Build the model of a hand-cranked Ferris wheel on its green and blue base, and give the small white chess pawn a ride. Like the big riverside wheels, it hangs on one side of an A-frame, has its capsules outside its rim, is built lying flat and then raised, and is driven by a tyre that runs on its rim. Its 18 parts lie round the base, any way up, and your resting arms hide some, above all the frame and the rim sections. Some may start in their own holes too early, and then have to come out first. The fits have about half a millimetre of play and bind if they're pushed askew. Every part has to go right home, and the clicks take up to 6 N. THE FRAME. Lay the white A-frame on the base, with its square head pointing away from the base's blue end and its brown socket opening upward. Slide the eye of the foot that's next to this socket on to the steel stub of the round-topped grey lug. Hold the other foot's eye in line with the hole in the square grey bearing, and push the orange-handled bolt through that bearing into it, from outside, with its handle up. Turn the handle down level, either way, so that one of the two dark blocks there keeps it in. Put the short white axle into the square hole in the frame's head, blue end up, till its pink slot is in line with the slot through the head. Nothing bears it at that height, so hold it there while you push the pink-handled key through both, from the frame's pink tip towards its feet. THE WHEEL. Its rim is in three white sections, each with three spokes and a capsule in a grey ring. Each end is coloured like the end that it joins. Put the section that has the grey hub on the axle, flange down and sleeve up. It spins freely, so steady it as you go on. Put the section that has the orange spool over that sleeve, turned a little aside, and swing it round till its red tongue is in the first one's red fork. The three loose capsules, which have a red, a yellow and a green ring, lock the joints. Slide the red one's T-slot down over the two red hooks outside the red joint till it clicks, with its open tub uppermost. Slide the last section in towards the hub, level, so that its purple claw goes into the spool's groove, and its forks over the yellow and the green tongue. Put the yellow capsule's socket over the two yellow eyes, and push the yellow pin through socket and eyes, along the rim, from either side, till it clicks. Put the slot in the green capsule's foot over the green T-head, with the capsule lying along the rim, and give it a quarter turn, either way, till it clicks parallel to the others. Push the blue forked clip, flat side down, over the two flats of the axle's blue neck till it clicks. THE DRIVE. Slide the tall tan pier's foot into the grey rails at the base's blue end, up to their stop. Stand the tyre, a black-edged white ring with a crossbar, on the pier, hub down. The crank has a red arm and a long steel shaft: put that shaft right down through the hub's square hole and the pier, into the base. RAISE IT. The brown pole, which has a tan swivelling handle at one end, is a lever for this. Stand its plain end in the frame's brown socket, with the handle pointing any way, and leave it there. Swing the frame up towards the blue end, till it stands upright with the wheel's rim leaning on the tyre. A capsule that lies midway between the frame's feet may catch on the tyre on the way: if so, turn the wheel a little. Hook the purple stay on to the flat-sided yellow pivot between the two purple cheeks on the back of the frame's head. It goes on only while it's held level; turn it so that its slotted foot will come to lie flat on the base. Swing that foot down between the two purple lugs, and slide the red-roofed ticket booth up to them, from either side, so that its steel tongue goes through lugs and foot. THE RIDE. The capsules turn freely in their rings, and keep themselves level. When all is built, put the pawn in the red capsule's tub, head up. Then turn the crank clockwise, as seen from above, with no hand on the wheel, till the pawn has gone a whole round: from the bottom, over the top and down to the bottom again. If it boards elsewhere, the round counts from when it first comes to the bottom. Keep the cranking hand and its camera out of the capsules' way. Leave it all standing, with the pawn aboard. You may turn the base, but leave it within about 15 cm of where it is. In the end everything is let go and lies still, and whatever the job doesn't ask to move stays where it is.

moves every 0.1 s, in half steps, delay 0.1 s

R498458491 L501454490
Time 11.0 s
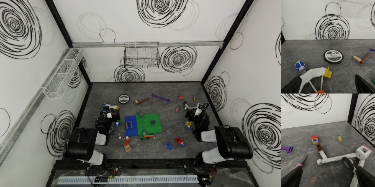C550 R604700379516528595598504482091 L448693377510515598599497490090

R497416482 L503408480
R485390473491496502500 L512390472488502499500
R475396472476490504500 L518410474469504498500
R458442463453484505500 L525476470438506497500
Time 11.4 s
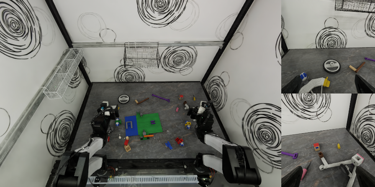C550 R603683377516522596598504483091 L449673374511506599599497489090

R449484452434480506500 L527524464417506500500
R441500444428478505500 L529530454414506503500
R440494440429478503500 L530516446418504504500
R441478436433478502500 L527500441426502506500
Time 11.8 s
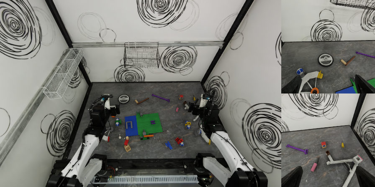C550 R597671374508542591599503490091 L454664372516532593599493485090

R444470432437480501500 L523494440427502509500
R445470431436480499500 L520492437428500513500
R445470429436480499500 L518486435429500515500
R448466427437482497500 L519480431433500518500
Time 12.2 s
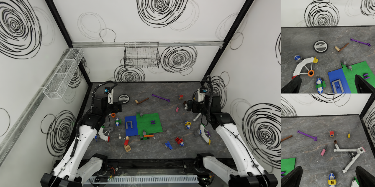C550 R587661368499563578600501501091 L460657367518559579598491484090

R453462424439484495500 L516478430434500521500
R454460421440484493500 L512478427437498526500
R459458418439486489500 L508476426436498530500
R476480429453492491500 L496492434452496524500
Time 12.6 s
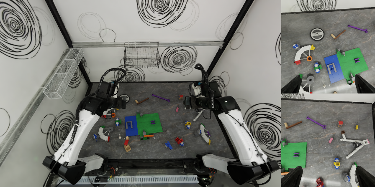C550 R578650362493580560599500511091 L467648362515578560598494483090

R496502441467498493500 L480510445465494519500
R512520449475502493500 L470522452477494514500
R510512465485502496500 L478512467487496511500
R506504479492500498500 L485504479492498506500
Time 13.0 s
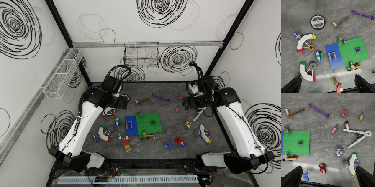C550 R575649357494588548599499514091 L468648357509587548599498484090

R502500486 L488500484495498505500
R501498490 L491498489
R500496494 L495496495
R499496496 L499498498
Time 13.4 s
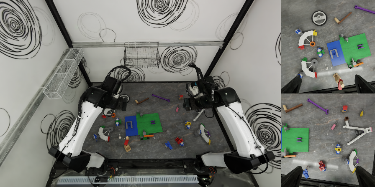C550 R576650354495590544599499514091 L466649354507589545599500484090

R500494500 L500498500
R500496500
R500496500
hold
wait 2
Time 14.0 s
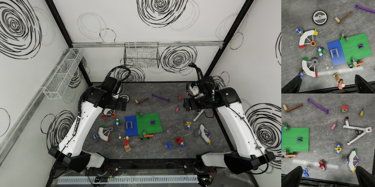C550 R576649354495589544599499514091 L466649354506589544599501485090

hold
hold
hold
R509518513495490495460 L521520493497512503460
R520536526493478488460 L539542486491524510460
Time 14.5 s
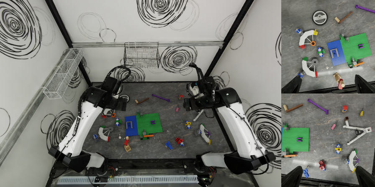C550 R576649354495589545599499515081 L466648354506589544599501484081

R519542528492476485460 L541546487491526510460
R521558535488470484475 L543560487488530513473
R518564540488462484484 L547566488486534515482
R517556536489466487500 L542562491486530515495
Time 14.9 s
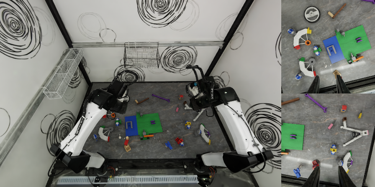C550 R580654357497591542597492524029 L473654351508591540596504472027

R516560538489462487500 L546568490485534517500
R518562540489460487500 L551574489483536516500
R516558533489466489500 L543568487486532515500
R517562536487462488500 L547572486483534516500
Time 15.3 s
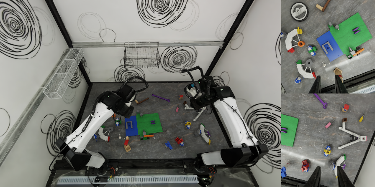C550 R584661362498593537591487538027 L480661348508594533589508456024

R518564538487458488500 L550576485483536516500
R518558532488464492500 L544570485484532514500
R520566533486462492500 L547576482481534515500
R520568533486458492500 L549576481481536515500
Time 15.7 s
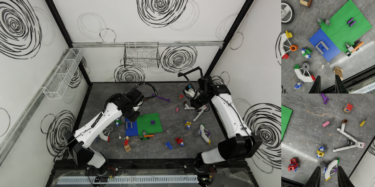C550 R588668367498594533583483553027 L487670346506596527580511441024

R517562528487464494500 L543568479482534514500
R519568528485462494500 L546576478481536515500
R521572529485458496500 L546578476481538517500
R516564523487462496500 L540572476481532515500
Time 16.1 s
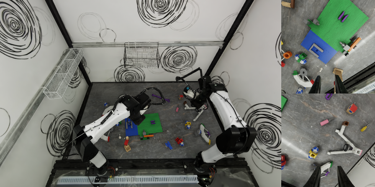C550 R592675372498596529572482567027 L495677344504598521569512428024

R520570526484460498500 L541578474479534517500
R520570526486458498500 L541580472479536517500
R517564521485464500500 L534570474481532515500
R520564526487460501500 L541572472481536517500
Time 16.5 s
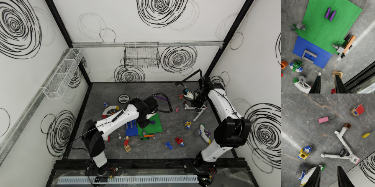C550 R596683377497597523559483579027 L503686341500599515555512417024

R520564531487456503500 L543572473479538517500
R517554528489462503500 L538562475482534514500
R519558528489460503500 L541566474479536515500
R520560526491458504500 L543566473479538515500
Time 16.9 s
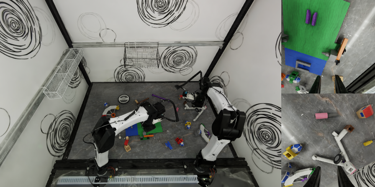C550 R600692382495598518545487588027 L510696339495599509539510409024

R515552521490462506500 L538558475482532514500
R519558522490462507500 L533562470481532515500
R515556519490464507500 L527558470481532517500
R514554518490464507500 L528554473481530515500
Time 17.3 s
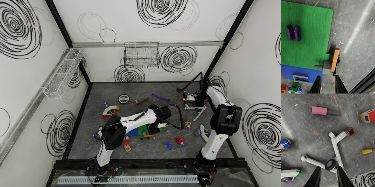C550 R604698386493599515531488594027 L517703337491599506525508404024

R509546507490472507500 L516548473481524515500
R505542504490474507500 L496534476484514514500
R504538501489478509500 L485520481486508513500
R504538501489480509500 L482514483487504511500
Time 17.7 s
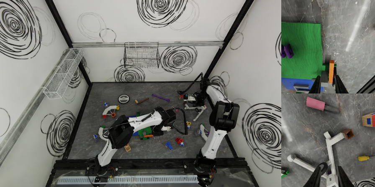C550 R607703392491599514516488598027 L523708336489599504513506401024

R504538495487482509500 L480514482487504511500
R501538490487484509500 L480516482487502511500
R501534490487486509500 L478516481487502511500
R499534489487488509500 L482516484489502509500
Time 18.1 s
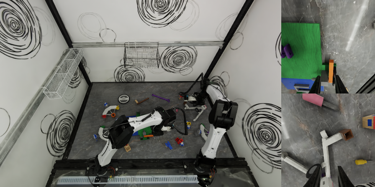C550 R609706394490599513508488599027 L523708335488599503512504401024

R501534490487488509500 L487512488492502508500
R498532485487490511500 L490508491495500505500
R497528482487494511500 L493506496
R493524479485496508500 L496502499
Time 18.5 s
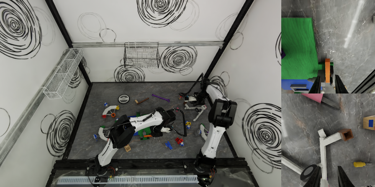C550 R610708396489599512504488599027 L522710333485599499511501401024

R491522479485498508500
R491522479485498508500
R490524476485498508500
R492522477485498508500
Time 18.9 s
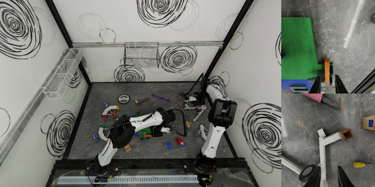C550 R610708396488599511503489599027 L521710333485599499511500401024

R495514482490500506500
R497504489495500503500
R499500496
hold
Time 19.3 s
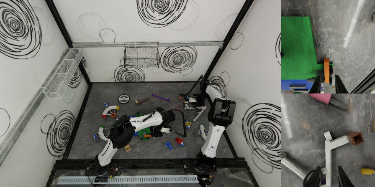C550 R609711393485599506503494600027 L521710333485599498511500401024

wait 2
L501514504
L502526507
L504530509
L506530510
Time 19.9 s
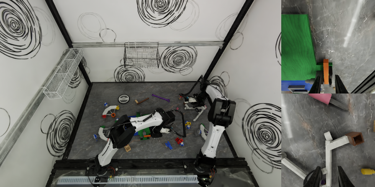C550 R609711393485599506503494600027 L520712332484599498511500401024

L505530512
L503528511
L505522512
L504520509
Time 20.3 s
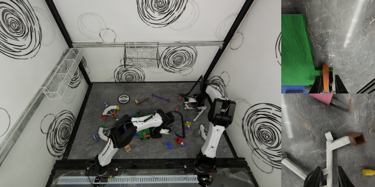C550 R609711393485599506503495600027 L520715333484599498511500401024

R501496502 L500520508501498498500
R501496502 L498522506
R501496502 L498522506
R501496502 L502516507
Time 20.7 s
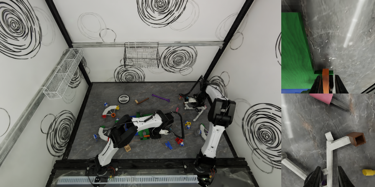C550 R609711393485599506503495600027 L519718332483599498511499401024

R501496502 L504510507
L506506510
L504506509
L504506509
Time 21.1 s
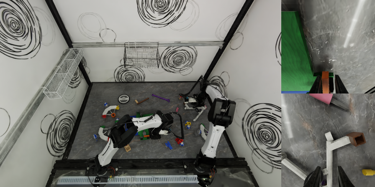C550 R609711393485599506503495600027 L519719332484599498511500401024

L504506507
L503504505
L501504502
hold
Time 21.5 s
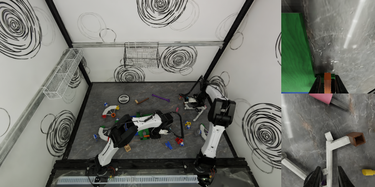C550 R609711393485599506503495600027 L520719333484599498512500401024

hold
L500500500499500502476
L500500500499500502476
L500500500499500502491
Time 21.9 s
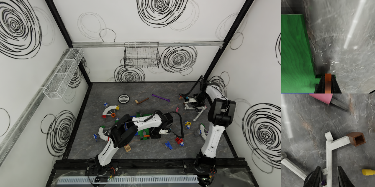C550 R609711393485599506503495600027 L520719333485599498512500401010

L500500500499500502491
L500500500499500502491
hold
hold
hold
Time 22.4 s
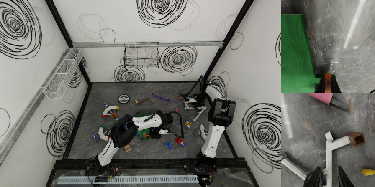C550 R609711393485599506503495600027 L520719333484599498512500401010

hold
L502494501501500488491
L504488501503500474491
L504488501504500472491
L506484502504500464491
L504482501505500460491
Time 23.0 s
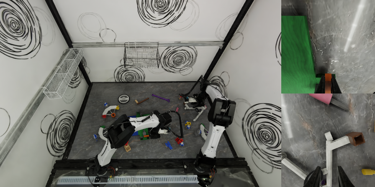C550 R609711393485599506503494600027 L520718333492600499512500401010

L504484501503500468491
L504484501503500466491
L502484501504500464491
L500484500503500468491
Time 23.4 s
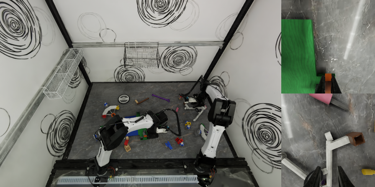C550 R609711393485599506503494600027 L520717334506600501512500401010

L502484501504500464491
L500482500504502462491
L498486499505502468491
L500484500503502466491
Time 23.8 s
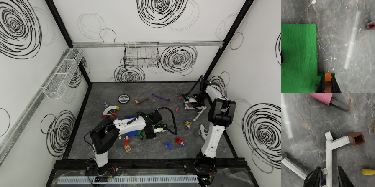C550 R609711393485599506503494600027 L520714334526597504512501401010

L498484499504502464491
L496486499505502468491
L496486499505502466491
L494486498506500464491
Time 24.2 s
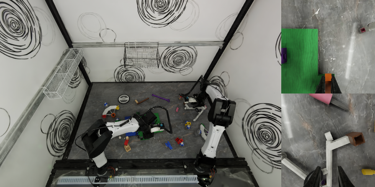C550 R609711393485599506503494600027 L520712334540591505512500401010

L494488498505500468491
L495486496505502466491
L493486496506502464491
L493488496507502469491
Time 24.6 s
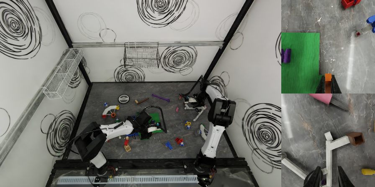C550 R609711393485599506503494600027 L519710334552585507513500401010

L493488496505502466491
L491488495506502464491
L493490496505502468491
L497494497503502480491
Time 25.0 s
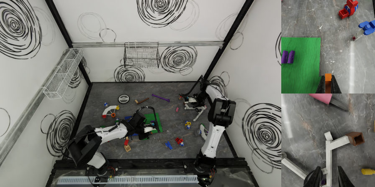C550 R609711393485599506503494600027 L518708334566575508513500401010

L499498498503500490491
L499500498504500495491
L499500498504500495491
L500500500500500500491
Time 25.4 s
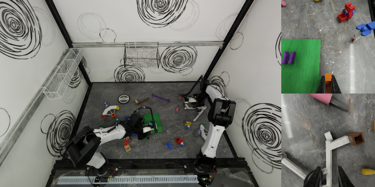C550 R609711393485599506503494600027 L518707334571570508512500401010

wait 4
L499498496
L500498492
L500498485
L501498482
L500498479
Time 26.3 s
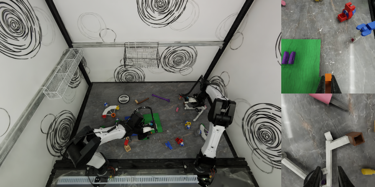C550 R609711393485599506503494600027 L518707334570571508512500401010

L501498475
L500496469
L500496469
L501496467
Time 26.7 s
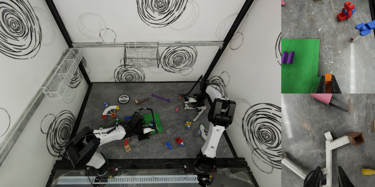C550 R609711393485599506503494600027 L518708332570571509512501401010

L500496469
L500496471
L500496471
L500496471
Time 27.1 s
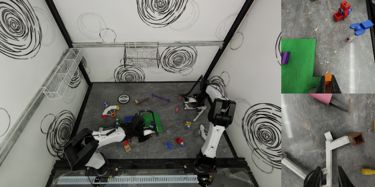C550 R609711393485599506503494600027 L518708330569571509512501401010

L500496469
L501496473
L499496481
L498496485
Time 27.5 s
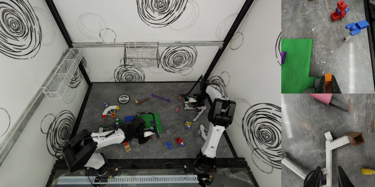C550 R609711393485599506503494600027 L519708327569571509512501401010

L498496485
L498496485
L498496485
L499496489
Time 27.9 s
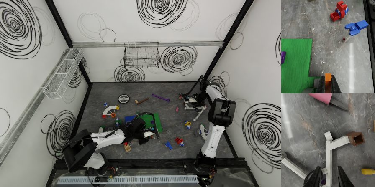C550 R609711393485599506503494600027 L519708327570571509512501401010

L499496496
L501492502
L501494502
L501494502
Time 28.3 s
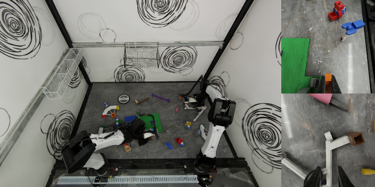C550 R609711393485599506503494600027 L518708325570571508513499401010

L501496502
L501496504
L501496502
L501496502
L501496502
L501496502
L501496502
L504496501
L503496503
L501498502
L501498502
L503496503
L504498501
L502498501
R495516505 L501498502
R492530508 L501498502
R491538510499502502500 L501498502
R491546504 L504498501
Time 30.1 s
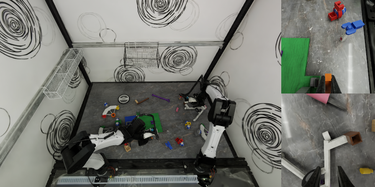C550 R609711394485599508503492600027 L518707325570571508513499401010

R488552497495502503500 L504498501
R488556492493500504500 L502498501
R488548492493500504500 L501498502
R486546492491500504500 L501498502
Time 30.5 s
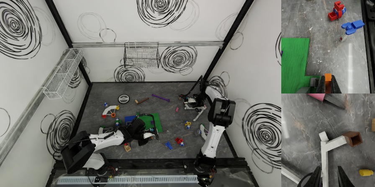C550 R609713395486598510503490599027 L518707325570571508512499401010

R484550489491500504500 L501498502
R483556485488500505500 L502498501
R482558484486500504500 L502498501
R483552487488500505500 L502498501
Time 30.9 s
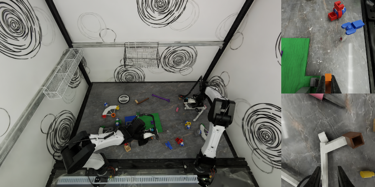C550 R609715395486598511503490599027 L518707325570571508512499401010

R483548487489500503500
R485546486488500505500
R485544486488500505500
R485542487489500503500
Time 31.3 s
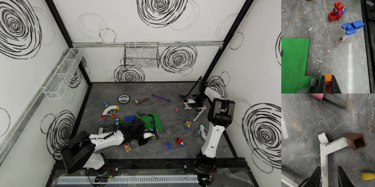C550 R609715395486598511503490599027 L518707325570571508512499401010

R485542487489500503500
R487538488489500503500
R493526490493500502500
R497510495
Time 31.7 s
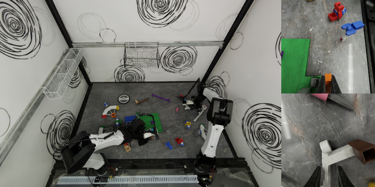C550 R607720394485599506503494600027 L518707325570570509512500401010

hold
R501496502
R501494502
R501494502502500501473
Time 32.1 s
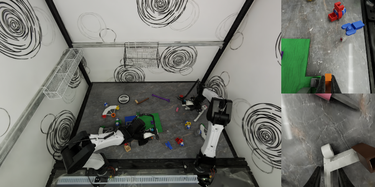C550 R607721393484599505503495600027 L518707325570570509512500401010

R501496502502500501473
R501496502502500501487
R501496504502500501487
R501496504502500501487
R499496504
R499496504
R499496504
R501496504
R501496504
R499496504
R499496504
R499496504
R499496502
R499496504
R499496504
R499496502
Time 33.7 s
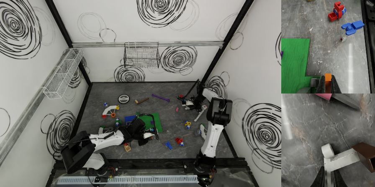C550 R607721393484599505504496600013 L518707325570571509512500401010

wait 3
R500474500
R498452499
R470420488499504502490
R444398470495506503490
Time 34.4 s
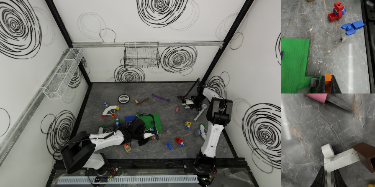C550 R607719395484598507504493600013 L518707325570571509512500401010

R410392450491510504490
R387390443491512504490
R390428442489516503490
R402464441486518504490
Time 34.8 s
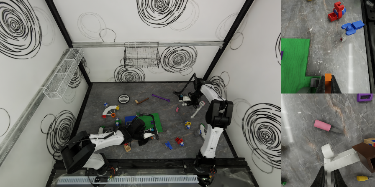C550 R593704392483598508506492600013 L518707325570571509512500401010

R414496443482520503490
R445512451483518501490
R445512458485516500490
R439508460489516501490
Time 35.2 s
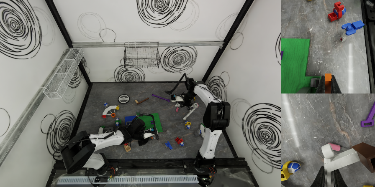C550 R579702386481598504511498599013 L518707325570571509512500401010

R426506459492516500490
R439502466496512501490
R438504468496514501490
R438506468496516501490
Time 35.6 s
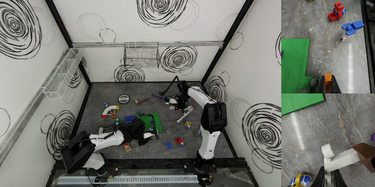C550 R568704382481598501515502599013 L518707325570570509512500401010

R427510463494518500490
R441508467494514500490
R440506469494514500490
R440506469496516501490
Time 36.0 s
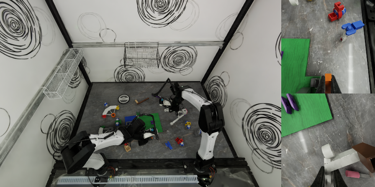C550 R557706378480598500520504598013 L518707325570570509512500401010

R429510465494516500490
R443510467494512500490
R440510469494514500490
R440516469493516502490
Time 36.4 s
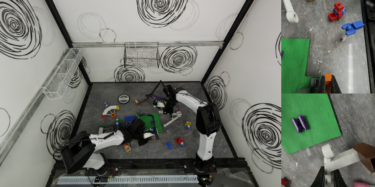C550 R545706374479598499524506597013 L518707325570570509512500401010

R431520464491518502490
R443520467492512500490
R438524468490514499490
R438528470488516499490
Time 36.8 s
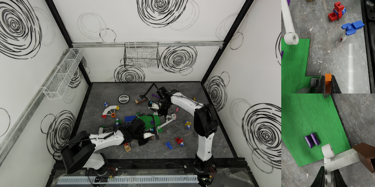C550 R535707369478597499528507596013 L518707325570570509512500401010

R428534469488516499490
R440528477490512499490
R438522478494512500490
R440518483494514500490
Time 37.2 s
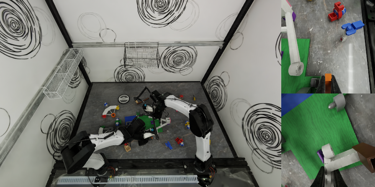C550 R525710364478597496532511594013 L518707325570570509512500401010

R440520485494514500490
R442522484494512500490
R455522483494510500490
R470522496494510498490
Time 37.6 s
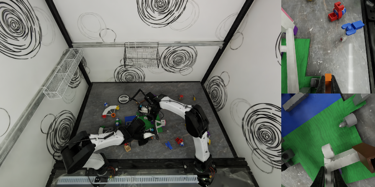C550 R516711362477597495537513592013 L518707325570570509512500401010

R479524509496508499490
R484526514496506499490
R487526511
R489526509
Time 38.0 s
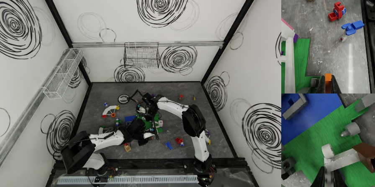C550 R513713363476597495539514591013 L518707325570570509512500401010

R489524509
R489524511
R492520508
R495516505
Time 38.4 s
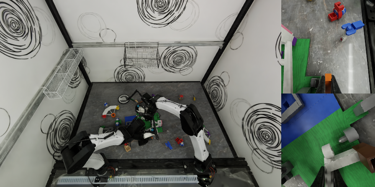C550 R511715364476597495540515591013 L518707325570570509512500401010

R498514501
R500512500
R498512499
R500512500
R500508500
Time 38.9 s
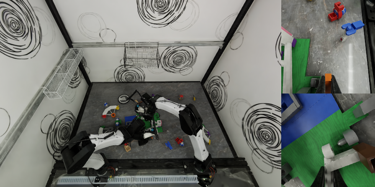C550 R511716365476597495540515590013 L518707325570570509512500401010

hold
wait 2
R499506502
R499508502
R498508508
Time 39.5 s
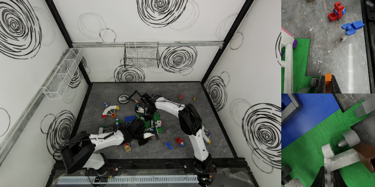C550 R511717365476597494540516590013 L518707325570570509512500401010

R499504512
R500500516
R502498509
R506498502
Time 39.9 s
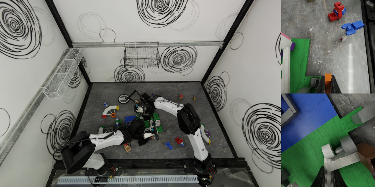C550 R509717366476597494541516590013 L518707325570570509512500401010

R509500498
R509500498
R509500498
R509500498
R506500500
R504500499
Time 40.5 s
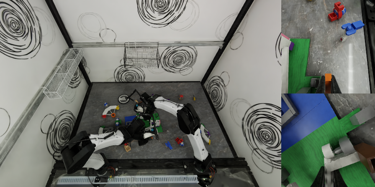C550 R509717367476597494540515590013 L518707325570570509512500401010

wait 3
R501502498
R500506494
R504502493
R509498490499500496490
R511498491
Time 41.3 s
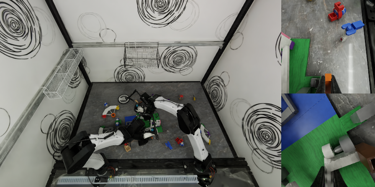C550 R510718366476597494540515590013 L518707325570570509512500401010

R508498492
R506496493
R504496493
R504496493
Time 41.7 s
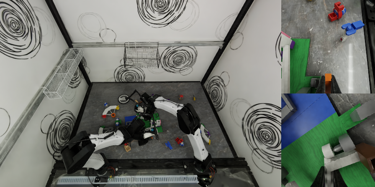C550 R510718366478597494540515590013 L518707325570570509512500401010

R502496494
R502496494
R504496495
R502500494
R500502492
R500494494
R500488492
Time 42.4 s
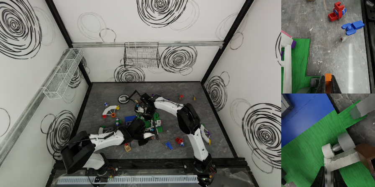C550 R511719366478597494541514590013 L518707325570570509512500401010

R500488492
R500488492
R500488492
R500488492
R498488493
R498490493
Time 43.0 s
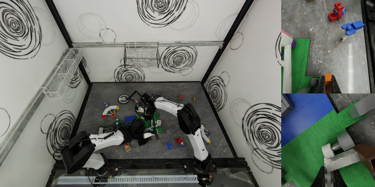C550 R511718367478597495541514590013 L518707325570570509512500401010

R498494493
R498496493
R498496493
R498498493
R496502491496498501490
R495504488494498500490
R493500494494496500490
R492496498493496502490
R492496498493496502490
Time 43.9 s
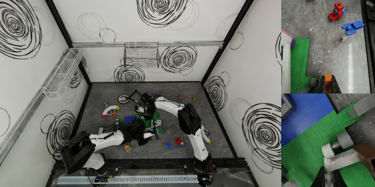C550 R511717366478597495541514590013 L518707325570570509512500401010

R492506498495496503490
R491510510
R489510518
R488510521
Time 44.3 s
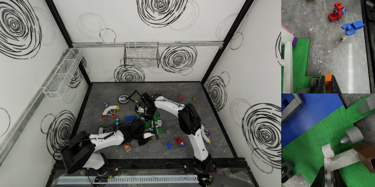C550 R512715363479597490540518590013 L518707325570570509512500401010

R488510521505500504490
R488510521
R491512518
R497516512
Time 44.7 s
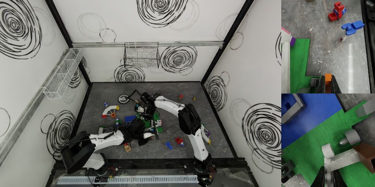C550 R511715364478597491539517590013 L518707325570570509512500401010

R500518506
R501512504
R501504502
hold
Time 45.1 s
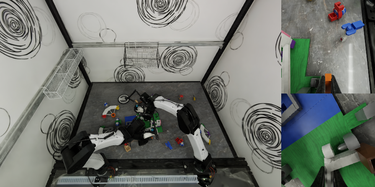C550 R510717365478597491539517590013 L518707325570570509512500401010

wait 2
R499502496
R498506493498500499490
R502504499500500500490
R507500504502502499490
R508502502
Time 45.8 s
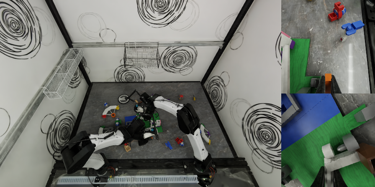C550 R510717365477597491539517591013 L518707325570570509512500401010

R506502500
R507502498
R507502498
R507502496
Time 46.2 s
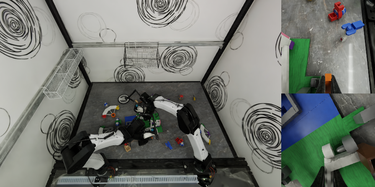C550 R509717366477597492539517591013 L518707325570570509512500401010

R509502498
R509502498
R507500498
R504498499
R502496499
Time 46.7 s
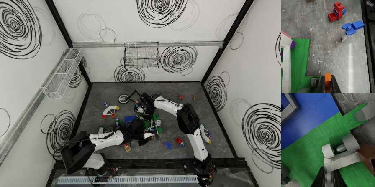C550 R510718365478597492539517591013 L518707325570570509512500401010

R502496499
R502496499
R502494499
R502494499
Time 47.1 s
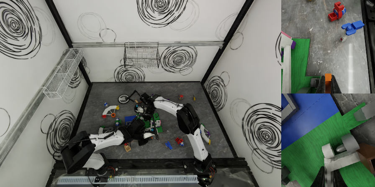C550 R510718366477597492540517590013 L518707325570570509512500401010

R501498496
R500500494498498499490
R499498502
R503494511500500500490
R502494509
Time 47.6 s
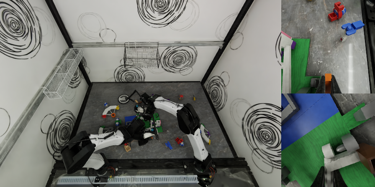C550 R510718366477597492540516590013 L518707325570570509512500401010

R500494506
R500494508
R500494506
R500494506
R500494508
R498494506
R496498505
R496504501
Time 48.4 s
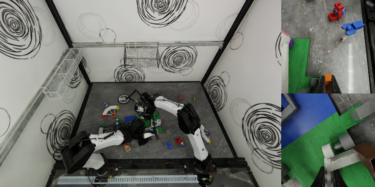C550 R510716366478597493539516591013 L518707325570570509512500401010

R496506499
R496506499
R497510497
R497512495500502500490
R497512495
R500512494
R502514494
R502512494
R502514494
R502510494
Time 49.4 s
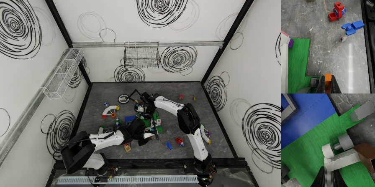C550 R511717366478597493539516591013 L518707325570570509512500401010

R501506496
R501504498
hold
hold
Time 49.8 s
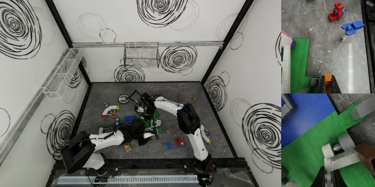C550 R511718366477597493541516590013 L518707325570570509512500401010

hold
R498498499
R496496501
R495496503
R495496505
R493496504
R493496504
R493496504
R495498505
R497500503
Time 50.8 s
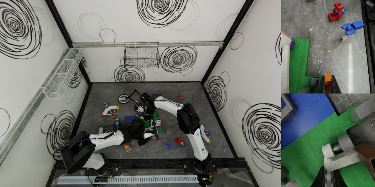C550 R510717367477597493541516590013 L518707325570570509512500401010

hold
hold
hold
hold
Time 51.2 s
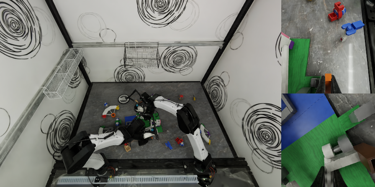C550 R510717367478597493541516590013 L518707325570570509512500401010

R501500498501498498490
R502498499
hold
hold
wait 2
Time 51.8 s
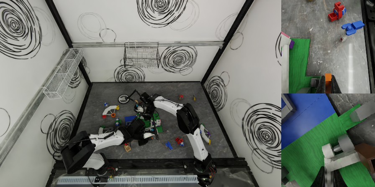C550 R510717367478597493540515590013 L518707325570570509512500401010

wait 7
R501496502
R501494504499498502490
R501494511
R500498515
R501502511
R503508505
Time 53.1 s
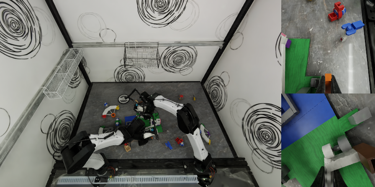C550 R510716367478597493538515591013 L518707325570570509512500401010

R503508503
R503506503
R503506505
R503506505
R501506502
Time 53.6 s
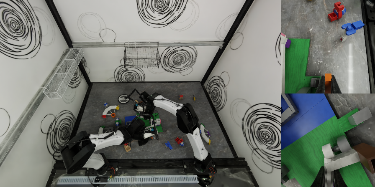C550 R510716368479597493538515591013 L518707325570570509512500401010

hold
hold
hold
R498500501506498502490
R496500505510494503490
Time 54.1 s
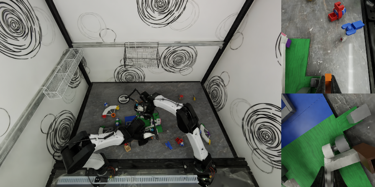C550 R510717368479597493539515591013 L518707325570570509512500401010

R498502506512492503490
R500502506516492502490
R500500508518492501490
R499500510518492501490
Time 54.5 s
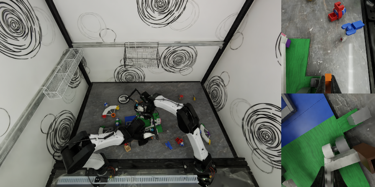C550 R510717368477597494536514592013 L518707325570570509512500401010

R500500515521492500490
R500500515523490500490
R500498516523492498490
R500498516523492498490
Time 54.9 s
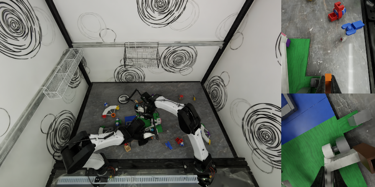C550 R510717369476597497532511594013 L518707325570570509512500401010

R501498519521494498490
R501498519519496499490
R499498518517498499490
R500498516515500498490
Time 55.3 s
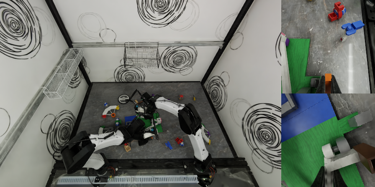C550 R510717369476597500528507596013 L518707325570570509512500401010

R500498516515500498490
R500498516515502498490
R500498516515502498490
R500498516513502499490
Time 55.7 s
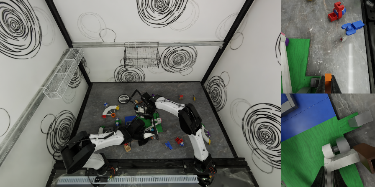C550 R510717369476597500527507596013 L518707325570570509512500401010

R500498516511502499490
R500498516511502499490
R500496515506500500490
R501492513502500501490
R500490516506500500490
R498490520511502499490
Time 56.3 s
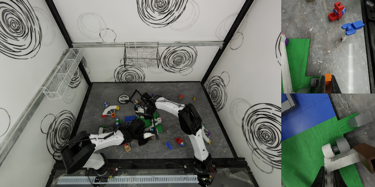C550 R510717369476597501527505596013 L518707325570570509512500401010

R497490524513502497490
R497490526513502497490
R494490529513502499490
R495490532513504499490
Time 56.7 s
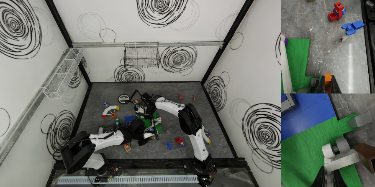C550 R511717369477597502526504596013 L518707325570570509512500401010

R493490531513504499490
R492492527510504501490
R500500500500500500490
hold
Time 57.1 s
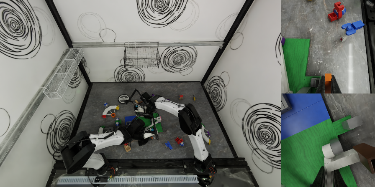C550 R510717372478597506526500596013 L518707325570571509512500401010

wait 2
L499500502499500502491
L496502505501500504491
L498502508
L499500512
L499500518
L498500520
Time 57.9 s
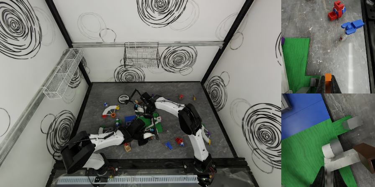C550 R510717372478597506526500596013 L518707325570571508512500401010

L499502518
L500502516
L498502516
L498502516
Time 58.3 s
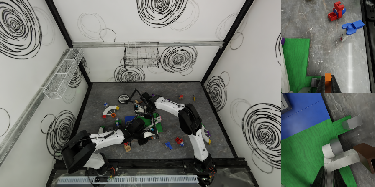C550 R510717372478597506526500596013 L518707325570571507511499401010

L498502516
L498502514
L497502512
L496502505
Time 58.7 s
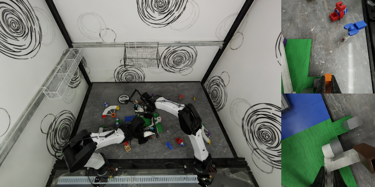C550 R510717372478597506526500596013 L518707327570571508511500401010

L497502503
L497502503
L498502508
L497502512
L497502518
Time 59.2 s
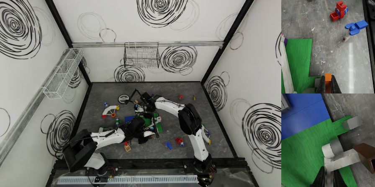C550 R510717372478597506526500596013 L518707328570571508511500401010

L497502518
L497502512
L498502508
L498502508
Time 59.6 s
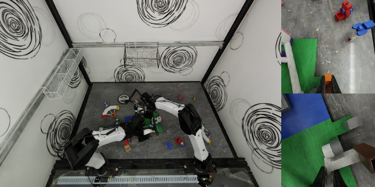C550 R510717372478597506526500596013 L518707331569572509513501401010

L498502506
hold
hold
hold
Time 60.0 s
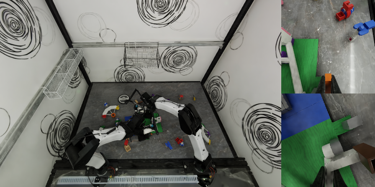C550 R510717372477597506527501596013 L518707332569572509512501401010

R500500500500500500517
R500500500500500500517
R499500502500500500515
L499502496
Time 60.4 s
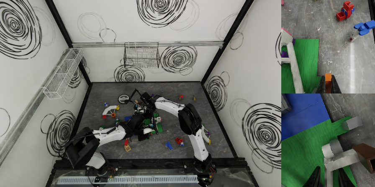C550 R510717372477597506527500596029 L518707332569572509512501401010

L499502496
L499502496
L499502496
L499502496
L499502496
L499502496
L499502496
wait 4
R502502499
hold
hold
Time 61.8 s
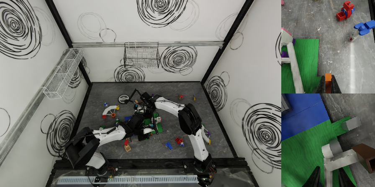C550 R510717372477597506527500596029 L518707332569572509512501401010

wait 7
L499500502
L498500508
L497500510
L498500514
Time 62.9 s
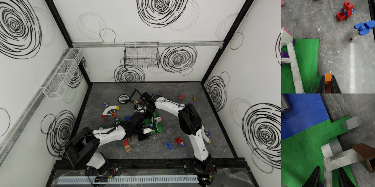C550 R510717372477597506527500596029 L518707332570571509512501401010

L498500516
L498500520
L497500524
L497502526
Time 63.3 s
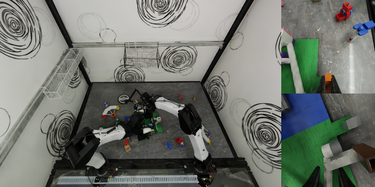C550 R510717372477597506527500596029 L518707332570571508511499401010

L497502524
L498502520
L499502518
L500502516
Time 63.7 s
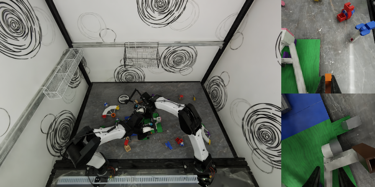C550 R510717372477597506527500596029 L517707334571570507511499401010

L500502516
L498500514
L498500514
L498500514
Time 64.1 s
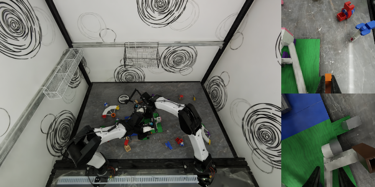C550 R510717372477597506527500596029 L517707334570571506511498401010

L498500514
L498500514
L498500514
L498510506501496513508
L499522498495498524500
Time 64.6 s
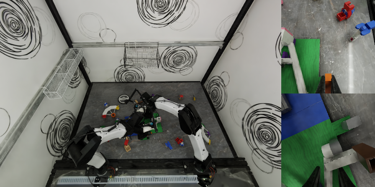C550 R510717372477597506527500596029 L518707334570572506511498401010

L503530497496498536500
L504538499496496543500
L502544499498496545500
L499542498497496541508
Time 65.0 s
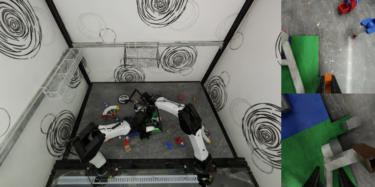C550 R510717372477597506527500596029 L519710334558581503510497401011

L495536496499496535500
L494530498498496529500
L496526499499496525500
L499524498499498525500
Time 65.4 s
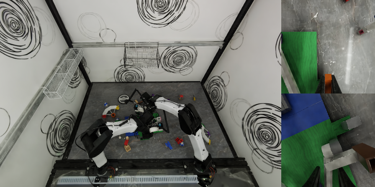C550 R510717372477597506527500596029 L521714334546589502510497401011

L501524498500498523500
L500518500501498517500
L500512500502498509500
L501506498503498505500
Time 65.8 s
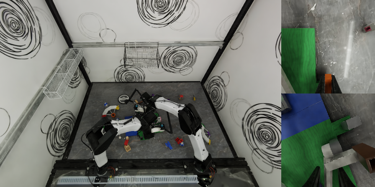C550 R510717372477597506527500596029 L521717334538593500510496401011

L500504500
L500504500
L500504500
L500504500
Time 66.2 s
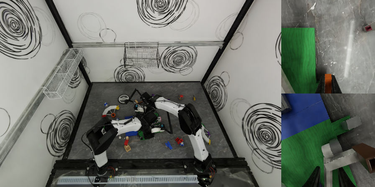C550 R510717372477597506527500596029 L521717334537593500510497401011

L500502500501498502516
L500502500502498501516
L503500497498500499510
L507494491
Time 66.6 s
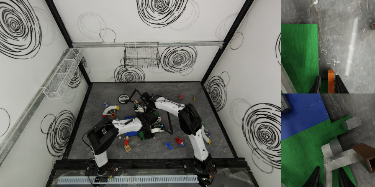C550 R510717372477597506527500596029 L520718335534594504512500401026

L507494491497502495500
L507494491
L506494493
L506494493
L505494495
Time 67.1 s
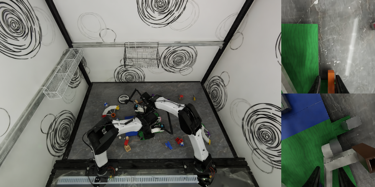C550 R510717372477597506527500596029 L520718335534594504512500401026

L503496497
L502496499
L502496499
hold
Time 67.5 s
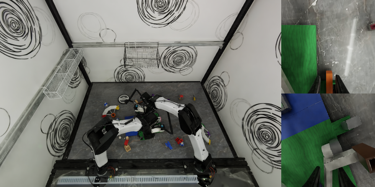C550 R510717372477597506527500596029 L520718334535594502511498401026

hold
hold
hold
hold
hold
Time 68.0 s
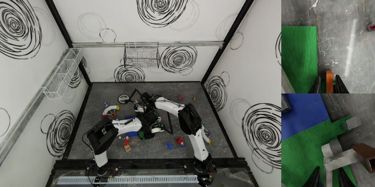C550 R510717372477597506527500596029 L520718334535594503511498401026

hold
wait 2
R507478498 L492478498
R511458497 L484456498
R527440501498510499500 L493448488499514502500
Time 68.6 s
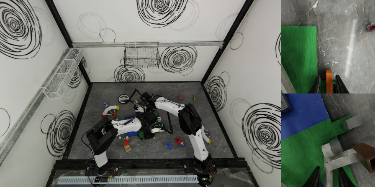C550 R510717372478597506527501596029 L520717334536593503511499401026

R537424508500520500500 L503450482499528504500
R556420516498534499500 L524464475498542506500
R567416521498544499500 L534476468498552508500
R572428524498550499500 L539488459498558508500
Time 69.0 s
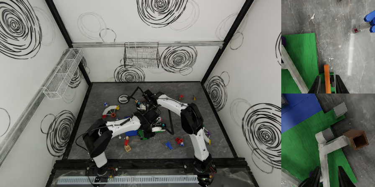C550 R516712373480598504535503593029 L522707333537593501500501400026

R572442524499554498500 L537500458495560511500
R573462521499554498500 L533504457495560511500
R571474520499554498500 L534500460495560509500
R574482519499554498500 L535498458494560507500
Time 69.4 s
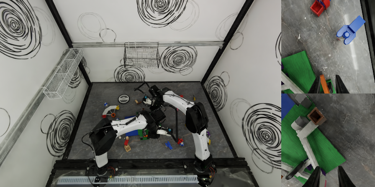C550 R527707378483598506558505581029 L530704328535593492473502404026

R576488519497556497500 L535496458494562507500
R573490521499556498500 L535498458494562507500
R573488521499556498500 L533498457493562504500
R573490521499556496500 L529500454493562504500
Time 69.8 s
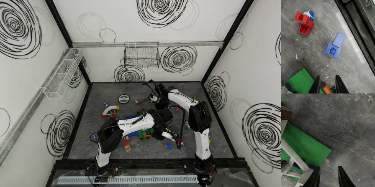C550 R538708382487599507577506563029 L538701323532593483447503415026

R573488522501556496500 L529500454491560504500
R573490521501554496500 L529500454491560504500
R574492519501554496500 L530500452489560503500
R573494521501554496500 L515506463490546506500
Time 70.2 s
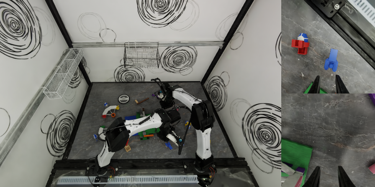C550 R549709386491599507591505540029 L546698318529592475426505433026

R571494522501556496500 L497512472489530509500
R571496522499556496500 L484516483490516512500
R571500522499556496500 L484518489491508510500
R570504524499556496500 L490518491492506508500
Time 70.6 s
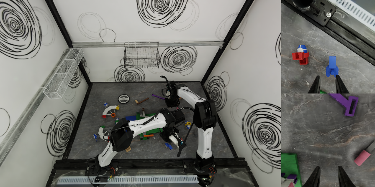C550 R561710390495599509599504515029 L548697315526592470417505444026

R572508526497556495500 L492518492492504508500
R566512525497552495500 L493516494493504509500
R559512519497546495500 L495510496496502505500
R548508513497540495500
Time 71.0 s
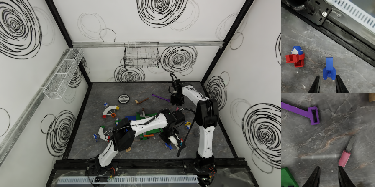C550 R570711394497600509600503491029 L547699314522592468416501446026

R531502509497528495500 L498496499
R524502509499522496500
R524502505497520495500
R526504505497520497500
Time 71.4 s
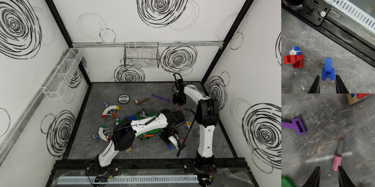C550 R575712396499600509597503476029 L547700314521592467415500447026

R528504506497520495500
R528504504497518495500
R524504503499516496500
R524504505499516496500
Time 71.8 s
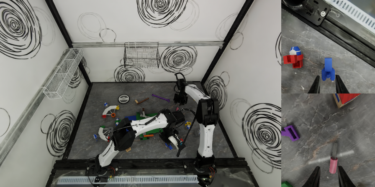C550 R579712398500600508594502467029 L547700314521592467415500447026

R520502503499514496500
R514502502499510496500
R510502501499506496500
R506500500
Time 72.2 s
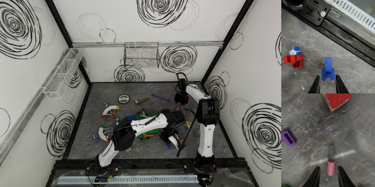C550 R581713398501600508593502463029 L547700314521592467415500447026

R506500500
R506500500
R504500499
hold
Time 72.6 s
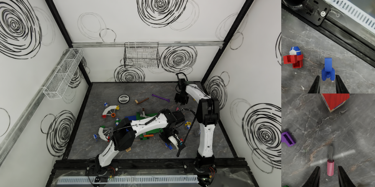C550 R581712398502600508592501462029 L547700314521592467415500447026

hold
hold
hold
hold
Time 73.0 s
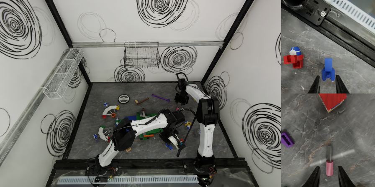C550 R582712398503600508592500461029 L547700314521592467415500447026

R492502483511500497500
R484504467523502492500
R486500467521502491500
R478474483534500491500
R479460509544500492500
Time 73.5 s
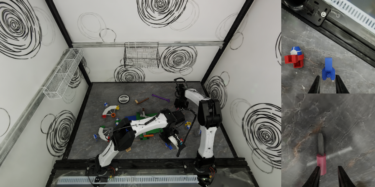C550 R581718389507600506592496461029 L547699314522592467415501447026

R485468494540502490500
R490472499531502494500
R490474507530502496500
R492478506528502497500
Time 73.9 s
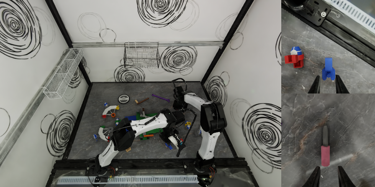C550 R579716387512597519592496461029 L547699314522592467415501447026

R490478497526502495500
R488474497526502497500
R490474499526502497500
R492474500526502497500
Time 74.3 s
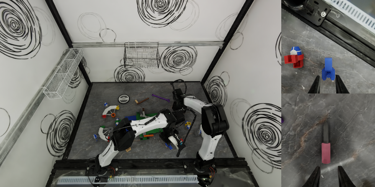C550 R578717385514596524592496460029 L547700314522592467415501447026

R493476502524502496500
R494476507519502499500
R495476509516500500500
R497478510515500500500
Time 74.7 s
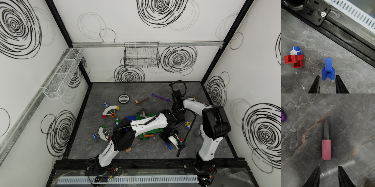C550 R577716384516594530592497460029 L547700314522592467415501447026

R498478506515500500500
R498478506512500501500
R499478504512500501500
R498480508510500501500
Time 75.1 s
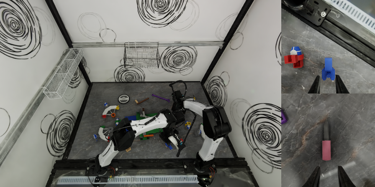C550 R577715384517593532591497459029 L547700314522592467415501447026

R496488505506500500500
hold
hold
R502504499
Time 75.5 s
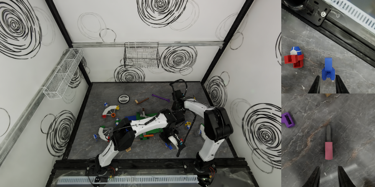C550 R576713385516592536591499460029 L547700314522592467415501447026

R502504499
R502504499
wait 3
R504516509499500502500
R505526518501498502500
R502532521
R503540518
R503542513
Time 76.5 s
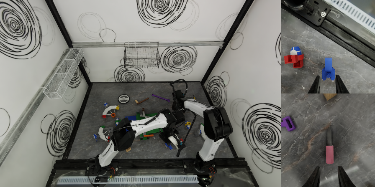C550 R577714387516591538591501459029 L547700314522592467415501447026

R502538509
R500530506
R498528506
R499530504496498501500
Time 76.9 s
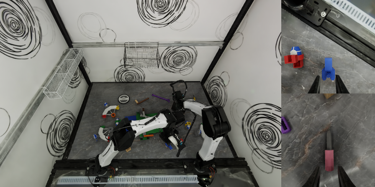C550 R577717388517591538591501459029 L547700314522592467415501447026

R501534502494498500500
R502536501492498500500
R502530501494498500500
R502524501496498501500
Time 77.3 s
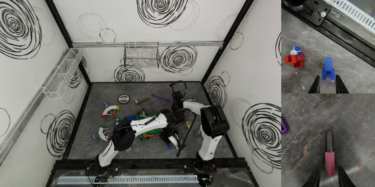C550 R578720389517591537591500459029 L547700314522592467415501447026

R501518502
R502518501
R501518498496498501500
R501518498494496500500
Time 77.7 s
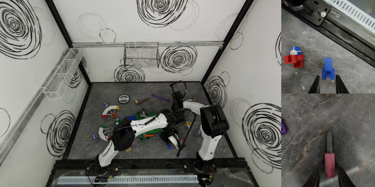C550 R578720389517591538591500459029 L547700314522592467415501447026

R499516498494496500500
R499512498
R498504499
hold
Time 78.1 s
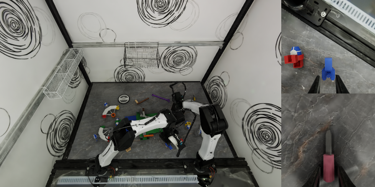C550 R578723389516592535592499460029 L547700314522592467415501447026

hold
hold
hold
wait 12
R499498502502502501470
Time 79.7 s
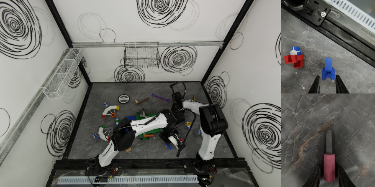C550 R578723389516592535592499460029 L547700314522592467415501447026

R500498500500502500470
R500498500500502500485
R500498500500500500485
R500498500502500501485
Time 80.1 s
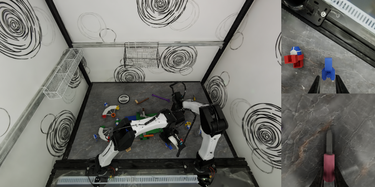C550 R578723389516592535592499460015 L547700314522592467415501447026

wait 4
L508514494
L513524489498498499500
L513530489
L514532487
L514530487
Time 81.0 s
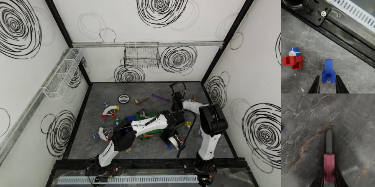C550 R578723389516592535592499460015 L547702313522592467416501446026

L513530489
L511528489
L509530490497500503500
L506532487
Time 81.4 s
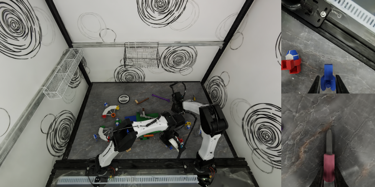C550 R578723389516592536592500460016 L548704311522592467416501446026

L505532489
L503530490
L504526493
L504522495
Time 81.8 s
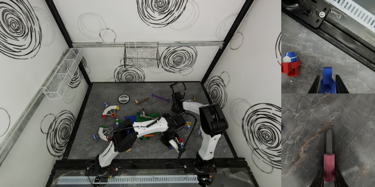C550 R578723389516592536592500460016 L548705311522592467416501446026

L504522495
L502522494
L502522494496500505500
L502522494
L501518496
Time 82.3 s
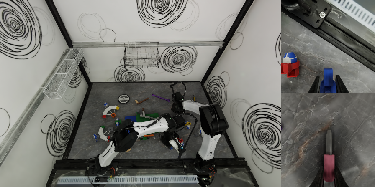C550 R578723389516592536592500460016 L548707310522592467416500446026

L502508499
hold
L504494499
L502494499
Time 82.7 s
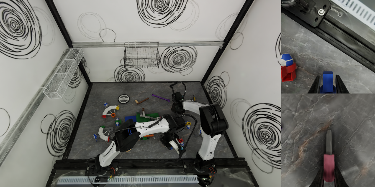C550 R578723389516592536592499460016 L549709310520592466416498446026

L502494501
L502494499
L502496499
L502496501
L502496501
L502496499
L502496499
L502496501
L502496501
L502496501
L502496499
L502496501
hold
L500496500500500500473
L500498500500500500473
L500498500500500500485
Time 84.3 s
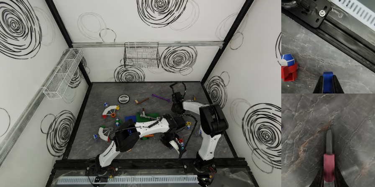C550 R578723389516592536592499460016 L549708310521592466416499446015

L498500499500500500485
L498500499500500500485
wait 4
R500478500
R499454498498500499490
R495452495498488499490
R491456495500474500490
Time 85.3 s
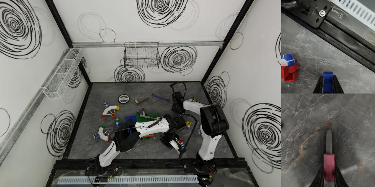C550 R578721388516592535592499460016 L549708310521592466416499446015

R489476489498460499490
R488494484497450497490
R486508477497444495490
R483510479499442496490
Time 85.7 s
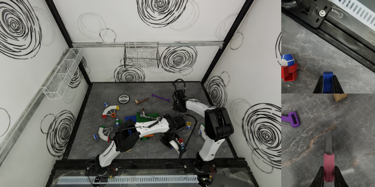C550 R577714387510592538597500476016 L549708310521592466416499446015

R479506486505440495490
R477500492509440496490
R477500494512440495490
R476498495512438495490
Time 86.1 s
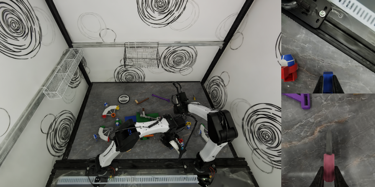C550 R576715383502592539600497502016 L549708310521591466416499446015

R476500495514440496490
R476500495516440496490
R477500494518440495490
R474498495518440495490
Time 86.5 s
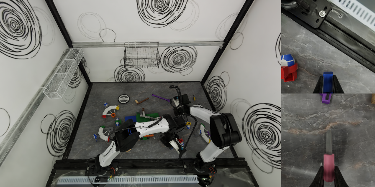C550 R574715380493590543596494528016 L549708310521591466416499446015

R474496497521440493490 L499476502
R474496497522440494490 L499454502
R474496495522440494490 L491434518502490501490
R474498495524442494490 L488422534502478499490
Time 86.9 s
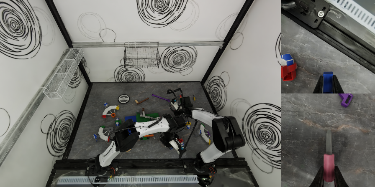C550 R572715378485587546585488551016 L549707310520592465416498446015

R472496496527442493490 L475422551502464499490
R472496494527442493490 L465424571504452499490
R477494500522456496490 L475444559504462499490
R477494500522458496490 L471452558504460501490
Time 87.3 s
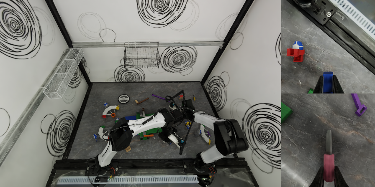C550 R570715376477584549570479569016 L545696316527591469425499434015

R475494499524454494490 L467462557503458505490
R480498498519464497490 L472474546503466505490
R478498496522460496490 L469464558505460505490
R478496496524458494490 L465456565505456504490
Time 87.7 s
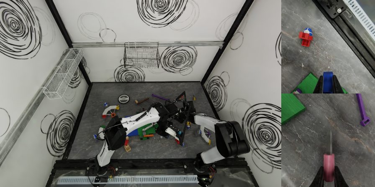C550 R568714375471581551556471578016 L541691323530591473438498422015

R476494491529452494490 L461448574505448504490
R474494491531448492490 L458440582506444502490
R473492492534448491490 L460438584506444500490
R473492492534446491490 L466436584507444498490
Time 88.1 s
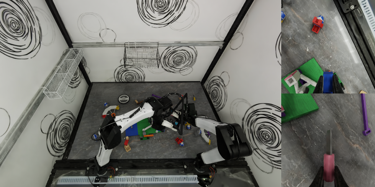C550 R566714372465577553539460583016 L535685332534592480458496410015

R473492492536448491490 L483446591507444496490
R474492491536448491490 L497456599505442495490
R474492491536452491490 L522476600505448495490
R475492493533456493490 L540500601505454497490
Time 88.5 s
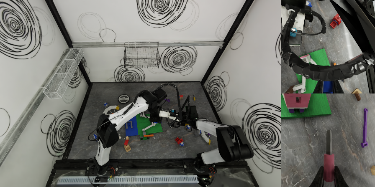C550 R565714370458573555520449584016 L531678342539592489479497402015

R476490495531460494490 L552530598501460502490
R480492498524470496490 L539538575501470504490
R480492497522472496490 L532538569501474502490
R481494493521472498490 L525530565504476499490
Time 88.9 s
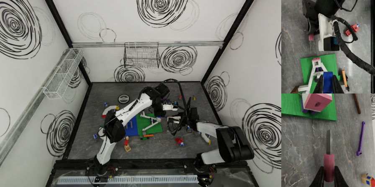C550 R563713369452568556502437578016 L538680353541591496498496400015

R482496491521472498490 L531524569507478496490
R484498491519474499490 L531528567509480496490
R485496496515480500490 L526522557509484498490
R486496498512486501490 L520522547509488498490
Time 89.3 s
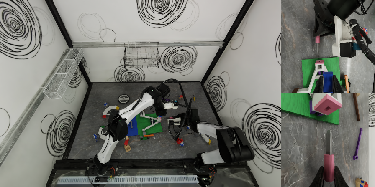C550 R562713368449565556493432573016 L541683358540591498506495400015

R486496498508490502490 L515520542509490496490
R488498497505492504490 L513524537509492496490
R488500497503492505490 L509530534509494498490
R488500497503492505490 L507526533509494498490
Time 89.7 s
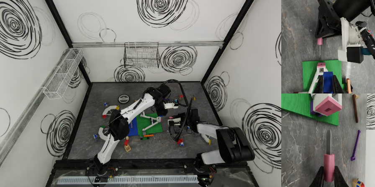C550 R562712368448564557490430570016 L542686359541591499508495400015

R488502497501494504490 L509520534511494497490
R492504498 L509518534511494497490
R497506497 L507510533511494497490
R499508498 L507500533511494497490
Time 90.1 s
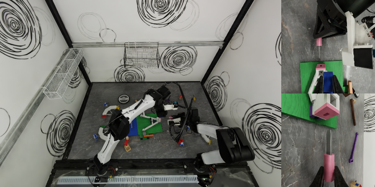C550 R560711369445561557490428568016 L542690359540592498508494401015

R501508498 L508498531511494497490
R501506498 L506496531509494496490
L506498531509494496490
L505498528509494496490
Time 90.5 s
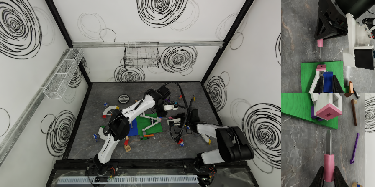C550 R560712368445562556490428569016 L542691360540591499508495400015

L505498526509496498490
L503498519506496500490
L503500511
L504500507
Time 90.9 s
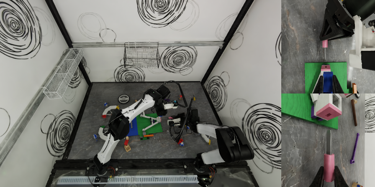C550 R560712368445562556490428569016 L542690362541591503511498401015

L505500504
L504504501
L502506501
L501508498
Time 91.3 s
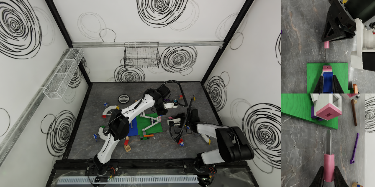C550 R560712368445562556490428569016 L543689363542591504511499401015

L501504498
hold
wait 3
R504496501499496502490 L498500499500500494490
R508494500498492506490 L498500499501500488490
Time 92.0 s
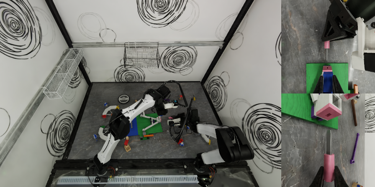C550 R560712368445562556490429569016 L543690363541591504511499401015

R510490501499488510490 L496502499503498482490
R508484502499486512490 L494486498505498476490
R503478505500482515490 L502460501507500475490
R500474506502482515490 L504450499507500481490
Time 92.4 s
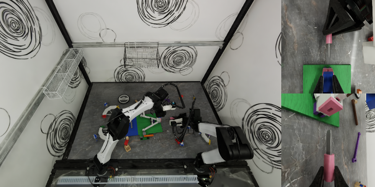C550 R563713368442561554491430571016 L542697364542591503512498401015

R497480503501484511490 L504456499504500485490
R492486498500488508490 L504464495503502488490
R490488499501490504490 L500466492503502490490
R493490502501494504490 L500470494502502492490
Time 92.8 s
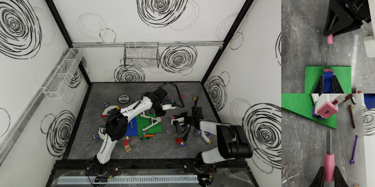C550 R564711368436558550490429570016 L542694364547588505513499401015

R495490505 L499478496502502494490
R496490505 L501494498
R496490505 L499506498
R499494502 L499510498
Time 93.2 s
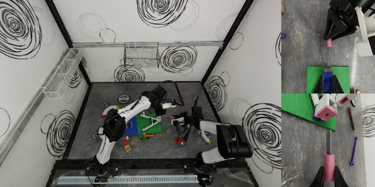C550 R563710368434557549490429570016 L542690364551586507512500401015

L501508498
L500506500
L500506500
L500506500
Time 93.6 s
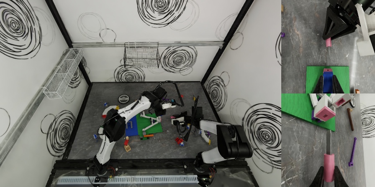C550 R563709368434557549490429570016 L542690364551586506512500401015

L500506500
L500506500
L500506500
L500506500
L500506500
L500506500
L500506500
L500504500
L500504500
L500504500
L500504500
L500504500
L500504500
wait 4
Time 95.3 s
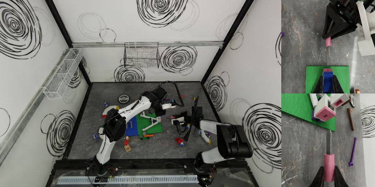C550 R563709368434557549490429570016 L542691364550586506512500401015

hold
L502502501504500501490
L503504503509500505490
L505510504507500504490
L505512505507500504490
L505518504506500502490
L508520502506500502490
L506520502506500502490
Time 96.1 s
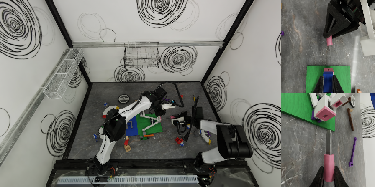C550 R563709368434557549490429570016 L542692364549587507512501401015

L504524501
L504528501
L502528501
L502530501
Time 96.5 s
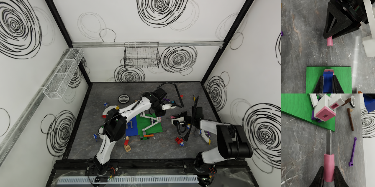C550 R563709368434557549490429570016 L542693364549587507512501401015

L501530498
L501528498
L502520501
L504512501
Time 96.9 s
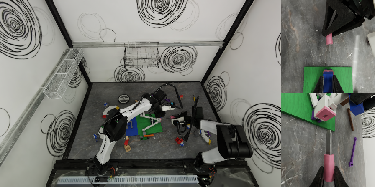C550 R563709368434557549490429570016 L542697364549587506512500401015

L504508501
L502508501
L502508501
L502508501
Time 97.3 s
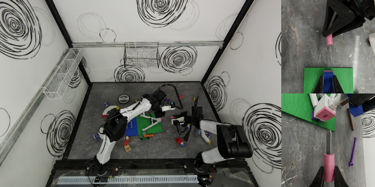C550 R563709368434557549490429570016 L542697364549587507512501401015

L500506500
hold
hold
L501496502
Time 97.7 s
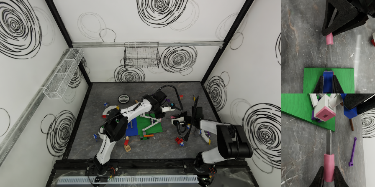C550 R563709368434557549490429570016 L542699364548587508512502401015

L502494501
L500494500
L500494500
L500494500
L500496500
L500496500
L500496500
L500496500
L500496500
L500496500
L500496500
L500496500
L500496500
L500496500
L500496500
L500498500
L500500500
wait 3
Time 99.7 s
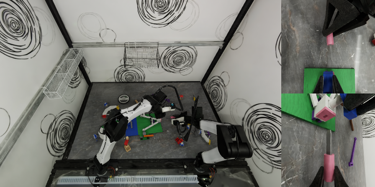C550 R563709368434557549490429570016 L542699364548587509512503401015

hold
L500500500
L500502500
hold
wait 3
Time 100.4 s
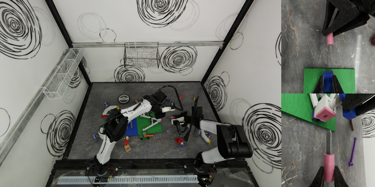C550 R563709368434557549490429570016 L542699364548587509512503401015

R493504504502508494490
R487506509505516491490
R479510507505520489490
R477510502503518488490
R486504506505516491490
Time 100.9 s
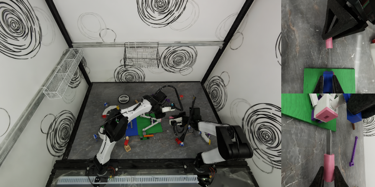C550 R560711368439559552490429570016 L542699364548587509512503401015

R492500508504514493490
R491502504504510495490
R488502499503506497490
R485502494
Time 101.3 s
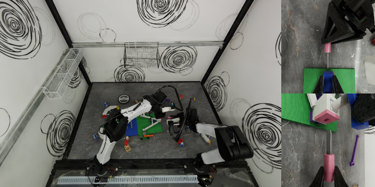C550 R558712368443561555490429570016 L542699364548587509512503401015

R485502494
R487500496
R492498500
R496496501
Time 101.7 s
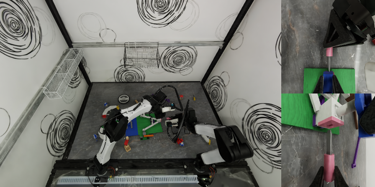C550 R556713367444562555490429570016 L542699364548587509512503401015

R498496501
R496498499
R496496499
R498496499
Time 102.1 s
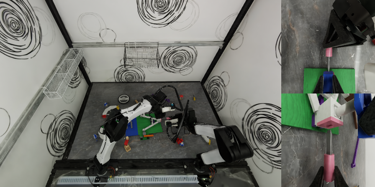C550 R556713367445562556491429569016 L542699364548587509512503401015

hold
hold
hold
hold
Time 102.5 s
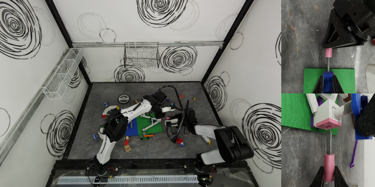C550 R556712368445561557491428569016 L542699364548587509512503401015

R496502499501500498490
R492502498
R492502498
hold
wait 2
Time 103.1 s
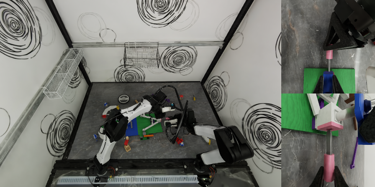C550 R555713367445561557490428568016 L542699364548587509512503401015

hold
hold
R496498499500500500506
R492498500
R488498499
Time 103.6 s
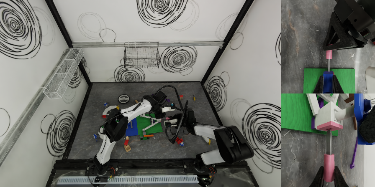C550 R555713367445561557490428568016 L542699364548587509512503401015

R487498501
R485496502
R483498501
R485498500
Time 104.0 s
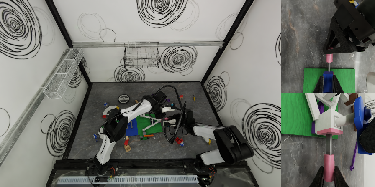C550 R552712367445561557490428568016 L542699364548587509512503401015

R485500500
R484500500
R483500501
R483500501
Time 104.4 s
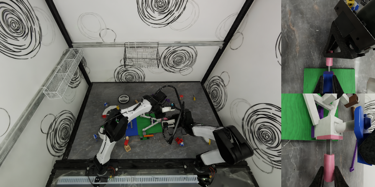C550 R551712367446561558490427568016 L542699364548587509512503401015

R481500501
R481500501
R479500500
R475500501
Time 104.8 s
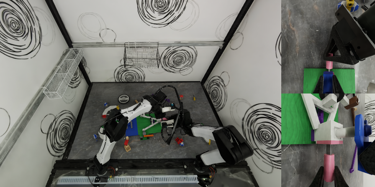C550 R549712366447562558490427568016 L542699364548587508512503401015

R477500502
R477500502
R479500502
R477500502
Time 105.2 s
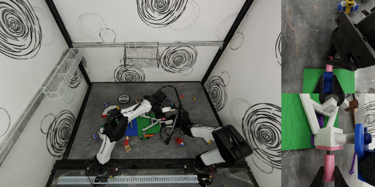C550 R547712366447561559491427568016 L542699364548587508512503401015

R475500501
R473500501499494504500
R500500500500500500500
R500500500
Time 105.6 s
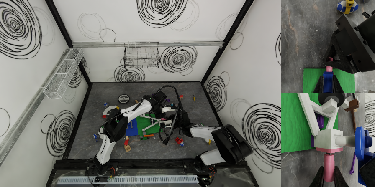C550 R546712366448562559491427568016 L542699364548587508512503401015

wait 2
R498500499498498501500
R496500499498496501500
R490500497
R487500496
R486500498
R488500499
R488500499
R488500499
R488500499
R488500499
R488500499
R490500499
R492500500
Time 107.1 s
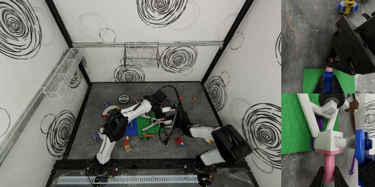C550 R545712366448562559491427568016 L542699364548587508512503401015

R494500498
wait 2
R494500498
R492500500
R488500499
R484500498
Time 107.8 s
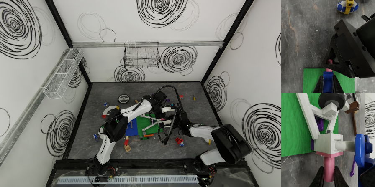C550 R545712366448562558491428568016 L542699364548587508512503401015

R484500498
R486500498
R500500500500500500500
hold
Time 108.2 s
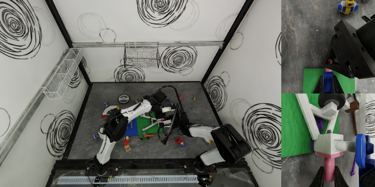C550 R545713366448562559491428569016 L542699364548587508512503401015

hold
hold
R498500499500500500514
R498500499500500500509
R500500500500500500505
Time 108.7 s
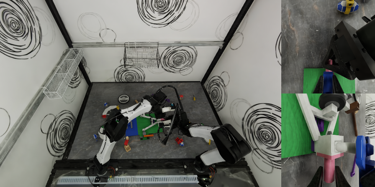C550 R544713365447562558491428569023 L542699364548587509512503401015

R509502505
R512502508
R511502505
R509500505
R507500504
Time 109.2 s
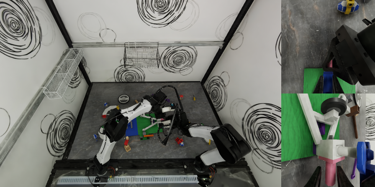C550 R543713365446562557490428569026 L542699364548587509512503401015

R507500504
R505500504
R505500504
R504500501
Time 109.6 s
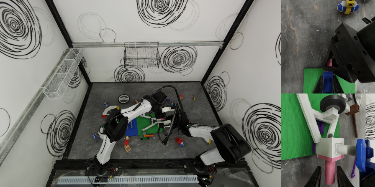C550 R544713365447562557491428569026 L542699364548587509512503401015

hold
hold
hold
hold
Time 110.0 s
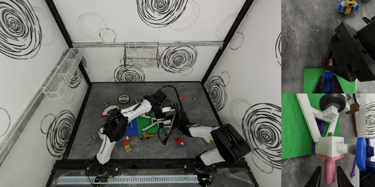C550 R544713365447562558491428569026 L542699364548587509512503401015

R513486485
R525470472
R535456458
R538458444
R552454427492494498500
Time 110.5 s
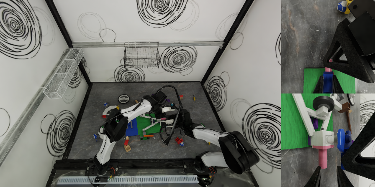C550 R548705364448559562493425566026 L542699364548587509512503401015

R564452412487494496500
R559460423477506502500
R542474439465516507500
R529480462457524511500
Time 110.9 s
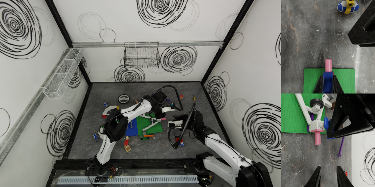C550 R559692357451557566497424565026 L542699364548587509512503401015

R529476477456532515500
R536472483458540517500
R537466487460544518500
R539464488462546516500
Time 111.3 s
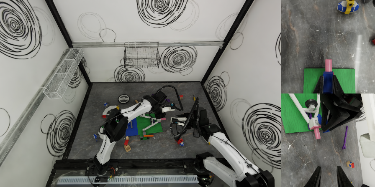C550 R563686355457565562513436576026 L542699364548587509512503401015

R541464489464548517500
R543466489464548517500
R543468489464550517500
R543470489466550517500
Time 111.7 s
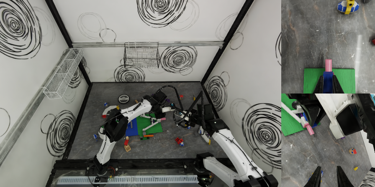C550 R570678356466570562536448578026 L542699364548587509512503401015

R543474487468550518500
R546482484468550516500
R546490484470550517500
R544498483470550517500
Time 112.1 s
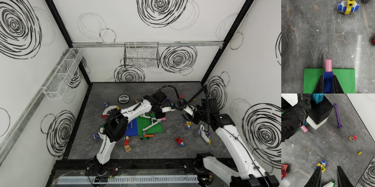C550 R577672356476576561558461572026 L542699364548587509512503401015

R545504481472552517500
R547508482474552518500
R549510482476552518500
R549510482476552518500
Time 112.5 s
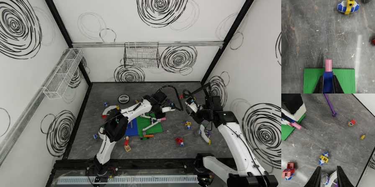C550 R583671354484580557575472560026 L542699364548587509512503401015

R546510484478550519500
R544510483481550517500
R545510481481550517500
R529508485486536513500
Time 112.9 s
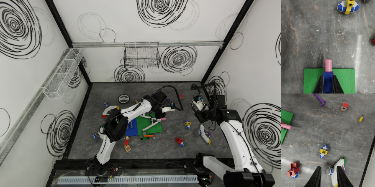C550 R593673352493585552592485537026 L542699364548587509512503401015

R526506489486532513500
R524506488489530511500
R528506489489530511500
R517504490492522508500
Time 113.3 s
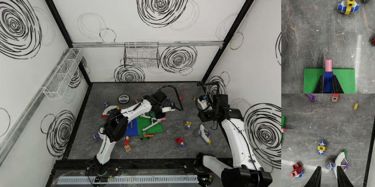C550 R598674351497588548598492520026 L542699364548587509512503401015

R512504493492518506500
R510504493492516506500
R514504494492518506500
R517504492492520508500
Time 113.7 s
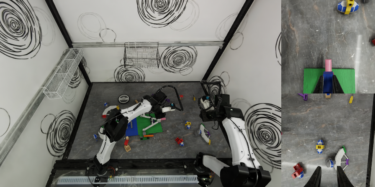C550 R600675350499589546599495512026 L542699364548587509512503401015

R517504492492520508500
R512502493494516507500
R504502495495510505500
R499500496497504503500
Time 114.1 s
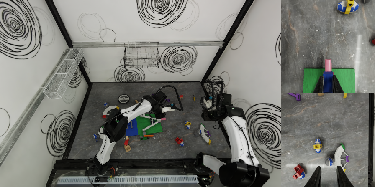C550 R604675350501590543600498502026 L542699364548587509512503401015

R497500495
R497500495
R497500497
hold
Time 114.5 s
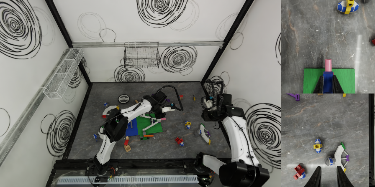C550 R604675350501590543600499500026 L542699364548587509512503401015

hold
L504500501
L506500500
L510500501
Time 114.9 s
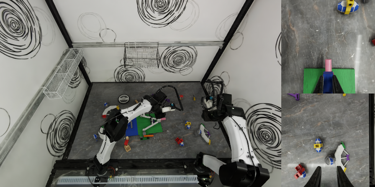C550 R604675349501591542600499500026 L542699364548587509512503401015

L514502502
L518504503
L522508504
L528510506
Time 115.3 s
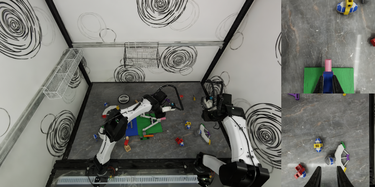C550 R604675349501591542600499500026 L542698364547588508512503401015

L535512508500500500490
L535510508
L540508507
L540504507504500493490
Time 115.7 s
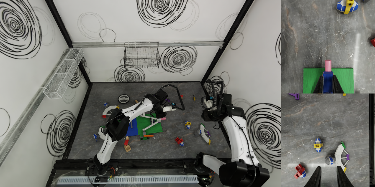C550 R604675349501591542600499500026 L544698364546589507512501401015

L535506508504500495490
L527512508
L515526504
L508538502
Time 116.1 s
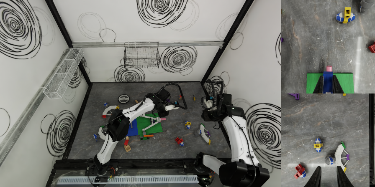C550 R604675349501591542600499500026 L548694364550586509511505401015

L506540502495498505490
L504536501496498505490
L502524499
L502506501
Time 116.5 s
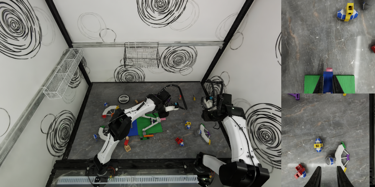C550 R604675349501591542600499500026 L548699365548587508511503401015

hold
hold
hold
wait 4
L499476483500502500490
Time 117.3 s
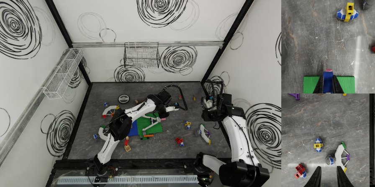C550 R603675349501591542600499500026 L549699365548587508511503401015

L500450465500506500490
L501460436498510499490
L503468414499514498490
L501476409499514496490
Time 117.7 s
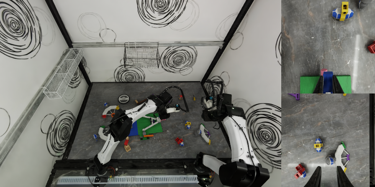C550 R603675349501591542600499500026 L549699362547588506510502400015

L501486409500514494490
L505492414502514492490
L508494421502514492490
L510492420503514490490
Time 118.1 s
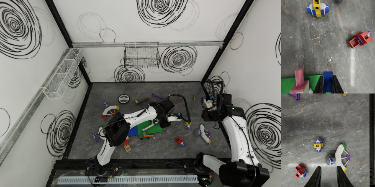C550 R603675349501591542600499500026 L549701345545589500500500400015

L512492418501514490490
L509494422501514490490
L511500424501514490490
L509510424501512490490
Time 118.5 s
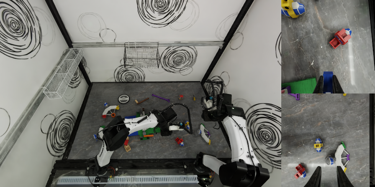C550 R603675349501591542600499500026 L550704331546589496492500400015

L507514429501512490490
L508520440501510490490
L510516455501508490490
L512514466501506490490
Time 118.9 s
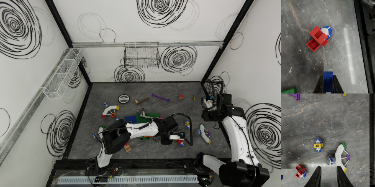C550 R603675349501591542600499500026 L551711320545589492485499401015

L510510472501504490490
L506508477500504492490
L502510484500502494490
L502510492
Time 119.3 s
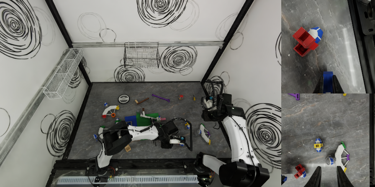C550 R603675349501591542600499500026 L552715316547588491482500402015

L502512494
L500516494
L498522493
L496526493
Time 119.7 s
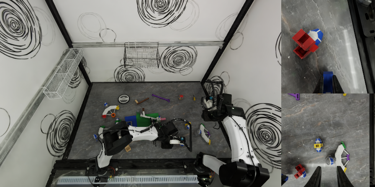C550 R603675349501591542600499500026 L553715316549587492483501402015

L494526490
L493524490
L493520490
L494516492
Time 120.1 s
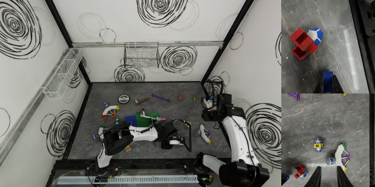C550 R603675349501591542600499500026 L553717316550586492483501402015

L494516492
L492516492
L492516492
L492514492
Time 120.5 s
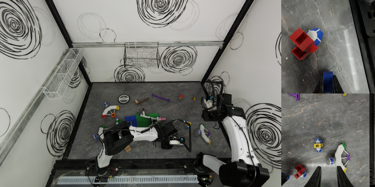C550 R603675349501591542600499500026 L553718316550586492483501402015

L496508493
L499502496
hold
hold
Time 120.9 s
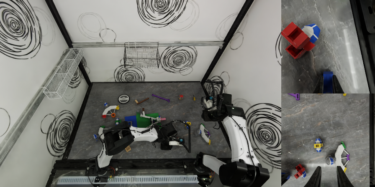C550 R603675349501591542600499500026 L552719315549587492482500402015

hold
L501504498
L501510496
L501516496
L501520496
L502514499
L502506499
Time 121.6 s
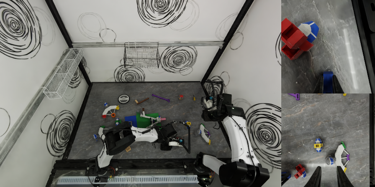C550 R603675349501591542600499500026 L552721315549587491482500402015

hold
hold
hold
L499502498500500500517
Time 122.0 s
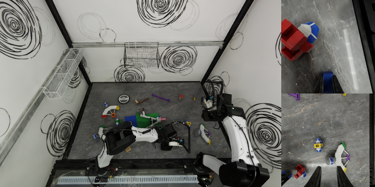C550 R603675349501591542600499500026 L552721315549587491482500402015

L499502498500500500517
L498502499500500500515
hold
hold
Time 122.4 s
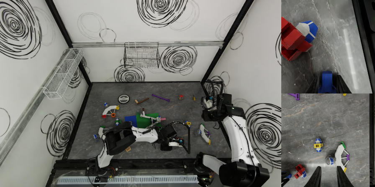C550 R603675349501591542600499500026 L552722315549587491482500402031

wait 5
L489478503
L476458504
L459434505497490503500
L445410510495480505500
L437394516492466508500
L426398519488456513500
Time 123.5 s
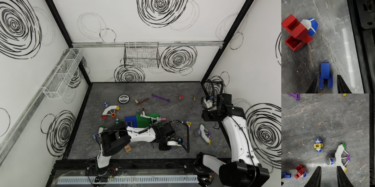C550 R603675349501591542600499500026 L548715314549587491486498401031

L416410518484450518500
L411412521486446521500
L412410523486444521500
L414404524488442520500
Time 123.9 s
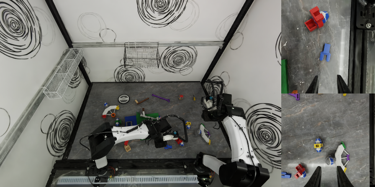C550 R603675349501591542600499500026 L537703316544590494508489401031

L414414524491440518500
L411428523490440520500
L409448522490440520500
L412458523490440520500
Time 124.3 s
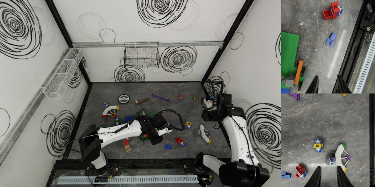C550 R603675349501591542600499500026 L528693318539592498531484406031

L412466523491440518500
L413470521491442516500
L411474521491442516500
L407480520491442518500
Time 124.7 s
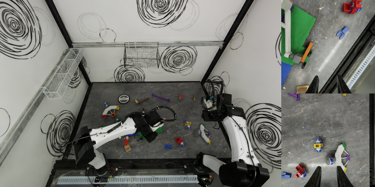C550 R603675349501591542600499500026 L517689321532595501559481422031

L404488517488442520500
L403492514488442520500
L402492510488442520500
L402490508488442520500
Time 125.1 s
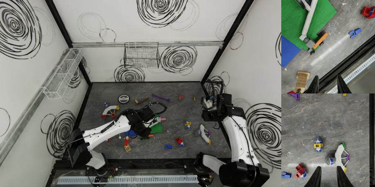C550 R603675349501591542600499500026 L506687324526596503579480442031

L404488508488442520500
L402490508488444520500
L402492508488444520500
L401492504488444521500
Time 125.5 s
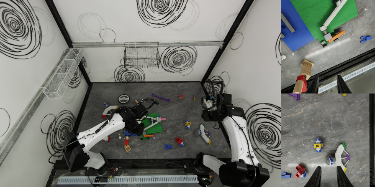C550 R603675349501591542600499500026 L497686327522598503592481465031

L402490502486444521500
L402490500486446521500
L401490499486446521500
L403488498486446521500
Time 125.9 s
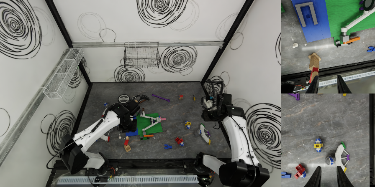C550 R603675349501591542600499500026 L484686330515599501599485496031

L404488496486446521500
L404488494486446521500
L406486494486448521500
L408486493486448519500
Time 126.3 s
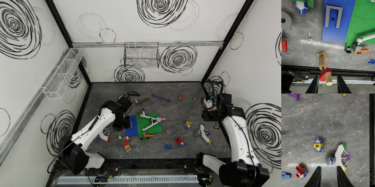C550 R603675349501591542600499500026 L473686333511599498596490525031

L409490491484448520500
L411496490484448520500
L410512487481450522500
L409530485477450523500
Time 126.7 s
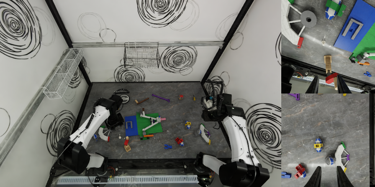C550 R603675349501591542600499500026 L462686335508600495586496550031

L408548478473452523500
L411558477471454523500
L435540482481468517500
L440536485483470518500
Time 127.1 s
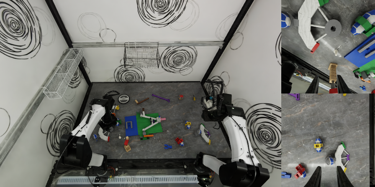C550 R603675349501591542600499500026 L451693335504599486572506569031

L444534484485472517500
L441536481483470518500
L453524481484478514500
L459518482486482515500
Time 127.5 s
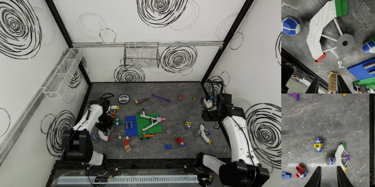C550 R603675349501591542600499500026 L444699335503598482560513579031

L464514482486484513500
L463516477484484512500
L464514473484486512500
L468512474484488512500
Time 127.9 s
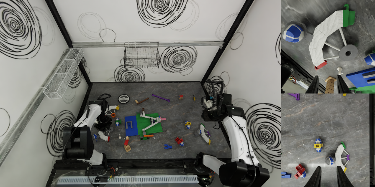C550 R603675349501591542600499500026 L440703336503598480552516584031

L470508473484490512500
L470508473484490512500
L471508471482490512500
L473506472483492510500
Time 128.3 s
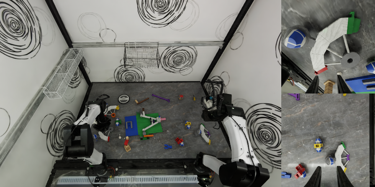C550 R603675349501591542600499500026 L438705336503598479547518586031

L477502471485494510500
L481498472485496508500
L483494470485498508500
L483494470485498508500
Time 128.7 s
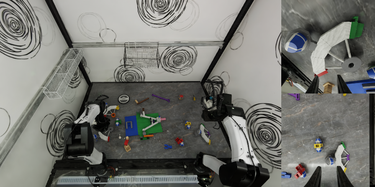C550 R603675349501591542600499500026 L437707336503597478545519587031

L483494470485498508500
L483494470487500509500
L487494471488500507500
L493494473488500505500
L496494478491500504500
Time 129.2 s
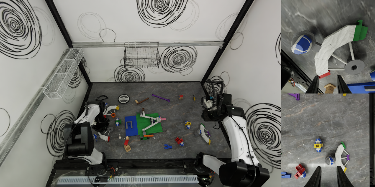C550 R603675349501591542600499500025 L435707335500597475544522587031

L498496485494500500500
L500498492
hold
hold
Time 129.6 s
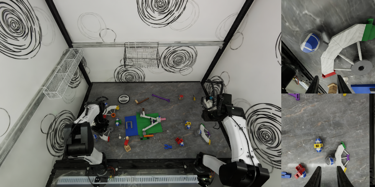C550 R603675349501591542600499500025 L435706332499596472543526586031

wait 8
L499516502504500501510
L498528501506500502510
L495534505508500500506
L493530509510500501500
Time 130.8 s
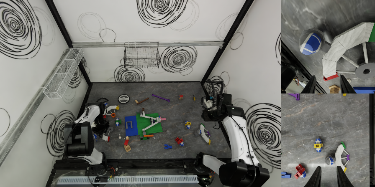C550 R603675349501591542600499500025 L435709330499595470543527586041

L494526513510500501500
L497522512508500502500
L497518510506500502500
L496518505
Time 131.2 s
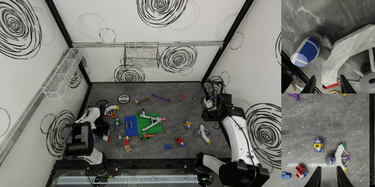C550 R603675349501591542600499500025 L434713330499596471543526586041

L498518501
L498518501502500501500
L496512505
L497508510
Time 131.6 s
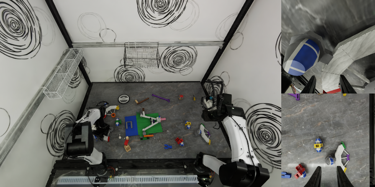C550 R603675349501591542600499500025 L434715329499596471543527586041

L497506510
L498504508
L498504508
L498504508
L498504506
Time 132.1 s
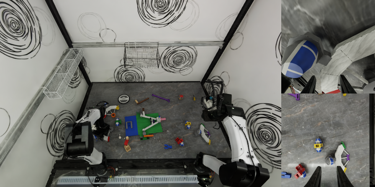C550 R603675349501591542600499500025 L434715329499596472543526586041

L497504503
L498502501
hold
hold
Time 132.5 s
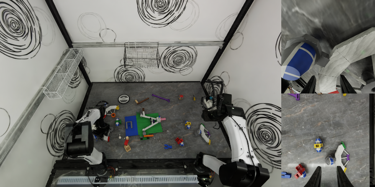C550 R603675349501591542600499500025 L434716330499596473543525587041

hold
L500500500500500500460
L500500500500500500460
L500500500500500500473
L500500500500500500473
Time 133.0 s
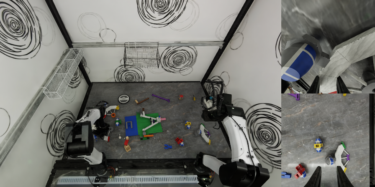C550 R603675349501591542600499500025 L434716330499596472543525587028

L500500500500500500473
hold
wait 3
R483492508506510510524 L500476500
R464486517513520520524 L502454501
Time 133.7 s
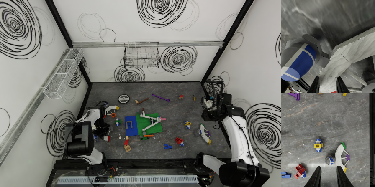C550 R603675349501591542600500500031 L434716330499596472543525587028

R449478525519530530513 L516444509507510496490
R441474527521534535500 L529440516515520490490
R441474527520538541500 L544448521521530485490
R442478527519538545500 L556456524524538480490
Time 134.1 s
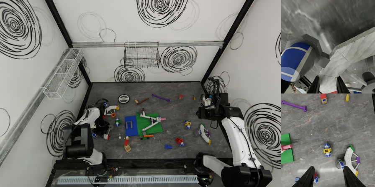C550 R596672353495587549599511489048 L435710332499597476547521585028

R442482529516536548500 L560462529527542478490
R442482529516536548500 L561464534529542477490
R441478531513534549500 L563466541533544478490
R441474531513532551500 L564466547537544479490
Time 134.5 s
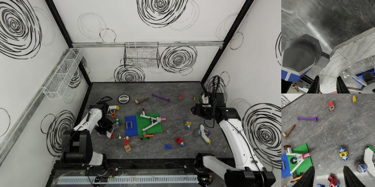C550 R587669357487581557591532475048 L443707334504599485565509576028

R443474532512530553500 L565466551539544480490
R441474531510528553500 L564464553541544478490
R439474531508526554500 L564464553541546478490
R439472531507526556500 L566462554543546481490
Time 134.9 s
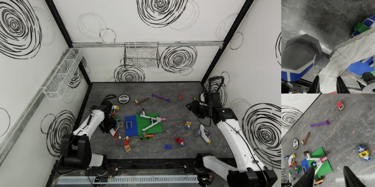C550 R578666361477575562577554465048 L450704338509600496580495560028

R441472533505524555500 L566462554543548481490
R441476533503522557500 L568462554545548481490
R440474535503520557500 L566460554545546481490
R438476535500518558500 L568460554547548482490
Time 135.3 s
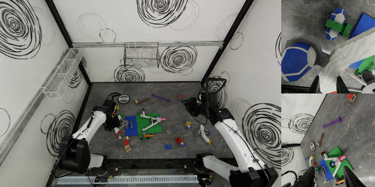C550 R569662365466566567556571458048 L458702342515599506590483540028

R438474535498514558500 L568460552547548482490
R438472535496512557500 L570460553547548482490
R438470535494510559500 L571458551547548482490
R437470532492510558500 L571456551549550482490
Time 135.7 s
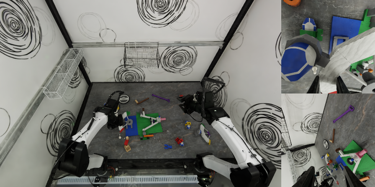C550 R560659369455558568532582452048 L465700347523596517595475517028

R438470530490508557500 L573454552550550483490
R438468530490506557500 L573452552551550481490
R456474523494504542500 L575450552553550482490
R473480515499502527500 L574448554555550482490
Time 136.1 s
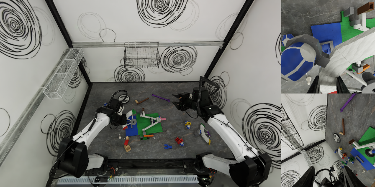C550 R552656373444549566508583445048 L472698351531592524595471492028

R486484506504500514500 L562450544546538484490
R491490504506498508500 L560448544544536483490
R491494502505498505500 L557450543542534485490
R493496502505498504500 L559450541542534485490
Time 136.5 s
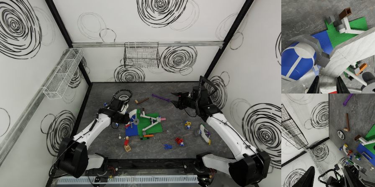C550 R550655374441546567501583444048 L478696355537588530591471472028

R496498501 L550456535535526485490
R496496501 L549458532533524484490
L545460531531522486490
L547460532531524486490
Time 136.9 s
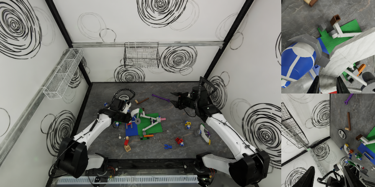C550 R549654375440544567500584445048 L481695357542584534588472461028

L549458532531524486490
L549458532531524486490
L548458530532522484490
L542458528527518485490
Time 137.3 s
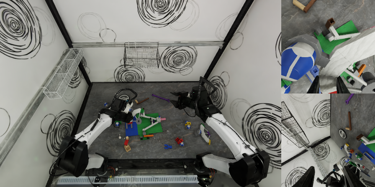C550 R549654375440543567500584446048 L484694358544582535585475453028

L537458525525514484490
L535460522521512485490
L533460522521510485490
L532462519520510487490
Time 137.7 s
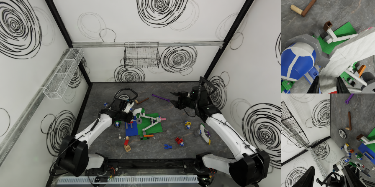C550 R549654375440543567500584446048 L485694359546581536583475450028

L528464520518508486490
L520470518515504490490
L512474516512502493490
L507482510509500496490
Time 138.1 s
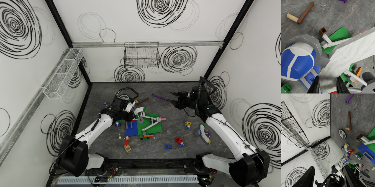C550 R549654375440543567500584446048 L488691361551577539580474446028

L503486505505500497490
L501488502
L499492502
L498494501
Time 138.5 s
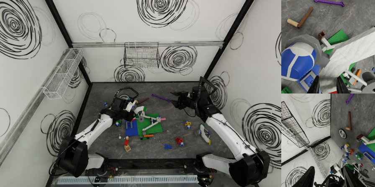C550 R549654375440543567500584446048 L489690361552575540579475444028

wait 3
L514492510511510499490
L529486516523522500490
L542482526534532499490
L552480529538538498490
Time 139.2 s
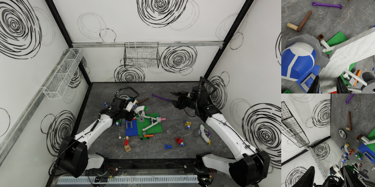C550 R549654375440543567500584446049 L490688362555573542576478440028

L555484532540540499490
L555488534542540499490
L557484535544540500490
L559480535546540498490
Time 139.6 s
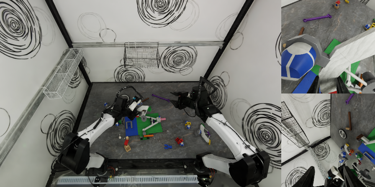C550 R549654375440543567500584446049 L496686365562566543565488425028

L559478535546540498490
L559474535549538497490
L559472535549538497490
L559472535551538498490
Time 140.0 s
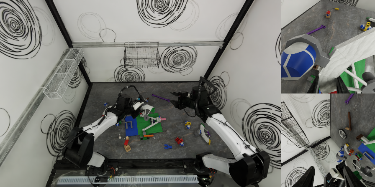C550 R549654375440544567500584446049 L504684370571556543549506413028

L559474535551538496490
L559474533551538496490
L560474531551536496490
L560472529551536496490
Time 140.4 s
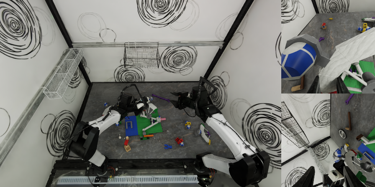C550 R549654375440544567500584446049 L512681375578546541533525409028

L558472529553534496490
L556474528553534496490
L556478528553534496490
L557480526551534496490
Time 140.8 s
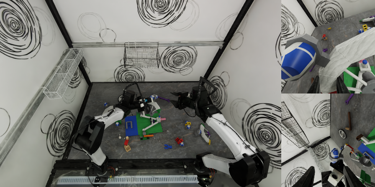C550 R549654375440544567500584446049 L519677379585536538519546413028

L556480524552532494490
L556480522552532494490
L554482521552530494490
L554482523552530494490
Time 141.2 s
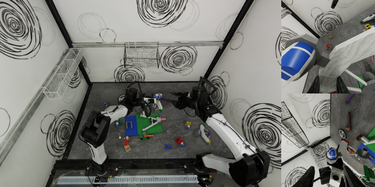C550 R549654375440544567500584446049 L527674383591526532508565425028

L552484521552528494490
L552486521552528494490
L539496511537522496490
L537500510534520497490
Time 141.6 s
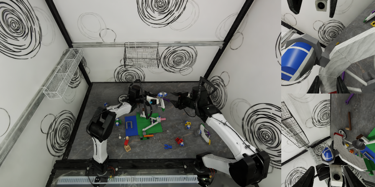C550 R549654375440544567500584446049 L534670387596516525501582443028

L533502509530518496490
L534502514530516496490
L524510509519512497490
L521514506515510498490
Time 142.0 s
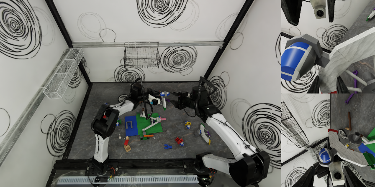C550 R549654375440544567500584446049 L538668389598510519499590457028

L521514506513508499490
L524514509515508498490
L524516509515508500490
L524518511513510499490
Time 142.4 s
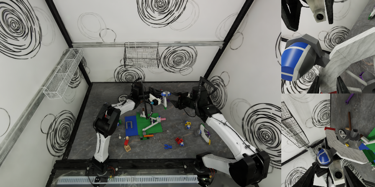C550 R549654375440544567500584446049 L541666390599507515499594466028

L520520510511508499490
L515522506504506499490
L510526503
L510526503
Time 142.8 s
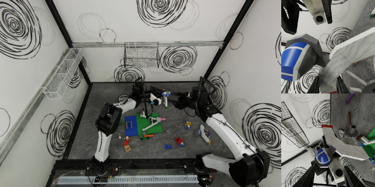C550 R549654375440544567500584446049 L543665391599505512499596473028

L509526505
L509526505
L507526504
L503516503
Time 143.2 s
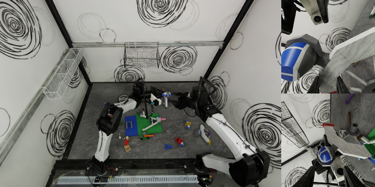C550 R549654375440544567500584446049 L543667391599505511499596473028

L501504502
hold
hold
hold
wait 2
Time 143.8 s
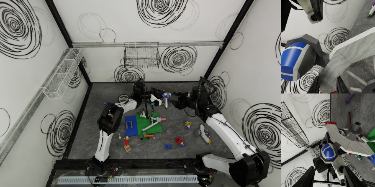C550 R549654375440544567500584446049 L544669391599505511498596472028

R492506512
R486510521502500499500
R482510526
R484512529
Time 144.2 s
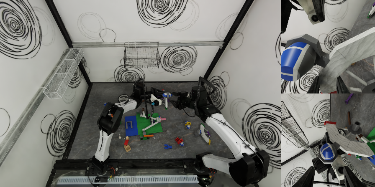C550 R548655375440544567501584445049 L544669391599505511498596471028

R486508527
R490500522
R490500522
R490502522
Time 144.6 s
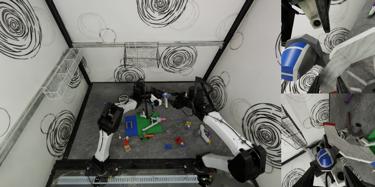C550 R546657377440545566502584445049 L544669391599505511498596471028

R490502522
R488504521
R488504521
R488504520
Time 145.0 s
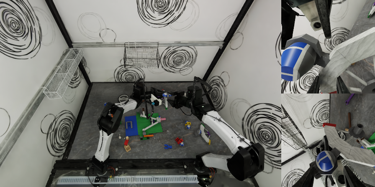C550 R545658379440545567502584446049 L544669391599505511498596471028

R491502516
R494500513
R495500511
R495500511
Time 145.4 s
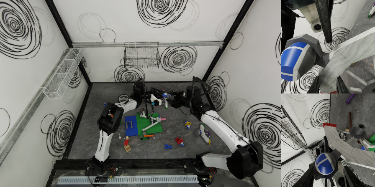C550 R544658379440544567502584446049 L544669391599505511498596471028

R495500509
R498498508
R499496504
hold
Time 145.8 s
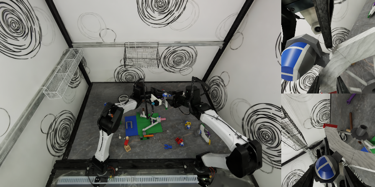C550 R544659381440544567501584446049 L544669391599505511498596471028

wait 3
R501498502
R501498504498498499500
R501496504
R499496502
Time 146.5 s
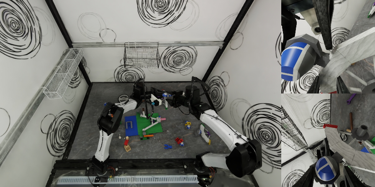C550 R543659381440544567501584446049 L544669391599505511498596471028

R501494498
R501494498
R501494498
R499496496
hold
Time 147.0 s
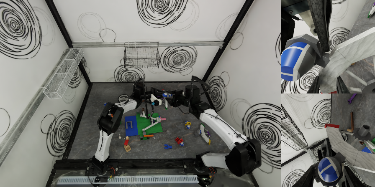C550 R543658382440543567501584446049 L544669391599505511498596471028

R501504496
hold
hold
hold
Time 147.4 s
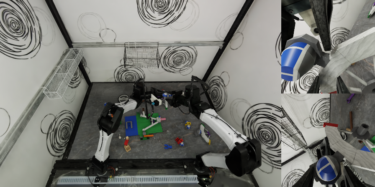C550 R543658381439544566502584445049 L544669391599505511498596471028

hold
R501498502502502501460
R502498501502502501460
R500500500500502500462
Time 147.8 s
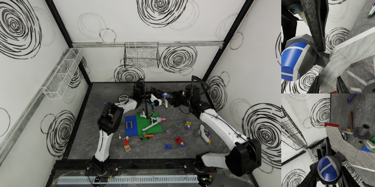C550 R543658381440544566502584446038 L544669391599506511498596471028

R500500500500502500462
R500500500500502500462
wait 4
L498500499500498500514
L498500499500498500510
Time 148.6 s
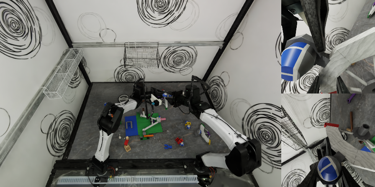C550 R543658381440544566502584446038 L544669391599506511498596471028

L498500499500498500509
hold
L498504499
L498504499
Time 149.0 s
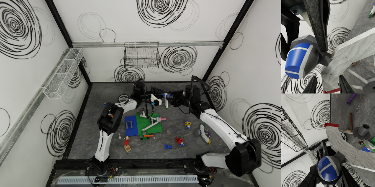C550 R544658382441545567501584445038 L544668391599505512499596472038

L498504499
L499504498
L499504498
L499504498
L499504498
L499504498
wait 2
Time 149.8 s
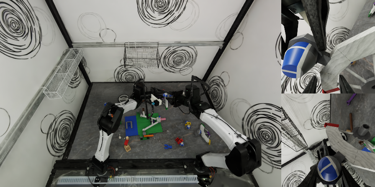C550 R544658382441545567501584445038 L544669391599505512498596471038

hold
hold
hold
hold
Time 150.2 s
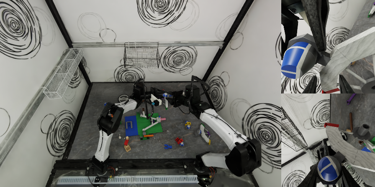C550 R544658381441544567501584445038 L544669391599506512498596471038

hold
hold
R486506484496500484490 L478500498500502500510
R472514467490500470490 L454498495500502500510
R463520454488500455490 L442500492494498500506
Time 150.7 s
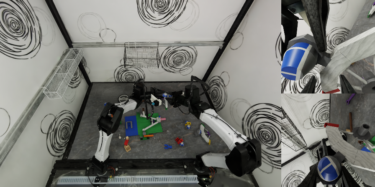C550 R542659380441547566503583444038 L543669390599506512498595470044

R471516456488502447490 L433498496487494501500
R480522461490504441490 L439504502477486500500
R484536462489504437490 L443518509466478503500
R489550464490502433490 L449526511458474503500
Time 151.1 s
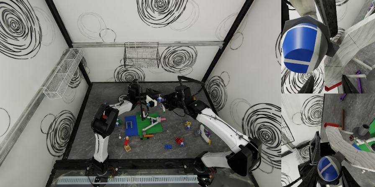C550 R532658372448559562523580444038 L534669388599508514498593463047

R497554466493504429490 L454524508455472504500
R502550469497502429490 L454522510454472502500
R504544472501500430490 L451524511453470504500
R503544474507498431490 L449528511451468503500
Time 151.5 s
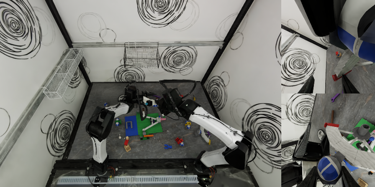C550 R526663365463572559546569444038 L528672386596514523502583444047

R501546473509496432490 L449530511451466503500
R496550470511494432490 L452530509452466501500
R499548473513494431490 L450530509452466501500
R504546478517494432490 L447532510452464501500
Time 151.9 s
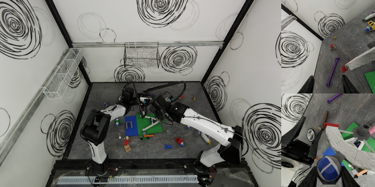C550 R521669358478577560567556452038 L521675386592522533510568427047

R505544481521494433490 L447532510452464501500
R507542481525492432490 L448532508454464500500
R507540483527492433490 L446534508454462500500
R507540483529490433490 L446536508454462500500
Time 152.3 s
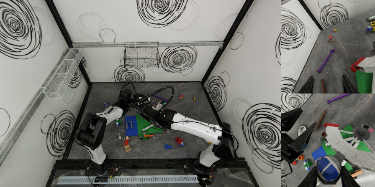C550 R517675353490576564581544461038 L515677385586529541521552417047

R509542484530490431490 L446534508456462500500
R511542484532488432490 L444534507456460500500
R513542485532488432490 L445536505458460501500
R522532494526494443490 L457530505469470500500
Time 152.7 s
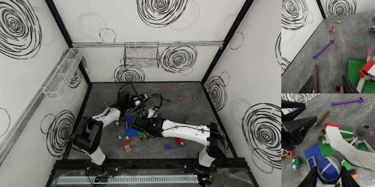C550 R512681348499570572592529474038 L508681384579539548536534413047

R522526496527494447490 L461528506473472501500
R523522498529494450490 L463526506475474499500
R520524495529492450490 L465524507477474500500
R519522497525494455490 L469518508484480500500
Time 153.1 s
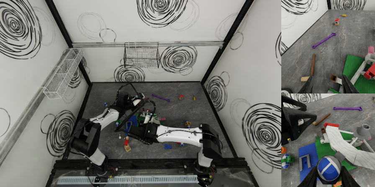C550 R510685345504562578598514483038 L502685383571547552550519415047

R524514505520498464490 L473516509485482500500
R526506509517502469490 L473516509485482500500
R528504512514504473490 L473516507485482500500
R528504510514504473490 L473516507487482501500
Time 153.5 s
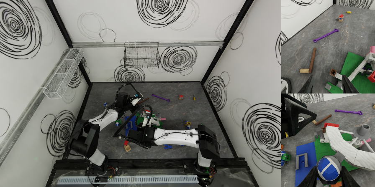C550 R509687344505558581599509487038 L499686383566552554557512419047

R526506509511504474490 L471516506487482501500
R526506509511504474490 L475514508489486501500
R525504507511504476490 L481510509493490502500
R521496506509502482490 L487508509498494501500
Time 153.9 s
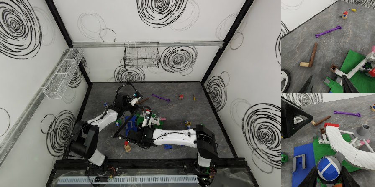C550 R510688345508556583599505487038 L497688383563555555563506422047

R518492503507502490490 L491504510
R510492501504500495490 L493502510
R504496499 L493500510
L493500510
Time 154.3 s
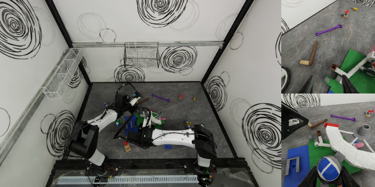C550 R512688345513552584599499486038 L496688383562556555564505423047

L495500509
L498500506
L503500505
L503500505
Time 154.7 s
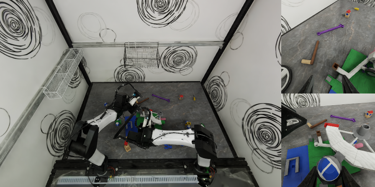C550 R512687345513552584599498486038 L495688383561556556565505424047

L503500505
L503500505
L503500503
L501502502
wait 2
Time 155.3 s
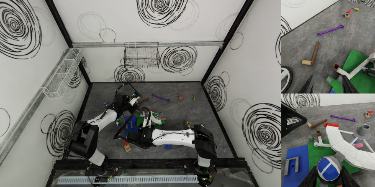C550 R512688345513552584599498486038 L495688384561555557565506424047

hold
hold
L486506498490488499500
L472514496479476500500
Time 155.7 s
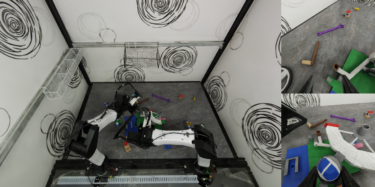C550 R512688345513552584599498486038 L495688384561556556565506424047

L458522493469464500500
L447526487463458498500
L444522486463452498500
L442516486466450497500
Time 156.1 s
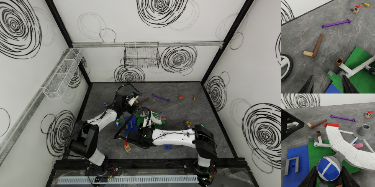C550 R512687345513552584599499486038 L490693384552563557575498434047

L442512484468450497500
L440510483468448497500
L438510483469446498500
L438510483469446500500
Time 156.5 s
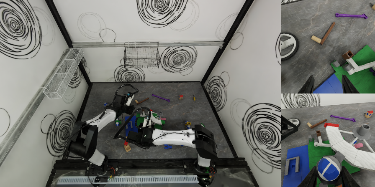C550 R512687345513552584599499486038 L483697382539572557588489453047

L438510485471446500500
L436508484473444501500
L436514482475444501500
L436518478472442503500
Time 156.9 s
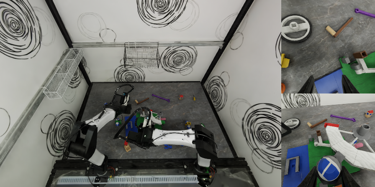C550 R512687345512552584599499486038 L475700381526579556596485477047

L434522477474442503500
L433522479474442505500
L432530477475440508500
L432534475475440508500
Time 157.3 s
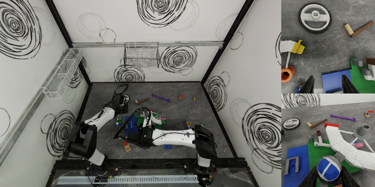C550 R512687345512552584599499486038 L467702380512584553599484503047

L429536472476440510500
L427534471476440510500
L431530472480442511500
L437526472482448512500
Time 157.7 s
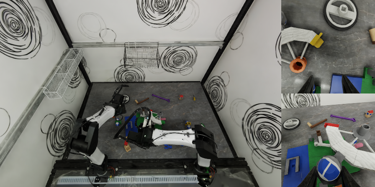C550 R512687345512552584599499486038 L459706379496588547595488530047

L444522472484454512500
L457514475487466511500
L461512477489472511500
L463510475489476509500
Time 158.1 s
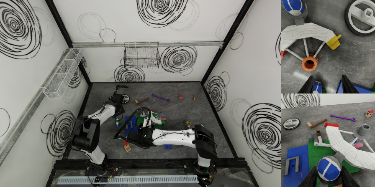C550 R512687345512552584599499486038 L454709378486590542588492547047

L463512475489476511500
L463514475489476511500
L464514473489476511500
L464514473489476511500
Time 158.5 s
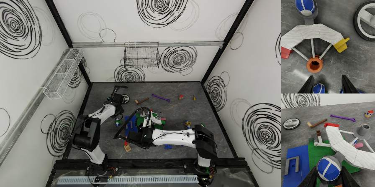C550 R512687345512553584599499486038 L451710378481590540584494554047

L468510474489480509500
L474508476489484509500
L477504477490488507500
L479504478490492507500
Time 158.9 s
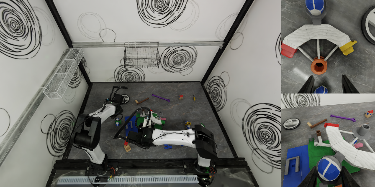C550 R512687345512553584599499486038 L449711377477590538580495559047

L482504476490492507500
L482504476488494507500
L485504479490494507500
L490504485493496504500
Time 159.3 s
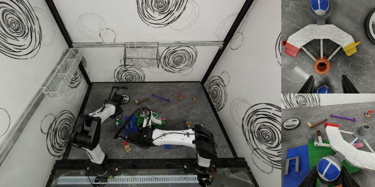C550 R512687345512553584599499486038 L448711376475590536579498561047

L493504488495498503500
L498504493
L499502496
hold
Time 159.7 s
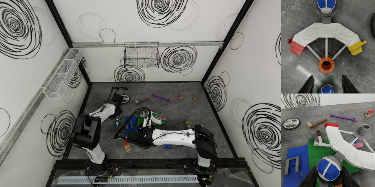C550 R512687345512553584599499486038 L446711375473590533578501562047

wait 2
L494514507
L490524514501502498500
L489530518
L493532517
L499528512503504497500
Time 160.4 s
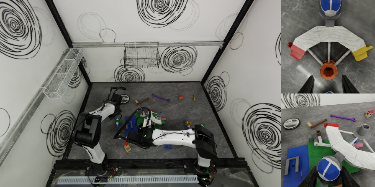C550 R512687345512553584599499486038 L444714376472590532577501564047

L502526509501504496500
L503526505
L503526505499506498500
L503528503499506498500
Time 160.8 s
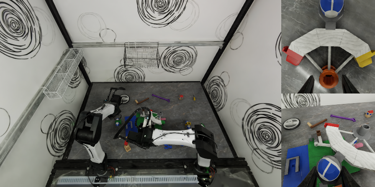C550 R512687345512553584599499486038 L443717377471590533576501564047

L502526501499506498500
L504520499499504498500
L506514500499504496500
L508510500499504496500
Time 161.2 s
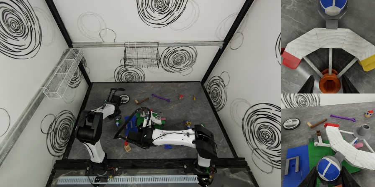C550 R512687345512553584599499486038 L442719378471590532577502564047

L506510500499504496500
L506510500499504496500
L507510498499504496500
L507508498
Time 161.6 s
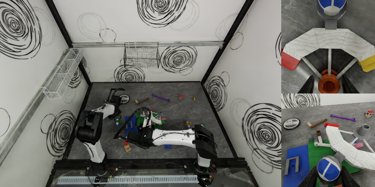C550 R512687345512553584599499486038 L442720378472590532577501564047

L504504499
hold
hold
hold
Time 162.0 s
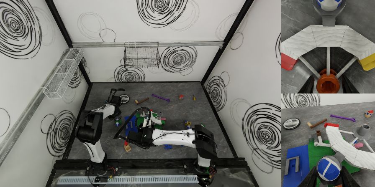C550 R512687345512553584599499486038 L443720378474591532578500563047

hold
L498500499499500502460
L498500499499500502460
L500500500499500502467
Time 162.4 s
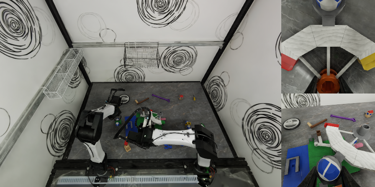C550 R512687345512553584599499486038 L443720378474591533578500563034

L498500499499500502466
L498500499499500502466
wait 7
R500512500
R500522500
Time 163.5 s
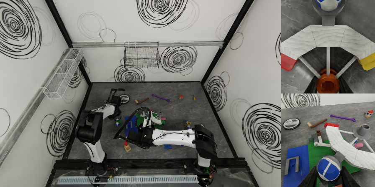C550 R512688345512553584599499486038 L443720378474591532578500563034

R500524500
R498522501
R495522503
R495524503
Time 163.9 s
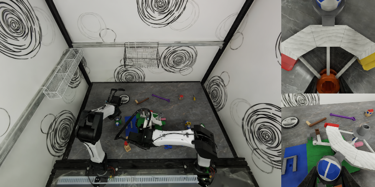C550 R513690345513553584599498486038 L443720378474591532578500563034

R495526503
R495528503
R495528503
R495524503
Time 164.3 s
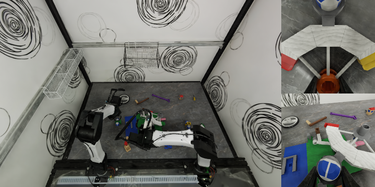C550 R513692345512552584599500486038 L443720378473591532578500563034

R495520503
R496520501
R496520501
R498520501
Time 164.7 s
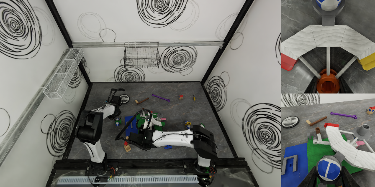C550 R513692345511552584599501486038 L443720378473591532578501563034

R498518501
R499510502
hold
hold
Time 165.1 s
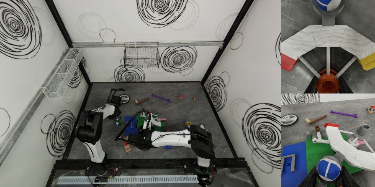C550 R512695345512553584599499486038 L443720378473591532578501563034

hold
hold
hold
hold
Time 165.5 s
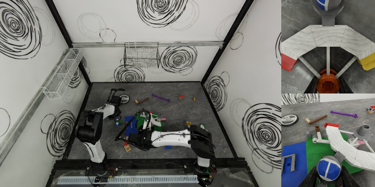C550 R512695345512553584599499486038 L443720378473591532578501563034

hold
hold
hold
hold
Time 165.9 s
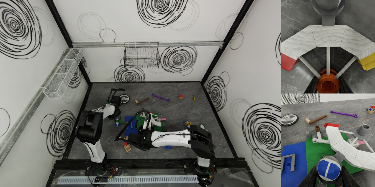C550 R512695345512553584599499486038 L443720378473591532578501563034

hold
hold
hold
hold
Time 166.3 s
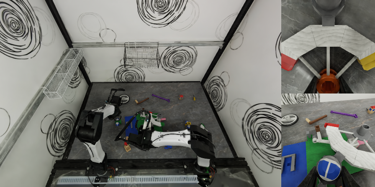C550 R512695345512553584599499486038 L443720378473591532578501563034

hold
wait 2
R499504502502502499490
R499508504
R499508504
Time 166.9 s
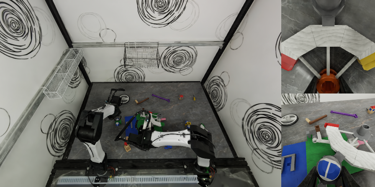C550 R512695345512553584599499486038 L443720378473591532578501563034

R499502504
R499496504
R499496504
R499496502
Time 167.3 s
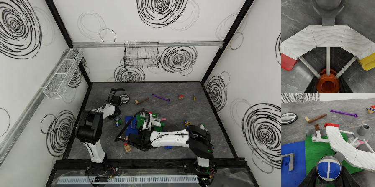C550 R512696345513553584599497486038 L443720378473591532578501563034

R499496502
R501496502
R501496502
hold
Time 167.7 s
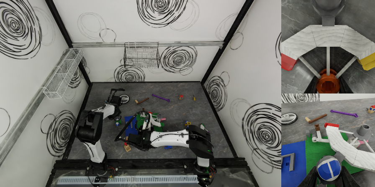C550 R512696345513552584599498486038 L443720378473591532578501563034

hold
hold
hold
hold
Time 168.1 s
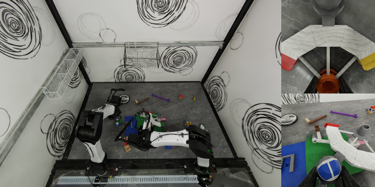C550 R512696345513552585599498486038 L443720378473591532578501563034

R502502501
R501504502501502502490
R501504502
hold
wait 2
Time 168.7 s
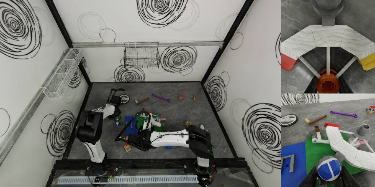C550 R512696346513551585599499485038 L443720378473591532578501563034

R501502502
R503504503
R503504503
hold
hold
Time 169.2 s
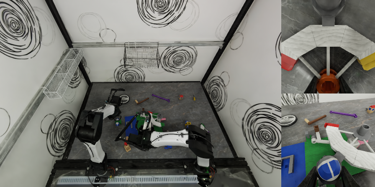C550 R513697346513551585599499485038 L443720378473591532578501563034

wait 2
R496502501501498498490
R494506500
R496512501
R496516501
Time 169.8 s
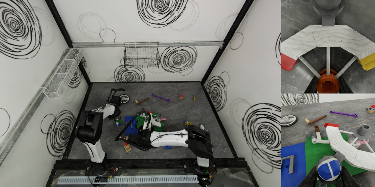C550 R512697346513551585599500485038 L443720378473591532578501563034

R498518499
R498518499
R498516499
R498516499
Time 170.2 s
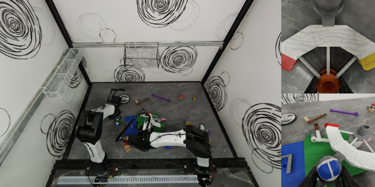C550 R512700346513551585599499485038 L443720378473591532578501563034

R498516499
R498514499
R498516499
R498516499
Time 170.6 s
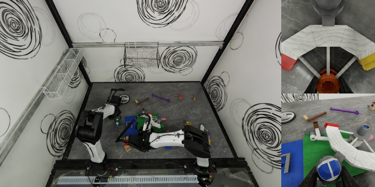C550 R512702346513551585599499485038 L443720378473591532578501563034

R498516499
R498516499
R498516499
R500514500
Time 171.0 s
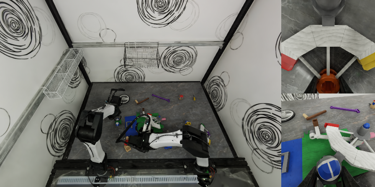C550 R512704346513551585599499485038 L443720378473591532578501563034

R500514500
R501510498
R501510498
R499510498
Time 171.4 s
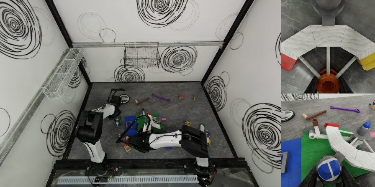C550 R513706346513550586599499485038 L443720378473591532578501563034

R499510498
R499508498
R499508498
R499508498
R499508498
R499508498
R499508498
R500500500500500500490
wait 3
L502476499
L504452499
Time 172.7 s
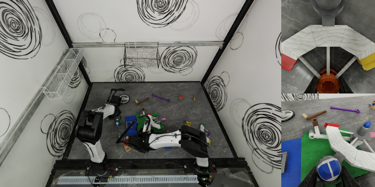C550 R513706346513549586599499485038 L443720378473591532578501563034

L530440504501508498490
L556432516504514495490
L573430522508518494490
L583434523506522493490
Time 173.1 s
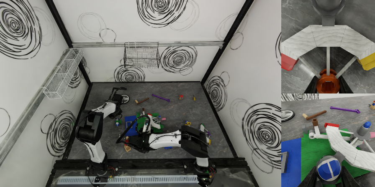C550 R513706346513549586599499485038 L445717377473592528579505561034

L583442521504522495490
L588448520504522495490
L566466516502518494490
L565476512499518496490
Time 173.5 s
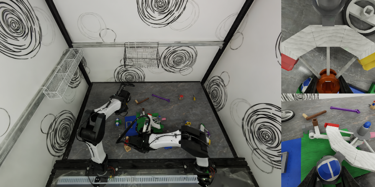C550 R513706346513549586599499485038 L460707381479592534587502549034

L570478511497518497490
L584468519499522496490
L572470516502518494490
L571470514500520494490
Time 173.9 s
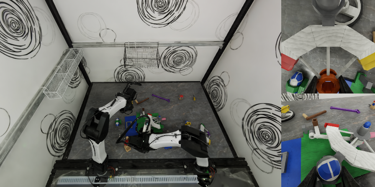C550 R513706346513549586599499485038 L471705383483593533592503540034

L571470514499520496490
L584466519499522496490
L571474514499520496490
L572474502499520496490
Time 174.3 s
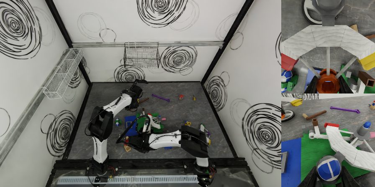C550 R513706346513549586599499485038 L482701385487593534595502530034

L571474491497522497490
L584468490497524495490
L571472493499520496490
L569474482499520496490
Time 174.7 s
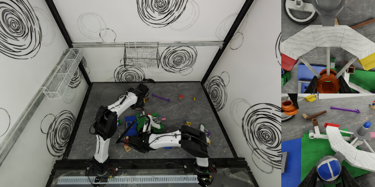C550 R513706346513549586599499485038 L493698384491594533598503519034

L568476471497520495490
L578474466497524495490
L568476473499520496490
L568476471499520496490
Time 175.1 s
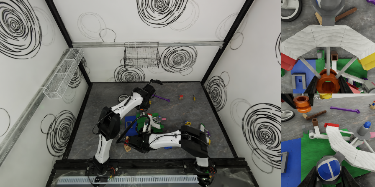C550 R513706346513549586599499485038 L503695379495595532600503508034

L569476469497520495490
L578474466497522495490
L566478473497518495490
L567478467497518495490
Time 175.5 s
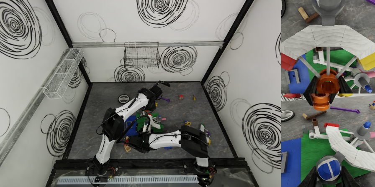C550 R513706346513549586599499485038 L514692374498595530600503497034

L568476465497520495490
L577472461497522495490
L564478470497518495490
L561486469497518495490
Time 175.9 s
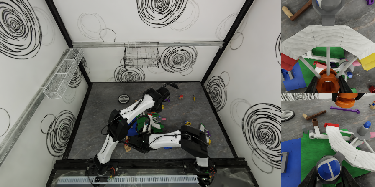C550 R513706346513549586599499485038 L524689369502596529599502487034

L550496470497516497490
L549498474497516497490
L550496479497514495490
L540494484498510493490
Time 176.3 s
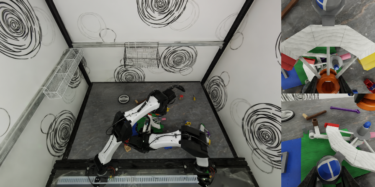C550 R513706346513549586599499485038 L531689365504596527598502478034

L526502491500506494490
L513508497
L510512501
L512512501502502494490
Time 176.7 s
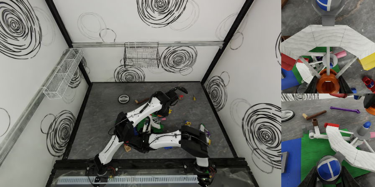C550 R513706346513549586599499485038 L534691363503597525597503475034

L515506504505502491490
L519502505505502489490
L517502505505500489490
L519490505506500487490
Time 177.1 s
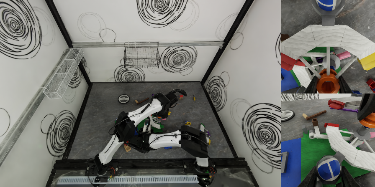C550 R513706346513549586599499485038 L533696363501597523597505475034

L517484505506500487490
L515482504506500487490
L513482504505500489490
L512478501505500489490
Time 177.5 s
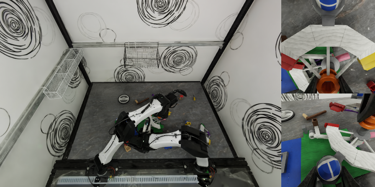C550 R513706346513549586599499485038 L534697363502597524597504475034

L510476501505500491490
L510476501505500491490
L508476500505500491490
L508478500504500493490
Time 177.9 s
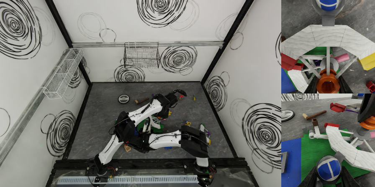C550 R513706346513549586599499485038 L534697363504597525597503475034

L506484500
L506494502
hold
hold
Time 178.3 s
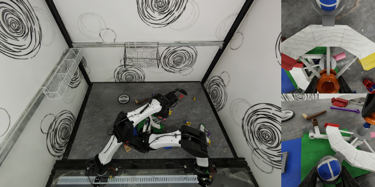C550 R513706346513549586599499485038 L535694363506596526597501474034

hold
hold
hold
L500506500
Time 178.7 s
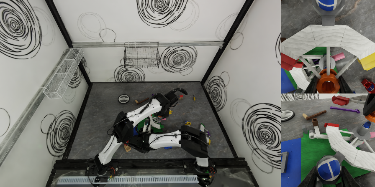C550 R513706346513549586599499485038 L536693363507596527597500474034

L498510499
L498510499
L498508499
L498508499
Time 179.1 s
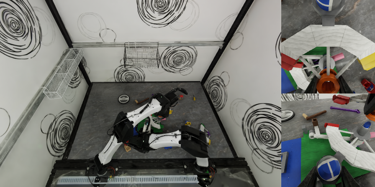C550 R513706346513549586599499485038 L536693364507596527597500474034

L498508499
L498508499
L498508499
L498508499
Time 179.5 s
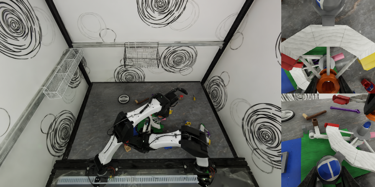C550 R513706346513549586599499485038 L536693364507596527597500475034

L498508499
L498508499
L498508499
L498506499
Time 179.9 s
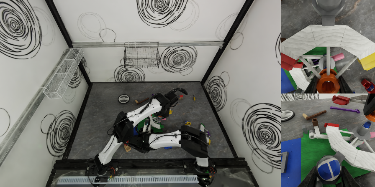C550 R513706346513549586599499485038 L536693364507596527597500475034

L498504499
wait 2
L500508500
L499514502
L499516502501500498490
L499520502
L499516502502500499490
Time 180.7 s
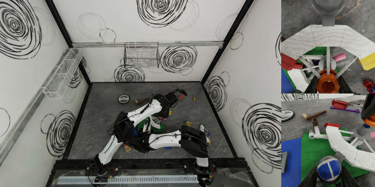C550 R513706346513549586599499485038 L535696363506597525597501475034

L503506505
L501496504
L501494504
L498490501
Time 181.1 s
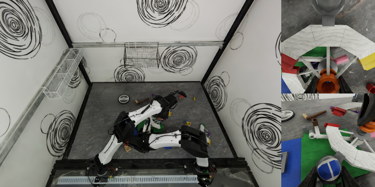C550 R513706346513549586599499485038 L535699363505596526597501475034

L498486499
L498486499
L498486499
L499484498
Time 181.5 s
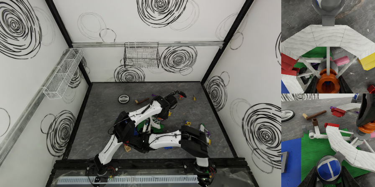C550 R513706346513549586599499485038 L535700364505596526597502475034

L499482498
L499480498
L499482498
L501486498
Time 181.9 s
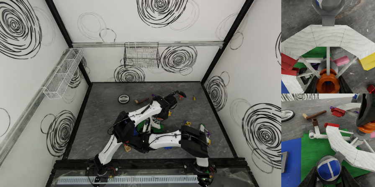C550 R513706346513549586599499485038 L535699363506596527597501475034

L500496500
hold
hold
L501504502
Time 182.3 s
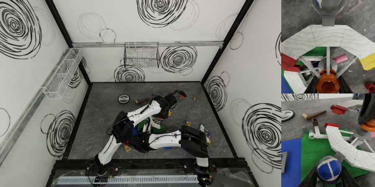C550 R513706346513549586599499485038 L535698363507596526597500475034

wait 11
L501504504
L500506506499500502490
L501506504
L501506502
L498508499
L498510499
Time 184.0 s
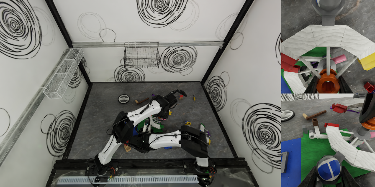C550 R513706346513549586599499485038 L536697363508596527597499475034

L498510499
L498508499
L498506499
hold
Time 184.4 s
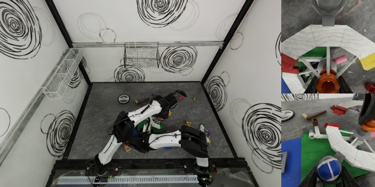C550 R513706346513549586599499485038 L536698363507596526597500475034

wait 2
L499502504
L501506504502500499490
L501512504
L501518504
L499518504
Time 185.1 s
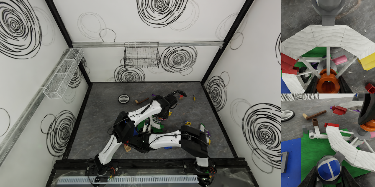C550 R513706346513549586599499485038 L536699364507596526597501474034

L499520502
L501520502
L501522502
L502520501
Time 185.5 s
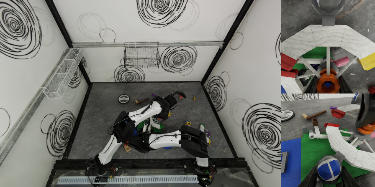C550 R513706346513549586599499485038 L535701364505596527597502474034

L502518501
L500516500
L500516500
L500510500
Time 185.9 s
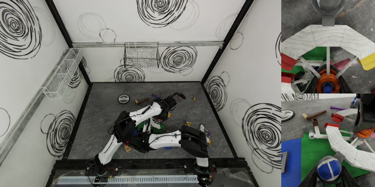C550 R513706346513549586599499485038 L535704364505596527597502474034

L500506500
L500500500500500500490
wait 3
L498500499501490498490
L498500499499480496490
L496500499499474496490
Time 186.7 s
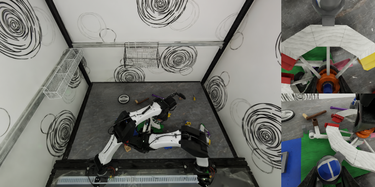C550 R513706346513549586599499485038 L535704364505596527597502475034

L496500499499470496490
L494500498501468498490
L494502500500468500490
L492504500500468500490
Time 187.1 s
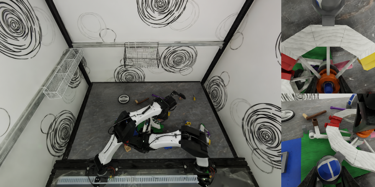C550 R513706346513549586599499485038 L535704364505596527599499485034

L492504500499468502490
L492502500499468502490
L492502500501468502490
L494502500502470501490
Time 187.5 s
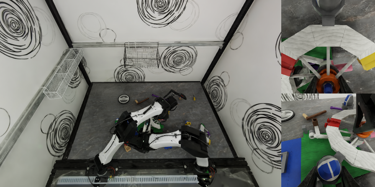C550 R513706346513549586599499485038 L535704364501596526600499500034

L496500501502472501490
L496502501502480501490
L496502501501486502490
L496502501503492503490
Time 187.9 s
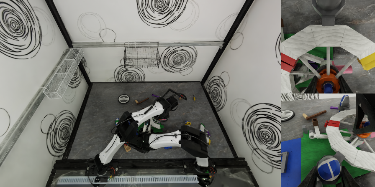C550 R513706346513549586599499485038 L535704364499597526599499511034

L496502501503494503490
L496502501503494503490
hold
hold
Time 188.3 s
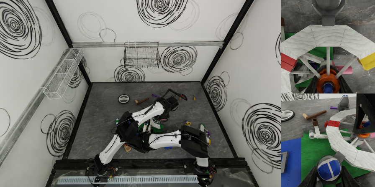C550 R513706346513549586599499485038 L535704364498596527599499512034

hold
hold
hold
R500500500500500500517 L498500501500496500517
R500500500500500500517 L498500499500496500517
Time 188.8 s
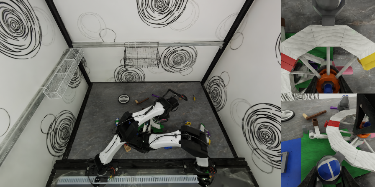C550 R513706346513549586599499485038 L535704364497596527599500512034

R500500500500500500516 L498500499501496498516
L503502497
L504502495496508499500
L502502492496510501500
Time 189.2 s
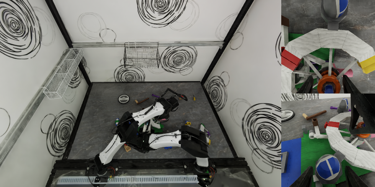C550 R513706346513549586599499485054 L534704365496595529598499518050

L502502492496508501500
L502502492496508499500
L502502494496506499500
L502502494
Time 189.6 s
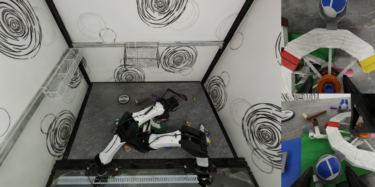C550 R513706346513549586599499485054 L534704364496596529599500515050

L503498497
L502496499
hold
L500496500
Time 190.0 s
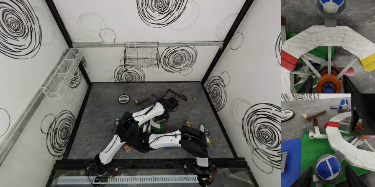C550 R513706346513549586599499485054 L534705364496596527599500513050

L500496500
L500496500
L502494501
L501492502
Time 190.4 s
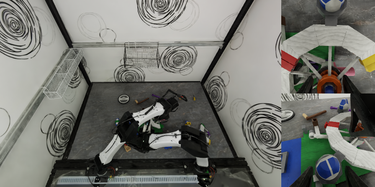C550 R513706346513549586599499485054 L534705364496596527599500513050

L499492502
L501492502
L502494501
L502492501
L501494502
L499494502
L501494502
L502494501
L502496501
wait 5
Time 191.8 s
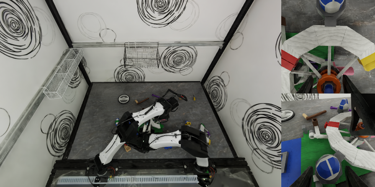C550 R513706346513549586599499485054 L534705364497596528599500513050

hold
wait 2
L498478493
L500456485
L500436477
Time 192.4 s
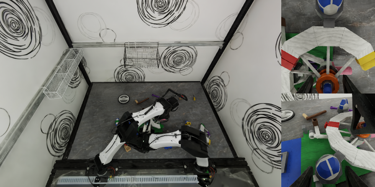C550 R513706346513549586599499485054 L535703364498596528599498514050

L498430468
L493432452498502501500
L487434442496502501500
L484436437496502501500
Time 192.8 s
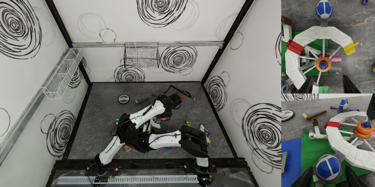C550 R513706346513549586599499485054 L537692362501595530599495513050

L488456455
L482454476499500498500
L472450494499500496500
L471446500500502494500
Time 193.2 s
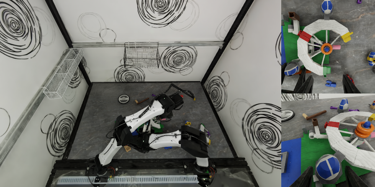C550 R513706346513549586599499485054 L535681354503595530599493512050

L459452526502502494500
L447466548504504495500
L441480562
L458498546
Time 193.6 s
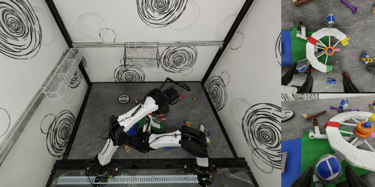C550 R513706346513549586599499485054 L528671358508594533598487513050

L456512523499510504500
L445518503499512504500
L426514496501512504500
L446502506504508499500
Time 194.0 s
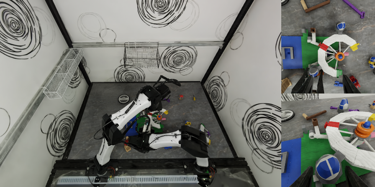C550 R513706346513549586599499485054 L520671362505595532599490512050

L449504511507508498500
L447518504504508501500
L430530499501508504500
L447522504501508502500
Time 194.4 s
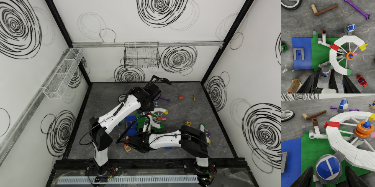C550 R513706346513549586599499485054 L506670360505594534599490511050

L448516502504508501500
L446520499503510503500
L429526495501510504500
L446522501501508504500
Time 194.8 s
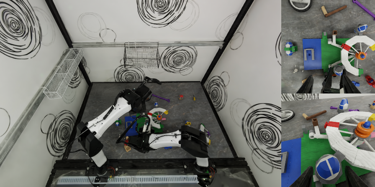C550 R513706346513549586599499485054 L494670358505593536599492509050

L448520502501510502500
L444522501501510504500
L426528496500510506500
L446522499501510504500
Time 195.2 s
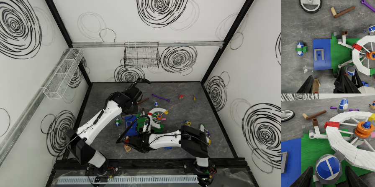C550 R513706346513549586599499485054 L484670357504593537599492508050

L449522498501510502500
L444524499501512504500
L428530497498510506500
L446524499499510504500
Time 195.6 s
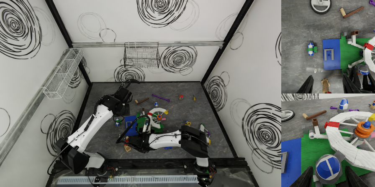C550 R513706346513549586599499485054 L471671355502592539600494508050

L448522502499512504500
L444526501499514504500
L428528498499512504500
L448524500499514504500
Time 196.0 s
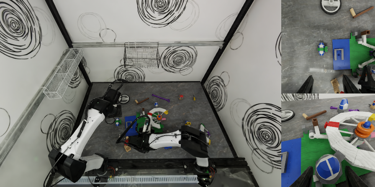C550 R513706346513549586599499485054 L458671353501592540600496508050

L452522501501516502500
L445524503501516504500
L432528500499514504500
L447522504499514504500
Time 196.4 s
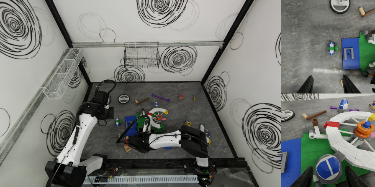C550 R513706346513549586599499485054 L447672350499591541600498507050

L460522508499516502500
L468524510499516502500
L467524507500514500500
L473520509500514500500
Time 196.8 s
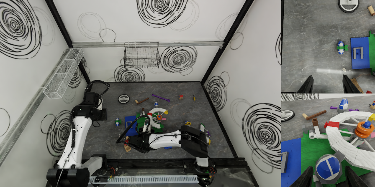C550 R513706346513549586599499485054 L438672349498591541600500505050

L480518511502512501500
L486520513501512498500
L488520513501510498500
L486520515501510498500
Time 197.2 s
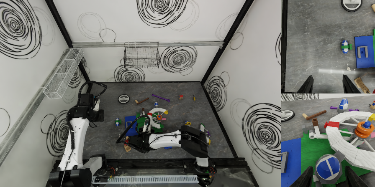C550 R513706346513549586599499485054 L433672348498591542600501503050

L487520515501510498500
L486520515501508498500
L492518514501508498500
L498520516501508498500
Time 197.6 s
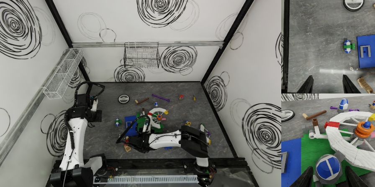C550 R513706346513549586599499485054 L431673347498591542600502502050

L502520515501506498500
L501518517501506496500
L501518517
L501518517
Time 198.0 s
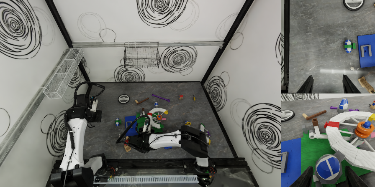C550 R513706346513549586599499485054 L430673347498591542600502501050

L502516515
L501512513
L500506508
L499504502
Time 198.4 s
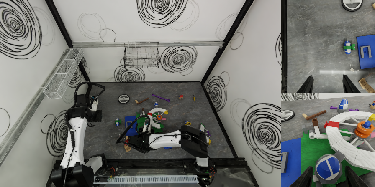C550 R513706346513549586599499485054 L431675349500590543600500499050

hold
R497490481
R494478461
R498468448
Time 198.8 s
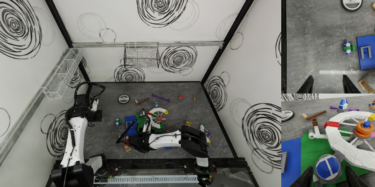C550 R513706346514550586599499485054 L431675350500590543600500499050

R499460437
R521468448490502491500
R538474461478504481500
R556482472467502476500
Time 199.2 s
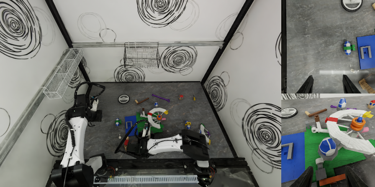C550 R512703337514551585599496487054 L430675350500590543600500499050

R567484475459500476500
R575486477455498477500
R583494478451494474500
R587504472449488473500
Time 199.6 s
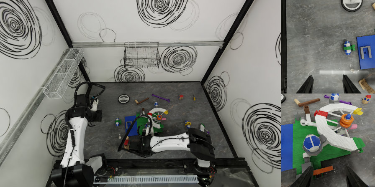C550 R520701334519563575598485487054 L430675350500590543600500499050

R585508470447482475500
R584508467447478481500
R581506469446474485500
R580508466446470491500
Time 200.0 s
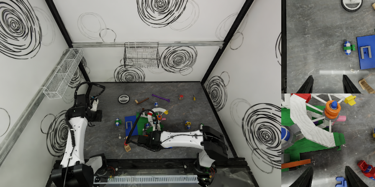C550 R534702332523576560596473498054 L431675350500590543600500499050

R576508467447466496500
R572510464452462501500
R568510465455458506500
R565510466459454511500
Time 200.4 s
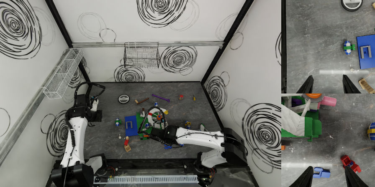C550 R548702329519588544595472515054 L431675349500591542600500499050

R563510468462450516500
R534508474471458515500
R526508474477458514500
R521508477481458515500
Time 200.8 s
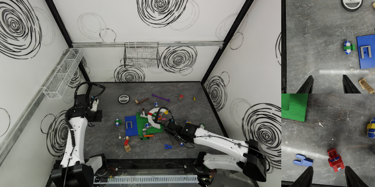C550 R561703326508595531592481533054 L431675349500591542600500499050

R529510477483462516500
R516502482489468516500
R507502483492468514500
R507504483490472512500
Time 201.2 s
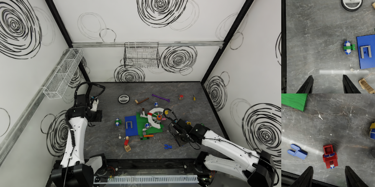C550 R566704324500596527589488544054 L431675349500591542600500499050

R511504484492476512500
R506502485494476513500
R504502485494478513500
R504502485494478513500
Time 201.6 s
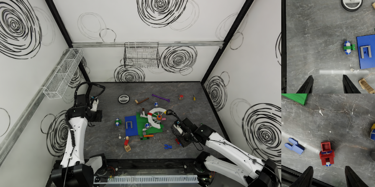C550 R570704323494597525585492552054 L431675349500591542600500499050

R502502484495480511500
R500502485495480511500
R494502486495484509500
R491502489495486509500
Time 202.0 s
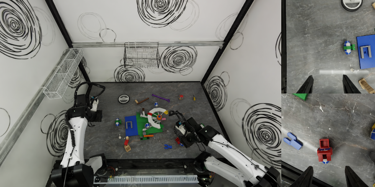C550 R572705323490597523582495556054 L431675349500591542600500499050

R488502490498490508500
R488500492498492508500
R488500492498494508500
R487500494498494508500
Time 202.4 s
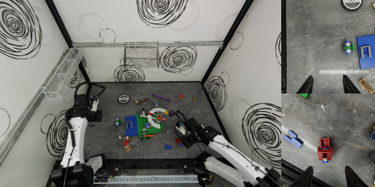C550 R572705322489597523581496559054 L431675349500591542600500499050

R489500495498496508500
R493500496498496506500
R494498498
hold
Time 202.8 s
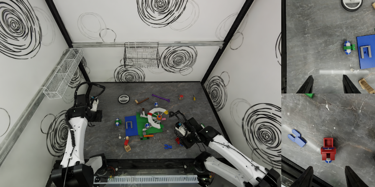C550 R571705321486597521579499561054 L431675349500591542600500499050

hold
hold
hold
hold
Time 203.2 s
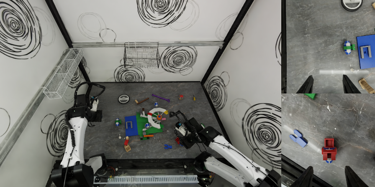C550 R571705321485597521579499561054 L431675349500591542600500499050

R495514511504502501486
R491524518506502502486
R488530521506502502492
R490526520
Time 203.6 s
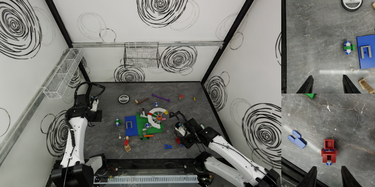C550 R570707321484596521579499561041 L431675349500591542600500499050

R490522520
R491518516
R494518513502502499500
R495518509
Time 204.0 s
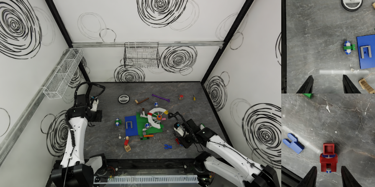C550 R570711323484596522579499561041 L431675349500591542600500499050

R496518507
R498518506501502498500
R500510506
R500506506
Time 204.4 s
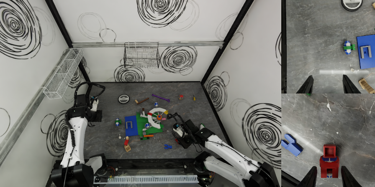C550 R569714323484597521579499561041 L431675349500591542600500499050

R500502506
R500502506
R501502504
R501502504
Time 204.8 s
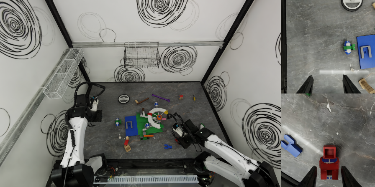C550 R569714323484597521579499561041 L431675349500591542600500499050

R501502502
hold
hold
R502500501501500498460
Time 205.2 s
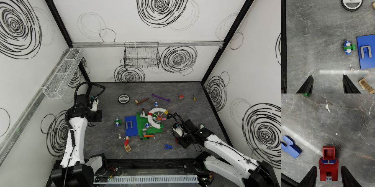C550 R569714324485596522579499561041 L431675349500591542600500499050

R500500500500500500460
R500500500500500500474
R500500500500500500473
R500500500500500500473
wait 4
R500478500 L516500509499514498513
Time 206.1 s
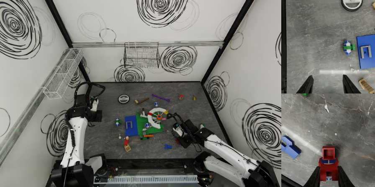C550 R569714324485596522580498560027 L431675349500591542600500499050

R499456502 L533502515495530495513
R484434514504500509490 L548502522496544491507
R467418530509498519490 L559498527497552487500
R470438525507498519490 L550490522501542488500
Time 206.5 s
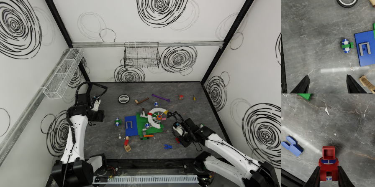C550 R569711324486597522580498560027 L432677350504592540600499492063

R461444528508494525490 L552486523503542488500
R453444535510492530490 L554488521502542486500
R449440540512490530490 L552490521502540486500
R438430551519486536490 L552492521502542484500
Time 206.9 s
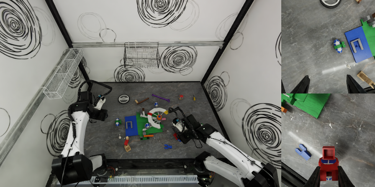C550 R564703328475594525579504561027 L438677353516592537596495471063

R431424555522484539490 L557490520502544484500
R435428553521486537490 L555488519504540485500
R431420555525484538490 L557488520504542485500
R429416561526484541490 L559490519505544483500
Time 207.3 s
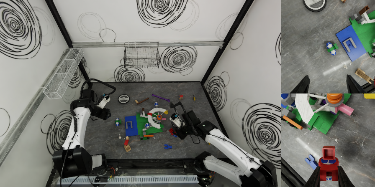C550 R557698333463589528576511564027 L443677356525591533590491457063

R434418556527484539490 L555488519505540483500
R431414560528482539490 L557490520505542481500
R429408561532480540490 L561488519506544479500
R434412558531482538490 L557488518505540481500
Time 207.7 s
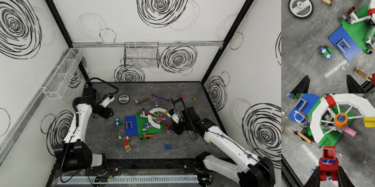C550 R548691340449580531570518569027 L449678358536589529580487441063

R428412563534480541490 L562488517508542477500
R423412568536478541490 L565488518509546476500
R434420558533480536490 L558486514508538479500
R431424562539478540490 L564486518509542476500
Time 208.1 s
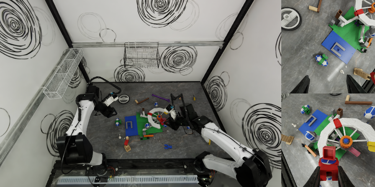C550 R540687347436570533562521575027 L455678361546585524567483428063

R425424566544474543490 L567486519509546474500
R417434574547470546490 L576484524513550468500
R415446574548468545490 L581488523514552466500
R416446570550468545490 L582486519514552464500
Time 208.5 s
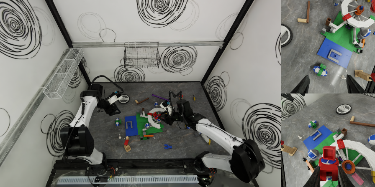C550 R530684356424555534552521583027 L463679365557580517551482416063

R417442568552466546490 L583482523517552463500
R415436566556464545490 L583480521517550461500
R415430566556464545490 L584482519516550459500
R415418567560464544490 L584482517516548457500
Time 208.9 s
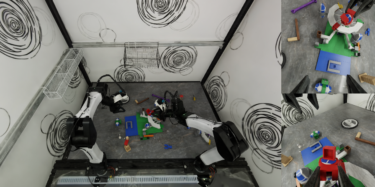C550 R519687366413539529538519590027 L472679369569572508528484405063

R420408565562464544490 L580480518516544457500
R438410545556470537490 L564480508512534464500
R461420520544478527490 L560478507512530464500
R480428505534486520490 L560476507510528463500
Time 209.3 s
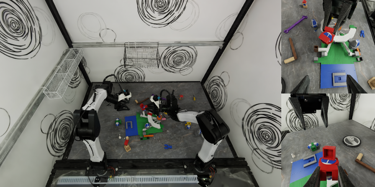C550 R509685375405522523525508596027 L481680373578562500508490401063

R487436501527490516490 L560480508510528463500
R489448503521492512490 L549482501504520470500
R491454504518492509490 L542482497501518473500
R491456504516494509490 L540480499501514473500
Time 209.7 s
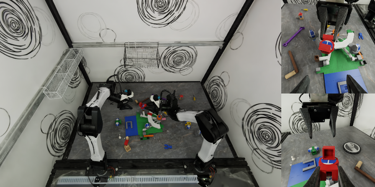C550 R507682375404516521522503598027 L486679375584555495496496400063

R493464504514496508490 L541482501501514473500
R496478501511498505490 L539486501499514475500
R498490499 L539486503501514475500
L536484504501514475500
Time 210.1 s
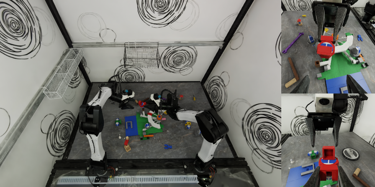C550 R506677376403511520520498598027 L489679376586550492491500400063

L535484500498512477500
L530484496497510481500
L525484492495508482500
L521484493494506484500
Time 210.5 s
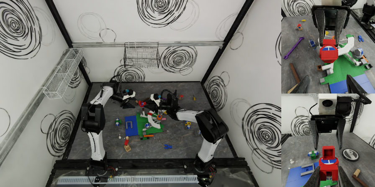C550 R506677376403511520519497598027 L491679377588547490487504401063

L519484493492504485500
L519486493491504487500
L519488493489504487500
L516490494491504487500
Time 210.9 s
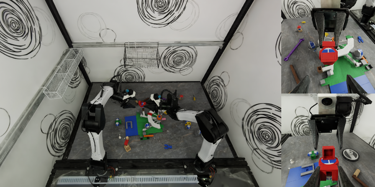C550 R506676376403511520519497598027 L492678377589545489486504401063

L512492495494502490500
L505492495497500495500
L502494499
hold
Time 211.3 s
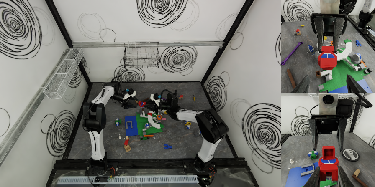C550 R506676376403511520519497598027 L494678377590541487485502401063

hold
hold
L514502502
L526504505503500503500
L528504506
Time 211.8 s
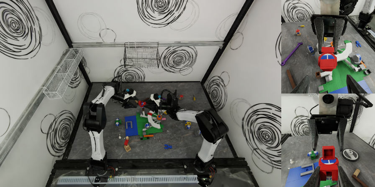C550 R506676376403511520520497598027 L495677377591540486485501401063

L524508505
L517510505
L514510502
L510504503506498502500
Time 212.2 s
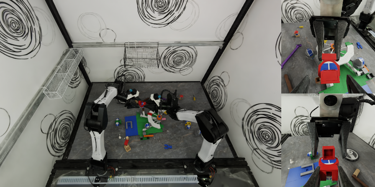C550 R506677376403511520520497598027 L499678377590540485484501401063

L508502500506498502500
L508500500508498502500
L509500496506500502500
L512496495508500502500
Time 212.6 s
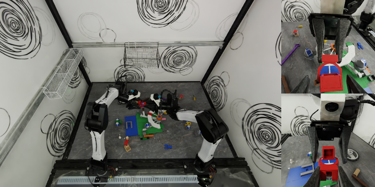C550 R506677376403511520520497598027 L502681376590540485484500401063

L507494498508500502500
L501494498508498502500
L498492501508498502500
L496492501508498502500
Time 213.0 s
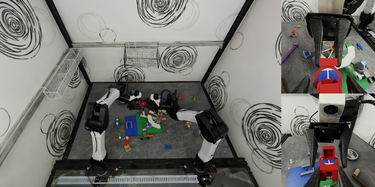C550 R506677376403511520520497598027 L503681376590540484483499401063

L496490501508498502500
L496490501508498502500
L496492501507498504500
L497496503505498504500
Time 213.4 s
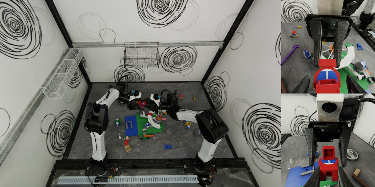C550 R506677376403511520520497598027 L503680375591540485483501401063

L497504503
L497510503
L498510501
L498506501
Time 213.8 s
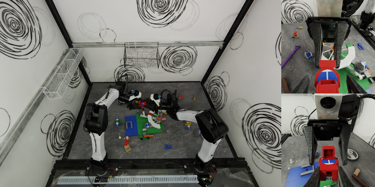C550 R506677376403511520520497598027 L503679376590541486484502401063

hold
hold
hold
hold
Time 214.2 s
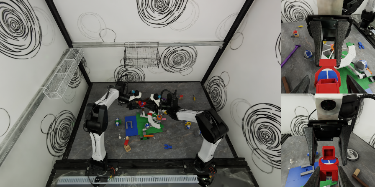C550 R506677376403511520520497598027 L503680376590542486484502401063

L500500500498500499460
L500500500498500499460
L500500500498500499460
L500500500500500500463
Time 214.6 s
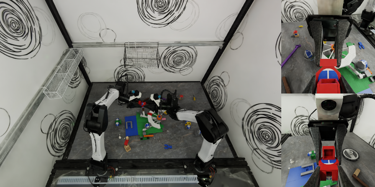C550 R506677376403511520519497598027 L503680376590542487484503401038

L500500500500500500463
L500500500500500500463
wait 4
R502498501500500500514
R502498501500500500510
R500498500500500500509
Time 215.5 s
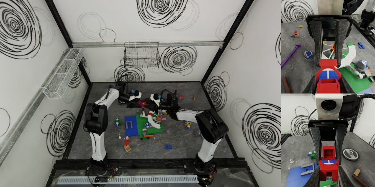C550 R506677376403511520519497598033 L503680376590542487484503401038

R500500500
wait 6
R524498496 L507512498503508511490
R545496494 L513524497506516524490
R558498487505504495500 L519534497509522534490
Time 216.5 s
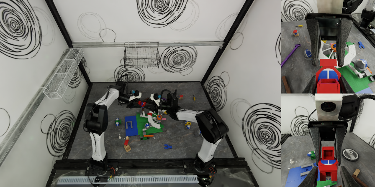C550 R506676376403511520520497598038 L503680376590542487484502401038

R566508481508506492500 L522546494510526540490
R551520473517508484500 L516558488506526545490
R541528472523512477500 L509560490507526548490
R536534475529516471500 L505564491505522541490
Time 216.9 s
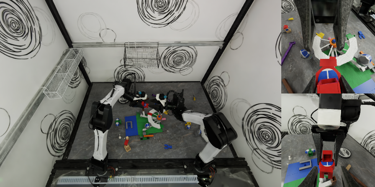C550 R515673374404511526524488596038 L507684376578560480471506405038

R538538482532520467500 L501570490503518534490
R537540486533520464500 L496578493500512523490
R537544486532520461500 L494582498500508515490
R535548485530518459500 L496566501500504508490
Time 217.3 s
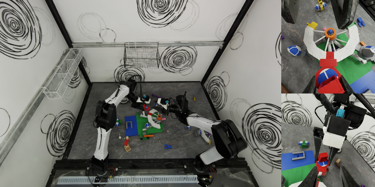C550 R520672372408517535529469591038 L509691375567570476463504407038

R534550483529516456500 L498550501498504506490
R533554484527514456500 L501532504
R533556484526514453500 L501524502
R536560483524512451500 L502522501
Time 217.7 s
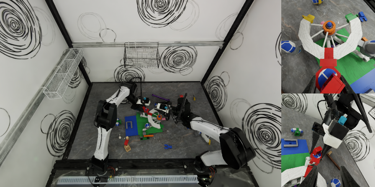C550 R525674370416526547528446579038 L508696375565572476462503407038

R538562482524512451500 L502520501
R541566480523510448500 L502518501
R541570480523508448500 L502510501
R540574482521508448500
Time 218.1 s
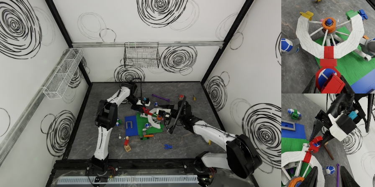C550 R530677367425535556518429568038 L508699375564573474461501408038

R538574482521506448500 L502496501
R538574482521504446500 L502494501
R538570484521504446500 L501494502
R540566484519502445500 L501494502
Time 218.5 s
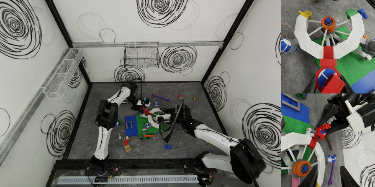C550 R534684364435544562501419558038 L508699375563573474461501408038

R540566484519502445500 L499496502
R532554488514502458500
R530552488511502461500
R528548489510502463500
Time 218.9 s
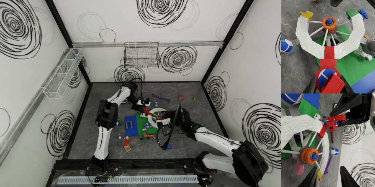C550 R538689363445550567483415549037 L508699375564573474461502408038

R527548487510500465500
R522542489506500472500
R522540489503500474500
R520538489503500476500
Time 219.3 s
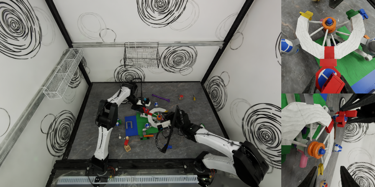C550 R540692362452553570471415544037 L508699375564573474461502408038

R520542487503500474500
R523544486504500472500
R522542488503500474500
R517536490501500482500
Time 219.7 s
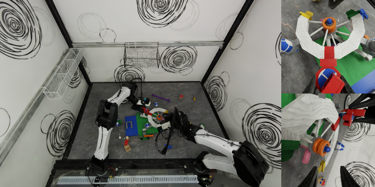C550 R542694361457554572463417541037 L508699375564573474461502408038

R515530492499500487500
R511528491496500491500
R509526490496500493500
R509526490495500495500
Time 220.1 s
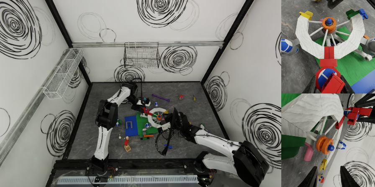C550 R543695361459555573459418539037 L508699375564573474461502408038

R507524491495500495500
R504516495
R500506500
R500504500
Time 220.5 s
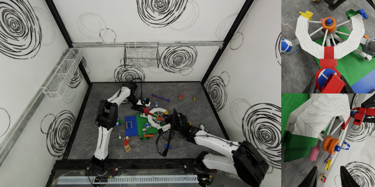C550 R544698360461557572457419540037 L508699375564573474461502408038

R500504500
R500504500 L501506498492500498490
R500504500 L501510498485500496490
L502510499487500494490
L503510497489500495490
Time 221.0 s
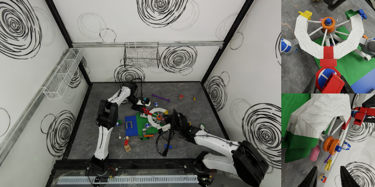C550 R544698360461557572457419541037 L508700375563573472460500408038

L501502496491500493490
L502498499493498494490
L502498499493498494490
L504498501495498495490
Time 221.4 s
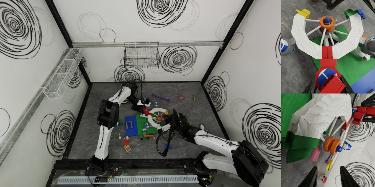C550 R544699360461558572457420541037 L508700374563572470459498409038

L502500501495498495490
hold
hold
hold
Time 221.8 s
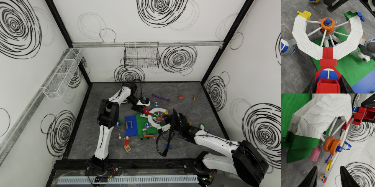C550 R544699360461558572457420541037 L508700374565570469460497408038

hold
hold
hold
hold
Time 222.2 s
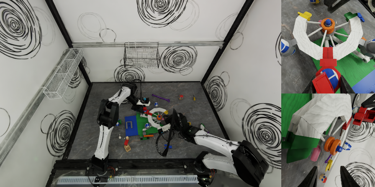C550 R544699360461558572457420541037 L508700374565569469460497408038

hold
L499504502498500499490
L499508502497500497490
L499508502
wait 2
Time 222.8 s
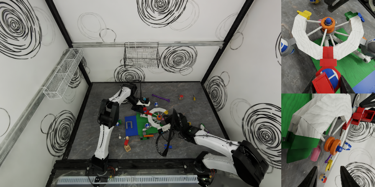C550 R544699360461558572457420541037 L508701374565569468460496408038

hold
hold
hold
hold
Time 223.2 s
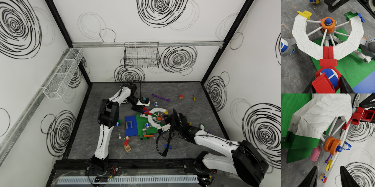C550 R544699360461558572457420541037 L508701374566568468460496408038

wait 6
L501502502504500501490
L501506502506500502490
L501512502506500502490
L502518501
L501520498
L500522500
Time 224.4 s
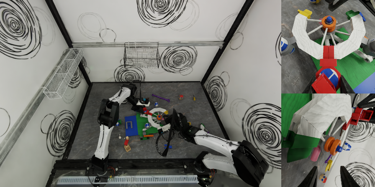C550 R544699360461558572457420541037 L508703375566568469460497408038

L500518500
L500516500
L500516500
L500520500
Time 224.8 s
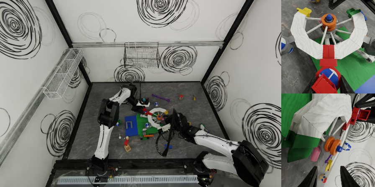C550 R544699360461558572457420541037 L508704375567568469460497408038

L500520500
L499522498
L499524498
L499520498
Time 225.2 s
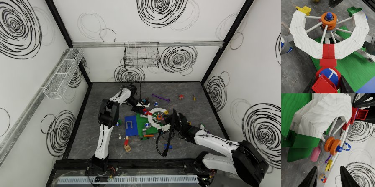C550 R544699360461558572457420541037 L508705374567567469460498408038

L498514499503500505490
L498514499502500507490
L499514498502500507490
L498514499502500507490
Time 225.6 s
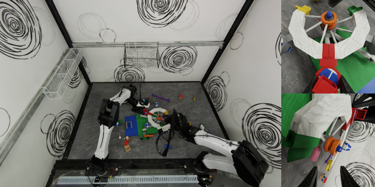C550 R544699360461558572457420541037 L509706374567567469460498408038

L499514498502500507490
L496514499502500507490
L496514501502500507490
L496514501502500507490
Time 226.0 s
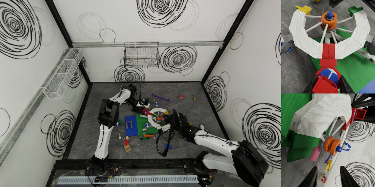C550 R544698360461558572457420541037 L509706374568567469461498408038

L496514501502500507490
L498506499501500502517
L500498500500500500517
L500500500500500500516
L502496501
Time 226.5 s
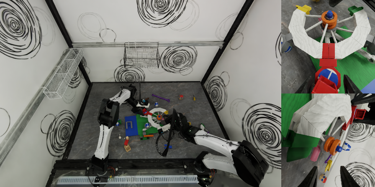C550 R544698360461558572457420541037 L509706374568567469461498408053

L502496501
L502496501
L502496501
L502496501
L502496501
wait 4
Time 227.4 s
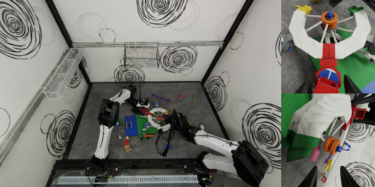C550 R544698360461558572457420541037 L509706375568567470461498408053

hold
hold
hold
hold
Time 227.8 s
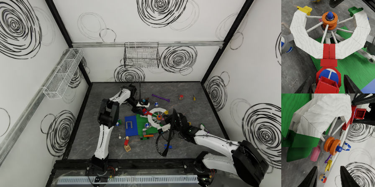C550 R544698360461558572457420541037 L509706375568567470461498408053

hold
R509502496492512508514 L483486508
R516504494483524516514 L469472514
R525506492475534522508 L456460517501500498500
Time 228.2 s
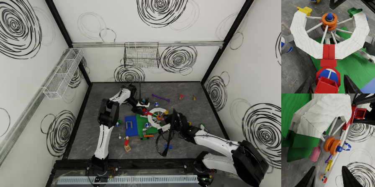C550 R544699359461558571458420543047 L508704375568567470461498408053

R531504492473542523500 L442460515
R534502489472546525500 L433470502494490507500
R537502487472548525500 L433474487492480514500
R539506486472550525500 L433478473490470522500
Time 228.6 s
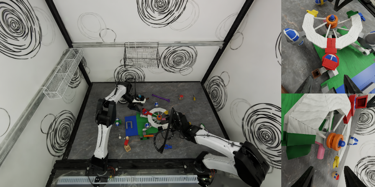C550 R547699358466564570475423559050 L501699379569567472464498407053

R539508488472550525500 L432466468492464527500
R541508489472552525500 L431454479501458527500
R541508489475554524500 L432460485503454526500
R541506487476554525500 L430472484499452527500
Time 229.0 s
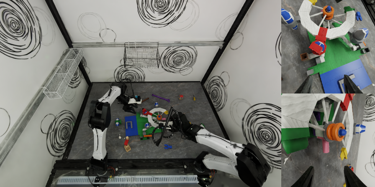C550 R551700357474569567498430572050 L491695373565573478481487403053

R541506487476554525500 L429480486499450527500
R543506487477554523500 L431480487499448525500
R541504487479556523500 L432480485499448525500
R542506485480556521500 L431476487502448523500
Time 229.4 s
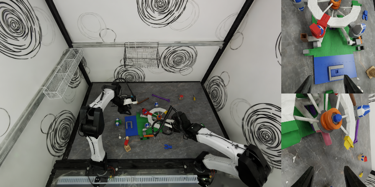C550 R555701355481574564523440577050 L481692368559580489506482402053

R542508485480558521500 L431478487502448523500
R544506485481558522500 L431482487502446521500
R544506485482558520500 L432482485502446521500
R542508483483558518500 L431482487503444519500
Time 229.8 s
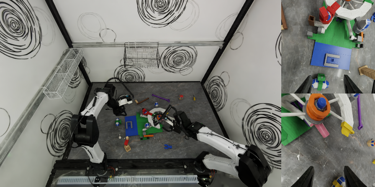C550 R559702354488579561548451573050 L472688364551586501532482407053

R542508483483558518500 L431482487503444518500
R542510483485560517500 L431484487503444518500
R544512483483560516500 L431484487504444516500
R535512485487544509500 L450490494504460514500
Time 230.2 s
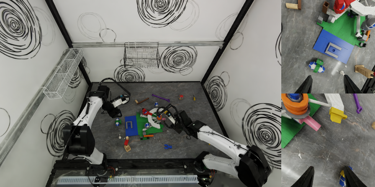C550 R563702352495582557570462561050 L462685360543590511556483419053

R535512487490542507500 L453490497507462512500
R533510486490540507500 L457494496507464512500
R532510488492540506500 L454494493507464510500
R527506491493530502500 L463492500508472508500
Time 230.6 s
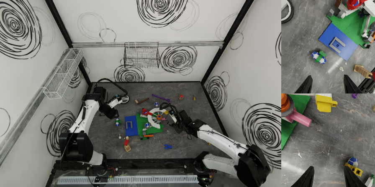C550 R567703351500585553582470548050 L457683358536592517570486430053

R526506491495526503500 L468492503510476509500
R524506490496524501500 L470496504508478508500
R524506490496524501500 L468494502509478507500
R523506492496524501500 L468492502510478507500
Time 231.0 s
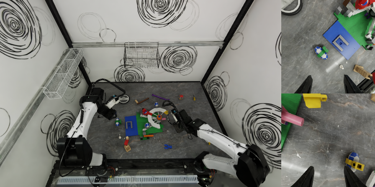C550 R568703350503586551588474539050 L453682357532593521578487438053

R523504492496522499500 L470492502510480507500
R525506492494522498500 L471494500510480507500
R523506492494518498500 L474496503509484507500
R521506493497514497500 L480498505509488507500
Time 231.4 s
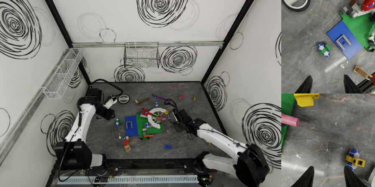C550 R569704350505587549592476532050 L450681356529593524583489445053

R517504492497510495500 L485498508509492507500
R514504494497508495500 L487498509509494507500
R514504494497506495500 L487498509509496505500
R514504494498506493500 L487498509509496505500
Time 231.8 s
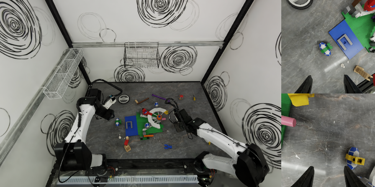C550 R570704350506587548593477530050 L450681355527593524584489447053

R512504495499504496500 L490498507509496505500
R509504496 L493498509507498504500
R505502497 L496498507
R503502497 L498500506
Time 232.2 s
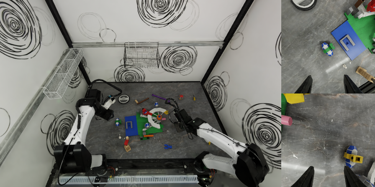C550 R571704349508587548593476528050 L448681356525593528585492448053

R503502497
R503502497
hold
hold
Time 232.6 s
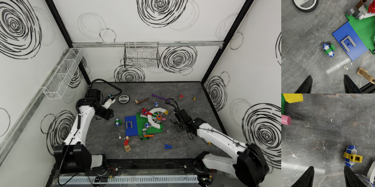C550 R572704349509587548593475527050 L448681357524592529585494448053

hold
hold
R501504498
R501504498
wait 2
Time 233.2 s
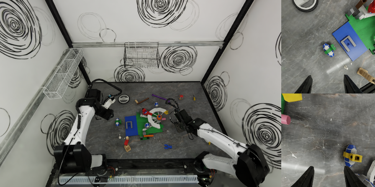C550 R572704349509587548593475527050 L448681357524592529585494448053

R507502498497514503500 L484496491500484500500
R514504494496530507500 L465490484501470502500
R524506490493544510500 L450484478503456505500
R528506489493552510500 L444476476507450506500
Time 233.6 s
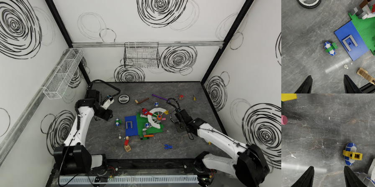C550 R573704348510588546595478521050 L445681355522593530589494455053

R529502492495558511500 L444476476507446506500
R527498493497558512500 L443480474505446505500
R526494497499560510500 L442482476505444504500
R526494497499560510500 L443482474507444504500
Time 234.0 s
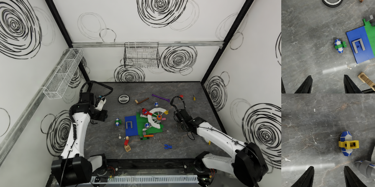C550 R578706346517590539598483497050 L437677352510592539598498479053

R526494495500560508500 L460488480503460503500
R528494495500560506500 L476492489503476503500
R529496494501560504500 L488496497500488500500
R531496494503560505500 L494498498500494500500
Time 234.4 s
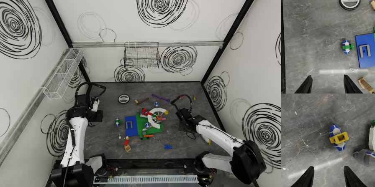C550 R581707344522592533595487473050 L432676349502591542600499496053

R531496492503560503500 L494498498
R531494492503562503500 L496498499
R531494494504560501500 L496498499
R531496492504560499500
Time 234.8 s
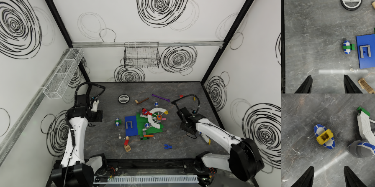C550 R585708343528592526584490447050 L431676349501591542600499499053

R532496490505560497500
R532496490505560497500
R534494491505560495500
R534494491505560495500
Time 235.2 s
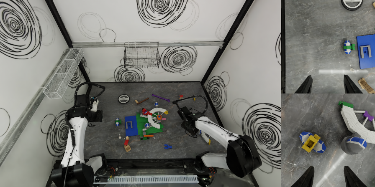C550 R590708341534592519563493422050 L431676349501591542600499499053

R534494489506560493500
R534496489507560491500
R533496486507556490500
R530494488505550489500
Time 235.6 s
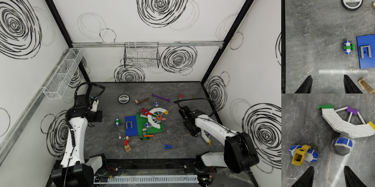C550 R594709340538592512538496408050 L431676349501591542600499499053

R528492489505542489500
R527492491505540489500
R528492489503538488500
R528494489503538488500
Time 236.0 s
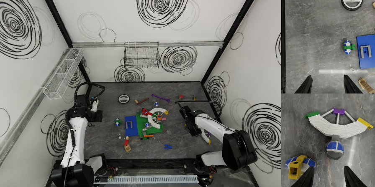C550 R597710339542591507517499402050 L431676349501591542600499499053

R522492489501528490500
R517492492498518491500
R512490493496510491500
R510490494494504490500
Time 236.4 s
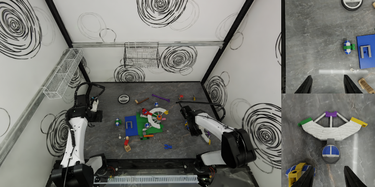C550 R599710338543590504505502400050 L431676349501591542600499499053

R510490494494502492500
R510490494494502492500
R508492494494500492500
R506496493495500495500
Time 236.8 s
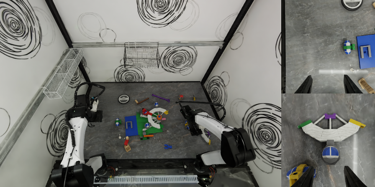C550 R599709338545589503503501400051 L431676349501591542600499499053

R504498495
hold
hold
hold
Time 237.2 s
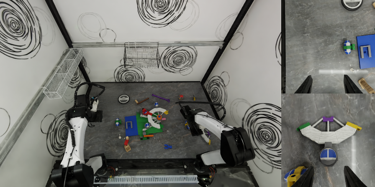C550 R600709337547588501503499400051 L431676349501591542600499499053

hold
R506514508
R511526511504498501500
R513532514
R514536508
R513534506
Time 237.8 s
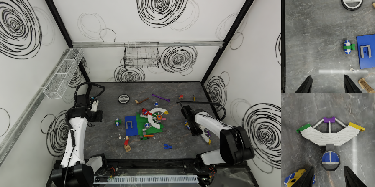C550 R602711339547588501502500400051 L431676349501591542600499499053

R512530503
R510528501
R509526498500496500500
R509526496
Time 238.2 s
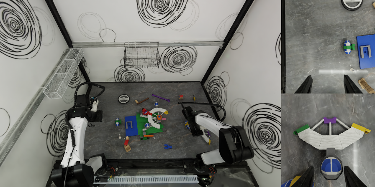C550 R603714339547588502502501400051 L431676349501591542600499499053

R509524496498498499500
R507520496
R505516497
R503512497
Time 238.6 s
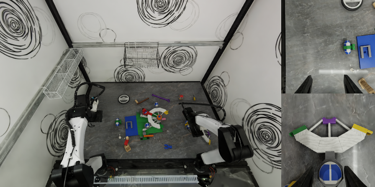C550 R604716338547588501502500400051 L431676349501591542600499499053

R503510497
R503510497
R503510497
R503508497
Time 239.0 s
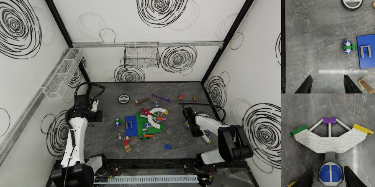C550 R604716338547588501502500400051 L431676349501591542600499499053

R501506498
hold
hold
R500500500500500500460
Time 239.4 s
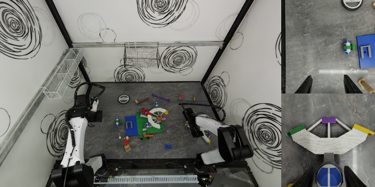C550 R605718338547588501503500400051 L431676349501591542600499499053

R500500500498500499460
R500500500500500500462
R500500500500500500462
R500500500500500500462
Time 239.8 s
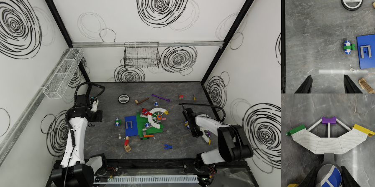C550 R605718338547588501503500400038 L431676349501591542600499499053

hold
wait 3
R500476500 L522498504502514507500
R500454500 L544498506504526514500
R496438501495492505490 L560496508509538521500
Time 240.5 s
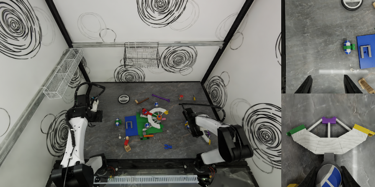C550 R605718338547588501503500400038 L431676349501591542600500499053

R491430504491484510490 L564498510510542524500
R487438501485472517490 L559502512511542526500
R481448495478464521490 L556508514511542528500
R477454492475458524490 L556510514511542528500
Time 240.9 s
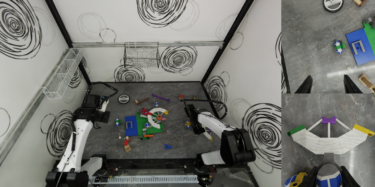C550 R605709340545589501511496401038 L444673350503589546596510474053

R472454494475454528490 L556508516513542527500
R470454496479452530490 L558506516515542527500
R468452497481450530490 L559506519518542526500
R468452497483448531490 L561506519520542526500
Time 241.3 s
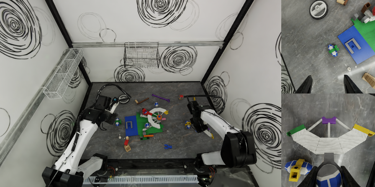C550 R602703339535594499532487406038 L454673351505587550585523453053

R467452499485448531490 L563506520520540524500
R467452499489448532490 L564504522520540524500
R467450499491448533490 L566504523522542525500
R465448500493446531490 L566508525522542525500
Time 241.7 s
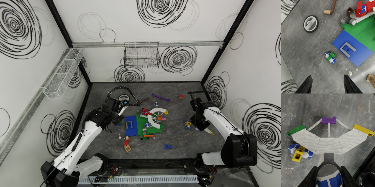C550 R599698340524597497554484418038 L465673352508583556570535437053

R465448500497446532490 L568510523522542525500
R465448500500444531490 L572510524523542523500
R465448500502446532490 L574510525525542522500
R464450502503446532490 L576514524526542520500
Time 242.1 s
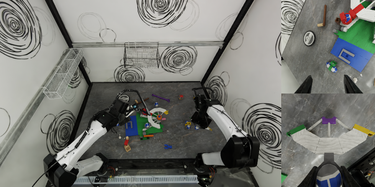C550 R597693340514599498572488432038 L475673353513579560552546428053

R462450504505446533490 L578516524528542520500
R462456504508444531490 L580520525528542520500
R460460503510444532490 L584520526530544519500
R461468506514444531490 L585522524530544519500
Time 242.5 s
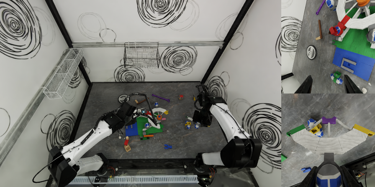C550 R594688341503600499589497455038 L487675355521574564527559424053

R461470506516444532490 L587520522531544517500
R460474508520444531490 L589518523533542517500
R460478510522444531490 L589516523535542516500
R459482511524446532490 L590516521535542516500
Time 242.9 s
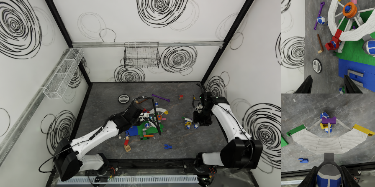C550 R591687341492600500597508479038 L500678357529569567504569427053

R459490511526446532490 L588516519535542516500
R459498511527446530490 L590514519537540515500
R459500513531446531490 L591516517537540515500
R458500517533446530490 L591516515539540515500
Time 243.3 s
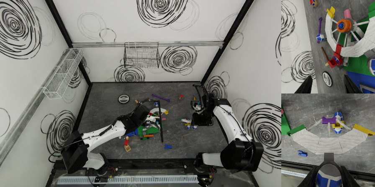C550 R589688340481598502598518503038 L512682359538563568483577439053

R457500519537446531490 L591514515539540515500
R457500521539446530490 L594512514540540513500
R459500522539448530490 L594510512540540511500
R458498524542448528490 L573500508532530505500
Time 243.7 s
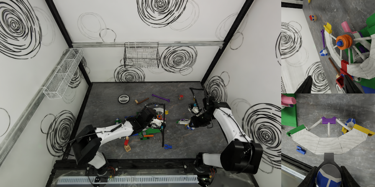C550 R586692340471596506592526528038 L524686362545557569464582456054

R458498524544448529490 L548486505523520498500
R456498523546448528490 L531476502517512492500
R456496523548450528490 L525480501511508491500
R456494525548450528490 L521486498507506491500
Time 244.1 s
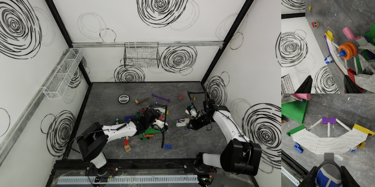C550 R583696341462592510581528552038 L529687363549552570457584467054

R458492525550452529490 L519490497504504493500
R458492525553452527490 L516494496504504495500
R458492524553454527490 L512498495
R458490525555454526490 L507502498
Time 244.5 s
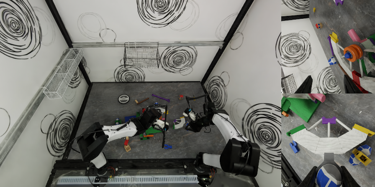C550 R580700342453587515566523572038 L531685363551549570459586470054

R457486527556454524490 L502506499
R452490530552460523490 L498508499
R450490532546468521490 L498506499
R455486529536476520490 L498504499
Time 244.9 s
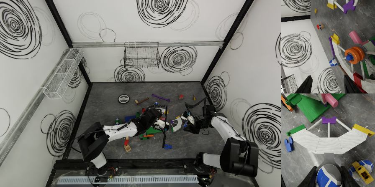C550 R577704343446582519550512586038 L532685363552548570459586471054

R455482527528484520490 L498504499
R457480527522490519490 L498504499
R456482523515492519490 L498504499
R457484519511496520490 L498504499
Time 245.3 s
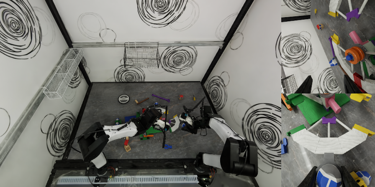C550 R574706346444579523543505590038 L532685363552548570459586471054

R462484518509498519490 L498504499
R462486516507498519490 L498504499
R462486516507498519490 L498504499
R467484516507498519490
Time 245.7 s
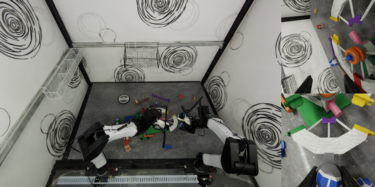C550 R572707347443579524542503591038 L532685363552548570459586471054

R471482513507498519490
R474478509506498516490
R475478508506498516490
R475478508506496516490
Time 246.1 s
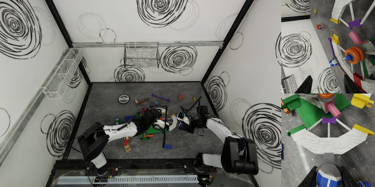C550 R571707348443578524543503590038 L532685363552548570459586471054

R475478508506496516490
R478478506506496516490
R481482503504496514490
R487486503503498511490
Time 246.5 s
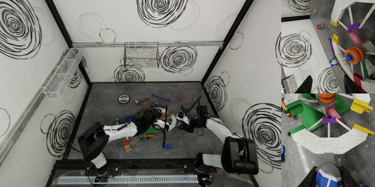C550 R569706348440576525542503591038 L532685363552548570459586471054

R491490502502498507490
R496494501
hold
hold
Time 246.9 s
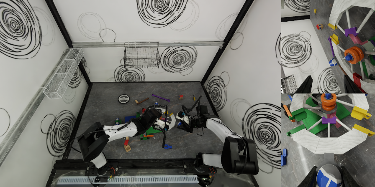C550 R567705349437573525541505591038 L532686363552549570459586471054

hold
hold
hold
hold
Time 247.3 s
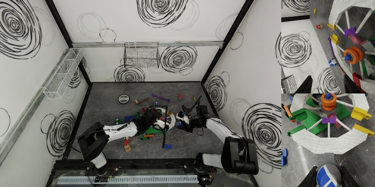C550 R567705349437573525541505591038 L532686363552549570459586471054

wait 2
R497498503
R493498509
R489498509
R489498511502500499490
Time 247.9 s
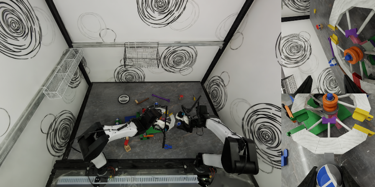C550 R566705348436573524540505591038 L532686363552549570459586471054

R495500511
R499500510
R504500509
R504502507
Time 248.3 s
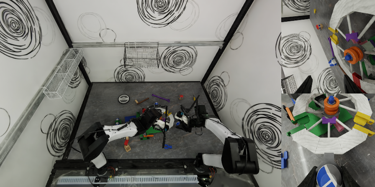C550 R565704349436572524539504592038 L532686363552549570459586471054

R504502507
R504502507
R505502505
R505502505
R503502505
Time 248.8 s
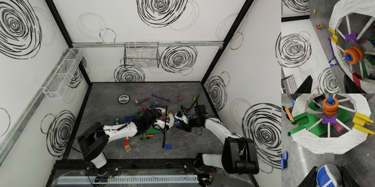C550 R565704349436572525540504592038 L532686363552549570459586471054

R503502503
R503502503
hold
hold
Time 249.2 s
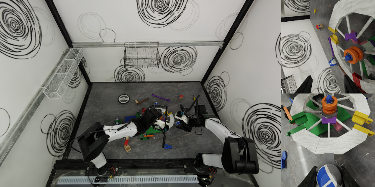C550 R565705350437573525541504591038 L532686363552549570459586471054

hold
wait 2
R495498503502502501490
R492498506
R490498507
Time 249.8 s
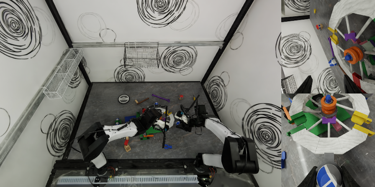C550 R565705350437573526541503591038 L532686363552549570459586471054

R488500507
R488500507
R485500508
R490502507
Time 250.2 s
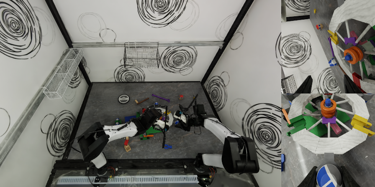C550 R563705351437573526541503591038 L532686363552549570459586470054

R488500507
R487500509
R488498507
R490500507
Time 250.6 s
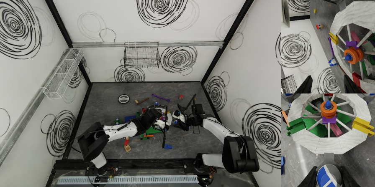C550 R561705352437573526541503591038 L532686363552549570459586470054

R490500507
R490500507
R490500507
R492500506
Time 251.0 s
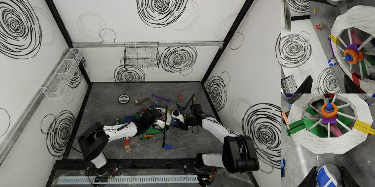C550 R560705352437573526541503591038 L532686363552549570459586470054

R494500507
R495500505
R495500505
R495500505
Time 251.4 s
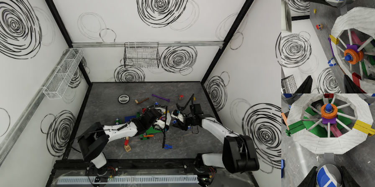C550 R560705352437573526541504591038 L532686363552549570459586470054

R495500505
R500500500
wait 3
R500500500500500500517
R500500500500500500517
R500500500500500500516
hold
R501502496
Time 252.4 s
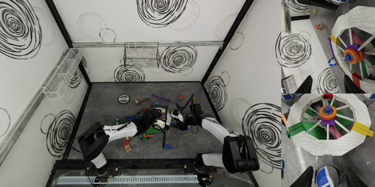C550 R559705353437573527541503591054 L532686363552549570459586470054

R501502496
R501502496
R501502496
R501502496
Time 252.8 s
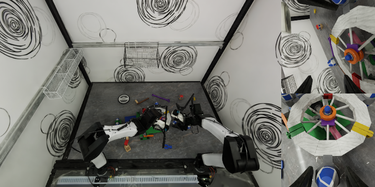C550 R559705353437573527541503591054 L532686363552549570459586470054

R501502496
R501502496
hold
hold
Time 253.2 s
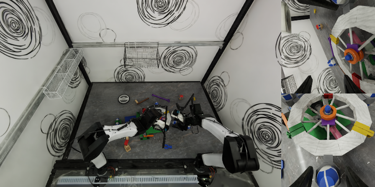C550 R559705352437573526541503591054 L532686363552549570459586470054

hold
hold
hold
R516482494 L470496496489488495500
R530466488 L442494492480474490500
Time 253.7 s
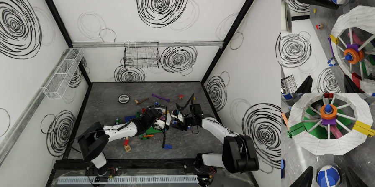C550 R559705352437573526541504591054 L532686363552549570459586470054

R542448485 L416490489473464486500
R543438481 L403474491472458482500
R514436485491502502500 L397472496472454480500
R488438490476510504500 L398480494470452479500
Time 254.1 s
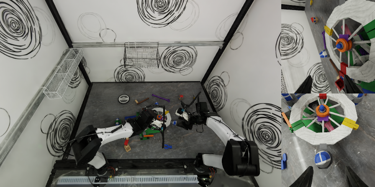C550 R566699352439574528544502590054 L524686360546555570467584456054

R469438500466522503500 L399492490470452481500
R467442507459532499500 L397496488467452483500
R470452510451542497500 L398496486470450481500
R473454513450546494500 L398494486470450481500
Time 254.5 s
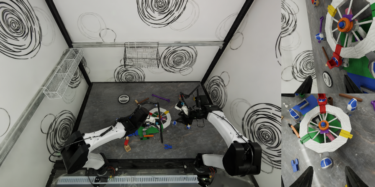C550 R563687354440576526549510587054 L510683360537560571487579439054

R475454514452550493500 L400494485472450480500
R475454514455552491500 L400494485472450482500
R475454516457554490500 L403494483472452480500
R477454516457556490500 L405494482472452480500
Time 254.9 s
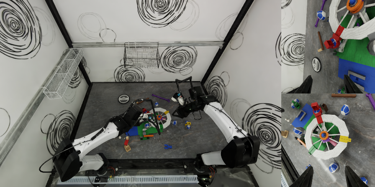C550 R556676359447582521567525570054 L495682358524568569514568428054

R476452518461558489500 L410488481475452478500
R478452519463558490500 L414486480475454476500
R478452519466560488500 L419482479478454475500
R478454519468560489500 L422476482480454474500
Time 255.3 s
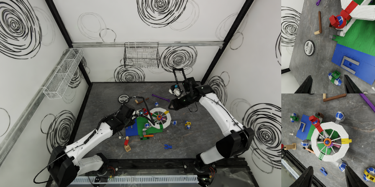C550 R550666363455587519582532547054 L480683357514575565539557427054

R480470513470560489500 L424472483481454472500
R483486508472560490500 L426472483483456472500
R489508501471560486500 L426474481483456472500
R491520502469558483500 L429476478482456474500
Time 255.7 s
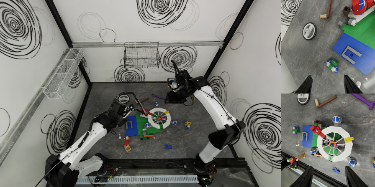C550 R545660366463591519592533520054 L467681356507579561563544436054

R491534502470558481500 L429478478482456474500
R492544500472556480500 L431478479483456472500
R493552496477556477500 L431478479485456473500
R493554496481556478500 L434476477487458473500
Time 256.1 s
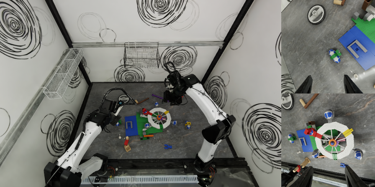C550 R542664366475596512596526491054 L454680354501584554582530451054

R492554498486558477500 L438476478487458473500
R494558500486558475500 L438476476487458473500
R494566500489558472500 L439476479489458474500
R494570498490558470500 L441480479487460473500
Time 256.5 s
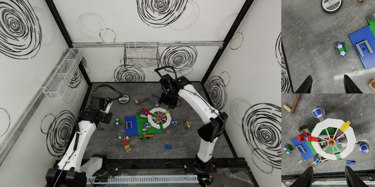C550 R539671365487599509593515466054 L442678352498587549595517473054

R495570496494558471500 L441484479487460473500
R497566497498556470500 L445486481487462473500
R502552499499544475500 L467486483491474479500
R501548502503540476500 L491488487494488486500
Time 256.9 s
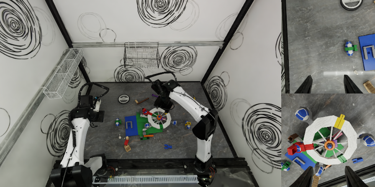C550 R536680363501600506583503444054 L431677351497590543600505496054

R503546503505538476500 L507488490496498491500
R503546503506536477500 L507488491
R504536501505526483500 L504488493
R508534502505522483500 L504488495
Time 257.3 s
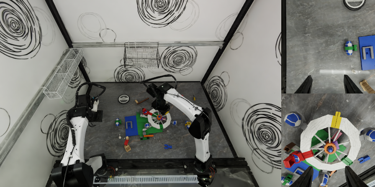C550 R534685363509599507572498431054 L430677350499591541600501500054

R507530504505520483500 L501490496
R508532502505518483500 L501494496
R504534501505518483500 L501498496
R506532502505516483500
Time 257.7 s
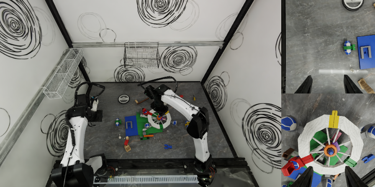C550 R533688363514599507565496424054 L431676349500591541600499500054

R506532500505516483500
R508530500504514485500
R510524501504510487500
R512518501501506488500
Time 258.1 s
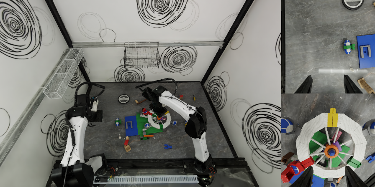C550 R532691363517598508560496420054 L431676349501591541600499500054

R514516502501502488500
R514516502501500488500
R514514502501500488500
R511514499501500490500
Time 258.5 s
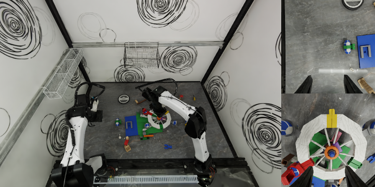C550 R533691363518598508558496419054 L431676349501591541600499500054

R507510498500500494500
R505506497
hold
hold
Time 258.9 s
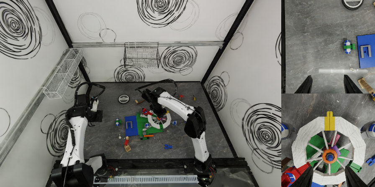C550 R534693363522597508558494419054 L431676349501591541600499500054

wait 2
R501512504501500502494
R500524508505500504494
R499528510507500506500
R498516514508500508500
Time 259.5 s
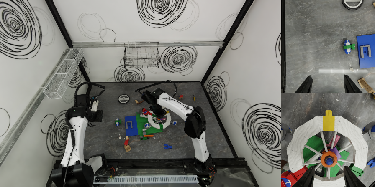C550 R535697362524597507558492419049 L431676349501591541600499500054

R498502514510500509500
R499494512508498508500
R504492507507500506500
R507492504505500505500
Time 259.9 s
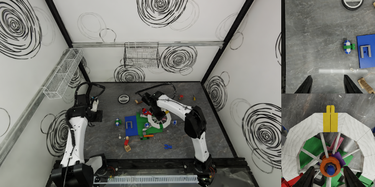C550 R534702363523597508558493419049 L431676349501591541600499500054

R512498503501500502500
R512500503
R512498503
R512498503
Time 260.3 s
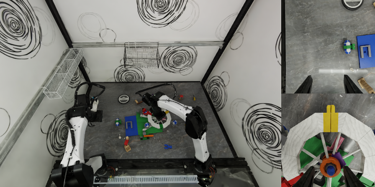C550 R534702363522597510558495419049 L431676349501591541600499500054

R512498503
R512498503
R512498503
R510498501
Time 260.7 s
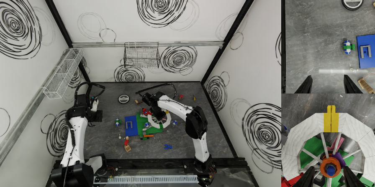C550 R535702363522597510558495419049 L431675349501591541600499500054

R508498500
R507498498
R504498495
R495494495
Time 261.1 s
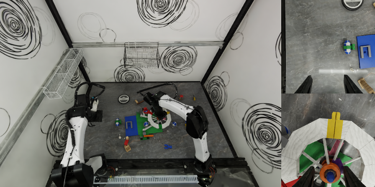C550 R537702364522597509557495418049 L431675349501591541600499500054

R493492496
R493492496
R492492498
R492494500
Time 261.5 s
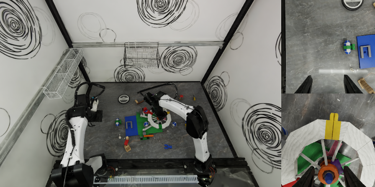C550 R537703364523597508557494418049 L431675349501591541600499500054

R492494500
R493494502
R493494502
R494494500
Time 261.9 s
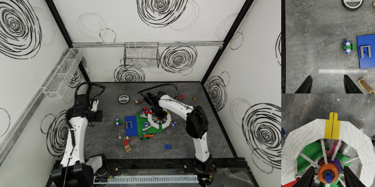C550 R537702364523597509558494419049 L431675349501591541600499500054

R496496501
hold
hold
R502498501500500500495
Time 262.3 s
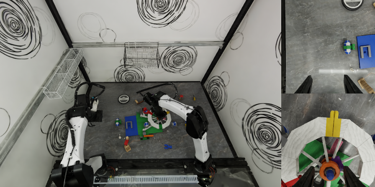C550 R536702364522597509558494419049 L431675349501591541600499500054

R502500501500500500495
R502500501500500500493
R502500501500500500493
R502500501500500500493
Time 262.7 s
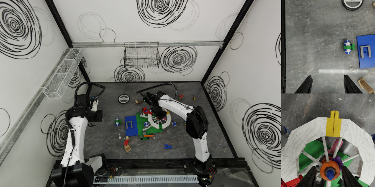C550 R536702364522597509558495419041 L431675349501591541600499500054

R502500501500500500493
R500500500500500500493
R500502500500500500493
R500502500500500500495
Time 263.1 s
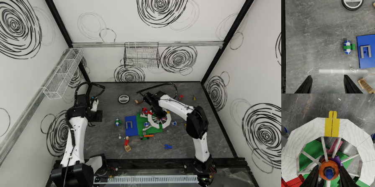C550 R536702364522597509558494419034 L431675349501591541600499500054

R500502500500500500495
R500502500500500500506
hold
hold
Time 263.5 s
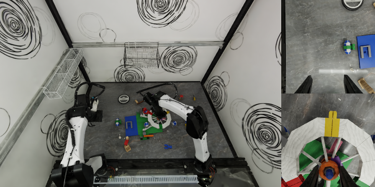C550 R536702364522597509558494419034 L431675349501591541600500500054

hold
R499500502500484500500
R499500502500468500500
R498500501500456500500
R497500503500448500500
R497500503501444498500
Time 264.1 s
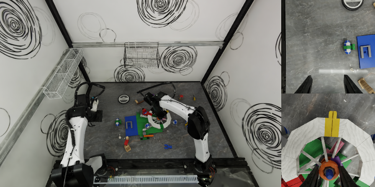C550 R536702364520597512568495427034 L431675349501591541600500500054

R497500503501442498500
R497500503501442498500
R495500503501442498500
R495500503501442498500
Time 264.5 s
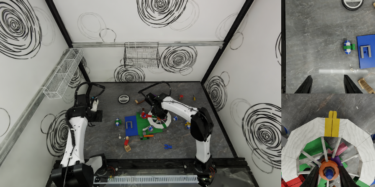C550 R536702364516597516585495447034 L431675349501591541600500500054

R495500503502440499500
R495500503502440499500
R495500505502440499500
R495500505501440498500
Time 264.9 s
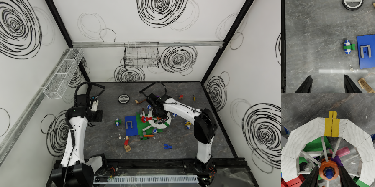C550 R536701364511597521596495473034 L431675349501591541600500500054

R495502505500440500500
R495502503500440500500
R495504503500440500500
R493502502500442500500
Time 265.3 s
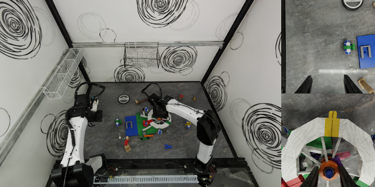C550 R535701364505597523600495500034 L431675349500591541600500500054

R496504501501442498500
R496504501501440498500
R496504501501440498500
R496504501500440500500
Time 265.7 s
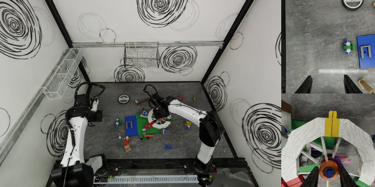C550 R535701364499597523596495527034 L431675349500591541600500500054

R496506499500440500500
R496506499500440500500
R496506499501440498500
R496506499501440498500
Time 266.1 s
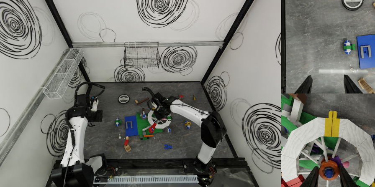C550 R535701364492597521585495552034 L431675349500591541600500500054

R496506499502440499500
R498506499502440499500
R498506499502440501500
R498506501500440500500
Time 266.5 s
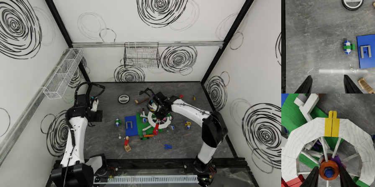C550 R534701364487597519567495574034 L431675349500591541600500500054

R498506499500442500500
R498506499501442498500
R498506499501442498500
R498506501500442500500
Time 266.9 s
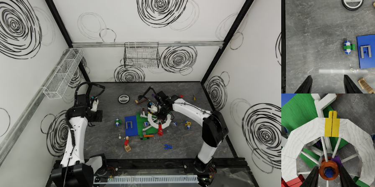C550 R534701363483597515545494589034 L431675349500591541600500500054

R498506501498442499500
R496506501498442499500
R496504501498442499500
R498506501498442499500
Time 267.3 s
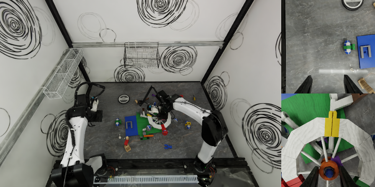C550 R534701363479597511522494597034 L431675349500591541600500500054

R498504501496442499500
R498504501496442499500
R498504501498442501500
R498504501498442501500
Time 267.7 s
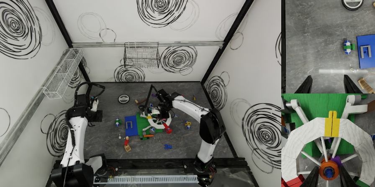C550 R534701363478598504491494599034 L431675349500591541600500500054

R498504501498442501500
R496504501498442501500
R498504501498442501500
R498504501498442501500
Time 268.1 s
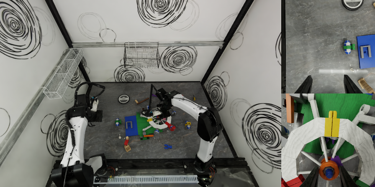C550 R534701362479598498464494593034 L431675349500591541600500500054

R498504501496442501500
R498504501495458503500
R498504501495474503500
R498504501497488503500
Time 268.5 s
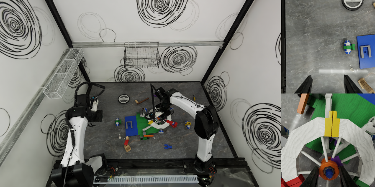C550 R534701362480598492442495581034 L431675349500591541600500500054

R497504503497494503500
R497504503
R497504503
R495504503
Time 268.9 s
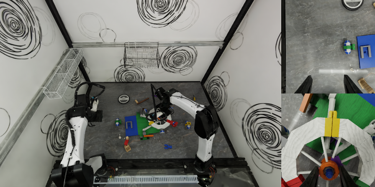C550 R534701362480598491439494579034 L431675349500591541600500500054

R495502503
R497502503
R498502501499502502517
R498502501500502500517
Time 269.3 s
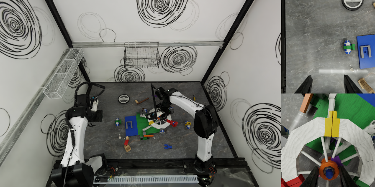C550 R534701362480597490439495579037 L431675349500591541600500500054

R496502501500500500511
hold
R499504498
R501506498
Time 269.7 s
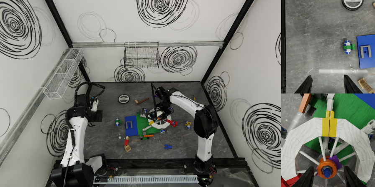C550 R534701363479597491439494579050 L431675349500591541600500500054

R501506498
R501506498
hold
hold
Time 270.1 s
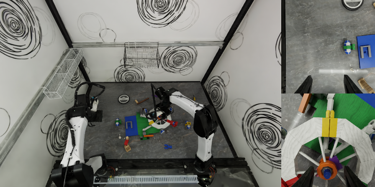C550 R534701363479597490439495579050 L431675349500591541600500500054

hold
hold
hold
hold
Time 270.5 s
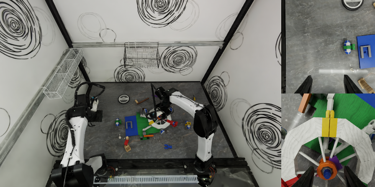C550 R534701363479597490439495579050 L431675349500591541600500500054

R506478502
R512454503
R522434504
R531426500
R561446488494508498500
R583464478494516498500
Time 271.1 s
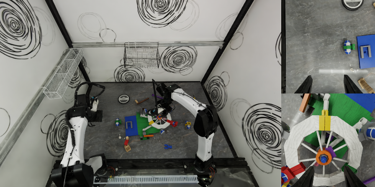C550 R535694366478597492440493580050 L431675349500591541600500500054

R597472471494524498500
R573472471498518499500
R565474475499516502500
R569484476499518502500
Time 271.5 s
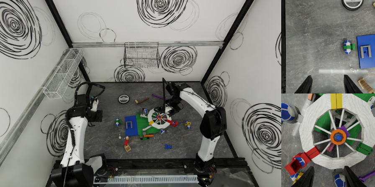C550 R548692364479597491450497586050 L431675349500591541600500500054

R583490471498522501500
R569486482502520501500
R564492485504518501500
R564502485506518502500
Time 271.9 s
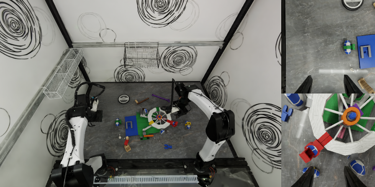C550 R561692361478597491462500592050 L431675349500591541600500500054

R576514480503520503500
R564506487504516501500
R558510491506514502500
R558518491508512502500
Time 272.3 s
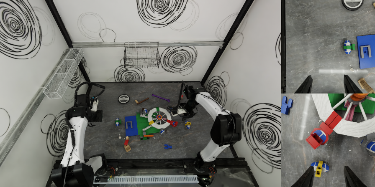C550 R573695359477597492474501596050 L431675349500591541600500500054

R564526485506514502500
R557518489506512502500
R545512494508510502500
R538510496508508502500
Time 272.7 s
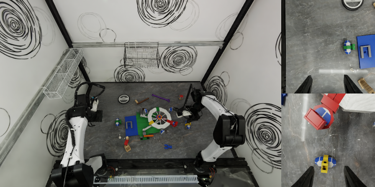C550 R583700357476597494483502599050 L431675349500591541600500500054

R535508493508506502500
R533506495506506500500
R524502494506504500500
R518500495506502500500
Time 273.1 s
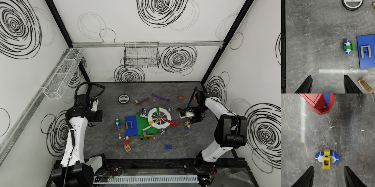C550 R588703356475597495489502599050 L431675349500591541600500500054

R517498492
R517498492504502499500
R517498492
R517498490504502501500
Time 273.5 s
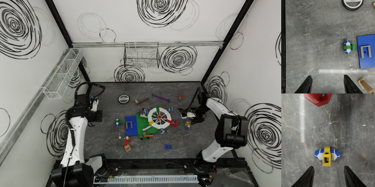C550 R591705356475597497492501600050 L431675349500591541600500500054

R513496491
R507494491
R502492494
R500492494
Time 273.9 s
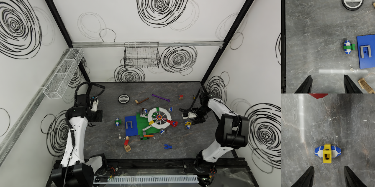C550 R593706356475597497493501600050 L431675349500591541600500500054

R498492491
R500492494
R499494496
R501496498
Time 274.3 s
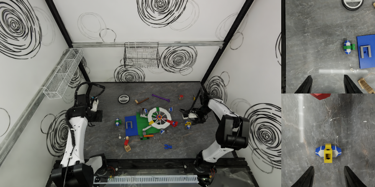C550 R593705356475597499492499600050 L431675349500591541600500500054

hold
hold
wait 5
R496516501501502498480
R493530504502502499480
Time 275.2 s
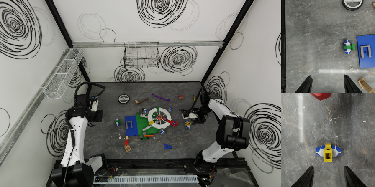C550 R593705355475597499492499600046 L431675349500591541600500500054

R492534508505502497489
R494532515507502498500
R493526519507502498500
R493524517
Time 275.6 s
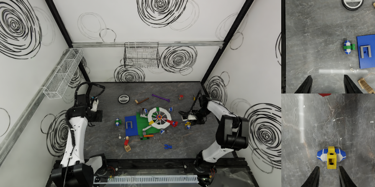C550 R592709354474597498492500600031 L431675349500591541600500500054

R492524512
R493524509501500498500
R492526506
R492524506
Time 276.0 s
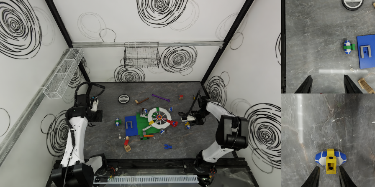C550 R592711354475597499493499600031 L431675349500591541600500500054

R494522507
R496518507
R497514510
R498514508
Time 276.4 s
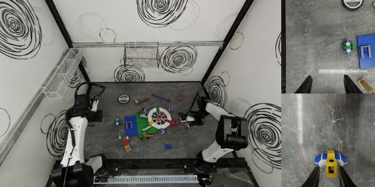C550 R591713354475597499492499600031 L431675349500591541600500500054

R498514508
R498514508
R498512506
R499508504
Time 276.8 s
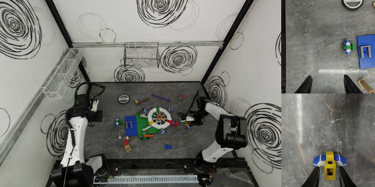C550 R591714355475597499492499600031 L431675349500591541600500500054

R501504502
hold
hold
hold
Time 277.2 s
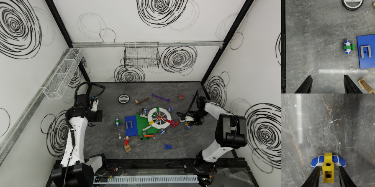C550 R590714355475597500493499600031 L431675349500591541600500500054

R502500499498500499468
R502500499498500499468
R502500499498500499483
R502500499498500499483
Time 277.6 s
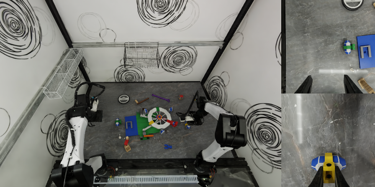C550 R590714355475597499493499600017 L431675349500591541600500500054

R502500499498500499483
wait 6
R501478498 L522500504508516502510
R498456499 L546502507513530504510
R482432503498504506490 L562504509519540505505
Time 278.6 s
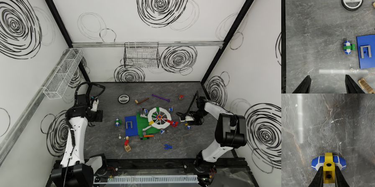C550 R591714355475597498493501600017 L432675349501590543600500497061

R464414509498506514490 L568506509520546503500
R462428504498506516490 L551506512516534502500
R444428499495510524490 L546506515516532500500
R433426496492512529490 L546506515516532500500
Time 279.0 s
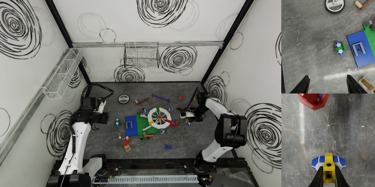C550 R589705357474596496494502600017 L440675350507587549598504479063

R423418501491514533490 L551506512516534500500
R417414506492516535490 L554502513518536501500
R414416503489516539490 L556502514518536501500
R415420499487516538490 L554504513518536501500
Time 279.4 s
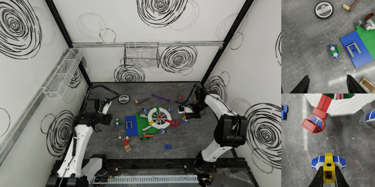C550 R580695358464593495499505600017 L447676351513583553593508464063

R415418501485518539490 L554502513520536502500
R412416502487518540490 L554502513521536500500
R414416503487518540490 L556500514521536500500
R406422503482518543490 L560500515523538500500
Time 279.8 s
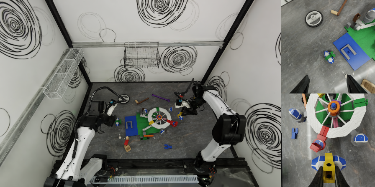C550 R570685360452587493505511599017 L454677352521580557586513450063

R401430504479518544490 L566500516527542501500
R414444503480514540490 L556498514523536500500
R412458504476514541490 L560496515525538501500
R408468510472514542490 L566494516529542500500
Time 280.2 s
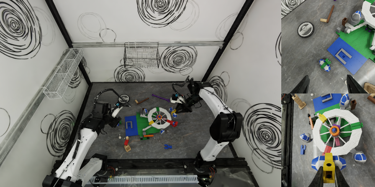C550 R558679361440579488509521597017 L462678353530575559576519437063

R397476513469512545490 L577498515531546500500
R389480517468512547490 L579498516533548501500
R388478521469514550490 L583492517535550500500
R389476525471514550490 L582492519537550500500
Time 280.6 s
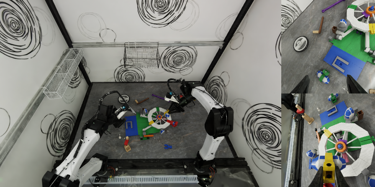C550 R546681361429567477510541591017 L472678354541569560561529426063

R389474527471514552490 L582494519537550500500
R389474527471514552490 L583494517537550500500
R419468523482512543490 L585492515540550499500
R448462516490508535490 L586492514540550497500
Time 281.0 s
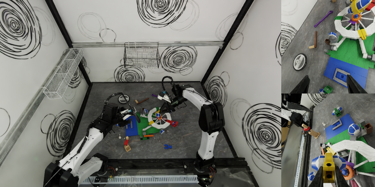C550 R531684363419551471507557582017 L483679356553561558542541419063

R474462511497506526490 L586490514540550497500
R481466507500504523490 L584488513543550495500
R485470508503504519490 L584486511543550493500
R486472506503502519490 L585488507543550493500
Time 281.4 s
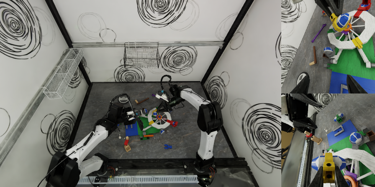C550 R527682364416546472506561579017 L494680358565553554523554419063

R489474503501502517490 L582486504543548493500
R492476500503500513490 L574484502540544492500
R496482499502500509490 L562484501536538491500
R499488498 L544484498527528493500
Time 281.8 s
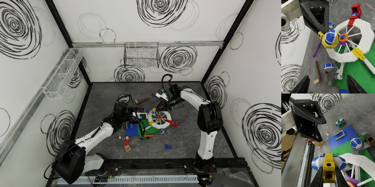C550 R526680365413540473503561579017 L505681360575545548508566425063

R501492498 L538484496523524492500
R501494498 L535484495521522493500
R501496498 L535488495519522493500
R501496498 L533490495516520494500
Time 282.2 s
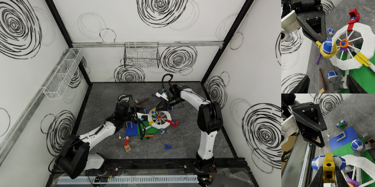C550 R526680365412539473502561579017 L509680360580540544502573431063

R501496498 L532488497517520492500
R501496498 L534486497517520492500
R502496499 L532484497517518492500
L526482495512516493500
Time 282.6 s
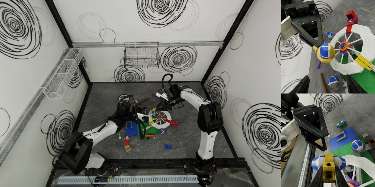C550 R526679365412539473502561579017 L512681361583538541498576435063

L520478495510512493500
L515480498508510494500
L515480498508508494500
L515482498506508493500
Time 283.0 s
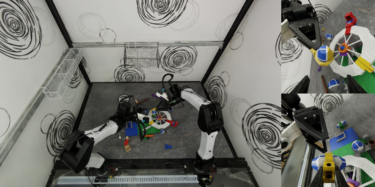C550 R526679365412539473502560580017 L513681360584537540496577437063

L515482498506508493500
L513484499505506495500
L509488498503504497500
L504494499
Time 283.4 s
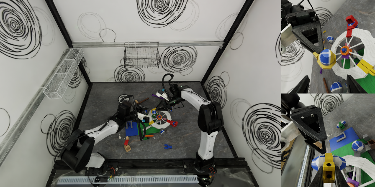C550 R526679365412539473502560580017 L514679360586534539496579438063

hold
hold
hold
L510506507
L519508514500498500500
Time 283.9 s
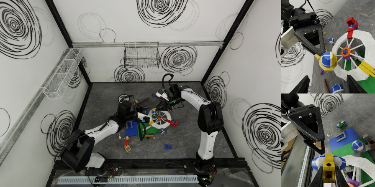C550 R526679365412539473502560580017 L515679360586533538496579439063

L521506514
L518504516
L514502516502494499500
L514502518501492498500
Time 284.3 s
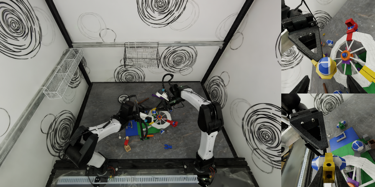C550 R526679364412539473502560580017 L519680361587534536494579439063

L510506517500492500500
L510506517498492499500
L510504517500494500500
L508506515498494499500
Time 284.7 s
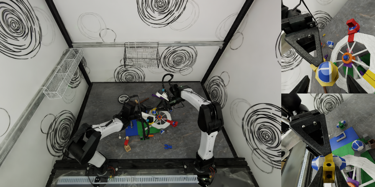C550 R526679364412539473502560580017 L522681362587533535495579439063

L503504511498492499500
L499502510500492500500
L497500510500492500500
L495500509498492501500
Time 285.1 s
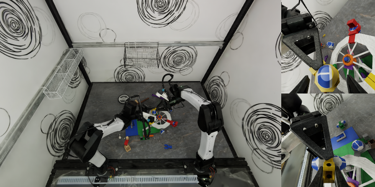C550 R526679364412539473502560580017 L523682362588533535495579439063

L495502509498492501500
L495502509498492501500
L494504507498494501500
L496502505
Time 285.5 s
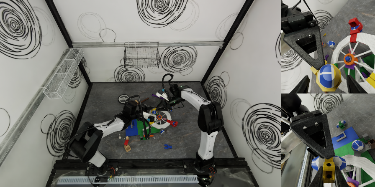C550 R526679364412539473502560580017 L523681363587533537496579439063

L498502501
hold
hold
hold
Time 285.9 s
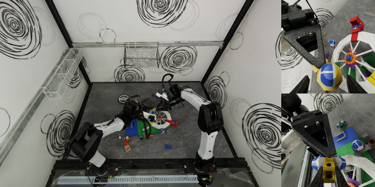C550 R526679364412539473502560580017 L522682364586533538497579439063

hold
L499502498500500500460
L499500498500500500460
L500500500500500500460
L500498500500500500463
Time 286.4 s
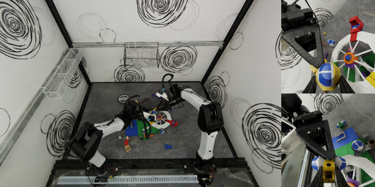C550 R526679365412539473502560580017 L522682363586534538496579438038

L500498500500500500463
L500498500500500500463
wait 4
R500500500500500500514
R500500500500500500510
R500500500500500500508
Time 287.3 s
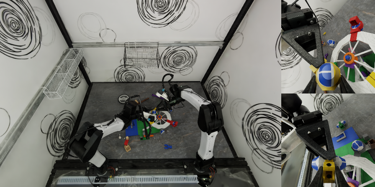C550 R526679365412539473502560580018 L522682363586534538496579438038

hold
L499494502
L499494502
L499494502
L499496502
L500494500
L500496500
L502494501
L500494500
L500496500
L499496502
L502496501
L502496501
hold
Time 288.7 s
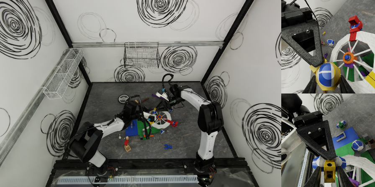C550 R526679364412539473502560580027 L522682363586534538496578438038

hold
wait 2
R521492508 L490506491488504505490
R542484514 L482514484474508509490
R565488527502504492500 L474522474461512514490
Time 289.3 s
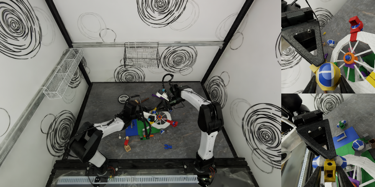C550 R527678364412539473502560580027 L522682363586535537496578437038

R577502536504508485500 L467532468450512515490
R558516523500504485500 L474538466456512515490
R556530522500508479500 L476544458454512514490
R560540529503512474500 L475544456453512512490
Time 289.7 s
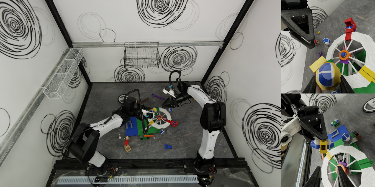C550 R538676370413544479509557582027 L519682363585543529491568427038

R561542534505514474500 L474540459454510510490
R570544540506520471500 L472540461452510509490
R573544543509524469500 L472542459448510508490
R563536536509522474500 L476540460450510509490
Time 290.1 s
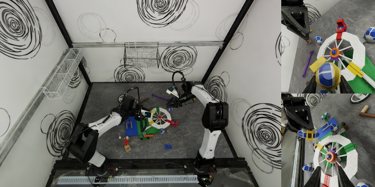C550 R548682374418555486522554581027 L516683360585549520487556418038

R565530541514526473500 L477548456446510508490
R570526547516530471500 L476554452440510508490
R559520541515526477500 L478552454445508505490
R564522547517530476500 L474556445443506505490
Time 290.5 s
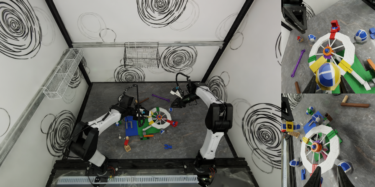C550 R558688378425566498539547579027 L513685358584553510484542411038

R569526550517534476500 L471558434439506502490
R557520543514528479500 L476554439446506501490
R563518551519532478500 L472566428439506502490
R567520556520536479500 L469578417433506502490
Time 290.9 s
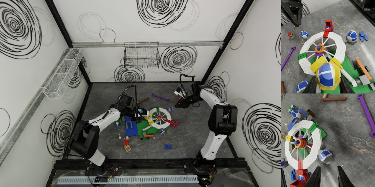C550 R567693382433573510554540574027 L511688354584554501483528406038

R554514546517530482500 L472572422439504502490
R564514553520534481500 L479558436449504502490
R570514561522540479500 L487538451462504502490
R580520562524546480500 L489530459468504502490
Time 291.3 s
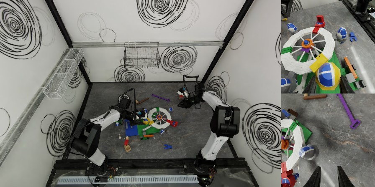C550 R575698386442579522568531567027 L508693349584554493483514402038

R589518569527550478500 L490532462470504502490
R589514575531552480500 L489530464470504502490
R589510577533552480500 L489530464472502503490
R588506579535554481500 L490528468475502501490
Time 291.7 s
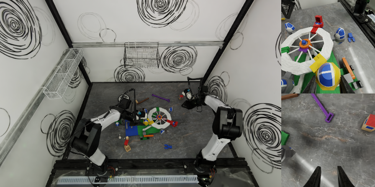C550 R587705391457582537583521551027 L508694348584553490482510402038

R590500579536554481500 L491518474483502501490
R589496581540556484500 L496510484489502501490
R591492582542556485500 L498504491
R591492582543556487500 L499502496
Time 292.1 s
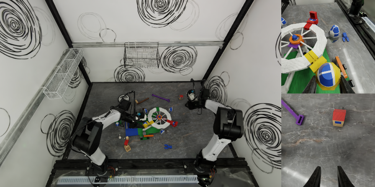C550 R598711396474581552595510531027 L507697344584553485482501402038

R591492582543556487500
R570488569536542491500
R566496562533540493500
R561496557531536494500
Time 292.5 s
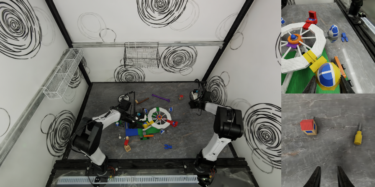C550 R607713402490576564599503512027 L507697344584553484482500402038

R562498555531536494500
R549494547526528495500
R544490543526526495500
R541486540526524495500
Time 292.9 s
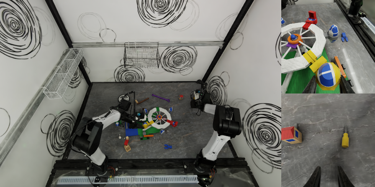C550 R614715406502571570600500497027 L507697344584553484481500402038

R541488540524522494500
R538492536522520496500
R536490535522520496500
R536488533522518496500
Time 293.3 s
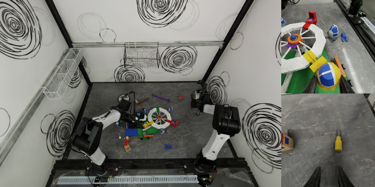C550 R617716408508569572600499490027 L507697344584553484481500402038

R535488533522518496500
R531490530521516498500
R525488528519512497500
R520486524518510497500
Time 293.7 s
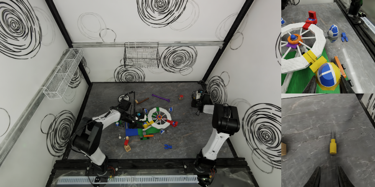C550 R620717410512566574599499484027 L507697344584553484481500402038

R518482524516508496500
R516484523516508496500
R514484523515506498500
R513484520515506498500
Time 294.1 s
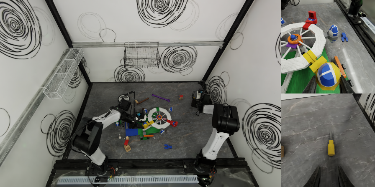C550 R621717410514565575598499483027 L507697344584553484481500402038

R510484517513504497500
R508484515511502499500
R504488509507500498500
R501494504
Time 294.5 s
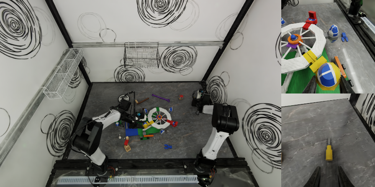C550 R622716413516561578598499480027 L507697344584553484481500402038

R499498502
hold
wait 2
R501510513
R502518521
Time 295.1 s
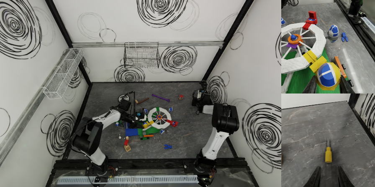C550 R623715413517560579598499480027 L507697344584553484481500402038

R504520530
R505506535
R504490530506500500500
R503484528507500498500
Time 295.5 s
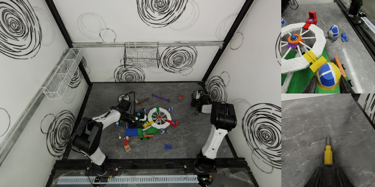C550 R623721415516562576598499480027 L507697344584553484481500402038

R503488526507500498500
R503494526
R505496526
R503496526
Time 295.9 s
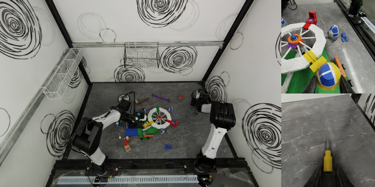C550 R624722417516561577598499480027 L507697344584553484481500402038

R502494523
R501494517
R501494511
R500494508
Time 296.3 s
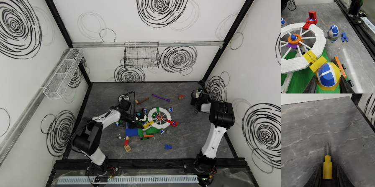C550 R624722420517560578598499480027 L507697344584553484481500402038

R500494508
R500494508
R500494506
R499496504
hold
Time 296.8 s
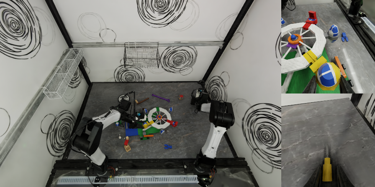C550 R625721420517559579598499479027 L507697344584553484481501402038

hold
hold
R498500499498500501473
R498500499498500501473
R498500499498500501486
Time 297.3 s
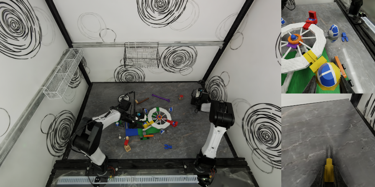C550 R625721421517559578598499479014 L507697344584553484481501402038

R498500499498500501487
R499502498500500500487
hold
hold
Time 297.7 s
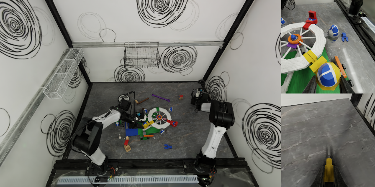C550 R625721421517560578598499479014 L507697344584553484481501402038

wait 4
R498478499 L486518490
R498454499 L470538479
R498426499 L484540489
R500398500 L506528510
R503380505 L525514528507500496490
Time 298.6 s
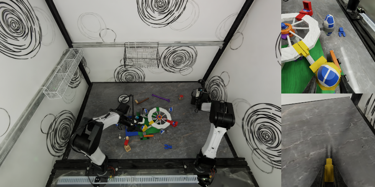C550 R624720420517562577598499480014 L504703341583554483482497402038

R489376495504498495490 L522508525505500495490
R474388476500494494490 L518498517505500497490
R461408462494490492490 L511490513505500497490
R451434447491488487490 L509488513
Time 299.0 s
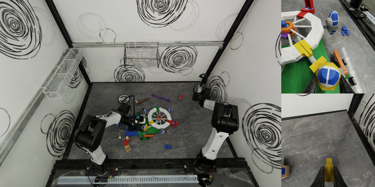C550 R622704419517561578598498481014 L505706343583553484482499402038

R446462435488486484490 L507490510
R441482423486484482490 L507490510
R460488443490488485490 L508492508
R463480446492488483490 L505494505
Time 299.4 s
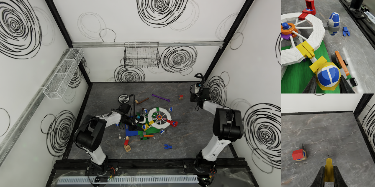C550 R612699410514564576599491489014 L506705344583553485482500402038

R461472446495488482490 L503498503
R448472434495486480490
R460472449499488483490
R462474450499488481490
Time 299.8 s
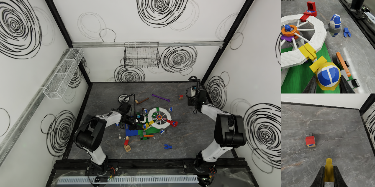C550 R603697402513565575599484497014 L507705344584553485482501402038

R461478446497488481490
R450482432496486478490
R463480448497488481490
R466478449499490481490
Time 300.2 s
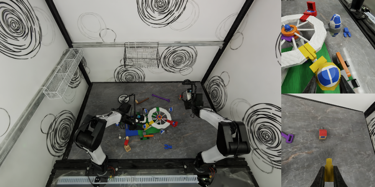C550 R594695394511565575597476506014 L507705344584553485482501402038

R466482445500490479490
R455484431498488477490
R465484447499490481490
R470482450502492480490
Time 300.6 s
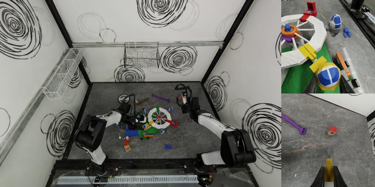C550 R585693386510564576594468514014 L507705344584553485482501402038

R470486446502490478490
R459488432501488475490
R471488448502490480490
R474486451504492478490
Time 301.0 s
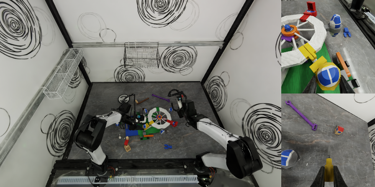C550 R577691378509562578589460522014 L507705344584553485482501402038

R473490447505492476490
R461490433505490474490
R477488450503494480490
R480486453506496479490
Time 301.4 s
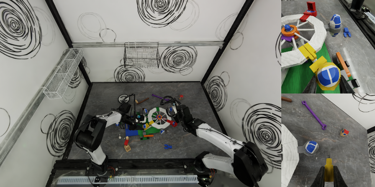C550 R567690370506559581582451529014 L507705344584553485482501402038

R479488448508496479490
R464488436510492478490
R481490451509496482490
R486488454511500482490
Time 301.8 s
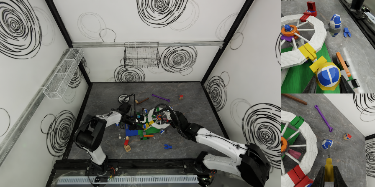C550 R558688361503555584575443535014 L507705344584553485482501402038

R482488451512498480490
R469486439514494479490
R485486456513498483490
R489486459515500483490
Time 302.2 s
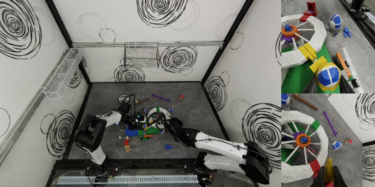C550 R550687353499550586567436538014 L507705344584553485482501402038

R483484458517498482490
R468484445518492480490
R482486462515498483490
R483480466519500485490
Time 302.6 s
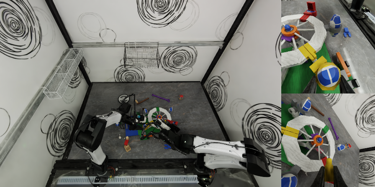C550 R543686344494545589558429539014 L507705344584553485482501402038

R471470463522498488490
R455466452527492487490
R472468467522496489490
R475478470526498491490
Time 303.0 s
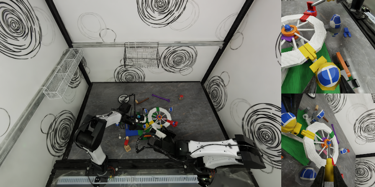C550 R535686336489539592550423539014 L507705344584553485482501402038

R472486467527496491490
R465492461527492491490
R477504477519498497490
R495510496516504502490
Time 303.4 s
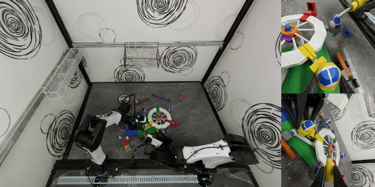C550 R528687329484532593542417536014 L507705344584553485482501402038

R506518508512508503490
R510522507510508501490
R509520507508506500490
R509514507508506500490
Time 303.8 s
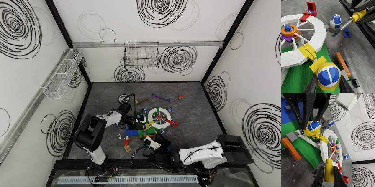C550 R527692329484529594543416534014 L507705344584553485482501402038

R511510505508506500490
R511510505509506498490
R511510505509506498490
R513512506509506498490
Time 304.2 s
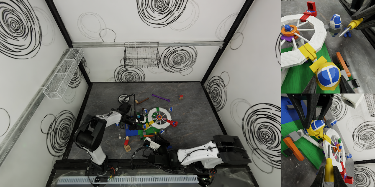C550 R527695329484529594544417533014 L507705344584553485482501402038

R511506505509506498490
R511500505509506498490
R511494505509504498490
R513492506507504496490
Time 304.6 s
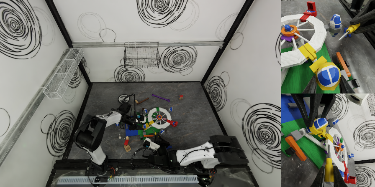C550 R526697329484529594545417533014 L507705344584553485482501402038

R515492504507504496490
R513492504508504494490
R512494503505504495490
R508498502504502495490
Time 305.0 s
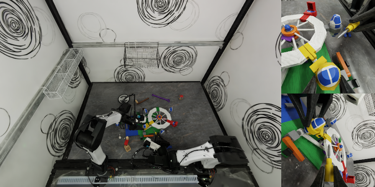C550 R527696329485526595546416530014 L507705344584553485482501402038

R506500502
hold
hold
hold
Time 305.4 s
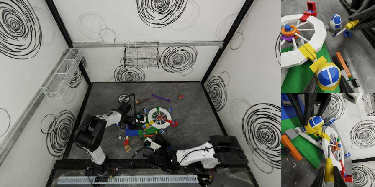C550 R528696329486525596544415529014 L507705344584553485482501402038

hold
hold
L502498501
L503496503501500498490
L503496503
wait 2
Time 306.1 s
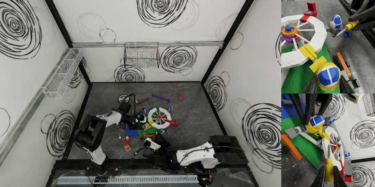C550 R528696329486525596544415529014 L507704345584553485482501402038

hold
L505498504
L509498507499502498490
L510498507
L510498507
L512498503
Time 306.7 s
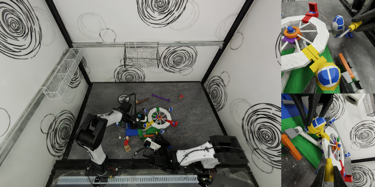C550 R528696329486525596544415529014 L508705346584553485482501402038

L513496504
L514494508
L515492513
L500500500500500500490
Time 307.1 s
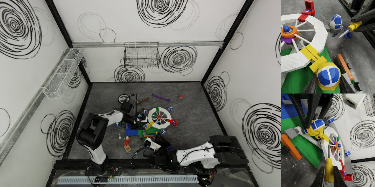C550 R528696329486525596544415529014 L509705345583553483481498402038

L500500500
hold
hold
hold
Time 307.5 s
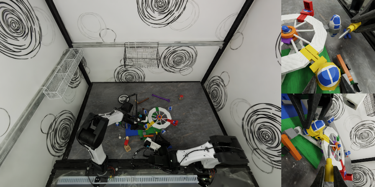C550 R528696329486525596544415529014 L509705345583553482480498402038

hold
hold
hold
hold
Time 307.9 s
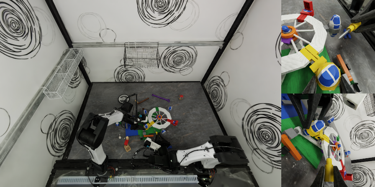C550 R528696329486525596544415529014 L509705345583553482480498402038

hold
hold
hold
hold
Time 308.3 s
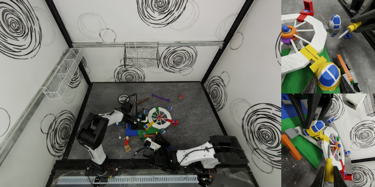C550 R528696329486525596544415529014 L509705345583553482480498402038

hold
hold
hold
hold
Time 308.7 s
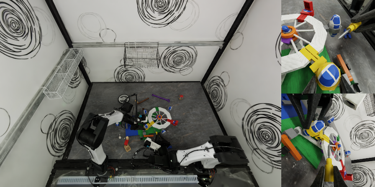C550 R528696329486525596544415529014 L509705345583553483481498402038

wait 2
L503496503505492497490
L505492505512484493490
L507494504512484493490
L510494503508488494490
L512498503501494496490
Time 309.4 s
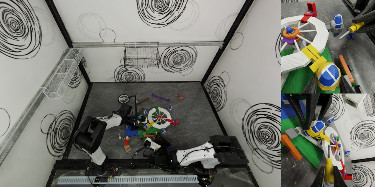C550 R528696329486525596544415529014 L509705344585552490486504401038

L512498503
L510496507
L507496510
L505496512
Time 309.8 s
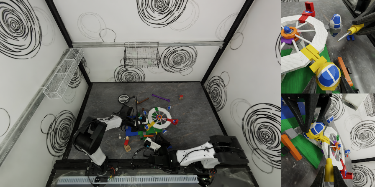C550 R528696329486525596544415529014 L510706343585551491488502401038

L505496512
L505496512
L505496512
L505496512
L505496512
L505494512
L505492512
L505492512
L506490510
L506490510
L505490512
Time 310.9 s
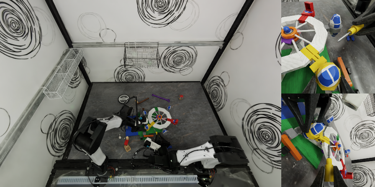C550 R528696329486525596544415529014 L510706343585551491488501401038

L505492512
L505492512505500497490
L505492512
L505492512
L505492512
L506492510
L506492510
L506490510
L506488510
L506488510
L506488510
L506488510
L506488510
L506488510
L506488510
L506488510
L506488510
L506488510
L506486508
L506486508
L506484508
L506482508505500497490
L506484508505500497490
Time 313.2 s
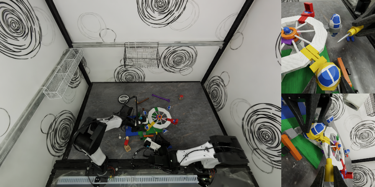C550 R528696329486525596544415529014 L510705343585551491489501401038

L506484508505500497490
L506484510505500497490
L506484510505500497490
L506484510505500497490
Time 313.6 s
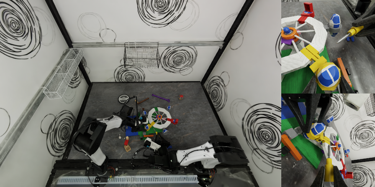C550 R528696329486525596544415529014 L511705343585551491489501401038

L506484508505500497490
L506484510507500498490
L506484510507500498490
L506484510507500498490
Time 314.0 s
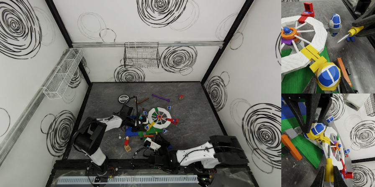C550 R528696329486525596544415529014 L511705343585552491489501401038

L506482510505500497490
L506482508505500497490
L506480508505500495490
L506480508505500495490
L506480508505502495490
L506480508507502496490
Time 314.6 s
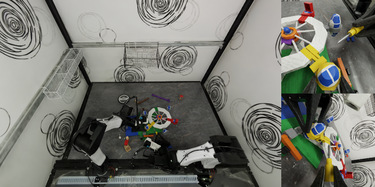C550 R528696329486525596544415529014 L511705343585552491489501401038

L506480508507502496490
L506480508507502496490
L506480508505502495490
L506480508505502495490
L506480508505502495490
L506480508505502495490
L506482508505502495490
L506484508505502495490
L507484506505502495490
L507484506505502495490
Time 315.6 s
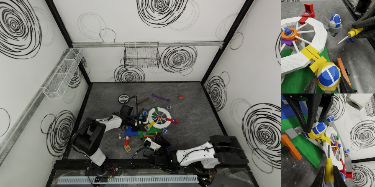C550 R528696329486525596544415529013 L511704343585552491489501401038

L507482506505502495490
L507484506505502497490
L507484506505500497490
L504486507505500497490
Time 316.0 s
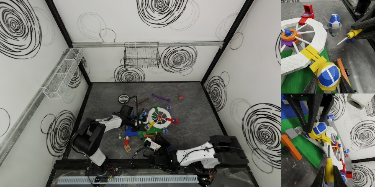C550 R528696329486525596544415529013 L511704343585552491489501401038

L504488507505500495490
L504488507
L504490507
L504490507
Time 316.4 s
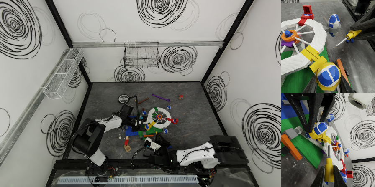C550 R528696329486525596544415529013 L511703343585552491489502401038

L504490507
L504490507
L501492504503500497490
L498496501
L494498498502500499490
L491500493
L494502492
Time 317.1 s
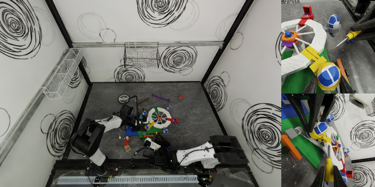C550 R528696329486525596544415529013 L511703343585552492489502401038

L494504492
L494508492
L493510494
L493510494
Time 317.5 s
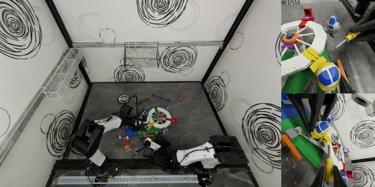C550 R528696329486525596544415529013 L511702343585552492489503401038

L494510492
L494510492
L493508494
L493508494
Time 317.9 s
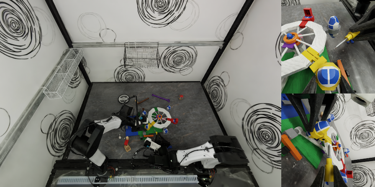C550 R528696329486525596544415529013 L511702343586551493489505401038

L494508492493500502490
L496506493493500502490
L496506491493500502490
L496506491493500502490
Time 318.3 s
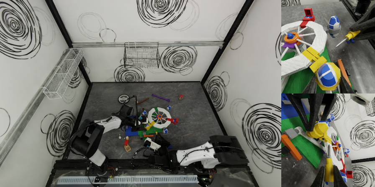C550 R528696329486525596544415529013 L511702343586551493489505401038

L496506493493500502490
L496506493493500502490
L498506493493500502490
L498506491493502502490
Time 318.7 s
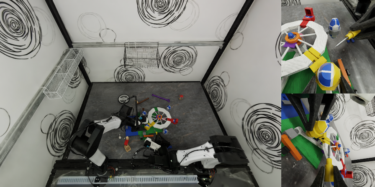C550 R528696329486525596544415529013 L510702343586551493489505401038

L498506491493502502490
L500504492
L501502496
hold
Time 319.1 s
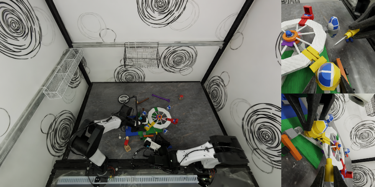C550 R528696329486525596544415529013 L510703342585552492489503401038

hold
hold
L504498501
hold
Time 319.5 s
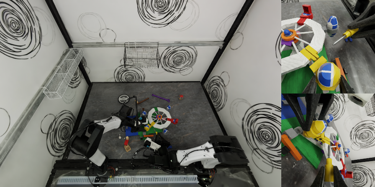C550 R528696329486525596544415529013 L510703342585552491489502401038

hold
hold
hold
hold
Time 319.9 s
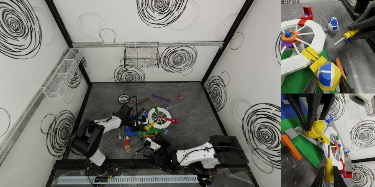C550 R528696329486525596544415529013 L510703342585552491488502401038

hold
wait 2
L503500503503490497490
L507502504504480495490
L504508499504478495490
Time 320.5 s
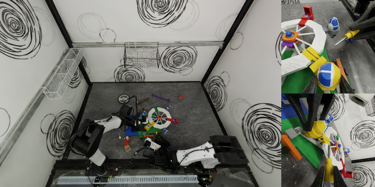C550 R528696329486525596544415529013 L510703342586551492490502401038

L504506495502482499490
L504500501504484499490
L501502502506486502490
L498504499506488502490
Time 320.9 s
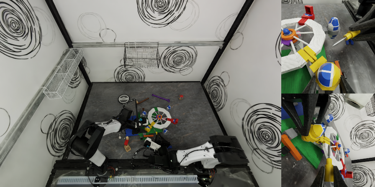C550 R528696329486525596544415529013 L511705340587549496495500400038

L497502503505490504490
L496500505506490502490
L496498507506492502490
L496498505506492502490
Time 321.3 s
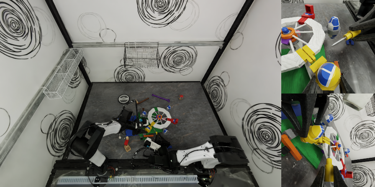C550 R528696329486525596544415529013 L512705340587549497496500400038

L495500503505492504490
L495500503505494504490
L497500503503496503490
L499502504
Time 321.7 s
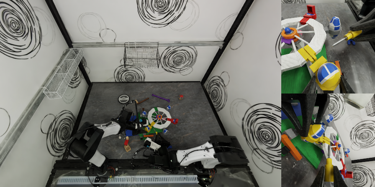C550 R528696329486525596544415529013 L511705340587549500499502400038

hold
hold
hold
hold
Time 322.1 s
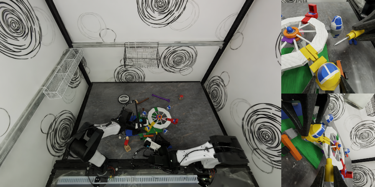C550 R528696329486525596544415529013 L511705340586550501500503400038

L502500499
L504500499
L504500499
hold
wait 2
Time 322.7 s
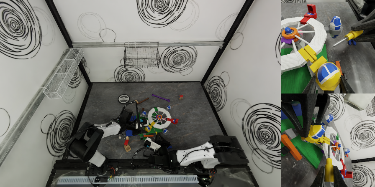C550 R528696329486525596544415529013 L512705340586550501499503400038

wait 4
L505500505498500501490
L506500510
L509500513
L510500515
L513500514
L513500514
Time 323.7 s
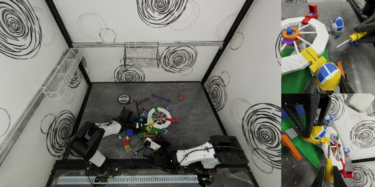C550 R528696329486525596544415529013 L513705341586550501499502400038

L513500514
L511500513
L507500510
L506500508
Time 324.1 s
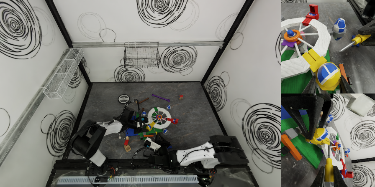C550 R528696329486525596544415529013 L514705342586550500499502400038

L504498507
L504500507
L504498509
L500500500
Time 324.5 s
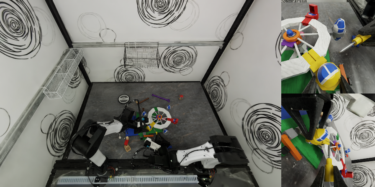C550 R528696329486525596544415529013 L514705342586551500499501400038

hold
L498500499
L496500499
L495498496
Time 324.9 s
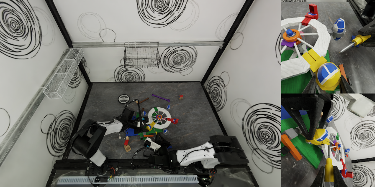C550 R528696329486525596544415529013 L514705342586551499499501400038

L495498496
L495498496
L495498496
L495498496
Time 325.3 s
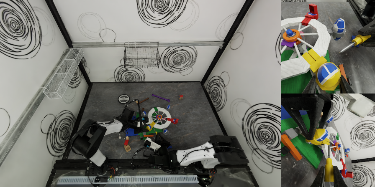C550 R528696329486525596544415529013 L514705342586551500499501400038

L495498496
R495502503499494502490 L497498497
R492504508501486504490 L497498497
R495510509501482504490 L497500497
R496510513501480504490 L497500495
R490508512502480507490
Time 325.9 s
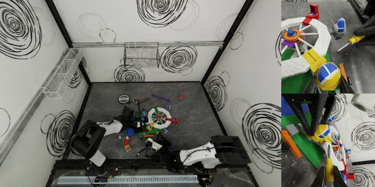C550 R530698330482525595542414531013 L514705342586551501500502400038

R489506511502478509490
R489504509502480509490
R487502509502480509490
R485498508502484509490
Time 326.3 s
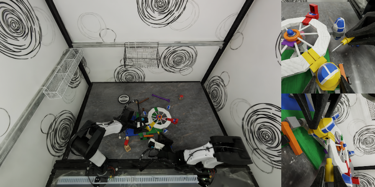C550 R532702332475525593538414534013 L514705342586551501500502400038

R484496504500486506490
R484500506501490504490
R485504508499494502490
R490508512500496500490
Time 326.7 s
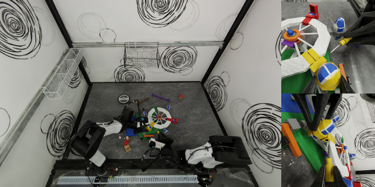C550 R532702334470524592538415535014 L514705342586551501500502400038

R491508510
R490504506
R489502501
R492500500
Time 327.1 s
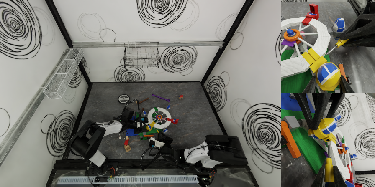C550 R532703335471525592537414535014 L514705342586551501500502400038

R492500500
R494502500
R494502500
R496502501
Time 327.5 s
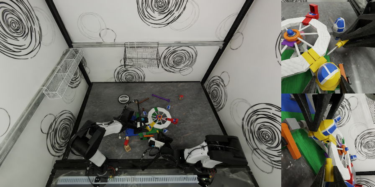C550 R531703335470524592538414535014 L514705342586551501500502400038

hold
hold
hold
hold
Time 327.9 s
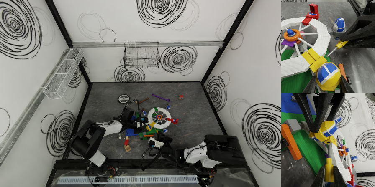C550 R531703335469524592538415536014 L514705342586551501500502400038

hold
hold
R498500501499500498506
R495500505
R492500506
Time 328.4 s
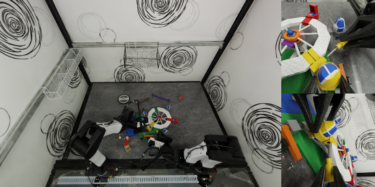C550 R531703335468525592538415536014 L514705342586551501500502400038

R488498507
R485496508
R481494509
R481492509
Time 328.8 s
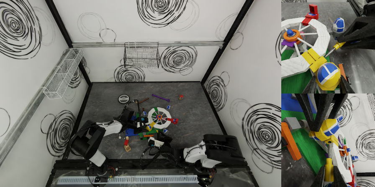C550 R531704336469526592537414536014 L514705342586551500500502400038

R481490509
R482488505
R481486503500500506500
R483486501500500506500
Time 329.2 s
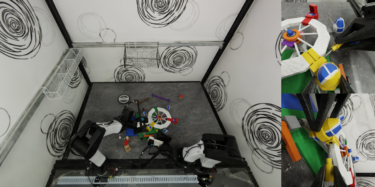C550 R531705337470527592535414537014 L514705342586551500500502400038

R483486501500500506500
R483486501500500506500
R483486501500500506500
R485486502500500508500
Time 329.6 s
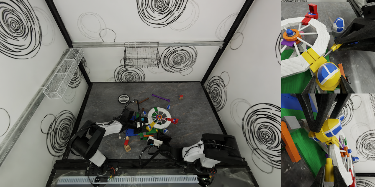C550 R530705338471527592534413536014 L514705342586551500500501400038

R487488501500500508500
R489488501500500508500
R500500500500500500500
hold
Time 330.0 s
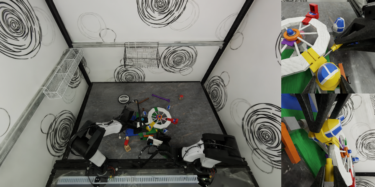C550 R530705338471527592534413536014 L513705342586551501500501400038

hold
hold
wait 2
R503500497500500500490
R508502494
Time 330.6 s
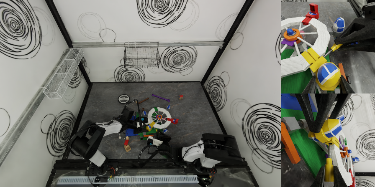C550 R530705338471527592534413536014 L513705342586551501500501400038

R511502491
R513502489
R513502489
R513502489
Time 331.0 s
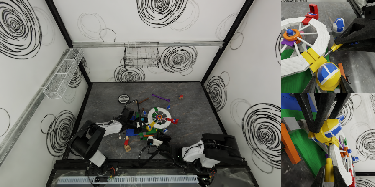C550 R530705338472527592535414536014 L513705342586551500500501400038

R511504491
R513504491 L501502504
R511504491 L501502504
R511504491 L501502504
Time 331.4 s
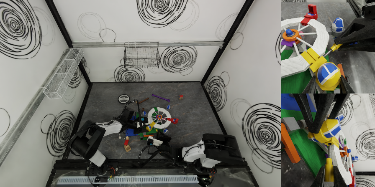C550 R530704337472527592536414536014 L514705341586551500499501400038

R510506493 L501502504
R510512494498498493490 L498502506
R509514496498498493490 L498502506
R507514498498498493490 L498500506
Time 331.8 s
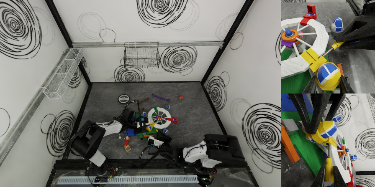C550 R531703337471525592537414535014 L514705341586551500499501400038

R506512500498498493490 L498500506
R504510499 L499500504
R504506501
R508504502
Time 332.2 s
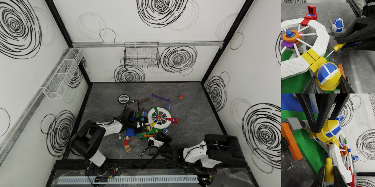C550 R530704336470527591536414537014 L514705342586550500499502400038

R507502504
R507500504
R505500504
R505500504
R503498503
hold
R504492499506500502490
R507486498511498505490
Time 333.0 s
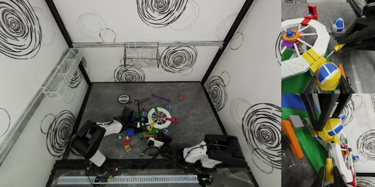C550 R531705336470528591534414538014 L514705342586550500499502400038

R505486497510498507490
R500484500508500508490
R491486502504500507490
R492488500502500507490
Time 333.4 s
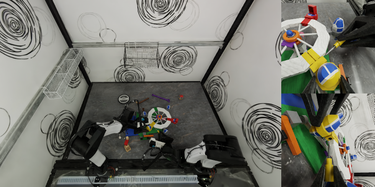C550 R533705336469525592533412535014 L514705342586550500499502400038

R492490500502500507490
R492490500502500507490
R494490500502500507490
R496492501
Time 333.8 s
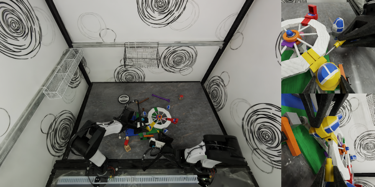C550 R532704336469524592534413534014 L514705342586551500499502400038

hold
hold
hold
hold
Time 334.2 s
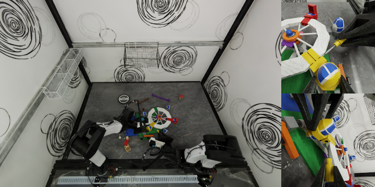C550 R532703336469523592536413534013 L514705342586551500499502400038

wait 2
R494504500
R492506500
R492504500
R491498502
R493492502
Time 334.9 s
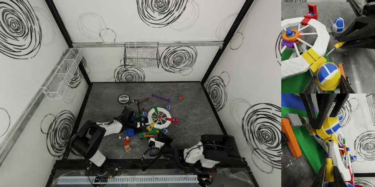C550 R532705336469524592534412534013 L514705342586551500499502400038

R493492502
R493492502
R496494501
R496494501
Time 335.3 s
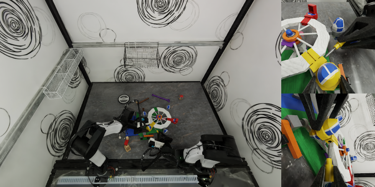C550 R531704336469524592534412534013 L514705342586551500499502400038

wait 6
R500496500
hold
hold
hold
hold
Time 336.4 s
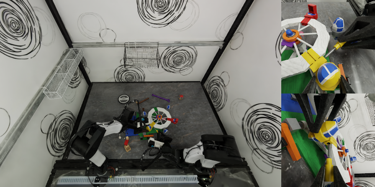C550 R531703336468523592536413534013 L514705342586551500499502400038

hold
hold
hold
hold
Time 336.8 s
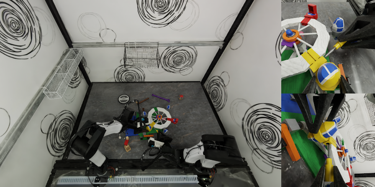C550 R531703336468523592536413534013 L514705342586551500499502400038

hold
hold
hold
hold
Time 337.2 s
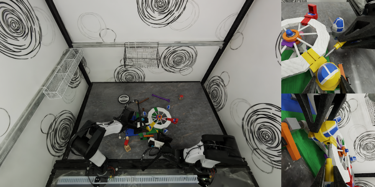C550 R531703336469523592535413534013 L514705342586551500499502400038

R497500503499500502506
R493500504
R490500507
R489502509
R491506510
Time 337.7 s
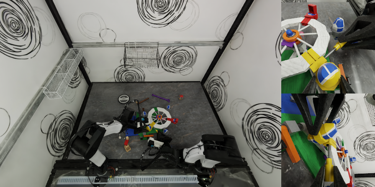C550 R530703336468523592536413534014 L514705342586551500499502400038

R490506512
R492504508
R492502506
R495502505
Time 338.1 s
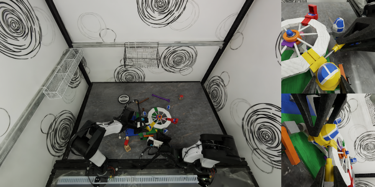C550 R529703337469523592536413534014 L514705342586551500499502400038

R495502505
R495502505
R495502505
R497502503
hold
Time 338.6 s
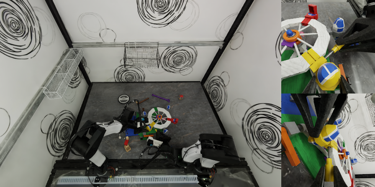C550 R529703337468523592536413534014 L514705342586551500499502400038

hold
hold
hold
R495500503
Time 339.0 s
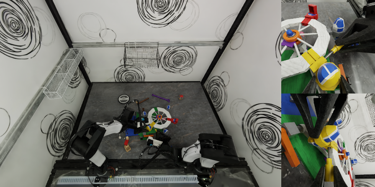C550 R529703338468523592536413534014 L514705342586551500499502400038

R492500506
R490500507
R487500511
R487500511
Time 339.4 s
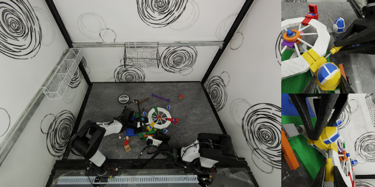C550 R528704339468523592536413534014 L514705342586551501500502400038

R487500509
R487500509
R487500511
R487500509
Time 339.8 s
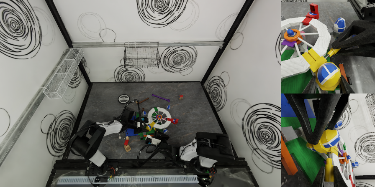C550 R526704340469523592536413534014 L514705342586551501500502400038

R488500507
R490500506
R490500507
R490500507
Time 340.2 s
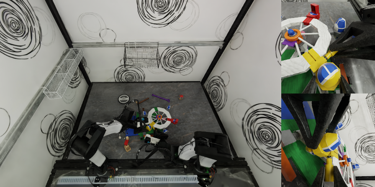C550 R525704342469523592536413534014 L514705342586551501500502400038

R490500507
R490500507
R490500507
R492500506
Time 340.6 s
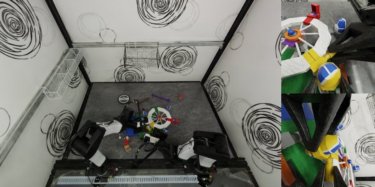C550 R524704342469523592536413534014 L514705343586551501500502400038

R492500506
R500500500
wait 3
R498500499500500500517
R498500499500500500517
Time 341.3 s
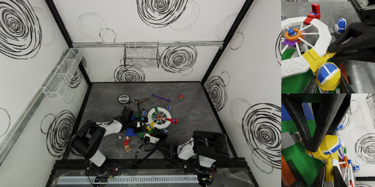C550 R524704342469523592536413534016 L514705342586551501500502400038

R498500499500500500511
L496502505
L496502505
L496502505
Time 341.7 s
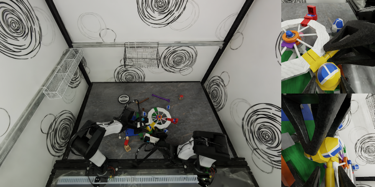C550 R524703342469523592536413534029 L514705342586550500499502400038

L496502505
L497502503
L497502503
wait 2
R508496477
R514492456
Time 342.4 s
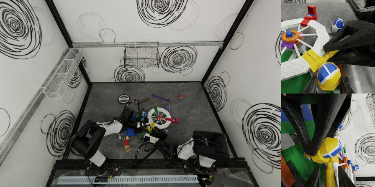C550 R524703342469523592536413534029 L514705342586550500499502400038

R526482443
R543476442
R580458468488516497500
R608442493477526494500
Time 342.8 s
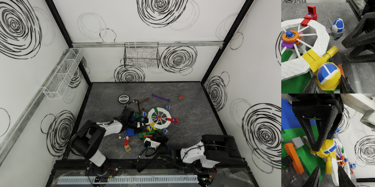C550 R523699335464521591538414535029 L514705342586550500499502400038

R627430513467534491500
R633432523461538485500
R643446523454538479500
R648448519448538479500
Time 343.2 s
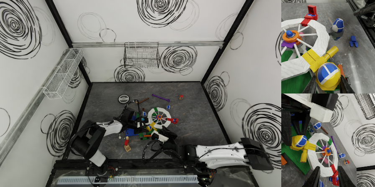C550 R535682336474529592551423539029 L514705342586550500499501400038

R646448512447536483500
R634454504446534487500
R621478497446532487500
R614488494447530489500
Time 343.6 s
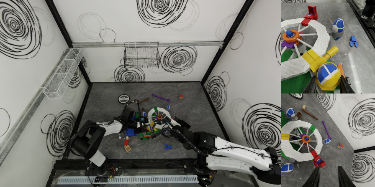C550 R554666342492547588562433542029 L514705342586550500499501400038

R600502491449530496500
R588516489450528501500
R576532488452528507500
R572538489455528512500
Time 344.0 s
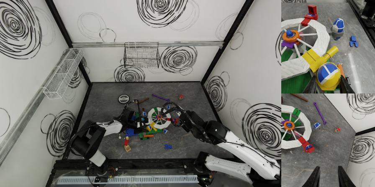C550 R570662344508564576572443541029 L514705342586550500499501400038

R567538490460528518500
R562534493462528523500
R557530495468526526500
R553530496471524529500
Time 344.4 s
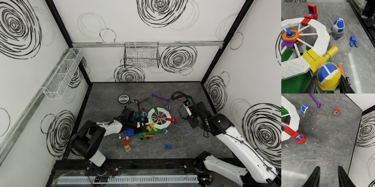C550 R583667346516578561585458532029 L514705342586551500499501400038

R549528497474522532500
R544526498478522535500
R521516493486510527500
R516514494489508526500
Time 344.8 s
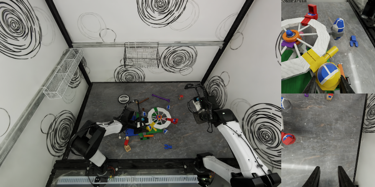C550 R593671348515586549594472519029 L514705342586551500499501400038

R512512495491508526500
R523514498491512524500
R511510497495506519500
R503506497497504518500
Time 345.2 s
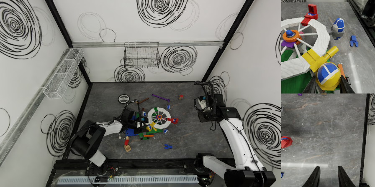C550 R599674349510590543598485509029 L514705342586551500499501400038

R502504499500504516500
R506504500500504515500
R506504500500504515500
R504504501500504515500
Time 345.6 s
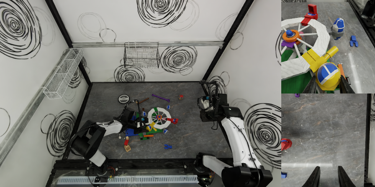C550 R602675349506590542600491504029 L514705342586551500499501400038

R504504501498504514500
R504504501499504512500
R498500499499500510500
R494496498502498507500
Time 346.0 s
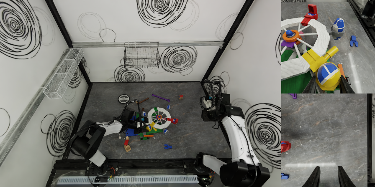C550 R604676349504591541600496499029 L514705342586551500499501400038

R490496497503496505500
R490496497501496504500
R493496496
R493496496
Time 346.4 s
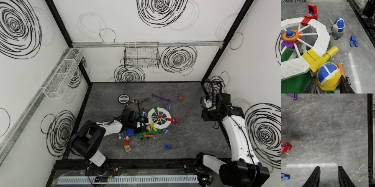C550 R604676350503591542600497499029 L514705342586551500499501400038

R493496494
R495498495
R496500493
R498500493
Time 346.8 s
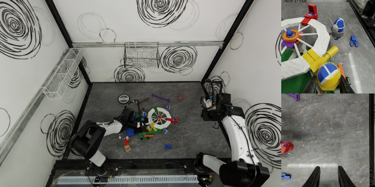C550 R603676350501591542600499500029 L514705342586551500499501400038

R500500494
R499498496
hold
hold
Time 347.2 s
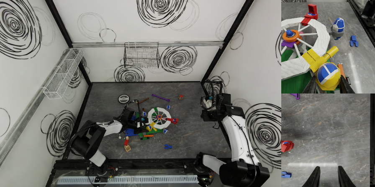C550 R603676349501591541600499500029 L514705342586551500499501400038

hold
hold
L510498488500486500490
L519498478501472498490
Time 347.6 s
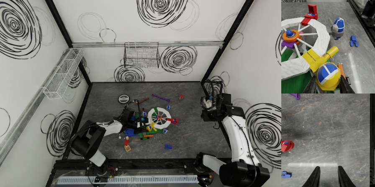C550 R603675349501591542600499500029 L514705342586551500500501400038

L531494471501458498490
L540490470497452497490
L541492478495446496490
L541492480493444494490
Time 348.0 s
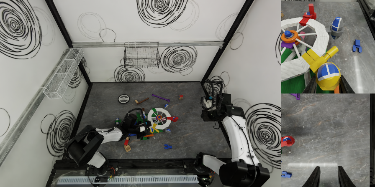C550 R603675349501591542600499500029 L518705337584552516516505401038

L542492485493444494490
L541490487494444492490
L543492489496444493490
L544492492496444493490
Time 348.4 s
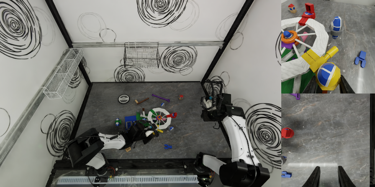C550 R603675349501591542600499500029 L525705334577552537540505409038

L534492497496458493490
L532492498496462493490
L529492500496464493490
L533492501498464493490
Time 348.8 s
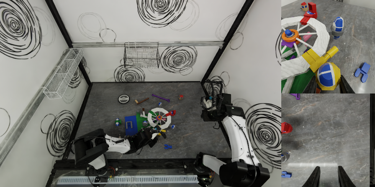C550 R603675349501591542600499500029 L530706333569551551558504419038

L522492502497472495490
L516492502497476495490
L516492502499478496490
L520494502499476496490
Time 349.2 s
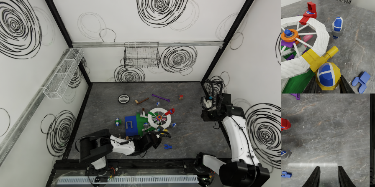C550 R603675349501591542600499500030 L534706332563551559567503426038

L522492502501476496490
L520492503499476496490
L516494502499480498490
L510494503501484498490
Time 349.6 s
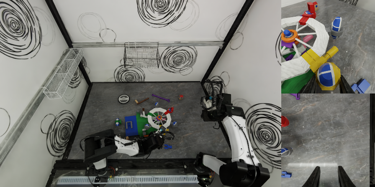C550 R603675349501591542600499500030 L537706332557551564573502432038

L504494501501490498490
L501494502501492498490
L502494501501494498490
L504492501503494497490
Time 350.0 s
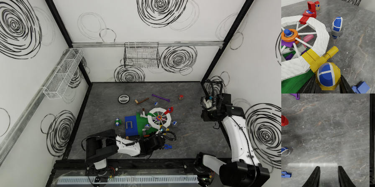C550 R603675349501591542600499500030 L537706332555552565575502434038

L504492501503496497490
L504494501
L504496501
L504496501
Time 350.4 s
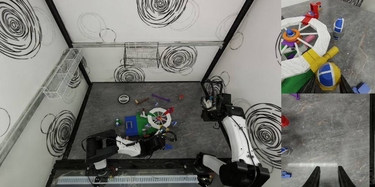C550 R603675349501591542600499500030 L537705333554551567577502436038

L504496501
L504496501
L504494501
L502496501
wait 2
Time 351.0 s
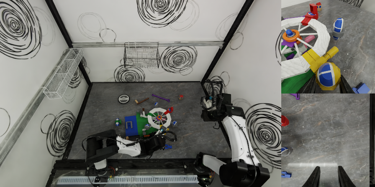C550 R603675349501591542600499500030 L538705333554551567577502436038

hold
L500498500500500500517
L500498500500500500517
L500498500500500500516
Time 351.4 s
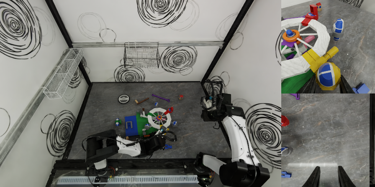C550 R603675349501591542600499500030 L538705333554550567577502436045

hold
hold
hold
hold
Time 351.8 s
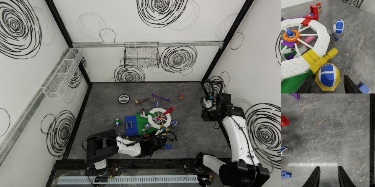C550 R603675349501591542600499500030 L538705333555550567577502436053

hold
hold
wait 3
R470504504502490501510 L491492489
R440508508504480501510 L481484478
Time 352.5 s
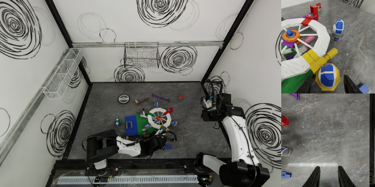C550 R603675349501591542600499500032 L538705333555550567577502436053

R418512510505472504505 L473478470
R413518507507472504500 L463474469
R415522507505472504500 L452486472
R414522509505472504500 L445496472498496506500
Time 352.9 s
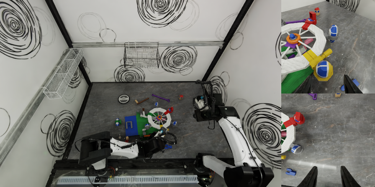C550 R590676351493590544599500517039 L537699328557548567576500435053

R416520512507474504500 L427496486494492513500
R415522514505474504500 L412490496491486516500
R415524514505474504500 L398486507488482520500
R417524516505474504500 L390492513485480525500
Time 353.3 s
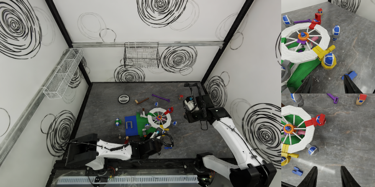C550 R575677352483588545594500534039 L529693325555549567577499437053

R417526516505474505500 L386502522484478529500
R417526514505474505500 L385504524483476531500
R439522512503482503500 L415504516485484525500
R437520511503480505500 L418500512485484523500
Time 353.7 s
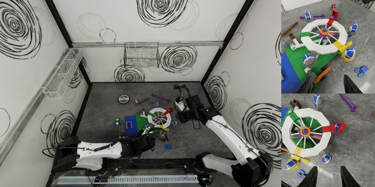C550 R562680354475586544587501549039 L515689329544557569584502445053

R430520512503478505500 L413496513483484522500
R416522512505472505500 L403490514481482522500
R433516510503476505500 L423492509484488518500
R430512512504476507500 L422496505483488518500
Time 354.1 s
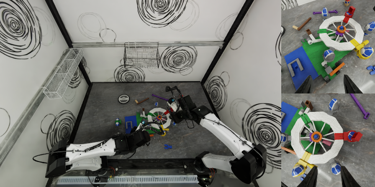C550 R552683355470586541581501558039 L503685332533563570588506453053

R424508512506474508500 L417500506481488522500
R407508511508466508500 L404494508479486523500
R424500512508472508500 L424492504483490518500
R423496516509472511500 L423496501481492517500
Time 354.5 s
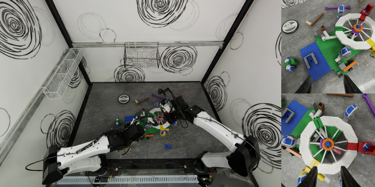C550 R542686355464586537574502567039 L492681336523568569592509462053

R417496514509470511500 L418502502479492517500
R403500514509466511500 L407498507479488517500
R421500509507472510500 L430500499482494514500
R423498509507472510500 L433502496481496509500
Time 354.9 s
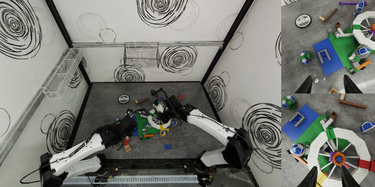C550 R531687357457584534564502576039 L480678339513573567595511470053

R418496510507470510500 L426508498478496506500
R403498512507464510500 L412506504477490502500
R421502507506470510500 L438504499481496501500
R424504504506470510500 L445504497480500498500
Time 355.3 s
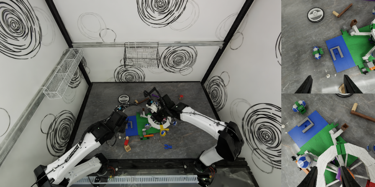C550 R519688359451582530554502584039 L466677342505578563597510479053

R420502503506468510500 L442506498478500498500
R403500506507464512500 L424504506476494495500
R420500503506470510500 L449504498481500495500
R423504501506468510500 L455506498481502495500
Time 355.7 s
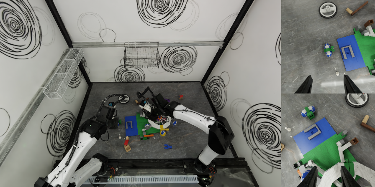C550 R508690360446580524543502590039 L453676345500582558599508488053

R421504501504468509500 L452508501479502494500
R406506503505464512500 L433504508477496492500
R424508497503468511500 L453504504481500493500
R429518495504468509500 L458504503482502491500
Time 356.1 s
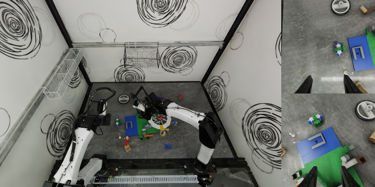C550 R497691362441578518531501595039 L441675347497586552600506496053

R428524497502468509500 L453502504482502491500
R415530499503466511500 L433500508480494488500
R429526495501472511500 L453504504484498489500
R434536492502472509500 L487508496488506490500
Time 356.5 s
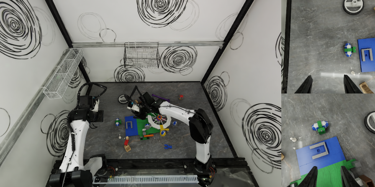C550 R487695363437577512519501598039 L430674350495589545600504503053

R433542494501472511500 L511508491492510492500
R426548498503470511500 L515506490494510492500
R442544492502474509500 L515506492496506493500
R451540490502476509500 L514506494496506493500
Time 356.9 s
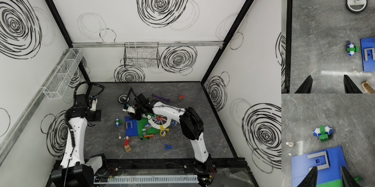C550 R479703364435575505509500600039 L428674350496590544600504502053

R455528490502478509500 L512506493496504493500
R454522493503480511500 L510506493496504493500
R457524490502482509500 L507506496497502495500
R466524488500484508500 L505504497
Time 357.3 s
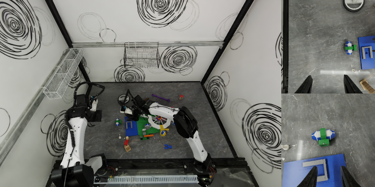C550 R473707365433574502502499600039 L430675349499590543600501500053

R470522489498484506500
R472518488498486506500
R474516489498486506500
R477520485496488505500
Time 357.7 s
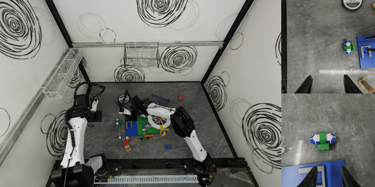C550 R470710365432573500498498600039 L430675349500591542600500499053

R475522485496486505500
R480520484497488503500
R483514485497490503500
R488510484497492503500
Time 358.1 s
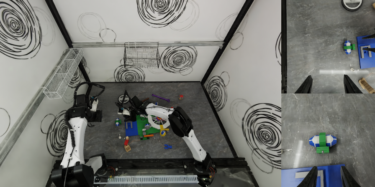C550 R468712366431573498495498600039 L430675349500591542600500499053

R490508485497492503500
R490508485497492503500
R490508485497492503500
R491508487497494503500
R494506492
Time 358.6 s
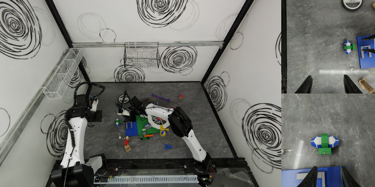C550 R468712365431572497494498600039 L430675349500591542600500499053

R497502497
hold
hold
hold
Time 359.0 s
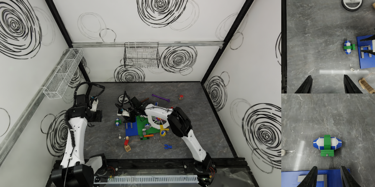C550 R467713363430571495492499600039 L430675349500591542600500499053

hold
R488512499500498500500
R478520496
R472522494
R476522491
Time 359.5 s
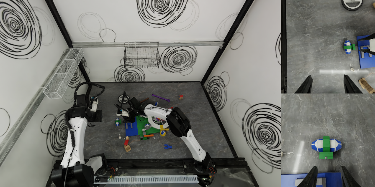C550 R465714363430571494491499600039 L430675349500591542600500499053

R481514495
R483508501
R490504506
R490506506
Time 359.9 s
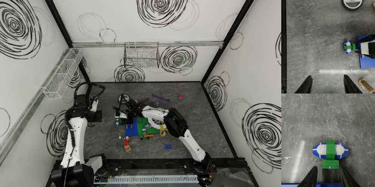C550 R462717362430571493489499599039 L430675349500591542600500499053

R489508503
R487512501
R487512501
R493508502
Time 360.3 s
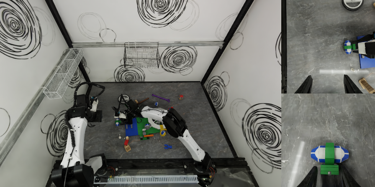C550 R460719362430571493489499599039 L430675349500591542600500499053

R496504505
R498500508
R500498508
R500500506
R500500506
R500500506
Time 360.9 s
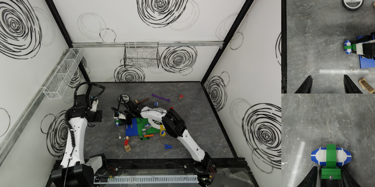C550 R459720361430571492489499599039 L430675349500591542600500499053

R501500504
hold
hold
hold
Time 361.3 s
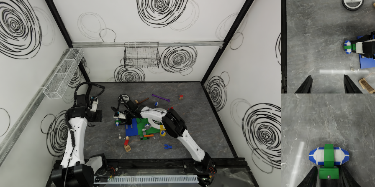C550 R459720362430571494491499600039 L430675349500591542600500499053

R500500500500498500461
R500500500500498500461
R500500500500498500474
R501500498500498500474
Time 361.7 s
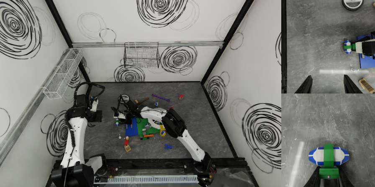C550 R459720362430571494491499600026 L430675349500591542600500499053

R501500498498498499474
hold
hold
hold
R503502497
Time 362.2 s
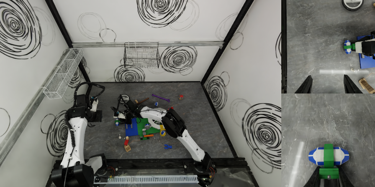C550 R459720362430571494491499600026 L430675349500591542600500499053

hold
hold
R502478501 L513502506506514500510
R502454501500500500490 L524504511515528500510
R522434510498504501490 L533504515520538502506
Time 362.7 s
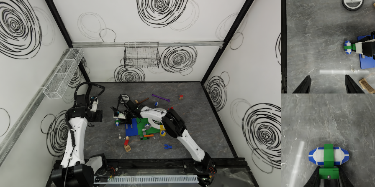C550 R459719362431572494490499600026 L430676349500591542600500498060

R541420518497506503490 L538496519525542501500
R551416516497508503490 L536488520527540501500
R564400524496510507490 L538488521527540501500
R570394526497510510490 L538490521525540501500
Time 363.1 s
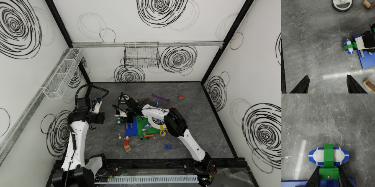C550 R464715364432573493493503600026 L434678350506587549599502483063

R573398521495510509490 L538490521525540501500
R554424509496506507490 L531488517521532500500
R554428507494506507490 L533488517523532500500
R560430507492506506490 L534486518524532503500
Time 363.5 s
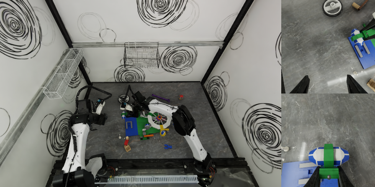C550 R473704370430571496499504600026 L437679352513583554595505470063

R573424506490508506490 L539488517526536503500
R557428505494506507490 L531486515522530502500
R558422508496506507490 L531484517523530500500
R561424505496506507490 L533484517525532501500
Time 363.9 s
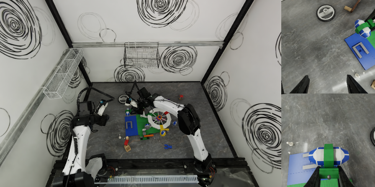C550 R482698373429570497503508600026 L440680353518579558591509460063

R571422505492506506490 L537486517527536501500
R556432499494504507490 L532484513522530502500
R537446496498502506490 L537482517528534504500
R516460486 L542484520534542505500
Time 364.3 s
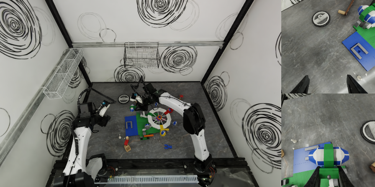C550 R490691376428569497508512599026 L443680355523576561586513451063

R505468481 L550488520538548506500
R503468480 L552484523542550507500
R503468482 L553478525545552509500
R502470484 L553476525547552509500
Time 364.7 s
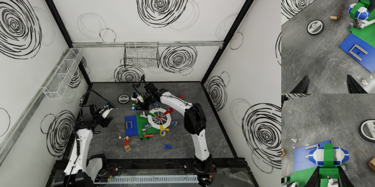C550 R492690376428569497508512599026 L447683357532569565575523438063

R501478490 L553474525549552510500
R502494494 L553474525549552510500
R502508499 L554474523551552510500
R502512501 L554476523551550510500
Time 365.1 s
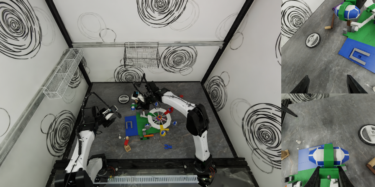C550 R492686374426567498506511599026 L453683359543560568560538429063

R499506502 L554478521551550510500
R499504504 L554478521551550510500
R499504504 L552476521553548511500
R499504504 L552476521553548511500
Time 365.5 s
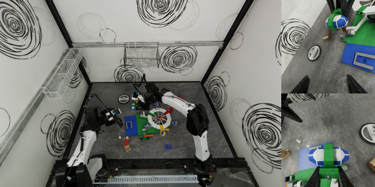C550 R492686374426567497506511599026 L458684362552551568545552427063

R499504504 L551474518555548511500
R499504504 L551474516555546511500
R499504504 L552474515556546509500
R499504504 L553476513557546510500
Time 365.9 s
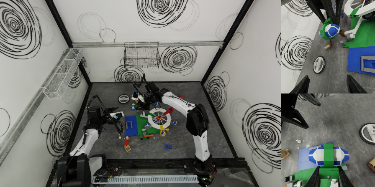C550 R492686374426567497506511599026 L464685365563540566526570433063

R499504502 L551476512557544510500
R499504502 L549476510557544510500
R499502502 L549474510559542510500
R499502502 L548474507559542510500
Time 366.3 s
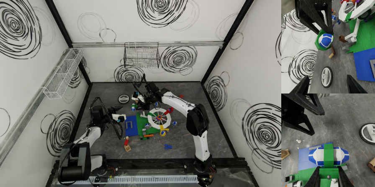C550 R492686374426567497506511599026 L470686368573530562511583446063

R499504502 L537476500546534507500
R499504502 L535476500544530506500
L534478499540530505500
L534484499538528506500
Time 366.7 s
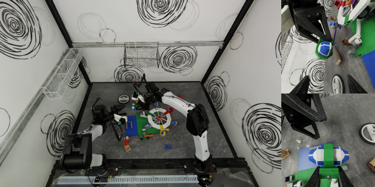C550 R492686374426567497506511599026 L474686370579522557501593462063

L526484497528524504500
L525478499531522502500
L527480499531522502500
L531484502532524503500
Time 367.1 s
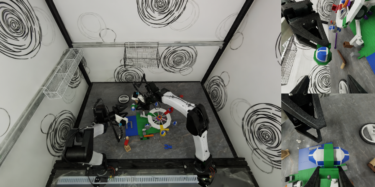C550 R492686374426567497506511599026 L477686370583518553496596473063

L529482502532524505500
L522476502526520503500
L516472500520514502500
L513476499515512500500
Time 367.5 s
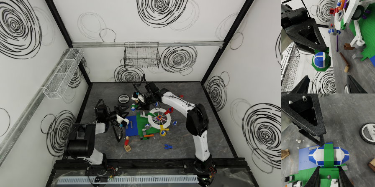C550 R492687374426567497506512599026 L479687371586516549493598481063

L513480499511510499500
L511482499509510498500
L511484499507510498500
L509488498506508500500
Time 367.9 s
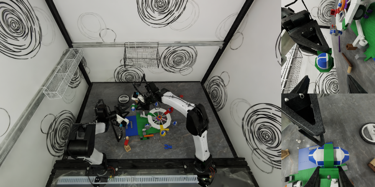C550 R492687374426567497506512599026 L480685371587514548492599486063

L506492500502506499500
L504496499
hold
hold
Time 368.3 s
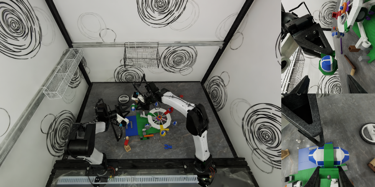C550 R492687374426567497506511599026 L481684371588512545492599488063

hold
hold
L512502510501498498500
L520502516
L520502518501496496500
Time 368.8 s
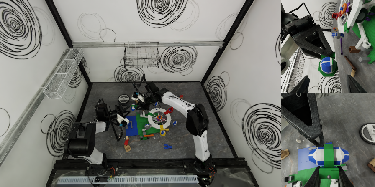C550 R492687374426567497506511599026 L481684371589512545492599489063

L515498521501492498500
L512498522501490498500
L512498522500490500500
L505500518500492500500
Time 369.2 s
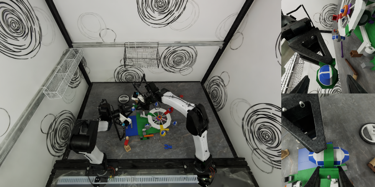C550 R492687374426567497506511599026 L486685372590511543493599489063

L503500518500492500500
L506502516500492500500
L510502515500494500500
L510502515498494499500
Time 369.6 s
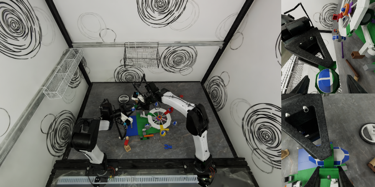C550 R492687374426567497506511599026 L488685373590511543493599489063

L502500515500494500500
L499498512500492500500
L495498511500492500500
L495500509500492500500
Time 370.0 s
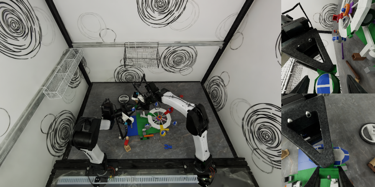C550 R492687374426567497506511599026 L490685374590511543493599489063

L493500509500492500500
L493500509500494500500
L496500507
L497502503
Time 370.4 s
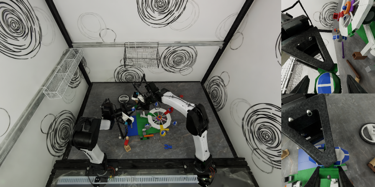C550 R492687374426567497506511599026 L489685374589511544493599489063

L497500503
hold
hold
hold
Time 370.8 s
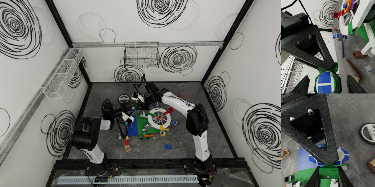C550 R492687374426567497506511599026 L489685375589511545493599489063

L500502500498500499460
L500502500498500499460
L501502498500500500460
L500502500498500499463
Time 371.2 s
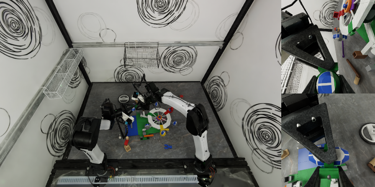C550 R492687374426567497507511599026 L489685375589511545494599489038

L500502500498500499463
L498502499500500500463
L501502498
L501502498
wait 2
R500498500500500500514
R500498500500500500510
R500498500500500500509
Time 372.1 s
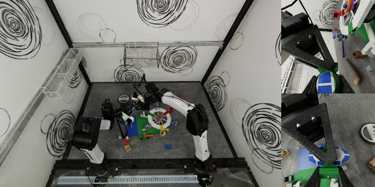C550 R492687374426567497507511599032 L489685375589511545494599489038

hold
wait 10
R519486499 L513512504504512499490
R537472502 L528528510507526498490
R554468501507498498500 L540542513509538496490
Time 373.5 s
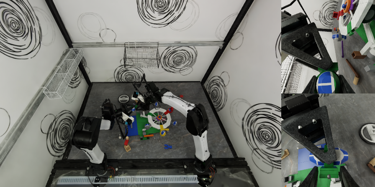C550 R492687374427568497507511599037 L490687375589511544494599488038

R566462502519494497500 L548536513516544496490
R568466494535488495500 L552528508520548495490
R568478486544484492500 L553522502522550494490
R569496490551482487500 L554524492521542493490
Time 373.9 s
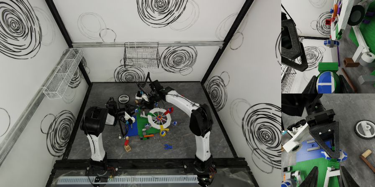C550 R500684375428570501505504600037 L496696379596509528493599491038

R566506500556482487500 L552526484516534496490
R568508509558482485500 L551526475511522497490
R567504513561482484500 L551522475509516496490
R567500514563482482500 L535512485507510498490
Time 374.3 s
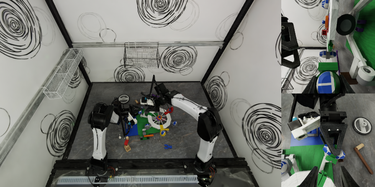C550 R510687373433574509495483598037 L504701377599506514494600497038

R567498514562482480500 L520506495504504499490
R567502513560482477500 L507498504
R568502515559482475500 L502500507
R565506512555482474500 L502500507
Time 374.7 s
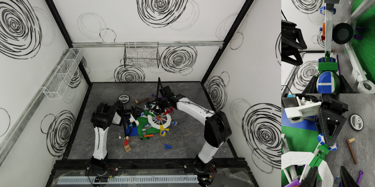C550 R519689373438576522483460590037 L507703375599505511495600500038

R559502512550484477500 L500500506
R551500512543486479500 L500500506
R537496510533492486500 L501502504
R533496509529494487500 L501502504
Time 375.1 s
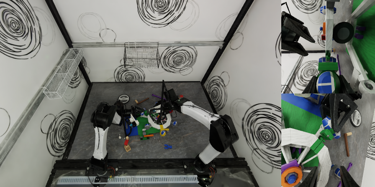C550 R527691374444577532470446579037 L507702375599505511495600501038

R531496509524496488500 L499504502
R533498507522496489500 L500504500
R534498505522496489500 L500506500
R532498503520496489500 L501506498
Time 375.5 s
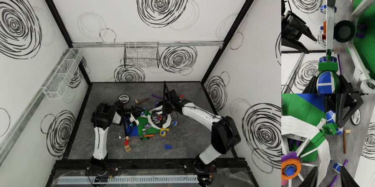C550 R529692375447577536464441572037 L507702375599505511495600501038

R531498502520496489500 L500504500
R526496503517498490500
R522496504514500494500
R518494503511502497500
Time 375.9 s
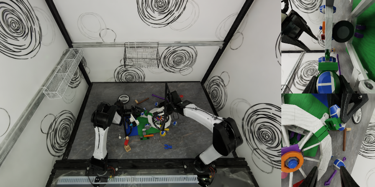C550 R532692375449577539459439568037 L507703375599505511495600500038

R516494502509502498500
R515494500509502498500
R515494500506502500500
R512494501506502500500
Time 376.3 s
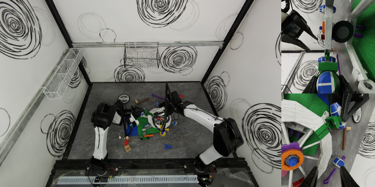C550 R533692375450576541459437566037 L507703375599505511495600500038

R505494504
hold
hold
hold
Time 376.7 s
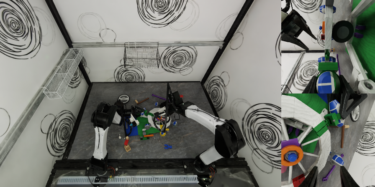C550 R534691375450575543459436565037 L507703375599505511495600500038

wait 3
L505500495499500498490
L510500493
L511500491499502496490
L509500490
L504500493
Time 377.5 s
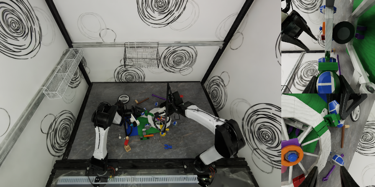C550 R534691375450575543459436565037 L508703375599505511495600500038

L502498494
L502498494
L502500494
L502504494
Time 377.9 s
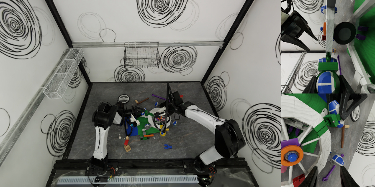C550 R534691375450575543459436565037 L508702375599504511496600501038

L502504494
L499506496
L499504496
hold
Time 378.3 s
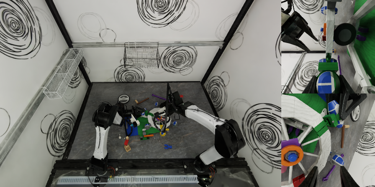C550 R534691375450575543459436565037 L509702375599503511497600500038

hold
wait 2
L504500499499498502506
L506500500
L511500499
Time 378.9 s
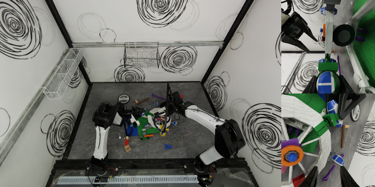C550 R534691375450575543459436565037 L509703374599504511496600499038

L510496501
L511498499
L511498499
L508496500
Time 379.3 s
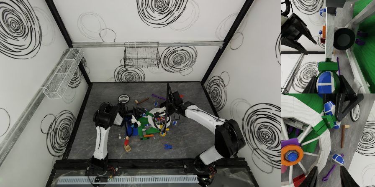C550 R534691375450575543459436565037 L510703373599504510496600499038

L508496500
L508496500
L506496500
L507496498
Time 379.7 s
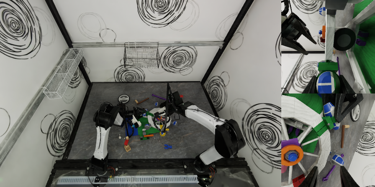C550 R534691375450575543459436565037 L511703373599504511496600499038

L505496497
L505496497
L505496497
L505496497
L505496497
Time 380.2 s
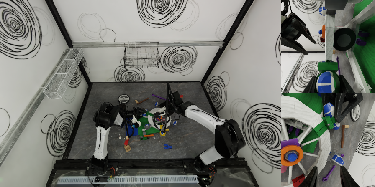C550 R534691375450575543459436565037 L511703373599504512496600499038

L505496497
L505496497
L500500500
L500500500500500500500
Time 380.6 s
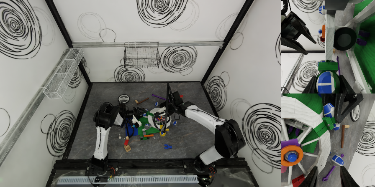C550 R534691375450575543459436565037 L511703374599504513496600499038

hold
hold
L500500500488500505490
L498498499478500511490
L498500499469500514490
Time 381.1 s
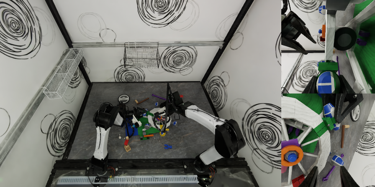C550 R534691375450575543459436565037 L511703374599506513495600497038

L498500499465500515490
L499504502464500517490
L499502504462500516490
L501502504462502516490
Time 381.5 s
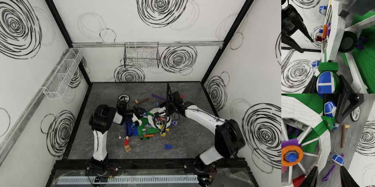C550 R534691375450575543459436565037 L511703373598516512487597480038

L499502502462502516490
L499502502462500516490
L499500502462500516490
L500500500460500516490
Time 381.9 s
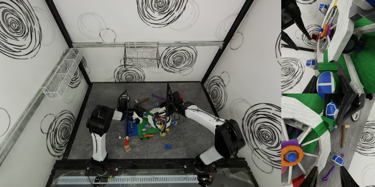C550 R534691375450575543459436565037 L511704373596525508479591463038

L498500499460500518490
L499500498460500518490
L499500498460500518490
L497498497460500516490
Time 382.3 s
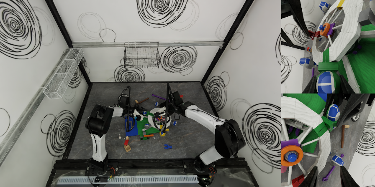C550 R534691375450575543459436565037 L511704374594535503472580447038

L497498495460500516490
L497500495458502515490
L497502497458502515490
L497504497457502513490
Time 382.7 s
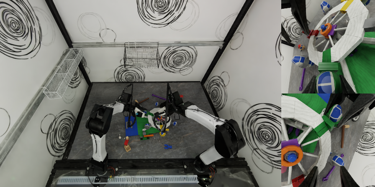C550 R534691375450575543459436565037 L511703374590544497465566434038

L497508495457500513490
L498508493455500512490
L497508495454500514490
L496508493453500514490
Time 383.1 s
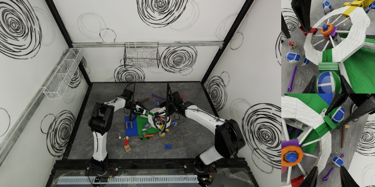C550 R534691375450575543459436565037 L511703374587549490461553425038

L496508493453500514490
L496508491452498516490
L496508491452498516490
L496506491452498516490
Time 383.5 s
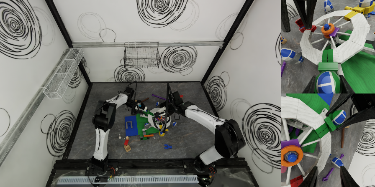C550 R534691375450575543459436565037 L511703374582554479457533416038

L494506490450496515490
L494506490450496515490
L495504488448496515490
L493504488459496511490
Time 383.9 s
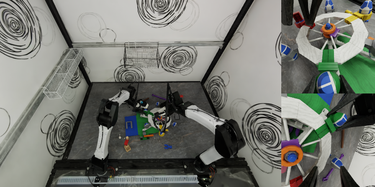C550 R534691375450575543459436565037 L512703374577556470455515412038

L493502488469496506490
L495502488477496502490
L496502493482496499490
L497502497484496498490
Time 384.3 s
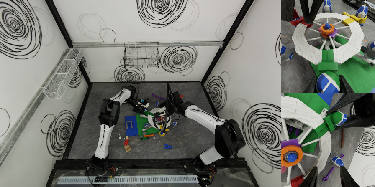C550 R534691375450575543459436565037 L511704373575556465455505411038

L497504497486496498490
L499504498486496498490
L499502498488496497490
L499498498493498496490
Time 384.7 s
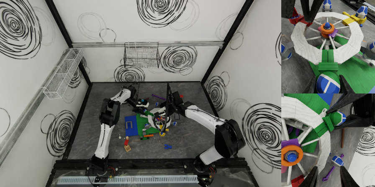C550 R534691375450575543459436565037 L511704373575556464455501410038

hold
hold
hold
hold
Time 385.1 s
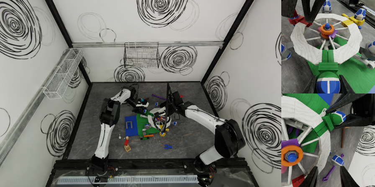C550 R534691375450575543459436565037 L511704373575554463456499410038

hold
hold
hold
hold
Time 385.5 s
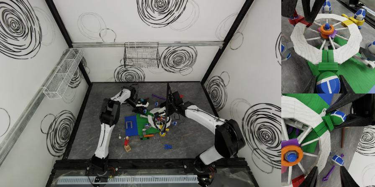C550 R534691375450575543459436565037 L511704373575554463456499410038

hold
L501500502502500501517
L501500502506502502517
L501502502506502502513
L499502502505502504500
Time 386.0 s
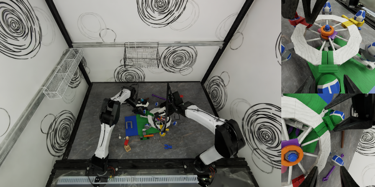C550 R534691375450575543459436565037 L511704373576553462456499410053

L499502502505502504500
L499502504505500504500
L499502504505500504500
L497502503
L497502503
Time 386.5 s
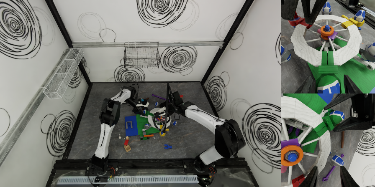C550 R534691375450575543459436565037 L511704373576553463456500410054

L498502501
hold
hold
L498496499
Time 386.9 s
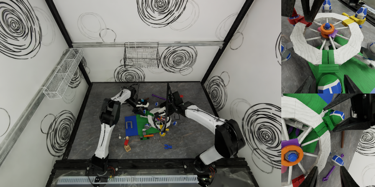C550 R534691375450575543459436565037 L511705373575554463456500410054

L498494501
L500492500
L499490502
L499490502
L499492502
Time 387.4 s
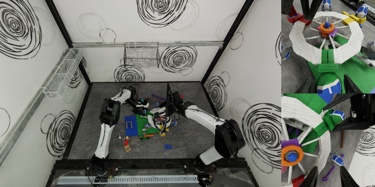C550 R534691375450575543459436565037 L511705373575555463456500410054

L500494500
hold
hold
hold
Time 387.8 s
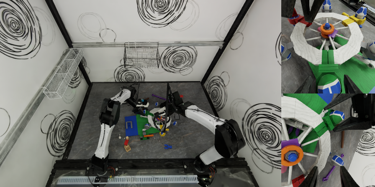C550 R534691375450575543459436565037 L511704373575555463456501410054

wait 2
R510494472487508501493 L483488508
R518488443476514504493 L469476514
R519484439476516504500 L468474516
R521484425472520503500 L454476516
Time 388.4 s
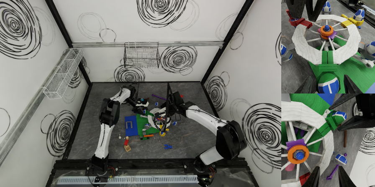C550 R535691373451577541461439569030 L511702373575555463456500410054

R522496415466522501500 L447482510
R522508423467520499500 L455490504
R528512421466524497500 L451492497493494510500
R530514417464526494500 L447500487488484521500
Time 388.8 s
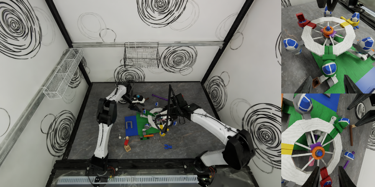C550 R538687361452580536471447580030 L503696377576555466457503410054

R527516425469524493500 L450500486487482523500
R531514419467526491500 L447490487491476524500
R534516416465530490500 L444488491494472528500
R533516426469526491500 L451498490493474525500
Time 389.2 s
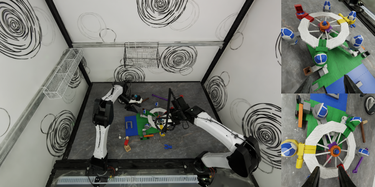C550 R541687350456585528479460589030 L496694373573561469465494406054

R535516420469528491500 L449500496493470525500
R536518417465530490500 L447502496492466527500
R531518426470526489500 L452508495492470523500
R533530426470526489500 L449502496494466523500
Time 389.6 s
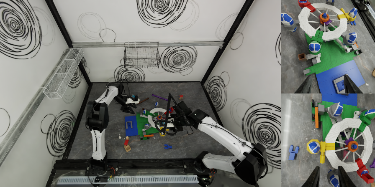C550 R544687338460589521490473596030 L489691370569568476480487403054

R534544424468528487500 L447500498495464526500
R531544434472524488500 L453506497494468523500
R526556445478522490500 L456502502496468522500
R523568455484520489500 L456506502495468519500
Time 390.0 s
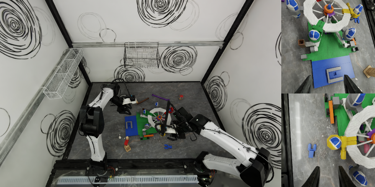C550 R547691328465593513499485599030 L483689367565574484495483402054

R521582454486518490500 L453508497495466519500
R511556474492514492500 L462508502496474515500
R506552485495514495500 L463506504498474514500
R504558487497514497500 L462506504498472516500
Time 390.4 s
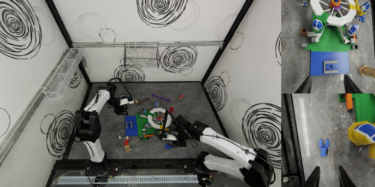C550 R551703319471595506507496600030 L477687365560579492511481402054

R509580474493516494500 L455506498495468517500
R507558481497512495500 L463504504498476514500
R501526498502508499500 L458502503498468516500
R492502512506506502500 L449504498497460518500
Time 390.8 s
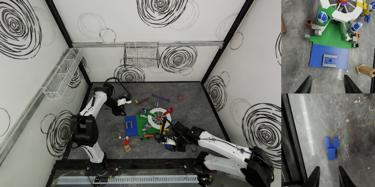C550 R553713314474597502512501599030 L473686364557582497524481405054

R495500511506502500500 L436500490497452520500
R500502506 L433494494498448520500
R501504504 L433494496498446520500
R503504503 L433498496497444520500
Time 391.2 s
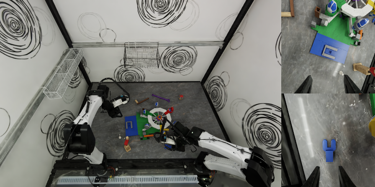C550 R552713315473596505515499599030 L464683359549587508546482413054

R501502502 L432502498497442520500
L432500498499442518500
L432498498501440517500
L432496500501440517500
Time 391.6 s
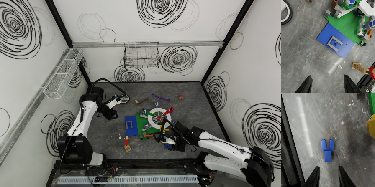C550 R552713316474596506515497599030 L456681355538591518569485429054

L431496501504440516500
L431496503504440514500
L429498501504440514500
L431496503507440512500
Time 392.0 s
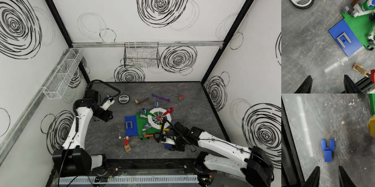C550 R553713316474596506515497599030 L447678352526592528587491451054

L447500510506456510500
L451500511506460510500
L453500514506462508500
L451500511508462508500
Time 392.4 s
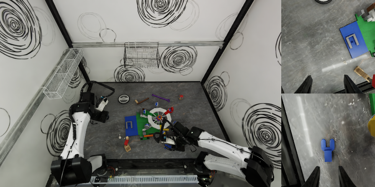C550 R553713316474596506515498599030 L441677349517593534595494468054

L460498516508470508500
L464498519508474508500
L465500519509476507500
L464500519509476507500
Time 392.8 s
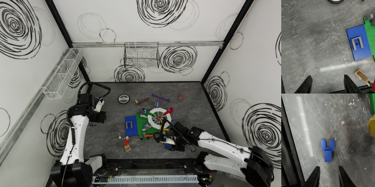C550 R553713316474596506515498599030 L437676348510592537599496483054

L464498519509476507500
L465496519509478507500
L465498519508478508500
L469500520506484508500
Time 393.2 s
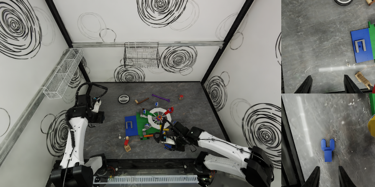C550 R553713316474596506515498599030 L434675347506592539600497492054

L475502522507488506500
L478504525507492506500
L480504526505494505500
L480502526507494506500
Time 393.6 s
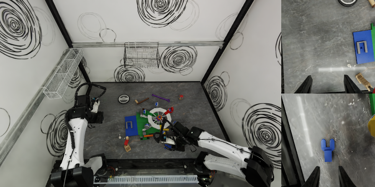C550 R553713316474596506515498599030 L433675346504592540600497496054

L480502526507494506500
L483502522505496505500
L489504518
L495504511
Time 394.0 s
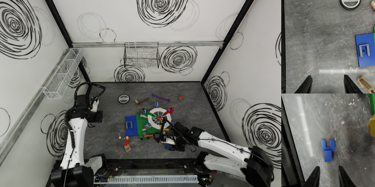C550 R553713316474596506515498599030 L431675348501591542600499498054

L499502504
hold
hold
hold
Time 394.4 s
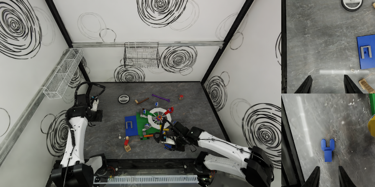C550 R553713316474596506515498599030 L431675350500591542600500499054

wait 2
R491514504499498502500
R484526506501496504500
R479530507503496505500
R482532505502496507500
R485530502
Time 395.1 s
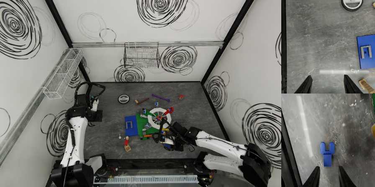C550 R551716316474596506513498599030 L431675350500591542600500499054

R489528501
R492526498501500502500
R495526496
R497526495498502499500
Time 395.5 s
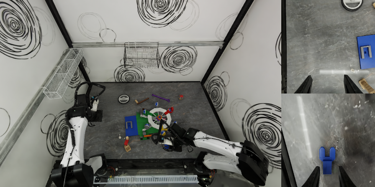C550 R549719316473596506511497599030 L431675350500591542600500499054

R501526496
R502520499
R502514499
R502512499
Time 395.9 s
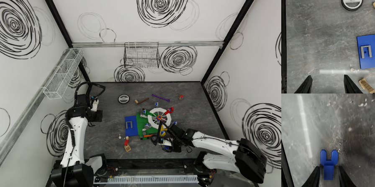C550 R549721316473596505511498599030 L431675349500591542600500499054

R502510499
R505512497
R505512497
R505510497
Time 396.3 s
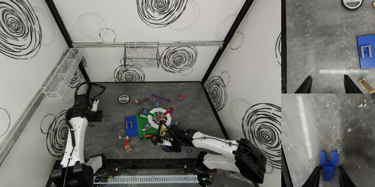C550 R549722316473596505511498599030 L431675349500591542600500499054

R502504499
hold
hold
R500500500500500500470
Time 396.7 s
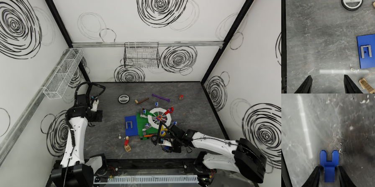C550 R549723316473596505512498599030 L431675349500591542600500499054

R502500501500500500470
R502502501500500500485
R502502499499500498485
R502502499499500498485
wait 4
R502478499
R502454499
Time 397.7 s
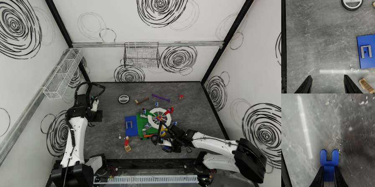C550 R549723316473596505513498599015 L431675349500591542600500499054

R502416501
R497382503503500503490
R499360504
R509354496
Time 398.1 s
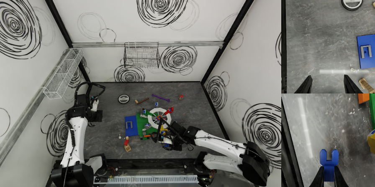C550 R548714316473596505513498599015 L431675349500591542600500499054

R520368518495496495490
R526380541496490493490
R527414558494486492490
R523440558493478494490
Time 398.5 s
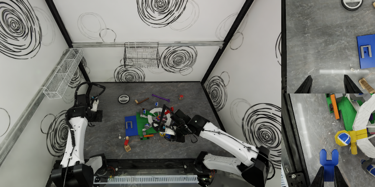C550 R548690324472596509514495599015 L431675349500591542600500499054

R518454555495474496490
R509464536498478499490
R504460538499478502490
R505456547499478504490
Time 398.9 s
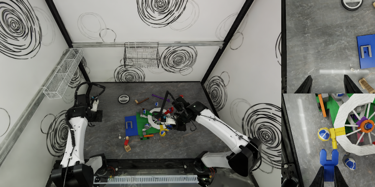C550 R551684335475597505508497600015 L431675349500591542600500499054

R506450566501478504490
R505460549501482504490
R504472547501480504490
R505480549499478504490
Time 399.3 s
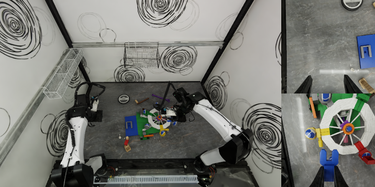C550 R552679346474596504502496600015 L431675349500591542600500499054

R506482568499478504490
R505512564501480504490
R501538548501482504490
R500558535501484504490
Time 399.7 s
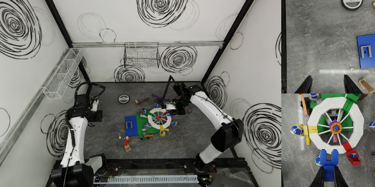C550 R553680357474597502495497600015 L431675349500591542600500499054

R497544526500488506490
R491544526502490507490
R485540525504492507490
R484544520502494507490
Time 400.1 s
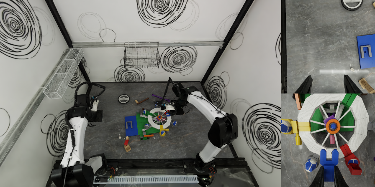C550 R553689362474597500490497599015 L431675349500591542600500499054

R485540517502494507490
R486524513502496507490
R483516508502496507490
R480510505502496507490
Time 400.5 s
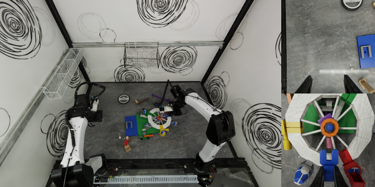C550 R552696364473596501489496599015 L431675349500591542600500499054

R480514498
R477514494
R477512494
R477512494
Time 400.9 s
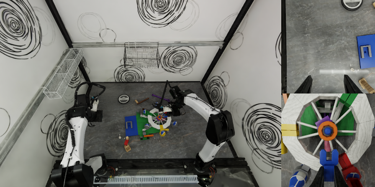C550 R550698364473596501487495599015 L431675349500591542600500499054

R478512496
R485508496
R489504495
R493502494
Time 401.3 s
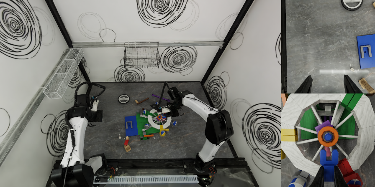C550 R548699364473596501487495599015 L431675349500591542600500499054

R493500494
R494500492
R493498494
R493500494
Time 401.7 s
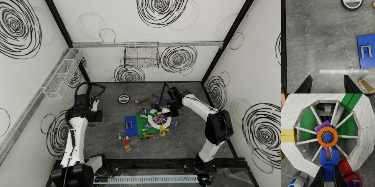C550 R548700364472596501487495599015 L431675349500591542600500499054

R495500495
R497500497
hold
hold
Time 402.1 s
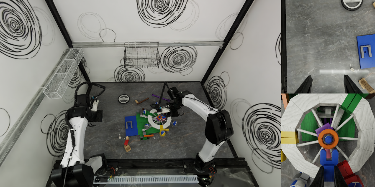C550 R547699364471596501487495599015 L431675349500591542600500499054

hold
R496502499
R490506497501500502490
R492506498
R496504499
hold
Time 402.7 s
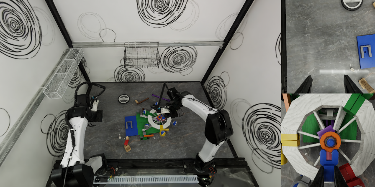C550 R546700363470595500487496599015 L431675349500591542600500499054

hold
hold
hold
hold
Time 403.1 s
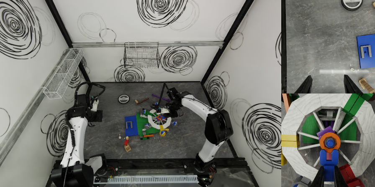C550 R546700363470595500487496599015 L431675349500591542600500499054

hold
hold
hold
hold
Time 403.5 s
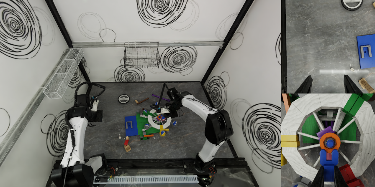C550 R546700363469595500487496599015 L431675349500591542600500499054

hold
hold
hold
hold
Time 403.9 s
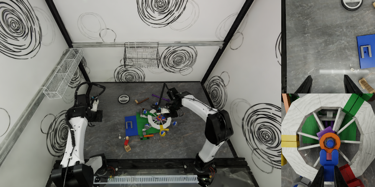C550 R546700363469595500487496599015 L431675349500591542600500499054

hold
hold
hold
hold
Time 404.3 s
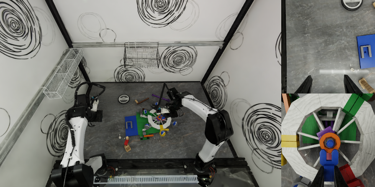C550 R546700363469595500487496599015 L431675349500591542600500499054

hold
hold
hold
hold
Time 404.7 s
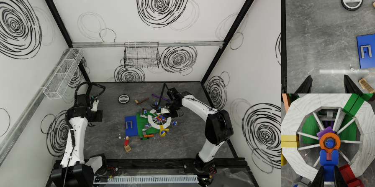C550 R546700363470595500487496599015 L431675349500591542600500499054

R498500501
R495498503502498501490
R495498503
R495498503
R495498503
R495498503
R495498503
R495498503
R495498503
R496498501
R498498501
R498498501
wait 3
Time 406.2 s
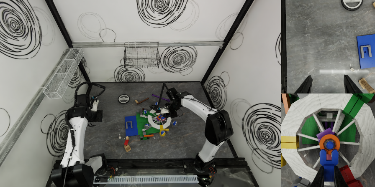C550 R545700363469595501486495599015 L431675349500591542600500499054

hold
R501504502
R501508502
R499508502
R500508500
R502508499
R503508497
R504508495
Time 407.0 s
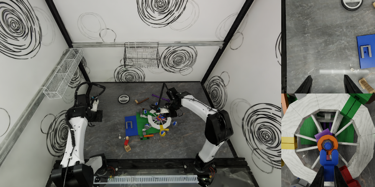C550 R545700364469595502486494599015 L431675349500591542600500499054

R504508495
R504508495
R504508495
R502506494
R500500500500500500490
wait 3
R497500497498500499490
R495498495496500499490
R490498493
R483498495
R482498497
R478498498
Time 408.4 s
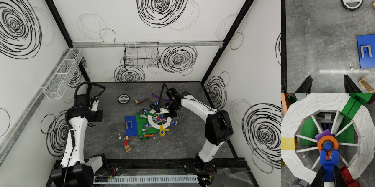C550 R544700364469595501487494599015 L431675349500591542600500499054

R477498500
R479498502
R477498502
R475498499
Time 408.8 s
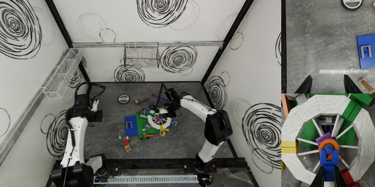C550 R543700363469595501487494599015 L431675349500591542600500499054

R471498498
R470498496
R472498496
R472498496
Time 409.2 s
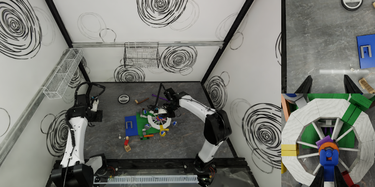C550 R542700363470595501487494599015 L431675349500591542600500499054

R476498497
R478498498
R482498497
R484498498
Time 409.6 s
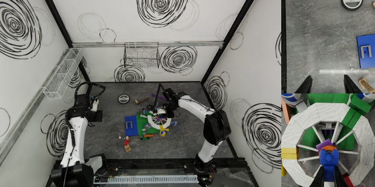C550 R540700363470595501487494599015 L431675349500591542600500499054

R486498498
R486498498
R488498499
R488498499
R488500499
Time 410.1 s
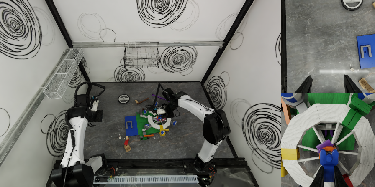C550 R540700363471596501487495599015 L431675349500591542600500499054

R490498499
R490500499
R490498499
R494500500501498502517
R498500499500500500517
R498500499500500500515
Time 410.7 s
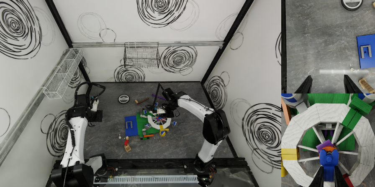C550 R540700363471596500487496599023 L431675349500591542600500499054

R503498503
R503496503
R503496503
R503496503
R503496503
R503496503
R503496503
R503496503
R503496503
R503496503
R501496502
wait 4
R506482500 L522500481498504499480
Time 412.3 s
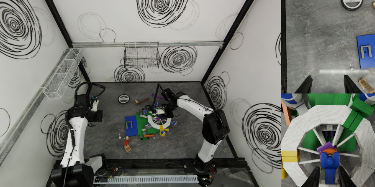C550 R539701362471596500487496599031 L431675349500591542600500499054

R511468499 L544500460496508501480
R515458500 L557502443496510501489
R525458492500506500500 L559504431491508504500
R533460486498512499500 L555510428488504505500
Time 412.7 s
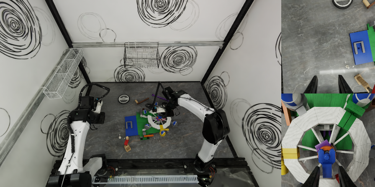C550 R540697364471596501488495599031 L439674345504590543600500491035

R536462483498518499500 L550512431486502504500
R540466482500526500500 L547518430486502504500
R545472481500532500500 L545522429488500505500
R547482480501534498500 L544524433490500507500
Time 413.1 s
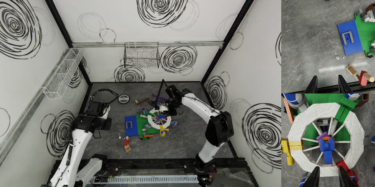C550 R544692363470595504496495600031 L450674335508591540598499482035

R550490479499536498500 L541530437495498505500
R551494481499538496500 L535536441501496504500
R550494483499536496500 L532540447503494503500
R551492487501538496500 L532540451508494502500
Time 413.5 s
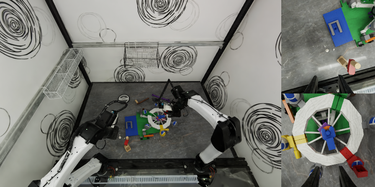C550 R551689360470595508513496599031 L461678324512592538596498473035

R553492488501538496500 L535538458510492503500
R553494490501538496500 L535538464512492501500
R553494490501538496500 L538536469515490500500
R551494489501540496500 L539536472518490497500
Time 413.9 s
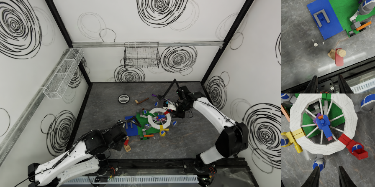C550 R557687359471595513530496595031 L469685314516591538593498464035

R549496487501538496500 L541534474518490497500
R556494487503544497500 L523522492516486496500
R564492485503548497500 L507508510513482497500
R571490485503552497500 L496498522513482499500
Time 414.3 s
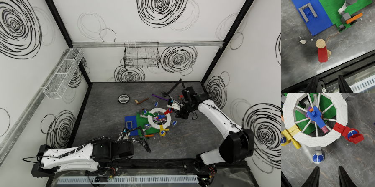C550 R564685358474595518548496588031 L476690307519590540592498461035

R570490486503554497500 L493498519512488503500
R569492484502554499500 L489498516509492505500
R570494480501556498500 L490500514509494505500
R572494481500556500500 L490500512507496504500
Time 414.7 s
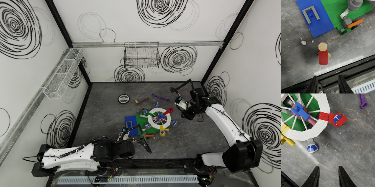C550 R574682356478594527569495573031 L476690308519588543594497466035

R570494480500556500500 L492502506505498505500
R570494480502554501500 L493504504
R568496480502554501500 L494504500
R568494480502554501500 L494504498
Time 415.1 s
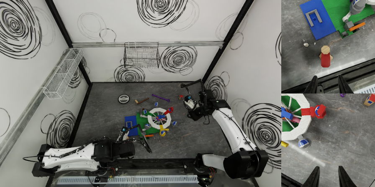C550 R584679354484593533586496551031 L476690310517587546595499468035

R568494480502554501500 L497502497
R566496481502552501500
R557498483502546501500
R548500484502538501500
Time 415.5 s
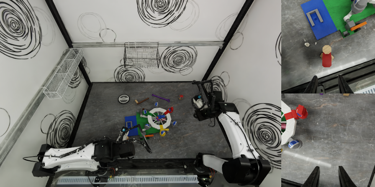C550 R593676352491592539596498527031 L475690310516587546595500468035

R532504488501526498500
R530506490501522498500
R527506491501520498500
R530506490501522498500
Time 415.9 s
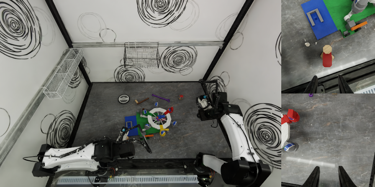C550 R598675351494591540599500515031 L475690310516587546595500468035

R527504491501520496500
R526504491501520496500
R527504491501520496500
R526504491501516496500
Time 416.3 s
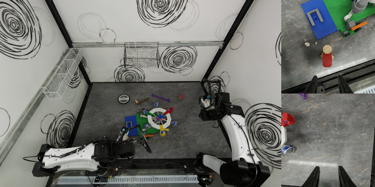C550 R600675350496591541600501508031 L475690310516587546595500468035

R521506493501512496500
R514506494501508496500
R510508494499506496500
R509508496499506496500
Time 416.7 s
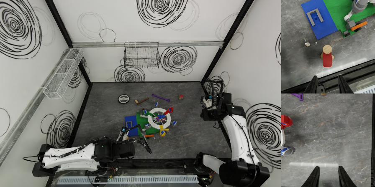C550 R602674350498591542600501502031 L475690310516587546595500468035

R509508496499504496500
R509506496501504496500
R506502500
R505498504
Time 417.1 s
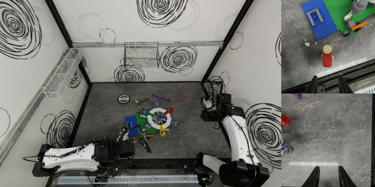C550 R603676349499591541600501501031 L475690310516587546595500468035

R504496507
R502498507
R501498504
hold
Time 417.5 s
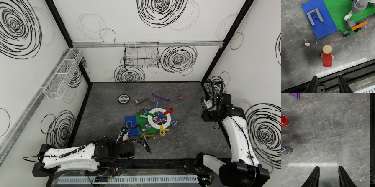C550 R603675349501591542600499500031 L475690310516587546595500468035

hold
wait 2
L508512508496502499500
L513522514494504498500
L518528517492506498500
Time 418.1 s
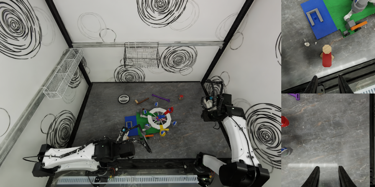C550 R603675349501591542600499500031 L475691310516588546595500468035

L518528516496508499500
L519522514499506498500
L517518513501504496500
L511514511
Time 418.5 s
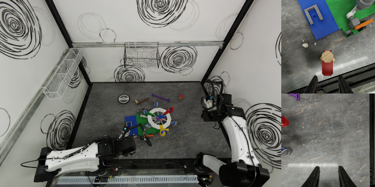C550 R603675349501591542600499500031 L476695312514589543595501467035

L509514513
L507514512501502498500
L505514512
L508508508
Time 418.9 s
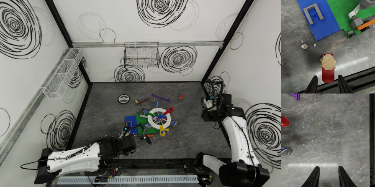C550 R603675349501591542600499500031 L476698313514589543595501468035

L507506504
L507502504
L507500504
L505500504
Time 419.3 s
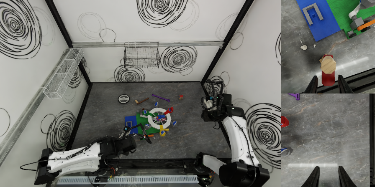C550 R603675349501591542600499500031 L476699314514589543595501467035

L505500504
L505500504
hold
hold
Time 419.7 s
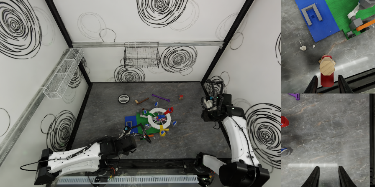C550 R603675349501591542600499500031 L477699314515589543594500467035

hold
hold
L498500499500498500465
L498500499500498500465
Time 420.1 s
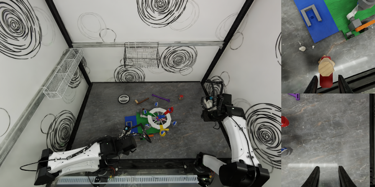C550 R603675349501591542600499500031 L477699314516589544594500466027

L498500499500498500481
L498500499500498500480
L498500499500498500480
hold
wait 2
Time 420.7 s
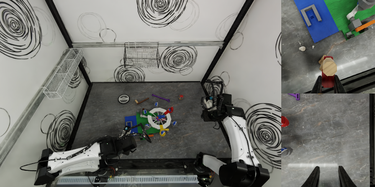C550 R603675349501591542600499500031 L477699314516589543594500467020

hold
L496490499
L494480498499500504490
L494468498
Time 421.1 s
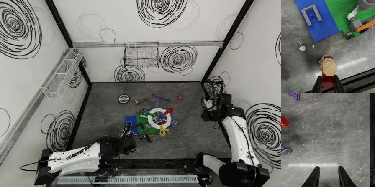C550 R603675349501591542600499500031 L477699314516589544595499468020

L497456497
L501440498
L500432500
L500428500
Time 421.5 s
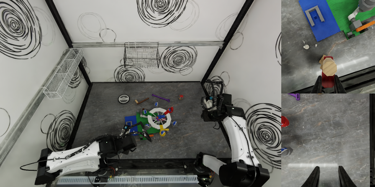C550 R603675349501591542600499500031 L476694314513590543595502468020

L500428500
L504426501501502498490
L508426502501502496490
L506446502
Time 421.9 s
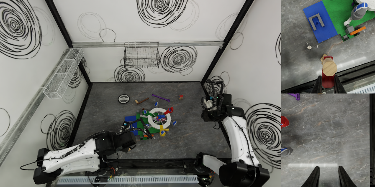C550 R603675349501591542600499500031 L477683314514589543595500468020

L502468501
L498486499
L500488500
L504486499
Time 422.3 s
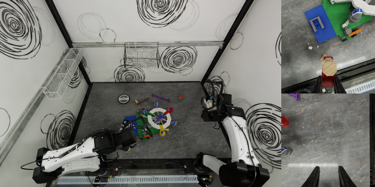C550 R603675349501591542600499500031 L477680314514589543595501468020

L506486500
L506486500
L504490501
L502496501
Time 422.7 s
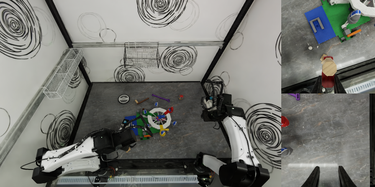C550 R603675349501591542600499500031 L477679314515589543595500468020

hold
hold
hold
L496482501501502504490
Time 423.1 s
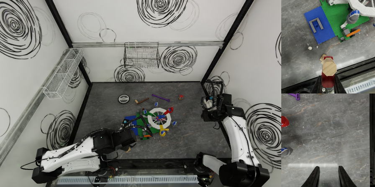C550 R603675349501591542600499500031 L477678314515589543595500467020

L491466502500504506490
L473480509502508521490
L454508514502512536490
L436534520501514550490
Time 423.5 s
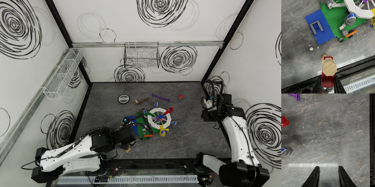C550 R603675349501591542600499500031 L477674315514589543594503465020

L431540524499516556490
L427544525498520558490
L425546525496522559490
L425544525492524558490
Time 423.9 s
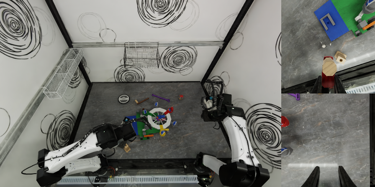C550 R603675349501591542600499500031 L469679318496592540588522458020

L425544525488524557490
L427542525482524555490
L427540523479526554490
L429540524475526551490
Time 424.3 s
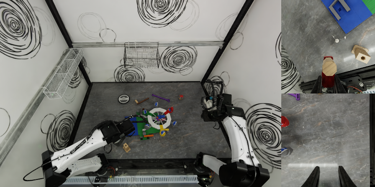C550 R603675349501591542600499500031 L459685322478591534577538448020

L430540522471528550490
L432540520468528547490
L432540520467528545490
L433540518464528540490
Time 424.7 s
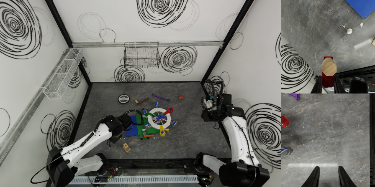C550 R603675349501591542600499500031 L450690326462590523563543435020

L433538518460528539490
L433536517457528536490
L433536517455528533490
L432536512453526528490
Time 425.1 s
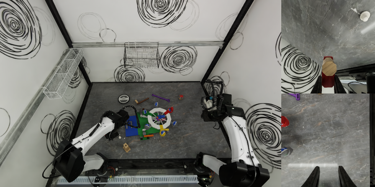C550 R603675349501591542600499500031 L443695329452587512551539423020

L432536512451526526490
L435534511448524523490
L437532509447524520490
L442530509448524516490
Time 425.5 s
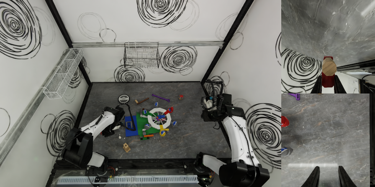C550 R603675349501591542600499500031 L433702332444582494539521410020

L449524511455522512490
L459516505464520511490
L471514500474514509490
L479514494483510508490
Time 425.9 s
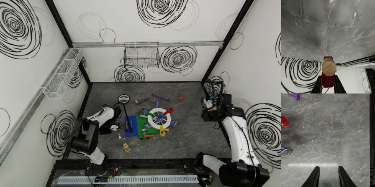C550 R603675349501591542600499500031 L428707335440578483532504405020

L484514491490506507490
L482516489492504508490
L482518484492502508490
L481520480489502509490
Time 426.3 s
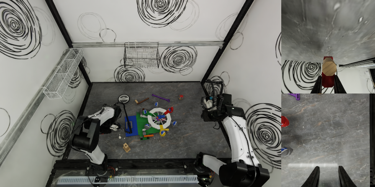C550 R603675349501591542600499500031 L427709337440579484529502404020

L482520476489500509490
L482514476489500509490
L482508476489500509490
L482504474489500509490
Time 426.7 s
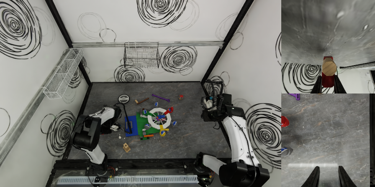C550 R603675349501591542600499500031 L427712337440579484528502404020

L482504474489500511490
L483504472489500511490
L481502472489500511490
L484500475490500507490
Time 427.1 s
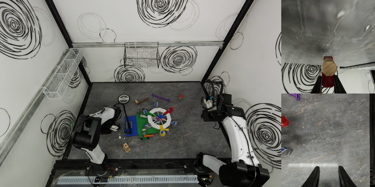C550 R603675349501591542600499500031 L426712337439578483528501404020

L490496485494500507490
L493496490495500505490
L496496491
L498498491
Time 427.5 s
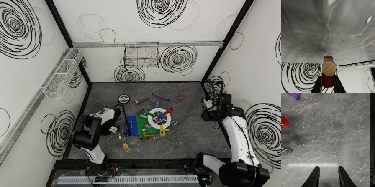C550 R603675349501591542600499500031 L425712335437575482528500404020

L500500494
hold
hold
hold
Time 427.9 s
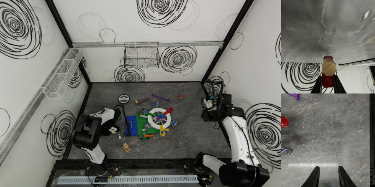C550 R603675349501591542600499500031 L424712334436575480528499404020

hold
L502506501
L502512501
L501518502
L503520505
L504516509505500497490
L505510512507500498490
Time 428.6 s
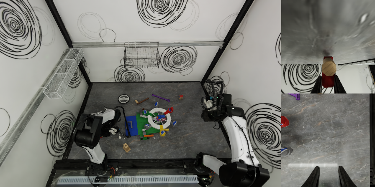C550 R603675349501591542600499500031 L424714333436574478528496404020

L504506514507500498490
L504506514507500498490
L504506514507500498490
L504506514507500496490
L505506512507500496490
L505506512507500496490
L506506510507500496490
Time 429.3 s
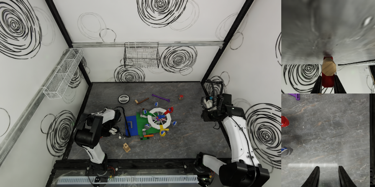C550 R603675349501591542600499500031 L424714333436573479528496404020

L506506508505500495490
L506506508505500495490
L507506506504498495490
L505506505
L500500500500500500490
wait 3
L501500498500500500517
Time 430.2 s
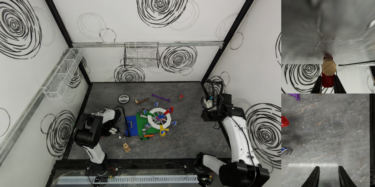C550 R603675349501591542600499500031 L424714334435574480528498404020

L500500500500500500517
L501500498500500500515
L496494491493500502500
L494490486491500504500
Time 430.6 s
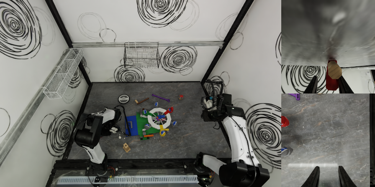C550 R603675349501591542600499500031 L425716335437575482528501404035

L494490484491500504500
L494490486491500504500
L495492488493500502500
L496494493
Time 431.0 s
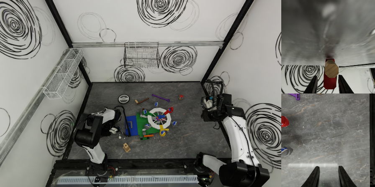C550 R603675349501591542600499500031 L424715334436575480528499404035

L497496497
hold
hold
hold
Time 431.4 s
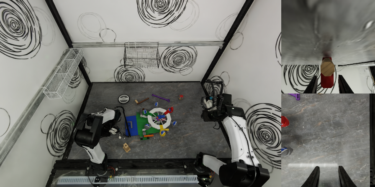C550 R603675349501591542600499500031 L424715333436574479528497404035

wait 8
L515482506500500500508
L528466510500500500508
L536436518504500499500
L538414521509498496500
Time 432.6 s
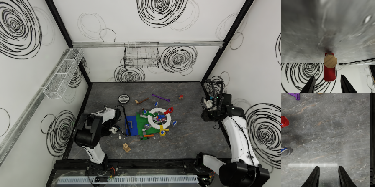C550 R603675349500591542600499500031 L426711335436574480527498404043

L531392521514496494500
L528378520519494491500
L537398502523494486500
L546422484524492480500
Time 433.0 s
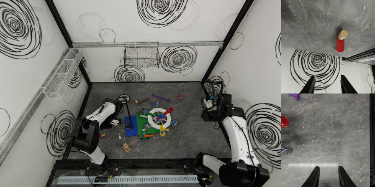C550 R603675349500591542600499500031 L430694342438578491527510404043

L558458462524490474500
L564478456526486466500
L573492454528482460500
L577502449526480458500
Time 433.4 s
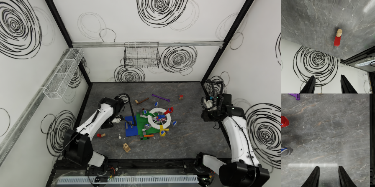C550 R603675349500591542600499500031 L436685339446584501530520407043

L582508446521480454500
L584510447520480452500
L585508449516480449500
L587506450515480446500
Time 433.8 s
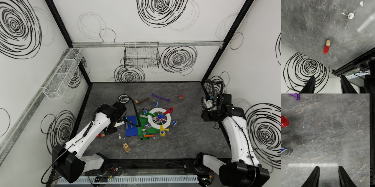C550 R603675349500591542600499500031 L446683332463592512539527412043

L591506451509480444500
L595506452508482442500
L596504454502482440500
L598504455498482439500
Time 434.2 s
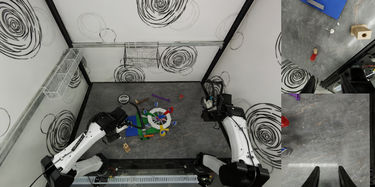C550 R603675349500591542600499500031 L457682321486597518550522416043

L594512460494484438500
L591522463490486439500
L577548476492490454500
L568566488495494467500
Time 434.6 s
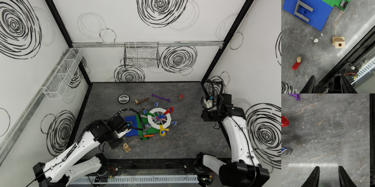C550 R603675349500591542600499500031 L465683314506598517558510419043

L559574498498496477500
L552552508502496480500
L550540514504496478500
L547532517506498479500
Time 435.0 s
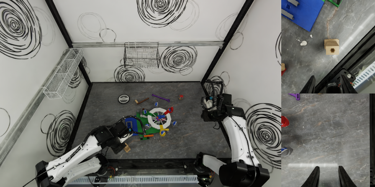C550 R603675349500591542600499500031 L468696311511598513561504421043

L540536511503500482500
L539532511502502484500
L539526511502502484500
L537522510502502484500
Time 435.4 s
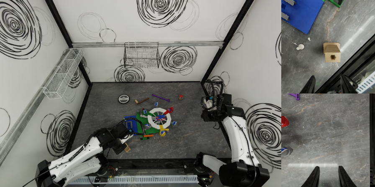C550 R603675349500591542600499500031 L469701311513598514562503421043

L535520508502502484500
L535518508502502484500
L533518507502502486500
L533516507502502486500
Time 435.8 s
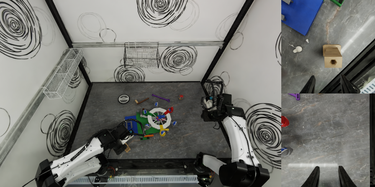C550 R603675349500591542600499500031 L469705312514598515562503421043

L533510507502502486500
L532506505502502486500
L532502505500502485500
L530502504499502487500
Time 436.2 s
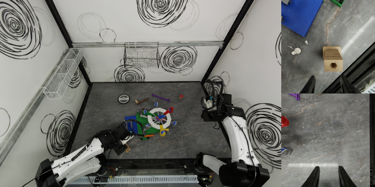C550 R603675349500591542600499500031 L470706312514598515562503421043

L530502504499500487500
L528502504499502487500
L526502503501500490500
L518502503500500492500
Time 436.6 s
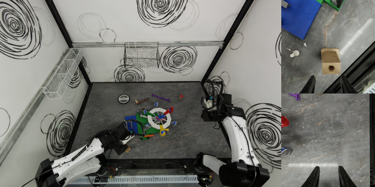C550 R603675349500591542600499500031 L472706312517597515562502421043

L512500503
L505500504
hold
hold
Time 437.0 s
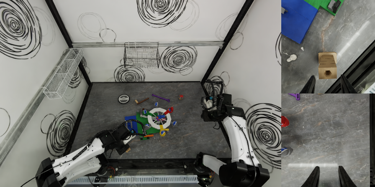C550 R603675349500591542600499500031 L474707312520597515561500421043

hold
hold
L503514505502496501500
L507526510502494501500
L511530513504492499500
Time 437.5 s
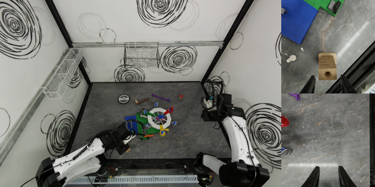C550 R603675349500591542600499500031 L474707312521597515562499421043

L510526515504494499500
L511520513505498497500
L509516513507500498500
L506514510
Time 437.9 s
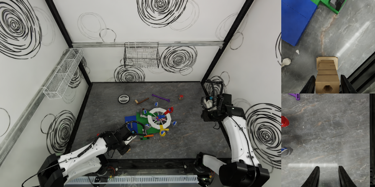C550 R603675349500591542600499500031 L475713313520597515564498423043

L504516507504500501500
L500516506
L500516506501500504500
L500510506
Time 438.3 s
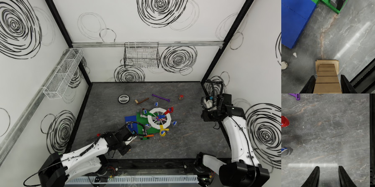C550 R603675349500591542600499500031 L476715313520597515564498423043

L500504506
L499500504
L499498504
L497500503
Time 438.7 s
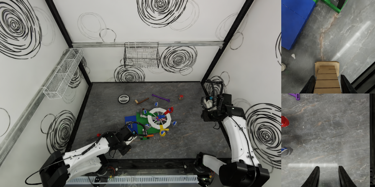C550 R603675349500591542600499500031 L476716314519597514564498423043

L497500503
L497500503
hold
L499498502502500501460
L499498502502500499460
L500498500502500499471
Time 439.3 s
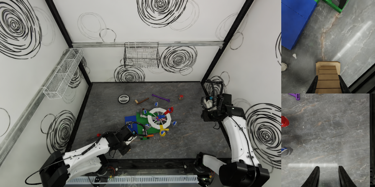C550 R603675349500591542600499500031 L475716314518597515564500423030

L500498500501500498470
L502498501500500500470
hold
hold
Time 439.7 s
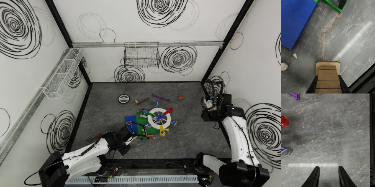C550 R603675349500591542600499500031 L475716314519597516564500423030

hold
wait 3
L499476502
L498454501
L502448515500512500490
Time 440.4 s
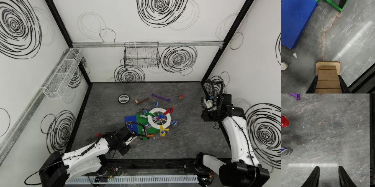C550 R603675349500591542600499500031 L475716314518597515564500423030

L503452526500524500490
L504472538499538502490
L507486541498550501490
L514490546499558498490
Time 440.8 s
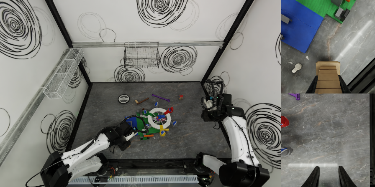C550 R603675349500591542600499500031 L476710319518597515558502419030

L521486550500562494490
L527482553503566490490
L530482556503566488490
L525492551503558488490
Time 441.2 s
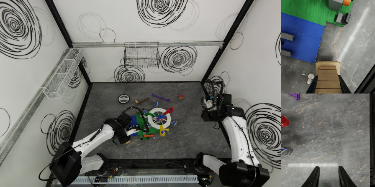C550 R603675349500591542600499500031 L477709327519598507536500407030

L521500543503546490490
L516504533503536490490
L513504527503524490490
L512504524503516490490
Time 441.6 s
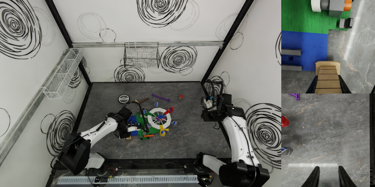C550 R603675349500591542600499500031 L478711333521598503518499402030

L511504520503510490490
L511502520501508490490
L509502519501506490490
L510504517500504492490
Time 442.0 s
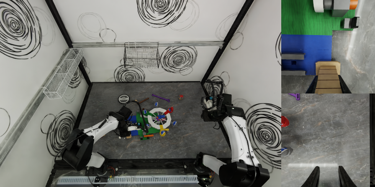C550 R603675349500591542600499500031 L478713336521598503513500401030

L510502517500504492490
L509498513500504492490
L508494508500502492490
L509494507500502492490
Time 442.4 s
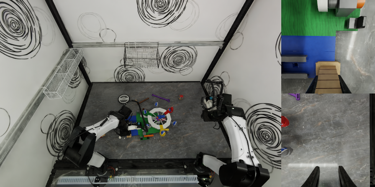C550 R603675349500591542600499500031 L478715338522598503512500401030

L507494504500502492490
L507494504498502491490
L506494502498502493490
L506496502498502493490
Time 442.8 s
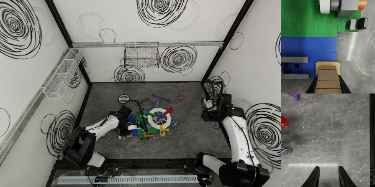C550 R603675349500591542600499500031 L479714338523597504512501401030

L506496500
L504496501
hold
hold
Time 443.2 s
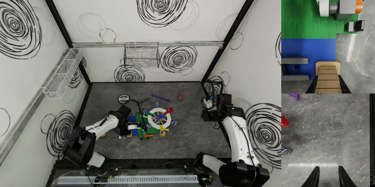C550 R603675349500591542600499500031 L479714339525597503512500401030

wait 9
L499502504
L497502510
L498502516
L500500515
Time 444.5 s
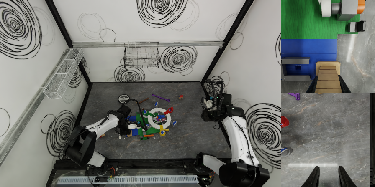C550 R603675349500591542600499500031 L479714340526597502512499401030

L502500509
L501498502
hold
hold
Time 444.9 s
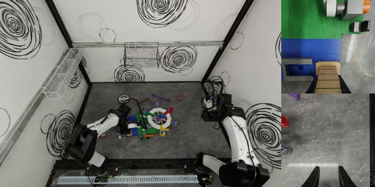C550 R603675349500591542600499500031 L479714341525597502512499401030

hold
hold
hold
hold
L501498502
L503498503502500499490
L503498503
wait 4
L503498503
L503500503
hold
hold
hold
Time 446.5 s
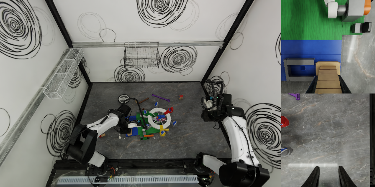C550 R603675349500591542600499500031 L479714341526597503512500401030

hold
hold
L500500500500500500514
L501500498500500500510
L500500500500500500509
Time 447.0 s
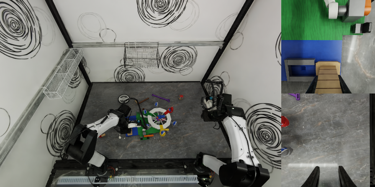C550 R603675349500591542600499500031 L479714342526596503512500401036

hold
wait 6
L500504500
L502510501
L504514501
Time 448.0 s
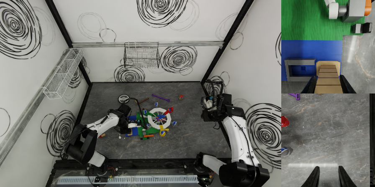C550 R603675349500591542600499500031 L480714342526596504512501401040

L502518501
L500522500
L498526499
L498524501495500505500
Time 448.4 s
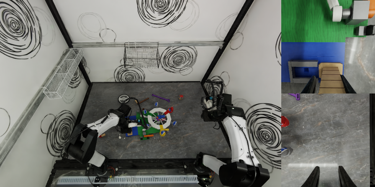C550 R603675349500591542600499500031 L480714343527596505512502401040

L494520507
L494514507
L496508513
L495504519
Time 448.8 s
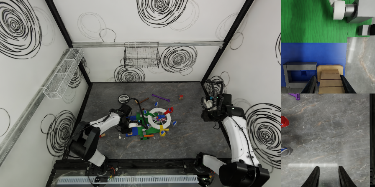C550 R603675349500591542600499500031 L480717343526597503512500401040

L493504517
L493506517
L493506517
L493506517
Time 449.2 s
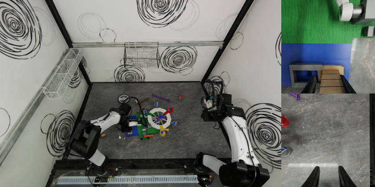C550 R603675349500591542600499500031 L480716346526596504512501401040

L493506519
L493504517
L492506514
L492506514
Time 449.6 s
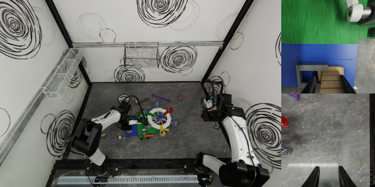C550 R603675349500591542600499500031 L480716349526596504512501401040

L492506514
L492506512
L490506512
L490508512
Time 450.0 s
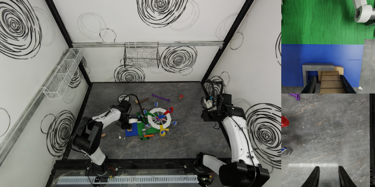C550 R603675349500591542600499500031 L480716351526596505512502401040

L491508510
L492508512
L492506512
L492506512
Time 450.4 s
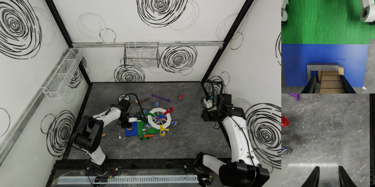C550 R603675349500591542600499500031 L480716354526596505512502401040

L491508510
L491508510
L491508510
L493508510
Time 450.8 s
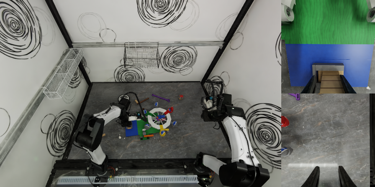C550 R603675349500591542600499500031 L479716356526596505512502401040

L492508506
L493508504
L493506504
L493506504
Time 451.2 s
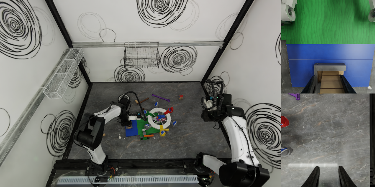C550 R603675349500591542600499500031 L479716356526597503511500401040

L493506504
L493506504
L495506505
L496504505
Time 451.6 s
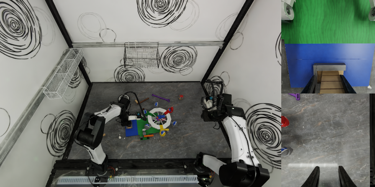C550 R603675349500591542600499500031 L479717356526597502511499401040

L496500505
L496500505
L496500505
L498500506
L499500504
L499500504
L497500503
L499500504
L499500504
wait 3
L499500504502498501516
L499500504502498501516
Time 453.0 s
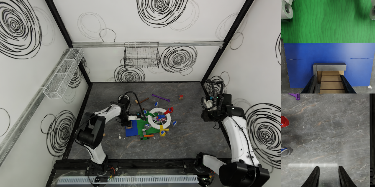C550 R603675349500591542600499500031 L478717357525597502511499401043

L502500499501500498509
L503500490
L503500490
L503500490
L503500490
L503500490
L503500490
L503500490
L503500490
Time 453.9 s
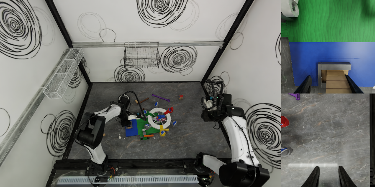C550 R603675349500591542600499500031 L478717358525597504511502401055

L503500490
L500500492
L500500492
L500500494
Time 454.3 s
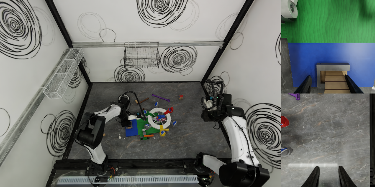C550 R603675349500591542600499500031 L478717358526597504511501401055

L499498496
hold
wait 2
L494476498
L488454497
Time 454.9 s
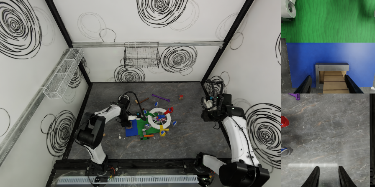C550 R603675349500591542600499500031 L478717357526597503511500401055

L472438475502498499500
L459430455504498495500
L446442449507490491500
L438464447503486488500
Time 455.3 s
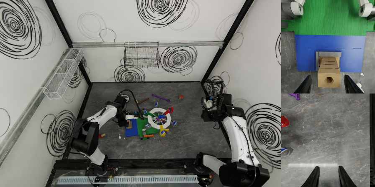C550 R603675349500591542600499500031 L475709355527596506513503401055

L454492495505478483500
L471508544508474477500
L493512554509482482500
L498516572512482479500
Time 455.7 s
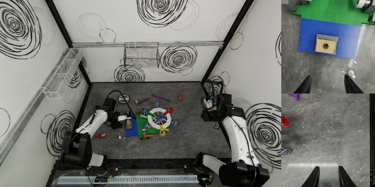C550 R603675349500591542600499500031 L465704352533593514527505404055

L500518583515478477500
L498518581512478479500
L498516589515476477500
L498514597518476474500
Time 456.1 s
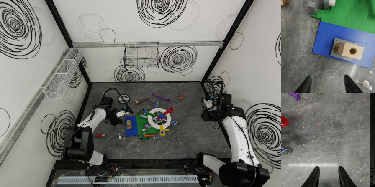C550 R603675349500591542600499500031 L464706361540589522538506408055

L497510593517478476500
L495508600520476474500
L497504607522476473500
L495502607522478475500
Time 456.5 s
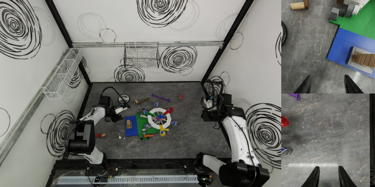C550 R603675349500591542600499500031 L462709371546583532549506413055

L493500612522478473500
L493492621527478472500
L493490621528478473500
L491490622528480473500
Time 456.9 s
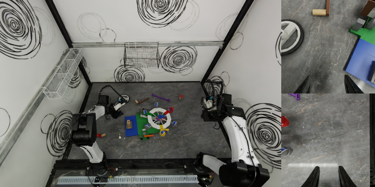C550 R603675349500591542600499500031 L460712383551576541560504420055

L490490624528480473500
L490488624528482473500
L493484598525486478500
L495482586524490482500
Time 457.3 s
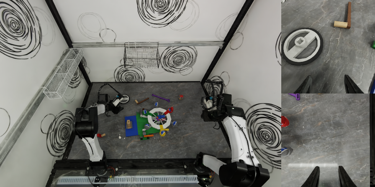C550 R603675349500591542600499500031 L459715397554566552568501427055

L494480579523490484500
L492484579523492486500
L491490570520492487500
L493490562518494488500
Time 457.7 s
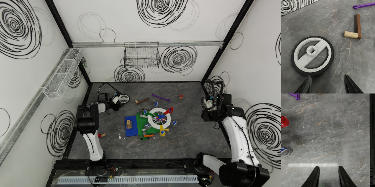C550 R603675349500591542600499500031 L458714405556560558572500430055

L493488556517494490500
L494486552517496492500
L495488548516496494500
L495490548516496494500
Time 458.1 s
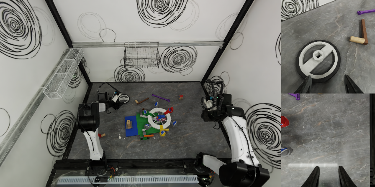C550 R603675349500591542600499500031 L458714409557556560573499432055

L493492548514496494500
L494492542514498496500
L494492536513498497500
L496490530513498497500
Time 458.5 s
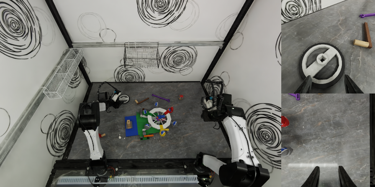C550 R603675349500591542600500500031 L457715412557554562574498433055

L496492528513498499500
L495492526513500499500
L495494526511500499500
L496494522510500501500
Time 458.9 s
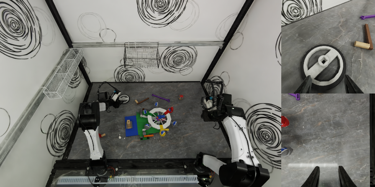C550 R603675349500591542600500500031 L457714412557552563575498433055

L498494516508500500500
L500494508
L500496506
hold
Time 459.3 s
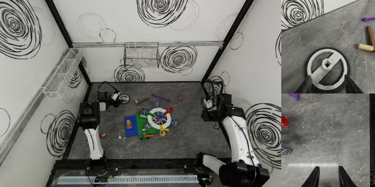C550 R603675349500591542600500500031 L457713415557550565575501433055

hold
hold
L501502498
L501502496
L501502498
L501502498
L501502498
L501502498
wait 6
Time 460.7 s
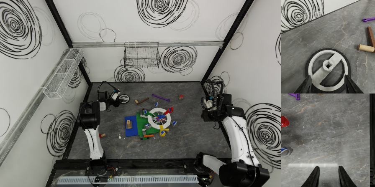C550 R603675349500591542600500500031 L457713416557549565575501433055

L508510508498498499482
L514516518498498499482
L518520524498498499490
L518518524
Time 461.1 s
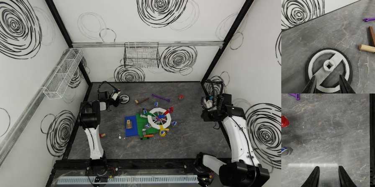C550 R603675349500591542600500500031 L457715417558550565575499434039

L516508517
L514502518503498503500
L511502520505498505500
L511504520505498505500
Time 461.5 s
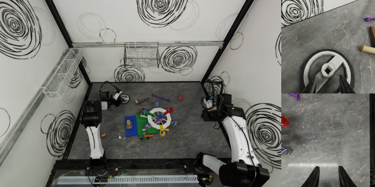C550 R603675349500591542600500500031 L459717418559550564574497433038

L514508518505498505500
L514510518503498505500
L510506517505496505500
L506502514505496505500
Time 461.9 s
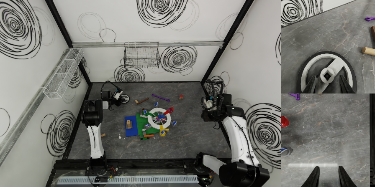C550 R603675349500591542600500500031 L461718420559550563574498433038

L503500511505496504500
L501498511505496504500
L501498511505496504500
L501498511505496504500
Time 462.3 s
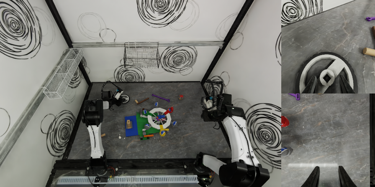C550 R603675349500591542600500500031 L462719420559551563574497433038

L502498509505498504500
L500498506
hold
hold
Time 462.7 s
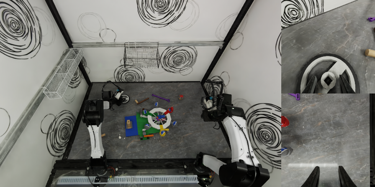C550 R603675349500591542600500500031 L462719421557550565575500434038

hold
L500500500500500500462
L500500500500500500462
L500500500500500500477
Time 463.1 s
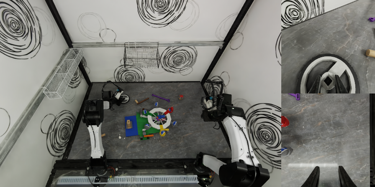C550 R603675349500591542600500500031 L462719422557550565575500434024

L500498500500500500477
L500500500500500500477
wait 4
R484472504505500497508 L502476499
R471442506512502495508 L502452499
R445444512524504494505 L511440491496498491490
R430462514535510493500 L520428481492496483490
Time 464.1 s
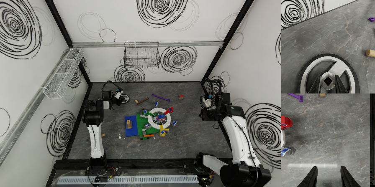C550 R600672350501589545600498502039 L462719422557551565575499434024

R442486509533514495500 L522426479495496480490
R448498516535520500500 L533430465489496472490
R448496531542522506500 L540442453483496464490
R458492532538520504500 L537454456484498467490
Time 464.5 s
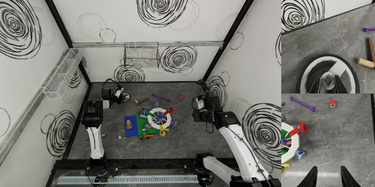C550 R587670350501582557600496503039 L464712420558549565577491437024

R451484534544520512500 L543444456484498462490
R445478541551522516500 L546432455485498458490
R457482534543518516500 L538436461489500466490
R453478535544520521500 L542430460488500461490
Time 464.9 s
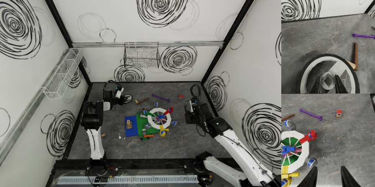C550 R576672352499573569600499502039 L470709414563546562577471443024

R450470538550522529500 L545430457485500458490
R430474534553516534500 L553430444478502452490
R430474534553516540500 L558426441474502451490
R433464539554516546500 L557422443474504451490
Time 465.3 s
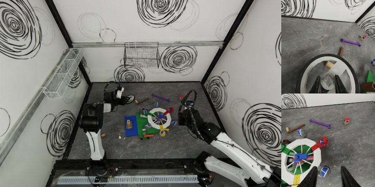C550 R566674354495560579600508500039 L476704409570541559571452449024

R431460539552516552500 L555424443472504451490
R430460536549514555500 L554426440470504452490
R428460534546512559500 L553430438468506452490
R431458531543508560500 L553430438465506453490
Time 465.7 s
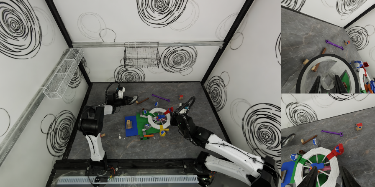C550 R554675357487544589596526501039 L484697402577534554559431459024

R434454527542508564500 L553430438465508455490
R435452525537504567500 L552430440464508457490
R434452521537504568500 L551432437464510459490
R436450520532502569500 L549434437461512460490
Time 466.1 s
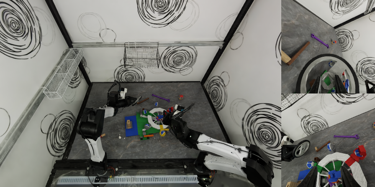C550 R543676361479528594588547506039 L492690395584527548543414473024

R437452516530500571500 L547436436459512460490
R442450513528498572500 L547436436459512461490
R445452512526496572500 L547438434458514463490
R457482507522498562500 L547438434458514465490
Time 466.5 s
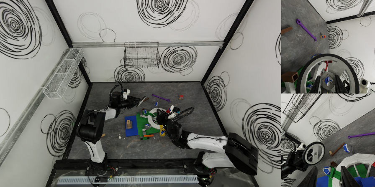C550 R532676364472514595573567512039 L500684389590520540526404491024

R470506502518498553500 L543440437459514470490
R484508498515498542500 L529450448469512477490
R497486497514500533500 L526452451470512479490
R501458496515502527500 L524458453472512480490
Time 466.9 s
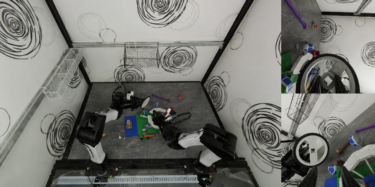C550 R526683365469507595563577515039 L507678383593516532514401507024

R504458495512502522500 L526460451472512482490
R504472495508502515500 L518466459481512486490
R504480495506502510500 L513466462485510487490
R504484495504502507500 L510468465487508488490
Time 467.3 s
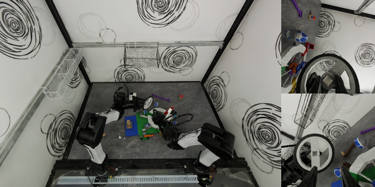C550 R526680365469500595556581518039 L511675379595513527507402521024

R503488497505502505500 L510466465489508489490
R505492497 L510466465490510491490
R504496499 L508468465490510491490
L509470467490508491490
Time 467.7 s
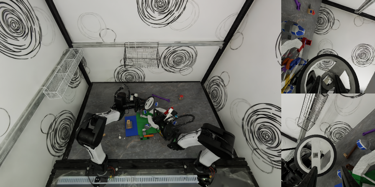C550 R526677365470497595553583519039 L513673377596511524503404529024

L509470467490508491490
L506472471496508493490
L501474475499506496490
L498476479501506496490
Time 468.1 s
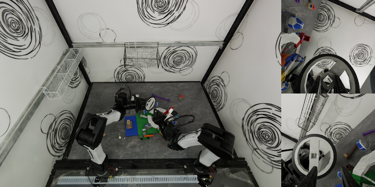C550 R527677365470497595552583519039 L515672375597510522502406535024

L498476479503504497490
L498478479503504497490
L498478479503504497490
L497484482
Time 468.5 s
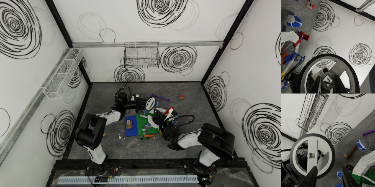C550 R527677365470497595553583519039 L515670374597509521501406535024

L497494487
L500504494
L499506498
hold
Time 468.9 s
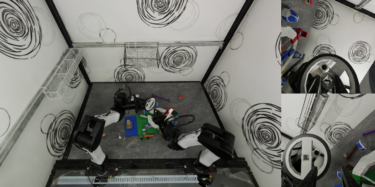C550 R527677365470497595553583519039 L515669372598508520501406534024

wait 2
R492502512498496499500
R486502521497494497500
R481500522497494497500
R482494526
R482490526
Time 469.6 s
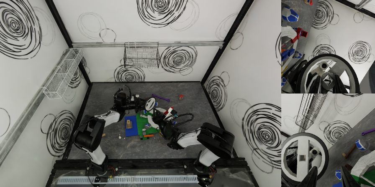C550 R526678366469499595555582519039 L515669372598508520501406534024

R487490525
R487488525
R487486523503500505500
R487486525503500505500
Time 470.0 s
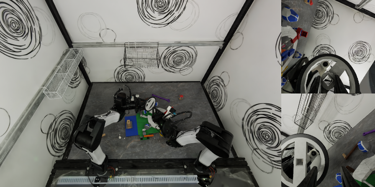C550 R525679369468499595555581519039 L515669372598508520501406534024

R490488522
R493482517502500507500
R493480510502500507500
R493482510502500507500
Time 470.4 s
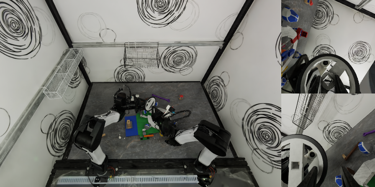C550 R524679371469500595556581518039 L515669372598508520501406534024

R493482509502500507500
R493484509502500507500
R496488507
R499494504
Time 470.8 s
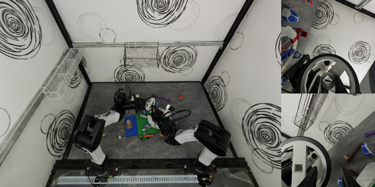C550 R523677372469498595554582519039 L515669372598508520501406534024

hold
hold
hold
R498498501500500500460
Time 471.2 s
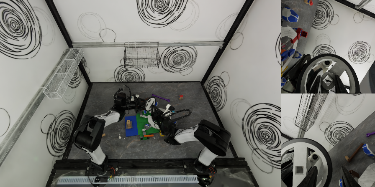C550 R523677372469498595553583519039 L515669372598508520501406534024

R499500502500500500460
R500500500500500500483
R500502500501500498485
R500502500501500498485
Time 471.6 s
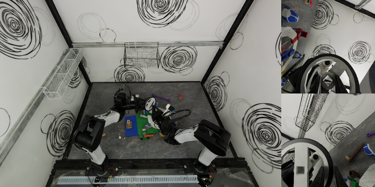C550 R523677372469498595553583520015 L514669372598508520501406534024

R500502500501500498485
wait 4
L500500500500500500514
L500500500500500500510
L500500500500500500509
hold
R502494499
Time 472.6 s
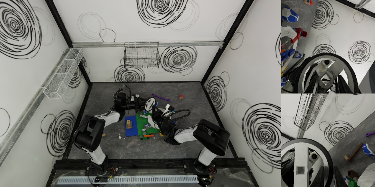C550 R523678372469498595554582519015 L514669372598508520501406534034

R502496499
R502496499
R501496498
R501496498
R501496498
R501496498
R501496498
R501496498
R501496498
R501496498
R501496498
R502496499
R502496499
R502496499
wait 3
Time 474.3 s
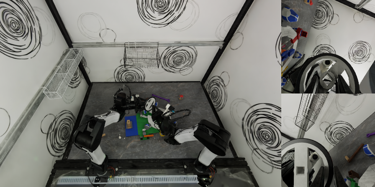C550 R523677372469498595554582520015 L514669372598508520501406534034

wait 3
L478498496
L455496491
L436496484505494504500
L426494481510490509500
R485504496491496487490 L430500474518484517500
R470510489480492476490 L433508473522480525500
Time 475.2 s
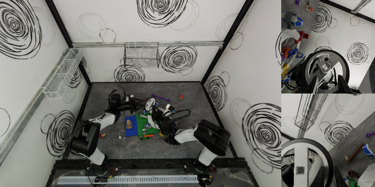C550 R523677372469498595554582519015 L505667371596508526500405530034

R458514488473488463490 L432520477522474533500
R446520485468486458490 L428526484521470537500
R444538484464484450490 L427532486519470543500
R447554481459484445490 L425540485516470546500
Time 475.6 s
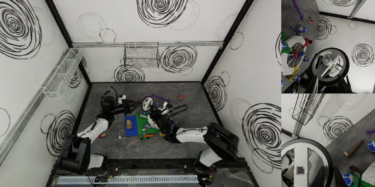C550 R518675371465510593562577515015 L494665367590515540509402517034

R450556478458484443490 L425542485513472551500
R455550477460484443490 L423546485510474553500
R458546474460486443490 L422546482507476556500
R461552475460486443490 L422544482505480557500
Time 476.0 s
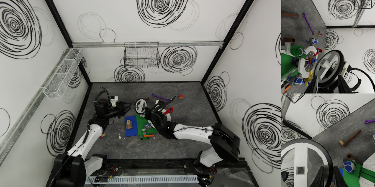C550 R509677368462532587576564510015 L483666364578528556528404508034

R462562473458486441490 L422536480504484559500
R464572471457486438490 L422526480504486561500
R469570469458486436490 L422518480504490561500
R472564467460486437490 L424518476501494563500
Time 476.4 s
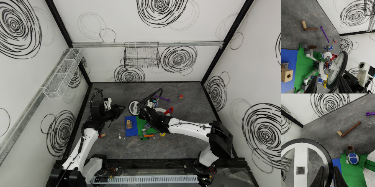C550 R501679366465553577587548507015 L472670362563544564551414509034

R475560464461486439490 L422520476497496563500
R479558463461486437490 L423520472493500562500
R482560462460486435490 L423518470491502562500
R486558463460486435490 L423516470489506563500
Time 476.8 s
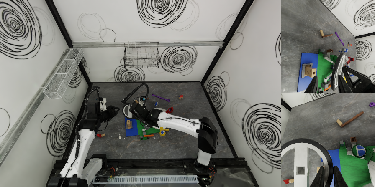C550 R494682364472569567594532507015 L462671360548557567570430510034

R496566462463488438490 L426516469485508562500
R507576460467490441490 L426516469483512562500
R520592464474492451490 L426520467477514560500
R527600472482494462490 L426522467474516557500
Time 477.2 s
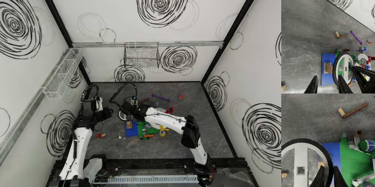C550 R486687361485582555599512509015 L449672357528571564589456511034

R529580477487496471490 L448518471478514542500
R523560484491496479490 L452516472477514537500
R513538489494498484490 L456514473478514535500
R510532493496498486490 L455508477478514533500
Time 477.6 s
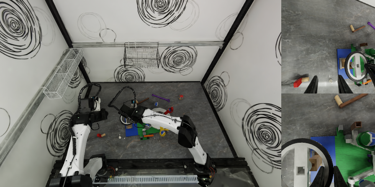C550 R488694359491586550599504510015 L441674354515581557597476508034

R510530493496498486490 L466506480483512524500
R510530493496498486490 L470506481482510520500
R510528493496498486490 L474506482483510518500
R510522493497498489490 L475504485483510516500
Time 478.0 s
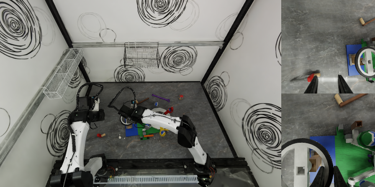C550 R489696359493586550599503510015 L436674352508585552599488505034

R508510494498498491490 L476504483483508516500
R505498497 L476504483484508514500
R504496501 L476504483484508514500
R501496502 L479504486486506513500
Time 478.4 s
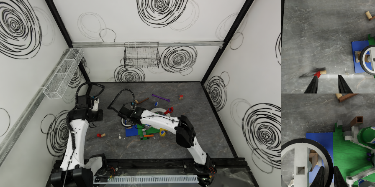C550 R490698358496588548599498511015 L433674351503588547600496502034

R499494504 L487504488487506509500
R499494504 L493502490490504506500
R499494504 L494502490491502504500
R499494504 L496500491491502502500
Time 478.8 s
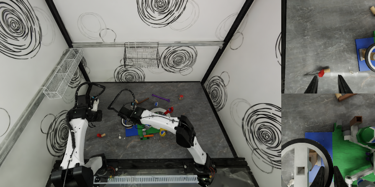C550 R490698357496588548599498511015 L431675350500589545600500500034

R499496504 L496500493492502500500
R499496504 L498500493494500500500
L500502494
L502502494
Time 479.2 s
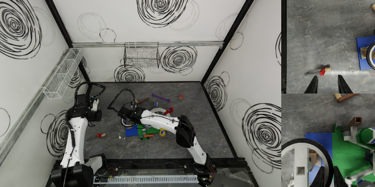C550 R490698358496587548599498511015 L431675350500590543600500499034

hold
hold
hold
hold
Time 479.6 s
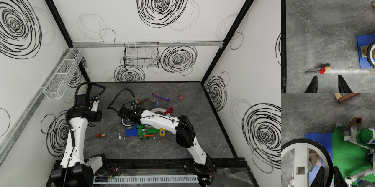C550 R490698358496587548599498511015 L431675349500591542600500499034

R498504499
R499508498
R499508498
R499508498
R501510498
R501510498
R501510496
R501510496
R503510497
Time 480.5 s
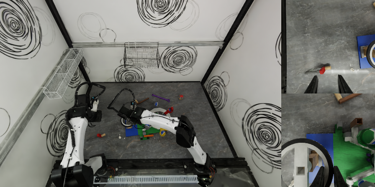C550 R489698358495587549599499511015 L431675349500591542600500499034

R503508497
R503506497
hold
hold
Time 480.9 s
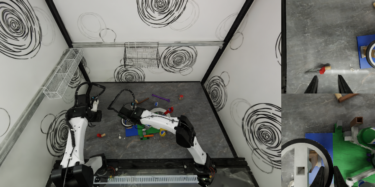C550 R490699358496587549599498511015 L431675349500591542600500499034

hold
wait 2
R498500499501500502490
R498502499
R500504500
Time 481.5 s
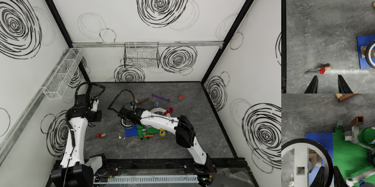C550 R489699358496587549599498511015 L431675349500591542600500500034

R504508499
R505508497
R505508497
R505508497
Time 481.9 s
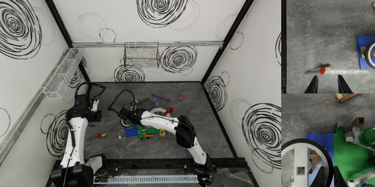C550 R489700358495586550599499511015 L431675349500591542600500500034

R505506497
R505506495
R505506495
R505506495
R505506495
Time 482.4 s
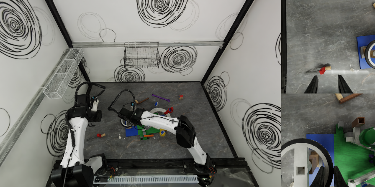C550 R489700358495586550599500511015 L431675349500591542600500500034

R505506495
R505506497
R505506497
R505506497
R505506497
R504506495
R504506495
R504506495
R503506497
R503504497
R501504498498500499517
R499502498500500500517
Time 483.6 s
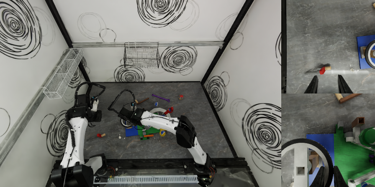C550 R489700358494586550599500511015 L431675349500591542600500500034

R498502499500500500515
R492490508505500504500
R488484513509502507500
R488484513509502507500
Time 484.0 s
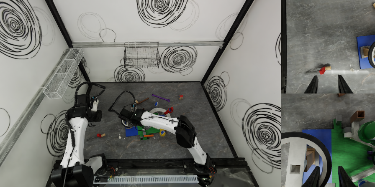C550 R491702356497588547599497512030 L431675349500591542600500500034

R488484513507502506500
R490486512507502506500
R491486510507502504500
R493490509505500504500
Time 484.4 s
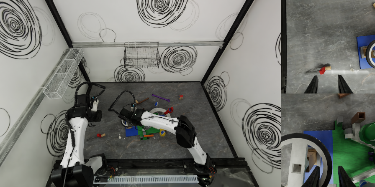C550 R490701357496588548599499511030 L431675349500591542600500500034

R496492505
R499494504
R499496502
hold
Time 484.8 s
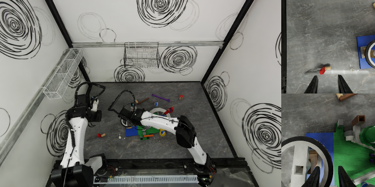C550 R489701358495587550599499511030 L431675349500591542600500500034

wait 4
R502478486 L499508498495486495500
R506458472 L498518493493472490500
R537452473 L496524491489464487500
R564450472500502500500 L497530487487462486500
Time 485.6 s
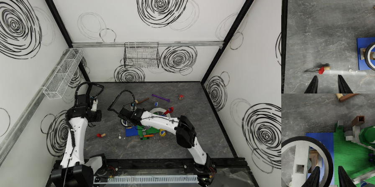C550 R489699357495587550599499512030 L430675349499591542600498506034

R584454476498504499500 L498534485485466487500
R592466484 L499540483483466487500
R596482492496506499500 L502544480480468488500
R602492493495504496500 L502546478479466488500
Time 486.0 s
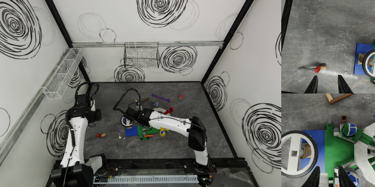C550 R500691353495586551599500511030 L430676349498591541597492523034

R569496492 L502542480482474491500
R563492491495500503500 L500542477482474491500
R565494489493500502500 L501544475480472490500
R585496486492500500500 L501544475480470490500
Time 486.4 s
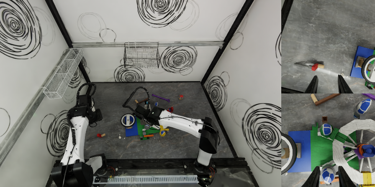C550 R513689354497586551600499508030 L430678348496593538593489536034

R565494489493500502500 L501540475481476493500
R566494487493498502500 L501542473479476492500
R568498486492498500500 L501544473479472492500
R584502482490498499500 L502546471477470492500
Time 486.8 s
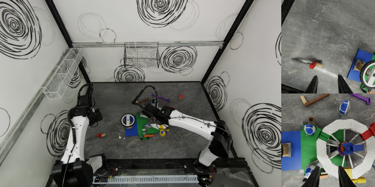C550 R525686354497586550600499506031 L429680348495593535587486548034

R566502485492498500500 L502544471479476494500
R567502483492498500500 L500542471479474494500
R569504482490496497500 L500544469479472494500
R585508480488496497500 L500546469479468494500
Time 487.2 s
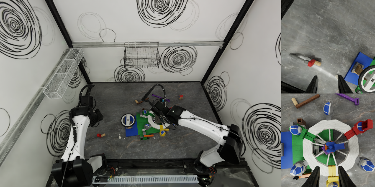C550 R536684354498586550600500505031 L429682347494595532580485559034

R567508482490498497500 L502542469479476494500
R566506479490496497500 L500542471481474495500
R570508478488496497500 L500542469479472494500
R586510476487496496500 L499546466478468496500
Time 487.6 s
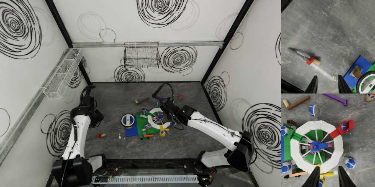C550 R546682354498586551600500503031 L429684346493595529572484567034

R567510477488496497500 L500542469480476497500
R563510476488494499500 L500542469480474497500
R565512477486494498500 L498540468480472497500
R581512477484496498500 L498544468478468496500
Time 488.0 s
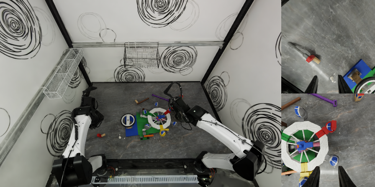C550 R558680353499586550600500502031 L429687345492596526563485577034

R561512476486494498500 L498540468480474498500
R555514474486490498500 L498540468480474498500
R559516473485490500500 L498540468480472498500
R575514475485492500500 L499544466480468498500
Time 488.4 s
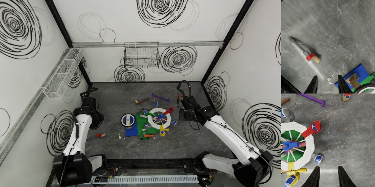C550 R572678353502587549600499499031 L429689344491597522550486585034

R554512478487492501500 L499540466480474498500
R548512478487488503500 L499540466480474498500
R550514479487488503500 L498538468481472501500
R568508480489492503500 L497544466479468500500
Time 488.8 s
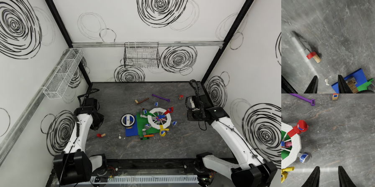C550 R584677352504588547600497497031 L428691343489598518538487591034

R545506481491490504500 L499540466481474501500
R540502482492486506500 L497538466481472501500
R539500486492486506500 L497538466481472501500
R546496490494488507500 L497538466481472503500
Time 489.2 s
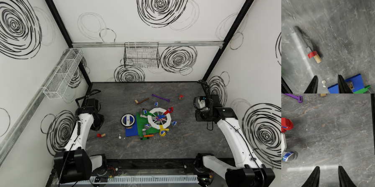C550 R597677350506590544600496495031 L428694342488598515526488596034

R537494494496488507500 L498538464481476503500
R513498497495486509500 L499534466481482503500
R494504498495486509500 L498538462481474503500
R484504500497488510500 L497544460479464502500
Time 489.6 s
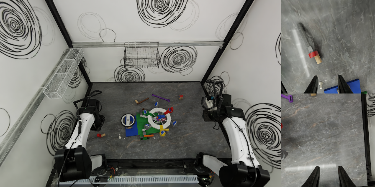C550 R606675349507590543600495495031 L428696341486598512515490598034

R482506499497490510500 L496548455478456504500
R482504499497492510500 L495546457478456504500
R482504499497494510500 L495542457480460505500
R484504500497496510500 L495540459482464505500
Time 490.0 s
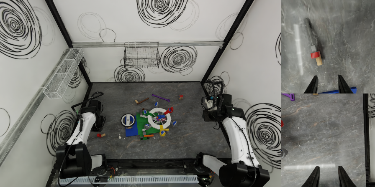C550 R605675349506590543600495498031 L428699340484598508496492600034

R487504501497496510500 L495540457479466507500
R492502500498498506500 L496540455479466507500
R494502500 L497534458479472507500
L497528458480482505500
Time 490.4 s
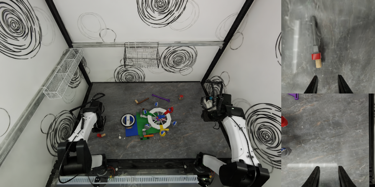C550 R604676349502591542600498500031 L427702340482598505482492598034

L497522460480490505500
L497522460481494503500
L499522460481498503500
L499522460481498503500
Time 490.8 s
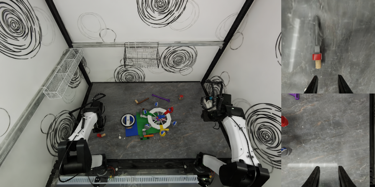C550 R603676349501591542600499500031 L427703339481598503474492596034

L500518465481500501500
L499510473485500502500
L499504481491500502500
L499502487
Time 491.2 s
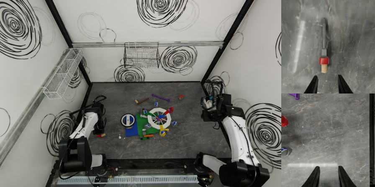C550 R603676349501591542600499500031 L427705336480598497474498596034

L500500494
hold
hold
hold
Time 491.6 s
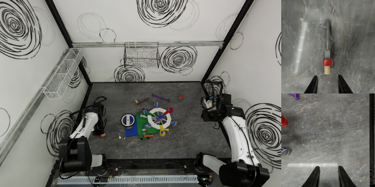C550 R603676349501591542600499500031 L427706334480598494474500596034

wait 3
L498514506503502497500
L495526509505502495500
L493536510505502495500
L494534515506502493500
L496530515506502493500
L497528510504502495500
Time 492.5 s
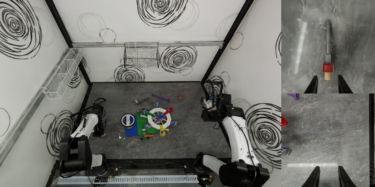C550 R604676349501591542600499499031 L426709334480598495474500597034

L500526506502502494500
L499524502
L499524502
L499522502500500494500
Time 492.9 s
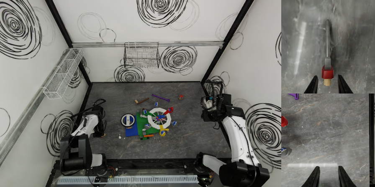C550 R604676349501591542600499499031 L425713334480598495474500597034

L501516504
L502512507
L502508507
L502508507
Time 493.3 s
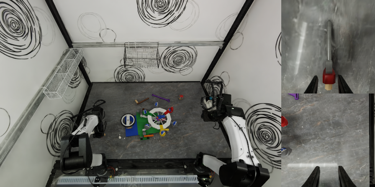C550 R604676349501591542600499499031 L425714333480598494474501597034

L503508505
L503508505
L503506505
L503506503
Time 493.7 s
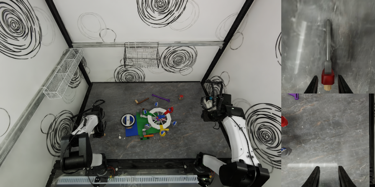C550 R604676349501591542600499499031 L425715334481598494474501597034

L504502501
L502502501
hold
hold
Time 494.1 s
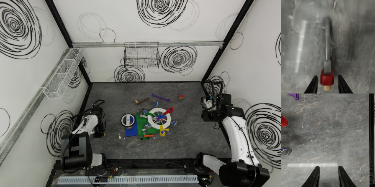C550 R604676349501591542600499499031 L425715334483598495474501597034

L501500498499500502466
L499500498499500502466
L500500500499500502481
L498500499499500502481
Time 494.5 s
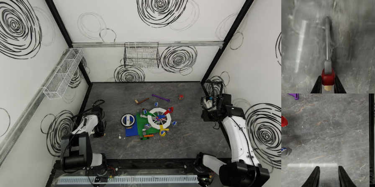C550 R604676349501591542600499499031 L426715334483598495474501597020

L500500500499500502481
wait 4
R470504502498492508500 L498484499
R440508506496484513500 L500468500
R414512509495480517500 L500456500500500500490
R404516508494478523500 L510440507504502493490
R404520508491480524500 L521432514506502487490
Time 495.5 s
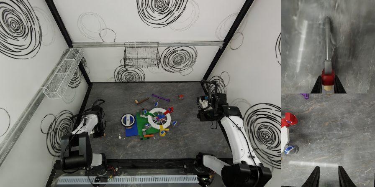C550 R595676350495591541600502508031 L426713334483598493474502597020

R406522511491480524500 L531428515508504479490
R403520512489480524500 L544430514506506472490
R403518514489480526500 L553432511505506466490
R403516514489480526500 L559432512506508462490
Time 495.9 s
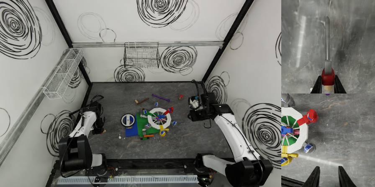C550 R581679351481592536597512520031 L429705337490599496475501597020

R403512514491480526500 L563430513507508460490
R398506515491480524500 L565430514507510458490
R398504517491480524500 L565430514507510458490
R397502519489480524500 L565430512507510458490
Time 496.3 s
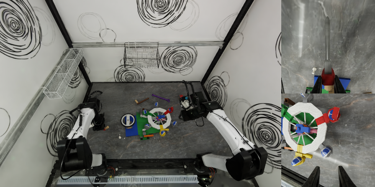C550 R568682352471591528594521528031 L435697339504600499476502597020

R397498521491480526500 L567430513508510457490
R397494519491480526500 L567432513506510456490
R396496516489478526500 L568434515508510457490
R394496516489478524500 L570434516508510457490
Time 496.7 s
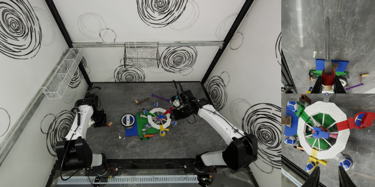C550 R554685353460590518588532536031 L442689342520598503480502598020

R396496516487478523500 L572432516508510457490
R395498512485478523500 L570436517510510455490
R395498512483478524500 L568440517510508455490
R395498510483478522500 L566444516510508455490
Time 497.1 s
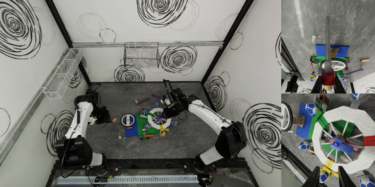C550 R537687356451587506580542543031 L450681345538593504484502599020

R396498508481478522500 L567444519511510453490
R395498506481478522500 L569442521511510453490
R398500502480478521500 L569442521513510454490
R399502499478476519500 L569440521513508452490
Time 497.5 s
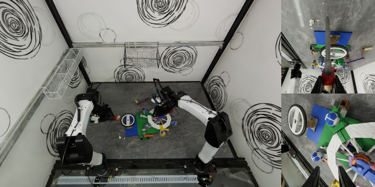C550 R522689358445583494572551548031 L458677348552585505487503599020

R401504497474476518500 L569440521513508452490
R404504494472476517500 L568438525515508452490
R406506488471476515500 L569436530516508450490
R411508485471474513500 L566434531516508450490
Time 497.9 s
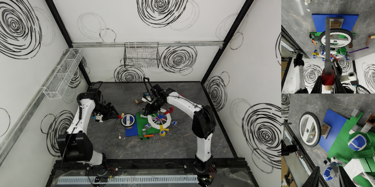C550 R508690361440579484564559550031 L464674349564577504490504599020

R420506482472476511500 L562436530515508452490
R441506479474480509500 L551440525516506459490
R470502475478486506500 L553448525516506459490
R491500474482490503500 L553456525516506459490
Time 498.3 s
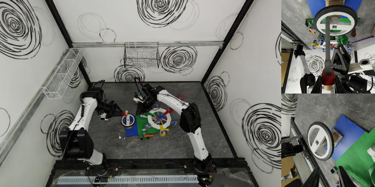C550 R494692363439574471556566550031 L472670352576565503494502600020

R498496477487492503500 L548464522513506462490
R497498481489494503500 L535478516509504469490
R495498482491494504500 L522486510505502474490
R494498484490494506500 L517488507506500479490
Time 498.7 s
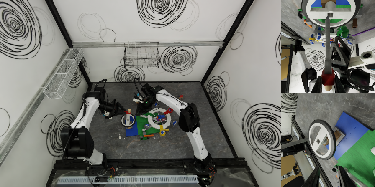C550 R494692361440573468555567549031 L476670354582557503497499600020

R494500486493494504500 L517490507505500481490
R494502490493496502500 L515488506507500481490
R498504493 L515486506507500481490
L515484506507500483490
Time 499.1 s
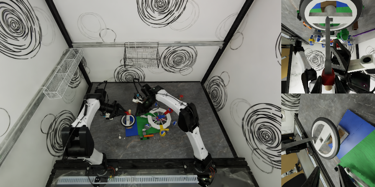C550 R493692360439571464553570548031 L477673354583556503496499600020

L513478506507500483490
L513474504507500483490
L513472504505502483490
L514470502505502483490
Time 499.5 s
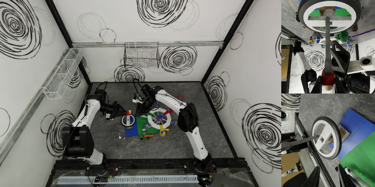C550 R493692359439570463553571547031 L477675355583556504496499600020

L514470502505502483490
L514470502505502483490
L512472503504502485490
L510476503503500488490
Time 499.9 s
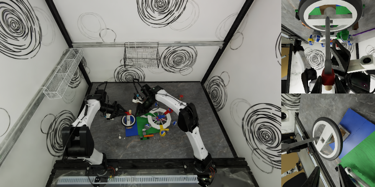C550 R493692359439570463553571547031 L478674355584553504496499600020

L507480504505500491490
L503486503504500495490
L501490502
L499492502
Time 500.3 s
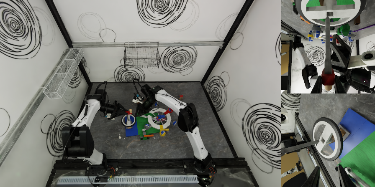C550 R493692359439570463553571547031 L479672355587549504497498600020

L499496502
hold
hold
hold
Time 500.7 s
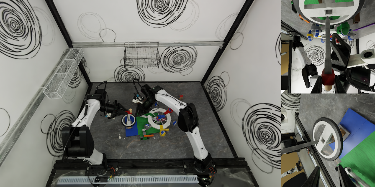C550 R493692359439570463553571547031 L479671355587549504497498600020

L501504504502492501490
L502508509502486501490
L502512509500482500490
L501518504498488501490
L502526501496494501490
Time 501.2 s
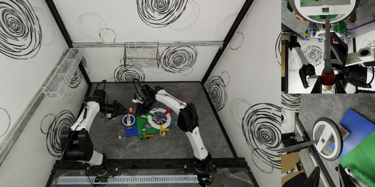C550 R493692359439570463553571547031 L479671356587548510491496600020

L501528498
L500530494
L500530494
L500530494
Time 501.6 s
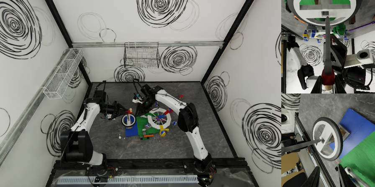C550 R493692359439570463553571547031 L479672356587548511490496599020

L498530493
L498528493
L496528493
L496524493
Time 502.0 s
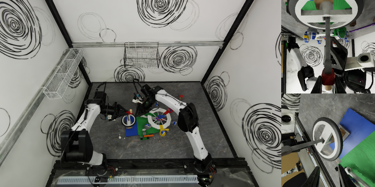C550 R493692359439570463553571547031 L479675356587548511490496599020

L498520493
L499516496
L499516496
L497516495
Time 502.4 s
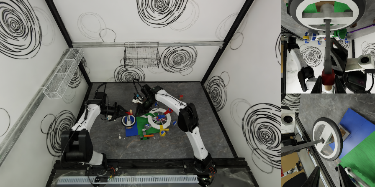C550 R493692359439570463553571547031 L479675356587548511490496599020

L498516493
L497514495
L499508498
L498504499
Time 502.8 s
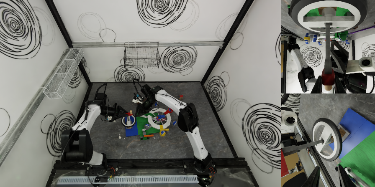C550 R493692359439570463553571547031 L479677355587548510490498599020

hold
L498504499
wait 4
L498504501499498502490
L497504503499496502490
L497508503
L497512503
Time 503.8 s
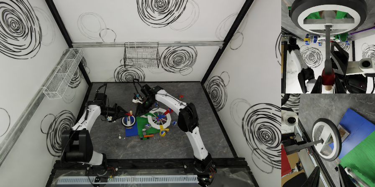C550 R493692359439570463553570547031 L479678355587549510490498599020

L496510505
L496512505
L498512506
L498514506
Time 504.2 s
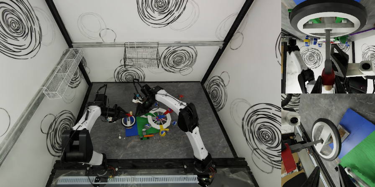C550 R493692359439570463553570547031 L479680355587549511489497599020

L498514506
L498516506
L498516506
L498518506
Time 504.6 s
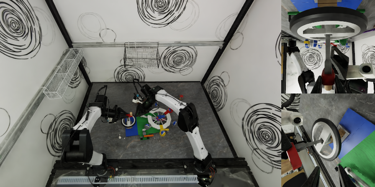C550 R493692359439570463553570547031 L479682354586549511489496599020

L498518508
L498518508
L498520508
L498524508
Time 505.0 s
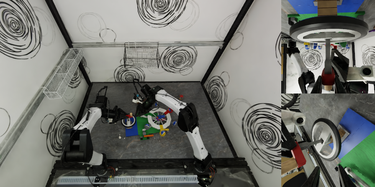C550 R493692359439570463553570547031 L479683354586549511489496599020

L498522508
L498524508
L498524508
L498522508
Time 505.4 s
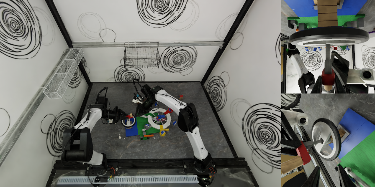C550 R493692359439570463553570547031 L479686354586549511489496599020

L498524508
L498524508
L498522508
L498526508
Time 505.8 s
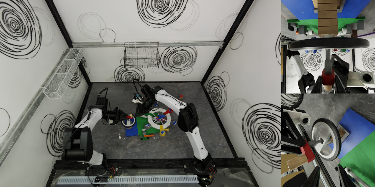C550 R493692359439570463553570547031 L479687354586549512489496599020

L498532508
L498532506
L498528506
L498524506
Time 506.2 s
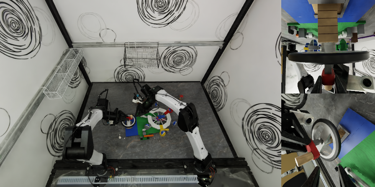C550 R493692359439570463553570547031 L479690354586549511489497599020

L498522508
L498526508
L498528506
L498526506
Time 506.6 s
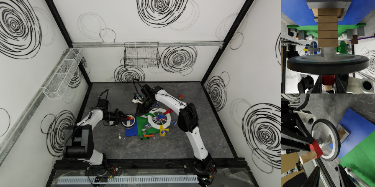C550 R493692359439570463553570547031 L479692354587549511489497599020

L498526506
L498524506
L499524504
L497524503
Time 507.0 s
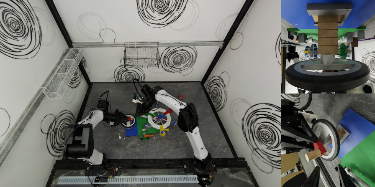C550 R493692359439570463553570547031 L479695354587549512489497599020

L497518503
L499514504
L499514504
L499514504
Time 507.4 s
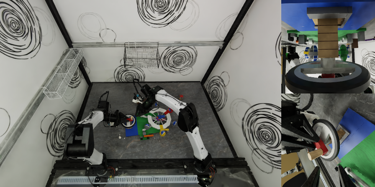C550 R493692359439570463553570547031 L479696354587549512489496599020

L497514503
L499512504
L499510504
L497508503
L497508503
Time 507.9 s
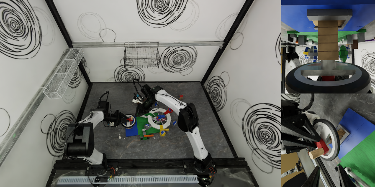C550 R493692359439570463553570547031 L479697355587548512488497599020

L499506502
L499508502
L499508502
L500504500499500502517
L500500500502500501517
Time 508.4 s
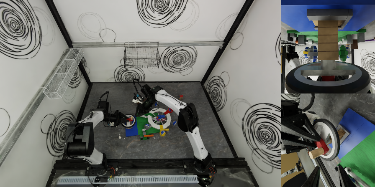C550 R493692359439570463553570547031 L479697355587548512488498599020

L500500500502500501515
L501496498
L501494498
L501494496
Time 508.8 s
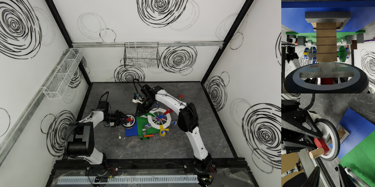C550 R493692359439570463553570547031 L478697355587548512488497599035

L501494496
L501494496
L501494496
L501494498
L501494498
L502494501
L502496499
hold
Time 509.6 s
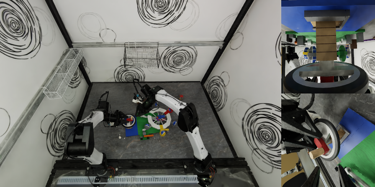C550 R493692359439570463553570547031 L478697355587548512488496599035

hold
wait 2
R530494498507506498500 L486492498
R559492496514512496500 L472484496
R579482493519518493500 L462476496
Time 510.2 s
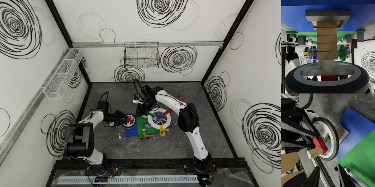C550 R494693359439571463553570547031 L478697355587548512488496599035

R583460507528522497500 L471464506510506503500
R581456516534522499500 L485460510517514507500
R579468514530522496500 L494460513521518508500
R580480512527522493500 L501464517524520511500
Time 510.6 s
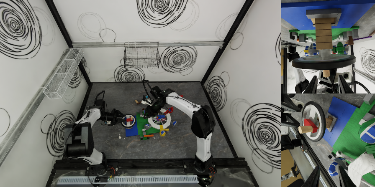C550 R510690355440576476562563547031 L474692356586549513490492599035

R582484511526522491500 L507468519523522513500
R585484509526522489500 L511474522523522515500
R585480509526522489500 L514478525525524515500
R587480508524522488500 L514486525525522515500
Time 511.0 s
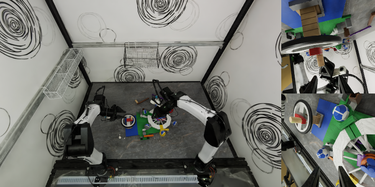C550 R524688354443581490570555546031 L474685359584552512500478598035

R587484508523522486500 L513490527525522515500
R590486506521524485500 L513496529525522515500
R590488504521522483500 L512500530527524516500
R591488503519522483500 L512506530527524516500
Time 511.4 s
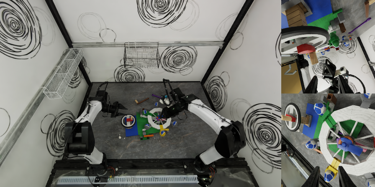C550 R538685354447585505578546542031 L477682362582557510512466593035

R591486501517520482500 L512510530529524516500
R594488497516520480500 L512514532529524516500
R595492493514520479500 L511516534529524514500
R596494492512520479500 L513518537531524515500
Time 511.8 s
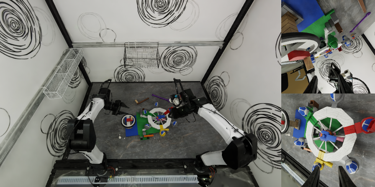C550 R550682354454587517585538536031 L479683365579560509523458588035

R598494492510520478500 L513520537531524515500
R596494492510520478500 L514518539533526515500
R596494490509520476500 L515518544535526516500
R595494487509520476500 L514518546537526515500
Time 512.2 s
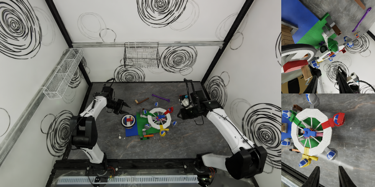C550 R567680353466589529593527526031 L481685368576565507536450579035

R594492489507518475500 L515520544536526514500
R596494490507520475500 L514520546536526514500
R596494490505520476500 L516520548537528515500
R596492490505518476500 L516518548537528515500
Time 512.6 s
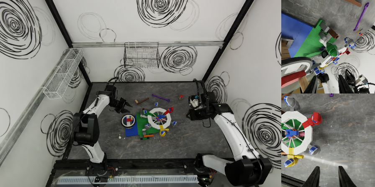C550 R582678352479590537597516515031 L483688372573569506548443567035

R595492487505518476500 L516518548537528515500
R594490489503518474500 L515518550537528515500
R593488489503518474500 L516520548536528514500
R564492493502512480500 L516522552539532515500
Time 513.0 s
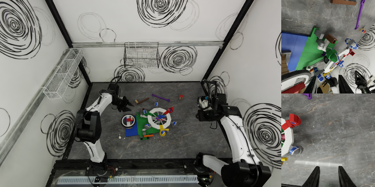C550 R597677350493591541600506503031 L485690376569572507559438552035

R536492498502504486500 L520524555543536518500
R516492502502500492500 L523526560547540519500
R509492505504498495500 L524526563548542520500
R507492504 L522528562548542520500
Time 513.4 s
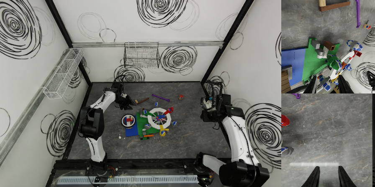C550 R603677349499591541600501500031 L488694381565576507570437532035

R507492504 L522528562548542520500
R505492504 L522528562548544520500
R505492504 L521526564548544520500
R503494505 L523526565548544522500
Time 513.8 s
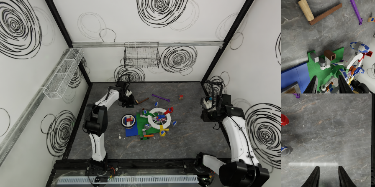C550 R603677349500591541600500500031 L491698386560580509579439506035

R503494505 L523526565548544522500
R503494505 L523528565548546522500
R501494504 L523528565548546522500
R501494504 L523528565548546522500
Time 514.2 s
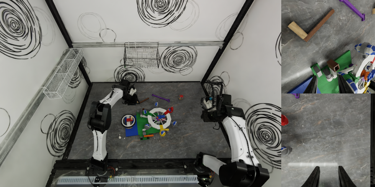C550 R603676349500591541600499500031 L494701393555583511583448479035

R499496504 L523528565548546522500
L525526565546546521500
L525526567545546523500
L525528567545546523500
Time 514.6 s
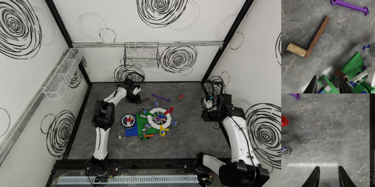C550 R603676349501591542600499500031 L498705399550586514580461454035

L525528565545546523500
L524528561542544522500
L521524558538540521500
L518520553534536518500
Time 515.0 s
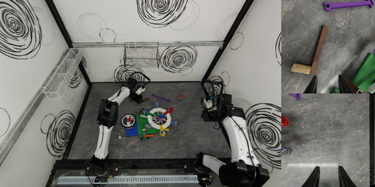C550 R603676349501591542600499500031 L500708404545587518573475436035

L513514541527526514500
L513514537524522511500
L513514537522520510500
L516514540522520510500
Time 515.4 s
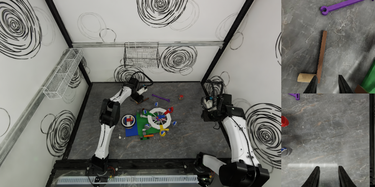C550 R604676349501591542600499500031 L502710408542588521564488424035

L516516540522520510500
L516516538522520510500
L514514533518516509500
L513510529515512506500
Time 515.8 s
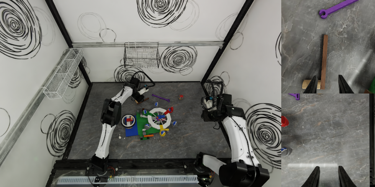C550 R604676349501591542600499500031 L503712411540589523557495418035

L509508526512508503500
L509508521510506503500
L507508521510504503500
L507510519508504502500
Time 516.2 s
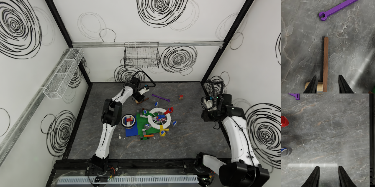C550 R604676349501591542600499500031 L503712412540589524555498417035

L508508517508502502500
L508504515506502500500
L505498512506500500500
L504494509
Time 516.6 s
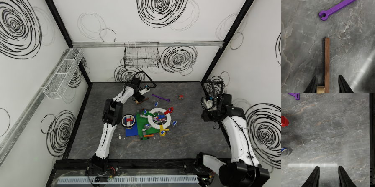C550 R604676349501591542600499500031 L504714413539589524554500416035

L500494506
L501496502
hold
hold
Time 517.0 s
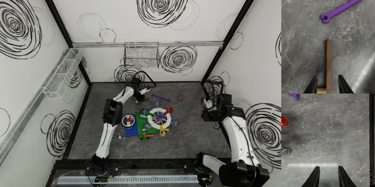C550 R604676349501591542600499500031 L504713414539588526554501416035

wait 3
L507510504501500498488
L515520506501502498488
L516528509501502498493
L517534507
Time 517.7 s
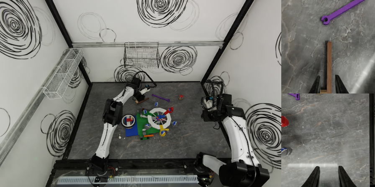C550 R604676349501591542600499500031 L505714415540588527554502416025

L513536504
L511528505
L507518506
L507514506
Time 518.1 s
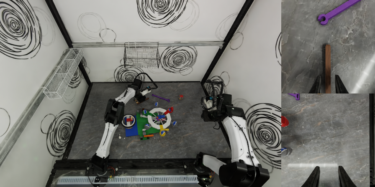C550 R604676349501591542600499500031 L507718415540588526553502415024

L507518506
L507522504
L508526502
L504520499
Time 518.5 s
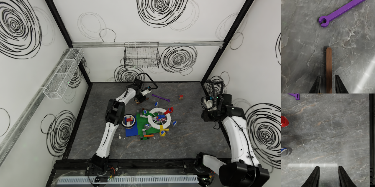C550 R604676349501591542600499500031 L508719416540588527553502415024

L502516501
L500510500
L500508500
L500508500
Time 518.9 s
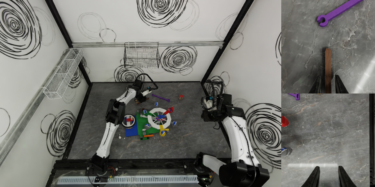C550 R604676349501591542600499500031 L509721416540588527552502415024

L500510500
L500510500
L498508499
hold
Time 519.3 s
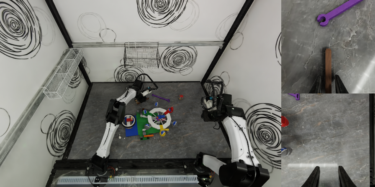C550 R604676349501591542600499500031 L509722416540588526553501415024

hold
hold
L500498500498500499476
L500500500498500499476
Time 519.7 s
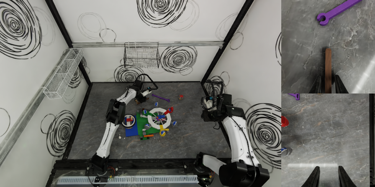C550 R604676349501591542600499500031 L509722416540588526553501415017

L500498500498500499491
L497502495498500501491
L497502495498500501491
L497502495
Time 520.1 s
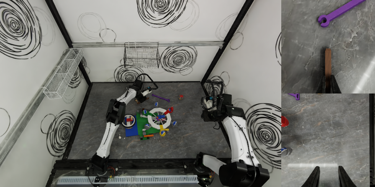C550 R604676349501591542600499500031 L509721417540588527553502415010

L499502496
hold
hold
hold
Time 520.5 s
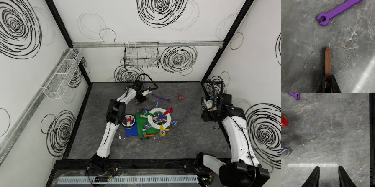C550 R604676349501591542600499500031 L509722416540588526553501415009

hold
R474492511511490499491 L500478500
R448482523522480496491 L500454500
R452482522520480495494 L500456500
R446482522524478494500 L499454498497492495491
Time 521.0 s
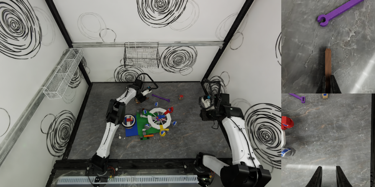C550 R599673351499588547600498507023 L509719417540588526553501415009

R442486527526478495500 L495458488490486491491
R452494522520482495500 L496460491492486492491
R449492527524480496500 L500448492490480485491
R443490534530478496500 L500436492489472478491
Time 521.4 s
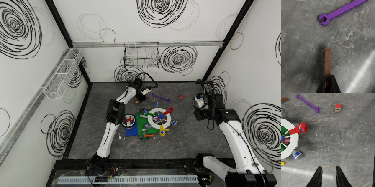C550 R590670355494582556598494519022 L508718415539589523558496419009

R425494537535470495500 L498426491485464473491
R420494542540468497500 L495416488483460470491
R421492546544470498500 L493414490483458470491
R419492550546470498500 L491418487481456470491
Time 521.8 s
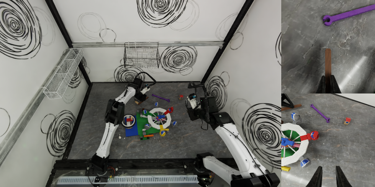C550 R578671359485574566594489533022 L508715413542588522570483430009

R417488552548468499500 L493422488480456469491
R418482554550468499500 L494426486478458469491
R416480555552468500500 L493426488478458469491
R414482555554466501500 L492426485477458471491
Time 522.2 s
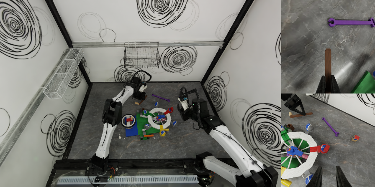C550 R565672365473562574587482546022 L507710411547586520580468450009

R411482552554466501500 L492424485477458471491
R409478549555466503500 L494424484477458471491
R404472548557466504500 L492424483475460470491
R404468546559464506500 L492426483475460470491
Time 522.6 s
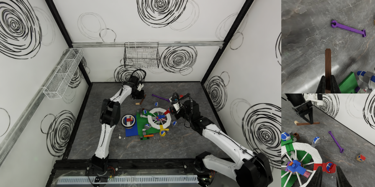C550 R552674372462547579578471555022 L506705409552583520584454473009

R403466541560464507500 L490428483473460470491
R404462540560464507500 L491430479471460471491
R403460535562464509500 L491428479471460471491
R402456531564466510500 L491428479471462471491
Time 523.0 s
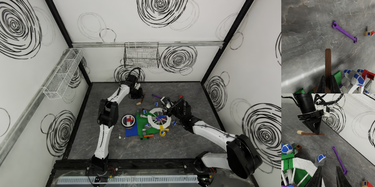C550 R538676379448531580568459560022 L505700408557580519582443498009

R405456527565466512500 L490430476470462473491
R404450525565466512500 L490430476470462473491
R408440524567468514500 L491432474470464473491
R417428522564472516500 L491436474472468475491
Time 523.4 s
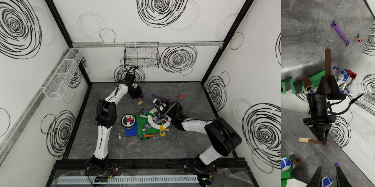C550 R524680385436516575559448561022 L505694406561577519574436522009

R430426512558476516500 L491440479477474477491
R452446501546482513500 L493446481481480480491
R469466493537486510500 L493452481484484483491
R479484492527490508500 L493454481487488486491
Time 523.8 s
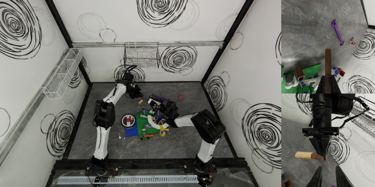C550 R514676390428498570556438556022 L504691405564574518564435540009

R484490491521492506500 L495454482491490487491
R486488492519494507500 L494454484495492488491
R486486492519494507500 L494454484497492489491
R486490492517494507500 L492454485497494489491
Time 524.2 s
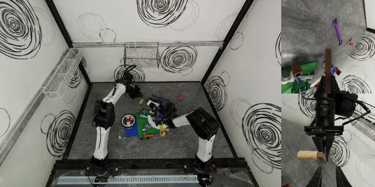C550 R512679390427494568555436554022 L504690404566574517560436548009

R487492494515494506500 L493456488499494489491
R488492492513494504500 L493456490499496489491
R490486491513494504500 L494458490500496492491
R493484490512496503500 L495458488502498492491
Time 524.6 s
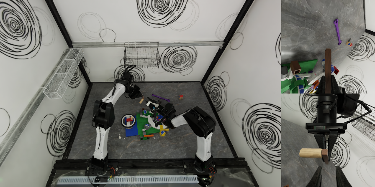C550 R511680390426492567555435553022 L504689403566573516557436552009

R494482490511496505500 L495458488504500493491
R494484492509496505500 L495458488506500493491
R494486492508496502500 L496464491505500495491
R494488492508496502500 L497478495
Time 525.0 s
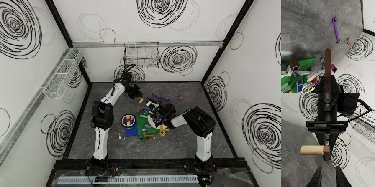C550 R511680390426490566555435552022 L503685402568572518556435552009

R494490492506498502500
R495494495 L500510500
R499498498 L499512502
L499512502
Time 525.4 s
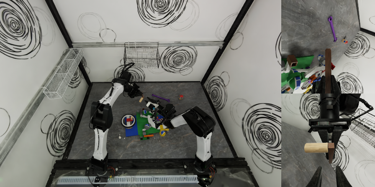C550 R510678389425487565555434551022 L503682402569570519555433551009

L499510502
L499510502
L499510502
L499510502
L499510502
L499510502
L499510502
L499510502
L499510502
L500508500
L500504500
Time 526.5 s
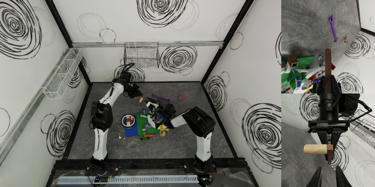C550 R510678389425487565555433550022 L503683402568571518555434551009

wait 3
R489502509
R481500515498498499500
R480498521
R481494517
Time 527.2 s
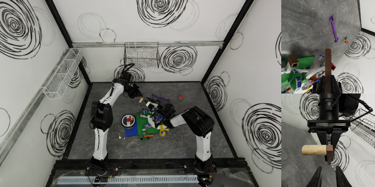C550 R509678390425487565555434551022 L503684402568571518555434551009

R482494514
R485498508
R483498508
R481498507
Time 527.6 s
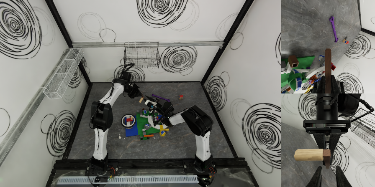C550 R508677393425487565555433550022 L503684402568571518555434551009

R481498507
R481494507
R483494508
R485494508
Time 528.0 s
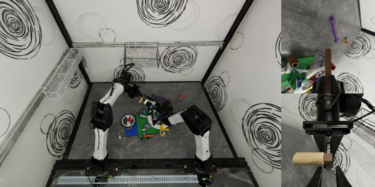C550 R506677394424487564554434551022 L503684402568571518555434551009

R488496505
R491498502
R492500500
R492498500
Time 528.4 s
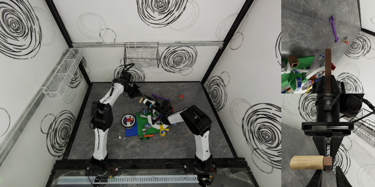C550 R505677394424487564554434551022 L503684402568571518555434551009

R494498500
R495498503
R497498503
hold
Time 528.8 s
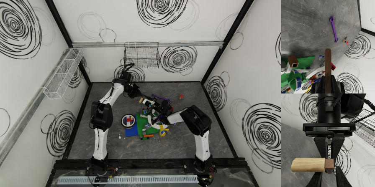C550 R504677394424488564554434552022 L503684402568571518555434551009

hold
hold
hold
R500498500501500502478
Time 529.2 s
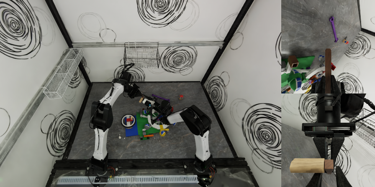C550 R504677395424488564554434552022 L503684402568571518555434551009

R500498500501500502478
R501498498501500502491
R501498498499500502491
R501498498499500502491
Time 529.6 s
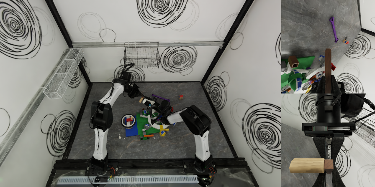C550 R504677395424488564554434551010 L503684402568571518555434551009

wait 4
L500500500501502498514
L500498500501502498510
L500500500501502498508
hold
hold
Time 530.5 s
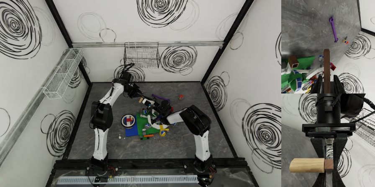C550 R503677394424487564555435552010 L503684402568571518555434551019

hold
hold
hold
hold
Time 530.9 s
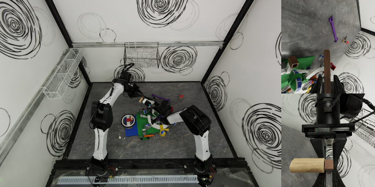C550 R504677394424487564555435552010 L503683402569570518555433550019

hold
hold
R501502496493494488491 L485486494
R502502494484488475491 L470468489499498502500
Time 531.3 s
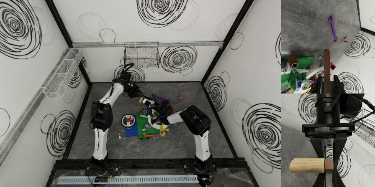C550 R504677394424487564555435552010 L503683402569570518555433550019

R501502490474482466491 L449478484503508503500
R502492486468476464491 L436486476510518503500
R500486485468474466491 L436506470516532502500
R496490484465474467491 L440526462518540503500
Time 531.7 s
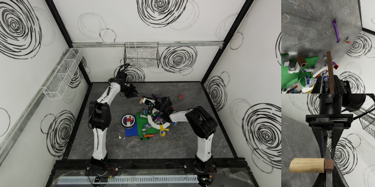C550 R504678394420504559542434562010 L495685402569571516557434548019

R497500481470478473491 L460520464516538502500
R500504477466476474491 L467528464518542501500
R503502476463474475491 L465542463518546501500
R504490478470478481491 L470544465512538501500
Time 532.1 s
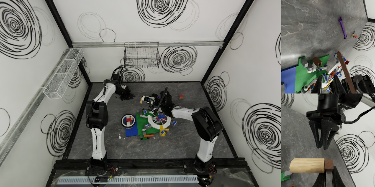C550 R503679393416523550528440575010 L487689399570570511565430531019

R505480474469476483491 L490558454510536501500
R505484468466474482491 L512564441510538501500
R504480470471476486491 L521550446509532498500
R504486470470478489491 L543528452513528497500
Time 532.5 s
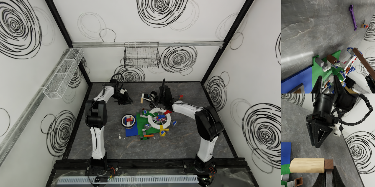C550 R503678393415536539516448584010 L483700392571571502570430518019

R505502466466478488491 L560512457516524496500
R505508468464480488491 L570508451516522496500
R503508474467482491491 L563492460516516496500
R506514471459478491491 L540474482516510494500
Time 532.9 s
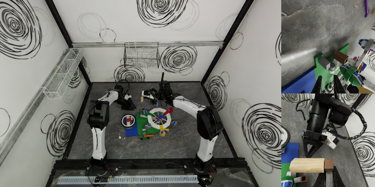C550 R503676391414543529509456590010 L490709384570571495571430508019

R507516467451474490491 L521466498514504496500
R507510467444472491491 L512466503509502496500
R509510459438472493491 L507468498505500497500
R511518447439474495491 L507470496
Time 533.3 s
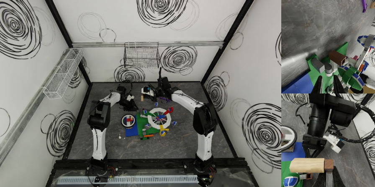C550 R503676392414549515500471596010 L493709383571570496570429502019

R512528441440476498491 L508470494
R512534441451482499491 L506472493
R509528453465486500491 L504482495
R508516463475490501491 L502496494
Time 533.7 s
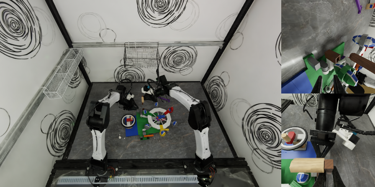C550 R503680390415553500493489599010 L494706384572570498570428501019

R507512469482492503491 L502506492
R506518471482492503491 L502508494
R506522472482494503491 L502506494
R505520476484494504491 L501506496
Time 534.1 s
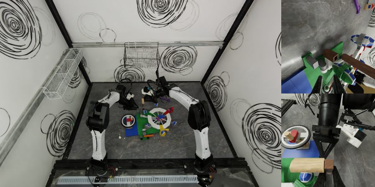C550 R504683388415553496491493599010 L494704383572569498569428501019

R504512478486494504491 L501506498
R504506478486494504491 L500506500
R504504478486494504491 L500504500
R504504478484494504491 L500504500
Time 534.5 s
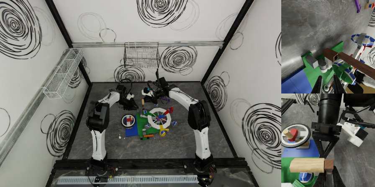C550 R504685388415553496491493599010 L494704383572569497569428501019

R504504478484494504491 L500504500
R504504478484494504491 L500504500
R506504479487494503491 L500504500
R505504483489496501491 L500504500
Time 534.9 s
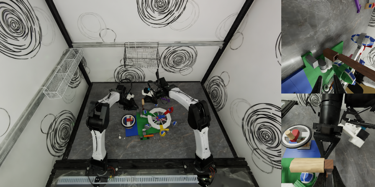C550 R504685387415552494490495599010 L494704383572569497569428502019

R503502488492498500491 L500504500
R502502492 L500504500
hold
hold
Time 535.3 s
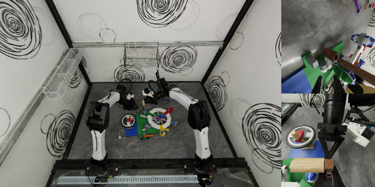C550 R504685385415551490488499599010 L494704383572569497569428502019

hold
hold
hold
hold
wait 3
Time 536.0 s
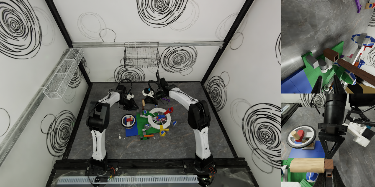C550 R505685385415551490488500599010 L494705383572569497569428502019

hold
hold
R501502502
R503504503
R503504503
R503502505
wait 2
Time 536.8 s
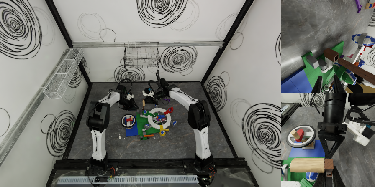C550 R505685385415551490489500599010 L494705383572569497569428502019

hold
R499504502
R499508502504500499491
R499506502
R499504502
R499498504
R499498504
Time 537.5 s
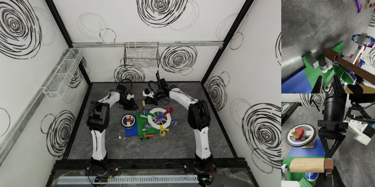C550 R505686385415551490489500599010 L494705383572569497569428502019

R499498504
hold
hold
hold
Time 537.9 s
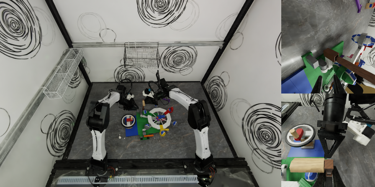C550 R505686385415551490488499599010 L494705383572569497569428502019

hold
hold
hold
hold
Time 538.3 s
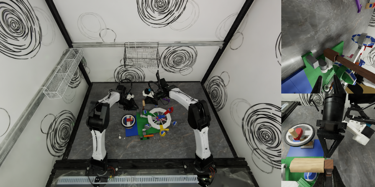C550 R505686385415552491489499599010 L494705383572569497569428502019

R500502500
R498504501
R498508501
R498514501
R499520502
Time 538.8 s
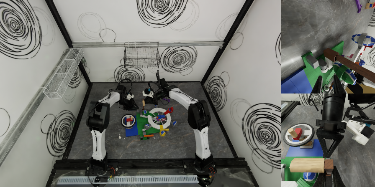C550 R505687386415552492489498599010 L494705383572569497569428502019

R500524500
R499524502
R500500500500500500491
R500500500
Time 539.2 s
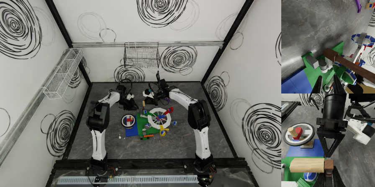C550 R505688385414551491489499599010 L494705383572569497569428502019

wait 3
R500502500498500499491
hold
R499508502
R499512502
R499510502
R499510502
R499512502
R499510502
R499510502
R499510502
R499510502
R499510502
R499510502
R500510500
R500508500
R500508500
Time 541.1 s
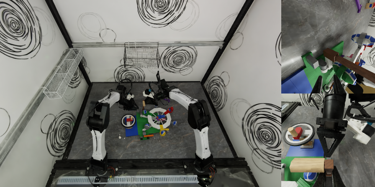C550 R505688385414550491488499599010 L494705383572569497569428502019

R500508500
R502508499
R502508499
R504508499
R502508499
R502508499
R502508499
R502508499
R502508499
R502508499
R502508499
R502508499
R505508497
R505508497
R507508496
R507508496
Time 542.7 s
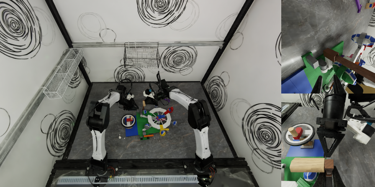C550 R505688385413549490488499599010 L494705383572569497569428502019

R507508496
R505494495
R505486495
R505484495
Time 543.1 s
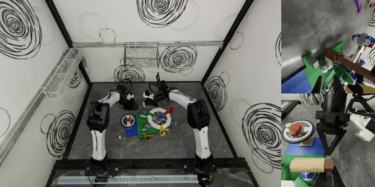C550 R506691385414550490488499599010 L494705383572569497569428502019

R505484495
R504484495
R504484495
R504484495
R504484495
R503484497
R503484497
R501484496
R503486497
R502486499
R502492499
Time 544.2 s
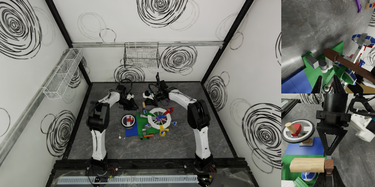C550 R505691385415551490488498599010 L494705383572569497569428502019

R502498501
R500500500
R500506500
R500512500
R500514500
R500520500
R500526500
R501530498
R501532498
R501532498
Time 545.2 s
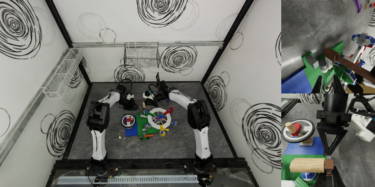C550 R505691385415551491488497599010 L494705383572569497569428502019

R501532498
R501530498
R501530498494500498491
R501530498494500498491
R501530498
R500528500
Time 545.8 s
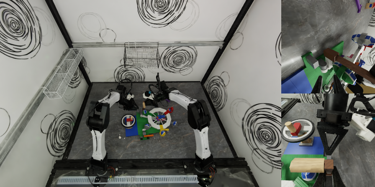C550 R506692385414551491488497599010 L494705383572569497569428502019

R500526500
R500522500
R500522500
R501522498
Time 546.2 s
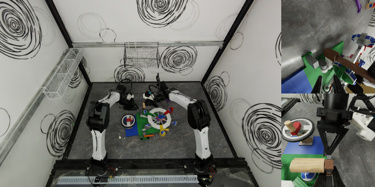C550 R506692385414551491488497599010 L494705383572569497569428502019

R501518498
R501510498
hold
hold
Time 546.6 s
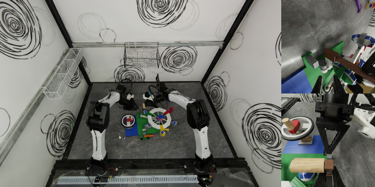C550 R505695385415551490488498599010 L494705383572569497569428502019

hold
R500500500500500500517
R498500499500500500517
R498500501500500500514
R494488507507498504500
R493480509509498505500
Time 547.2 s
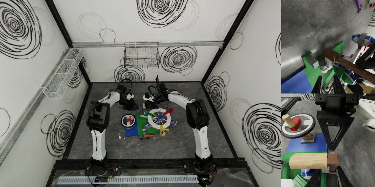C550 R506697383416553488488504599025 L494705383572569497569428502019

R493478509511498505500
R493478509511498505500
R493478509509498505500
R493480509509498505500
R494480507507498504500
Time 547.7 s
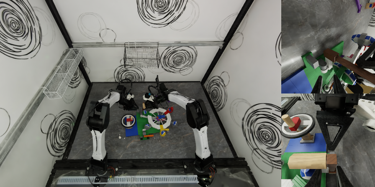C550 R506697384416552489488503599025 L494705383572569497569428502019

R495486505505500504500
R498490501
R498492499
R501494498
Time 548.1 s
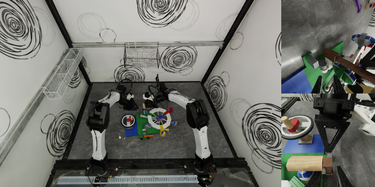C550 R506696385415552490488500599025 L494705383572569497569428502019

R501496496
R501496496
R501496496
R501496496
R501496496
R501496496
R501498496
hold
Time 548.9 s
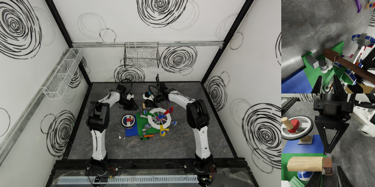C550 R506695385415551490488499599025 L494705383572569497569428502019

hold
hold
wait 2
R513492499 L502470499500500500511
R524486503 L503440497498502499511
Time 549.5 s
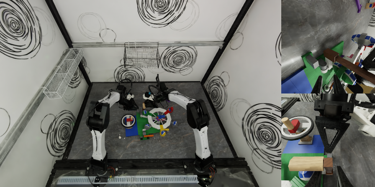C550 R506695385415551490488499599025 L494705383572569497569428502021

R535478501 L505412497498502499506
R532478503502498501500 L506414500
R536476498501504498500 L507410491
R538474490499508496500 L505402483496502501500
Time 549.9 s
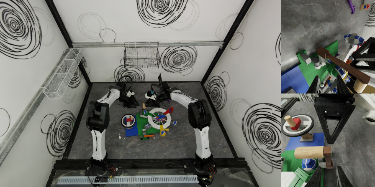C550 R510694385415552491490501599025 L495698384572569496570428502029

R548474484498512493500 L507382483
R541484489498512491500 L506398487
R554494486492522485500 L523438469485504502500
R567504482488532478500 L542470454470508504500
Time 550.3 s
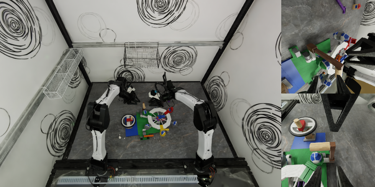C550 R516688383415552495494500600025 L496686384572570495570428501029

R559510483489530480500 L540482459472508503500
R567502490491534479500 L525498470477504502500
R571500491490538476500 L503502480481500501500
R560508494491532479500 L494492490487496501500
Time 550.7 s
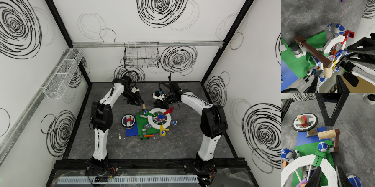C550 R525686378419558503508506599025 L503684379570570485571430503029

R566504494489536478500 L495488496492496498500
R574506488488540478500 L496488499494496498500
R563514489487534480500 L496486499495496496500
R570510486487538480500 L498488501
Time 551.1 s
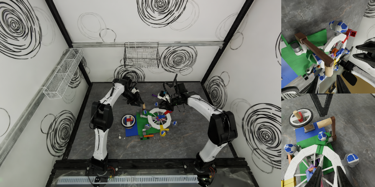C550 R534685376424564512523508597025 L503684378570570484571430505029

R575508484486542477500 L498492501
R564514485485534479500 L498496501
R573508485485538479500
R578510482485542479500
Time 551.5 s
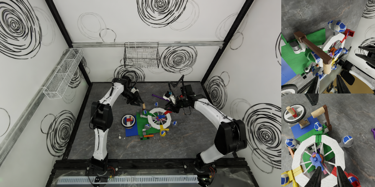C550 R544682372432570523541511590025 L502683378571569483570429507029

R567518483485536481500
R572512481485538481500
R578510482485542481500
R566516485486534484500
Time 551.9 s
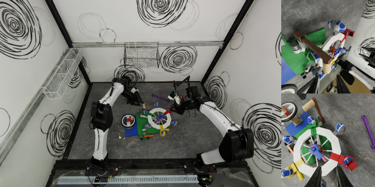C550 R554681368441575530557512581025 L502683378571569483570429507029

R572510479485538481500
R577510476485542481500
R566514481486536484500
R575512477485540481500
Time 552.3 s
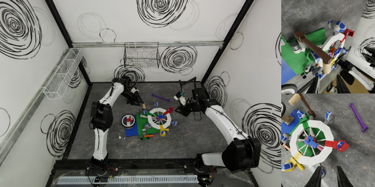C550 R563679365451579537571512569025 L502683378571569483570429507029

R581510477485542481500
R567514482486534484500
R575510477486538484500
R580510475484542483500
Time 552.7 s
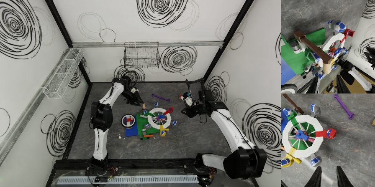C550 R573678361462582542583510555025 L502683378571569483570429507029

R566512479485536486500
R573510475486540484500
R578508472484542483500
R566512479485534486500
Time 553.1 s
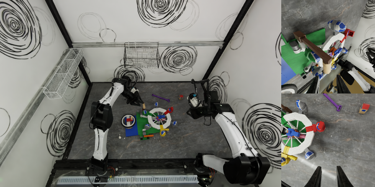C550 R582676357473585545592509539025 L502683378571569483570429507029

R569508478487536486500
R564506480487534486500
R568502480489534487500
R554504486491526487500
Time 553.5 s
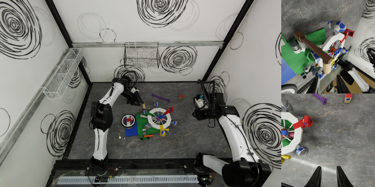C550 R591676354483588545597507523025 L502683378571569483570429507029

R546502490491522487500
R541500493493520488500
R541498493493520490500
R541496495495518488500
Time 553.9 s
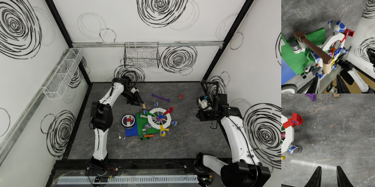C550 R596677351490589544599505512025 L502683378571569483570429507029

R537494496497516489500
R536494498497514489500
R536492498496514491500
R536494498496514491500
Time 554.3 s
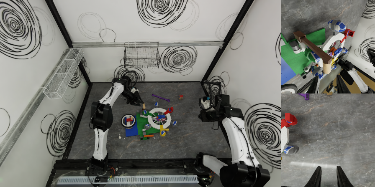C550 R599676349494590543600504506025 L502683378571569483570429507029

R529494502496512491500
R524492505496508491500
R519492505498506491500
R519492507498504491500
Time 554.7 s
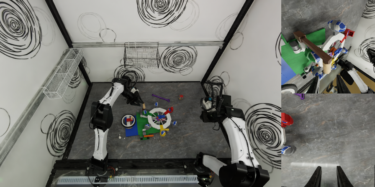C550 R601676348496590542600503502025 L502683378571569483570429507029

R518492509498504491500
R518492509498504491500
R514496508498504493500
R511502505
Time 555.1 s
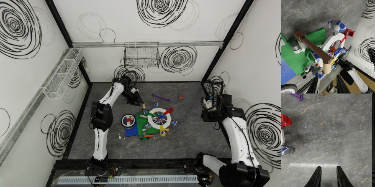C550 R602675349499590543600501501025 L502683378571569483570429507029

R506504502
hold
hold
hold
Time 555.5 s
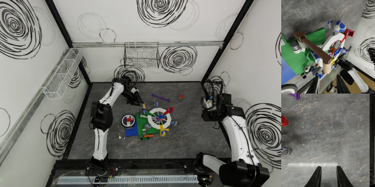C550 R603676349501591542600499500025 L502683378571569483570429507029

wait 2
L510510501
L518520501502500501500
L525526501
L525528499500498500500
L525528492
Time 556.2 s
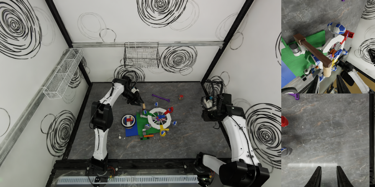C550 R604675349501591542600499500025 L503684380571568485570429507029

L522526489
L518520486498500501500
L518514486
L519514485497500503500
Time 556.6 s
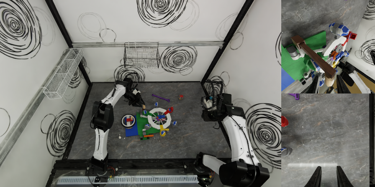C550 R604675349501591542600499500025 L506688379571568484570429507029

L516510486
L512508487
L507506490
L505506489
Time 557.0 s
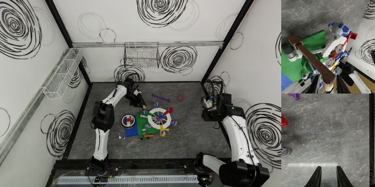C550 R604676349501591542600499500025 L507689378571568484570429508029

L505504491
L505506489
L503502490
L502500494
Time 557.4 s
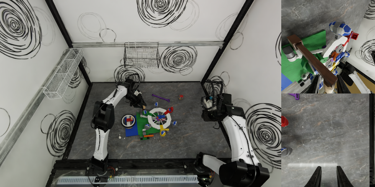C550 R604675349501591542600499500025 L508690377571568483570429509029

L498494499
L498492501
L498490499
L498490499
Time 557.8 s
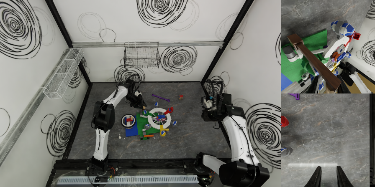C550 R603675349501591542600499500025 L508691377570569482571430509029

L498490499
L500492500
L500496500
hold
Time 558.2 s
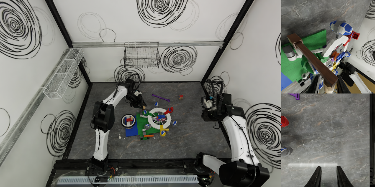C550 R603675349501591542600499500025 L508690377570569483571430508029

L500500500500500500495
L500500500500500500495
L500500500500500500492
L500500500500500500492
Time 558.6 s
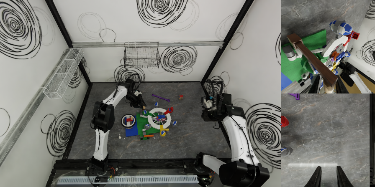C550 R603675349501591542600499500025 L508690377570569483571430508024

L500500500500500500492
L500500500500500500492
L500500500500500500492
L500500500500500500495
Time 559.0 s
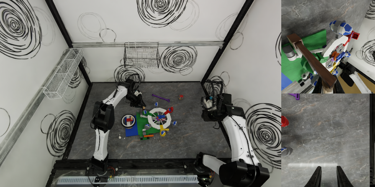C550 R603675349501591542600499500025 L508690377570569483571430508017

L500500500500500500495
L500500500500500500506
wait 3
L494500498
L488500497
L485500496
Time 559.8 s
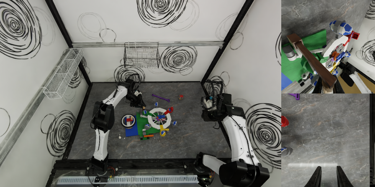C550 R603675349501591542600499500025 L508690377570569483571430508017

L483500495
L478500496
L476498497
L471500498
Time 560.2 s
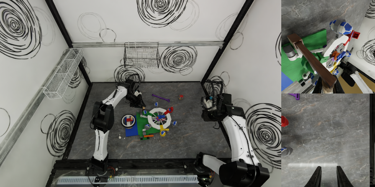C550 R603675349501591542600499500025 L508690377570569484571430507017

L466500497
L462500496
L455500496
L452500495
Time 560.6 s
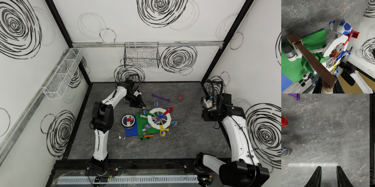C550 R603675349501591542600499500025 L507689377572568484569428506017

L452502495
L450502494496500505500
L450504494496500505500
L450504494496500507500
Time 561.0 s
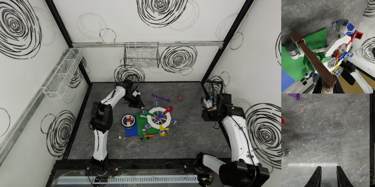C550 R603675349501591542600499500025 L505689376572567483569428505017

L450506494496498507500
L447508496496498507500
L450508494496498507500
L447510496496498507500
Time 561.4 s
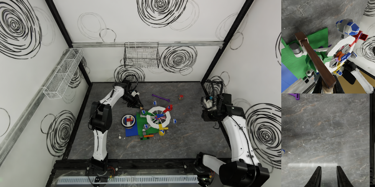C550 R603675349501591542600499500025 L503689376572567483569428505017

L449512496498498508500
L449512496498498508500
L449514496496498507500
L449514496496498507500
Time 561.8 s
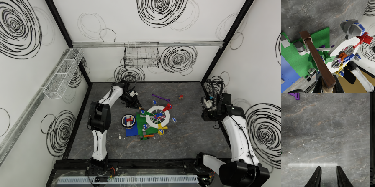C550 R603675349501591542600499500025 L500689376572567483568427505017

L451516497496498507500
L452516495498498508500
L449518496497498510500
L452518495497498510500
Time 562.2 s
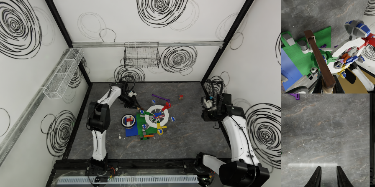C550 R603675349501591542600499500025 L497690375573567483568427505017

L454520495495498509500
L451522497497498510500
L454522495495498509500
L454524495495498509500
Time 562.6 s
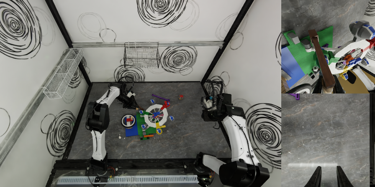C550 R603675349501591542600499500025 L495690375573567483568427505017

L453524497497498510500
L455526496497498510500
L453528497495498509500
L455528496495498509500
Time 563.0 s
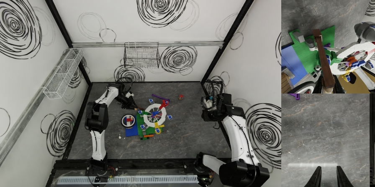C550 R603675349501591542600499500025 L493691375573567484568427505017

L457528496497498510500
L457530496497498510500
L457530496497498510500
L461530497497500510500
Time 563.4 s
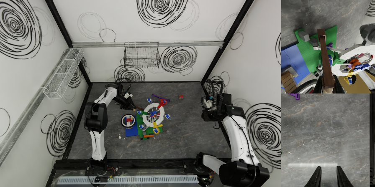C550 R603675349501591542600499500025 L490693374573567484568427505017

L461532497495500509500
L461534497497500510500
L459534497495500509500
L463532498495500509500
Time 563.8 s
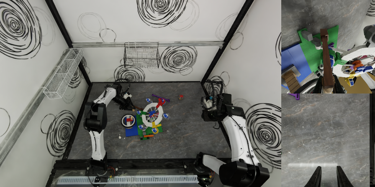C550 R603675349501591542600499500025 L488694374573567484568427505017

L469528500497500510500
L471526498495500509500
L471526498495500509500
L471526498495500509500
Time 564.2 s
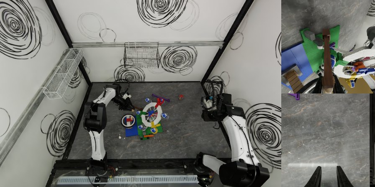C550 R603675349501591542600499500025 L487694374573567484568427505017

L473526499495500509500
L475524499495500509500
L481520501496498505500
L489514501
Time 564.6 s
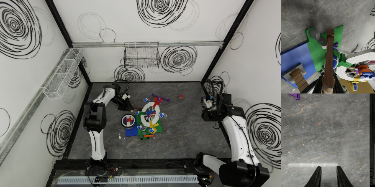C550 R603675349501591542600499500025 L485696374570569484571429505017

L496508501
hold
L506500502
L506498502
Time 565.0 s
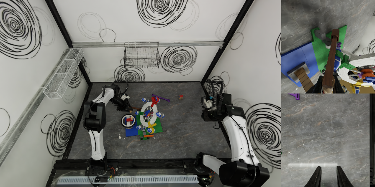C550 R603675349501591542600499500025 L483697374569570484572430506017

L506500502
L506500502
L506500502
L506500502
L504500501
L504500501
L504500501
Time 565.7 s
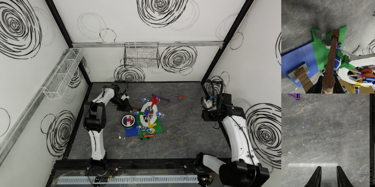C550 R603675349501591542600499500025 L483697374570570484571430507017

L504500501
hold
L498504499
L494510500
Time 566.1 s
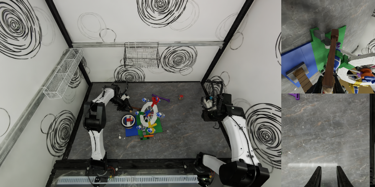C550 R603675349501591542600499500025 L483697374570569484571430507017

L492512500
L490514499
L490516499
L488516499
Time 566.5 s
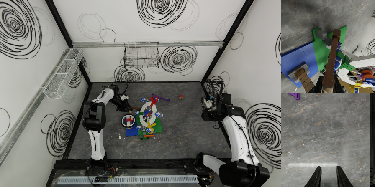C550 R603675349501591542600499500025 L482698374571569484570430508017

L489518501
L489518501
L490518499
L490518499
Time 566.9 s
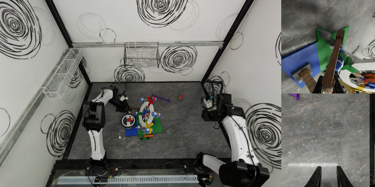C550 R603675349501591542600499500025 L481700374571569484570429508017

L490518499
L492516500
L492518500
L494518500
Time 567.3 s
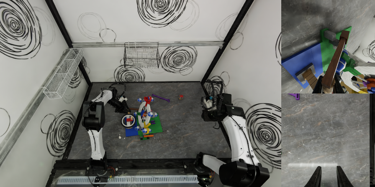C550 R603675349501591542600499500025 L479703373571569484570429509017

L494516500
L496516501
L496514501
L498512499
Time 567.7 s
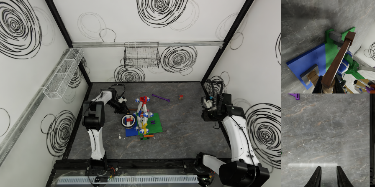C550 R603675349501591542600499500025 L478705373570569484571430509017

L498510499502504501500
L500508500
L502506501
L502502499503504497500
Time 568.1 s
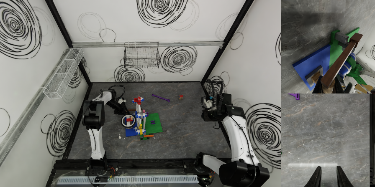C550 R603675349501591542600499500025 L476709373569570483572431510017

L504500499503504497500
L504500499503504497500
L504500499503504497500
L504500499504504495500
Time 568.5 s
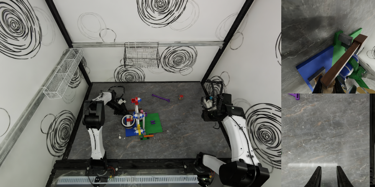C550 R603675349501591542600499500025 L475711373569571483573432509017

L504500499504504495500
L504500499504504495500
L504500499503504497500
L505502497
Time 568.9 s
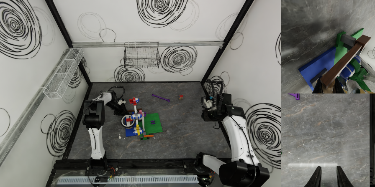C550 R603675349501591542600499500025 L475712373569571484572432508017

L505504497
L505506497
L503506497
L503508497
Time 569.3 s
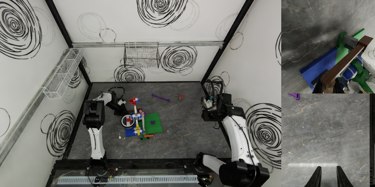C550 R603675349501591542600499500025 L475713373569571484572432508017

L503508497
L503508497
L503506497
L503506497
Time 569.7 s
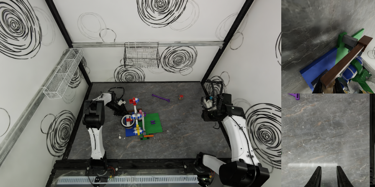C550 R603675349501591542600499500025 L475714373570570484572431508017

L503506497
L503508497
L503506497
L503506497
L503506497
L503506497
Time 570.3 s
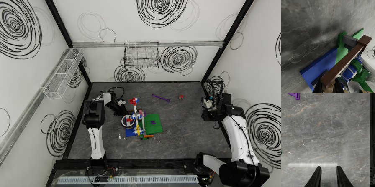C550 R603675349501591542600499500025 L475714373570569484571430508017

L503506497
L501504498500502500516
L498500501500500500516
L498498499499500502510
L501488498
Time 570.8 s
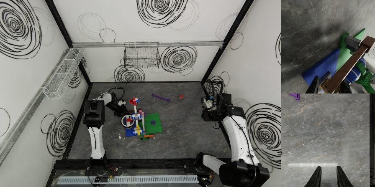C550 R603675349501591542600499500025 L475716373570570484571430507031

L501484498
L501484498
L501484498
L501484498
L501484498
L501484498
L501484498
L500484500
L500486500
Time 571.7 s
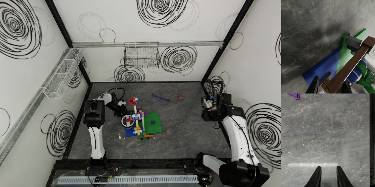C550 R603675349501591542600499500025 L475716373570570484571430507031

L502488501
L503490503
L503492505
L501496504
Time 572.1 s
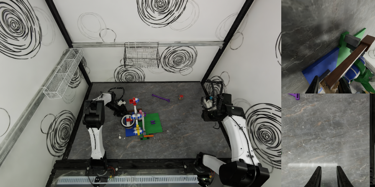C550 R603675349501591542600499500025 L474714373569570484572431508031

L501498504
L503498505
L503498505
L501498504
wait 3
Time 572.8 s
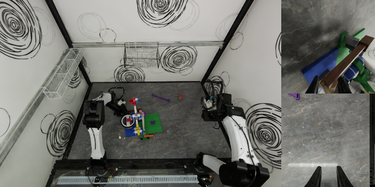C550 R603675349501591542600499500025 L474714373569570484572431508031

R485512523500488500500 L491490502
R471524546500478500500 L482480505
R458534567500468500500 L474472505
R451536580504464499500 L463466498503500505500
R450534582506462500500 L458466488506500510500
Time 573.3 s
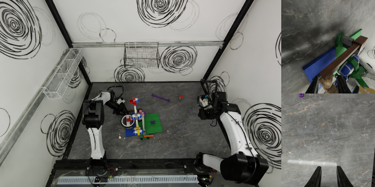C550 R600680355496592538600500509025 L473711375569570485572431507031

R452530584508462500500 L457464482509502513500
R452528584510460501500 L452460478515502519500
R449524587512460501500 L447466473516500523500
R446518589514460502500 L445472466515500527500
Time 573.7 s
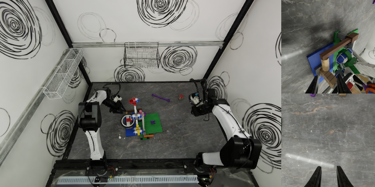C550 R593688365489593535597501526025 L467703375567574491575433503031

R446518591514458502500 L445476466517500530500
R446520589514458502500 L443480467516500532500
R445522586512458501500 L442482469518500532500
R458512561512468501500 L454494479511500526500
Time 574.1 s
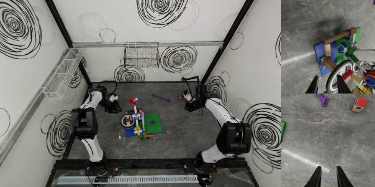C550 R586693378482592534590502543025 L461695370558582501582442497031

R456512560512468503500 L454496479511500526500
R454514562510466503500 L452496478511500526500
R445522576509462505500 L445490472515498529500
R455520556507470504500 L455492481514500523500
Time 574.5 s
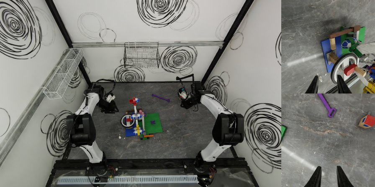C550 R581697387476591534583501556025 L456691367549587507587451494031

R454522552507468504500 L455492481514498525500
R453520555509466505500 L452496478513496527500
R442524573509462505500 L446494470512494530500
R452522551507468504500 L453496481511494526500
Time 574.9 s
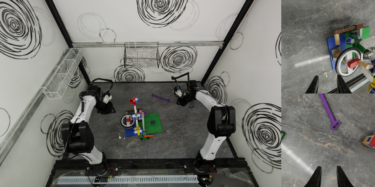C550 R575701396471590532575501567025 L451686363541590515591460492031

R452524547505468504500 L453496483513494527500
R451524549507466504500 L450500478511492528500
R442528565507462506500 L445498472514490531500
R451528540503468505500 L454496485513494527500
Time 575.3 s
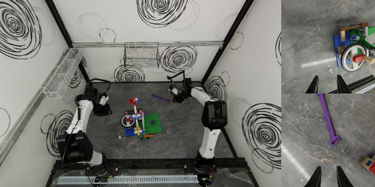C550 R570705407466589531565498576025 L446682359531592522595470492031

R451532534501468504500 L454494487513492527500
R452530530498468506500 L451498488511492526500
R451528542500468506500 L450502486511492528500
R453530533498470506500 L451498488513492527500
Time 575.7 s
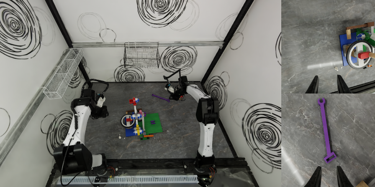C550 R564709416461587529554496584025 L441679355522593530598479494031

R463526506495476505500 L462502496509494521500
R474518491495482503500 L461504497509494521500
R480510484493488502500 L461504499509494521500
R482506484495490503500 L461502497509494521500
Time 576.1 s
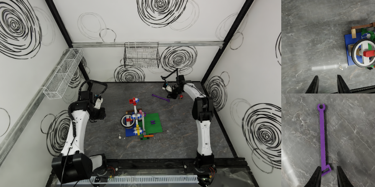C550 R561712421458587526547496588025 L438677352515593534599486495031

R483506487495492503500 L463500500511494520500
R483510487495492503500 L464502502509494519500
R483510487495494505500 L466504503508494517500
R484508489495494503500 L465502505508494517500
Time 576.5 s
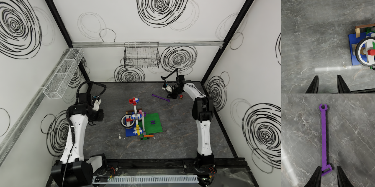C550 R560712420457587525545496589025 L435675349509592538600492496031

R490508493 L467502505508494517500
R495504496 L471506508506496516500
L474508511504496514500
L477512514503496511500
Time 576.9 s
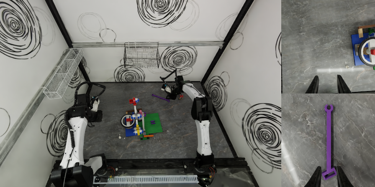C550 R558713419455587522543499590025 L434674348505591541600495498031

R501498502 L479512515504496509500
L479510515504498509500
L479510515504498509500
L483506516504498507500
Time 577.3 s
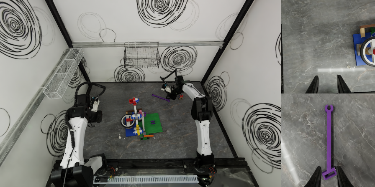C550 R558713419455587522543499590025 L433674348503591540600497498031

L488504513503498505500
L493502510
L496504505
L499504502
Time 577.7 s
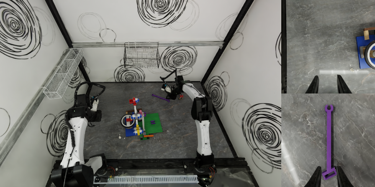C550 R558713419455587522543499590025 L431675349500591542600500499031

hold
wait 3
R494512507502502501500
R489522511503502503500
R484528512
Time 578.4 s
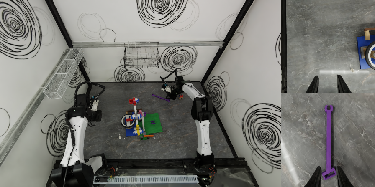C550 R558713419455586523543498590025 L431675350500591542600500499031

R483538508
R481540501
R482538497
R487530494
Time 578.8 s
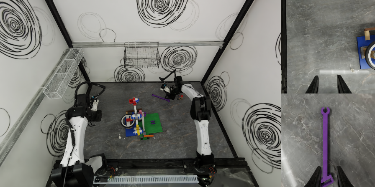C550 R557716421455586525543496590025 L431675350500591542600500499031

R489530495
R489530495
R489534495494502500500
R488536492492502500500
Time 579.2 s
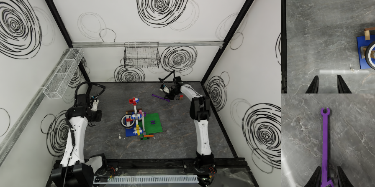C550 R555718422454585525543496590025 L431675350500591542600500499031

R490530491494502500500
R493520494
R495510496
R497510495
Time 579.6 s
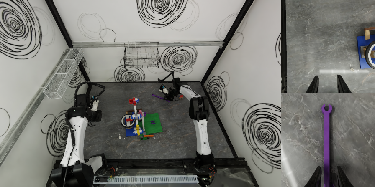C550 R554720422454586524543498590025 L431675349500591542600500499031

R496512493
R496512493
R496510493
R497502497
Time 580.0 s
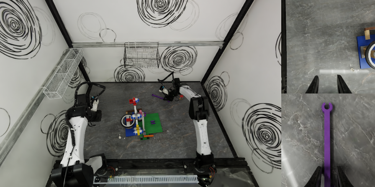C550 R554721421454586524543498590025 L431675349500591542600500499031

hold
hold
hold
hold
R502498501501500498474
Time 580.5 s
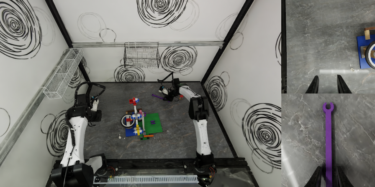C550 R554722421454586523544499590025 L431675349500591542600500499031

R502498501501500498474
R502500501501500498490
R502498501501500498491
R502498501501500498491
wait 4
R500476500
R498452499
R484428491507496504491
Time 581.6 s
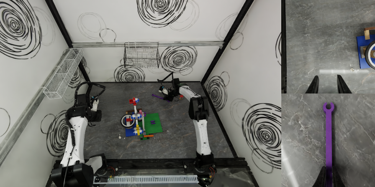C550 R554722421455586523544499590010 L431675349500591542600500499031

R469408485516490511491
R464406480519488514491
R447384473530482521491 L525470528506508487500
R431368472540476528491 L553440556511516474500
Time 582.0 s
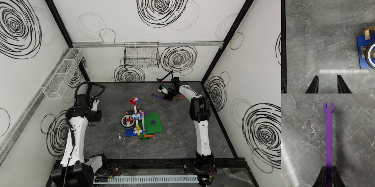C550 R551715417454586524541497591010 L431675350501591542600500499031

R419360465547470532491 L575412579517522463500
R410352466552468535491 L589404583518526457500
R409350468554466536491 L597406577515528452500
R411350469552464535491 L599408576513528452500
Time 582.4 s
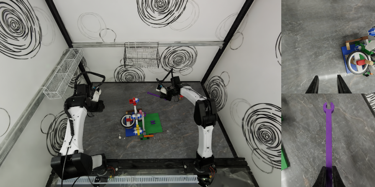C550 R541699410442576530531486594010 L439663362519586548598485489031

R413352469552464535491 L602406574512530451500
R415354464552462535491 L602404572510532451500
R416356458550462535491 L601402570508532450500
R417354456550462535491 L601404568506534450500
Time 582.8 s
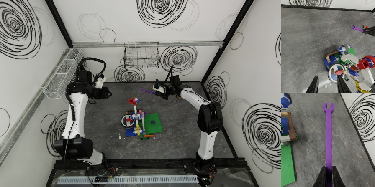C550 R528682404428560534520470593010 L452648377543575550590466474031

R421368472547464532491 L600432557504532455500
R425384487546466529491 L597458546501528461500
R434402500541470526491 L588480533497524466500
R434414529539474525491 L581496535499520473500
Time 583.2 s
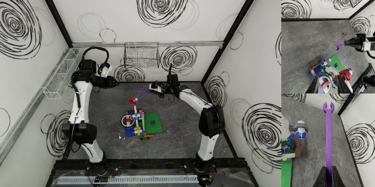C550 R516669400417546532510456589010 L465639389563564544578450461031

R431432553535474524491 L578512541504516478500
R432460564530476521491 L577522542507514483500
R447478549523480515491 L564520539506510487500
R468480524518486511491 L554522538506508487500
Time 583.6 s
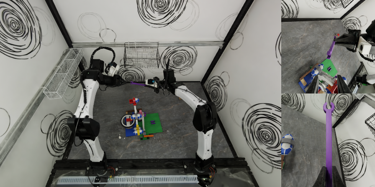C550 R507661408410534529506445583010 L475642394571559539570443457031

R482470505514488510491 L546520536505508489500
R489464501514490510491 L543520531505508489500
R491464502514492510491 L544516527505508491500
R491470502512494508491 L540514522505508491500
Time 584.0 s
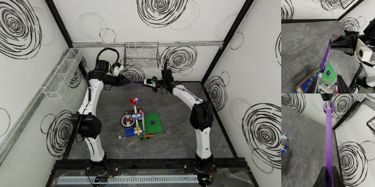C550 R504662409409532527504444582010 L480646398574556538568441456031

R493474502510494507491 L534510518504506493500
R493478502509494507491 L531510515504506493500
R495484503507496504491 L530512512502506494500
R498496501 L530514512502506494500
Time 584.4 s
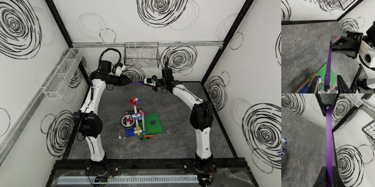C550 R503658410408529526504440580010 L483647401575554538566440454031

R499506502 L530514512502506494500
R499508502 L526510509504506495500
R501508502 L523506506504506495500
R502504501 L520504503504506495500
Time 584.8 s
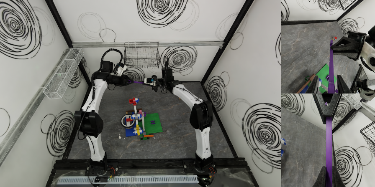C550 R503658410407528526504439579010 L485649402576554537565440454031

L518504503501506496500
L516506502501506496500
L516504500501506496500
L515500500503504497500
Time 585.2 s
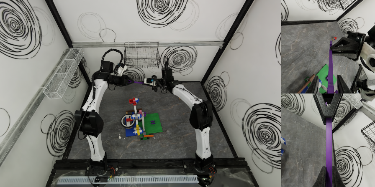C550 R503658410407528525504439579010 L486649402576553537565440454031

L511500499
L504500499
L500494500
L498492499
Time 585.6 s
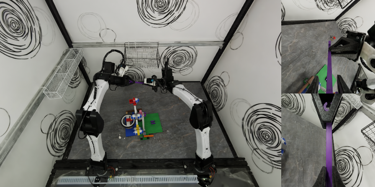C550 R503658410407528525504439579010 L488650402578552536563439452031

L498494499
L498494499
L499494498
L499494498
L498494499
L498494499
L499494498
L499494498
L498494499
L498496499
L498494499
L499494498
L499496498
L499496498
L499496498
L511500505501504496500
L522504510502506494500
L521506512502506494500
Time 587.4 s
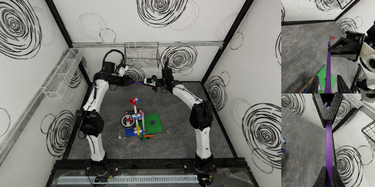C550 R503659410408528526504440580010 L488650403578552536563439452031

L527512516502504494500
L526518520
L525524522
L524532519
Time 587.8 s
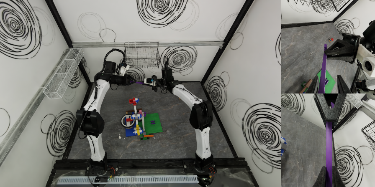C550 R503659410408528526504440580010 L490648403579549536561439450031

L522540519494502500500
L526544520494502500500
L526544518494504500500
L522542517494502500500
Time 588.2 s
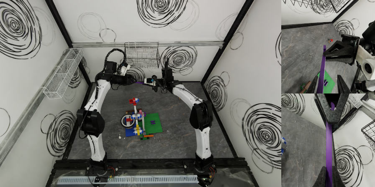C550 R503659410408528526504440580010 L492648404580549536561439449031

L517540513494502500500
L515538513494502500500
L515538513494502500500
L513538512494502500500
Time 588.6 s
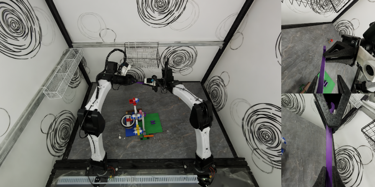C550 R503659410408528526504440580010 L493649404580548536560439449031

L512536510493502502500
L504528507493500502500
L496516505
L493504502
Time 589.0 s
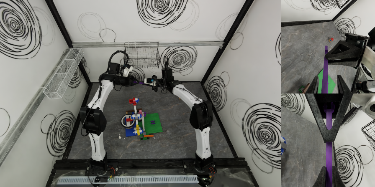C550 R504659410408529526504440580010 L495653405580550534560437450031

R498496499 L494500500
R498496499 L496500501
R498496499
R498496499
R498496499
R498496499
R498496499
R498496499
R498496499
R498496499
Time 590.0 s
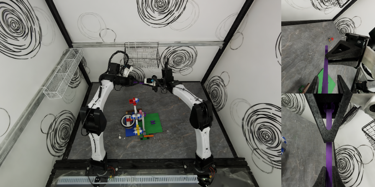C550 R504659410408529526504440580009 L495654405580550533560437450031

R498496499
R498496499
R498496499
R498496499
R498496499
hold
L499500502
L497504503501502498500
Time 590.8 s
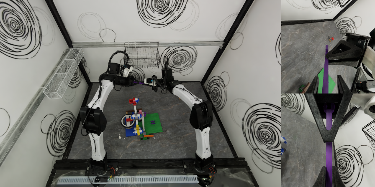C550 R503659410408529526504440580009 L495654405580550533560437451031

L497504503
L497504503
hold
R503500503
R503500503
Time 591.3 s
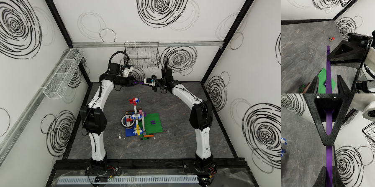C550 R503658410408528525503440580009 L495655406579551533561437451031

R503500503
R503502503
R503502503
R503502503
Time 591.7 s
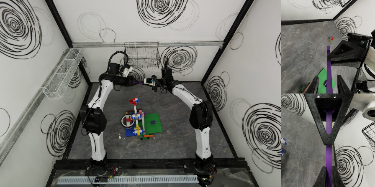C550 R503658410407528525503440580009 L495655406580550533560437451031

R503502503
hold
hold
hold
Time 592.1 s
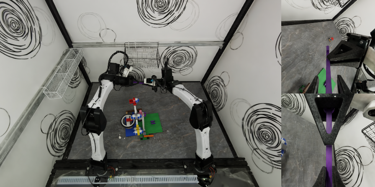C550 R503658410407528525503439580009 L495654406580550533559437450031

L500502500500500500468
L501502498500500500468
L500502500501500502475
L500504500501500502476
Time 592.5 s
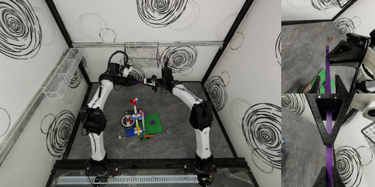C550 R503658410408528526504439579010 L495654406581549533559436451025

R499504498 L500504500501500502476
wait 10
L493498496501500502514
L486494492501500502510
L488494490499500502508
L483482487494498498500
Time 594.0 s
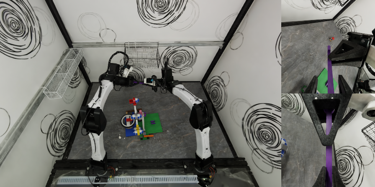C550 R503658410407528525504441580010 L494655406580550533560439448035

L478476483491496495500
L472468482491494495500
L469462483491492493500
L473458484491492493500
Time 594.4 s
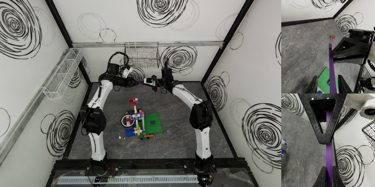C550 R503659410408529526504441581010 L493656405579551532560441446034

L479458486494492492500
L488456484494494492500
L492456485496494493500
L492456485496494493500
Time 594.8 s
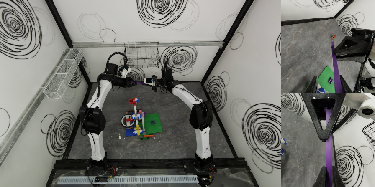C550 R503659410408528526504440580010 L491657405579552532561441447034

L492456485494494492500
L493458488496494493500
L498464491498496493500
L504478493498498493500
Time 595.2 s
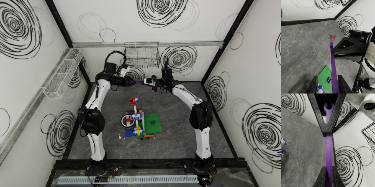C550 R503658410407528525503439579010 L489653404579552534561440449034

L505494495
L507502498
L506506500
L504506499
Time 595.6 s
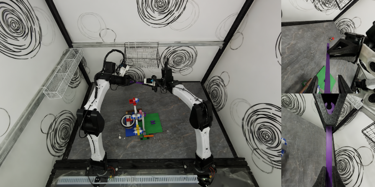C550 R503658409407528525503439579010 L489650403579550535561438451034

L504506501
L504506501
L501506502
L501508502
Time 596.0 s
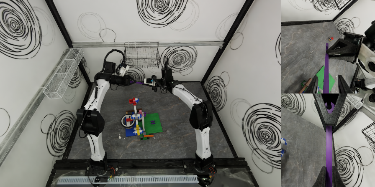C550 R503658409407528525503439579010 L490650403580550534560437451034

L501506502
L501504502
hold
hold
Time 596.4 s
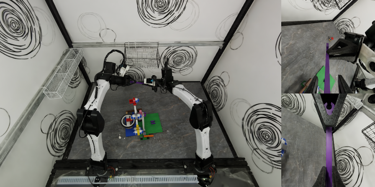C550 R503658409407528525503439579010 L490651403580550534560437451034

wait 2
L507506504
L512510508500502500500
L512510510
L514514510
L518518511
L517518513
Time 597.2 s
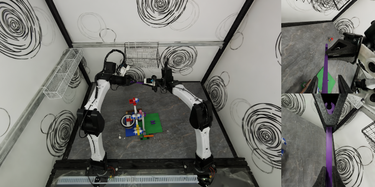C550 R503658410407528526504439579010 L491650404580549534560438449034

L517522513
L517526515
L513526514493498502500
L509526513493498502500
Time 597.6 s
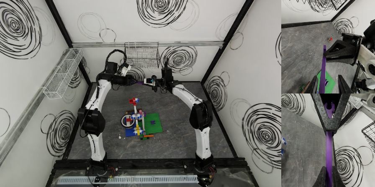C550 R503658410407528526504439579010 L493650404581548534559438448034

L505524512493498502500
L503518511495496503500
L504516509495496503500
L502514509495496503500
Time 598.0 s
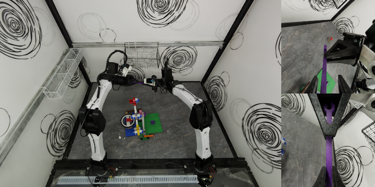C550 R503658410407528526504439579010 L494652404581549533558438448034

L502514509
L500510508
L498502506
L499496502
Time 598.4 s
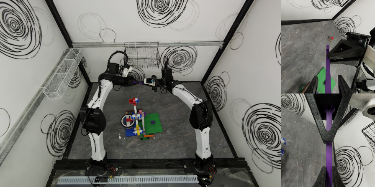C550 R503658410407528526504439579010 L494654405580550533560437450034

L500496500
hold
hold
hold
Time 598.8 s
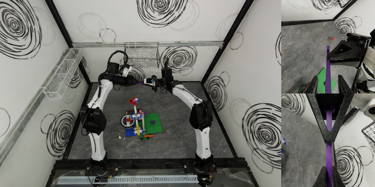C550 R503658410407528526504439579010 L494654406580550533560437450034

L501498498500502500466
L499500498500502500466
L501500498500502500486
R497496497 L501502496500502500493
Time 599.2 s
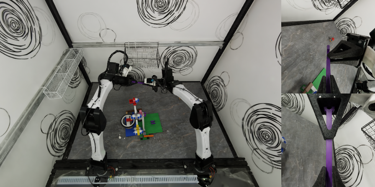C550 R504659410408529526504440580010 L494653406580550534560438450008

R497496497 L501500496500502500493
R497496497 L501500496500502500493
R497496497
R497496497
R497496497
R497496497
R497496497
R497496497
R499496498
R499496498
R499496498
R499496498
R498496499
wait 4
R498496499
hold
hold
R498496499
hold
hold
hold
R498496499
hold
hold
R500496500501500502514
R500498500502500501510
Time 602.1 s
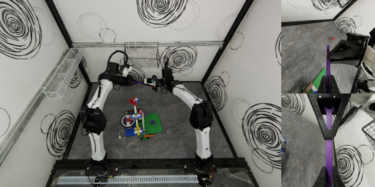C550 R504659410408529526504440580010 L494654406580551533560438450008

R500498500502500501508
R507502504 L498498508
R512504510 L495498511
R514504510 L495498511
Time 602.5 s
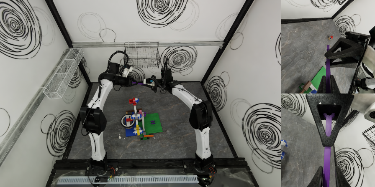C550 R501658409407527524503439579020 L495654404581551531559437450008

R510504507 L495498511
R509504507 L495498511
R509504507 L495498509
R507504504 L496500507
R503504503 L496500507
R502504501 L496502505
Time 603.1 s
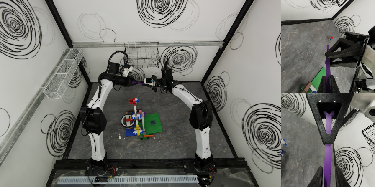C550 R502658409407527525503439579020 L495653405581550532559437449008

L497504503
L498502501
hold
hold
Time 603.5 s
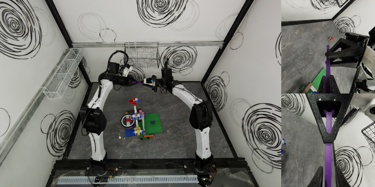C550 R503658410407528526504439579020 L495653405580550532559438449008

hold
hold
hold
R521496493498500499514 L481520495485494496493
R539490488498500499514 L463538490471490494493
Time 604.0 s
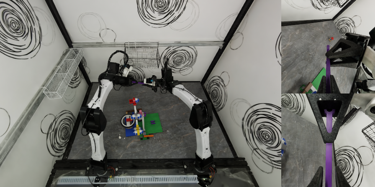C550 R503659410408528526504439580023 L494653405580550533560438450008

R552500485502506499508 L447554483457486490493
R552510485507510496500 L440554477452484487493
R532538488514518494500 L444554470449486484493
R515556500521526491500 L450554465447486481493
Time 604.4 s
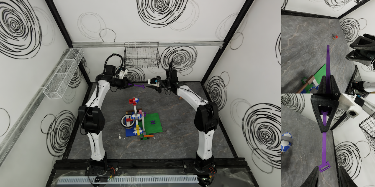C550 R510658408409530529506440580033 L487660406578554532562431464008

R504568509527534491500 L452550464446486479493
R498566516534540491500 L452554464444486476493
R497556520537542494500 L454556464445486474493
R502544523540546499500 L454560464443484474493
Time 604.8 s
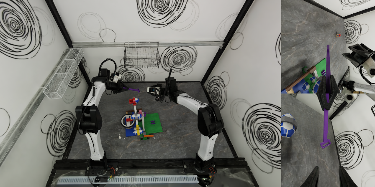C550 R513672405417535542512436576033 L477668403578555529561422486008

R506534529541548501500 L456564463441484473493
R509530527540550505500 L458562463442484471493
R507528527540550507500 L469556469442482469493
R508534525539550511500 L481550472443482467493
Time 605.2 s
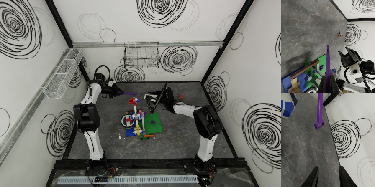C550 R514685404431532565522424562033 L467677400580554525553416513008

R508526525528538510500 L523542484452486472493
R508520523518526509500 L559534496463490475493
R507504521512516508500 L570524503472494480493
R504496516510510509500 L588514512480498482493
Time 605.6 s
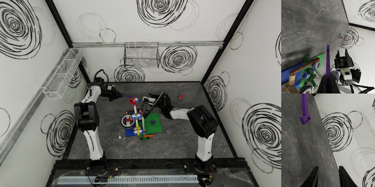C550 R515688406442524578531418548033 L468684400582552522544417533008

R499506510507504506500 L590508519483498485493
R496512507505502505500 L592512522483498487493
R497516503 L565514514484498489493
R498514501 L564514516486496492493
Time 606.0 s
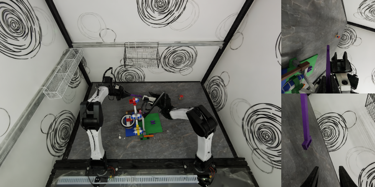C550 R516687408444519580535417544033 L482685403585549520540416537008

R498504499 L566510523487496494493
L573510527489496495493
L562512522491498495493
R499502498 L555510518492496498493
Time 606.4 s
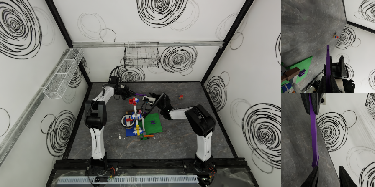C550 R516688408444518581536417543033 L492686405586548518538417540008

R499504498 L542506520494496498493
R499504498 L540502522494496498493
R499504498 L536504520
R499504498 L534506512494498498493
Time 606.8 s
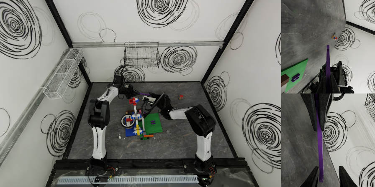C550 R516688408444518581536417543033 L499687408586548519537417542008

R499504498 L529508508
L524506509
L522504510
L522504510
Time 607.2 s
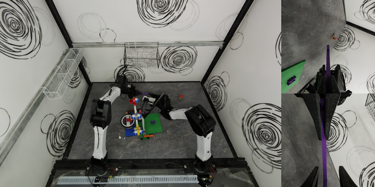C550 R516688408444518581536417543033 L503687409586548519536418544008

L523506508
L519506505
L513506504
L508504502
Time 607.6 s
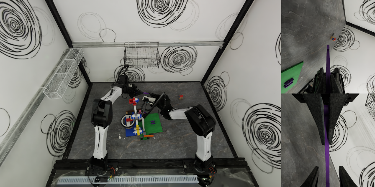C550 R516688408444518581536417543033 L505688410586548519536418544008

L506504502
L506504502
L506504502
L506504502
L504502499
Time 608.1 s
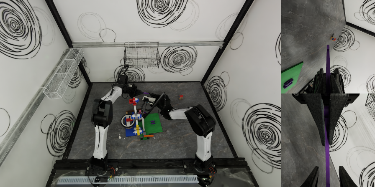C550 R516688408444518581536417543033 L505688410586548519536418544008

L502502499
hold
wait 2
R490504512
R484508520501502498500
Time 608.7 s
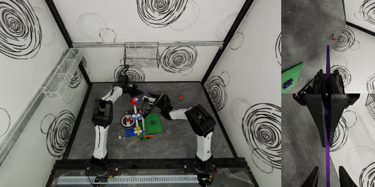C550 R516688408444518581536417544033 L506688411586548519536418544008

R483506524
R482494526
R488482528
R489480530506504502500
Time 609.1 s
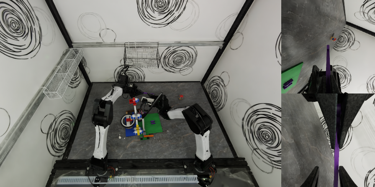C550 R513693409443521580534418546033 L506688411586548519536418544008

R493482525504504501500
R494486523
R494486523
R491484526506504502500
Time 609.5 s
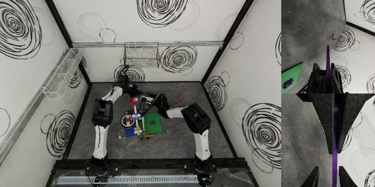C550 R512692411443520580534418546033 L506688411586548518536418545008

R491484524506504502500
R495484519506504502500
R498480516506504502500
R500478515506504502500
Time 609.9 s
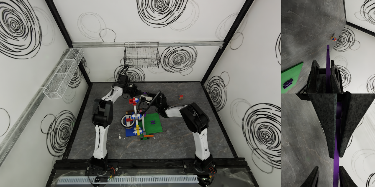C550 R510693413443520580534418546033 L506688410586548518536418545008

R500476515506504502500
R500478515506504502500
R501480513
R502490507
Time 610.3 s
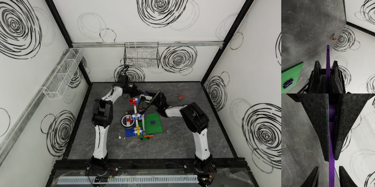C550 R510691414443519580535417544033 L506688410586548518536418545008

R501498502
R501502502
hold
hold
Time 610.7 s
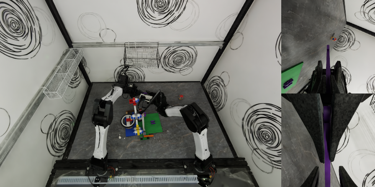C550 R510690415444518581536417543033 L506688410586548518536418545008

R500502500500500500467
R500500500500500500467
R500500500500500500486
R500498500500500500493
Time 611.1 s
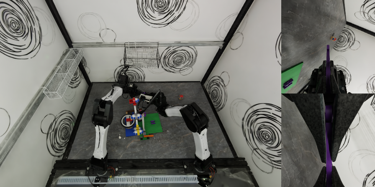C550 R510691415444518581535417543008 L506688411586548518536418545008

R500498500500500500493
R500498500500500500493
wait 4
L500500500498500499514
L500500500498500499510
L500500500498500499508
hold
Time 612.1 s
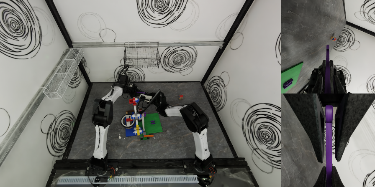C550 R510691415444519581535417543008 L506688411586548518536418545018

hold
hold
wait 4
R512494480488498492493 L483488495
R524492459478496483493 L463478492
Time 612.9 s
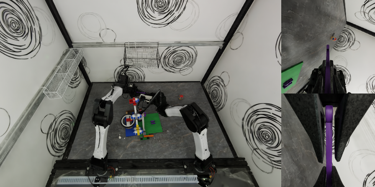C550 R510691415444519581535417544008 L506688410586548518536418545018

R535486441468494474493 L444466486
R543478427462492471493 L425452485
R542488425461492470493 L415438478510500503500
R545502429460494472493 L412432467512500508500
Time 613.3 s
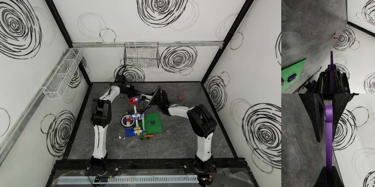C550 R513688408445535576525421555008 L499688410586548516535420549018

R540514439464494473493 L423430462514502508500
R541518435460492472493 L433440444524502517500
R543508429456490471493 L436456430530502527500
R535498441466492480493 L455472440525502524500
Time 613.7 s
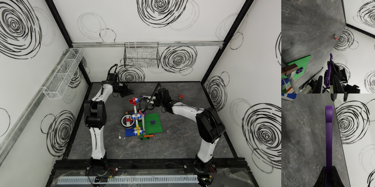C550 R519689400450555567515429569008 L487681405584551520538419545018

R537488436466492480493 L448480448529500531500
R541494428462490479493 L438492447531498538500
R534500437468490481493 L444502455524496534500
R538496432464490482493 L436492453529498537500
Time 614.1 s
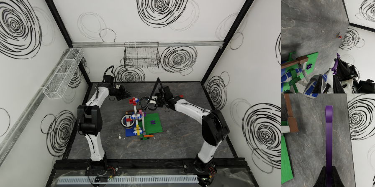C550 R523687394454568557507439579008 L481679396578557524547420536018

R542496423458490478493 L433490450532500542500
R537496434465492484493 L442498455525498536500
R541496426461490483493 L435496451524500540500
R547502415456490479493 L430498445525500544500
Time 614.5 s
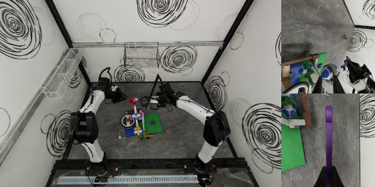C550 R526685388459579546500450586008 L474677390570564531558423527018

R539500426463490483493 L439504452518500538500
R539502422459490482493 L435502444519502543500
R545510413452490480493 L431502443520504547500
R540510424457492484493 L440508448513502541500
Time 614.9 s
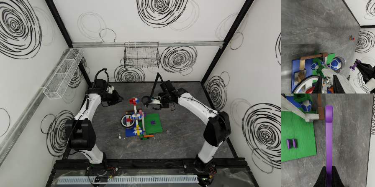C550 R531683381464587534495462592008 L466676383560571537570431520018

R541514420453492483493 L433504442513502543500
R546524409446492479493 L428506438514504547500
R539524420451492482493 L437512445509502542500
R529526419452492485493 L432508439510504546500
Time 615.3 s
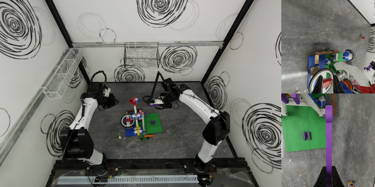C550 R535680374470593521491475596008 L459675376548577541580442514018

R519528418452492485493 L429508436509506548500
R514528429458494488493 L435512442507504543500
R494534440465494490493 L430508437506506545500
R474540445472496494493 L427508434505508549500
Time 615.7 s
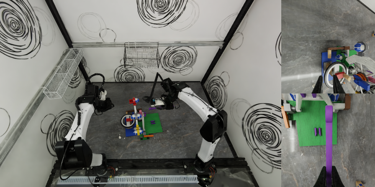C550 R537682369474596509489488599008 L451675369536582544589456509018

R472536453478496496493 L435512442500506544500
R484528460480498497493 L436510440500506544500
R500522469482500497493 L437512443498508543500
R506522471482500497493 L436514440496506543500
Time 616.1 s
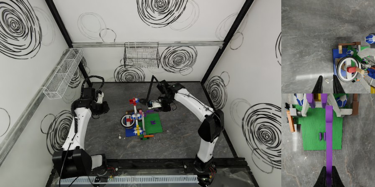C550 R533684366475597506487491599008 L444674362524586545596471505018

R508522471482500497493 L451512453497504534500
R508522471482500497493 L456512457495504532500
R508522471483500495493 L459512461494504528500
R509520476485500496493 L457512461494502528500
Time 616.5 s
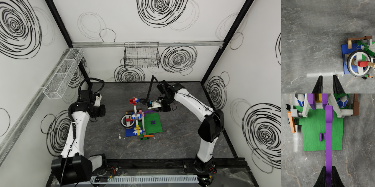C550 R532685365474597504487492599008 L439674357515588544598483502018

R507512481490500497493 L461510462497502526500
R505504489 L466510466497502524500
R504498495 L467510468496502522500
R500494500 L467510470496502522500
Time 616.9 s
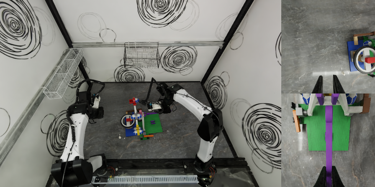C550 R533687363476597498487498599008 L435674354509590544599490499018

R499494502 L467512470496500522500
R499494502 L471510471497500520500
R499494502 L475510476498498516500
R499494502 L478510481496498513500
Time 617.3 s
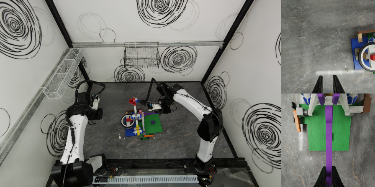C550 R533687363476597498487499599008 L433674352506590543600495498018

R499494502 L482510483497498512500
R499496502 L482510483497498512500
R499496502 L482510484497498510500
R501496502 L485508487498498508500
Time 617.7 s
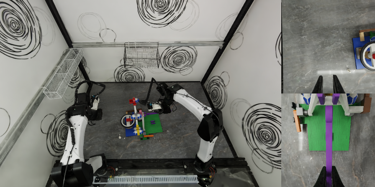C550 R533687363476597498487499599008 L432674351504591542600497498018

R501496502 L490504493498498506500
R499496502 L497502497
R499496502
R499496502
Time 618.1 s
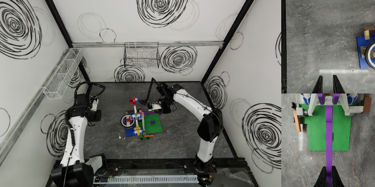C550 R533687363476597498487499599008 L430675349500591542600500499018

R499496502
R499496502
R499496502
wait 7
L527460493503512503500
L553420488504524507500
L573382485507532512500
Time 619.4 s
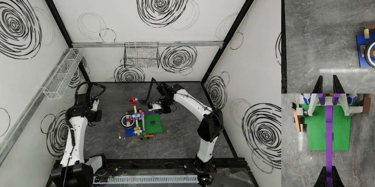C550 R533687362476597498487498599008 L433674349501591541600501495018

L573364483510532515500
L574396473504532516500
L578428468500532516500
L575466469499532518500
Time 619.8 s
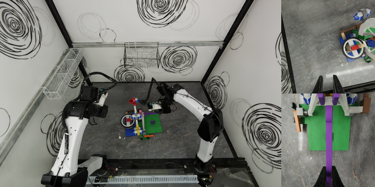C550 R533687362476597498487498599008 L446654348506587549597507476018

L573482475503532519500
L548492484504522516500
L550490491509520513500
L557488495513522512500
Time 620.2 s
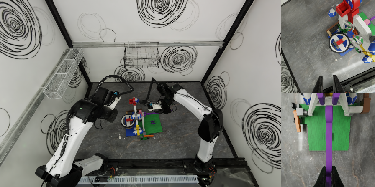C550 R533687363476597498487498599008 L461650342511588546587514453018

L557486497514522510500
L562486501516522509500
L567486504519522507500
L566486508519522505500
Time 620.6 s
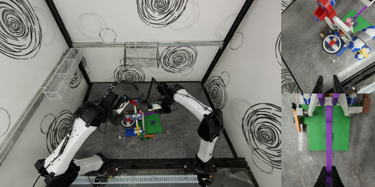C550 R533687363476597499487498599008 L471650337514587547577521439018

L572486510520522503500
L576486509520524503500
L574488508520522503500
L579486508520526502500
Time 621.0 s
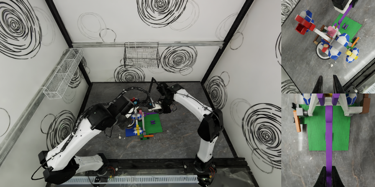C550 R533687363476597499487498599008 L483650334519585549564526428018

L583482509522528502500
L576482509521526500500
L585482507523528500500
L590476506524530496500
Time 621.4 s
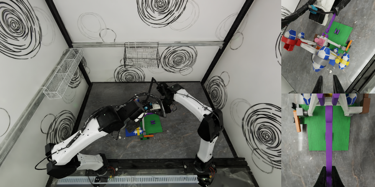C550 R533687363476597499487498599008 L494651332525583549551532420018

L586476505524528496500
L590482506524532494500
L595488504527538493500
L575488506522530494500
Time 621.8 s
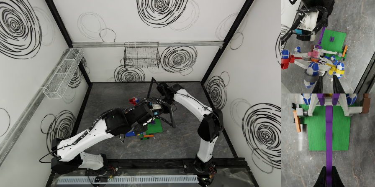C550 R533687363476597499487498599008 L504651330532581550539537416018

L557522510518518497500
L544548512512508495500
L539568509509504496500
L533538509511502491500
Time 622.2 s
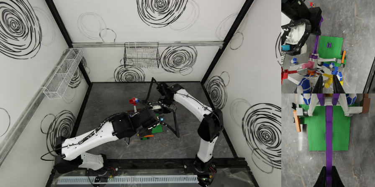C550 R533687363476597499487498599008 L512659329537579549527542413018

L530516512513500485500
L525506515513498483500
L518510516510498486500
L517510513510498488500
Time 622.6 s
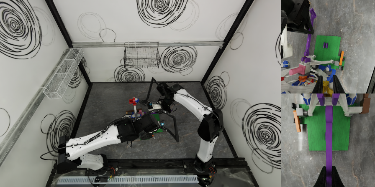C550 R533687363476597499487498599008 L513667329537579549526542413018

L517506513510498488500
L515502513510498488500
L515496513510498488500
L515496513509498490500
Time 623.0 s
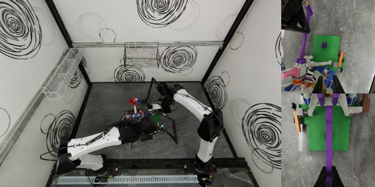C550 R533687363476597499487498599008 L514672329538578549526542413018

L513496512509498490500
L511498511508498492500
L511494511508498492500
L511486511509498490500
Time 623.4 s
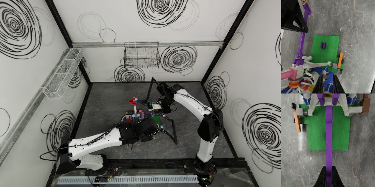C550 R533687363476597499487498599008 L514674329538578550526542413018

L511482511509498490500
L509482511508498492500
L509482511508498492500
L509484511508498494500
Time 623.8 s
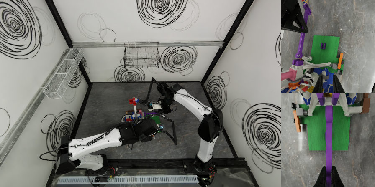C550 R533687363476597499487498599008 L514675329539577550527543414018

L508486508506500493500
L507490506
L503492503
hold
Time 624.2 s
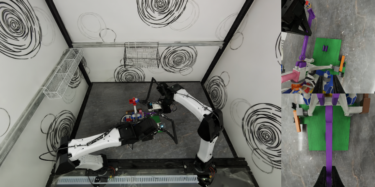C550 R533687363476597499487498599008 L515673330541575552528544415018

hold
hold
R496498499498500499493
R492498498496500499493
R492498498
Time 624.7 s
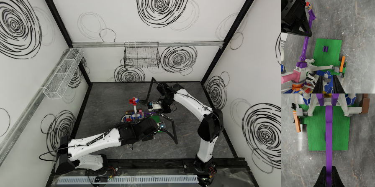C550 R533686363475597499487497599008 L516673330541574553528544415018

R495508495492500498493
R498516491491500495493
R498518491491500495493
R498520491491500495493
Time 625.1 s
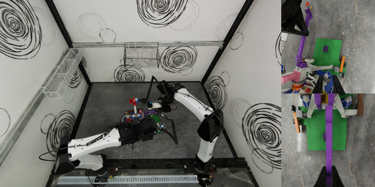C550 R533684364475597501487496599008 L516673330541574553528544415018

R498520493493500496493
R498518493493500496493
R499514496494500498493
R499508496
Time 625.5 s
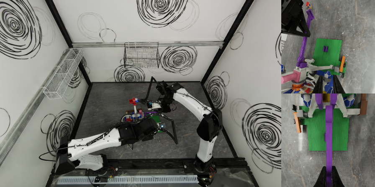C550 R532686363476597498487498599008 L516673330541574553528544415018

R501504498
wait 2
R499504496
R500504494
R500504494
R499504496
R499502496
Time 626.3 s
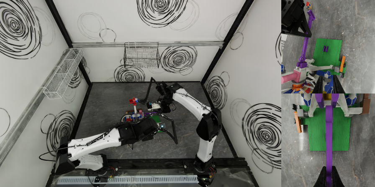C550 R533686363477597497487500599008 L516673330541574553528544415018

R499502496
R499502496
hold
R496498499
R496494501
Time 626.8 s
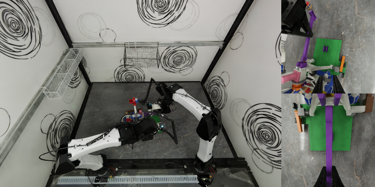C550 R533687362477597496487501599008 L515673330541574553528544415018

R498494501
R498494499
R500494500
R500496500
R500496500
R500496500
R500496500
R500496500
R502496501
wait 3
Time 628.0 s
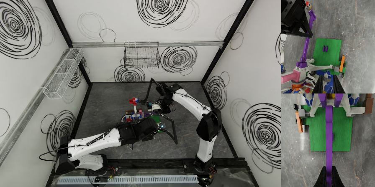C550 R533687362477597496487501599008 L515673330541575552528544415018

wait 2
R499500502
R499500504498502499493
R499500504
R498500506
R496498507
R496498507
R496500505
R499504502
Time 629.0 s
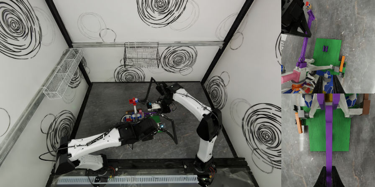C550 R532686362476597497487500599008 L515673330541575552528544415018

R500508500
R500508500
R500508500
R500506500
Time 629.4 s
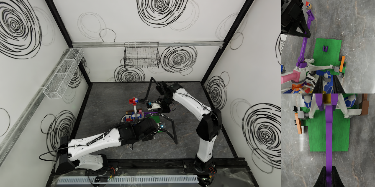C550 R532686363476597497488500599008 L515673330541575552528544415018

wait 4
R502500499
R505502497
R503502497
R503502497
R504502495
R503502497
R504502495
R502502494
R501502496
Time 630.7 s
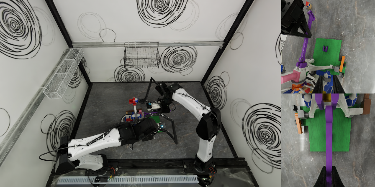C550 R532687362477597496488501599008 L515673330541575552528544415018

hold
R499494502
R500494500
R500494500
R500494500
R500494500
R500494500
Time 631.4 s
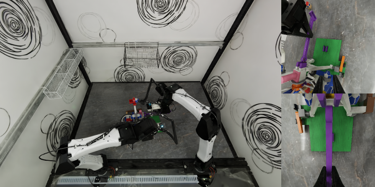C550 R532688362477597495488502599008 L515673330541575552528544415018

R500496500
hold
hold
hold
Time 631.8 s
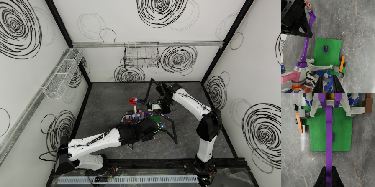C550 R533687362477597496488501599008 L515673330541575552528544415018

R498500501
R493500504502500499493
R487500503
R482500503
R479500502
R476500504
R474500505
R474502505
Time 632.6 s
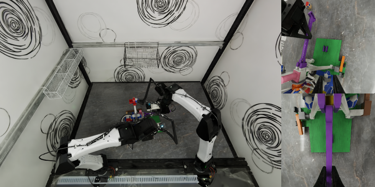C550 R531686361476597497488500599008 L515673330541575552528544415018

R474506503
R472506503
R468506502
R468508502
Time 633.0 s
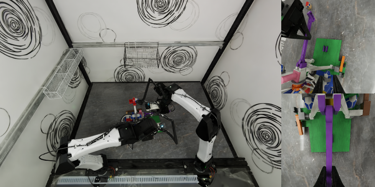C550 R530686361478598498489500599008 L515673330541575552528544415018

R468508503499496504493
R468508503498494506493
R472508505498494506493
R474506503498496506493
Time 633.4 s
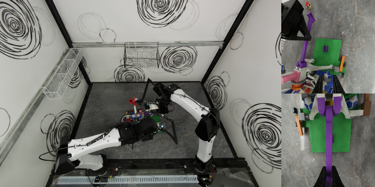C550 R530686361479598498490500599008 L515673330541575552528544415018

R474506503498496506493
R478506504
R489504503
R497502503
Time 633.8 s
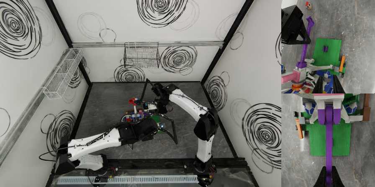C550 R527686361477597497488500599008 L515673330541575552528544415018

R497502503
R497502503
R500500500
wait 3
R491506504500498516493
R481512509502496532493
R479518507501496542493
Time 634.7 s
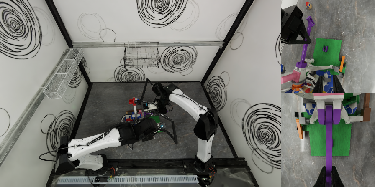C550 R527687361477597496488501599008 L515673330541575552528544415018

R479518509503496542493
R479516509505496543493
R477516508505496543493
R477514508505498543493
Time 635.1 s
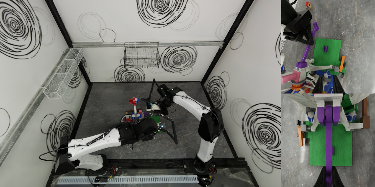C550 R526691361456589492487503599008 L515673330541575552528544415018

R477512508505498541493
R477510508505498541493
R477510508505498541493
R475508508505498541493
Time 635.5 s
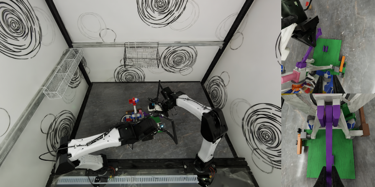C550 R524695361439578490487503599008 L515673330541575552528544415018

R475508508507498541493
R475506508508500540493
R475504508506500539493
R476502506503502540493
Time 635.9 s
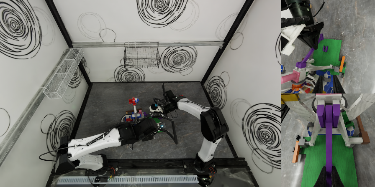C550 R521698361424564489486500599008 L515673330541575552528544415018

R474502505501502540493
R478496506502500532493
R482496503500500523493
R487498503499500518493
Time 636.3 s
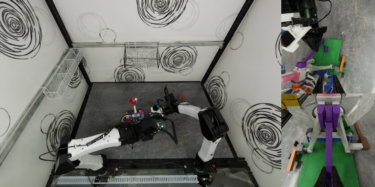C550 R519700361415552489486499599008 L515673330541575552528544415018

R490502499498502516493
R490506497498502516493
R493506496497502512493
R494504498498502508493
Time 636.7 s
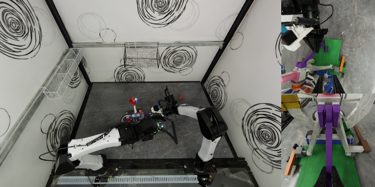C550 R517701361412545489487498599008 L515673330541575552528544415018

R497504497
R499502498
hold
hold
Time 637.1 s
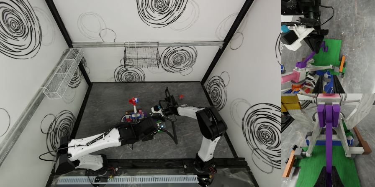C550 R517701361410543489487498599008 L515673330541575552528544415018

hold
hold
hold
hold
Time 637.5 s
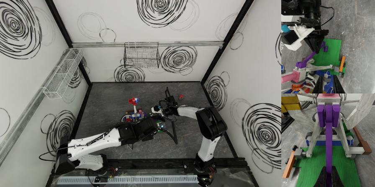C550 R517701361410542489487499599008 L515673330541575552528544415018

hold
hold
R495498503500500506493
R491494504500502515493
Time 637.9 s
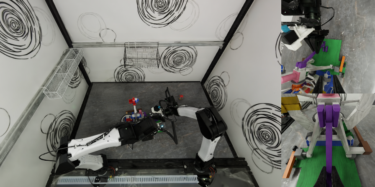C550 R517701361410542489487499599008 L515673330541574552528544415018

R490494506500502515493
R488494505501500517493
R486494504501500519493
R484494506502498523493
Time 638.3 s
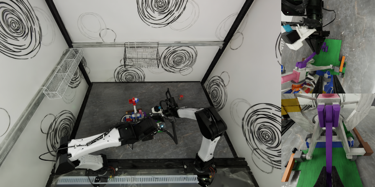C550 R516702360408537490489500599008 L515673330541574552528544415018

R484494506501498525493
R484492506501498525493
R484490506501498525493
R486494504500498521493
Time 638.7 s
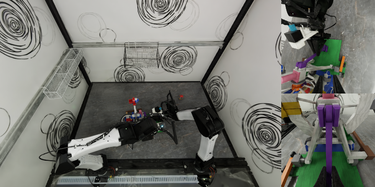C550 R514703360404527490489499599008 L515673330541574552528544415018

R489498501500498516493
R492500500499500512493
R494502500497500510493
R496500501498500506493
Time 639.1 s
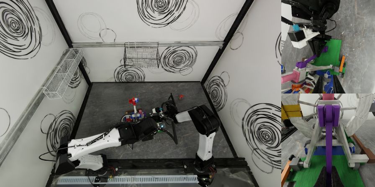C550 R513703360403520489489499599008 L515673330541574552528544415018

hold
hold
hold
hold
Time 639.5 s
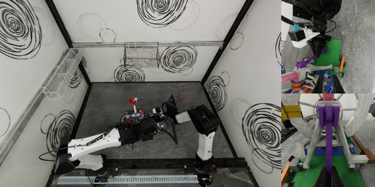C550 R512703360402519490489500599008 L515673330541574552528544415018

hold
hold
R498500499500500500517
R500500500500500500517
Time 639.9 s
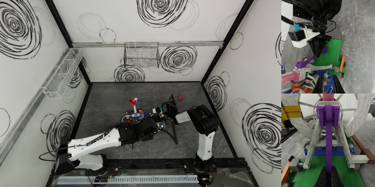C550 R512703360402519490489500599009 L515673330541574552528544415018

R500500500500500500514
R503504505
R504506507
R504506507
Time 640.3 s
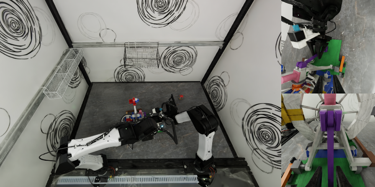C550 R512702359402517488488500599023 L515673330541574552528544415018

R504506507
R504506507
R503506505
R503506505
R503506505
R503504505
R501504504
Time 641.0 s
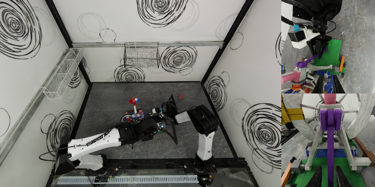C550 R512703359402518488488500599023 L515673330541574552528544415018

hold
hold
hold
R501496498
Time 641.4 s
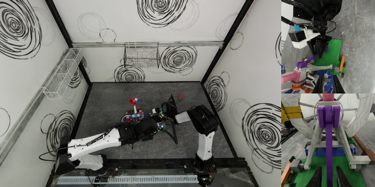C550 R512703359402519489489500599023 L515673330541574552528544415018

R503492497
R503492497
R503492497
R502492499
R501492498
R501490498
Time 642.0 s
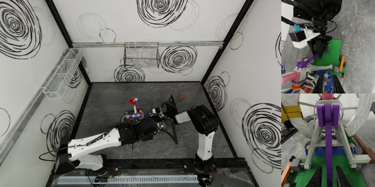C550 R512704359402519489489501599023 L515673330541574552528544415018

R501490498
R501492498
R501492498
R501492498
R501494496
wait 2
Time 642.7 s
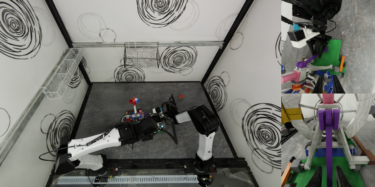C550 R512702359402519489489500599023 L515673330541574552528544415018

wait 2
R502498499
R502494499
R502494499
R502494499
hold
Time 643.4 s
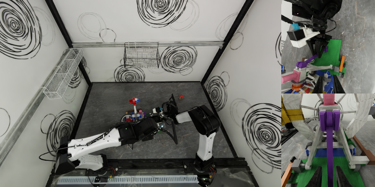C550 R513702359402519489489500599023 L515673330541574552528544415018

hold
hold
R516496500500500500516 L487478486
R530494504500500500516 L473456472
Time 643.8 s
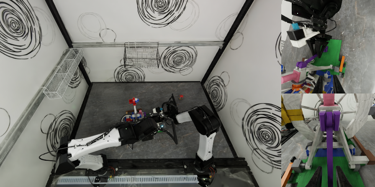C550 R513702359402519489489500599027 L515673330541575552528544415018

R542490506500500500508 L459436461
R529494500 L462448471
R530498504497502497500 L448458494495482503500
R536502512493508494500 L434468513490470506500
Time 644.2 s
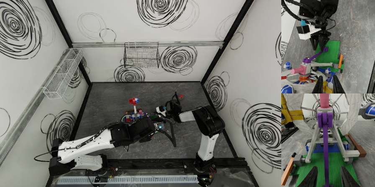C550 R518701362402519492492499600038 L513663325545573552527544414018

R537500515492510492500 L433470518488468505500
R542502526489516489500 L425468529489464503500
R543506533488520484500 L420468532487462503500
R539508538488524482500 L423468530487464501500
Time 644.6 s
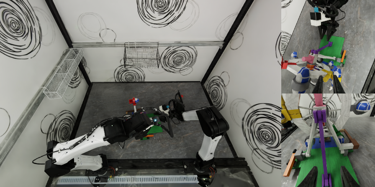C550 R525700364403523497498504600038 L505655328539575554539540417018

R541508545489528480500 L423464530486464498500
R543508547487530480500 L423468528484464498500
R540508549487528480500 L429472524484466500500
R544508552487530480500 L432472520482468499500
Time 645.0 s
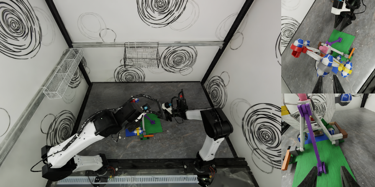C550 R532702369405531508511509599038 L493646335531575559556535425018

R546508552485532479500 L433478523480468498500
R544508550486530482500 L438482522480470498500
R549506553485534479500 L432492520480468498500
R554506559483536479500 L428500519478464496500
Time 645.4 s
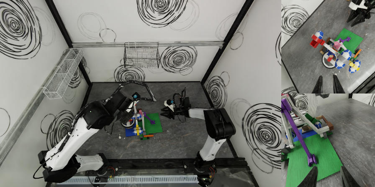C550 R540703375410540519526513596038 L483639341523577560570529435018

R546504550486532482500 L440510512480470498500
R544502550488530482500 L442532507480474498500
R543504547486530482500 L441552504478476498500
R546504550486532482500 L432564506478472498500
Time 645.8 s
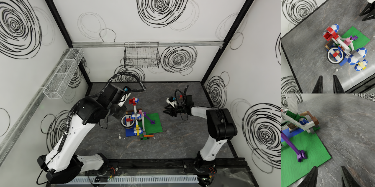C550 R547705381417549528541517590038 L472638344515580558581524446018

R549502553488532482500 L435568503478472496500
R551504549488534482500 L441568502483476493500
R552506550486534482500 L442570507486476492500
R537504539489526487500 L463550506490484493500
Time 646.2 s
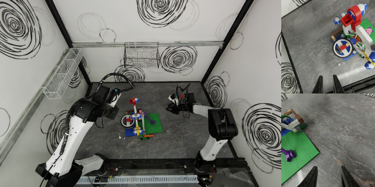C550 R554705387426557536554518582038 L460648345506585552590518459018

R538504542491526487500 L466546511492484492500
R542506543489528487500 L461552514493484490500
R549508549488532484500 L442568513489476489500
R540508542491526487500 L462550508492484492500
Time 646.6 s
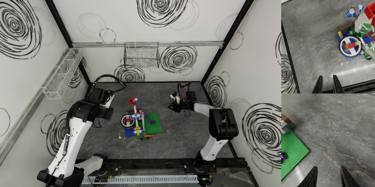C550 R559705392434563542564517575038 L451655346502587548595514471018

R540516542489526487500 L466548509494486490500
R544522542485528486500 L461552512495484488500
R551524549485532486500 L443566511493478488500
R541520540489526489500 L462550510494486490500
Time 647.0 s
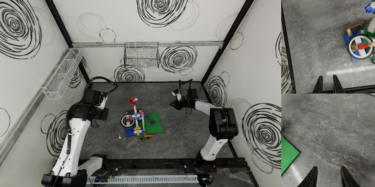C550 R564705396442567546572516567038 L444661347500589546598510481018

R543522539489526487500 L466550511495486488500
R544522542487528486500 L461552514497484487500
R552520550486532484500 L445570512494478486500
R566522560485540481500 L464554509495486488500
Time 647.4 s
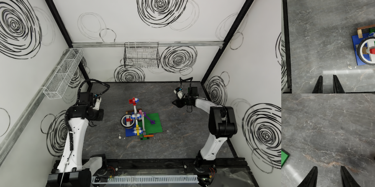C550 R570706400451572549580514558038 L435668348498590544600505493018

R576524563483546479500 L489534509496496491500
R578528561482548476500 L506518510500502494500
R572528553483544479500 L507518504497502495500
R564526545485540481500 L506520502495502495500
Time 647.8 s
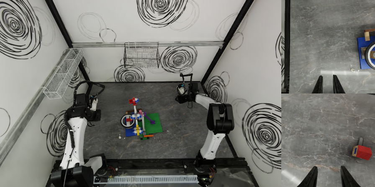C550 R580706410469579552591509540038 L430672349498590544600502500018

R546524529487530486500 L507520498495502495500
R541522526491526487500 L505518497495502496500
R537522525491522489500 L503512497
R536520529493520490500 L500506500
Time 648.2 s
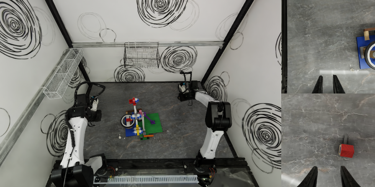C550 R586708413481584551596505528038 L431674349500591542600501499018

R531518530494518490500
R528518525494518490500
R526518524496516491500
R526516524496516491500
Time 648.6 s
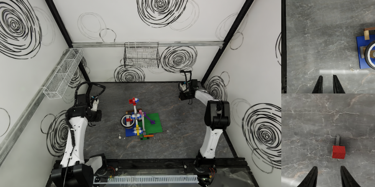C550 R590708416487585550598502522038 L431675349500591542600500499018

R526516526496516493500
R521516522496514493500
R517516519497510495500
R513516512497508495500
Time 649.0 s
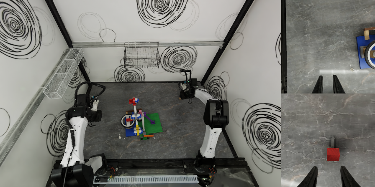C550 R592708418491586550598500518038 L431675349500591542600500499018

R511516513499506496500
R510514515499506496500
R510514515499506496500
R509512513
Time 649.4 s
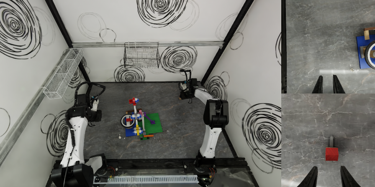C550 R592709418492587549599499517038 L431675349500591542600500499018

R506506508
R503500505
R501496504
R499498504
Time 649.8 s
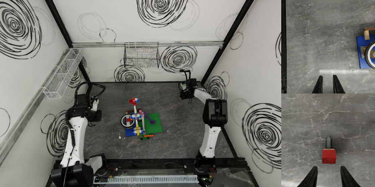C550 R593711419494587549599498515038 L431675349500591542600500499018

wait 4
R497512512503500503500
R497522520
R495526524
R494524521
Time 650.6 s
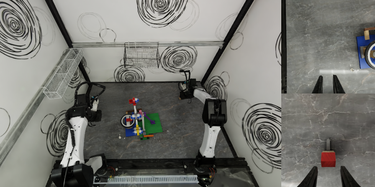C550 R593712420495587549599498514038 L431675349500591542600500499018

R495516519
R493510517
R494502513
R495504511
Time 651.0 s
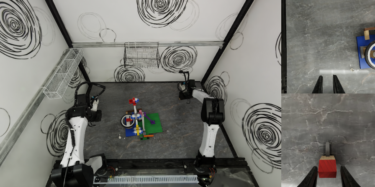C550 R593717422495587549599498514038 L431675349500591542600500499018

R495506511
R494512513
R495514511
R496508507
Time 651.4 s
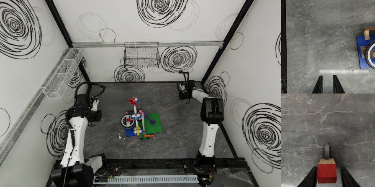C550 R593718423495587549599498514038 L431675349500591542600500499018

R496500505
R496494505
R496496505
R496496505
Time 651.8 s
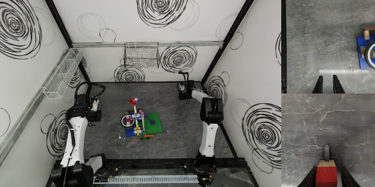C550 R593720424495587549599498514038 L431675349500591542600500499018

R497496503
R495496503
R496498501
hold
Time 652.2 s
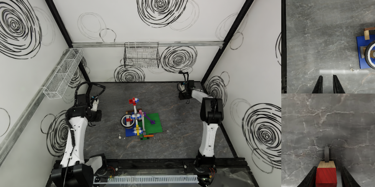C550 R593719424495586550599498513038 L431675349500591542600500499018

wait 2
R498498499499500502461
R498498499499500502461
R500500500500500500474
R500500500500500500474
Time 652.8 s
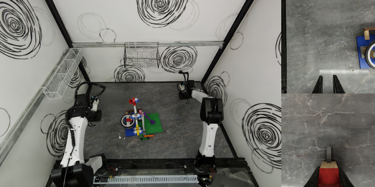C550 R593719424494586550599499514026 L431675349500591542600500499018

R500500500500500500474
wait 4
R498476499
R498454499
R480450476
R460454449
R455464438
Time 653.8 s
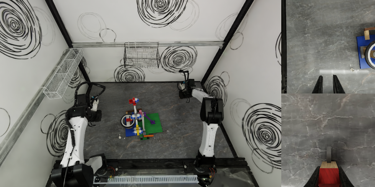C550 R592716424493586550599500514026 L431675349500591542600500499018

R451466430502500501490
R454470433
R458476428504506499490
R455476431505506497490
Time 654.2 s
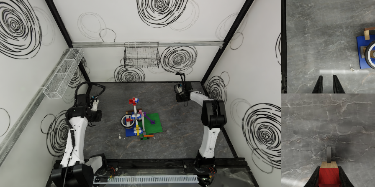C550 R582715413491588547599502516026 L431675349500591542600500499018

R452474435507506498490
R454474435509506498490
R456476434509508498490
R459478432509508498490
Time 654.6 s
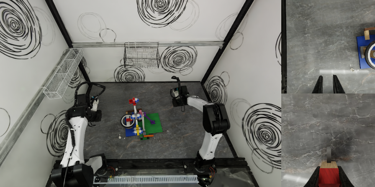C550 R573714401490588547599502516026 L431675349500591542600500499018

R458480434507508498490
R459482432507508498490
R459484432507508498490
R461488431507508498490
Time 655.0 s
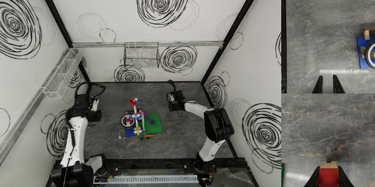C550 R563712390490588547599502517026 L431675349500591542600500499018

R461488431507510498490
R463488432507510498490
R463488432505510497490
R465490432505510497490
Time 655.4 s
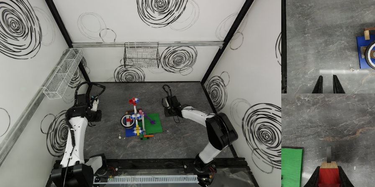C550 R553712378489587548598502518026 L431675349500591542600500499018

R468494431505512497490
R471498425501512496490
R474500424502512494490
R476500423502512494490
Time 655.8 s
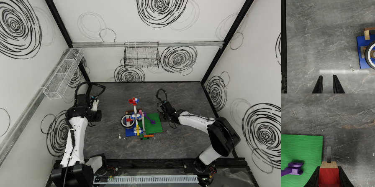C550 R543710368488586549598503518026 L431675349500591542600500499018

R478500423502512494490
R480500424502514494490
R481500426502514492490
R483502429502514492490
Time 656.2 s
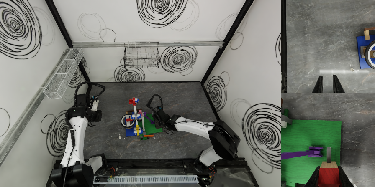C550 R533710356487586549598504518026 L431675349500591542600500499018

R500500454502514492490
R501502467504514493490
R498506477504514493490
R494508478507512491490
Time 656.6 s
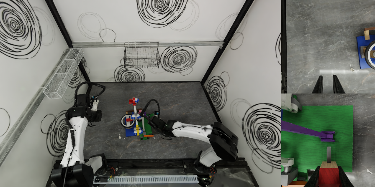C550 R528711347488587548598504517026 L431675349500591542600500499018

R491510481505508491490
R504514499505508491490
R513514514507508491490
R517514519507508491490
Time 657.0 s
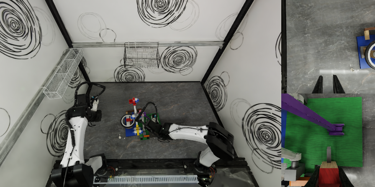C550 R524713343489587547599504515026 L431675349500591542600500499018

R514512523508506492490
R514512525508506494490
R515512527508506494490
R515512527508504494490
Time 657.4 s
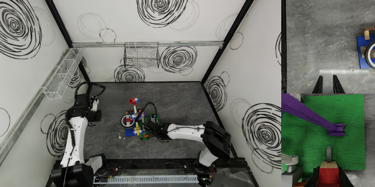C550 R523715344490587547599504514026 L431675349500591542600500499018

R515508521506504493490
R517504515507502491490
R516502511507502491490
R516502511507502491490
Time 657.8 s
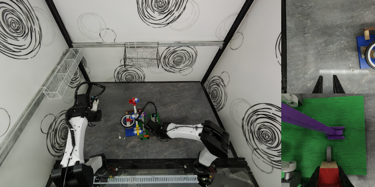C550 R523716345490587548599504513026 L431675349500591542600500499018

R516502511507502491490
R516502511507502491490
R514502508506500493490
R512500508504500495490
R512502503
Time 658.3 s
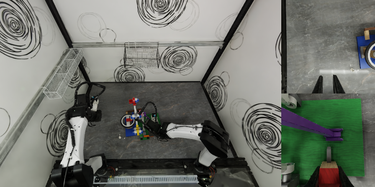C550 R524716346492586550599502513026 L431675349500591542600500499018

R508504500
R505504497
R505504495
R505504495
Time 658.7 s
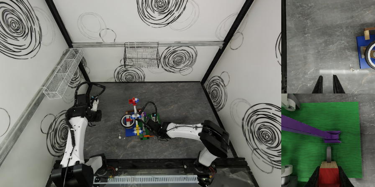C550 R525716347493586551599501513026 L431675349500591542600500499018

R503504497
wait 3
R499500504
R499502510
R498502514500502500490
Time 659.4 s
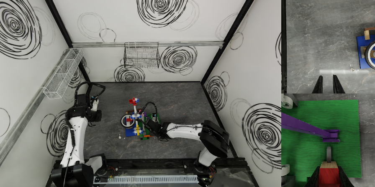C550 R526717347493586550599500513026 L431675349500591542600500499018

R497502512
R494502507
R490500506
R490498506
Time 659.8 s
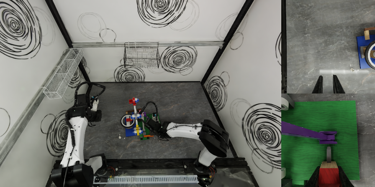C550 R527717348494586550599499512026 L431675349500591542600500499018

R490498506
R490498506
R490498506
R493498504
R495498503
hold
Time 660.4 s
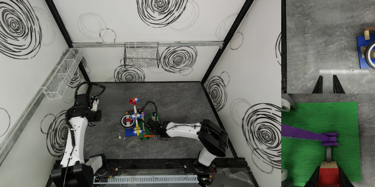C550 R526717349494586551599500512026 L431675349500591542600500499018

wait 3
R497498503
R496498505498498501490
R495498511
R497498512
R496498515
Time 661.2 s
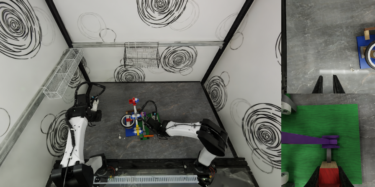C550 R525717350494586550599500512026 L431675349500591542600500499018

R496498515
R496498513
R496498513
R494498513
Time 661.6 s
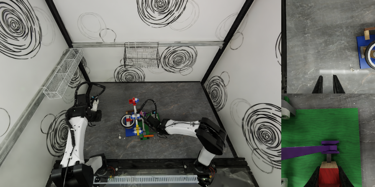C550 R525717352494587550599500512026 L431675349500591542600500499018

R494498513
R494498513
R494498513
R495498511
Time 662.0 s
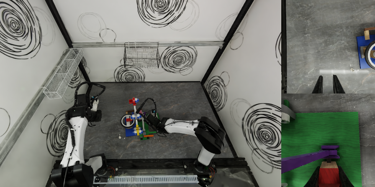C550 R525717355494587550599500512026 L431675349500591542600500499018

R495498511
R495498509
R495498511
R495498511
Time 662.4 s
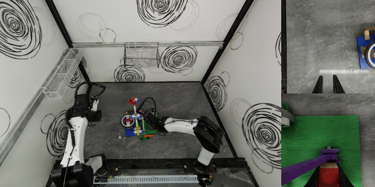C550 R525717356494587549599500512026 L431675349500591542600500499018

R495498509
R495498509
R495498509
R495498509
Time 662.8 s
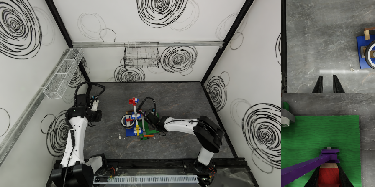C550 R525717357494587549599500513026 L431675349500591542600500499018

R495498509
R495498509
R495498509
R495498509
R496498505501500502517
R498498501501500502517
R498498501501500502515
hold
R502502494
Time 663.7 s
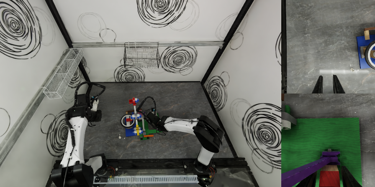C550 R524717358493587550599501512041 L431675349500591542600500499018

R502502494
R502502494
R502502494
R504502495
R504502495
R505502497
R505502497
R505502497
R504502495
R504502495
R505502497
R504502499
R502500499
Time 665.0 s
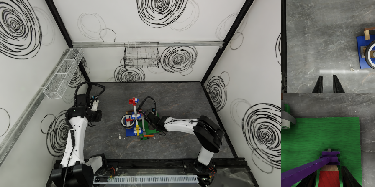C550 R524717357493587549599501512041 L431675349500591542600500499018

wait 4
R501478488 L508510494496514501500
R502458478 L516522488493530502500
R525444476 L523532484491540502500
R546436478499502502500 L528536483489546501500
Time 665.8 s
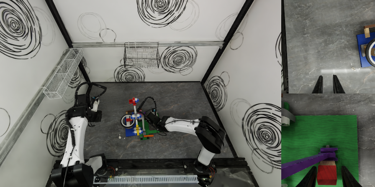C550 R525716356494587548599500513041 L431675349501591541600502495018

R552450485 L525528486492540500500
R568466488496506499500 L524524488494538498500
R577476491495504496500 L527524487494538498500
R586476489493504494500 L527526487494538498500
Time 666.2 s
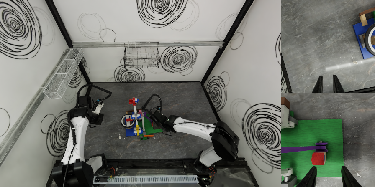C550 R533705353492586550599503511041 L434680347507593536597503475018

R586468491495502495500 L529526487495540496500
R581466492495500496500 L529528485493540496500
R582470490493500496500 L531528486495542495500
R582474488493500494500 L531526486495542495500
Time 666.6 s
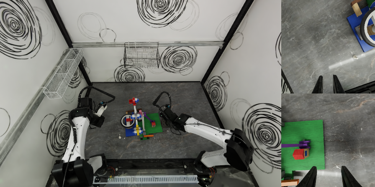C550 R547699353494587549600503507041 L436684345512594531591502459018

R582474488493498494500 L532526484495542495500
R583476486493498494500 L531526486496542493500
R582474488491496495500 L532526484496542493500
R579474487491496495500 L533526484498542491500
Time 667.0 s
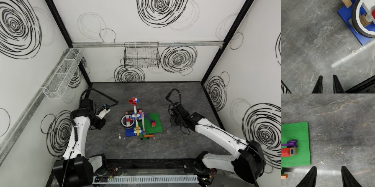C550 R561693352497587549600502503041 L438688343517595527583501444018

R577474486491496495500 L533526484498542491500
R574468488492494498500 L533526486500542492500
R573462491494494498500 L535526487501542490500
R569454497496494499500 L534524489501542490500
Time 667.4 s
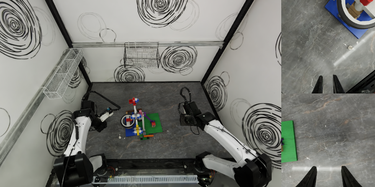C550 R576690350500589545600500500041 L441692341522595521572499431018

R567450498498492499500 L536524489501542488500
R567452498498492499500 L536524489503542488500
R567454498498490499500 L537524486503542488500
R565454497498490501500 L537524486504542487500
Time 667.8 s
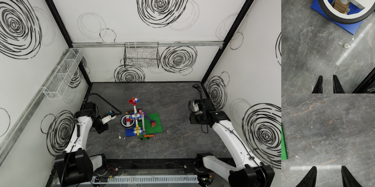C550 R590684350503590543600499496041 L443696339528595516559497419018

R565452497498490501500 L537524486502542486500
R562456501498490501500 L537524486502540484500
R539470503498488501500 L532516488502532486500
R511484505497486503500 L535518485504536485500
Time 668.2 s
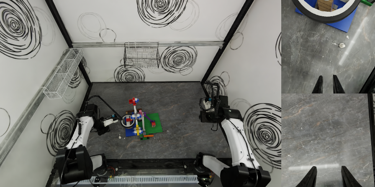C550 R603677349504590543600498493041 L446700337533594512544496410018

R492492506499486504500 L540524482505542483500
R492492508501490504500 L544532477505548481500
R493490510501494502500 L541530478503546480500
R495490511 L538522484505542481500
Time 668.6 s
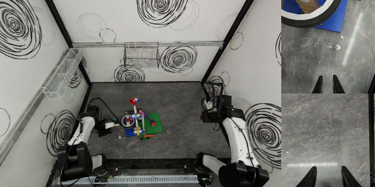C550 R604677348502591541600499498041 L449705336538592508528497404018

R495490511 L532510488505530483500
R497490512 L530508488504526485500
R498494508 L531508486502522484500
R499498504 L532512484502524484500
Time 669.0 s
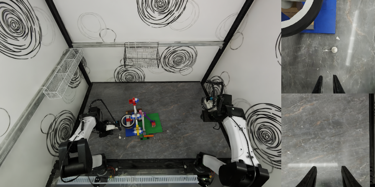C550 R604676349501591542600499499041 L451707335542591505515499401018

L532512482500522484500
L532512482500522484500
L530508483500520484500
L525504484500514485500
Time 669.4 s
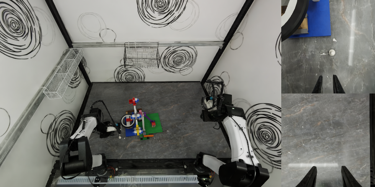C550 R604676349500591542600500499041 L453710334544590503505500400018

L522500488497510487500
L522498488497506489500
L520496487495504488500
L520496487495504488500
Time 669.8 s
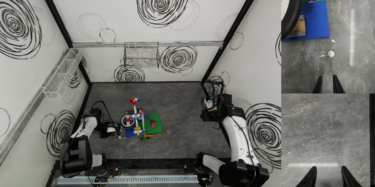C550 R604676349500591542600500499041 L453711334546589502501502400018

L516496488494504490500
L512498487495502495500
L508500488495502496500
L505500491
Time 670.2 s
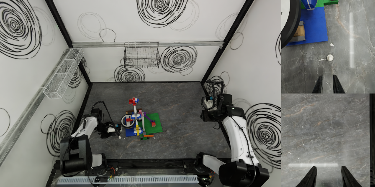C550 R604676349500591542600500499041 L455710333549587501500501400018

L501498496
hold
hold
hold
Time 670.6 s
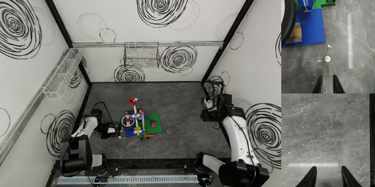C550 R604676349500591542600500499041 L456710332550587499499499400018

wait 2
L507514506502498501500
L512524510
L515530513504496501500
L513532514504496501500
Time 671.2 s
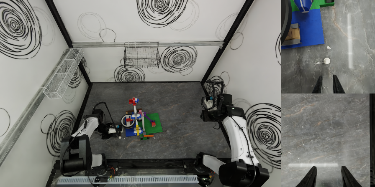C550 R604676349500591542600500499041 L457712332550587498498499400018

L511526513506494500500
L509524513504496499500
L507520510
L510518509
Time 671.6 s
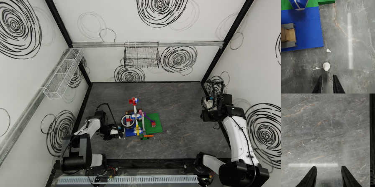C550 R604676349500591542600500499041 L459716332550587498498499400018

L509518505502496501500
L509518505
L507514506
L502510509
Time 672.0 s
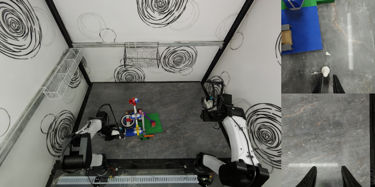C550 R604676349500591542600500499041 L461718331550587498498499400018

L500506508
L500506508
L498504508
L498506506
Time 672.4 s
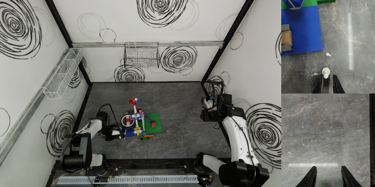C550 R604676349500591542600500499041 L461718331550587499498499400018

L499504504
L499504504
hold
hold
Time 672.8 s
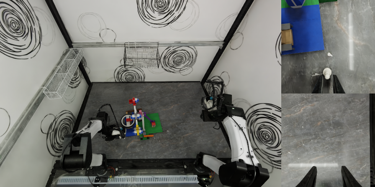C550 R604676349500591542600500499041 L461719332550587500499500400018

L500500500498500499482
L500498500498502499482
L500498500498502499493
L498498499500502500493
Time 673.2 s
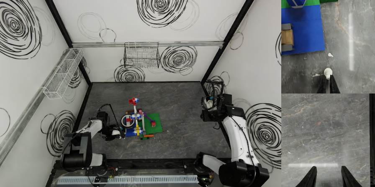C550 R604676349501591542600500499041 L461719332550586500500500400007

L498498499500502500493
hold
hold
hold
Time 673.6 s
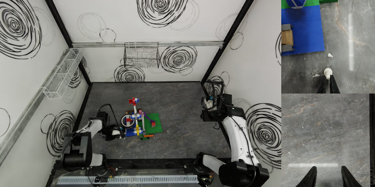C550 R604676349501591542600500499041 L461719332550586499499500400007

hold
hold
hold
L499498504
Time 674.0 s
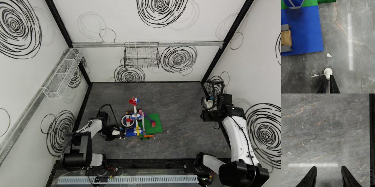C550 R604676349501591542600500499041 L461719331550586498498499400007

L499498504
L498500506
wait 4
R476494506506488493500 L499476502
R454490510512474487500 L499452502
R440486512517468484500 L488428499
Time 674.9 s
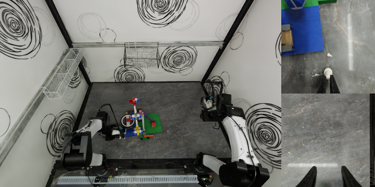C550 R602676350500591543600499503041 L461718332550586498498499400007

R447482512519470485500 L475416493
R459482513519476485500 L469420483
R463484514517476484500 L483422485494500500493
R461484514517476484500 L498420491494500498493
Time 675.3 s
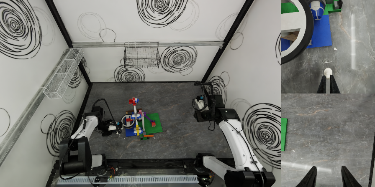C550 R592674351498587549598491520041 L457705336550586503501503400007

R461482514519476485500 L506416500498496499493
R474484511516484488500 L507438498
R474484511516484488500 L516442500499494498493
R471484513518482488500 L524438509499490498493
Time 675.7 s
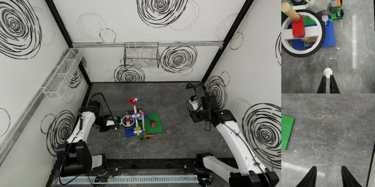C550 R586673353497584554594484531041 L456693339550586506502506400007

R461482514520478487500 L531424521503488497493
R471484513517484490500 L526438518503490497493
R471480515518484488500 L526440518501488496493
R468480516520482489500 L528438520501486496493
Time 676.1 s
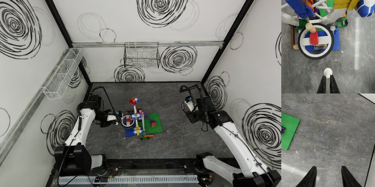C550 R580672354495581558589477540041 L459683343550586511505510401007

R458480515520478487500 L533424530505486495493
R469482514517484490500 L525442524503488497493
R469480514519484491500 L523446523501486496493
R466480517522484489500 L524444525501486498493
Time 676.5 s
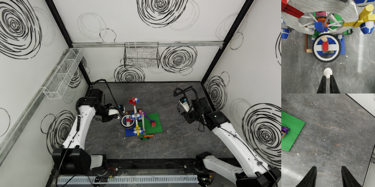C550 R574671355492578562583471548041 L463673348551585517509515402007

R456480517522478488500 L530430535503486497493
R467480516519484491500 L523444529504488499493
R468478518521484491500 L519448528502486501493
R463480521521484491500 L519446528502484501493
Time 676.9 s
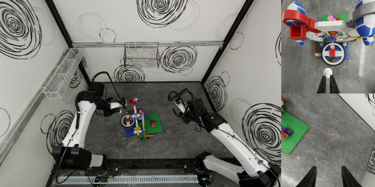C550 R567669356488574567575463554041 L467662353552583522515517402007

R455480521522480489500 L522432539506484502493
R464482519519484493500 L517448530506486502493
R464480519521484491500 L517448530506486502493
R459478520523482492500 L518446532504484501493
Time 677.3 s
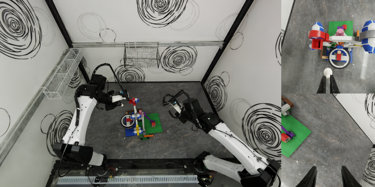C550 R561668358485570570567456559041 L470652358551581527519520404007

R451478519524478490500 L524430542508484500493
R462480518521484493500 L518446532506486502493
R450476521525480492500 L524456532502478501493
R435472523532474490500 L530460535496472499493
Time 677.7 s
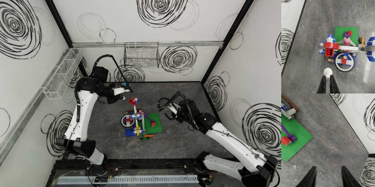C550 R554667359480565573558448562041 L474642364550580533524524406007

R418468527536468489500 L537478537487464496493
R413464530541466489500 L533498532478456496493
R410458531542466491500 L529522523468450495493
R408454530544466492500 L530528521466448495493
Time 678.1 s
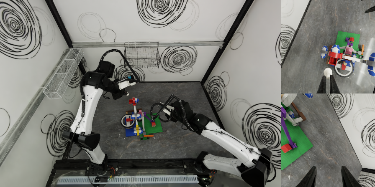C550 R544666361472559576545438564041 L479638368548581534535518408007

R406450532545466494500 L521534514472454496493
R405450529547466495500 L515542506478462498493
R431454522537476500500 L506532502485474500493
R433454518537478502500 L505532505498482499493
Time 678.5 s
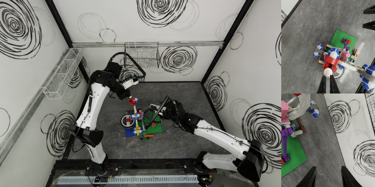C550 R529664366460547579527424559041 L483646369542587526554499416007

R435454517534478503500 L504524509509490498493
R431456516532476503500 L504530509511492499493
R449464511524482503500 L506506514515496498493
R456460508523484506500 L507486519519496497493
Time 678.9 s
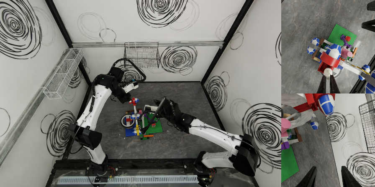C550 R520662368453539579519417552041 L483655368540589522558494418007

R459454507523486508500 L506478516519496497493
R457456507523486508500 L505480512517496499493
R459460505521488508500 L504482507515498500493
R462458504518488509500 L504482507513498499493
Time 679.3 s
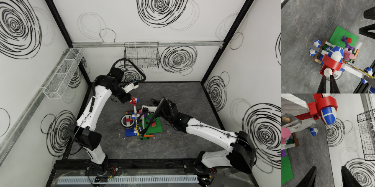C550 R516661369449535579515413548041 L483655369540588524558496419007

R465456505518490511500 L503484505511498499493
R467456505518490511500 L501490504506498500493
R467454505518490511500 L501496504
R470454504516492511500
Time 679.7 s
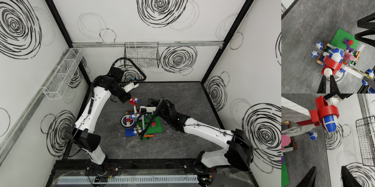C550 R512661370446532578512411544041 L484652370540587529559500419007

R475454501514492510500
R479454500511494511500
R484452500511496511500
R485454502509496511500
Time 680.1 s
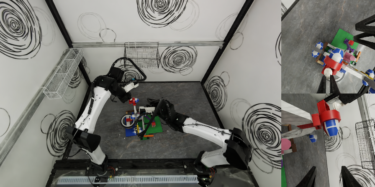C550 R511661370445531578511410543041 L484652370540587530559500419007

R485454502509496511500
R485454502509498511500
R487460501509498511500
R492474500506498508500
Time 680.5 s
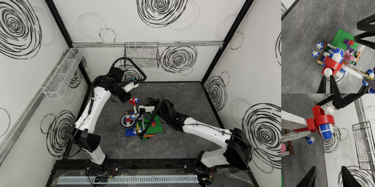C550 R510658370443527578513410541041 L484652370540587530559500419007

R498490501
hold
hold
hold
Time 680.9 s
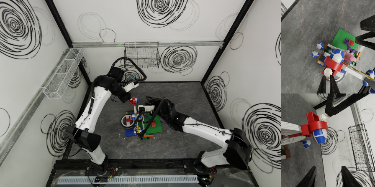C550 R509655370442524578515409539041 L484652370540587530559500419007

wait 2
L498506493499498496493
L496510491498494491493
L496512491498494491493
L498500491501496490493
L499486496505498491493
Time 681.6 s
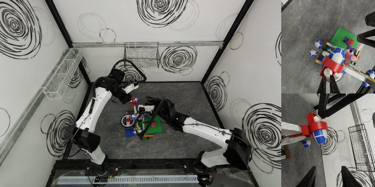C550 R508655370442524578515409539041 L484656369540588527560498420007

L499484496505498491493
L497486495504498493493
L497486495504498493493
L497488497504498495493
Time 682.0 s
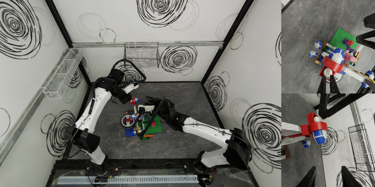C550 R508655370442524578515409539041 L484655369541587528560497420007

L499494498
hold
L500504500
hold
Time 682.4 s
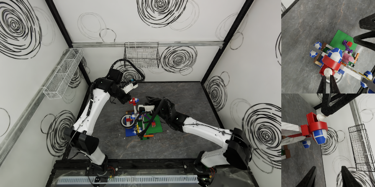C550 R508655370442524578515409539041 L484654369543585530561497421007

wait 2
L498504501502502501493
L497508503504502499493
L497508503
hold
L501492502504504499493
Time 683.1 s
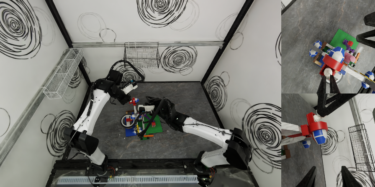C550 R508655370442524578515409539041 L483656369543585530561497421007

L502492501
L500494500
L501494498
L500494500
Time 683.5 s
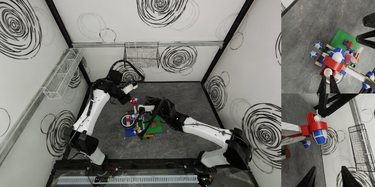C550 R508655370442524578515409539041 L483655369543585530560497420007

L500494500
L500494500
L500496500
hold
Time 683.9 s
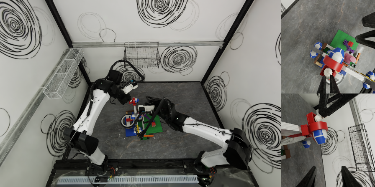C550 R508655370442524578515409539041 L483655369544585530560498420007

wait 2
L501504498500500500493
L500506500502498501493
L500510500
L500516500
L500524500
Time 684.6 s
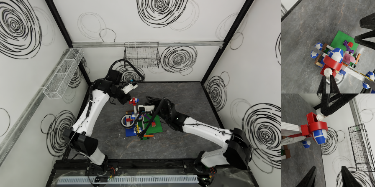C550 R508655370442524578515409539041 L483654369544584532560499420007

L500528500
L501524502
L501516502
L501512504
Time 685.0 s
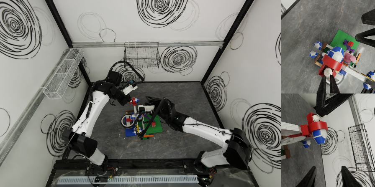C550 R508655370442524578515409539041 L483656368544584531560499420007

L501514502
L501514502
L501514502
L499512502
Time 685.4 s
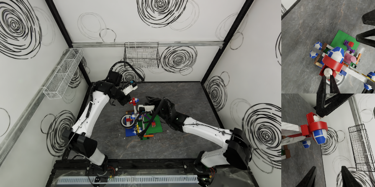C550 R508655370442524578515409539041 L483656369544584532560499420007

L499506502
L499504502
hold
hold
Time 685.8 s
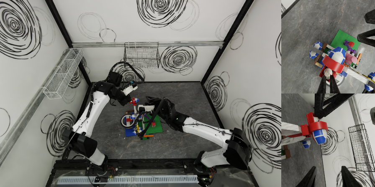C550 R508655370442524578515409539041 L483657369544584532560499420007

hold
hold
hold
hold
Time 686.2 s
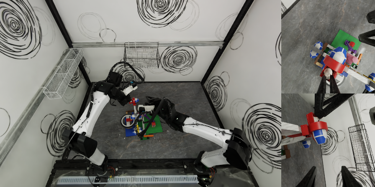C550 R508655370442524578515409539041 L483657369543584532561499421007

hold
L501500498498502499517
L501500498498502499517
L501500498498502499514
hold
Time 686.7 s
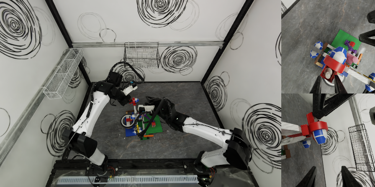C550 R508655370442524578515409539041 L483658369543584532561499421022

hold
hold
hold
hold
hold
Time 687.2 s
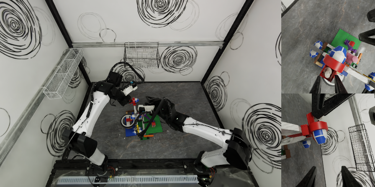C550 R508655370442524578515409539041 L483658369543585531561499421023

L504498501
L503498503
hold
hold
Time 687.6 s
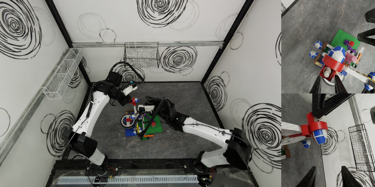C550 R508655370442524578515409539041 L483657369544584531560499420023

L501504502
L501504502
hold
hold
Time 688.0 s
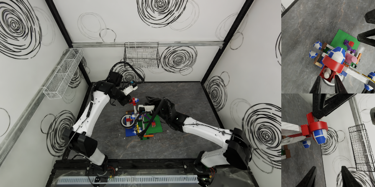C550 R508655370442524578515409539041 L483657369544584531560498420023

hold
hold
R508500494486502504500 L488480490500498500513
R516502488472504511500 L478460483500500500513
R524500482461506514500 L467452478498498499507
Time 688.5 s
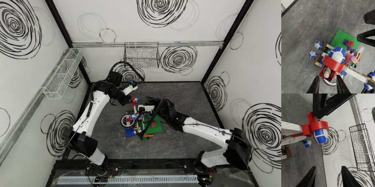C550 R509656370442526577515410542041 L483656369544584531560498420032

R529498479453508518500 L459458476494494498500
R534494476451510519500 L465486476481484495500
R534496474451510519500 L475504478472474490500
R535504472450512517500 L482518484464466486500
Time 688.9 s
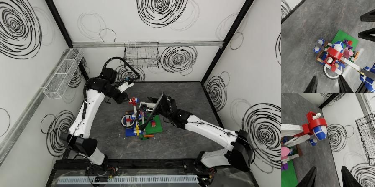C550 R511656368443537573524422558041 L478649367544584532563496423035

R533510470448514516500 L484524489461460483500
R533510470448514516500 L483528493461456483500
R533508470448516516500 L485530494461454483500
R533506470448518515500 L485534494461454483500
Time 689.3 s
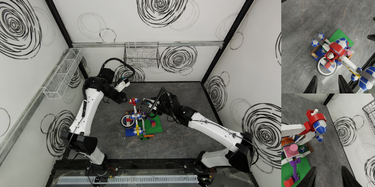C550 R515656366444549567534440572041 L476651366545585527575481436035

R534504468450518515500 L485542494457454482500
R532506467450520515500 L485544494457454484500
R533514470449520513500 L485544494457454484500
R531514469447522512500 L488542492457454484500
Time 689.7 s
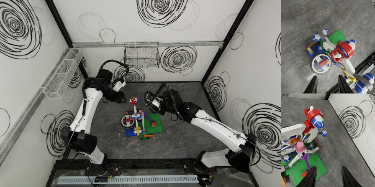C550 R519655364446558561544458579041 L474654366547585523583467455035

R531516471447522510500 L486542492457454484500
R527522470447524510500 L486542492457454484500
R528528468446524508500 L486542492457452484500
R528528468446524508500 L488542492457452484500
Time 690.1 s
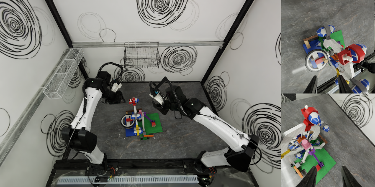C550 R523654361448567553557481580041 L471659366549585518587454483035

R529524471446526506500 L487540494458454486500
R522522475460518503500 L487540496458454486500
R514522479471510500500 L486540498458454486500
R509522482482504499500 L487540496458454486500
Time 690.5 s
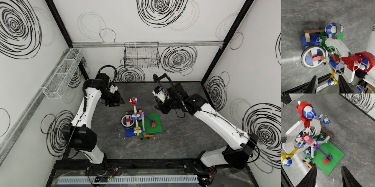C550 R526655358451575545567499574041 L469663365551585513585448510035

R506518487488502499500 L487540496458454486500
R505514491492500498500 L487540494458454486500
R504512493494500498500 L490540493456452486500
R504512493494498498500 L490538491456452486500
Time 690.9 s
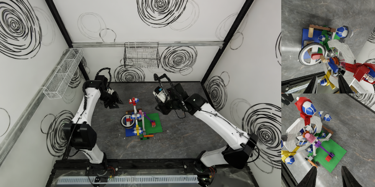C550 R527656357451577542568503573041 L467667366553584510577447536035

R503510497 L492538492456454486500
R503508497 L494538490456454486500
R501508498 L497538489454454485500
R501506498 L500536485452454487500
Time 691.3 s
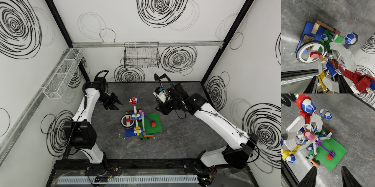C550 R527656356451577541568504573041 L466671366557582508563451560035

R500506500 L502534486452454487500
R500506500 L508540479451454488500
R500506500 L513548475451454488500
R500504500 L524548467449454490500
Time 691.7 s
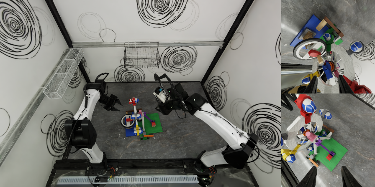C550 R527656356451577540568504573041 L467675365560580505547461579035

L535540464451454490500
L541530464455458491500
L542522462461462491500
L534512466469466493500
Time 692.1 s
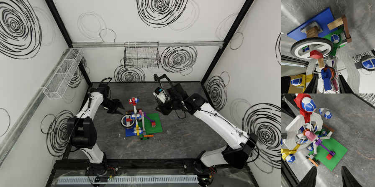C550 R527657356451578540568504573041 L470682362562579500531476592035

L522506473477474494500
L519504476479478494500
L517506476481480495500
L519510470478482496500
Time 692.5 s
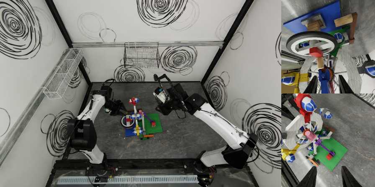C550 R527657356451578540568504574041 L474684361564577500517485597035

L519508468480484497500
L519508470480484497500
L517508469480484497500
L514506473482486497500
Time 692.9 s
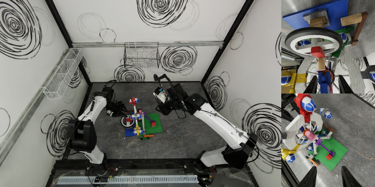C550 R527657356451578540568504574041 L477686359565576500511491599035

L509504476487490496500
L505502476488494497500
L505502476490496497500
L503500476490496497500
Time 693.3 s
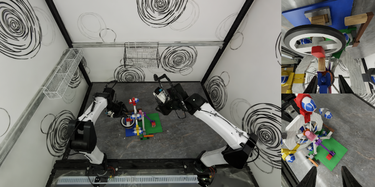C550 R527657356451578540568504574041 L478686359565576500507494600035

L503500476490496499500
L502500478492498500500
L502500484494498500500
L501502488
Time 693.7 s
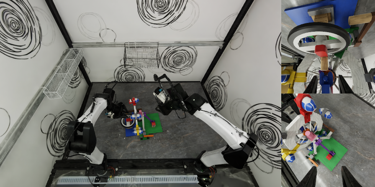C550 R527657356451578540568504574041 L478686357566575500506496600035

L500502492
hold
hold
hold
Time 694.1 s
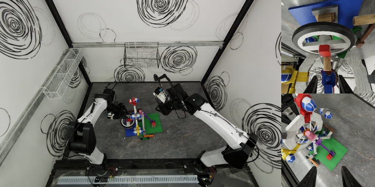C550 R527657356451578540568504574041 L479686356566575498505498600035

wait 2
L509510505502500499494
L517520505502500499494
L522524510
L520518516507498498500
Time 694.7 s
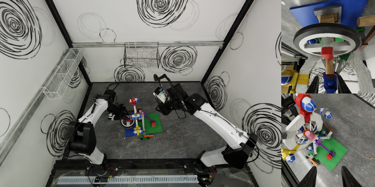C550 R527657356451578540568504574041 L480688354566575497506500600031

L515514519507498498500
L513514514
L514514510
L512516508502500499500
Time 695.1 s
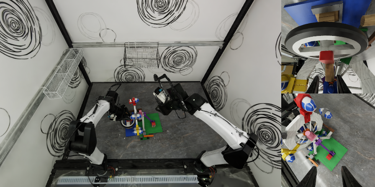C550 R527657356451578540568504574041 L483690355566575497505499600031

L512514508
L510510509
L507508510
L503506511
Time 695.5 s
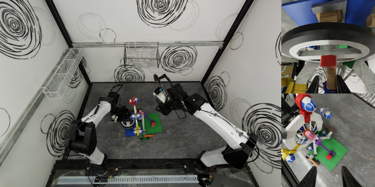C550 R527657356451578540568504574041 L484692354566575496506499600031

L501502513
L501502511
L501504511
L502504509
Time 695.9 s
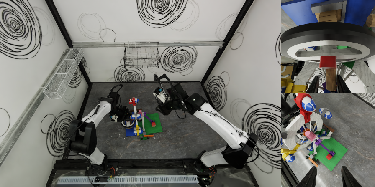C550 R527657356451578540568504574041 L484692354566575497506499600031

L500504506
L499504504
hold
hold
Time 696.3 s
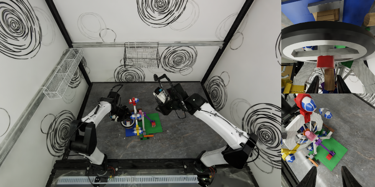C550 R527657356451578540568504574041 L485692355566575498506498600031

hold
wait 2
L500502500498500501495
L500500500500500500495
L499498502500500500494
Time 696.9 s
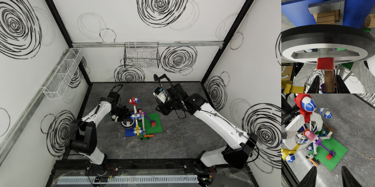C550 R527657356451578540568504574041 L485693355566575497506499600027

L499498502502500501494
L501498502502500501494
L501498502502500501494
L499498502502500501494
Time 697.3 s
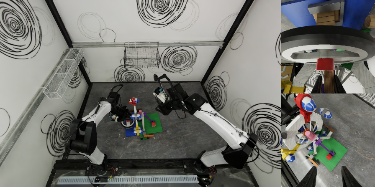C550 R527657356451578540568504574041 L485693355566575497506498600019

L499498502500500500494
L500498500500500500494
L500498500500500500495
L500498500500500500495
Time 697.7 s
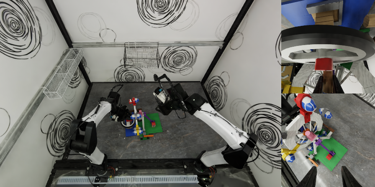C550 R527657356451578540568504574041 L485693355566575498506498600016

L500498500500500500507
hold
hold
hold
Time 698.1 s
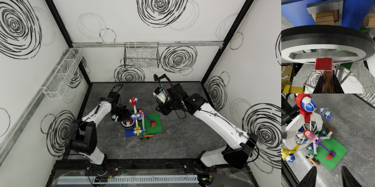C550 R527657356451578540568504574041 L485693355566575498505498600016

L500500494
L499500487
L500500485
L497502481
L497502474
L495502472
L493502467
L489502466
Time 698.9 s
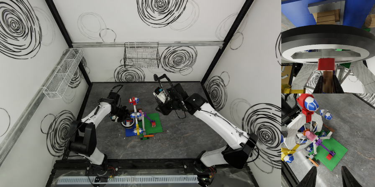C550 R527657356451578540568504574041 L485693354567574499504497600016

L486502467
L486502469
L483502470
L483502472
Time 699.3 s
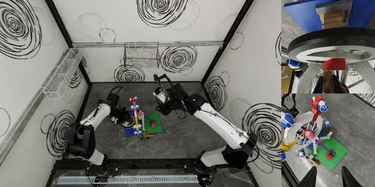C550 R527657356451578540568504574041 L484693351567574498505498600016

L480502476
L477502477
L477502479499502502500
L476502481
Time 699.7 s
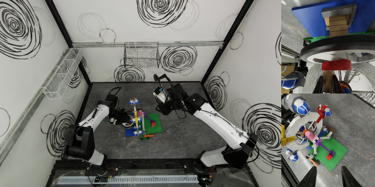C550 R527657356451578540568504574041 L482693349567574497505498600016

L475504485
L477504487
L476504489
L476504491
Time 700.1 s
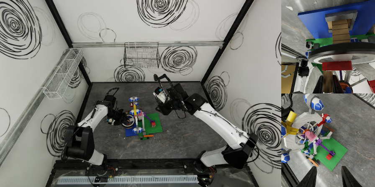C550 R527657356451578540568504574041 L480693348567575497506499600016

L477504494
L476504495
L477504500
L479504500
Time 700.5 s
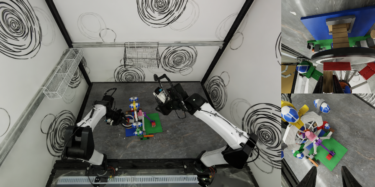C550 R527657356451578540568504574041 L477693348567575497506499600016

L480504505
L481504507
L483502510
L484504512
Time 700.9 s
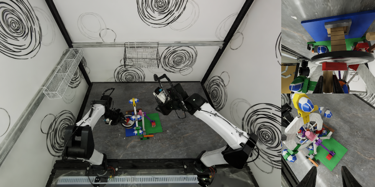C550 R527657356451578540568504574041 L475693349567575497506498600016

L486504515
L486502515
L487502517
L488502521
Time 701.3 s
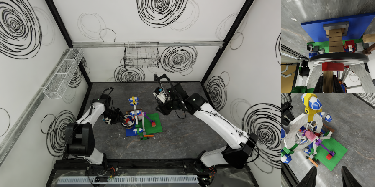C550 R527657356451578540568504574041 L473693350567575496506499600016

L490502522
L491502524
L494502528
L494502528
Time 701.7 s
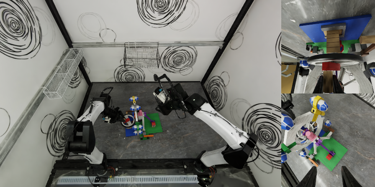C550 R527657356451578540568504574041 L473693352566575495506501600016

L498502529
L502502530506498500500
L502502530506498500500
L506502529506500500500
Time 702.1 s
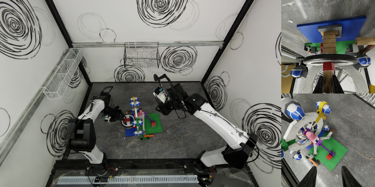C550 R527657356451578540568504574041 L472693354566575495506501600016

L510502532506500500500
L510502530506500500500
L515502527506500500500
L518500526506500500500
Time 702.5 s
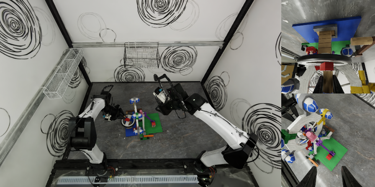C550 R527657356451578540568504574041 L473693357566575496505501600016

L519500522
L520500518
L521500514
L520500512
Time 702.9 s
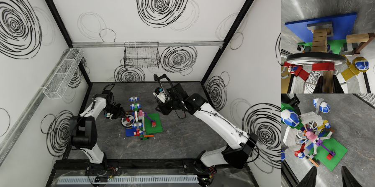C550 R527657356451578540568504574041 L475693360566575498505499600016

L520500510
L521502508
L521502506
L522500502
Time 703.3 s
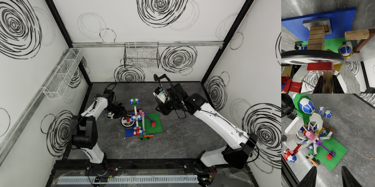C550 R527657356451578540568504574041 L477693361566575498505498600016

L523500500
L519502497
L520500495
L519500493
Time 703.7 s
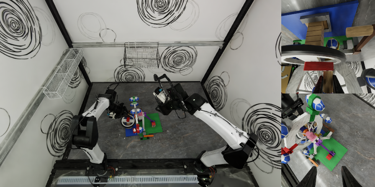C550 R527657356451578540568504574041 L479693361566575498505498600016

L517500492
L516502488
L514502485
L513500483
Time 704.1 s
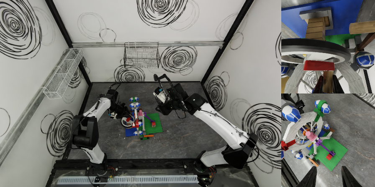C550 R527657356451578540568504574041 L482693360566575497505499600016

L514500481
L512500479
L510500478
L506500477
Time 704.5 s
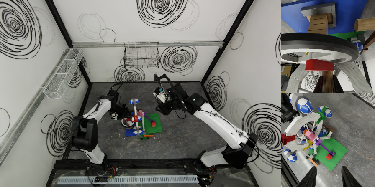C550 R527657356451578540568504574041 L484693358566575497505499600016

L505500476
L505502476
L502502480
L501502482
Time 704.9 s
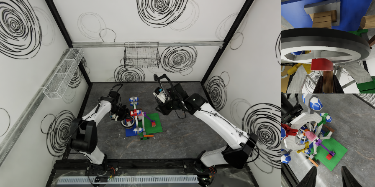C550 R527657356451578540568504574041 L484693356566575498505498600016

L500500485
L499502487
L499502487
L499502487
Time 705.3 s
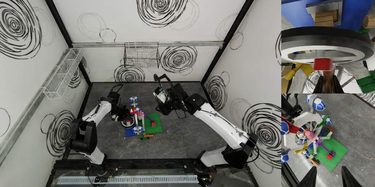C550 R527657356451578540568504574041 L485693356567575498505498600016

L501500490
L500502492
L499500496
hold
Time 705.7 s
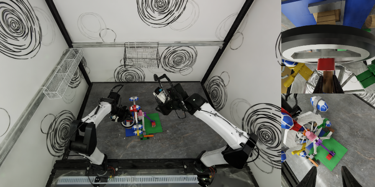C550 R527657356451578540568504574041 L485693354566575498505498600016

hold
hold
hold
hold
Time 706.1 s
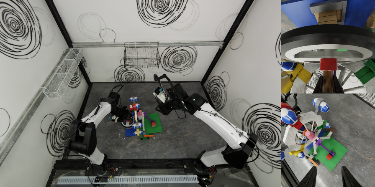C550 R527657356451578540568504574041 L485693354566575498505499600016

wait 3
L499502496
L499502489
L499502487
L496502484
L495502482
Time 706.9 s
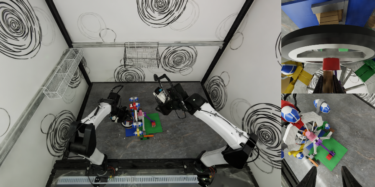C550 R527657356451578540568504574041 L485693353566575498505498600016

L495502482
L492502483
L490502485
L490502485
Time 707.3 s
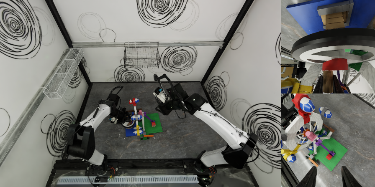C550 R527657356451578540568504574041 L484693351565576499505497600016

L488502484
L486502484
L486502484
L483502485497502497500
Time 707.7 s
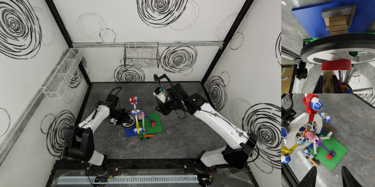C550 R527657356451578540568504574041 L483693349565576499505497600016

L481502486497504497500
L483502487497504495500
L482502489
L482502491
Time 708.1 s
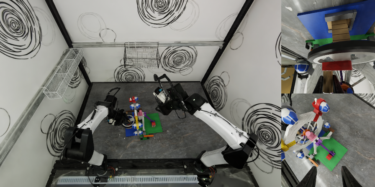C550 R527657356451578540568504574041 L480693348565576498506497600016

L483502493
L483502495
L482504497
L484502498
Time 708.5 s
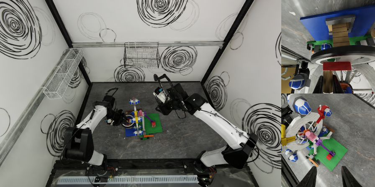C550 R527657356451578540568504574041 L478693348565576498506497600016

L483502501
L482502503
L484502504
L483502508
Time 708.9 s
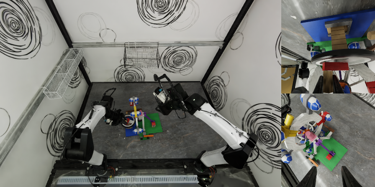C550 R527657356451578540568504574041 L476693348565576499505497600016

L483502510
L484502512494500498500
L486502515
L486502519
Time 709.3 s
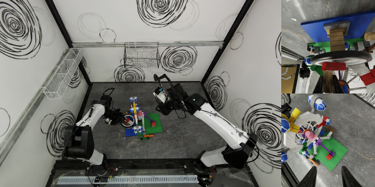C550 R527657356451578540568504574041 L474693349566575498507497600016

L486502521
L487502523
L488502528
L490502528
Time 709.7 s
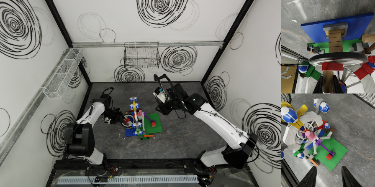C550 R527657356451578540568504574041 L473693350565576496507499600016

L493502531
L495502534
L497502534
L500502537503496497500
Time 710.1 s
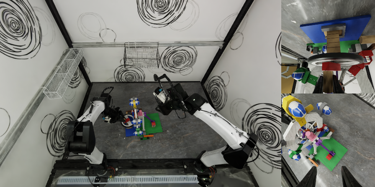C550 R527657356451578540568504574041 L473693352565576495507500600016

L503502540505496495500
L506502539505496495500
L506502537505496495500
L505502533504496495500
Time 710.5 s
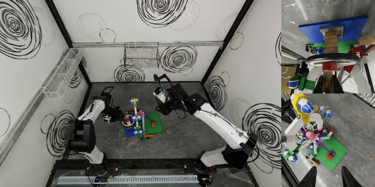C550 R527657356451578540568504574041 L472693353564577495507501600016

L503502532504496495500
L504502530504496495500
L504502530504496493500
L504502524504496493500
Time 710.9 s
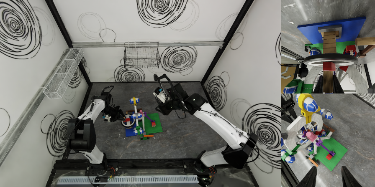C550 R527657356451578540568504574041 L472693354564577495507501600016

L505502518504498495500
L506502510
L505502505
hold
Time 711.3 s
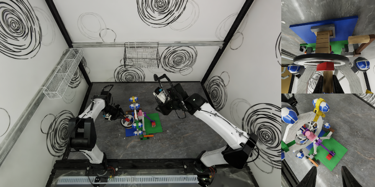C550 R527657356451578540568504574041 L473693358566575498505498600016

L499502496
L500502494
L500502494
L500502494
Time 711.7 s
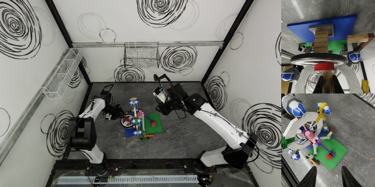C550 R527657356451578540568504574041 L473693358566575499504498600016

L500502494
L500502494
L500502494
L500502494
L500502494
L500502494
L500502494
L499502496
L499502496
L499502496
L499502496
L499500496500500500516
L501500498500500500516
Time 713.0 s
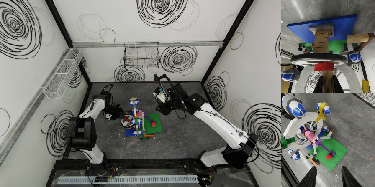C550 R527657356451578540568504574041 L473693358566575498505498600018

L500500500500498500510
hold
L497500503
L497500503
L497500503
L496498505
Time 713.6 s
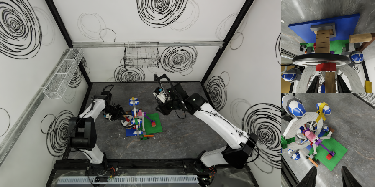C550 R527657356451578540568504574041 L473694357566575497506498600030

L498498506
L498498506
L498496506
L499496504
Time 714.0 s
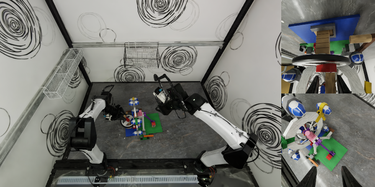C550 R527657356451578540568504574041 L473694357566575498506498600030

L499496502
L499496502
L499496502
hold
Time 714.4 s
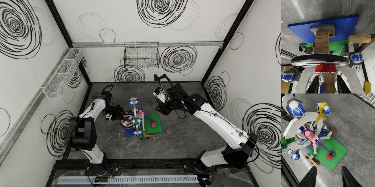C550 R527657356451578540568504574041 L473694358566575498505498600030

hold
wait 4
L485482500
L469466498
L458462472499494502500
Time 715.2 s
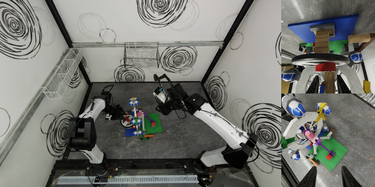C550 R527657356451578540568504574041 L473694358566575498505498600030

L459466447499488502500
L468478431496488501500
L476492429492488500500
L483504441492490500500
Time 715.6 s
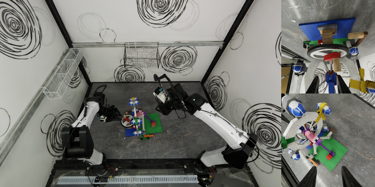C550 R527657356451578540568504574041 L466687352566575506498494600030

L487512451490492499500
L489508457492492498500
L491506466492492498500
L494506471492492498500
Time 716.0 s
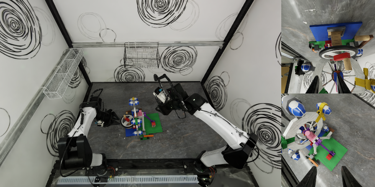C550 R527657356451578540568504574041 L464687345565575508493495600030

L495506474492494498500
L495508474492494498500
L495508474492494498500
L495506474492494498500
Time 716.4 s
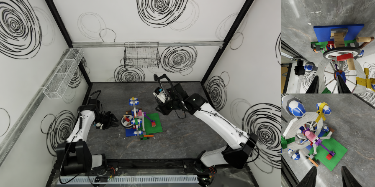C550 R527657356451578540568504574041 L463687342565575510490495599030

L497506481492496498500
L499506487492498498500
L501508490492498498500
L500508492492498498500
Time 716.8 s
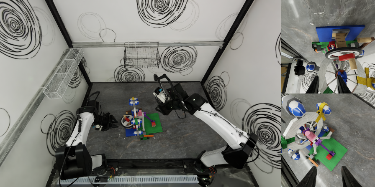C550 R527657356451578540568504574041 L462687340565575511489494599030

L500508492492498498500
L500506492492498498500
L502506492492500498500
L502504494494500498500
L501504496
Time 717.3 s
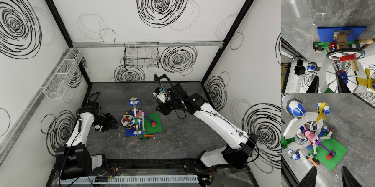C550 R527657356451578540568504574041 L462687340565575511488496599030

L501504498
hold
hold
hold
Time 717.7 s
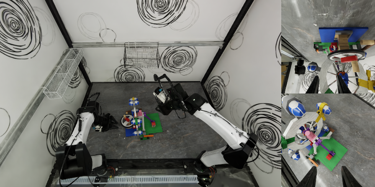C550 R527657356451578540568504574041 L462688339565575509488498599030

hold
hold
hold
hold
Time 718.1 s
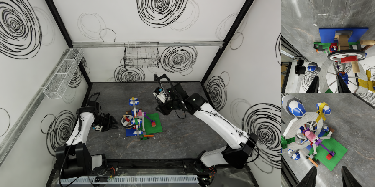C550 R527657356451578540568504574041 L462688339565575509488498599030

hold
hold
hold
hold
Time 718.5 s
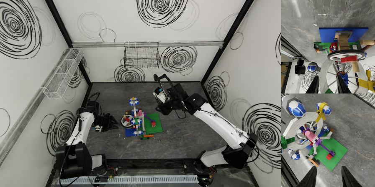C550 R527657356451578540568504574041 L462688339565575509488498599030

hold
hold
hold
hold
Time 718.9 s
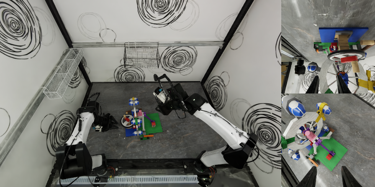C550 R527657356451578540568504574041 L462688339565575509488498599030

done
